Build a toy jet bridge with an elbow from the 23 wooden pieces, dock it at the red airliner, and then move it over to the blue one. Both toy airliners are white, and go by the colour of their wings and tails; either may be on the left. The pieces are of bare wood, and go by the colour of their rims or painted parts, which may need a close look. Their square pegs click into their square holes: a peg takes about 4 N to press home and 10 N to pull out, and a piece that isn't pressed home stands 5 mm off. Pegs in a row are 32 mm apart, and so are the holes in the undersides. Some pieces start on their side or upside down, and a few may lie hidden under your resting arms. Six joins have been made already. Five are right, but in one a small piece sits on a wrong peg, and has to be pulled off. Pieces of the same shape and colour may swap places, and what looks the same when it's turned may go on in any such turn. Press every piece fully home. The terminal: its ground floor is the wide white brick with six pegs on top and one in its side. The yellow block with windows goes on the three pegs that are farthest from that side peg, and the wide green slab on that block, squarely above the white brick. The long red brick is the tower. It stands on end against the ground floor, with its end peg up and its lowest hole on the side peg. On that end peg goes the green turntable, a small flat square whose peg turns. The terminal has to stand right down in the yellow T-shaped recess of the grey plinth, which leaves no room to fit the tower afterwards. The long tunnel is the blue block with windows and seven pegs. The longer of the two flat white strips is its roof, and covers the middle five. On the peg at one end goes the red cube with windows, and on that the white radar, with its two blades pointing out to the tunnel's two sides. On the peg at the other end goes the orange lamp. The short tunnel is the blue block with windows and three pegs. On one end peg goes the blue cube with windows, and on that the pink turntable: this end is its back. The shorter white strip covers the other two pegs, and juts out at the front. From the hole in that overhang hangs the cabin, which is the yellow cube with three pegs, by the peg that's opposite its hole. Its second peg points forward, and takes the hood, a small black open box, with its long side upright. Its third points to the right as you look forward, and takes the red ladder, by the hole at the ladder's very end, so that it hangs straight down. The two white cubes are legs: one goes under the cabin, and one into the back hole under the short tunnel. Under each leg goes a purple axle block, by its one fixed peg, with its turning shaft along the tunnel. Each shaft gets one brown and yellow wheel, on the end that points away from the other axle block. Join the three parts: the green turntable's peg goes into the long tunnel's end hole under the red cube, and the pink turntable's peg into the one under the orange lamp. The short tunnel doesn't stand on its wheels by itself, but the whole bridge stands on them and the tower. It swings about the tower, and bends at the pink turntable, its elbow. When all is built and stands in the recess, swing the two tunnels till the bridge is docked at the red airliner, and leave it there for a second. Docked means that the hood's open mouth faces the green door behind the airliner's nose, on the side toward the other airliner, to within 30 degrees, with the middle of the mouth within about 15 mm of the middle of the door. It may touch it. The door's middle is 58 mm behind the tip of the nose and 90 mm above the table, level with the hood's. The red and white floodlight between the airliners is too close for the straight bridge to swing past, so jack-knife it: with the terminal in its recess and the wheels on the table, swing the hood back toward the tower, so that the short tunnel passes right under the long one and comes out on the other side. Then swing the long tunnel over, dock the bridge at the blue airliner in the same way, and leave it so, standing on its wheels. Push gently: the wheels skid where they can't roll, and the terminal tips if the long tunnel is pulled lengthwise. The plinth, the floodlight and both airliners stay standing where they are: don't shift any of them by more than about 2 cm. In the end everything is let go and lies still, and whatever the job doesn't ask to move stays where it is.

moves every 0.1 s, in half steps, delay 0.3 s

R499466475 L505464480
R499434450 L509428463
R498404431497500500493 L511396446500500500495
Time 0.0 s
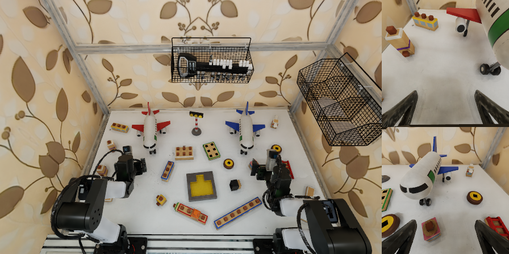C551 R578703364505535594600500495093 L422715371479558579597504523094

R496418421482498500493 L514390437497502500495
R488450420456496498490 L513410428483504501492
R486464417440492498494 L514418424475508501495
R484474413430492497488 L517420418469512502490
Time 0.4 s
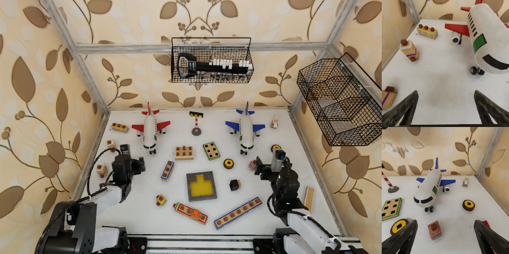C551 R578683356504523597600501496087 L424699366481553582598502521089

R485474409429490495490 L519424413465516501492
R482470406429490495485 L523428408462520501487
R485468406432490495490 L524428404459524501491
R485464406432488495485 L527428401459526501486
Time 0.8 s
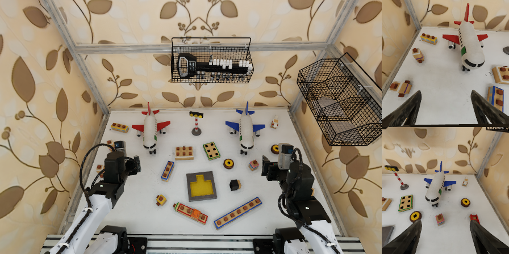C551 R576668347500542591600500500072 L427682357485559580599502517077

R488460403435490495489 L528428399460526502490
R486452402436490496484 L528426399462526501486
R484450397438488498489 L527426398462526501491
R493478418452494497494 L519444413466522502486
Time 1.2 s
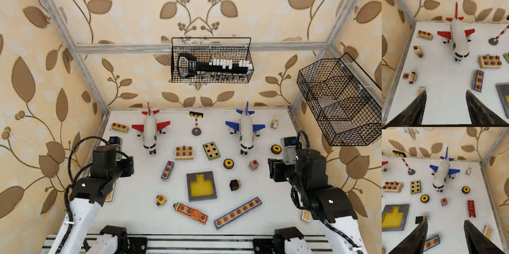C551 R572654336496567574600498507051 L431665344495570571600503505058

R499506438464496498500 L516466428472518502491
R503526455474500499500 L510488444476514503495
R504518471484500499500 L507490456482512502500
R501508484492500500500 L507482466489510501500
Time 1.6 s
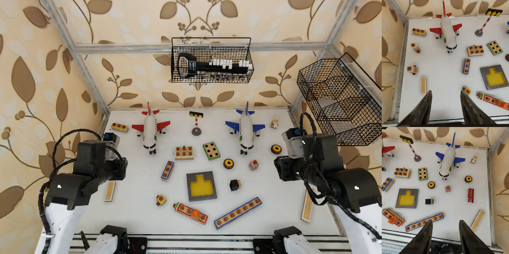C551 R571647328493579561599499512043 L434654334501577564600502496043

R501504490 L507478474493508502500
R501500493 L506478478494508500500
L506480481494508500500
R500496500 L503480481496506502500
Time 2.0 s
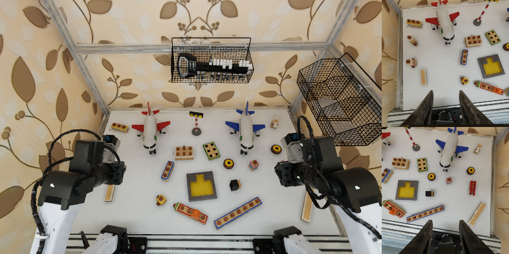C551 R571649325493583556599500513043 L435653329503582558600502492043

R500496503 L505482483497506500500
L502484486
L501488490
L501490493
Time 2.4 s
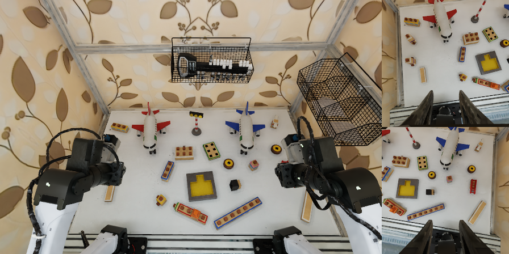C551 R571649324493583555599500513043 L435651328504583556600502490043

L501490496
L500490497
L500490497
L500490497
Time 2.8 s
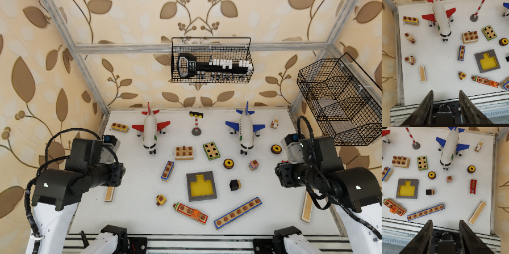C551 R571649324493583555599500513043 L436651327505584555599501490043

L501494499
hold
hold
hold
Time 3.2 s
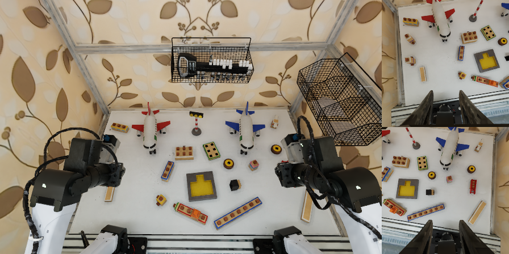C551 R571649324493583555599500513043 L436649326505583555599502488043

L487514523
L474528547503500500500
L467538567506502500500
L470546578506508500508
L476542586511512499508
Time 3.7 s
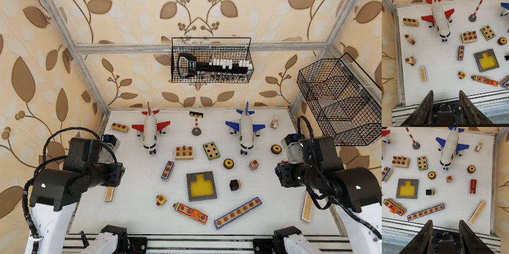C551 R571649324493583555599500513043 L432651329503584555600502491043

L476534583514512499505
L475534585514512499505
L472532585517512499505
L473532584515510498500
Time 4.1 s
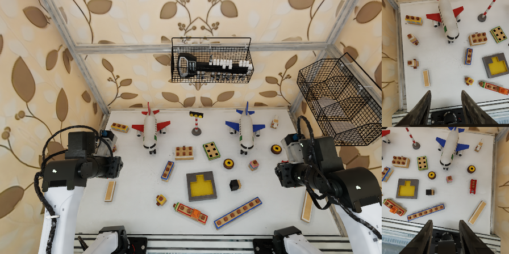C551 R571649324493583555599500513043 L427660340505585553599501490051

L472536585514510499505
L471536587514510499505
L471536584514508499500
L469538582514508499505
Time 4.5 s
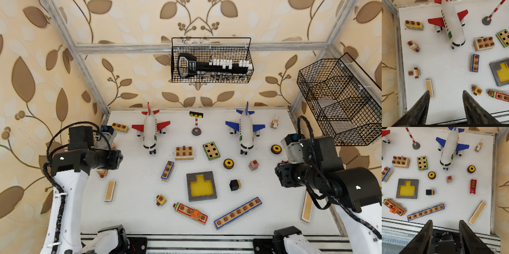C551 R571649324493583555599500513043 L423665350507583555599501487056

L468538581514506499505
L467536578514506499500
L467538578513506498505
L468538581513506498505
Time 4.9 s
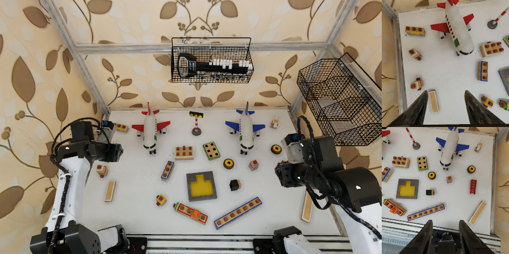C551 R571649324493583556599500513043 L417672362508581557599501485063

L467536578513506498500
L468532581514506499505
L465524584517506502505
L465516587518506500500
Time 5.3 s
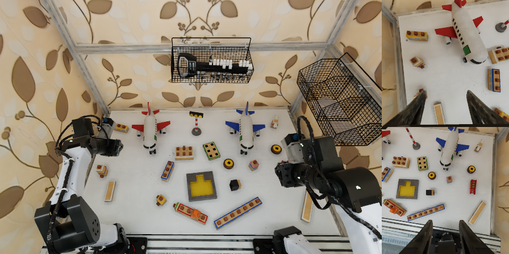C551 R571649324493583556599500513043 L412680372510581558599499483068

L462514587518506500505
L462516587518506500505
L463518583518506500500
L463520583516506501505
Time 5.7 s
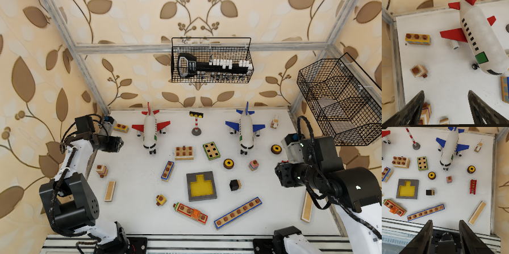C551 R571649324493583556599500513043 L407688383512580559598499482074

L462522584516506501505
L463520583516506501500
L465522581514506499505
L463524580514504499505
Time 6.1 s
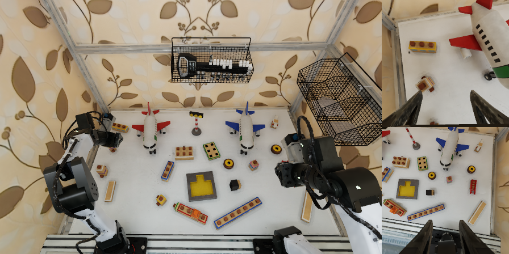C551 R571649324493583556599500513043 L401694395513578561598500480081

L465522578514504499500
L463526577513504498505
L466526574513506498505
L467524570513506498500
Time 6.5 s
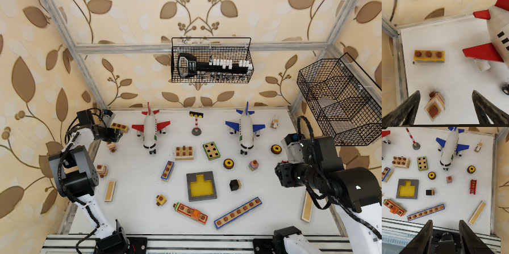C551 R571649324493583556599500513043 L395701408514576564598501478086

L476516551510504498500
L488514540510504498500
L496512537508504497500
L499512537507504498500
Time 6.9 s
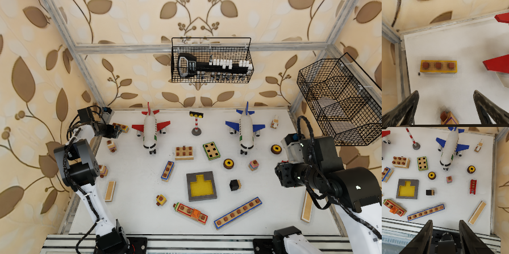C551 R571649324493583556599500513043 L390706417515574565597501477090

L503514535507502498500
L507514528505502497500
L506510524505502497500
L506508527505502497500
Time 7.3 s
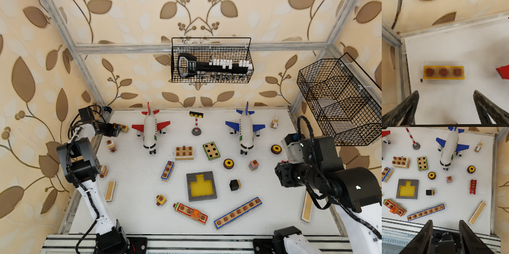C551 R571649324493583556599500513043 L389709421515573566597501477090

L507506528505502497500
L509508526505502497500
L510506522505502497500
L508504515
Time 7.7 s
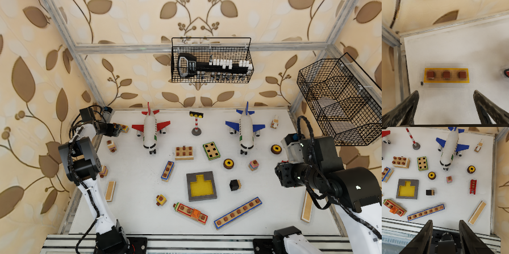C551 R571649324493583556599500513043 L389711423515573566597501476090

L508500512
L508498512
L508498512
L506498511
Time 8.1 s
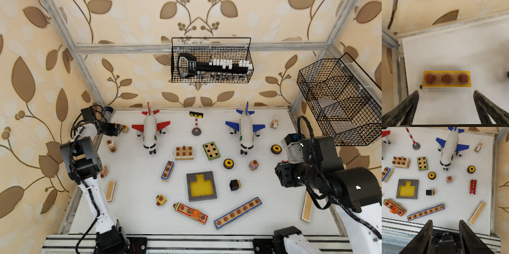C551 R571649324493583556599500513043 L389712424516573566597501476090

L508498509
L505500507
L503500505
hold
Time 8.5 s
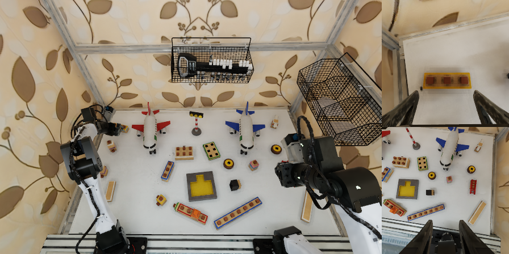C551 R571649324493583556599500513043 L389712425516572568597501475090

hold
hold
hold
hold
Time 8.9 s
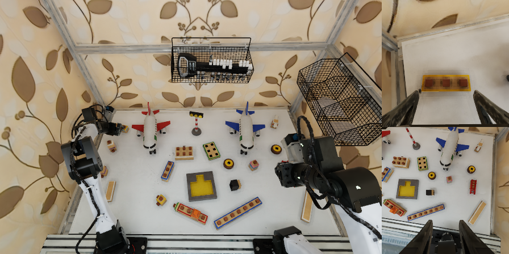C551 R571649324493583556599500513043 L390712426517571568597500475090

L503504505
L503508511
L505512515
L505516512
L503516511
L501514511
L499512513
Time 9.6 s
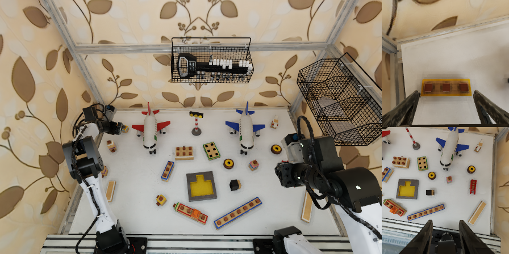C551 R571649324493583556599500513043 L391713428518571568597500475090

L499510507
L499508501
L496506499
L494504497
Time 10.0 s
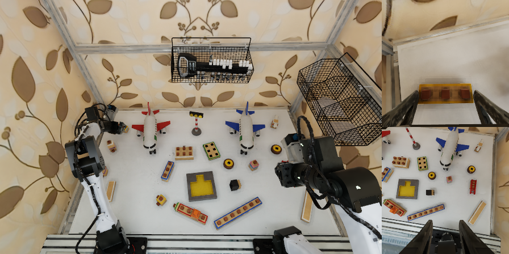C551 R571649324493583556599500513043 L392714430518571568597500474090

L494504497
L494504497
L494504497
L494504497
L496504499
L497502497
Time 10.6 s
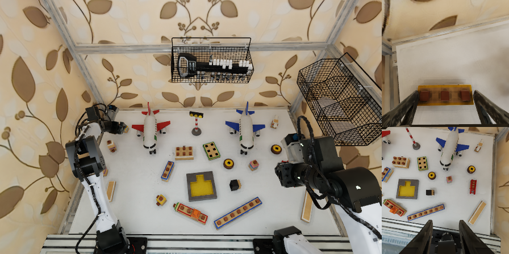C551 R571649324493583556599500513043 L392714430518571568597500475090

hold
hold
L501502499500500500460
L501502499500500500460
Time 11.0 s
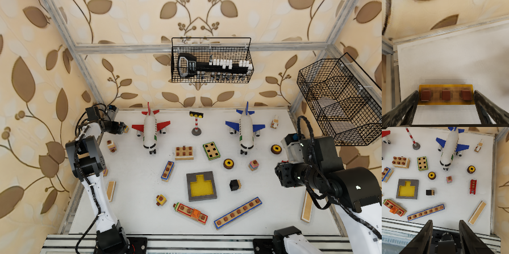C551 R571649324493583556599500513043 L391715430517571568597501475090

L501502499500500500460
L501502499500500500460
L501502499500500500460
hold
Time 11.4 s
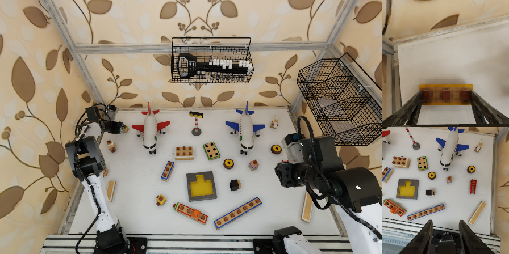C551 R571649324493583556599500513043 L391715430517571568597501475077

hold
hold
hold
L500502497
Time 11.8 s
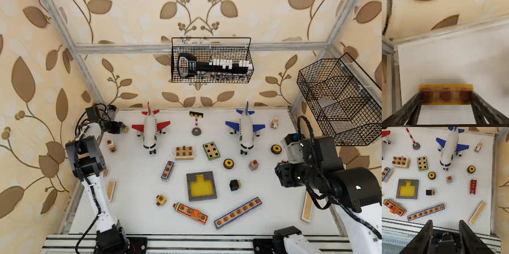C551 R571649324493583556599500513043 L391715430517571569597501476077

L500502497
L501502496
L501502496
hold
L500502497
L500502497
L500502497
L503502497
L504462493499498499490
L506420487497494500490
L513384474497484500490
L517346467499474501490
L513356482506478503490
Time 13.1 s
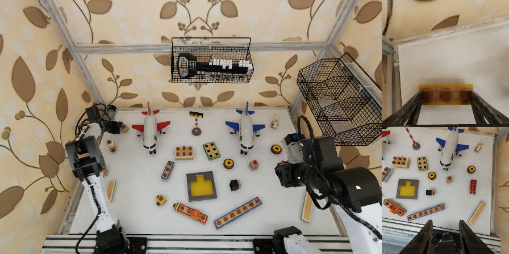C551 R571649324493583556599500513043 L391714430516572568597500476077

L521356473510476501490
L526376456507472501490
L535410434504472498490
L539420433508476500490
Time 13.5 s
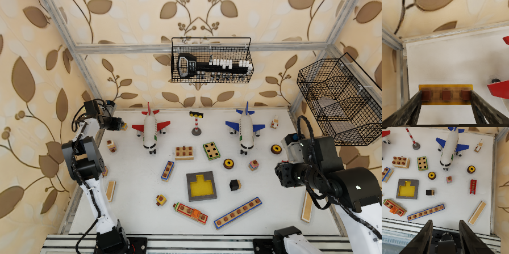C551 R571649324493583556599500513043 L394699425509574567599501484077

L535428443513480501490
L529442453517482502490
L529450459521482503490
L530458460521486503490
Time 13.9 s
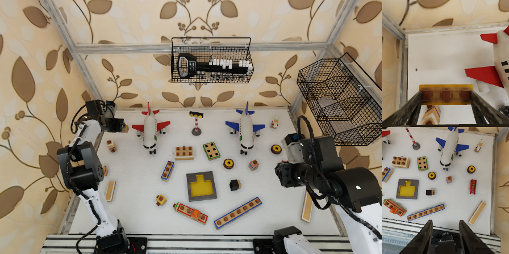C551 R571649324493583556599500513043 L401694410504579562600500494077

L529460462524484503490
L525460463526484504490
L521464465526482501490
L517470467526480501490
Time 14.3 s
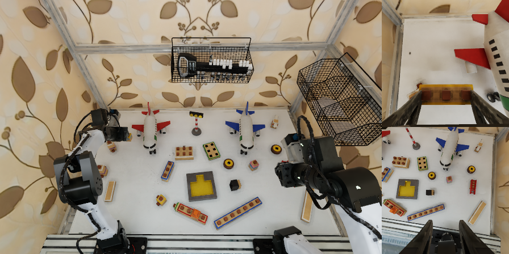C551 R571649324493583556599500513043 L408697398500579561600501500077

L512476468526476501490
L510482468524476503490
L504482477524474503490
L498480485526474501490
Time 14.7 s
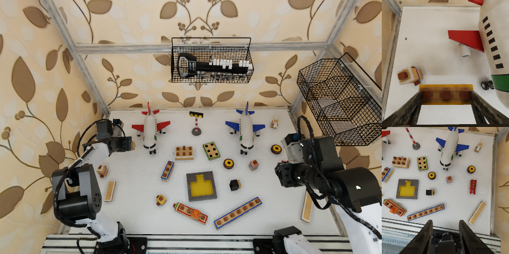C551 R571649324493583556599500513043 L413702384494579561600501507077

L494480489526474501490
L494484486524474500490
L494484489524474500490
L495486490524474500490
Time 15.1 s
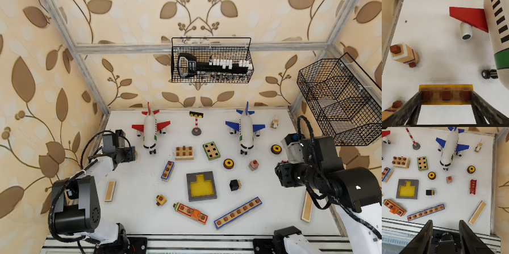C551 R571649324493583556599500513043 L415708375488578561599503517077

L493482499523476502490
L493478507523480502490
L491474513523482502490
L492474512524484500490
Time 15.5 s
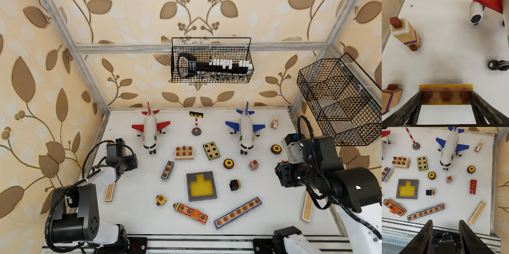C551 R571649324493583556599500513043 L416712368482578560597503524077

L492474517521486500490
L493476520518488500490
L493478523516492501490
L494480522516492501490
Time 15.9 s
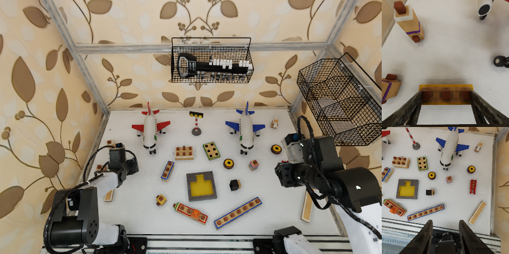C551 R571649324493583556599500513043 L415714366478576562595503530077

L496482523516494501490
L496484523513494501490
L495486520511494499490
L495488520511496499490
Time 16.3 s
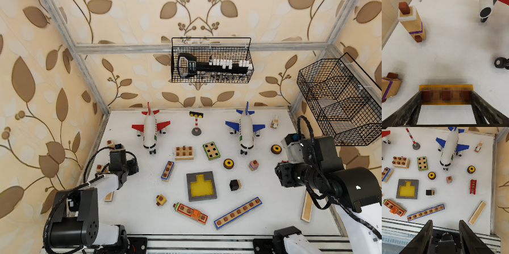C551 R571649324493583556599500513043 L415714366477574563595502532077

L495490520510496501490
L497492519510496501490
L495498517508494500490
L497502516507494501490
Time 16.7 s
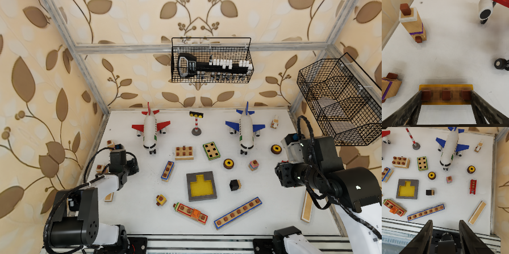C551 R571649324493583556599500513043 L415714366477573564595502532077

L496502513506496500490
L496502510
L496502507
L496502507
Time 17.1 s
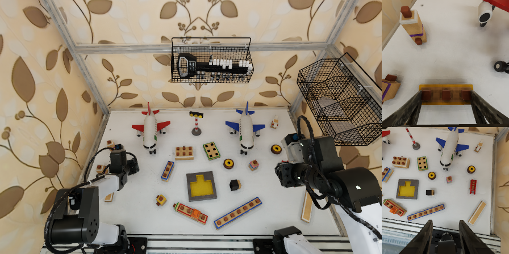C551 R571649324493583556599500513043 L415714367477572566595501533077

L497502506
L497502506
L497500506
L497500503
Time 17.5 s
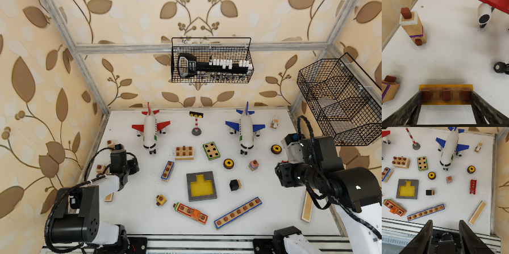C551 R571649324493583556599500513043 L415714368477571566594501533077

hold
hold
hold
L499502501499498499516
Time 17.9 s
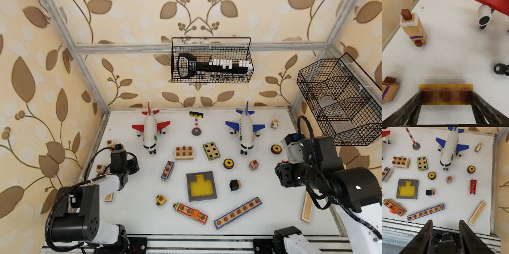C551 R571649324493583556599500513043 L415714368476571567594501533077

L497502500497498500516
L500494497499500499515
L504484493
L506470484
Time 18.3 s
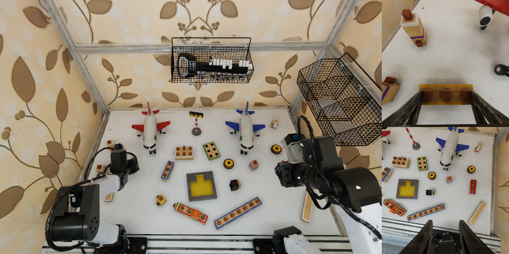C551 R571649324493583556599500513043 L415715368476571566594501534091

L509458478
L510446477
L512438481507500501500
L507448493503514503500
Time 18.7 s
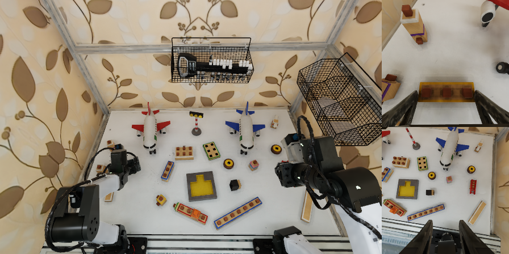C551 R571649324493583556599500513043 L415714366476573563594502534092

L500460503499528507500
L499468513496542507493
L501470517495552509493
L508470521495558509493
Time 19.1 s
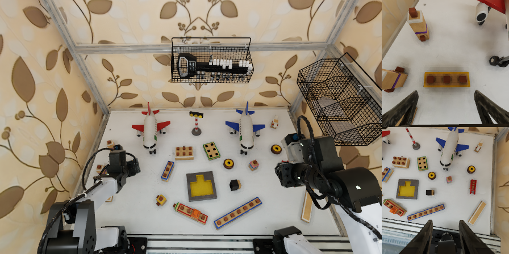C551 R571649324493583556599500513043 L415710362478576562596504529091

L514472520495560509500
L514476518493562507494
L514478515493562507500
L511478515493562507494
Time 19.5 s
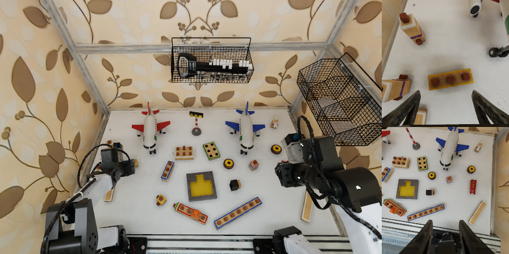C551 R571649324493583556599500513043 L414709363488580559599508508082

L512478513493562507500
L513478512493562507494
L512478511493562507500
L512480508495560506494
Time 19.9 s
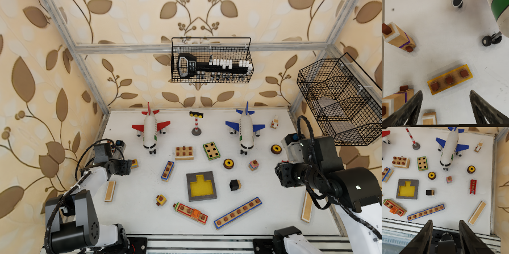C551 R571649324493583556599500513043 L414709364500584554598511483075

L510480507493560505500
L510482504493560505495
L510482504493560505500
L510482501493560505494
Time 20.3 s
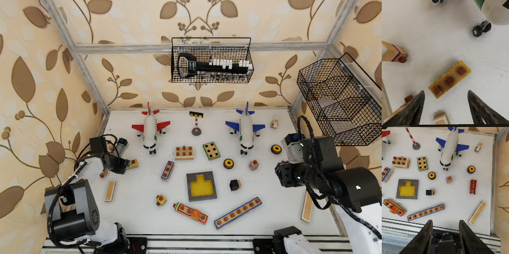C551 R571649324493583556599500513043 L413708365508588547591512461069

L511482499492558503500
L511482499490558502494
L510484498490558502500
L510484495490558502494
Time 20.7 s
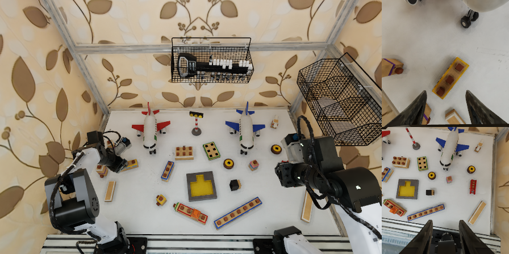C551 R571649324493583556599500513043 L413708366516592535576511436061

L512486492487558502500
L511486491487556502495
L511488488485556502500
L512498487489544501500
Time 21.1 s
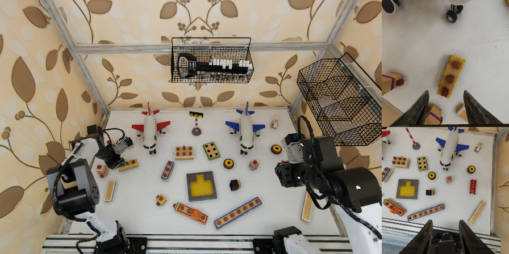C551 R571649324493583556599500513043 L413708367520595525559509420055

L513506488492534500500
L516510488496524499500
L515508495499518499500
L513508498501516499500
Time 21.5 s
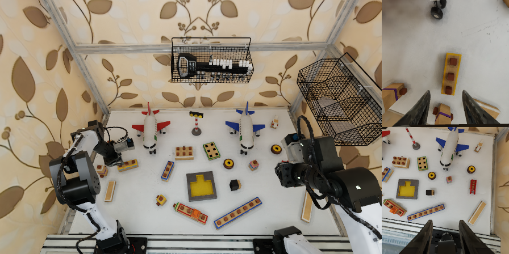C551 R571649324493583556599500513043 L413709367522597514541504409053

L513510501501514499500
L513512501500514497500
L513508501500512497500
L511502499500508497500
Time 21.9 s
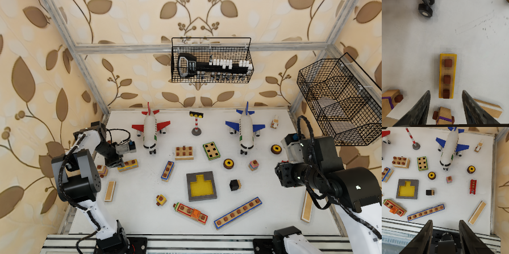C551 R571649324493583556599500513043 L414711367522597512536503407053

L510496501503506497500
L510492501503506497500
L510492501503506497500
L508492500503506497500
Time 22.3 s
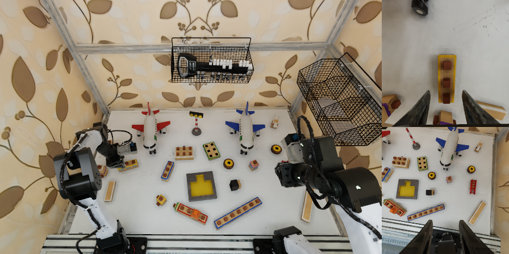C551 R571649324493583556599500513043 L414713367522597510534502406053

L508492500503504497500
L507492501
L506492500
L506494500
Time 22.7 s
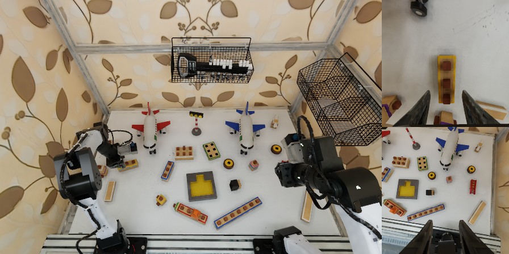C551 R571649324493583556599500513043 L414713367522597510532502405053

L506494500
L506494500
L503494500
L503494500
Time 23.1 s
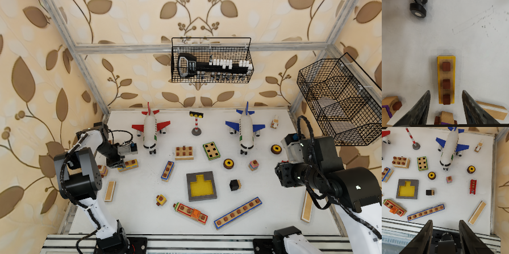C551 R571649324493583556599500513043 L415713367523597510532502405053

L500494500
L500496500
L500496500
L500496500
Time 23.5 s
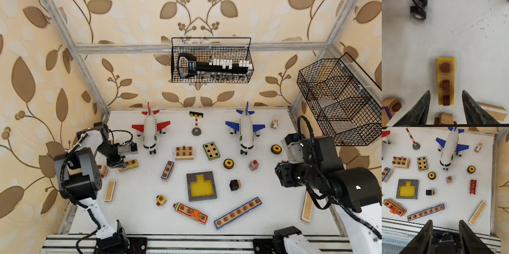C551 R571649324493583556599500513043 L415713367524597510532502405053

hold
hold
hold
hold
L503516500
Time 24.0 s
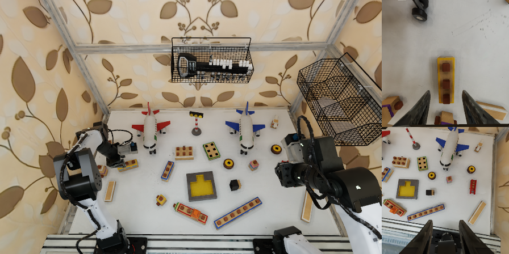C551 R571649324493583556599500513043 L415712367523597511532503405053

L504526501
L504526501
L503530503
L502532504
L502534504
L502530504
L502532504
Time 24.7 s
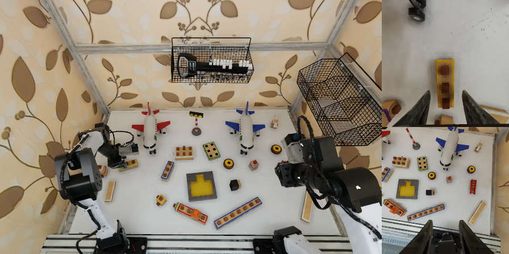C551 R571649324493583556599500513043 L416714367523597511531504405053

L503536503
L504542498496496499500
L504542498496496499500
L503538497493498499500
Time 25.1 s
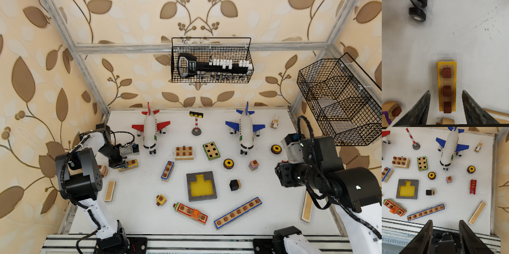C551 R571649324493583556599500513043 L417716367523597513531505405053

L500530500496498499500
L499528501
L499526501496498499500
L499526499493498499500
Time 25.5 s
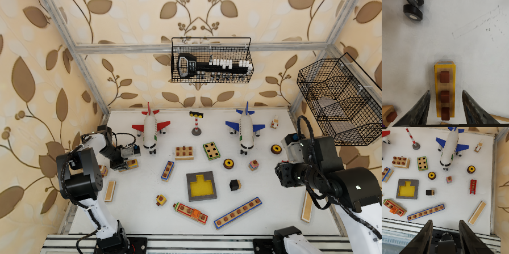C551 R571649324493583556599500513043 L417717367523597513531505405053

L500522497493498499500
L500514497
hold
hold
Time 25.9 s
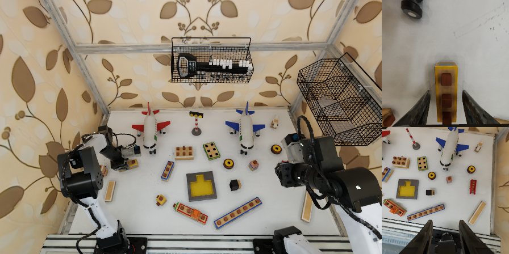C551 R571649324493583556599500513043 L417720367523597511532503405053

L500500500500500500460
L499500499500500500460
L499500499500500500466
L500500500500500500470
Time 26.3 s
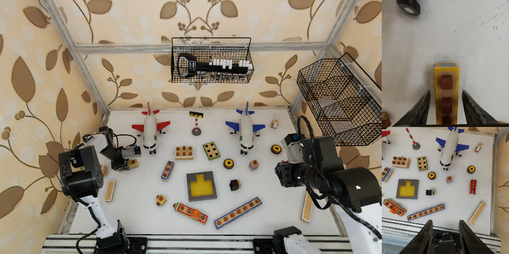C551 R571649324493583556599500513043 L417721367523597511532503405035

L499500499500500500470
L500500500500500500470
hold
hold
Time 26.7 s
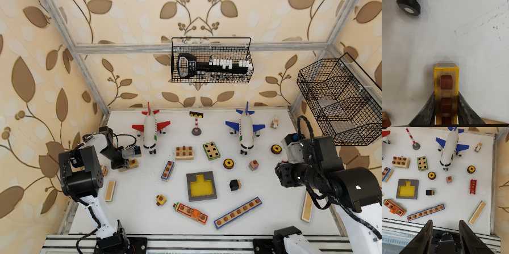C551 R571649324493583556599500513042 L417721367523597511532503405031

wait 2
L495456490501498501490
L492414479503496500490
L488378460509490502490
L483348453517486502490
L505346456521490503490
L536362457516498501490
L568404475508508500490
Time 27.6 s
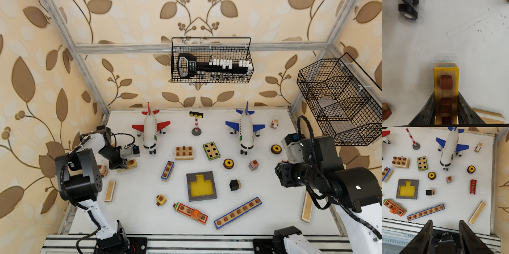C551 R571649324493583556599500513043 L416709363522597514535505406031

L586432497504514498490
L586448512503516500490
L582456522504514501490
L578460527504514501490
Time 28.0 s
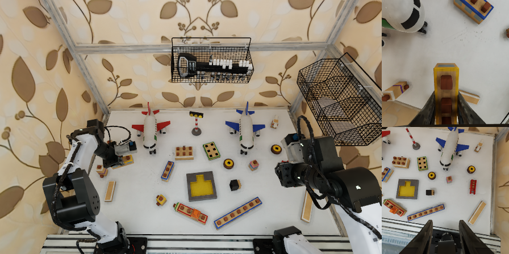C551 R571649324493583556599500513042 L426693358522596517531510405031

L578470530503514503490
L575478530500514503490
L574478531502514504490
L573476533503514505490
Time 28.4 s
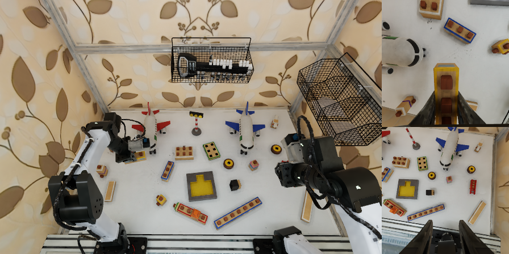C551 R571649324493583556599500513042 L439689361525596516521511403031

L575476533503514505490
L575478533503514505490
L575480533503514505490
L573490533500512506490
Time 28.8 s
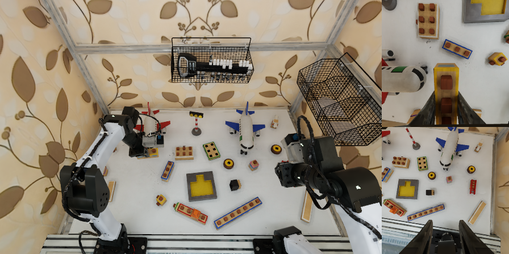C551 R571649324493583556599500513042 L455687366526596512509510401031

L571498534499508504490
L571506534499506504490
L566520535497500503490
L563530535
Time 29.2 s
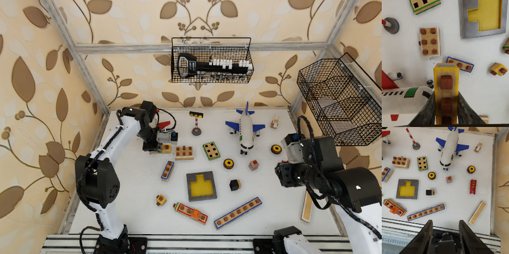C551 R571649324493583556599500513042 L468687371526596509500509400031

L557536535499494501490
L555540538500490500490
L551538543501488499490
L543532542503488497490
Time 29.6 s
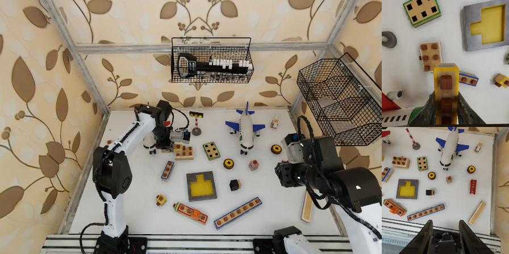C551 R571649324493583556599500513042 L479695373525597503499503400031

L536522538504490498490
L530512532505492497490
L524506527507494495490
L518506522508496497490
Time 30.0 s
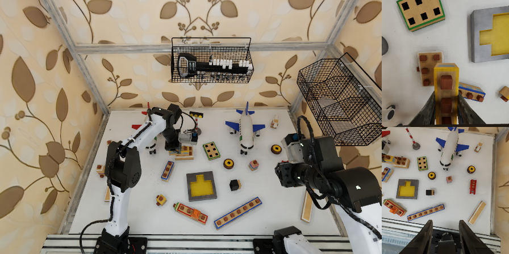C551 R571649324493583556599500513042 L484703376524597500503500400031

L514506520508496497490
L512510516505498497490
L511518512
L509522508
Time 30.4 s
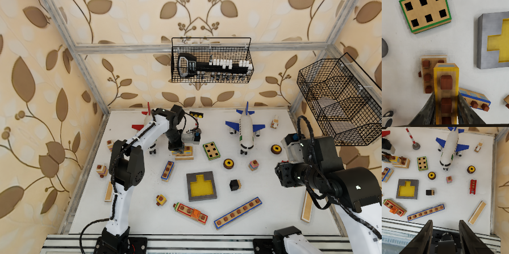C551 R571649324493583556599500513042 L486704379525597502505501400031

L510524507
L509516508
L509508508
L507502507
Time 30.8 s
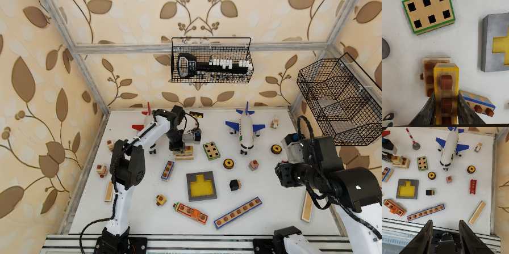C551 R571649324493583556599500513042 L487707379525597502506501400031

L506500505
L506502505
L504502504
L504502504
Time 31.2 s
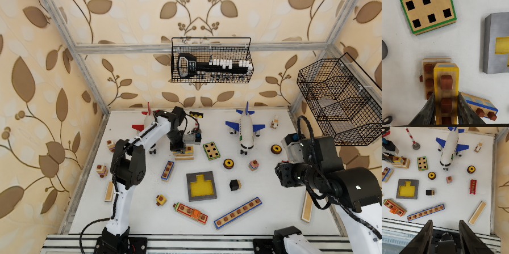C551 R571649324493583556599500513042 L487708380525597503506502400031

L503502503
hold
hold
hold
hold
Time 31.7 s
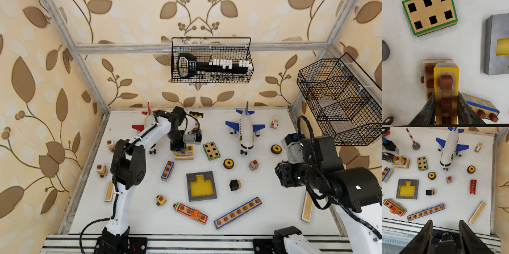C551 R571649324493583556599500513042 L488708380526597504506502400031

hold
L501500499
hold
L501502499
L501504499
L500506497
L500504500
L500504500
L500502500
hold
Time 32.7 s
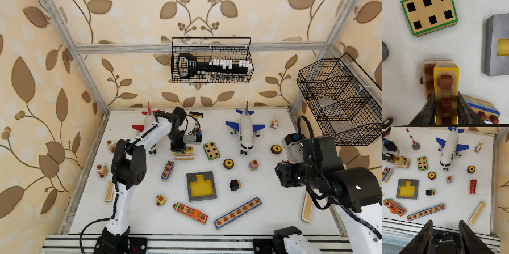C551 R571649324493583556599500513042 L488709380525597503506502400031

L500504500
hold
L500504500
L500504500
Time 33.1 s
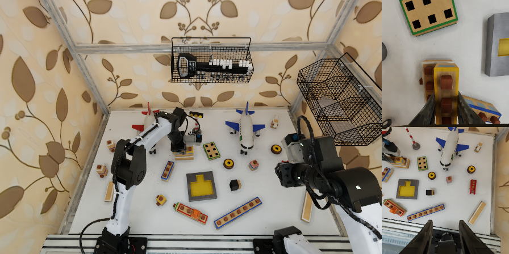C551 R571649324493583556599500513042 L488710380526597504506502400031

L499504499
L500504500
L499504501
L499506501
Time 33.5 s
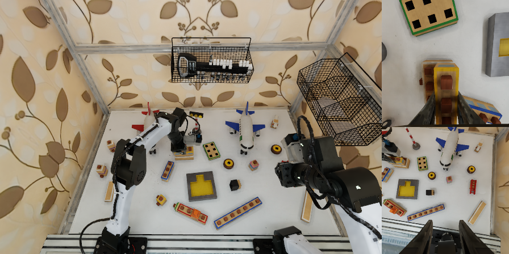C551 R571649324493583556599500513042 L488710380526597504506502400031

L500508500
L499508501
L497504500
L500502500
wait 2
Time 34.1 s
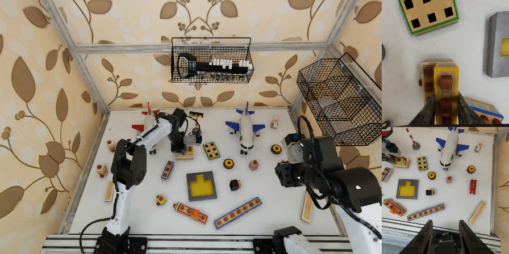C551 R571649324493583556599500513042 L488711380526597504506502400031

L490528491493500507490
L481556483485498516490
L476566479481498518490
L467592468474498525490
L458618460468496533490
L454630456465496536490
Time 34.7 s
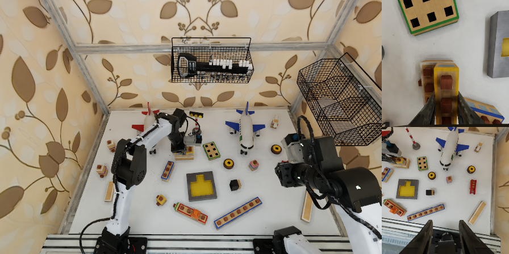C551 R571649324493583556599500513042 L488712380525597503506502400031

L452620454467496540490
L451616453469496547490
L454618456471498533490
L455622460474498520490
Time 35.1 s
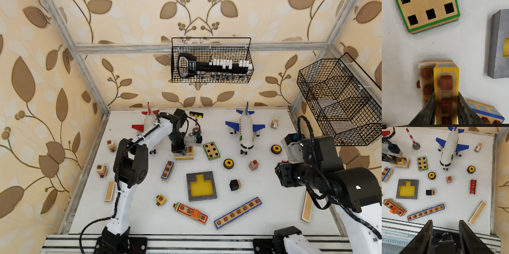C551 R571649324493583556599500513042 L488713380524597501506499400031

L470582470484498509490
L488538487495500503490
L501502499504500498490
L515462511514502491490
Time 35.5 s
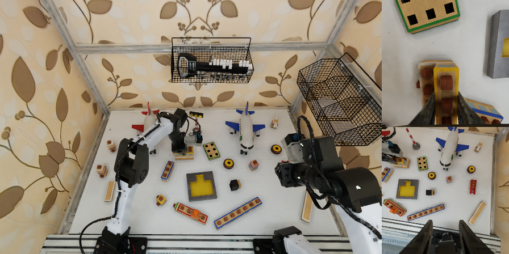C551 R571649324493583556599500513042 L488713380525597502507500400031

L510472507509500492490
L507478507507500495490
L504484504505500497490
L503490503504502498490
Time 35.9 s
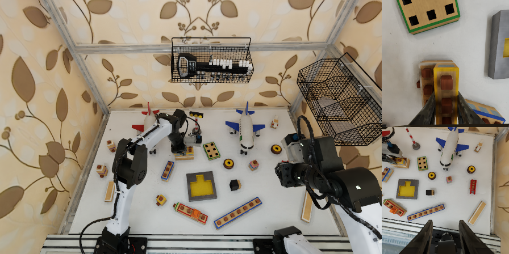C551 R571649324493583556599500513042 L488713380525597503507501400031

L503494500503502500490
L500498500501500501490
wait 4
L500498500501500501517
L499498499501500501517
L497490500501500501516
L493480502
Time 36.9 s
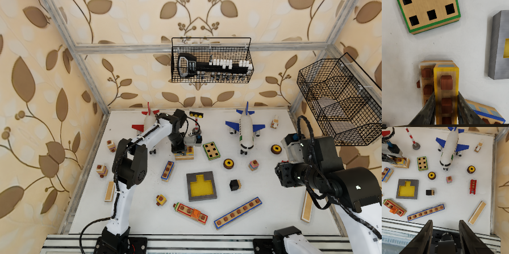C551 R571649324493583556599500513042 L488713380525597503507501400031

L488464505
L485448505
L483434507
L485428505
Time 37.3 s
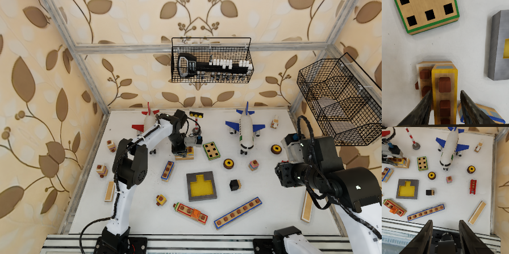C551 R571649324493583556599500513042 L488713379525597502507500400047

L479428503
L477424501
R477518496494492495500 L459414495505490497500
R454536488487484488500 L443406486510480495500
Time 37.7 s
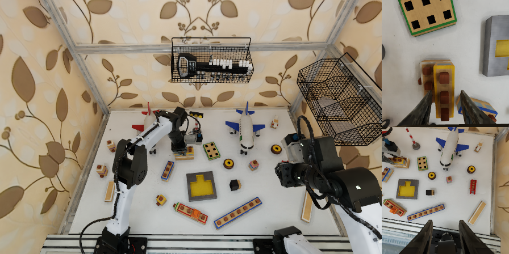C551 R571649324493583556599500513042 L488707380525597501507500400047

R447546487484482485500 L438406482510476495500
R450554487481486483500 L437402481511472494500
R455556487481490483500 L440406484512468492500
R458550484484490485500 L442424481508470494500
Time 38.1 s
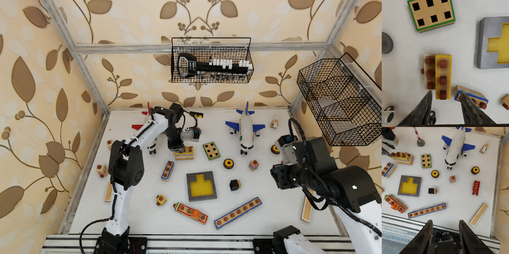C551 R563652323489585552597498524042 L482699378525597504513501401047

R455552484482490484500 L441422482509468492500
R452554484483488483500 L440418484511468494500
R454550486485486484500 L442426483511470494500
R451554486483486483500 L460444488507478495500
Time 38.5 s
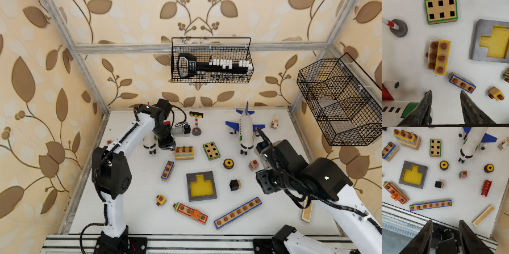C551 R553661320491591541593493536042 L474687375527595513529505404047

R447552487485484484500 L474464493504486498500
R450548487486484485500 L486482495501492499500
R445550486484482485500 L487486496
R442552483484480485500 L489486498
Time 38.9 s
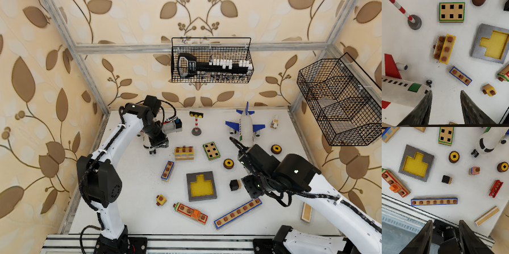C551 R544669318496595531588489547042 L469680374528594519538507408047

R447548482482480487500 L489484498
R444550479482478487504 L490484499
R441550476479476487500 L493484499
R443546476481476488500 L496488499
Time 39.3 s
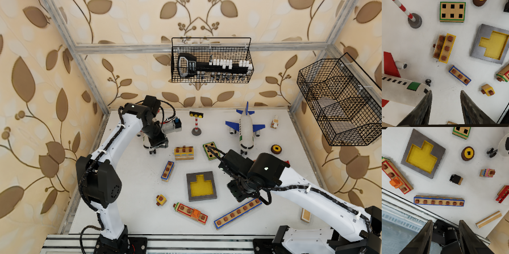C551 R536676317500597524582486556042 L468680374527594518539506408047

R439544475479474487500 L499492499
R438540477480472490500
R442534478480474490500
R442542475479472487500
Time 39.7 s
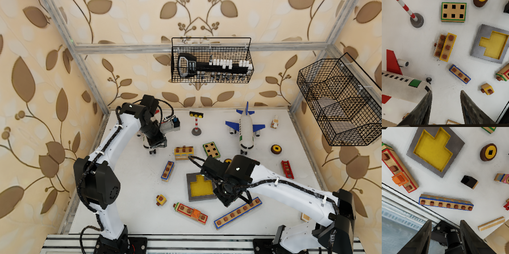C551 R527685315505599515575486565046 L467678373528594519540507409047

R442544472476470484500
R449538470478472486500
R449540470476472484500
R454536470476472484500
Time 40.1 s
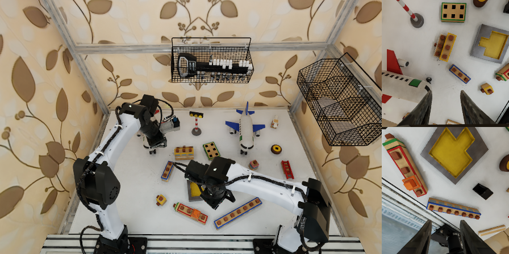C551 R516692313509599508566488575046 L467678373528594519540507409047

R456534471478472483500
R480524471482478484500
R491518471482482484500
R497512470484484485500
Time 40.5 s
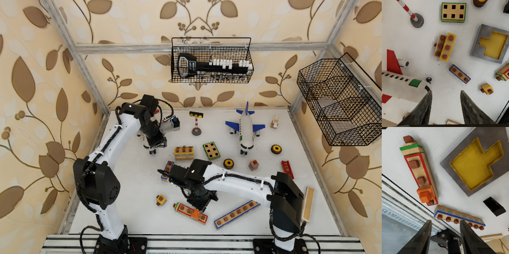C551 R505699312513599501556492583046 L467678373528594519540507409047

R493514472484484485500
R498516472485484484500
R504512471485486484500
R507508474486488482500
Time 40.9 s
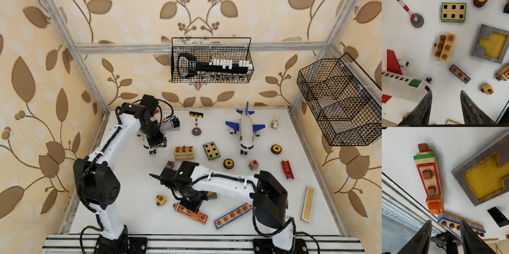C551 R499703310515599497549495587046 L467678373528594519540507409047

R509506475488488484500
R509508475488490484500
R511508472488490484500
R514504475488490484500
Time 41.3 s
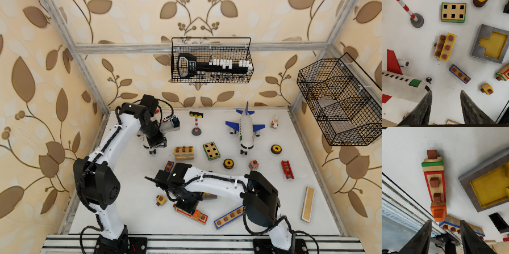C551 R497705310517598496546496589046 L467678373528594519540507409047

R519500476488492487500
R523498477491494486500
R524496479491494486500
R524496479491496486500
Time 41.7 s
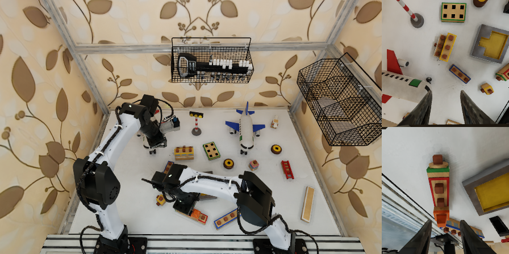C551 R495707309519598495544497590046 L467678373528594520540507409047

R524496479491496486500
R520498480492496488500
R516500485494496492500
R511500491497498495500
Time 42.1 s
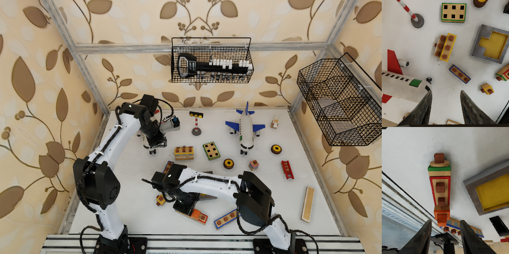C551 R496706309520598493543497590046 L467678373528594520540507409047

R505500497
hold
hold
hold
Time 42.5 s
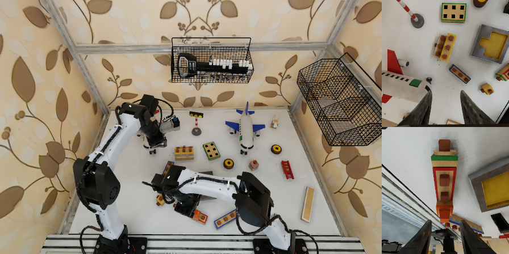C551 R498706307524597491541498591046 L467678373528594520540507409047

hold
R501514499
R504524496
R505532494500500503500
R501530496
R493518499502500507500
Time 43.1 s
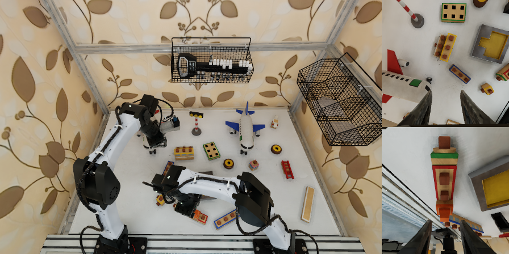C551 R499707306525596491541498591046 L467678373528594520540507409047

R490512502503500508500
R492512500503500508500
R497516500502500507500
R497514500502500507500
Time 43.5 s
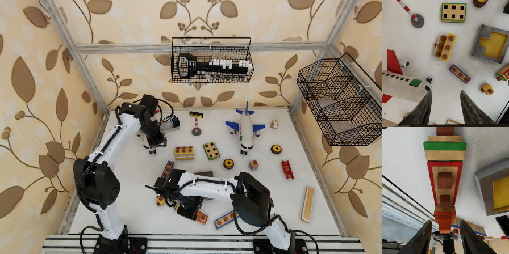C551 R500711305526596490541498591046 L467678373528594520540507409047

R494510500502500507500
R493504502502500507500
R493500502502500507500
R494498500503500505500
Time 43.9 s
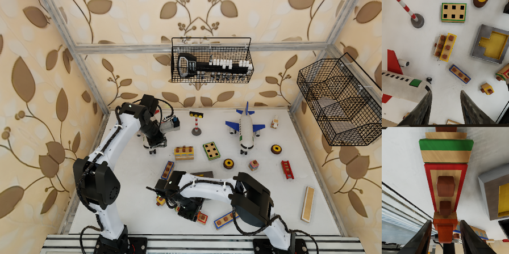C551 R501714305526596490541498591046 L467678373528594520540507409047

R496498502
R496496502
R496496502
R496496502
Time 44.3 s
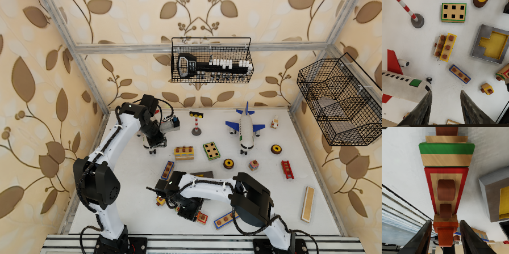C551 R500715305526596490541498591046 L467678373528594520540507409047

R496494502
R497492500
R499492501
R499494501
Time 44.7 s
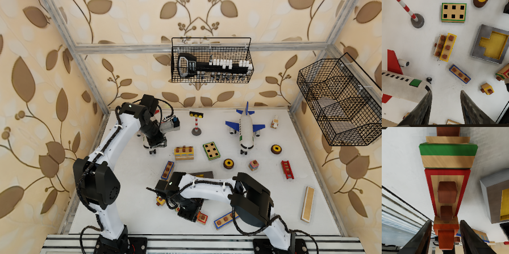C551 R500715305525596491541498591046 L467678373528594520540507409047

hold
hold
hold
R500500500500500500460
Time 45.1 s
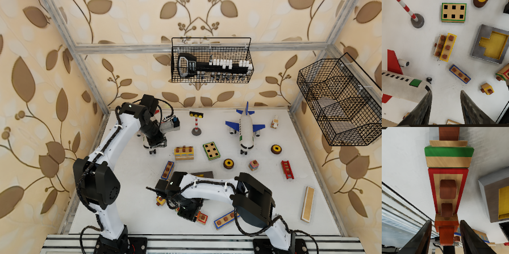C551 R500714305524597491541498591046 L467678373528594520540507409047

R500500500500500500460
R500500500500500500471
R500500500500500500471
R500500500500500500471
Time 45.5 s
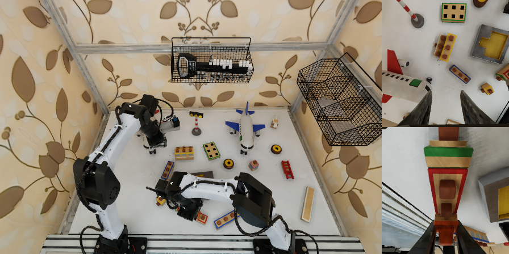C551 R500714305523597491541498591030 L467678373528594520540507409047

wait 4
R504474504503490497490
R509446508504482496490
R515442513508468491490
R519448517512458489490
R529464518513452485490
R532476521515448484490
R528478525515448484490 L499494475490490499500
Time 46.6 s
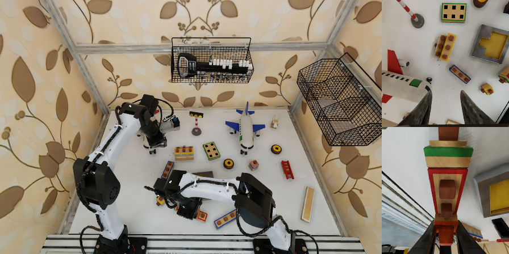C551 R500709306525597496532496595031 L467678373528594520540507409047

R530480527515446484490 L496488448479480497500
R533482527516446482490 L493480424469470496500
R533482527516446482490 L491474406463464494500
R527482527516446482490 L499476397460460491500
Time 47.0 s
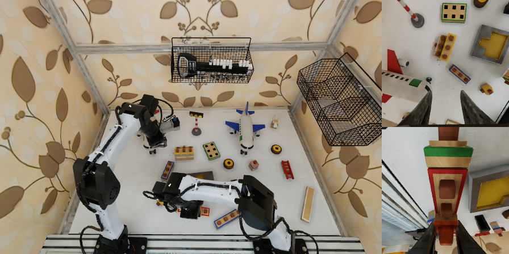C551 R503707308530595508509489599031 L467678372527594518543505410047

R520480529517446483490 L508482392457458491500
R516480527517446483490 L528494388457456494500
R514480529517444483490 L543502389456454498500
R511480526516448485490 L561510396460456502500
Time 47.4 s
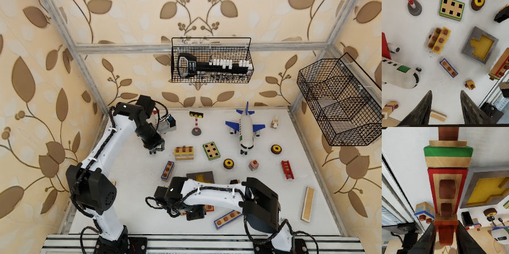C551 R508706310533592520483484597031 L465672362527595513559494420047

R510478525515450484490 L566512409466454505500
R506480524512460487490 L554516428472458507500
R505480521512462487490 L553520438478458513500
R505480521513462485490 L557522446483456517500
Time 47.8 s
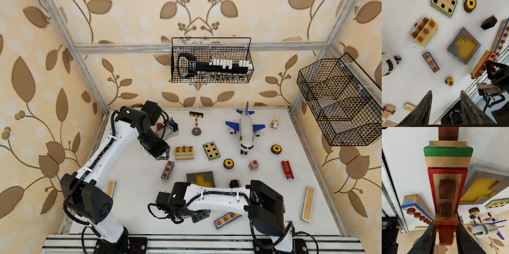C551 R510704311532588534457482589031 L475671347526596504574482435047

R505480518513462485490 L559522449485458516500
R504478517513462485490 L565524451487458518500
R504476517512464484490 L564524458488456519500
R504476517512464484490 L567524464490456520500
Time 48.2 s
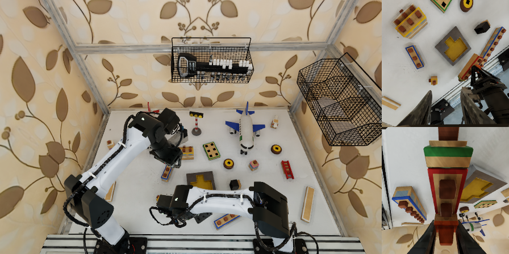C551 R511702312530586541442482580031 L486671338521598502584483449047

R502476515513464482490 L569528462488456522500
R504476514512462481490 L566528460488456522500
R502474513512464481490 L561528458487456523500
R502472513512464481490 L549546463488462522500
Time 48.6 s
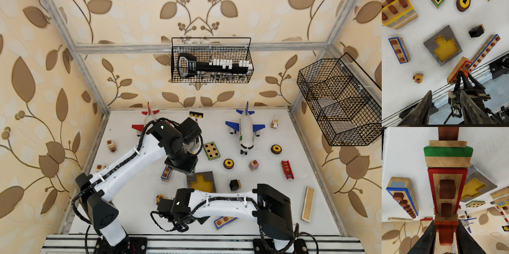C551 R512700313528584547431484571031 L497672333517598502591485461047

R502472513513466482490 L532558470488468522500
R502474513513468482490 L517566478491474522500
R502478513512472484490 L512562484494480519500
R499474513512466481490 L505552488494486516500
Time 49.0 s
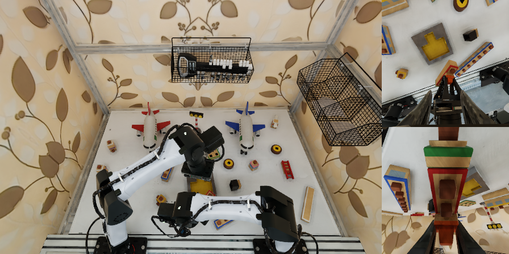C551 R512698313526581552420487559031 L508674327512599501597488477047

R501468511512460478490 L498544490495492514500
R501472511512468481490 L493538493495496514500
R501470511513468482490 L490536491495498514500
R499472513513468479490 L488536489494500516500
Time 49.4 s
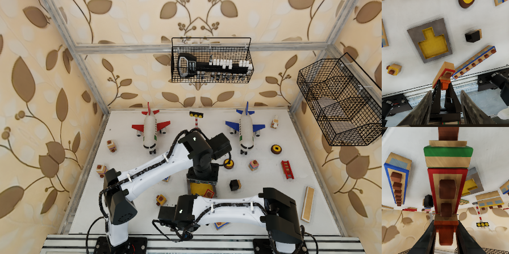C551 R512696313523579557412492547031 L511677326510599501598490485047

R501472511513466479490 L488536489494500516500
R499470510513466479490 L490530491495500514500
R501470511513464479490 L491520492496500510500
R498470511515464481490 L491508495497500506500
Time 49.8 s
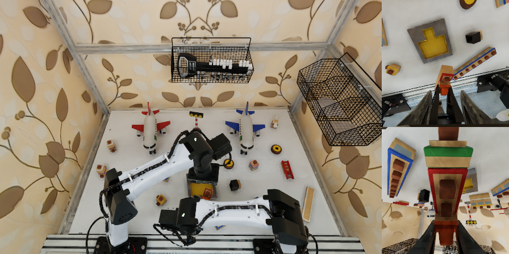C551 R511693312519577561405498532031 L511680326508600500599493486047

R499476513515474484490 L494500497
R498482514513482488490 L496498499
R498486514511490491490
R499488516511492494490
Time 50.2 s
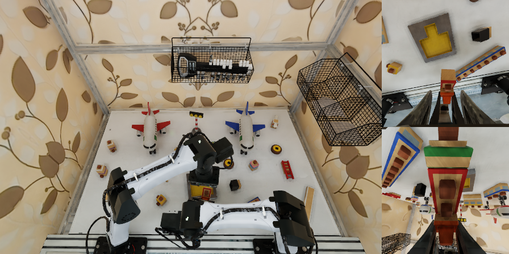C551 R512690312515575564402503520031 L510682325504600499599496486047

R501488514511494494490
R501488514511496494490
R501490511510496495490
R500494508505498497490
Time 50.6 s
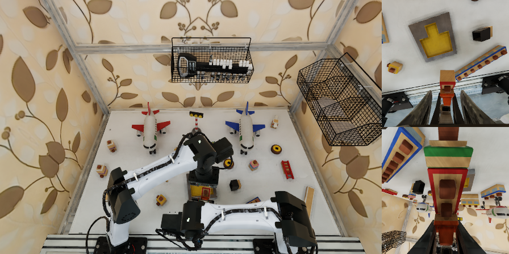C551 R511690312515574566402505517031 L510682325504600499599496486047

R502496504
hold
hold
hold
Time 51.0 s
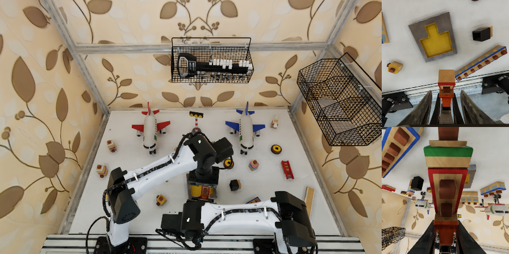C551 R511688314515571569401506515031 L510682325504600499599496486047

hold
L503516497
L505530497
L503530497
L507526498
L510522501
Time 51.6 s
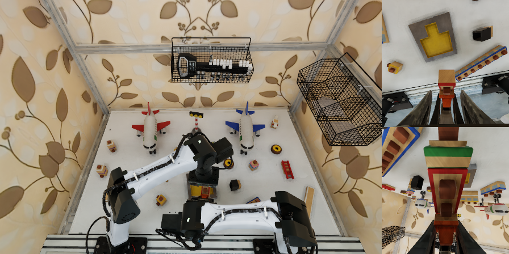C551 R511688314515571569401506515031 L509685324502600498599498486047

L507524498501500496500
L507516498
L508510500
L508510497
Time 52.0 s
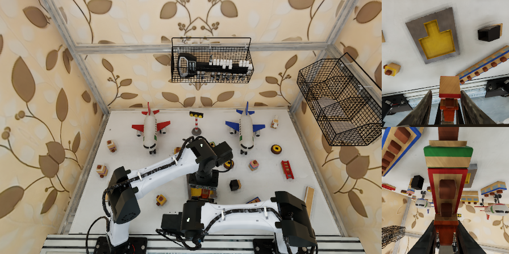C551 R511688314515571569401506515031 L509689324502600498599498486047

L505514497
L505514494
L505510497
L505506497
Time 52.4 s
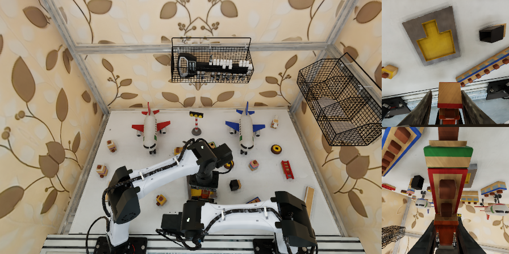C551 R511688314515571569401506515031 L510692325502600498599498486047

L505500497
L504498496
L504496496
L503496494
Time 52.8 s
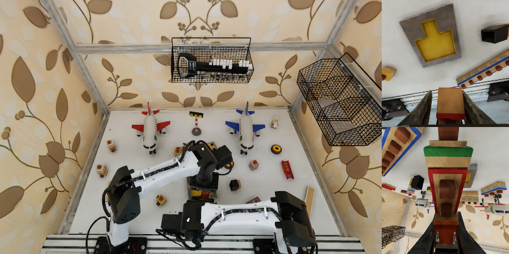C551 R511688314515571569401506515031 L510694325502600498599497486047

L503496494
L501496496
L500494497
L501492499
L501492499
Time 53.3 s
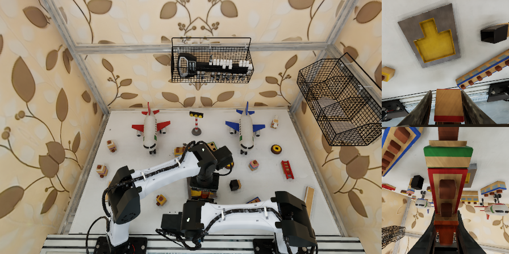C551 R511688314515571569401506515031 L510694324502600498599497486047

L501494499
L501496499
hold
hold
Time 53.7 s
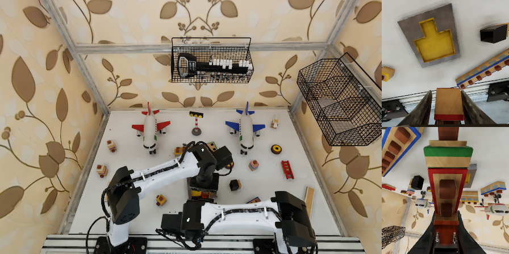C551 R511688314515571569401506515031 L511693324503600499599496486047

hold
L499500499499500501460
L500502500499500501460
L497502500499500501470
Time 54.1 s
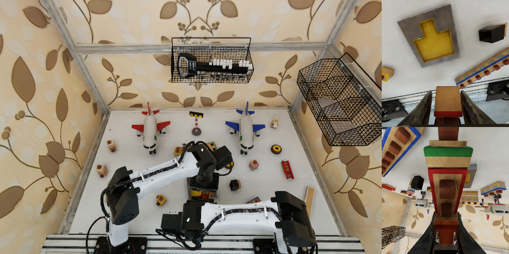C551 R511688314515571569401506515031 L511693324504600499599496486039

L499500501499498501470
L497500500499500501470
hold
hold
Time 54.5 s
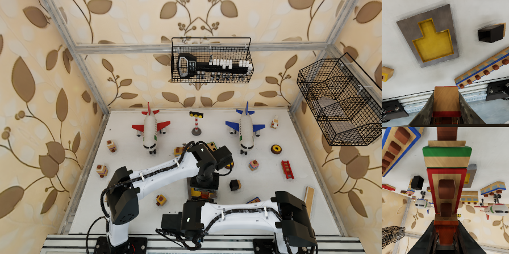C551 R511688314515571568401506515031 L511693324504600499599496486031

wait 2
R493486502506498505490 L497514521509496505490
R486470501510494509490 L495528541516494509490
R479454503515492516490 L492540560523492513490
R475440501518490519490 L488552573529490518490
R475440501520490520490 L489552576529490518490
R479440505517492517490 L493550574532492518490
R482440508514494515490 L495548571533492517490
R488450508512494513490 L499540558528494511490
R492458506509496511490 L503534548522496506490
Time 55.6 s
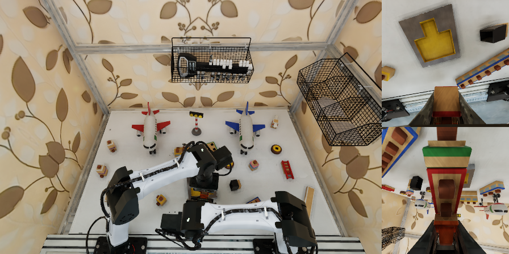C551 R510688314514571569401504515031 L510693324503600499599497486031

R500478503505496507490 L507520522508500500490
R503498500 L506504503501502496490
R504504498501496499490 L504500496498504496490
R506508500 L505498491495504493490
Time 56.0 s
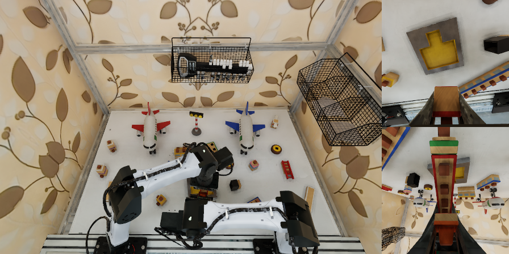C551 R509684315510570570401500515031 L510696329500600507599501487031

R507510498499498499490 L505494488495504493490
R503508497501500496490 L500496492493502499490
R500506494505502491490 L494498495495498506490
R500504497503500494490 L498494496496500502490
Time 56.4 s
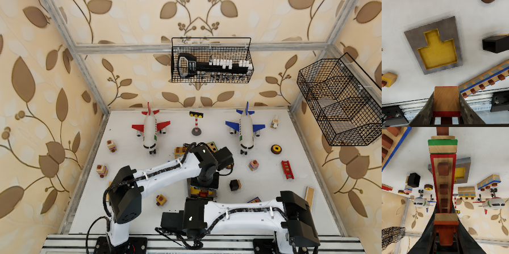C551 R510685315511570570401501515031 L511696328501600505599500487031

R500504500501498499490 L505494497498502496490
L507500498
L506502500
hold
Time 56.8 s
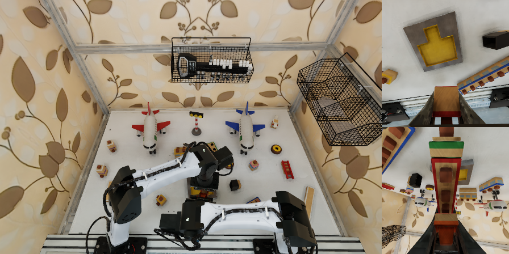C551 R510686314514570570401504515031 L510695327501600502599500487031

hold
hold
hold
hold
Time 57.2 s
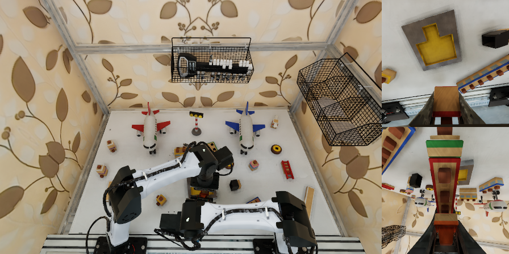C551 R510686314513570570401503515031 L510695326501600501599499487031

hold
hold
hold
hold
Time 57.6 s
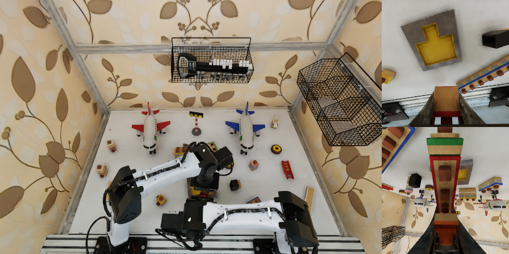C551 R510686314512570570401502514031 L511696326501600501599499487031

L500496500
L499496499
R503504476499506501490 L484494526
R504508450496510504490 L470494554503500497490
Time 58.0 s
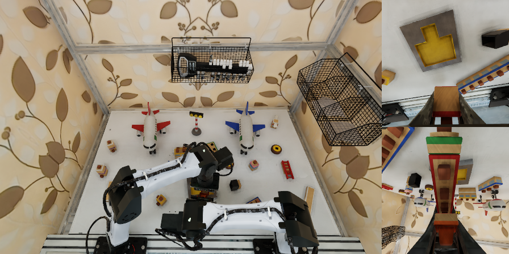C551 R510686314512570570401502514031 L511696326502600502599499486031

R505510437493512505490 L465494566
R511518448489522506490 L452480551508500494490
R518526468483532507490 L443466527511504491490
R520528478482534508490 L443460513512506489490
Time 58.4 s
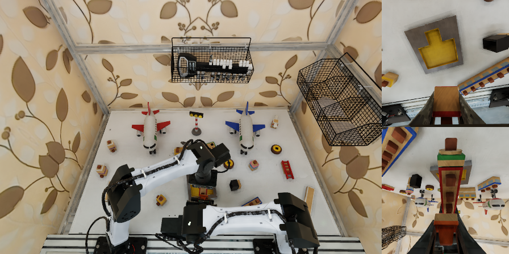C551 R510685310511570571401500515031 L507695333503600502599498488031

R520530480479534508490 L441450515513506488490
R520530480478536510490 L440456522513504488490
R520530483479536508490 L443466519511502491490
R522532482479536508490 L441466517511504491490
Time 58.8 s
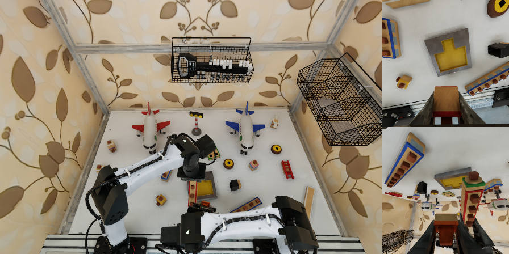C551 R512688306515574565404496527031 L496688336509599508599492487031

R523534480478536507490 L441462517512504489490
R524534482478534507490 L444466517512504489490
R527536479478536507490 L443462519512506489490
R527536479476536508490 L443462519511506488490
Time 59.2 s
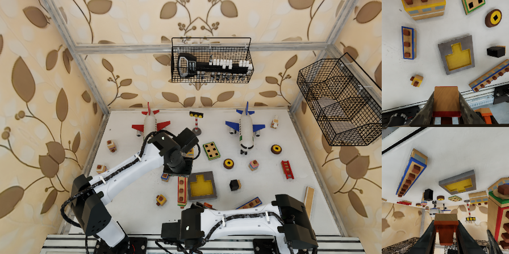C551 R514691305519579558409492541031 L484681339514598514598488488031

R522530479478534510490 L447466517509506490490
R520530478477538514490 L468480509505506494490
R520530475476542518490 L492494503501508499490
R523534472474546520490 L504506501497508500490
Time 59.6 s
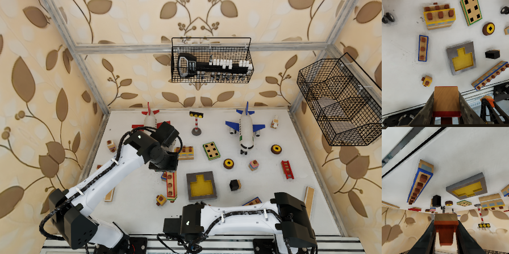C551 R518695304525584549416493554031 L474674342520596521598483488031

R521534471471548520490 L507508504
R518536471470550521490 L509508505
R517536469470550521490 L507508507
R517538469472550523490 L507508507
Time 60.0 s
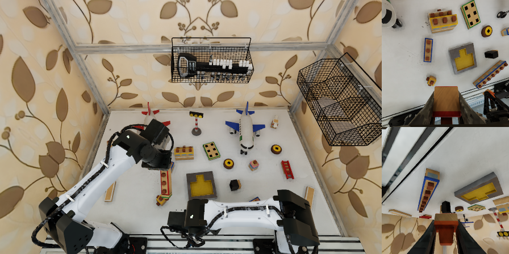C551 R521699302526589537428493569031 L473673341521595521597482485031

R512536468473546521490 L506506508
R504528471476538518490 L505504507
R494524476481528515490 L503498505
R489524479485520511490 L504496504
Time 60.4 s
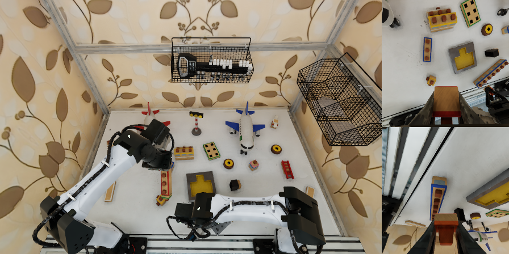C551 R526703300525594523444495583031 L473674341520596519597483484031

R490524481488516508490 L503494505
R493524483488514508490 L502494504
R495526485489514506490 L502494504
R496526486488512505490 L503496503
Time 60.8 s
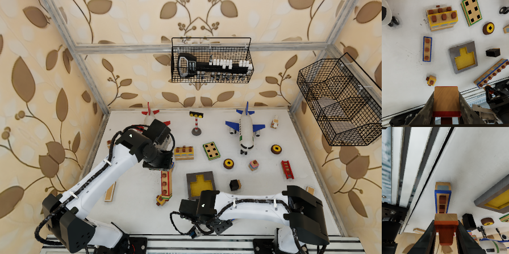C551 R525706299523596518450496587031 L473675341520596519597483484031

R494520486489512506490 L503496503
R494514486490510505490 L501496501
R494510486490508505490
R494508486490508502490
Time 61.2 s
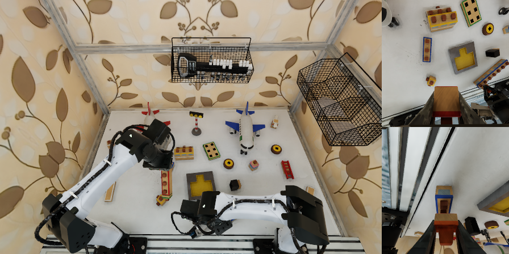C551 R526709298522596516452496588031 L474675342521596520597482484031

R495506485490508502490
R495506485490508502490
R497506489492508500490
R497504492494506500490
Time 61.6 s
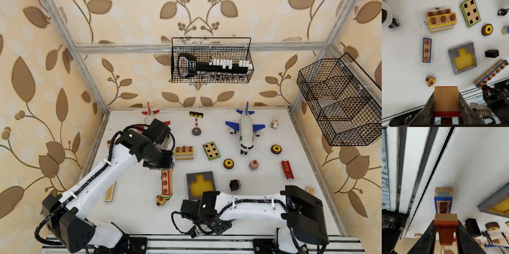C551 R525709298521596516453496588031 L474674342521596520597482484031

R497504497
hold
hold
hold
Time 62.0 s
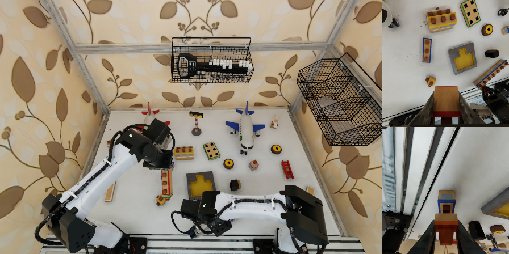C551 R525710297521597512456499590030 L474674342521596520597482484031

R497498503
R497498503
R499498501
hold
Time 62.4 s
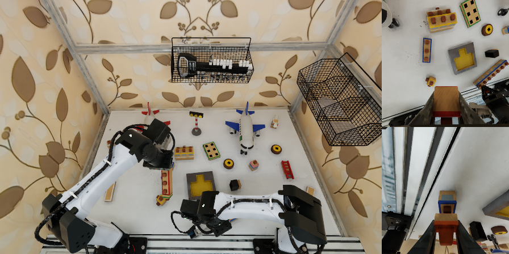C551 R525710297521597512456499590031 L474674342521596520597482484031

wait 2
R500502500
R500504503
R500504503
R501506501
R501508501
R503508500500498500490
R504510498
R506510500
R507510498
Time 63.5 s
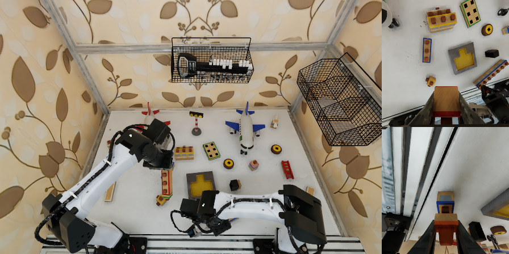C551 R524710297520597512457498590031 L474674342521596520597482484031

R510512498
R510512498
R511512497
R513512498
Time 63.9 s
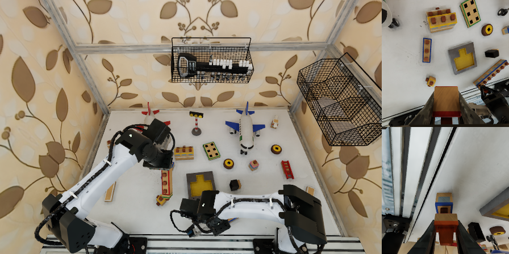C551 R524710297519597512457497590031 L474674342521596520597482484031

R510512498
R504508498
R500506500499498501490
R500506500
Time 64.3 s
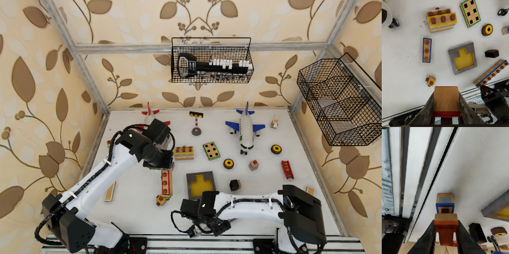C551 R525711297521597512457498590031 L474674342521596520597482484031

R501508499
R501504499
hold
hold
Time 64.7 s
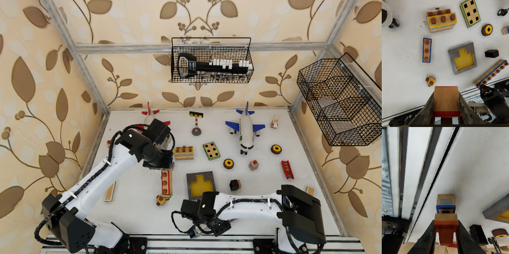C551 R525713297520597511456498590031 L474674342521596520597482484031

hold
R504516496496498499490
R505528491493500496490
R507532490491500495490
R507528490489500501490
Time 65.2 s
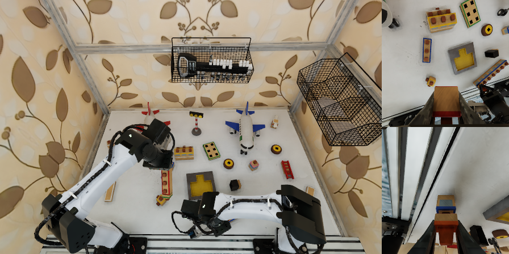C551 R525713297520597511456498590030 L474674342521596520597482484031

R507524490486500506490
R508522491494502497490
R508522491501502484490
R503506500505502488490
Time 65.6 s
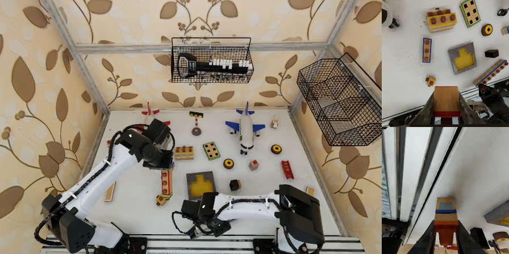C551 R525714297518598510455499589031 L474674342521596520597482484031

R500490508507502498490
R502494507
R501498501500502503490
hold
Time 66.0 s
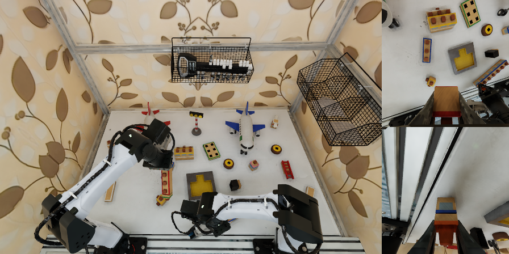C551 R525714297521597511455500589031 L474674342521596520597482484031

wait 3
R501498501501502501518
R503498503503502500518
R501490501503502500516
R496480499
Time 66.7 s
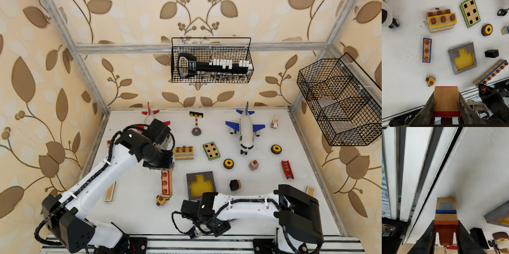C551 R525714297520597511455499589031 L474674342521596520597482484031

R494464497
R490450496
R487442496
R490440493
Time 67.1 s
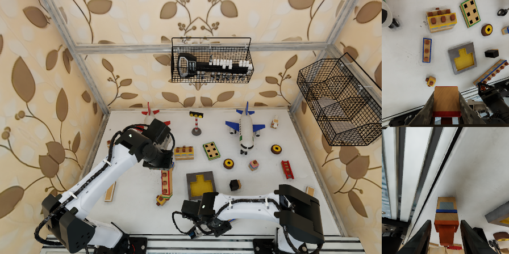C551 R525713297521597511456499590047 L474674342521596520597482484031

R495442490
R497442489
R494450519496502510500
R489460549493504523500
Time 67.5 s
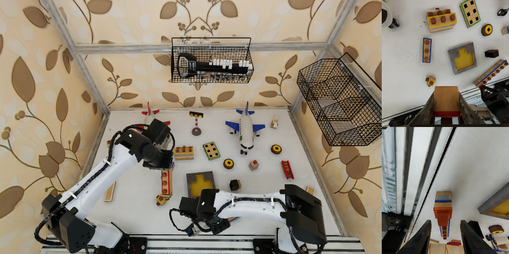C551 R523706297519597511457498590047 L474674342521596520597482484031

R490470553494504524500
R478476566493502532500
R465478566492498536500
R463482553493496534500
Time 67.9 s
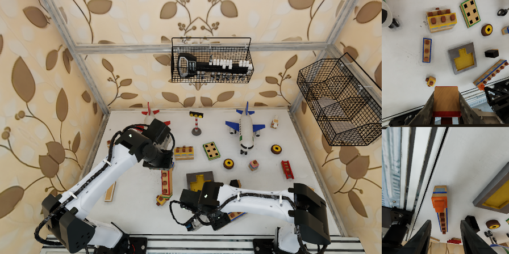C551 R523701303514599509463497593047 L474674342521596520597482484031

R461476564495498539500
R453472568495498544500
R455472559495496539500
R454470569498498541500
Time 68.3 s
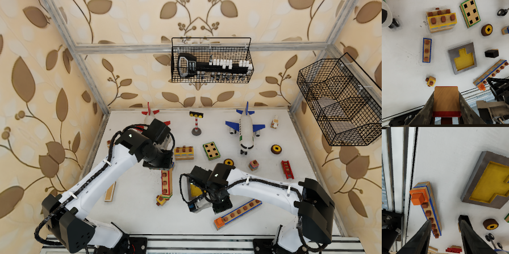C551 R522700312502600504467497594047 L474674342521596520597482484031

R450470574497498543500
R452476559496496537500
R453482571497500540500
R450484574494498543500
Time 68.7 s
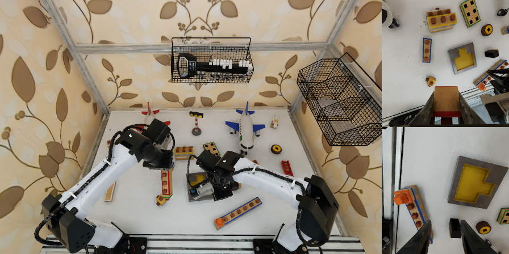C551 R520697324483599501473495596047 L474674342521596520597482484031

R452484562495498539500
R453484573498500541500
R450484576497500545500
R451484564497498540500
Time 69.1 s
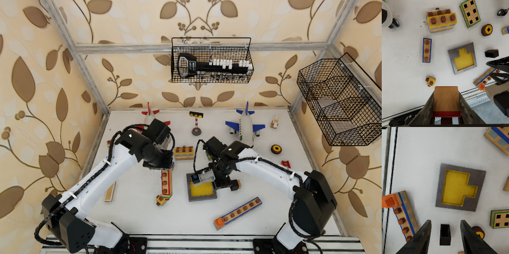C551 R518697333470595498478495597047 L474674342521596520597482484031

R452486578497500543500
R449486581498500547500
R451484566501498541500
R455488575500502543500
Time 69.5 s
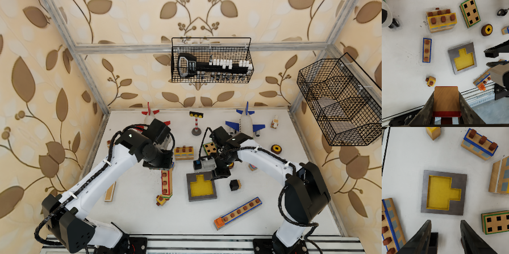C551 R515697344454589496484496599047 L474674342521596520597482484031

R452486581498502547500
R452486572501500541500
R456488579498502544500
R456486582498504547500
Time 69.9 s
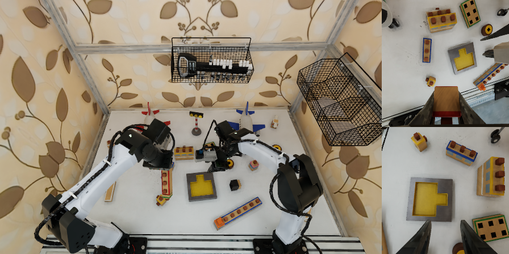C551 R512698353442581495488497599047 L474674342521596520597482484031

R457482572500502543500
R459486573500504543500
R459482570498502541500
R459480573498502541500
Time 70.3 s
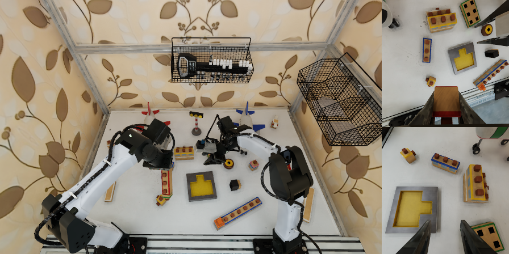C551 R510701364430571496493498600047 L474674342521596520597482484031

R468480554500502533500
R465484536500500527500
R457486524501498523500
R453492522501498520500
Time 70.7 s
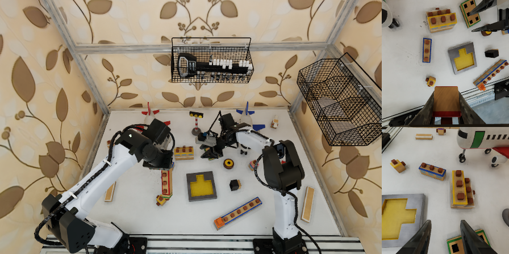C551 R507702374420560498497500600047 L474674342521596520597482484031

R454496521501498517500
R454492518501496517500
R454488515504496517500
R457488515504496517500
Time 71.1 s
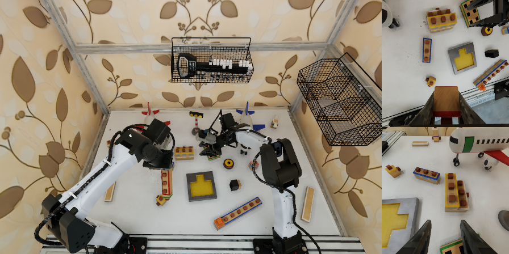C551 R505703376418557498499501600047 L474674342521596520597482484031

R457490512502496515500
R458492511502496515500
R464492508502494513500
R469486507503494511500
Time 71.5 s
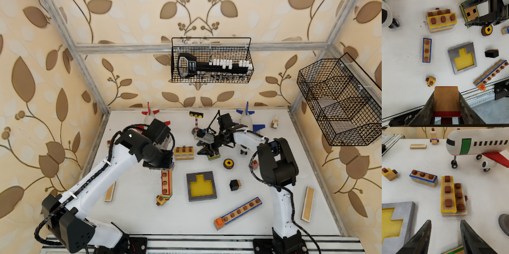C551 R503704378416554499500501600047 L474674342521596520597482484031

R472484507503494511500
R473484506503494511500
R473486503503494511500
R477488501503496508500
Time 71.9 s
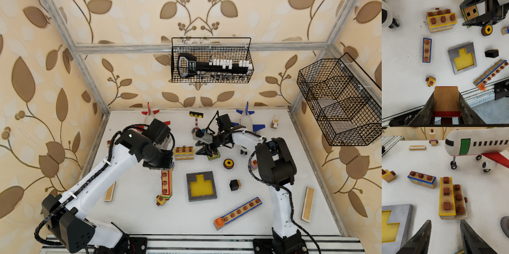C551 R501704378415553499500501600047 L474674342521596520597482484031

R484492499502496507500
R493494502
R499498504
hold
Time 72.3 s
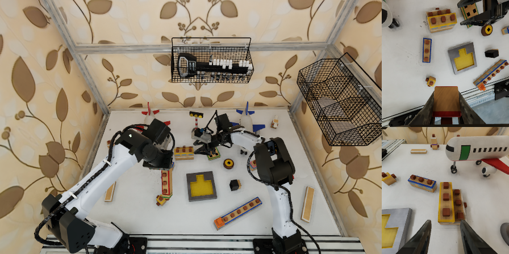C551 R498703378413550498497500600047 L474674342521596520597482484031

R503502503
R504502501
R503500503
hold
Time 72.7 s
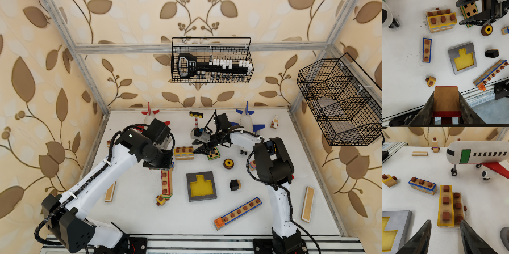C551 R498703379413548497497500600047 L474674342521596520597482484031

R504500501
R504502501
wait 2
R483514498
R464524498
R467524500
R459524498
R462516501
R464514508505504497500
R471512509505504497500
R474512509505504497500
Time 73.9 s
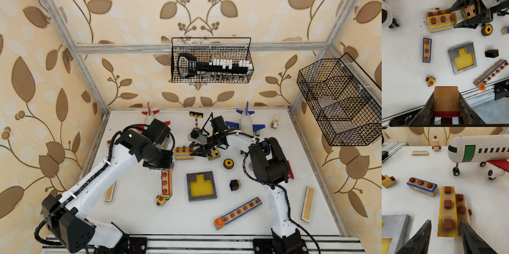C551 R493707377412548495496502600047 L474674342521596520597482484031

R476510508505504497500
R479512508505504497500
R478512507505504497500
R476512506504504498500
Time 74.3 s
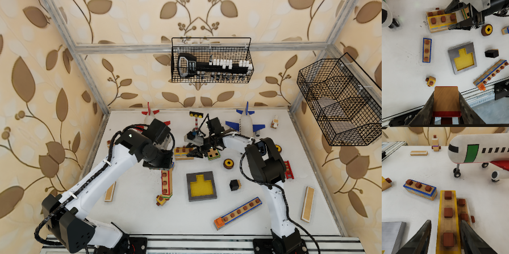C551 R489709377412548496496502600047 L474674342521596520597482484031

R478510507504504498500
R483506507505504497500
R489502509505504497500
R492500509505504497500
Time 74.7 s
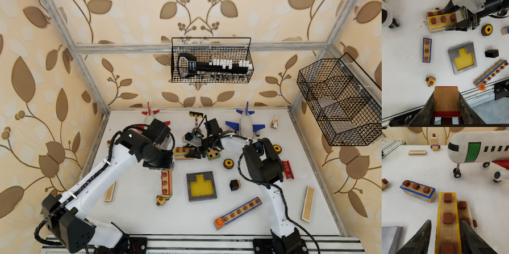C551 R487710377412548496496502600047 L474674342521596520597482484031

R493500507505502497500
R493500507505502497500
R493500505
R496502502
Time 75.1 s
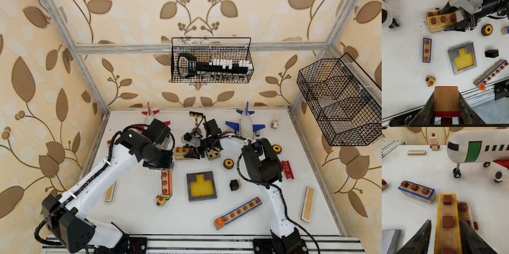C551 R486710378413548496497502600047 L474674342521596520597482484031

R497504500
hold
hold
R500500500499500501460
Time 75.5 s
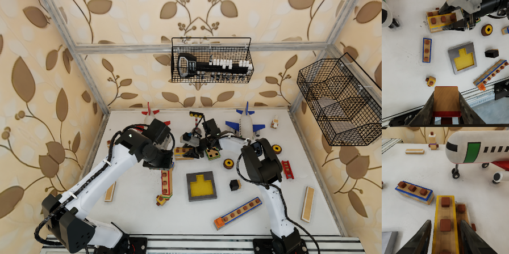C551 R485710378413549498497500600047 L474674342521596520597482484031

R501500499499500501460
R501500499500500500471
R501500499499500501470
R501500499499500501470
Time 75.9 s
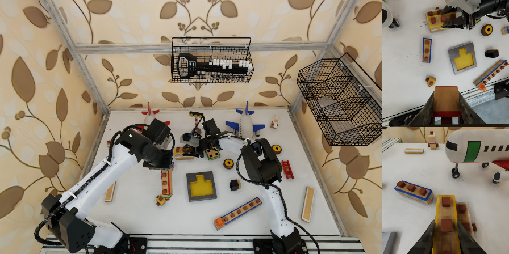C551 R485710378413550498498500600031 L474674342521596520597482484031

hold
hold
hold
hold
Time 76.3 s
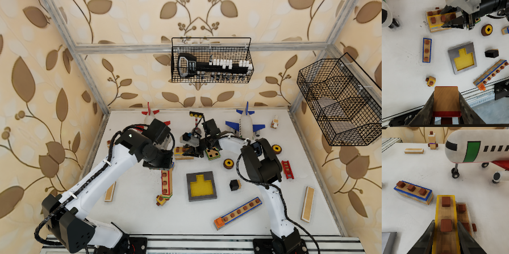C551 R485710378413550498498500600031 L474674342521596520597482484031

R507470498494504500490
R512442495487508499490
R515426495484510499490
R522410487474518499490
R525396487469524499490
R529388486466528502490
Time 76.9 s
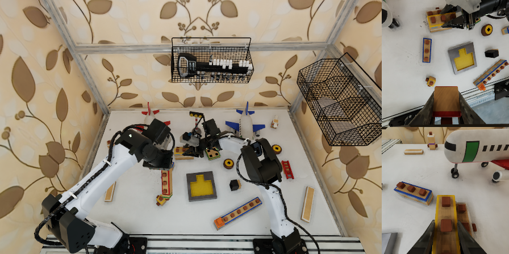C551 R486709377414551497501507600031 L474674342521596520597482484031

R532392485462530501490
R536404484459532498490
R537412482456532498490
R537414480455534497490
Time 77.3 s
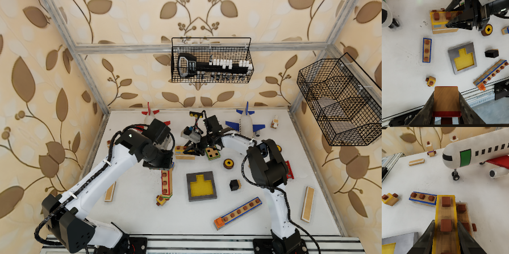C551 R488697375414551499513524596031 L474674342521596520597482484031

R537412480456534498490
R537410480457534497490
R537410480457532497490
R538412478456532498490
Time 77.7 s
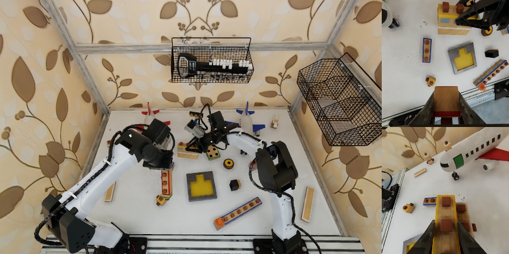C551 R492689373415552500528545585031 L474674342521596520597482484031

R537410480456534498490
R536402481460534499490
R536394481463534499490
R536390481463532499490
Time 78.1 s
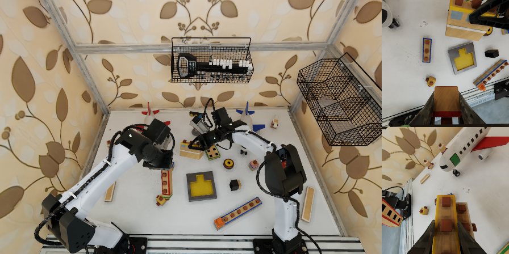C551 R495683371416555500540561569031 L474674342521596520597482484031

R536392481462532501490
R536398478460532499490
R537404474460532499490
R538406472460532499490
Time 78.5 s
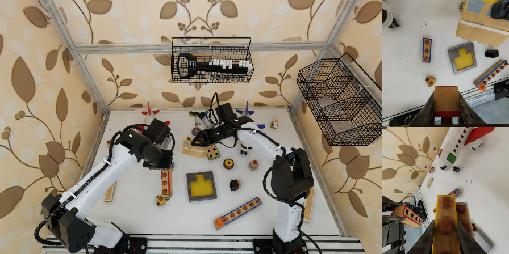C551 R499672369418557501551574544031 L474674342521596520597482484031

R539408471460534499490
R542412471460534499490
R542418468460532499490
R542428468460532499490
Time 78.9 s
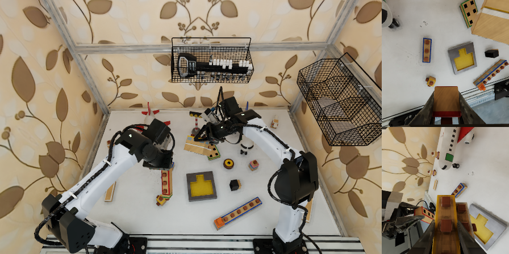C551 R503664367419559501558580518031 L474674342521596520597482484031

R543436466460532499490
R545446465460532499490
R545450465460532499490
R548458465462532501490
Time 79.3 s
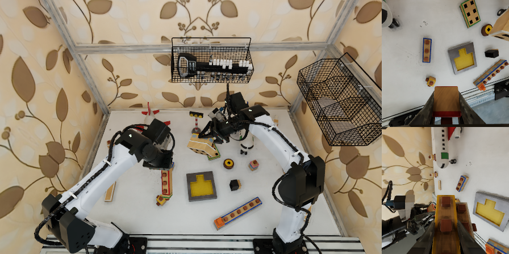C551 R508659365420560500560579490031 L474674342521596520597482484031

R547468462460532502490
R549482460459530501490
R547492459456530501490
R544500459456530504490
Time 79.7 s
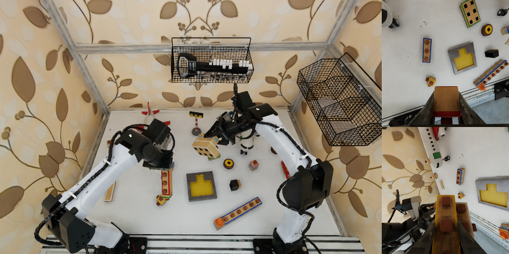C551 R513657363421561501558575468031 L474674342521596520597482484031

R547506456456530504490
R544506456458528505490
R543504461459528506490
R542508459459528509490
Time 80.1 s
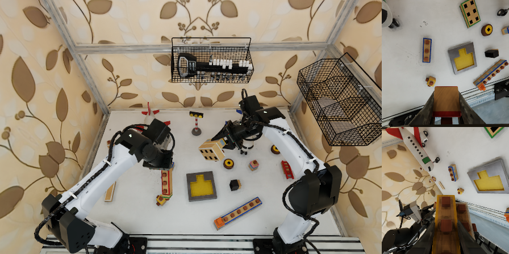C551 R521662359423564500552563442031 L474674342521596520597482484031

R542512457458528508490
R539508460461526508490 L529504491502492491490
R534502466465524509490 L557506481503486481490
R525496469472520510490 L565508478504484477490
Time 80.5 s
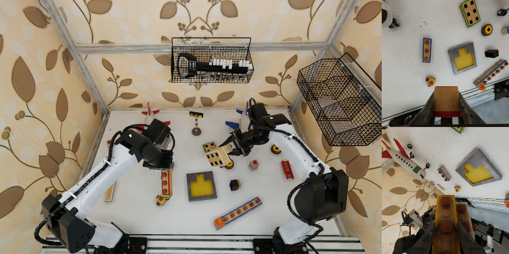C551 R529669356423564498541547422031 L474674342521596520597482484031

R526498465471520509490 L574504483507478471490
R526500465468522509490 L582502490508472467490
R522496469474518509490 L575500494508474470490
R525500466471518509490 L579498496510472468490
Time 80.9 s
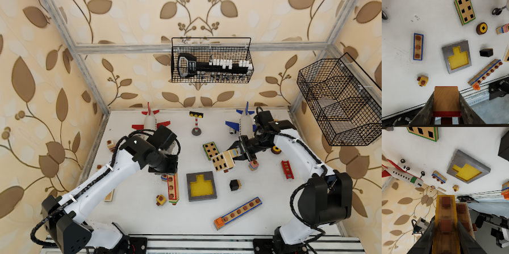C551 R534675353423564497531534411031 L481676337526594521596476489031

R526502465468520509490 L582496498511470467490
R524500465471518509490 L572494500512472468490
R525502463469520507490 L579492498512472465490
R523502462468520509490 L585490501512468463490
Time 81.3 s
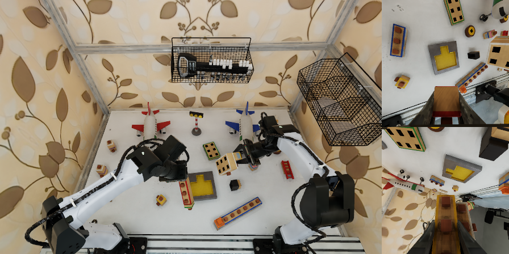C551 R539679351422563497521521404031 L492678332535590525593464498031

R522498463471518509490 L577488504512472465490
R519496466472516510490 L571486505511474467490
R515494468474514509490 L563488511511474470490
R515496465472514510490 L563492508510474471490
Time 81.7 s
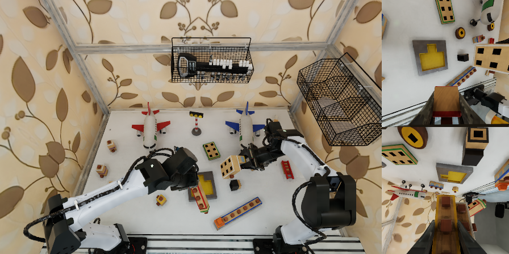C551 R545684348422563497509507401031 L505680327544584531587452506031

R515498465471516509490 L567496503508476473490
R515500465471516509490 L567500503508478473490
R515500465471516509490 L567500506508478473490
R515500465471516509490 L565500505508476473490
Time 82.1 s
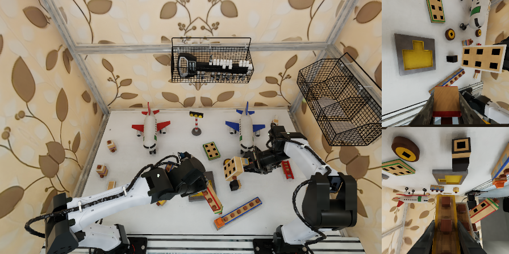C551 R548687347422562497501497400031 L513679325550578538581442513031

R515500465468516509490 L567496503508476473490
R519506461464520508490 L578496500510474468490
R523512459458522508490 L588498495511470464490
R520512459459520509490 L579496498509472465490
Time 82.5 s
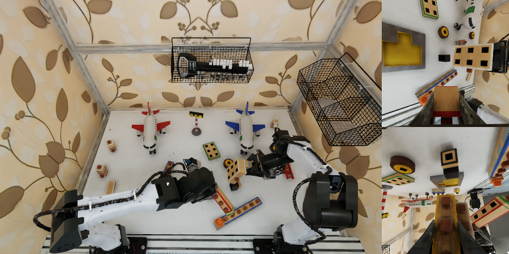C551 R551690345421562498494489401031 L520681323553574542575436517031

R513504455465516509490 L574494502509472465490
R504496453469512507490 L564486506509472465490
R502490450472510507490 L561482507511474467490
R499486453475508507490 L558480504508478470490
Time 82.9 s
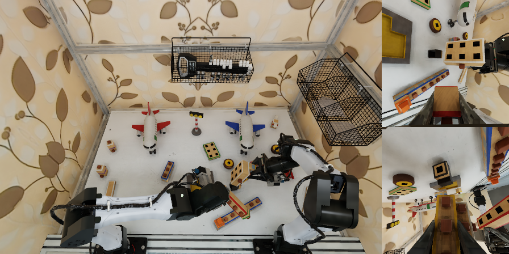C551 R556695342421561498484475404031 L532684319557566549565427523031

R498482458481506507490 L549474509508482473490
R498480463483504507490 L545470516507484474490
R497480468485504505490 L542468519509486475490
R497480470486504506490 L541470518509488478490
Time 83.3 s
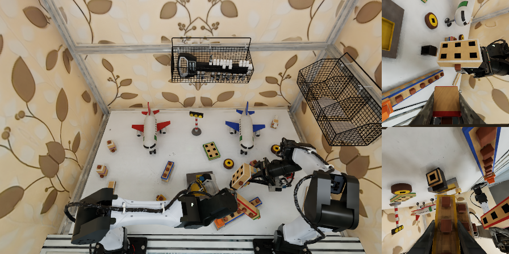C551 R557696339420560497481470407031 L537686318557562554559423526031

R494480471486502506490 L539474516507488480490
R496480472486502506490 L538476515507490480490
R494480473486502506490 L539476516507490480490
R494482473488502505490 L535476515508492483490
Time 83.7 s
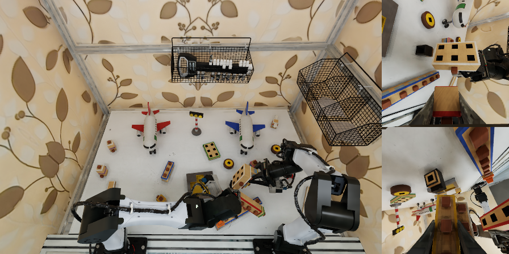C551 R557696338420560497480469407031 L541686319558558557554420527031

R495484479490500505490 L529474513506492484490
R495490485490500505490 L523472510506494484490
R495494490493500505490 L520472510505494486490
R497498497 L520474507506496487490
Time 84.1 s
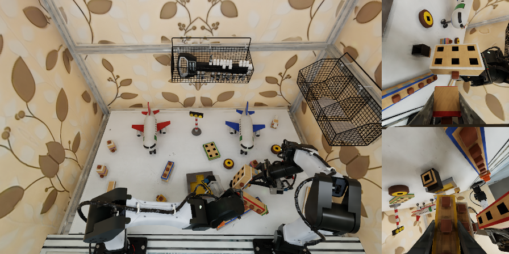C551 R557694336420559495480466408031 L543687320558557558551419528031

L519474509506496487490
L517478508505496488490
L512484505504498493490
L506492503
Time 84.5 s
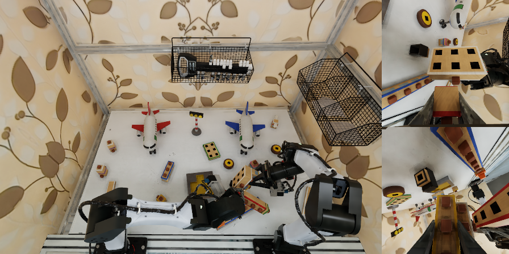C551 R556693335419558494480463409031 L544685320559554560549417528031

hold
hold
hold
L499504499
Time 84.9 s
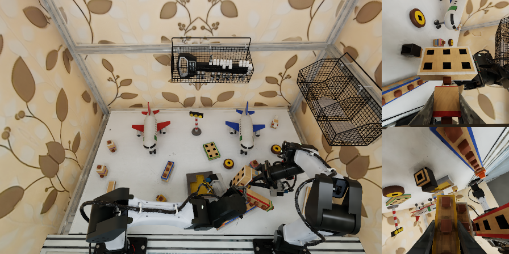C551 R556693335418557494480463409031 L545683321560551561545415527031

L499504499
hold
L499504499
hold
L499504499
hold
R497498500501502501490
R494496497503502505490
R494496497
R495496493
R495496493
R497496492
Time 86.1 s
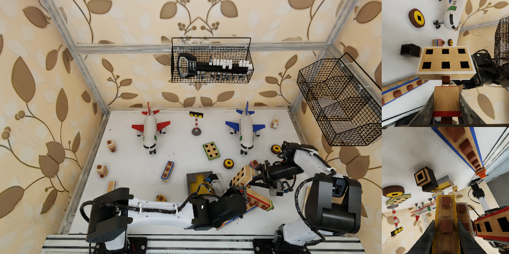C551 R556693335417556494481463409031 L545683321560551561545415526031

R497494492
R497494495
R498494493
R497494492
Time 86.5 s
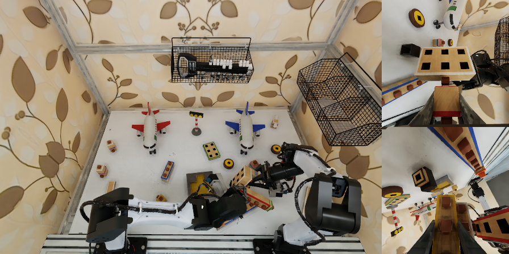C551 R555694334417556494481462409031 L545683321560551561545415526031

R497494492
R497494495
R497496495
R497496495
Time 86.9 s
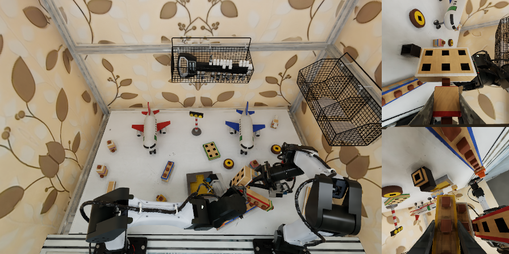C551 R555693334417556495481463409031 L545683321560551561546415526031

R498496493
R498498496
R498498493
R500498492
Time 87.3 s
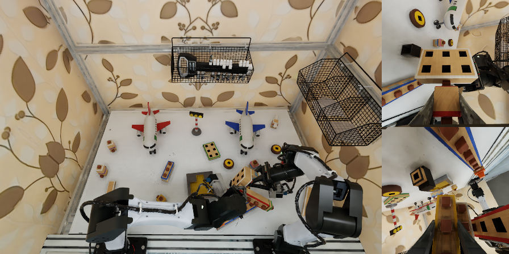C551 R555693334417556496481464409031 L545683321560551561546415526031

R498498493
R500498494
R498498496
R498498496
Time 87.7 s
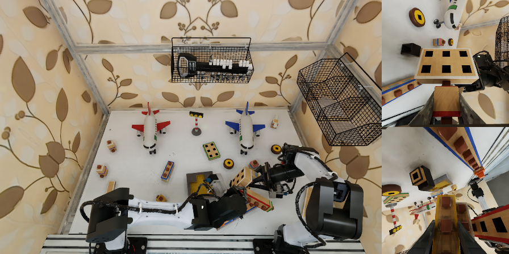C551 R555693333417556496481464409031 L545683321560551561546415526031

R500498497
R500498497
hold
hold
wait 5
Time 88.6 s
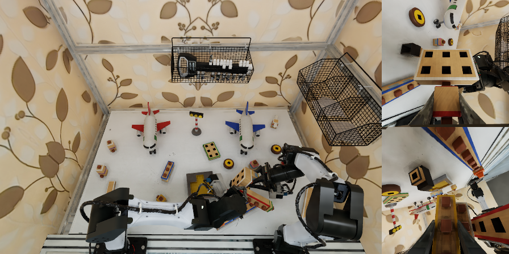C551 R555693333417556496481464409031 L545683321561551561546415526031

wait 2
R494496486496498502490 L488508519502490504490
R488494471492494503490 L479514538505482507490
R484492458488492505490 L470520554508476509490
R480490447483490507490 L460528569509468514490
R483490447482494505490 L461526564511466515490
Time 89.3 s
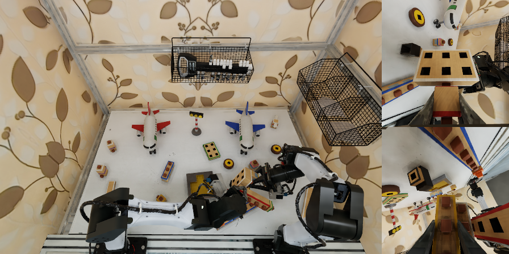C551 R555692332417555495481463409031 L546683321561551561545415526031

R486488453480500504490 L461522559511466515490
R483488453479494505490 L461518562509472514490
R482488454481488507490 L461520564506476511490
R488492471485492505490 L473512543503486505490
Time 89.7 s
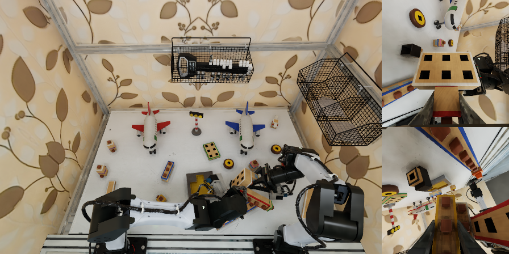C551 R555693331417556496481465408031 L546684321559551562546415526031

R493494481487496502490 L483506525502492504490
R495494485489496501490 L485506519500494503490
R500496492493500499490 L492500509499498501490
R501496499496502499490 L497498497499502499490
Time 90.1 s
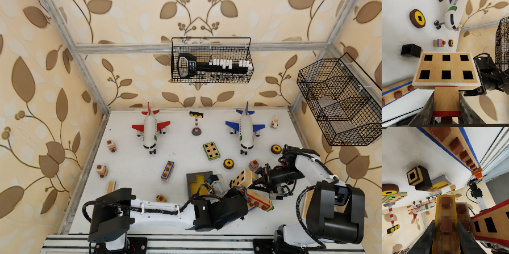C551 R555692331417556496481465408031 L546684321559551562546415526031

R503498503 L501494490497506497490
R505498507498504496490 L505492483496508496490
R505500510 L509490478496510496490
R505500510 L507490480496510496490
R503498508 L504492490496506496490
R502498504 L500494494497504497490
R500498503499500499490 L497494500497502497490
R499496499 L495496506499500499490
L495496503
L497496500
L497496500
L497496500
L497496500
L497496500
L497496500
L497496500
L496498502
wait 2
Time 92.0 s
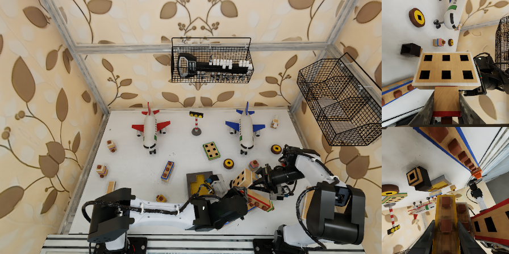C551 R555692331417556496480464409031 L546683321560551561546415526031

hold
hold
hold
hold
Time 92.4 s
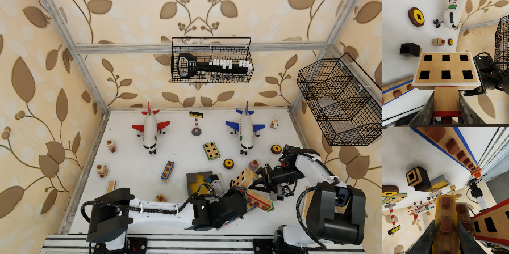C551 R555692331417556496480464409031 L546683321561551561545415526031

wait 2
L497502500499498501518
L497502500499498501518
L496500496499500501516
L500490492
L489474477
L475464462
L462456453
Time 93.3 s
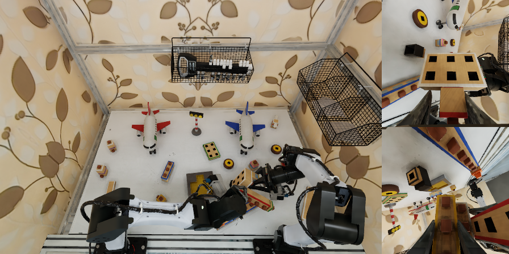C551 R555692331417556496480464409031 L544685321559553561548416527048

L460454446
R498506520504496501490 L448454462503498500500
R497510540510492501490 L435456480504498504500
R496512550514490502490 L434462492505498507500
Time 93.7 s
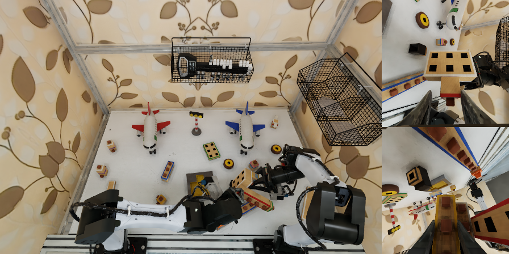C551 R555692331417556496480464409031 L539679315560553560547416527048

R492506536521488503490 L437472516506498514500
R490500518526486504490 L440486537508500521500
R486494504529484504490 L439498553512502529500
R484490499532482507490 L437502559512506532500
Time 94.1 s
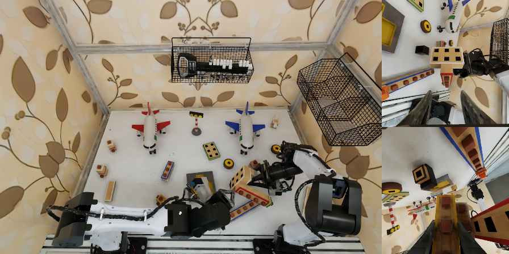C551 R555693336418557495485470406031 L527672314559553561548416526048

R483488495534480507490 L442498553512512532500
R484488491534480507490 L447498547510514531500
R484490488533480505490 L447498547510516531500
R482492487532480507490 L449498545509516532500
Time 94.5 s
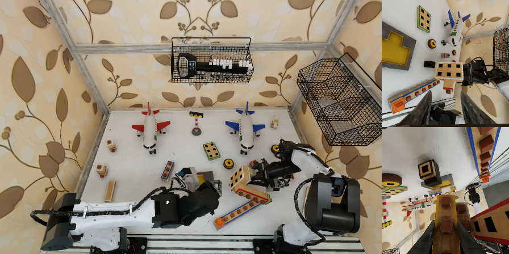C551 R553692337418557495493481402031 L517671324550557565557422524048

R482492487532482507490 L450498547509518532500
R482492487533480508490 L452496545507518531500
R484492488533480508490 L453492547509518529500
R482490490533480508490 L456488546510518528500
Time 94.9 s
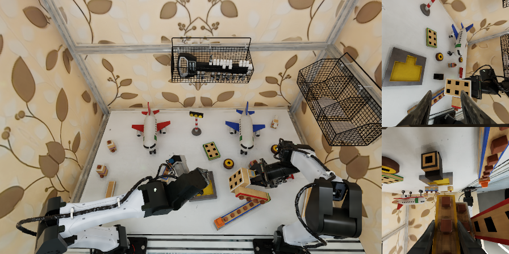C551 R551691336418556495503496400031 L505670334543561567569430521048

R484492488533480508490 L457482551511518526500
R482490487534480507490 L458480553511518526500
R484490488534480507490 L460474553511518526500
R481490488539478508490 L485470535509518516500
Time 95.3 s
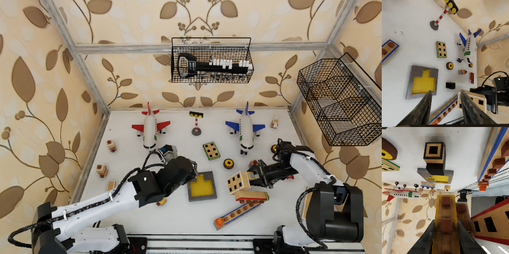C551 R549689334417556495513510401031 L494671343534566567579441517048

R479490487543476509490 L508466518510518507500
R477490487546472509490 L523470504508516500500
R477488487549472509490 L524472503507512498500
R478486488550472510490 L523472504507508495500
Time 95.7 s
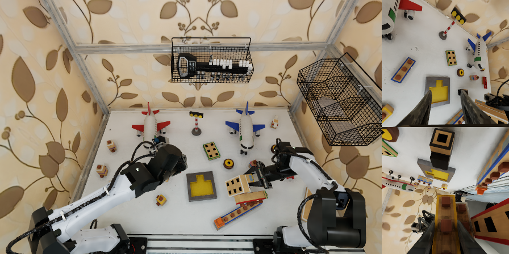C551 R546687332417555495523526406031 L486671349528568567586451514048

R477488487550472510490 L522472506507506495500
R477486487550470510490 L519474506505506494500
R477486487550470510490 L514482505504504496500
R478486488552470511490 L512492505
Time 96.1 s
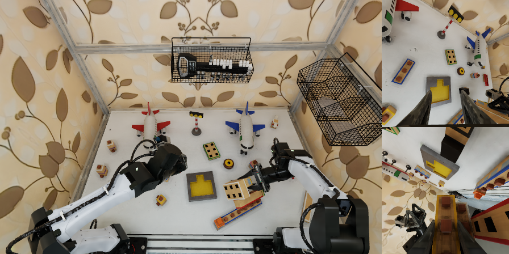C551 R543685329416554495536548420031 L487670349530568567587451510048

R478488488553470510490 L507498504
R478488491550472510490 L507500504
R480488493547474510490 L504500504
R483490495540478509490
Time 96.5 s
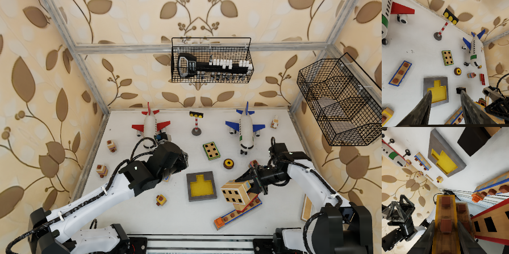C551 R540683326416554494544562435031 L488668349532566567586450508048

R483492495537480509490
R483490495537480509490
R483490495537480509490
R487492499530484508490
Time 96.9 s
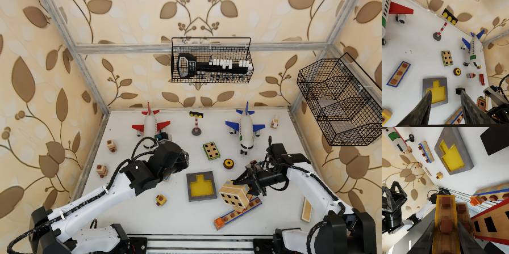C551 R538681324416553494549573452031 L488668350532566568586450508048

R492494503522490509490
R493498505515494508490
R495498506512496508490
R495498506510498507490
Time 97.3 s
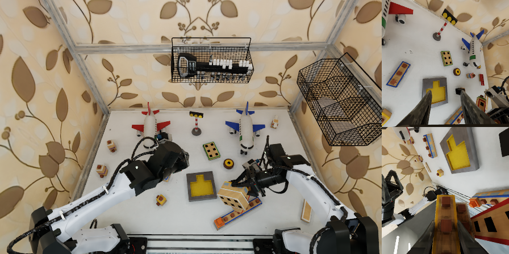C551 R536680323415553493552578465031 L488668350533566568586449508048

R493498505509498505490
R496498504507498504490
R496496504507498504490
R497498503
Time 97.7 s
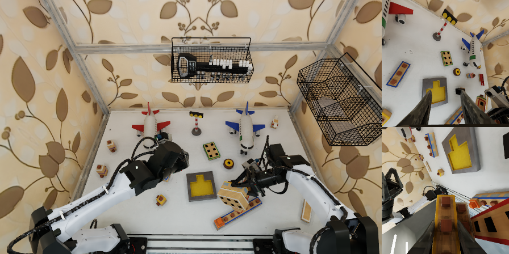C551 R536680323415552493551579467031 L488668350533566568586449508048

hold
hold
R494496495513492501490
R488492489524484503490
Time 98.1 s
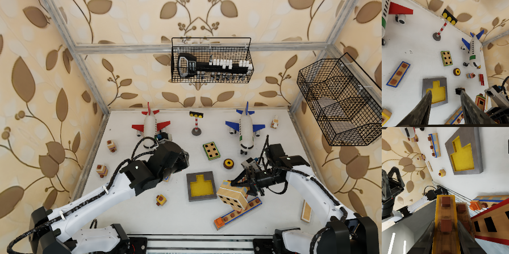C551 R535680323414551494550581470031 L488668350533566568586449508048

R484490485536478502490
R482490487540474503490
R482492490543474503490
R483494492544474505490
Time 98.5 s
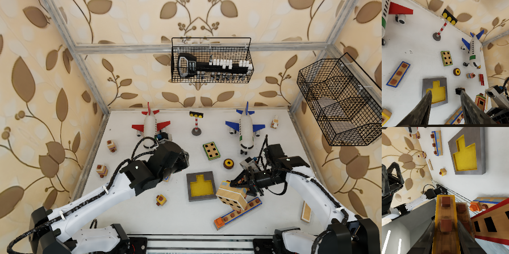C551 R534679322414550493551584480031 L488668350533566568586449508048

R483496495545474503490
R483498498548474503490
R482502502548474503490
R480504504548476503490
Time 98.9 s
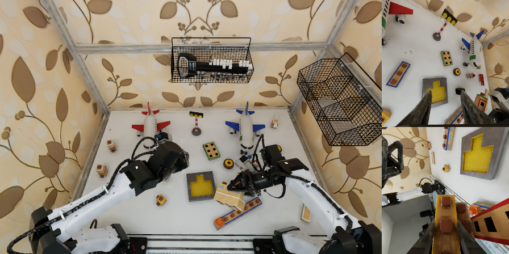C551 R530677318414549491549587508031 L488668350533566568586449508048

R481508507550476502490
R479508511552476501490
R480512517555476501490
R480516522555478501490
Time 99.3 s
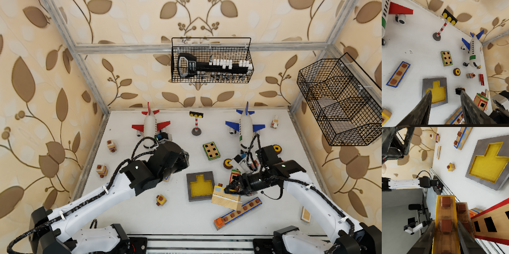C551 R527677316413548488543584532031 L488668350533566568586449508048

R479522527557478500490
R478528531555480498490
R475532537555480498490
R475536540558480498490
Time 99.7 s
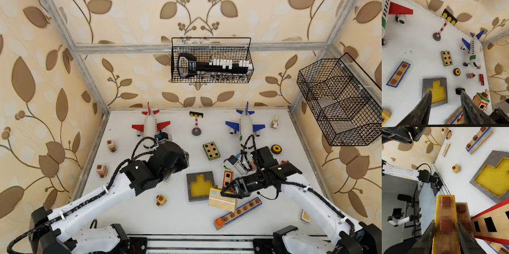C551 R523677315413547487533576556031 L488668350533566568586449508048

R473538545559482500490
R472540550561482501490
R469542553561482501490
R468542557561482501490
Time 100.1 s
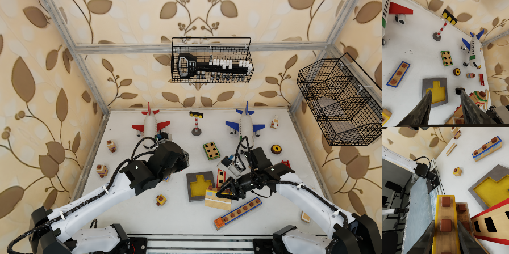C551 R520681316413548486524565573031 L488668350533566568586449508048

R466542559562482502490
R466544559564482504490
R466544559565482502490
R466542559565482502490
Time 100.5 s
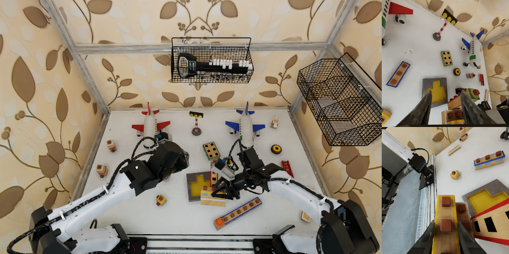C551 R515688319414548486512548587031 L488668350533566568586449508048

R471534557560486502490
R475526552551490503490
R479520551547492502490
R479520548544494502490
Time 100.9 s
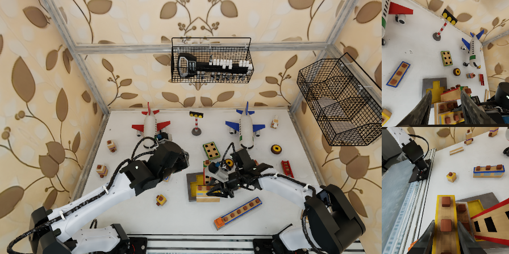C551 R511695323414549486500527596031 L488668350533566568586449508048

R483522543537496501490
R485522540530500500490
R491522537525502499490
R492516533521504497490
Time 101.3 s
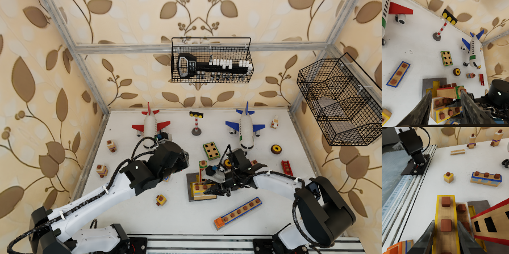C551 R508699326414549487492513599031 L488668350533566568586449508048

R495518530518504498490
R493522529517504496490
R494526527517504496490
R494526527515506495490
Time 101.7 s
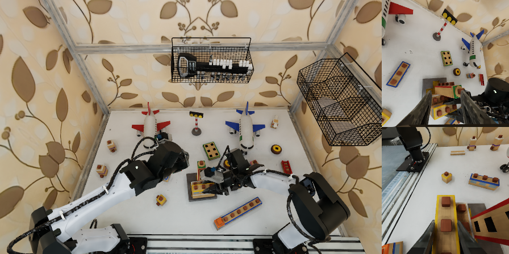C551 R508700327413548488490507599031 L488668350533566568586449508048

R496518526514506496490
R496512529514506496490
R497510527514508496490
R499510526511508497490
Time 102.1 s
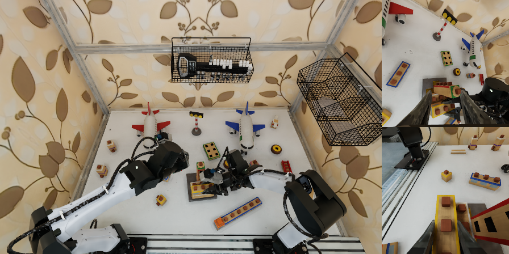C551 R507703327413548488489505599031 L488668350533566568586449508048

R499508526511508497490
R499508526510508495490
R498506523508506497490
R498506517505506497490
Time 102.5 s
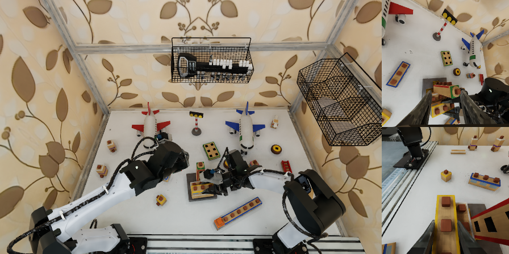C551 R507703328413548489489503599031 L488668350533566568586449508048

R499500513
R498496509
R499496504
R499496501
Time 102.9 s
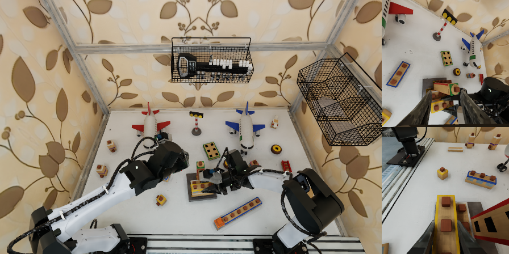C551 R507705330414550493491500600031 L488668350533566568586449508048

R499496501
R499496501
R499496501
R499496501
R499496501
R499496501
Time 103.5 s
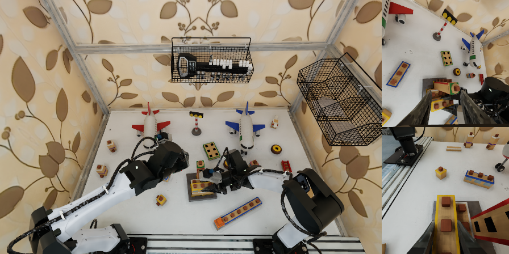C551 R507705330414551493492500600031 L488668350533566568586450508048

R499496501
R499496501
hold
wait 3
R500502497
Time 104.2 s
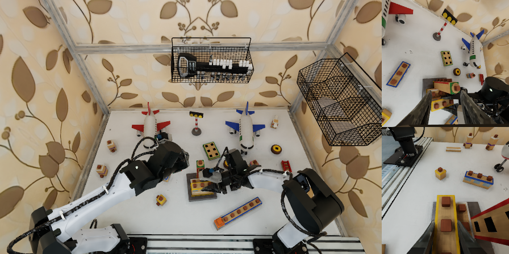C551 R507704331414550494492499600031 L488668350533566568586450508048

R501504496
R501506496
R501508496
R501508496
R501510496
R501512496
R503514494
R501514493
R501512493
R502514491
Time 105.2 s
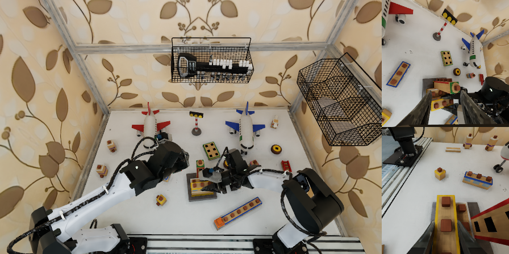C551 R506705331414550494492499600031 L488668350533566568586450508048

R502516491
R504516490
R504516490
R504514490
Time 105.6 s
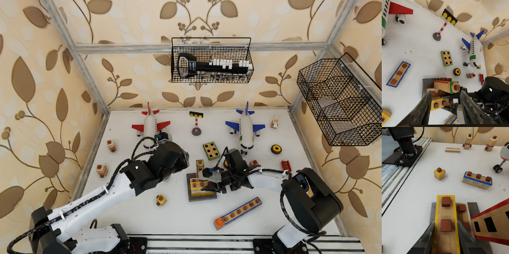C551 R506705331413550494492498600031 L488668350533566568586450508048

R504516490
R502516491
R503514494
R501512496
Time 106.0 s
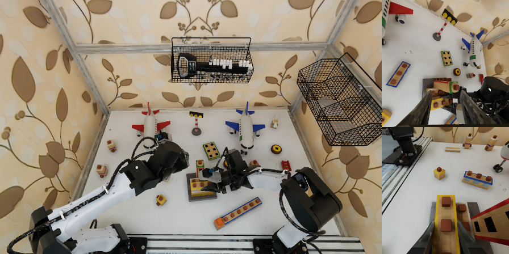C551 R506706331414550494492498600031 L488668350533566568586450508048

R501514496
R501514496
R504512496
R504512496
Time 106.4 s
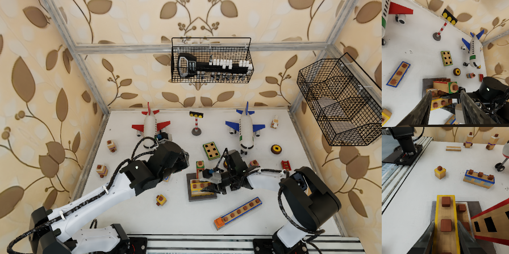C551 R506706331413549493492499600031 L488668350533566568586450508048

R504512496
R503512497
R503512497
R503512497
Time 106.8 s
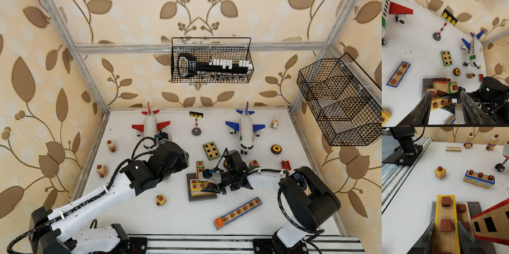C551 R506706331413549493492499600031 L488668350533566568586450508048

R503512497
R503512497
R503512497
R503512497
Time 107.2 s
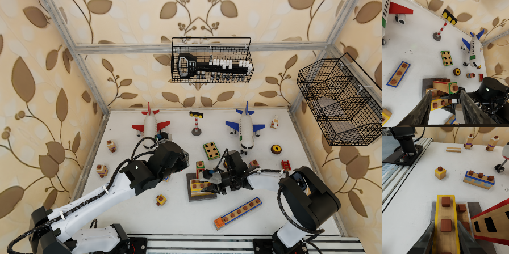C551 R506706331413549494492498600031 L488668350533566568586450508048

R503512497
R503512497
R504502498
R504494501498502496490
R504494501
R504494501
R504496501
R504496501
R504498501
R504500501
R504502501
R504506501
R504508498
R504510498
R504512498
R504514498
R504514498
R504514498
R504514498
R504514498
R504514498
R504514498
R504514498
R504514498
R504514498
R504514498
R504514498
R504514498
R504514498
R501498499499500499490
R499482499
R501482499
R504484498497500497490
R503486500
R501484501
R501484501
R501484501
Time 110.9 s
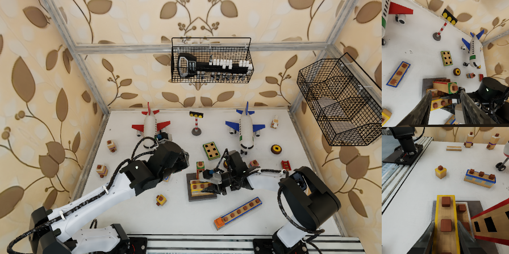C551 R507707330413550493492499600031 L488668350533566568586450508048

R501484501
R501484501
R501484501
R501486501
R500488500
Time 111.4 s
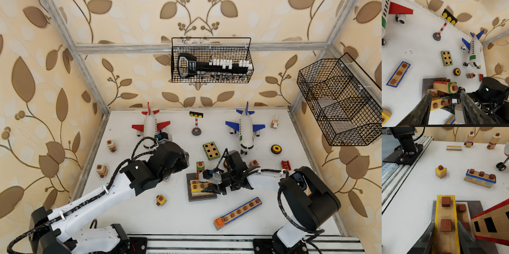C551 R507707330414550493491500600031 L488668350533566568586450508048

R497492503
R496492504
R496492504
R496492504
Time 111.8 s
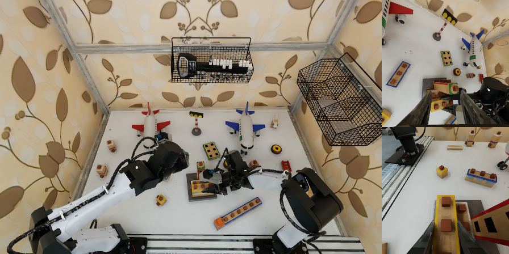C551 R507706330414551492492501600031 L488668350533566568586450508048

R496492504
R496494504
R496494504
R497494503
R497496503
R499496501
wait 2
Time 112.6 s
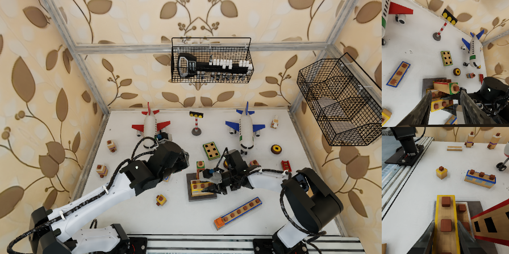C551 R507705330414550492491500600031 L488668350533566568586450508048

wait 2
R500504500501502499490
R501506501
R503508500
R504512498
R503514497
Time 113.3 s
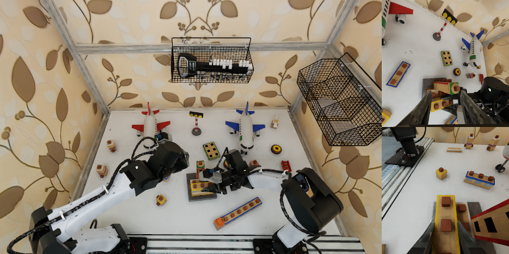C551 R506705331413549493491499600031 L488668350533566568586450508048

R504516496
R504518496496502496490
R505520494494502495490
R505522494494502495490
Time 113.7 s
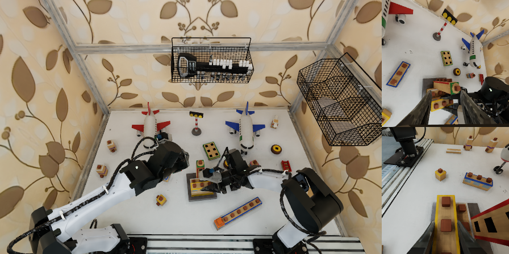C551 R506704331413549494491497600031 L488668350533566568586450508048

R507522493494502495490
R505524494494502495490
R505524494494502495490
R507524493494502495490
R507526493494502495490
R507526493494502495490
R507526493494502495490
R507522493494502495490
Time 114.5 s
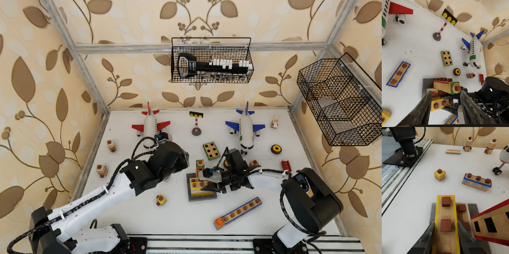C551 R506704331413548494491497600031 L488668350533566568586450508048

R505514497
R503506500
R503506500
R503504500
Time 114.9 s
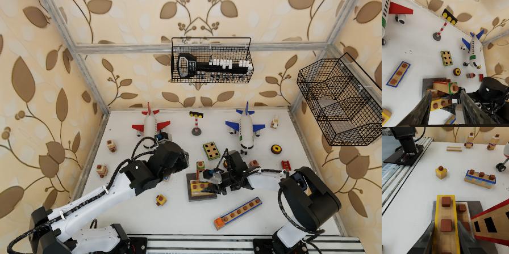C551 R507707330413549493491499600031 L488668350533566568586450508048

R503504500
R503504500
hold
hold
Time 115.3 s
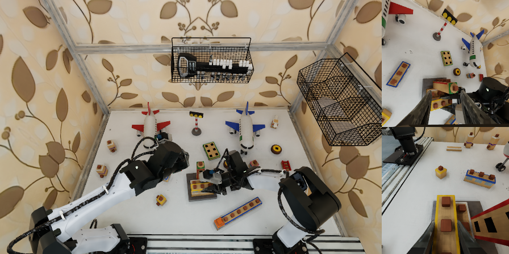C551 R507707330413549493492499600031 L488668350533566568586450508048

R500504500
R497504500
R497508500
R499510499
R499510499
R500510497
R500506500
R500504500
hold
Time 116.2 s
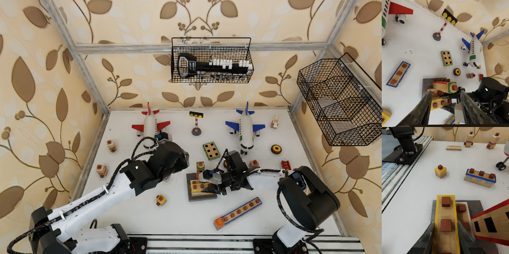C551 R507708330413549493492499600031 L488668350533566568586450508048

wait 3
R499502499499500499518
R499502499499500499518
R504496501499500499516
R509490502
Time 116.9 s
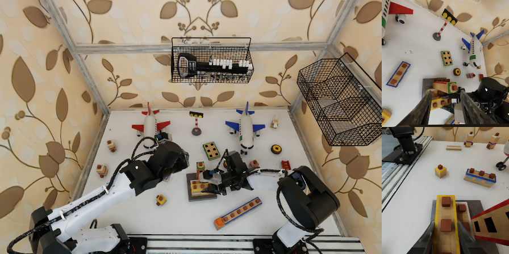C551 R507708331413549493492499600039 L488668350533566568586450508048

R519482503
R524472506
R530462505
R530456503506496503500
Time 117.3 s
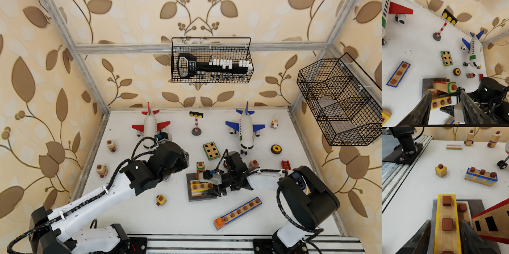C551 R508708330414551493493502600048 L488668350533566568586450508048

R528456496504494504500
R528458493503492505500
R529458491500492506500
R531458490500492506500
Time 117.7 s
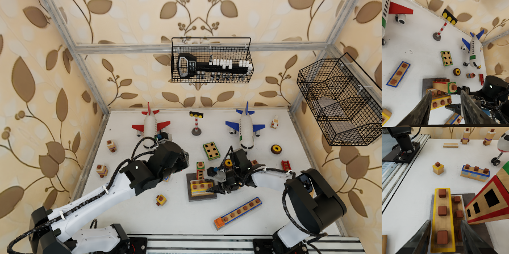C551 R513705333415552496495500600048 L488668350533566568586450508048

R529456488500492506500
R529454488502490507500
R517440508499506504500
R509426526496520502500
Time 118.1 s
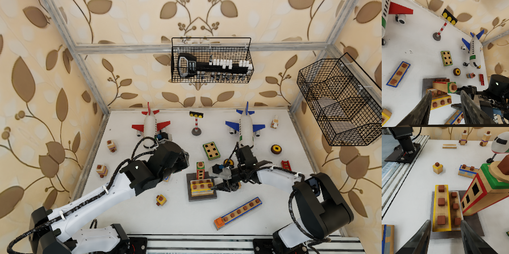C551 R518701333415552497496500600048 L488668350533566568586450508048

R501412541496532499507
R500410557493542496507
R502418561490548493507
R503424562488552492500
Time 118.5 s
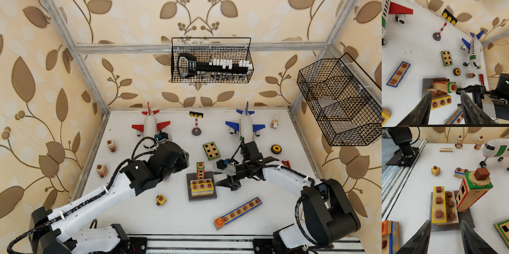C551 R520690339414551505505499600052 L488668350533566568586450508048

R503432562487554491505
R502434564490554491500
R505448566491554492506
R505460566491554492500
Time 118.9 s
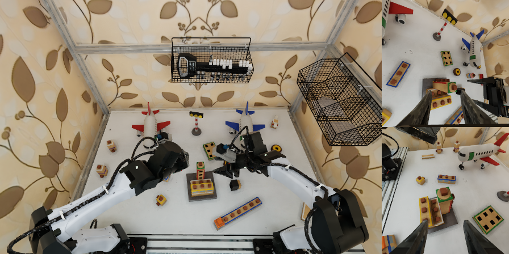C551 R520681348419555521526502596058 L488668350533566568586450508048

R507484568491556492506
R505504572492556491500
R507532573494554492506
R506542578498554493500
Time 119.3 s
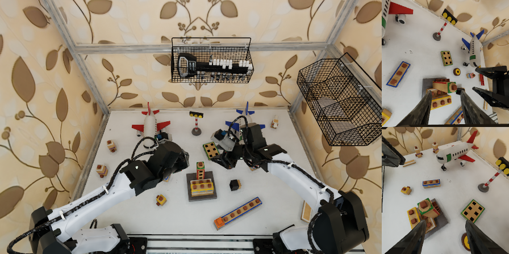C551 R519675357429559538550504587065 L488668350533566568586450508048

R504524565505542497500
R502530561507538498500
R502540558508538497500
R500550557507536498500
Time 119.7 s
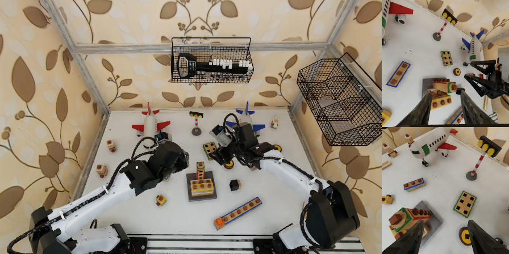C551 R520684366444567549570506572070 L488668350533566568586450508048

R499560555505536497507
R500556559507538498507
R498546560510536498500
R498548560510538498500
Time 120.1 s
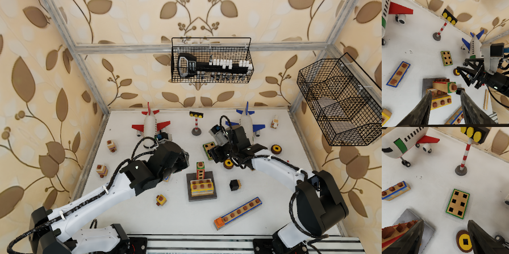C551 R521695374457570556582504557075 L488668350533566568586450508048

R499546558510536498500
R498538560510536498500
R496512550513526501500
R490494553516520503505
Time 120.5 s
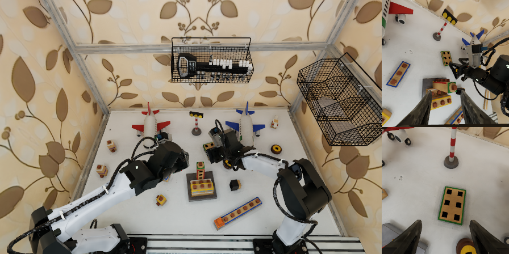C551 R521707379468573560589502545077 L488668350533566568586450508048

R486486552517514505505
R486490552516512503500
R487496545513508504500
R488492537511508502500
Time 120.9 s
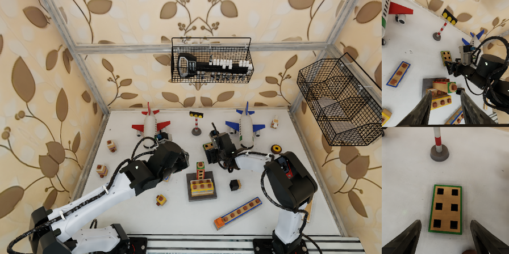C551 R522714384476574563594500535081 L488668350533566568586450508048

R489488536513506504500
R489484536513506504500
R491486535511506502500
R491488535511506502500
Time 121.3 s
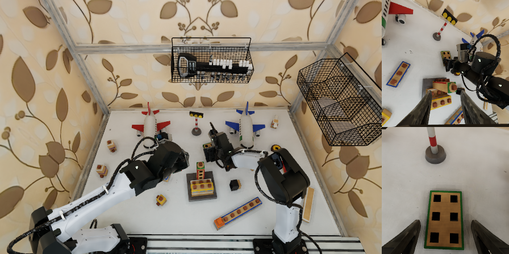C551 R521717387478574564595500532081 L488668350533566568586450508048

R492486533511506502500
R493484529511504502500
R494480524511504502500
R494476524511504502500
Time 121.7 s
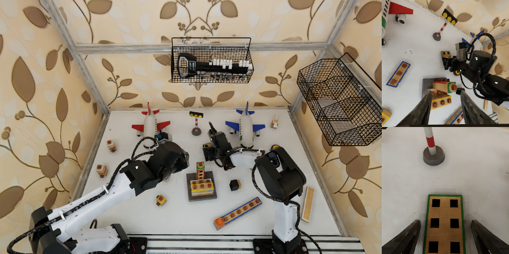C551 R520719389479574564595500531081 L488668350533566568586450508048

R494476524511504502500
R496476523511502502500
R494480519510502501500
R498488511507502501500
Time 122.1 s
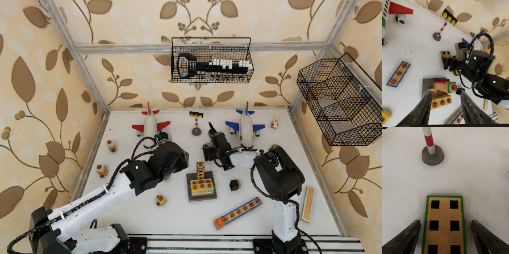C551 R520718390479573565595500530081 L488668350533566568586450508048

R497494506
hold
hold
hold
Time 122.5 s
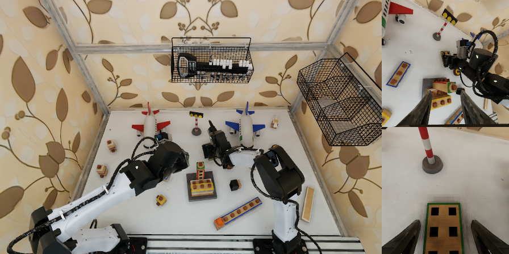C551 R520716392480570569596500529081 L488668350533566568586450508048

hold
R492508503
R488516508499496499500
R485518511
R486516509
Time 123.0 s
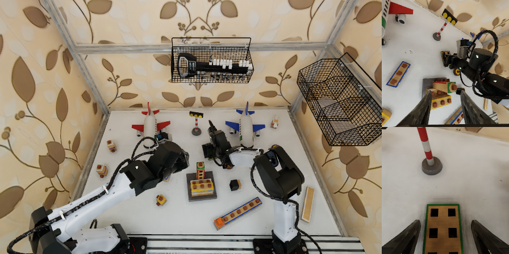C551 R520716393480570569596499528081 L488668350533566568586450508048

R489510509
R491508510
R492510512
R492510512
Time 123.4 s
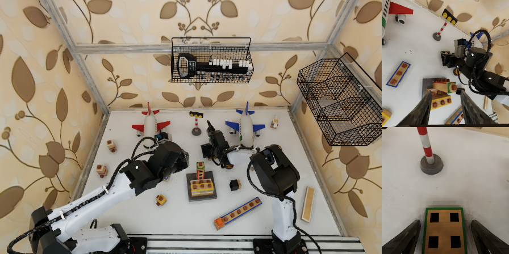C551 R518720395480571568596499529081 L488668350533566568586450508048

R496508507
R497504503
hold
hold
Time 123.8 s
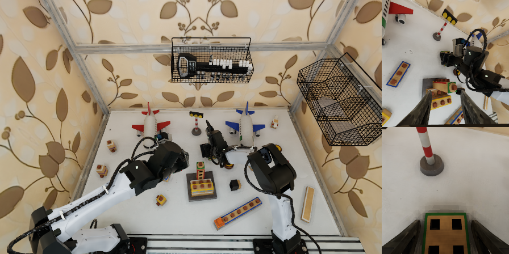C551 R517721396480571568596499529081 L488668350533566568586450508048

R499500501500496500460
R499500501500496500460
R500500500499496501460
R500500500499498501460
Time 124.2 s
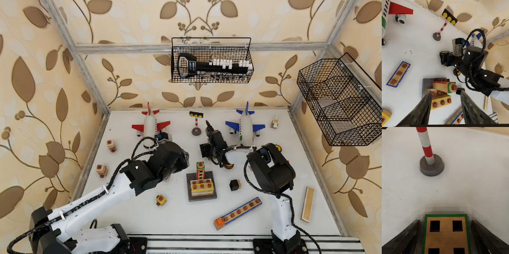C551 R517721396480570568596499529063 L488668350533566568586450508048

R500500500499498501460
hold
hold
hold
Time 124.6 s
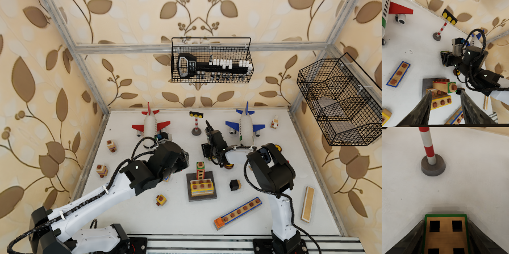C551 R517721396479570568595499530063 L488668350533566568586450508048

hold
R494470497499504507490 L493500502499492489500
R486442495496506513490 L485500505499486477500
R484434494495506514490 L483498507499486475500
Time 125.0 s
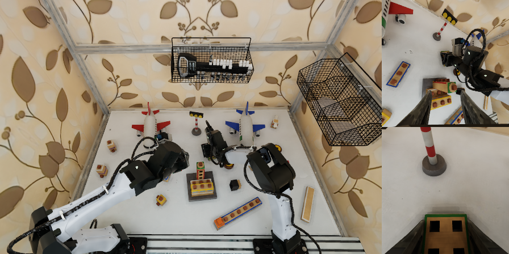C551 R517721396478570568595500531063 L488668350533566568586450508048

R477422493493512526490 L478494510500482467508
R467420489492516536490 L478486513502480459508
R459426482488518543490 L477488511502476453509
R452432479487520547490 L475486513502476450505
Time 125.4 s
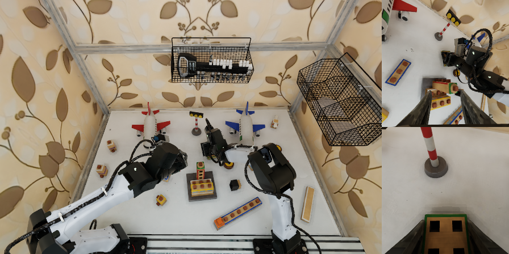C551 R515717396476571566596506529063 L486669350533565569581443514051

R448432475486520549490 L480482514503476449506
R445428478486520552490 L480482517503476449500
R445422480486520552490 L481482515503476449507
R447418482487520553490 L481482515503476449505
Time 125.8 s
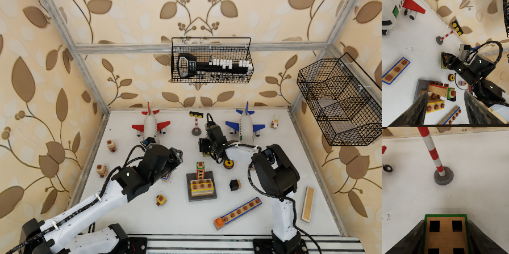C551 R510711395468570564595526519063 L481670352536558573566429525061

R448418483487520553490 L478482515503476449507
R447418482487520553490 L478480515503476446500
R445416483490522553490 L475480516504476447506
R443410486492522554490 L477478514504476447500
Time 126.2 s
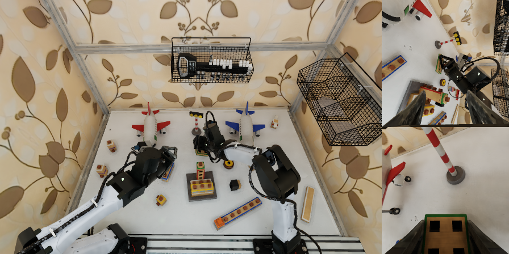C551 R503706393459567561588547507063 L476670354537551578546417533069

R443404489493522556490 L475480516504476447506
R444402490495522557490 L477480517504476447500
R446400492495522557490 L488488537504478453505
R446398492495522557490 L500494554506482457500
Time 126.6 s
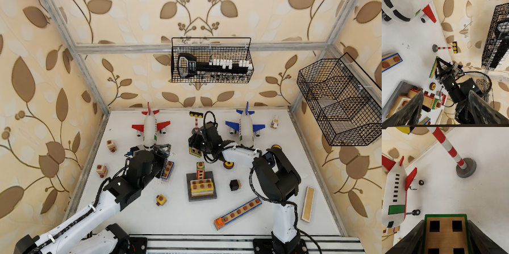C551 R496700390451563560574566491063 L471669356536543583519410538077

R447398490495522557490 L507494546505488470500
R447398490496522558490 L507492528506496478500
R447396490496522558490 L505480510508500485500
R449394492496524558490 L502482504508500488500
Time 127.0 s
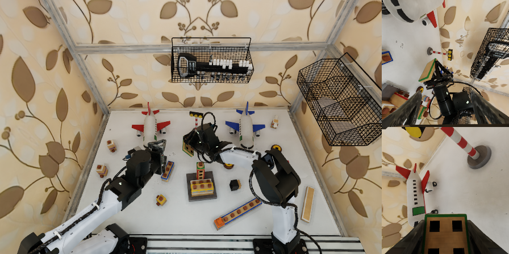C551 R489694389444556561557580479063 L470671362533538586501408540080

R454396494496524555490 L501488501505500491500
R463400496497522551490 L501492501505502494500
R470404500500520545490 L501494501
R482416502505516534490 L500496500
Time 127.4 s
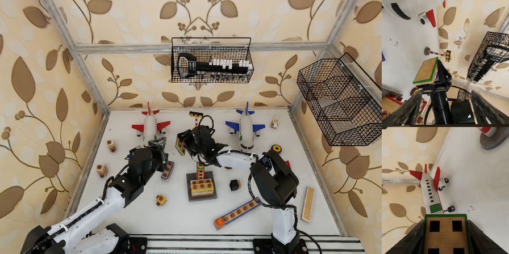C551 R482689387439549562538587469063 L470670363534535587497408539080

R485422502506516529490 L501496499
R486426501506514527490
R484426499506512527490
R483426498506512527490
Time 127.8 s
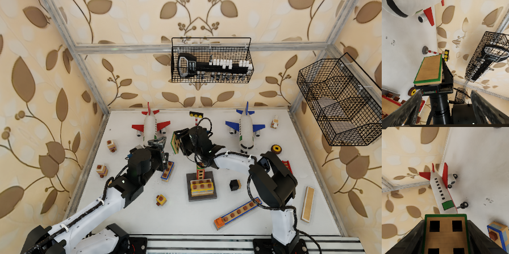C551 R479685387437543565523590464063 L471669364535533587496407537080

R483428498506512527490
R483430498507512525490
R487436499507510519490
R493442502508508515490
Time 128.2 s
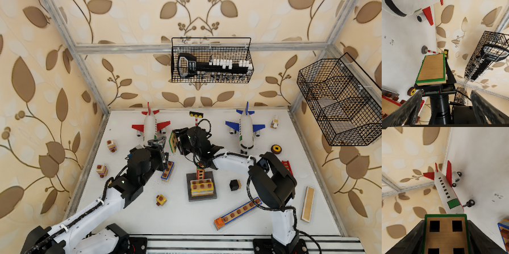C551 R477682386436539566515591461063 L471669363535533588495407537080

R497448503508508512490
R499452501509506511490
R499454501510506509490
R499454501510506509490
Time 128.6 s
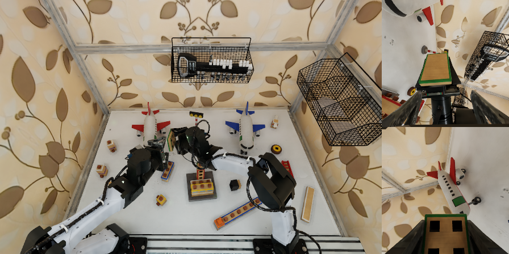C551 R476680386436537567510591460063 L471669363535533588495407537081

R499458499509504508490
R500464497507502507490
R501470499506502505490
R503480500
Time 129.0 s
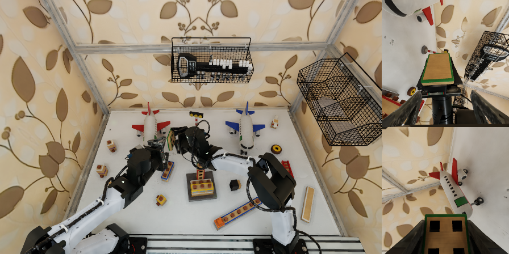C551 R475678386436534569507592462063 L471669363535533588495407537081

R501496499
R499506499
R499510499
R499510499
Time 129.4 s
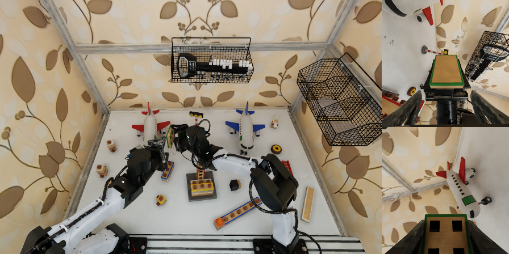C551 R476673387436530571504593464063 L471669363535533588495407537081

R500510500
R500510500
R500510500
R500510500
R500508500
R500510500
R500506500
R500502500
R500500500500500500490
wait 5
L500500508
L501500514
L504502520
L507502525
L510496528
L513486528507502498500
L514476529510502495500
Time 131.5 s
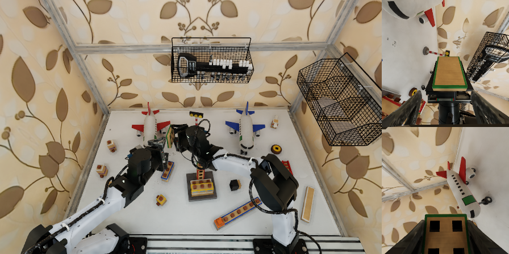C551 R476673386436530571504593464063 L470672365534536587497408540081

L516476530510502495500
R496498496 L515478532507502495500
R491498492 L515478532507502495500
R487498488500494500490 L510478528507502495500
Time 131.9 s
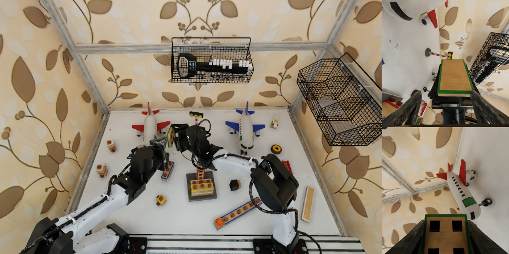C551 R477673388438530573503593464063 L471673367534536587498408539081

R484498485500492500490 L508478524507500495500
R482498484500490500490 L505478521505500497500
R481498483500490500490 L505480518504500496500
R482498484500490500490 L507478519504500496500
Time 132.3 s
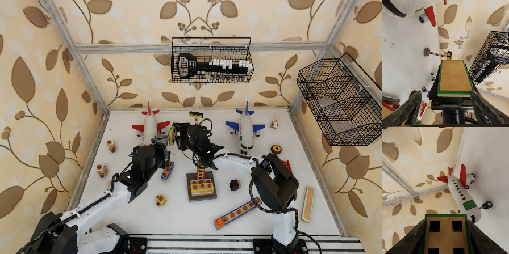C551 R479673389440530574502593464063 L472673368535535587498408538081

R482498484500490500490 L507478519504500496500
R482498484500490500490 L505480518504500496500
R479498481500490500490 L502480515505498497500
R479498481500490500490 L502480515505498497500
R479498481500490500490 L502480515505498497500
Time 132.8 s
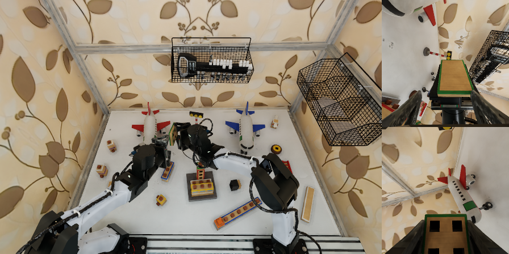C551 R479673389440530575502593464063 L472673369535535587498408539081

R479498481500490500490 L502480515505498497500
R479498481500490500490 L502480515505498497500
R479498481500490500490 L502480515505498497500
R479498481500490500490 L502480515505498497500
R479498481500490500490 L502480515505498497500
R479498481500490500490 L502480515505498497500
R479498481500490500490 L502480515505498497500
R479498481500490500490 L502480515505498497460
R479498481500490500490 L502480515505498497460
R479494484501492501490 L503490511503500497460
R479496481501490501490 L503492508503500497460
R479496481500490503490 L503494508501500499467
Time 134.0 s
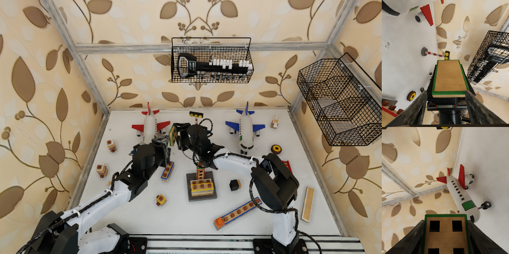C551 R479674389441531574503593464063 L472671369535534587497407537038

R479494481500490503490 L503494508501500499489
R479494481502490504490 L502494507
R479494481502490504490 L502494507
R479494481500490503490 L502494507
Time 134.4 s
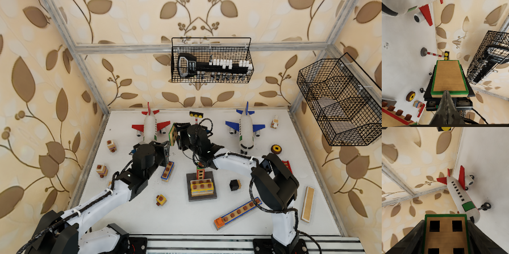C551 R479674389441531575504593464063 L472671370535533588497407537000

R479494481502490504490 L502494507
R479494481502490504490 L502494507
R479494481502490504490 L502494507
R479494481502490504490 L502494507
R479494481502490504490 L502494507
R479494481502490504490 L502494507
R479494481502490504490 L502494507
R479494481502490504490 L502494507
R479494481502490504490 L502494507
R479494481500490503490 L502494507
R479494481502490504490 L502494507
R479494481502490504490 L502494507
R479494481502490504490 L502494507
R479494481502490504490 L498490496
R479494481500490503490 L495486482
R479494481502490504490 L495486482
R482494484500492503490 L492484476
R490498491 L494486476
R495504493 L494488473
R501504499 L497490479
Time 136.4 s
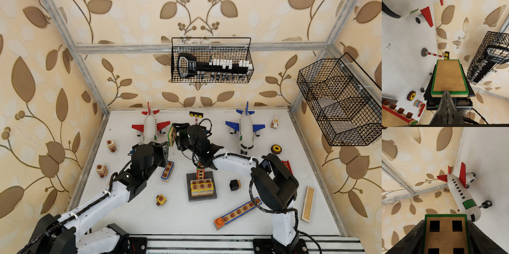C551 R477673388438529573503594465063 L471670368534534588498407537000

R507506504 L499490480
R512506508 L499488480504502496500
R513506509499506499490 L499486477504502496500
R515506513500508497490 L499484475504502496500
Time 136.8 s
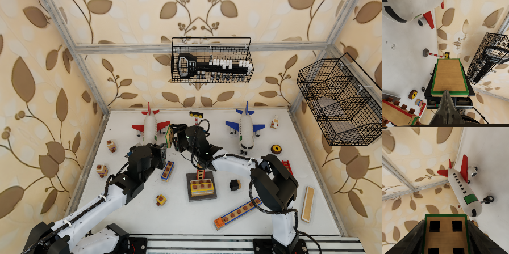C551 R475672386435529570503594465063 L469670366533535587498408538000

R519506517500508497490 L500488476504502496500
R524506521500512497490 L500496482501502496540
R528504525500514497490 L499506486500500497540
R528502528501514499490 L501510487499500499540
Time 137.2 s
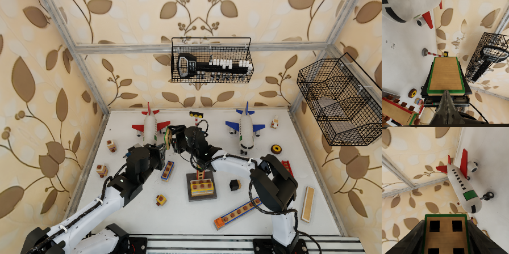C551 R472672383432529568504593464063 L469667364534533588497407536000

R527502527501514499490 L501510487499500499540
R521500522501510499490 L501510487499500499535
R518500519501508499490 L498508490499500499517
R513500512 L497504495
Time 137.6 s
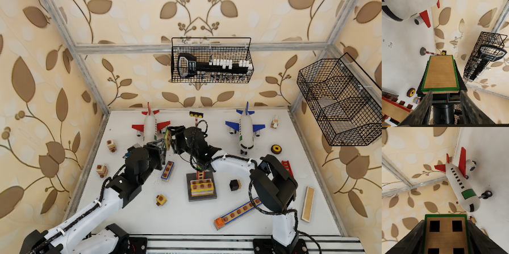C551 R473673384433530568505593464063 L469667363535532588497407535065

R506500505
hold
R497500497
R497500497
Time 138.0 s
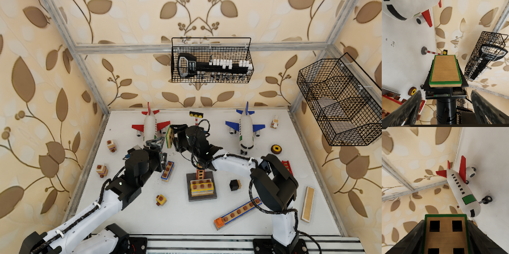C551 R475673386436530571504593464063 L469667362535532588496407536081

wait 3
L503498508501500499511
L507494517503500497511
L508496521503500497506
L511498526
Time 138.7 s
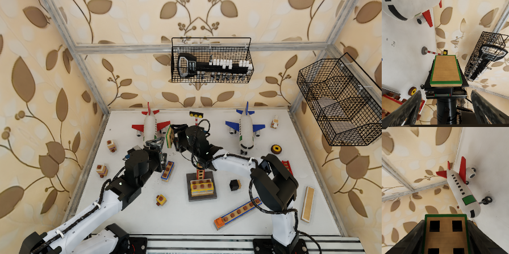C551 R475673386436530571504593464063 L469668362535533588496407536086

L513494528
L513488528504502496500
L512484529505502497500
L513478528507502495500
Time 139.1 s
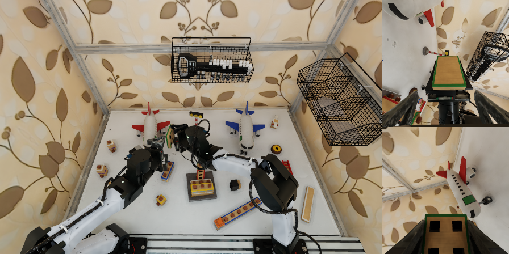C551 R475673386436530571504593464063 L470671364534534587497407538092

L514474529508502494500
L514472529508502494500
L513476530507502495500
L512478529505502497500
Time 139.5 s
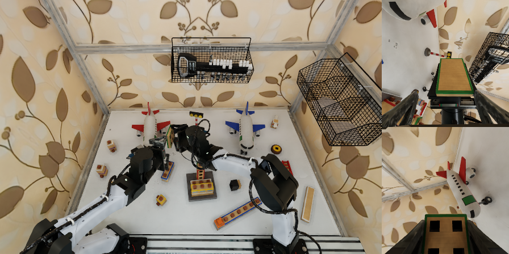C551 R476673386436530571504593464063 L471673366534535587497408538092

L510478525505502497500
L510476519505502497500
L508476515505504497500
L508474515505504497500
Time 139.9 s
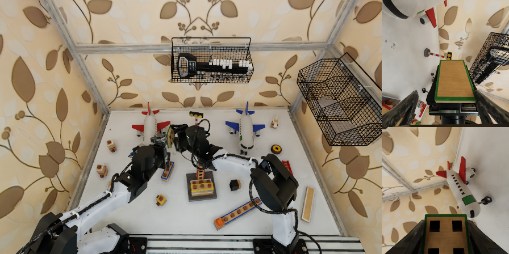C551 R475673386436530571504593464063 L472674369534536587497408539092

L508474515505502497500
L508474515505502497500
L506478511505502497500
L503488505
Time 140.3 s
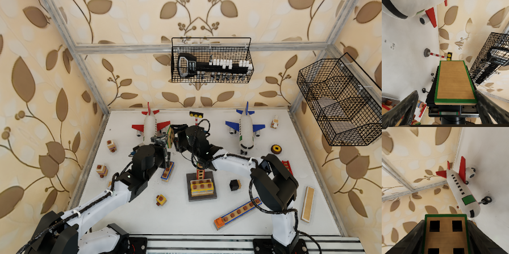C551 R475673386436530571504593464063 L472673369534535587497408538092

L501496501
hold
L501500501501500501460
L500500500501500501460
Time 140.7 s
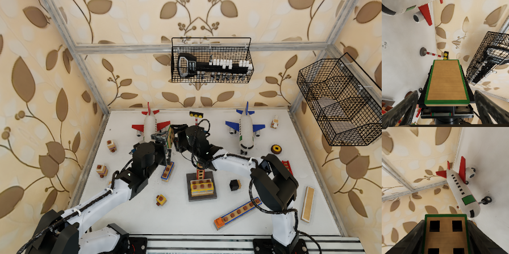C551 R475673386436530571504593464063 L473671370535533587496407537092

L500500500501500501460
L500500500499500501460
L500500500499500501460
L500500500500500500460
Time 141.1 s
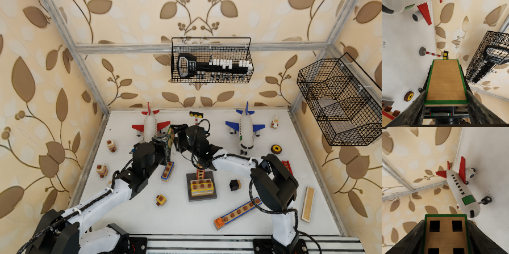C551 R476673386436530571504593464063 L473670371536533588496407537063

hold
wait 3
R501498501500500500518
R501500501500500500518
R503498500501500501516
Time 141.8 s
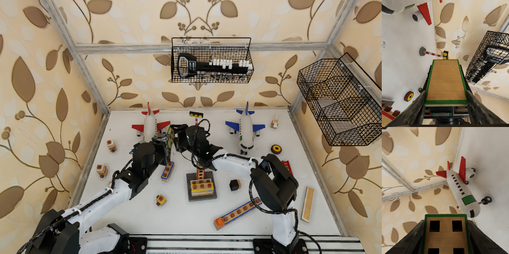C551 R476673386436530571504593464063 L473670371536533588496407537063

R504494496
R521490473
R540488452
R564476461500500494500 L482504490504502504490
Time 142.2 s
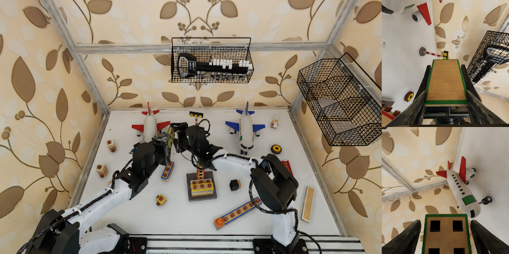C551 R475673386436529571504594465079 L473670371536533588496407536063

R576462484502500491500 L466510481507506507490
R578464503505500486500 L452514470510508509490
R592494508504500469500 L471510455519516515490
R594520501504498453500 L500502446528526520490
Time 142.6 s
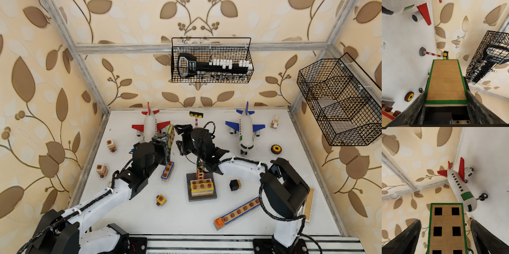C551 R482666381435527571503594467079 L471671371535533588498407536063

R562538491500496457500 L515496457525524517490
R563540489502496453500 L519492458528524520490
R570540490503496449500 L523488453531526522490
R587536492505496440500 L527492443535528526490
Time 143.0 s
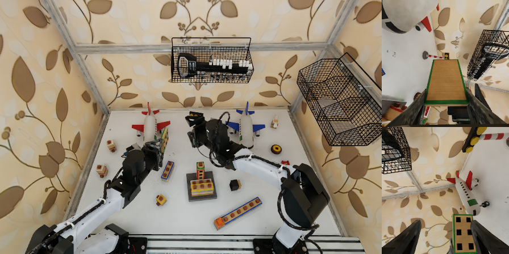C551 R496658384440528575512596474079 L466672365538528588507404528063

R600526496509498439500 L528492439537530528490
R570530493504498453500 L520494456528522520490
R538540488498496466500 L517494457529522521490
R513552488492496476500 L520494454531524522490
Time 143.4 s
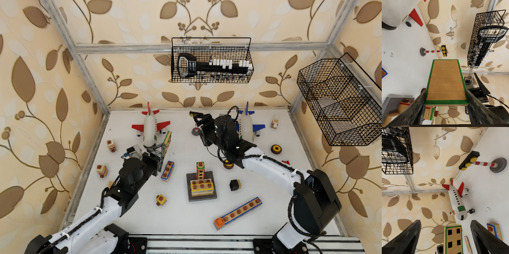C551 R509656385448534578534592482079 L470671357547520586522403511063

R507554490489498482500 L524498441535528526490
R507548490488498487500 L526496438538532526490
R505544491489500488500 L526496438540532528490
R504538493490500491500 L526498438538532529490
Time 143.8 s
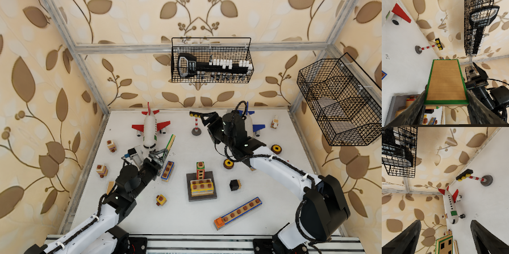C551 R512656385450537578541590484079 L472669352553515583532405497063

R503526497494500495500 L528498436540532530490
R500514500 L528502436539532532490
R499510501 L528514436534530534490
R499504501 L529524437530530535490
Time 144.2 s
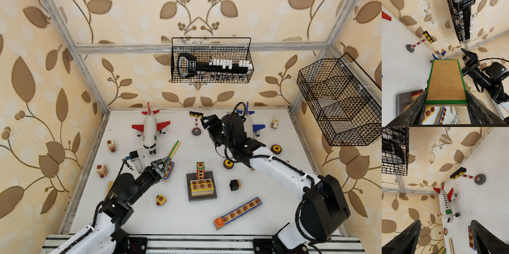C551 R512661383451542576545587481079 L476665343565506576542414471063

R499504501 L528530439530530535490
R499504501 L525534442529530537490
R499504501 L527536443529530537490
L530536446529532537490
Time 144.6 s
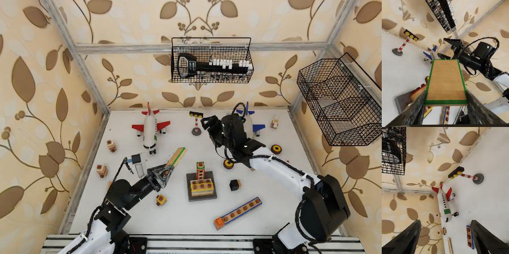C551 R512661383451543576545587480079 L479663336573502568547426452063

L531536450530534535490
R499496501 L530534454532534534490
R499496501 L533532457532534534490
R499496501 L535532461533534532490
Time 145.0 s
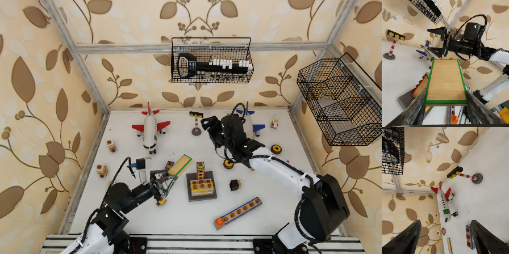C551 R513662383452543576546587480079 L483663329582503558549443434063

R499496501 L537530471533536532490
R499496501 L537524480536536529490
R499496501 L539520489535538526490
L541518496538540523490
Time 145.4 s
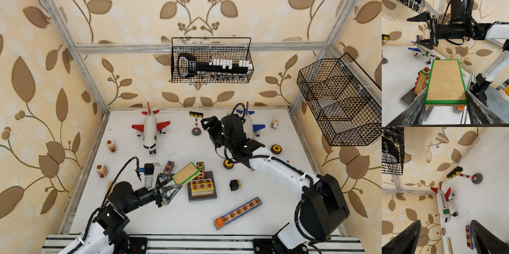C551 R513662383452543576545587480079 L488669324588510546546461420063

L543522509541542520490
L545526519541542518490
L541534523538540515490
L538534523537538512490
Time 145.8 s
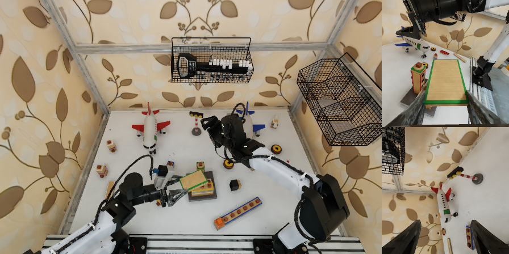C551 R512662383452543576545587480079 L494677325593522531536477409063

L525524517531530504490
L516518509524522500490
L509512502518516498490
L507512504514514496490
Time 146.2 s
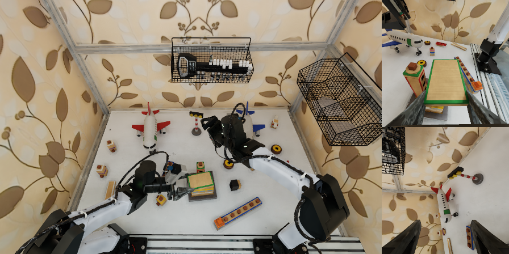C551 R512662383452543576545587480079 L500686330594530518522490403063

L504516504511510497490
L502520507507508495490
L502520504505508497490
L499524504503506497490
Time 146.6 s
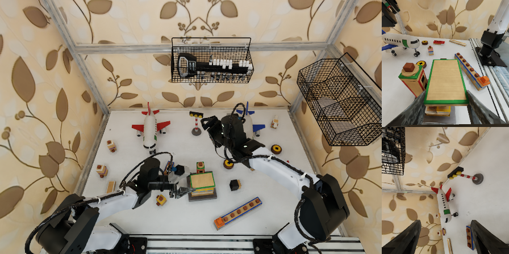C551 R512662383452543576545587480079 L501690332594529516517497402063

L500514497503506497490
L498512496501506496490
L498514496501506496490
L496520496498506496490
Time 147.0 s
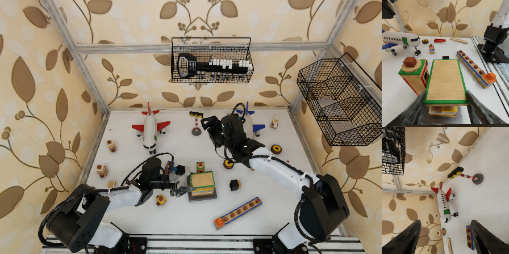C551 R512662383452543576545587480079 L502694335594529516517499401063

L497522495497506497490
L497520492
L497520492
L495520493
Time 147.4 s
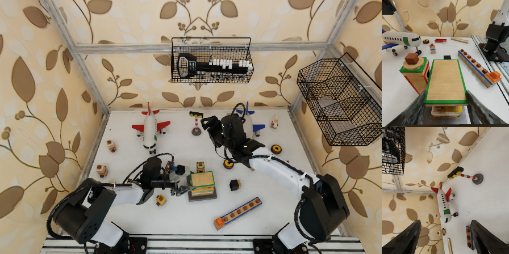C551 R512662383452543576545587480079 L502695336595528515516500401063

L494516492
L495510490
L494508489
L494510489
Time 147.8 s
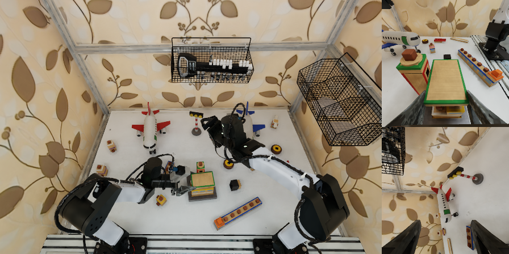C551 R512662383452543576545587480079 L502697336595527514514500401063

L494510489
L494510489
L494510492
L497508492
L498506493
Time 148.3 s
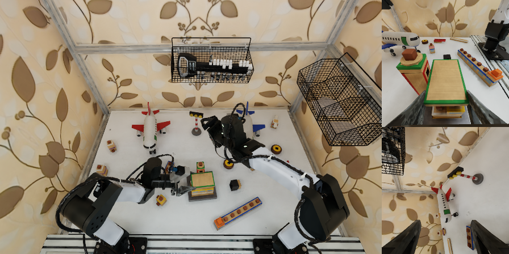C551 R512662383452543576545587480079 L502697336595526514514500401063

L500504494
L501502496
hold
hold
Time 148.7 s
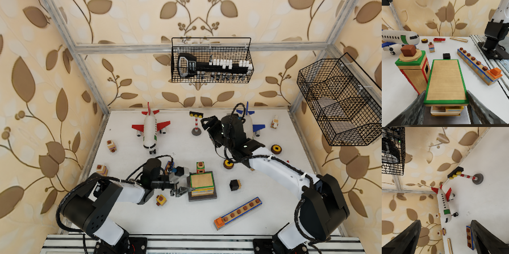C551 R512662383452543576545587480079 L501698336595527513514499401063

hold
L500504500
L500504500
L500506503
L500504503
L500502506
L500500506
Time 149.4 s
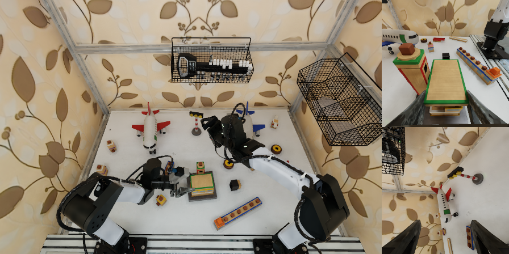C551 R512662383452543576545587480079 L501699335595527513514498401063

L500498508503498500490
L500498508
L500500508
L500500508
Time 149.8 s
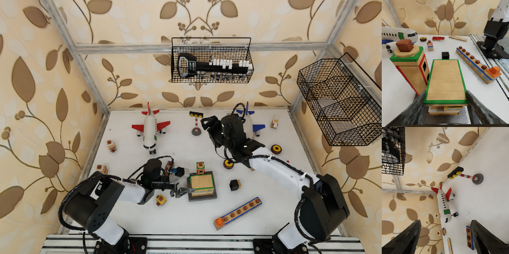C551 R512662383452543576545587480079 L501700335595527512513498401063

L500502508
L500502508
L500504508
L499504507
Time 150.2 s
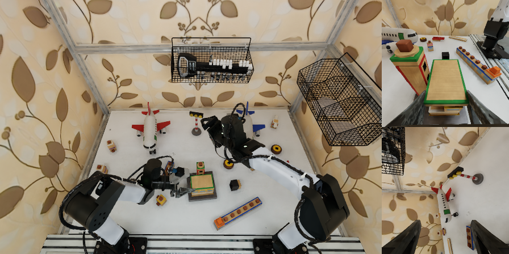C551 R512662383452543576545587480079 L501700335595527512513498401063

L497506506
L499506504
L499510504
L499512504
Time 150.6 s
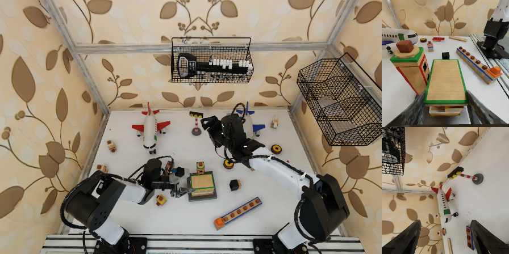C551 R512662383452543576545587480079 L501700336596527512513499401063

L497512503
L497512503
L496512502
L496512502
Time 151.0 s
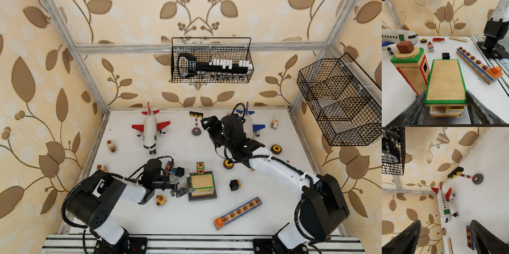C551 R512662384452543576545587480079 L502699336596526512513500401063

L496512502499496504490
L496512502
L497512503499496504490
L497512503497498506490
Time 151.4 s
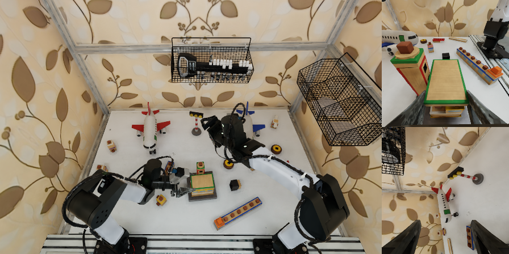C551 R512662384452543576545587480079 L502699336596525512513500401063

L497512503497498506490
L497510503
L497510503496498504490
L497510500496498504490
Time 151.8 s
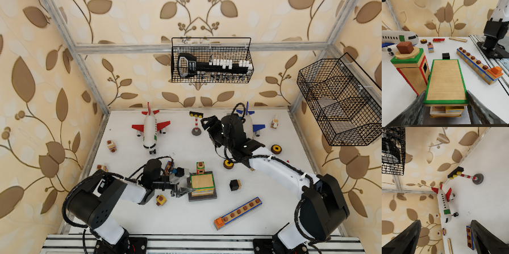C551 R512662384452543576545587480079 L502699336596525512513501401063

L497510500496498504490
L500490494497500503490
L502470489500502500490
L502472489
L504472493
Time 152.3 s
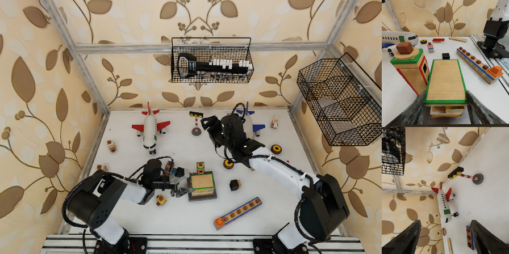C551 R512662384452543576545587480079 L501699336596526512513501401063

L504476501501502496490
L502478507500500497490
L502480507
L504486504
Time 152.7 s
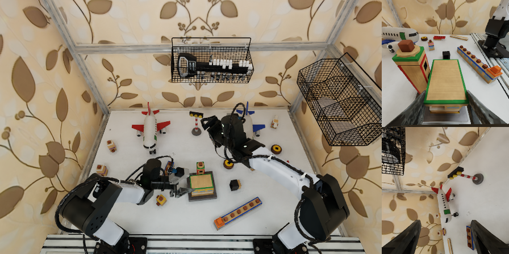C551 R512662384452543576545587480079 L500699335595529514515499401063

L504492504
L504492504
L504492504
L504490504
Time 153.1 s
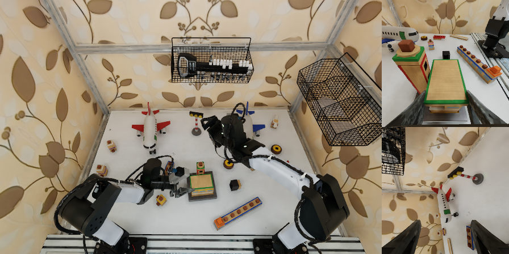C551 R512662384452543576545587480079 L500699335595529513515498401063

L504490504
L503490503
L503490503
L503490503
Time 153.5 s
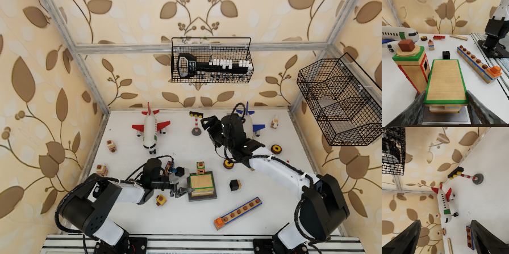C551 R512662384452543576545587480079 L501699335595529513514499401063

L503490503
L503490503
L503490503
L503490503
L503492503
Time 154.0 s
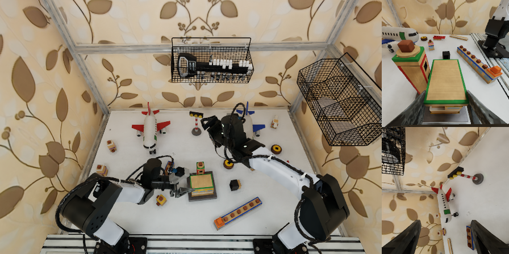C551 R512662384452543576545587480079 L501699336595529513514498401063

L503492503
L501492501
L501492501
L501492501
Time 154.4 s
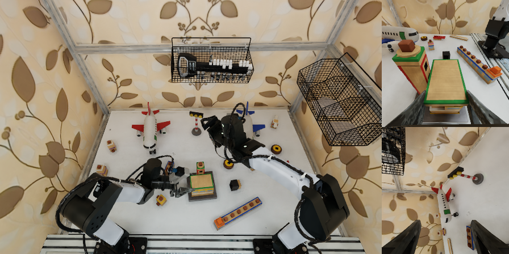C551 R512662384452543576545587480079 L501699336595529513515498401063

L501492501
L501492501
L501492501
L503492500
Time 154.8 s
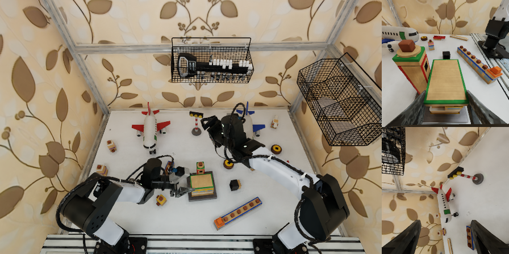C551 R512662384452543576545587480079 L501699336595529513515498401063

L503492500
L501494499
L501496499
L501496499
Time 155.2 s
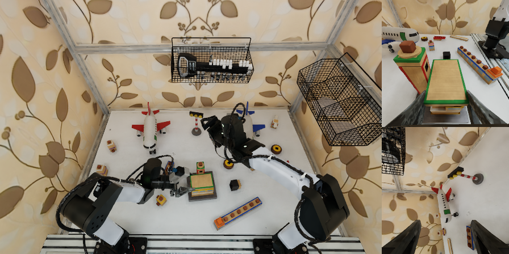C551 R512662384452543576545587480079 L501699336595528514515499401063

hold
hold
hold
hold
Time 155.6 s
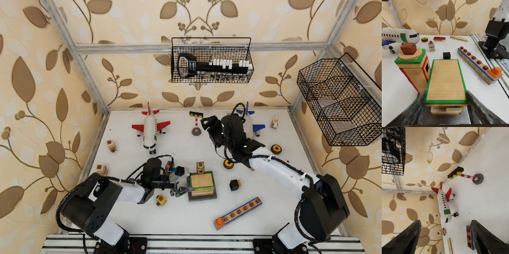C551 R512662384452543576545587480079 L501699336595528513514499401063

hold
L499502499
L499504499
L499504499
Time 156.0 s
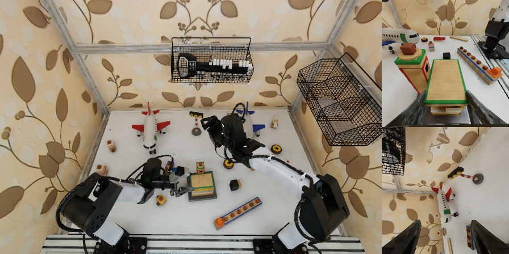C551 R512662384452543576545587480079 L501698336595528513514499401063

L499506499
L497508500
L497510500
L497512500
L497514500
L497516500
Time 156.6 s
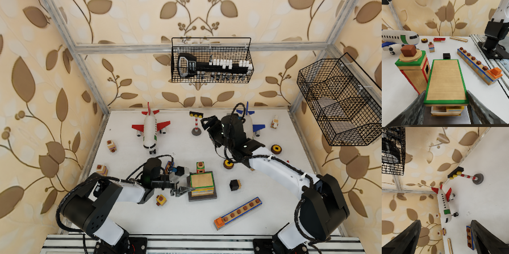C551 R512662384452543576545587480079 L501698336595527513514500401063

L496516499
L496516499
L496516499
L496516499
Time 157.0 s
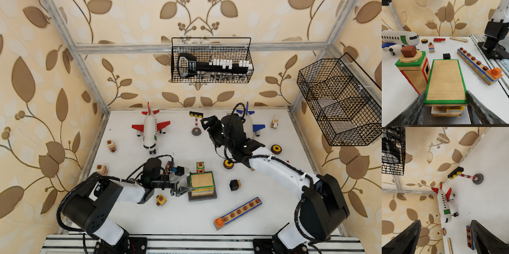C551 R512662384452543576545587480079 L501698336595527513514500401063

L496514499
L497510497
L497508497
L497508497
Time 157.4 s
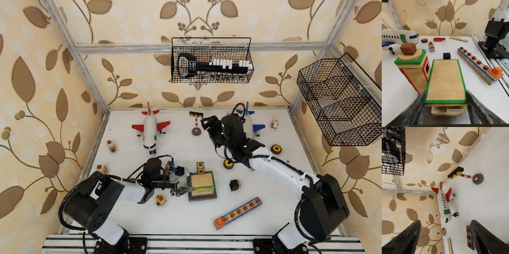C551 R512662384452543576545587480079 L501699336595527513514499401063

L497506497
L497506497
hold
hold
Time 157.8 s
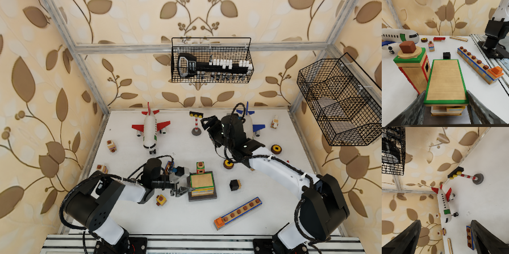C551 R512662384452543576545587480079 L501700336595527513514499401063

L499506499
L500508497
L500510500
L500510500
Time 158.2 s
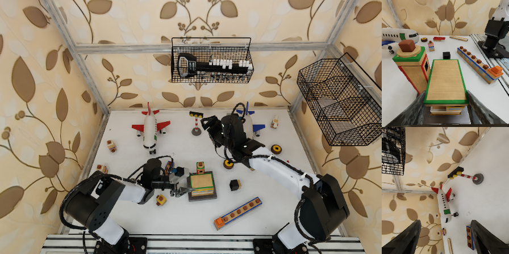C551 R512662384452543576545587480079 L501700336595527513514499401063

L500510500
L500508500
L500506500
L500504500
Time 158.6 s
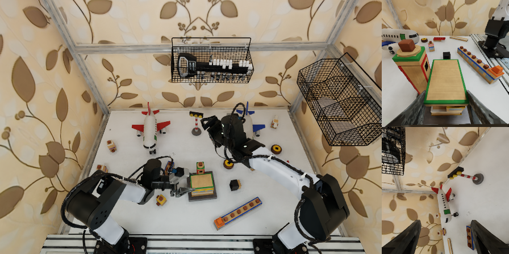C551 R512662384452543576545587480079 L501700336595527513514500401063

L500504500
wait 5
L500504500
L500506500
L500504500
hold
L494528497492496506490
L488552495484492515490
L483576492476488521490
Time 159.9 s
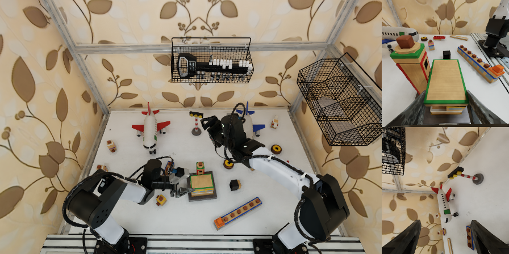C551 R512662384452543576545587480079 L501701336595527513514499401063

L475598489466484529490
L468620485458478538490
L461642484452474545490
L460638485452474545490
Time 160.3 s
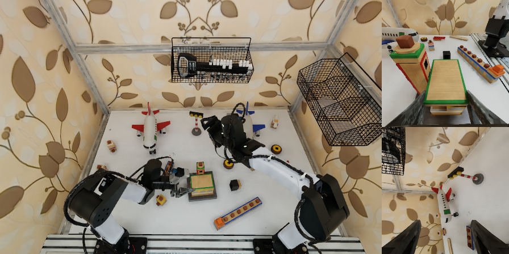C551 R512662384452543576545587480079 L501701336596526513513499401063

L458630484455474551490
L452624481454472558490
L457630485453474547490
L461636487455474532490
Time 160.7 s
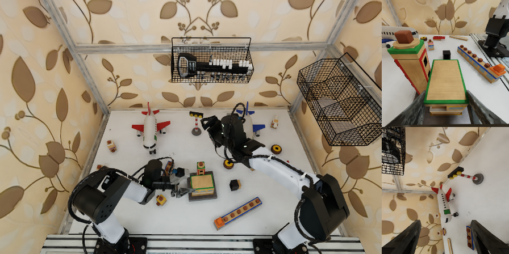C551 R512662384452543576545587480079 L501702336596526513513499401063

L470604489464480522490
L478566488477488514490
L482542490484492515490
L488520492492496509490
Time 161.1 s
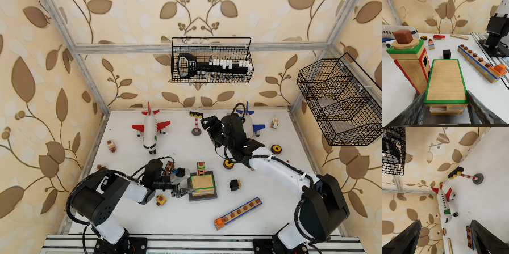C551 R512662384452543576545587480079 L502702337596524513514499401063

L495492493503502503490
L503464497511508494490
L500474497508506497490
L500480497506504500490
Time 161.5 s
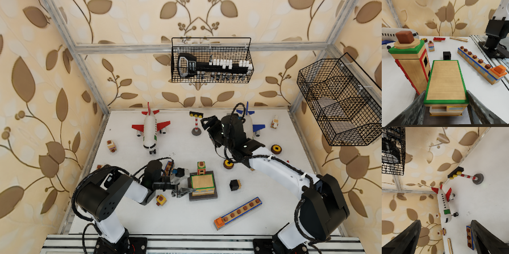C551 R512662384452543576545587480079 L502702337596525513514499401063

L498486496503502500490
L497494497501502501490
L497500497499500501490
L496504496497500503490
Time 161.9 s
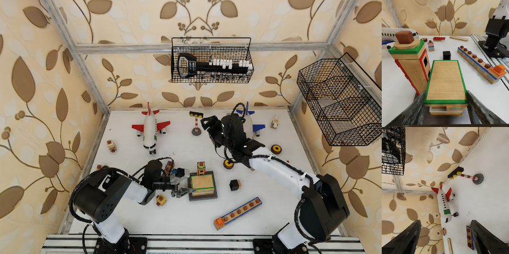C551 R512662384452543576545587480079 L502702336596526513513500401063

L496504496
L496502496
L496502496
L496502496
L496502496
L496502496
L496504496
L497504497
L497504497
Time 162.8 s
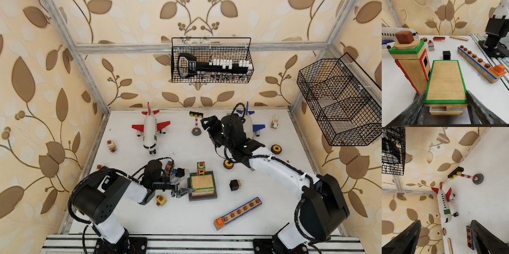C551 R512662384452543576545587480079 L501702336596526513513500401063

L497504497
L499504499
L499504499
L499504499
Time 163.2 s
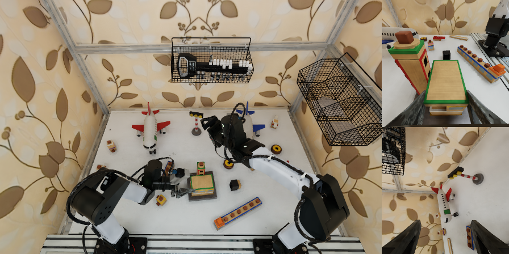C551 R512662384451543576545587480079 L501702336596527513513500401063

L500504497497500500518
L501504496496500502518
L496498496497500500516
L495480503
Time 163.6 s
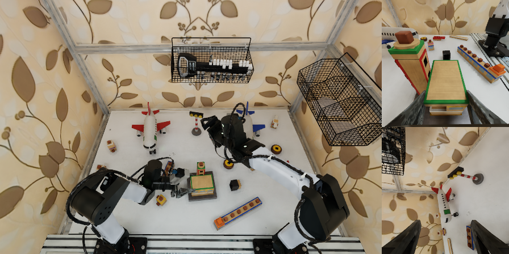C551 R512662384451543576545587480079 L501702336595527513514500401064

L491464508511500494500
L488454505515502492500
L486452501515506492500
L484456497514506494500
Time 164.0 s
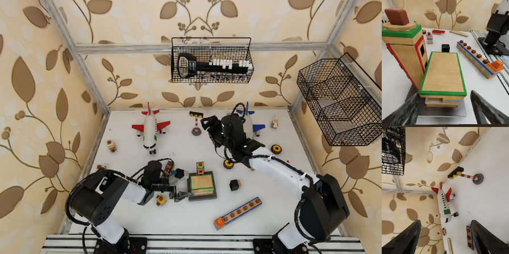C551 R512662384451543576545587480079 L498705335594532513516492402080

L483460495512508492500
L484460494512508492500
R519512479494500492500 L491468495512508492500
R537524458489498485500 L503474494511508494500
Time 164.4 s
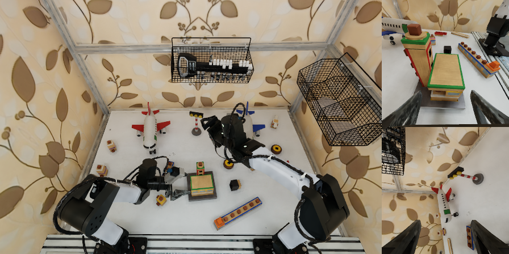C551 R512662384451543576545587480079 L494701336594531514517494402080

R552532442486496480500 L508478497512508492500
R566536430484496475500 L508476500512506492500
R570542428483496474500 L510474501515506492500
R571552430480496471500 L510474504515506492500
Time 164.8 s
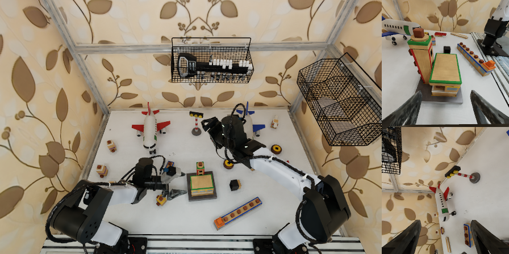C551 R515663380453547574549584477079 L492700335594531513516493402080

R574560429479498470494 L510474504515504492500
R574562427477496469494 L509476505514504494500
R574560427477496469500 L506480505511502497500
R577560426477496469500 L504488504507502498500
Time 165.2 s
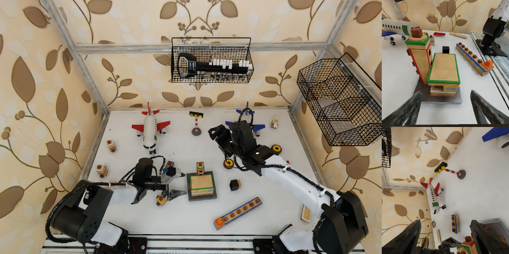C551 R523666370456556570557577474077 L492699335595530513515494401080

R577560424477496469500 L504492504
R574564424477496469500 L504496504
R575564422477496469495 L502498504
R578564422476498467495 L502498504
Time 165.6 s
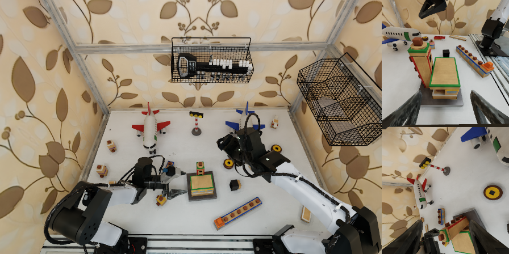C551 R533672359463568563568566468074 L493697335595528513514498401080

R579562423476498467500 L502498504
R579562423476498467500
R581564422477498466500
R582566420475498465500 L500506497
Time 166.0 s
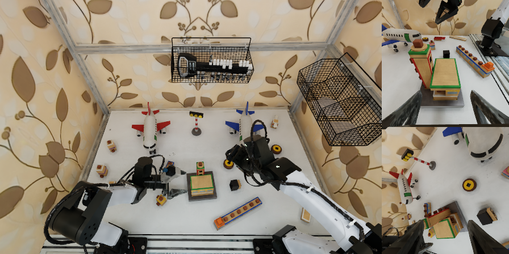C551 R541677349470577557576556465070 L493696336595527513514500401080

R585564423474498466495 L500506497
R588562426473500468495 L500506497
R588562426473498470500 L499506499
R589562427472498472500 L499506499
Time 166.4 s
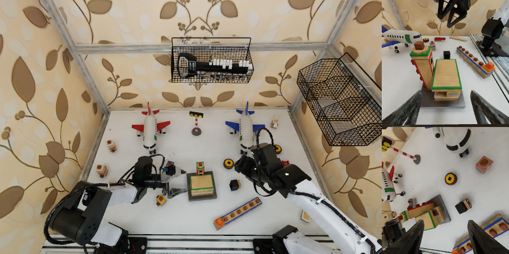C551 R551683340478584550582544463067 L493696336595527513514500401080

R592560430472496475500 L499504499
R588558431471496479500 L499504499
R586558434469494483495
R581558436468492485495
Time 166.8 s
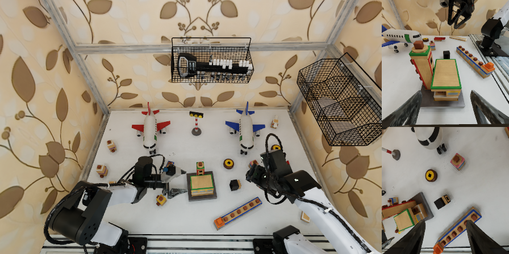C551 R562688334488589545585533458066 L493696335595527513514499401080

R579556439467490489500
R576554442467488492500
R575552443467486495500
R568552445469486496500
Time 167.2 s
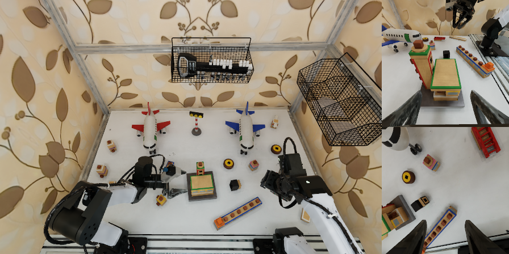C551 R577693329496593537585523453061 L493697335595528513514499401080

R565550445470484497494
R562548446470486500494
R564546447470488500500
R562546448472488502500
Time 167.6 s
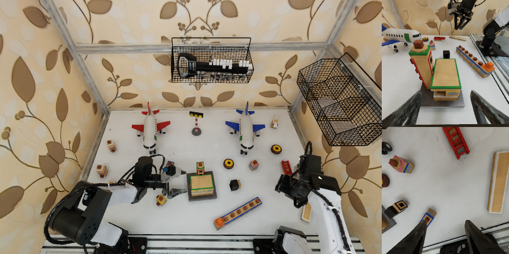C551 R593698324501597526585512449057 L493697335595528513514499401080

R564542453473488500500
R568536457476490500500
R573534466477490498495
R574532475479492497495
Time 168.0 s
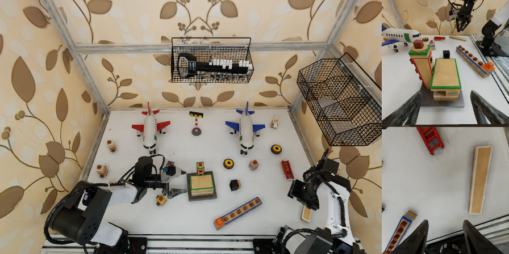C551 R605705318500599513586506449056 L493697335595528513514499401080

R564530479481492497500
R544524481483494498500
R526522491487494499500
R513522501490496502500
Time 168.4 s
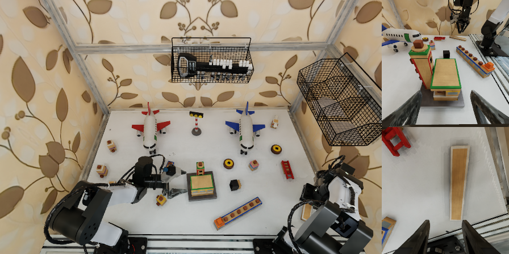C551 R617710317502600505586501450052 L493697335595528513514499401080

R506522505492498503500
R502520504492500503500
R499516501493500505500
R496516499492502506500
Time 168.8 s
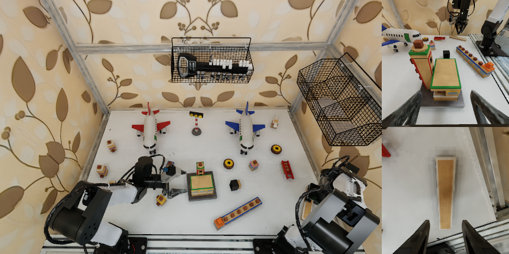C551 R621713318504600504587499451052 L493697335595528513514499401080

R494516497492502506500
R493516496492502506500
R491516498492504506500
R491512492492504506500
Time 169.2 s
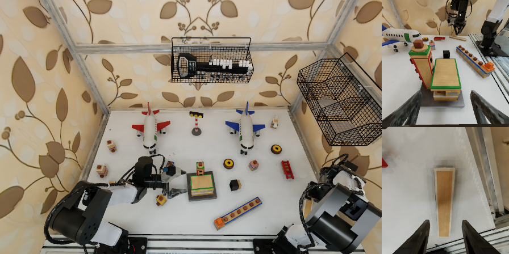C551 R623715321504600504588498452052 L493697335595528513514499401080

R488510489492504506500
R486506485492504506500
R486506482489504506500
R485506481489504506500
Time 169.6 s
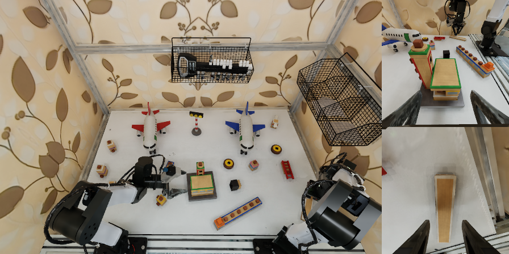C551 R624716323504600504588498453052 L493697335595528513514499401080

R485506481491504508500
R485506481492504506500
R486506485493502505500
R488506487493502505500
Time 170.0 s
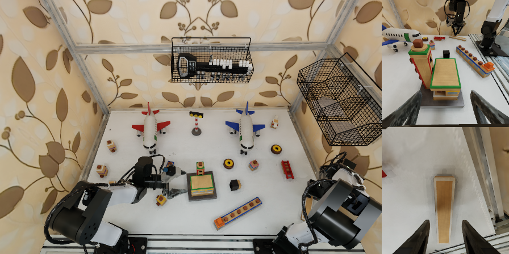C551 R624716323504600503588498452052 L493697335595528513514499401080

R491504489
R494504492
R496504496
R497502497
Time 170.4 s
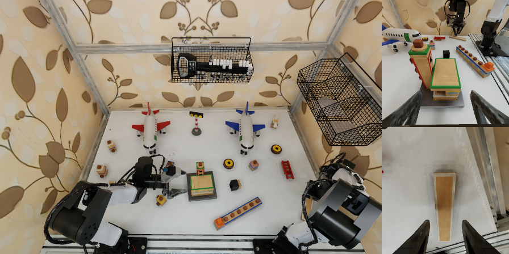C551 R623716322503600501587498451052 L493697335595528513514499401080

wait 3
R499512499
R499518499
R499522501
R503520505
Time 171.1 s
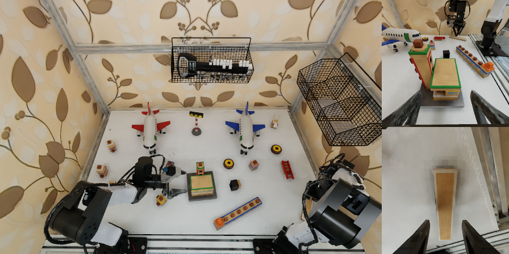C551 R622717321502600500587498451052 L493697335595528513514499401080

R508518509
R508518509
R508518509
R508514509
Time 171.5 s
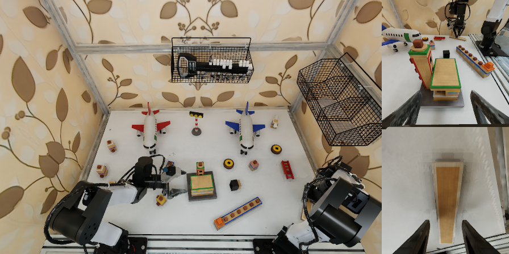C551 R621721320501600498587499451052 L493697335595528513514499401080

R508508509
R509502511
R508500509
R507500507
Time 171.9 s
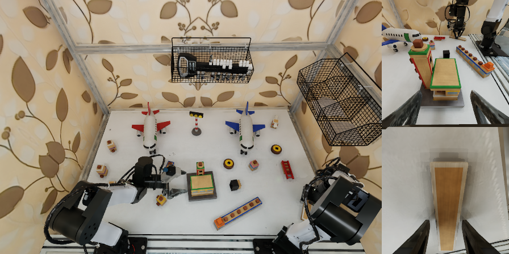C551 R621723320501600499587499451052 L493697335595528513514499401080

R507500507
R506500505
R503500503
hold
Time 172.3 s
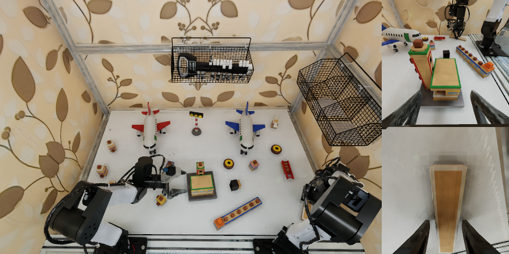C551 R621723321502600499587498451052 L493697335595528513514499401080

R501500501501500501460
R500500500501500501460
R500500500500500500468
R500500500500500500470
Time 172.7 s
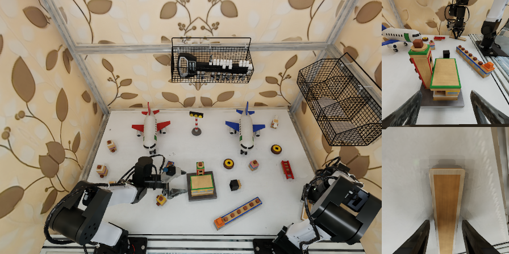C551 R622723321502600500587498451032 L493697335595528513514499401080

R500500500500500500470
R500500500500500503470
hold
hold
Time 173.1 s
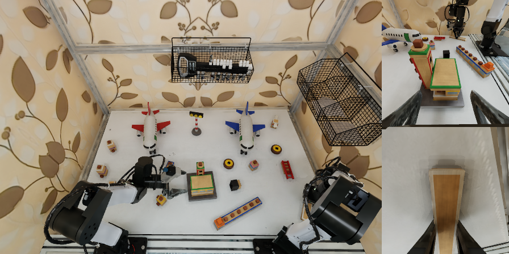C551 R622723321502600500587498451031 L493697335595528513514499401080

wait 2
R487472491495492503490
R475444483489484503490
R458442481488470505490
R450450484490458502490
R441468485492450503490
R440478486492446503490
R440484486493446505490
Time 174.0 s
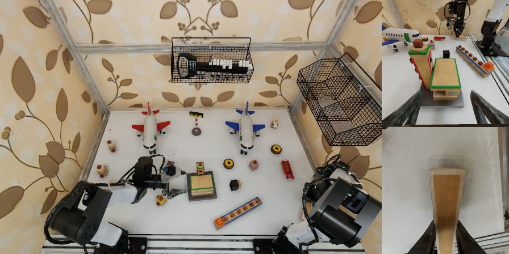C551 R616716320500600496593499463031 L493697335595528513514499401080

R440486486493446505490
R443486489496446504490
R443486489496446504490
R443484489499446504490
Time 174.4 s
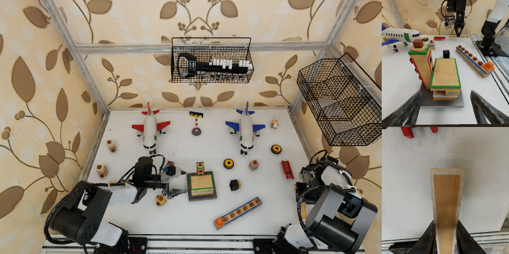C551 R607714320499600494599501489031 L493697335595528513514499401080

R443484489499446504490
R444486490499446504490
R444486490497446506490
R443488489497446506490
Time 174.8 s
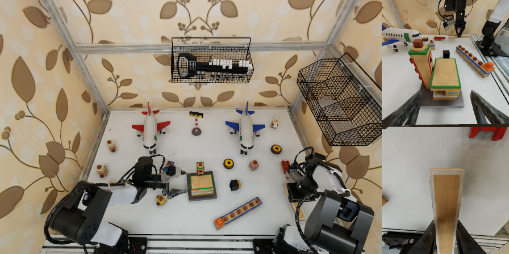C551 R600712320499600494599502513031 L493697335595528513514499401080

R443486489497446506490
R441486490499446507490
R443486492499448507490
R444484493499448507490
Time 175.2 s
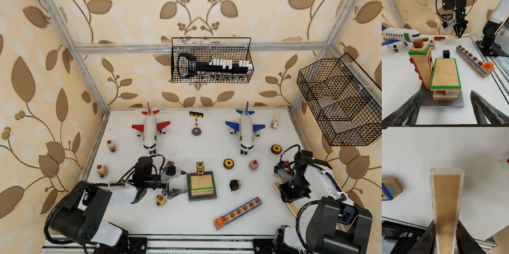C551 R592711321499600494592503539031 L493697335595528513514499401080

R444482493499448507490
R445480496500448508490
R446476500503448508490
R446476503503448508490
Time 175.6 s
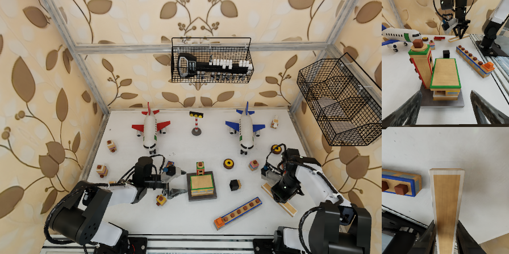C551 R584710320499600492578506562031 L493697335595528513514499401080

R446476503503448508490
R446476500502448507490
R448478499502448507490
R449480497499448507490
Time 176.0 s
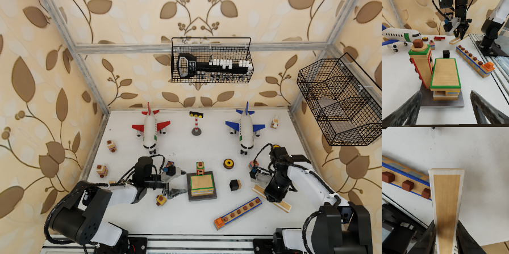C551 R575707321498600493556507583031 L493697335595528513514499401080

R450480496499448507490
R452480494500446506490
R451480491502446507490
R453482487500446506490
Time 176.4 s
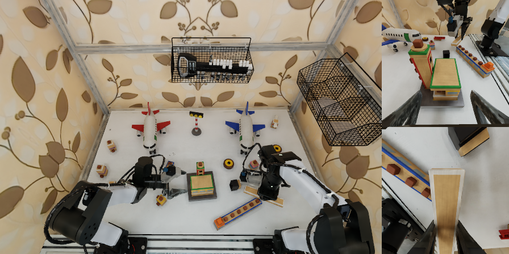C551 R567705321497600493532508594031 L493697335595528513514499401080

R457482485502446504490
R459482482502446504490
R462482479504446504490
R466482475507448504490
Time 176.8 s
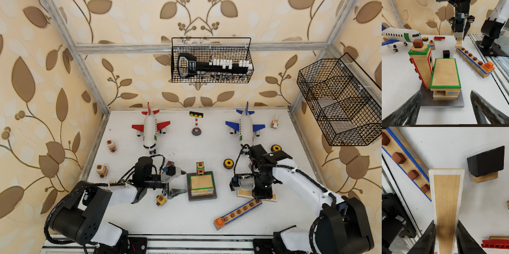C551 R561704320497600493509507599031 L493697335595528513514499401080

R470482470510448504490
R472488462513448501490
R475498456513448498490
R476516457508460497490
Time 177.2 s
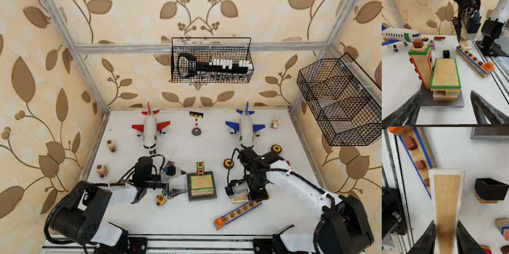C551 R555703317497600495482504598031 L493697335595528513514499401080

R480524471507474498490
R482526484508486500490
R488516492507492501490
R487514496507496501490
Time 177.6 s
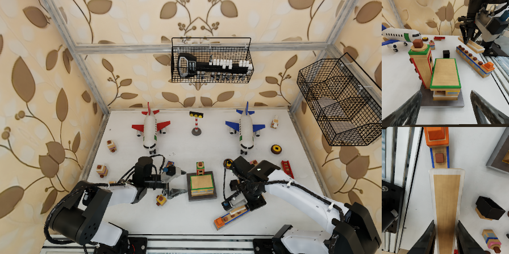C551 R551704310498600497460502592031 L493697335595528513514499401080

R490514499507500501490
R491516495
R493518493
R491516495
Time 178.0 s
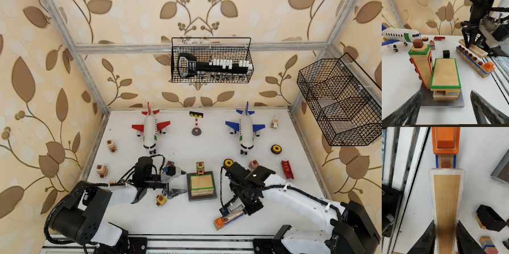C551 R548706309497600499455499590031 L493697335595528513514499401080

R491518495
R493516496
R497510497
R500506500
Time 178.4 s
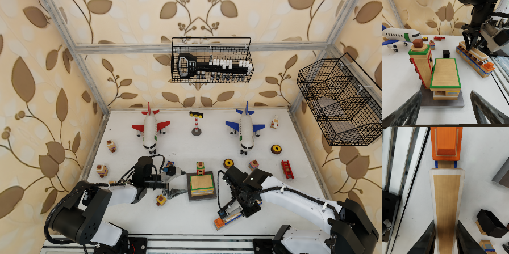C551 R547709308498600500455499589031 L493697335595528513514499401080

hold
R504502498
R504502498
R504502498
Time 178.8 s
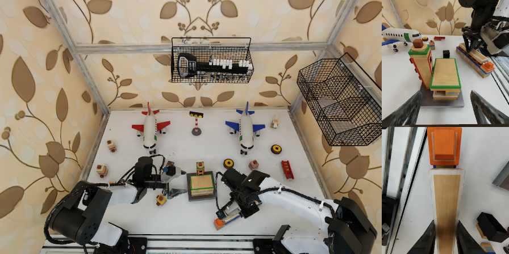C551 R546710308497600500456498590031 L493697335595528513514499401080

R503502497
hold
hold
hold
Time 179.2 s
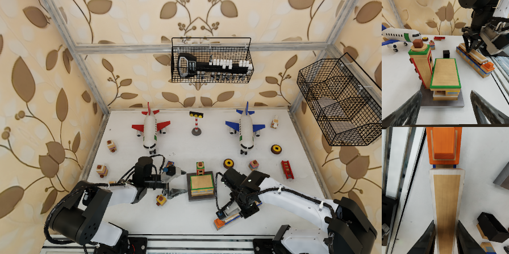C551 R546711308498600501456499590031 L493697335595528513514499401080

hold
hold
hold
hold
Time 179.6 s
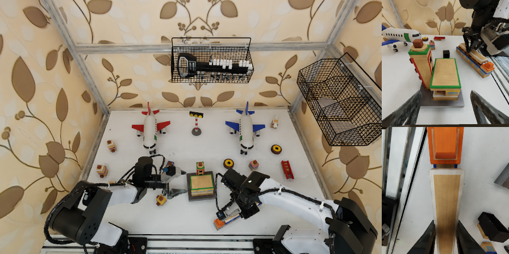C551 R546710308498600501456498590031 L493697335595528513514499401080

R500500497
R498502496497498503490
R498504496
R498506496
R497506497
R496506496
R496504496
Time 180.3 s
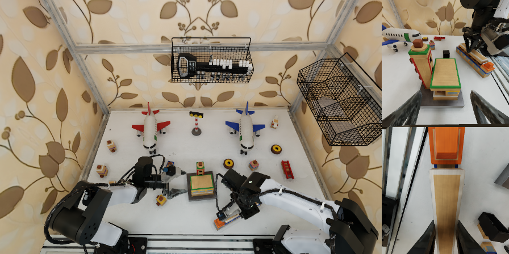C551 R546711308498600501456498590031 L493697335595528513514499401080

R496504496
R494504495
R494504495
R494506495
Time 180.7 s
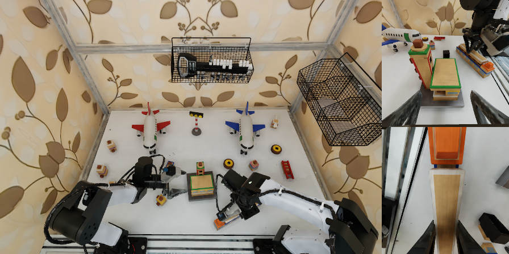C551 R546711308498600502456498590031 L493697335595528513514499401080

R496506496
R497506495
R497506495
R497506497
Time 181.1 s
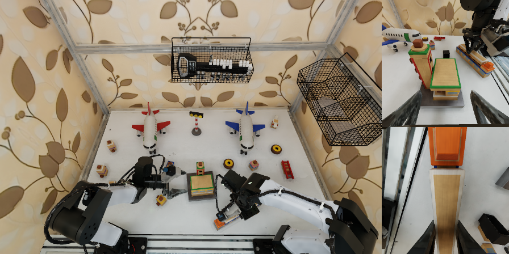C551 R546712308497600502456497590031 L493697335595528513514499401080

R499506499497500500490
R499508499
R499510499
R499510499
R499510499
R499510499
R499510499
R500510497
R501510496
R501510496
R501506499
hold
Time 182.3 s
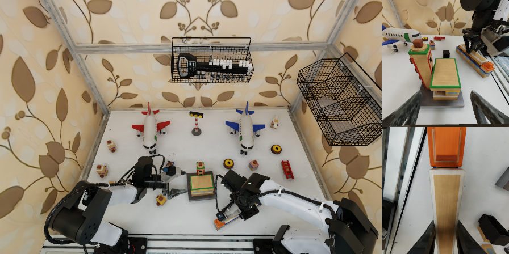C551 R546713308497600502456497590031 L493697335595528513514499401080

hold
R516522485492500491490
R531544471483500483490
R547564459477500474490
R544560459475500483490
R539552462475498491490
R500500500500500500490
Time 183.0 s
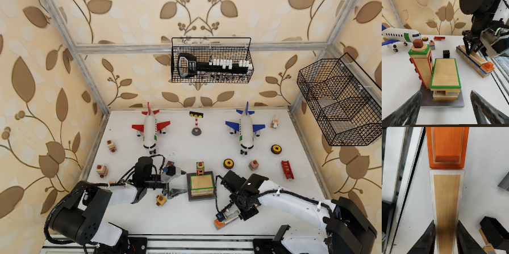C551 R546714307498600501456498590031 L493697335595528513514499401080

R500500500
R509494502
R511498502
R509498502500500497490
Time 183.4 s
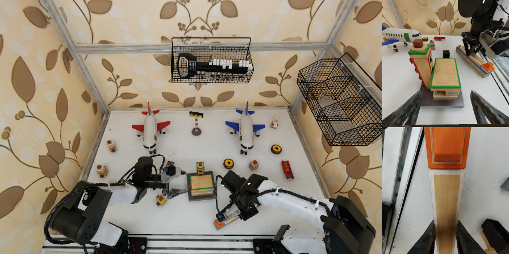C551 R546715307497600500456498590031 L493697335595528513514499401080

R501500499
R499500499500500500490
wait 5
R490472499500504500490 L488490516497488503500
R479444497500510500490 L475482534493478507500
R474436499500510500490 L472478537493476507500
R452434500501520501490 L466470550492470509500
R440448495500530500490 L463468556489468512500
R449460492497530497490 L467474549491472510500
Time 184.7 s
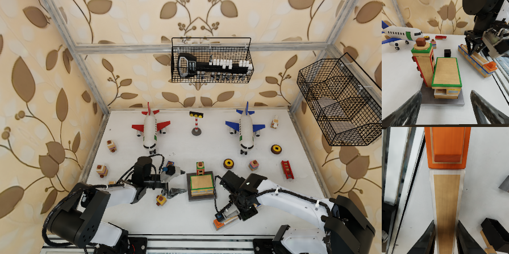C551 R542709307496600501458497591031 L490695338594530519520497402080

R439468496500536500490 L463472550489468512500
R432472498503542500490 L460474550487466512500
R439476499503534500490 L466476544489470512500
R434488502503538503490 L476478532493480507500
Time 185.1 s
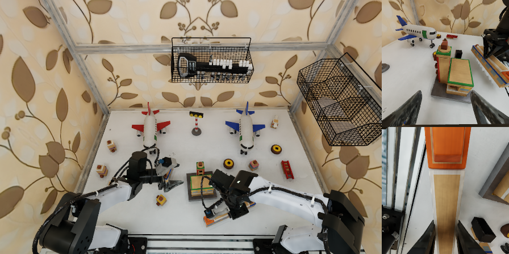C551 R534706306497600500468499595031 L486692344590534528531495405080

R431496505504540504490 L487488518496488504500
R434498505504536504490 L491492510497492503500
R431502505506532508490 L494488513500492503500
R438500509506530508490 L494486513501494501500
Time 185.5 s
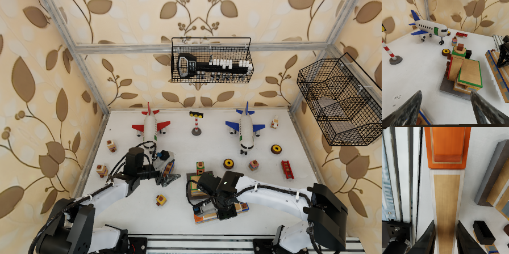C551 R524707305500600500483500599031 L483691348585540535541492409080

R441502509506526508490 L495482512503494500500
R445500510506522508490 L496482510504496498500
R454494510508516509490 L498486509
R465492512508512509490 L499492504
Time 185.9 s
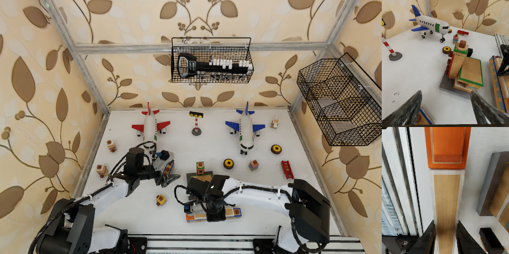C551 R516711304501600500496500600031 L482691349584541536543491410080

R471494512506508508490 L500496503
R475496513506504508490
R479500511505502507490
R484502509505502507490
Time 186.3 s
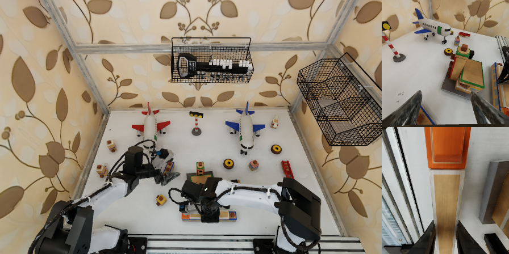C551 R513713304500600501503499600031 L482689350583540537544492410080

R486506506504502504490
R490504505
R493502505
R496502504
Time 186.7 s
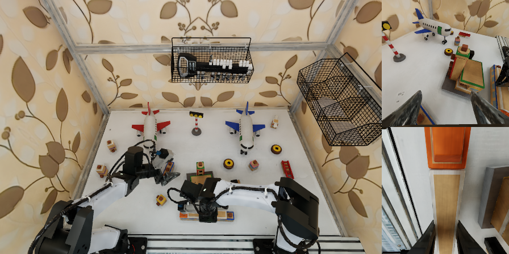C551 R511714305498600502504498600031 L482689350583540537544492410080

R497500503
R497500503
R497500503
R497500503
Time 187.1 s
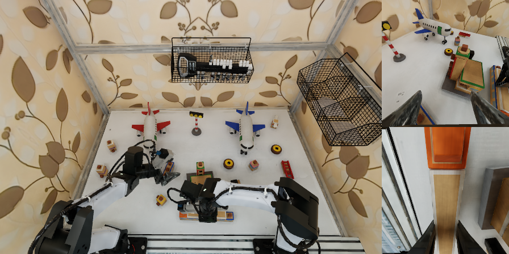C551 R511715305497600502505498600031 L482689350583540538544492410080

R497500503
R497500503
R497500503
R497500503
R497500503
R497500503
R499500504503500500518
R499500504503500500518
R499492504501500499516
R500482503
R501462499
R500446500
R499434499
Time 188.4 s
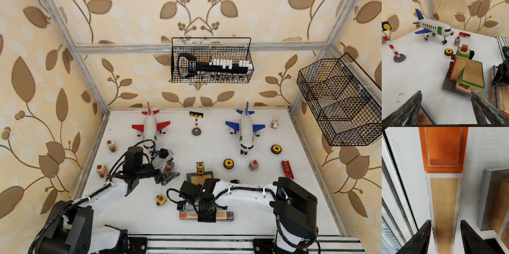C551 R511715305498600503505497600047 L482689350584540538544493410080

R503426497
R499406526506506511500
R495386557514512520500
R489372584519516527500
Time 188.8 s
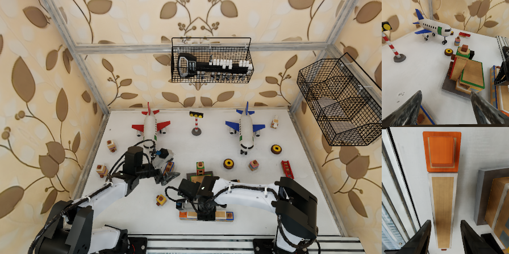C551 R510710306499600503505497600047 L482689350584540538544493410080

R490368598523518528500
R490372595523518528500
R491374591523514526500
R497374594524516527500
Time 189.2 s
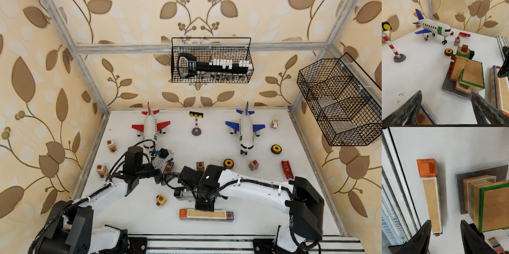C551 R506693318487598513516489598047 L482689350584540538544493410080

R500374599526518528500
R516402593523522523500
R530424586520522520500
R535442577518522516500
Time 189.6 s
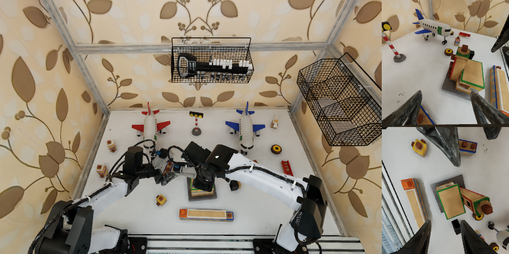C551 R504678332477594525527482595047 L482689350584540538544493410080

R544452577518524516500
R548452578521526519500
R554456578522528520500
R564464573521530519500
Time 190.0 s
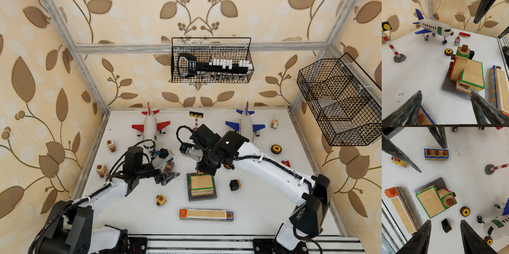C551 R510673345477591534541478588047 L482689350584540538544493410080

R566470570521530516500
R566474570521530516500
R544470553519520515500
R544470553519522515500
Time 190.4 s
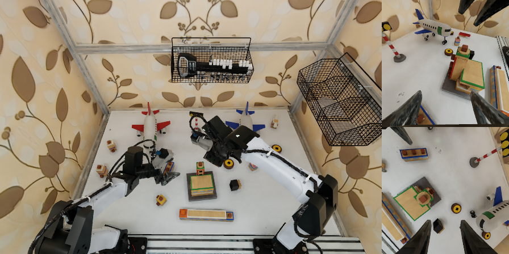C551 R519673354480589541553475581047 L482689350584540538544493410080

R548468557521524516500
R563472565521528516500
R550468552519522515500
R548466554521522513500
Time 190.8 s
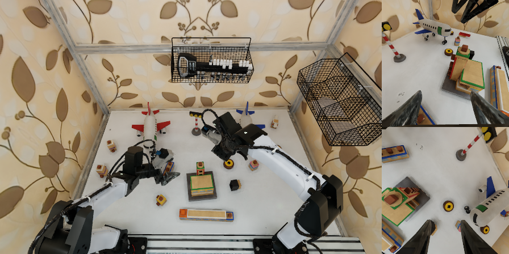C551 R528676362484587546565474572047 L482689350584540538544493410080

R550468558522524514500
R563472565522528514500
R551470554519522512500
R550470555520522510500
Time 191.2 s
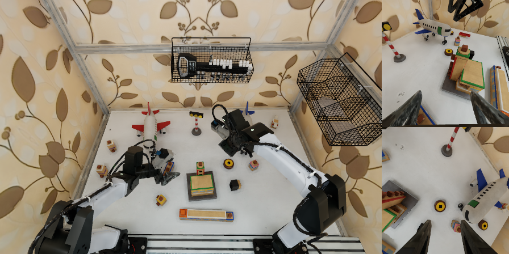C551 R536677370488585551574474562047 L482689350584540538544493410080

R551474559520524510500
R565482569520528510500
R576488577519532512500
R574492577520532510500
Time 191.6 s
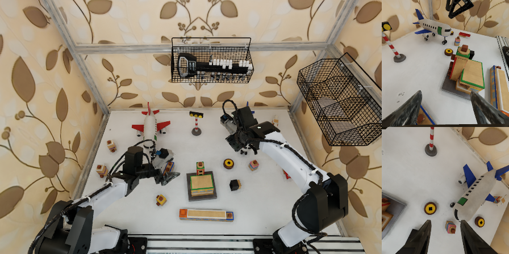C551 R543677376491583555580473554047 L482689350584540538544493410080

R571490577520532510500
R547484558519522509500
R550480558519522509500
R556476563520524507500
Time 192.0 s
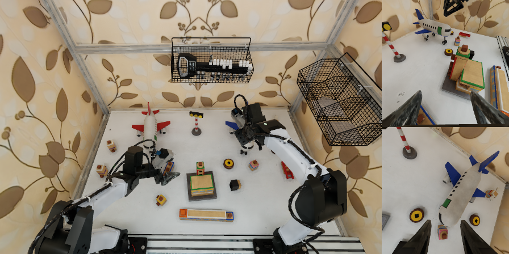C551 R555680385498581559588474539047 L482689350584540538544493410080

R568478574522530509500
R580476582525534509500
R578466586527534508500
R577458588529534510500
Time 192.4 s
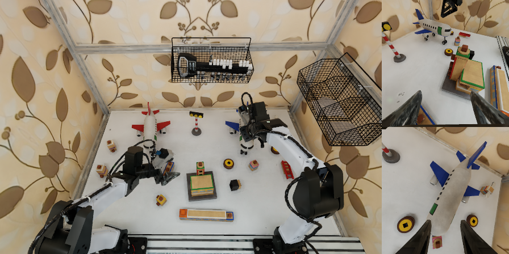C551 R563684391504580559593475528047 L482689350584540538544493410080

R577456588529534510500
R578460586527534508500
R581464583526534507500
R581468581526534507500
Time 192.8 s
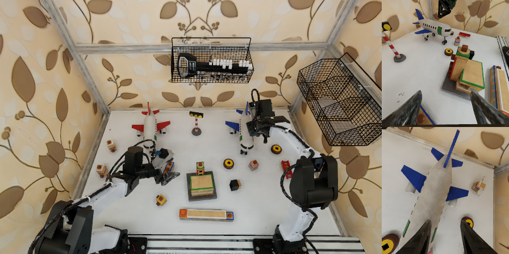C551 R574686401512578561597477511047 L482689350584540538544493410080

R584472578527534508500
R585474573527534508500
R584484568526532510500
R584492562528530511500
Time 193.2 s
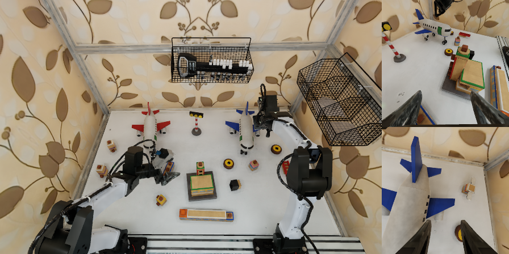C551 R585690411520576561598479494047 L482689350584540538544493410080

R581498556526528513500
R576506547528524514500
R569510543528518517500
R557510538528514517500
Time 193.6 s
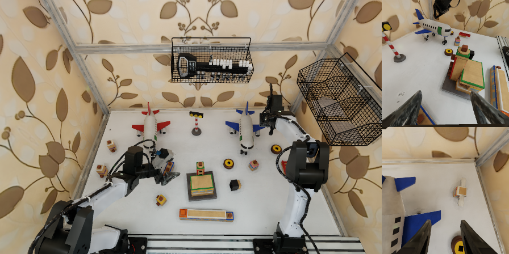C551 R597696417526576560596484478047 L482689350584540538544493410080

R543506530525510514500
R532508534520506510500
R525502538519502509500
R522496541519502506500
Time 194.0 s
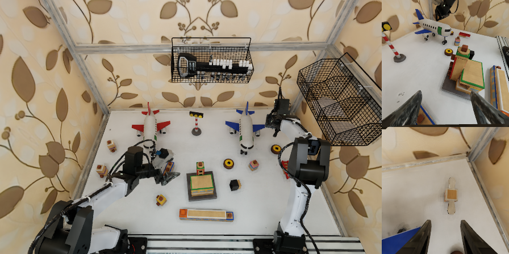C551 R607704420527574561594492467047 L482689350584540538544493410080

R522488538517502505500
R523474540521502503500
R525462541523502502500
R524460543523500502500
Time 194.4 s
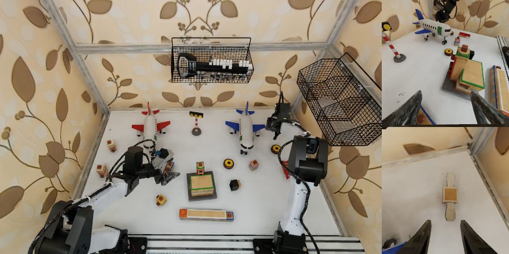C551 R608712421526576560594495466047 L482689350584540538544493410080

R525462541520500502500
R523466540520500502500
R522464536520500502500
R519460533518500500500
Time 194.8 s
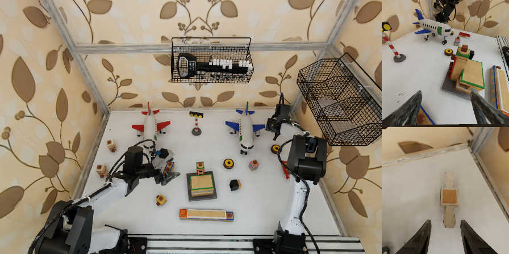C551 R609713423525575561594496466047 L482689350584540538544493410080

R517456532518500500500
R516454530518500500500
R516454530518500500500
R517454529518500500500
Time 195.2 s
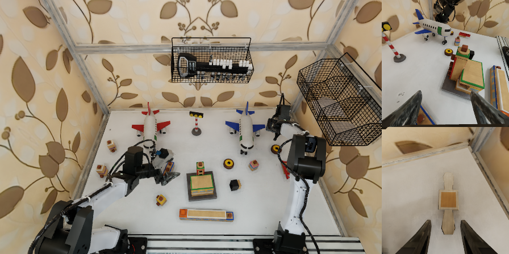C551 R610715424525575561594497466047 L482689350584540538544493410080

R514460526517500499500
R509472516511500499500
R502484507
R499490504
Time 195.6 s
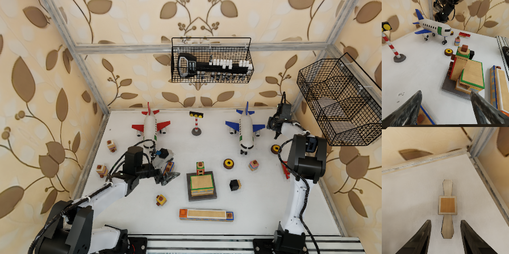C551 R612711426525572565594499465047 L482689350584540538544493410080

R499492501
R500492500
R500494500
R499494499
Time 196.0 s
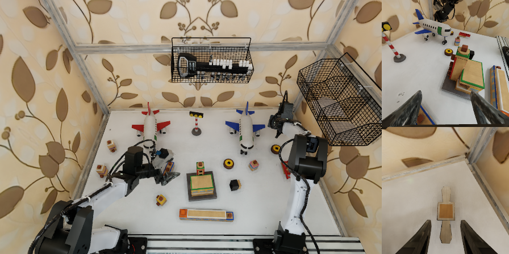C551 R612710427525570567594500465047 L482689350584540538544493410080

R499494499
R500496500
R499496499
R499496499
R500496500
R501496499
R501496499
R501496499
R502506507
R506512514
R508520518
R507534517
R505552507492502500500
R504560504490502502500
R506556505492500500500
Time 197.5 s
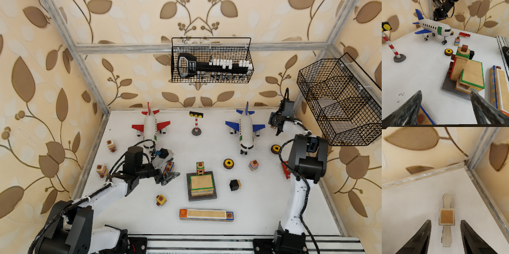C551 R613706431525567570594501465047 L482689350584540538544493410080

R506552508492500500500
R509552508492500500500
R507550504492502500500
R505550497492500500500
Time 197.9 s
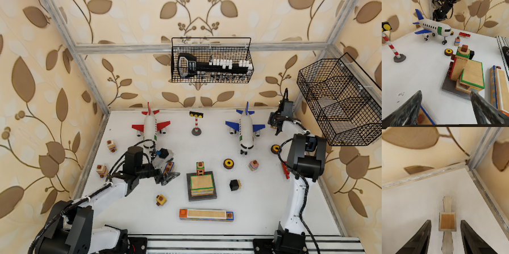C551 R613708432525568569594501465047 L482689350584540538544493410080

R504548493490500502500
R504546493490500502500
R504546493490500502500
R504546493492500500500
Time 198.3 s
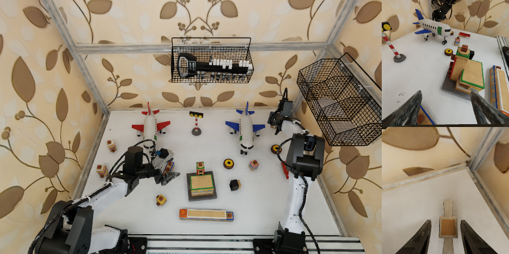C551 R613709433525567569594501465047 L482689350584540538544493410080

R504540493492500500500
R503528494494500500500
R500512497
hold
hold
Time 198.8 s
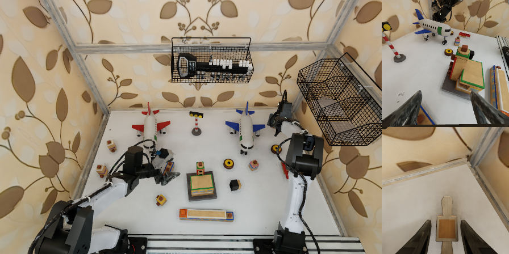C551 R614714433525570567594500465047 L482689350584540538544493410080

R499500499500500500460
R499500499500500500460
R499500499500500500471
R499500499500500500471
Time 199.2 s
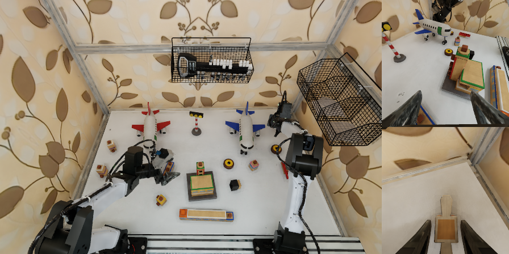C551 R614715433525570567594500465030 L482689350584540538544493410080

R499500499500500500471
hold
hold
hold
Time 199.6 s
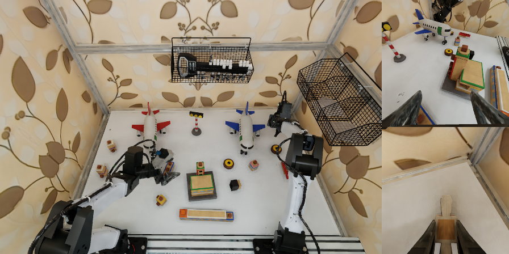C551 R614715433525570567594500465030 L482689350584540538544493410080

hold
R490468481499500499490
R480434463497498497490
R470428438494498497490
R461424427496496496490
R455426427500496494490
R452436430501494493490
R455444430500494492490
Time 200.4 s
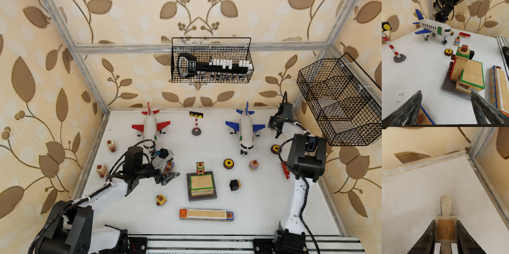C551 R612711424525573563594499465030 L482689350584540538544493410080

R459446431501496493490
R459444431501496493490
R459444429501496493490
R459446429501498493490
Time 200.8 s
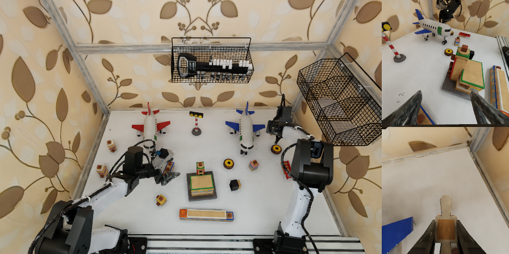C551 R604706411524575561595496469030 L482689350584540538544493410080

R461450427501498493490
R460454424498498493490
R460458424497498495490
R462460423497498495490
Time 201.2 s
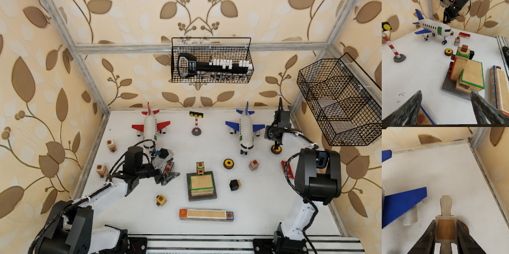C551 R596700398523575561596493472030 L482689350584540538544493410080

R462462420497500495490
R464466417496500496490
R464466417496502496490
R466468416494502495490
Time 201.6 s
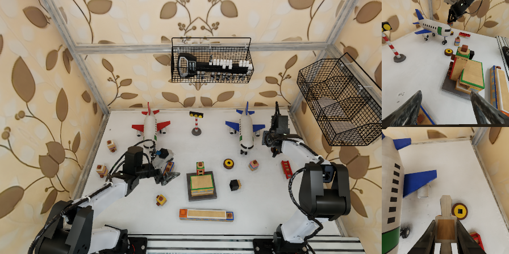C551 R590696388523576561597490476030 L482689350584540538544493410080

R464472414494502495490
R465474413491502495490
R467476411491502495490
R470478411491504495490
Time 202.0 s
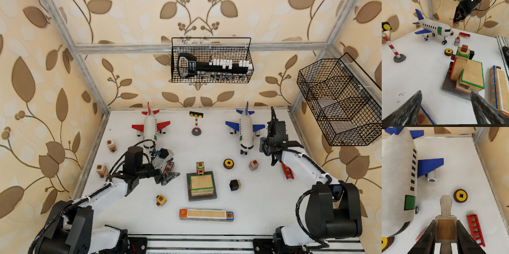C551 R583691376523577560597488479030 L482689350584540538544493410080

R471482407491504495490
R474482407490504493490
R475482408490506493490
R476482406490506493490
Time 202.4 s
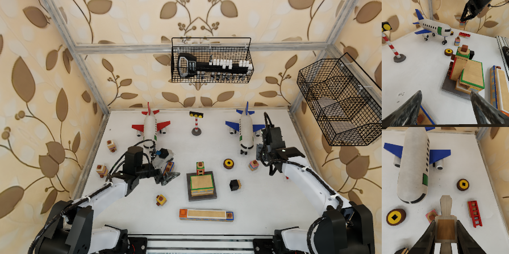C551 R576687364522578559598486483030 L482689350584540538544493410080

R478484405488506492490
R481482405488508492490
R482480406490508491490
R485474409491508492490
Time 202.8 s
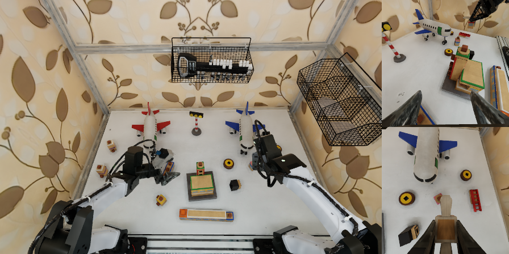C551 R568683351520579558598484487030 L482689350584540538544493410080

R487466413495510493490
R487466413498510493490
R487470413500510494490
R488476414500510494490
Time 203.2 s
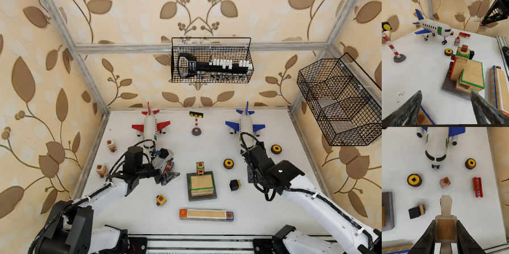C551 R561682337520582553598481492030 L482689350584540538544493410080

R488488420505512497490
R487498424513512501490
R485508430516512503490
R487528443520512507490
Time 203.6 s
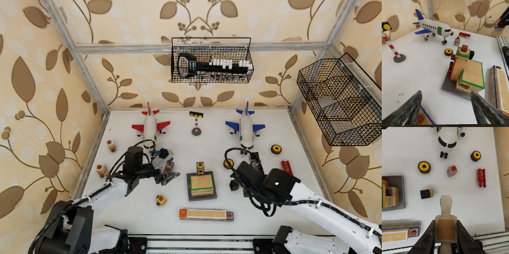C551 R552680322516583553598482497030 L482689350584540538544493410080

R488542457528514511490
R487544470531512514490
R476546481532512518490
R468542490532510521490
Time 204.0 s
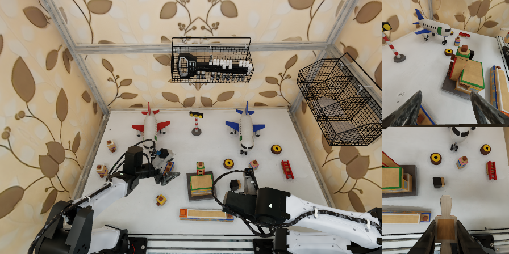C551 R546686311511581558599488499031 L482689350584540538544493410080

R470536495529510518490
R470530503525508514490
R474520509519508512490
R478516513517506508490
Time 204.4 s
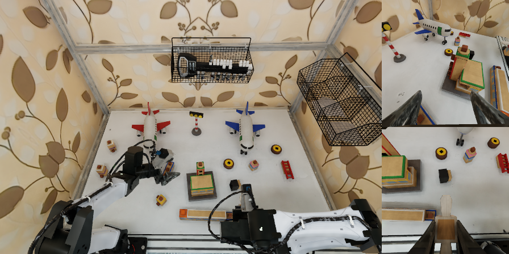C551 R542694306506576565600494498031 L482689350584540538544493410080

R488506511516504503490
R493504510514502499490
R498502511513502498490
R499504513512500495490
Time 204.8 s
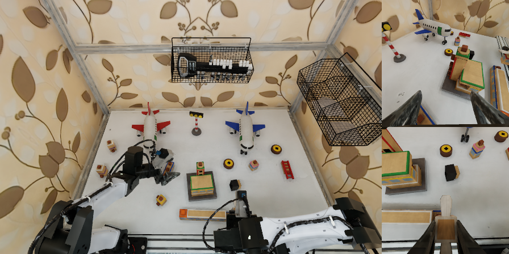C551 R537699306504574567600499495031 L482689350584540538544493410080

R499504513512500495490
R501504514512500495490
R501504514512500492490
R504502514512500492490
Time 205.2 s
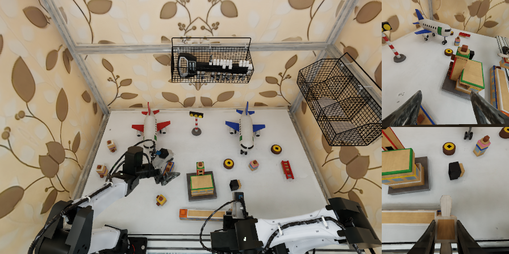C551 R535701306503574568600502494031 L482689350584540538544493410080

R509498514512500492490
R509496511510500495490
R510496509508500494490
R510496509508500494490
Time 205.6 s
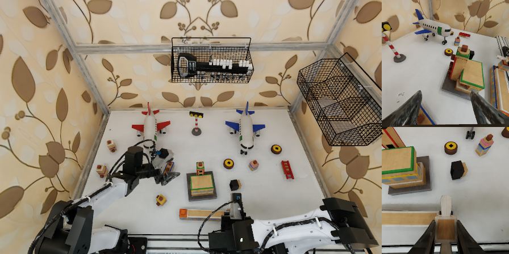C551 R533702306503573569600501495031 L482689350584540538544493410080

R509496508508500494490
R509496508508500494490
R509496508507502495490
R507494507504500496490
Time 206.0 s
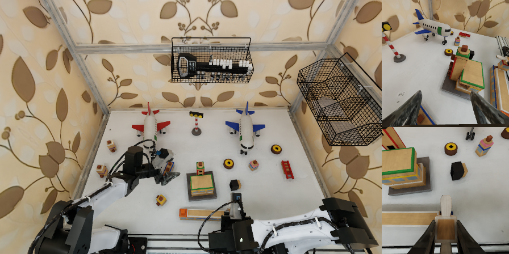C551 R534703307503572570600501495031 L482689350584540538544493410080

R507494504
R506496503
R506498500
R504498501
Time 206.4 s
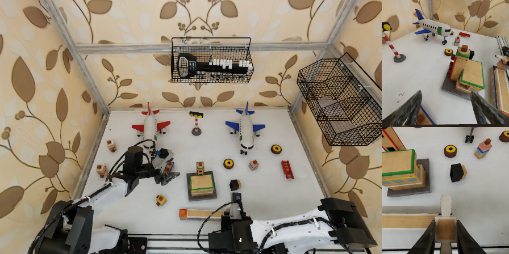C551 R534702307503570571600500495031 L482689350584540538544493410080

hold
hold
hold
hold
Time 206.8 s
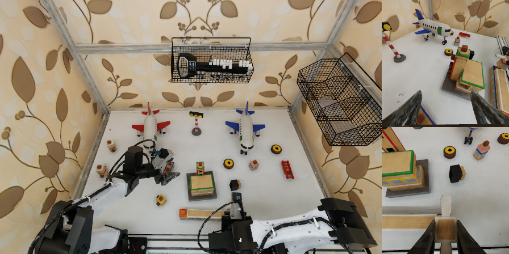C551 R534702308504570571600499495031 L482689350584540538544493410080

hold
R497500500500500503490
R496500502502500504490
hold
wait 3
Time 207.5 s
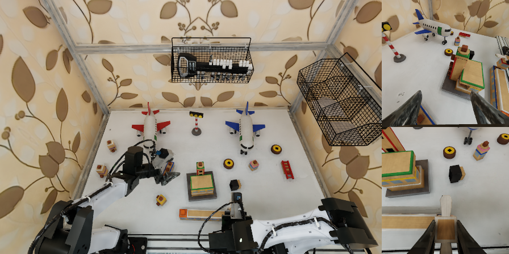C551 R534702308504570571600499495031 L482689350584540538544493410080

hold
hold
hold
hold
hold
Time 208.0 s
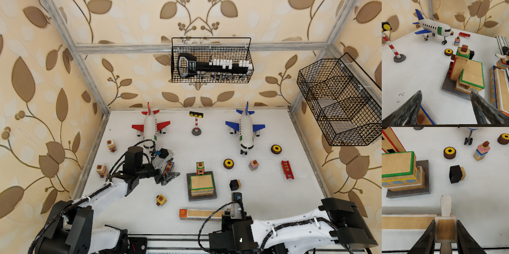C551 R534702308503570572600500495031 L482689350584540538544493410080

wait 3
R501502501
R500504500
R500504500
hold
R499504501
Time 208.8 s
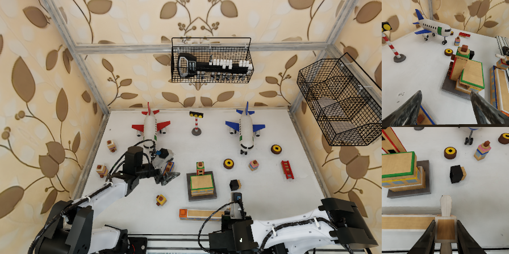C551 R534702308503569572600501495031 L482689350584540538544493410080

R499504501
R499504501501500501490
R500504500
R500506500
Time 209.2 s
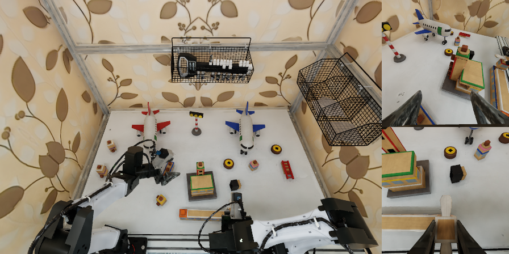C551 R534703308503570572600501495031 L482689350584540538544493410080

R499504499
hold
R497504500
R497504500499500501490
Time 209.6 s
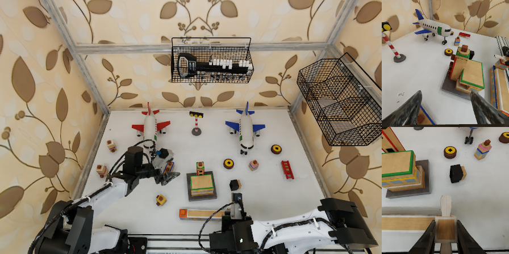C551 R534703308503569572600501495031 L482689350584540538544493410080

R497508500
R499508499
R499508499
R499508499
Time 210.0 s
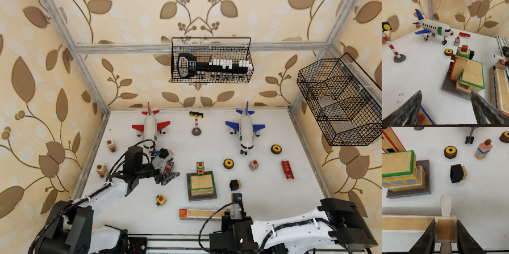C551 R534703308502569572600502495031 L482689350584540538544493410080

R500508497
R500508497
R500508497
R500508497
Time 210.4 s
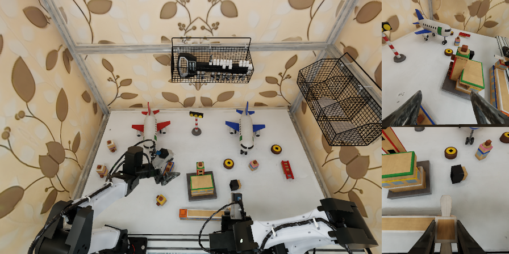C551 R534703308502569573600503495031 L482689350584540538544493410080

R500506497
R500502497
hold
hold
R499504499
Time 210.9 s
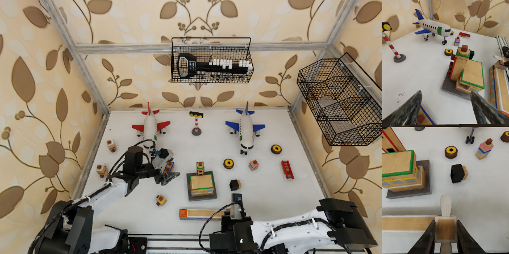C551 R534704308502569573600503495031 L482689350584540538544493410080

R497506500498500496490
R497504503
R499502501
R504514493490500496490
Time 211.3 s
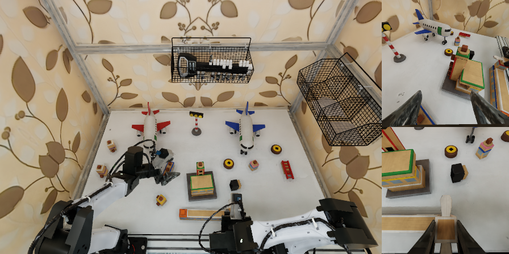C551 R534705308502569572600502495031 L482689350584540538544493410080

R509528484483500492490
R513544477474502490490
R518556468468500488490
R520550469467500483490
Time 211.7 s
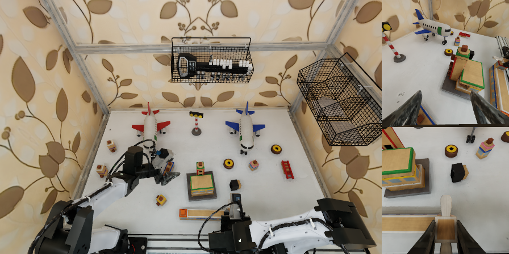C551 R534705308503570572600501495031 L482689350584540538544493410080

R520544472465502479490
R520546469472502489490
R519546466483500501490
R513530477493498505490
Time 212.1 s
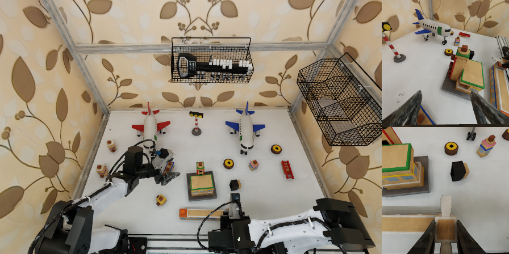C551 R534706309504572570600499495031 L482689350584540538544493410080

R508514488500500503490
R501498501503504503490
R496484510510504504490
R499490507507504501490
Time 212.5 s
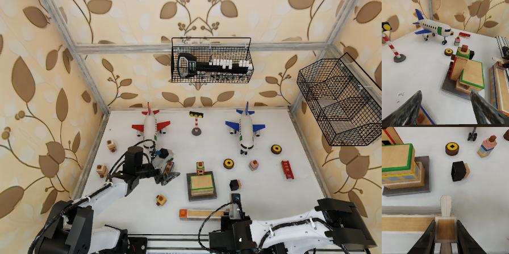C551 R534706308502570571600500497031 L482689350584540538544493410080

R500494503503504500490
R501498501
hold
hold
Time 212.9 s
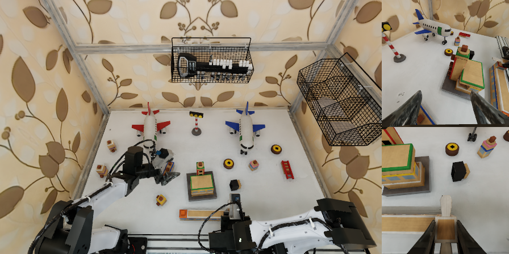C551 R534706308502570572600500497031 L482689350584540538544493410080

hold
hold
hold
hold
hold
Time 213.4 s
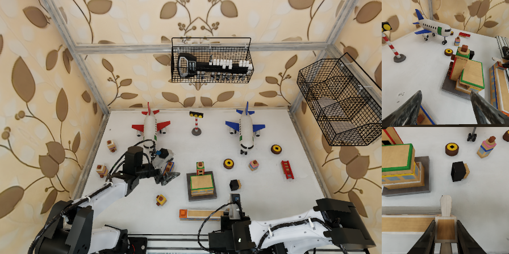C551 R534706308503570572600500496031 L482689350584540538544493410080

hold
hold
hold
hold
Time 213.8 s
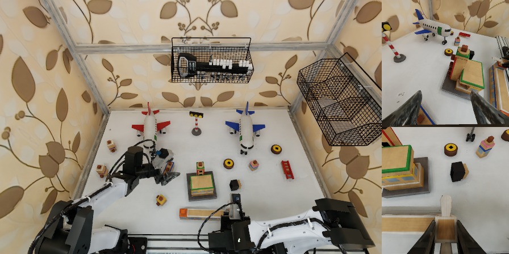C551 R534706309503569572600500495031 L482689350584540538544493410080

R501498501500500500517
R501498501500500500517
R501492499500500500516
R500484494
R500478492
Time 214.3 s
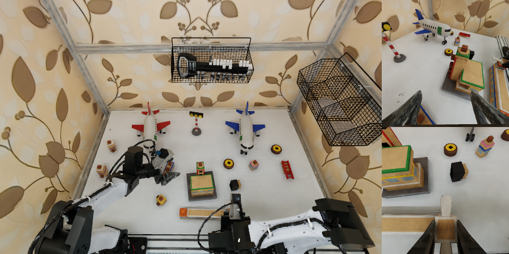C551 R534706309504569572600501494046 L482689350584540538544493410080

R494472486
R493470483
R496470483
R499472483
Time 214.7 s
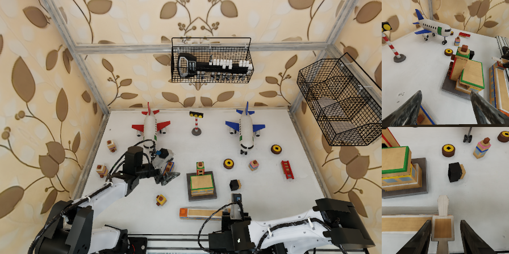C551 R535704308505569572600499494046 L482689350584540538544493410080

R499472483
R499472483
R499472483
R499472483
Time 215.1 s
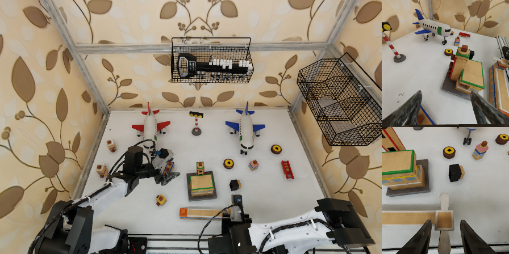C551 R534701306505569572600499494046 L482689350584540538544493410080

R500474482
R506474514490494502500 L497504497492492503500
R515474546485488502500 L494506492483486504500
R519476566479484503500 L490508491479480505500
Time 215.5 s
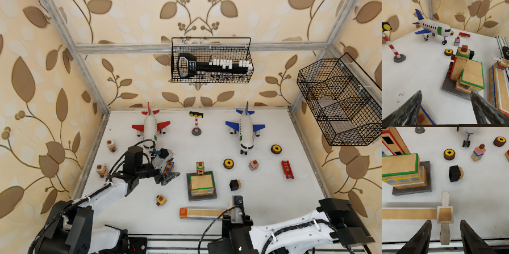C551 R534698304504568573600500494046 L482689350584540538544493410080

R515484570477474501500 L488512489473474506500
R504492565474466499500 L487520488471472506500
R493494561474460499500 L484526488469470507500
R486490563476456503500 L481530488468470509500
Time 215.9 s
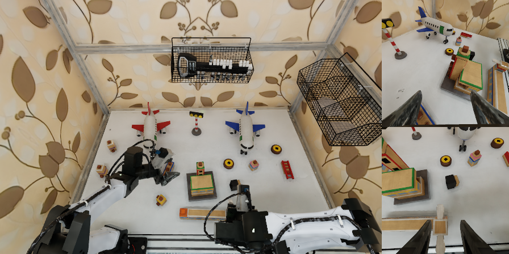C551 R540692314503572569599505491046 L481688349581543540549488414080

R480488565478452507500 L478532486465468509500
R475482567481452512500 L478532486465470509500
R475476569488450516500 L478530486465468509496
R479474575497448519500 L478528488468468509500
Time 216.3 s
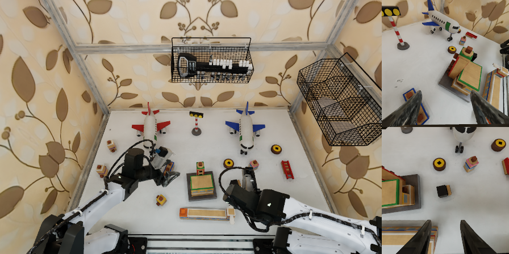C551 R548693327503583556600499496046 L479689347574550544561477424080

R483476573502450518500 L480524490471470509500
R491482573511452518500 L478518491471470509500
R497484572519452517500 L480516493471468509500
R503486572525456517500 L480510495472470507500
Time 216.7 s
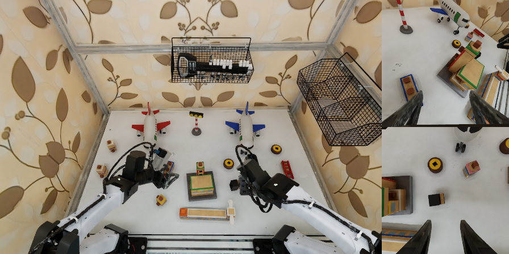C551 R553694335497588548600501504046 L478692345568558545569469435077

R514500566529458513500 L480506495474468509500
R519510563533458511500 L478506494474468509500
R520508561537460509500 L480506493475470507500
R525504565541460508500 L478508494474468509500
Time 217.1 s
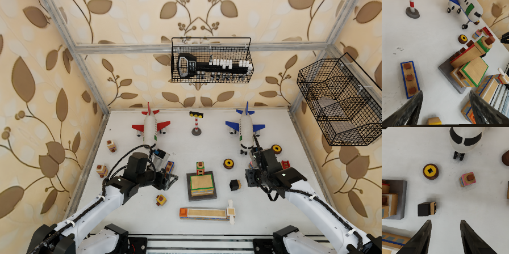C551 R560697342489587549599504515046 L475695343561566544578463449077

R525498571547458507500 L477510493474468509500
R528496571548460506500 L480508493475470510500
R512502580546462506500 L478512491472468510494
R494508591544464505500 L475514489469466510494
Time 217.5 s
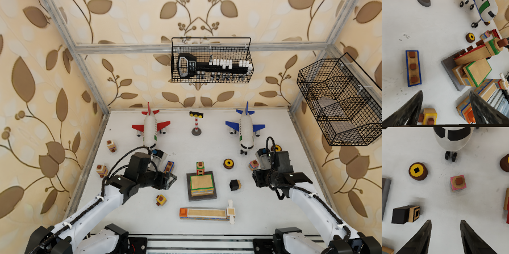C551 R572706347484583553597504523046 L473696341553574542585459467077

R483500584541468505500 L478514491472470510500
R480480565540474503500 L477518487469468510500
R482458551537480504500 L475520483465464512500
R481452542533484502500 L473520482460462512500
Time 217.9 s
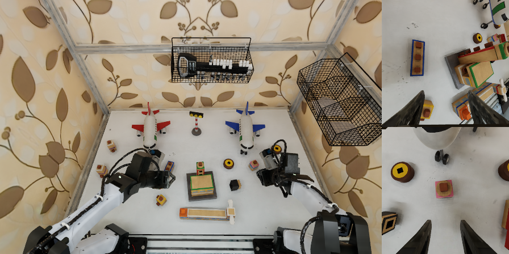C551 R575714353479580556595503531047 L471697340546579540589457481071

R482458532527486506500 L472520480458460514500
R483462528524486506500 L469522478458458514500
R484464526523486504500 L467524473457458515500
R484468524520488505500 L466524472455458514495
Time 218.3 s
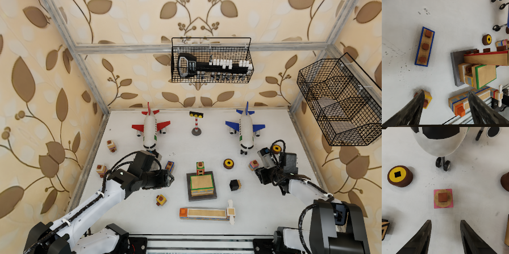C551 R575713356478577560594501533047 L470698338539586532591458502071

R490474518516492503500 L466524472454458515495
R492482512510496504500 L467524471454458515500
R496492504 L467522468454458515500
L466522466454458515500
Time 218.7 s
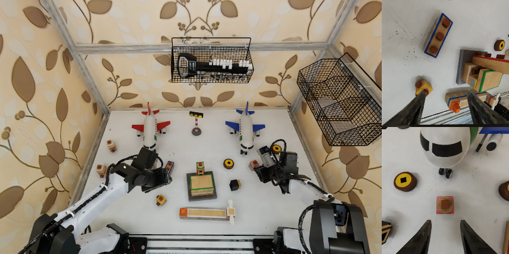C551 R573709359473571565592499539047 L467700335531593520589464529067

R501504499 L464520465454458515500
R503504497 L464520462453458514500
R501502499 L465520461451458515500
L465520458450458514495
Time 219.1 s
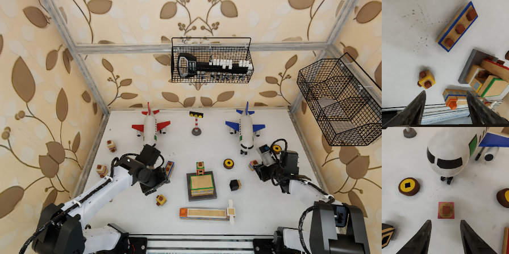C551 R572708360472569566592499539047 L464703332525597508583475551067

L468520455450458514495
L474524458457468512500
L482528460467476510500
L488528465474484509500
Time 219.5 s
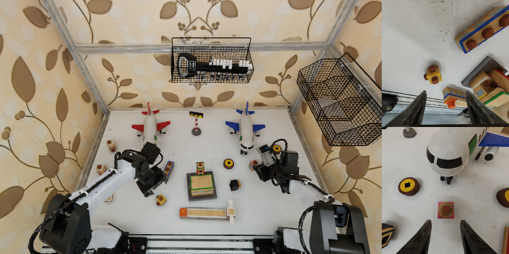C551 R572708360472569566592499539047 L461705330521598496573487567062

L488528468476488508500
L487532467478490510500
L487534464478492510500
L487534464479494508500
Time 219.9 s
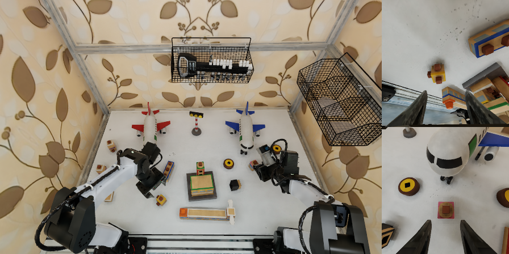C551 R572708360472569566592499539047 L461707328521597490566494575062

L485532465479494508500
L485528468481496510500
L485522468482496508500
L485518468484498509500
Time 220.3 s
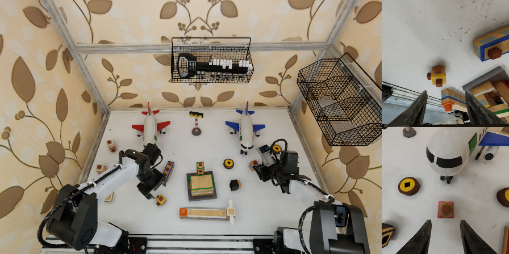C551 R572709359472570566592500539047 L461709328522597488564495576062

L484516467484498509500
L484516467484498509500
L483516468484498509500
L484514470485498508500
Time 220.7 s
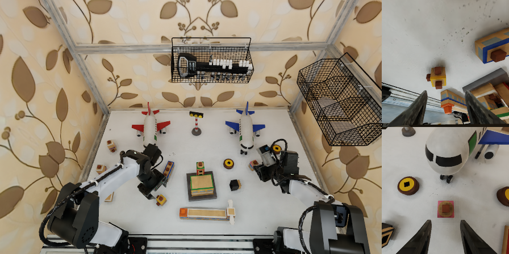C551 R573709359473570566592500539047 L461710328522597488563496577062

L486510477488500508500
L491504486493500505500
L494502495
hold
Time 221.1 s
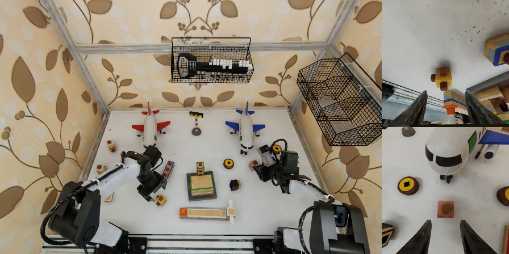C551 R573709359473570566592500539047 L460712324519597482563501578062

hold
hold
hold
R494514513 L501510499
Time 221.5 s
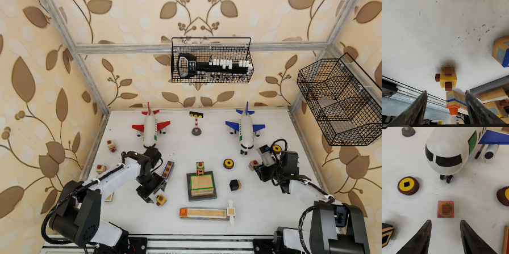C551 R573709359473570566592500539047 L459712323519596481563503578062

R487528526 L504520496
R484538536 L505528497
R481534539 L510530501
R488512537508500500500 L512520508
R493496532510500498500 L513520509
R497488524510500498500 L513522509
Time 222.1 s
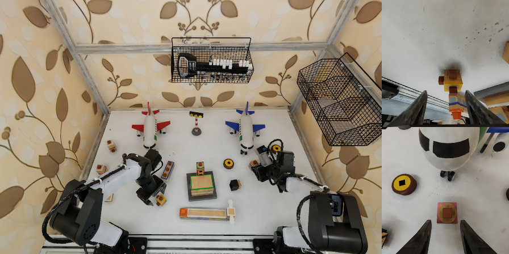C551 R571716361472573563592502539047 L459716321518596478563506577062

R495488520508498500500 L510518509
R497492516506498500500 L509518508
R495492514 L510516509
R495494512 L510516507
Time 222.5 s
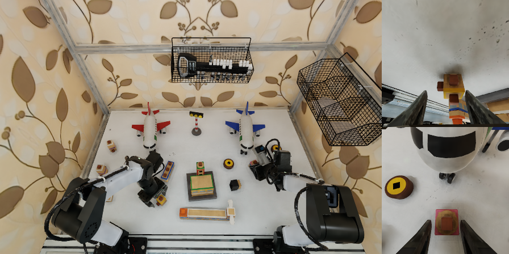C551 R571716363473572564592501538047 L460719321517596479563506577062

R496496507 L510516507
L512516508
L512518508
L510512507
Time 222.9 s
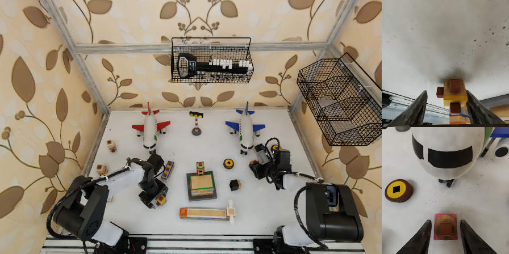C551 R570715365473570566592500539047 L460721321518596479563505577062

L509506508
L508502509
L508500509
L506500508
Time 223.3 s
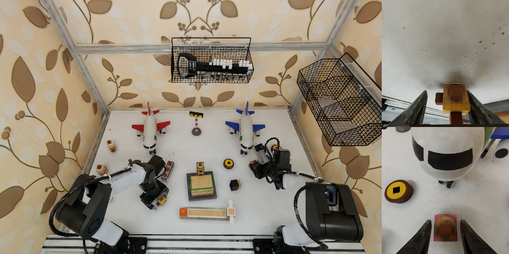C551 R570715365473570566592500539047 L461724320518596479563505577062

L506500505
L503500503
hold
hold
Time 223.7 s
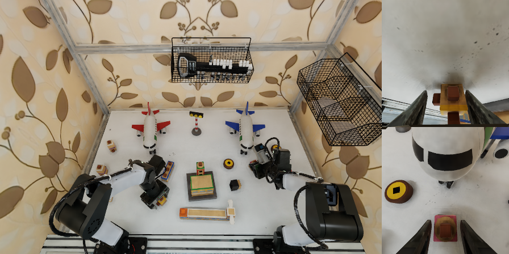C551 R570715365473570566592500539047 L462724321518596481563504578062

R499500499500500500460 L500500500500500500460
R499500499500500500460 L500500500500500500460
R500500497500500500471 L500500500500500500460
R501500499500500500470 L500500500499500501460
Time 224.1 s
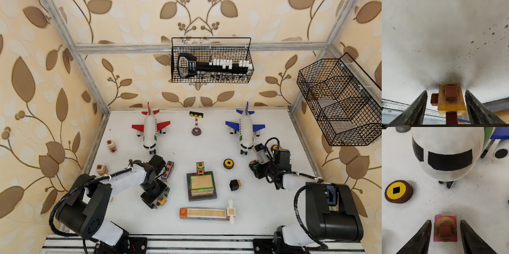C551 R570715365473570566592500539030 L462724321518596481563503578043

R501500499500500500470 L500500500499500501460
L500500500500500500460
hold
hold
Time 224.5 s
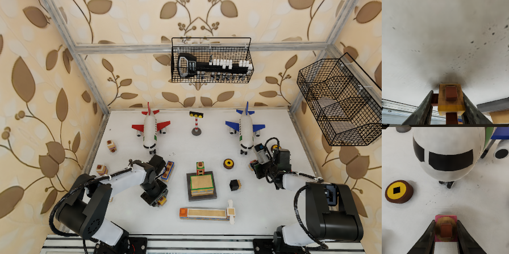C551 R570715365473570566592500539031 L462724321518596481563503578042

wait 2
R494460492501498501490 L490472502499510501490
R488418484502496504490 L483442504499518501490
R477394474502492507490 L478440507499528501490
R466396466502488510490 L474450511503534500490
R459428453493486510490 L469468505501538501490
R453450442487484512490 L469476502501540501490
R452448446487484512490 L472478507503540500490
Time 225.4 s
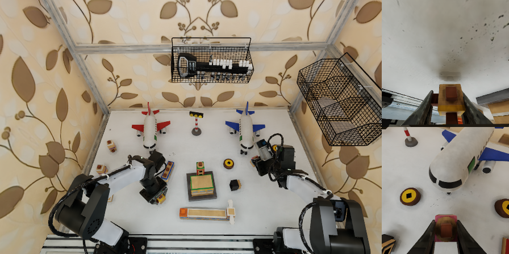C551 R568698364469565570591498542031 L460718323516596478571504570042

R452438452491484513490 L474480511501540499490
R443436459492484512490 L472484513500540500490
R436438464492484509490 L471484512500542500490
R433442467491484508490 L472484510501540501490
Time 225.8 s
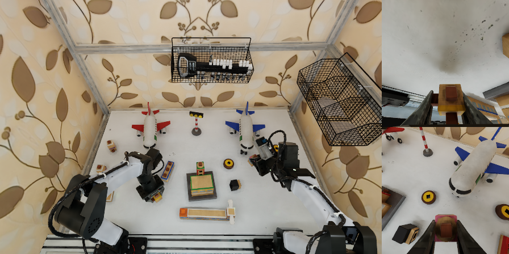C551 R561688357461565566587502549031 L456715324512596476582504557042

R432448477492484506490 L472484510503542500490
R431452487492486503490 L472484510501542501490
R432456492490488502490 L471486512500540500490
R431464502490490499490 L471486512500540500490
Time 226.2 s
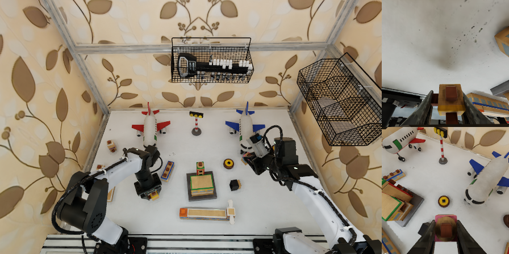C551 R551679354453564561582505557031 L454714325508596475590504544042

R432468507490492496490 L471486512500540500490
R433470509491492495490 L471486512501540501490
R431468511493492496490 L471488512501540501490
R431468511494492495490 L468488512501542501490
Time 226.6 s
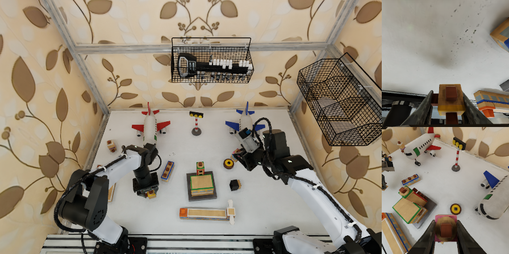C551 R538671354446564554575507566031 L450714326504596473596503527042

R433468512494492495490 L468490512500540500490
R430468512494492495490 L470490513500540500490
R430468512494490495490 L470490513501540501490
R433470509494490495490 L471490514501540501490
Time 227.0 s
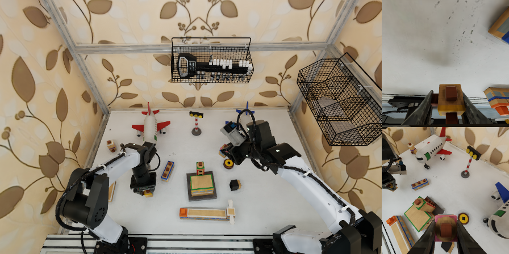C551 R524664356442566548568507573031 L447713328499596473600503508042

R433470509493490493490 L471492514501542501490
R431472508494488492490 L470492516501542501490
R431474508494488492490 L468494515501540501490
R427484504494488492490 L468494515501540501490
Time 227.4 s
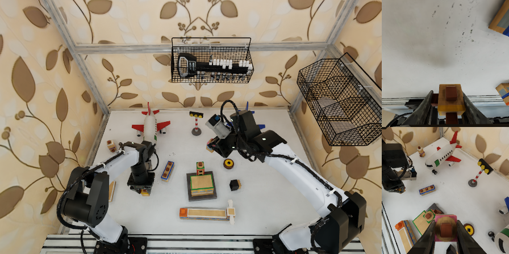C551 R513659358440567543563507577031 L444713329495597474600503492042

R425494500494486492490 L468494517501540501490
R425500500495486490490 L471496517501540501490
R429522495497486492490 L470498519501540501490
R432538492498486493490 L469498520501542501490
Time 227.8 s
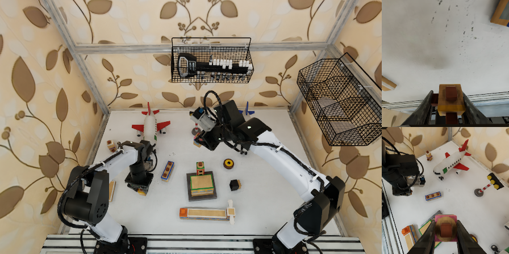C551 R499654361437568537556507583031 L441713330491597475597503475042

R437550489500488492490 L470500521501540501490
R440556492504488496490 L470500524504540501490
R442560493507490498490 L470502524504540501490
R449562494510490501490 L470502524504540501490
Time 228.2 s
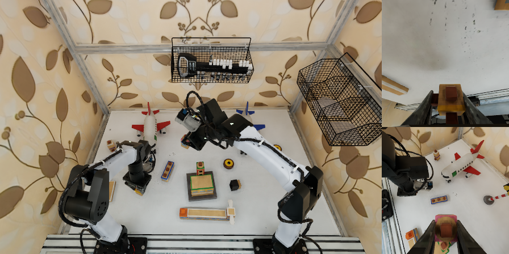C551 R488659359437572529549508587031 L437714331487596476591502458042

R449574494510492501490 L470504521503540500490
R449582494510492501490 L470506519503542500490
R447580496510492501490 L468508517501540501490
R446576494511492502490 L468510515501542501490
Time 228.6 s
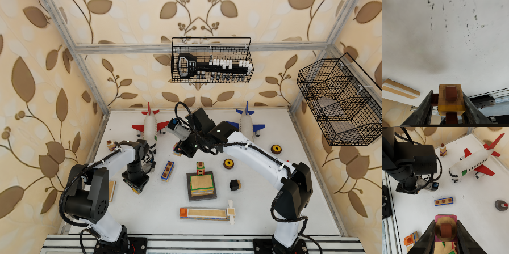C551 R480668355436572526544507590031 L434715334484597480582502443042

R445574496513492504490 L468510515501542501490
R447574493511492502490 L470510513501540501490
R449574494511492502490 L468510515501540501490
R453566496511492502490 L471510514503536503490
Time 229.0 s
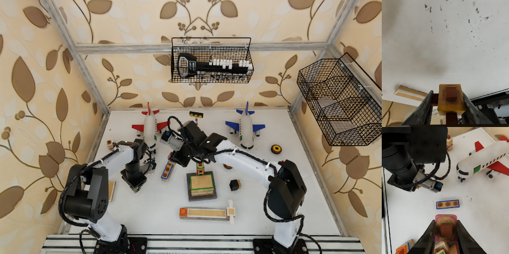C551 R473681352435572524540505592031 L431716335481597483571502429042

R460560497511494502490 L474510514503532503490
R466548499510494501490 L478508513503528503490
R473538500509496502490 L481506512503524503490
R482534502507498501490 L484510509503518503490
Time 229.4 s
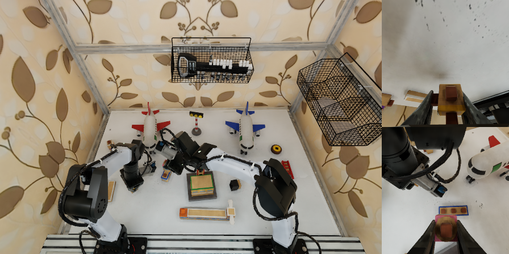C551 R466693350433571522535503594031 L428718337479597487557502418042

R489534501507500501490 L485514508501514501490
R493534502 L486518506501510501490
R494536500 L486518506501508501490
R494534500 L488518505501506501490
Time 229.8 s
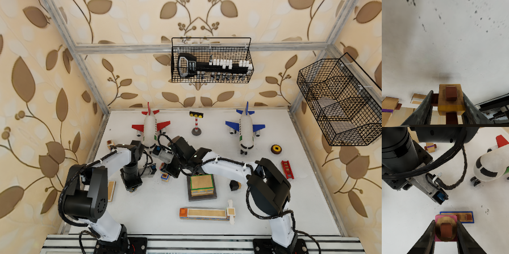C551 R464696350432570523534502594031 L427719337478597489551502414042

R494534500 L488518508503506503490
R496534499 L488518508503506503490
R496528499 L489512506503506503490
R497524497 L489506506
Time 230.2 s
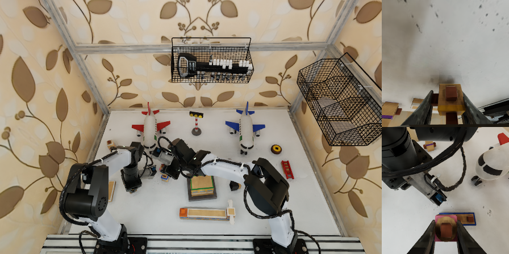C551 R463699350432569524534501594031 L426722337478597489549502413042

R499518499 L490502505
R499518499 L490502505
R500520497 L490502502
R500520497 L490500502
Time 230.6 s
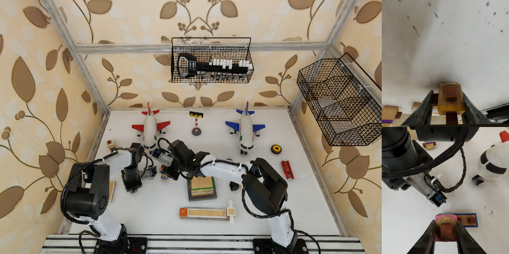C551 R463700350432569524534501594031 L426723338477597490548502412042

R500518497 L492500500
R500510500 L495500503
L497500500
hold
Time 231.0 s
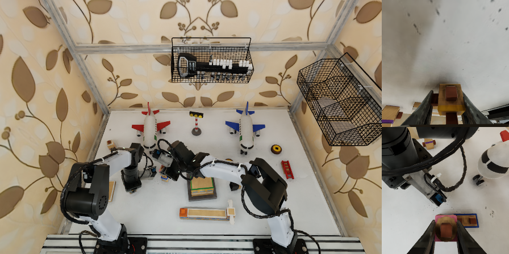C551 R463702350433570524534500594031 L425724338477597491547503412042

hold
hold
hold
R501502499499498501490
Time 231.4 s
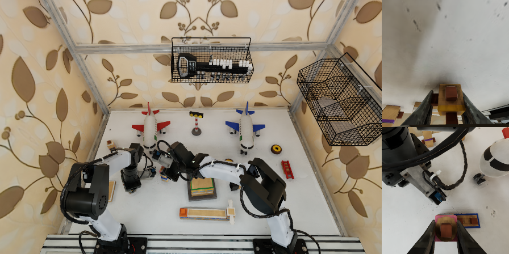C551 R463703350433570525534499594031 L425724338476597491546503411042

R501502496
R501504496
R500502497
R499500499
R500500497
R500504497
R500504497
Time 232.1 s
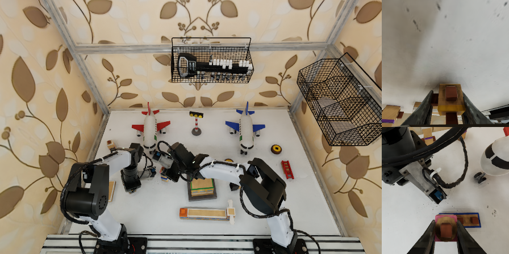C551 R463703350433570525534499594031 L425724338476597491546503411042

hold
R500502497
R500502497
R500504497
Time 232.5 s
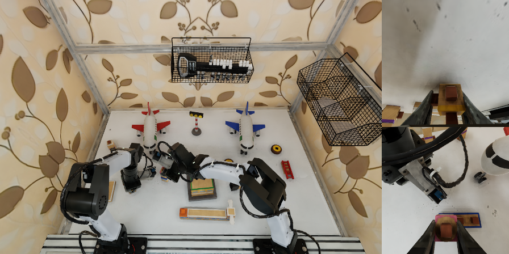C551 R463704349433570525534499594031 L425724338476597491546503411042

R500504497
R500504497500500503490
R501504499
R500504500
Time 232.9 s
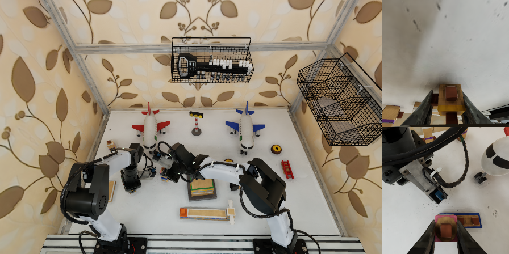C551 R463704349432569524533499594031 L425724338476597491546503411042

R500502500
R499502501500502503490
hold
hold
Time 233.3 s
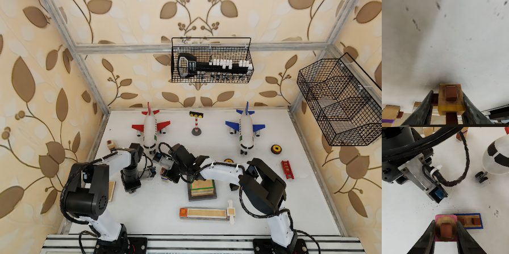C551 R463705349432569524533499594031 L425724338476597491546503411042

hold
hold
R510530495495502490490
R522558490489502482490
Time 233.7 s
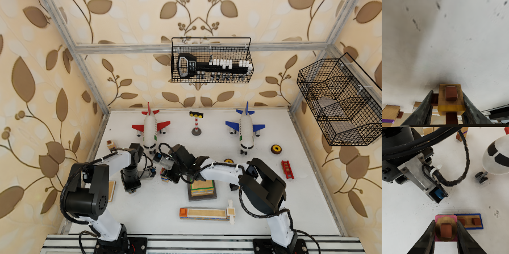C551 R463705349431568525533499594031 L425724338476597491546503411042

R526570489486502477490
R537596482480502469490
R547620478477502460490
R554628473475502456490
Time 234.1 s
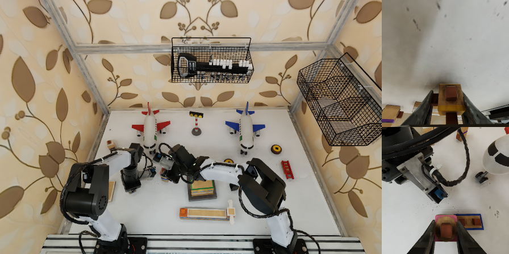C551 R463706349431568525533499594031 L425724338476597491546503411042

R557626473470504452490
R561624468467504447490
R562626467474504458490
R567626464477504460490
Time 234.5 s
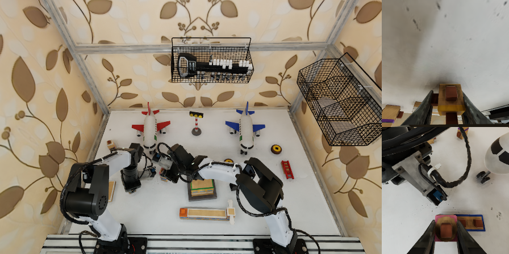C551 R461707350432570523533500595031 L425724338476597491546503411042

R569626462478504462490
R567624464477504460490
R567626464475504459490
R567626464475504459490
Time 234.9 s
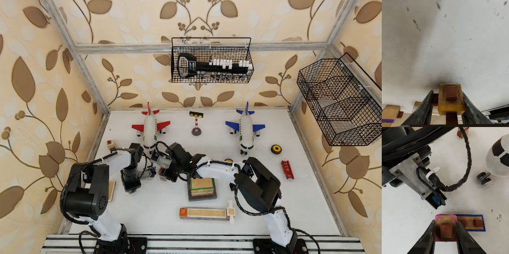C551 R461707350433570523532500595031 L425724338476597491546503411042

R567626464475504459490
R567626464475504459490
R567626464475504459490
R567626464475504459490
R567626464475504459490
R567626464475504459490
R567626464475504459490
R567626464475504459490
R500500500500500500490
hold
R503504500
R503506500
R503504500
R500502500
R500500500500500500490
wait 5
R499500499500500500518 L501500501500500500518
R497500497500500500517 L501500501499500499518
R501494499500500500516 L500500500499500499517
R505488497
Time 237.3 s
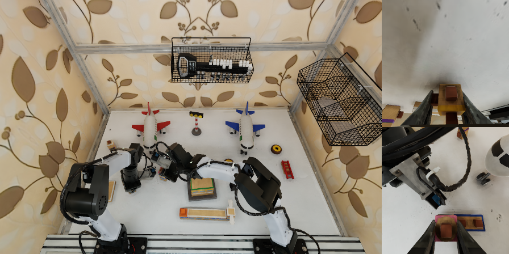C551 R461707350432570523532500595031 L425724338476597491546503411042

R518470495 L502492504
R531454490 L503484505
R542436486 L506472505
R545416486 L507466504
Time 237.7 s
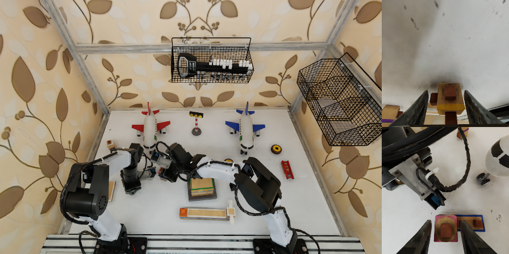C551 R461707350432570523532500595046 L425724338476597490546503411059

R532426491 L509462502
R525452496 L510462501
R520480496 L511462499
R518492495 L510462498
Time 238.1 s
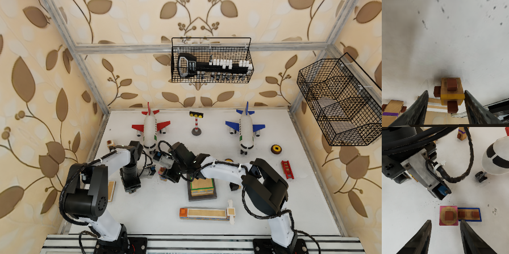C551 R465699348432569524533500595046 L425719339476597491547503412059

R517490496 L510462498
R514486499 L510462498
R511484499 L510462498
R507482501 L511462499
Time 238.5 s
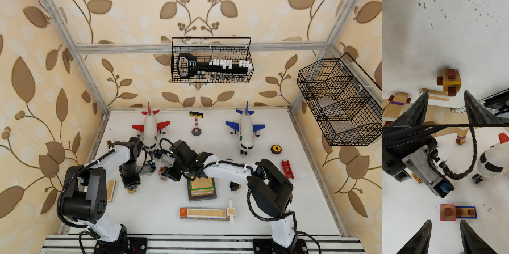C551 R466698348432570523533500595046 L426714340476597491547503412059

R506456505 L487468491500494500500
R508434512500498500500 L464474484501488499500
R508414521 L446478476501486499500
R499396528499500499500 L449484479503480497496
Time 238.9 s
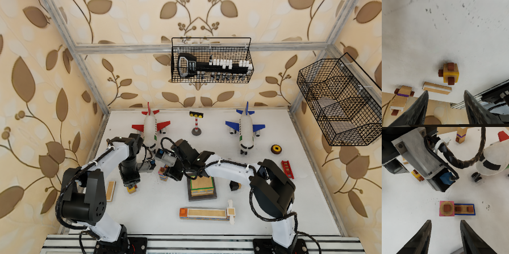C551 R468696348433571522532501595046 L426708340477597491548503412059

R497398527497498497500 L466492481501478496500
R496410523493498493500 L478498483501478496500
R517442520487502488500 L481498485501472496500
R539476522480508480500 L482498490504468496500
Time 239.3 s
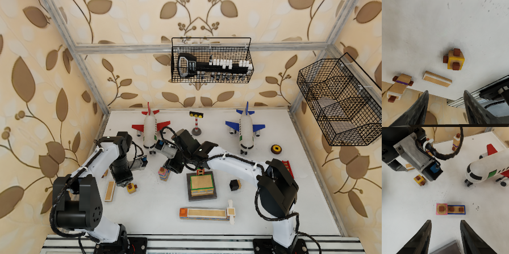C551 R468680353432569524532500595046 L419704339478597492557506418056

R549506517476512476500 L487498491504468496500
R564530512477518477500 L488498495507468495500
R574550504479522481500 L487498496507468495500
R585560501481526483500 L486496498508468497500
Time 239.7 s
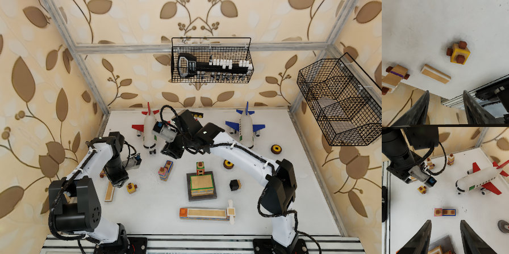C551 R472664358434571524536501593046 L415703337482598490569506428056

R591546503487530488500 L486500501508468497500
R586524509494532495500 L486502501510466495500
R581522511497534497500 L486502501510466495500
R576526517497534497500 L485506502510466495500
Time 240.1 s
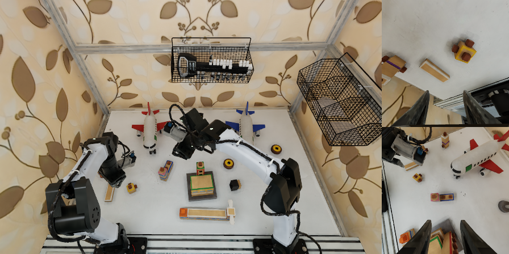C551 R486673356444579522545507589046 L412703336484598491580507440056

R573532520497534497500 L486510504510466495500
R575534521498534496500 L486514504510466495500
R577534518498534496500 L487518502510466495500
R577532518498534496500 L487522502510466495500
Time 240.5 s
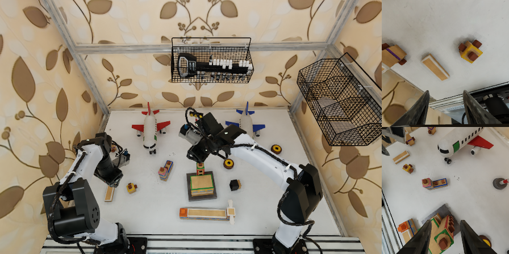C551 R500677356450582527558509581046 L409702336488599492589507454056

R579530520498532496500 L486522504510466495500
R579532520498532496500 L485522505510466495495
R580536518498532496500 L485524505511466497495
R580538515497532495500 L485526505511466497500
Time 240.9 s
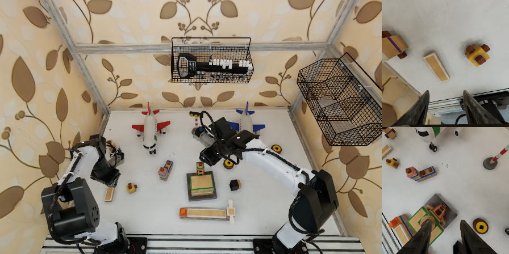C551 R512682356455584531568509573046 L407704335491599492594506468056

R580536515497532495500 L485528505510468495500
R580536515498532493500 L483528507511466497500
R582538514498532493500 L482528508511466497500
R583538515497532492500 L486544506510470495500
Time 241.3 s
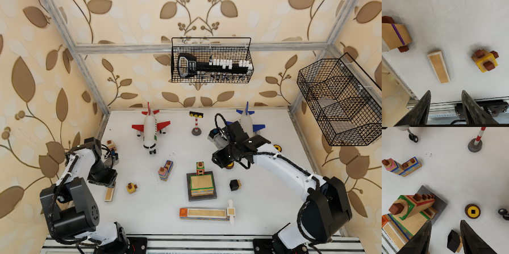C551 R526687357462586534578510562046 L404707334494600494599505484051

R583538515495532493500 L488556508508476497500
R584538514495532493500 L491568508508478497500
R586540509495530493500 L493554510505484497500
R586540509497530492500 L494536513506490500500
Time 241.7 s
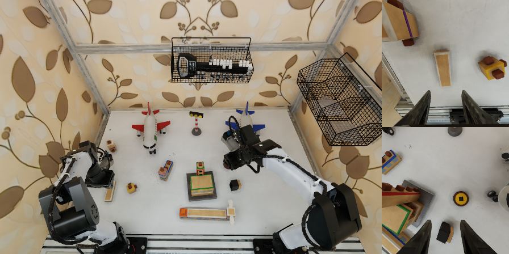C551 R539692357470588537587509549046 L401711334495600497600504499051

R586540512497528492500 L495520514506494500500
R557528511498520493500 L499516510
R559530510497520492500 L502516504
R564532509497520492500 L501516501
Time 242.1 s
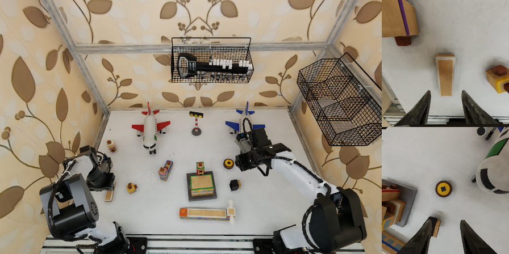C551 R553698357478590538593508535046 L400716335496600499600504504051

R581540505495524490500 L501514501
R564532506497520492500 L500510500
R561530507497518492500 L500504500
R566532508497518492500
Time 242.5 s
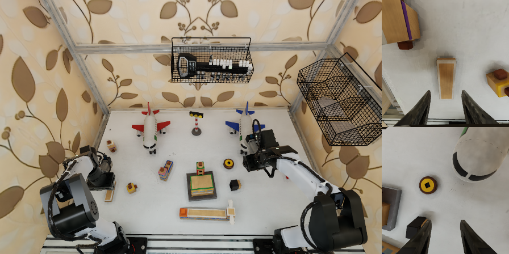C551 R563702358484591538597507524046 L400717335496600499600504506051

R583540507494522492500
R563536505494518492500
R561538507494514492500
R566542508497514492500
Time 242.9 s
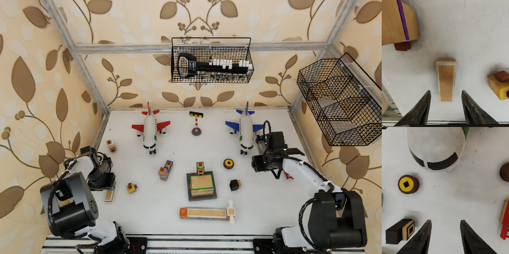C551 R574705358490592539599505513046 L400718335497600499600503506051

R585548507497516492500
R584544508498514493500
R574536513503510494500
R556528515504504496500
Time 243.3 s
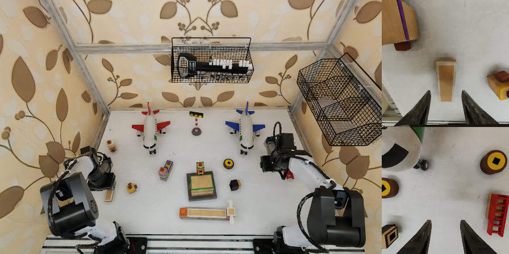C551 R585708359496592539600503503046 L400718335497600499600503506051

R542526513504502496500
R533526511
R530528511501500499500
R532526510503500500500
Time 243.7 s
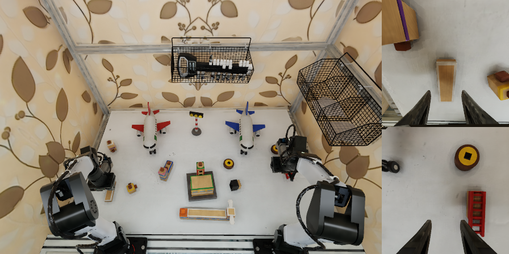C551 R596710360501591542600500497046 L400718335497600499600503506051

R533526511504500498500
R532524510504500498500
R532524512504498498500
R520522510
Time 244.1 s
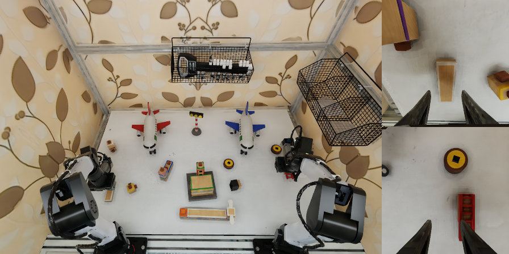C551 R601711361503589545600499496046 L400718335497600499600503506051

R519522509501498501500
R516522509501498501500
R520524507
R513524506
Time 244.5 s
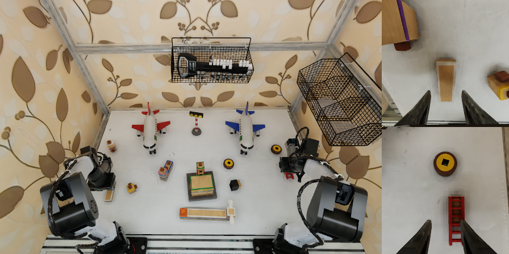C551 R605711362504587549600498496046 L400718335497600499600503506051

R510524507499498501500
R512522508501500501500
R517520508
R517522508501500501500
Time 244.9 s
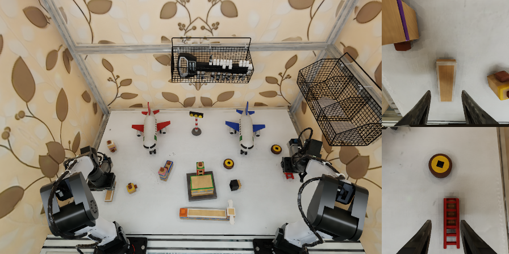C551 R608712363504586550600498496046 L400718335497600499600503506051

R510524507
R503522505
R500522503
R499522501
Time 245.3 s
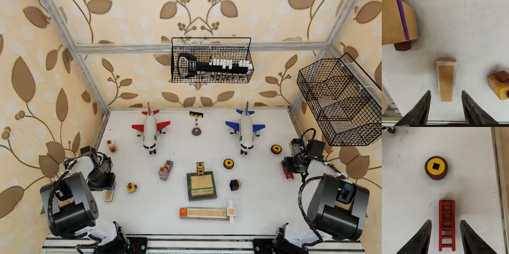C551 R610712363504585552600498495046 L400718335497600499600503506051

R500524500
R500524500
R500520500
R500512500
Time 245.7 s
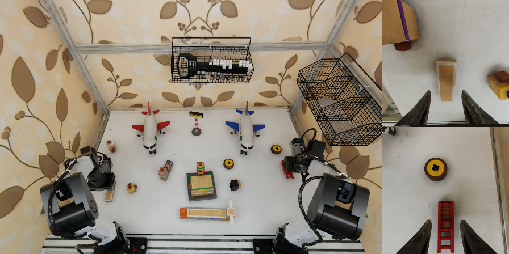C551 R610713364504585552600498496046 L400718335497600499600503506051

hold
hold
hold
hold
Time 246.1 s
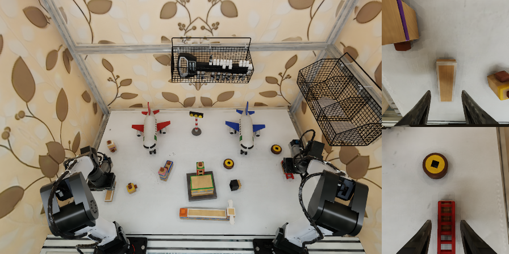C551 R610715364503586551600499496046 L400718335497600499600503506051

hold
R499510504 L500510500
R499518510 L500516500
R498522511 L500520500
R499518510 L499520504
R501514511 L497520506
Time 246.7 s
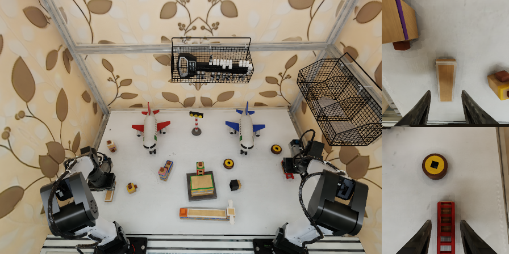C551 R610716364503586551600499496046 L401719335497600499600503506051

R499512513 L497522506
R498512514 L499524507
R498514514 L499526507
R496508513 L497522506
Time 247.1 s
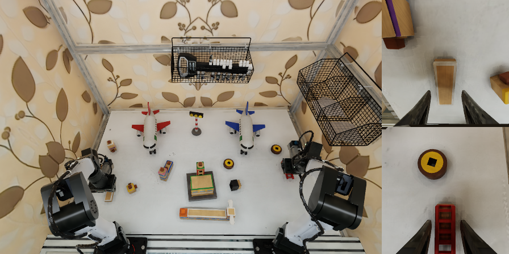C551 R611719365503586551600499496046 L401720334497600499600503506051

R495504509 L499518504
R495498509 L499512504
R495496506 L499512504
R495498506 L500510503
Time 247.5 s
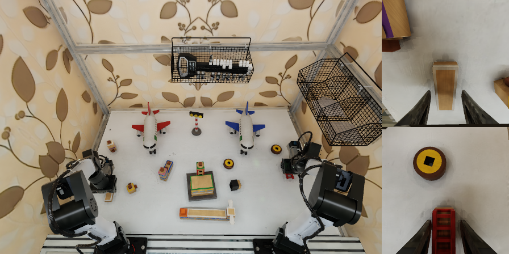C551 R611721366503586551600499496046 L401722335497600500600504506051

R495498503 L500510503
R497498503 L500508503
L500504503
hold
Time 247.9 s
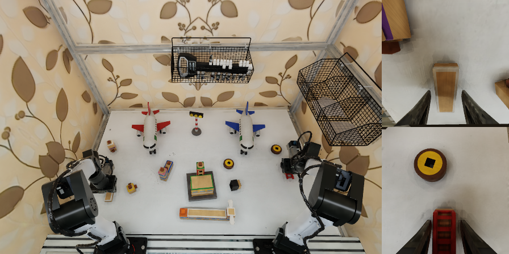C551 R611721367503586551600499496046 L401723335497600499600503506051

hold
R501498501499500499460 L501500501500502500460
R501498501499500499460 L500500500500502500460
R501498501500500500471 L499500501500500500467
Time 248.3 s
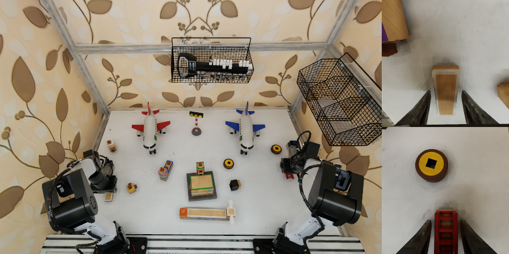C551 R610721367503586551600499495038 L401724335497600499600503506042

R501498501500500500470 L500500500500500500470
R501498501500500500470 L501500501500502500470
L500500500500500500470
hold
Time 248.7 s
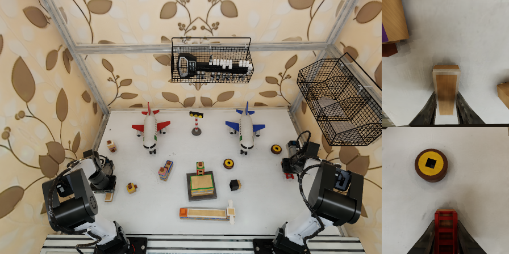C551 R610721367503586551600499495031 L401724335497600499600503506031

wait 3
L513460509500502500490
L528420517500504497490
L555396538501506496490
L575388551504506496490
L595396550503504494490
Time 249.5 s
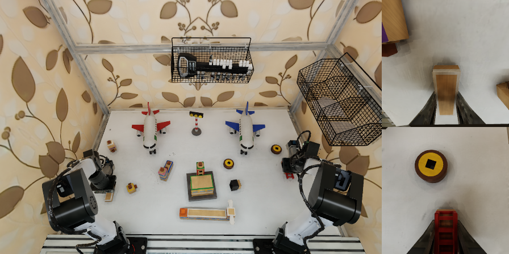C551 R611721367503586551600499495031 L403719337497600498600503504031

L600406541498502490490
L596408540498500490490
L594410542495498490490
L593416543495498490490
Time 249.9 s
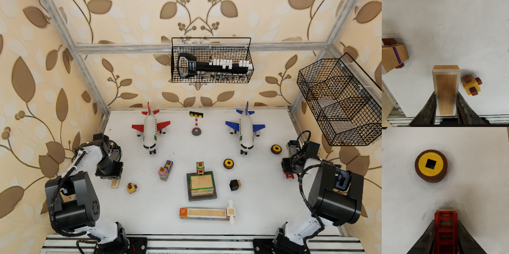C551 R611721367503586551600499495031 L417704348498600503600502496031

L594418542494500492490
L585428534494500492490
L577440528494500495490
L569450522494500495490
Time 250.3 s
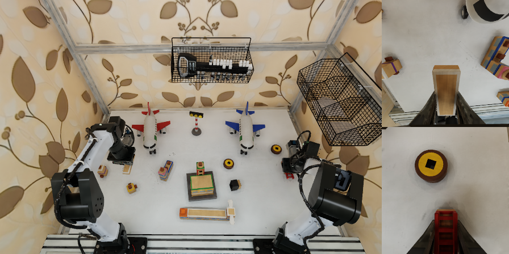C551 R611721367503586551600499495031 L430692358501600504600499492031

L571468523493502499490
L575482524494506500490
L576492526496508502490
L572510524496510504490
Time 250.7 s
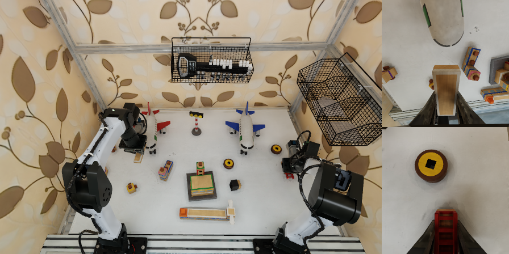C551 R611721367503586551600499495031 L444684366504600503599497488031

L567520525497510506490
L565530526498510509490
L561542522500510508490
L555550520502510510490
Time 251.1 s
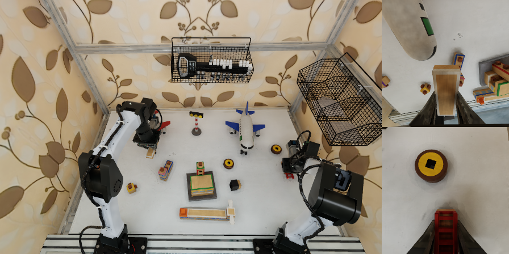C551 R611721367503586551600499495031 L458687370503600500598497480031

L545546516503510508490
L526540513505506507490
L510536507503502505490
L501532501504500504490
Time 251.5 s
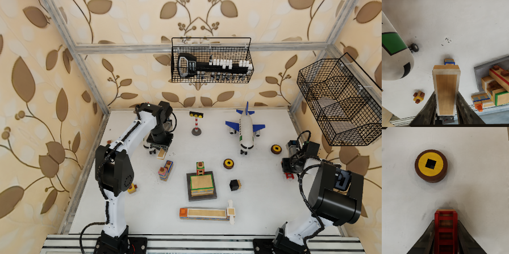C551 R611721367503586551600499495031 L467695372500600498596500473031

L501530499
L501522499
L500510500506500503490
L500504500507500501490
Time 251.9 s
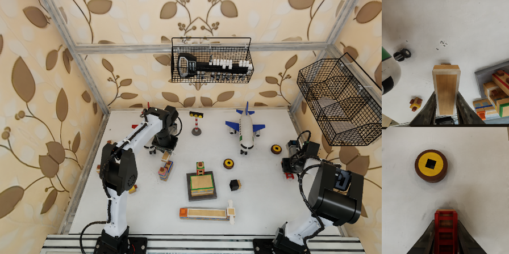C551 R611721367503586551600499495031 L468701371498600497596501472031

L497502500507500501490
L497500497506500503490
L497496497507500501490
L497494497507500501490
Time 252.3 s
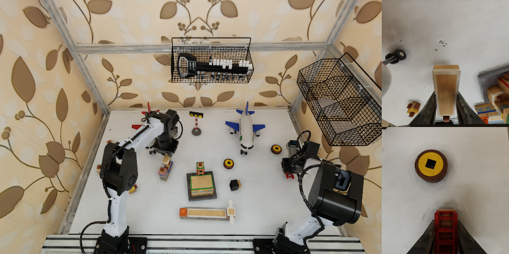C551 R611721367503586551600499495031 L468706371498600497596502472031

L497496495507500501490
L497488497508500500490
L499484499508500500490
L500478500510500498490
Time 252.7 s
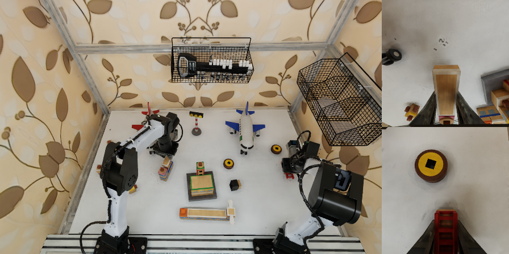C551 R611721367503586551600499495031 L468710369497600496596502472031

L500476500510500498490
L499478499508500500490
L499478499508500500490
L499478499508500500490
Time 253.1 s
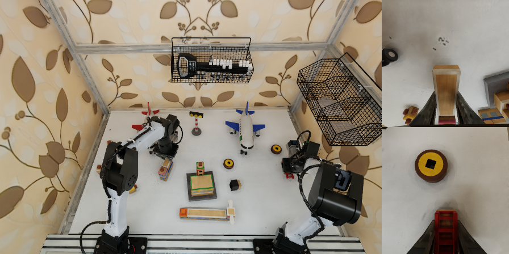C551 R611721367503586551600499495031 L468711369497600496596502472031

L498480496508500500490
L500478497508500500490
L499478499508500500490
L500478500510498498490
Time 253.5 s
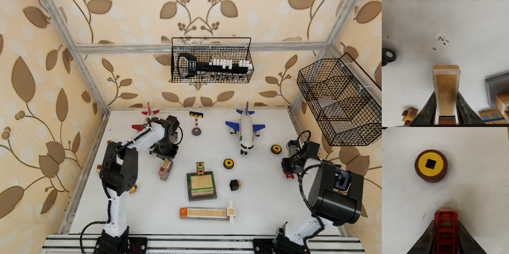C551 R611721367503586551600499495031 L467713368497600496596502472031

L499478499508498500490
L497482497508498500490
L497486495508500500490
L497486495507500501490
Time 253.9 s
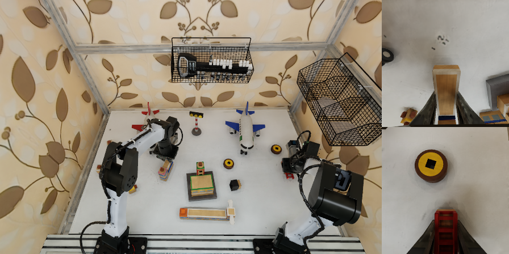C551 R611721367503586551600499495031 L467713368497600497596502472031

L496486496
L497486497
L497486495
L497486495
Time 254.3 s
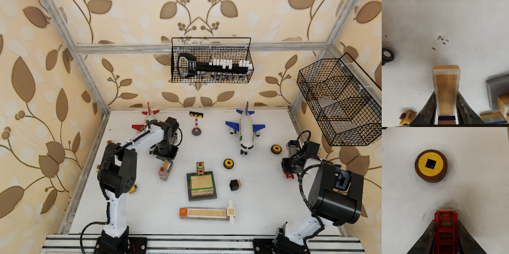C551 R611721367503586551600499495031 L467713368498600498596502472031

L497486495
L497486495
L499486499
L499488501
L500490503
L499494501
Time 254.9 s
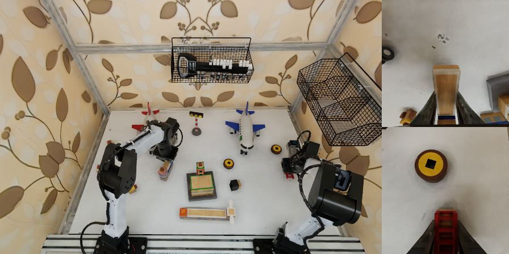C551 R611721367503586551600499495031 L467712368497600499596503472031

hold
hold
hold
L503502500500502497490
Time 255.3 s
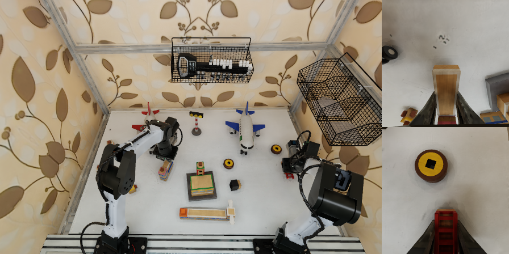C551 R611721367503586551600499495031 L467712367497600500596503472031

L506504500
L506504500
L505506497
L504508496
L504508496
L504508498
L504506498
L504506498
L504506498498502496490
L506506500
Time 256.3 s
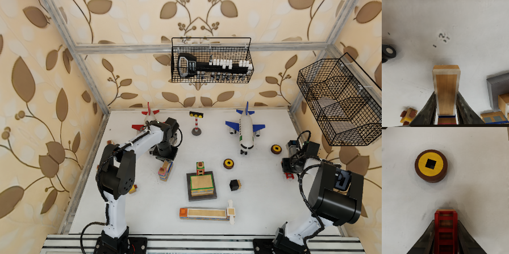C551 R611721367503586551600499495031 L467713367496600500596503472031

L506506500
L506508500
L504508498
L503508500
L501508501501502499490
L501508501
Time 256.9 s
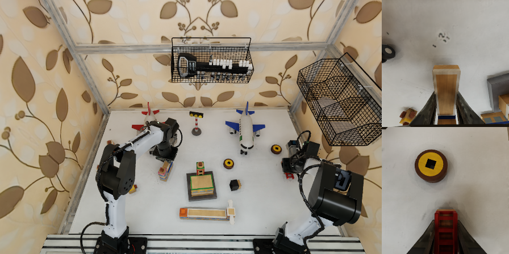C551 R611721367503586551600499495031 L467713367497600500596503472031

L501510501
L501506501
L501504501
hold
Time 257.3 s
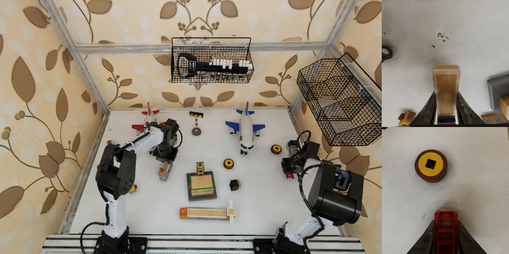C551 R611721367503586551600499495031 L467714367497600500596503472031

hold
L497530492492504503490
L490556481484504509490
L489574474481504512490
L489572477486504509490
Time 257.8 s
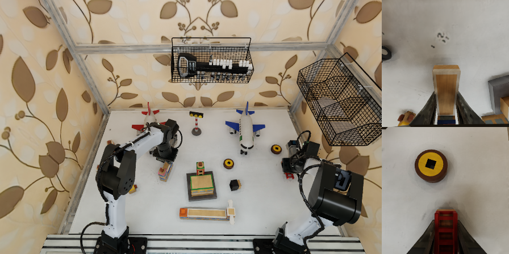C551 R611721367503586551600499495031 L467714367497600500596502472031

L490570478493502507490
L487564475482502511490
L484560473467502516490
L488540481474502511490
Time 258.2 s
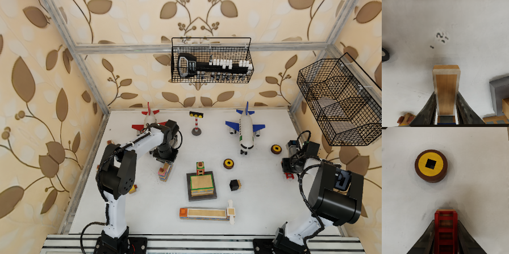C551 R611721367503586551600499495031 L467716367498600501596503471031

L494520489486502506490
L498502496500500500490
L505482507510500495490
L500488503507500498490
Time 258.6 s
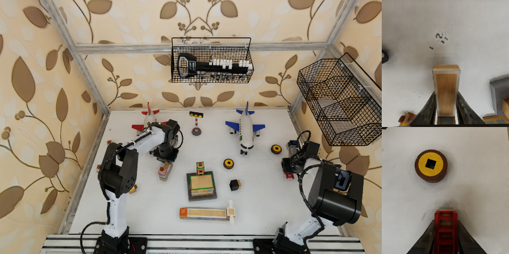C551 R611721367503586551600499495031 L467716367496600499595503470031

L499494501
L499504499500500500490
L497508497
L497504500
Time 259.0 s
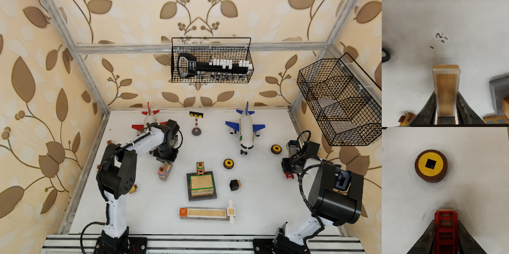C551 R611721367503586551600499495031 L467715367497600501595503470031

L500504500
L500504500
L500504500
L500504500
L500504500
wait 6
L499504499503500500490
L498502496507500498490
L492530485497500503490
L487552475488500508490
L481578464478500513490
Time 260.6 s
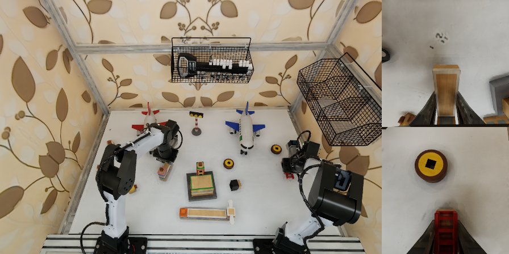C551 R611721367503586551600499495031 L467716367497600501595503470031

L483578466483500504490
L484576467487500496490
L484576461472500502490
L483574456454502510490
L481574459462500525490
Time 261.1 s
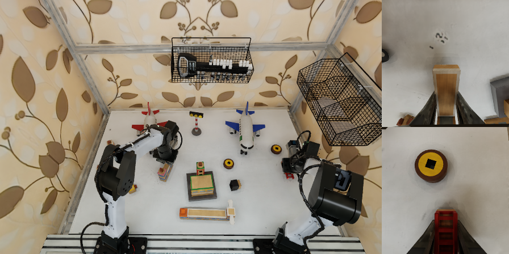C551 R611721367503586551600499495031 L467716367499600504595502470031

L477576460481498536490
L481552470494498524490
L485526484499498510490
L490502493501498496490
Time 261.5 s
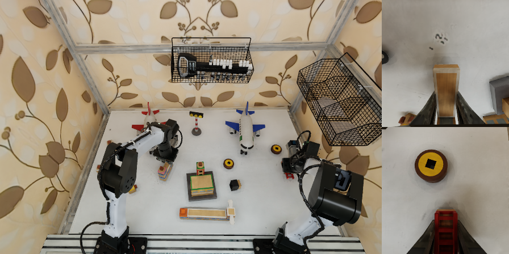C551 R611721367503586551600499495031 L467716367496600499595503469031

L497478506506498487490
L499484501504498490490
L497490497501498493490
L497496495
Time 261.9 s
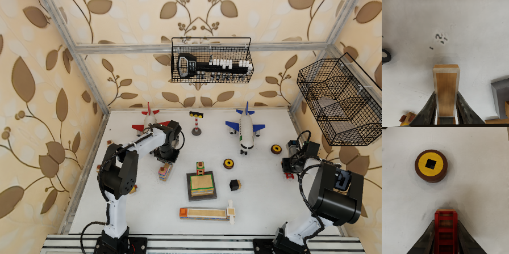C551 R611721367503586551600499495031 L468716367495600502595505469031

L495500493499500499490
L495500493
L495498493
L495500493
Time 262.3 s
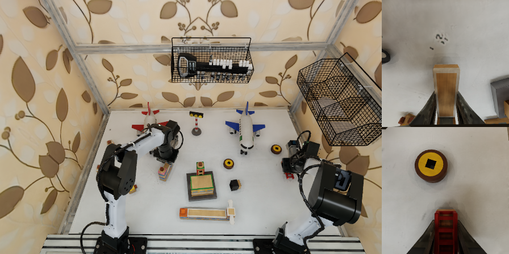C551 R611721367503586551600499495031 L467716367496600502595504470031

L495500493
L494500495
L495500493
L495500493
L497500495
L496498496
L497498497
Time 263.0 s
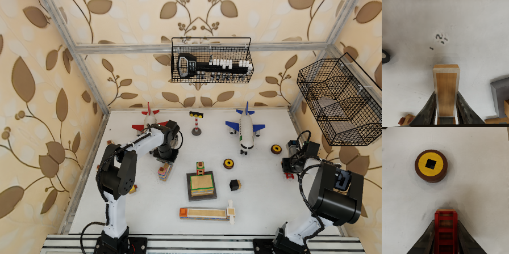C551 R611721367503586551600499495031 L467716367497600502595504469031

L497498497
L497498497
L497498497
L497498497
L497500497
L498498496
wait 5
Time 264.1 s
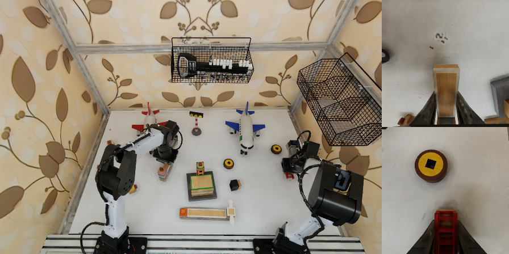C551 R611721367503586551600499495031 L467716367497600502595503470031

hold
hold
hold
hold
L502500504
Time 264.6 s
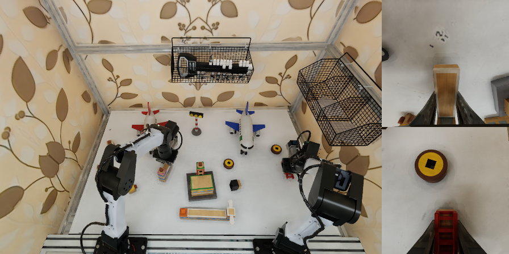C551 R611721367503586551600499495031 L467716366497600501595503470031

L502480504
L502460504
L502460504
L506462514507500498490
L508472518510500495490
L508478521510500495490
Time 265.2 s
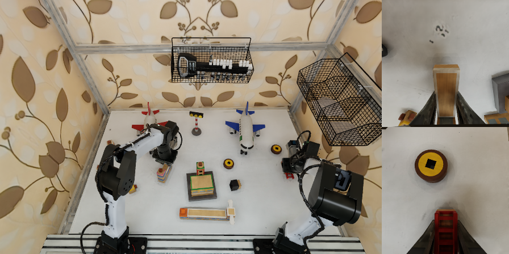C551 R611721367503586551600499495031 L466714364495600497595504469031

L510480522510500495490
L510482522510500495490
L508482521510500495490
L505488515508500497490
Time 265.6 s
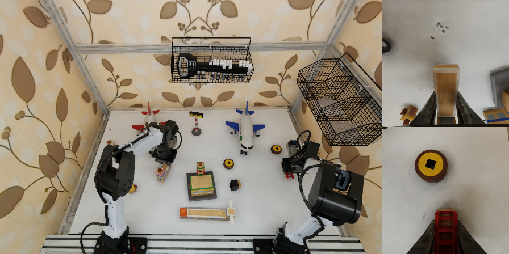C551 R611721367503586551600499495031 L466713364495600498595504469031

L503494511
L502498507
L503500505
L502502504
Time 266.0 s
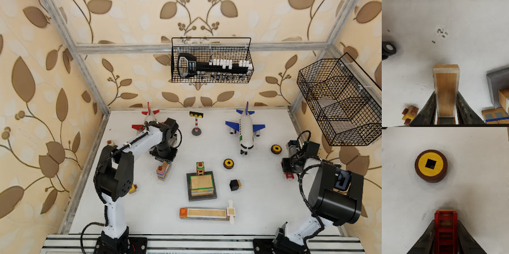C551 R611721367503586551600499495031 L467711366497600501595503470031

hold
hold
hold
hold
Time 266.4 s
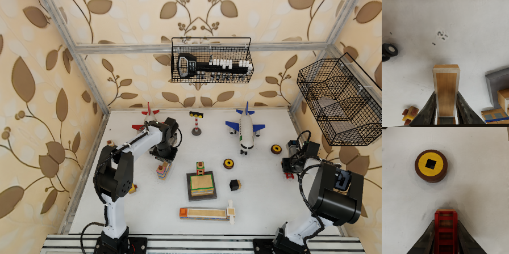C551 R611721367503586551600499495031 L467710366497600502595503470031

hold
L498496469497490497490
L494488441497482495490
L491484417497476492490
L489480404497472492490
L491482406497468492490
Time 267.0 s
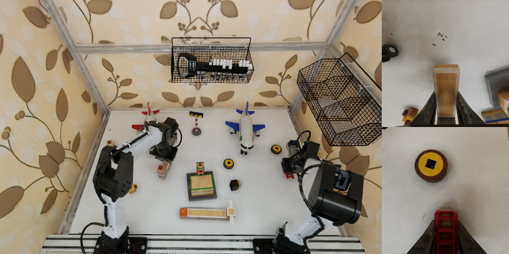C551 R611721367503586551600499495031 L466709363498600502596502473031

L494490411495468490490
L485494412494466492490
L475494414494462495490
L473498422493464496490
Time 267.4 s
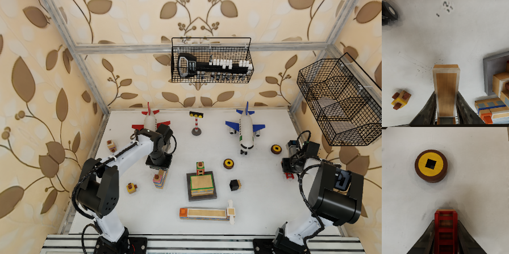C551 R611721367503586551600499495031 L463704349503600503599498487031

L462498428493462499490
L449502428493460502490
L451506435490466505490
L439506440489462506490
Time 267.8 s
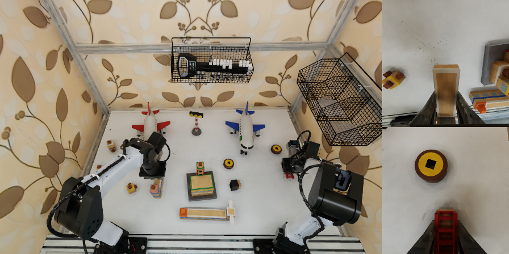C551 R611721367503586551600499495031 L458701339506600506600494503031

L430508446489460509490
L435514453488466511490
L428514452488466513490
L421514453488464513490
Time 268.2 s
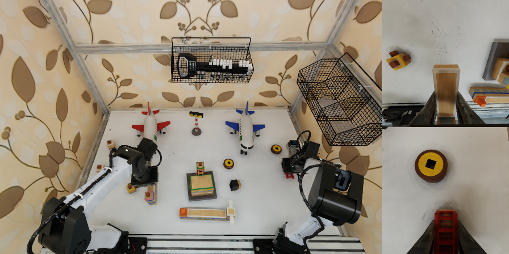C551 R611721367503586551600499495031 L450699332505600507598494521031

L428516457488468513490
L430526464488472513490
L438538474488478511490
L449542479488482511490
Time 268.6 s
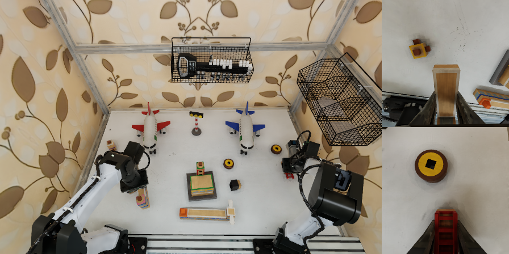C551 R611721367503586551600499495031 L439698328501600507593497538031

L464544492491492508490
L479544505495498506490
L482546508495500506490
L486542504492502506490
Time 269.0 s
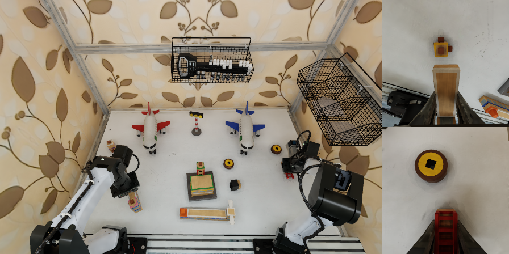C551 R611721367503586551600499495031 L432701326498600504588500547031

L487538502493502505490
L490536502493502505490
L490538499492502503490
L491540498490502505490
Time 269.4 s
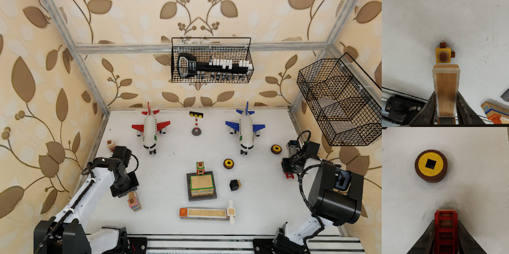C551 R611721367503586551600499495031 L431704328497600505588500547031

L489538498490500505490
L490538496490500505490
L491534495492500503490
L492530491492502503490
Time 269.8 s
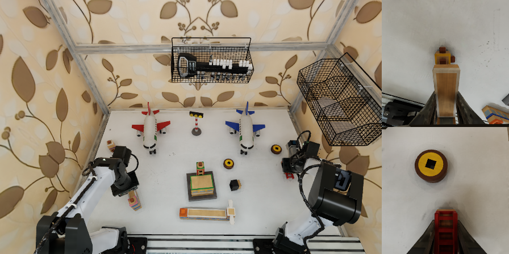C551 R611721367503586551600499495031 L430707330497600505588500547031

L494526489490502505490
L494526489490502505490
L494526489490500505490
L494526489492500503490
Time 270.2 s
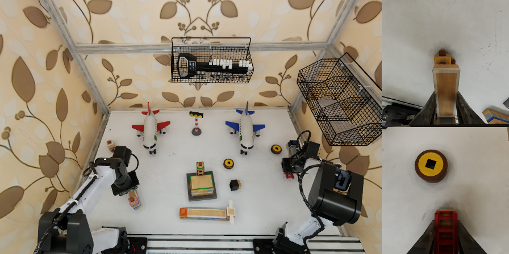C551 R611721367503586551600499495031 L430708330497600505588500547031

L494524489492500503490
L494524489492500503490
L494520492492500503490
L496506496
L497500497
L498500496
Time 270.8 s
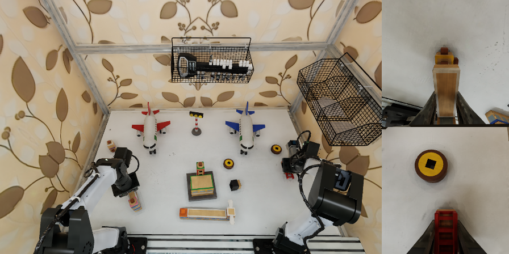C551 R611721367503586551600499495031 L429711329496600502588502547031

L500500494
L500500494
L501500496
L501500496
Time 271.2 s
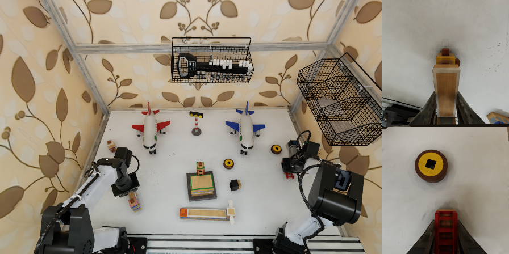C551 R611721367503586551600499495031 L429711329496600502588503547031

L501500496
L497502497500502500490
L496504499
L494506500
L497508500
L499508501
L500508503
L500506506503502500490
L500506506
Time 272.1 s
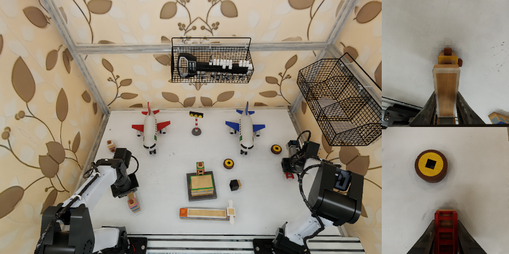C551 R611721367503586551600499495031 L428712329496600501589503546031

L499506507
L500506506
L499506504
L500506503
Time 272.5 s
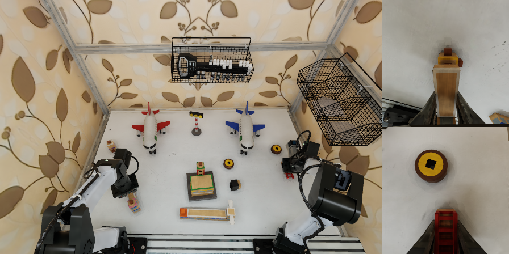C551 R611721367503586551600499495031 L428713329496600502589503546031

L500506503
L500506503503500500490
L502506504
L502508504
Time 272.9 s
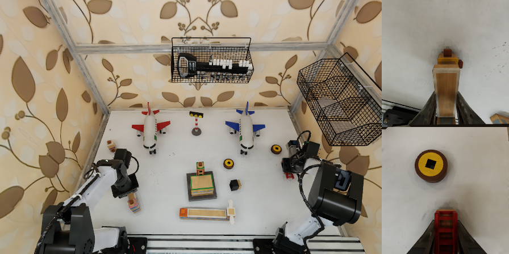C551 R611721367503586551600499495031 L428713329496600503589503546031

L502510504
L502512504506500500490
L502512504
L502512504
L502510504
L502510504
L502510504
L502510504
L502510504
L502510504
L502510504
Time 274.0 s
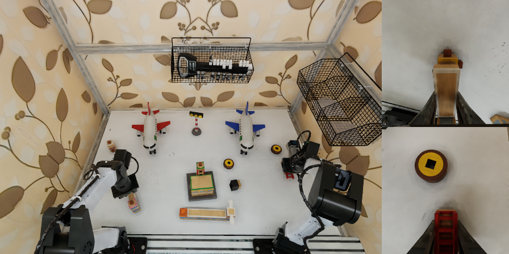C551 R611721367503586551600499495031 L428713329496600504589502546031

L502510504
L502510504
L502510504
L502510504
L503490500
L504470493
L504470493
L504472496
L503478508500500500490
L502482518499498501490
L503488521
L502496515
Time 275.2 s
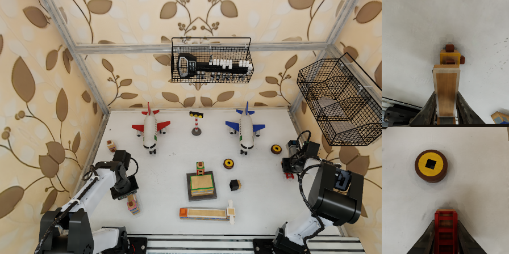C551 R611721367503586551600499495031 L428712327495600501589503546031

L503494511
L503492511
L502492510
L503492508
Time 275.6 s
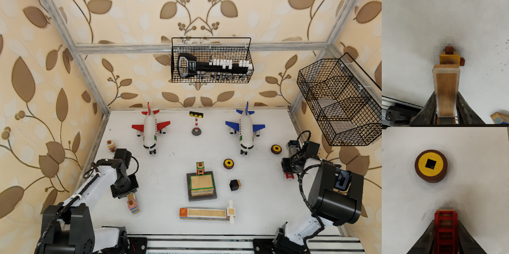C551 R611721367503586551600499495031 L428713328495600500589504546031

L503492508
L503492508
L503492508
L502492507
L502492507
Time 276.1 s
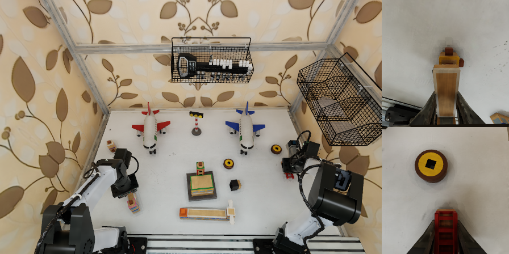C551 R611721367503586551600499495031 L428713328495600500589504546031

L502494504
L501496501
hold
hold
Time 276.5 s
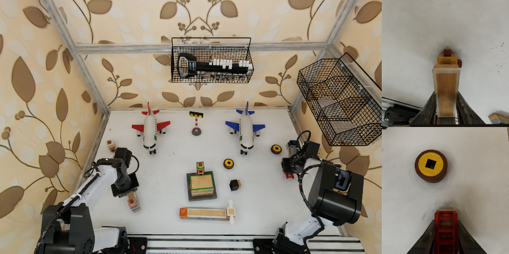C551 R611721367503586551600499495031 L428712330495600502589504546031

hold
L501502499499504499490
L503506497
L501506499
L501508499
L500510497500504500490
L500510497
L500512497
L498512496
L498514496
L498514493
L498516493
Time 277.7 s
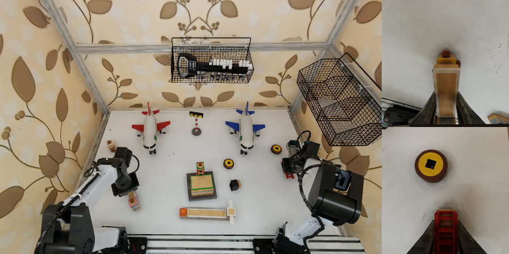C551 R611721367503586551600499495031 L428712330495600502589503546031

L498516493
L498516493499504501490
L498518490
L498516490
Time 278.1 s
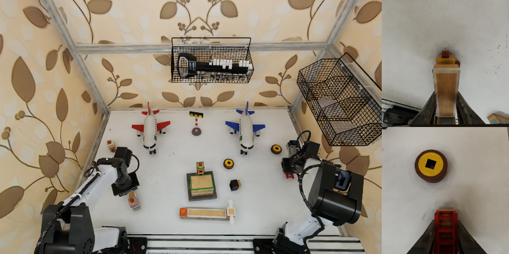C551 R611721367503586551600499495031 L428712331495600503589503546031

L500512492
L500506497
L500504497
L501504496
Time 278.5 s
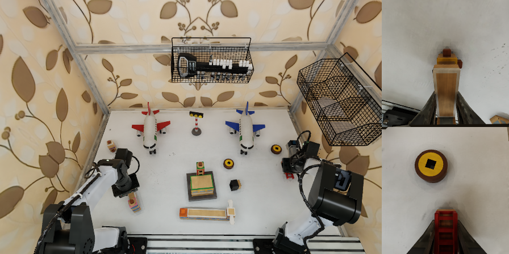C551 R611721367503586551600499495031 L428713330494600503589504545031

L501504496
L501502493
hold
hold
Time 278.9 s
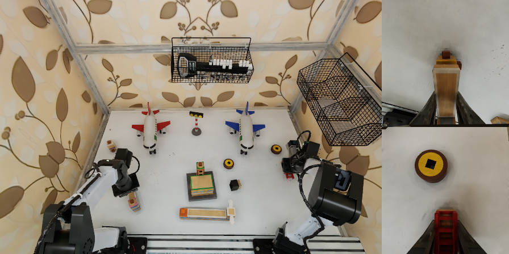C551 R611721367503586551600499495031 L428714330494600503589504545031

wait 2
L500496503
L502496504
L502496504
L502496504
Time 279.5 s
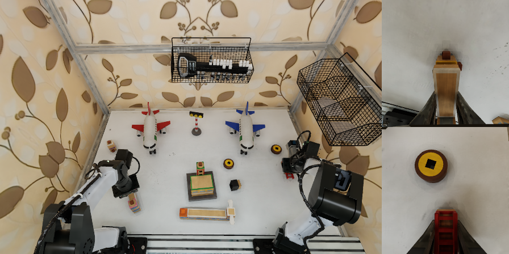C551 R611721367503586551600499495031 L428714329494600502589504544031

L500498503
L501498501499498499490
L501500501
L500504500
L500504503
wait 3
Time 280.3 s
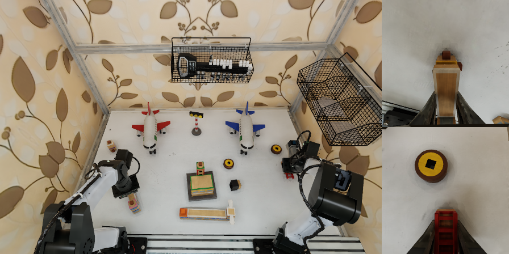C551 R611721367503586551600499495031 L428714329494600501589505544031

hold
L503520479488500495490
L505534461480500493490
L505536459478500494490
L505532461482500487490
L504524463485500481490
L505526461483500495490
L503528460481502512490
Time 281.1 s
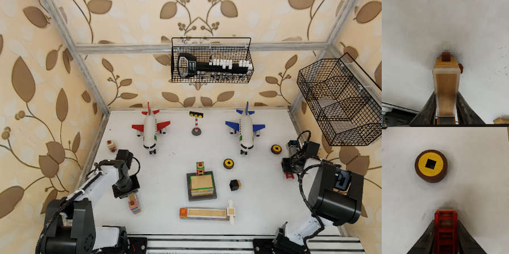C551 R611721367503586551600499495031 L428716329496600500589503545031

L501510487496500513490
L495490514512498505490
L495494509508496500490
L499500501505498497490
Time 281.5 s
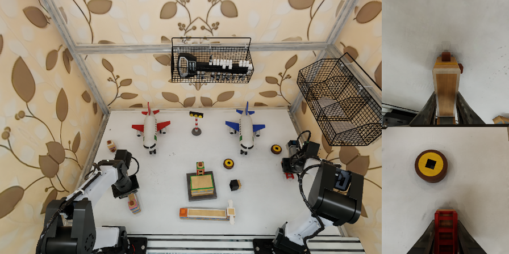C551 R611721367503586551600499495031 L428716329494600500590506543031

hold
hold
hold
hold
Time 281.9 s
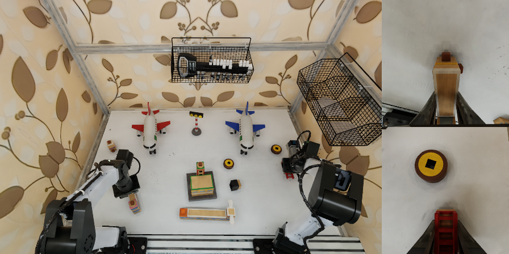C551 R611721367503586551600499495031 L428716329495600500590504544031

hold
hold
hold
hold
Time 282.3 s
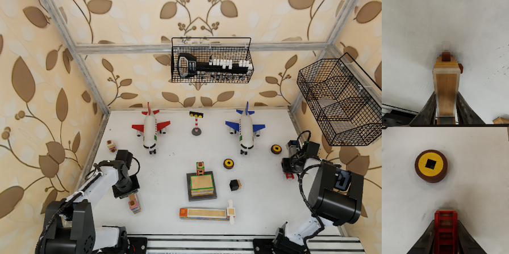C551 R611721367503586551600499495031 L428716329495600501590503544031

hold
L486462509499504499490
L473424519499508499490
L449400542501518496490
L434398559503528494490
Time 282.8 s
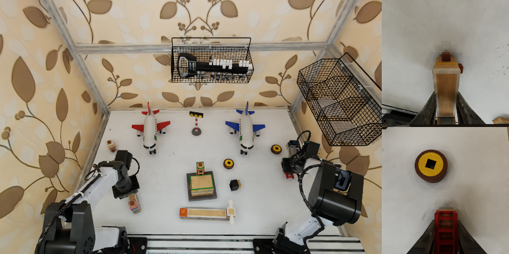C551 R611721367503586551600499495031 L428716329496600502590503544031

L429424549497534495490
L438448536491536495490
L445456529491538495490
L443460527493538496490
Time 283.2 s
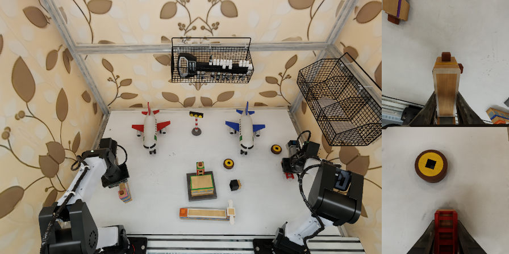C551 R611721367503586551600499495031 L415699340497600506592501539031

L435464530494536497490
L431468529494536500490
L429478525496534502490
L436486521495532503490
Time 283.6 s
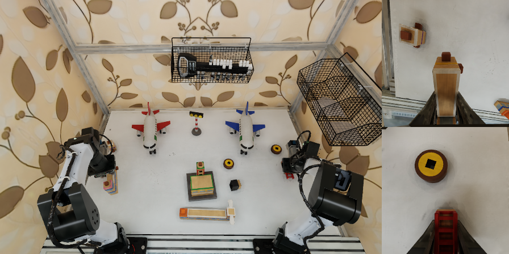C551 R611721367503586551600499495031 L404693345498600504597500525031

L444490514495528503490
L453494514496524504490
L458492511496520504490
L468500509496516504490
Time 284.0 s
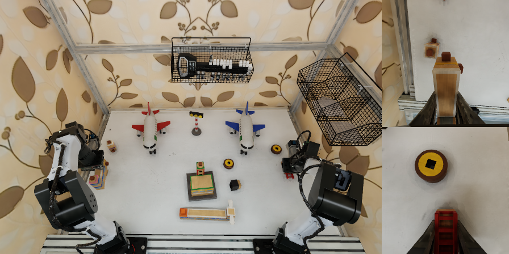C551 R611721367503586551600499495031 L394692348498600504599501513031

L475506510497512503490
L482512508497508503490
L481514510499506504490
L482514511499506504490
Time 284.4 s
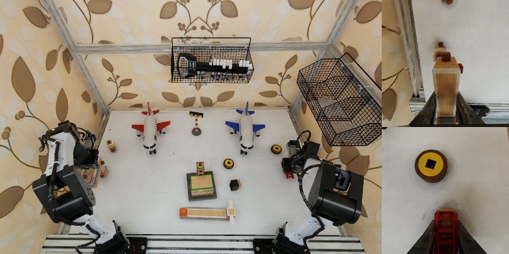C551 R611721367503586551600499495031 L389692349497600503600502506031

L481518510
L483520507
L488518505
L492514503
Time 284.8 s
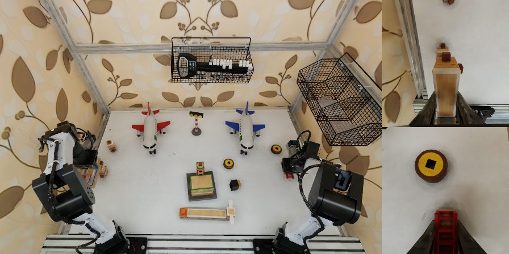C551 R611721367503586551600499495031 L388693350497600504600503503031

L496510502
L496510502
L496510502
L497508500
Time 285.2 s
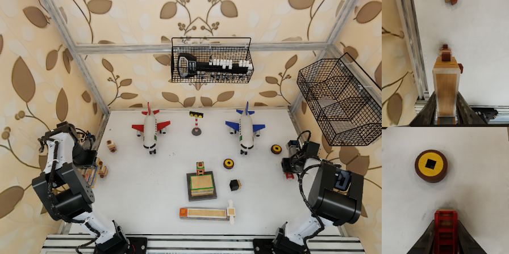C551 R611721367503586551600499495031 L387694350496600504600504503031

L497504500
hold
hold
hold
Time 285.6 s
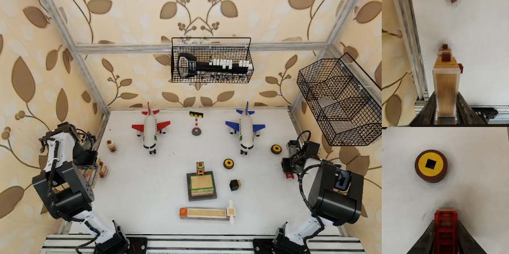C551 R611721367503586551600499495031 L386696350497600502600503503031

L499500501
L499502499
L499504499
L499506499
L500506497
L501508496
L501508496
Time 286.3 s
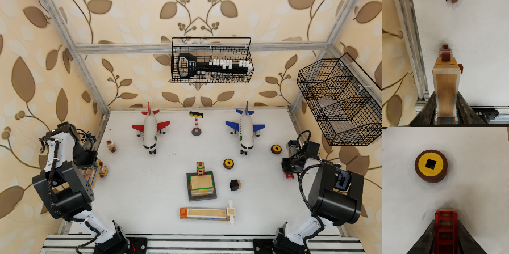C551 R611721367503586551600499495031 L386696351496600503600504502031

L501508496
L500506497
L501506496
L501508496
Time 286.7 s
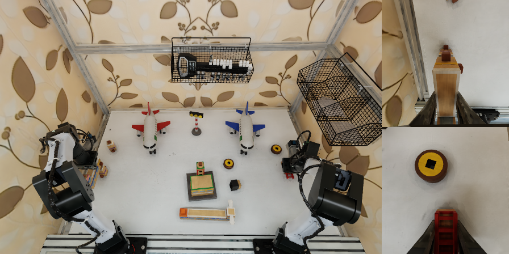C551 R611721367503586551600499495031 L386696351496600503600504502031

L501508496
L500506497
L499504499
L500504500
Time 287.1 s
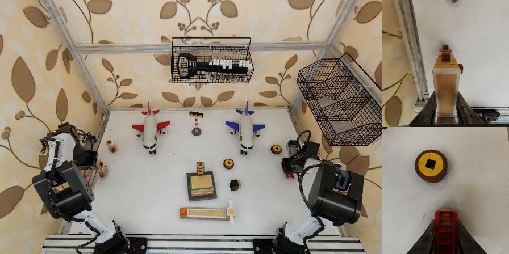C551 R611721367503586551600499495031 L386697350496600503600504502031

L501506499
L501508499
L501510499
L501508499
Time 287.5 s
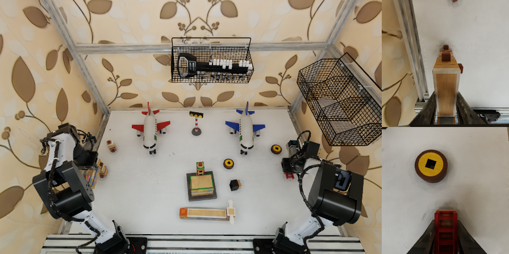C551 R611721367503586551600499495031 L386697351496600503600504502031

L501508499
L501508499
L501508499
L501508499
L501508499
L501508499
L501508499
L501508499
L501508499
L501508499
L501508499
L501508499
L500488500
L500470500
L500470500
L499470501
L499478501
L500482500
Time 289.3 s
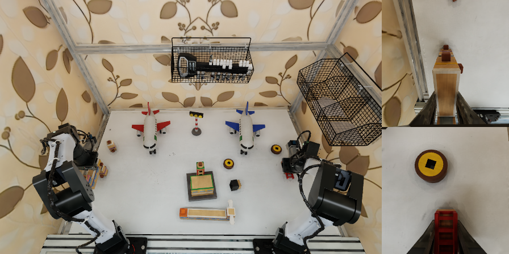C551 R611721367503586551600499495031 L386697350496600502600503502031

L500488503
L499496504
L499496504
L500496503
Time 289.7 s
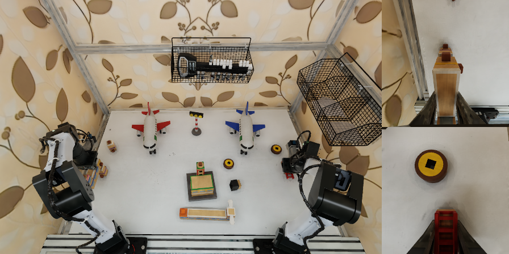C551 R611721367503586551600499495031 L386696350497600502600503502031

L500496503
L500496503
L500496503
L500496503
L500496503
L500496503
L500496503
L499496501
L499496501
L499496501
L499496501
L499496501
L499496501
L499496501
L500496503
L499496501
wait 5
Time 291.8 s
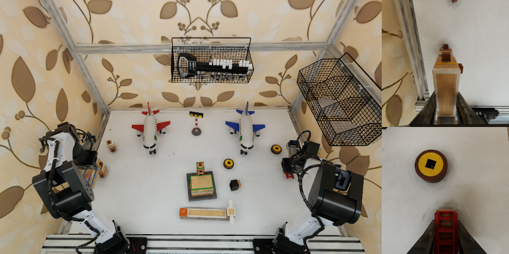C551 R611721367503586551600499495031 L386696350496600502600504502031

hold
L500500497
L498502496499502501490
L498504496
L498506496
L498506496
L500508497
L501510496
L501510496
L501512496
L503512494
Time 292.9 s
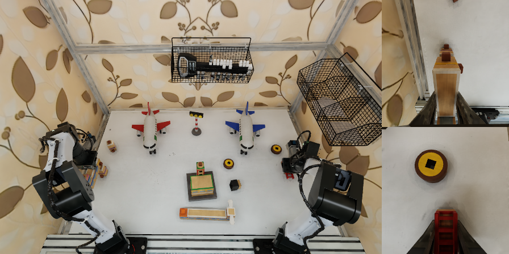C551 R611721367503586551600499495031 L386696351496600502600504502031

L503512494
L502514491
L502514491
L502512491
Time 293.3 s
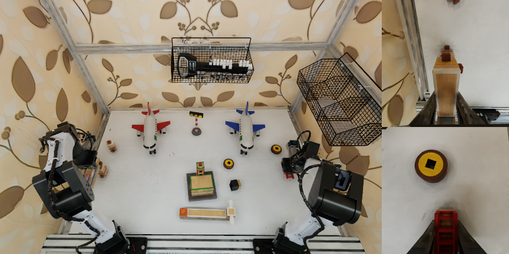C551 R611721367503586551600499495031 L386696351495600503600505502031

L501506496
hold
hold
hold
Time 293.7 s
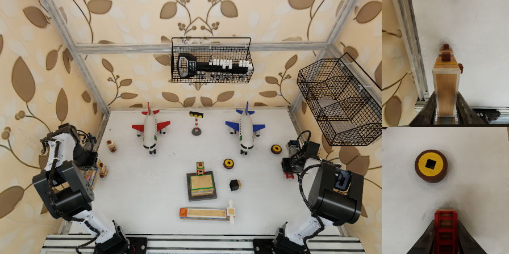C551 R611721367503586551600499495031 L386697350496600502600504502031

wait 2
L499500499
L500502500
L500504500
L499506501
L499504501
hold
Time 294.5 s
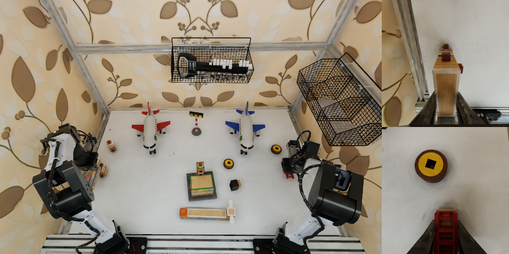C551 R611721367503586551600499495031 L386698350496600502600504501031

hold
hold
hold
L503526484488500495490
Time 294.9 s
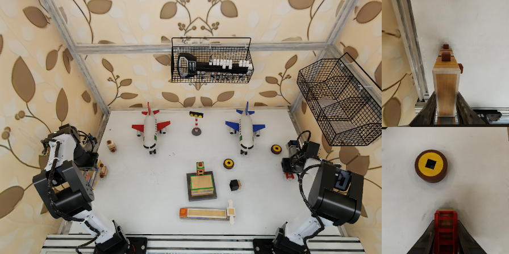C551 R611721367503586551600499495031 L386699350496600502600504501031

L508548470480500490490
L509554465475500489490
L507552468479500481490
L507546468483500477490
L510542474480500490490
L513540479472500504490
L511526488481500507490
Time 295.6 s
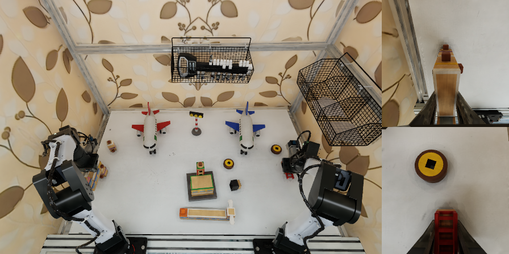C551 R611721367503586551600499495031 L386700349498600503600502501031

L501512496490500505490
L496498504503498500490
L494486513511498499490
L496490507507498498490
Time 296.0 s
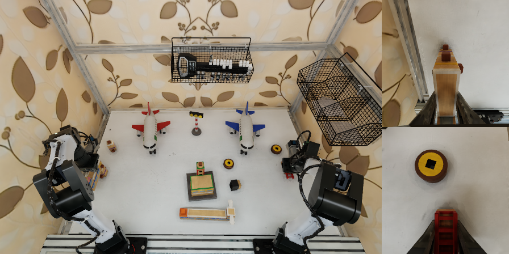C551 R611721367503586551600499495031 L386700350496600501600504500031

L497496503504498498490
L503498503500500497490
L503498503
L503498503
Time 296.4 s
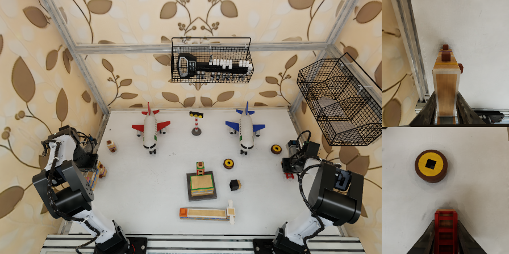C551 R611721367503586551600499495031 L385700349495600502600505501031

L503498503
L503498503
L503498503
L503498503
L503498503
L502498504
L500498506
L500498506
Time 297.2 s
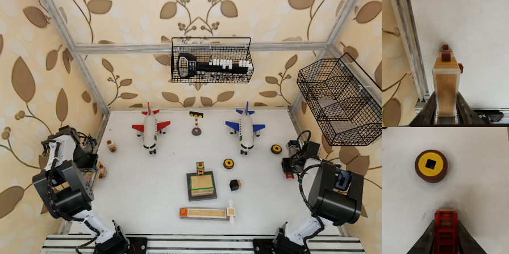C551 R611721367503586551600499495031 L385700349496600501600504501031

L500500506
hold
hold
hold
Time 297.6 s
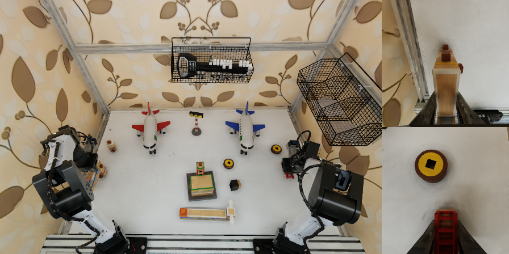C551 R611721367503586551600499495031 L385699350496600502600504501031

R500478500 L500482500
R500454500 L500460500
R500456500 L501462499
R502458504 L503478494
R500476503 L506496487
R499490499 L507500490
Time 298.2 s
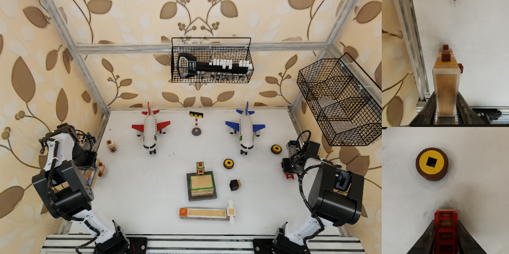C551 R610718367503587550600499495031 L385695351495600503600505501031

R500488500 L504500493
R502488504 L501500496
R502488504 L501500496
R503488505
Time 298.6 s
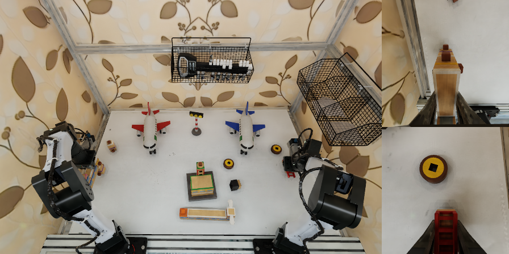C551 R610717366503587550600499495031 L385694350496600502600504501031

R502490504
R500496503
hold
hold
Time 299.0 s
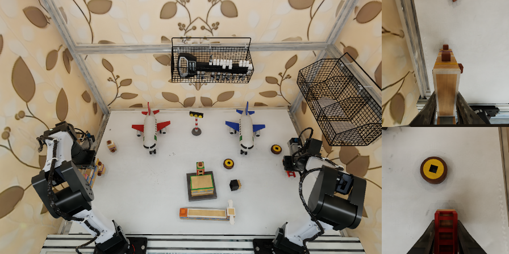C551 R611716367503586551600499495031 L385694350496600502600504501031

hold
hold
hold
hold
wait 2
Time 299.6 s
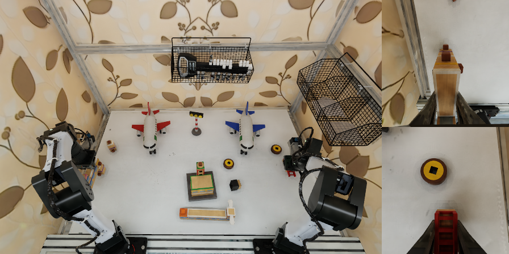C551 R611715367503586551600499495031 L385695350497600501600503501031

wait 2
R471504493501498499490
R442508483503496497490
R422512476504494496490
R420496485507490493490
R429478498511490488490
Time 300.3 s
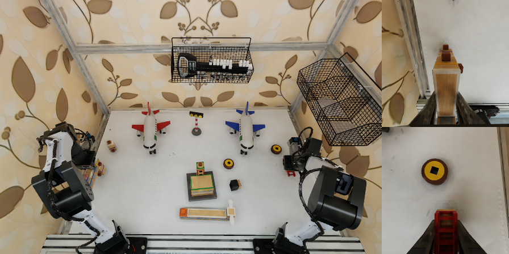C551 R605716366503586551600498498031 L385694350497600502600503501031

R431464508513488485490
R456476504511494488490
R459480498508494488490 L525494493503508494490
R453484493508492488490 L549488485504514487490
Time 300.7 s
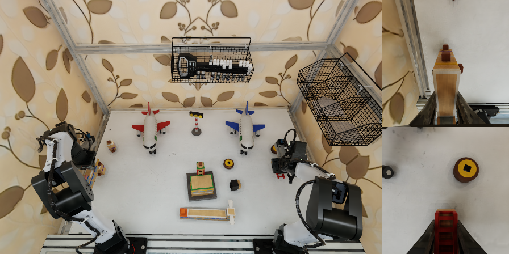C551 R592712365502583555600493507031 L385694350497600502600503501031

R434476492511486485490 L568482481506522481490
R450482493509490490490 L553482489506518484490
R456482490511492491490 L562486488506520481490
R454486483511492491490 L567490485505522480490
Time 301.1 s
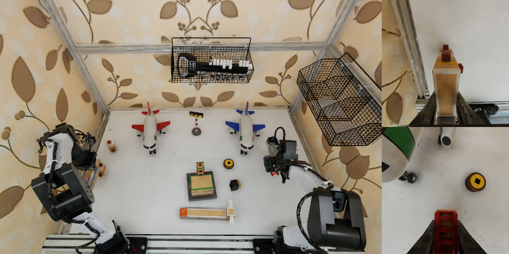C551 R580707366500579561598486517031 L390692347501600504600500496031

R435480480514488491490 L578488482504524477490
R454484488511492494490 L562488488503520481490
R460484485514494496490 L562486488505520480490
R456488477515494498490 L566488484504520477490
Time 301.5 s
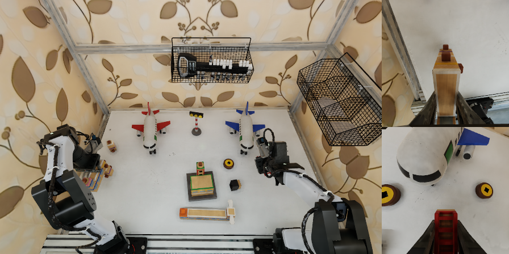C551 R570703363497576565595481525031 L399690344508599506599493487031

R436484467520488499490 L578486479506524476490
R454484480516492501490 L564488485503518479490
R459484482517494502490 L566488484503520479490
R456486477519494503490 L568490483504520477490
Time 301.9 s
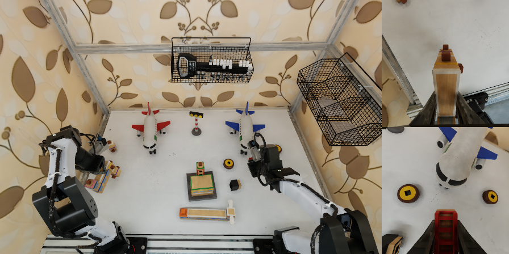C551 R562701359493572569593479531031 L406688342515599508597487479031

R439484464521488503490 L579490477504524474490
R458486475519494503490 L566490484504518477490
R461482481520496505490 L564490485503518476490
R458484478520496505490 L568494483504520474490
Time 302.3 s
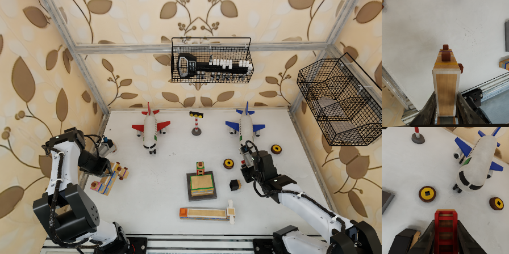C551 R551697352484566574589477539031 L415686338524597509593480468031

R439482467522490506490 L581494479504524471490
R459484480517496505490 L566492484503518476490
R461482484519498506490 L567492485503518476490
R456480480522498506490 L570494485504520474490
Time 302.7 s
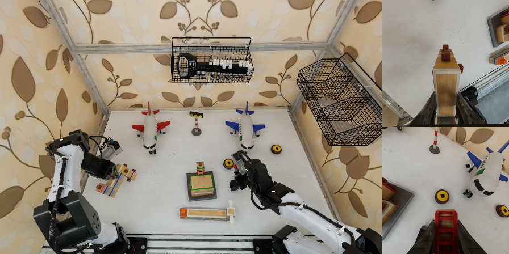C551 R543695347478560577586475545031 L423685335531595509588474460031

R439478467523492507490 L584498478504524471490
R459480480520496507490 L564494485503518476490
R464478486522500509490 L564494488504516474490
R458476481522498509490 L569498486504518471490
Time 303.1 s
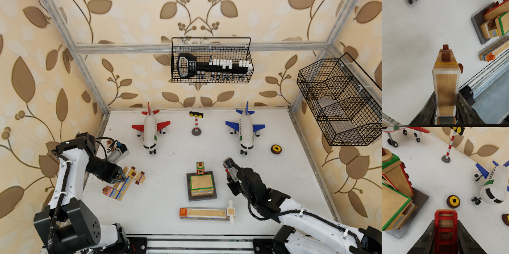C551 R532693340468553579581472551031 L433684332540591507581469450031

R439474469525492509490 L581502481505522470490
R458480481520496507490 L564498488504518474490
R461482487520498507490 L565494491506516476490
R457478483522498509490 L569496492506516473490
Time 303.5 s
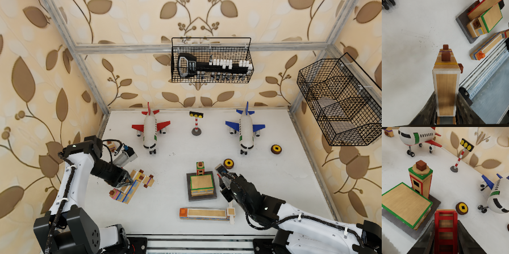C551 R524690336461546580578470555031 L440685329547588505574464443031

R436474470525490509490 L581498484505520470490
R432472466527488508490 L587498481505522467490
R433466470529490510490 L585496483505520467490
R433462470529490510490 L587494484504520466490
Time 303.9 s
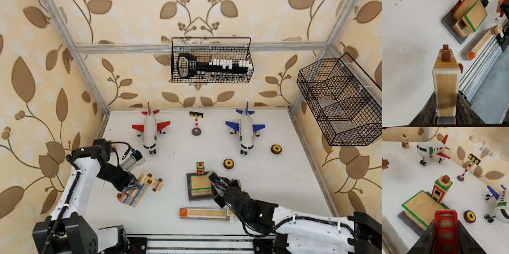C551 R515688330454539580574467559031 L448686325553585502565461435031

R458466484522496512490 L565490494501512472490
R455460484523496513490 L555484493501506474490
R445452480524494516490 L550482489499504477490
R429454469526490513490 L554480479499506477490
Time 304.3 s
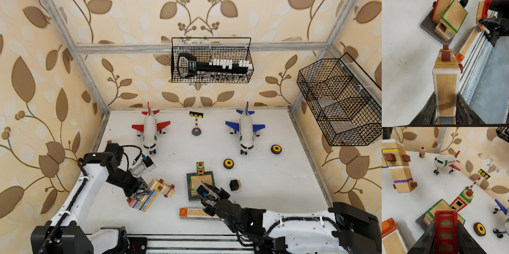C551 R504687323445531578567461563031 L459687321561579497552457426031

R426450469525488514490 L546482485496504480490
R433446473525490517490 L532486494495500482490
R449448482519494517490 L523488502494498486490
R460456485516496515490 L520490502494500486490
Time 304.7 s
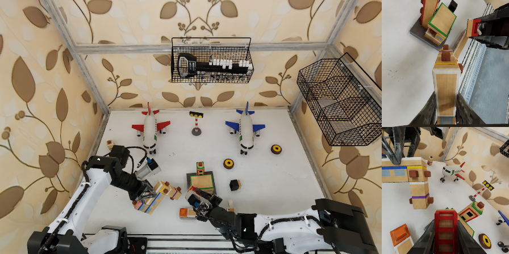C551 R494685317438523575562456565031 L464685318565576497547457423031

R467460489515498513490 L520490502494500486490
R468464490513498512490 L520490502495500488490
R473472494512498511490 L517492502495502488490
R476476500509500511490 L511496502495502490490
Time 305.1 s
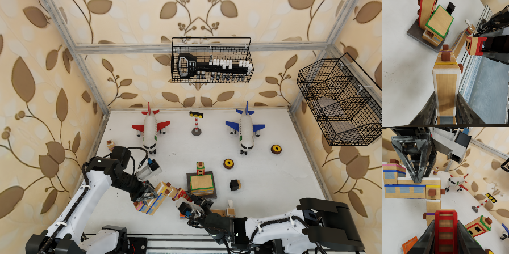C551 R487681313433515573560453565031 L465685318566575497548456424031

R478478504508500509490 L506498503497500495490
R476480503508498509490
R476482503508498509490
R476484503508496509490
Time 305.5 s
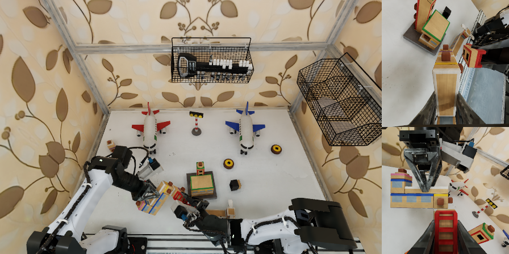C551 R483680312432512572559451564031 L467684318569572495545451425031

R482484502505498510490
R482482502505498510490
R479480503505498510490
R482484505505498510490
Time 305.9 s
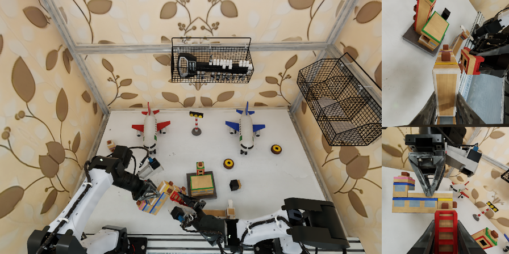C551 R481680312430510571558450564031 L467684318570571495545451425031

R488486505503500508490
R493488505503500508490
R495486506502500507490
R495488506502502507490
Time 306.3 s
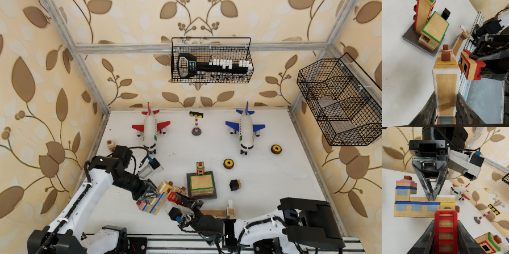C551 R479680312429509570558450564031 L467684318570571495545451425031

R495488506502502507490
R496490504502502507490
R499492504
R500494503
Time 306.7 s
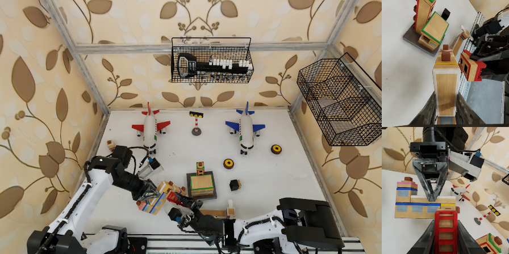C551 R478679312429507570558450564031 L467684318570571496545452425031

R502496504
R503500503
R503502503
R503502503
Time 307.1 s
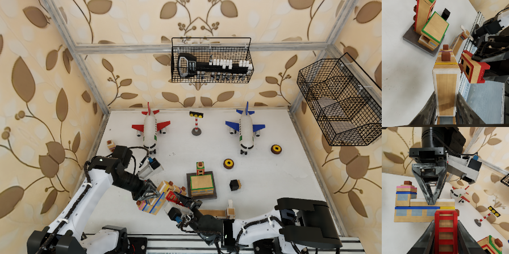C551 R478678312429505570559452564031 L467684318570571496545452425031

R503502503
R501504501
hold
hold
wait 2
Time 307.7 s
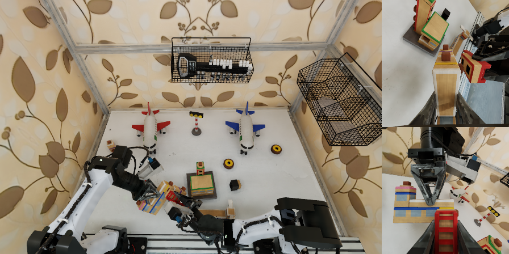C551 R478678312429505570560451564031 L467684318570571496545452425031

L500498497500500503490
L498496496503500503490
L498496496
L498496496
L501500496
hold
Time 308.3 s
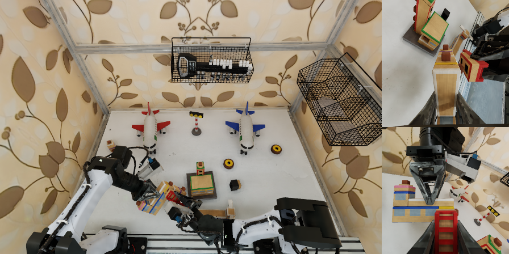C551 R478678312429505571560451564031 L467683318570572497545453424031

L501500496
hold
hold
L500502497
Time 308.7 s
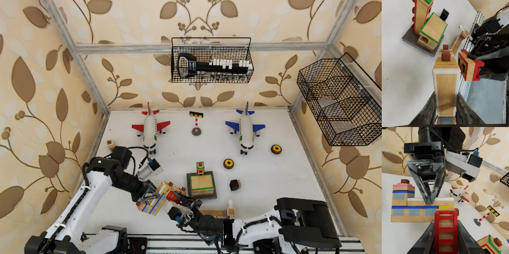C551 R478678312429505571560451564031 L467683317570572497544453423031

hold
L501502499
L501500499
L501500499
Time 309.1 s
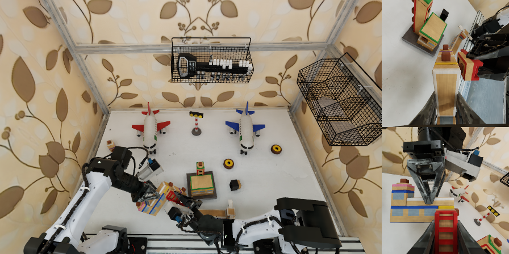C551 R478678312429505571560451564031 L467682316569572497545453424031

L501498499
L503498497
L504498496
L505496494
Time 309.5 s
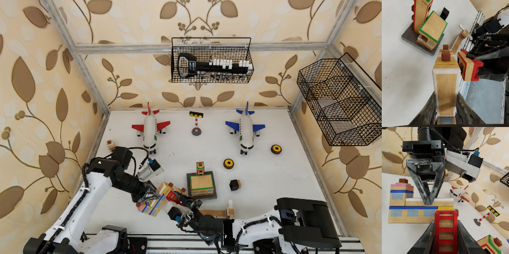C551 R478678312429505571560451564031 L467683316569573497546453425031

L505496494
L505496494
L504496496
L505496494
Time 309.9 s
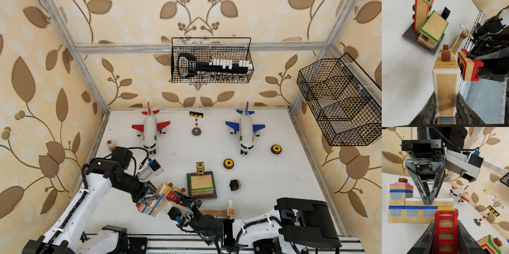C551 R478678312429505571560451564031 L467682316568573498547454425031

L504496496
L504496496
L504498496
L504496496
L504498496
L504498496
L504496498
L503496500
hold
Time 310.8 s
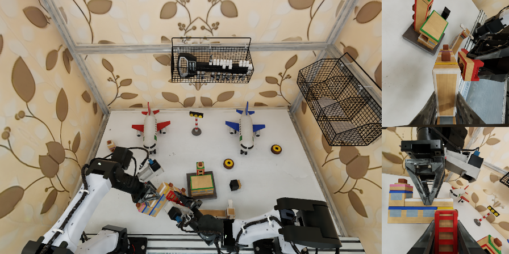C551 R478678312429505570560452564031 L467682316568573497546454424031

L499500504
L499500504
L499500504
L499500504
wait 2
R506516511500504492490 L511488488495504490490
R514530520499510486490 L523474475492508482490
R517544529499514480490 L533462460488512471490
R523556537499520475490 L543450449485514463490
R523556534500520473490 L541452451485510465490
R522554533503522473490 L541452451484506467490
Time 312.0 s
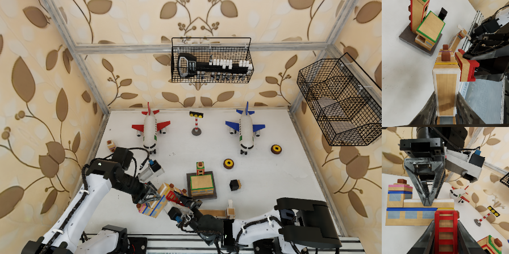C551 R478678312429505571560452564031 L468682315570572496544452424031

R521554530499514475490 L536454454487512467490
R519554530496508478490 L533454454488518465490
R512538519495504485490 L520468469492512479490
R505524510495500490490 L510480480492506488490
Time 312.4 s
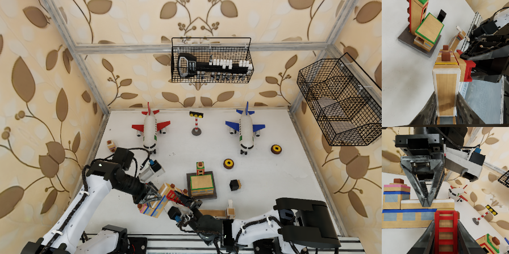C551 R478678313431505572561450562031 L469682315570571497544452424030

R505518507495498493490 L508480483494502492490
R501508501497496497490 L501488490497500497490
R498500496497494500490 L496494499499496504490
R497494492497494503490 L490498505499494507490
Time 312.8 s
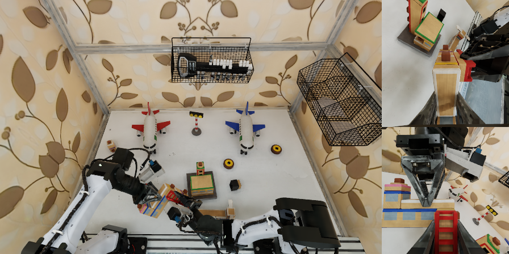C551 R478678312430505571560450562031 L469682314570571496544452424031

R494490489499492504490 L488502508501492511490
R494484486499490507490 L485506514504492514490
R494484486499492507490 L487506512504492514490
R498488493500494506490 L489504509502494510490
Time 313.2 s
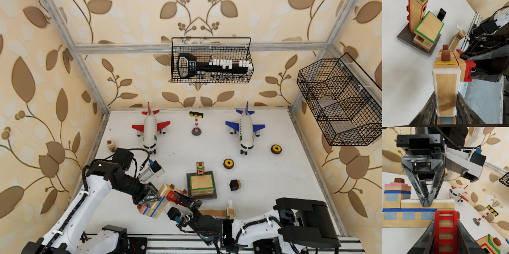C551 R478678312430506571560450563031 L469682314570571496545451425031

R501492499500496503490 L493500505502496507490
R503496503499498501490 L496496502502500504490
R503498503 L497496500
L497496500
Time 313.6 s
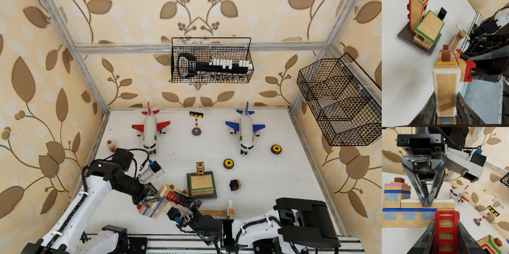C551 R478678312430506571560450563031 L469682314570572496545451425031

L499496501
L497496500
L497496500
L497496500
L497496500
L499496501
L497496503
hold
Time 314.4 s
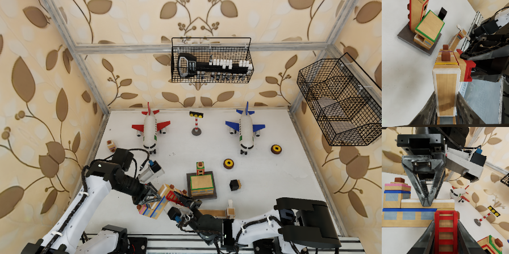C551 R478678312429506570559451564031 L469682314569572496546452425031

hold
hold
hold
hold
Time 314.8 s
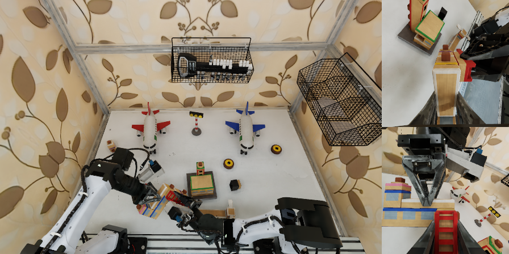C551 R478678312428505569559452565031 L468681314569572496546452426031

R501502499501502499518
R501502499501502499518
R504504496501502499516
R505500494501502499500
R517498483
R526496475500502500500
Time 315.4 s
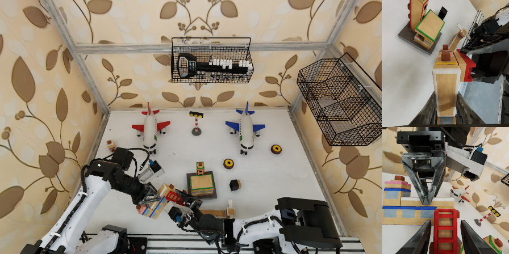C551 R478678312429506570559451564048 L468681314568573496546452425031

R529488462
R526482456500498506500
R517484469 L487510526494492497490
R508490483 L473518551489486498490
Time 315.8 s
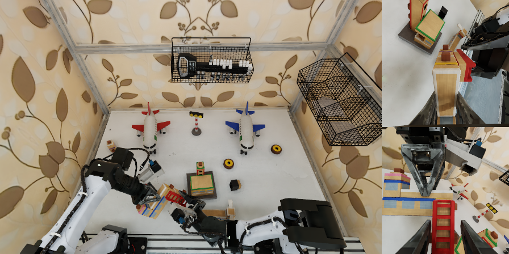C551 R483679309430507571559450563048 L468681314568573496546453425031

R500494492 L473518551489486498490
R497494492 L486506546486482495490
R495494490 L498492536483476492490
R495494490 L504486538474468493490
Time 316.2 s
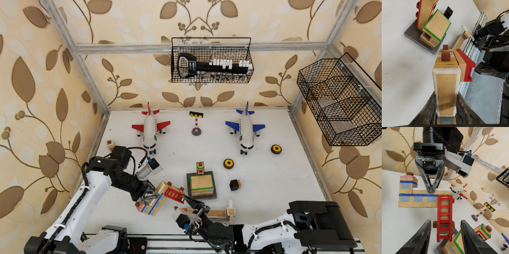C551 R485678307430506571560450563048 L464685321568574497552449432031

R497496492 L506486538467460492490
R497496495 L508484536464456489490
R497496497 L509482535461454489490
R499496499 L509482538460454488490
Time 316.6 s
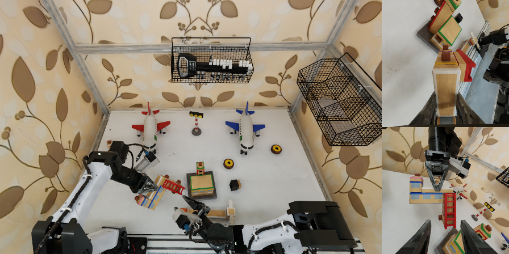C551 R485678306429506571559451563048 L463684326568574499559445441031

R497496500 L511480539460454488490
R497496500 L509482538461454487490
R497496500 L509482538461452487490
R497496500 L509482538461452487490
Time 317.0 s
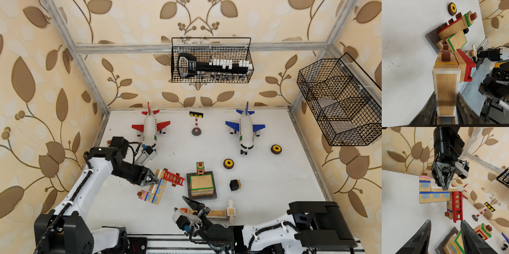C551 R485678306429506570559451564048 L464683331568573501569437464031

R497496500 L511480539460454488490
R497496500 L511480539460454488490
R497496500 L511480539461454487490
R504482504506498500512 L510482536463454488490
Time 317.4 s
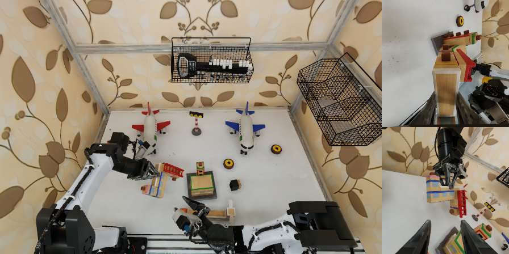C551 R485678306429506570559451564048 L464681336569573504573432490031

R512470508513498498512 L510484536461454489490
R505476537518498498511 L510484536464458489490
R498490562524498494500 L509486535468462490490
R490510583526498491500 L507488531471466490490
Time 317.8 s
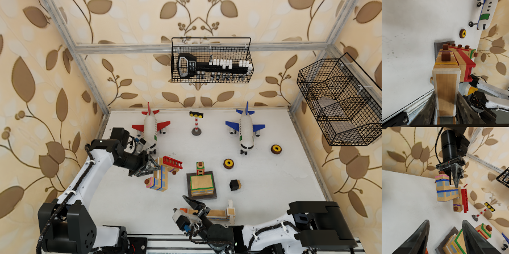C551 R485677306429505570559450563059 L464680342569572507570431517031

R483520582528494490500 L507490528473468492490
R477512573527490494500 L507490528474468493490
R475500564527488497500 L507492528476472494490
R477486544523488502500 L507492522480476495490
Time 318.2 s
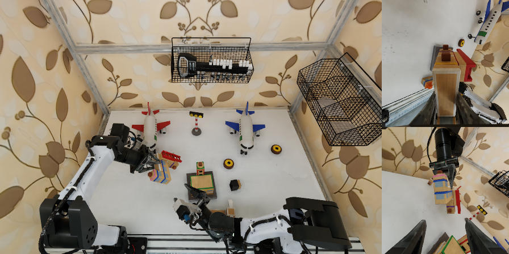C551 R485678319432500573560443556063 L464678346569571509564433538031

R473478533519488503505 L504496517487484496490
R473480524514490502505 L503500508493490499490
R474486525511492502500 L502500507496494499490
R480494525510494498500 L502500507
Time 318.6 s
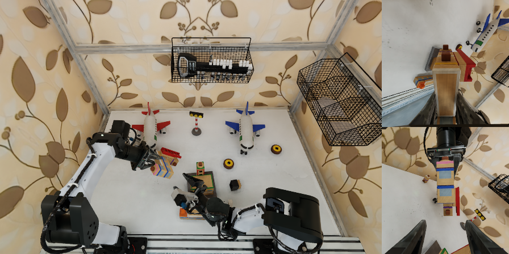C551 R483680329431496572558437552065 L464677349570571510558436551031

R484500521508496497500 L502500507
R485500519507496498500 L502500507
R487500518507496498500 L503500505
R488500519505496497500
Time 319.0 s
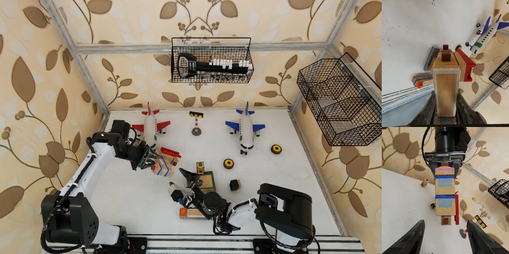C551 R479678333429493570558436551067 L465677349570571510556437553031

R490500518505498497500
R491500513505498497500
R493506510504498496500
R499508507504498496500
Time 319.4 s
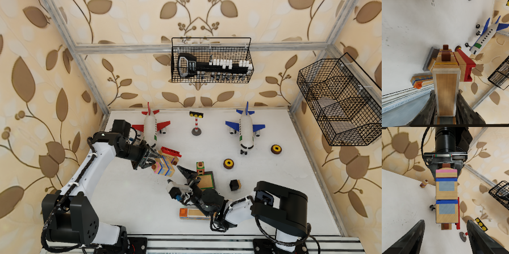C551 R477677335429491570558436551067 L465677350570571511556437554031

R499506507504498496500
R500506506504498496500
R500506506
R499504504
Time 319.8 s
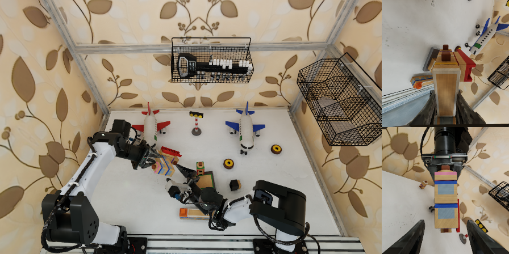C551 R476678336429491570558436551067 L465677350570571511556437554031

hold
hold
hold
hold
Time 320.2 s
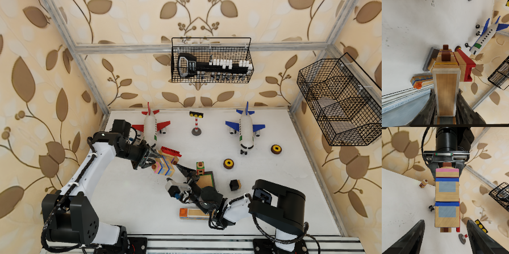C551 R476679336428492569556434550067 L465677350570571511556437554031

hold
hold
hold
hold
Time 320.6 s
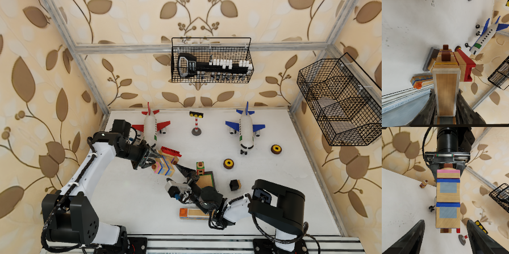C551 R476678336428491569556434550067 L465677350570571511556437554031

R492504509
R483506517499498499500
R474504523
R474504523
R481508512496496496500
R484514509494498495500
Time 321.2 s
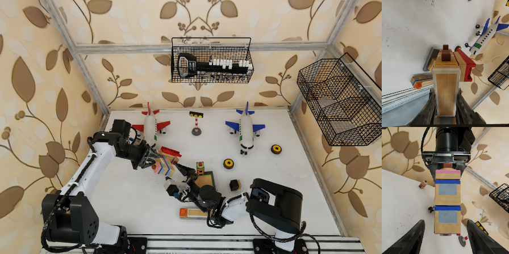C551 R474678339428490569557434550067 L465677350570571511556437554031

R485518508495498493500
R482518511494498495500
R485516511496498496500
R487514512496498496500
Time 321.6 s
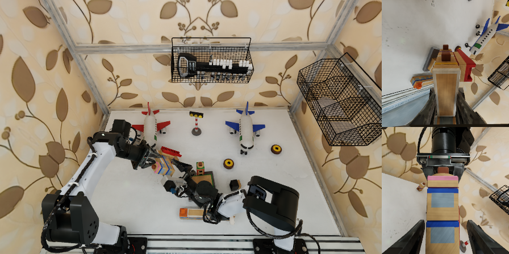C551 R471676341428489568557434549067 L465677350570571511556437554031

R488510511
R488508508
R490510505
R494516500496500496500
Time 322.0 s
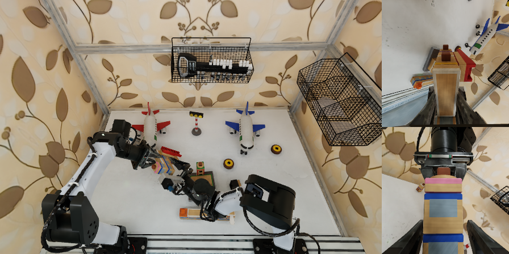C551 R469676344428488568557434549067 L465677350570571511556437554031

R497520500496500496500
R497520500496500496500
R499514499
R499510499
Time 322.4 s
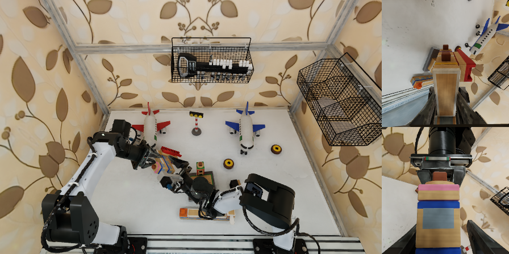C551 R469676344428488568557434549067 L465677350570571511556437553031

R499508499
R499506499
R499506499
hold
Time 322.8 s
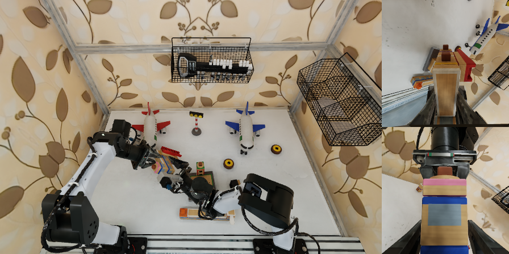C551 R468677344427489568556434550067 L465677350570571511556437553031

hold
R500500500499500499460
R500500500500500500460
R500500500500500500460
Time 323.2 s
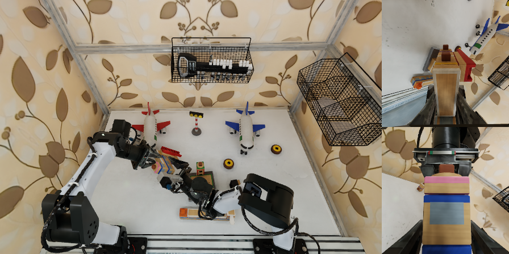C551 R468677344427490568556435551067 L465677350570571511556437553031

R500498500500500500469
R501498499500500500470
R500498500500500500470
hold
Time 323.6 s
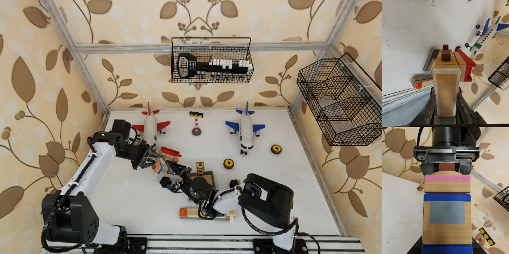C551 R468678344428491568556435551031 L465677350570571511556437553031

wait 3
L500500500500500500517
L500500500500500500517
L495498493497500500516
R501488499 L491498484492500500500
R501482499505500507490 L483492477492502500500
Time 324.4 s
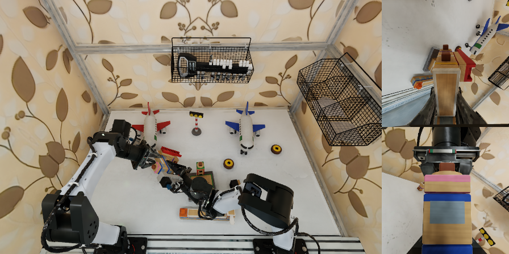C551 R468679344427494568554434552031 L465677350570571511556436553046

R501482499503500505490 L477486474489502501500
R503484500503500505490 L471480487496500499500
R503484500503500505490 L470478500501498499500
R521490476502496507490 L479488500
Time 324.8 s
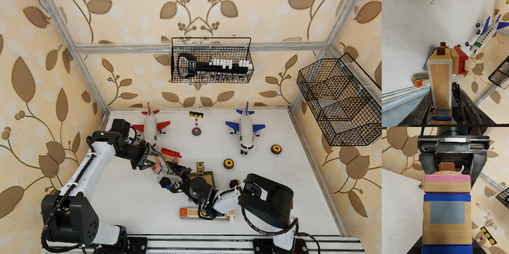C551 R468680344427494568554434552031 L463674349570571510556437553047

R540498455500492506490 L488500495
R551504446499490504490 L495508490494500500500
R530486425498480509490 L497510492492500500500
R506466412496472513490 L497510492492500500500
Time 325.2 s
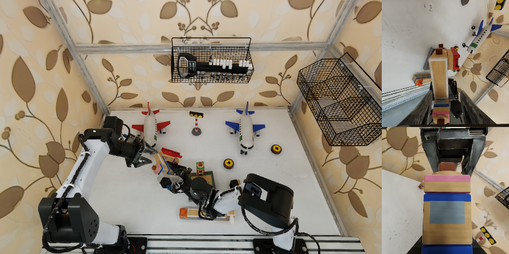C551 R473683342427496568553434553031 L460671350570570513556435551047

R495462407495468512490 L497510492492500500500
R492468401493466510490 L495506493
R493480403492466506490 L496504496
R494494408490468502490 L497502497
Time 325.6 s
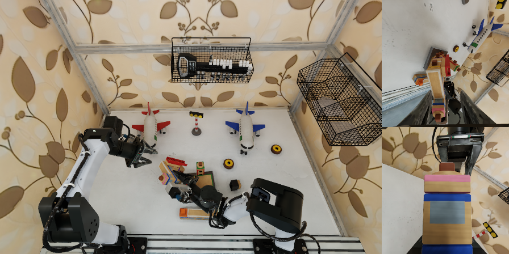C551 R475681331420495560549436559031 L460672349570570511556436552047

R495498407489466501490 L485492484501502499500
R495500404489466498490 L471480469504506498500
R496502408489468498490 L462474461504508498500
R495504410487468496490 L491474438508514497500
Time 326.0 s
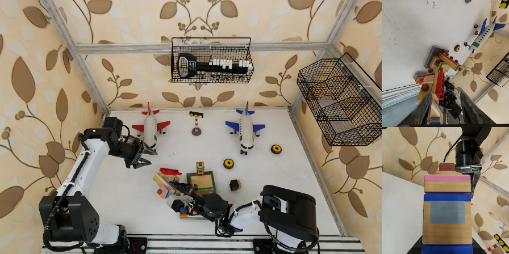C551 R474677316411493545540441570031 L459672348570570510556437553047

R495508412488468495490 L520476418510520495500
R498510412488468495490 L540482401511522494500
R501510433491476495490 L534490420507518495500
R500510431491476495490 L537498423504518496500
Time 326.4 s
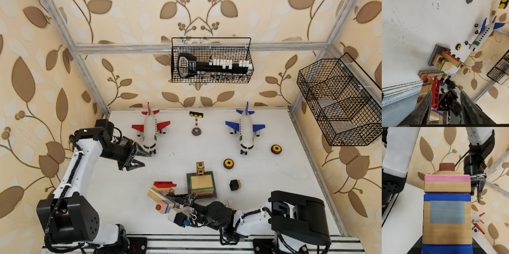C551 R473675304406493532531444577031 L455669343571570511557434549047

R500508428491474495490 L538502427505518494500
R499506414490470496490 L548506414507522495500
R502508435491478495490 L535500437507516495500
R502508429491476495490 L541500448510518498500
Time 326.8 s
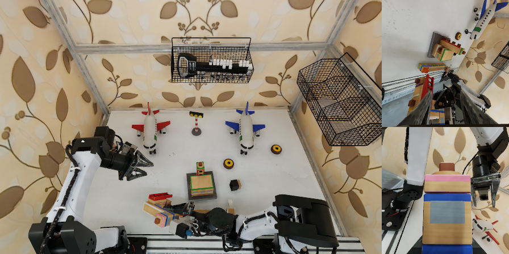C551 R472674293402494520521447582031 L461668331573568506560432541047

R501508423491474495490 L548508455511520499500
R502506416491472495490 L555514453513522501500
R502504408490468496490 L553514464519520503500
R501500406490466496490 L551516482522518506500
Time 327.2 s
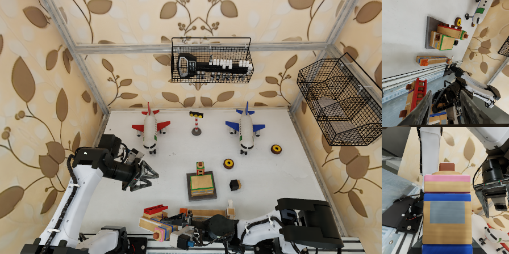C551 R471674283401494508510450586031 L468667321574567500564429529047

R499498411490468496490 L549520493520516507500
R499496408489468498490 L550524504522514509500
R495492404489466498490 L552524511526514510500
R492490410490468499490 L550522516526514510500
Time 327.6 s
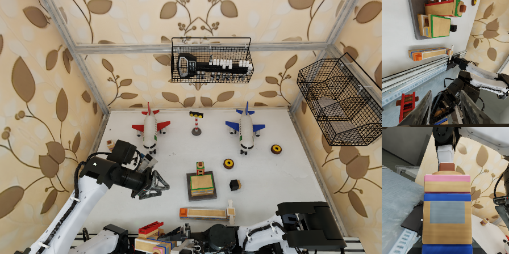C551 R472674269400494492495454589031 L478668313574567493567427512047

R492496440493478499490 L559526521530518511500
R494504468496488496490 L568528523535520512500
R495506488498496496490 L579524523539526511500
R495504493 L584516527544528507500
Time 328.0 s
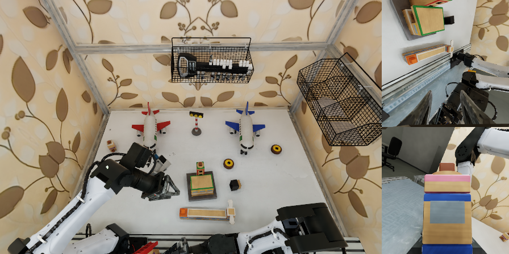C551 R472672255403493476481458589031 L486670311570571489571429496047

R495504493 L587508532550528504500
R495504493 L588504531551530503500
R495504493 L589504529551532503500
R495506493 L589504529550532502500
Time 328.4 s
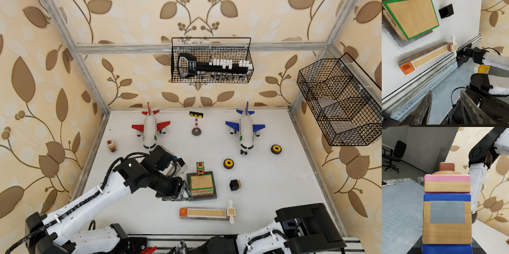C551 R472672255403493475480459589031 L499677310561578486573438471047

R498506496 L591506528550534502500
R500506497 L589506526550534502500
L591506525548536503500
L590506522548536503500
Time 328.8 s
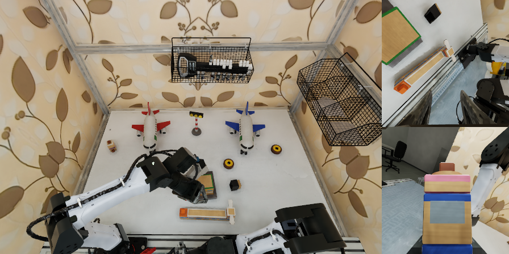C551 R471672254403494475479459589031 L511679310556582487568446450047

L590506522548536503500
L587508519547536504500
L582512522547536504500
L578516524547536507500
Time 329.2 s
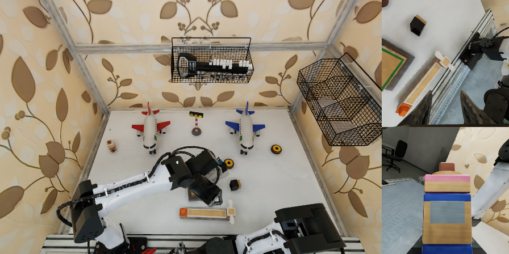C551 R471672254403494474479459589031 L525682311550586490557459429047

L568528534547536507500
L565534545547536507500
L540542563544530505500
L520544577540524501500
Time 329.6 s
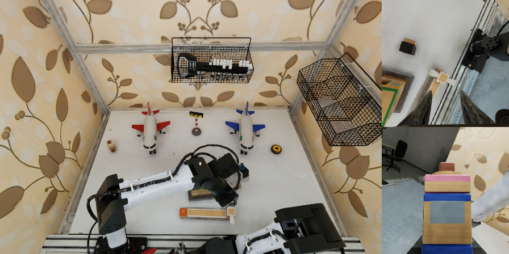C551 R471672254403494474479459589031 L538685313546589496541474413047

L509542583535520497500
L499542594532514494500
L492550590528510493500
L489552579524508494500
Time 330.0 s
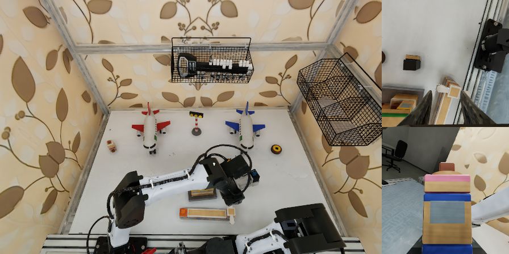C551 R471672254403494474479459589031 L542692320543590502528489405047

L495540563519506493500
L508534551518504492500
L516532539515504492500
L519534530512502492500
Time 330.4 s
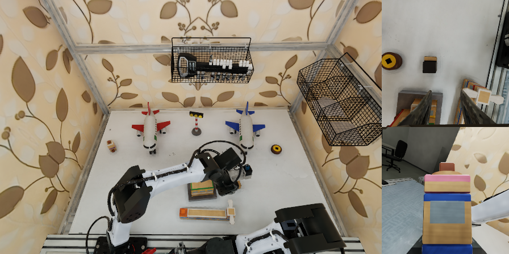C551 R471672254403494474479459589031 L538700331544590507524496403047

L517532526511502494500
L513528525510500495500
L513522522508500494500
L513520522508498494500
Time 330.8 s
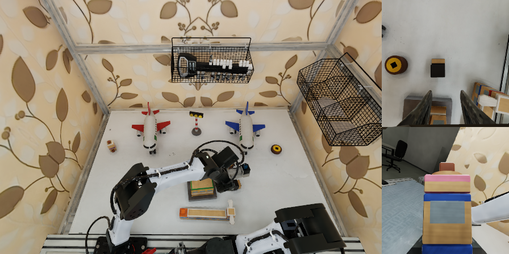C551 R471672254403494474479459589031 L539704335545589509521499402047

L511522521507498495500
L510524519507498495500
L508520518505498497500
L506514514505498497500
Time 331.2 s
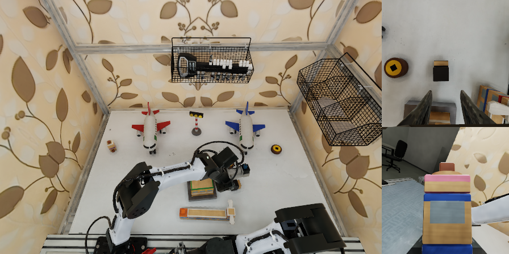C551 R471672254403494475479459589031 L540707337547588510521500402047

L506508511505498497500
L506506511507498495500
L506504511507498495500
L506504511507498495500
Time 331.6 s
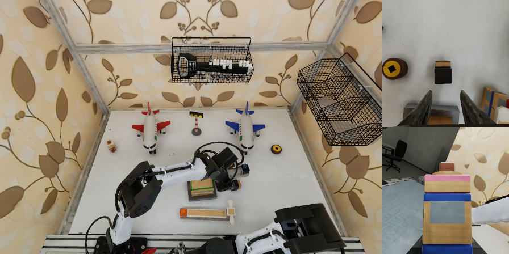C551 R471672254403494475479459589031 L540708337546588510521500402047

L505504510505498497500
L503502508
L502500507
L499502504
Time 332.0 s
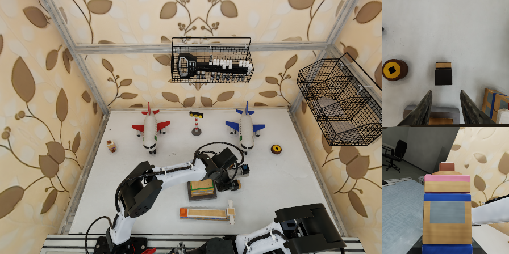C551 R471672254403494475479459589031 L541709338548587511521501402047

L497502503
hold
hold
hold
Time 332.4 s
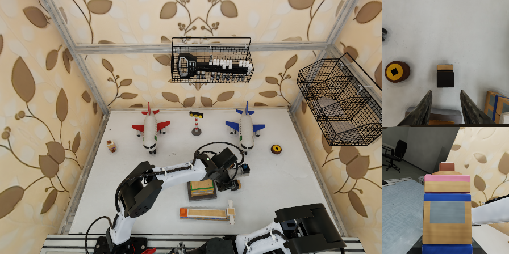C551 R471672254403494475479459589031 L541709339548587512521502402047

hold
L508516500
L518530500
L524538500
L527534500
L527516503
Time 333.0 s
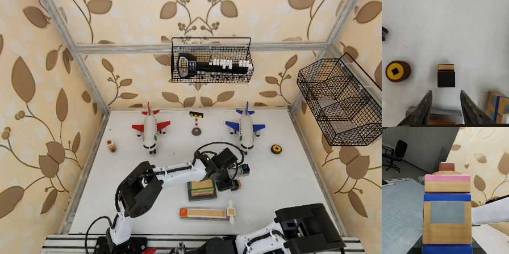C551 R471672254403494475479459589031 L542711339548587513521502402047

L530502503503500494500
L530498503501500493500
L533498502501500493500
L533498502501500493500
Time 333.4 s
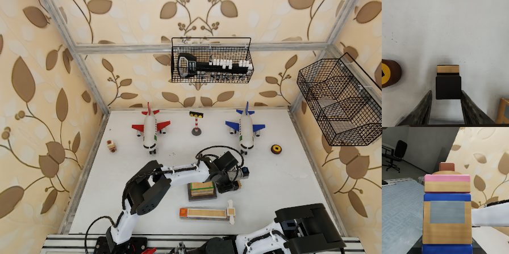C551 R471672254403494475479459589031 L542718340545588512521502402047

L533496502501500493500
L531492501501500493500
L528488498501500493500
L525484499501500493500
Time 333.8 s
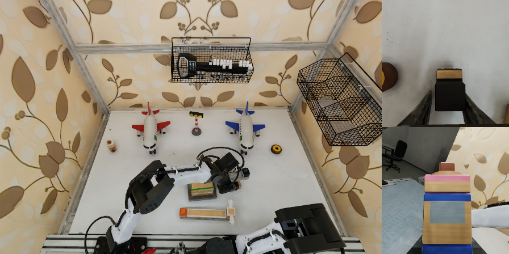C551 R471672254403494475479459589031 L543721340545589512522502402047

L524482497503500494500
L523484499503500494500
L523482499503500494500
L521484500501500493500
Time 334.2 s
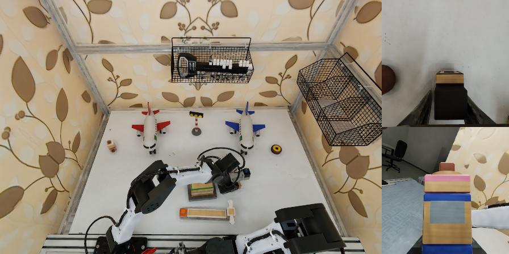C551 R471672254403494475479459589031 L544721340545588512521502402047

L517486499
L511492499
L504496498
L504498498
hold
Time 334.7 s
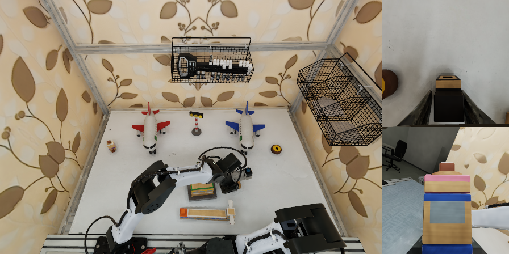C551 R471672254403494475479459589031 L547720340548587513522502402047

L500500497500500500460
L500500497500500500460
L500500497500500500471
L499500499500500500470
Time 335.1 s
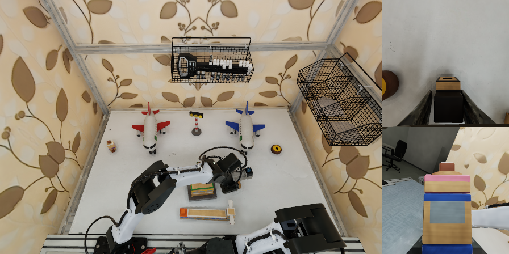C551 R471672254403494475479459589031 L547719340548587513522502402030

L499500501500500500470
hold
hold
hold
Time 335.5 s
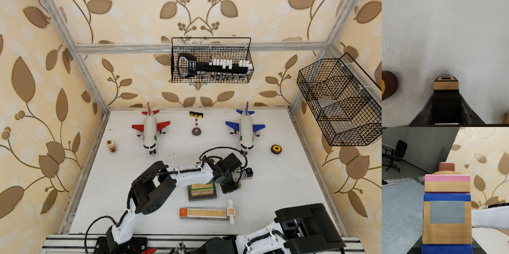C551 R471672254403494475479459589031 L547719340548587513522502402031

hold
L497470500
L497440500
L497416500
L497392500
L491378498
L486372495
L470372492504502498490
L453380487
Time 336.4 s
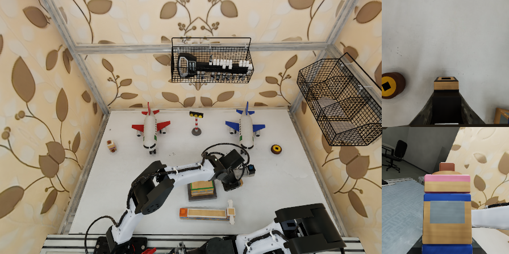C551 R471672254403494475479459589031 L549709341548587513522502402031

L442392483506504500490
L429404480508508497490
L415416481512510495490
L405434480513510498490
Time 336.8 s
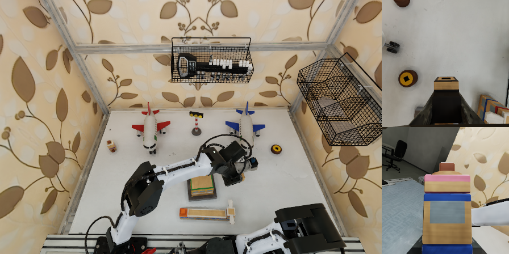C551 R471672254403494475479459589031 L546696339548587513521503402031

R519490509491504495490 L404448478514512496490
R536482516484510491490 L408456477515514495490
R549474523478512486490 L408464477517514493490
R551474527475514483490 L414460479518516489490
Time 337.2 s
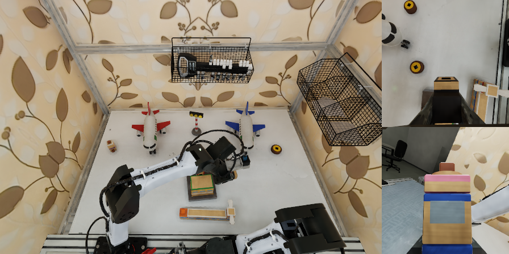C551 R473672254403494476480461590031 L532685336551585516518508402031

R551488530473516476490 L415456481519516488490
R548510530474516469490 L418458480519516488490
R550518537476516467490 L418458478521516489490
R552520547478518467490 L419462476519516490490
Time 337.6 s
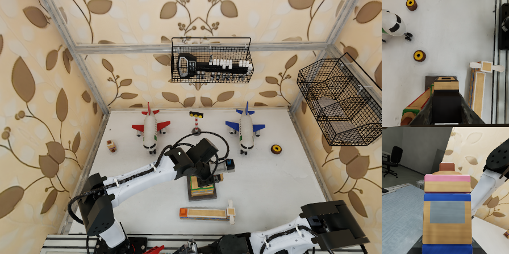C551 R481662257402491481485470594031 L519682333553583518513513402031

R552522552480518469490 L419466476518516492490
R545522564486518474490 L415470475518518492490
R537528579492516479490 L412476469515518495490
R531532579498514482490 L410482465514518496490
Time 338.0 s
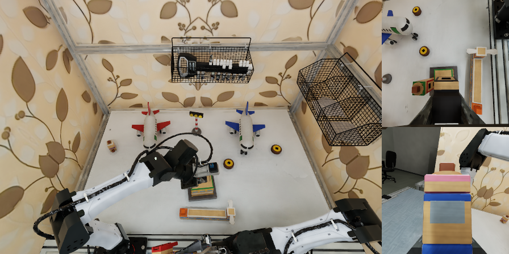C551 R490656262401495488489482598031 L507676331559578523510521403031

R524530575504508490490 L413482462512520495490
R517522568511500499490 L411486461511520497490
R509516567516498503490 L414488458511520497490
R506506565522494512490 L415488454511522497490
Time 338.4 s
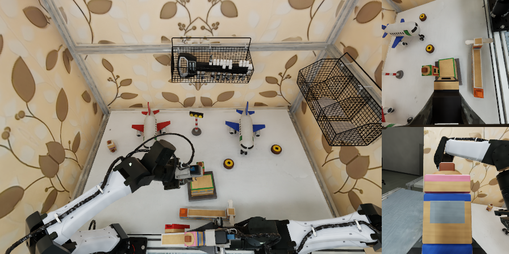C551 R496655276400497501501485599031 L494670329563572527506530405031

R503488559525492520490 L416490449510524498490
R503478556528490525490 L419492449510524498490
R503472548528488525490 L445498448506524500490
R506468541528488525490 L470498449503524497490
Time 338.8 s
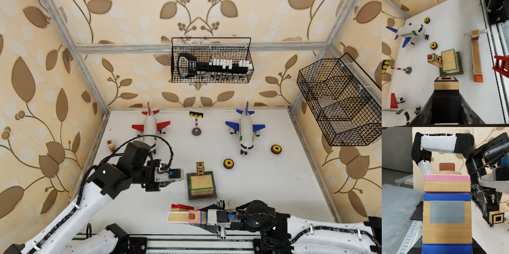C551 R497659291400495506506479598031 L479665327566568531504538408031

R508466534528490525490 L486498453500522497490
R507472531525492523490 L491494459501518496490
R506478524521492519490 L491490468501514496490
R502484515516494512490 L496490472501510496490
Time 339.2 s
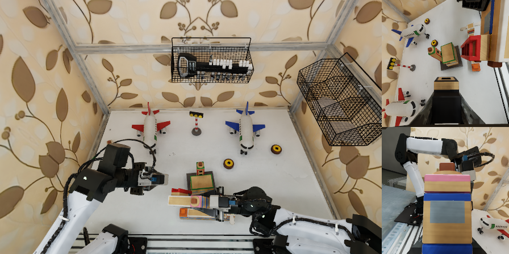C551 R497658302401485504508471595031 L471664323568567530498542409031

R498486511513494509490 L500492476498508496490
R495488512509496508490 L502492480498506496490
R491494519506498505490 L500490482498506496490
R491492519504500504490 L502490483498506496490
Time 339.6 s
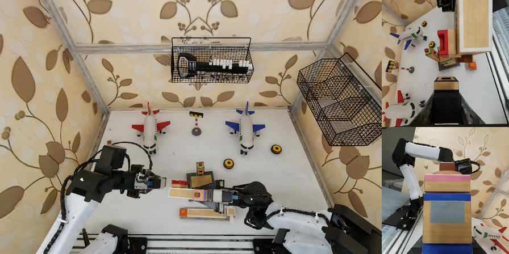C551 R498656305403477500509464593031 L470664321569566528496543410031

R491488519 L502492486
R492486517 L501494490
R491490519503502503490 L500498494
R490496520
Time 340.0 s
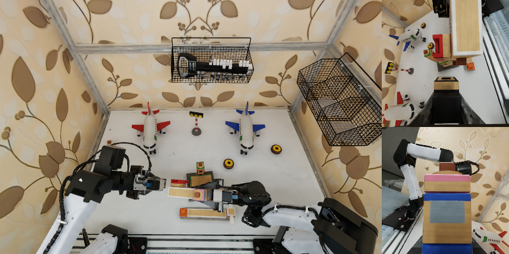C551 R497656306403475499509462592031 L470663319571566526494542410031

R488498522
R490496523501502501490
R490496523
R491496519
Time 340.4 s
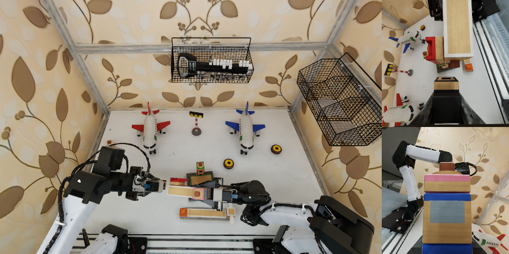C551 R496656307404473498510460591031 L470663318572565525494542409031

R494496516
R494496513
R494498513
R492498515
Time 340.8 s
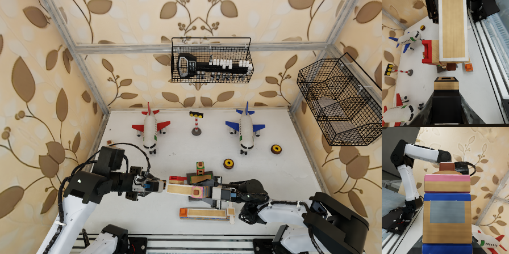C551 R496656308404472498510459591031 L470663318572565525494542409031

R494502513
R496506510
R497510506
R497508503
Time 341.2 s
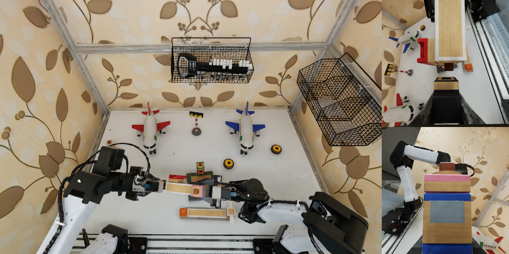C551 R496654309404471498511458590031 L470663318572565525494542409031

R497508500
R499504501
hold
hold
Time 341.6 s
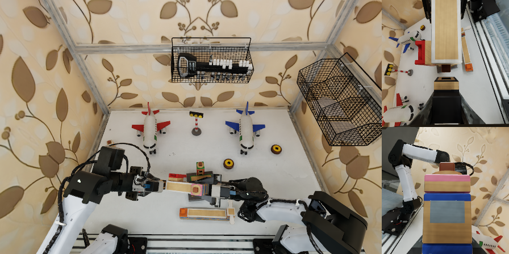C551 R495655310404472499511459591031 L470663318572565525494542409031

hold
hold
hold
L503502500500498503490
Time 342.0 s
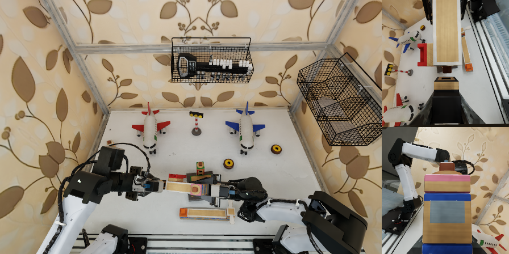C551 R495655310404473499510460591031 L470663318572565525494542409031

L505504497497498506490
L504504498
L504504501
L502504504
L503504503
L503502503499498501490
L503502503
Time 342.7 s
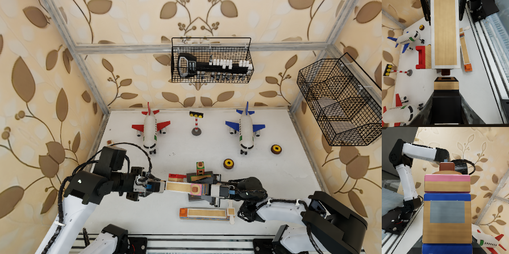C551 R495655310404473499510460591031 L471663318571566525493541409031

L503502503
hold
hold
L503502503
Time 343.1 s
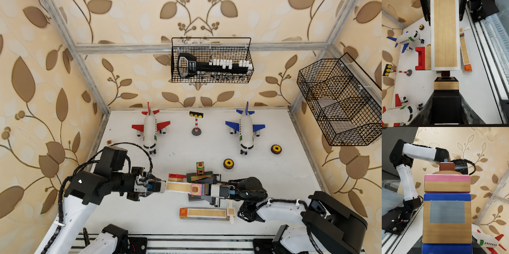C551 R495655310404473499510460591031 L471663318571566525493541409031

L504502501
L504500501
hold
L504500501500500497490
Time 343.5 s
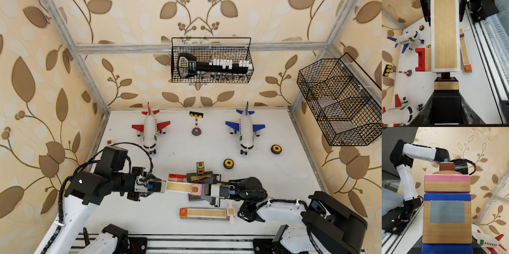C551 R495655310404473499510460591031 L472663317571566524493541409031

L507498501
L508498500
L508498500
L508498500
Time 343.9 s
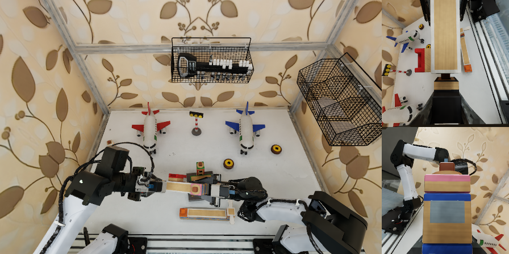C551 R495655310404473499510460591031 L472663318570567525494540409031

L508498500
L508500500
L507500498
L504500498
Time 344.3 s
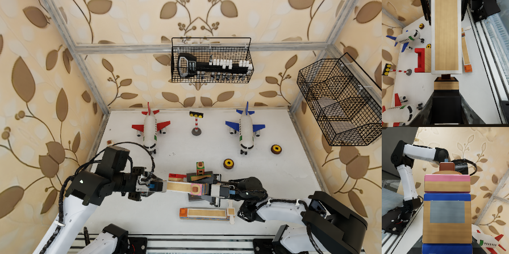C551 R495655310404473499510460591031 L473663318570567525494541409031

hold
hold
hold
hold
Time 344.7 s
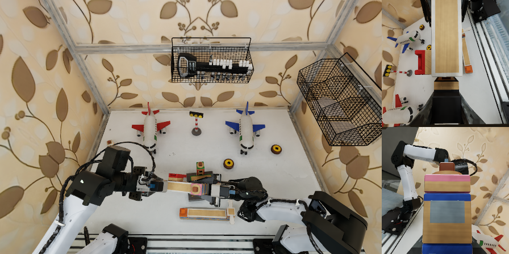C551 R495655310404473499511460591031 L473663318571566525494541409031

hold
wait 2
L500504497
L500504497
L499504499
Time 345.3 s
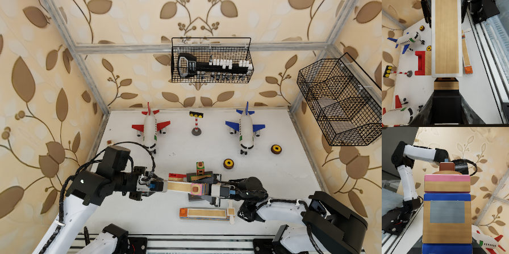C551 R495655310404472499511460591031 L474663318571566525494541409031

L497504500
L497502500
R496512502496500496490 L511490491500506494490
R490522505491500492490 L524478482502512486490
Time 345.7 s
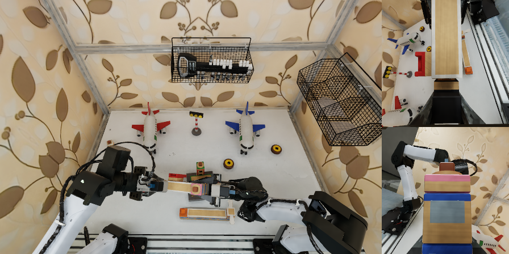C551 R495655310404473499511460591031 L474663318572565524494541409031

R488530508489502488490 L537464477503518476490
R485540511485502484490 L549452469504524469490
R484540509486506485490 L545452471503520470490
R484540509488510484490 L541454472503516473490
R484542512486504485490 L537458474504522474490
R485544519486498485490 L537460480504530474490
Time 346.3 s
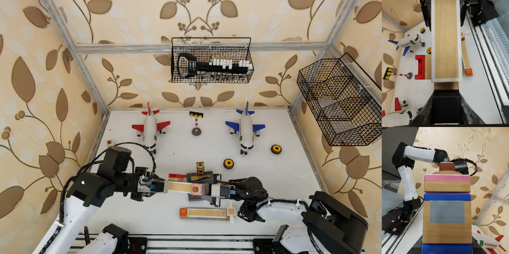C551 R495655310404472499510460591031 L475662317573564524494541409031

R491532516491500489490 L524472492505520483490
R493522510495500493490 L512478495505512491490
R496514502497498495490 L511476491505510491490
R499506499501500499490 L503484494505504497490
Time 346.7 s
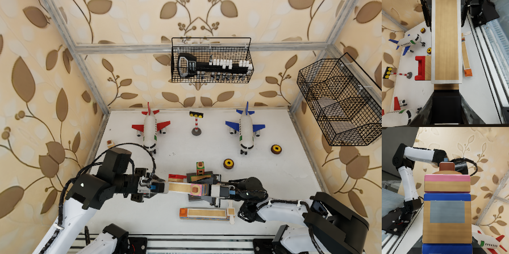C551 R495655310404473499510461591031 L475663317572564525495541409031

R500500497501500501490 L497490497504500501490
R501496496503500503490 L492494500506496505490
R503494494504500504490 L489498503506494508490
R504490493506500505490 L485502505505490510490
R504490493506500505490 L483504507503490511490
R504494496506500503490 L489500503503494508490
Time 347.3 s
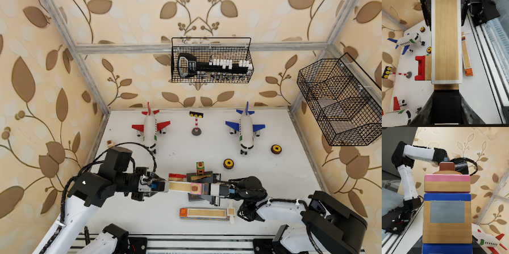C551 R495655310404473499510461591031 L475663318572565525495541409031

R503498497504502501490 L493496502504498504490
R500500497503502500490 L496494502503500503490
L496494502
L496494502
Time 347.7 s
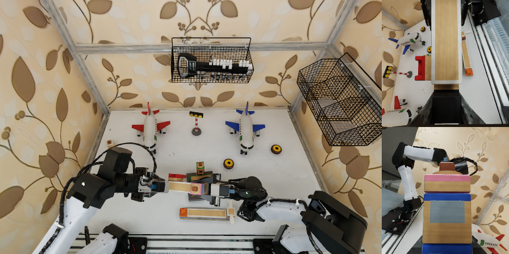C551 R495655310404473499510461591031 L475663317572565526495541409031

L496494502
L496494502
L496494502
L497494500
L497496500
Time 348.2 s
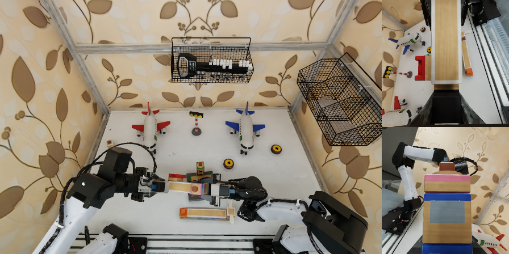C551 R495655310404473499510460591031 L475663317572565525495541409031

R501504501 L496498502
R501506501 L496500502
R501506501
R501506501
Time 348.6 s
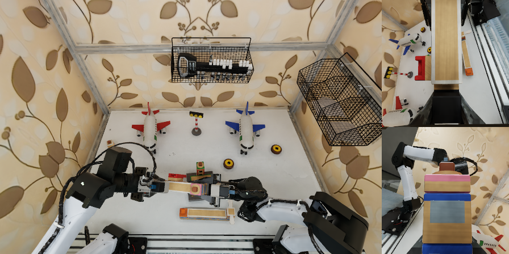C551 R495655310404473499511460591031 L475662317572565526494542409031

R501506501
R500506500
R500506500 L499500499500500500518
R500506500 L500500497500500500518
R500506500 L495502493497500500516
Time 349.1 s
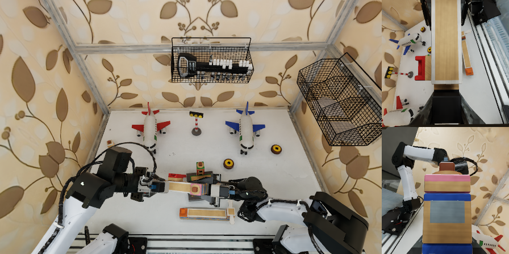C551 R495655310404473499511459591031 L475662317572565526494542410031

L494502489497502500500
R499492499 L489496488496504499500
R500492500 L489492488
R499492501 L489488488497504497500
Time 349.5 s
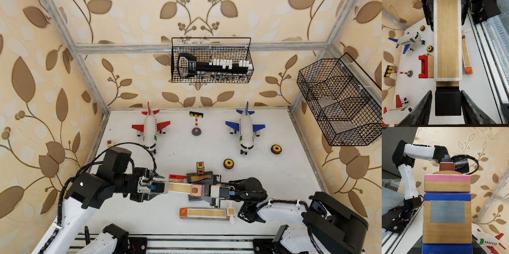C551 R495656309403474499510460591031 L474663317570566526495541409047

R500492500 L495488485496508496500
R499492499 L495486485494508495500
R499492499 L498486485495508493500
R500492500 L496486483497510492500
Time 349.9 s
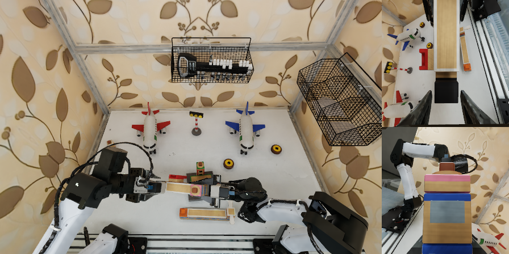C551 R495656309403474499510460591031 L470661316568568527495541409047

R499492501 L498486482497510492500
R500492500 L496484483497510492500
R499494499 L499484483495510490500
L501484484494510492500
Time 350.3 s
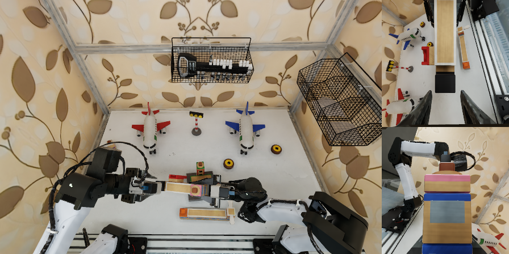C551 R495656309403474499510460591031 L467659315568568528496541409047

L501486484494510492500
L501482493498508490500
L499478501502504489500
R504516525497500497490 L504484501501506490500
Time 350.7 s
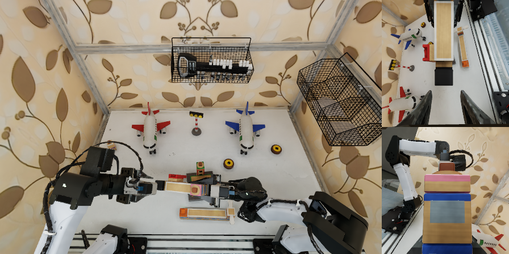C551 R495656310404474499510460591031 L465656314568568527495542409047

R510532549495502493490 L511490499498508490500
R510532549494502495490 L514496496497508492500
R486538522492502491490 L515496486492506488513
R460540494492498491490 L514492475486504485513
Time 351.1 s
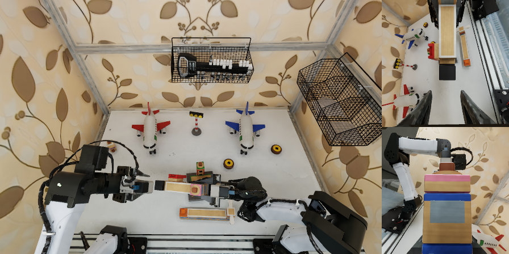C551 R495658313403475500510460591031 L463654315568567530496544410047

R450540487492498488490 L514490472485502484508
R450548496491504484490 L519510479483502483500
R456550507491510484490 L524530492480502480500
R456550507491512484490 L527552500478500480500
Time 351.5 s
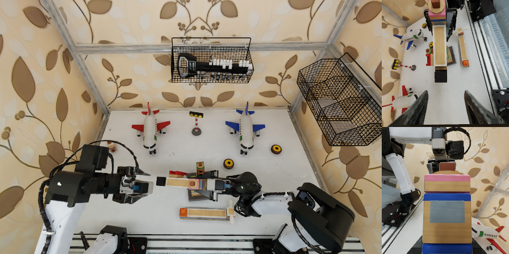C551 R492663315402480499507463593031 L464654313569567527495542409060

R455554508491512484490 L529560510476500479500
R456554507489512482490 L519556512482504476506
R456552507491512484490 L513554509486508474506
R456550504491510484490 L506554505487512472505
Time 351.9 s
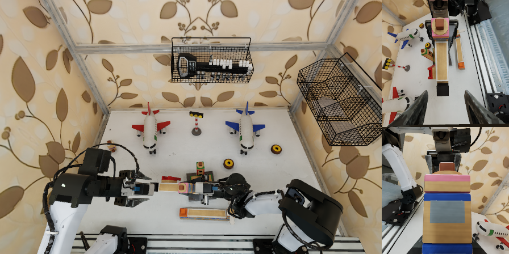C551 R485670314401487502506467594031 L465660312571567523499533406060

R458550502491510484490 L506554500490516472500
R470538503495508488490 L510534495493516475500
R475534501495508488490 L514516491497514479500
R476530503497506489490 L516500488498510482500
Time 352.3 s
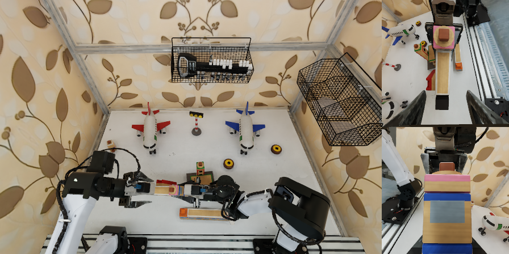C551 R478676314400495506507472596031 L464670314575564518500526403067

R473530500495506490490 L515500486496506483500
R476530497495504490490 L513500488495504485500
R480528495497504492490 L512502487492504485500
R483522495498502493490 L511500488492502488500
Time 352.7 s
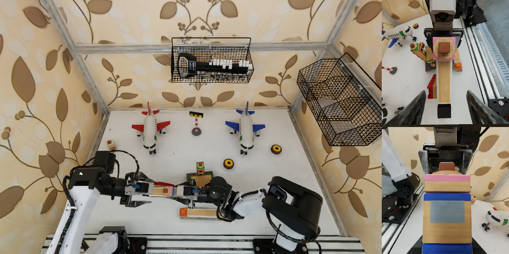C551 R474680315400501509508474596031 L464672315577562514496527404067

R484518497497502495490 L508498494495502490500
R484518497497502495490 L505498497497500495500
R484518494497502495490
R487516494
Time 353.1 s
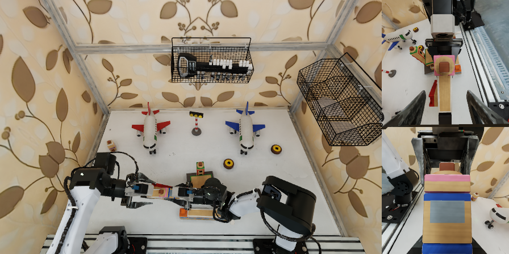C551 R471684315401505510509475597031 L465672314581557512497525403067

R493512493
R496508496
R498504496
R497504495
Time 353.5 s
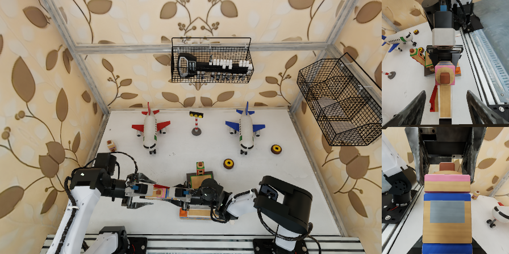C551 R470685315401507511509476597031 L466672313582556512497525403067

R497504495
R497504495
R498502496
hold
hold
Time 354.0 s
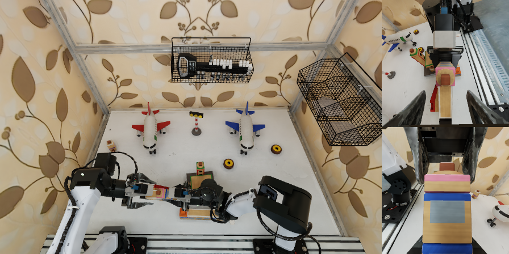C551 R469686315401507511509476597031 L466672313582556512497525403067

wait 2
L506506500
L511508499500502500500
L516512501
L516510503
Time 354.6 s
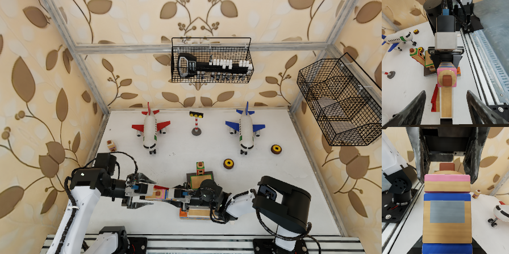C551 R469686314401508511509476597031 L466672313582556512498524403067

L515510508
L515510511506498500500
L515512513506498500500
L514512515507498501500
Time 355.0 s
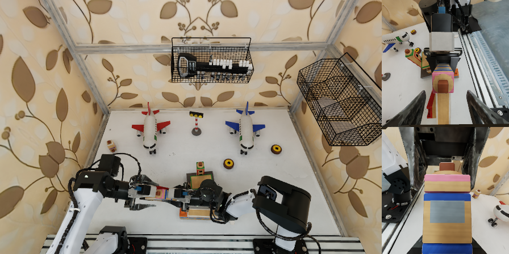C551 R469686314401508511509477597031 L469674312582556509496522403067

L514508515507498501500
L512506516509498502500
L512508516507496504500
L512508516507496504500
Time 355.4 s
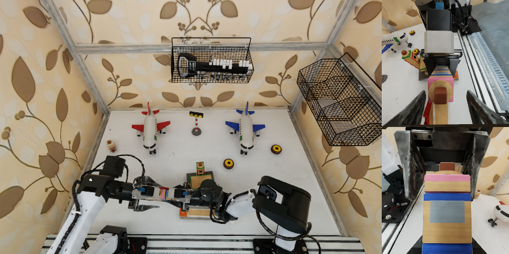C551 R469686314401507511509476597031 L471676312583555508495521402067

L512508516509496502500
L512506516509496502500
L507504517509496502500
L504500517509496502500
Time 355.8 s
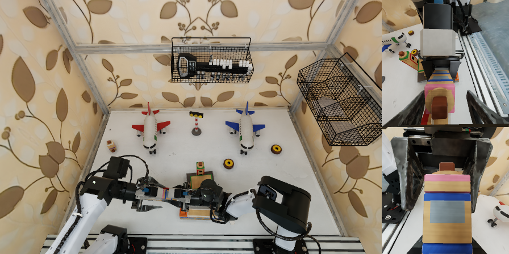C551 R469686314401507511509476597031 L474678312583555507495521402067

L501498517509496502500
L499498513509498502500
L499498513509498502500
L499498510509498502500
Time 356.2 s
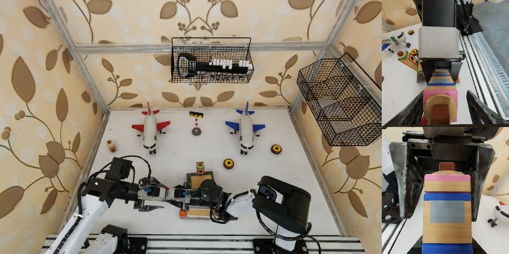C551 R469686314401507511509476597031 L475679313583555508496520402067

L499498510509498502500
L500498506507500501500
hold
hold
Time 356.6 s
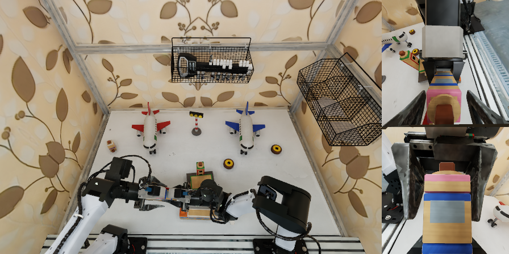C551 R469686314401507511509476597031 L475679314583556510497522403067

hold
L500500500500500500460
L500500500500500500460
L500500500500500500460
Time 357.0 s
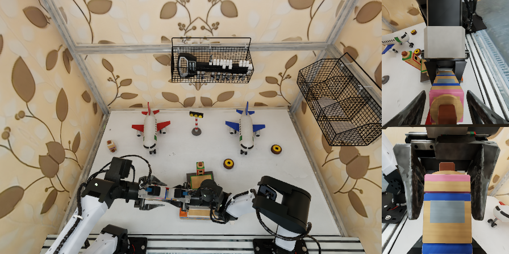C551 R469686314401507511509476597031 L475679314582556511497524403067

L500500497500500500469
L499500499500500500470
L500500500500500500470
hold
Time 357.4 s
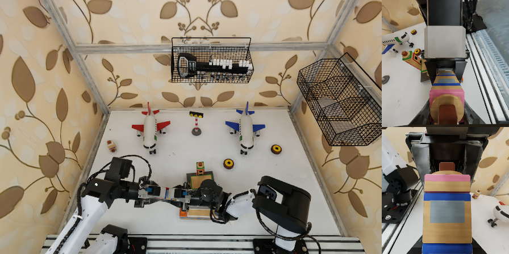C551 R469686314401507511509476597031 L475679314582556511497524403031

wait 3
R500500500500500500518
R500500500500500500518
R506500500500500500516
R510506498500498497500 L501496499
R531510495500498494500 L503494500
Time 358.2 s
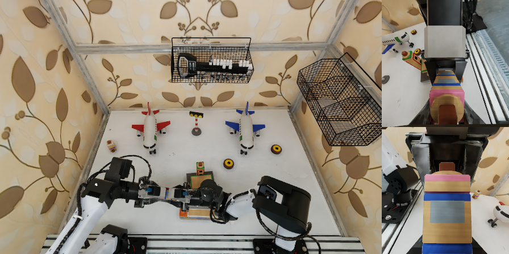C551 R469684314401505511509475596048 L474679314582556511497524403031

R553512491498498493500 L503494500
R572512492498498493500 L503494500
R575508497498500493500 L503494500
R552510499498500493500 L479476505499496499490
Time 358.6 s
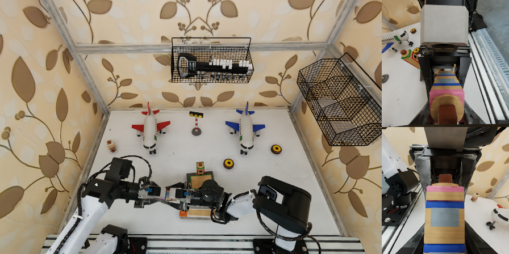C551 R473684313401504511509475596048 L474679314582557511497524403031

R528514496498498493500 L455458511496488499490
R511520494497498492500 L450448514496488499490
R510526495498498490500 L453456520494484497490
R508526497498498490500 L457474521490478496490
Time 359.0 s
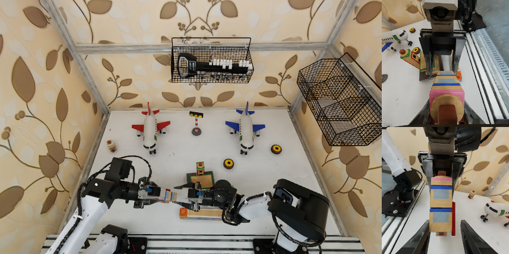C551 R480682314401503512511475596048 L470677317580558515503522402031

R510526498498498490500 L454484531484468497490
R507522498497500492500 L451486542486464498490
R506518500497500492500 L449486551486462498490
R503514500497500495500 L446490554484458499490
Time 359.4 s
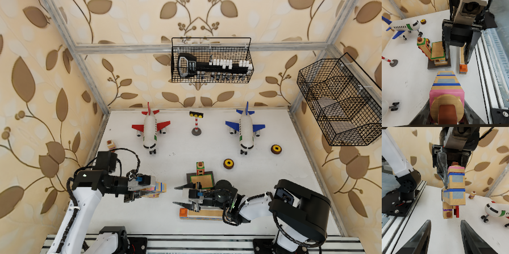C551 R480683313401503511510475596048 L462675321577560523515517403031

R503506500 L444492557483456501490
L440494561483454504490
L438494566485452505490
L436494569483452507490
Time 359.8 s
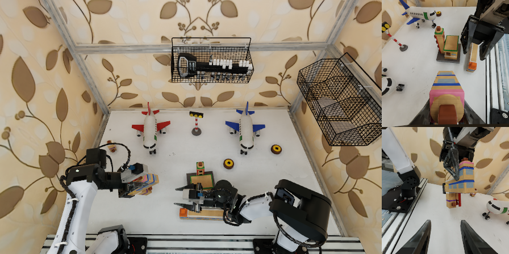C551 R481685313401507511509476597048 L453674330571562534537508408031

L434494567485450508490
L432492570485448508490
L429494570485448508490
L427494572485446508490
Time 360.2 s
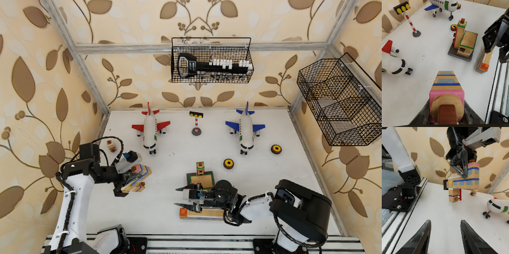C551 R481685313401507511509476597048 L446675338562567541555501416031

L423494574485446508490
L422492572486446509490
L422490572486446509490
L422490572488444511490
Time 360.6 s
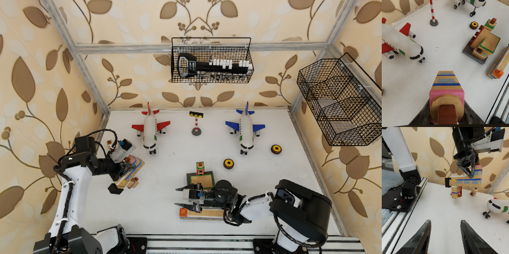C551 R481685313401507511509476597048 L437676348550573547573495431031

L422492572488444511490
L420490571488444511490
L419490572488446511490
L419488572489446512490
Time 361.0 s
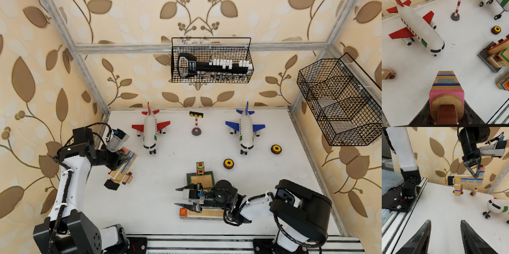C551 R481685313401507511509476597048 L427677358535580550588490454031

L420488571489444512490
L420488568489444512490
L419488567489444512490
L417490565487444512490
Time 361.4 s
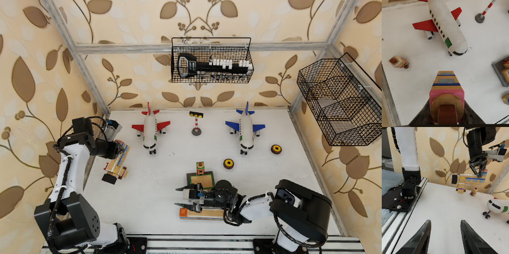C551 R481685313401507511509476597048 L417678368520585548597490477031

L418492561487444512490
L420492557484444512490
L422494551482444511490
L423494550481444512490
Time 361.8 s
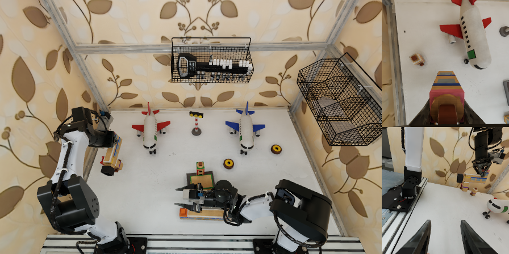C551 R481685313401507511509476597048 L408678378508588546600492499031

L425506545481444512490
L426516541479444511490
L439534526482454511490
L451544513486462509490
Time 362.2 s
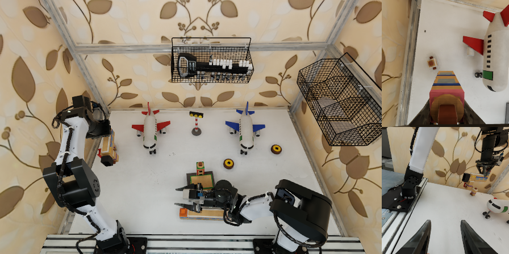C551 R481685313401507511509476597048 L397678388495592539597495523031

L467548498489474509490
L473542497495482509490
L477542498496488510490
L480530501499492510490
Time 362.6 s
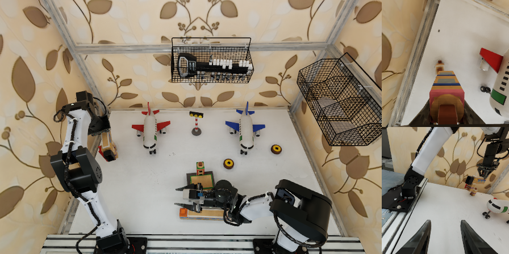C551 R481685313401507511509476597048 L392685392488595530591498541031

L480522504501494511490
L482516505502494510490
L480518504502496510490
L482518502500496508490
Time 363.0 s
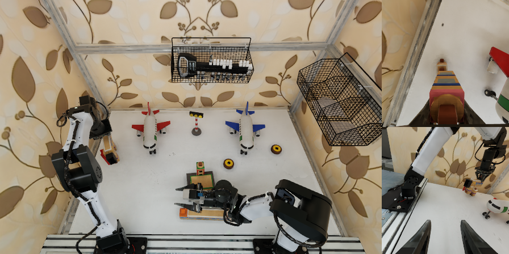C551 R481685313401507511509476597048 L391691392488595528590499543031

L483516501500496508490
L483516501500496508490
L483514501499496510490
L482510500499496510490
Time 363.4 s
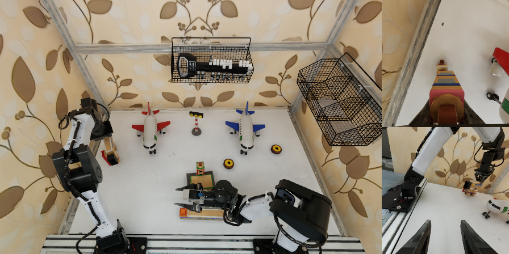C551 R481685313401507511509476597048 L391693392488595529590499543031

L483504501499496510490
L483504498499496510490
L484504497498496509490
L484504497498496509490
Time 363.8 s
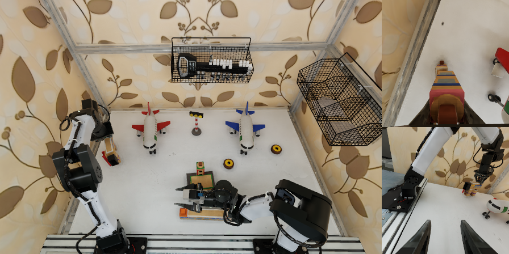C551 R481685313401507511509476597048 L391695393488595529590499543031

L486502498499496507490
L489502498500496506490
L493502499
hold
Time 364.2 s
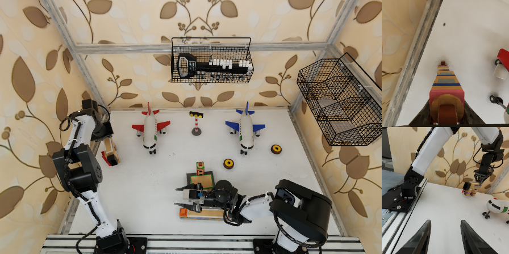C551 R481685313401507511509476597048 L390695392485594529590501544031

L499496501
L500496500
hold
hold
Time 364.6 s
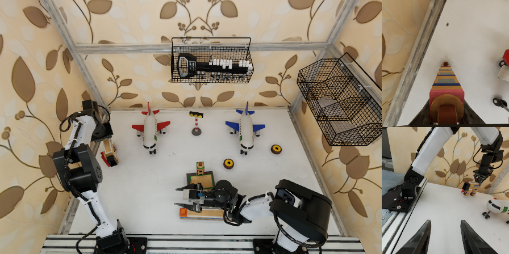C551 R481685313401507511509476597048 L389696392483594528589503545031

hold
L500496500
L500496500
L500496500
L503496500
L503498500
L501502499499502499490
L501504499
L501504499
L503504500
L503506500
L503506500
L503508500
L503508500
L503508500
L501506501
L501506501
L500506503
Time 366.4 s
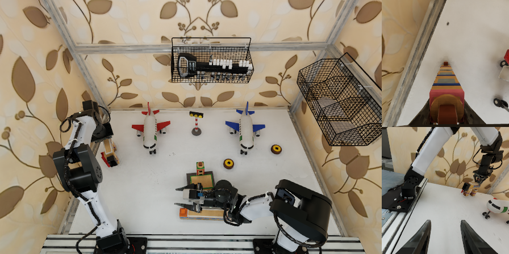C551 R481685313401507511509476597048 L389697392483595528589503545031

L501506501
L501508501
L501510501
L501508501
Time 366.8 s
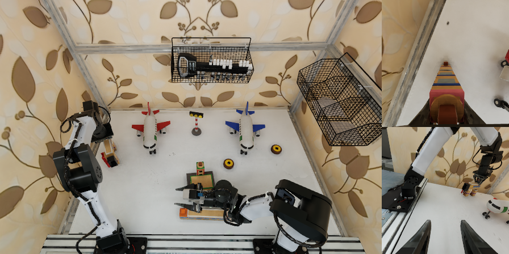C551 R481685313401507511509476597048 L389697392483595528589503545031

L501506501
L501504501
L501504501
L501504501
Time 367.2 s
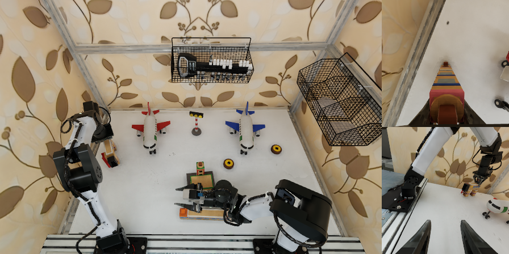C551 R481685313401507511509476597048 L389698392483595528589502545031

L501504501
L501504501
L501504501
L500504500
L500504500
L500504500
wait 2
L500504500
L499506501500498503490
L499506501
L497506500
L501528487491498498490
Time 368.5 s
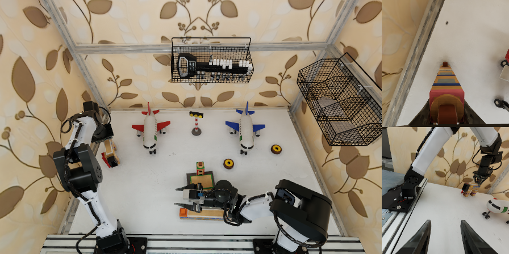C551 R481685313401507511509476597048 L389698392484594529590502544031

L507554474481498494490
L512578463471498490490
L519602452462500485490
L517592454466498493490
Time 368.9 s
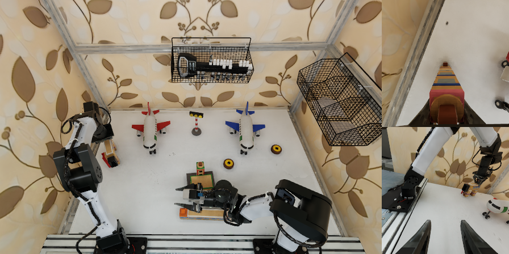C551 R481685313401507511509476597048 L389699392483595528590503544031

L514592454467498500490
L516590452465498488490
L514588451463500475490
L508558467476498481490
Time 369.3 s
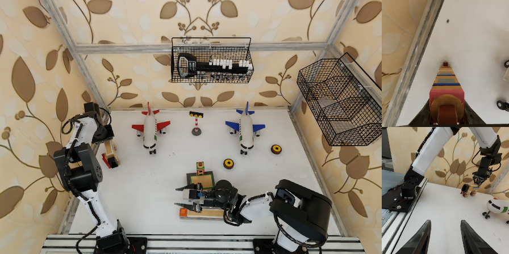C551 R481685313401507511509476597048 L389700392482595527590504544031

L506530484490500491490
L504500498503500500490
L499472513515498508490
L499478510513498506490
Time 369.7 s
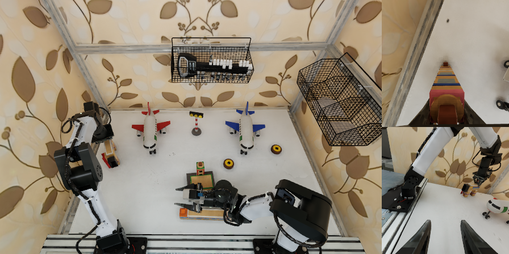C551 R481685313401507511509476597048 L389700392484595526590503544031

L499484507510498504490
L500490503506498503490
L503496500501498501490
L501498499
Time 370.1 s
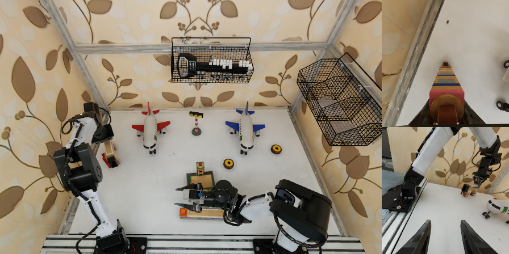C551 R481685313401507511509476597048 L389700392484595528590502544031

hold
hold
hold
hold
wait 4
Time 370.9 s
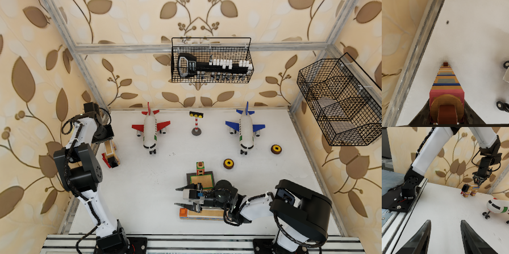C551 R481685313401507511509476597048 L389700392483594529590503544031

hold
hold
L499498499500500500518
L497498500500500500518
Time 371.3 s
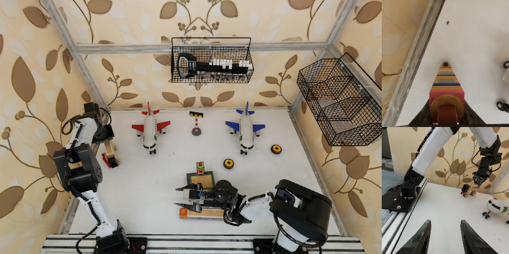C551 R481685313401507511509476597048 L389700392483594529589503545031

L499492499500500500516
L500480497
L502462491
L505444486
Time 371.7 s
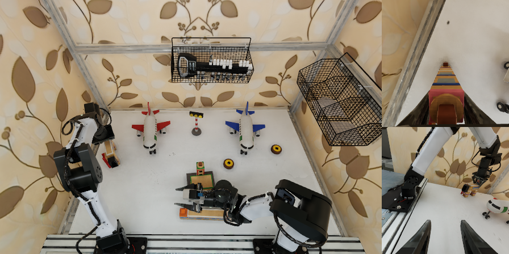C551 R481685313401507511509476597048 L389700392483594529589503545048

L508426483
L508412483
L507406480
L507408477
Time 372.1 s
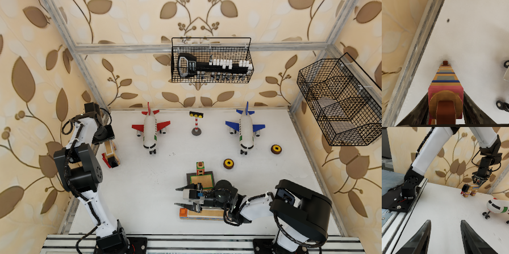C551 R481685313401507511509476597048 L390698391483595527589503545048

L504432477
L503454481
L502472483
L501476487
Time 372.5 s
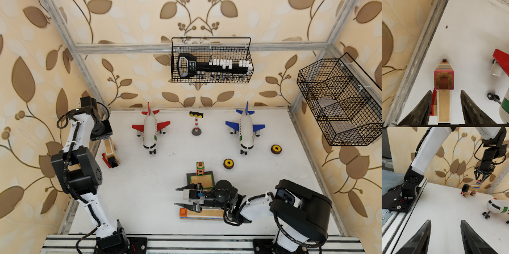C551 R481685313401507511509476597048 L390687391483594530589502545048

L500476492
L498474493
L497476495
L498480496
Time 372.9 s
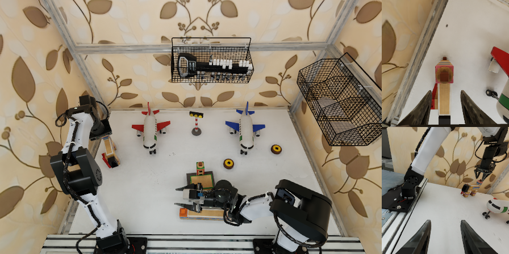C551 R481685313401507511509476597048 L391687389483595528589502545048

L498488496
L499496499
hold
hold
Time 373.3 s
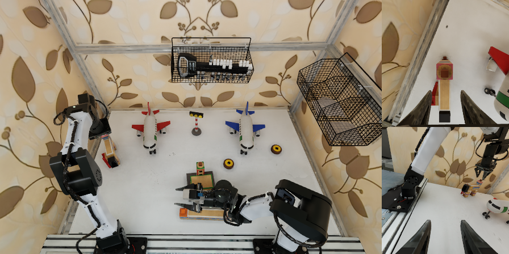C551 R481685313401507511509476597048 L391684388483594529589502545048

hold
R522498509493510493500 L506508487512502505500
R543496517482522487500 L513514471525502511500
R562496523475530480500 L519516458535502515500
R570504530468536476500 L517506469545500519500
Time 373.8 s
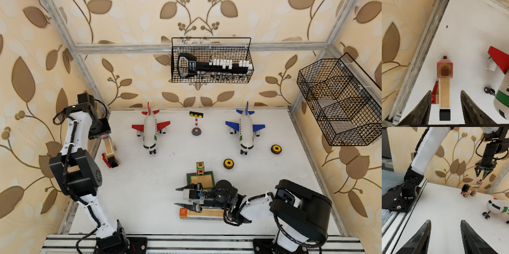C551 R482685313401507511509476597048 L391684388482594529589503545048

R573526533461538468500 L513500488552502523500
R574544531457540464500 L512506492552500523500
R577552531454540461500 L511510491552500523500
R577550531454540461500 L508506491552498523500
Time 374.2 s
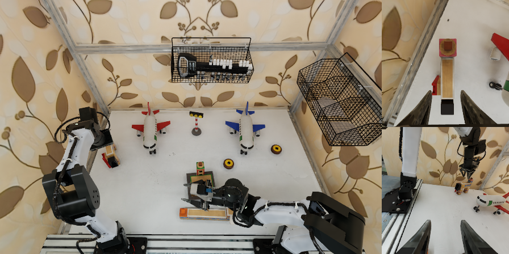C551 R493676316404512526524483596048 L396687375476586544589503545048

R578544533454540464505 L496514513549498520500
R577528531457540467505 L485524538543498517500
R577520528459540468500 L483516546532498512500
R578518524459540468500 L487508539522500509500
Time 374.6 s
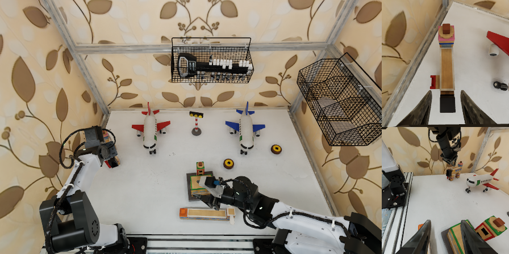C551 R502679320412528538538494592049 L399691369469575558590503544048

R579520523459540468500 L492502527514500505500
R583520521459540468500 L495508517509500502500
R585518519460540470500 L496516510
R586516518462540471500 L497520506
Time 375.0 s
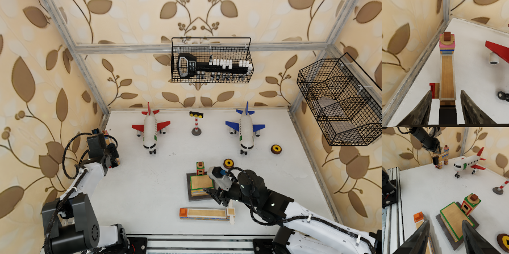C551 R513677325424544547554503584052 L397691374465566567589501545048

R586514515462540471505 L499520504
R584512514463540472505 L499514501
R579518517465540474505 L499504501
R577524518466542475500
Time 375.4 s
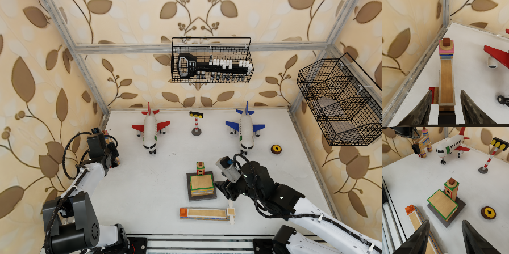C551 R524677330440560553570508571054 L397692375465565567589501545048

R572534524469544478500
R565538529473546479500
R553546537481550483500
R544550544489552485500
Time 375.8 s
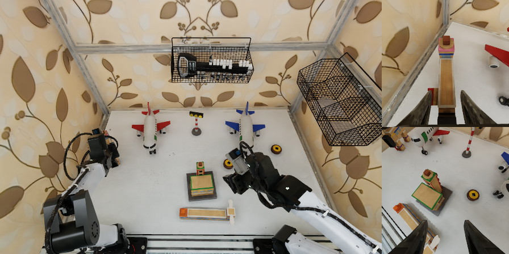C551 R535678335458573554584509554058 L396692375465564568589501545048

R528556552499552489506
R516566560508552494506
R510556549510542495500
R500554551514538499500
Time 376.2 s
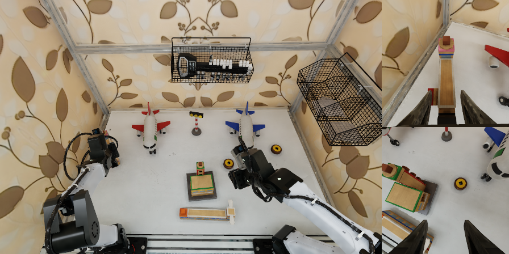C551 R540687341476580555594505534061 L396692375465564568589501545048

R493548558518540500500
R494546551518536500500
R493552553518538498505
R494546554521538500505
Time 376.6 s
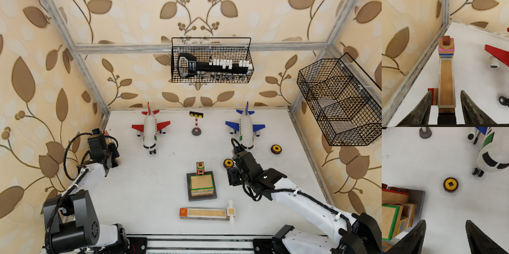C551 R541697348489579560599501516064 L396692375465564568589501545048

R496544553521538500500
R502540545517530499500
R504526541516524501500
R503520535513516501500
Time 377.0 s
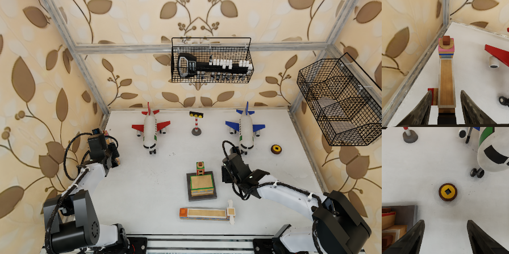C551 R540707355500576565600499501068 L396692375465564568589501545048

R506520529508514500500
R508520524505512497500
R512520519504512496500
R512518519504510496500
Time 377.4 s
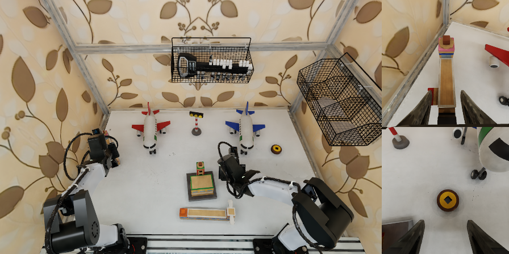C551 R539711360503572569600501494068 L396693375465565568589501545048

R512516519504510496500
R511518518504510496500
R511516515503510494500
R510510509501508496500
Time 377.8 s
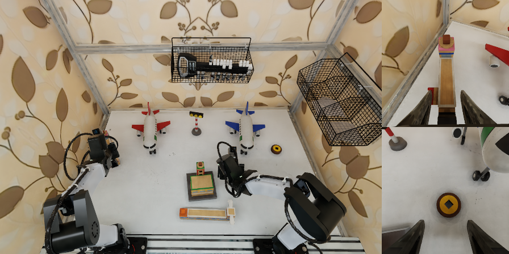C551 R539713362505571570600501492068 L396693375465565568589501545048

R512504508501508496500
R510502507501508496500
R510502507501508496500
R510502507501506496500
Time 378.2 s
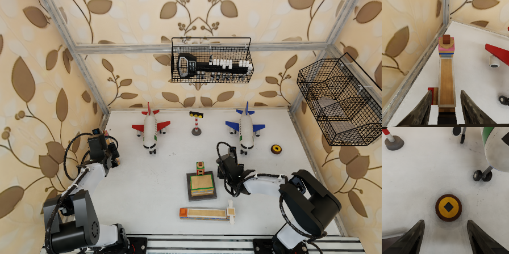C551 R539715363506571570600501491068 L396693375465565568589501545048

R507502507501506496500
R503500505
R502498504
hold
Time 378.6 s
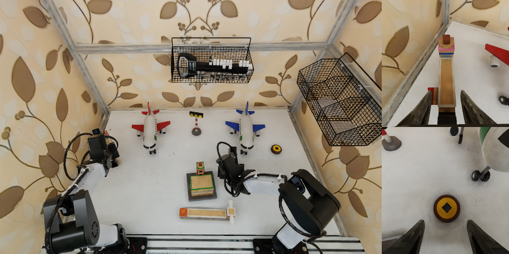C551 R540716364508571570599500489068 L396693375465565568589501545048

hold
R500502497
R500502497
hold
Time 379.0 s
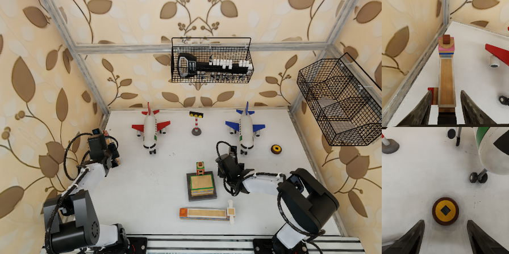C551 R540715364509570571599499487068 L396693375465565568589501545048

hold
hold
hold
R499508507 L496510513
R499514513 L493518520
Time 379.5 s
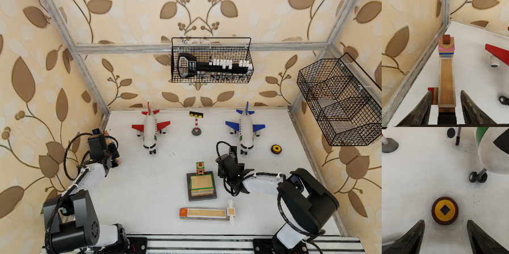C551 R541715364510570571599499487068 L396693375465565568589501545048

R498518517 L490524529
R498514520 L490518532
R494504519504496504500 L492504530507502501500
R491502519504494504500 L490492532509502502500
R490504520503494505500 L489492530509500502500
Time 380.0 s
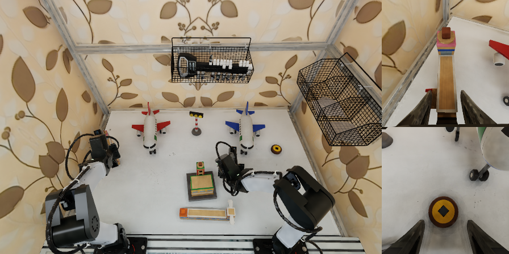C551 R542719365512571569599497486068 L396698376466568565589502545048

R491510519502494504500 L487496529507500501500
R491512519502494504500 L487498529506500500500
R488510519502494504500 L486502528
R487506515503494505500 L488500522
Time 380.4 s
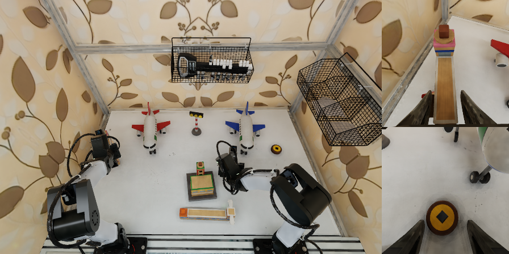C551 R542720368512571570599497485068 L396699379466566567590502545048

R487500512503494505500 L491498516
R488498508503494505500 L494498513
R489498506502494504500 L494496513
R490500505500494503500 L495496512
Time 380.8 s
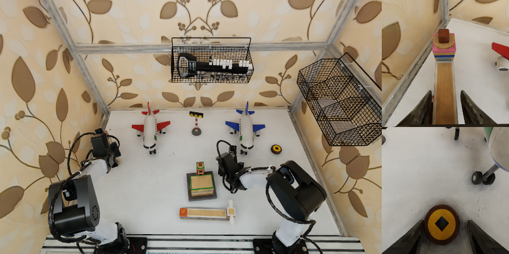C551 R542721369512570570599498485068 L395699380466565567590501544048

R490500505500494503500 L496496507
R492500503 L499494504
R495500503 L497494503
L497494503
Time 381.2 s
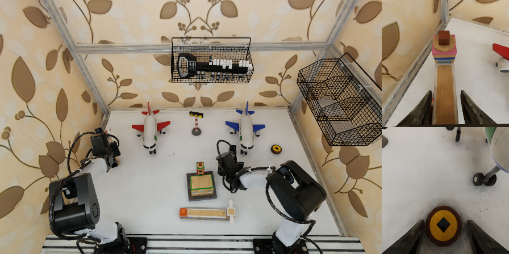C551 R541721369510570570599499487068 L394700381466566567590501544048

L497494503
L499496501
hold
hold
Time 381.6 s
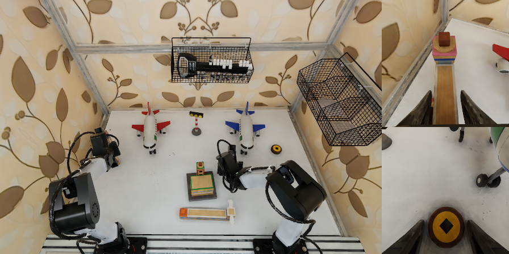C551 R541721370509570571599500488068 L394699382466565568590501544048

R501500499500500500460 L500498500501500501460
R501500499500500500460 L500498500501500501460
R501500499500500500460 L500500500501500501470
R501500499500500500460 L501498501501500501470
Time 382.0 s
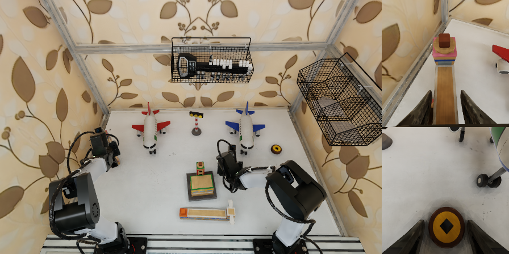C551 R540721370509570571599500488050 L394699382466565568590501545031

R501500499500500500460 L501498501501500501470
hold
hold
hold
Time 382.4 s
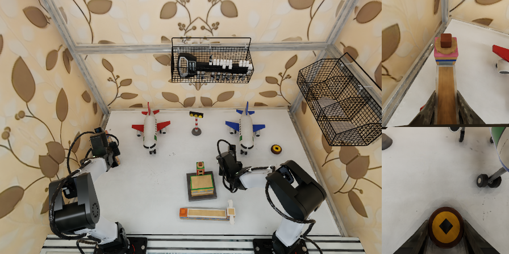C551 R541721370509570570599500488051 L394699382466565568590501545031

hold
R500470503
R500440506500498497490
R499414510501498496490
R495394520501496493490
R498400520498496487490
R504414517493494483490
R509420511492494479490
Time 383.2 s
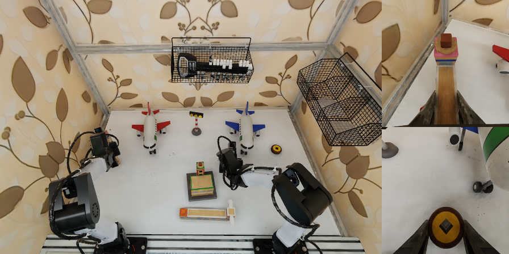C551 R539709373507568572599500490051 L394699382466565568590501545031

R512418511492494479490
R511412512495494479490
R511406515495496479490
R512406513495496479490
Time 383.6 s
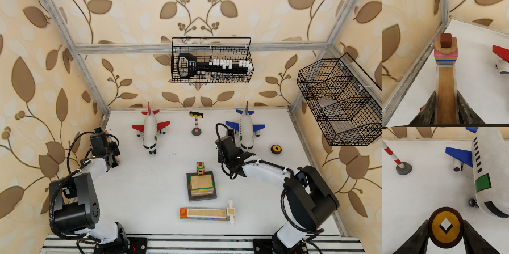C551 R537698377509569572600495493051 L394699382466565568589501545031

R514408515495496479490
R507404507494492471490 L512460492501504493490
R501402501492488464490 L526422486502508486490
R484416473492480458490 L551400473503518473490
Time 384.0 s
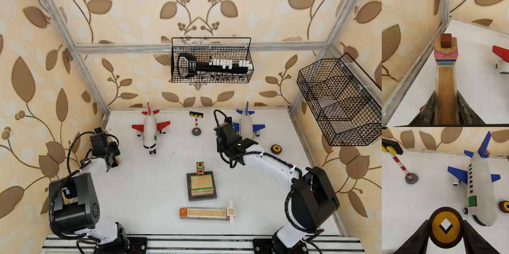C551 R536681382509568573599490497051 L394699382465565568589501545031

R471434442493474454490 L574384472508528464490
R461472414493470454490 L580394470510532458490
R464486406498470458490 L580418464506532457490
R480482418504478466490 L573442466501528460490
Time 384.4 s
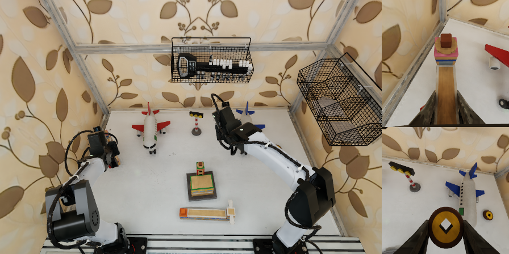C551 R532666383511566575597478505051 L398690379473566570592495540031

R486482420505480470490 L575442468501528460490
R483486420507480471490 L576430469503528460490
R482494422507482471490 L572422471506528463490
R479496419507480471490 L572414471509528463490
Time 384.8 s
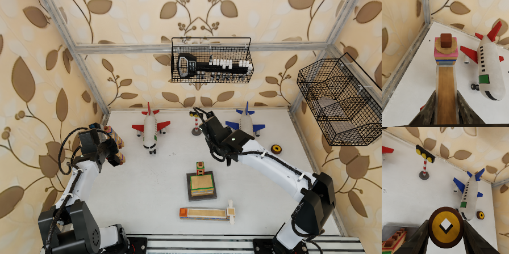C551 R523665369508565576589461523051 L408682373494569572593478529031

R479494419508480470490 L576416469509530460490
R482492425508482473490 L576420466508528461490
R483490423510482471490 L579420463506530460490
R483492423510482471490 L581418460508532459490
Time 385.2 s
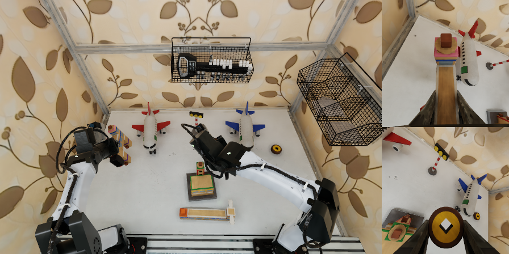C551 R516666358505563578581452534051 L415675371509567574592466520031

R487492424510482471490 L579420460506530460490
R487494424510482471490 L585424456505532459490
R487494424511482470490 L592428451500534457490
R489496428511484472490 L594432450499534459490
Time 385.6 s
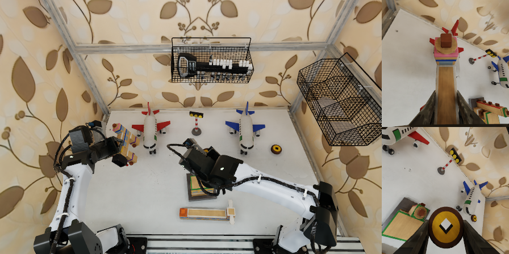C551 R509666345500560580571444543051 L423668367525564573588453511031

R483496429513482471490 L598442445495534461490
R480498429513482471490 L604452440489536461490
R478496435511484472490 L603458439487534464490
R475492432513484474490 L601470438481534467490
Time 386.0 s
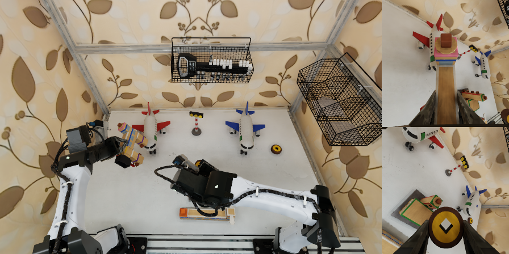C551 R503667331494558581556434551051 L433662362542560568581441502031

R476488433513484474490 L598480435477532469490
R479488436514484475490 L593486435476530470490
R479490433514482472490 L591494434472528472490
R479490433516480474490 L590502433470528473490
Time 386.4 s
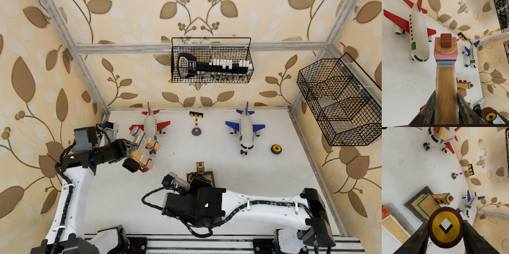C551 R495668319490558581541428556051 L446663356555561556575434498031

R479488436516482474490 L586508434467526473490
R478488435516480474490 L584518433463526475490
R476488433517480472490 L584526430458526475490
R481488437517480472490 L580526432458524475490
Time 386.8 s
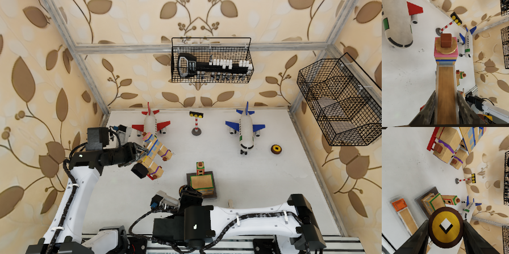C551 R490669308485557581528424559051 L456665351563563545572431496031

R492492455517482475490 L576528434456522477490
R504494474514486478490 L570522437459520477490
R512494489515490481490 L565516443463520478490
R509496492516492482490 L555508450468516479490
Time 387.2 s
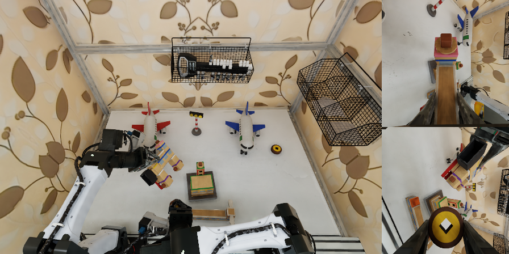C551 R483670297480557580514421560051 L466671344569566530569428499031

R509496492515492484490 L546502458472514480490
R510496495513494485490 L539496457473514482490
R511494499513496488490 L532492456475512480490
R511492502513498488490 L527490452475512480490
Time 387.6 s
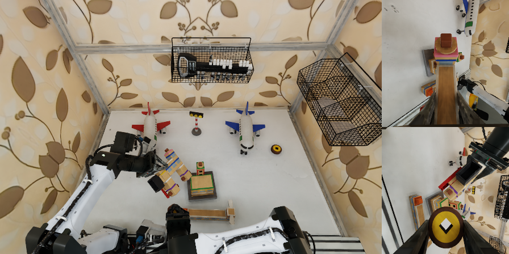C551 R483670295479557580509420559051 L473675340572567519568427503031

R511492502512498489490 L526490450475512480490
R511492502512498489490 L527490449476514481490
R510492501511498491490 L525488448475514483490
R507492501508498494490 L524488449475514483490
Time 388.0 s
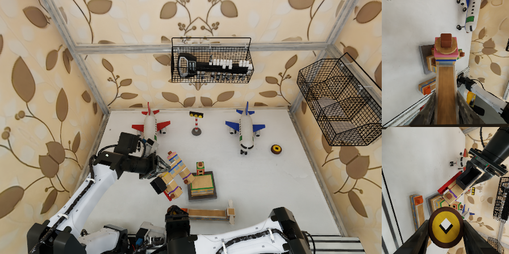C551 R483670295480556580506419558051 L476676338573566515567426504031

R504494501 L520486454476512484490
R501496501 L517486457476510484490
L516488458478508486490
L515488460478508486490
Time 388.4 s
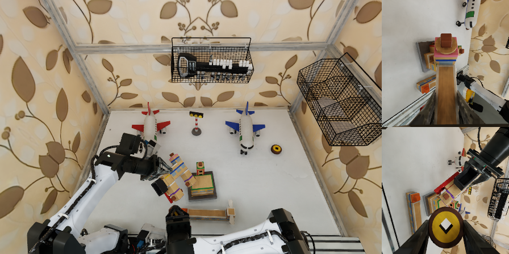C551 R484670295481553582502416555051 L477676336574566512566425504031

L515486460479510484490
L513486461479510484490
L514488464481508485490
L510488471484506488490
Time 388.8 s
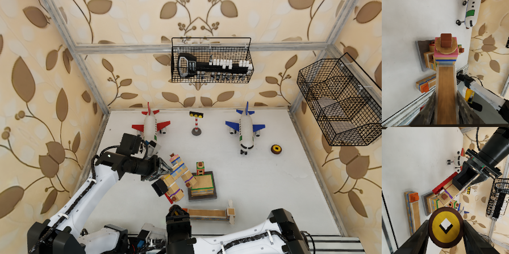C551 R484669295481553583502416554051 L477676336574566512566425505031

L507490480490506491490
L506492487494504492490
L505494494
L503496500
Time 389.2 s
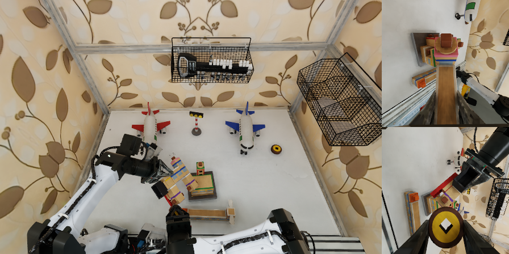C551 R484669295481553583502416554051 L478675331578563504562422509031

hold
hold
hold
hold
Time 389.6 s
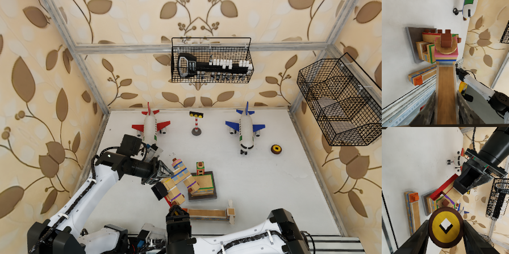C551 R484669295481553583502416554051 L479675331579561503561421509031

R491504508
R484508515
R485508516
R483512519497502500490
R483512522
R483514522
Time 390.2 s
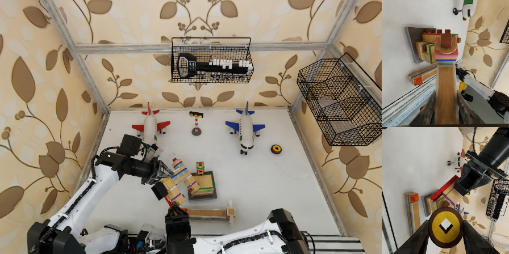C551 R483670295480553582502416554051 L479675331579561503561421509031

R487512515
R488512513
R487510515
R485512516
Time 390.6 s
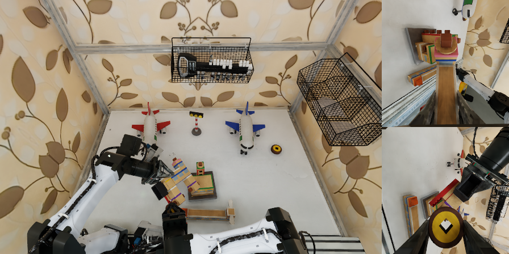C551 R480671297480553583502416554051 L479675331579561503561421509031

R485512519
R488512513
R493510510
R496508507
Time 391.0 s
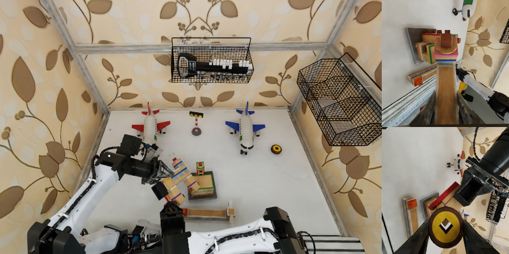C551 R479672299480553583502416554051 L479675331579561503561421509031

R496506507
R499506507
R499506507
R500508506
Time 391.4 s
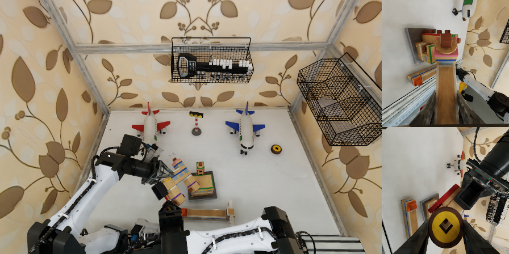C551 R478672299480553583502416554051 L479675331579561503561421509031

R499506501
R499504499
hold
hold
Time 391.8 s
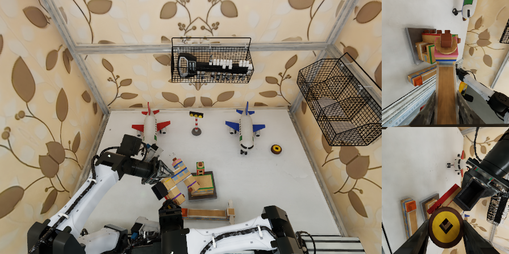C551 R478672300481554582502417555051 L479675331579561503561421509031

hold
hold
L496498496
L491498495499498499490
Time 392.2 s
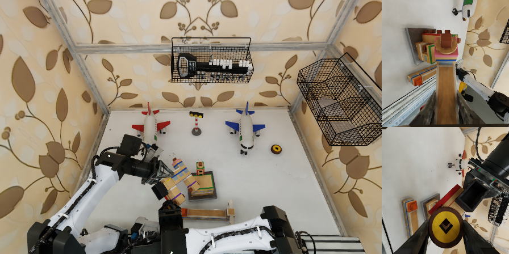C551 R478673300481554582502417556051 L479675331579561503561421509031

L493498493
L494498492
L495498490
L495498490
L495498493
L495498493
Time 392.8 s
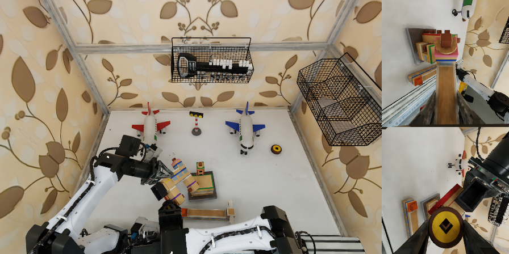C551 R478673300481554582502417556051 L479674330579561504560421509031

L495498493
L497498492
L498496493
L498494493
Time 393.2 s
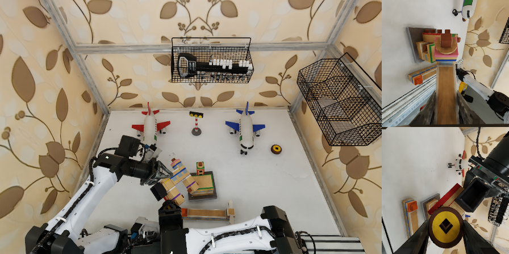C551 R478673300481554582502417556051 L478674330579561504561421510031

L498494493
L500494494
L500494494
L500494494
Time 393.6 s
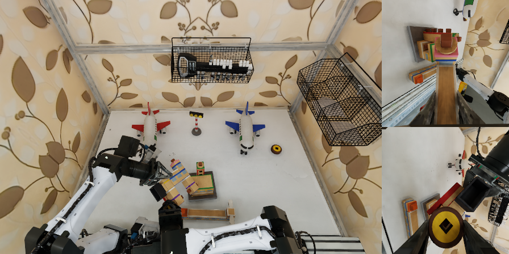C551 R478673300481554582502417555051 L478674329579561504561421510031

L498494493
L497492492
L498492493
L500494492
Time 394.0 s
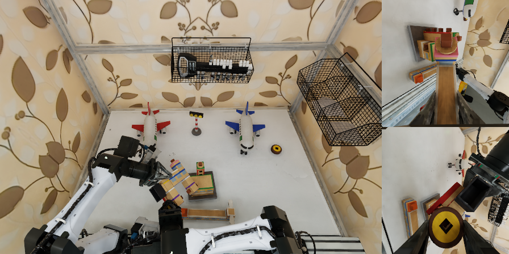C551 R478673300481554582502417556051 L477674329579561504561421510031

L501494493
L501494493
L501494493
L501494493
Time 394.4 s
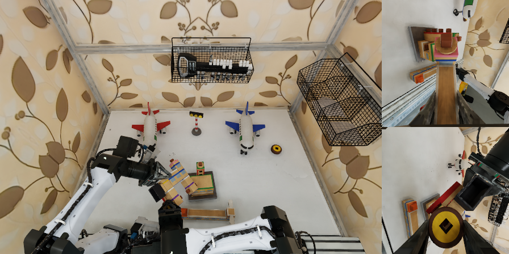C551 R478673300481554582502417556051 L477674329579562505561421509031

L504494493
L504494493
L504494496
L504494496
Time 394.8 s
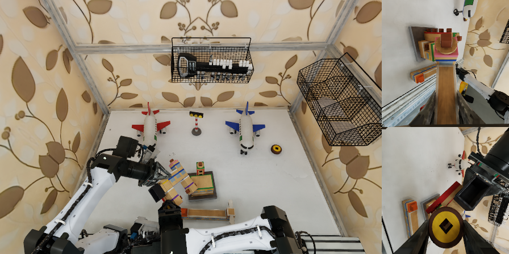C551 R477672300481554582503417556051 L477674329579562504561421509031

L504494496
L504494496
L503494497
L501494499
L501494499
L501496499
L501496499
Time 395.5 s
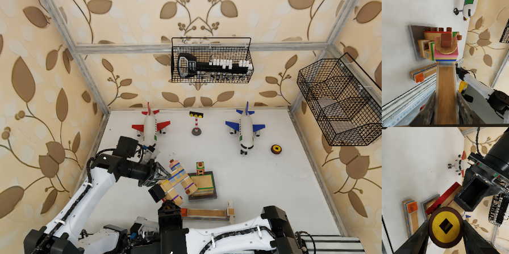C551 R477672300480554582503417556051 L477674329579561504561421510031

L501496499
L501496499
R503502503
R503502503
L499502504
L499504504
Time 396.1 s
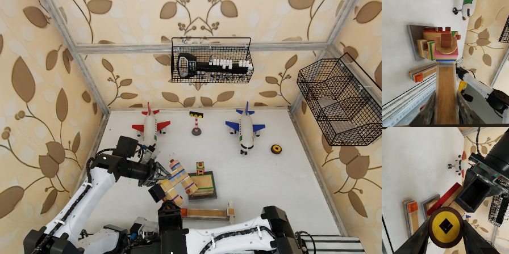C551 R478673300481554582502417556051 L477673328580560503560420510031

L499504504
R515514519502506489490 L503492479491506495490
R529524531503510479490 L507482456482510490490
R529524534503510479490 L509480451481512488490
R526524528506508478490 L509484454477510490490
R524522527509506475490 L509488454473510492490
R524524527503508479490 L509486454478508488490
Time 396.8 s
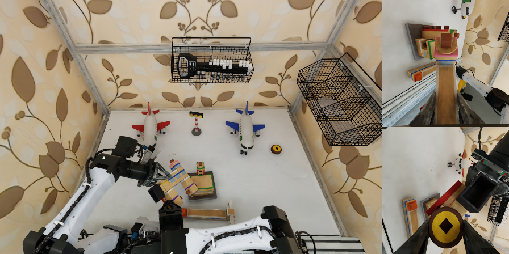C551 R478673300482554582502417555051 L477672328580560503560420508031

R523526526496508483490 L506488454481508485490
R515518513494504489490 L501494466484504491490
R506512505494502495490 L500500476488502495490
R501508499494500497490 L499502483491500498490
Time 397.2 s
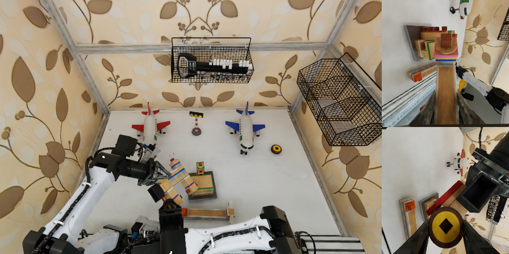C551 R478672301482553583502416554051 L477671328580560503560420507031

R497504495494498500490 L498504490494498500490
R494502489495498503490 L494508495495496503490
R491498486495496506490 L494510497496496504490
R488496484493496507490 L492512503499496507490
R492500488495496503490 L494512497496496504490
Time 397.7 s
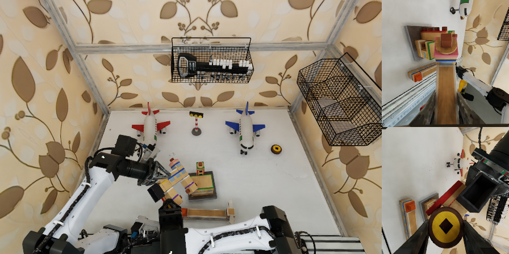C551 R478672301482553583503416554051 L477671328580560504560420507031

R500502494494498500490 L497508492495498503490
R503504497496500499490 L498508490493500502490
R501504496 L498508490493500502490
R501504496 L497508492493498502490
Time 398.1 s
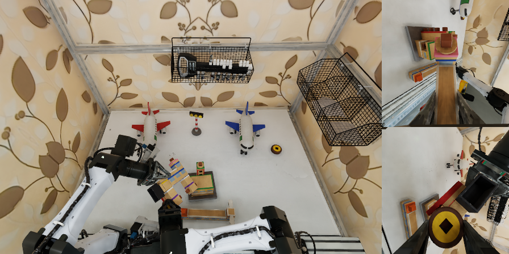C551 R477672300481553583503416554051 L477671328580560504560420507031

R501504496 L498508490493498502490
R500504494 L498508490493498502490
R500504494 L497508492493498502490
R501504496 L497508492493498502490
R501504496 L497508492493498502490
R500502497 L498508493493500502490
L498506493
L500506494
L500504497
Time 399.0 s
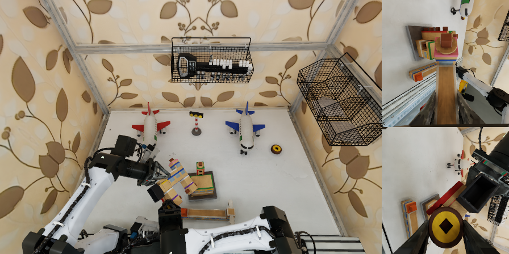C551 R477673300481553582503417555051 L476671328579561504561421508031

L500504497
hold
hold
hold
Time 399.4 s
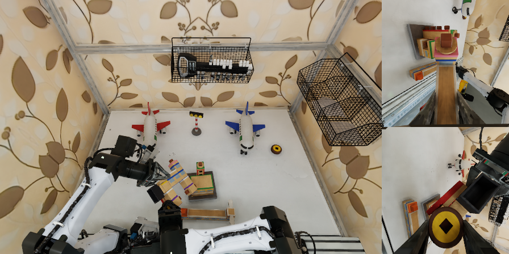C551 R477673300481554582503417556051 L476672327579562503561421509031

hold
R500498500501498499490 L501502499496502499490
L499506499493502499490
R512506511504500490490 L503498484487506494490
R521512524508504483490 L510488471484510488490
R532518534509506475490 L515478460482512484490
R541526544510510468490 L519472452480514480490
R539526543513506471490 L519472452480516480490
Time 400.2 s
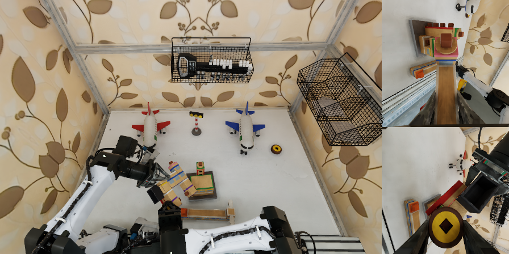C551 R477673299481555581503418557051 L476674327579562499561422514031

R535524542513502474490 L520474454478518480490
R535526542507506474490 L514470454483512480490
R536522540499512477490 L510464453489504479490
R536516538506516473490 L507462453485500487490
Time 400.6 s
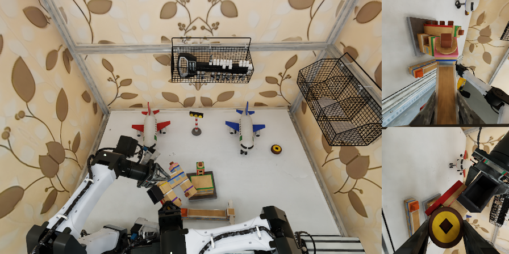C551 R478674300481555581501417556051 L476674327580560497560421512031

R537516536511518467490 L509468451478498491490
R525512526512512478490 L504482469483498498490
R514510515511506488490 L501490484492498500490
R511508512508504494490 L501492487496498502490
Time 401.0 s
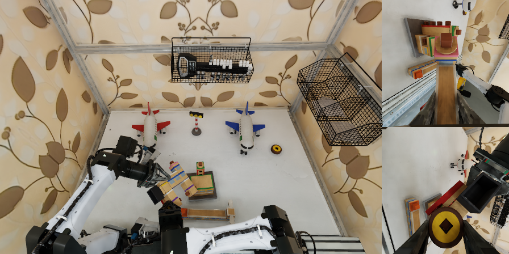C551 R478673299482557580501419558051 L476673327581559499559420511031

R503504505507500501490 L497494497500498503490
R497500500506498505490 L496498504505498507490
R493496496505496510490 L493498510507498507490
R488492492505496510490 L494500516512496508490
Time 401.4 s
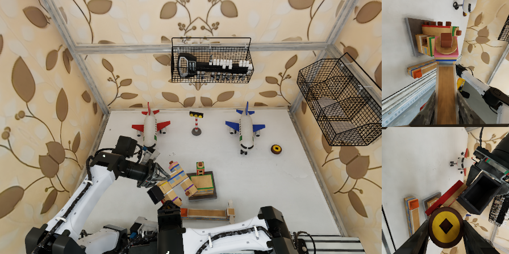C551 R478673300483557581501418557051 L476673327580559499559420512031

R484490491503496511490 L493500523515496508490
R490494496505498507490 L495498517513498506490
R496498502504498501490 L496496513512498505490
R499500507506500500490 L499494507507500504490
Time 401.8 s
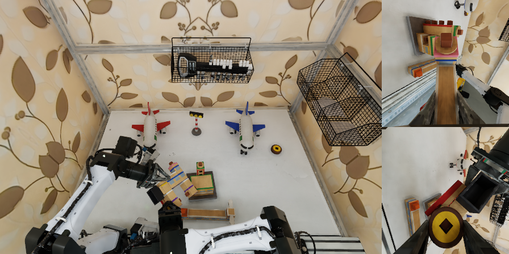C551 R478673299481556581503418557051 L476673326580560499560421514031

R499500507 L498494509507500504490
R499500507 L498496509507500504490
R500500506 L498494509510500504490
R500500506 L499494510510500504490
R500500506 L499494510509500502490
R499498504 L499494510509500502490
R499496504 L499494507509500502490
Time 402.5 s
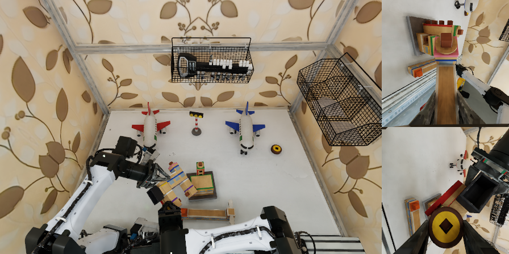C551 R478673299481556581502418557051 L476673326580560499560421513031

R499496504 L499494507507500501490
R499496504 L499494507506500503490
R500496503 L499494507506500503490
L499496504
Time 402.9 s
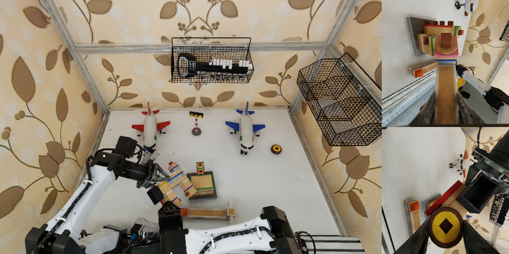C551 R477673299481555581502417556051 L476673326580560499560421513031

hold
hold
hold
hold
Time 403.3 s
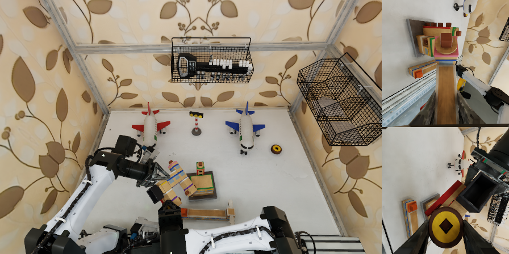C551 R478673300481554582503416555051 L476672327579561500560421512031

hold
hold
R499502499497500500518
R499502499497500500518
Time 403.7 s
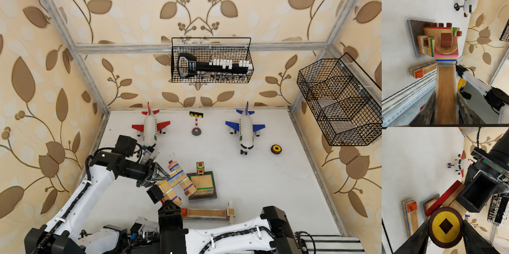C551 R478673300481554582503416555051 L476673327579561500561421511031

R507500495498500496516
R515500486500500492500 L499500507
R521490471499498489500 L499502510
R523480462501500490500 L499502510
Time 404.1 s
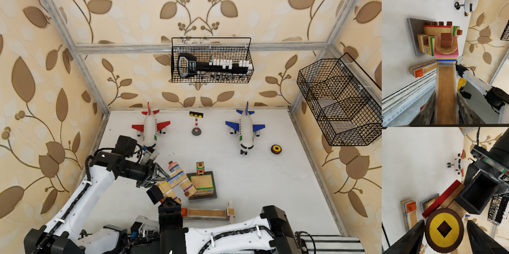C551 R478673301482554583503416555067 L476672326579561499561422512031

R503474446499496501500 L500502508
R485474438496496510500 L500502508
R511472461496498510500 L491502510510498504490
R542468486498502509500 L482502511515496508490
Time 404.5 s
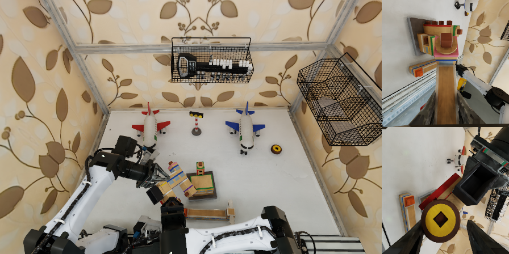C551 R481669297484554583500416555067 L476672326579561500561422511031

R568464505497504506500 L474500511519496512490
R583464521495512512500 L468500512524496516490
R583470534493518520500 L464500510527496518490
R576486535493520520500 L466500508525496517490
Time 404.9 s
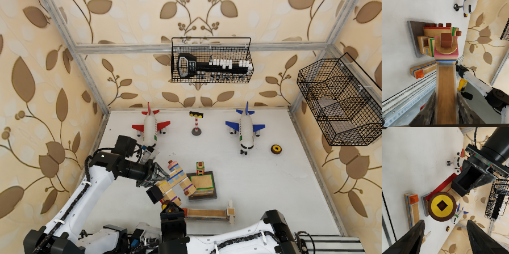C551 R484667296483554582502416555067 L475672327578562503562422508031

R570500541491524522500 L465500506524496519490
R563506540490526526500 L464502508525496520490
R554508535490524526500 L466504508522496520490
R554506535490526529500 L473504506516496515490
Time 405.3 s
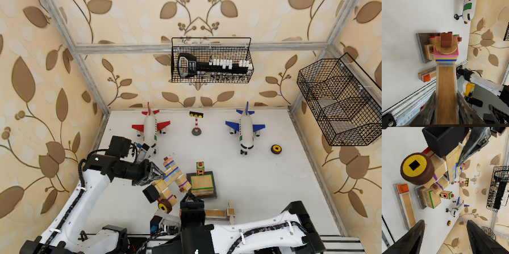C551 R497662302487554583513418555067 L470671329574566512566425499031

R556506537490526529500 L483506504509498511490
R550508534492524527500 L487506502503498508490
R553508537490524529500 L490508502500498506490
R555508538490526529500 L490506502500496506490
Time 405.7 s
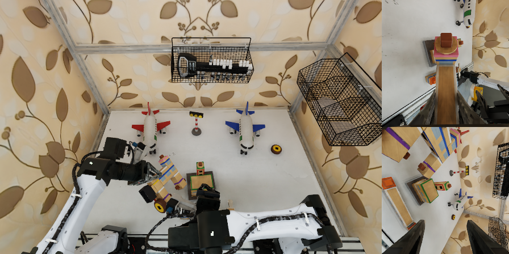C551 R509663311495556583530422554067 L467671330570569519571430493031

R547508534492522527500 L492506503
R547508537492522527500 L493504502
R547510537490522529500 L494502500
R543510536492520527500
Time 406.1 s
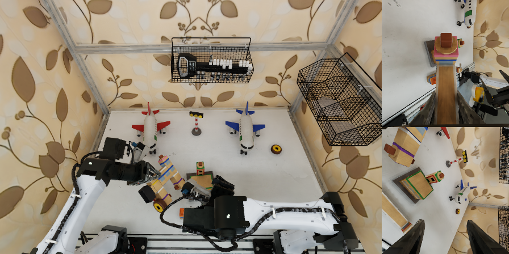C551 R520664319502558582546427551067 L467671330569570520572431493031

R545508537492520527500
R543510539493520526500
R537510536493518523500
R538510539493516526500
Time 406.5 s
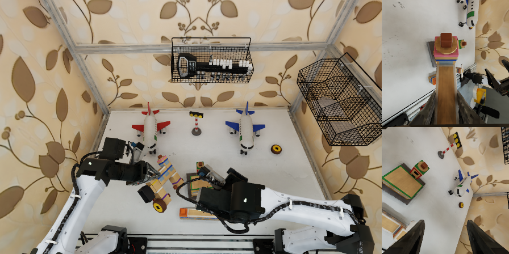C551 R529664326506560580560434545067 L466672330568571520573432494031

R538510542493516526500
R535508539493514526500
R532506542494514527500
R529508545494514527500
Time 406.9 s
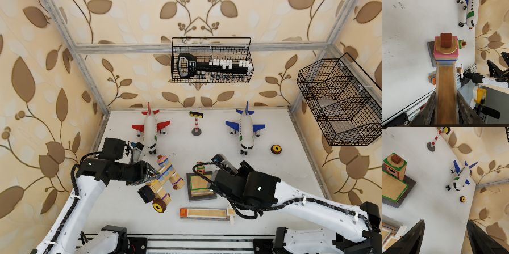C551 R540666334513563576572441537067 L466671330568570521573432494031

R526508542496512526500
R528506547497512527500
R528504549497512530500
R524502548499510528500
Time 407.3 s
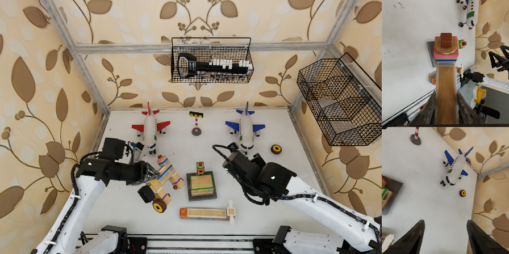C551 R551667341519567572582449526067 L466671330568570521573432494031

R524500551499510528500
R523500555500510530500
R520498556502510528500
R523496561502512528500
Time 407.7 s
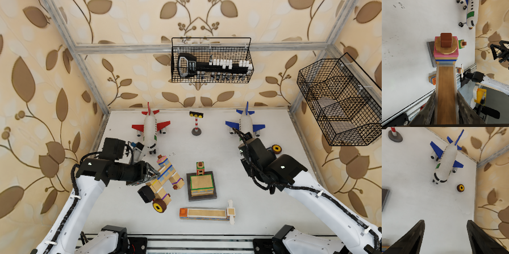C551 R561668348521572567590459516067 L466671330568570521573432494031

R522488568505512531500
R518482567509510529500
R525480571509512529500
R527482572509512529500
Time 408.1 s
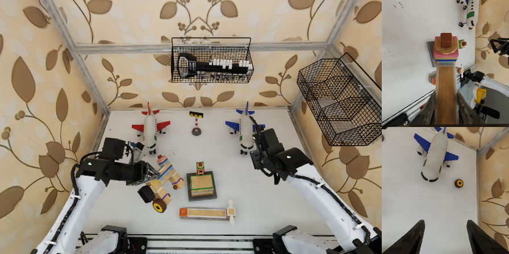C551 R573672355524578558595469502067 L466671330568570521573432494031

R522480571510510528500
R527488572509512526500
R525494574507514528500
R524496572509512526500
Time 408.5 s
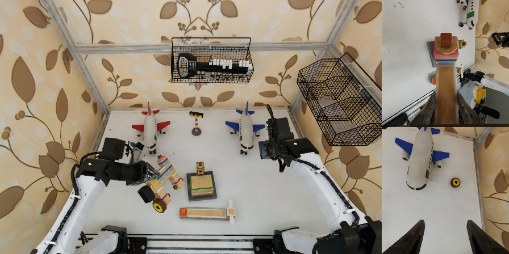C551 R581673362523581554597478491067 L466671330568570521573432494031

R524512570504514525500
R519524566501514525500
R518530567501514525500
R512544562498512523500
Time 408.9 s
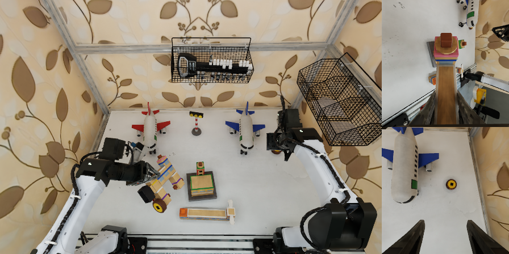C551 R589676369522585548597486481067 L466671330568570521573432494031

R504554555498510520500
R499556552498506517500
R497560551498506517500
R497564551498506514500
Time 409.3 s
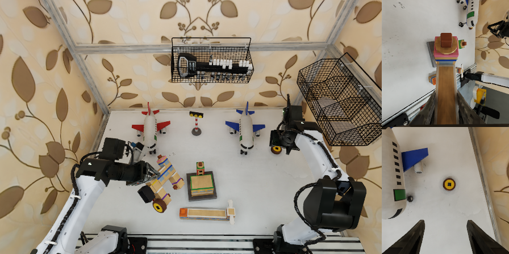C551 R595686375519591538596492472067 L466671330568570521573432494031

R497564551498506514500
R500566554499504513500
R504560555499504513500
R507554555501504511500
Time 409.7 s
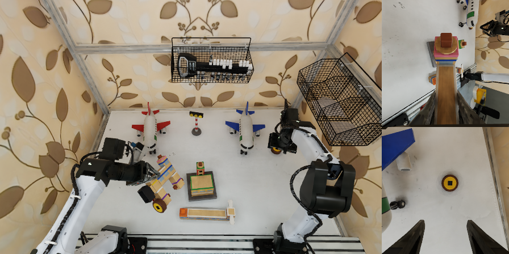C551 R597699377515595528595494468067 L466671330568570521573432494031

R501536547505502510500
R502524545507500507500
R507514544510498507500
R510510546510498507500
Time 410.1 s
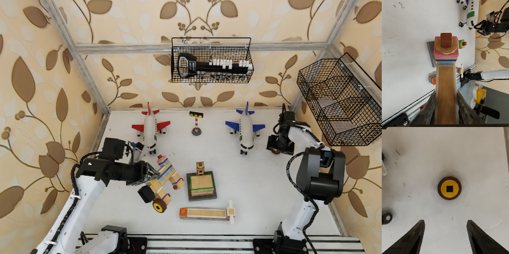C551 R600711381513597521594495465067 L466671330568570521573432494031

R508510542510496507500
R504508538509494505500
R499506537509492505500
R498506538509492505500
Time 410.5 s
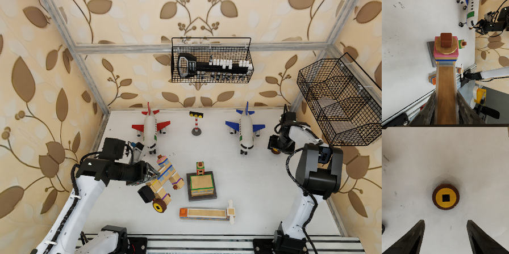C551 R604714383513597520593496463067 L466671330568570521573432494031

R499506537509492505500
R498506536509494505500
R495504533507494504500
R492500530509494502500
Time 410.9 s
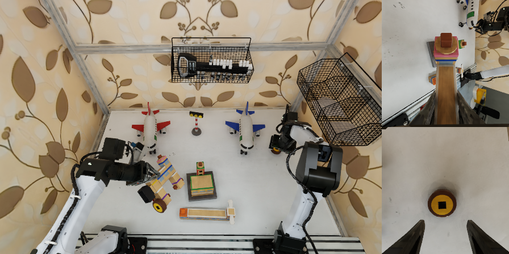C551 R606716385512597520593496463067 L466671330568570521573432494031

R489498528509492502500
R489498525509492502500
R489498525507492504500
R487498523507494504500
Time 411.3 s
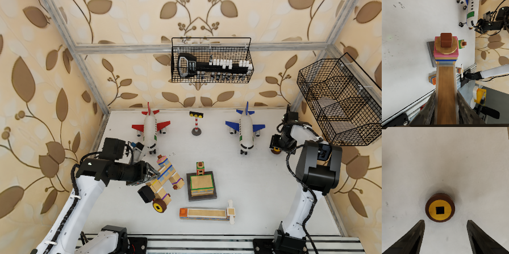C551 R607716386512597521593496463067 L466671330568570521573432494031

R488498522507494504500
R491498516506496503500
R493498510
R496498504
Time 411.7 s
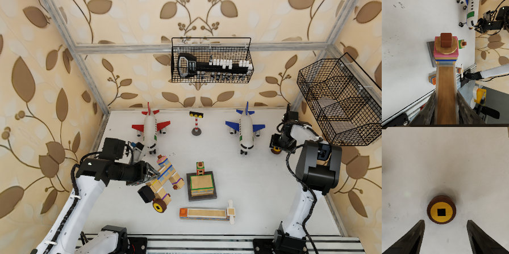C551 R606716388511597523593498464067 L466671330568570521573432494031

R496500502
hold
hold
R499510501
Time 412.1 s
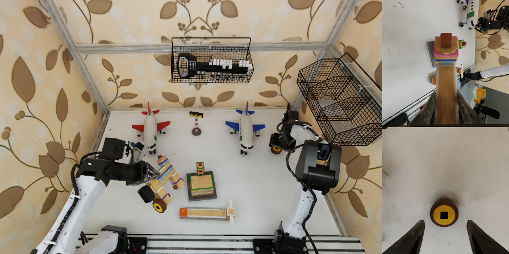C551 R606716389510596525594499465067 L466671330568570521573432494031

R499518504
R499524504
R497524503
R497522503
R497522503
R497524500
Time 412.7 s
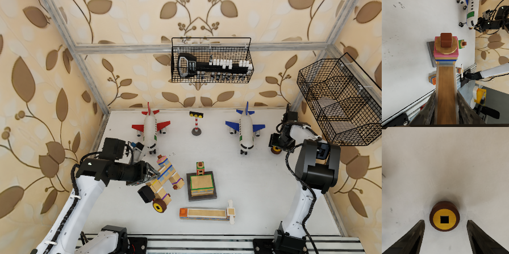C551 R606718390510596525594499465067 L466671330568570521573432494031

R497522497
R497516495
R495510493
R497510492
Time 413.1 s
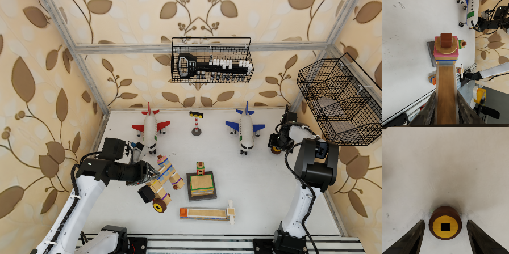C551 R606721391510596525594499465067 L466671330568570521573432494031

R495510490
R495510490
R495510490
R497508492
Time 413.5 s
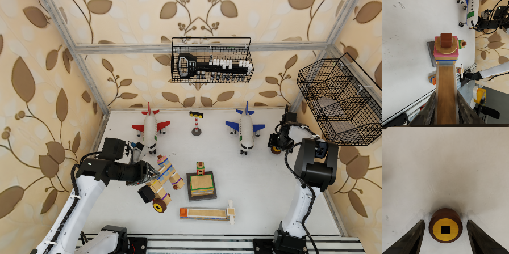C551 R606721392510596526594499465067 L466671330568570521573432494031

R498506493
R501502496
hold
hold
R503500500500500500460
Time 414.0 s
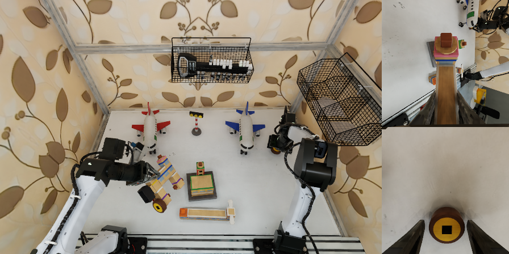C551 R606722391510596525594499465067 L466671330568570521573432494031

R501500499500500500460
R501500499500500500460
R501500499500500500460
R503498500500500500460
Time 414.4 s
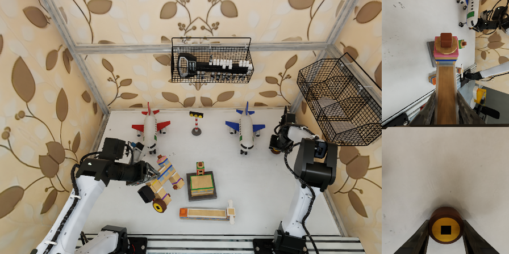C551 R606722391510596525594499465050 L466671330568570521573432494031

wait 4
R482482484 L507500495507508495490
R463466467500500503490 L512498489512516492490
R446452452499500504490 L518496486518522489490
R433440443496500513490 L520492486522526487490
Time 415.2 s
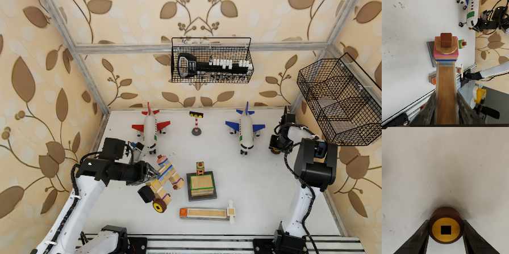C551 R605722390510596524594499466050 L466672330569570520572431493031

R432432447498502517490 L523490486523528486490
R433438443497502524490 L523490486526528486490
R430446434493502529490 L523490486526528486490
R425452430489502533490 L523488486526528486490
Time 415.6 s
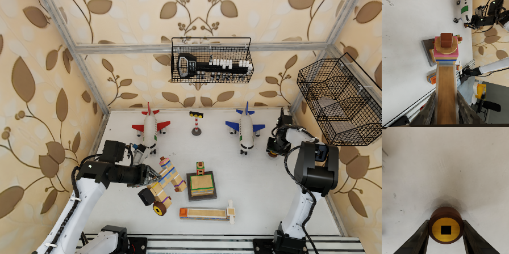C551 R596716382505597522594502467051 L469671327574565517567428481031

R421452432489502533490 L523488486527530484490
R420452431488502535490 L525488484527530484490
R418450429489502536490 L526490483526530483490
R420450428488500537490 L527488481526530483490
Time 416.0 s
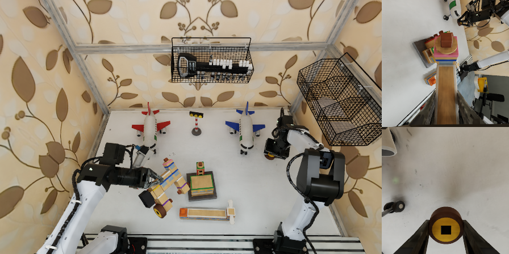C551 R589710374494598519593512466051 L471670325579560515561427468031

R419450425488500537490 L526486483526530483490
R418450427488500537490 L524486482526530483490
R417452425485500538490 L524486482526530483490
R417450425485500538490 L524488479526530483490
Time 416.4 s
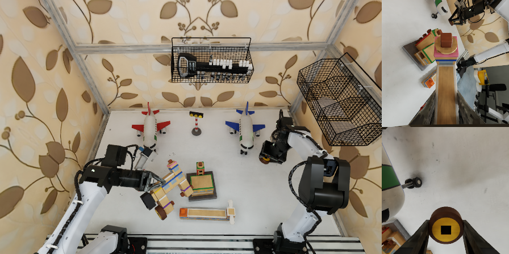C551 R578703364478597514590526465051 L474670322585552510550428453031

R418450424485500538490 L524490479524530482490
R419450422485502538490 L523490480524530482490
R419450422485502540490 L524490482524530482490
R418450424485502540490 L524490482523530483490
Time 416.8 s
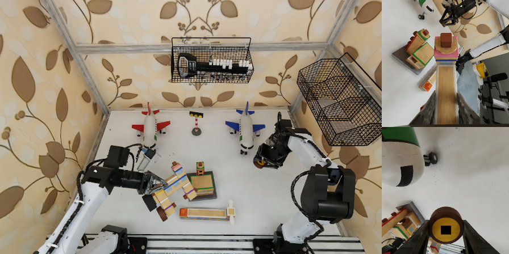C551 R569698357465593510586536464051 L477668320588547505541430441031

R419450425484500539490 L524492482522530482490
R418448424484500539490 L529490486517526483490
R419446425482500541490 L533490490516524485490
R421448424482500541490 L536488492515520486490
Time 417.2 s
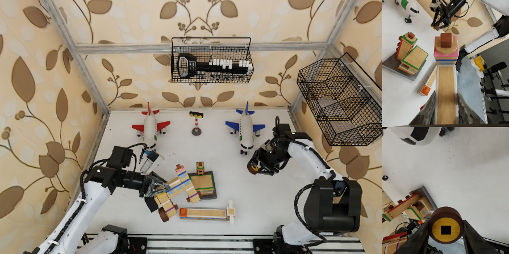C551 R559692347451587505580547462051 L480667317591541499528435429031

R422446425484502542490 L527490497509514490490
R421446424484502542490 L517494502505508491490
R422444428484502542490 L509496502500504494490
R423444431484500542490 L507498501497504495490
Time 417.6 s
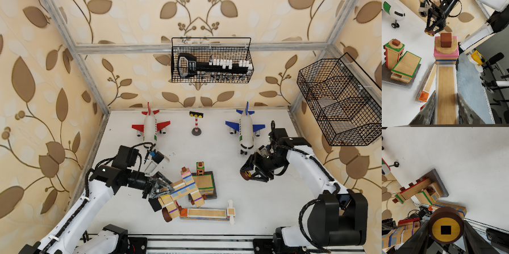C551 R548686338438579501572557460051 L484666316592538493518440422031

R424444432482500541490 L506500500497504495490
R424444435482502541490 L506498500497504495490
R427442437484502542490 L504498498
R432444444485502540490 L503498497
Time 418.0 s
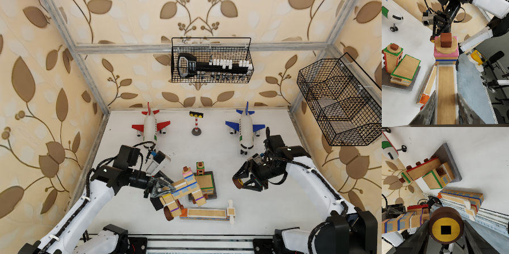C551 R537680325426567495561565456051 L485665316593536492517441421031

R439448454486502536490
R447452463488502532490
R463460478490502526490
R467466483494500522490
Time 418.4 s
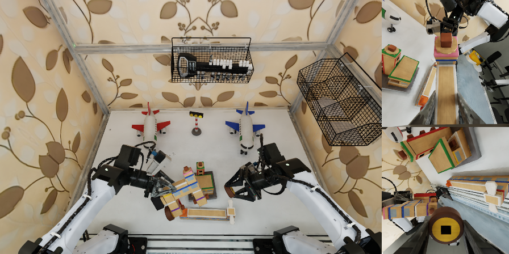C551 R529675317418556492553570452051 L485665316593535491515440421031

R469472486494500519490
R468476482497498516490
R471476485499498516490
R474476487501498514490
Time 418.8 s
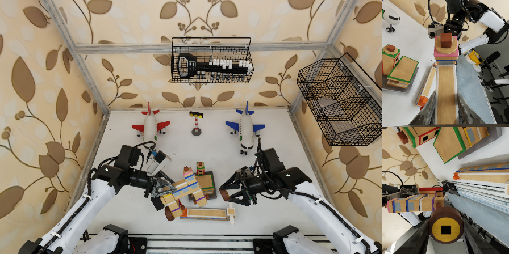C551 R524673314414550492546572448051 L486665316593534491514440421031

R477480490501498514490
R478480491501498511490
R478482491502498510490
R484482494505498510490
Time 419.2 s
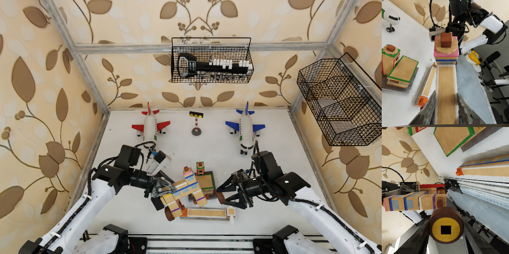C551 R521672312412546490544572447051 L486665316593534491514440421031

R491484498506500508490
R494486500505500507490
R494488500506500505490
R494490500506500505490
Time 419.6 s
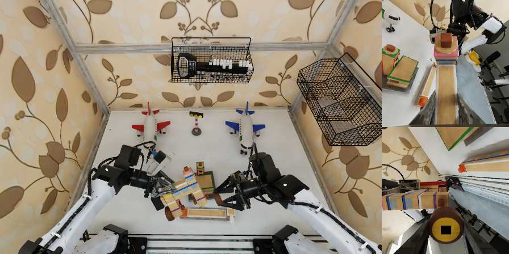C551 R519671311411544489542573446051 L486665316593534491514440421031

R494490500506498505490
R497490500504498504490
R497492500
R499494499
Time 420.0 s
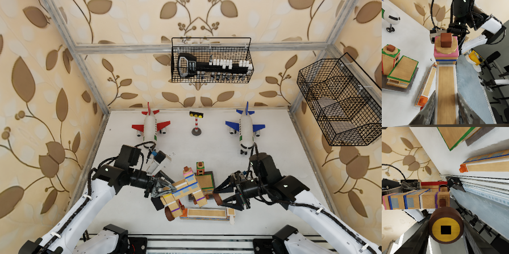C551 R519670311410543490541574446051 L486665316593534491514440421031

R499494499
R499496499
R499496499
R499496499
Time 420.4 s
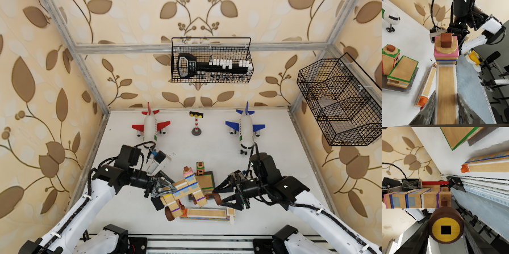C551 R518670311410542490541574447051 L486665316593534491514440421031

R500496500
R500496500
R500496500
R500496500
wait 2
R496504507
R491508513
R488512516
R491508513
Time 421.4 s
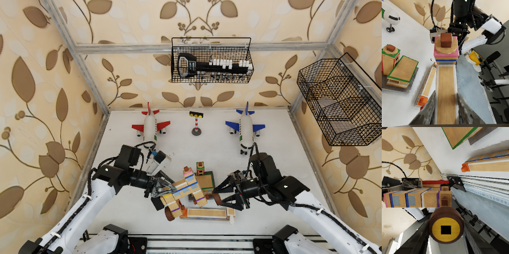C551 R518670311410542490541575447051 L486665316593534491514440421031

R491508510
R492508509
R489514512
R489518512
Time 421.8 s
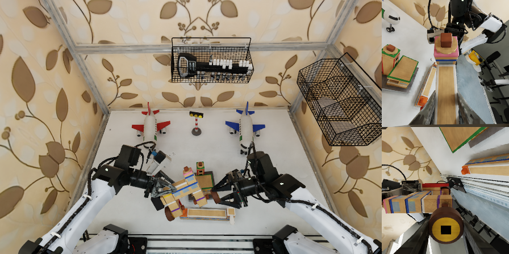C551 R517671313410542490541575448051 L486665316593534491514440421031

R492516509
R496514504
R499512501
R500514500
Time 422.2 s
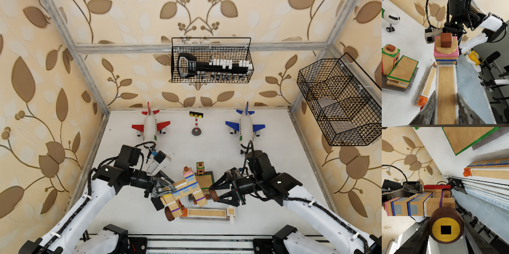C551 R515672315410541490541575448051 L486665316593534491514440421031

R500514500
R499514499
R500514497
R501512499
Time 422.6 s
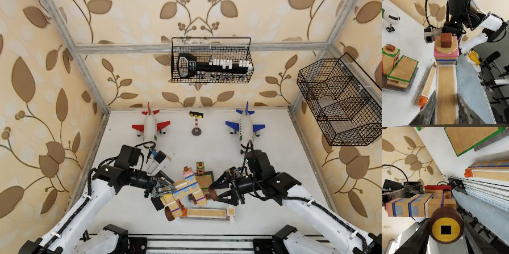C551 R515672315409541490540576449051 L486665316593534491514440421031

R501508501
R500504503
R500504503
hold
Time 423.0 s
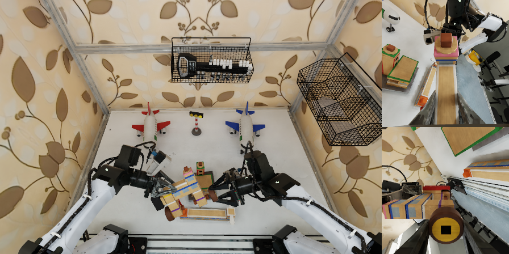C551 R515673315410541489541575448051 L486665316593534491514440421031

hold
hold
hold
hold
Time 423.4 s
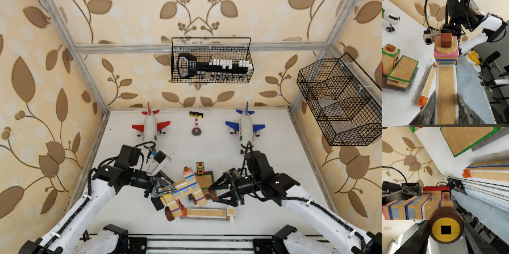C551 R515673315410542490541575448051 L486665316593534491514440421031

hold
L501500501
L503500503
L504500504
L504498504
L506498505
L505498507
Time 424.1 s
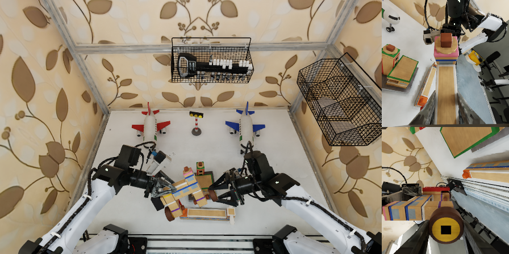C551 R515673315410542490541575448051 L486665316593534490514439422031

L506498508
L506498508
L506498508
L505498510
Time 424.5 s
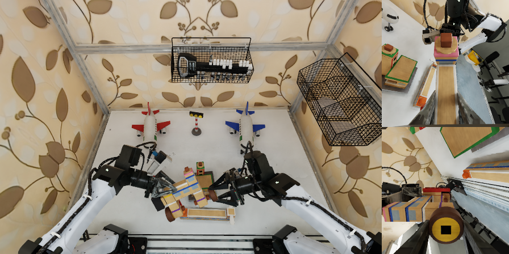C551 R515673315410542490541575448051 L486665316593534490514439422031

L505500510
L505500510
L506498508
L506498508
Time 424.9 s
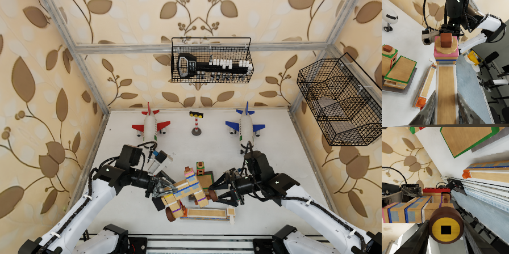C551 R515673315410542490541575448051 L487665316593534490514439422031

L506496508
L506496508
L508496509
L508494509
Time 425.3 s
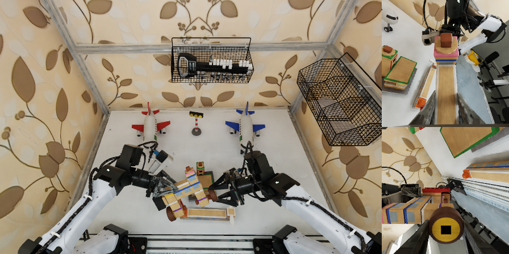C551 R515673315410542490541575448051 L487665316593534490514439422031

L506494508
R500496497 L506494508507500498490
R500496497 L506492508507500498490
R500496497 L506492508507500498490
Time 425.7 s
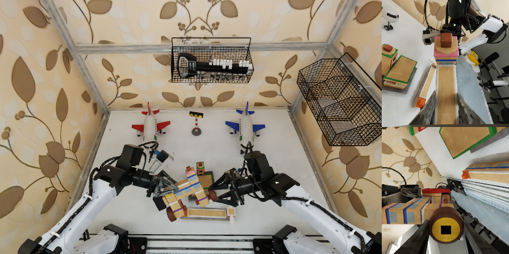C551 R515674315410543490541574447051 L487665316593535490515438423031

R499496499 L506492508507500498490
R499494499 L503492508507500498490
R499494499 L502492507505500497490
R499494499 L502492507507500495490
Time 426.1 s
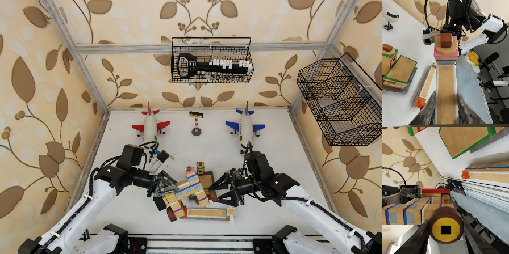C551 R515674315410543490541574447051 L488665316593536490516438423031

R499494499 L502492507507500495490
R499494499 L502492507505500497490
R500496497 L500492506505500497490
R500496497 L500492506505500497490
R500496497 L500492506505500497490
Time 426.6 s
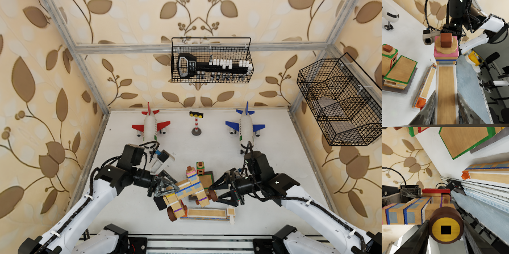C551 R515674315410543491541574447051 L488665316593536490516438423031

R498496496 L502492504505500497490
R498496496 L502492504
R498496496 L503494503
R498496496 L500494503
R498496496 L500494503
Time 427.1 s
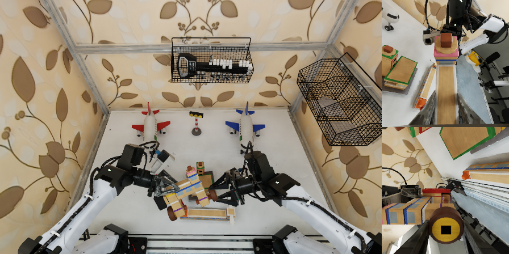C551 R516674315410543491540575447051 L488665317593535490515439423031

R498498496 L500494503
R498498496 L501494501
R498498496 L501494501
R498498496 L501494501
R498498496 L500494503
R498498496 L500494503
R508494500499498501490 L496496502
R519492503 L493496502
R522488496497498503490 L493496499
R523486489 L494500495
R522488485 L494502489494502500490
R516490491 L494504486490502502490
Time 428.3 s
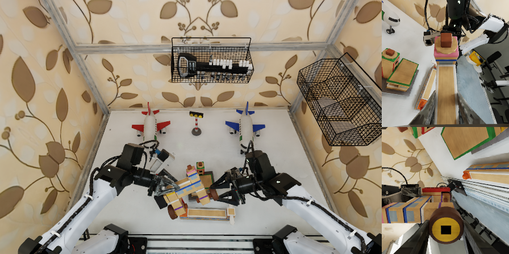C551 R517673315409541490540575448051 L488664318594534492515442420031

R515490492499502499490 L493504483489502503490
R514490494 L493506483487502502490
R517488493499504499490 L493504483487500502490
R517488493 L495502488489500501490
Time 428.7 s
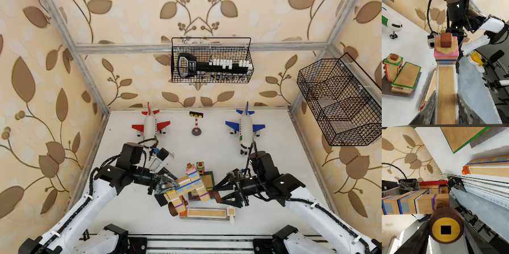C551 R518671313409540488540575447051 L488664319594534493514444418031

R514492496 L497502489490500502490
R510496501 L497500492493500502490
R509498505 L500500494
R507498507
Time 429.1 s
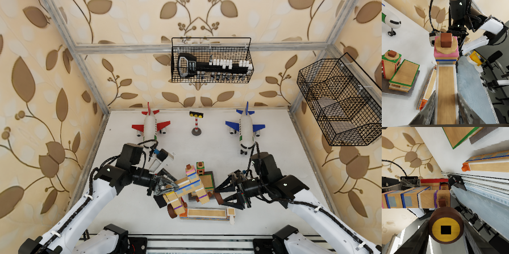C551 R520670311409539488539575447051 L488664317594534491514441420031

R507498507 L500496500
R507498507
R506498505
R504500504
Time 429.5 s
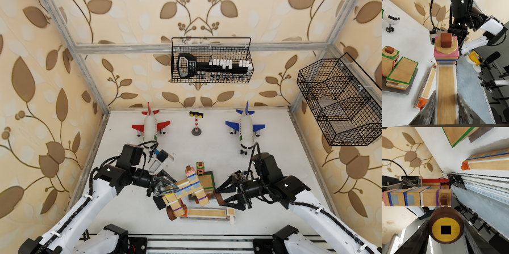C551 R520670311409539488539575447051 L487665317593535491515439422031

R503502503
R503502503
R500502503
hold
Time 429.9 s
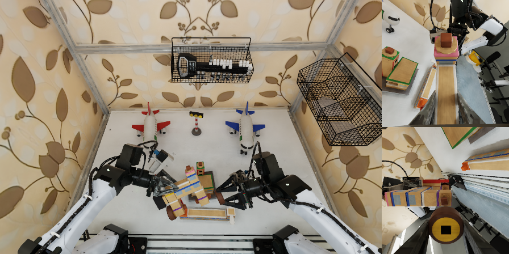C551 R521669311409539489539575446051 L487664317593535491515440422031

hold
R492508509504500501490
R487512515510498504490
R484516518513498504490
R483518517513498504490
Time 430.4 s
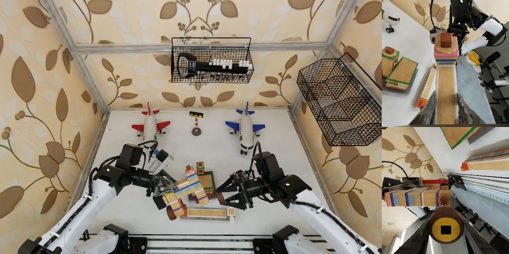C551 R521669312409539489539575447051 L487664317593535491515440422031

R486522509510498501490
R485522505507498501490
R485522505507498501490
R483524504507496501490
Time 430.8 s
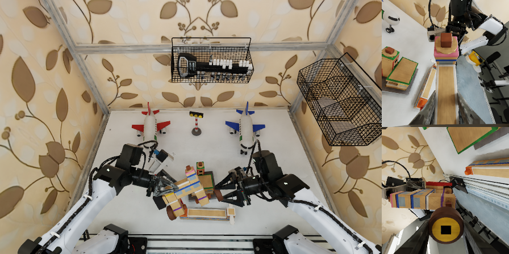C551 R519670314408539491538578451051 L487664317593535491515440422031

R483524504506498500490
R487520502
R492516500
R496516499
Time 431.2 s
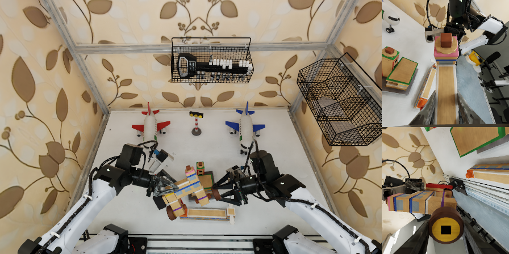C551 R517671315408538492538581455051 L487664317593535491515440422031

R496518496
R496518496
R496518496
R497514497
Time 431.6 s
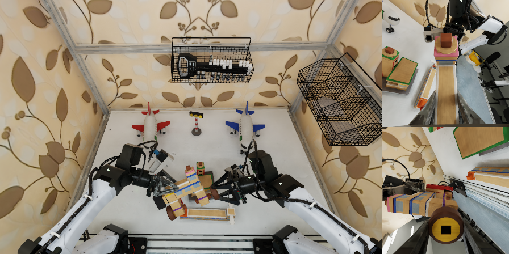C551 R517671315408538492538582457051 L487664317593535491515440422031

R499506499
hold
hold
hold
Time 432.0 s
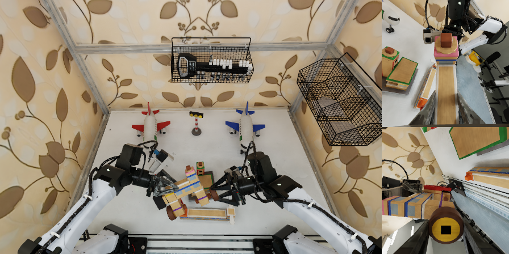C551 R516673315408539492538581456051 L487664317593535491515440422031

hold
R500502497
hold
R499502499501500499490
hold
R497498500
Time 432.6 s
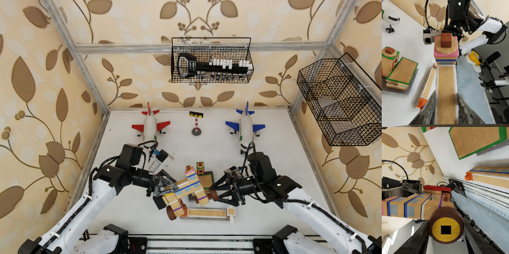C551 R516673315408539492538581455051 L487664317593535491515440422031

R497498500
R497498500
R497498500
R497498500
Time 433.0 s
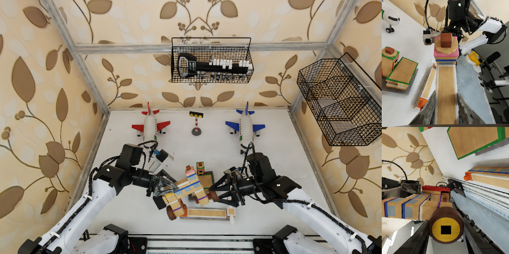C551 R516674315409540492539581456051 L487664317593535491515440422031

R496498499
R496498499501500499490
R496498496
R496498496
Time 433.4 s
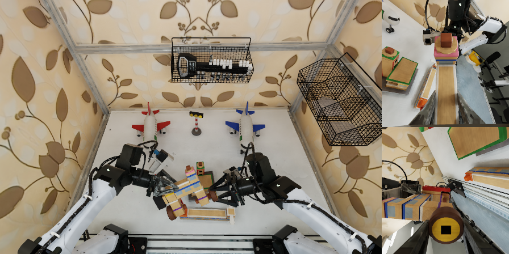C551 R515674315409540492539581456051 L487664317593535491515440422031

R497498497
R497496497
R497496497
R498496496
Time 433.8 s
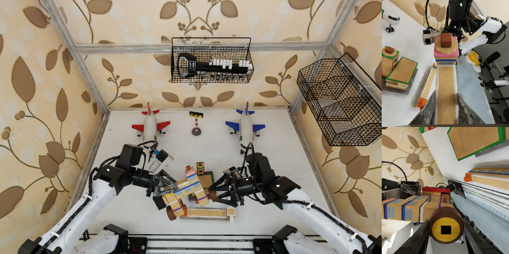C551 R515674315409541493539581456051 L487664317593535491515439422031

R497496497
R498496496
R499496499
R500496497
R500496497
R500496497
R500496497
R500496497
R500496497
R498494496499498504490
R498494496
R498494496
R500496497
hold
R500496497499496504490
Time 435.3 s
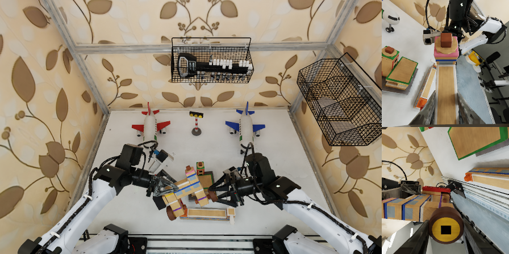C551 R515674315409540493539581456051 L487664317593535491515439422031

R500496497
R501496496
hold
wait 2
R500500497 L500504503
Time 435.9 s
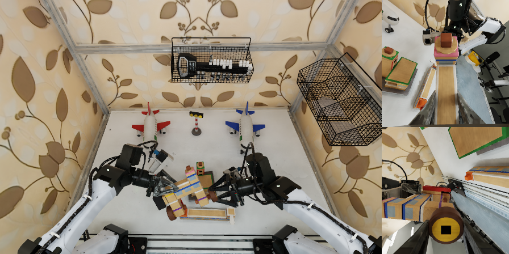C551 R515673314408539492538581455051 L487664316593534490514439422031

R498502496 L500504503
R498502496 L500504503
L500504503
R498500496 L500504503
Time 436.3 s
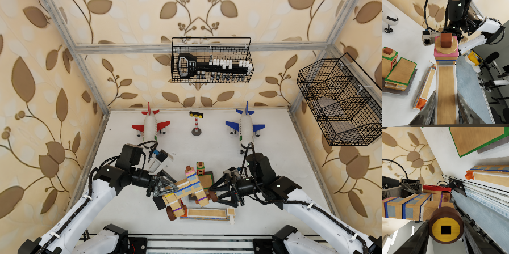C551 R515673314408539491538581455051 L487664316594534490514439422031

R498502496 L500504503
L500504503
L500504503
L500502503
L500502503
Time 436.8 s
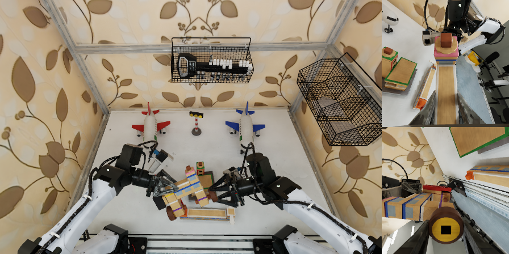C551 R515673314408538492538581456051 L487664316594534490514439422031

L499502504
L499502504
L500504503
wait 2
R499502499 L499502504
R497502497 L499502504
R496502499 L499502504
R494502497500502497490
R493502499
R493502499
R492500500 L502502504
R492498500 L502500504
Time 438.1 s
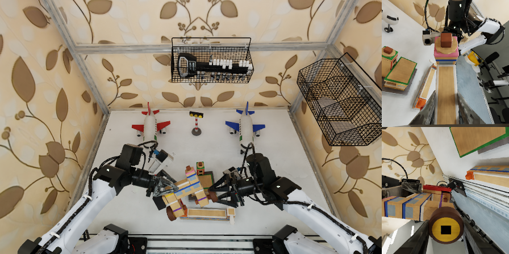C551 R515673314408539492538581456051 L487664316593534490514438423031

R493498499 L502500504
R493496499 L500500506
R493496499 L500500506
R493496499 L502498504
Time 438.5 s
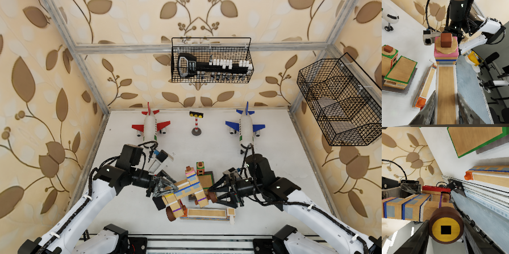C551 R515674314409540492539581455051 L487664316593535490515438423031

R494494500 L502500504
R494494500 L502498504
R494494500 L502500504
R494494500 L502498504
R494494500 L502498504
R494494500 L500500506
R494494500 L500500506
R494494500 L502498504
R493494502 L502498504
R491498495499498504490 L502494504505502497490
R491500489496496507490 L502490504504502496490
R491500486495494509490 L503486503507502493490
R489498485495494509490 L503482503509504490490
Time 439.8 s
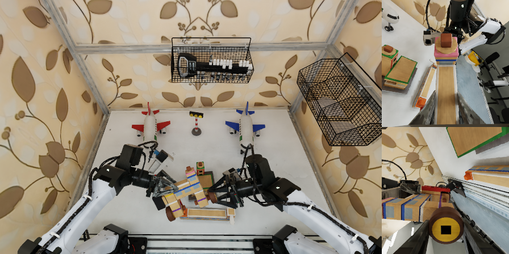C551 R514674314408539492538581455051 L487665316593535490515438423031

R491496486496494504490 L504482501508504491490
R492494488 L506480500507502493490
R494492492 L506480503508504491490
R496492496497494503490 L505482507508506491490
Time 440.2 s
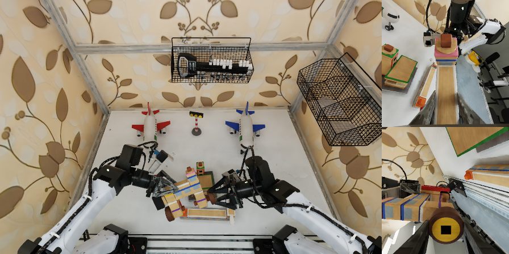C551 R514675312408537491537581454051 L487665316593535490515438423031

R499492501499498501490 L503490505505504494490
R499492504499500501490 L501496501503504497490
R500488508501504501490 L501500499500502500490
R500488508 L500500497
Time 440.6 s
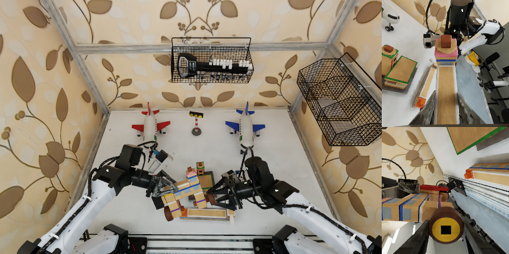C551 R514675312408537490537581454051 L487664316593535490515438423031

R500488508
R500490508
R500490508
R500490508
R500490508
R500490508
R500490508
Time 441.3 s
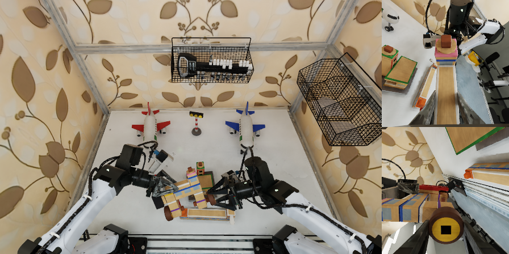C551 R514675312408537491537580454051 L487664316593535490515438423031

R500490508
R500490508
R500492508
R499492507
R500494506 L500504497
R500494506 L498504496
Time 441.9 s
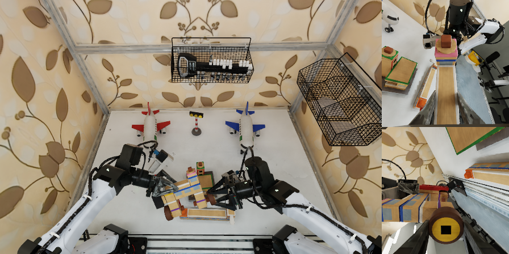C551 R514675312408537491537581454051 L487664316593535490514440422031

R499494504 L498504496
R499498504 L500504497
L500504497
L500504497
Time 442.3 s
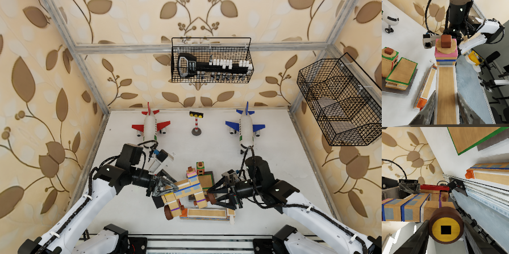C551 R514674313407537491536581454051 L487664316593535490514440422031

L500504497
L500504497
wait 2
R512500505 L494504497
R522500506 L491504498
R525496496501502501490 L491504498
R527506481497506500490 L493504496
R525512472494506497490 L495500493
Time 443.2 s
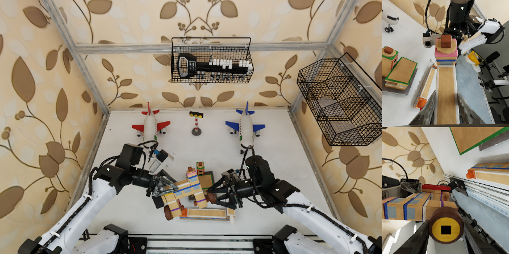C551 R514672314407535492535582455051 L487664316593535490515439422031

R520528478488506495490 L495498493
R516540482483506492490 L497498495
R516544482481508491490 L497498495
R517542481483508492490 L497496495
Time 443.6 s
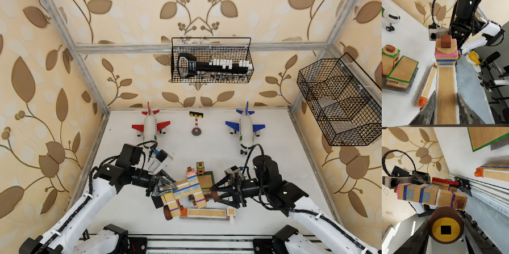C551 R517666311405529495529588461051 L487665317593535490515439422031

R519534482487510494490 L498496496
R515534486487510494490 L501494496
R511540494487508491490 L501494496
R507542498487508491490 L501494499
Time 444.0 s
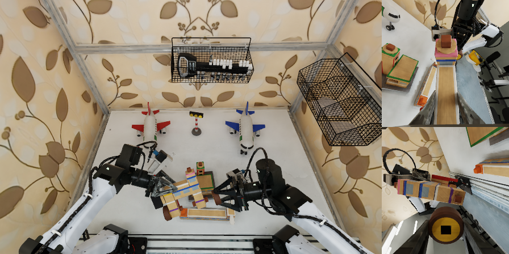C551 R518666309404528496527587459051 L486665316593536490516439423031

R506544503487508488490 L501494499
R506544503487508488490 L501494499
R506542503488506489490 L501494499
R506538500490506491490 L501494499
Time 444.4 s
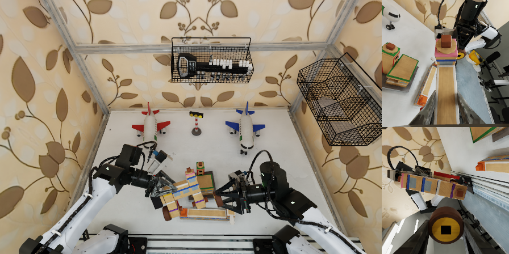C551 R519665308404527496526587459051 L486665316593536490516439423031

R504528501491504492490 L501496499
R503516500494504495490
R503506500
hold
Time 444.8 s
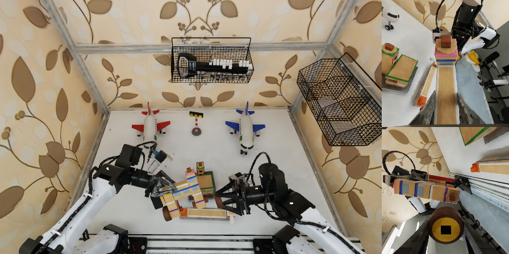C551 R519670308405530497528585455051 L486665316593535490515438423031

hold
hold
hold
hold
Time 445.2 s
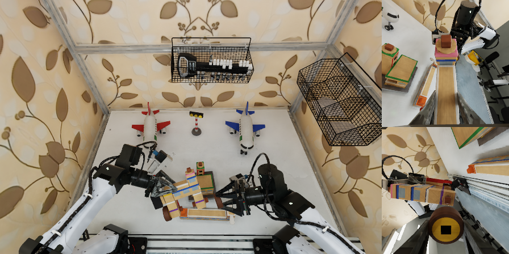C551 R520671308405531498529583453051 L486665316593535490515438423031

hold
hold
R491508508499498499490
R485514514496498499490
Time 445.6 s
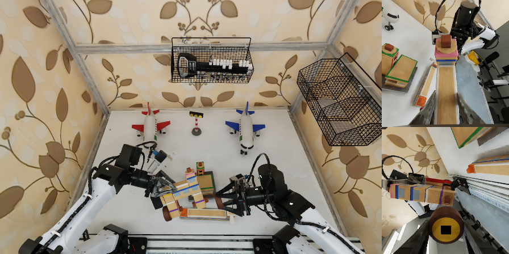C551 R520671308405531498529584453051 L486665316593535490515438423031

R484514515
R484510515497498500490
R485502514
R484500515501500501490
R482500514
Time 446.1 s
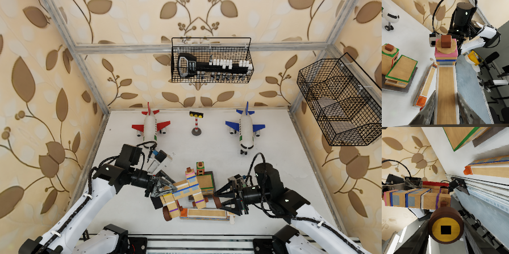C551 R518674310406533496531580449051 L486665316593535490515438423031

R482500511501500501490
R481498510
R482496508
R488494508
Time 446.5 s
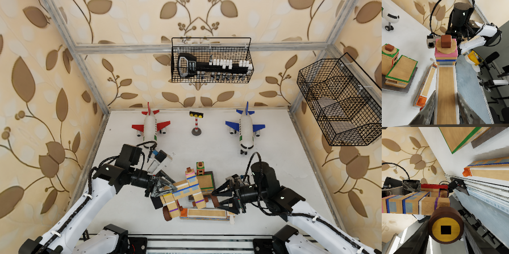C551 R516676311406534494532579448051 L486665316593535490515438423031

R492494509
R496494507
R495494506
R495496506
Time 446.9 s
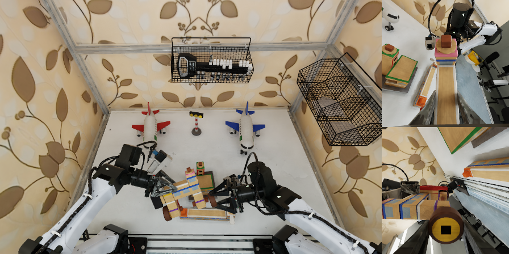C551 R515677311406534494532579447051 L486665316593535490515438423031

R496496504
R497498503
hold
hold
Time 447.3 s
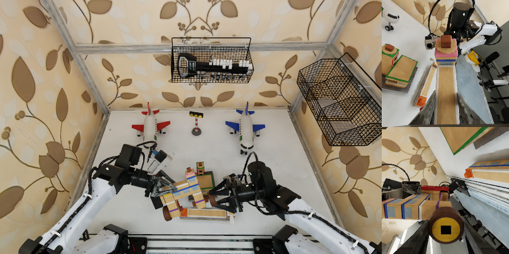C551 R514676312406534495531580448051 L486665316593535490515438423031

hold
hold
R499500501 L499500501
R499500504503500500490 L500498503503498500490
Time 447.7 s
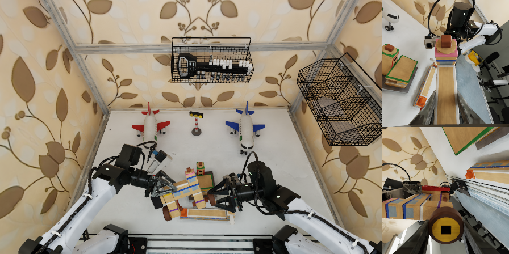C551 R514676312406534495531580449051 L486665316593535490515438423031

R500496506 L502498504
R499494507506502503490 L502498504504500498490
R500492506506502503490 L500500506
R500492506506502503490 L500502503
R500494503
R500496503
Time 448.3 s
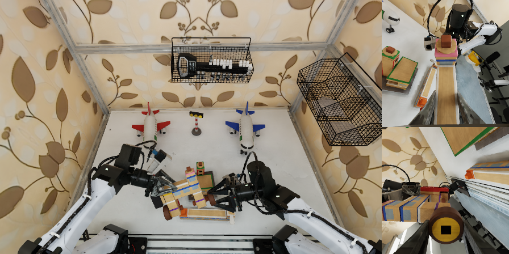C551 R514676313406533496531580449051 L486664316593534491514440422031

R501496501
hold
hold
hold
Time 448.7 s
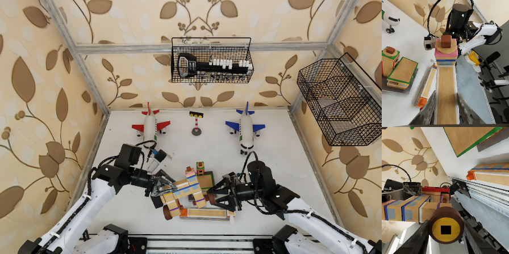C551 R514676313406533496530581450051 L486664317594534491514440421031

hold
hold
hold
hold
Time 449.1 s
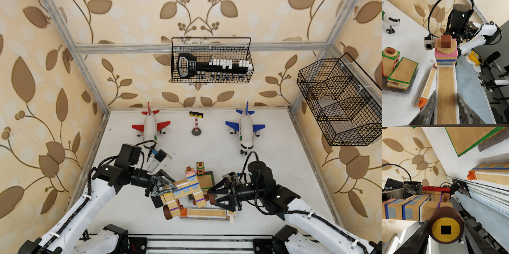C551 R514675313406533496530582451051 L486664317594534491514440421031

hold
R500498500
R499494499501498501490
R499494499
R499494499
R499494499
R499494499
R499494499
R499494499
R499494499
R499494499
R499494499
R499494499
R499496501
R499496501
R499496501
R499494501
R499494501503500503490
R497494503 L501500501
R497496503
R499496501 L500500503503498500490
hold
R499498501 L500498503
L500496503
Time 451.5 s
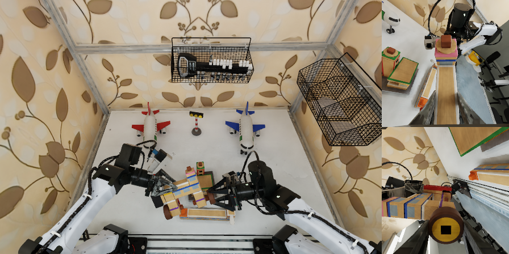C551 R514674313405532497529583452051 L486664317594534491514440421031

R500498503 L500496503
R499498504501500501490 L502496504504498498490
R499498504 L502496504
L500496503
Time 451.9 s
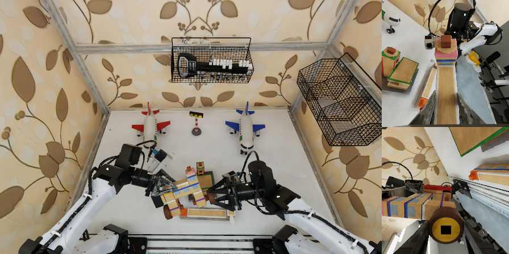C551 R514674313405532497529583452051 L486664317594534491514440421031

L499496504
L500498503
hold
hold
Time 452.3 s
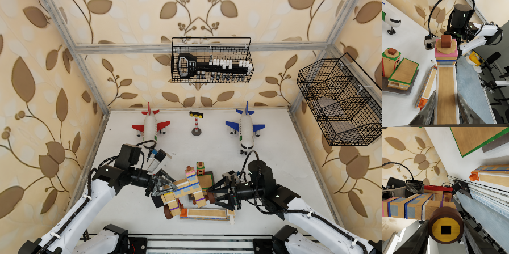C551 R513674314405531497529583452051 L486664317594534492514440421031

hold
hold
hold
R500502500499500499490
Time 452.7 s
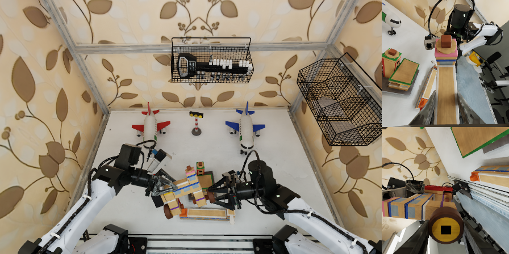C551 R513674314405531498529583452051 L486664317594534492515441421031

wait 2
R501502499
R500502497
R500504497
R500504497
R500504497
R500504497
R500504497500500497490
R498506496
R498506496
R498506496
R498504496
R498504496
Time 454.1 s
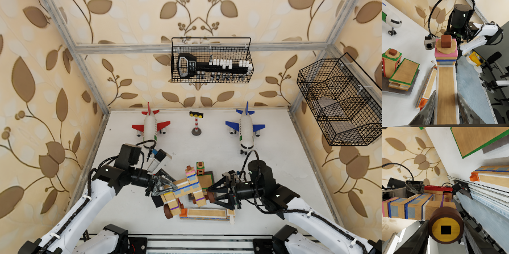C551 R513674314405532498529583452051 L486664317594534492515441421031

R498504496
R498504496
R500504497
hold
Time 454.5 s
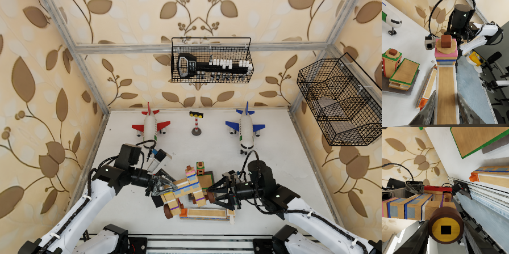C551 R513674314405532498529583452051 L486664317594534492515441421031

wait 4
R500502500500500497490
R501502501
hold
R502498504
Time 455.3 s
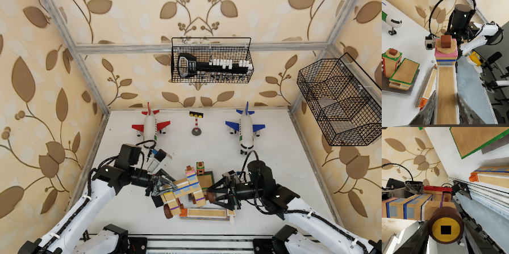C551 R513675314405533498530583452051 L486664317594534492515441421031

R502498504
R503500505
R503502505
R504502504500504497490
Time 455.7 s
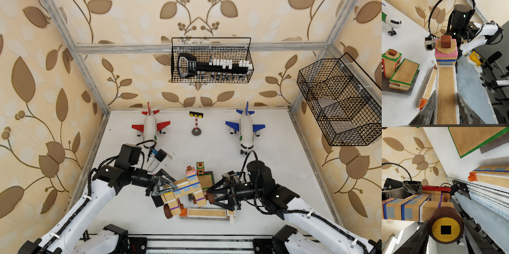C551 R513675313406533497531583453051 L487664317594534492514442420031

R504504504
R504504504
R504506504
R504506504
R503506503
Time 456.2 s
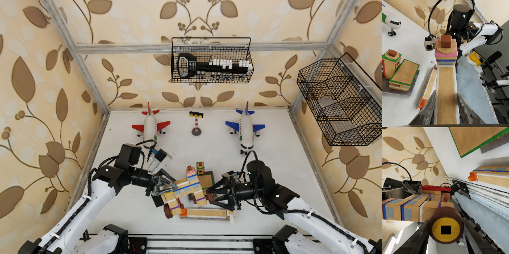C551 R513675313406533497531583453051 L487664317594534492514442420031

R503506503
R503506503
R502506504
R501506501
R501506501
R501506501
R500504503
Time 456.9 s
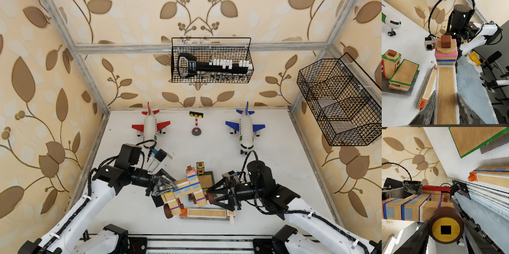C551 R513675313406534498531583453051 L487664317594534492514442420031

R500504503
R500504503
R501504501
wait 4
R499502499
R497502497499502499490
R496502499
R496502499
R494500497
R494500497
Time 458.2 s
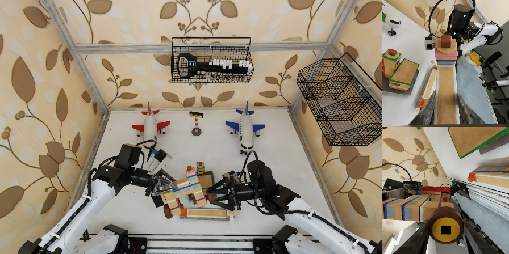C551 R513675314406534499531583453051 L487664317594534492515441420031

R493500496
R493498496
R494498495
R494496495
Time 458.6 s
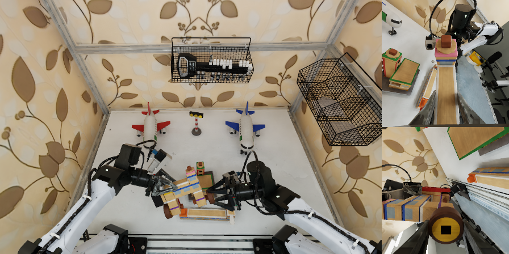C551 R513675314406535499531582452051 L486664317594534492515441420031

R496496496
R496498496
R496498496
R496498496
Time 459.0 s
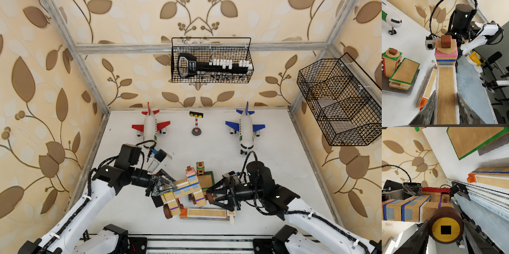C551 R513675314406535499531582452051 L486664317594534492515441421031

R497498497
hold
hold
hold
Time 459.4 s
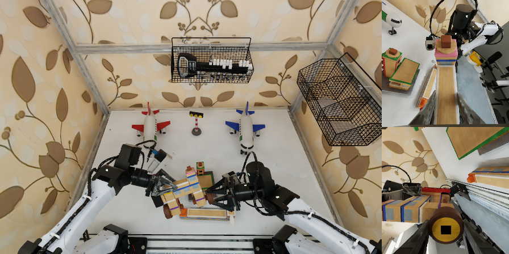C551 R513676313407535500531582452051 L486664317594534492515441421031

R494500495499494504490 L501494501503502497490
R488502492496490510490 L501492501504504496490
R486502485496486510490 L504484501508506491490
R487496478496484510490 L507476501509508487490
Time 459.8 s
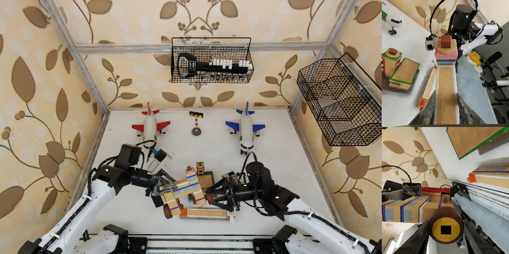C551 R512676313406535499531582452051 L486664317594534492515441420031

R490494478496486510490 L507472501512508484490
R492492476495486512490 L506470503513508479490
R493494478497490506490 L507470501512506484490
R493494478499492499490 L510468498509504490490
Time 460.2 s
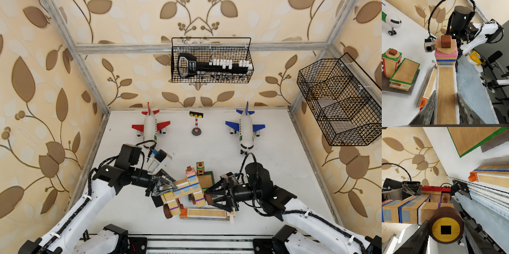C551 R511676313405531497529583452051 L487664317594534492514442420031

R495498479496488496490 L511470502509508492490
R498502482494482495490 L510470509512510492490
R500498492497488497490 L506480508508508494490
R501498496500492497490 L503488505505502497490
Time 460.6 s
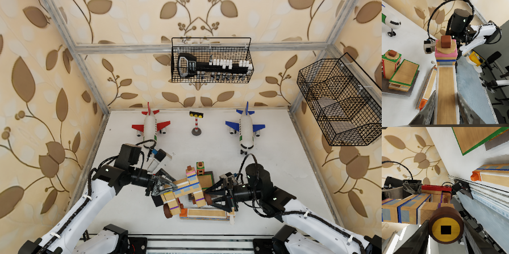C551 R511676312405530497528583452051 L487664317594533492513441420031

R501496496501496499490 L500494500501500499490
R503496500501500499490 L497498497500498500490
R503498503501502499490 L496504496497496503490
R503500508501506499490 L494510495496494504490
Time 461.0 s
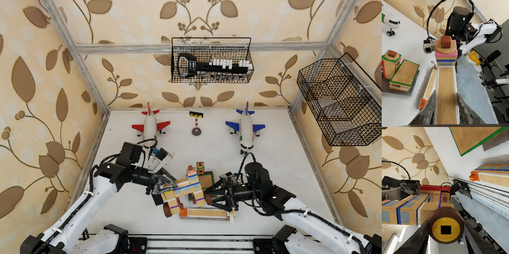C551 R511676313405531496529583452051 L487664318594534490513442420031

R503500508 L496510496496494504490
R503502503499502499490 L496508496497496503490
R501506499 L498508496499498501490
R501506499 L498508496
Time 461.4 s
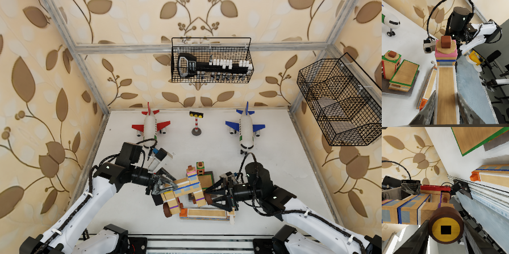C551 R511675313405531497528583453051 L487663318594534491513442420031

R501506499 L498508496
R501506499 L497508497
R501506499 L497508497
R501506499 L497508497
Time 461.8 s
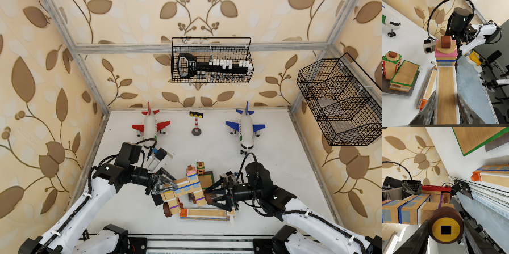C551 R511675313405531498528583452051 L487663318594534492513442420031

R501506499 L498508496
R501506499 L499508499
R501506501 L499506499
R501504501 L499506501
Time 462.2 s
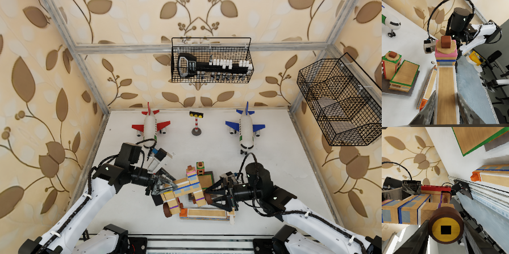C551 R511675313405531497528583452051 L487663318594533492513442419031

R501504501 L500506500
R501504501 L500506500
R501504501 L500504500
L499504501
L499504501
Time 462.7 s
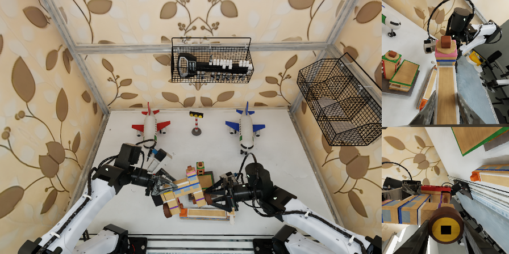C551 R511675313405531498528583452051 L487663317594533492514442420031

hold
hold
hold
hold
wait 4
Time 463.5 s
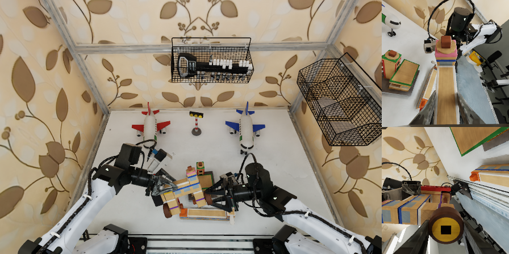C551 R511676313405532497529583452051 L487664317594534492514442420031

R500498500500498500518
R499498499500498500518
R505500494499498499516
R510492495501496501500
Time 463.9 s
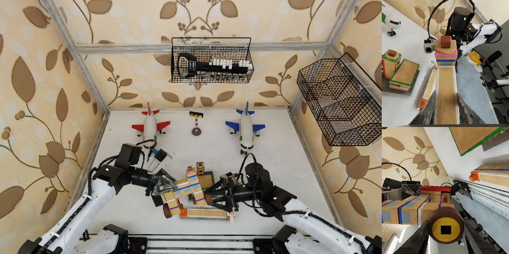C551 R511676313405532497529582451051 L487664317594534492514442420031

R515488495
R521486495503494503500
R522484490503494503500
R521482489502492504500
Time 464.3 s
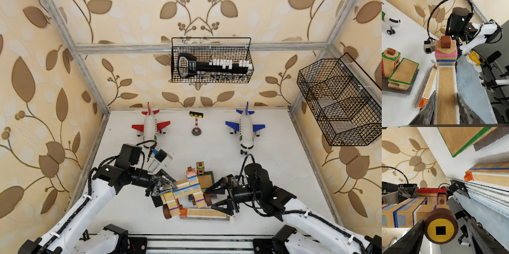C551 R513678312406535497531579448067 L487664317594534491514441421031

R513480488502492504500
R510466498509492508500
R509452508518494513500
R505448510519496515500
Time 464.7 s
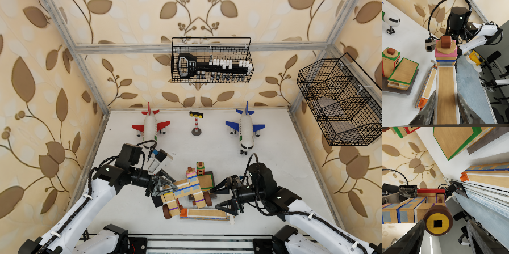C551 R517680312407537496533577445067 L487664317594534491514441421031

R497450506518494516500
R494456500515492513500
R493460502513492512500
R493460502513494512500
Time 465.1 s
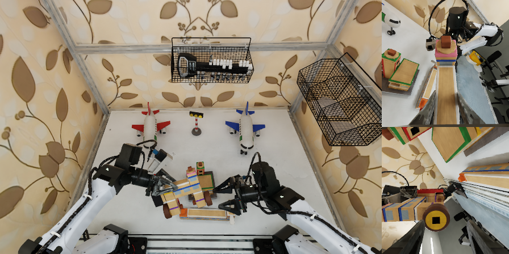C551 R519679313407537498532578446067 L487664317594534491514442420031

R492460503513494512500
R493464505513494512500
R495472503512496508500
R497484503509498505500
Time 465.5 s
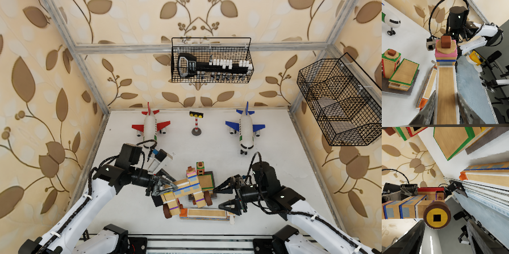C551 R518677312406535497532579447067 L487664317594534491514442420031

R499492501
hold
hold
hold
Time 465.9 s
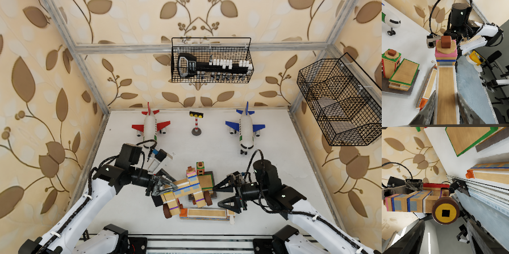C551 R518674313405532496529583452067 L487664317594534492514442420031

hold
R525510511505496497493 L480496517503500503490
R548518524512490495493 L458494535506498505490
R543522517514486494494 L473480543507500507490
R524528494512478492500 L499470528507506507490
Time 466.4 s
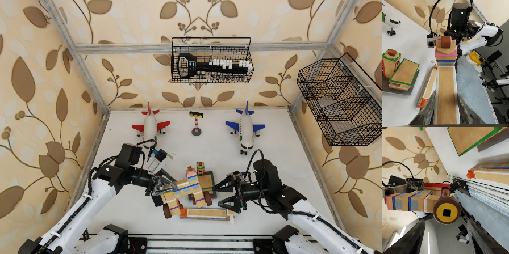C551 R518673313405531497529584453065 L486664318594534492515442420031

R507530468512474492500 L522462514507510507490
R505520470514476494500 L528462523506506508490
R502516477514478494500 L526468534506500511490
R500518479512480495500 L525472541505498512490
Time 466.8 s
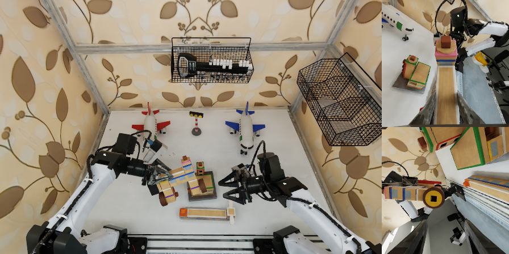C551 R524676318406535496534586463059 L483659327593537496517449416031

R499520477511480494500 L525472544506496514490
R499520475511480494500 L528470547506496514490
R496520478514478491500 L531466552508494515490
R497524479516478491500 L533464559509494516490
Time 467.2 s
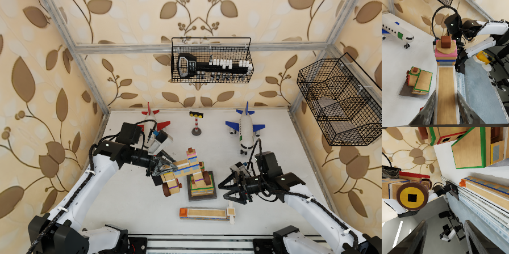C551 R524677317408538492539589478059 L488652334591541497517456412031

R499526480518478489500 L532464563509494516490
R502530480518480486500 L528478571512494516490
R502530480519478485500 L524494575514496518490
R500530482519480485500 L520506574514496518490
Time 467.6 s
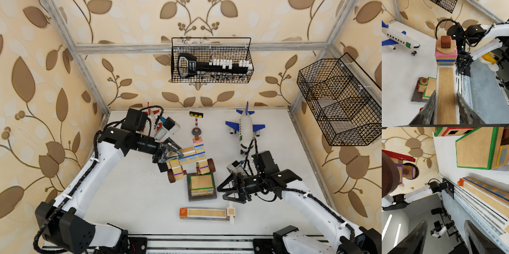C551 R522678316409540487541591491059 L493645343590544501519463409031

R500532482519480485500 L510530573514498518490
R502534480519480485500 L500548569515500516490
R502532480517480483500 L494558567515502513490
R503532481517480483500 L488566564516502512490
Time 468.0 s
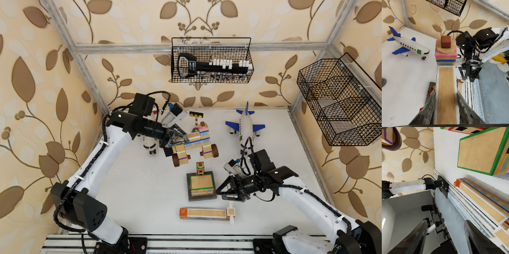C551 R522680315412545485545589507059 L497644355587549505522470407031

R503532481519480485500 L484566566519502509490
R505532483517480483500 L485564562520502507490
R503532481517480483495 L486570560520504507490
R505532483519480482495 L486580560517504508490
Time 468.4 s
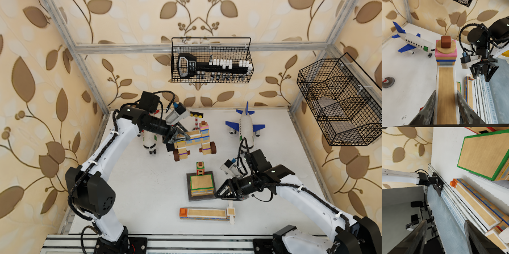C551 R521682313416551483546585526059 L496655365585552506521476405031

R505532483519480482500 L485584559515504508490
R505532483519480482500 L485586559515504508490
R505532483519480482500 L485584559516506509490
R506532484517480483500 L485582556515506508490
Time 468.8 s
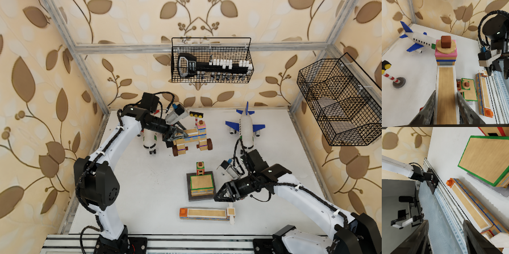C551 R520684312420557482546578542055 L494665374584553507519483403031

R508532483517480483500 L485580556515506508490
R508532483519480482500 L485574559517504508490
R508532483519480482500 L486564560519504506490
R506532484519482482500 L486560563522504506490
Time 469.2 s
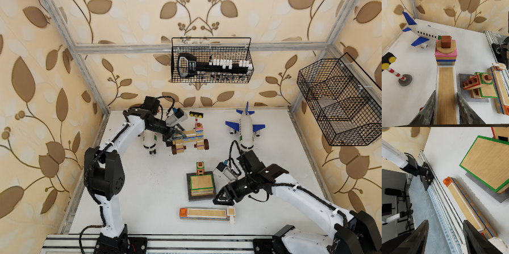C551 R519687311424563482544570557055 L491679382583555507517487402031

R508532485520482483500 L487562566522506506490
R506530487520482483500 L485564565520506507490
R505532488526478483500 L490544544514504505490
R505534488530476481500 L493522523509502505490
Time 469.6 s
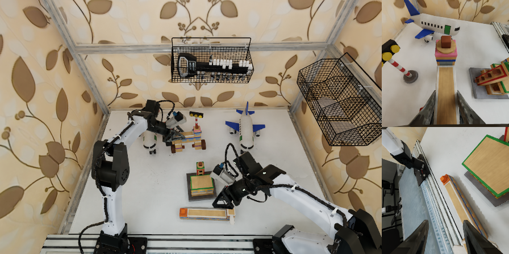C551 R519689310428567483541561568055 L489688390583555508515493401031

R505536488533474481500 L498502509507500504490
R505538491536474481500 L500494506507500504490
R507538493537474480500 L502494504504500504490
R508540491537474480500 L500496503
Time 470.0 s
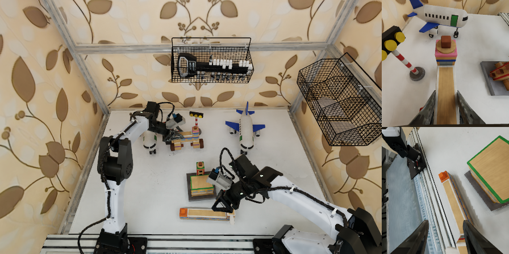C551 R518692308433573485534548581055 L488694395583556509513497401031

R511542491537474480500 L501496501
R514544491537474480500
R514546491538474478495
R514546491538474478495
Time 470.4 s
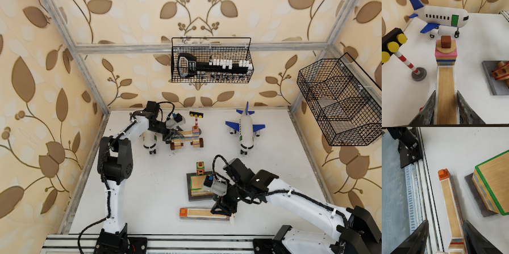C551 R516695307439579492521526594055 L488694396582556511513500401031

R509550492530482481500 L500496497
R508550497522490485500 L499496499
R507548498512496487500 L500496500
R506544500508498488500
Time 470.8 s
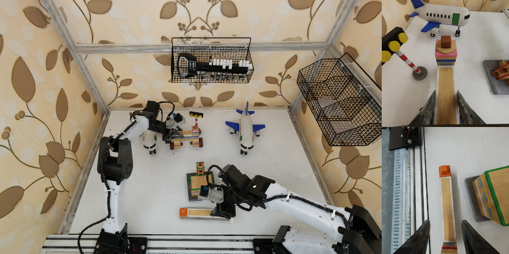C551 R515699306444583498509509599051 L488694396581557511513500401031

R505544497505500488500
R508544494504500487500
R508544491502500489500
R509542492502500489500
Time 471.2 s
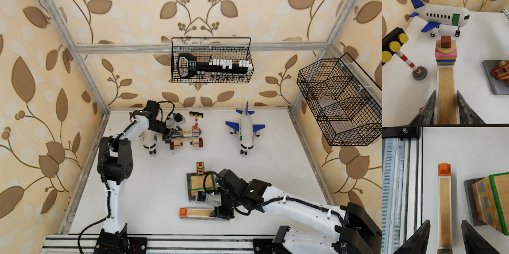C551 R514702307445583502506501600051 L488694396581557511513500401031

R512538492499500489500
R515532492499502489500
R516530491499502489500
R518528489497502489500
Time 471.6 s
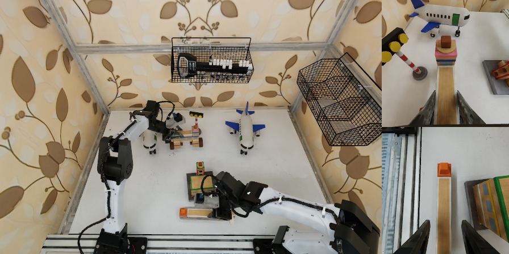C551 R512704307445584503504499600051 L488694396581557511513500401031

R519528490497502489500
R519528490495502488500
R518526489497502489500
R512518492497502492500
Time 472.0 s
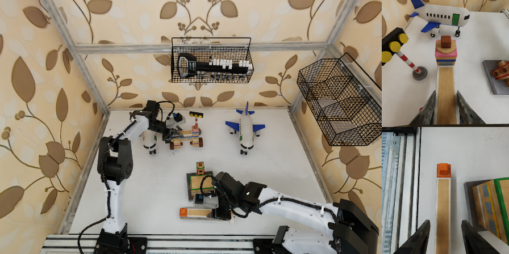C551 R513705307446584504504498600051 L488694396581557511513500401031

R511510494497502495500
R507504498
R504502498
hold
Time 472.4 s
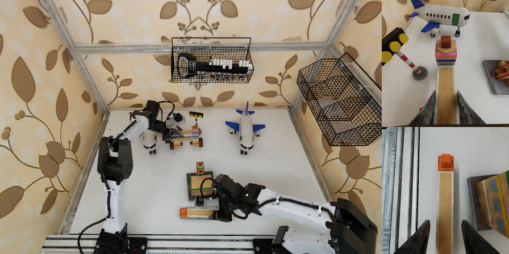C551 R514708306449586504504498600051 L488694396581557511513500401031

hold
hold
hold
hold
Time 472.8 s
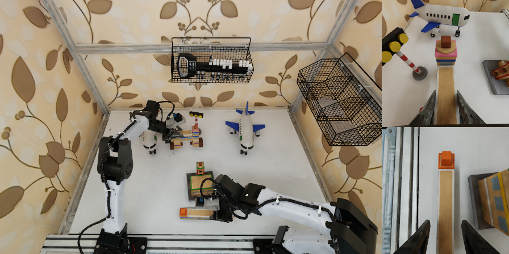C551 R515708305450586503504499600051 L488694396581557511513500401031

R492512500
R486522501
R480528501
R479520503
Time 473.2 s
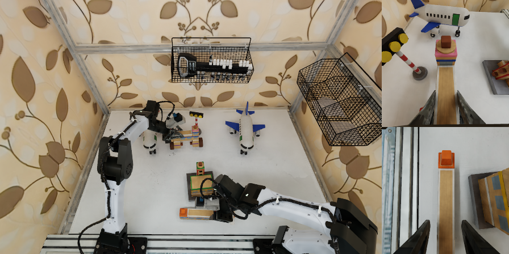C551 R515708305450586503505500600051 L488694396581557511513500401031

R476510506505500507500
R478506507505500507500
R479510505505500507500
R480512504503500505500
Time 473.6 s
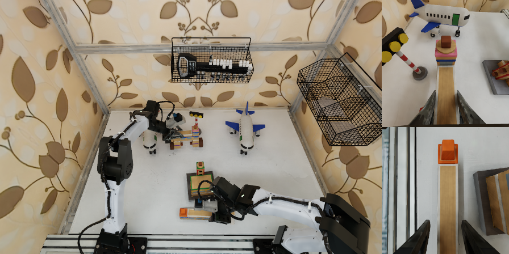C551 R514713305452588502505501600051 L488694396581557511513500401031

R480512501503498505500
R480508504503498505500
R483502504503498505500
R487498502503498505500
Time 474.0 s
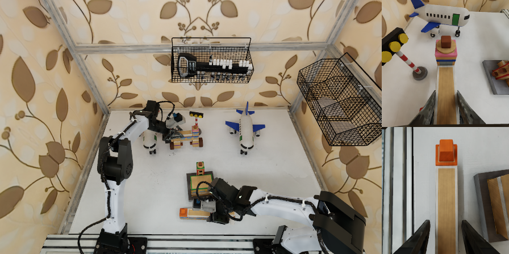C551 R512715305451587502506501600051 L488694396581557511513500401031

R489496501503498505500
R490496502
R492496500
R493496499
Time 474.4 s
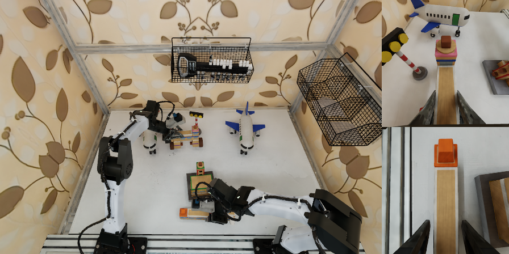C551 R511716306451587502506501600051 L488694396581557511513500401031

R496498499
hold
hold
R499498501500500500460
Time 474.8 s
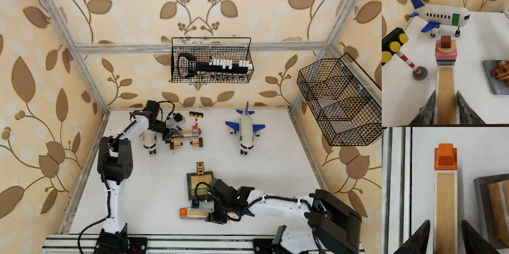C551 R510716306450586502505500600051 L488694396581557511513500401031

R500498500500500500460
R500498500500500500469
R500498500500500500470
R499498501500500500470
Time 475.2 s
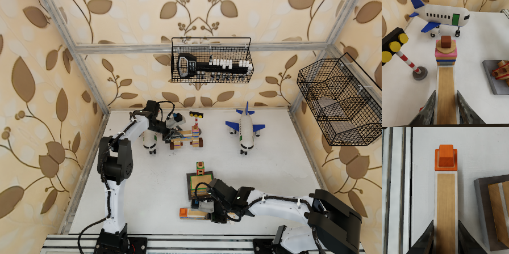C551 R510716306449586503505500600031 L488694396581557511513500401031

R500498500500500500470
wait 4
R500468503501506501490
R500438506501510501490
R498416509503514503490
R490398520505524510490
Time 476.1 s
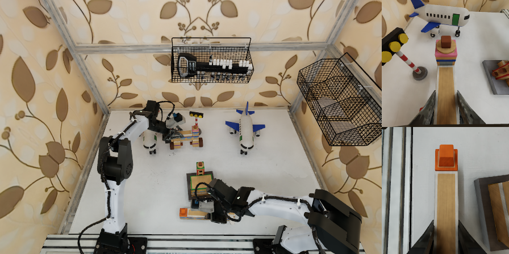C551 R510716305450586503505500600031 L488694396581557511513500401031

R492398527505536510490
R500430521502532507490
R500428524502536507490
R499420528503540508490
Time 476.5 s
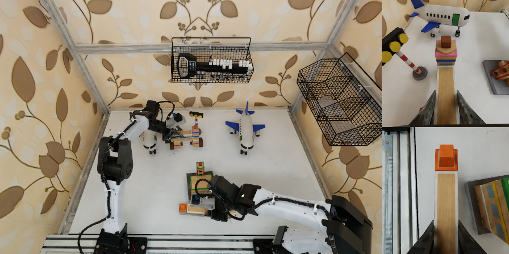C551 R510702307448585510516499599031 L488694396581557511513500401031

R493428526505534510490
R489412530508538512490
R493408532506542514490
R494424527506536511490
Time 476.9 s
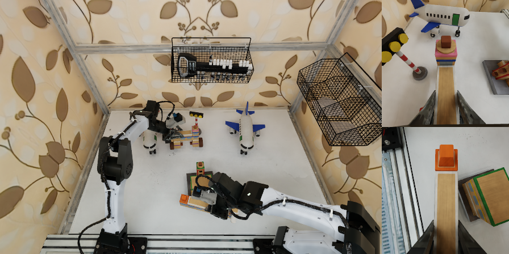C551 R510694309449584517530499596031 L488694396581557511513500401031

R493412532508540515490
R496408534508544515490
R496420531508536512490
R495410536508540515490
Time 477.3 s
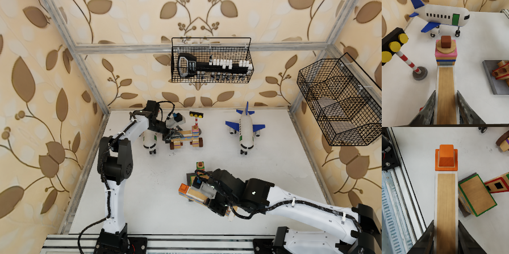C551 R509685312450583526544498590031 L488694396581557511513500401031

R498408536509544514490
R497424530508536512490
R496418534509540514490
R501418541508546512490
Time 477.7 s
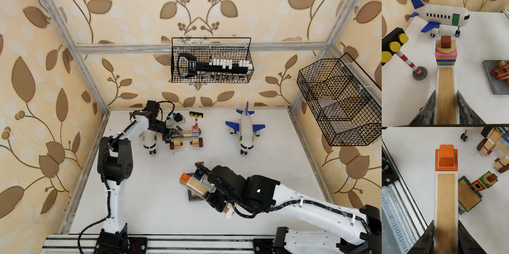C551 R509673315452580537560499580031 L488694396581557511513500401031

R499430537508538509490
R497424548509542511490
R502428558508548509490
R497430578506554508490
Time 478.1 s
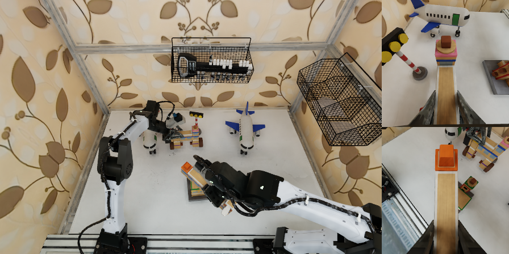C551 R508663319457578545572500569031 L488694396581557511513500401031

R498436595503556508490
R506456578505546507490
R509476583503540503490
R507488585500536500490
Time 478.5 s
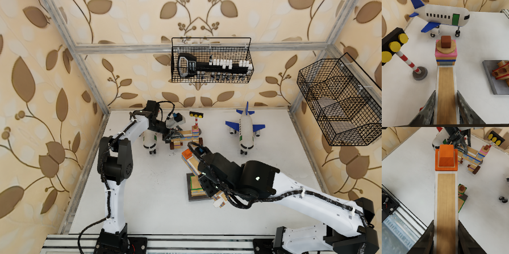C551 R505656326464578552583502556031 L488694396581557511513500401031

R498488592499534501490
R494494602499534501490
R495500598499530501490
R494502594497528500490
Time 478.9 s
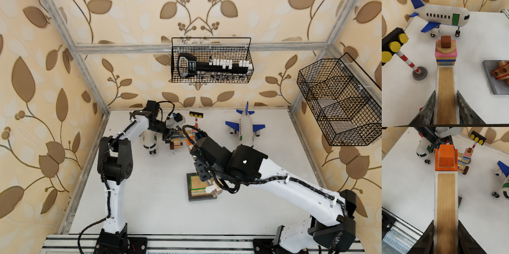C551 R505657340476581554592501538031 L488694396581557511513500401031

R494504594497528500490
R494506594494526500490
R495506590494526500490
R499510582494524500490 L501500499
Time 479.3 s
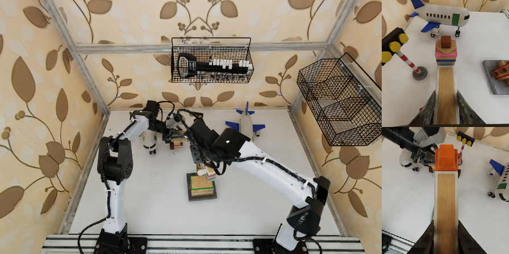C551 R503660355486583553597500525031 L488694396581557511513500401031

R501512571496522499490 L503500497
R503510556496518499490 L504498498
R505506548499516499490 L504498498
R508504539499514499490 L504498498501500499490
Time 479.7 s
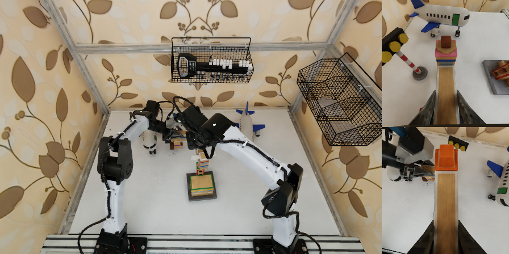C551 R501663366492586551599500516031 L488694396581557511513500401031

R509506526500510500490 L504498498
R510508519501508501490 L505498497
R511512512503506500490 L504498496
R509512514504506501490 L505500494
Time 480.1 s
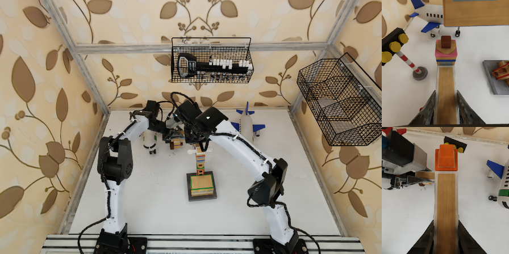C551 R501665372495587549599499511031 L488693396582557511513500401031

R505500518509506505490 L503498494
R504488520510506509490 L501496496
R505480518510506509490 L503490500
R507478517510506507490 L503488500
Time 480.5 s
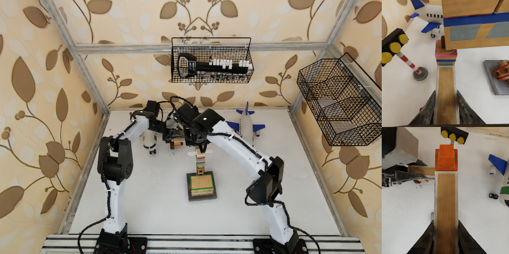C551 R501672371499589546599496511031 L488695396581557511514499401031

R508476515510506507490 L503488500
R508476515510506507490 L503488500
R509476514509506505490 L501490499
R511476512509506505490 L500490500
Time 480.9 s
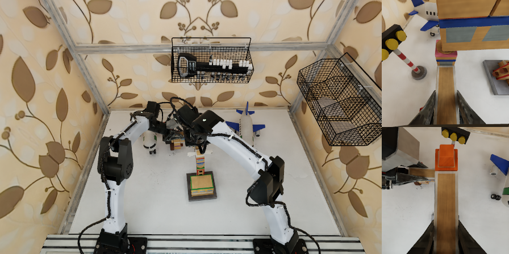C551 R501672372498588547599497511031 L488695395581557511514499401031

R512476511507506504490 L500490500
R510480509507504504490 L500494500
R507486507504502501490
R503492505 L499506501
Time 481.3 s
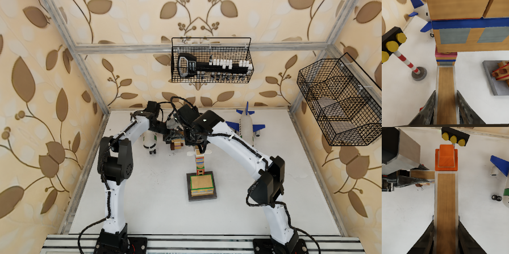C551 R501671373497588548600499509031 L488693395582557511513500401031

R499496504 L497510500
R499496504 L497510500
R497496503 L497510500
R497496503 L497508500
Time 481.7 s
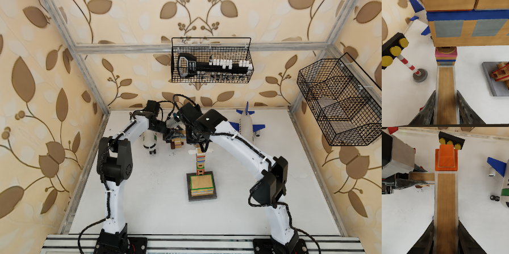C551 R502670373496587549600499508031 L489692395582556511513501401031

L497510500
L497508500
R499508499 L497508500
R500510497 L497508500
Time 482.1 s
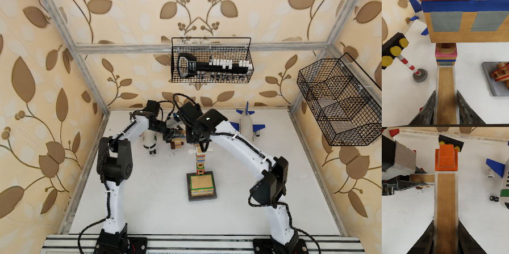C551 R502668374496586551600500508031 L489692395582556511513501401031

R500510500 L497508500
R501510499 L499506501
R500510500 L500502500
R499510499 L500498500500500500490
R500508500
R500508500
R500508500
R499506499
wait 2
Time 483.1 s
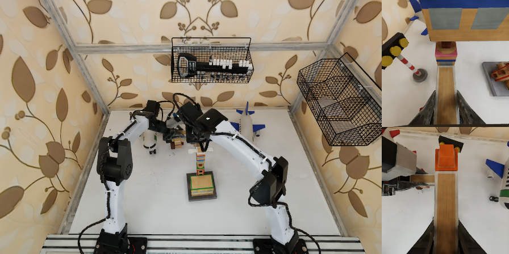C551 R502669374496586550600500508031 L489692395582556511513501401031

R500502497
R498502496501500501490
R498504496
R500502497
R499490499
R499486499504502504490
R500488497504502504490
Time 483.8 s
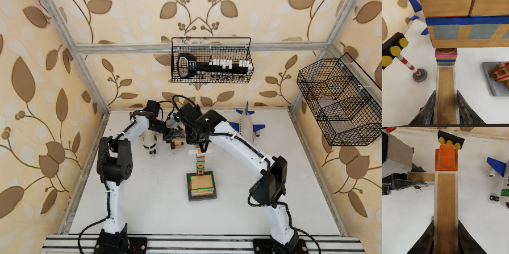C551 R502672374498587549600498508031 L489692395582556511513500401031

R500488497504500504490
R500488497504500504490
R501486496 L503496500
R501484496 L504494498
R501484496 L504494498
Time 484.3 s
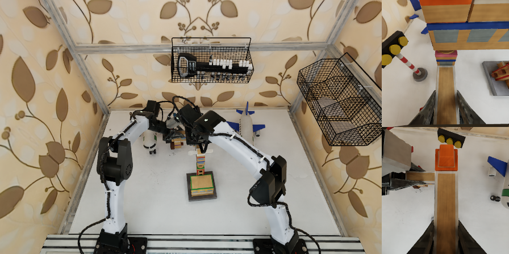C551 R502673374498587549600498508031 L488693395581557512514501401031

R501486496 L503494500
R503488497 L503494500
R503490497 L503494500
R501492499 L503496500
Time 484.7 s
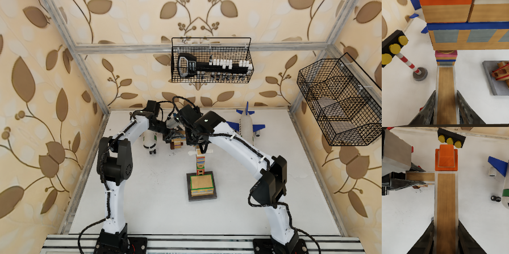C551 R502673374497587549600498508031 L488693395581557512514501401031

R503492497 L503496500
R503496497 L503496500
R503496497 L503496500
R501494499 L503496500
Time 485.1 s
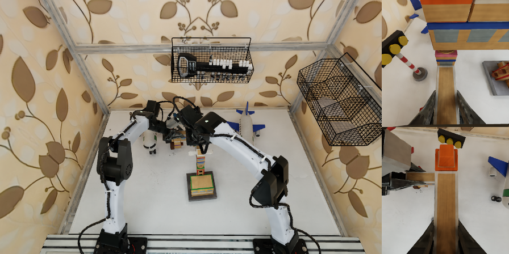C551 R502673374497587550600499508031 L488693395581557511514501401031

R501494499 L503496500
R501494499 L503496500
R501494499 L503496500
R501496499
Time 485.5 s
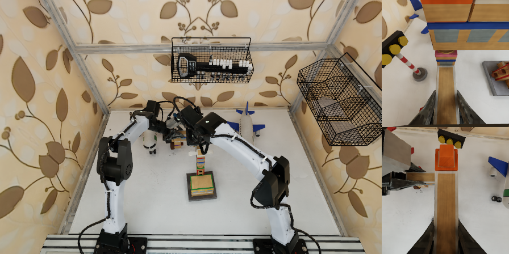C551 R502673374497586550600499508031 L488693395582557511513500401031

R501494499
R501496499
hold
hold
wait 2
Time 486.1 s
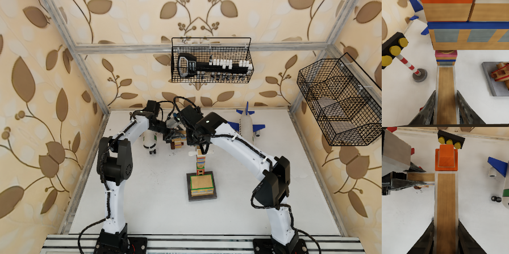C551 R502672374496586550600500508031 L489692395582556511513500401031

R499504501 L495506503
R496508502 L492510503499498501490
R496508502 L492510503
R496510502 L496512502
R496512502 L496512502
R497512503 L496514502
R497514503 L497516500
R497514503 L497516500
R496514502 L497518500
R496516502 L497520500
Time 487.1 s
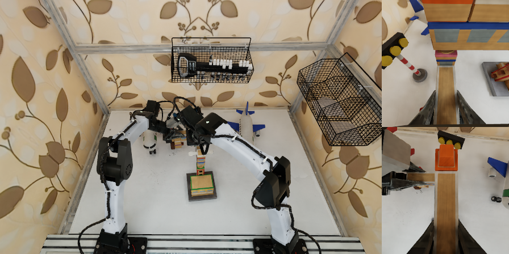C551 R502672374496586551600500508031 L488692395582556511513500401031

R496516502 L497520500
R497518500 L497522497
R497518500 L497522497
R497518500 L497524497
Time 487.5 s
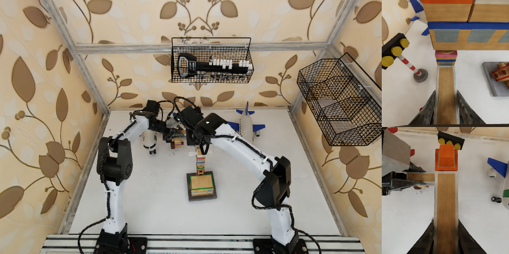C551 R502672374496586552600500508031 L488692396582555512513501401031

R497518500 L498524496
R499520499 L498526496
R499520499 L498528496
R499522499 L498528496
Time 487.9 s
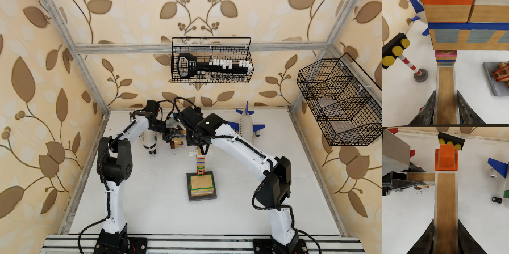C551 R502673374496585552600500508031 L488692396582555512513501401031

R499522499 L497530497
R500522500 L498528496
R500520500 L498528496
R500518500 L498526496
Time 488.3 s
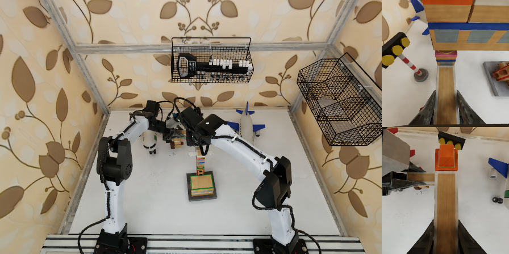C551 R502673374496585552600500508031 L488693396582555512514502401031

R500518500 L497526497
R500518500 L497524497
R499518499 L498524496
R499516499 L498522496
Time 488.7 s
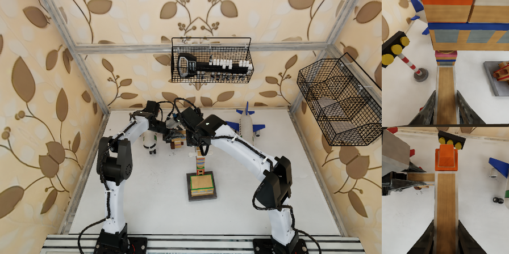C551 R502674374496585552600500508031 L488693396582555512514502401031

R499512499 L498518496
R499512499 L497516497
R499510499 L499514499
R499508499 L499512499
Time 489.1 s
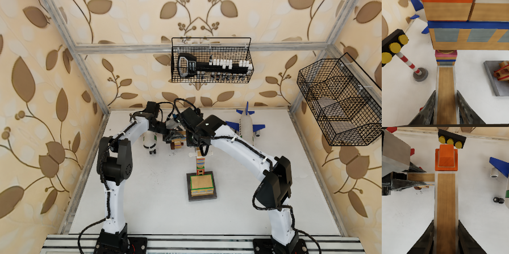C551 R502675374496586552600500508031 L488694396582555512514501401031

R499506499 L499508499
L499504501
hold
hold
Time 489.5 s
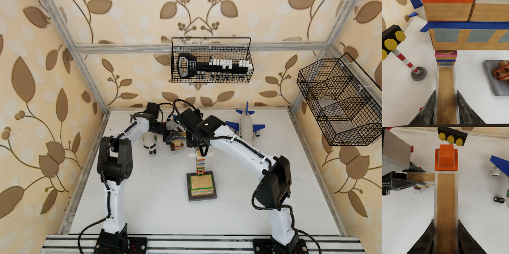C551 R502676374496586551600499508031 L488696395582555511513500401031

R501528493490498496490
R504558487481498491490
R503578479474496490490
R504596471467494486490
R507614466461494484490
R508630459454492480490
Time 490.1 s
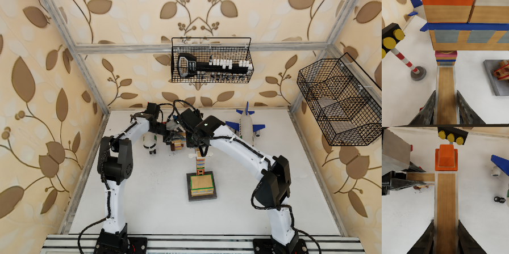C551 R502677374497587550600499508031 L488696395582556511513500401031

R509628457455494476490
R510626456456494471490
R509606460463494478490
R510586468471496485490
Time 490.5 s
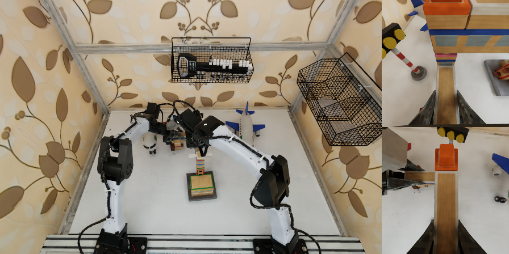C551 R502678374498587549600498508031 L488696396582556511514500401031

R509566475478496491490
R506546481486498495490
R502530486491498498490
R501518490496498499490
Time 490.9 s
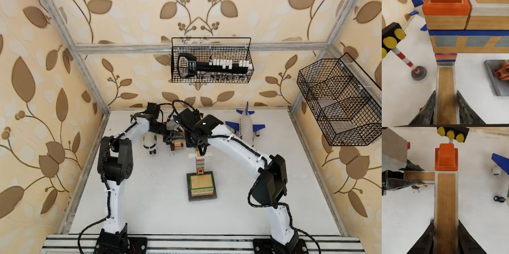C551 R502678374498587549600498508031 L488696396582556511514500401031

R500508494499498501490
R501500499501500501490
R500494500503500503490
R499488501504500504490
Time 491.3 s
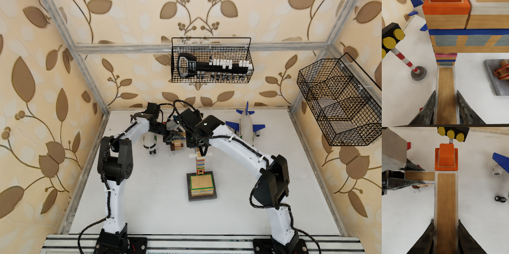C551 R502678374497587549600499508031 L488696395582556511513500401031

R499484504507500504490
R499484504506502505490
R497490503504500504490
R499496501503500503490
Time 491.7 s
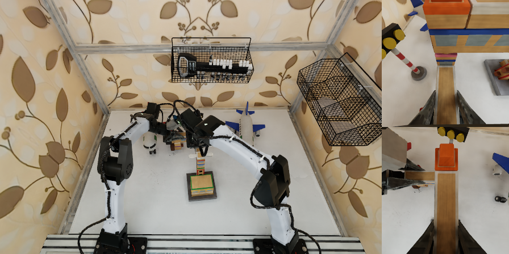C551 R502677374497587549600499508031 L488696395582556511513500401031

R500500500
hold
hold
hold
hold
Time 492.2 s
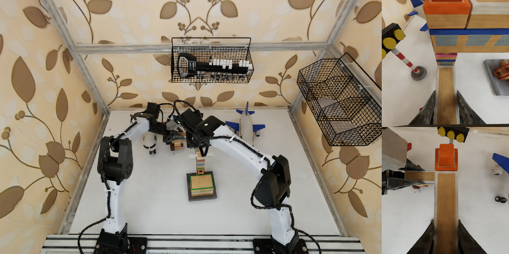C551 R502677374496587550600500508031 L488696395582556511513500401031

hold
hold
hold
R500500503499500499518
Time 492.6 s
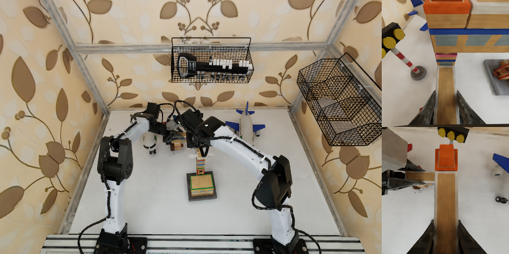C551 R502677374496586550600500508031 L488696395582556511513500401031

R501500501499500499518
R500492500499500499516
R498482496
R499468489
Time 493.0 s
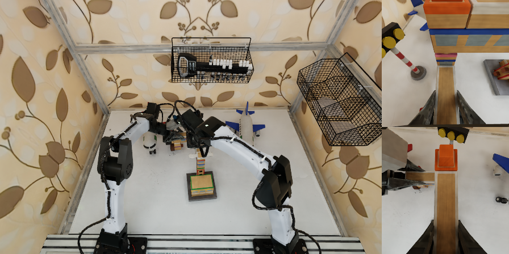C551 R502678374496586550600500508048 L488696395582556511513500401031

R502454486
R502446480
R501446474
R501446472
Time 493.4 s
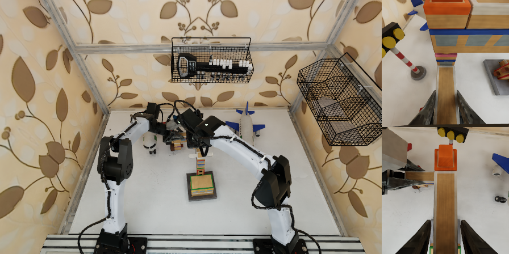C551 R502675373496587550600500508048 L488696395582556511513500401031

R503448470
R504462477
R505478486
R505494488
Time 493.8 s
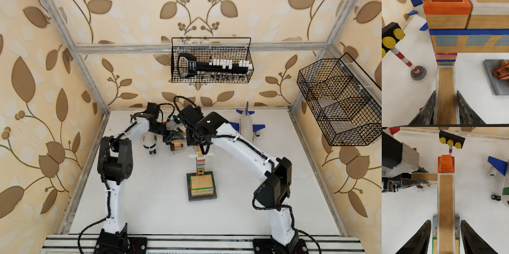C551 R502667371494586550600501508048 L488696395582556511513500401031

R502492491
R500492494
R498490496
R499490499
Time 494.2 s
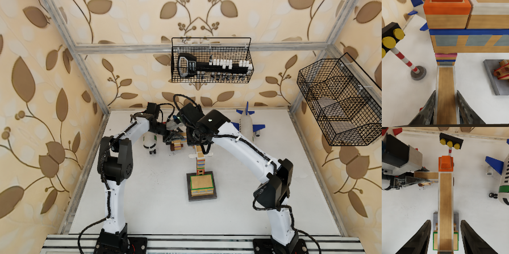C551 R503666370495587549600501508048 L488696395582556511513500401031

R500492500
R503496500
hold
hold
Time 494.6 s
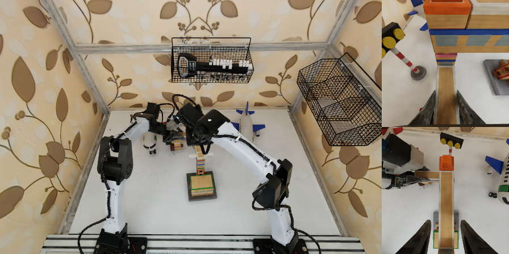C551 R502665369496587549600500509048 L488696395582556511513500401031

hold
hold
L484500499501504501490
L472500499
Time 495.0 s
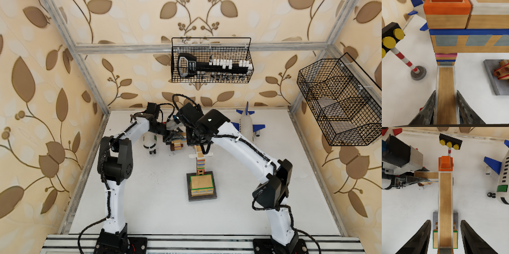C551 R503665369496587550600500508048 L488696395582556511513500401031

L464500498500508500490
L463504496499508499490
L470504497497508497490
L474506496497506497490
L477506496497506497490
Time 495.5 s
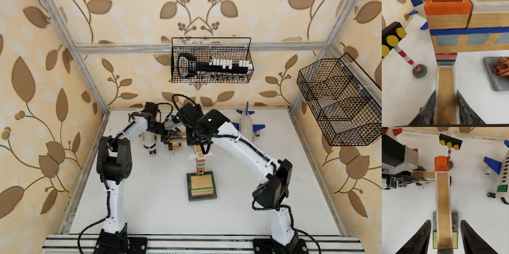C551 R503665369496587550600500508048 L484696395582557510511501401031

L476504494497506497490
L474506496497506497490
L477506496497506497490
L484506497497504497490
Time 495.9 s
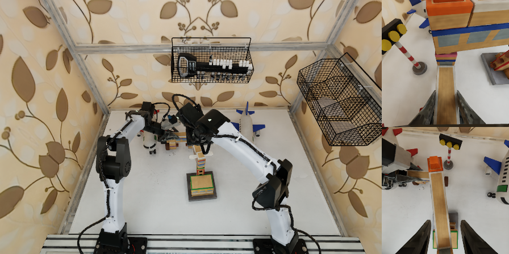C551 R503665369496587550600500508048 L481696395582557508509501400031

L490506496
L491506498
L494506497
L494506497
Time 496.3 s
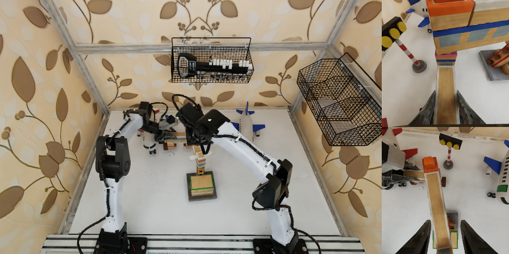C551 R503665369496587550600499508048 L479696395582557507507501400031

L496506499
L499504499
hold
hold
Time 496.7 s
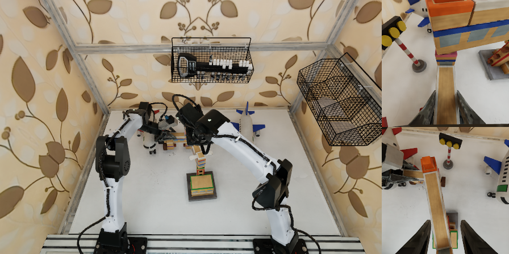C551 R503666369496587550600499508048 L479696394582556506507501400031

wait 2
L501500499499500499517
L503500497499500499517
L499494499499500499516
L489500498497498506500
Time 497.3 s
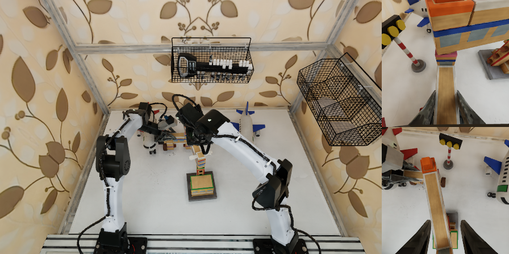C551 R503666369496587550600500508048 L479695395584555506506501400039

L477502496496498510500
L467502492494498513500
L463502488492498512500
L462504485491498513500
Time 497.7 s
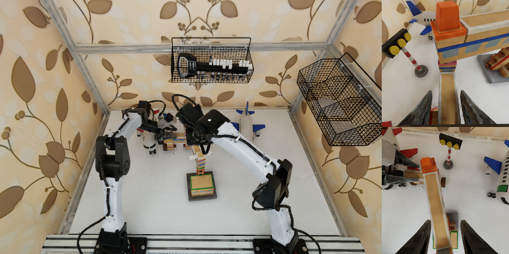C551 R503666369496587550600500508048 L479691396586551506506503400047

L462508482488498513500
L465506482488500513500
L465506482488500513500
L466512481487500512500
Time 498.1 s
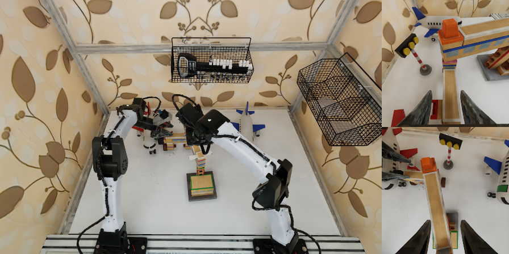C551 R503666369496587550600500508048 L474686396586550508507504400047

L473530479482500514500
L483540480482500514500
L492546482482500514500
L495548485485500514500
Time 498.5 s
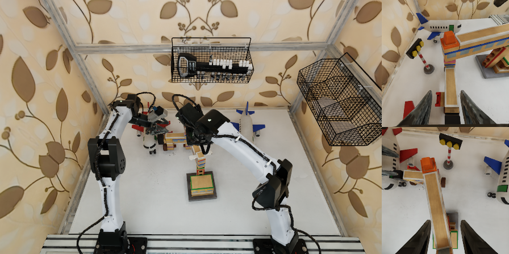C551 R503666369496587550600500508048 L470680396586550509507506400047

L494548486485500514500
L494548486485500514500
L494546489485500514500
L494542489488500513500
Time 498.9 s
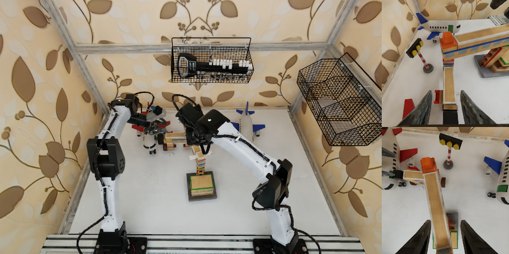C551 R503666369496587550600500508048 L469680396586550508507505400047

L494532492492500512500
L496516496498500509500
L497504500
hold
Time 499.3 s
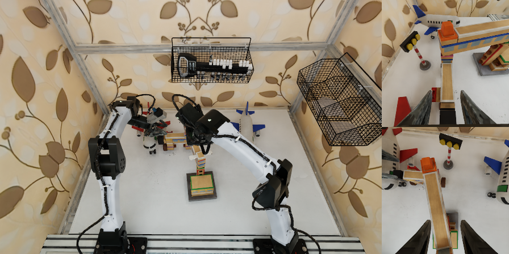C551 R503666369496587550600500508048 L469685394584554506507499400047

hold
L501496501
L501494501
L501496501
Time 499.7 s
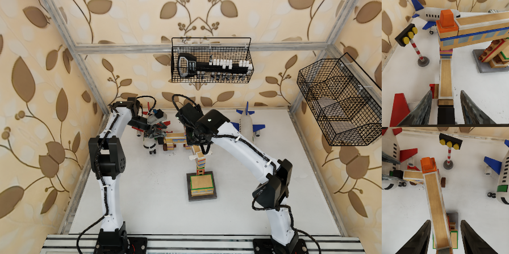C551 R503666369496587550600500508048 L468686394583556505507499400047

L501496501
L501496501
L501496501
L501496501
R488492513509498505500 L502494504500496503500
R477484528517494508500 L503492508500490508500
R465476542525490511500 L505492512499486513492
R460470550531488514500 L505488512501482517492
R465470552533486511500 L504472520504476525487
R467472551535484509500 L500462527506468529491
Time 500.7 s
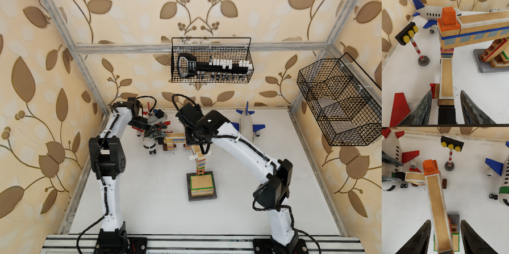C551 R500665371493585553600502510048 L468689395581558506509497400044

R470470551536482508500 L498460533508464534488
R470468554536482508500 L495468536505460537492
R477472552533484505500 L492478536505460537490
R483478549530486503500 L489482536505460534494
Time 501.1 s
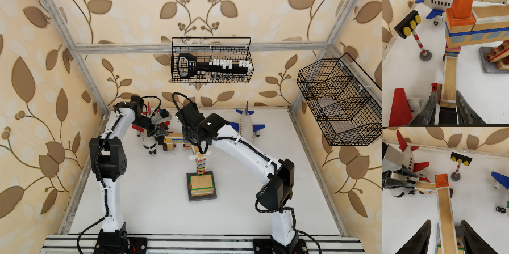C551 R495664376484576563598505519048 L470688397571569514521499402027

R493494534520490499500 L488478537507464531491
R506506524513496498500 L486470536510464531494
R511508518507500498500 L487466539513466528493
R511506515506500500500 L489466539513466528500
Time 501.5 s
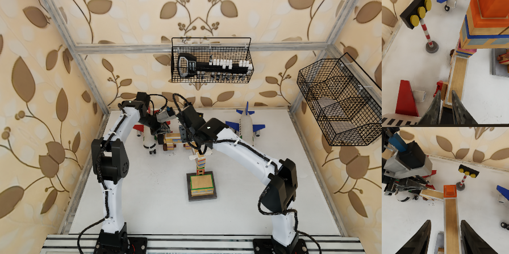C551 R492665379479571568596503527048 L471691400557580519533499406017

R508500518507502501500 L490470542514466526500
R508500518509502502500 L491474543513466528500
R505500518509502502500 L493492544511468526500
R504500520509502505500 L494508546510468525500
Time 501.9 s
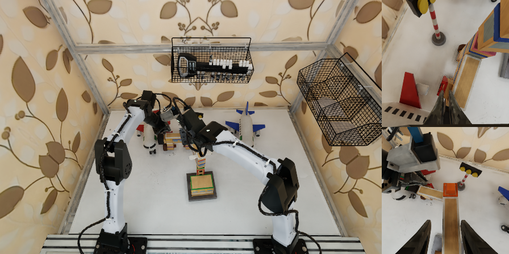C551 R493670379480571567596501528048 L470691403541587527545506411010

R503500521509502505493 L495532541504474520491
R503500521509502505493 L495538539504480514491
R501502520507502504500 L495528539506484508500
R498502517507500504500 L493508534510488504500
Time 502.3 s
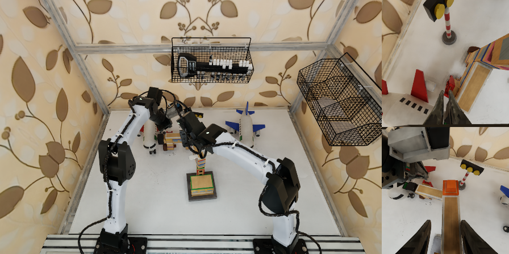C551 R493672379480571568596501528045 L471692406530590532551513415001

R501508514504500501500 L499500534511490502500
R502514510 L502502531510492501500
R503520508499500499500 L503508530509492502500
R505522507 L505512531509492502500
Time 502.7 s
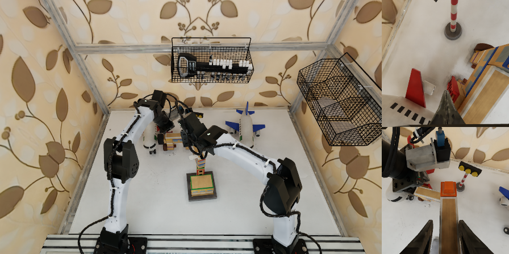C551 R493672380480569570596501527042 L471696407526591532554514417000

R505516510499500499500 L505514531510494501500
R503516508 L503508530510494501500
R500510508 L500504527510494501500
R501506511 L498506523507494501500
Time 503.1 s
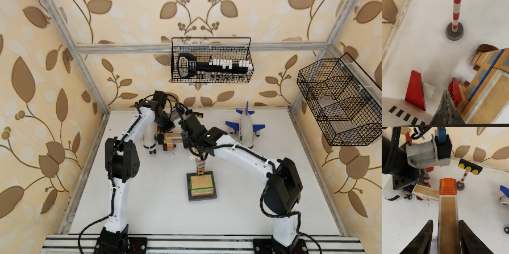C551 R494675380481570569596500527042 L472699408525591532554514417000

R501504511 L498506520506494503500
R501504511 L498506517504494501500
R501504511 L498506517504494501500
R499504510 L498502517504494501500
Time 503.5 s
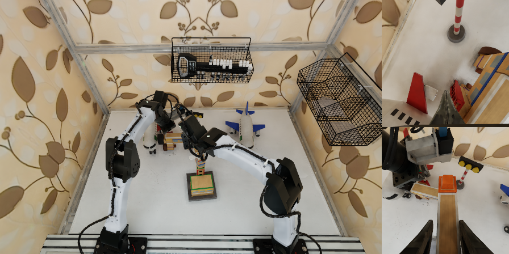C551 R494675379481570569596500527042 L472699410525591533554515417000

R500506508 L499498513504496501500
R499506504 L502494510
R497508503 L502490507
R497508500 L503490505
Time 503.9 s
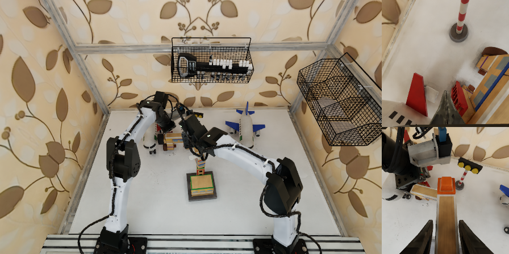C551 R495675380481570569596500527042 L471700411524591534556516419000

R497508500 L502492504
R500510500 L500494503
R500508500 L500498500
R500508500 L498504496
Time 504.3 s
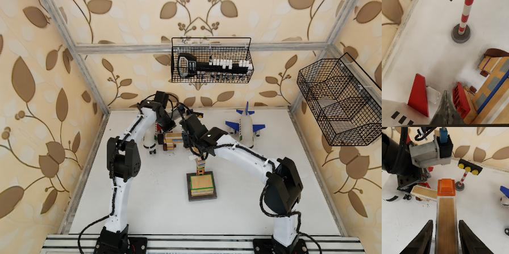C551 R494675381480569569596500527042 L472699412524590536556517419000

R500504500 L498506496
L500506494
L498506496
L498506496
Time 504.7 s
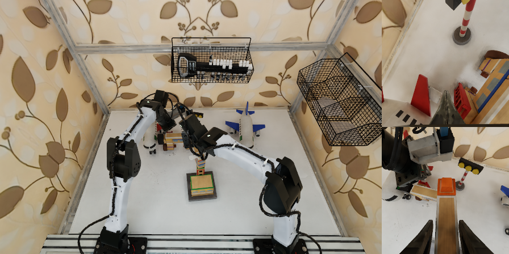C551 R494676381480570569596500528042 L472698413524590537556518419000

L498506496
L500504494
R500500500500500500495 L493502493501500499500
R501500501500500500495 L487502494505498497500
L480500480501490496500
L483472474502484491500
L480454466501470487500
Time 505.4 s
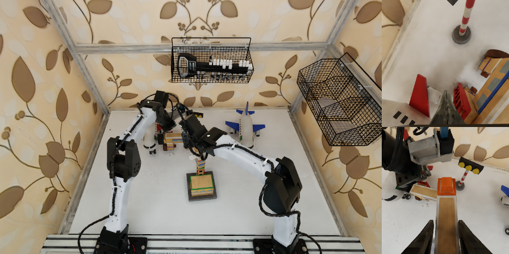C551 R494676381480570569596500528037 L471703411523591533556516419000

L475454462498460485500
L479454457498458485500
L483456456501458487500
L489458455504462490500
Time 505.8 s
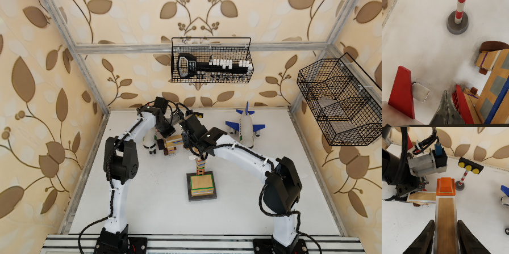C551 R494676381480570569596500527037 L469706404523592531564510424000

L496458456507466493500
L503458460511468488500
L515458462513468479500
L520458469513470474500
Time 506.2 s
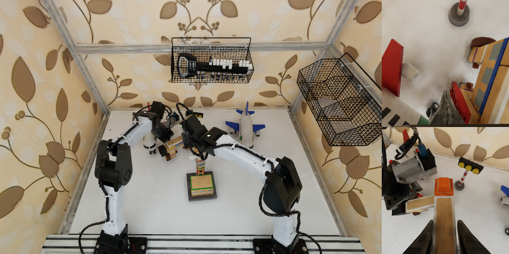C551 R494676381480570569596500528037 L467704395521593532578504438000

L520460480513474471500
L522460487511476470500
L525462487511480467500
L531462477509478460500
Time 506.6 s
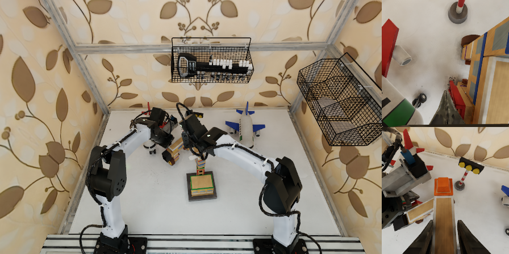C551 R494676381480570569596500528037 L469703389524590536586498449000

L539464468509476451500
L542464465507476450500
L543466466506476449500
L542466474506478452500
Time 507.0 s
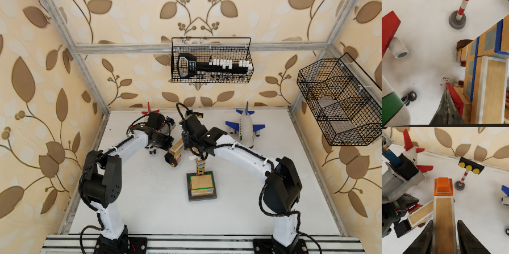C551 R494676381480570569596500528037 L472702385533585541590484460000

L543466476507480453500
L543466479507482456500
L544462483510486456500
L545452492515488457500
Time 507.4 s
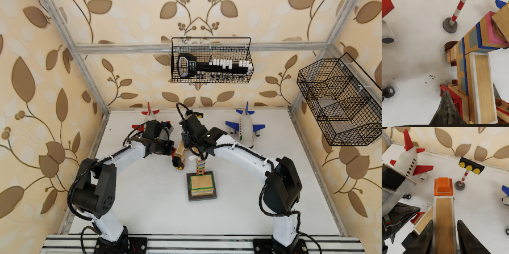C551 R494676381480570569596500528037 L476703379543578545590467472000

L548446495517490457500
L548444497517492457500
L549446496517494457500
L550442499520496456500
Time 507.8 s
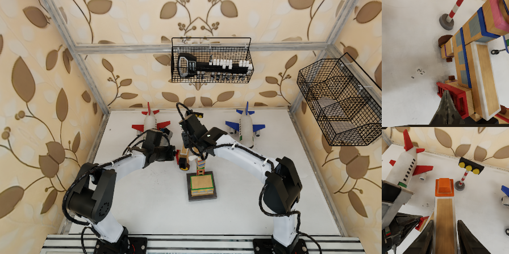C551 R494676381480570569596500528037 L479705375549573547587455480000

L548438500522498458500
L547436502522500458500
L545436503520500459500
L547438504519500458500
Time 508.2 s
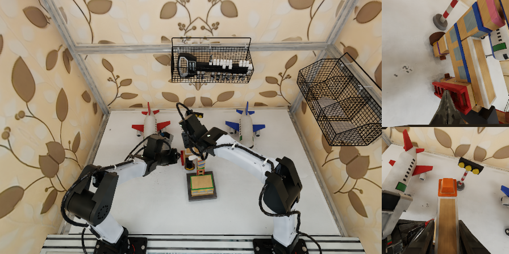C551 R494676381480570569596500527037 L485705372558564551579441484000

L547442504518500459500
R497500497 L546448506516500461500
R496500496 L543458506513500461500
R497502497 L540460506513498461500
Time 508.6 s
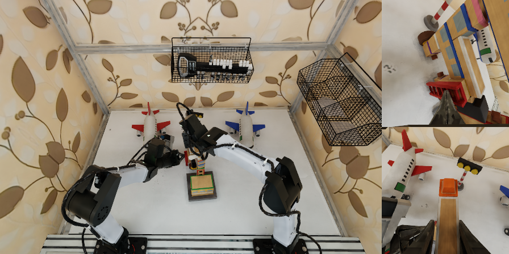C551 R495676381481570569596499527037 L489703372565555553571431484000

R497500497 L537458509512496460500
L535460509511496461500
R497500497 L532460510509496463500
R497500497 L530462511508496464500
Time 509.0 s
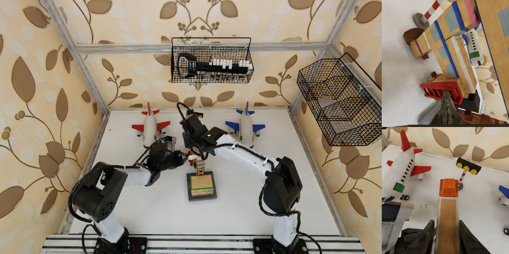C551 R495676382482570569596499526037 L495703371571545554561422485000

R497500497 L528462511506494463500
R497500497 L525462514505494464500
R497498497 L522462514505494464500
R497498497 L519468515504494466500
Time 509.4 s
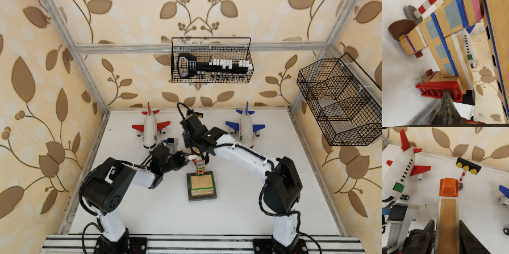C551 R495676382482570569596499526037 L499703372575536555549414489000

R497498497 L518474513503494470500
R497496497 L512472511504496477500
R496496499 L515468511506496478500
R499496499 L515464513507496477500
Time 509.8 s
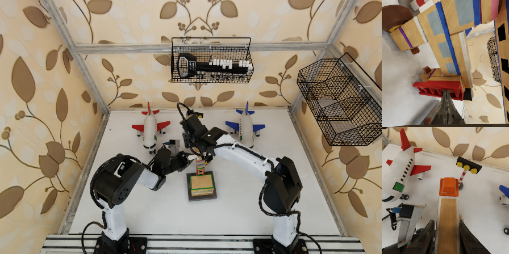C551 R495676381481570569596499527037 L502705373578530555539408495000

R499496499 L515466516506496478500
R499496499 L515468519506496478500
L515470519506496478500
L515470519505494480500
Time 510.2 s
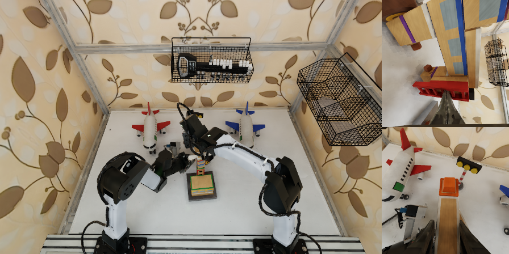C551 R495676381481570569596500527037 L504707373579527555532405500000

L509470516506496484500
L506470514508496488500
L502470513511496491500
L502470513511496494500
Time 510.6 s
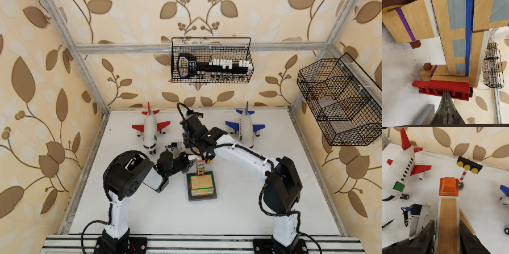C551 R495676381481570569596500527037 L506707374580523555526404503000

L502470513511496494500
L502470513511496494500
L502470513511496494500
L501472511511496494500
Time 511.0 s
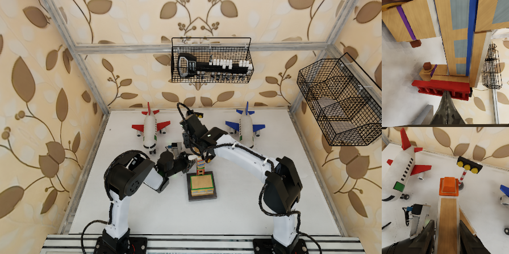C551 R495676381481570569596500527037 L506707374580523555525403503000

L499476510510496495500
L500480508507498495500
L499482507505498497500
L499484507505498497500
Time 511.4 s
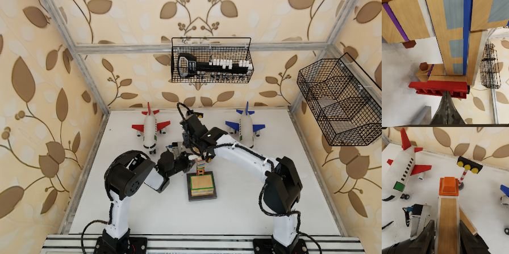C551 R495676381481570569596500527037 L507706374581521555524403502000

L499484507505498497500
L499484507505498497500
L499484507505498497500
L499486504505500497500
L499486504505500497500
L500486503
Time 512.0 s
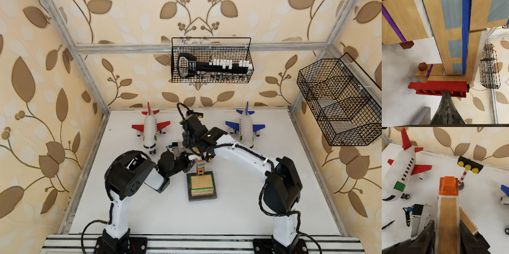C551 R495676381480570568596500527037 L507705374580521556524403502000

L500486503
L500488503
L500488503
L500490503
L499494501
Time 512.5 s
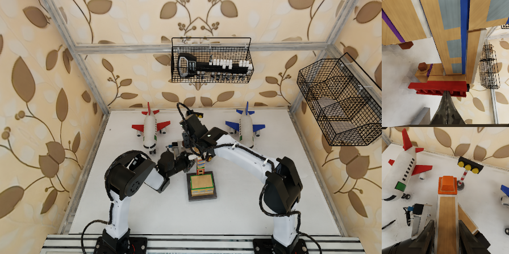C551 R495676381480570569596500528037 L507705374580520556524403501000

L500514494495502503500
L500540482485504511500
L502548480482504511500
R500500500 L500500500500500500500
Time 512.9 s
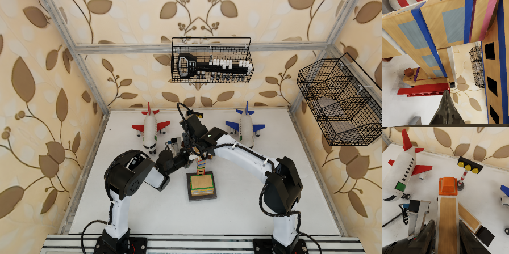C551 R495676381480570569596500527037 L507698378580510559518402492000

L500500500
hold
hold
L501506499
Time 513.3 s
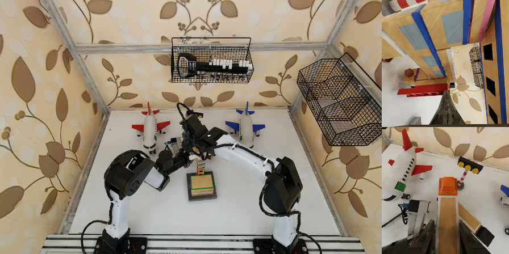C551 R495676381480570569596500527037 L507698377580510559518402492000

L501508499
L501508499
R500492500500500500507 L487508491
R500484500500500500507 L473510482
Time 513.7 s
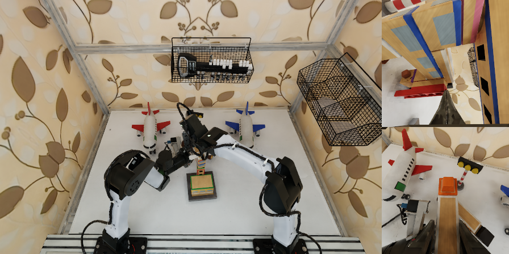C551 R495676381481570569596500527038 L507697377580509559518402491000

R500460500500500500509 L457508467
R500436500500500500505 L444496461
R520426502500492500505 L437476457504502501500
R545440500500484497500 L437462457507504501500
R574470499497474495500 L440458474510504509500
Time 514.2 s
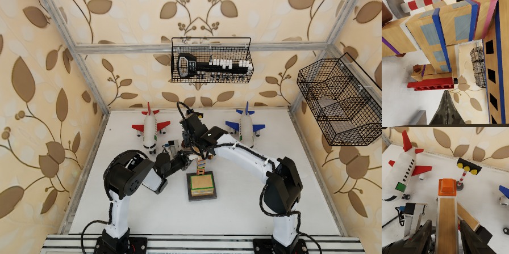C551 R495671381480569570596501527048 L501702374578514561520402496000

R589480502497466495500 L447462490511504521500
R568494502496468496500 L464478498507504522500
R544508499499462499500 L468494503502504528500
R529524494500454500500 L469508507495502536500
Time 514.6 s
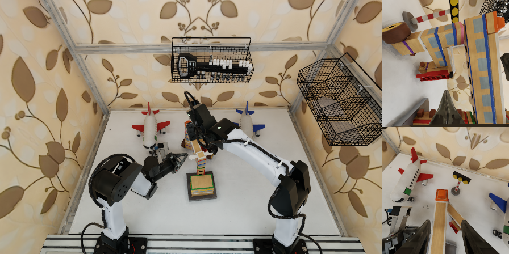C551 R507660382475568569594500534050 L489692371577511563523403489000

R525544490500448500500 L458500511495500541500
R525542496504448504500 L454482512500500543500
R513542498507446507500 L453478498498504544500
R501546493509444508500 L452486484494508546500
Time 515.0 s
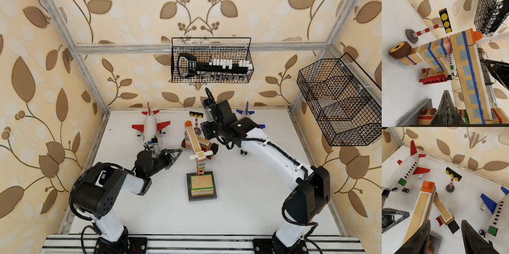C551 R515664381467569564588499547050 L484689373574519565535407488000

R495548490508444509500 L462490461491512546500
R494552489509444511500 L469490445491516546500
R497552489509446511500 L478488432491520543500
R495548488509448511500 L480490429489522539500
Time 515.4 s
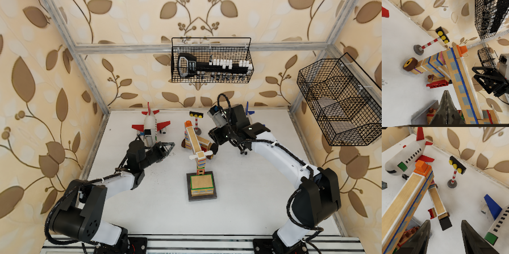C551 R521675380452569555575499566050 L475679373568530567554417483000

R491536489508456509500 L487500440489518530500
R483538495506462508500 L493514456487514521500
R479546497502468507500 L497522470487510512500
R480556498497472506500 L500518482488508508500
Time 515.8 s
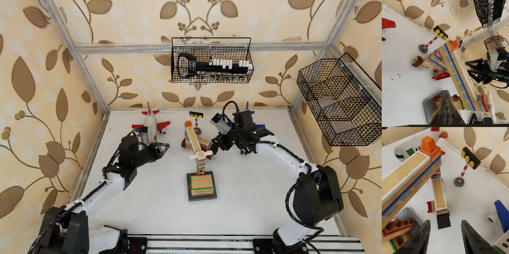C551 R523680378442566548563498578050 L473674366566539564564427478000

R486552498493480505500 L501506487492506503500
R484542499493484505500 L502500491496506502500
R483536501495488506500 L502496491497506500500
R480534501493490505500 L503496494
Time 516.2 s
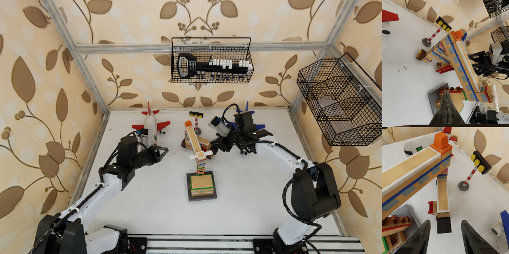C551 R521684379436564543554496584050 L472677363566546560568429480000

R480536501493492505500 L501496496
R480538501492492503500
R479534500493492505500
R481532497490492505500
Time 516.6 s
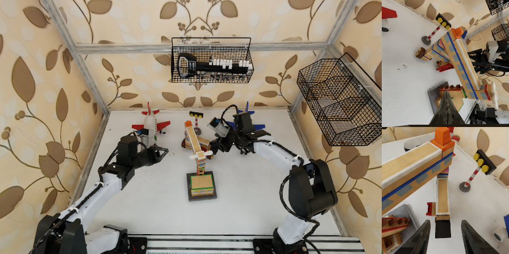C551 R520686380436563543552495585050 L472677362567547558567429479000

R484526494490494505500
R487524494490494505500
R487524494492494503500
R487524494492494503500
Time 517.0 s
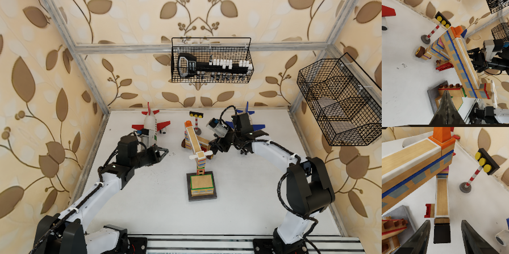C551 R519687381435563543552495585050 L472677362567547557567429479000

R488522492492494503500
R493512493495494503500
R496502496
hold
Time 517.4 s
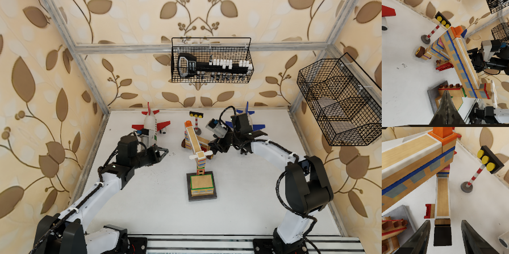C551 R518690380434564540550498586050 L472677362567547557567429479000

hold
hold
hold
hold
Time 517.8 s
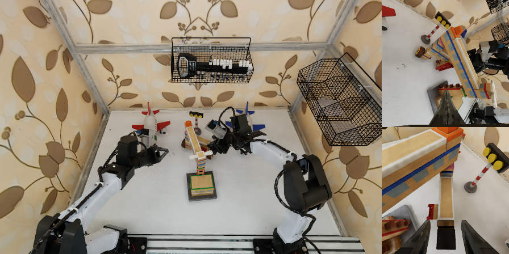C551 R517690379433563539549499587050 L472677362567547557567429479000

hold
L500500500
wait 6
R501500501
R500500500
hold
hold
hold
hold
L499504499
L499504499
hold
hold
hold
L500504500
L500504500
L500504500
L500504500
L501504499
L501504499
R492508503
R488514508 L501504499
R482518511
R481514512
R480504514
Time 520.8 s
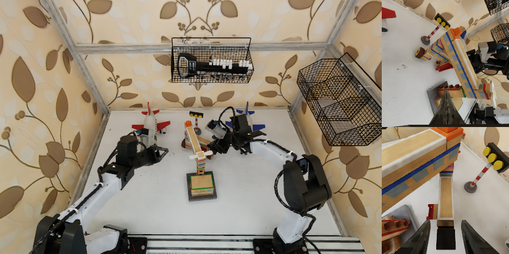C551 R517691380433564538549499587050 L472676362567546558567429479000

R480498517
R480496517504502504500
R480500517
R482500514
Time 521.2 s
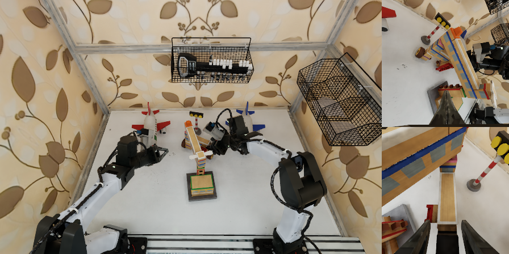C551 R516694380434565537549500587050 L472677362567546558567429479000

R487496512
R489492509
R491492508
R491492508
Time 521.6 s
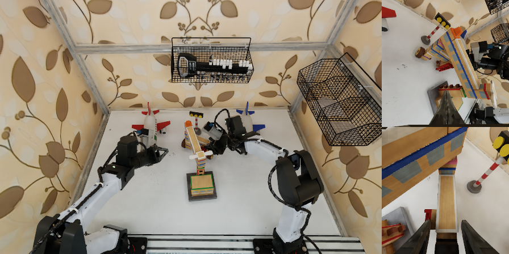C551 R514696381434565537549500587050 L472677362567546558567429479000

R492494506
R495496503
hold
hold
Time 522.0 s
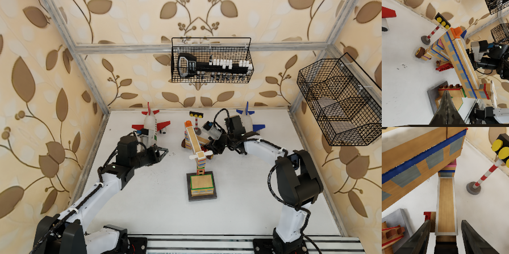C551 R513695382433564538549499587050 L472677362567546558567429479000

hold
R501502499500498500460
R501502499500498500460
R501500499500498500469
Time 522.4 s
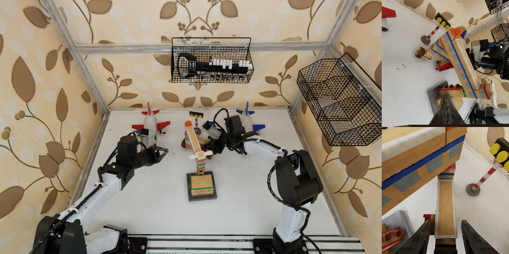C551 R513695382433563539550499587050 L472677362567546558567429479000

R501500499500500500470
R501502499500500500470
R501502499500498500470
hold
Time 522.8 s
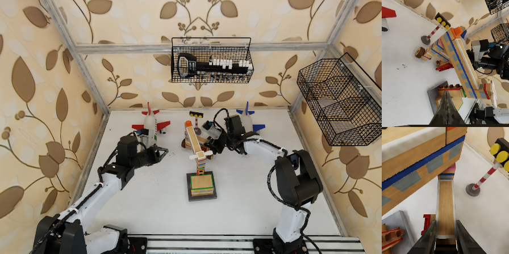C551 R513695382433563539549499587031 L472677362567546558567429479000

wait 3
R504502501
R507502501500496500490
R511502502499494499490
R516502503497490500490
R522502506497488500490
R527502506497488500490
R530504505497490497490
R531504504497490497490
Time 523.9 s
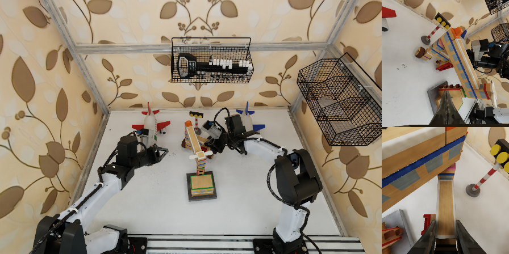C551 R514695383431563536546499589031 L472677362567546558567429479000

R531504504497490497490
R534504504497490497490
R534502504497488497490
R533502502496488499490
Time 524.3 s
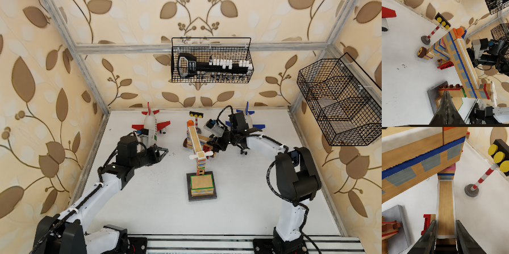C551 R517694385429562533541499591031 L472677362567546558567429479000

R533502502496488499490
R531502501496490499490
R533502500496490499490
R533502500494490497490
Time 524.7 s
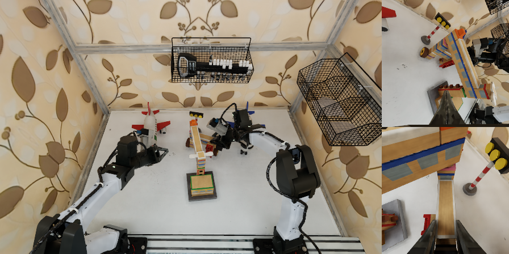C551 R521694387428562529537499593031 L472677362567546558567429479000

R533502500496488499490
R534502498496488499490
R534502498496490499490
R535502497496490499490
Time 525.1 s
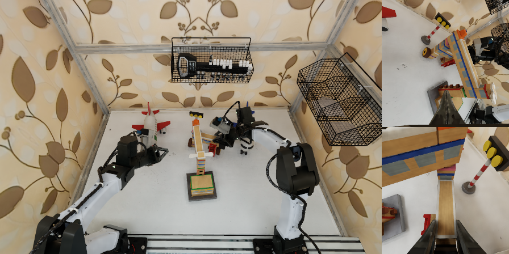C551 R524695388427563526532499595031 L472677362567546558567429479000

R532502497496488499490
R534500495496488499490
R532500494494488500490
R532500494494490500490
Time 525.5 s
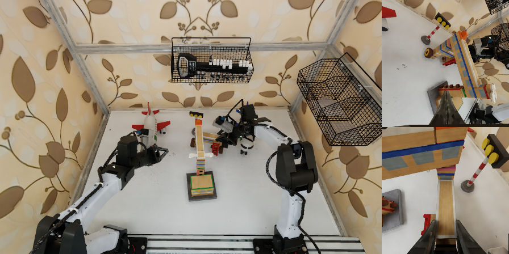C551 R528695389426563522527498596031 L472677362567546558567429479000

R531500493494490500490
R531500493494490500490
R531498493494490500490
R532498494494490500490
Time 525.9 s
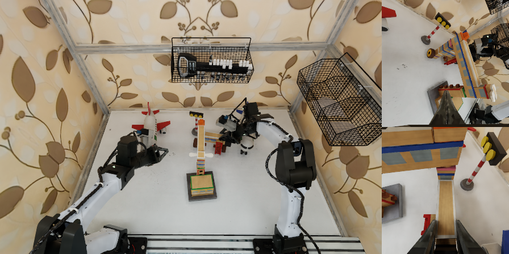C551 R532695390424563518522498598031 L472677362567546558567429479000

R526498491494492500490
R525498493494494500490
R524498494496494499490
R521498495496494499490
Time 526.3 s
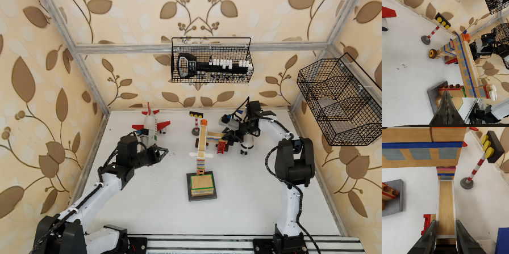C551 R535695391424563515517498598031 L472677362567546558567429479000

R521496495496496499490
R524496494496496502490
R524496494
R522496496496496502490
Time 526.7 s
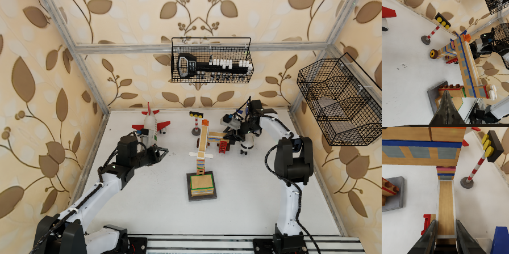C551 R536695392423563513514497599031 L472677362567546558567429479000

R518496495
R517496493
R514496494
R514496494
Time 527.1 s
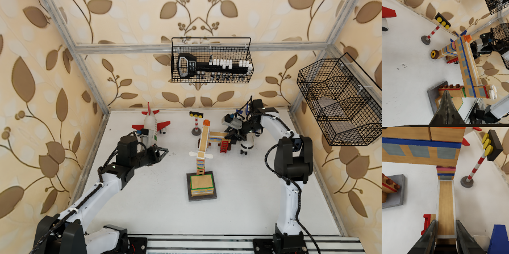C551 R537695392423563511512497599031 L472677362567546558567429479000

R512496492
R511496494
R511496494
R505496494
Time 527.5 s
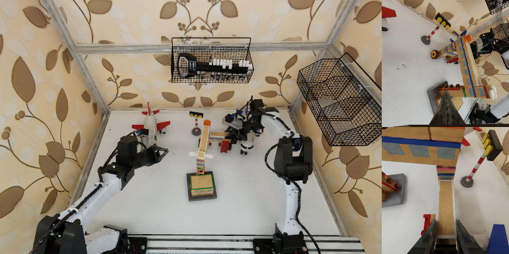C551 R538695392423563511512497599031 L472677362567546558567429479000

R500496497
R497496500
R496496499
R497496500
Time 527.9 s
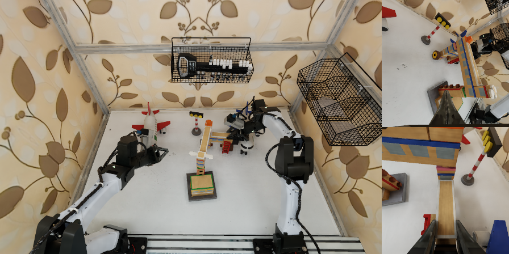C551 R540695391423563510512499599031 L472677362567546558567429479000

R497496500
R497496500
R497496500
R497496500
R497496500
R497496500
R496494499500500500517
R491494498500500500517
R497488497500500500516
R505486497
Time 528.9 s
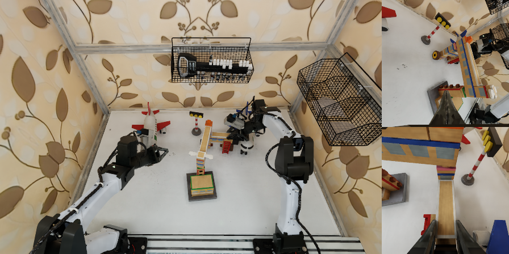C551 R540695391423563510512499599031 L472677362567546558567429479000

R519472493
R532462488
R546458482
R558456477493500496500
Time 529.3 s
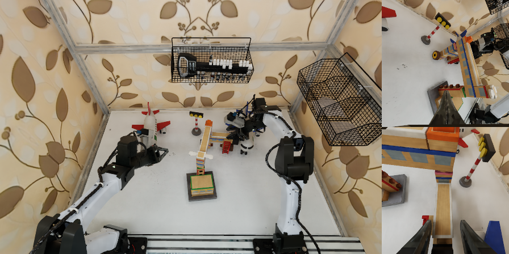C551 R539691393422562512512496599046 L472677362567546558567429479000

R568452472493500496500
R573454466490498496500
R577458462486496498500
R577464462483496498500
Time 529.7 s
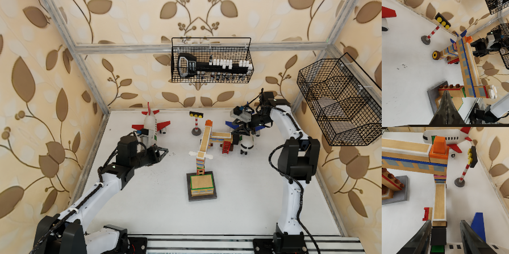C551 R549679394423561516514492599046 L472677362567546558567429479000

R550494462479494500500
R522516461476494500500
R501528463473494500500
R490530469476494500500
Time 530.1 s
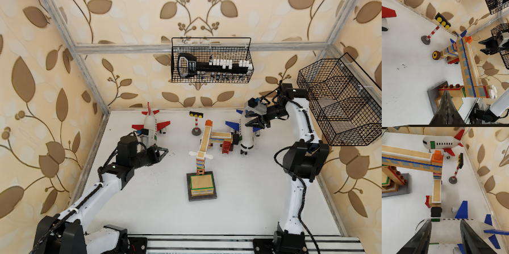C551 R562669393424561520516488598046 L472677362567546558567429479000

R492528476479494500500
R492528479482494500500
R492526479482496500500
R493518478482496500500
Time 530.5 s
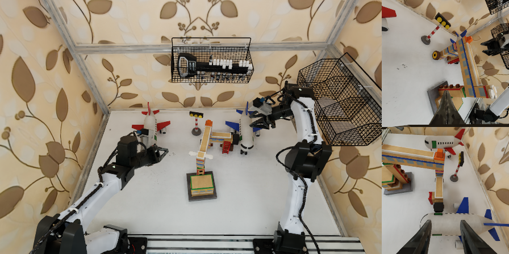C551 R562670392423562517515490598046 L472677362567546558567429479000

R496512478483498498500
R500508479484498499500
R502504480487500499500
R502504480487500499500
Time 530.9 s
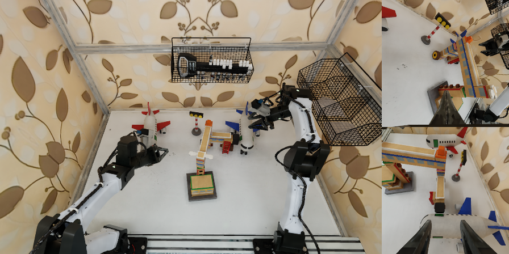C551 R561672391423562515513493599046 L472677362567546558567429479000

R502502480487500499500
R502500480487500499500
R502500483487500499500
R500498482489500501500
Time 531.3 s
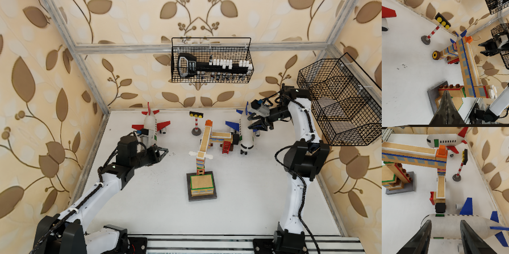C551 R561672391423562515513493599046 L472677362567546558567429479000

R500498482489500501500
R499496483489500501500
R499496483489500501500
R499496483489500501500
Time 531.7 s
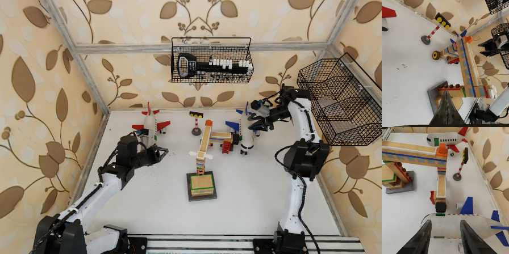C551 R562673391424563514513493599046 L472677362567546558567429479000

R499496483489498501500
R499496483490500502500 L500500500500500500540
R499496483490500502500 L500500500500500500540
R498496482490500502500 L500500500500500500536
R498496482490500502500 L500500500500500500511
R498496482490500502500 L500500500500500500506
R498496482490500502500
R499496483490500502500
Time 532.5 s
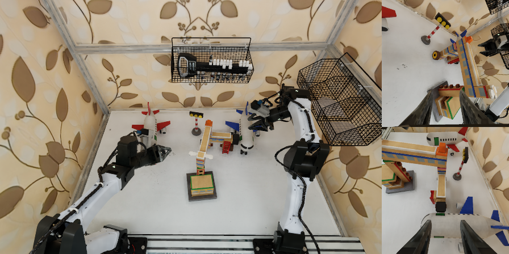C551 R562673391424563514513493599046 L472677362567546558567429479049

R498496482490500502500
R498496482490500502500
R498498482489500501500
R498498482489500501500
R498498482489500501500
R498500482489500501500
R498500482489500501500
R498500482489500501500
R498500482489500501500
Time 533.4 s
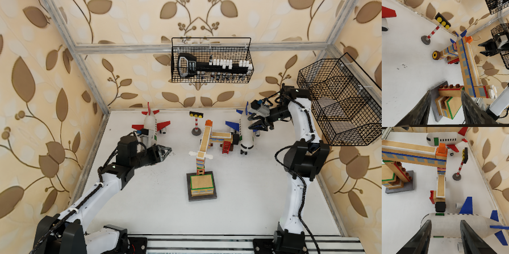C551 R562672391424563515514493599046 L472677362567546558567429479050

R498500482487500502500
R498500482487500502500
R498500482487500502500
R498500482489500501500
R498500482489500501500
R498500482489500501500
R498500482489500501500
R498502482489500501500
R498502482489500501500
R498500482489500501500
R496500480490500502500
R496500480490500502500
R498500482490500502500
R498498482490500502500
R498498482490500502500
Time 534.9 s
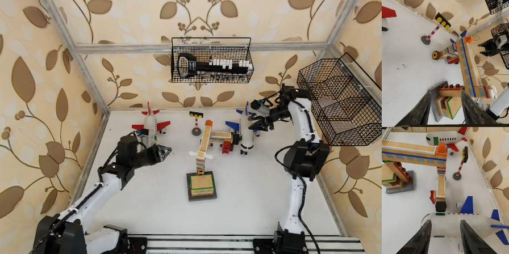C551 R562673391424563515514494599046 L472677362567546558567429479050

done
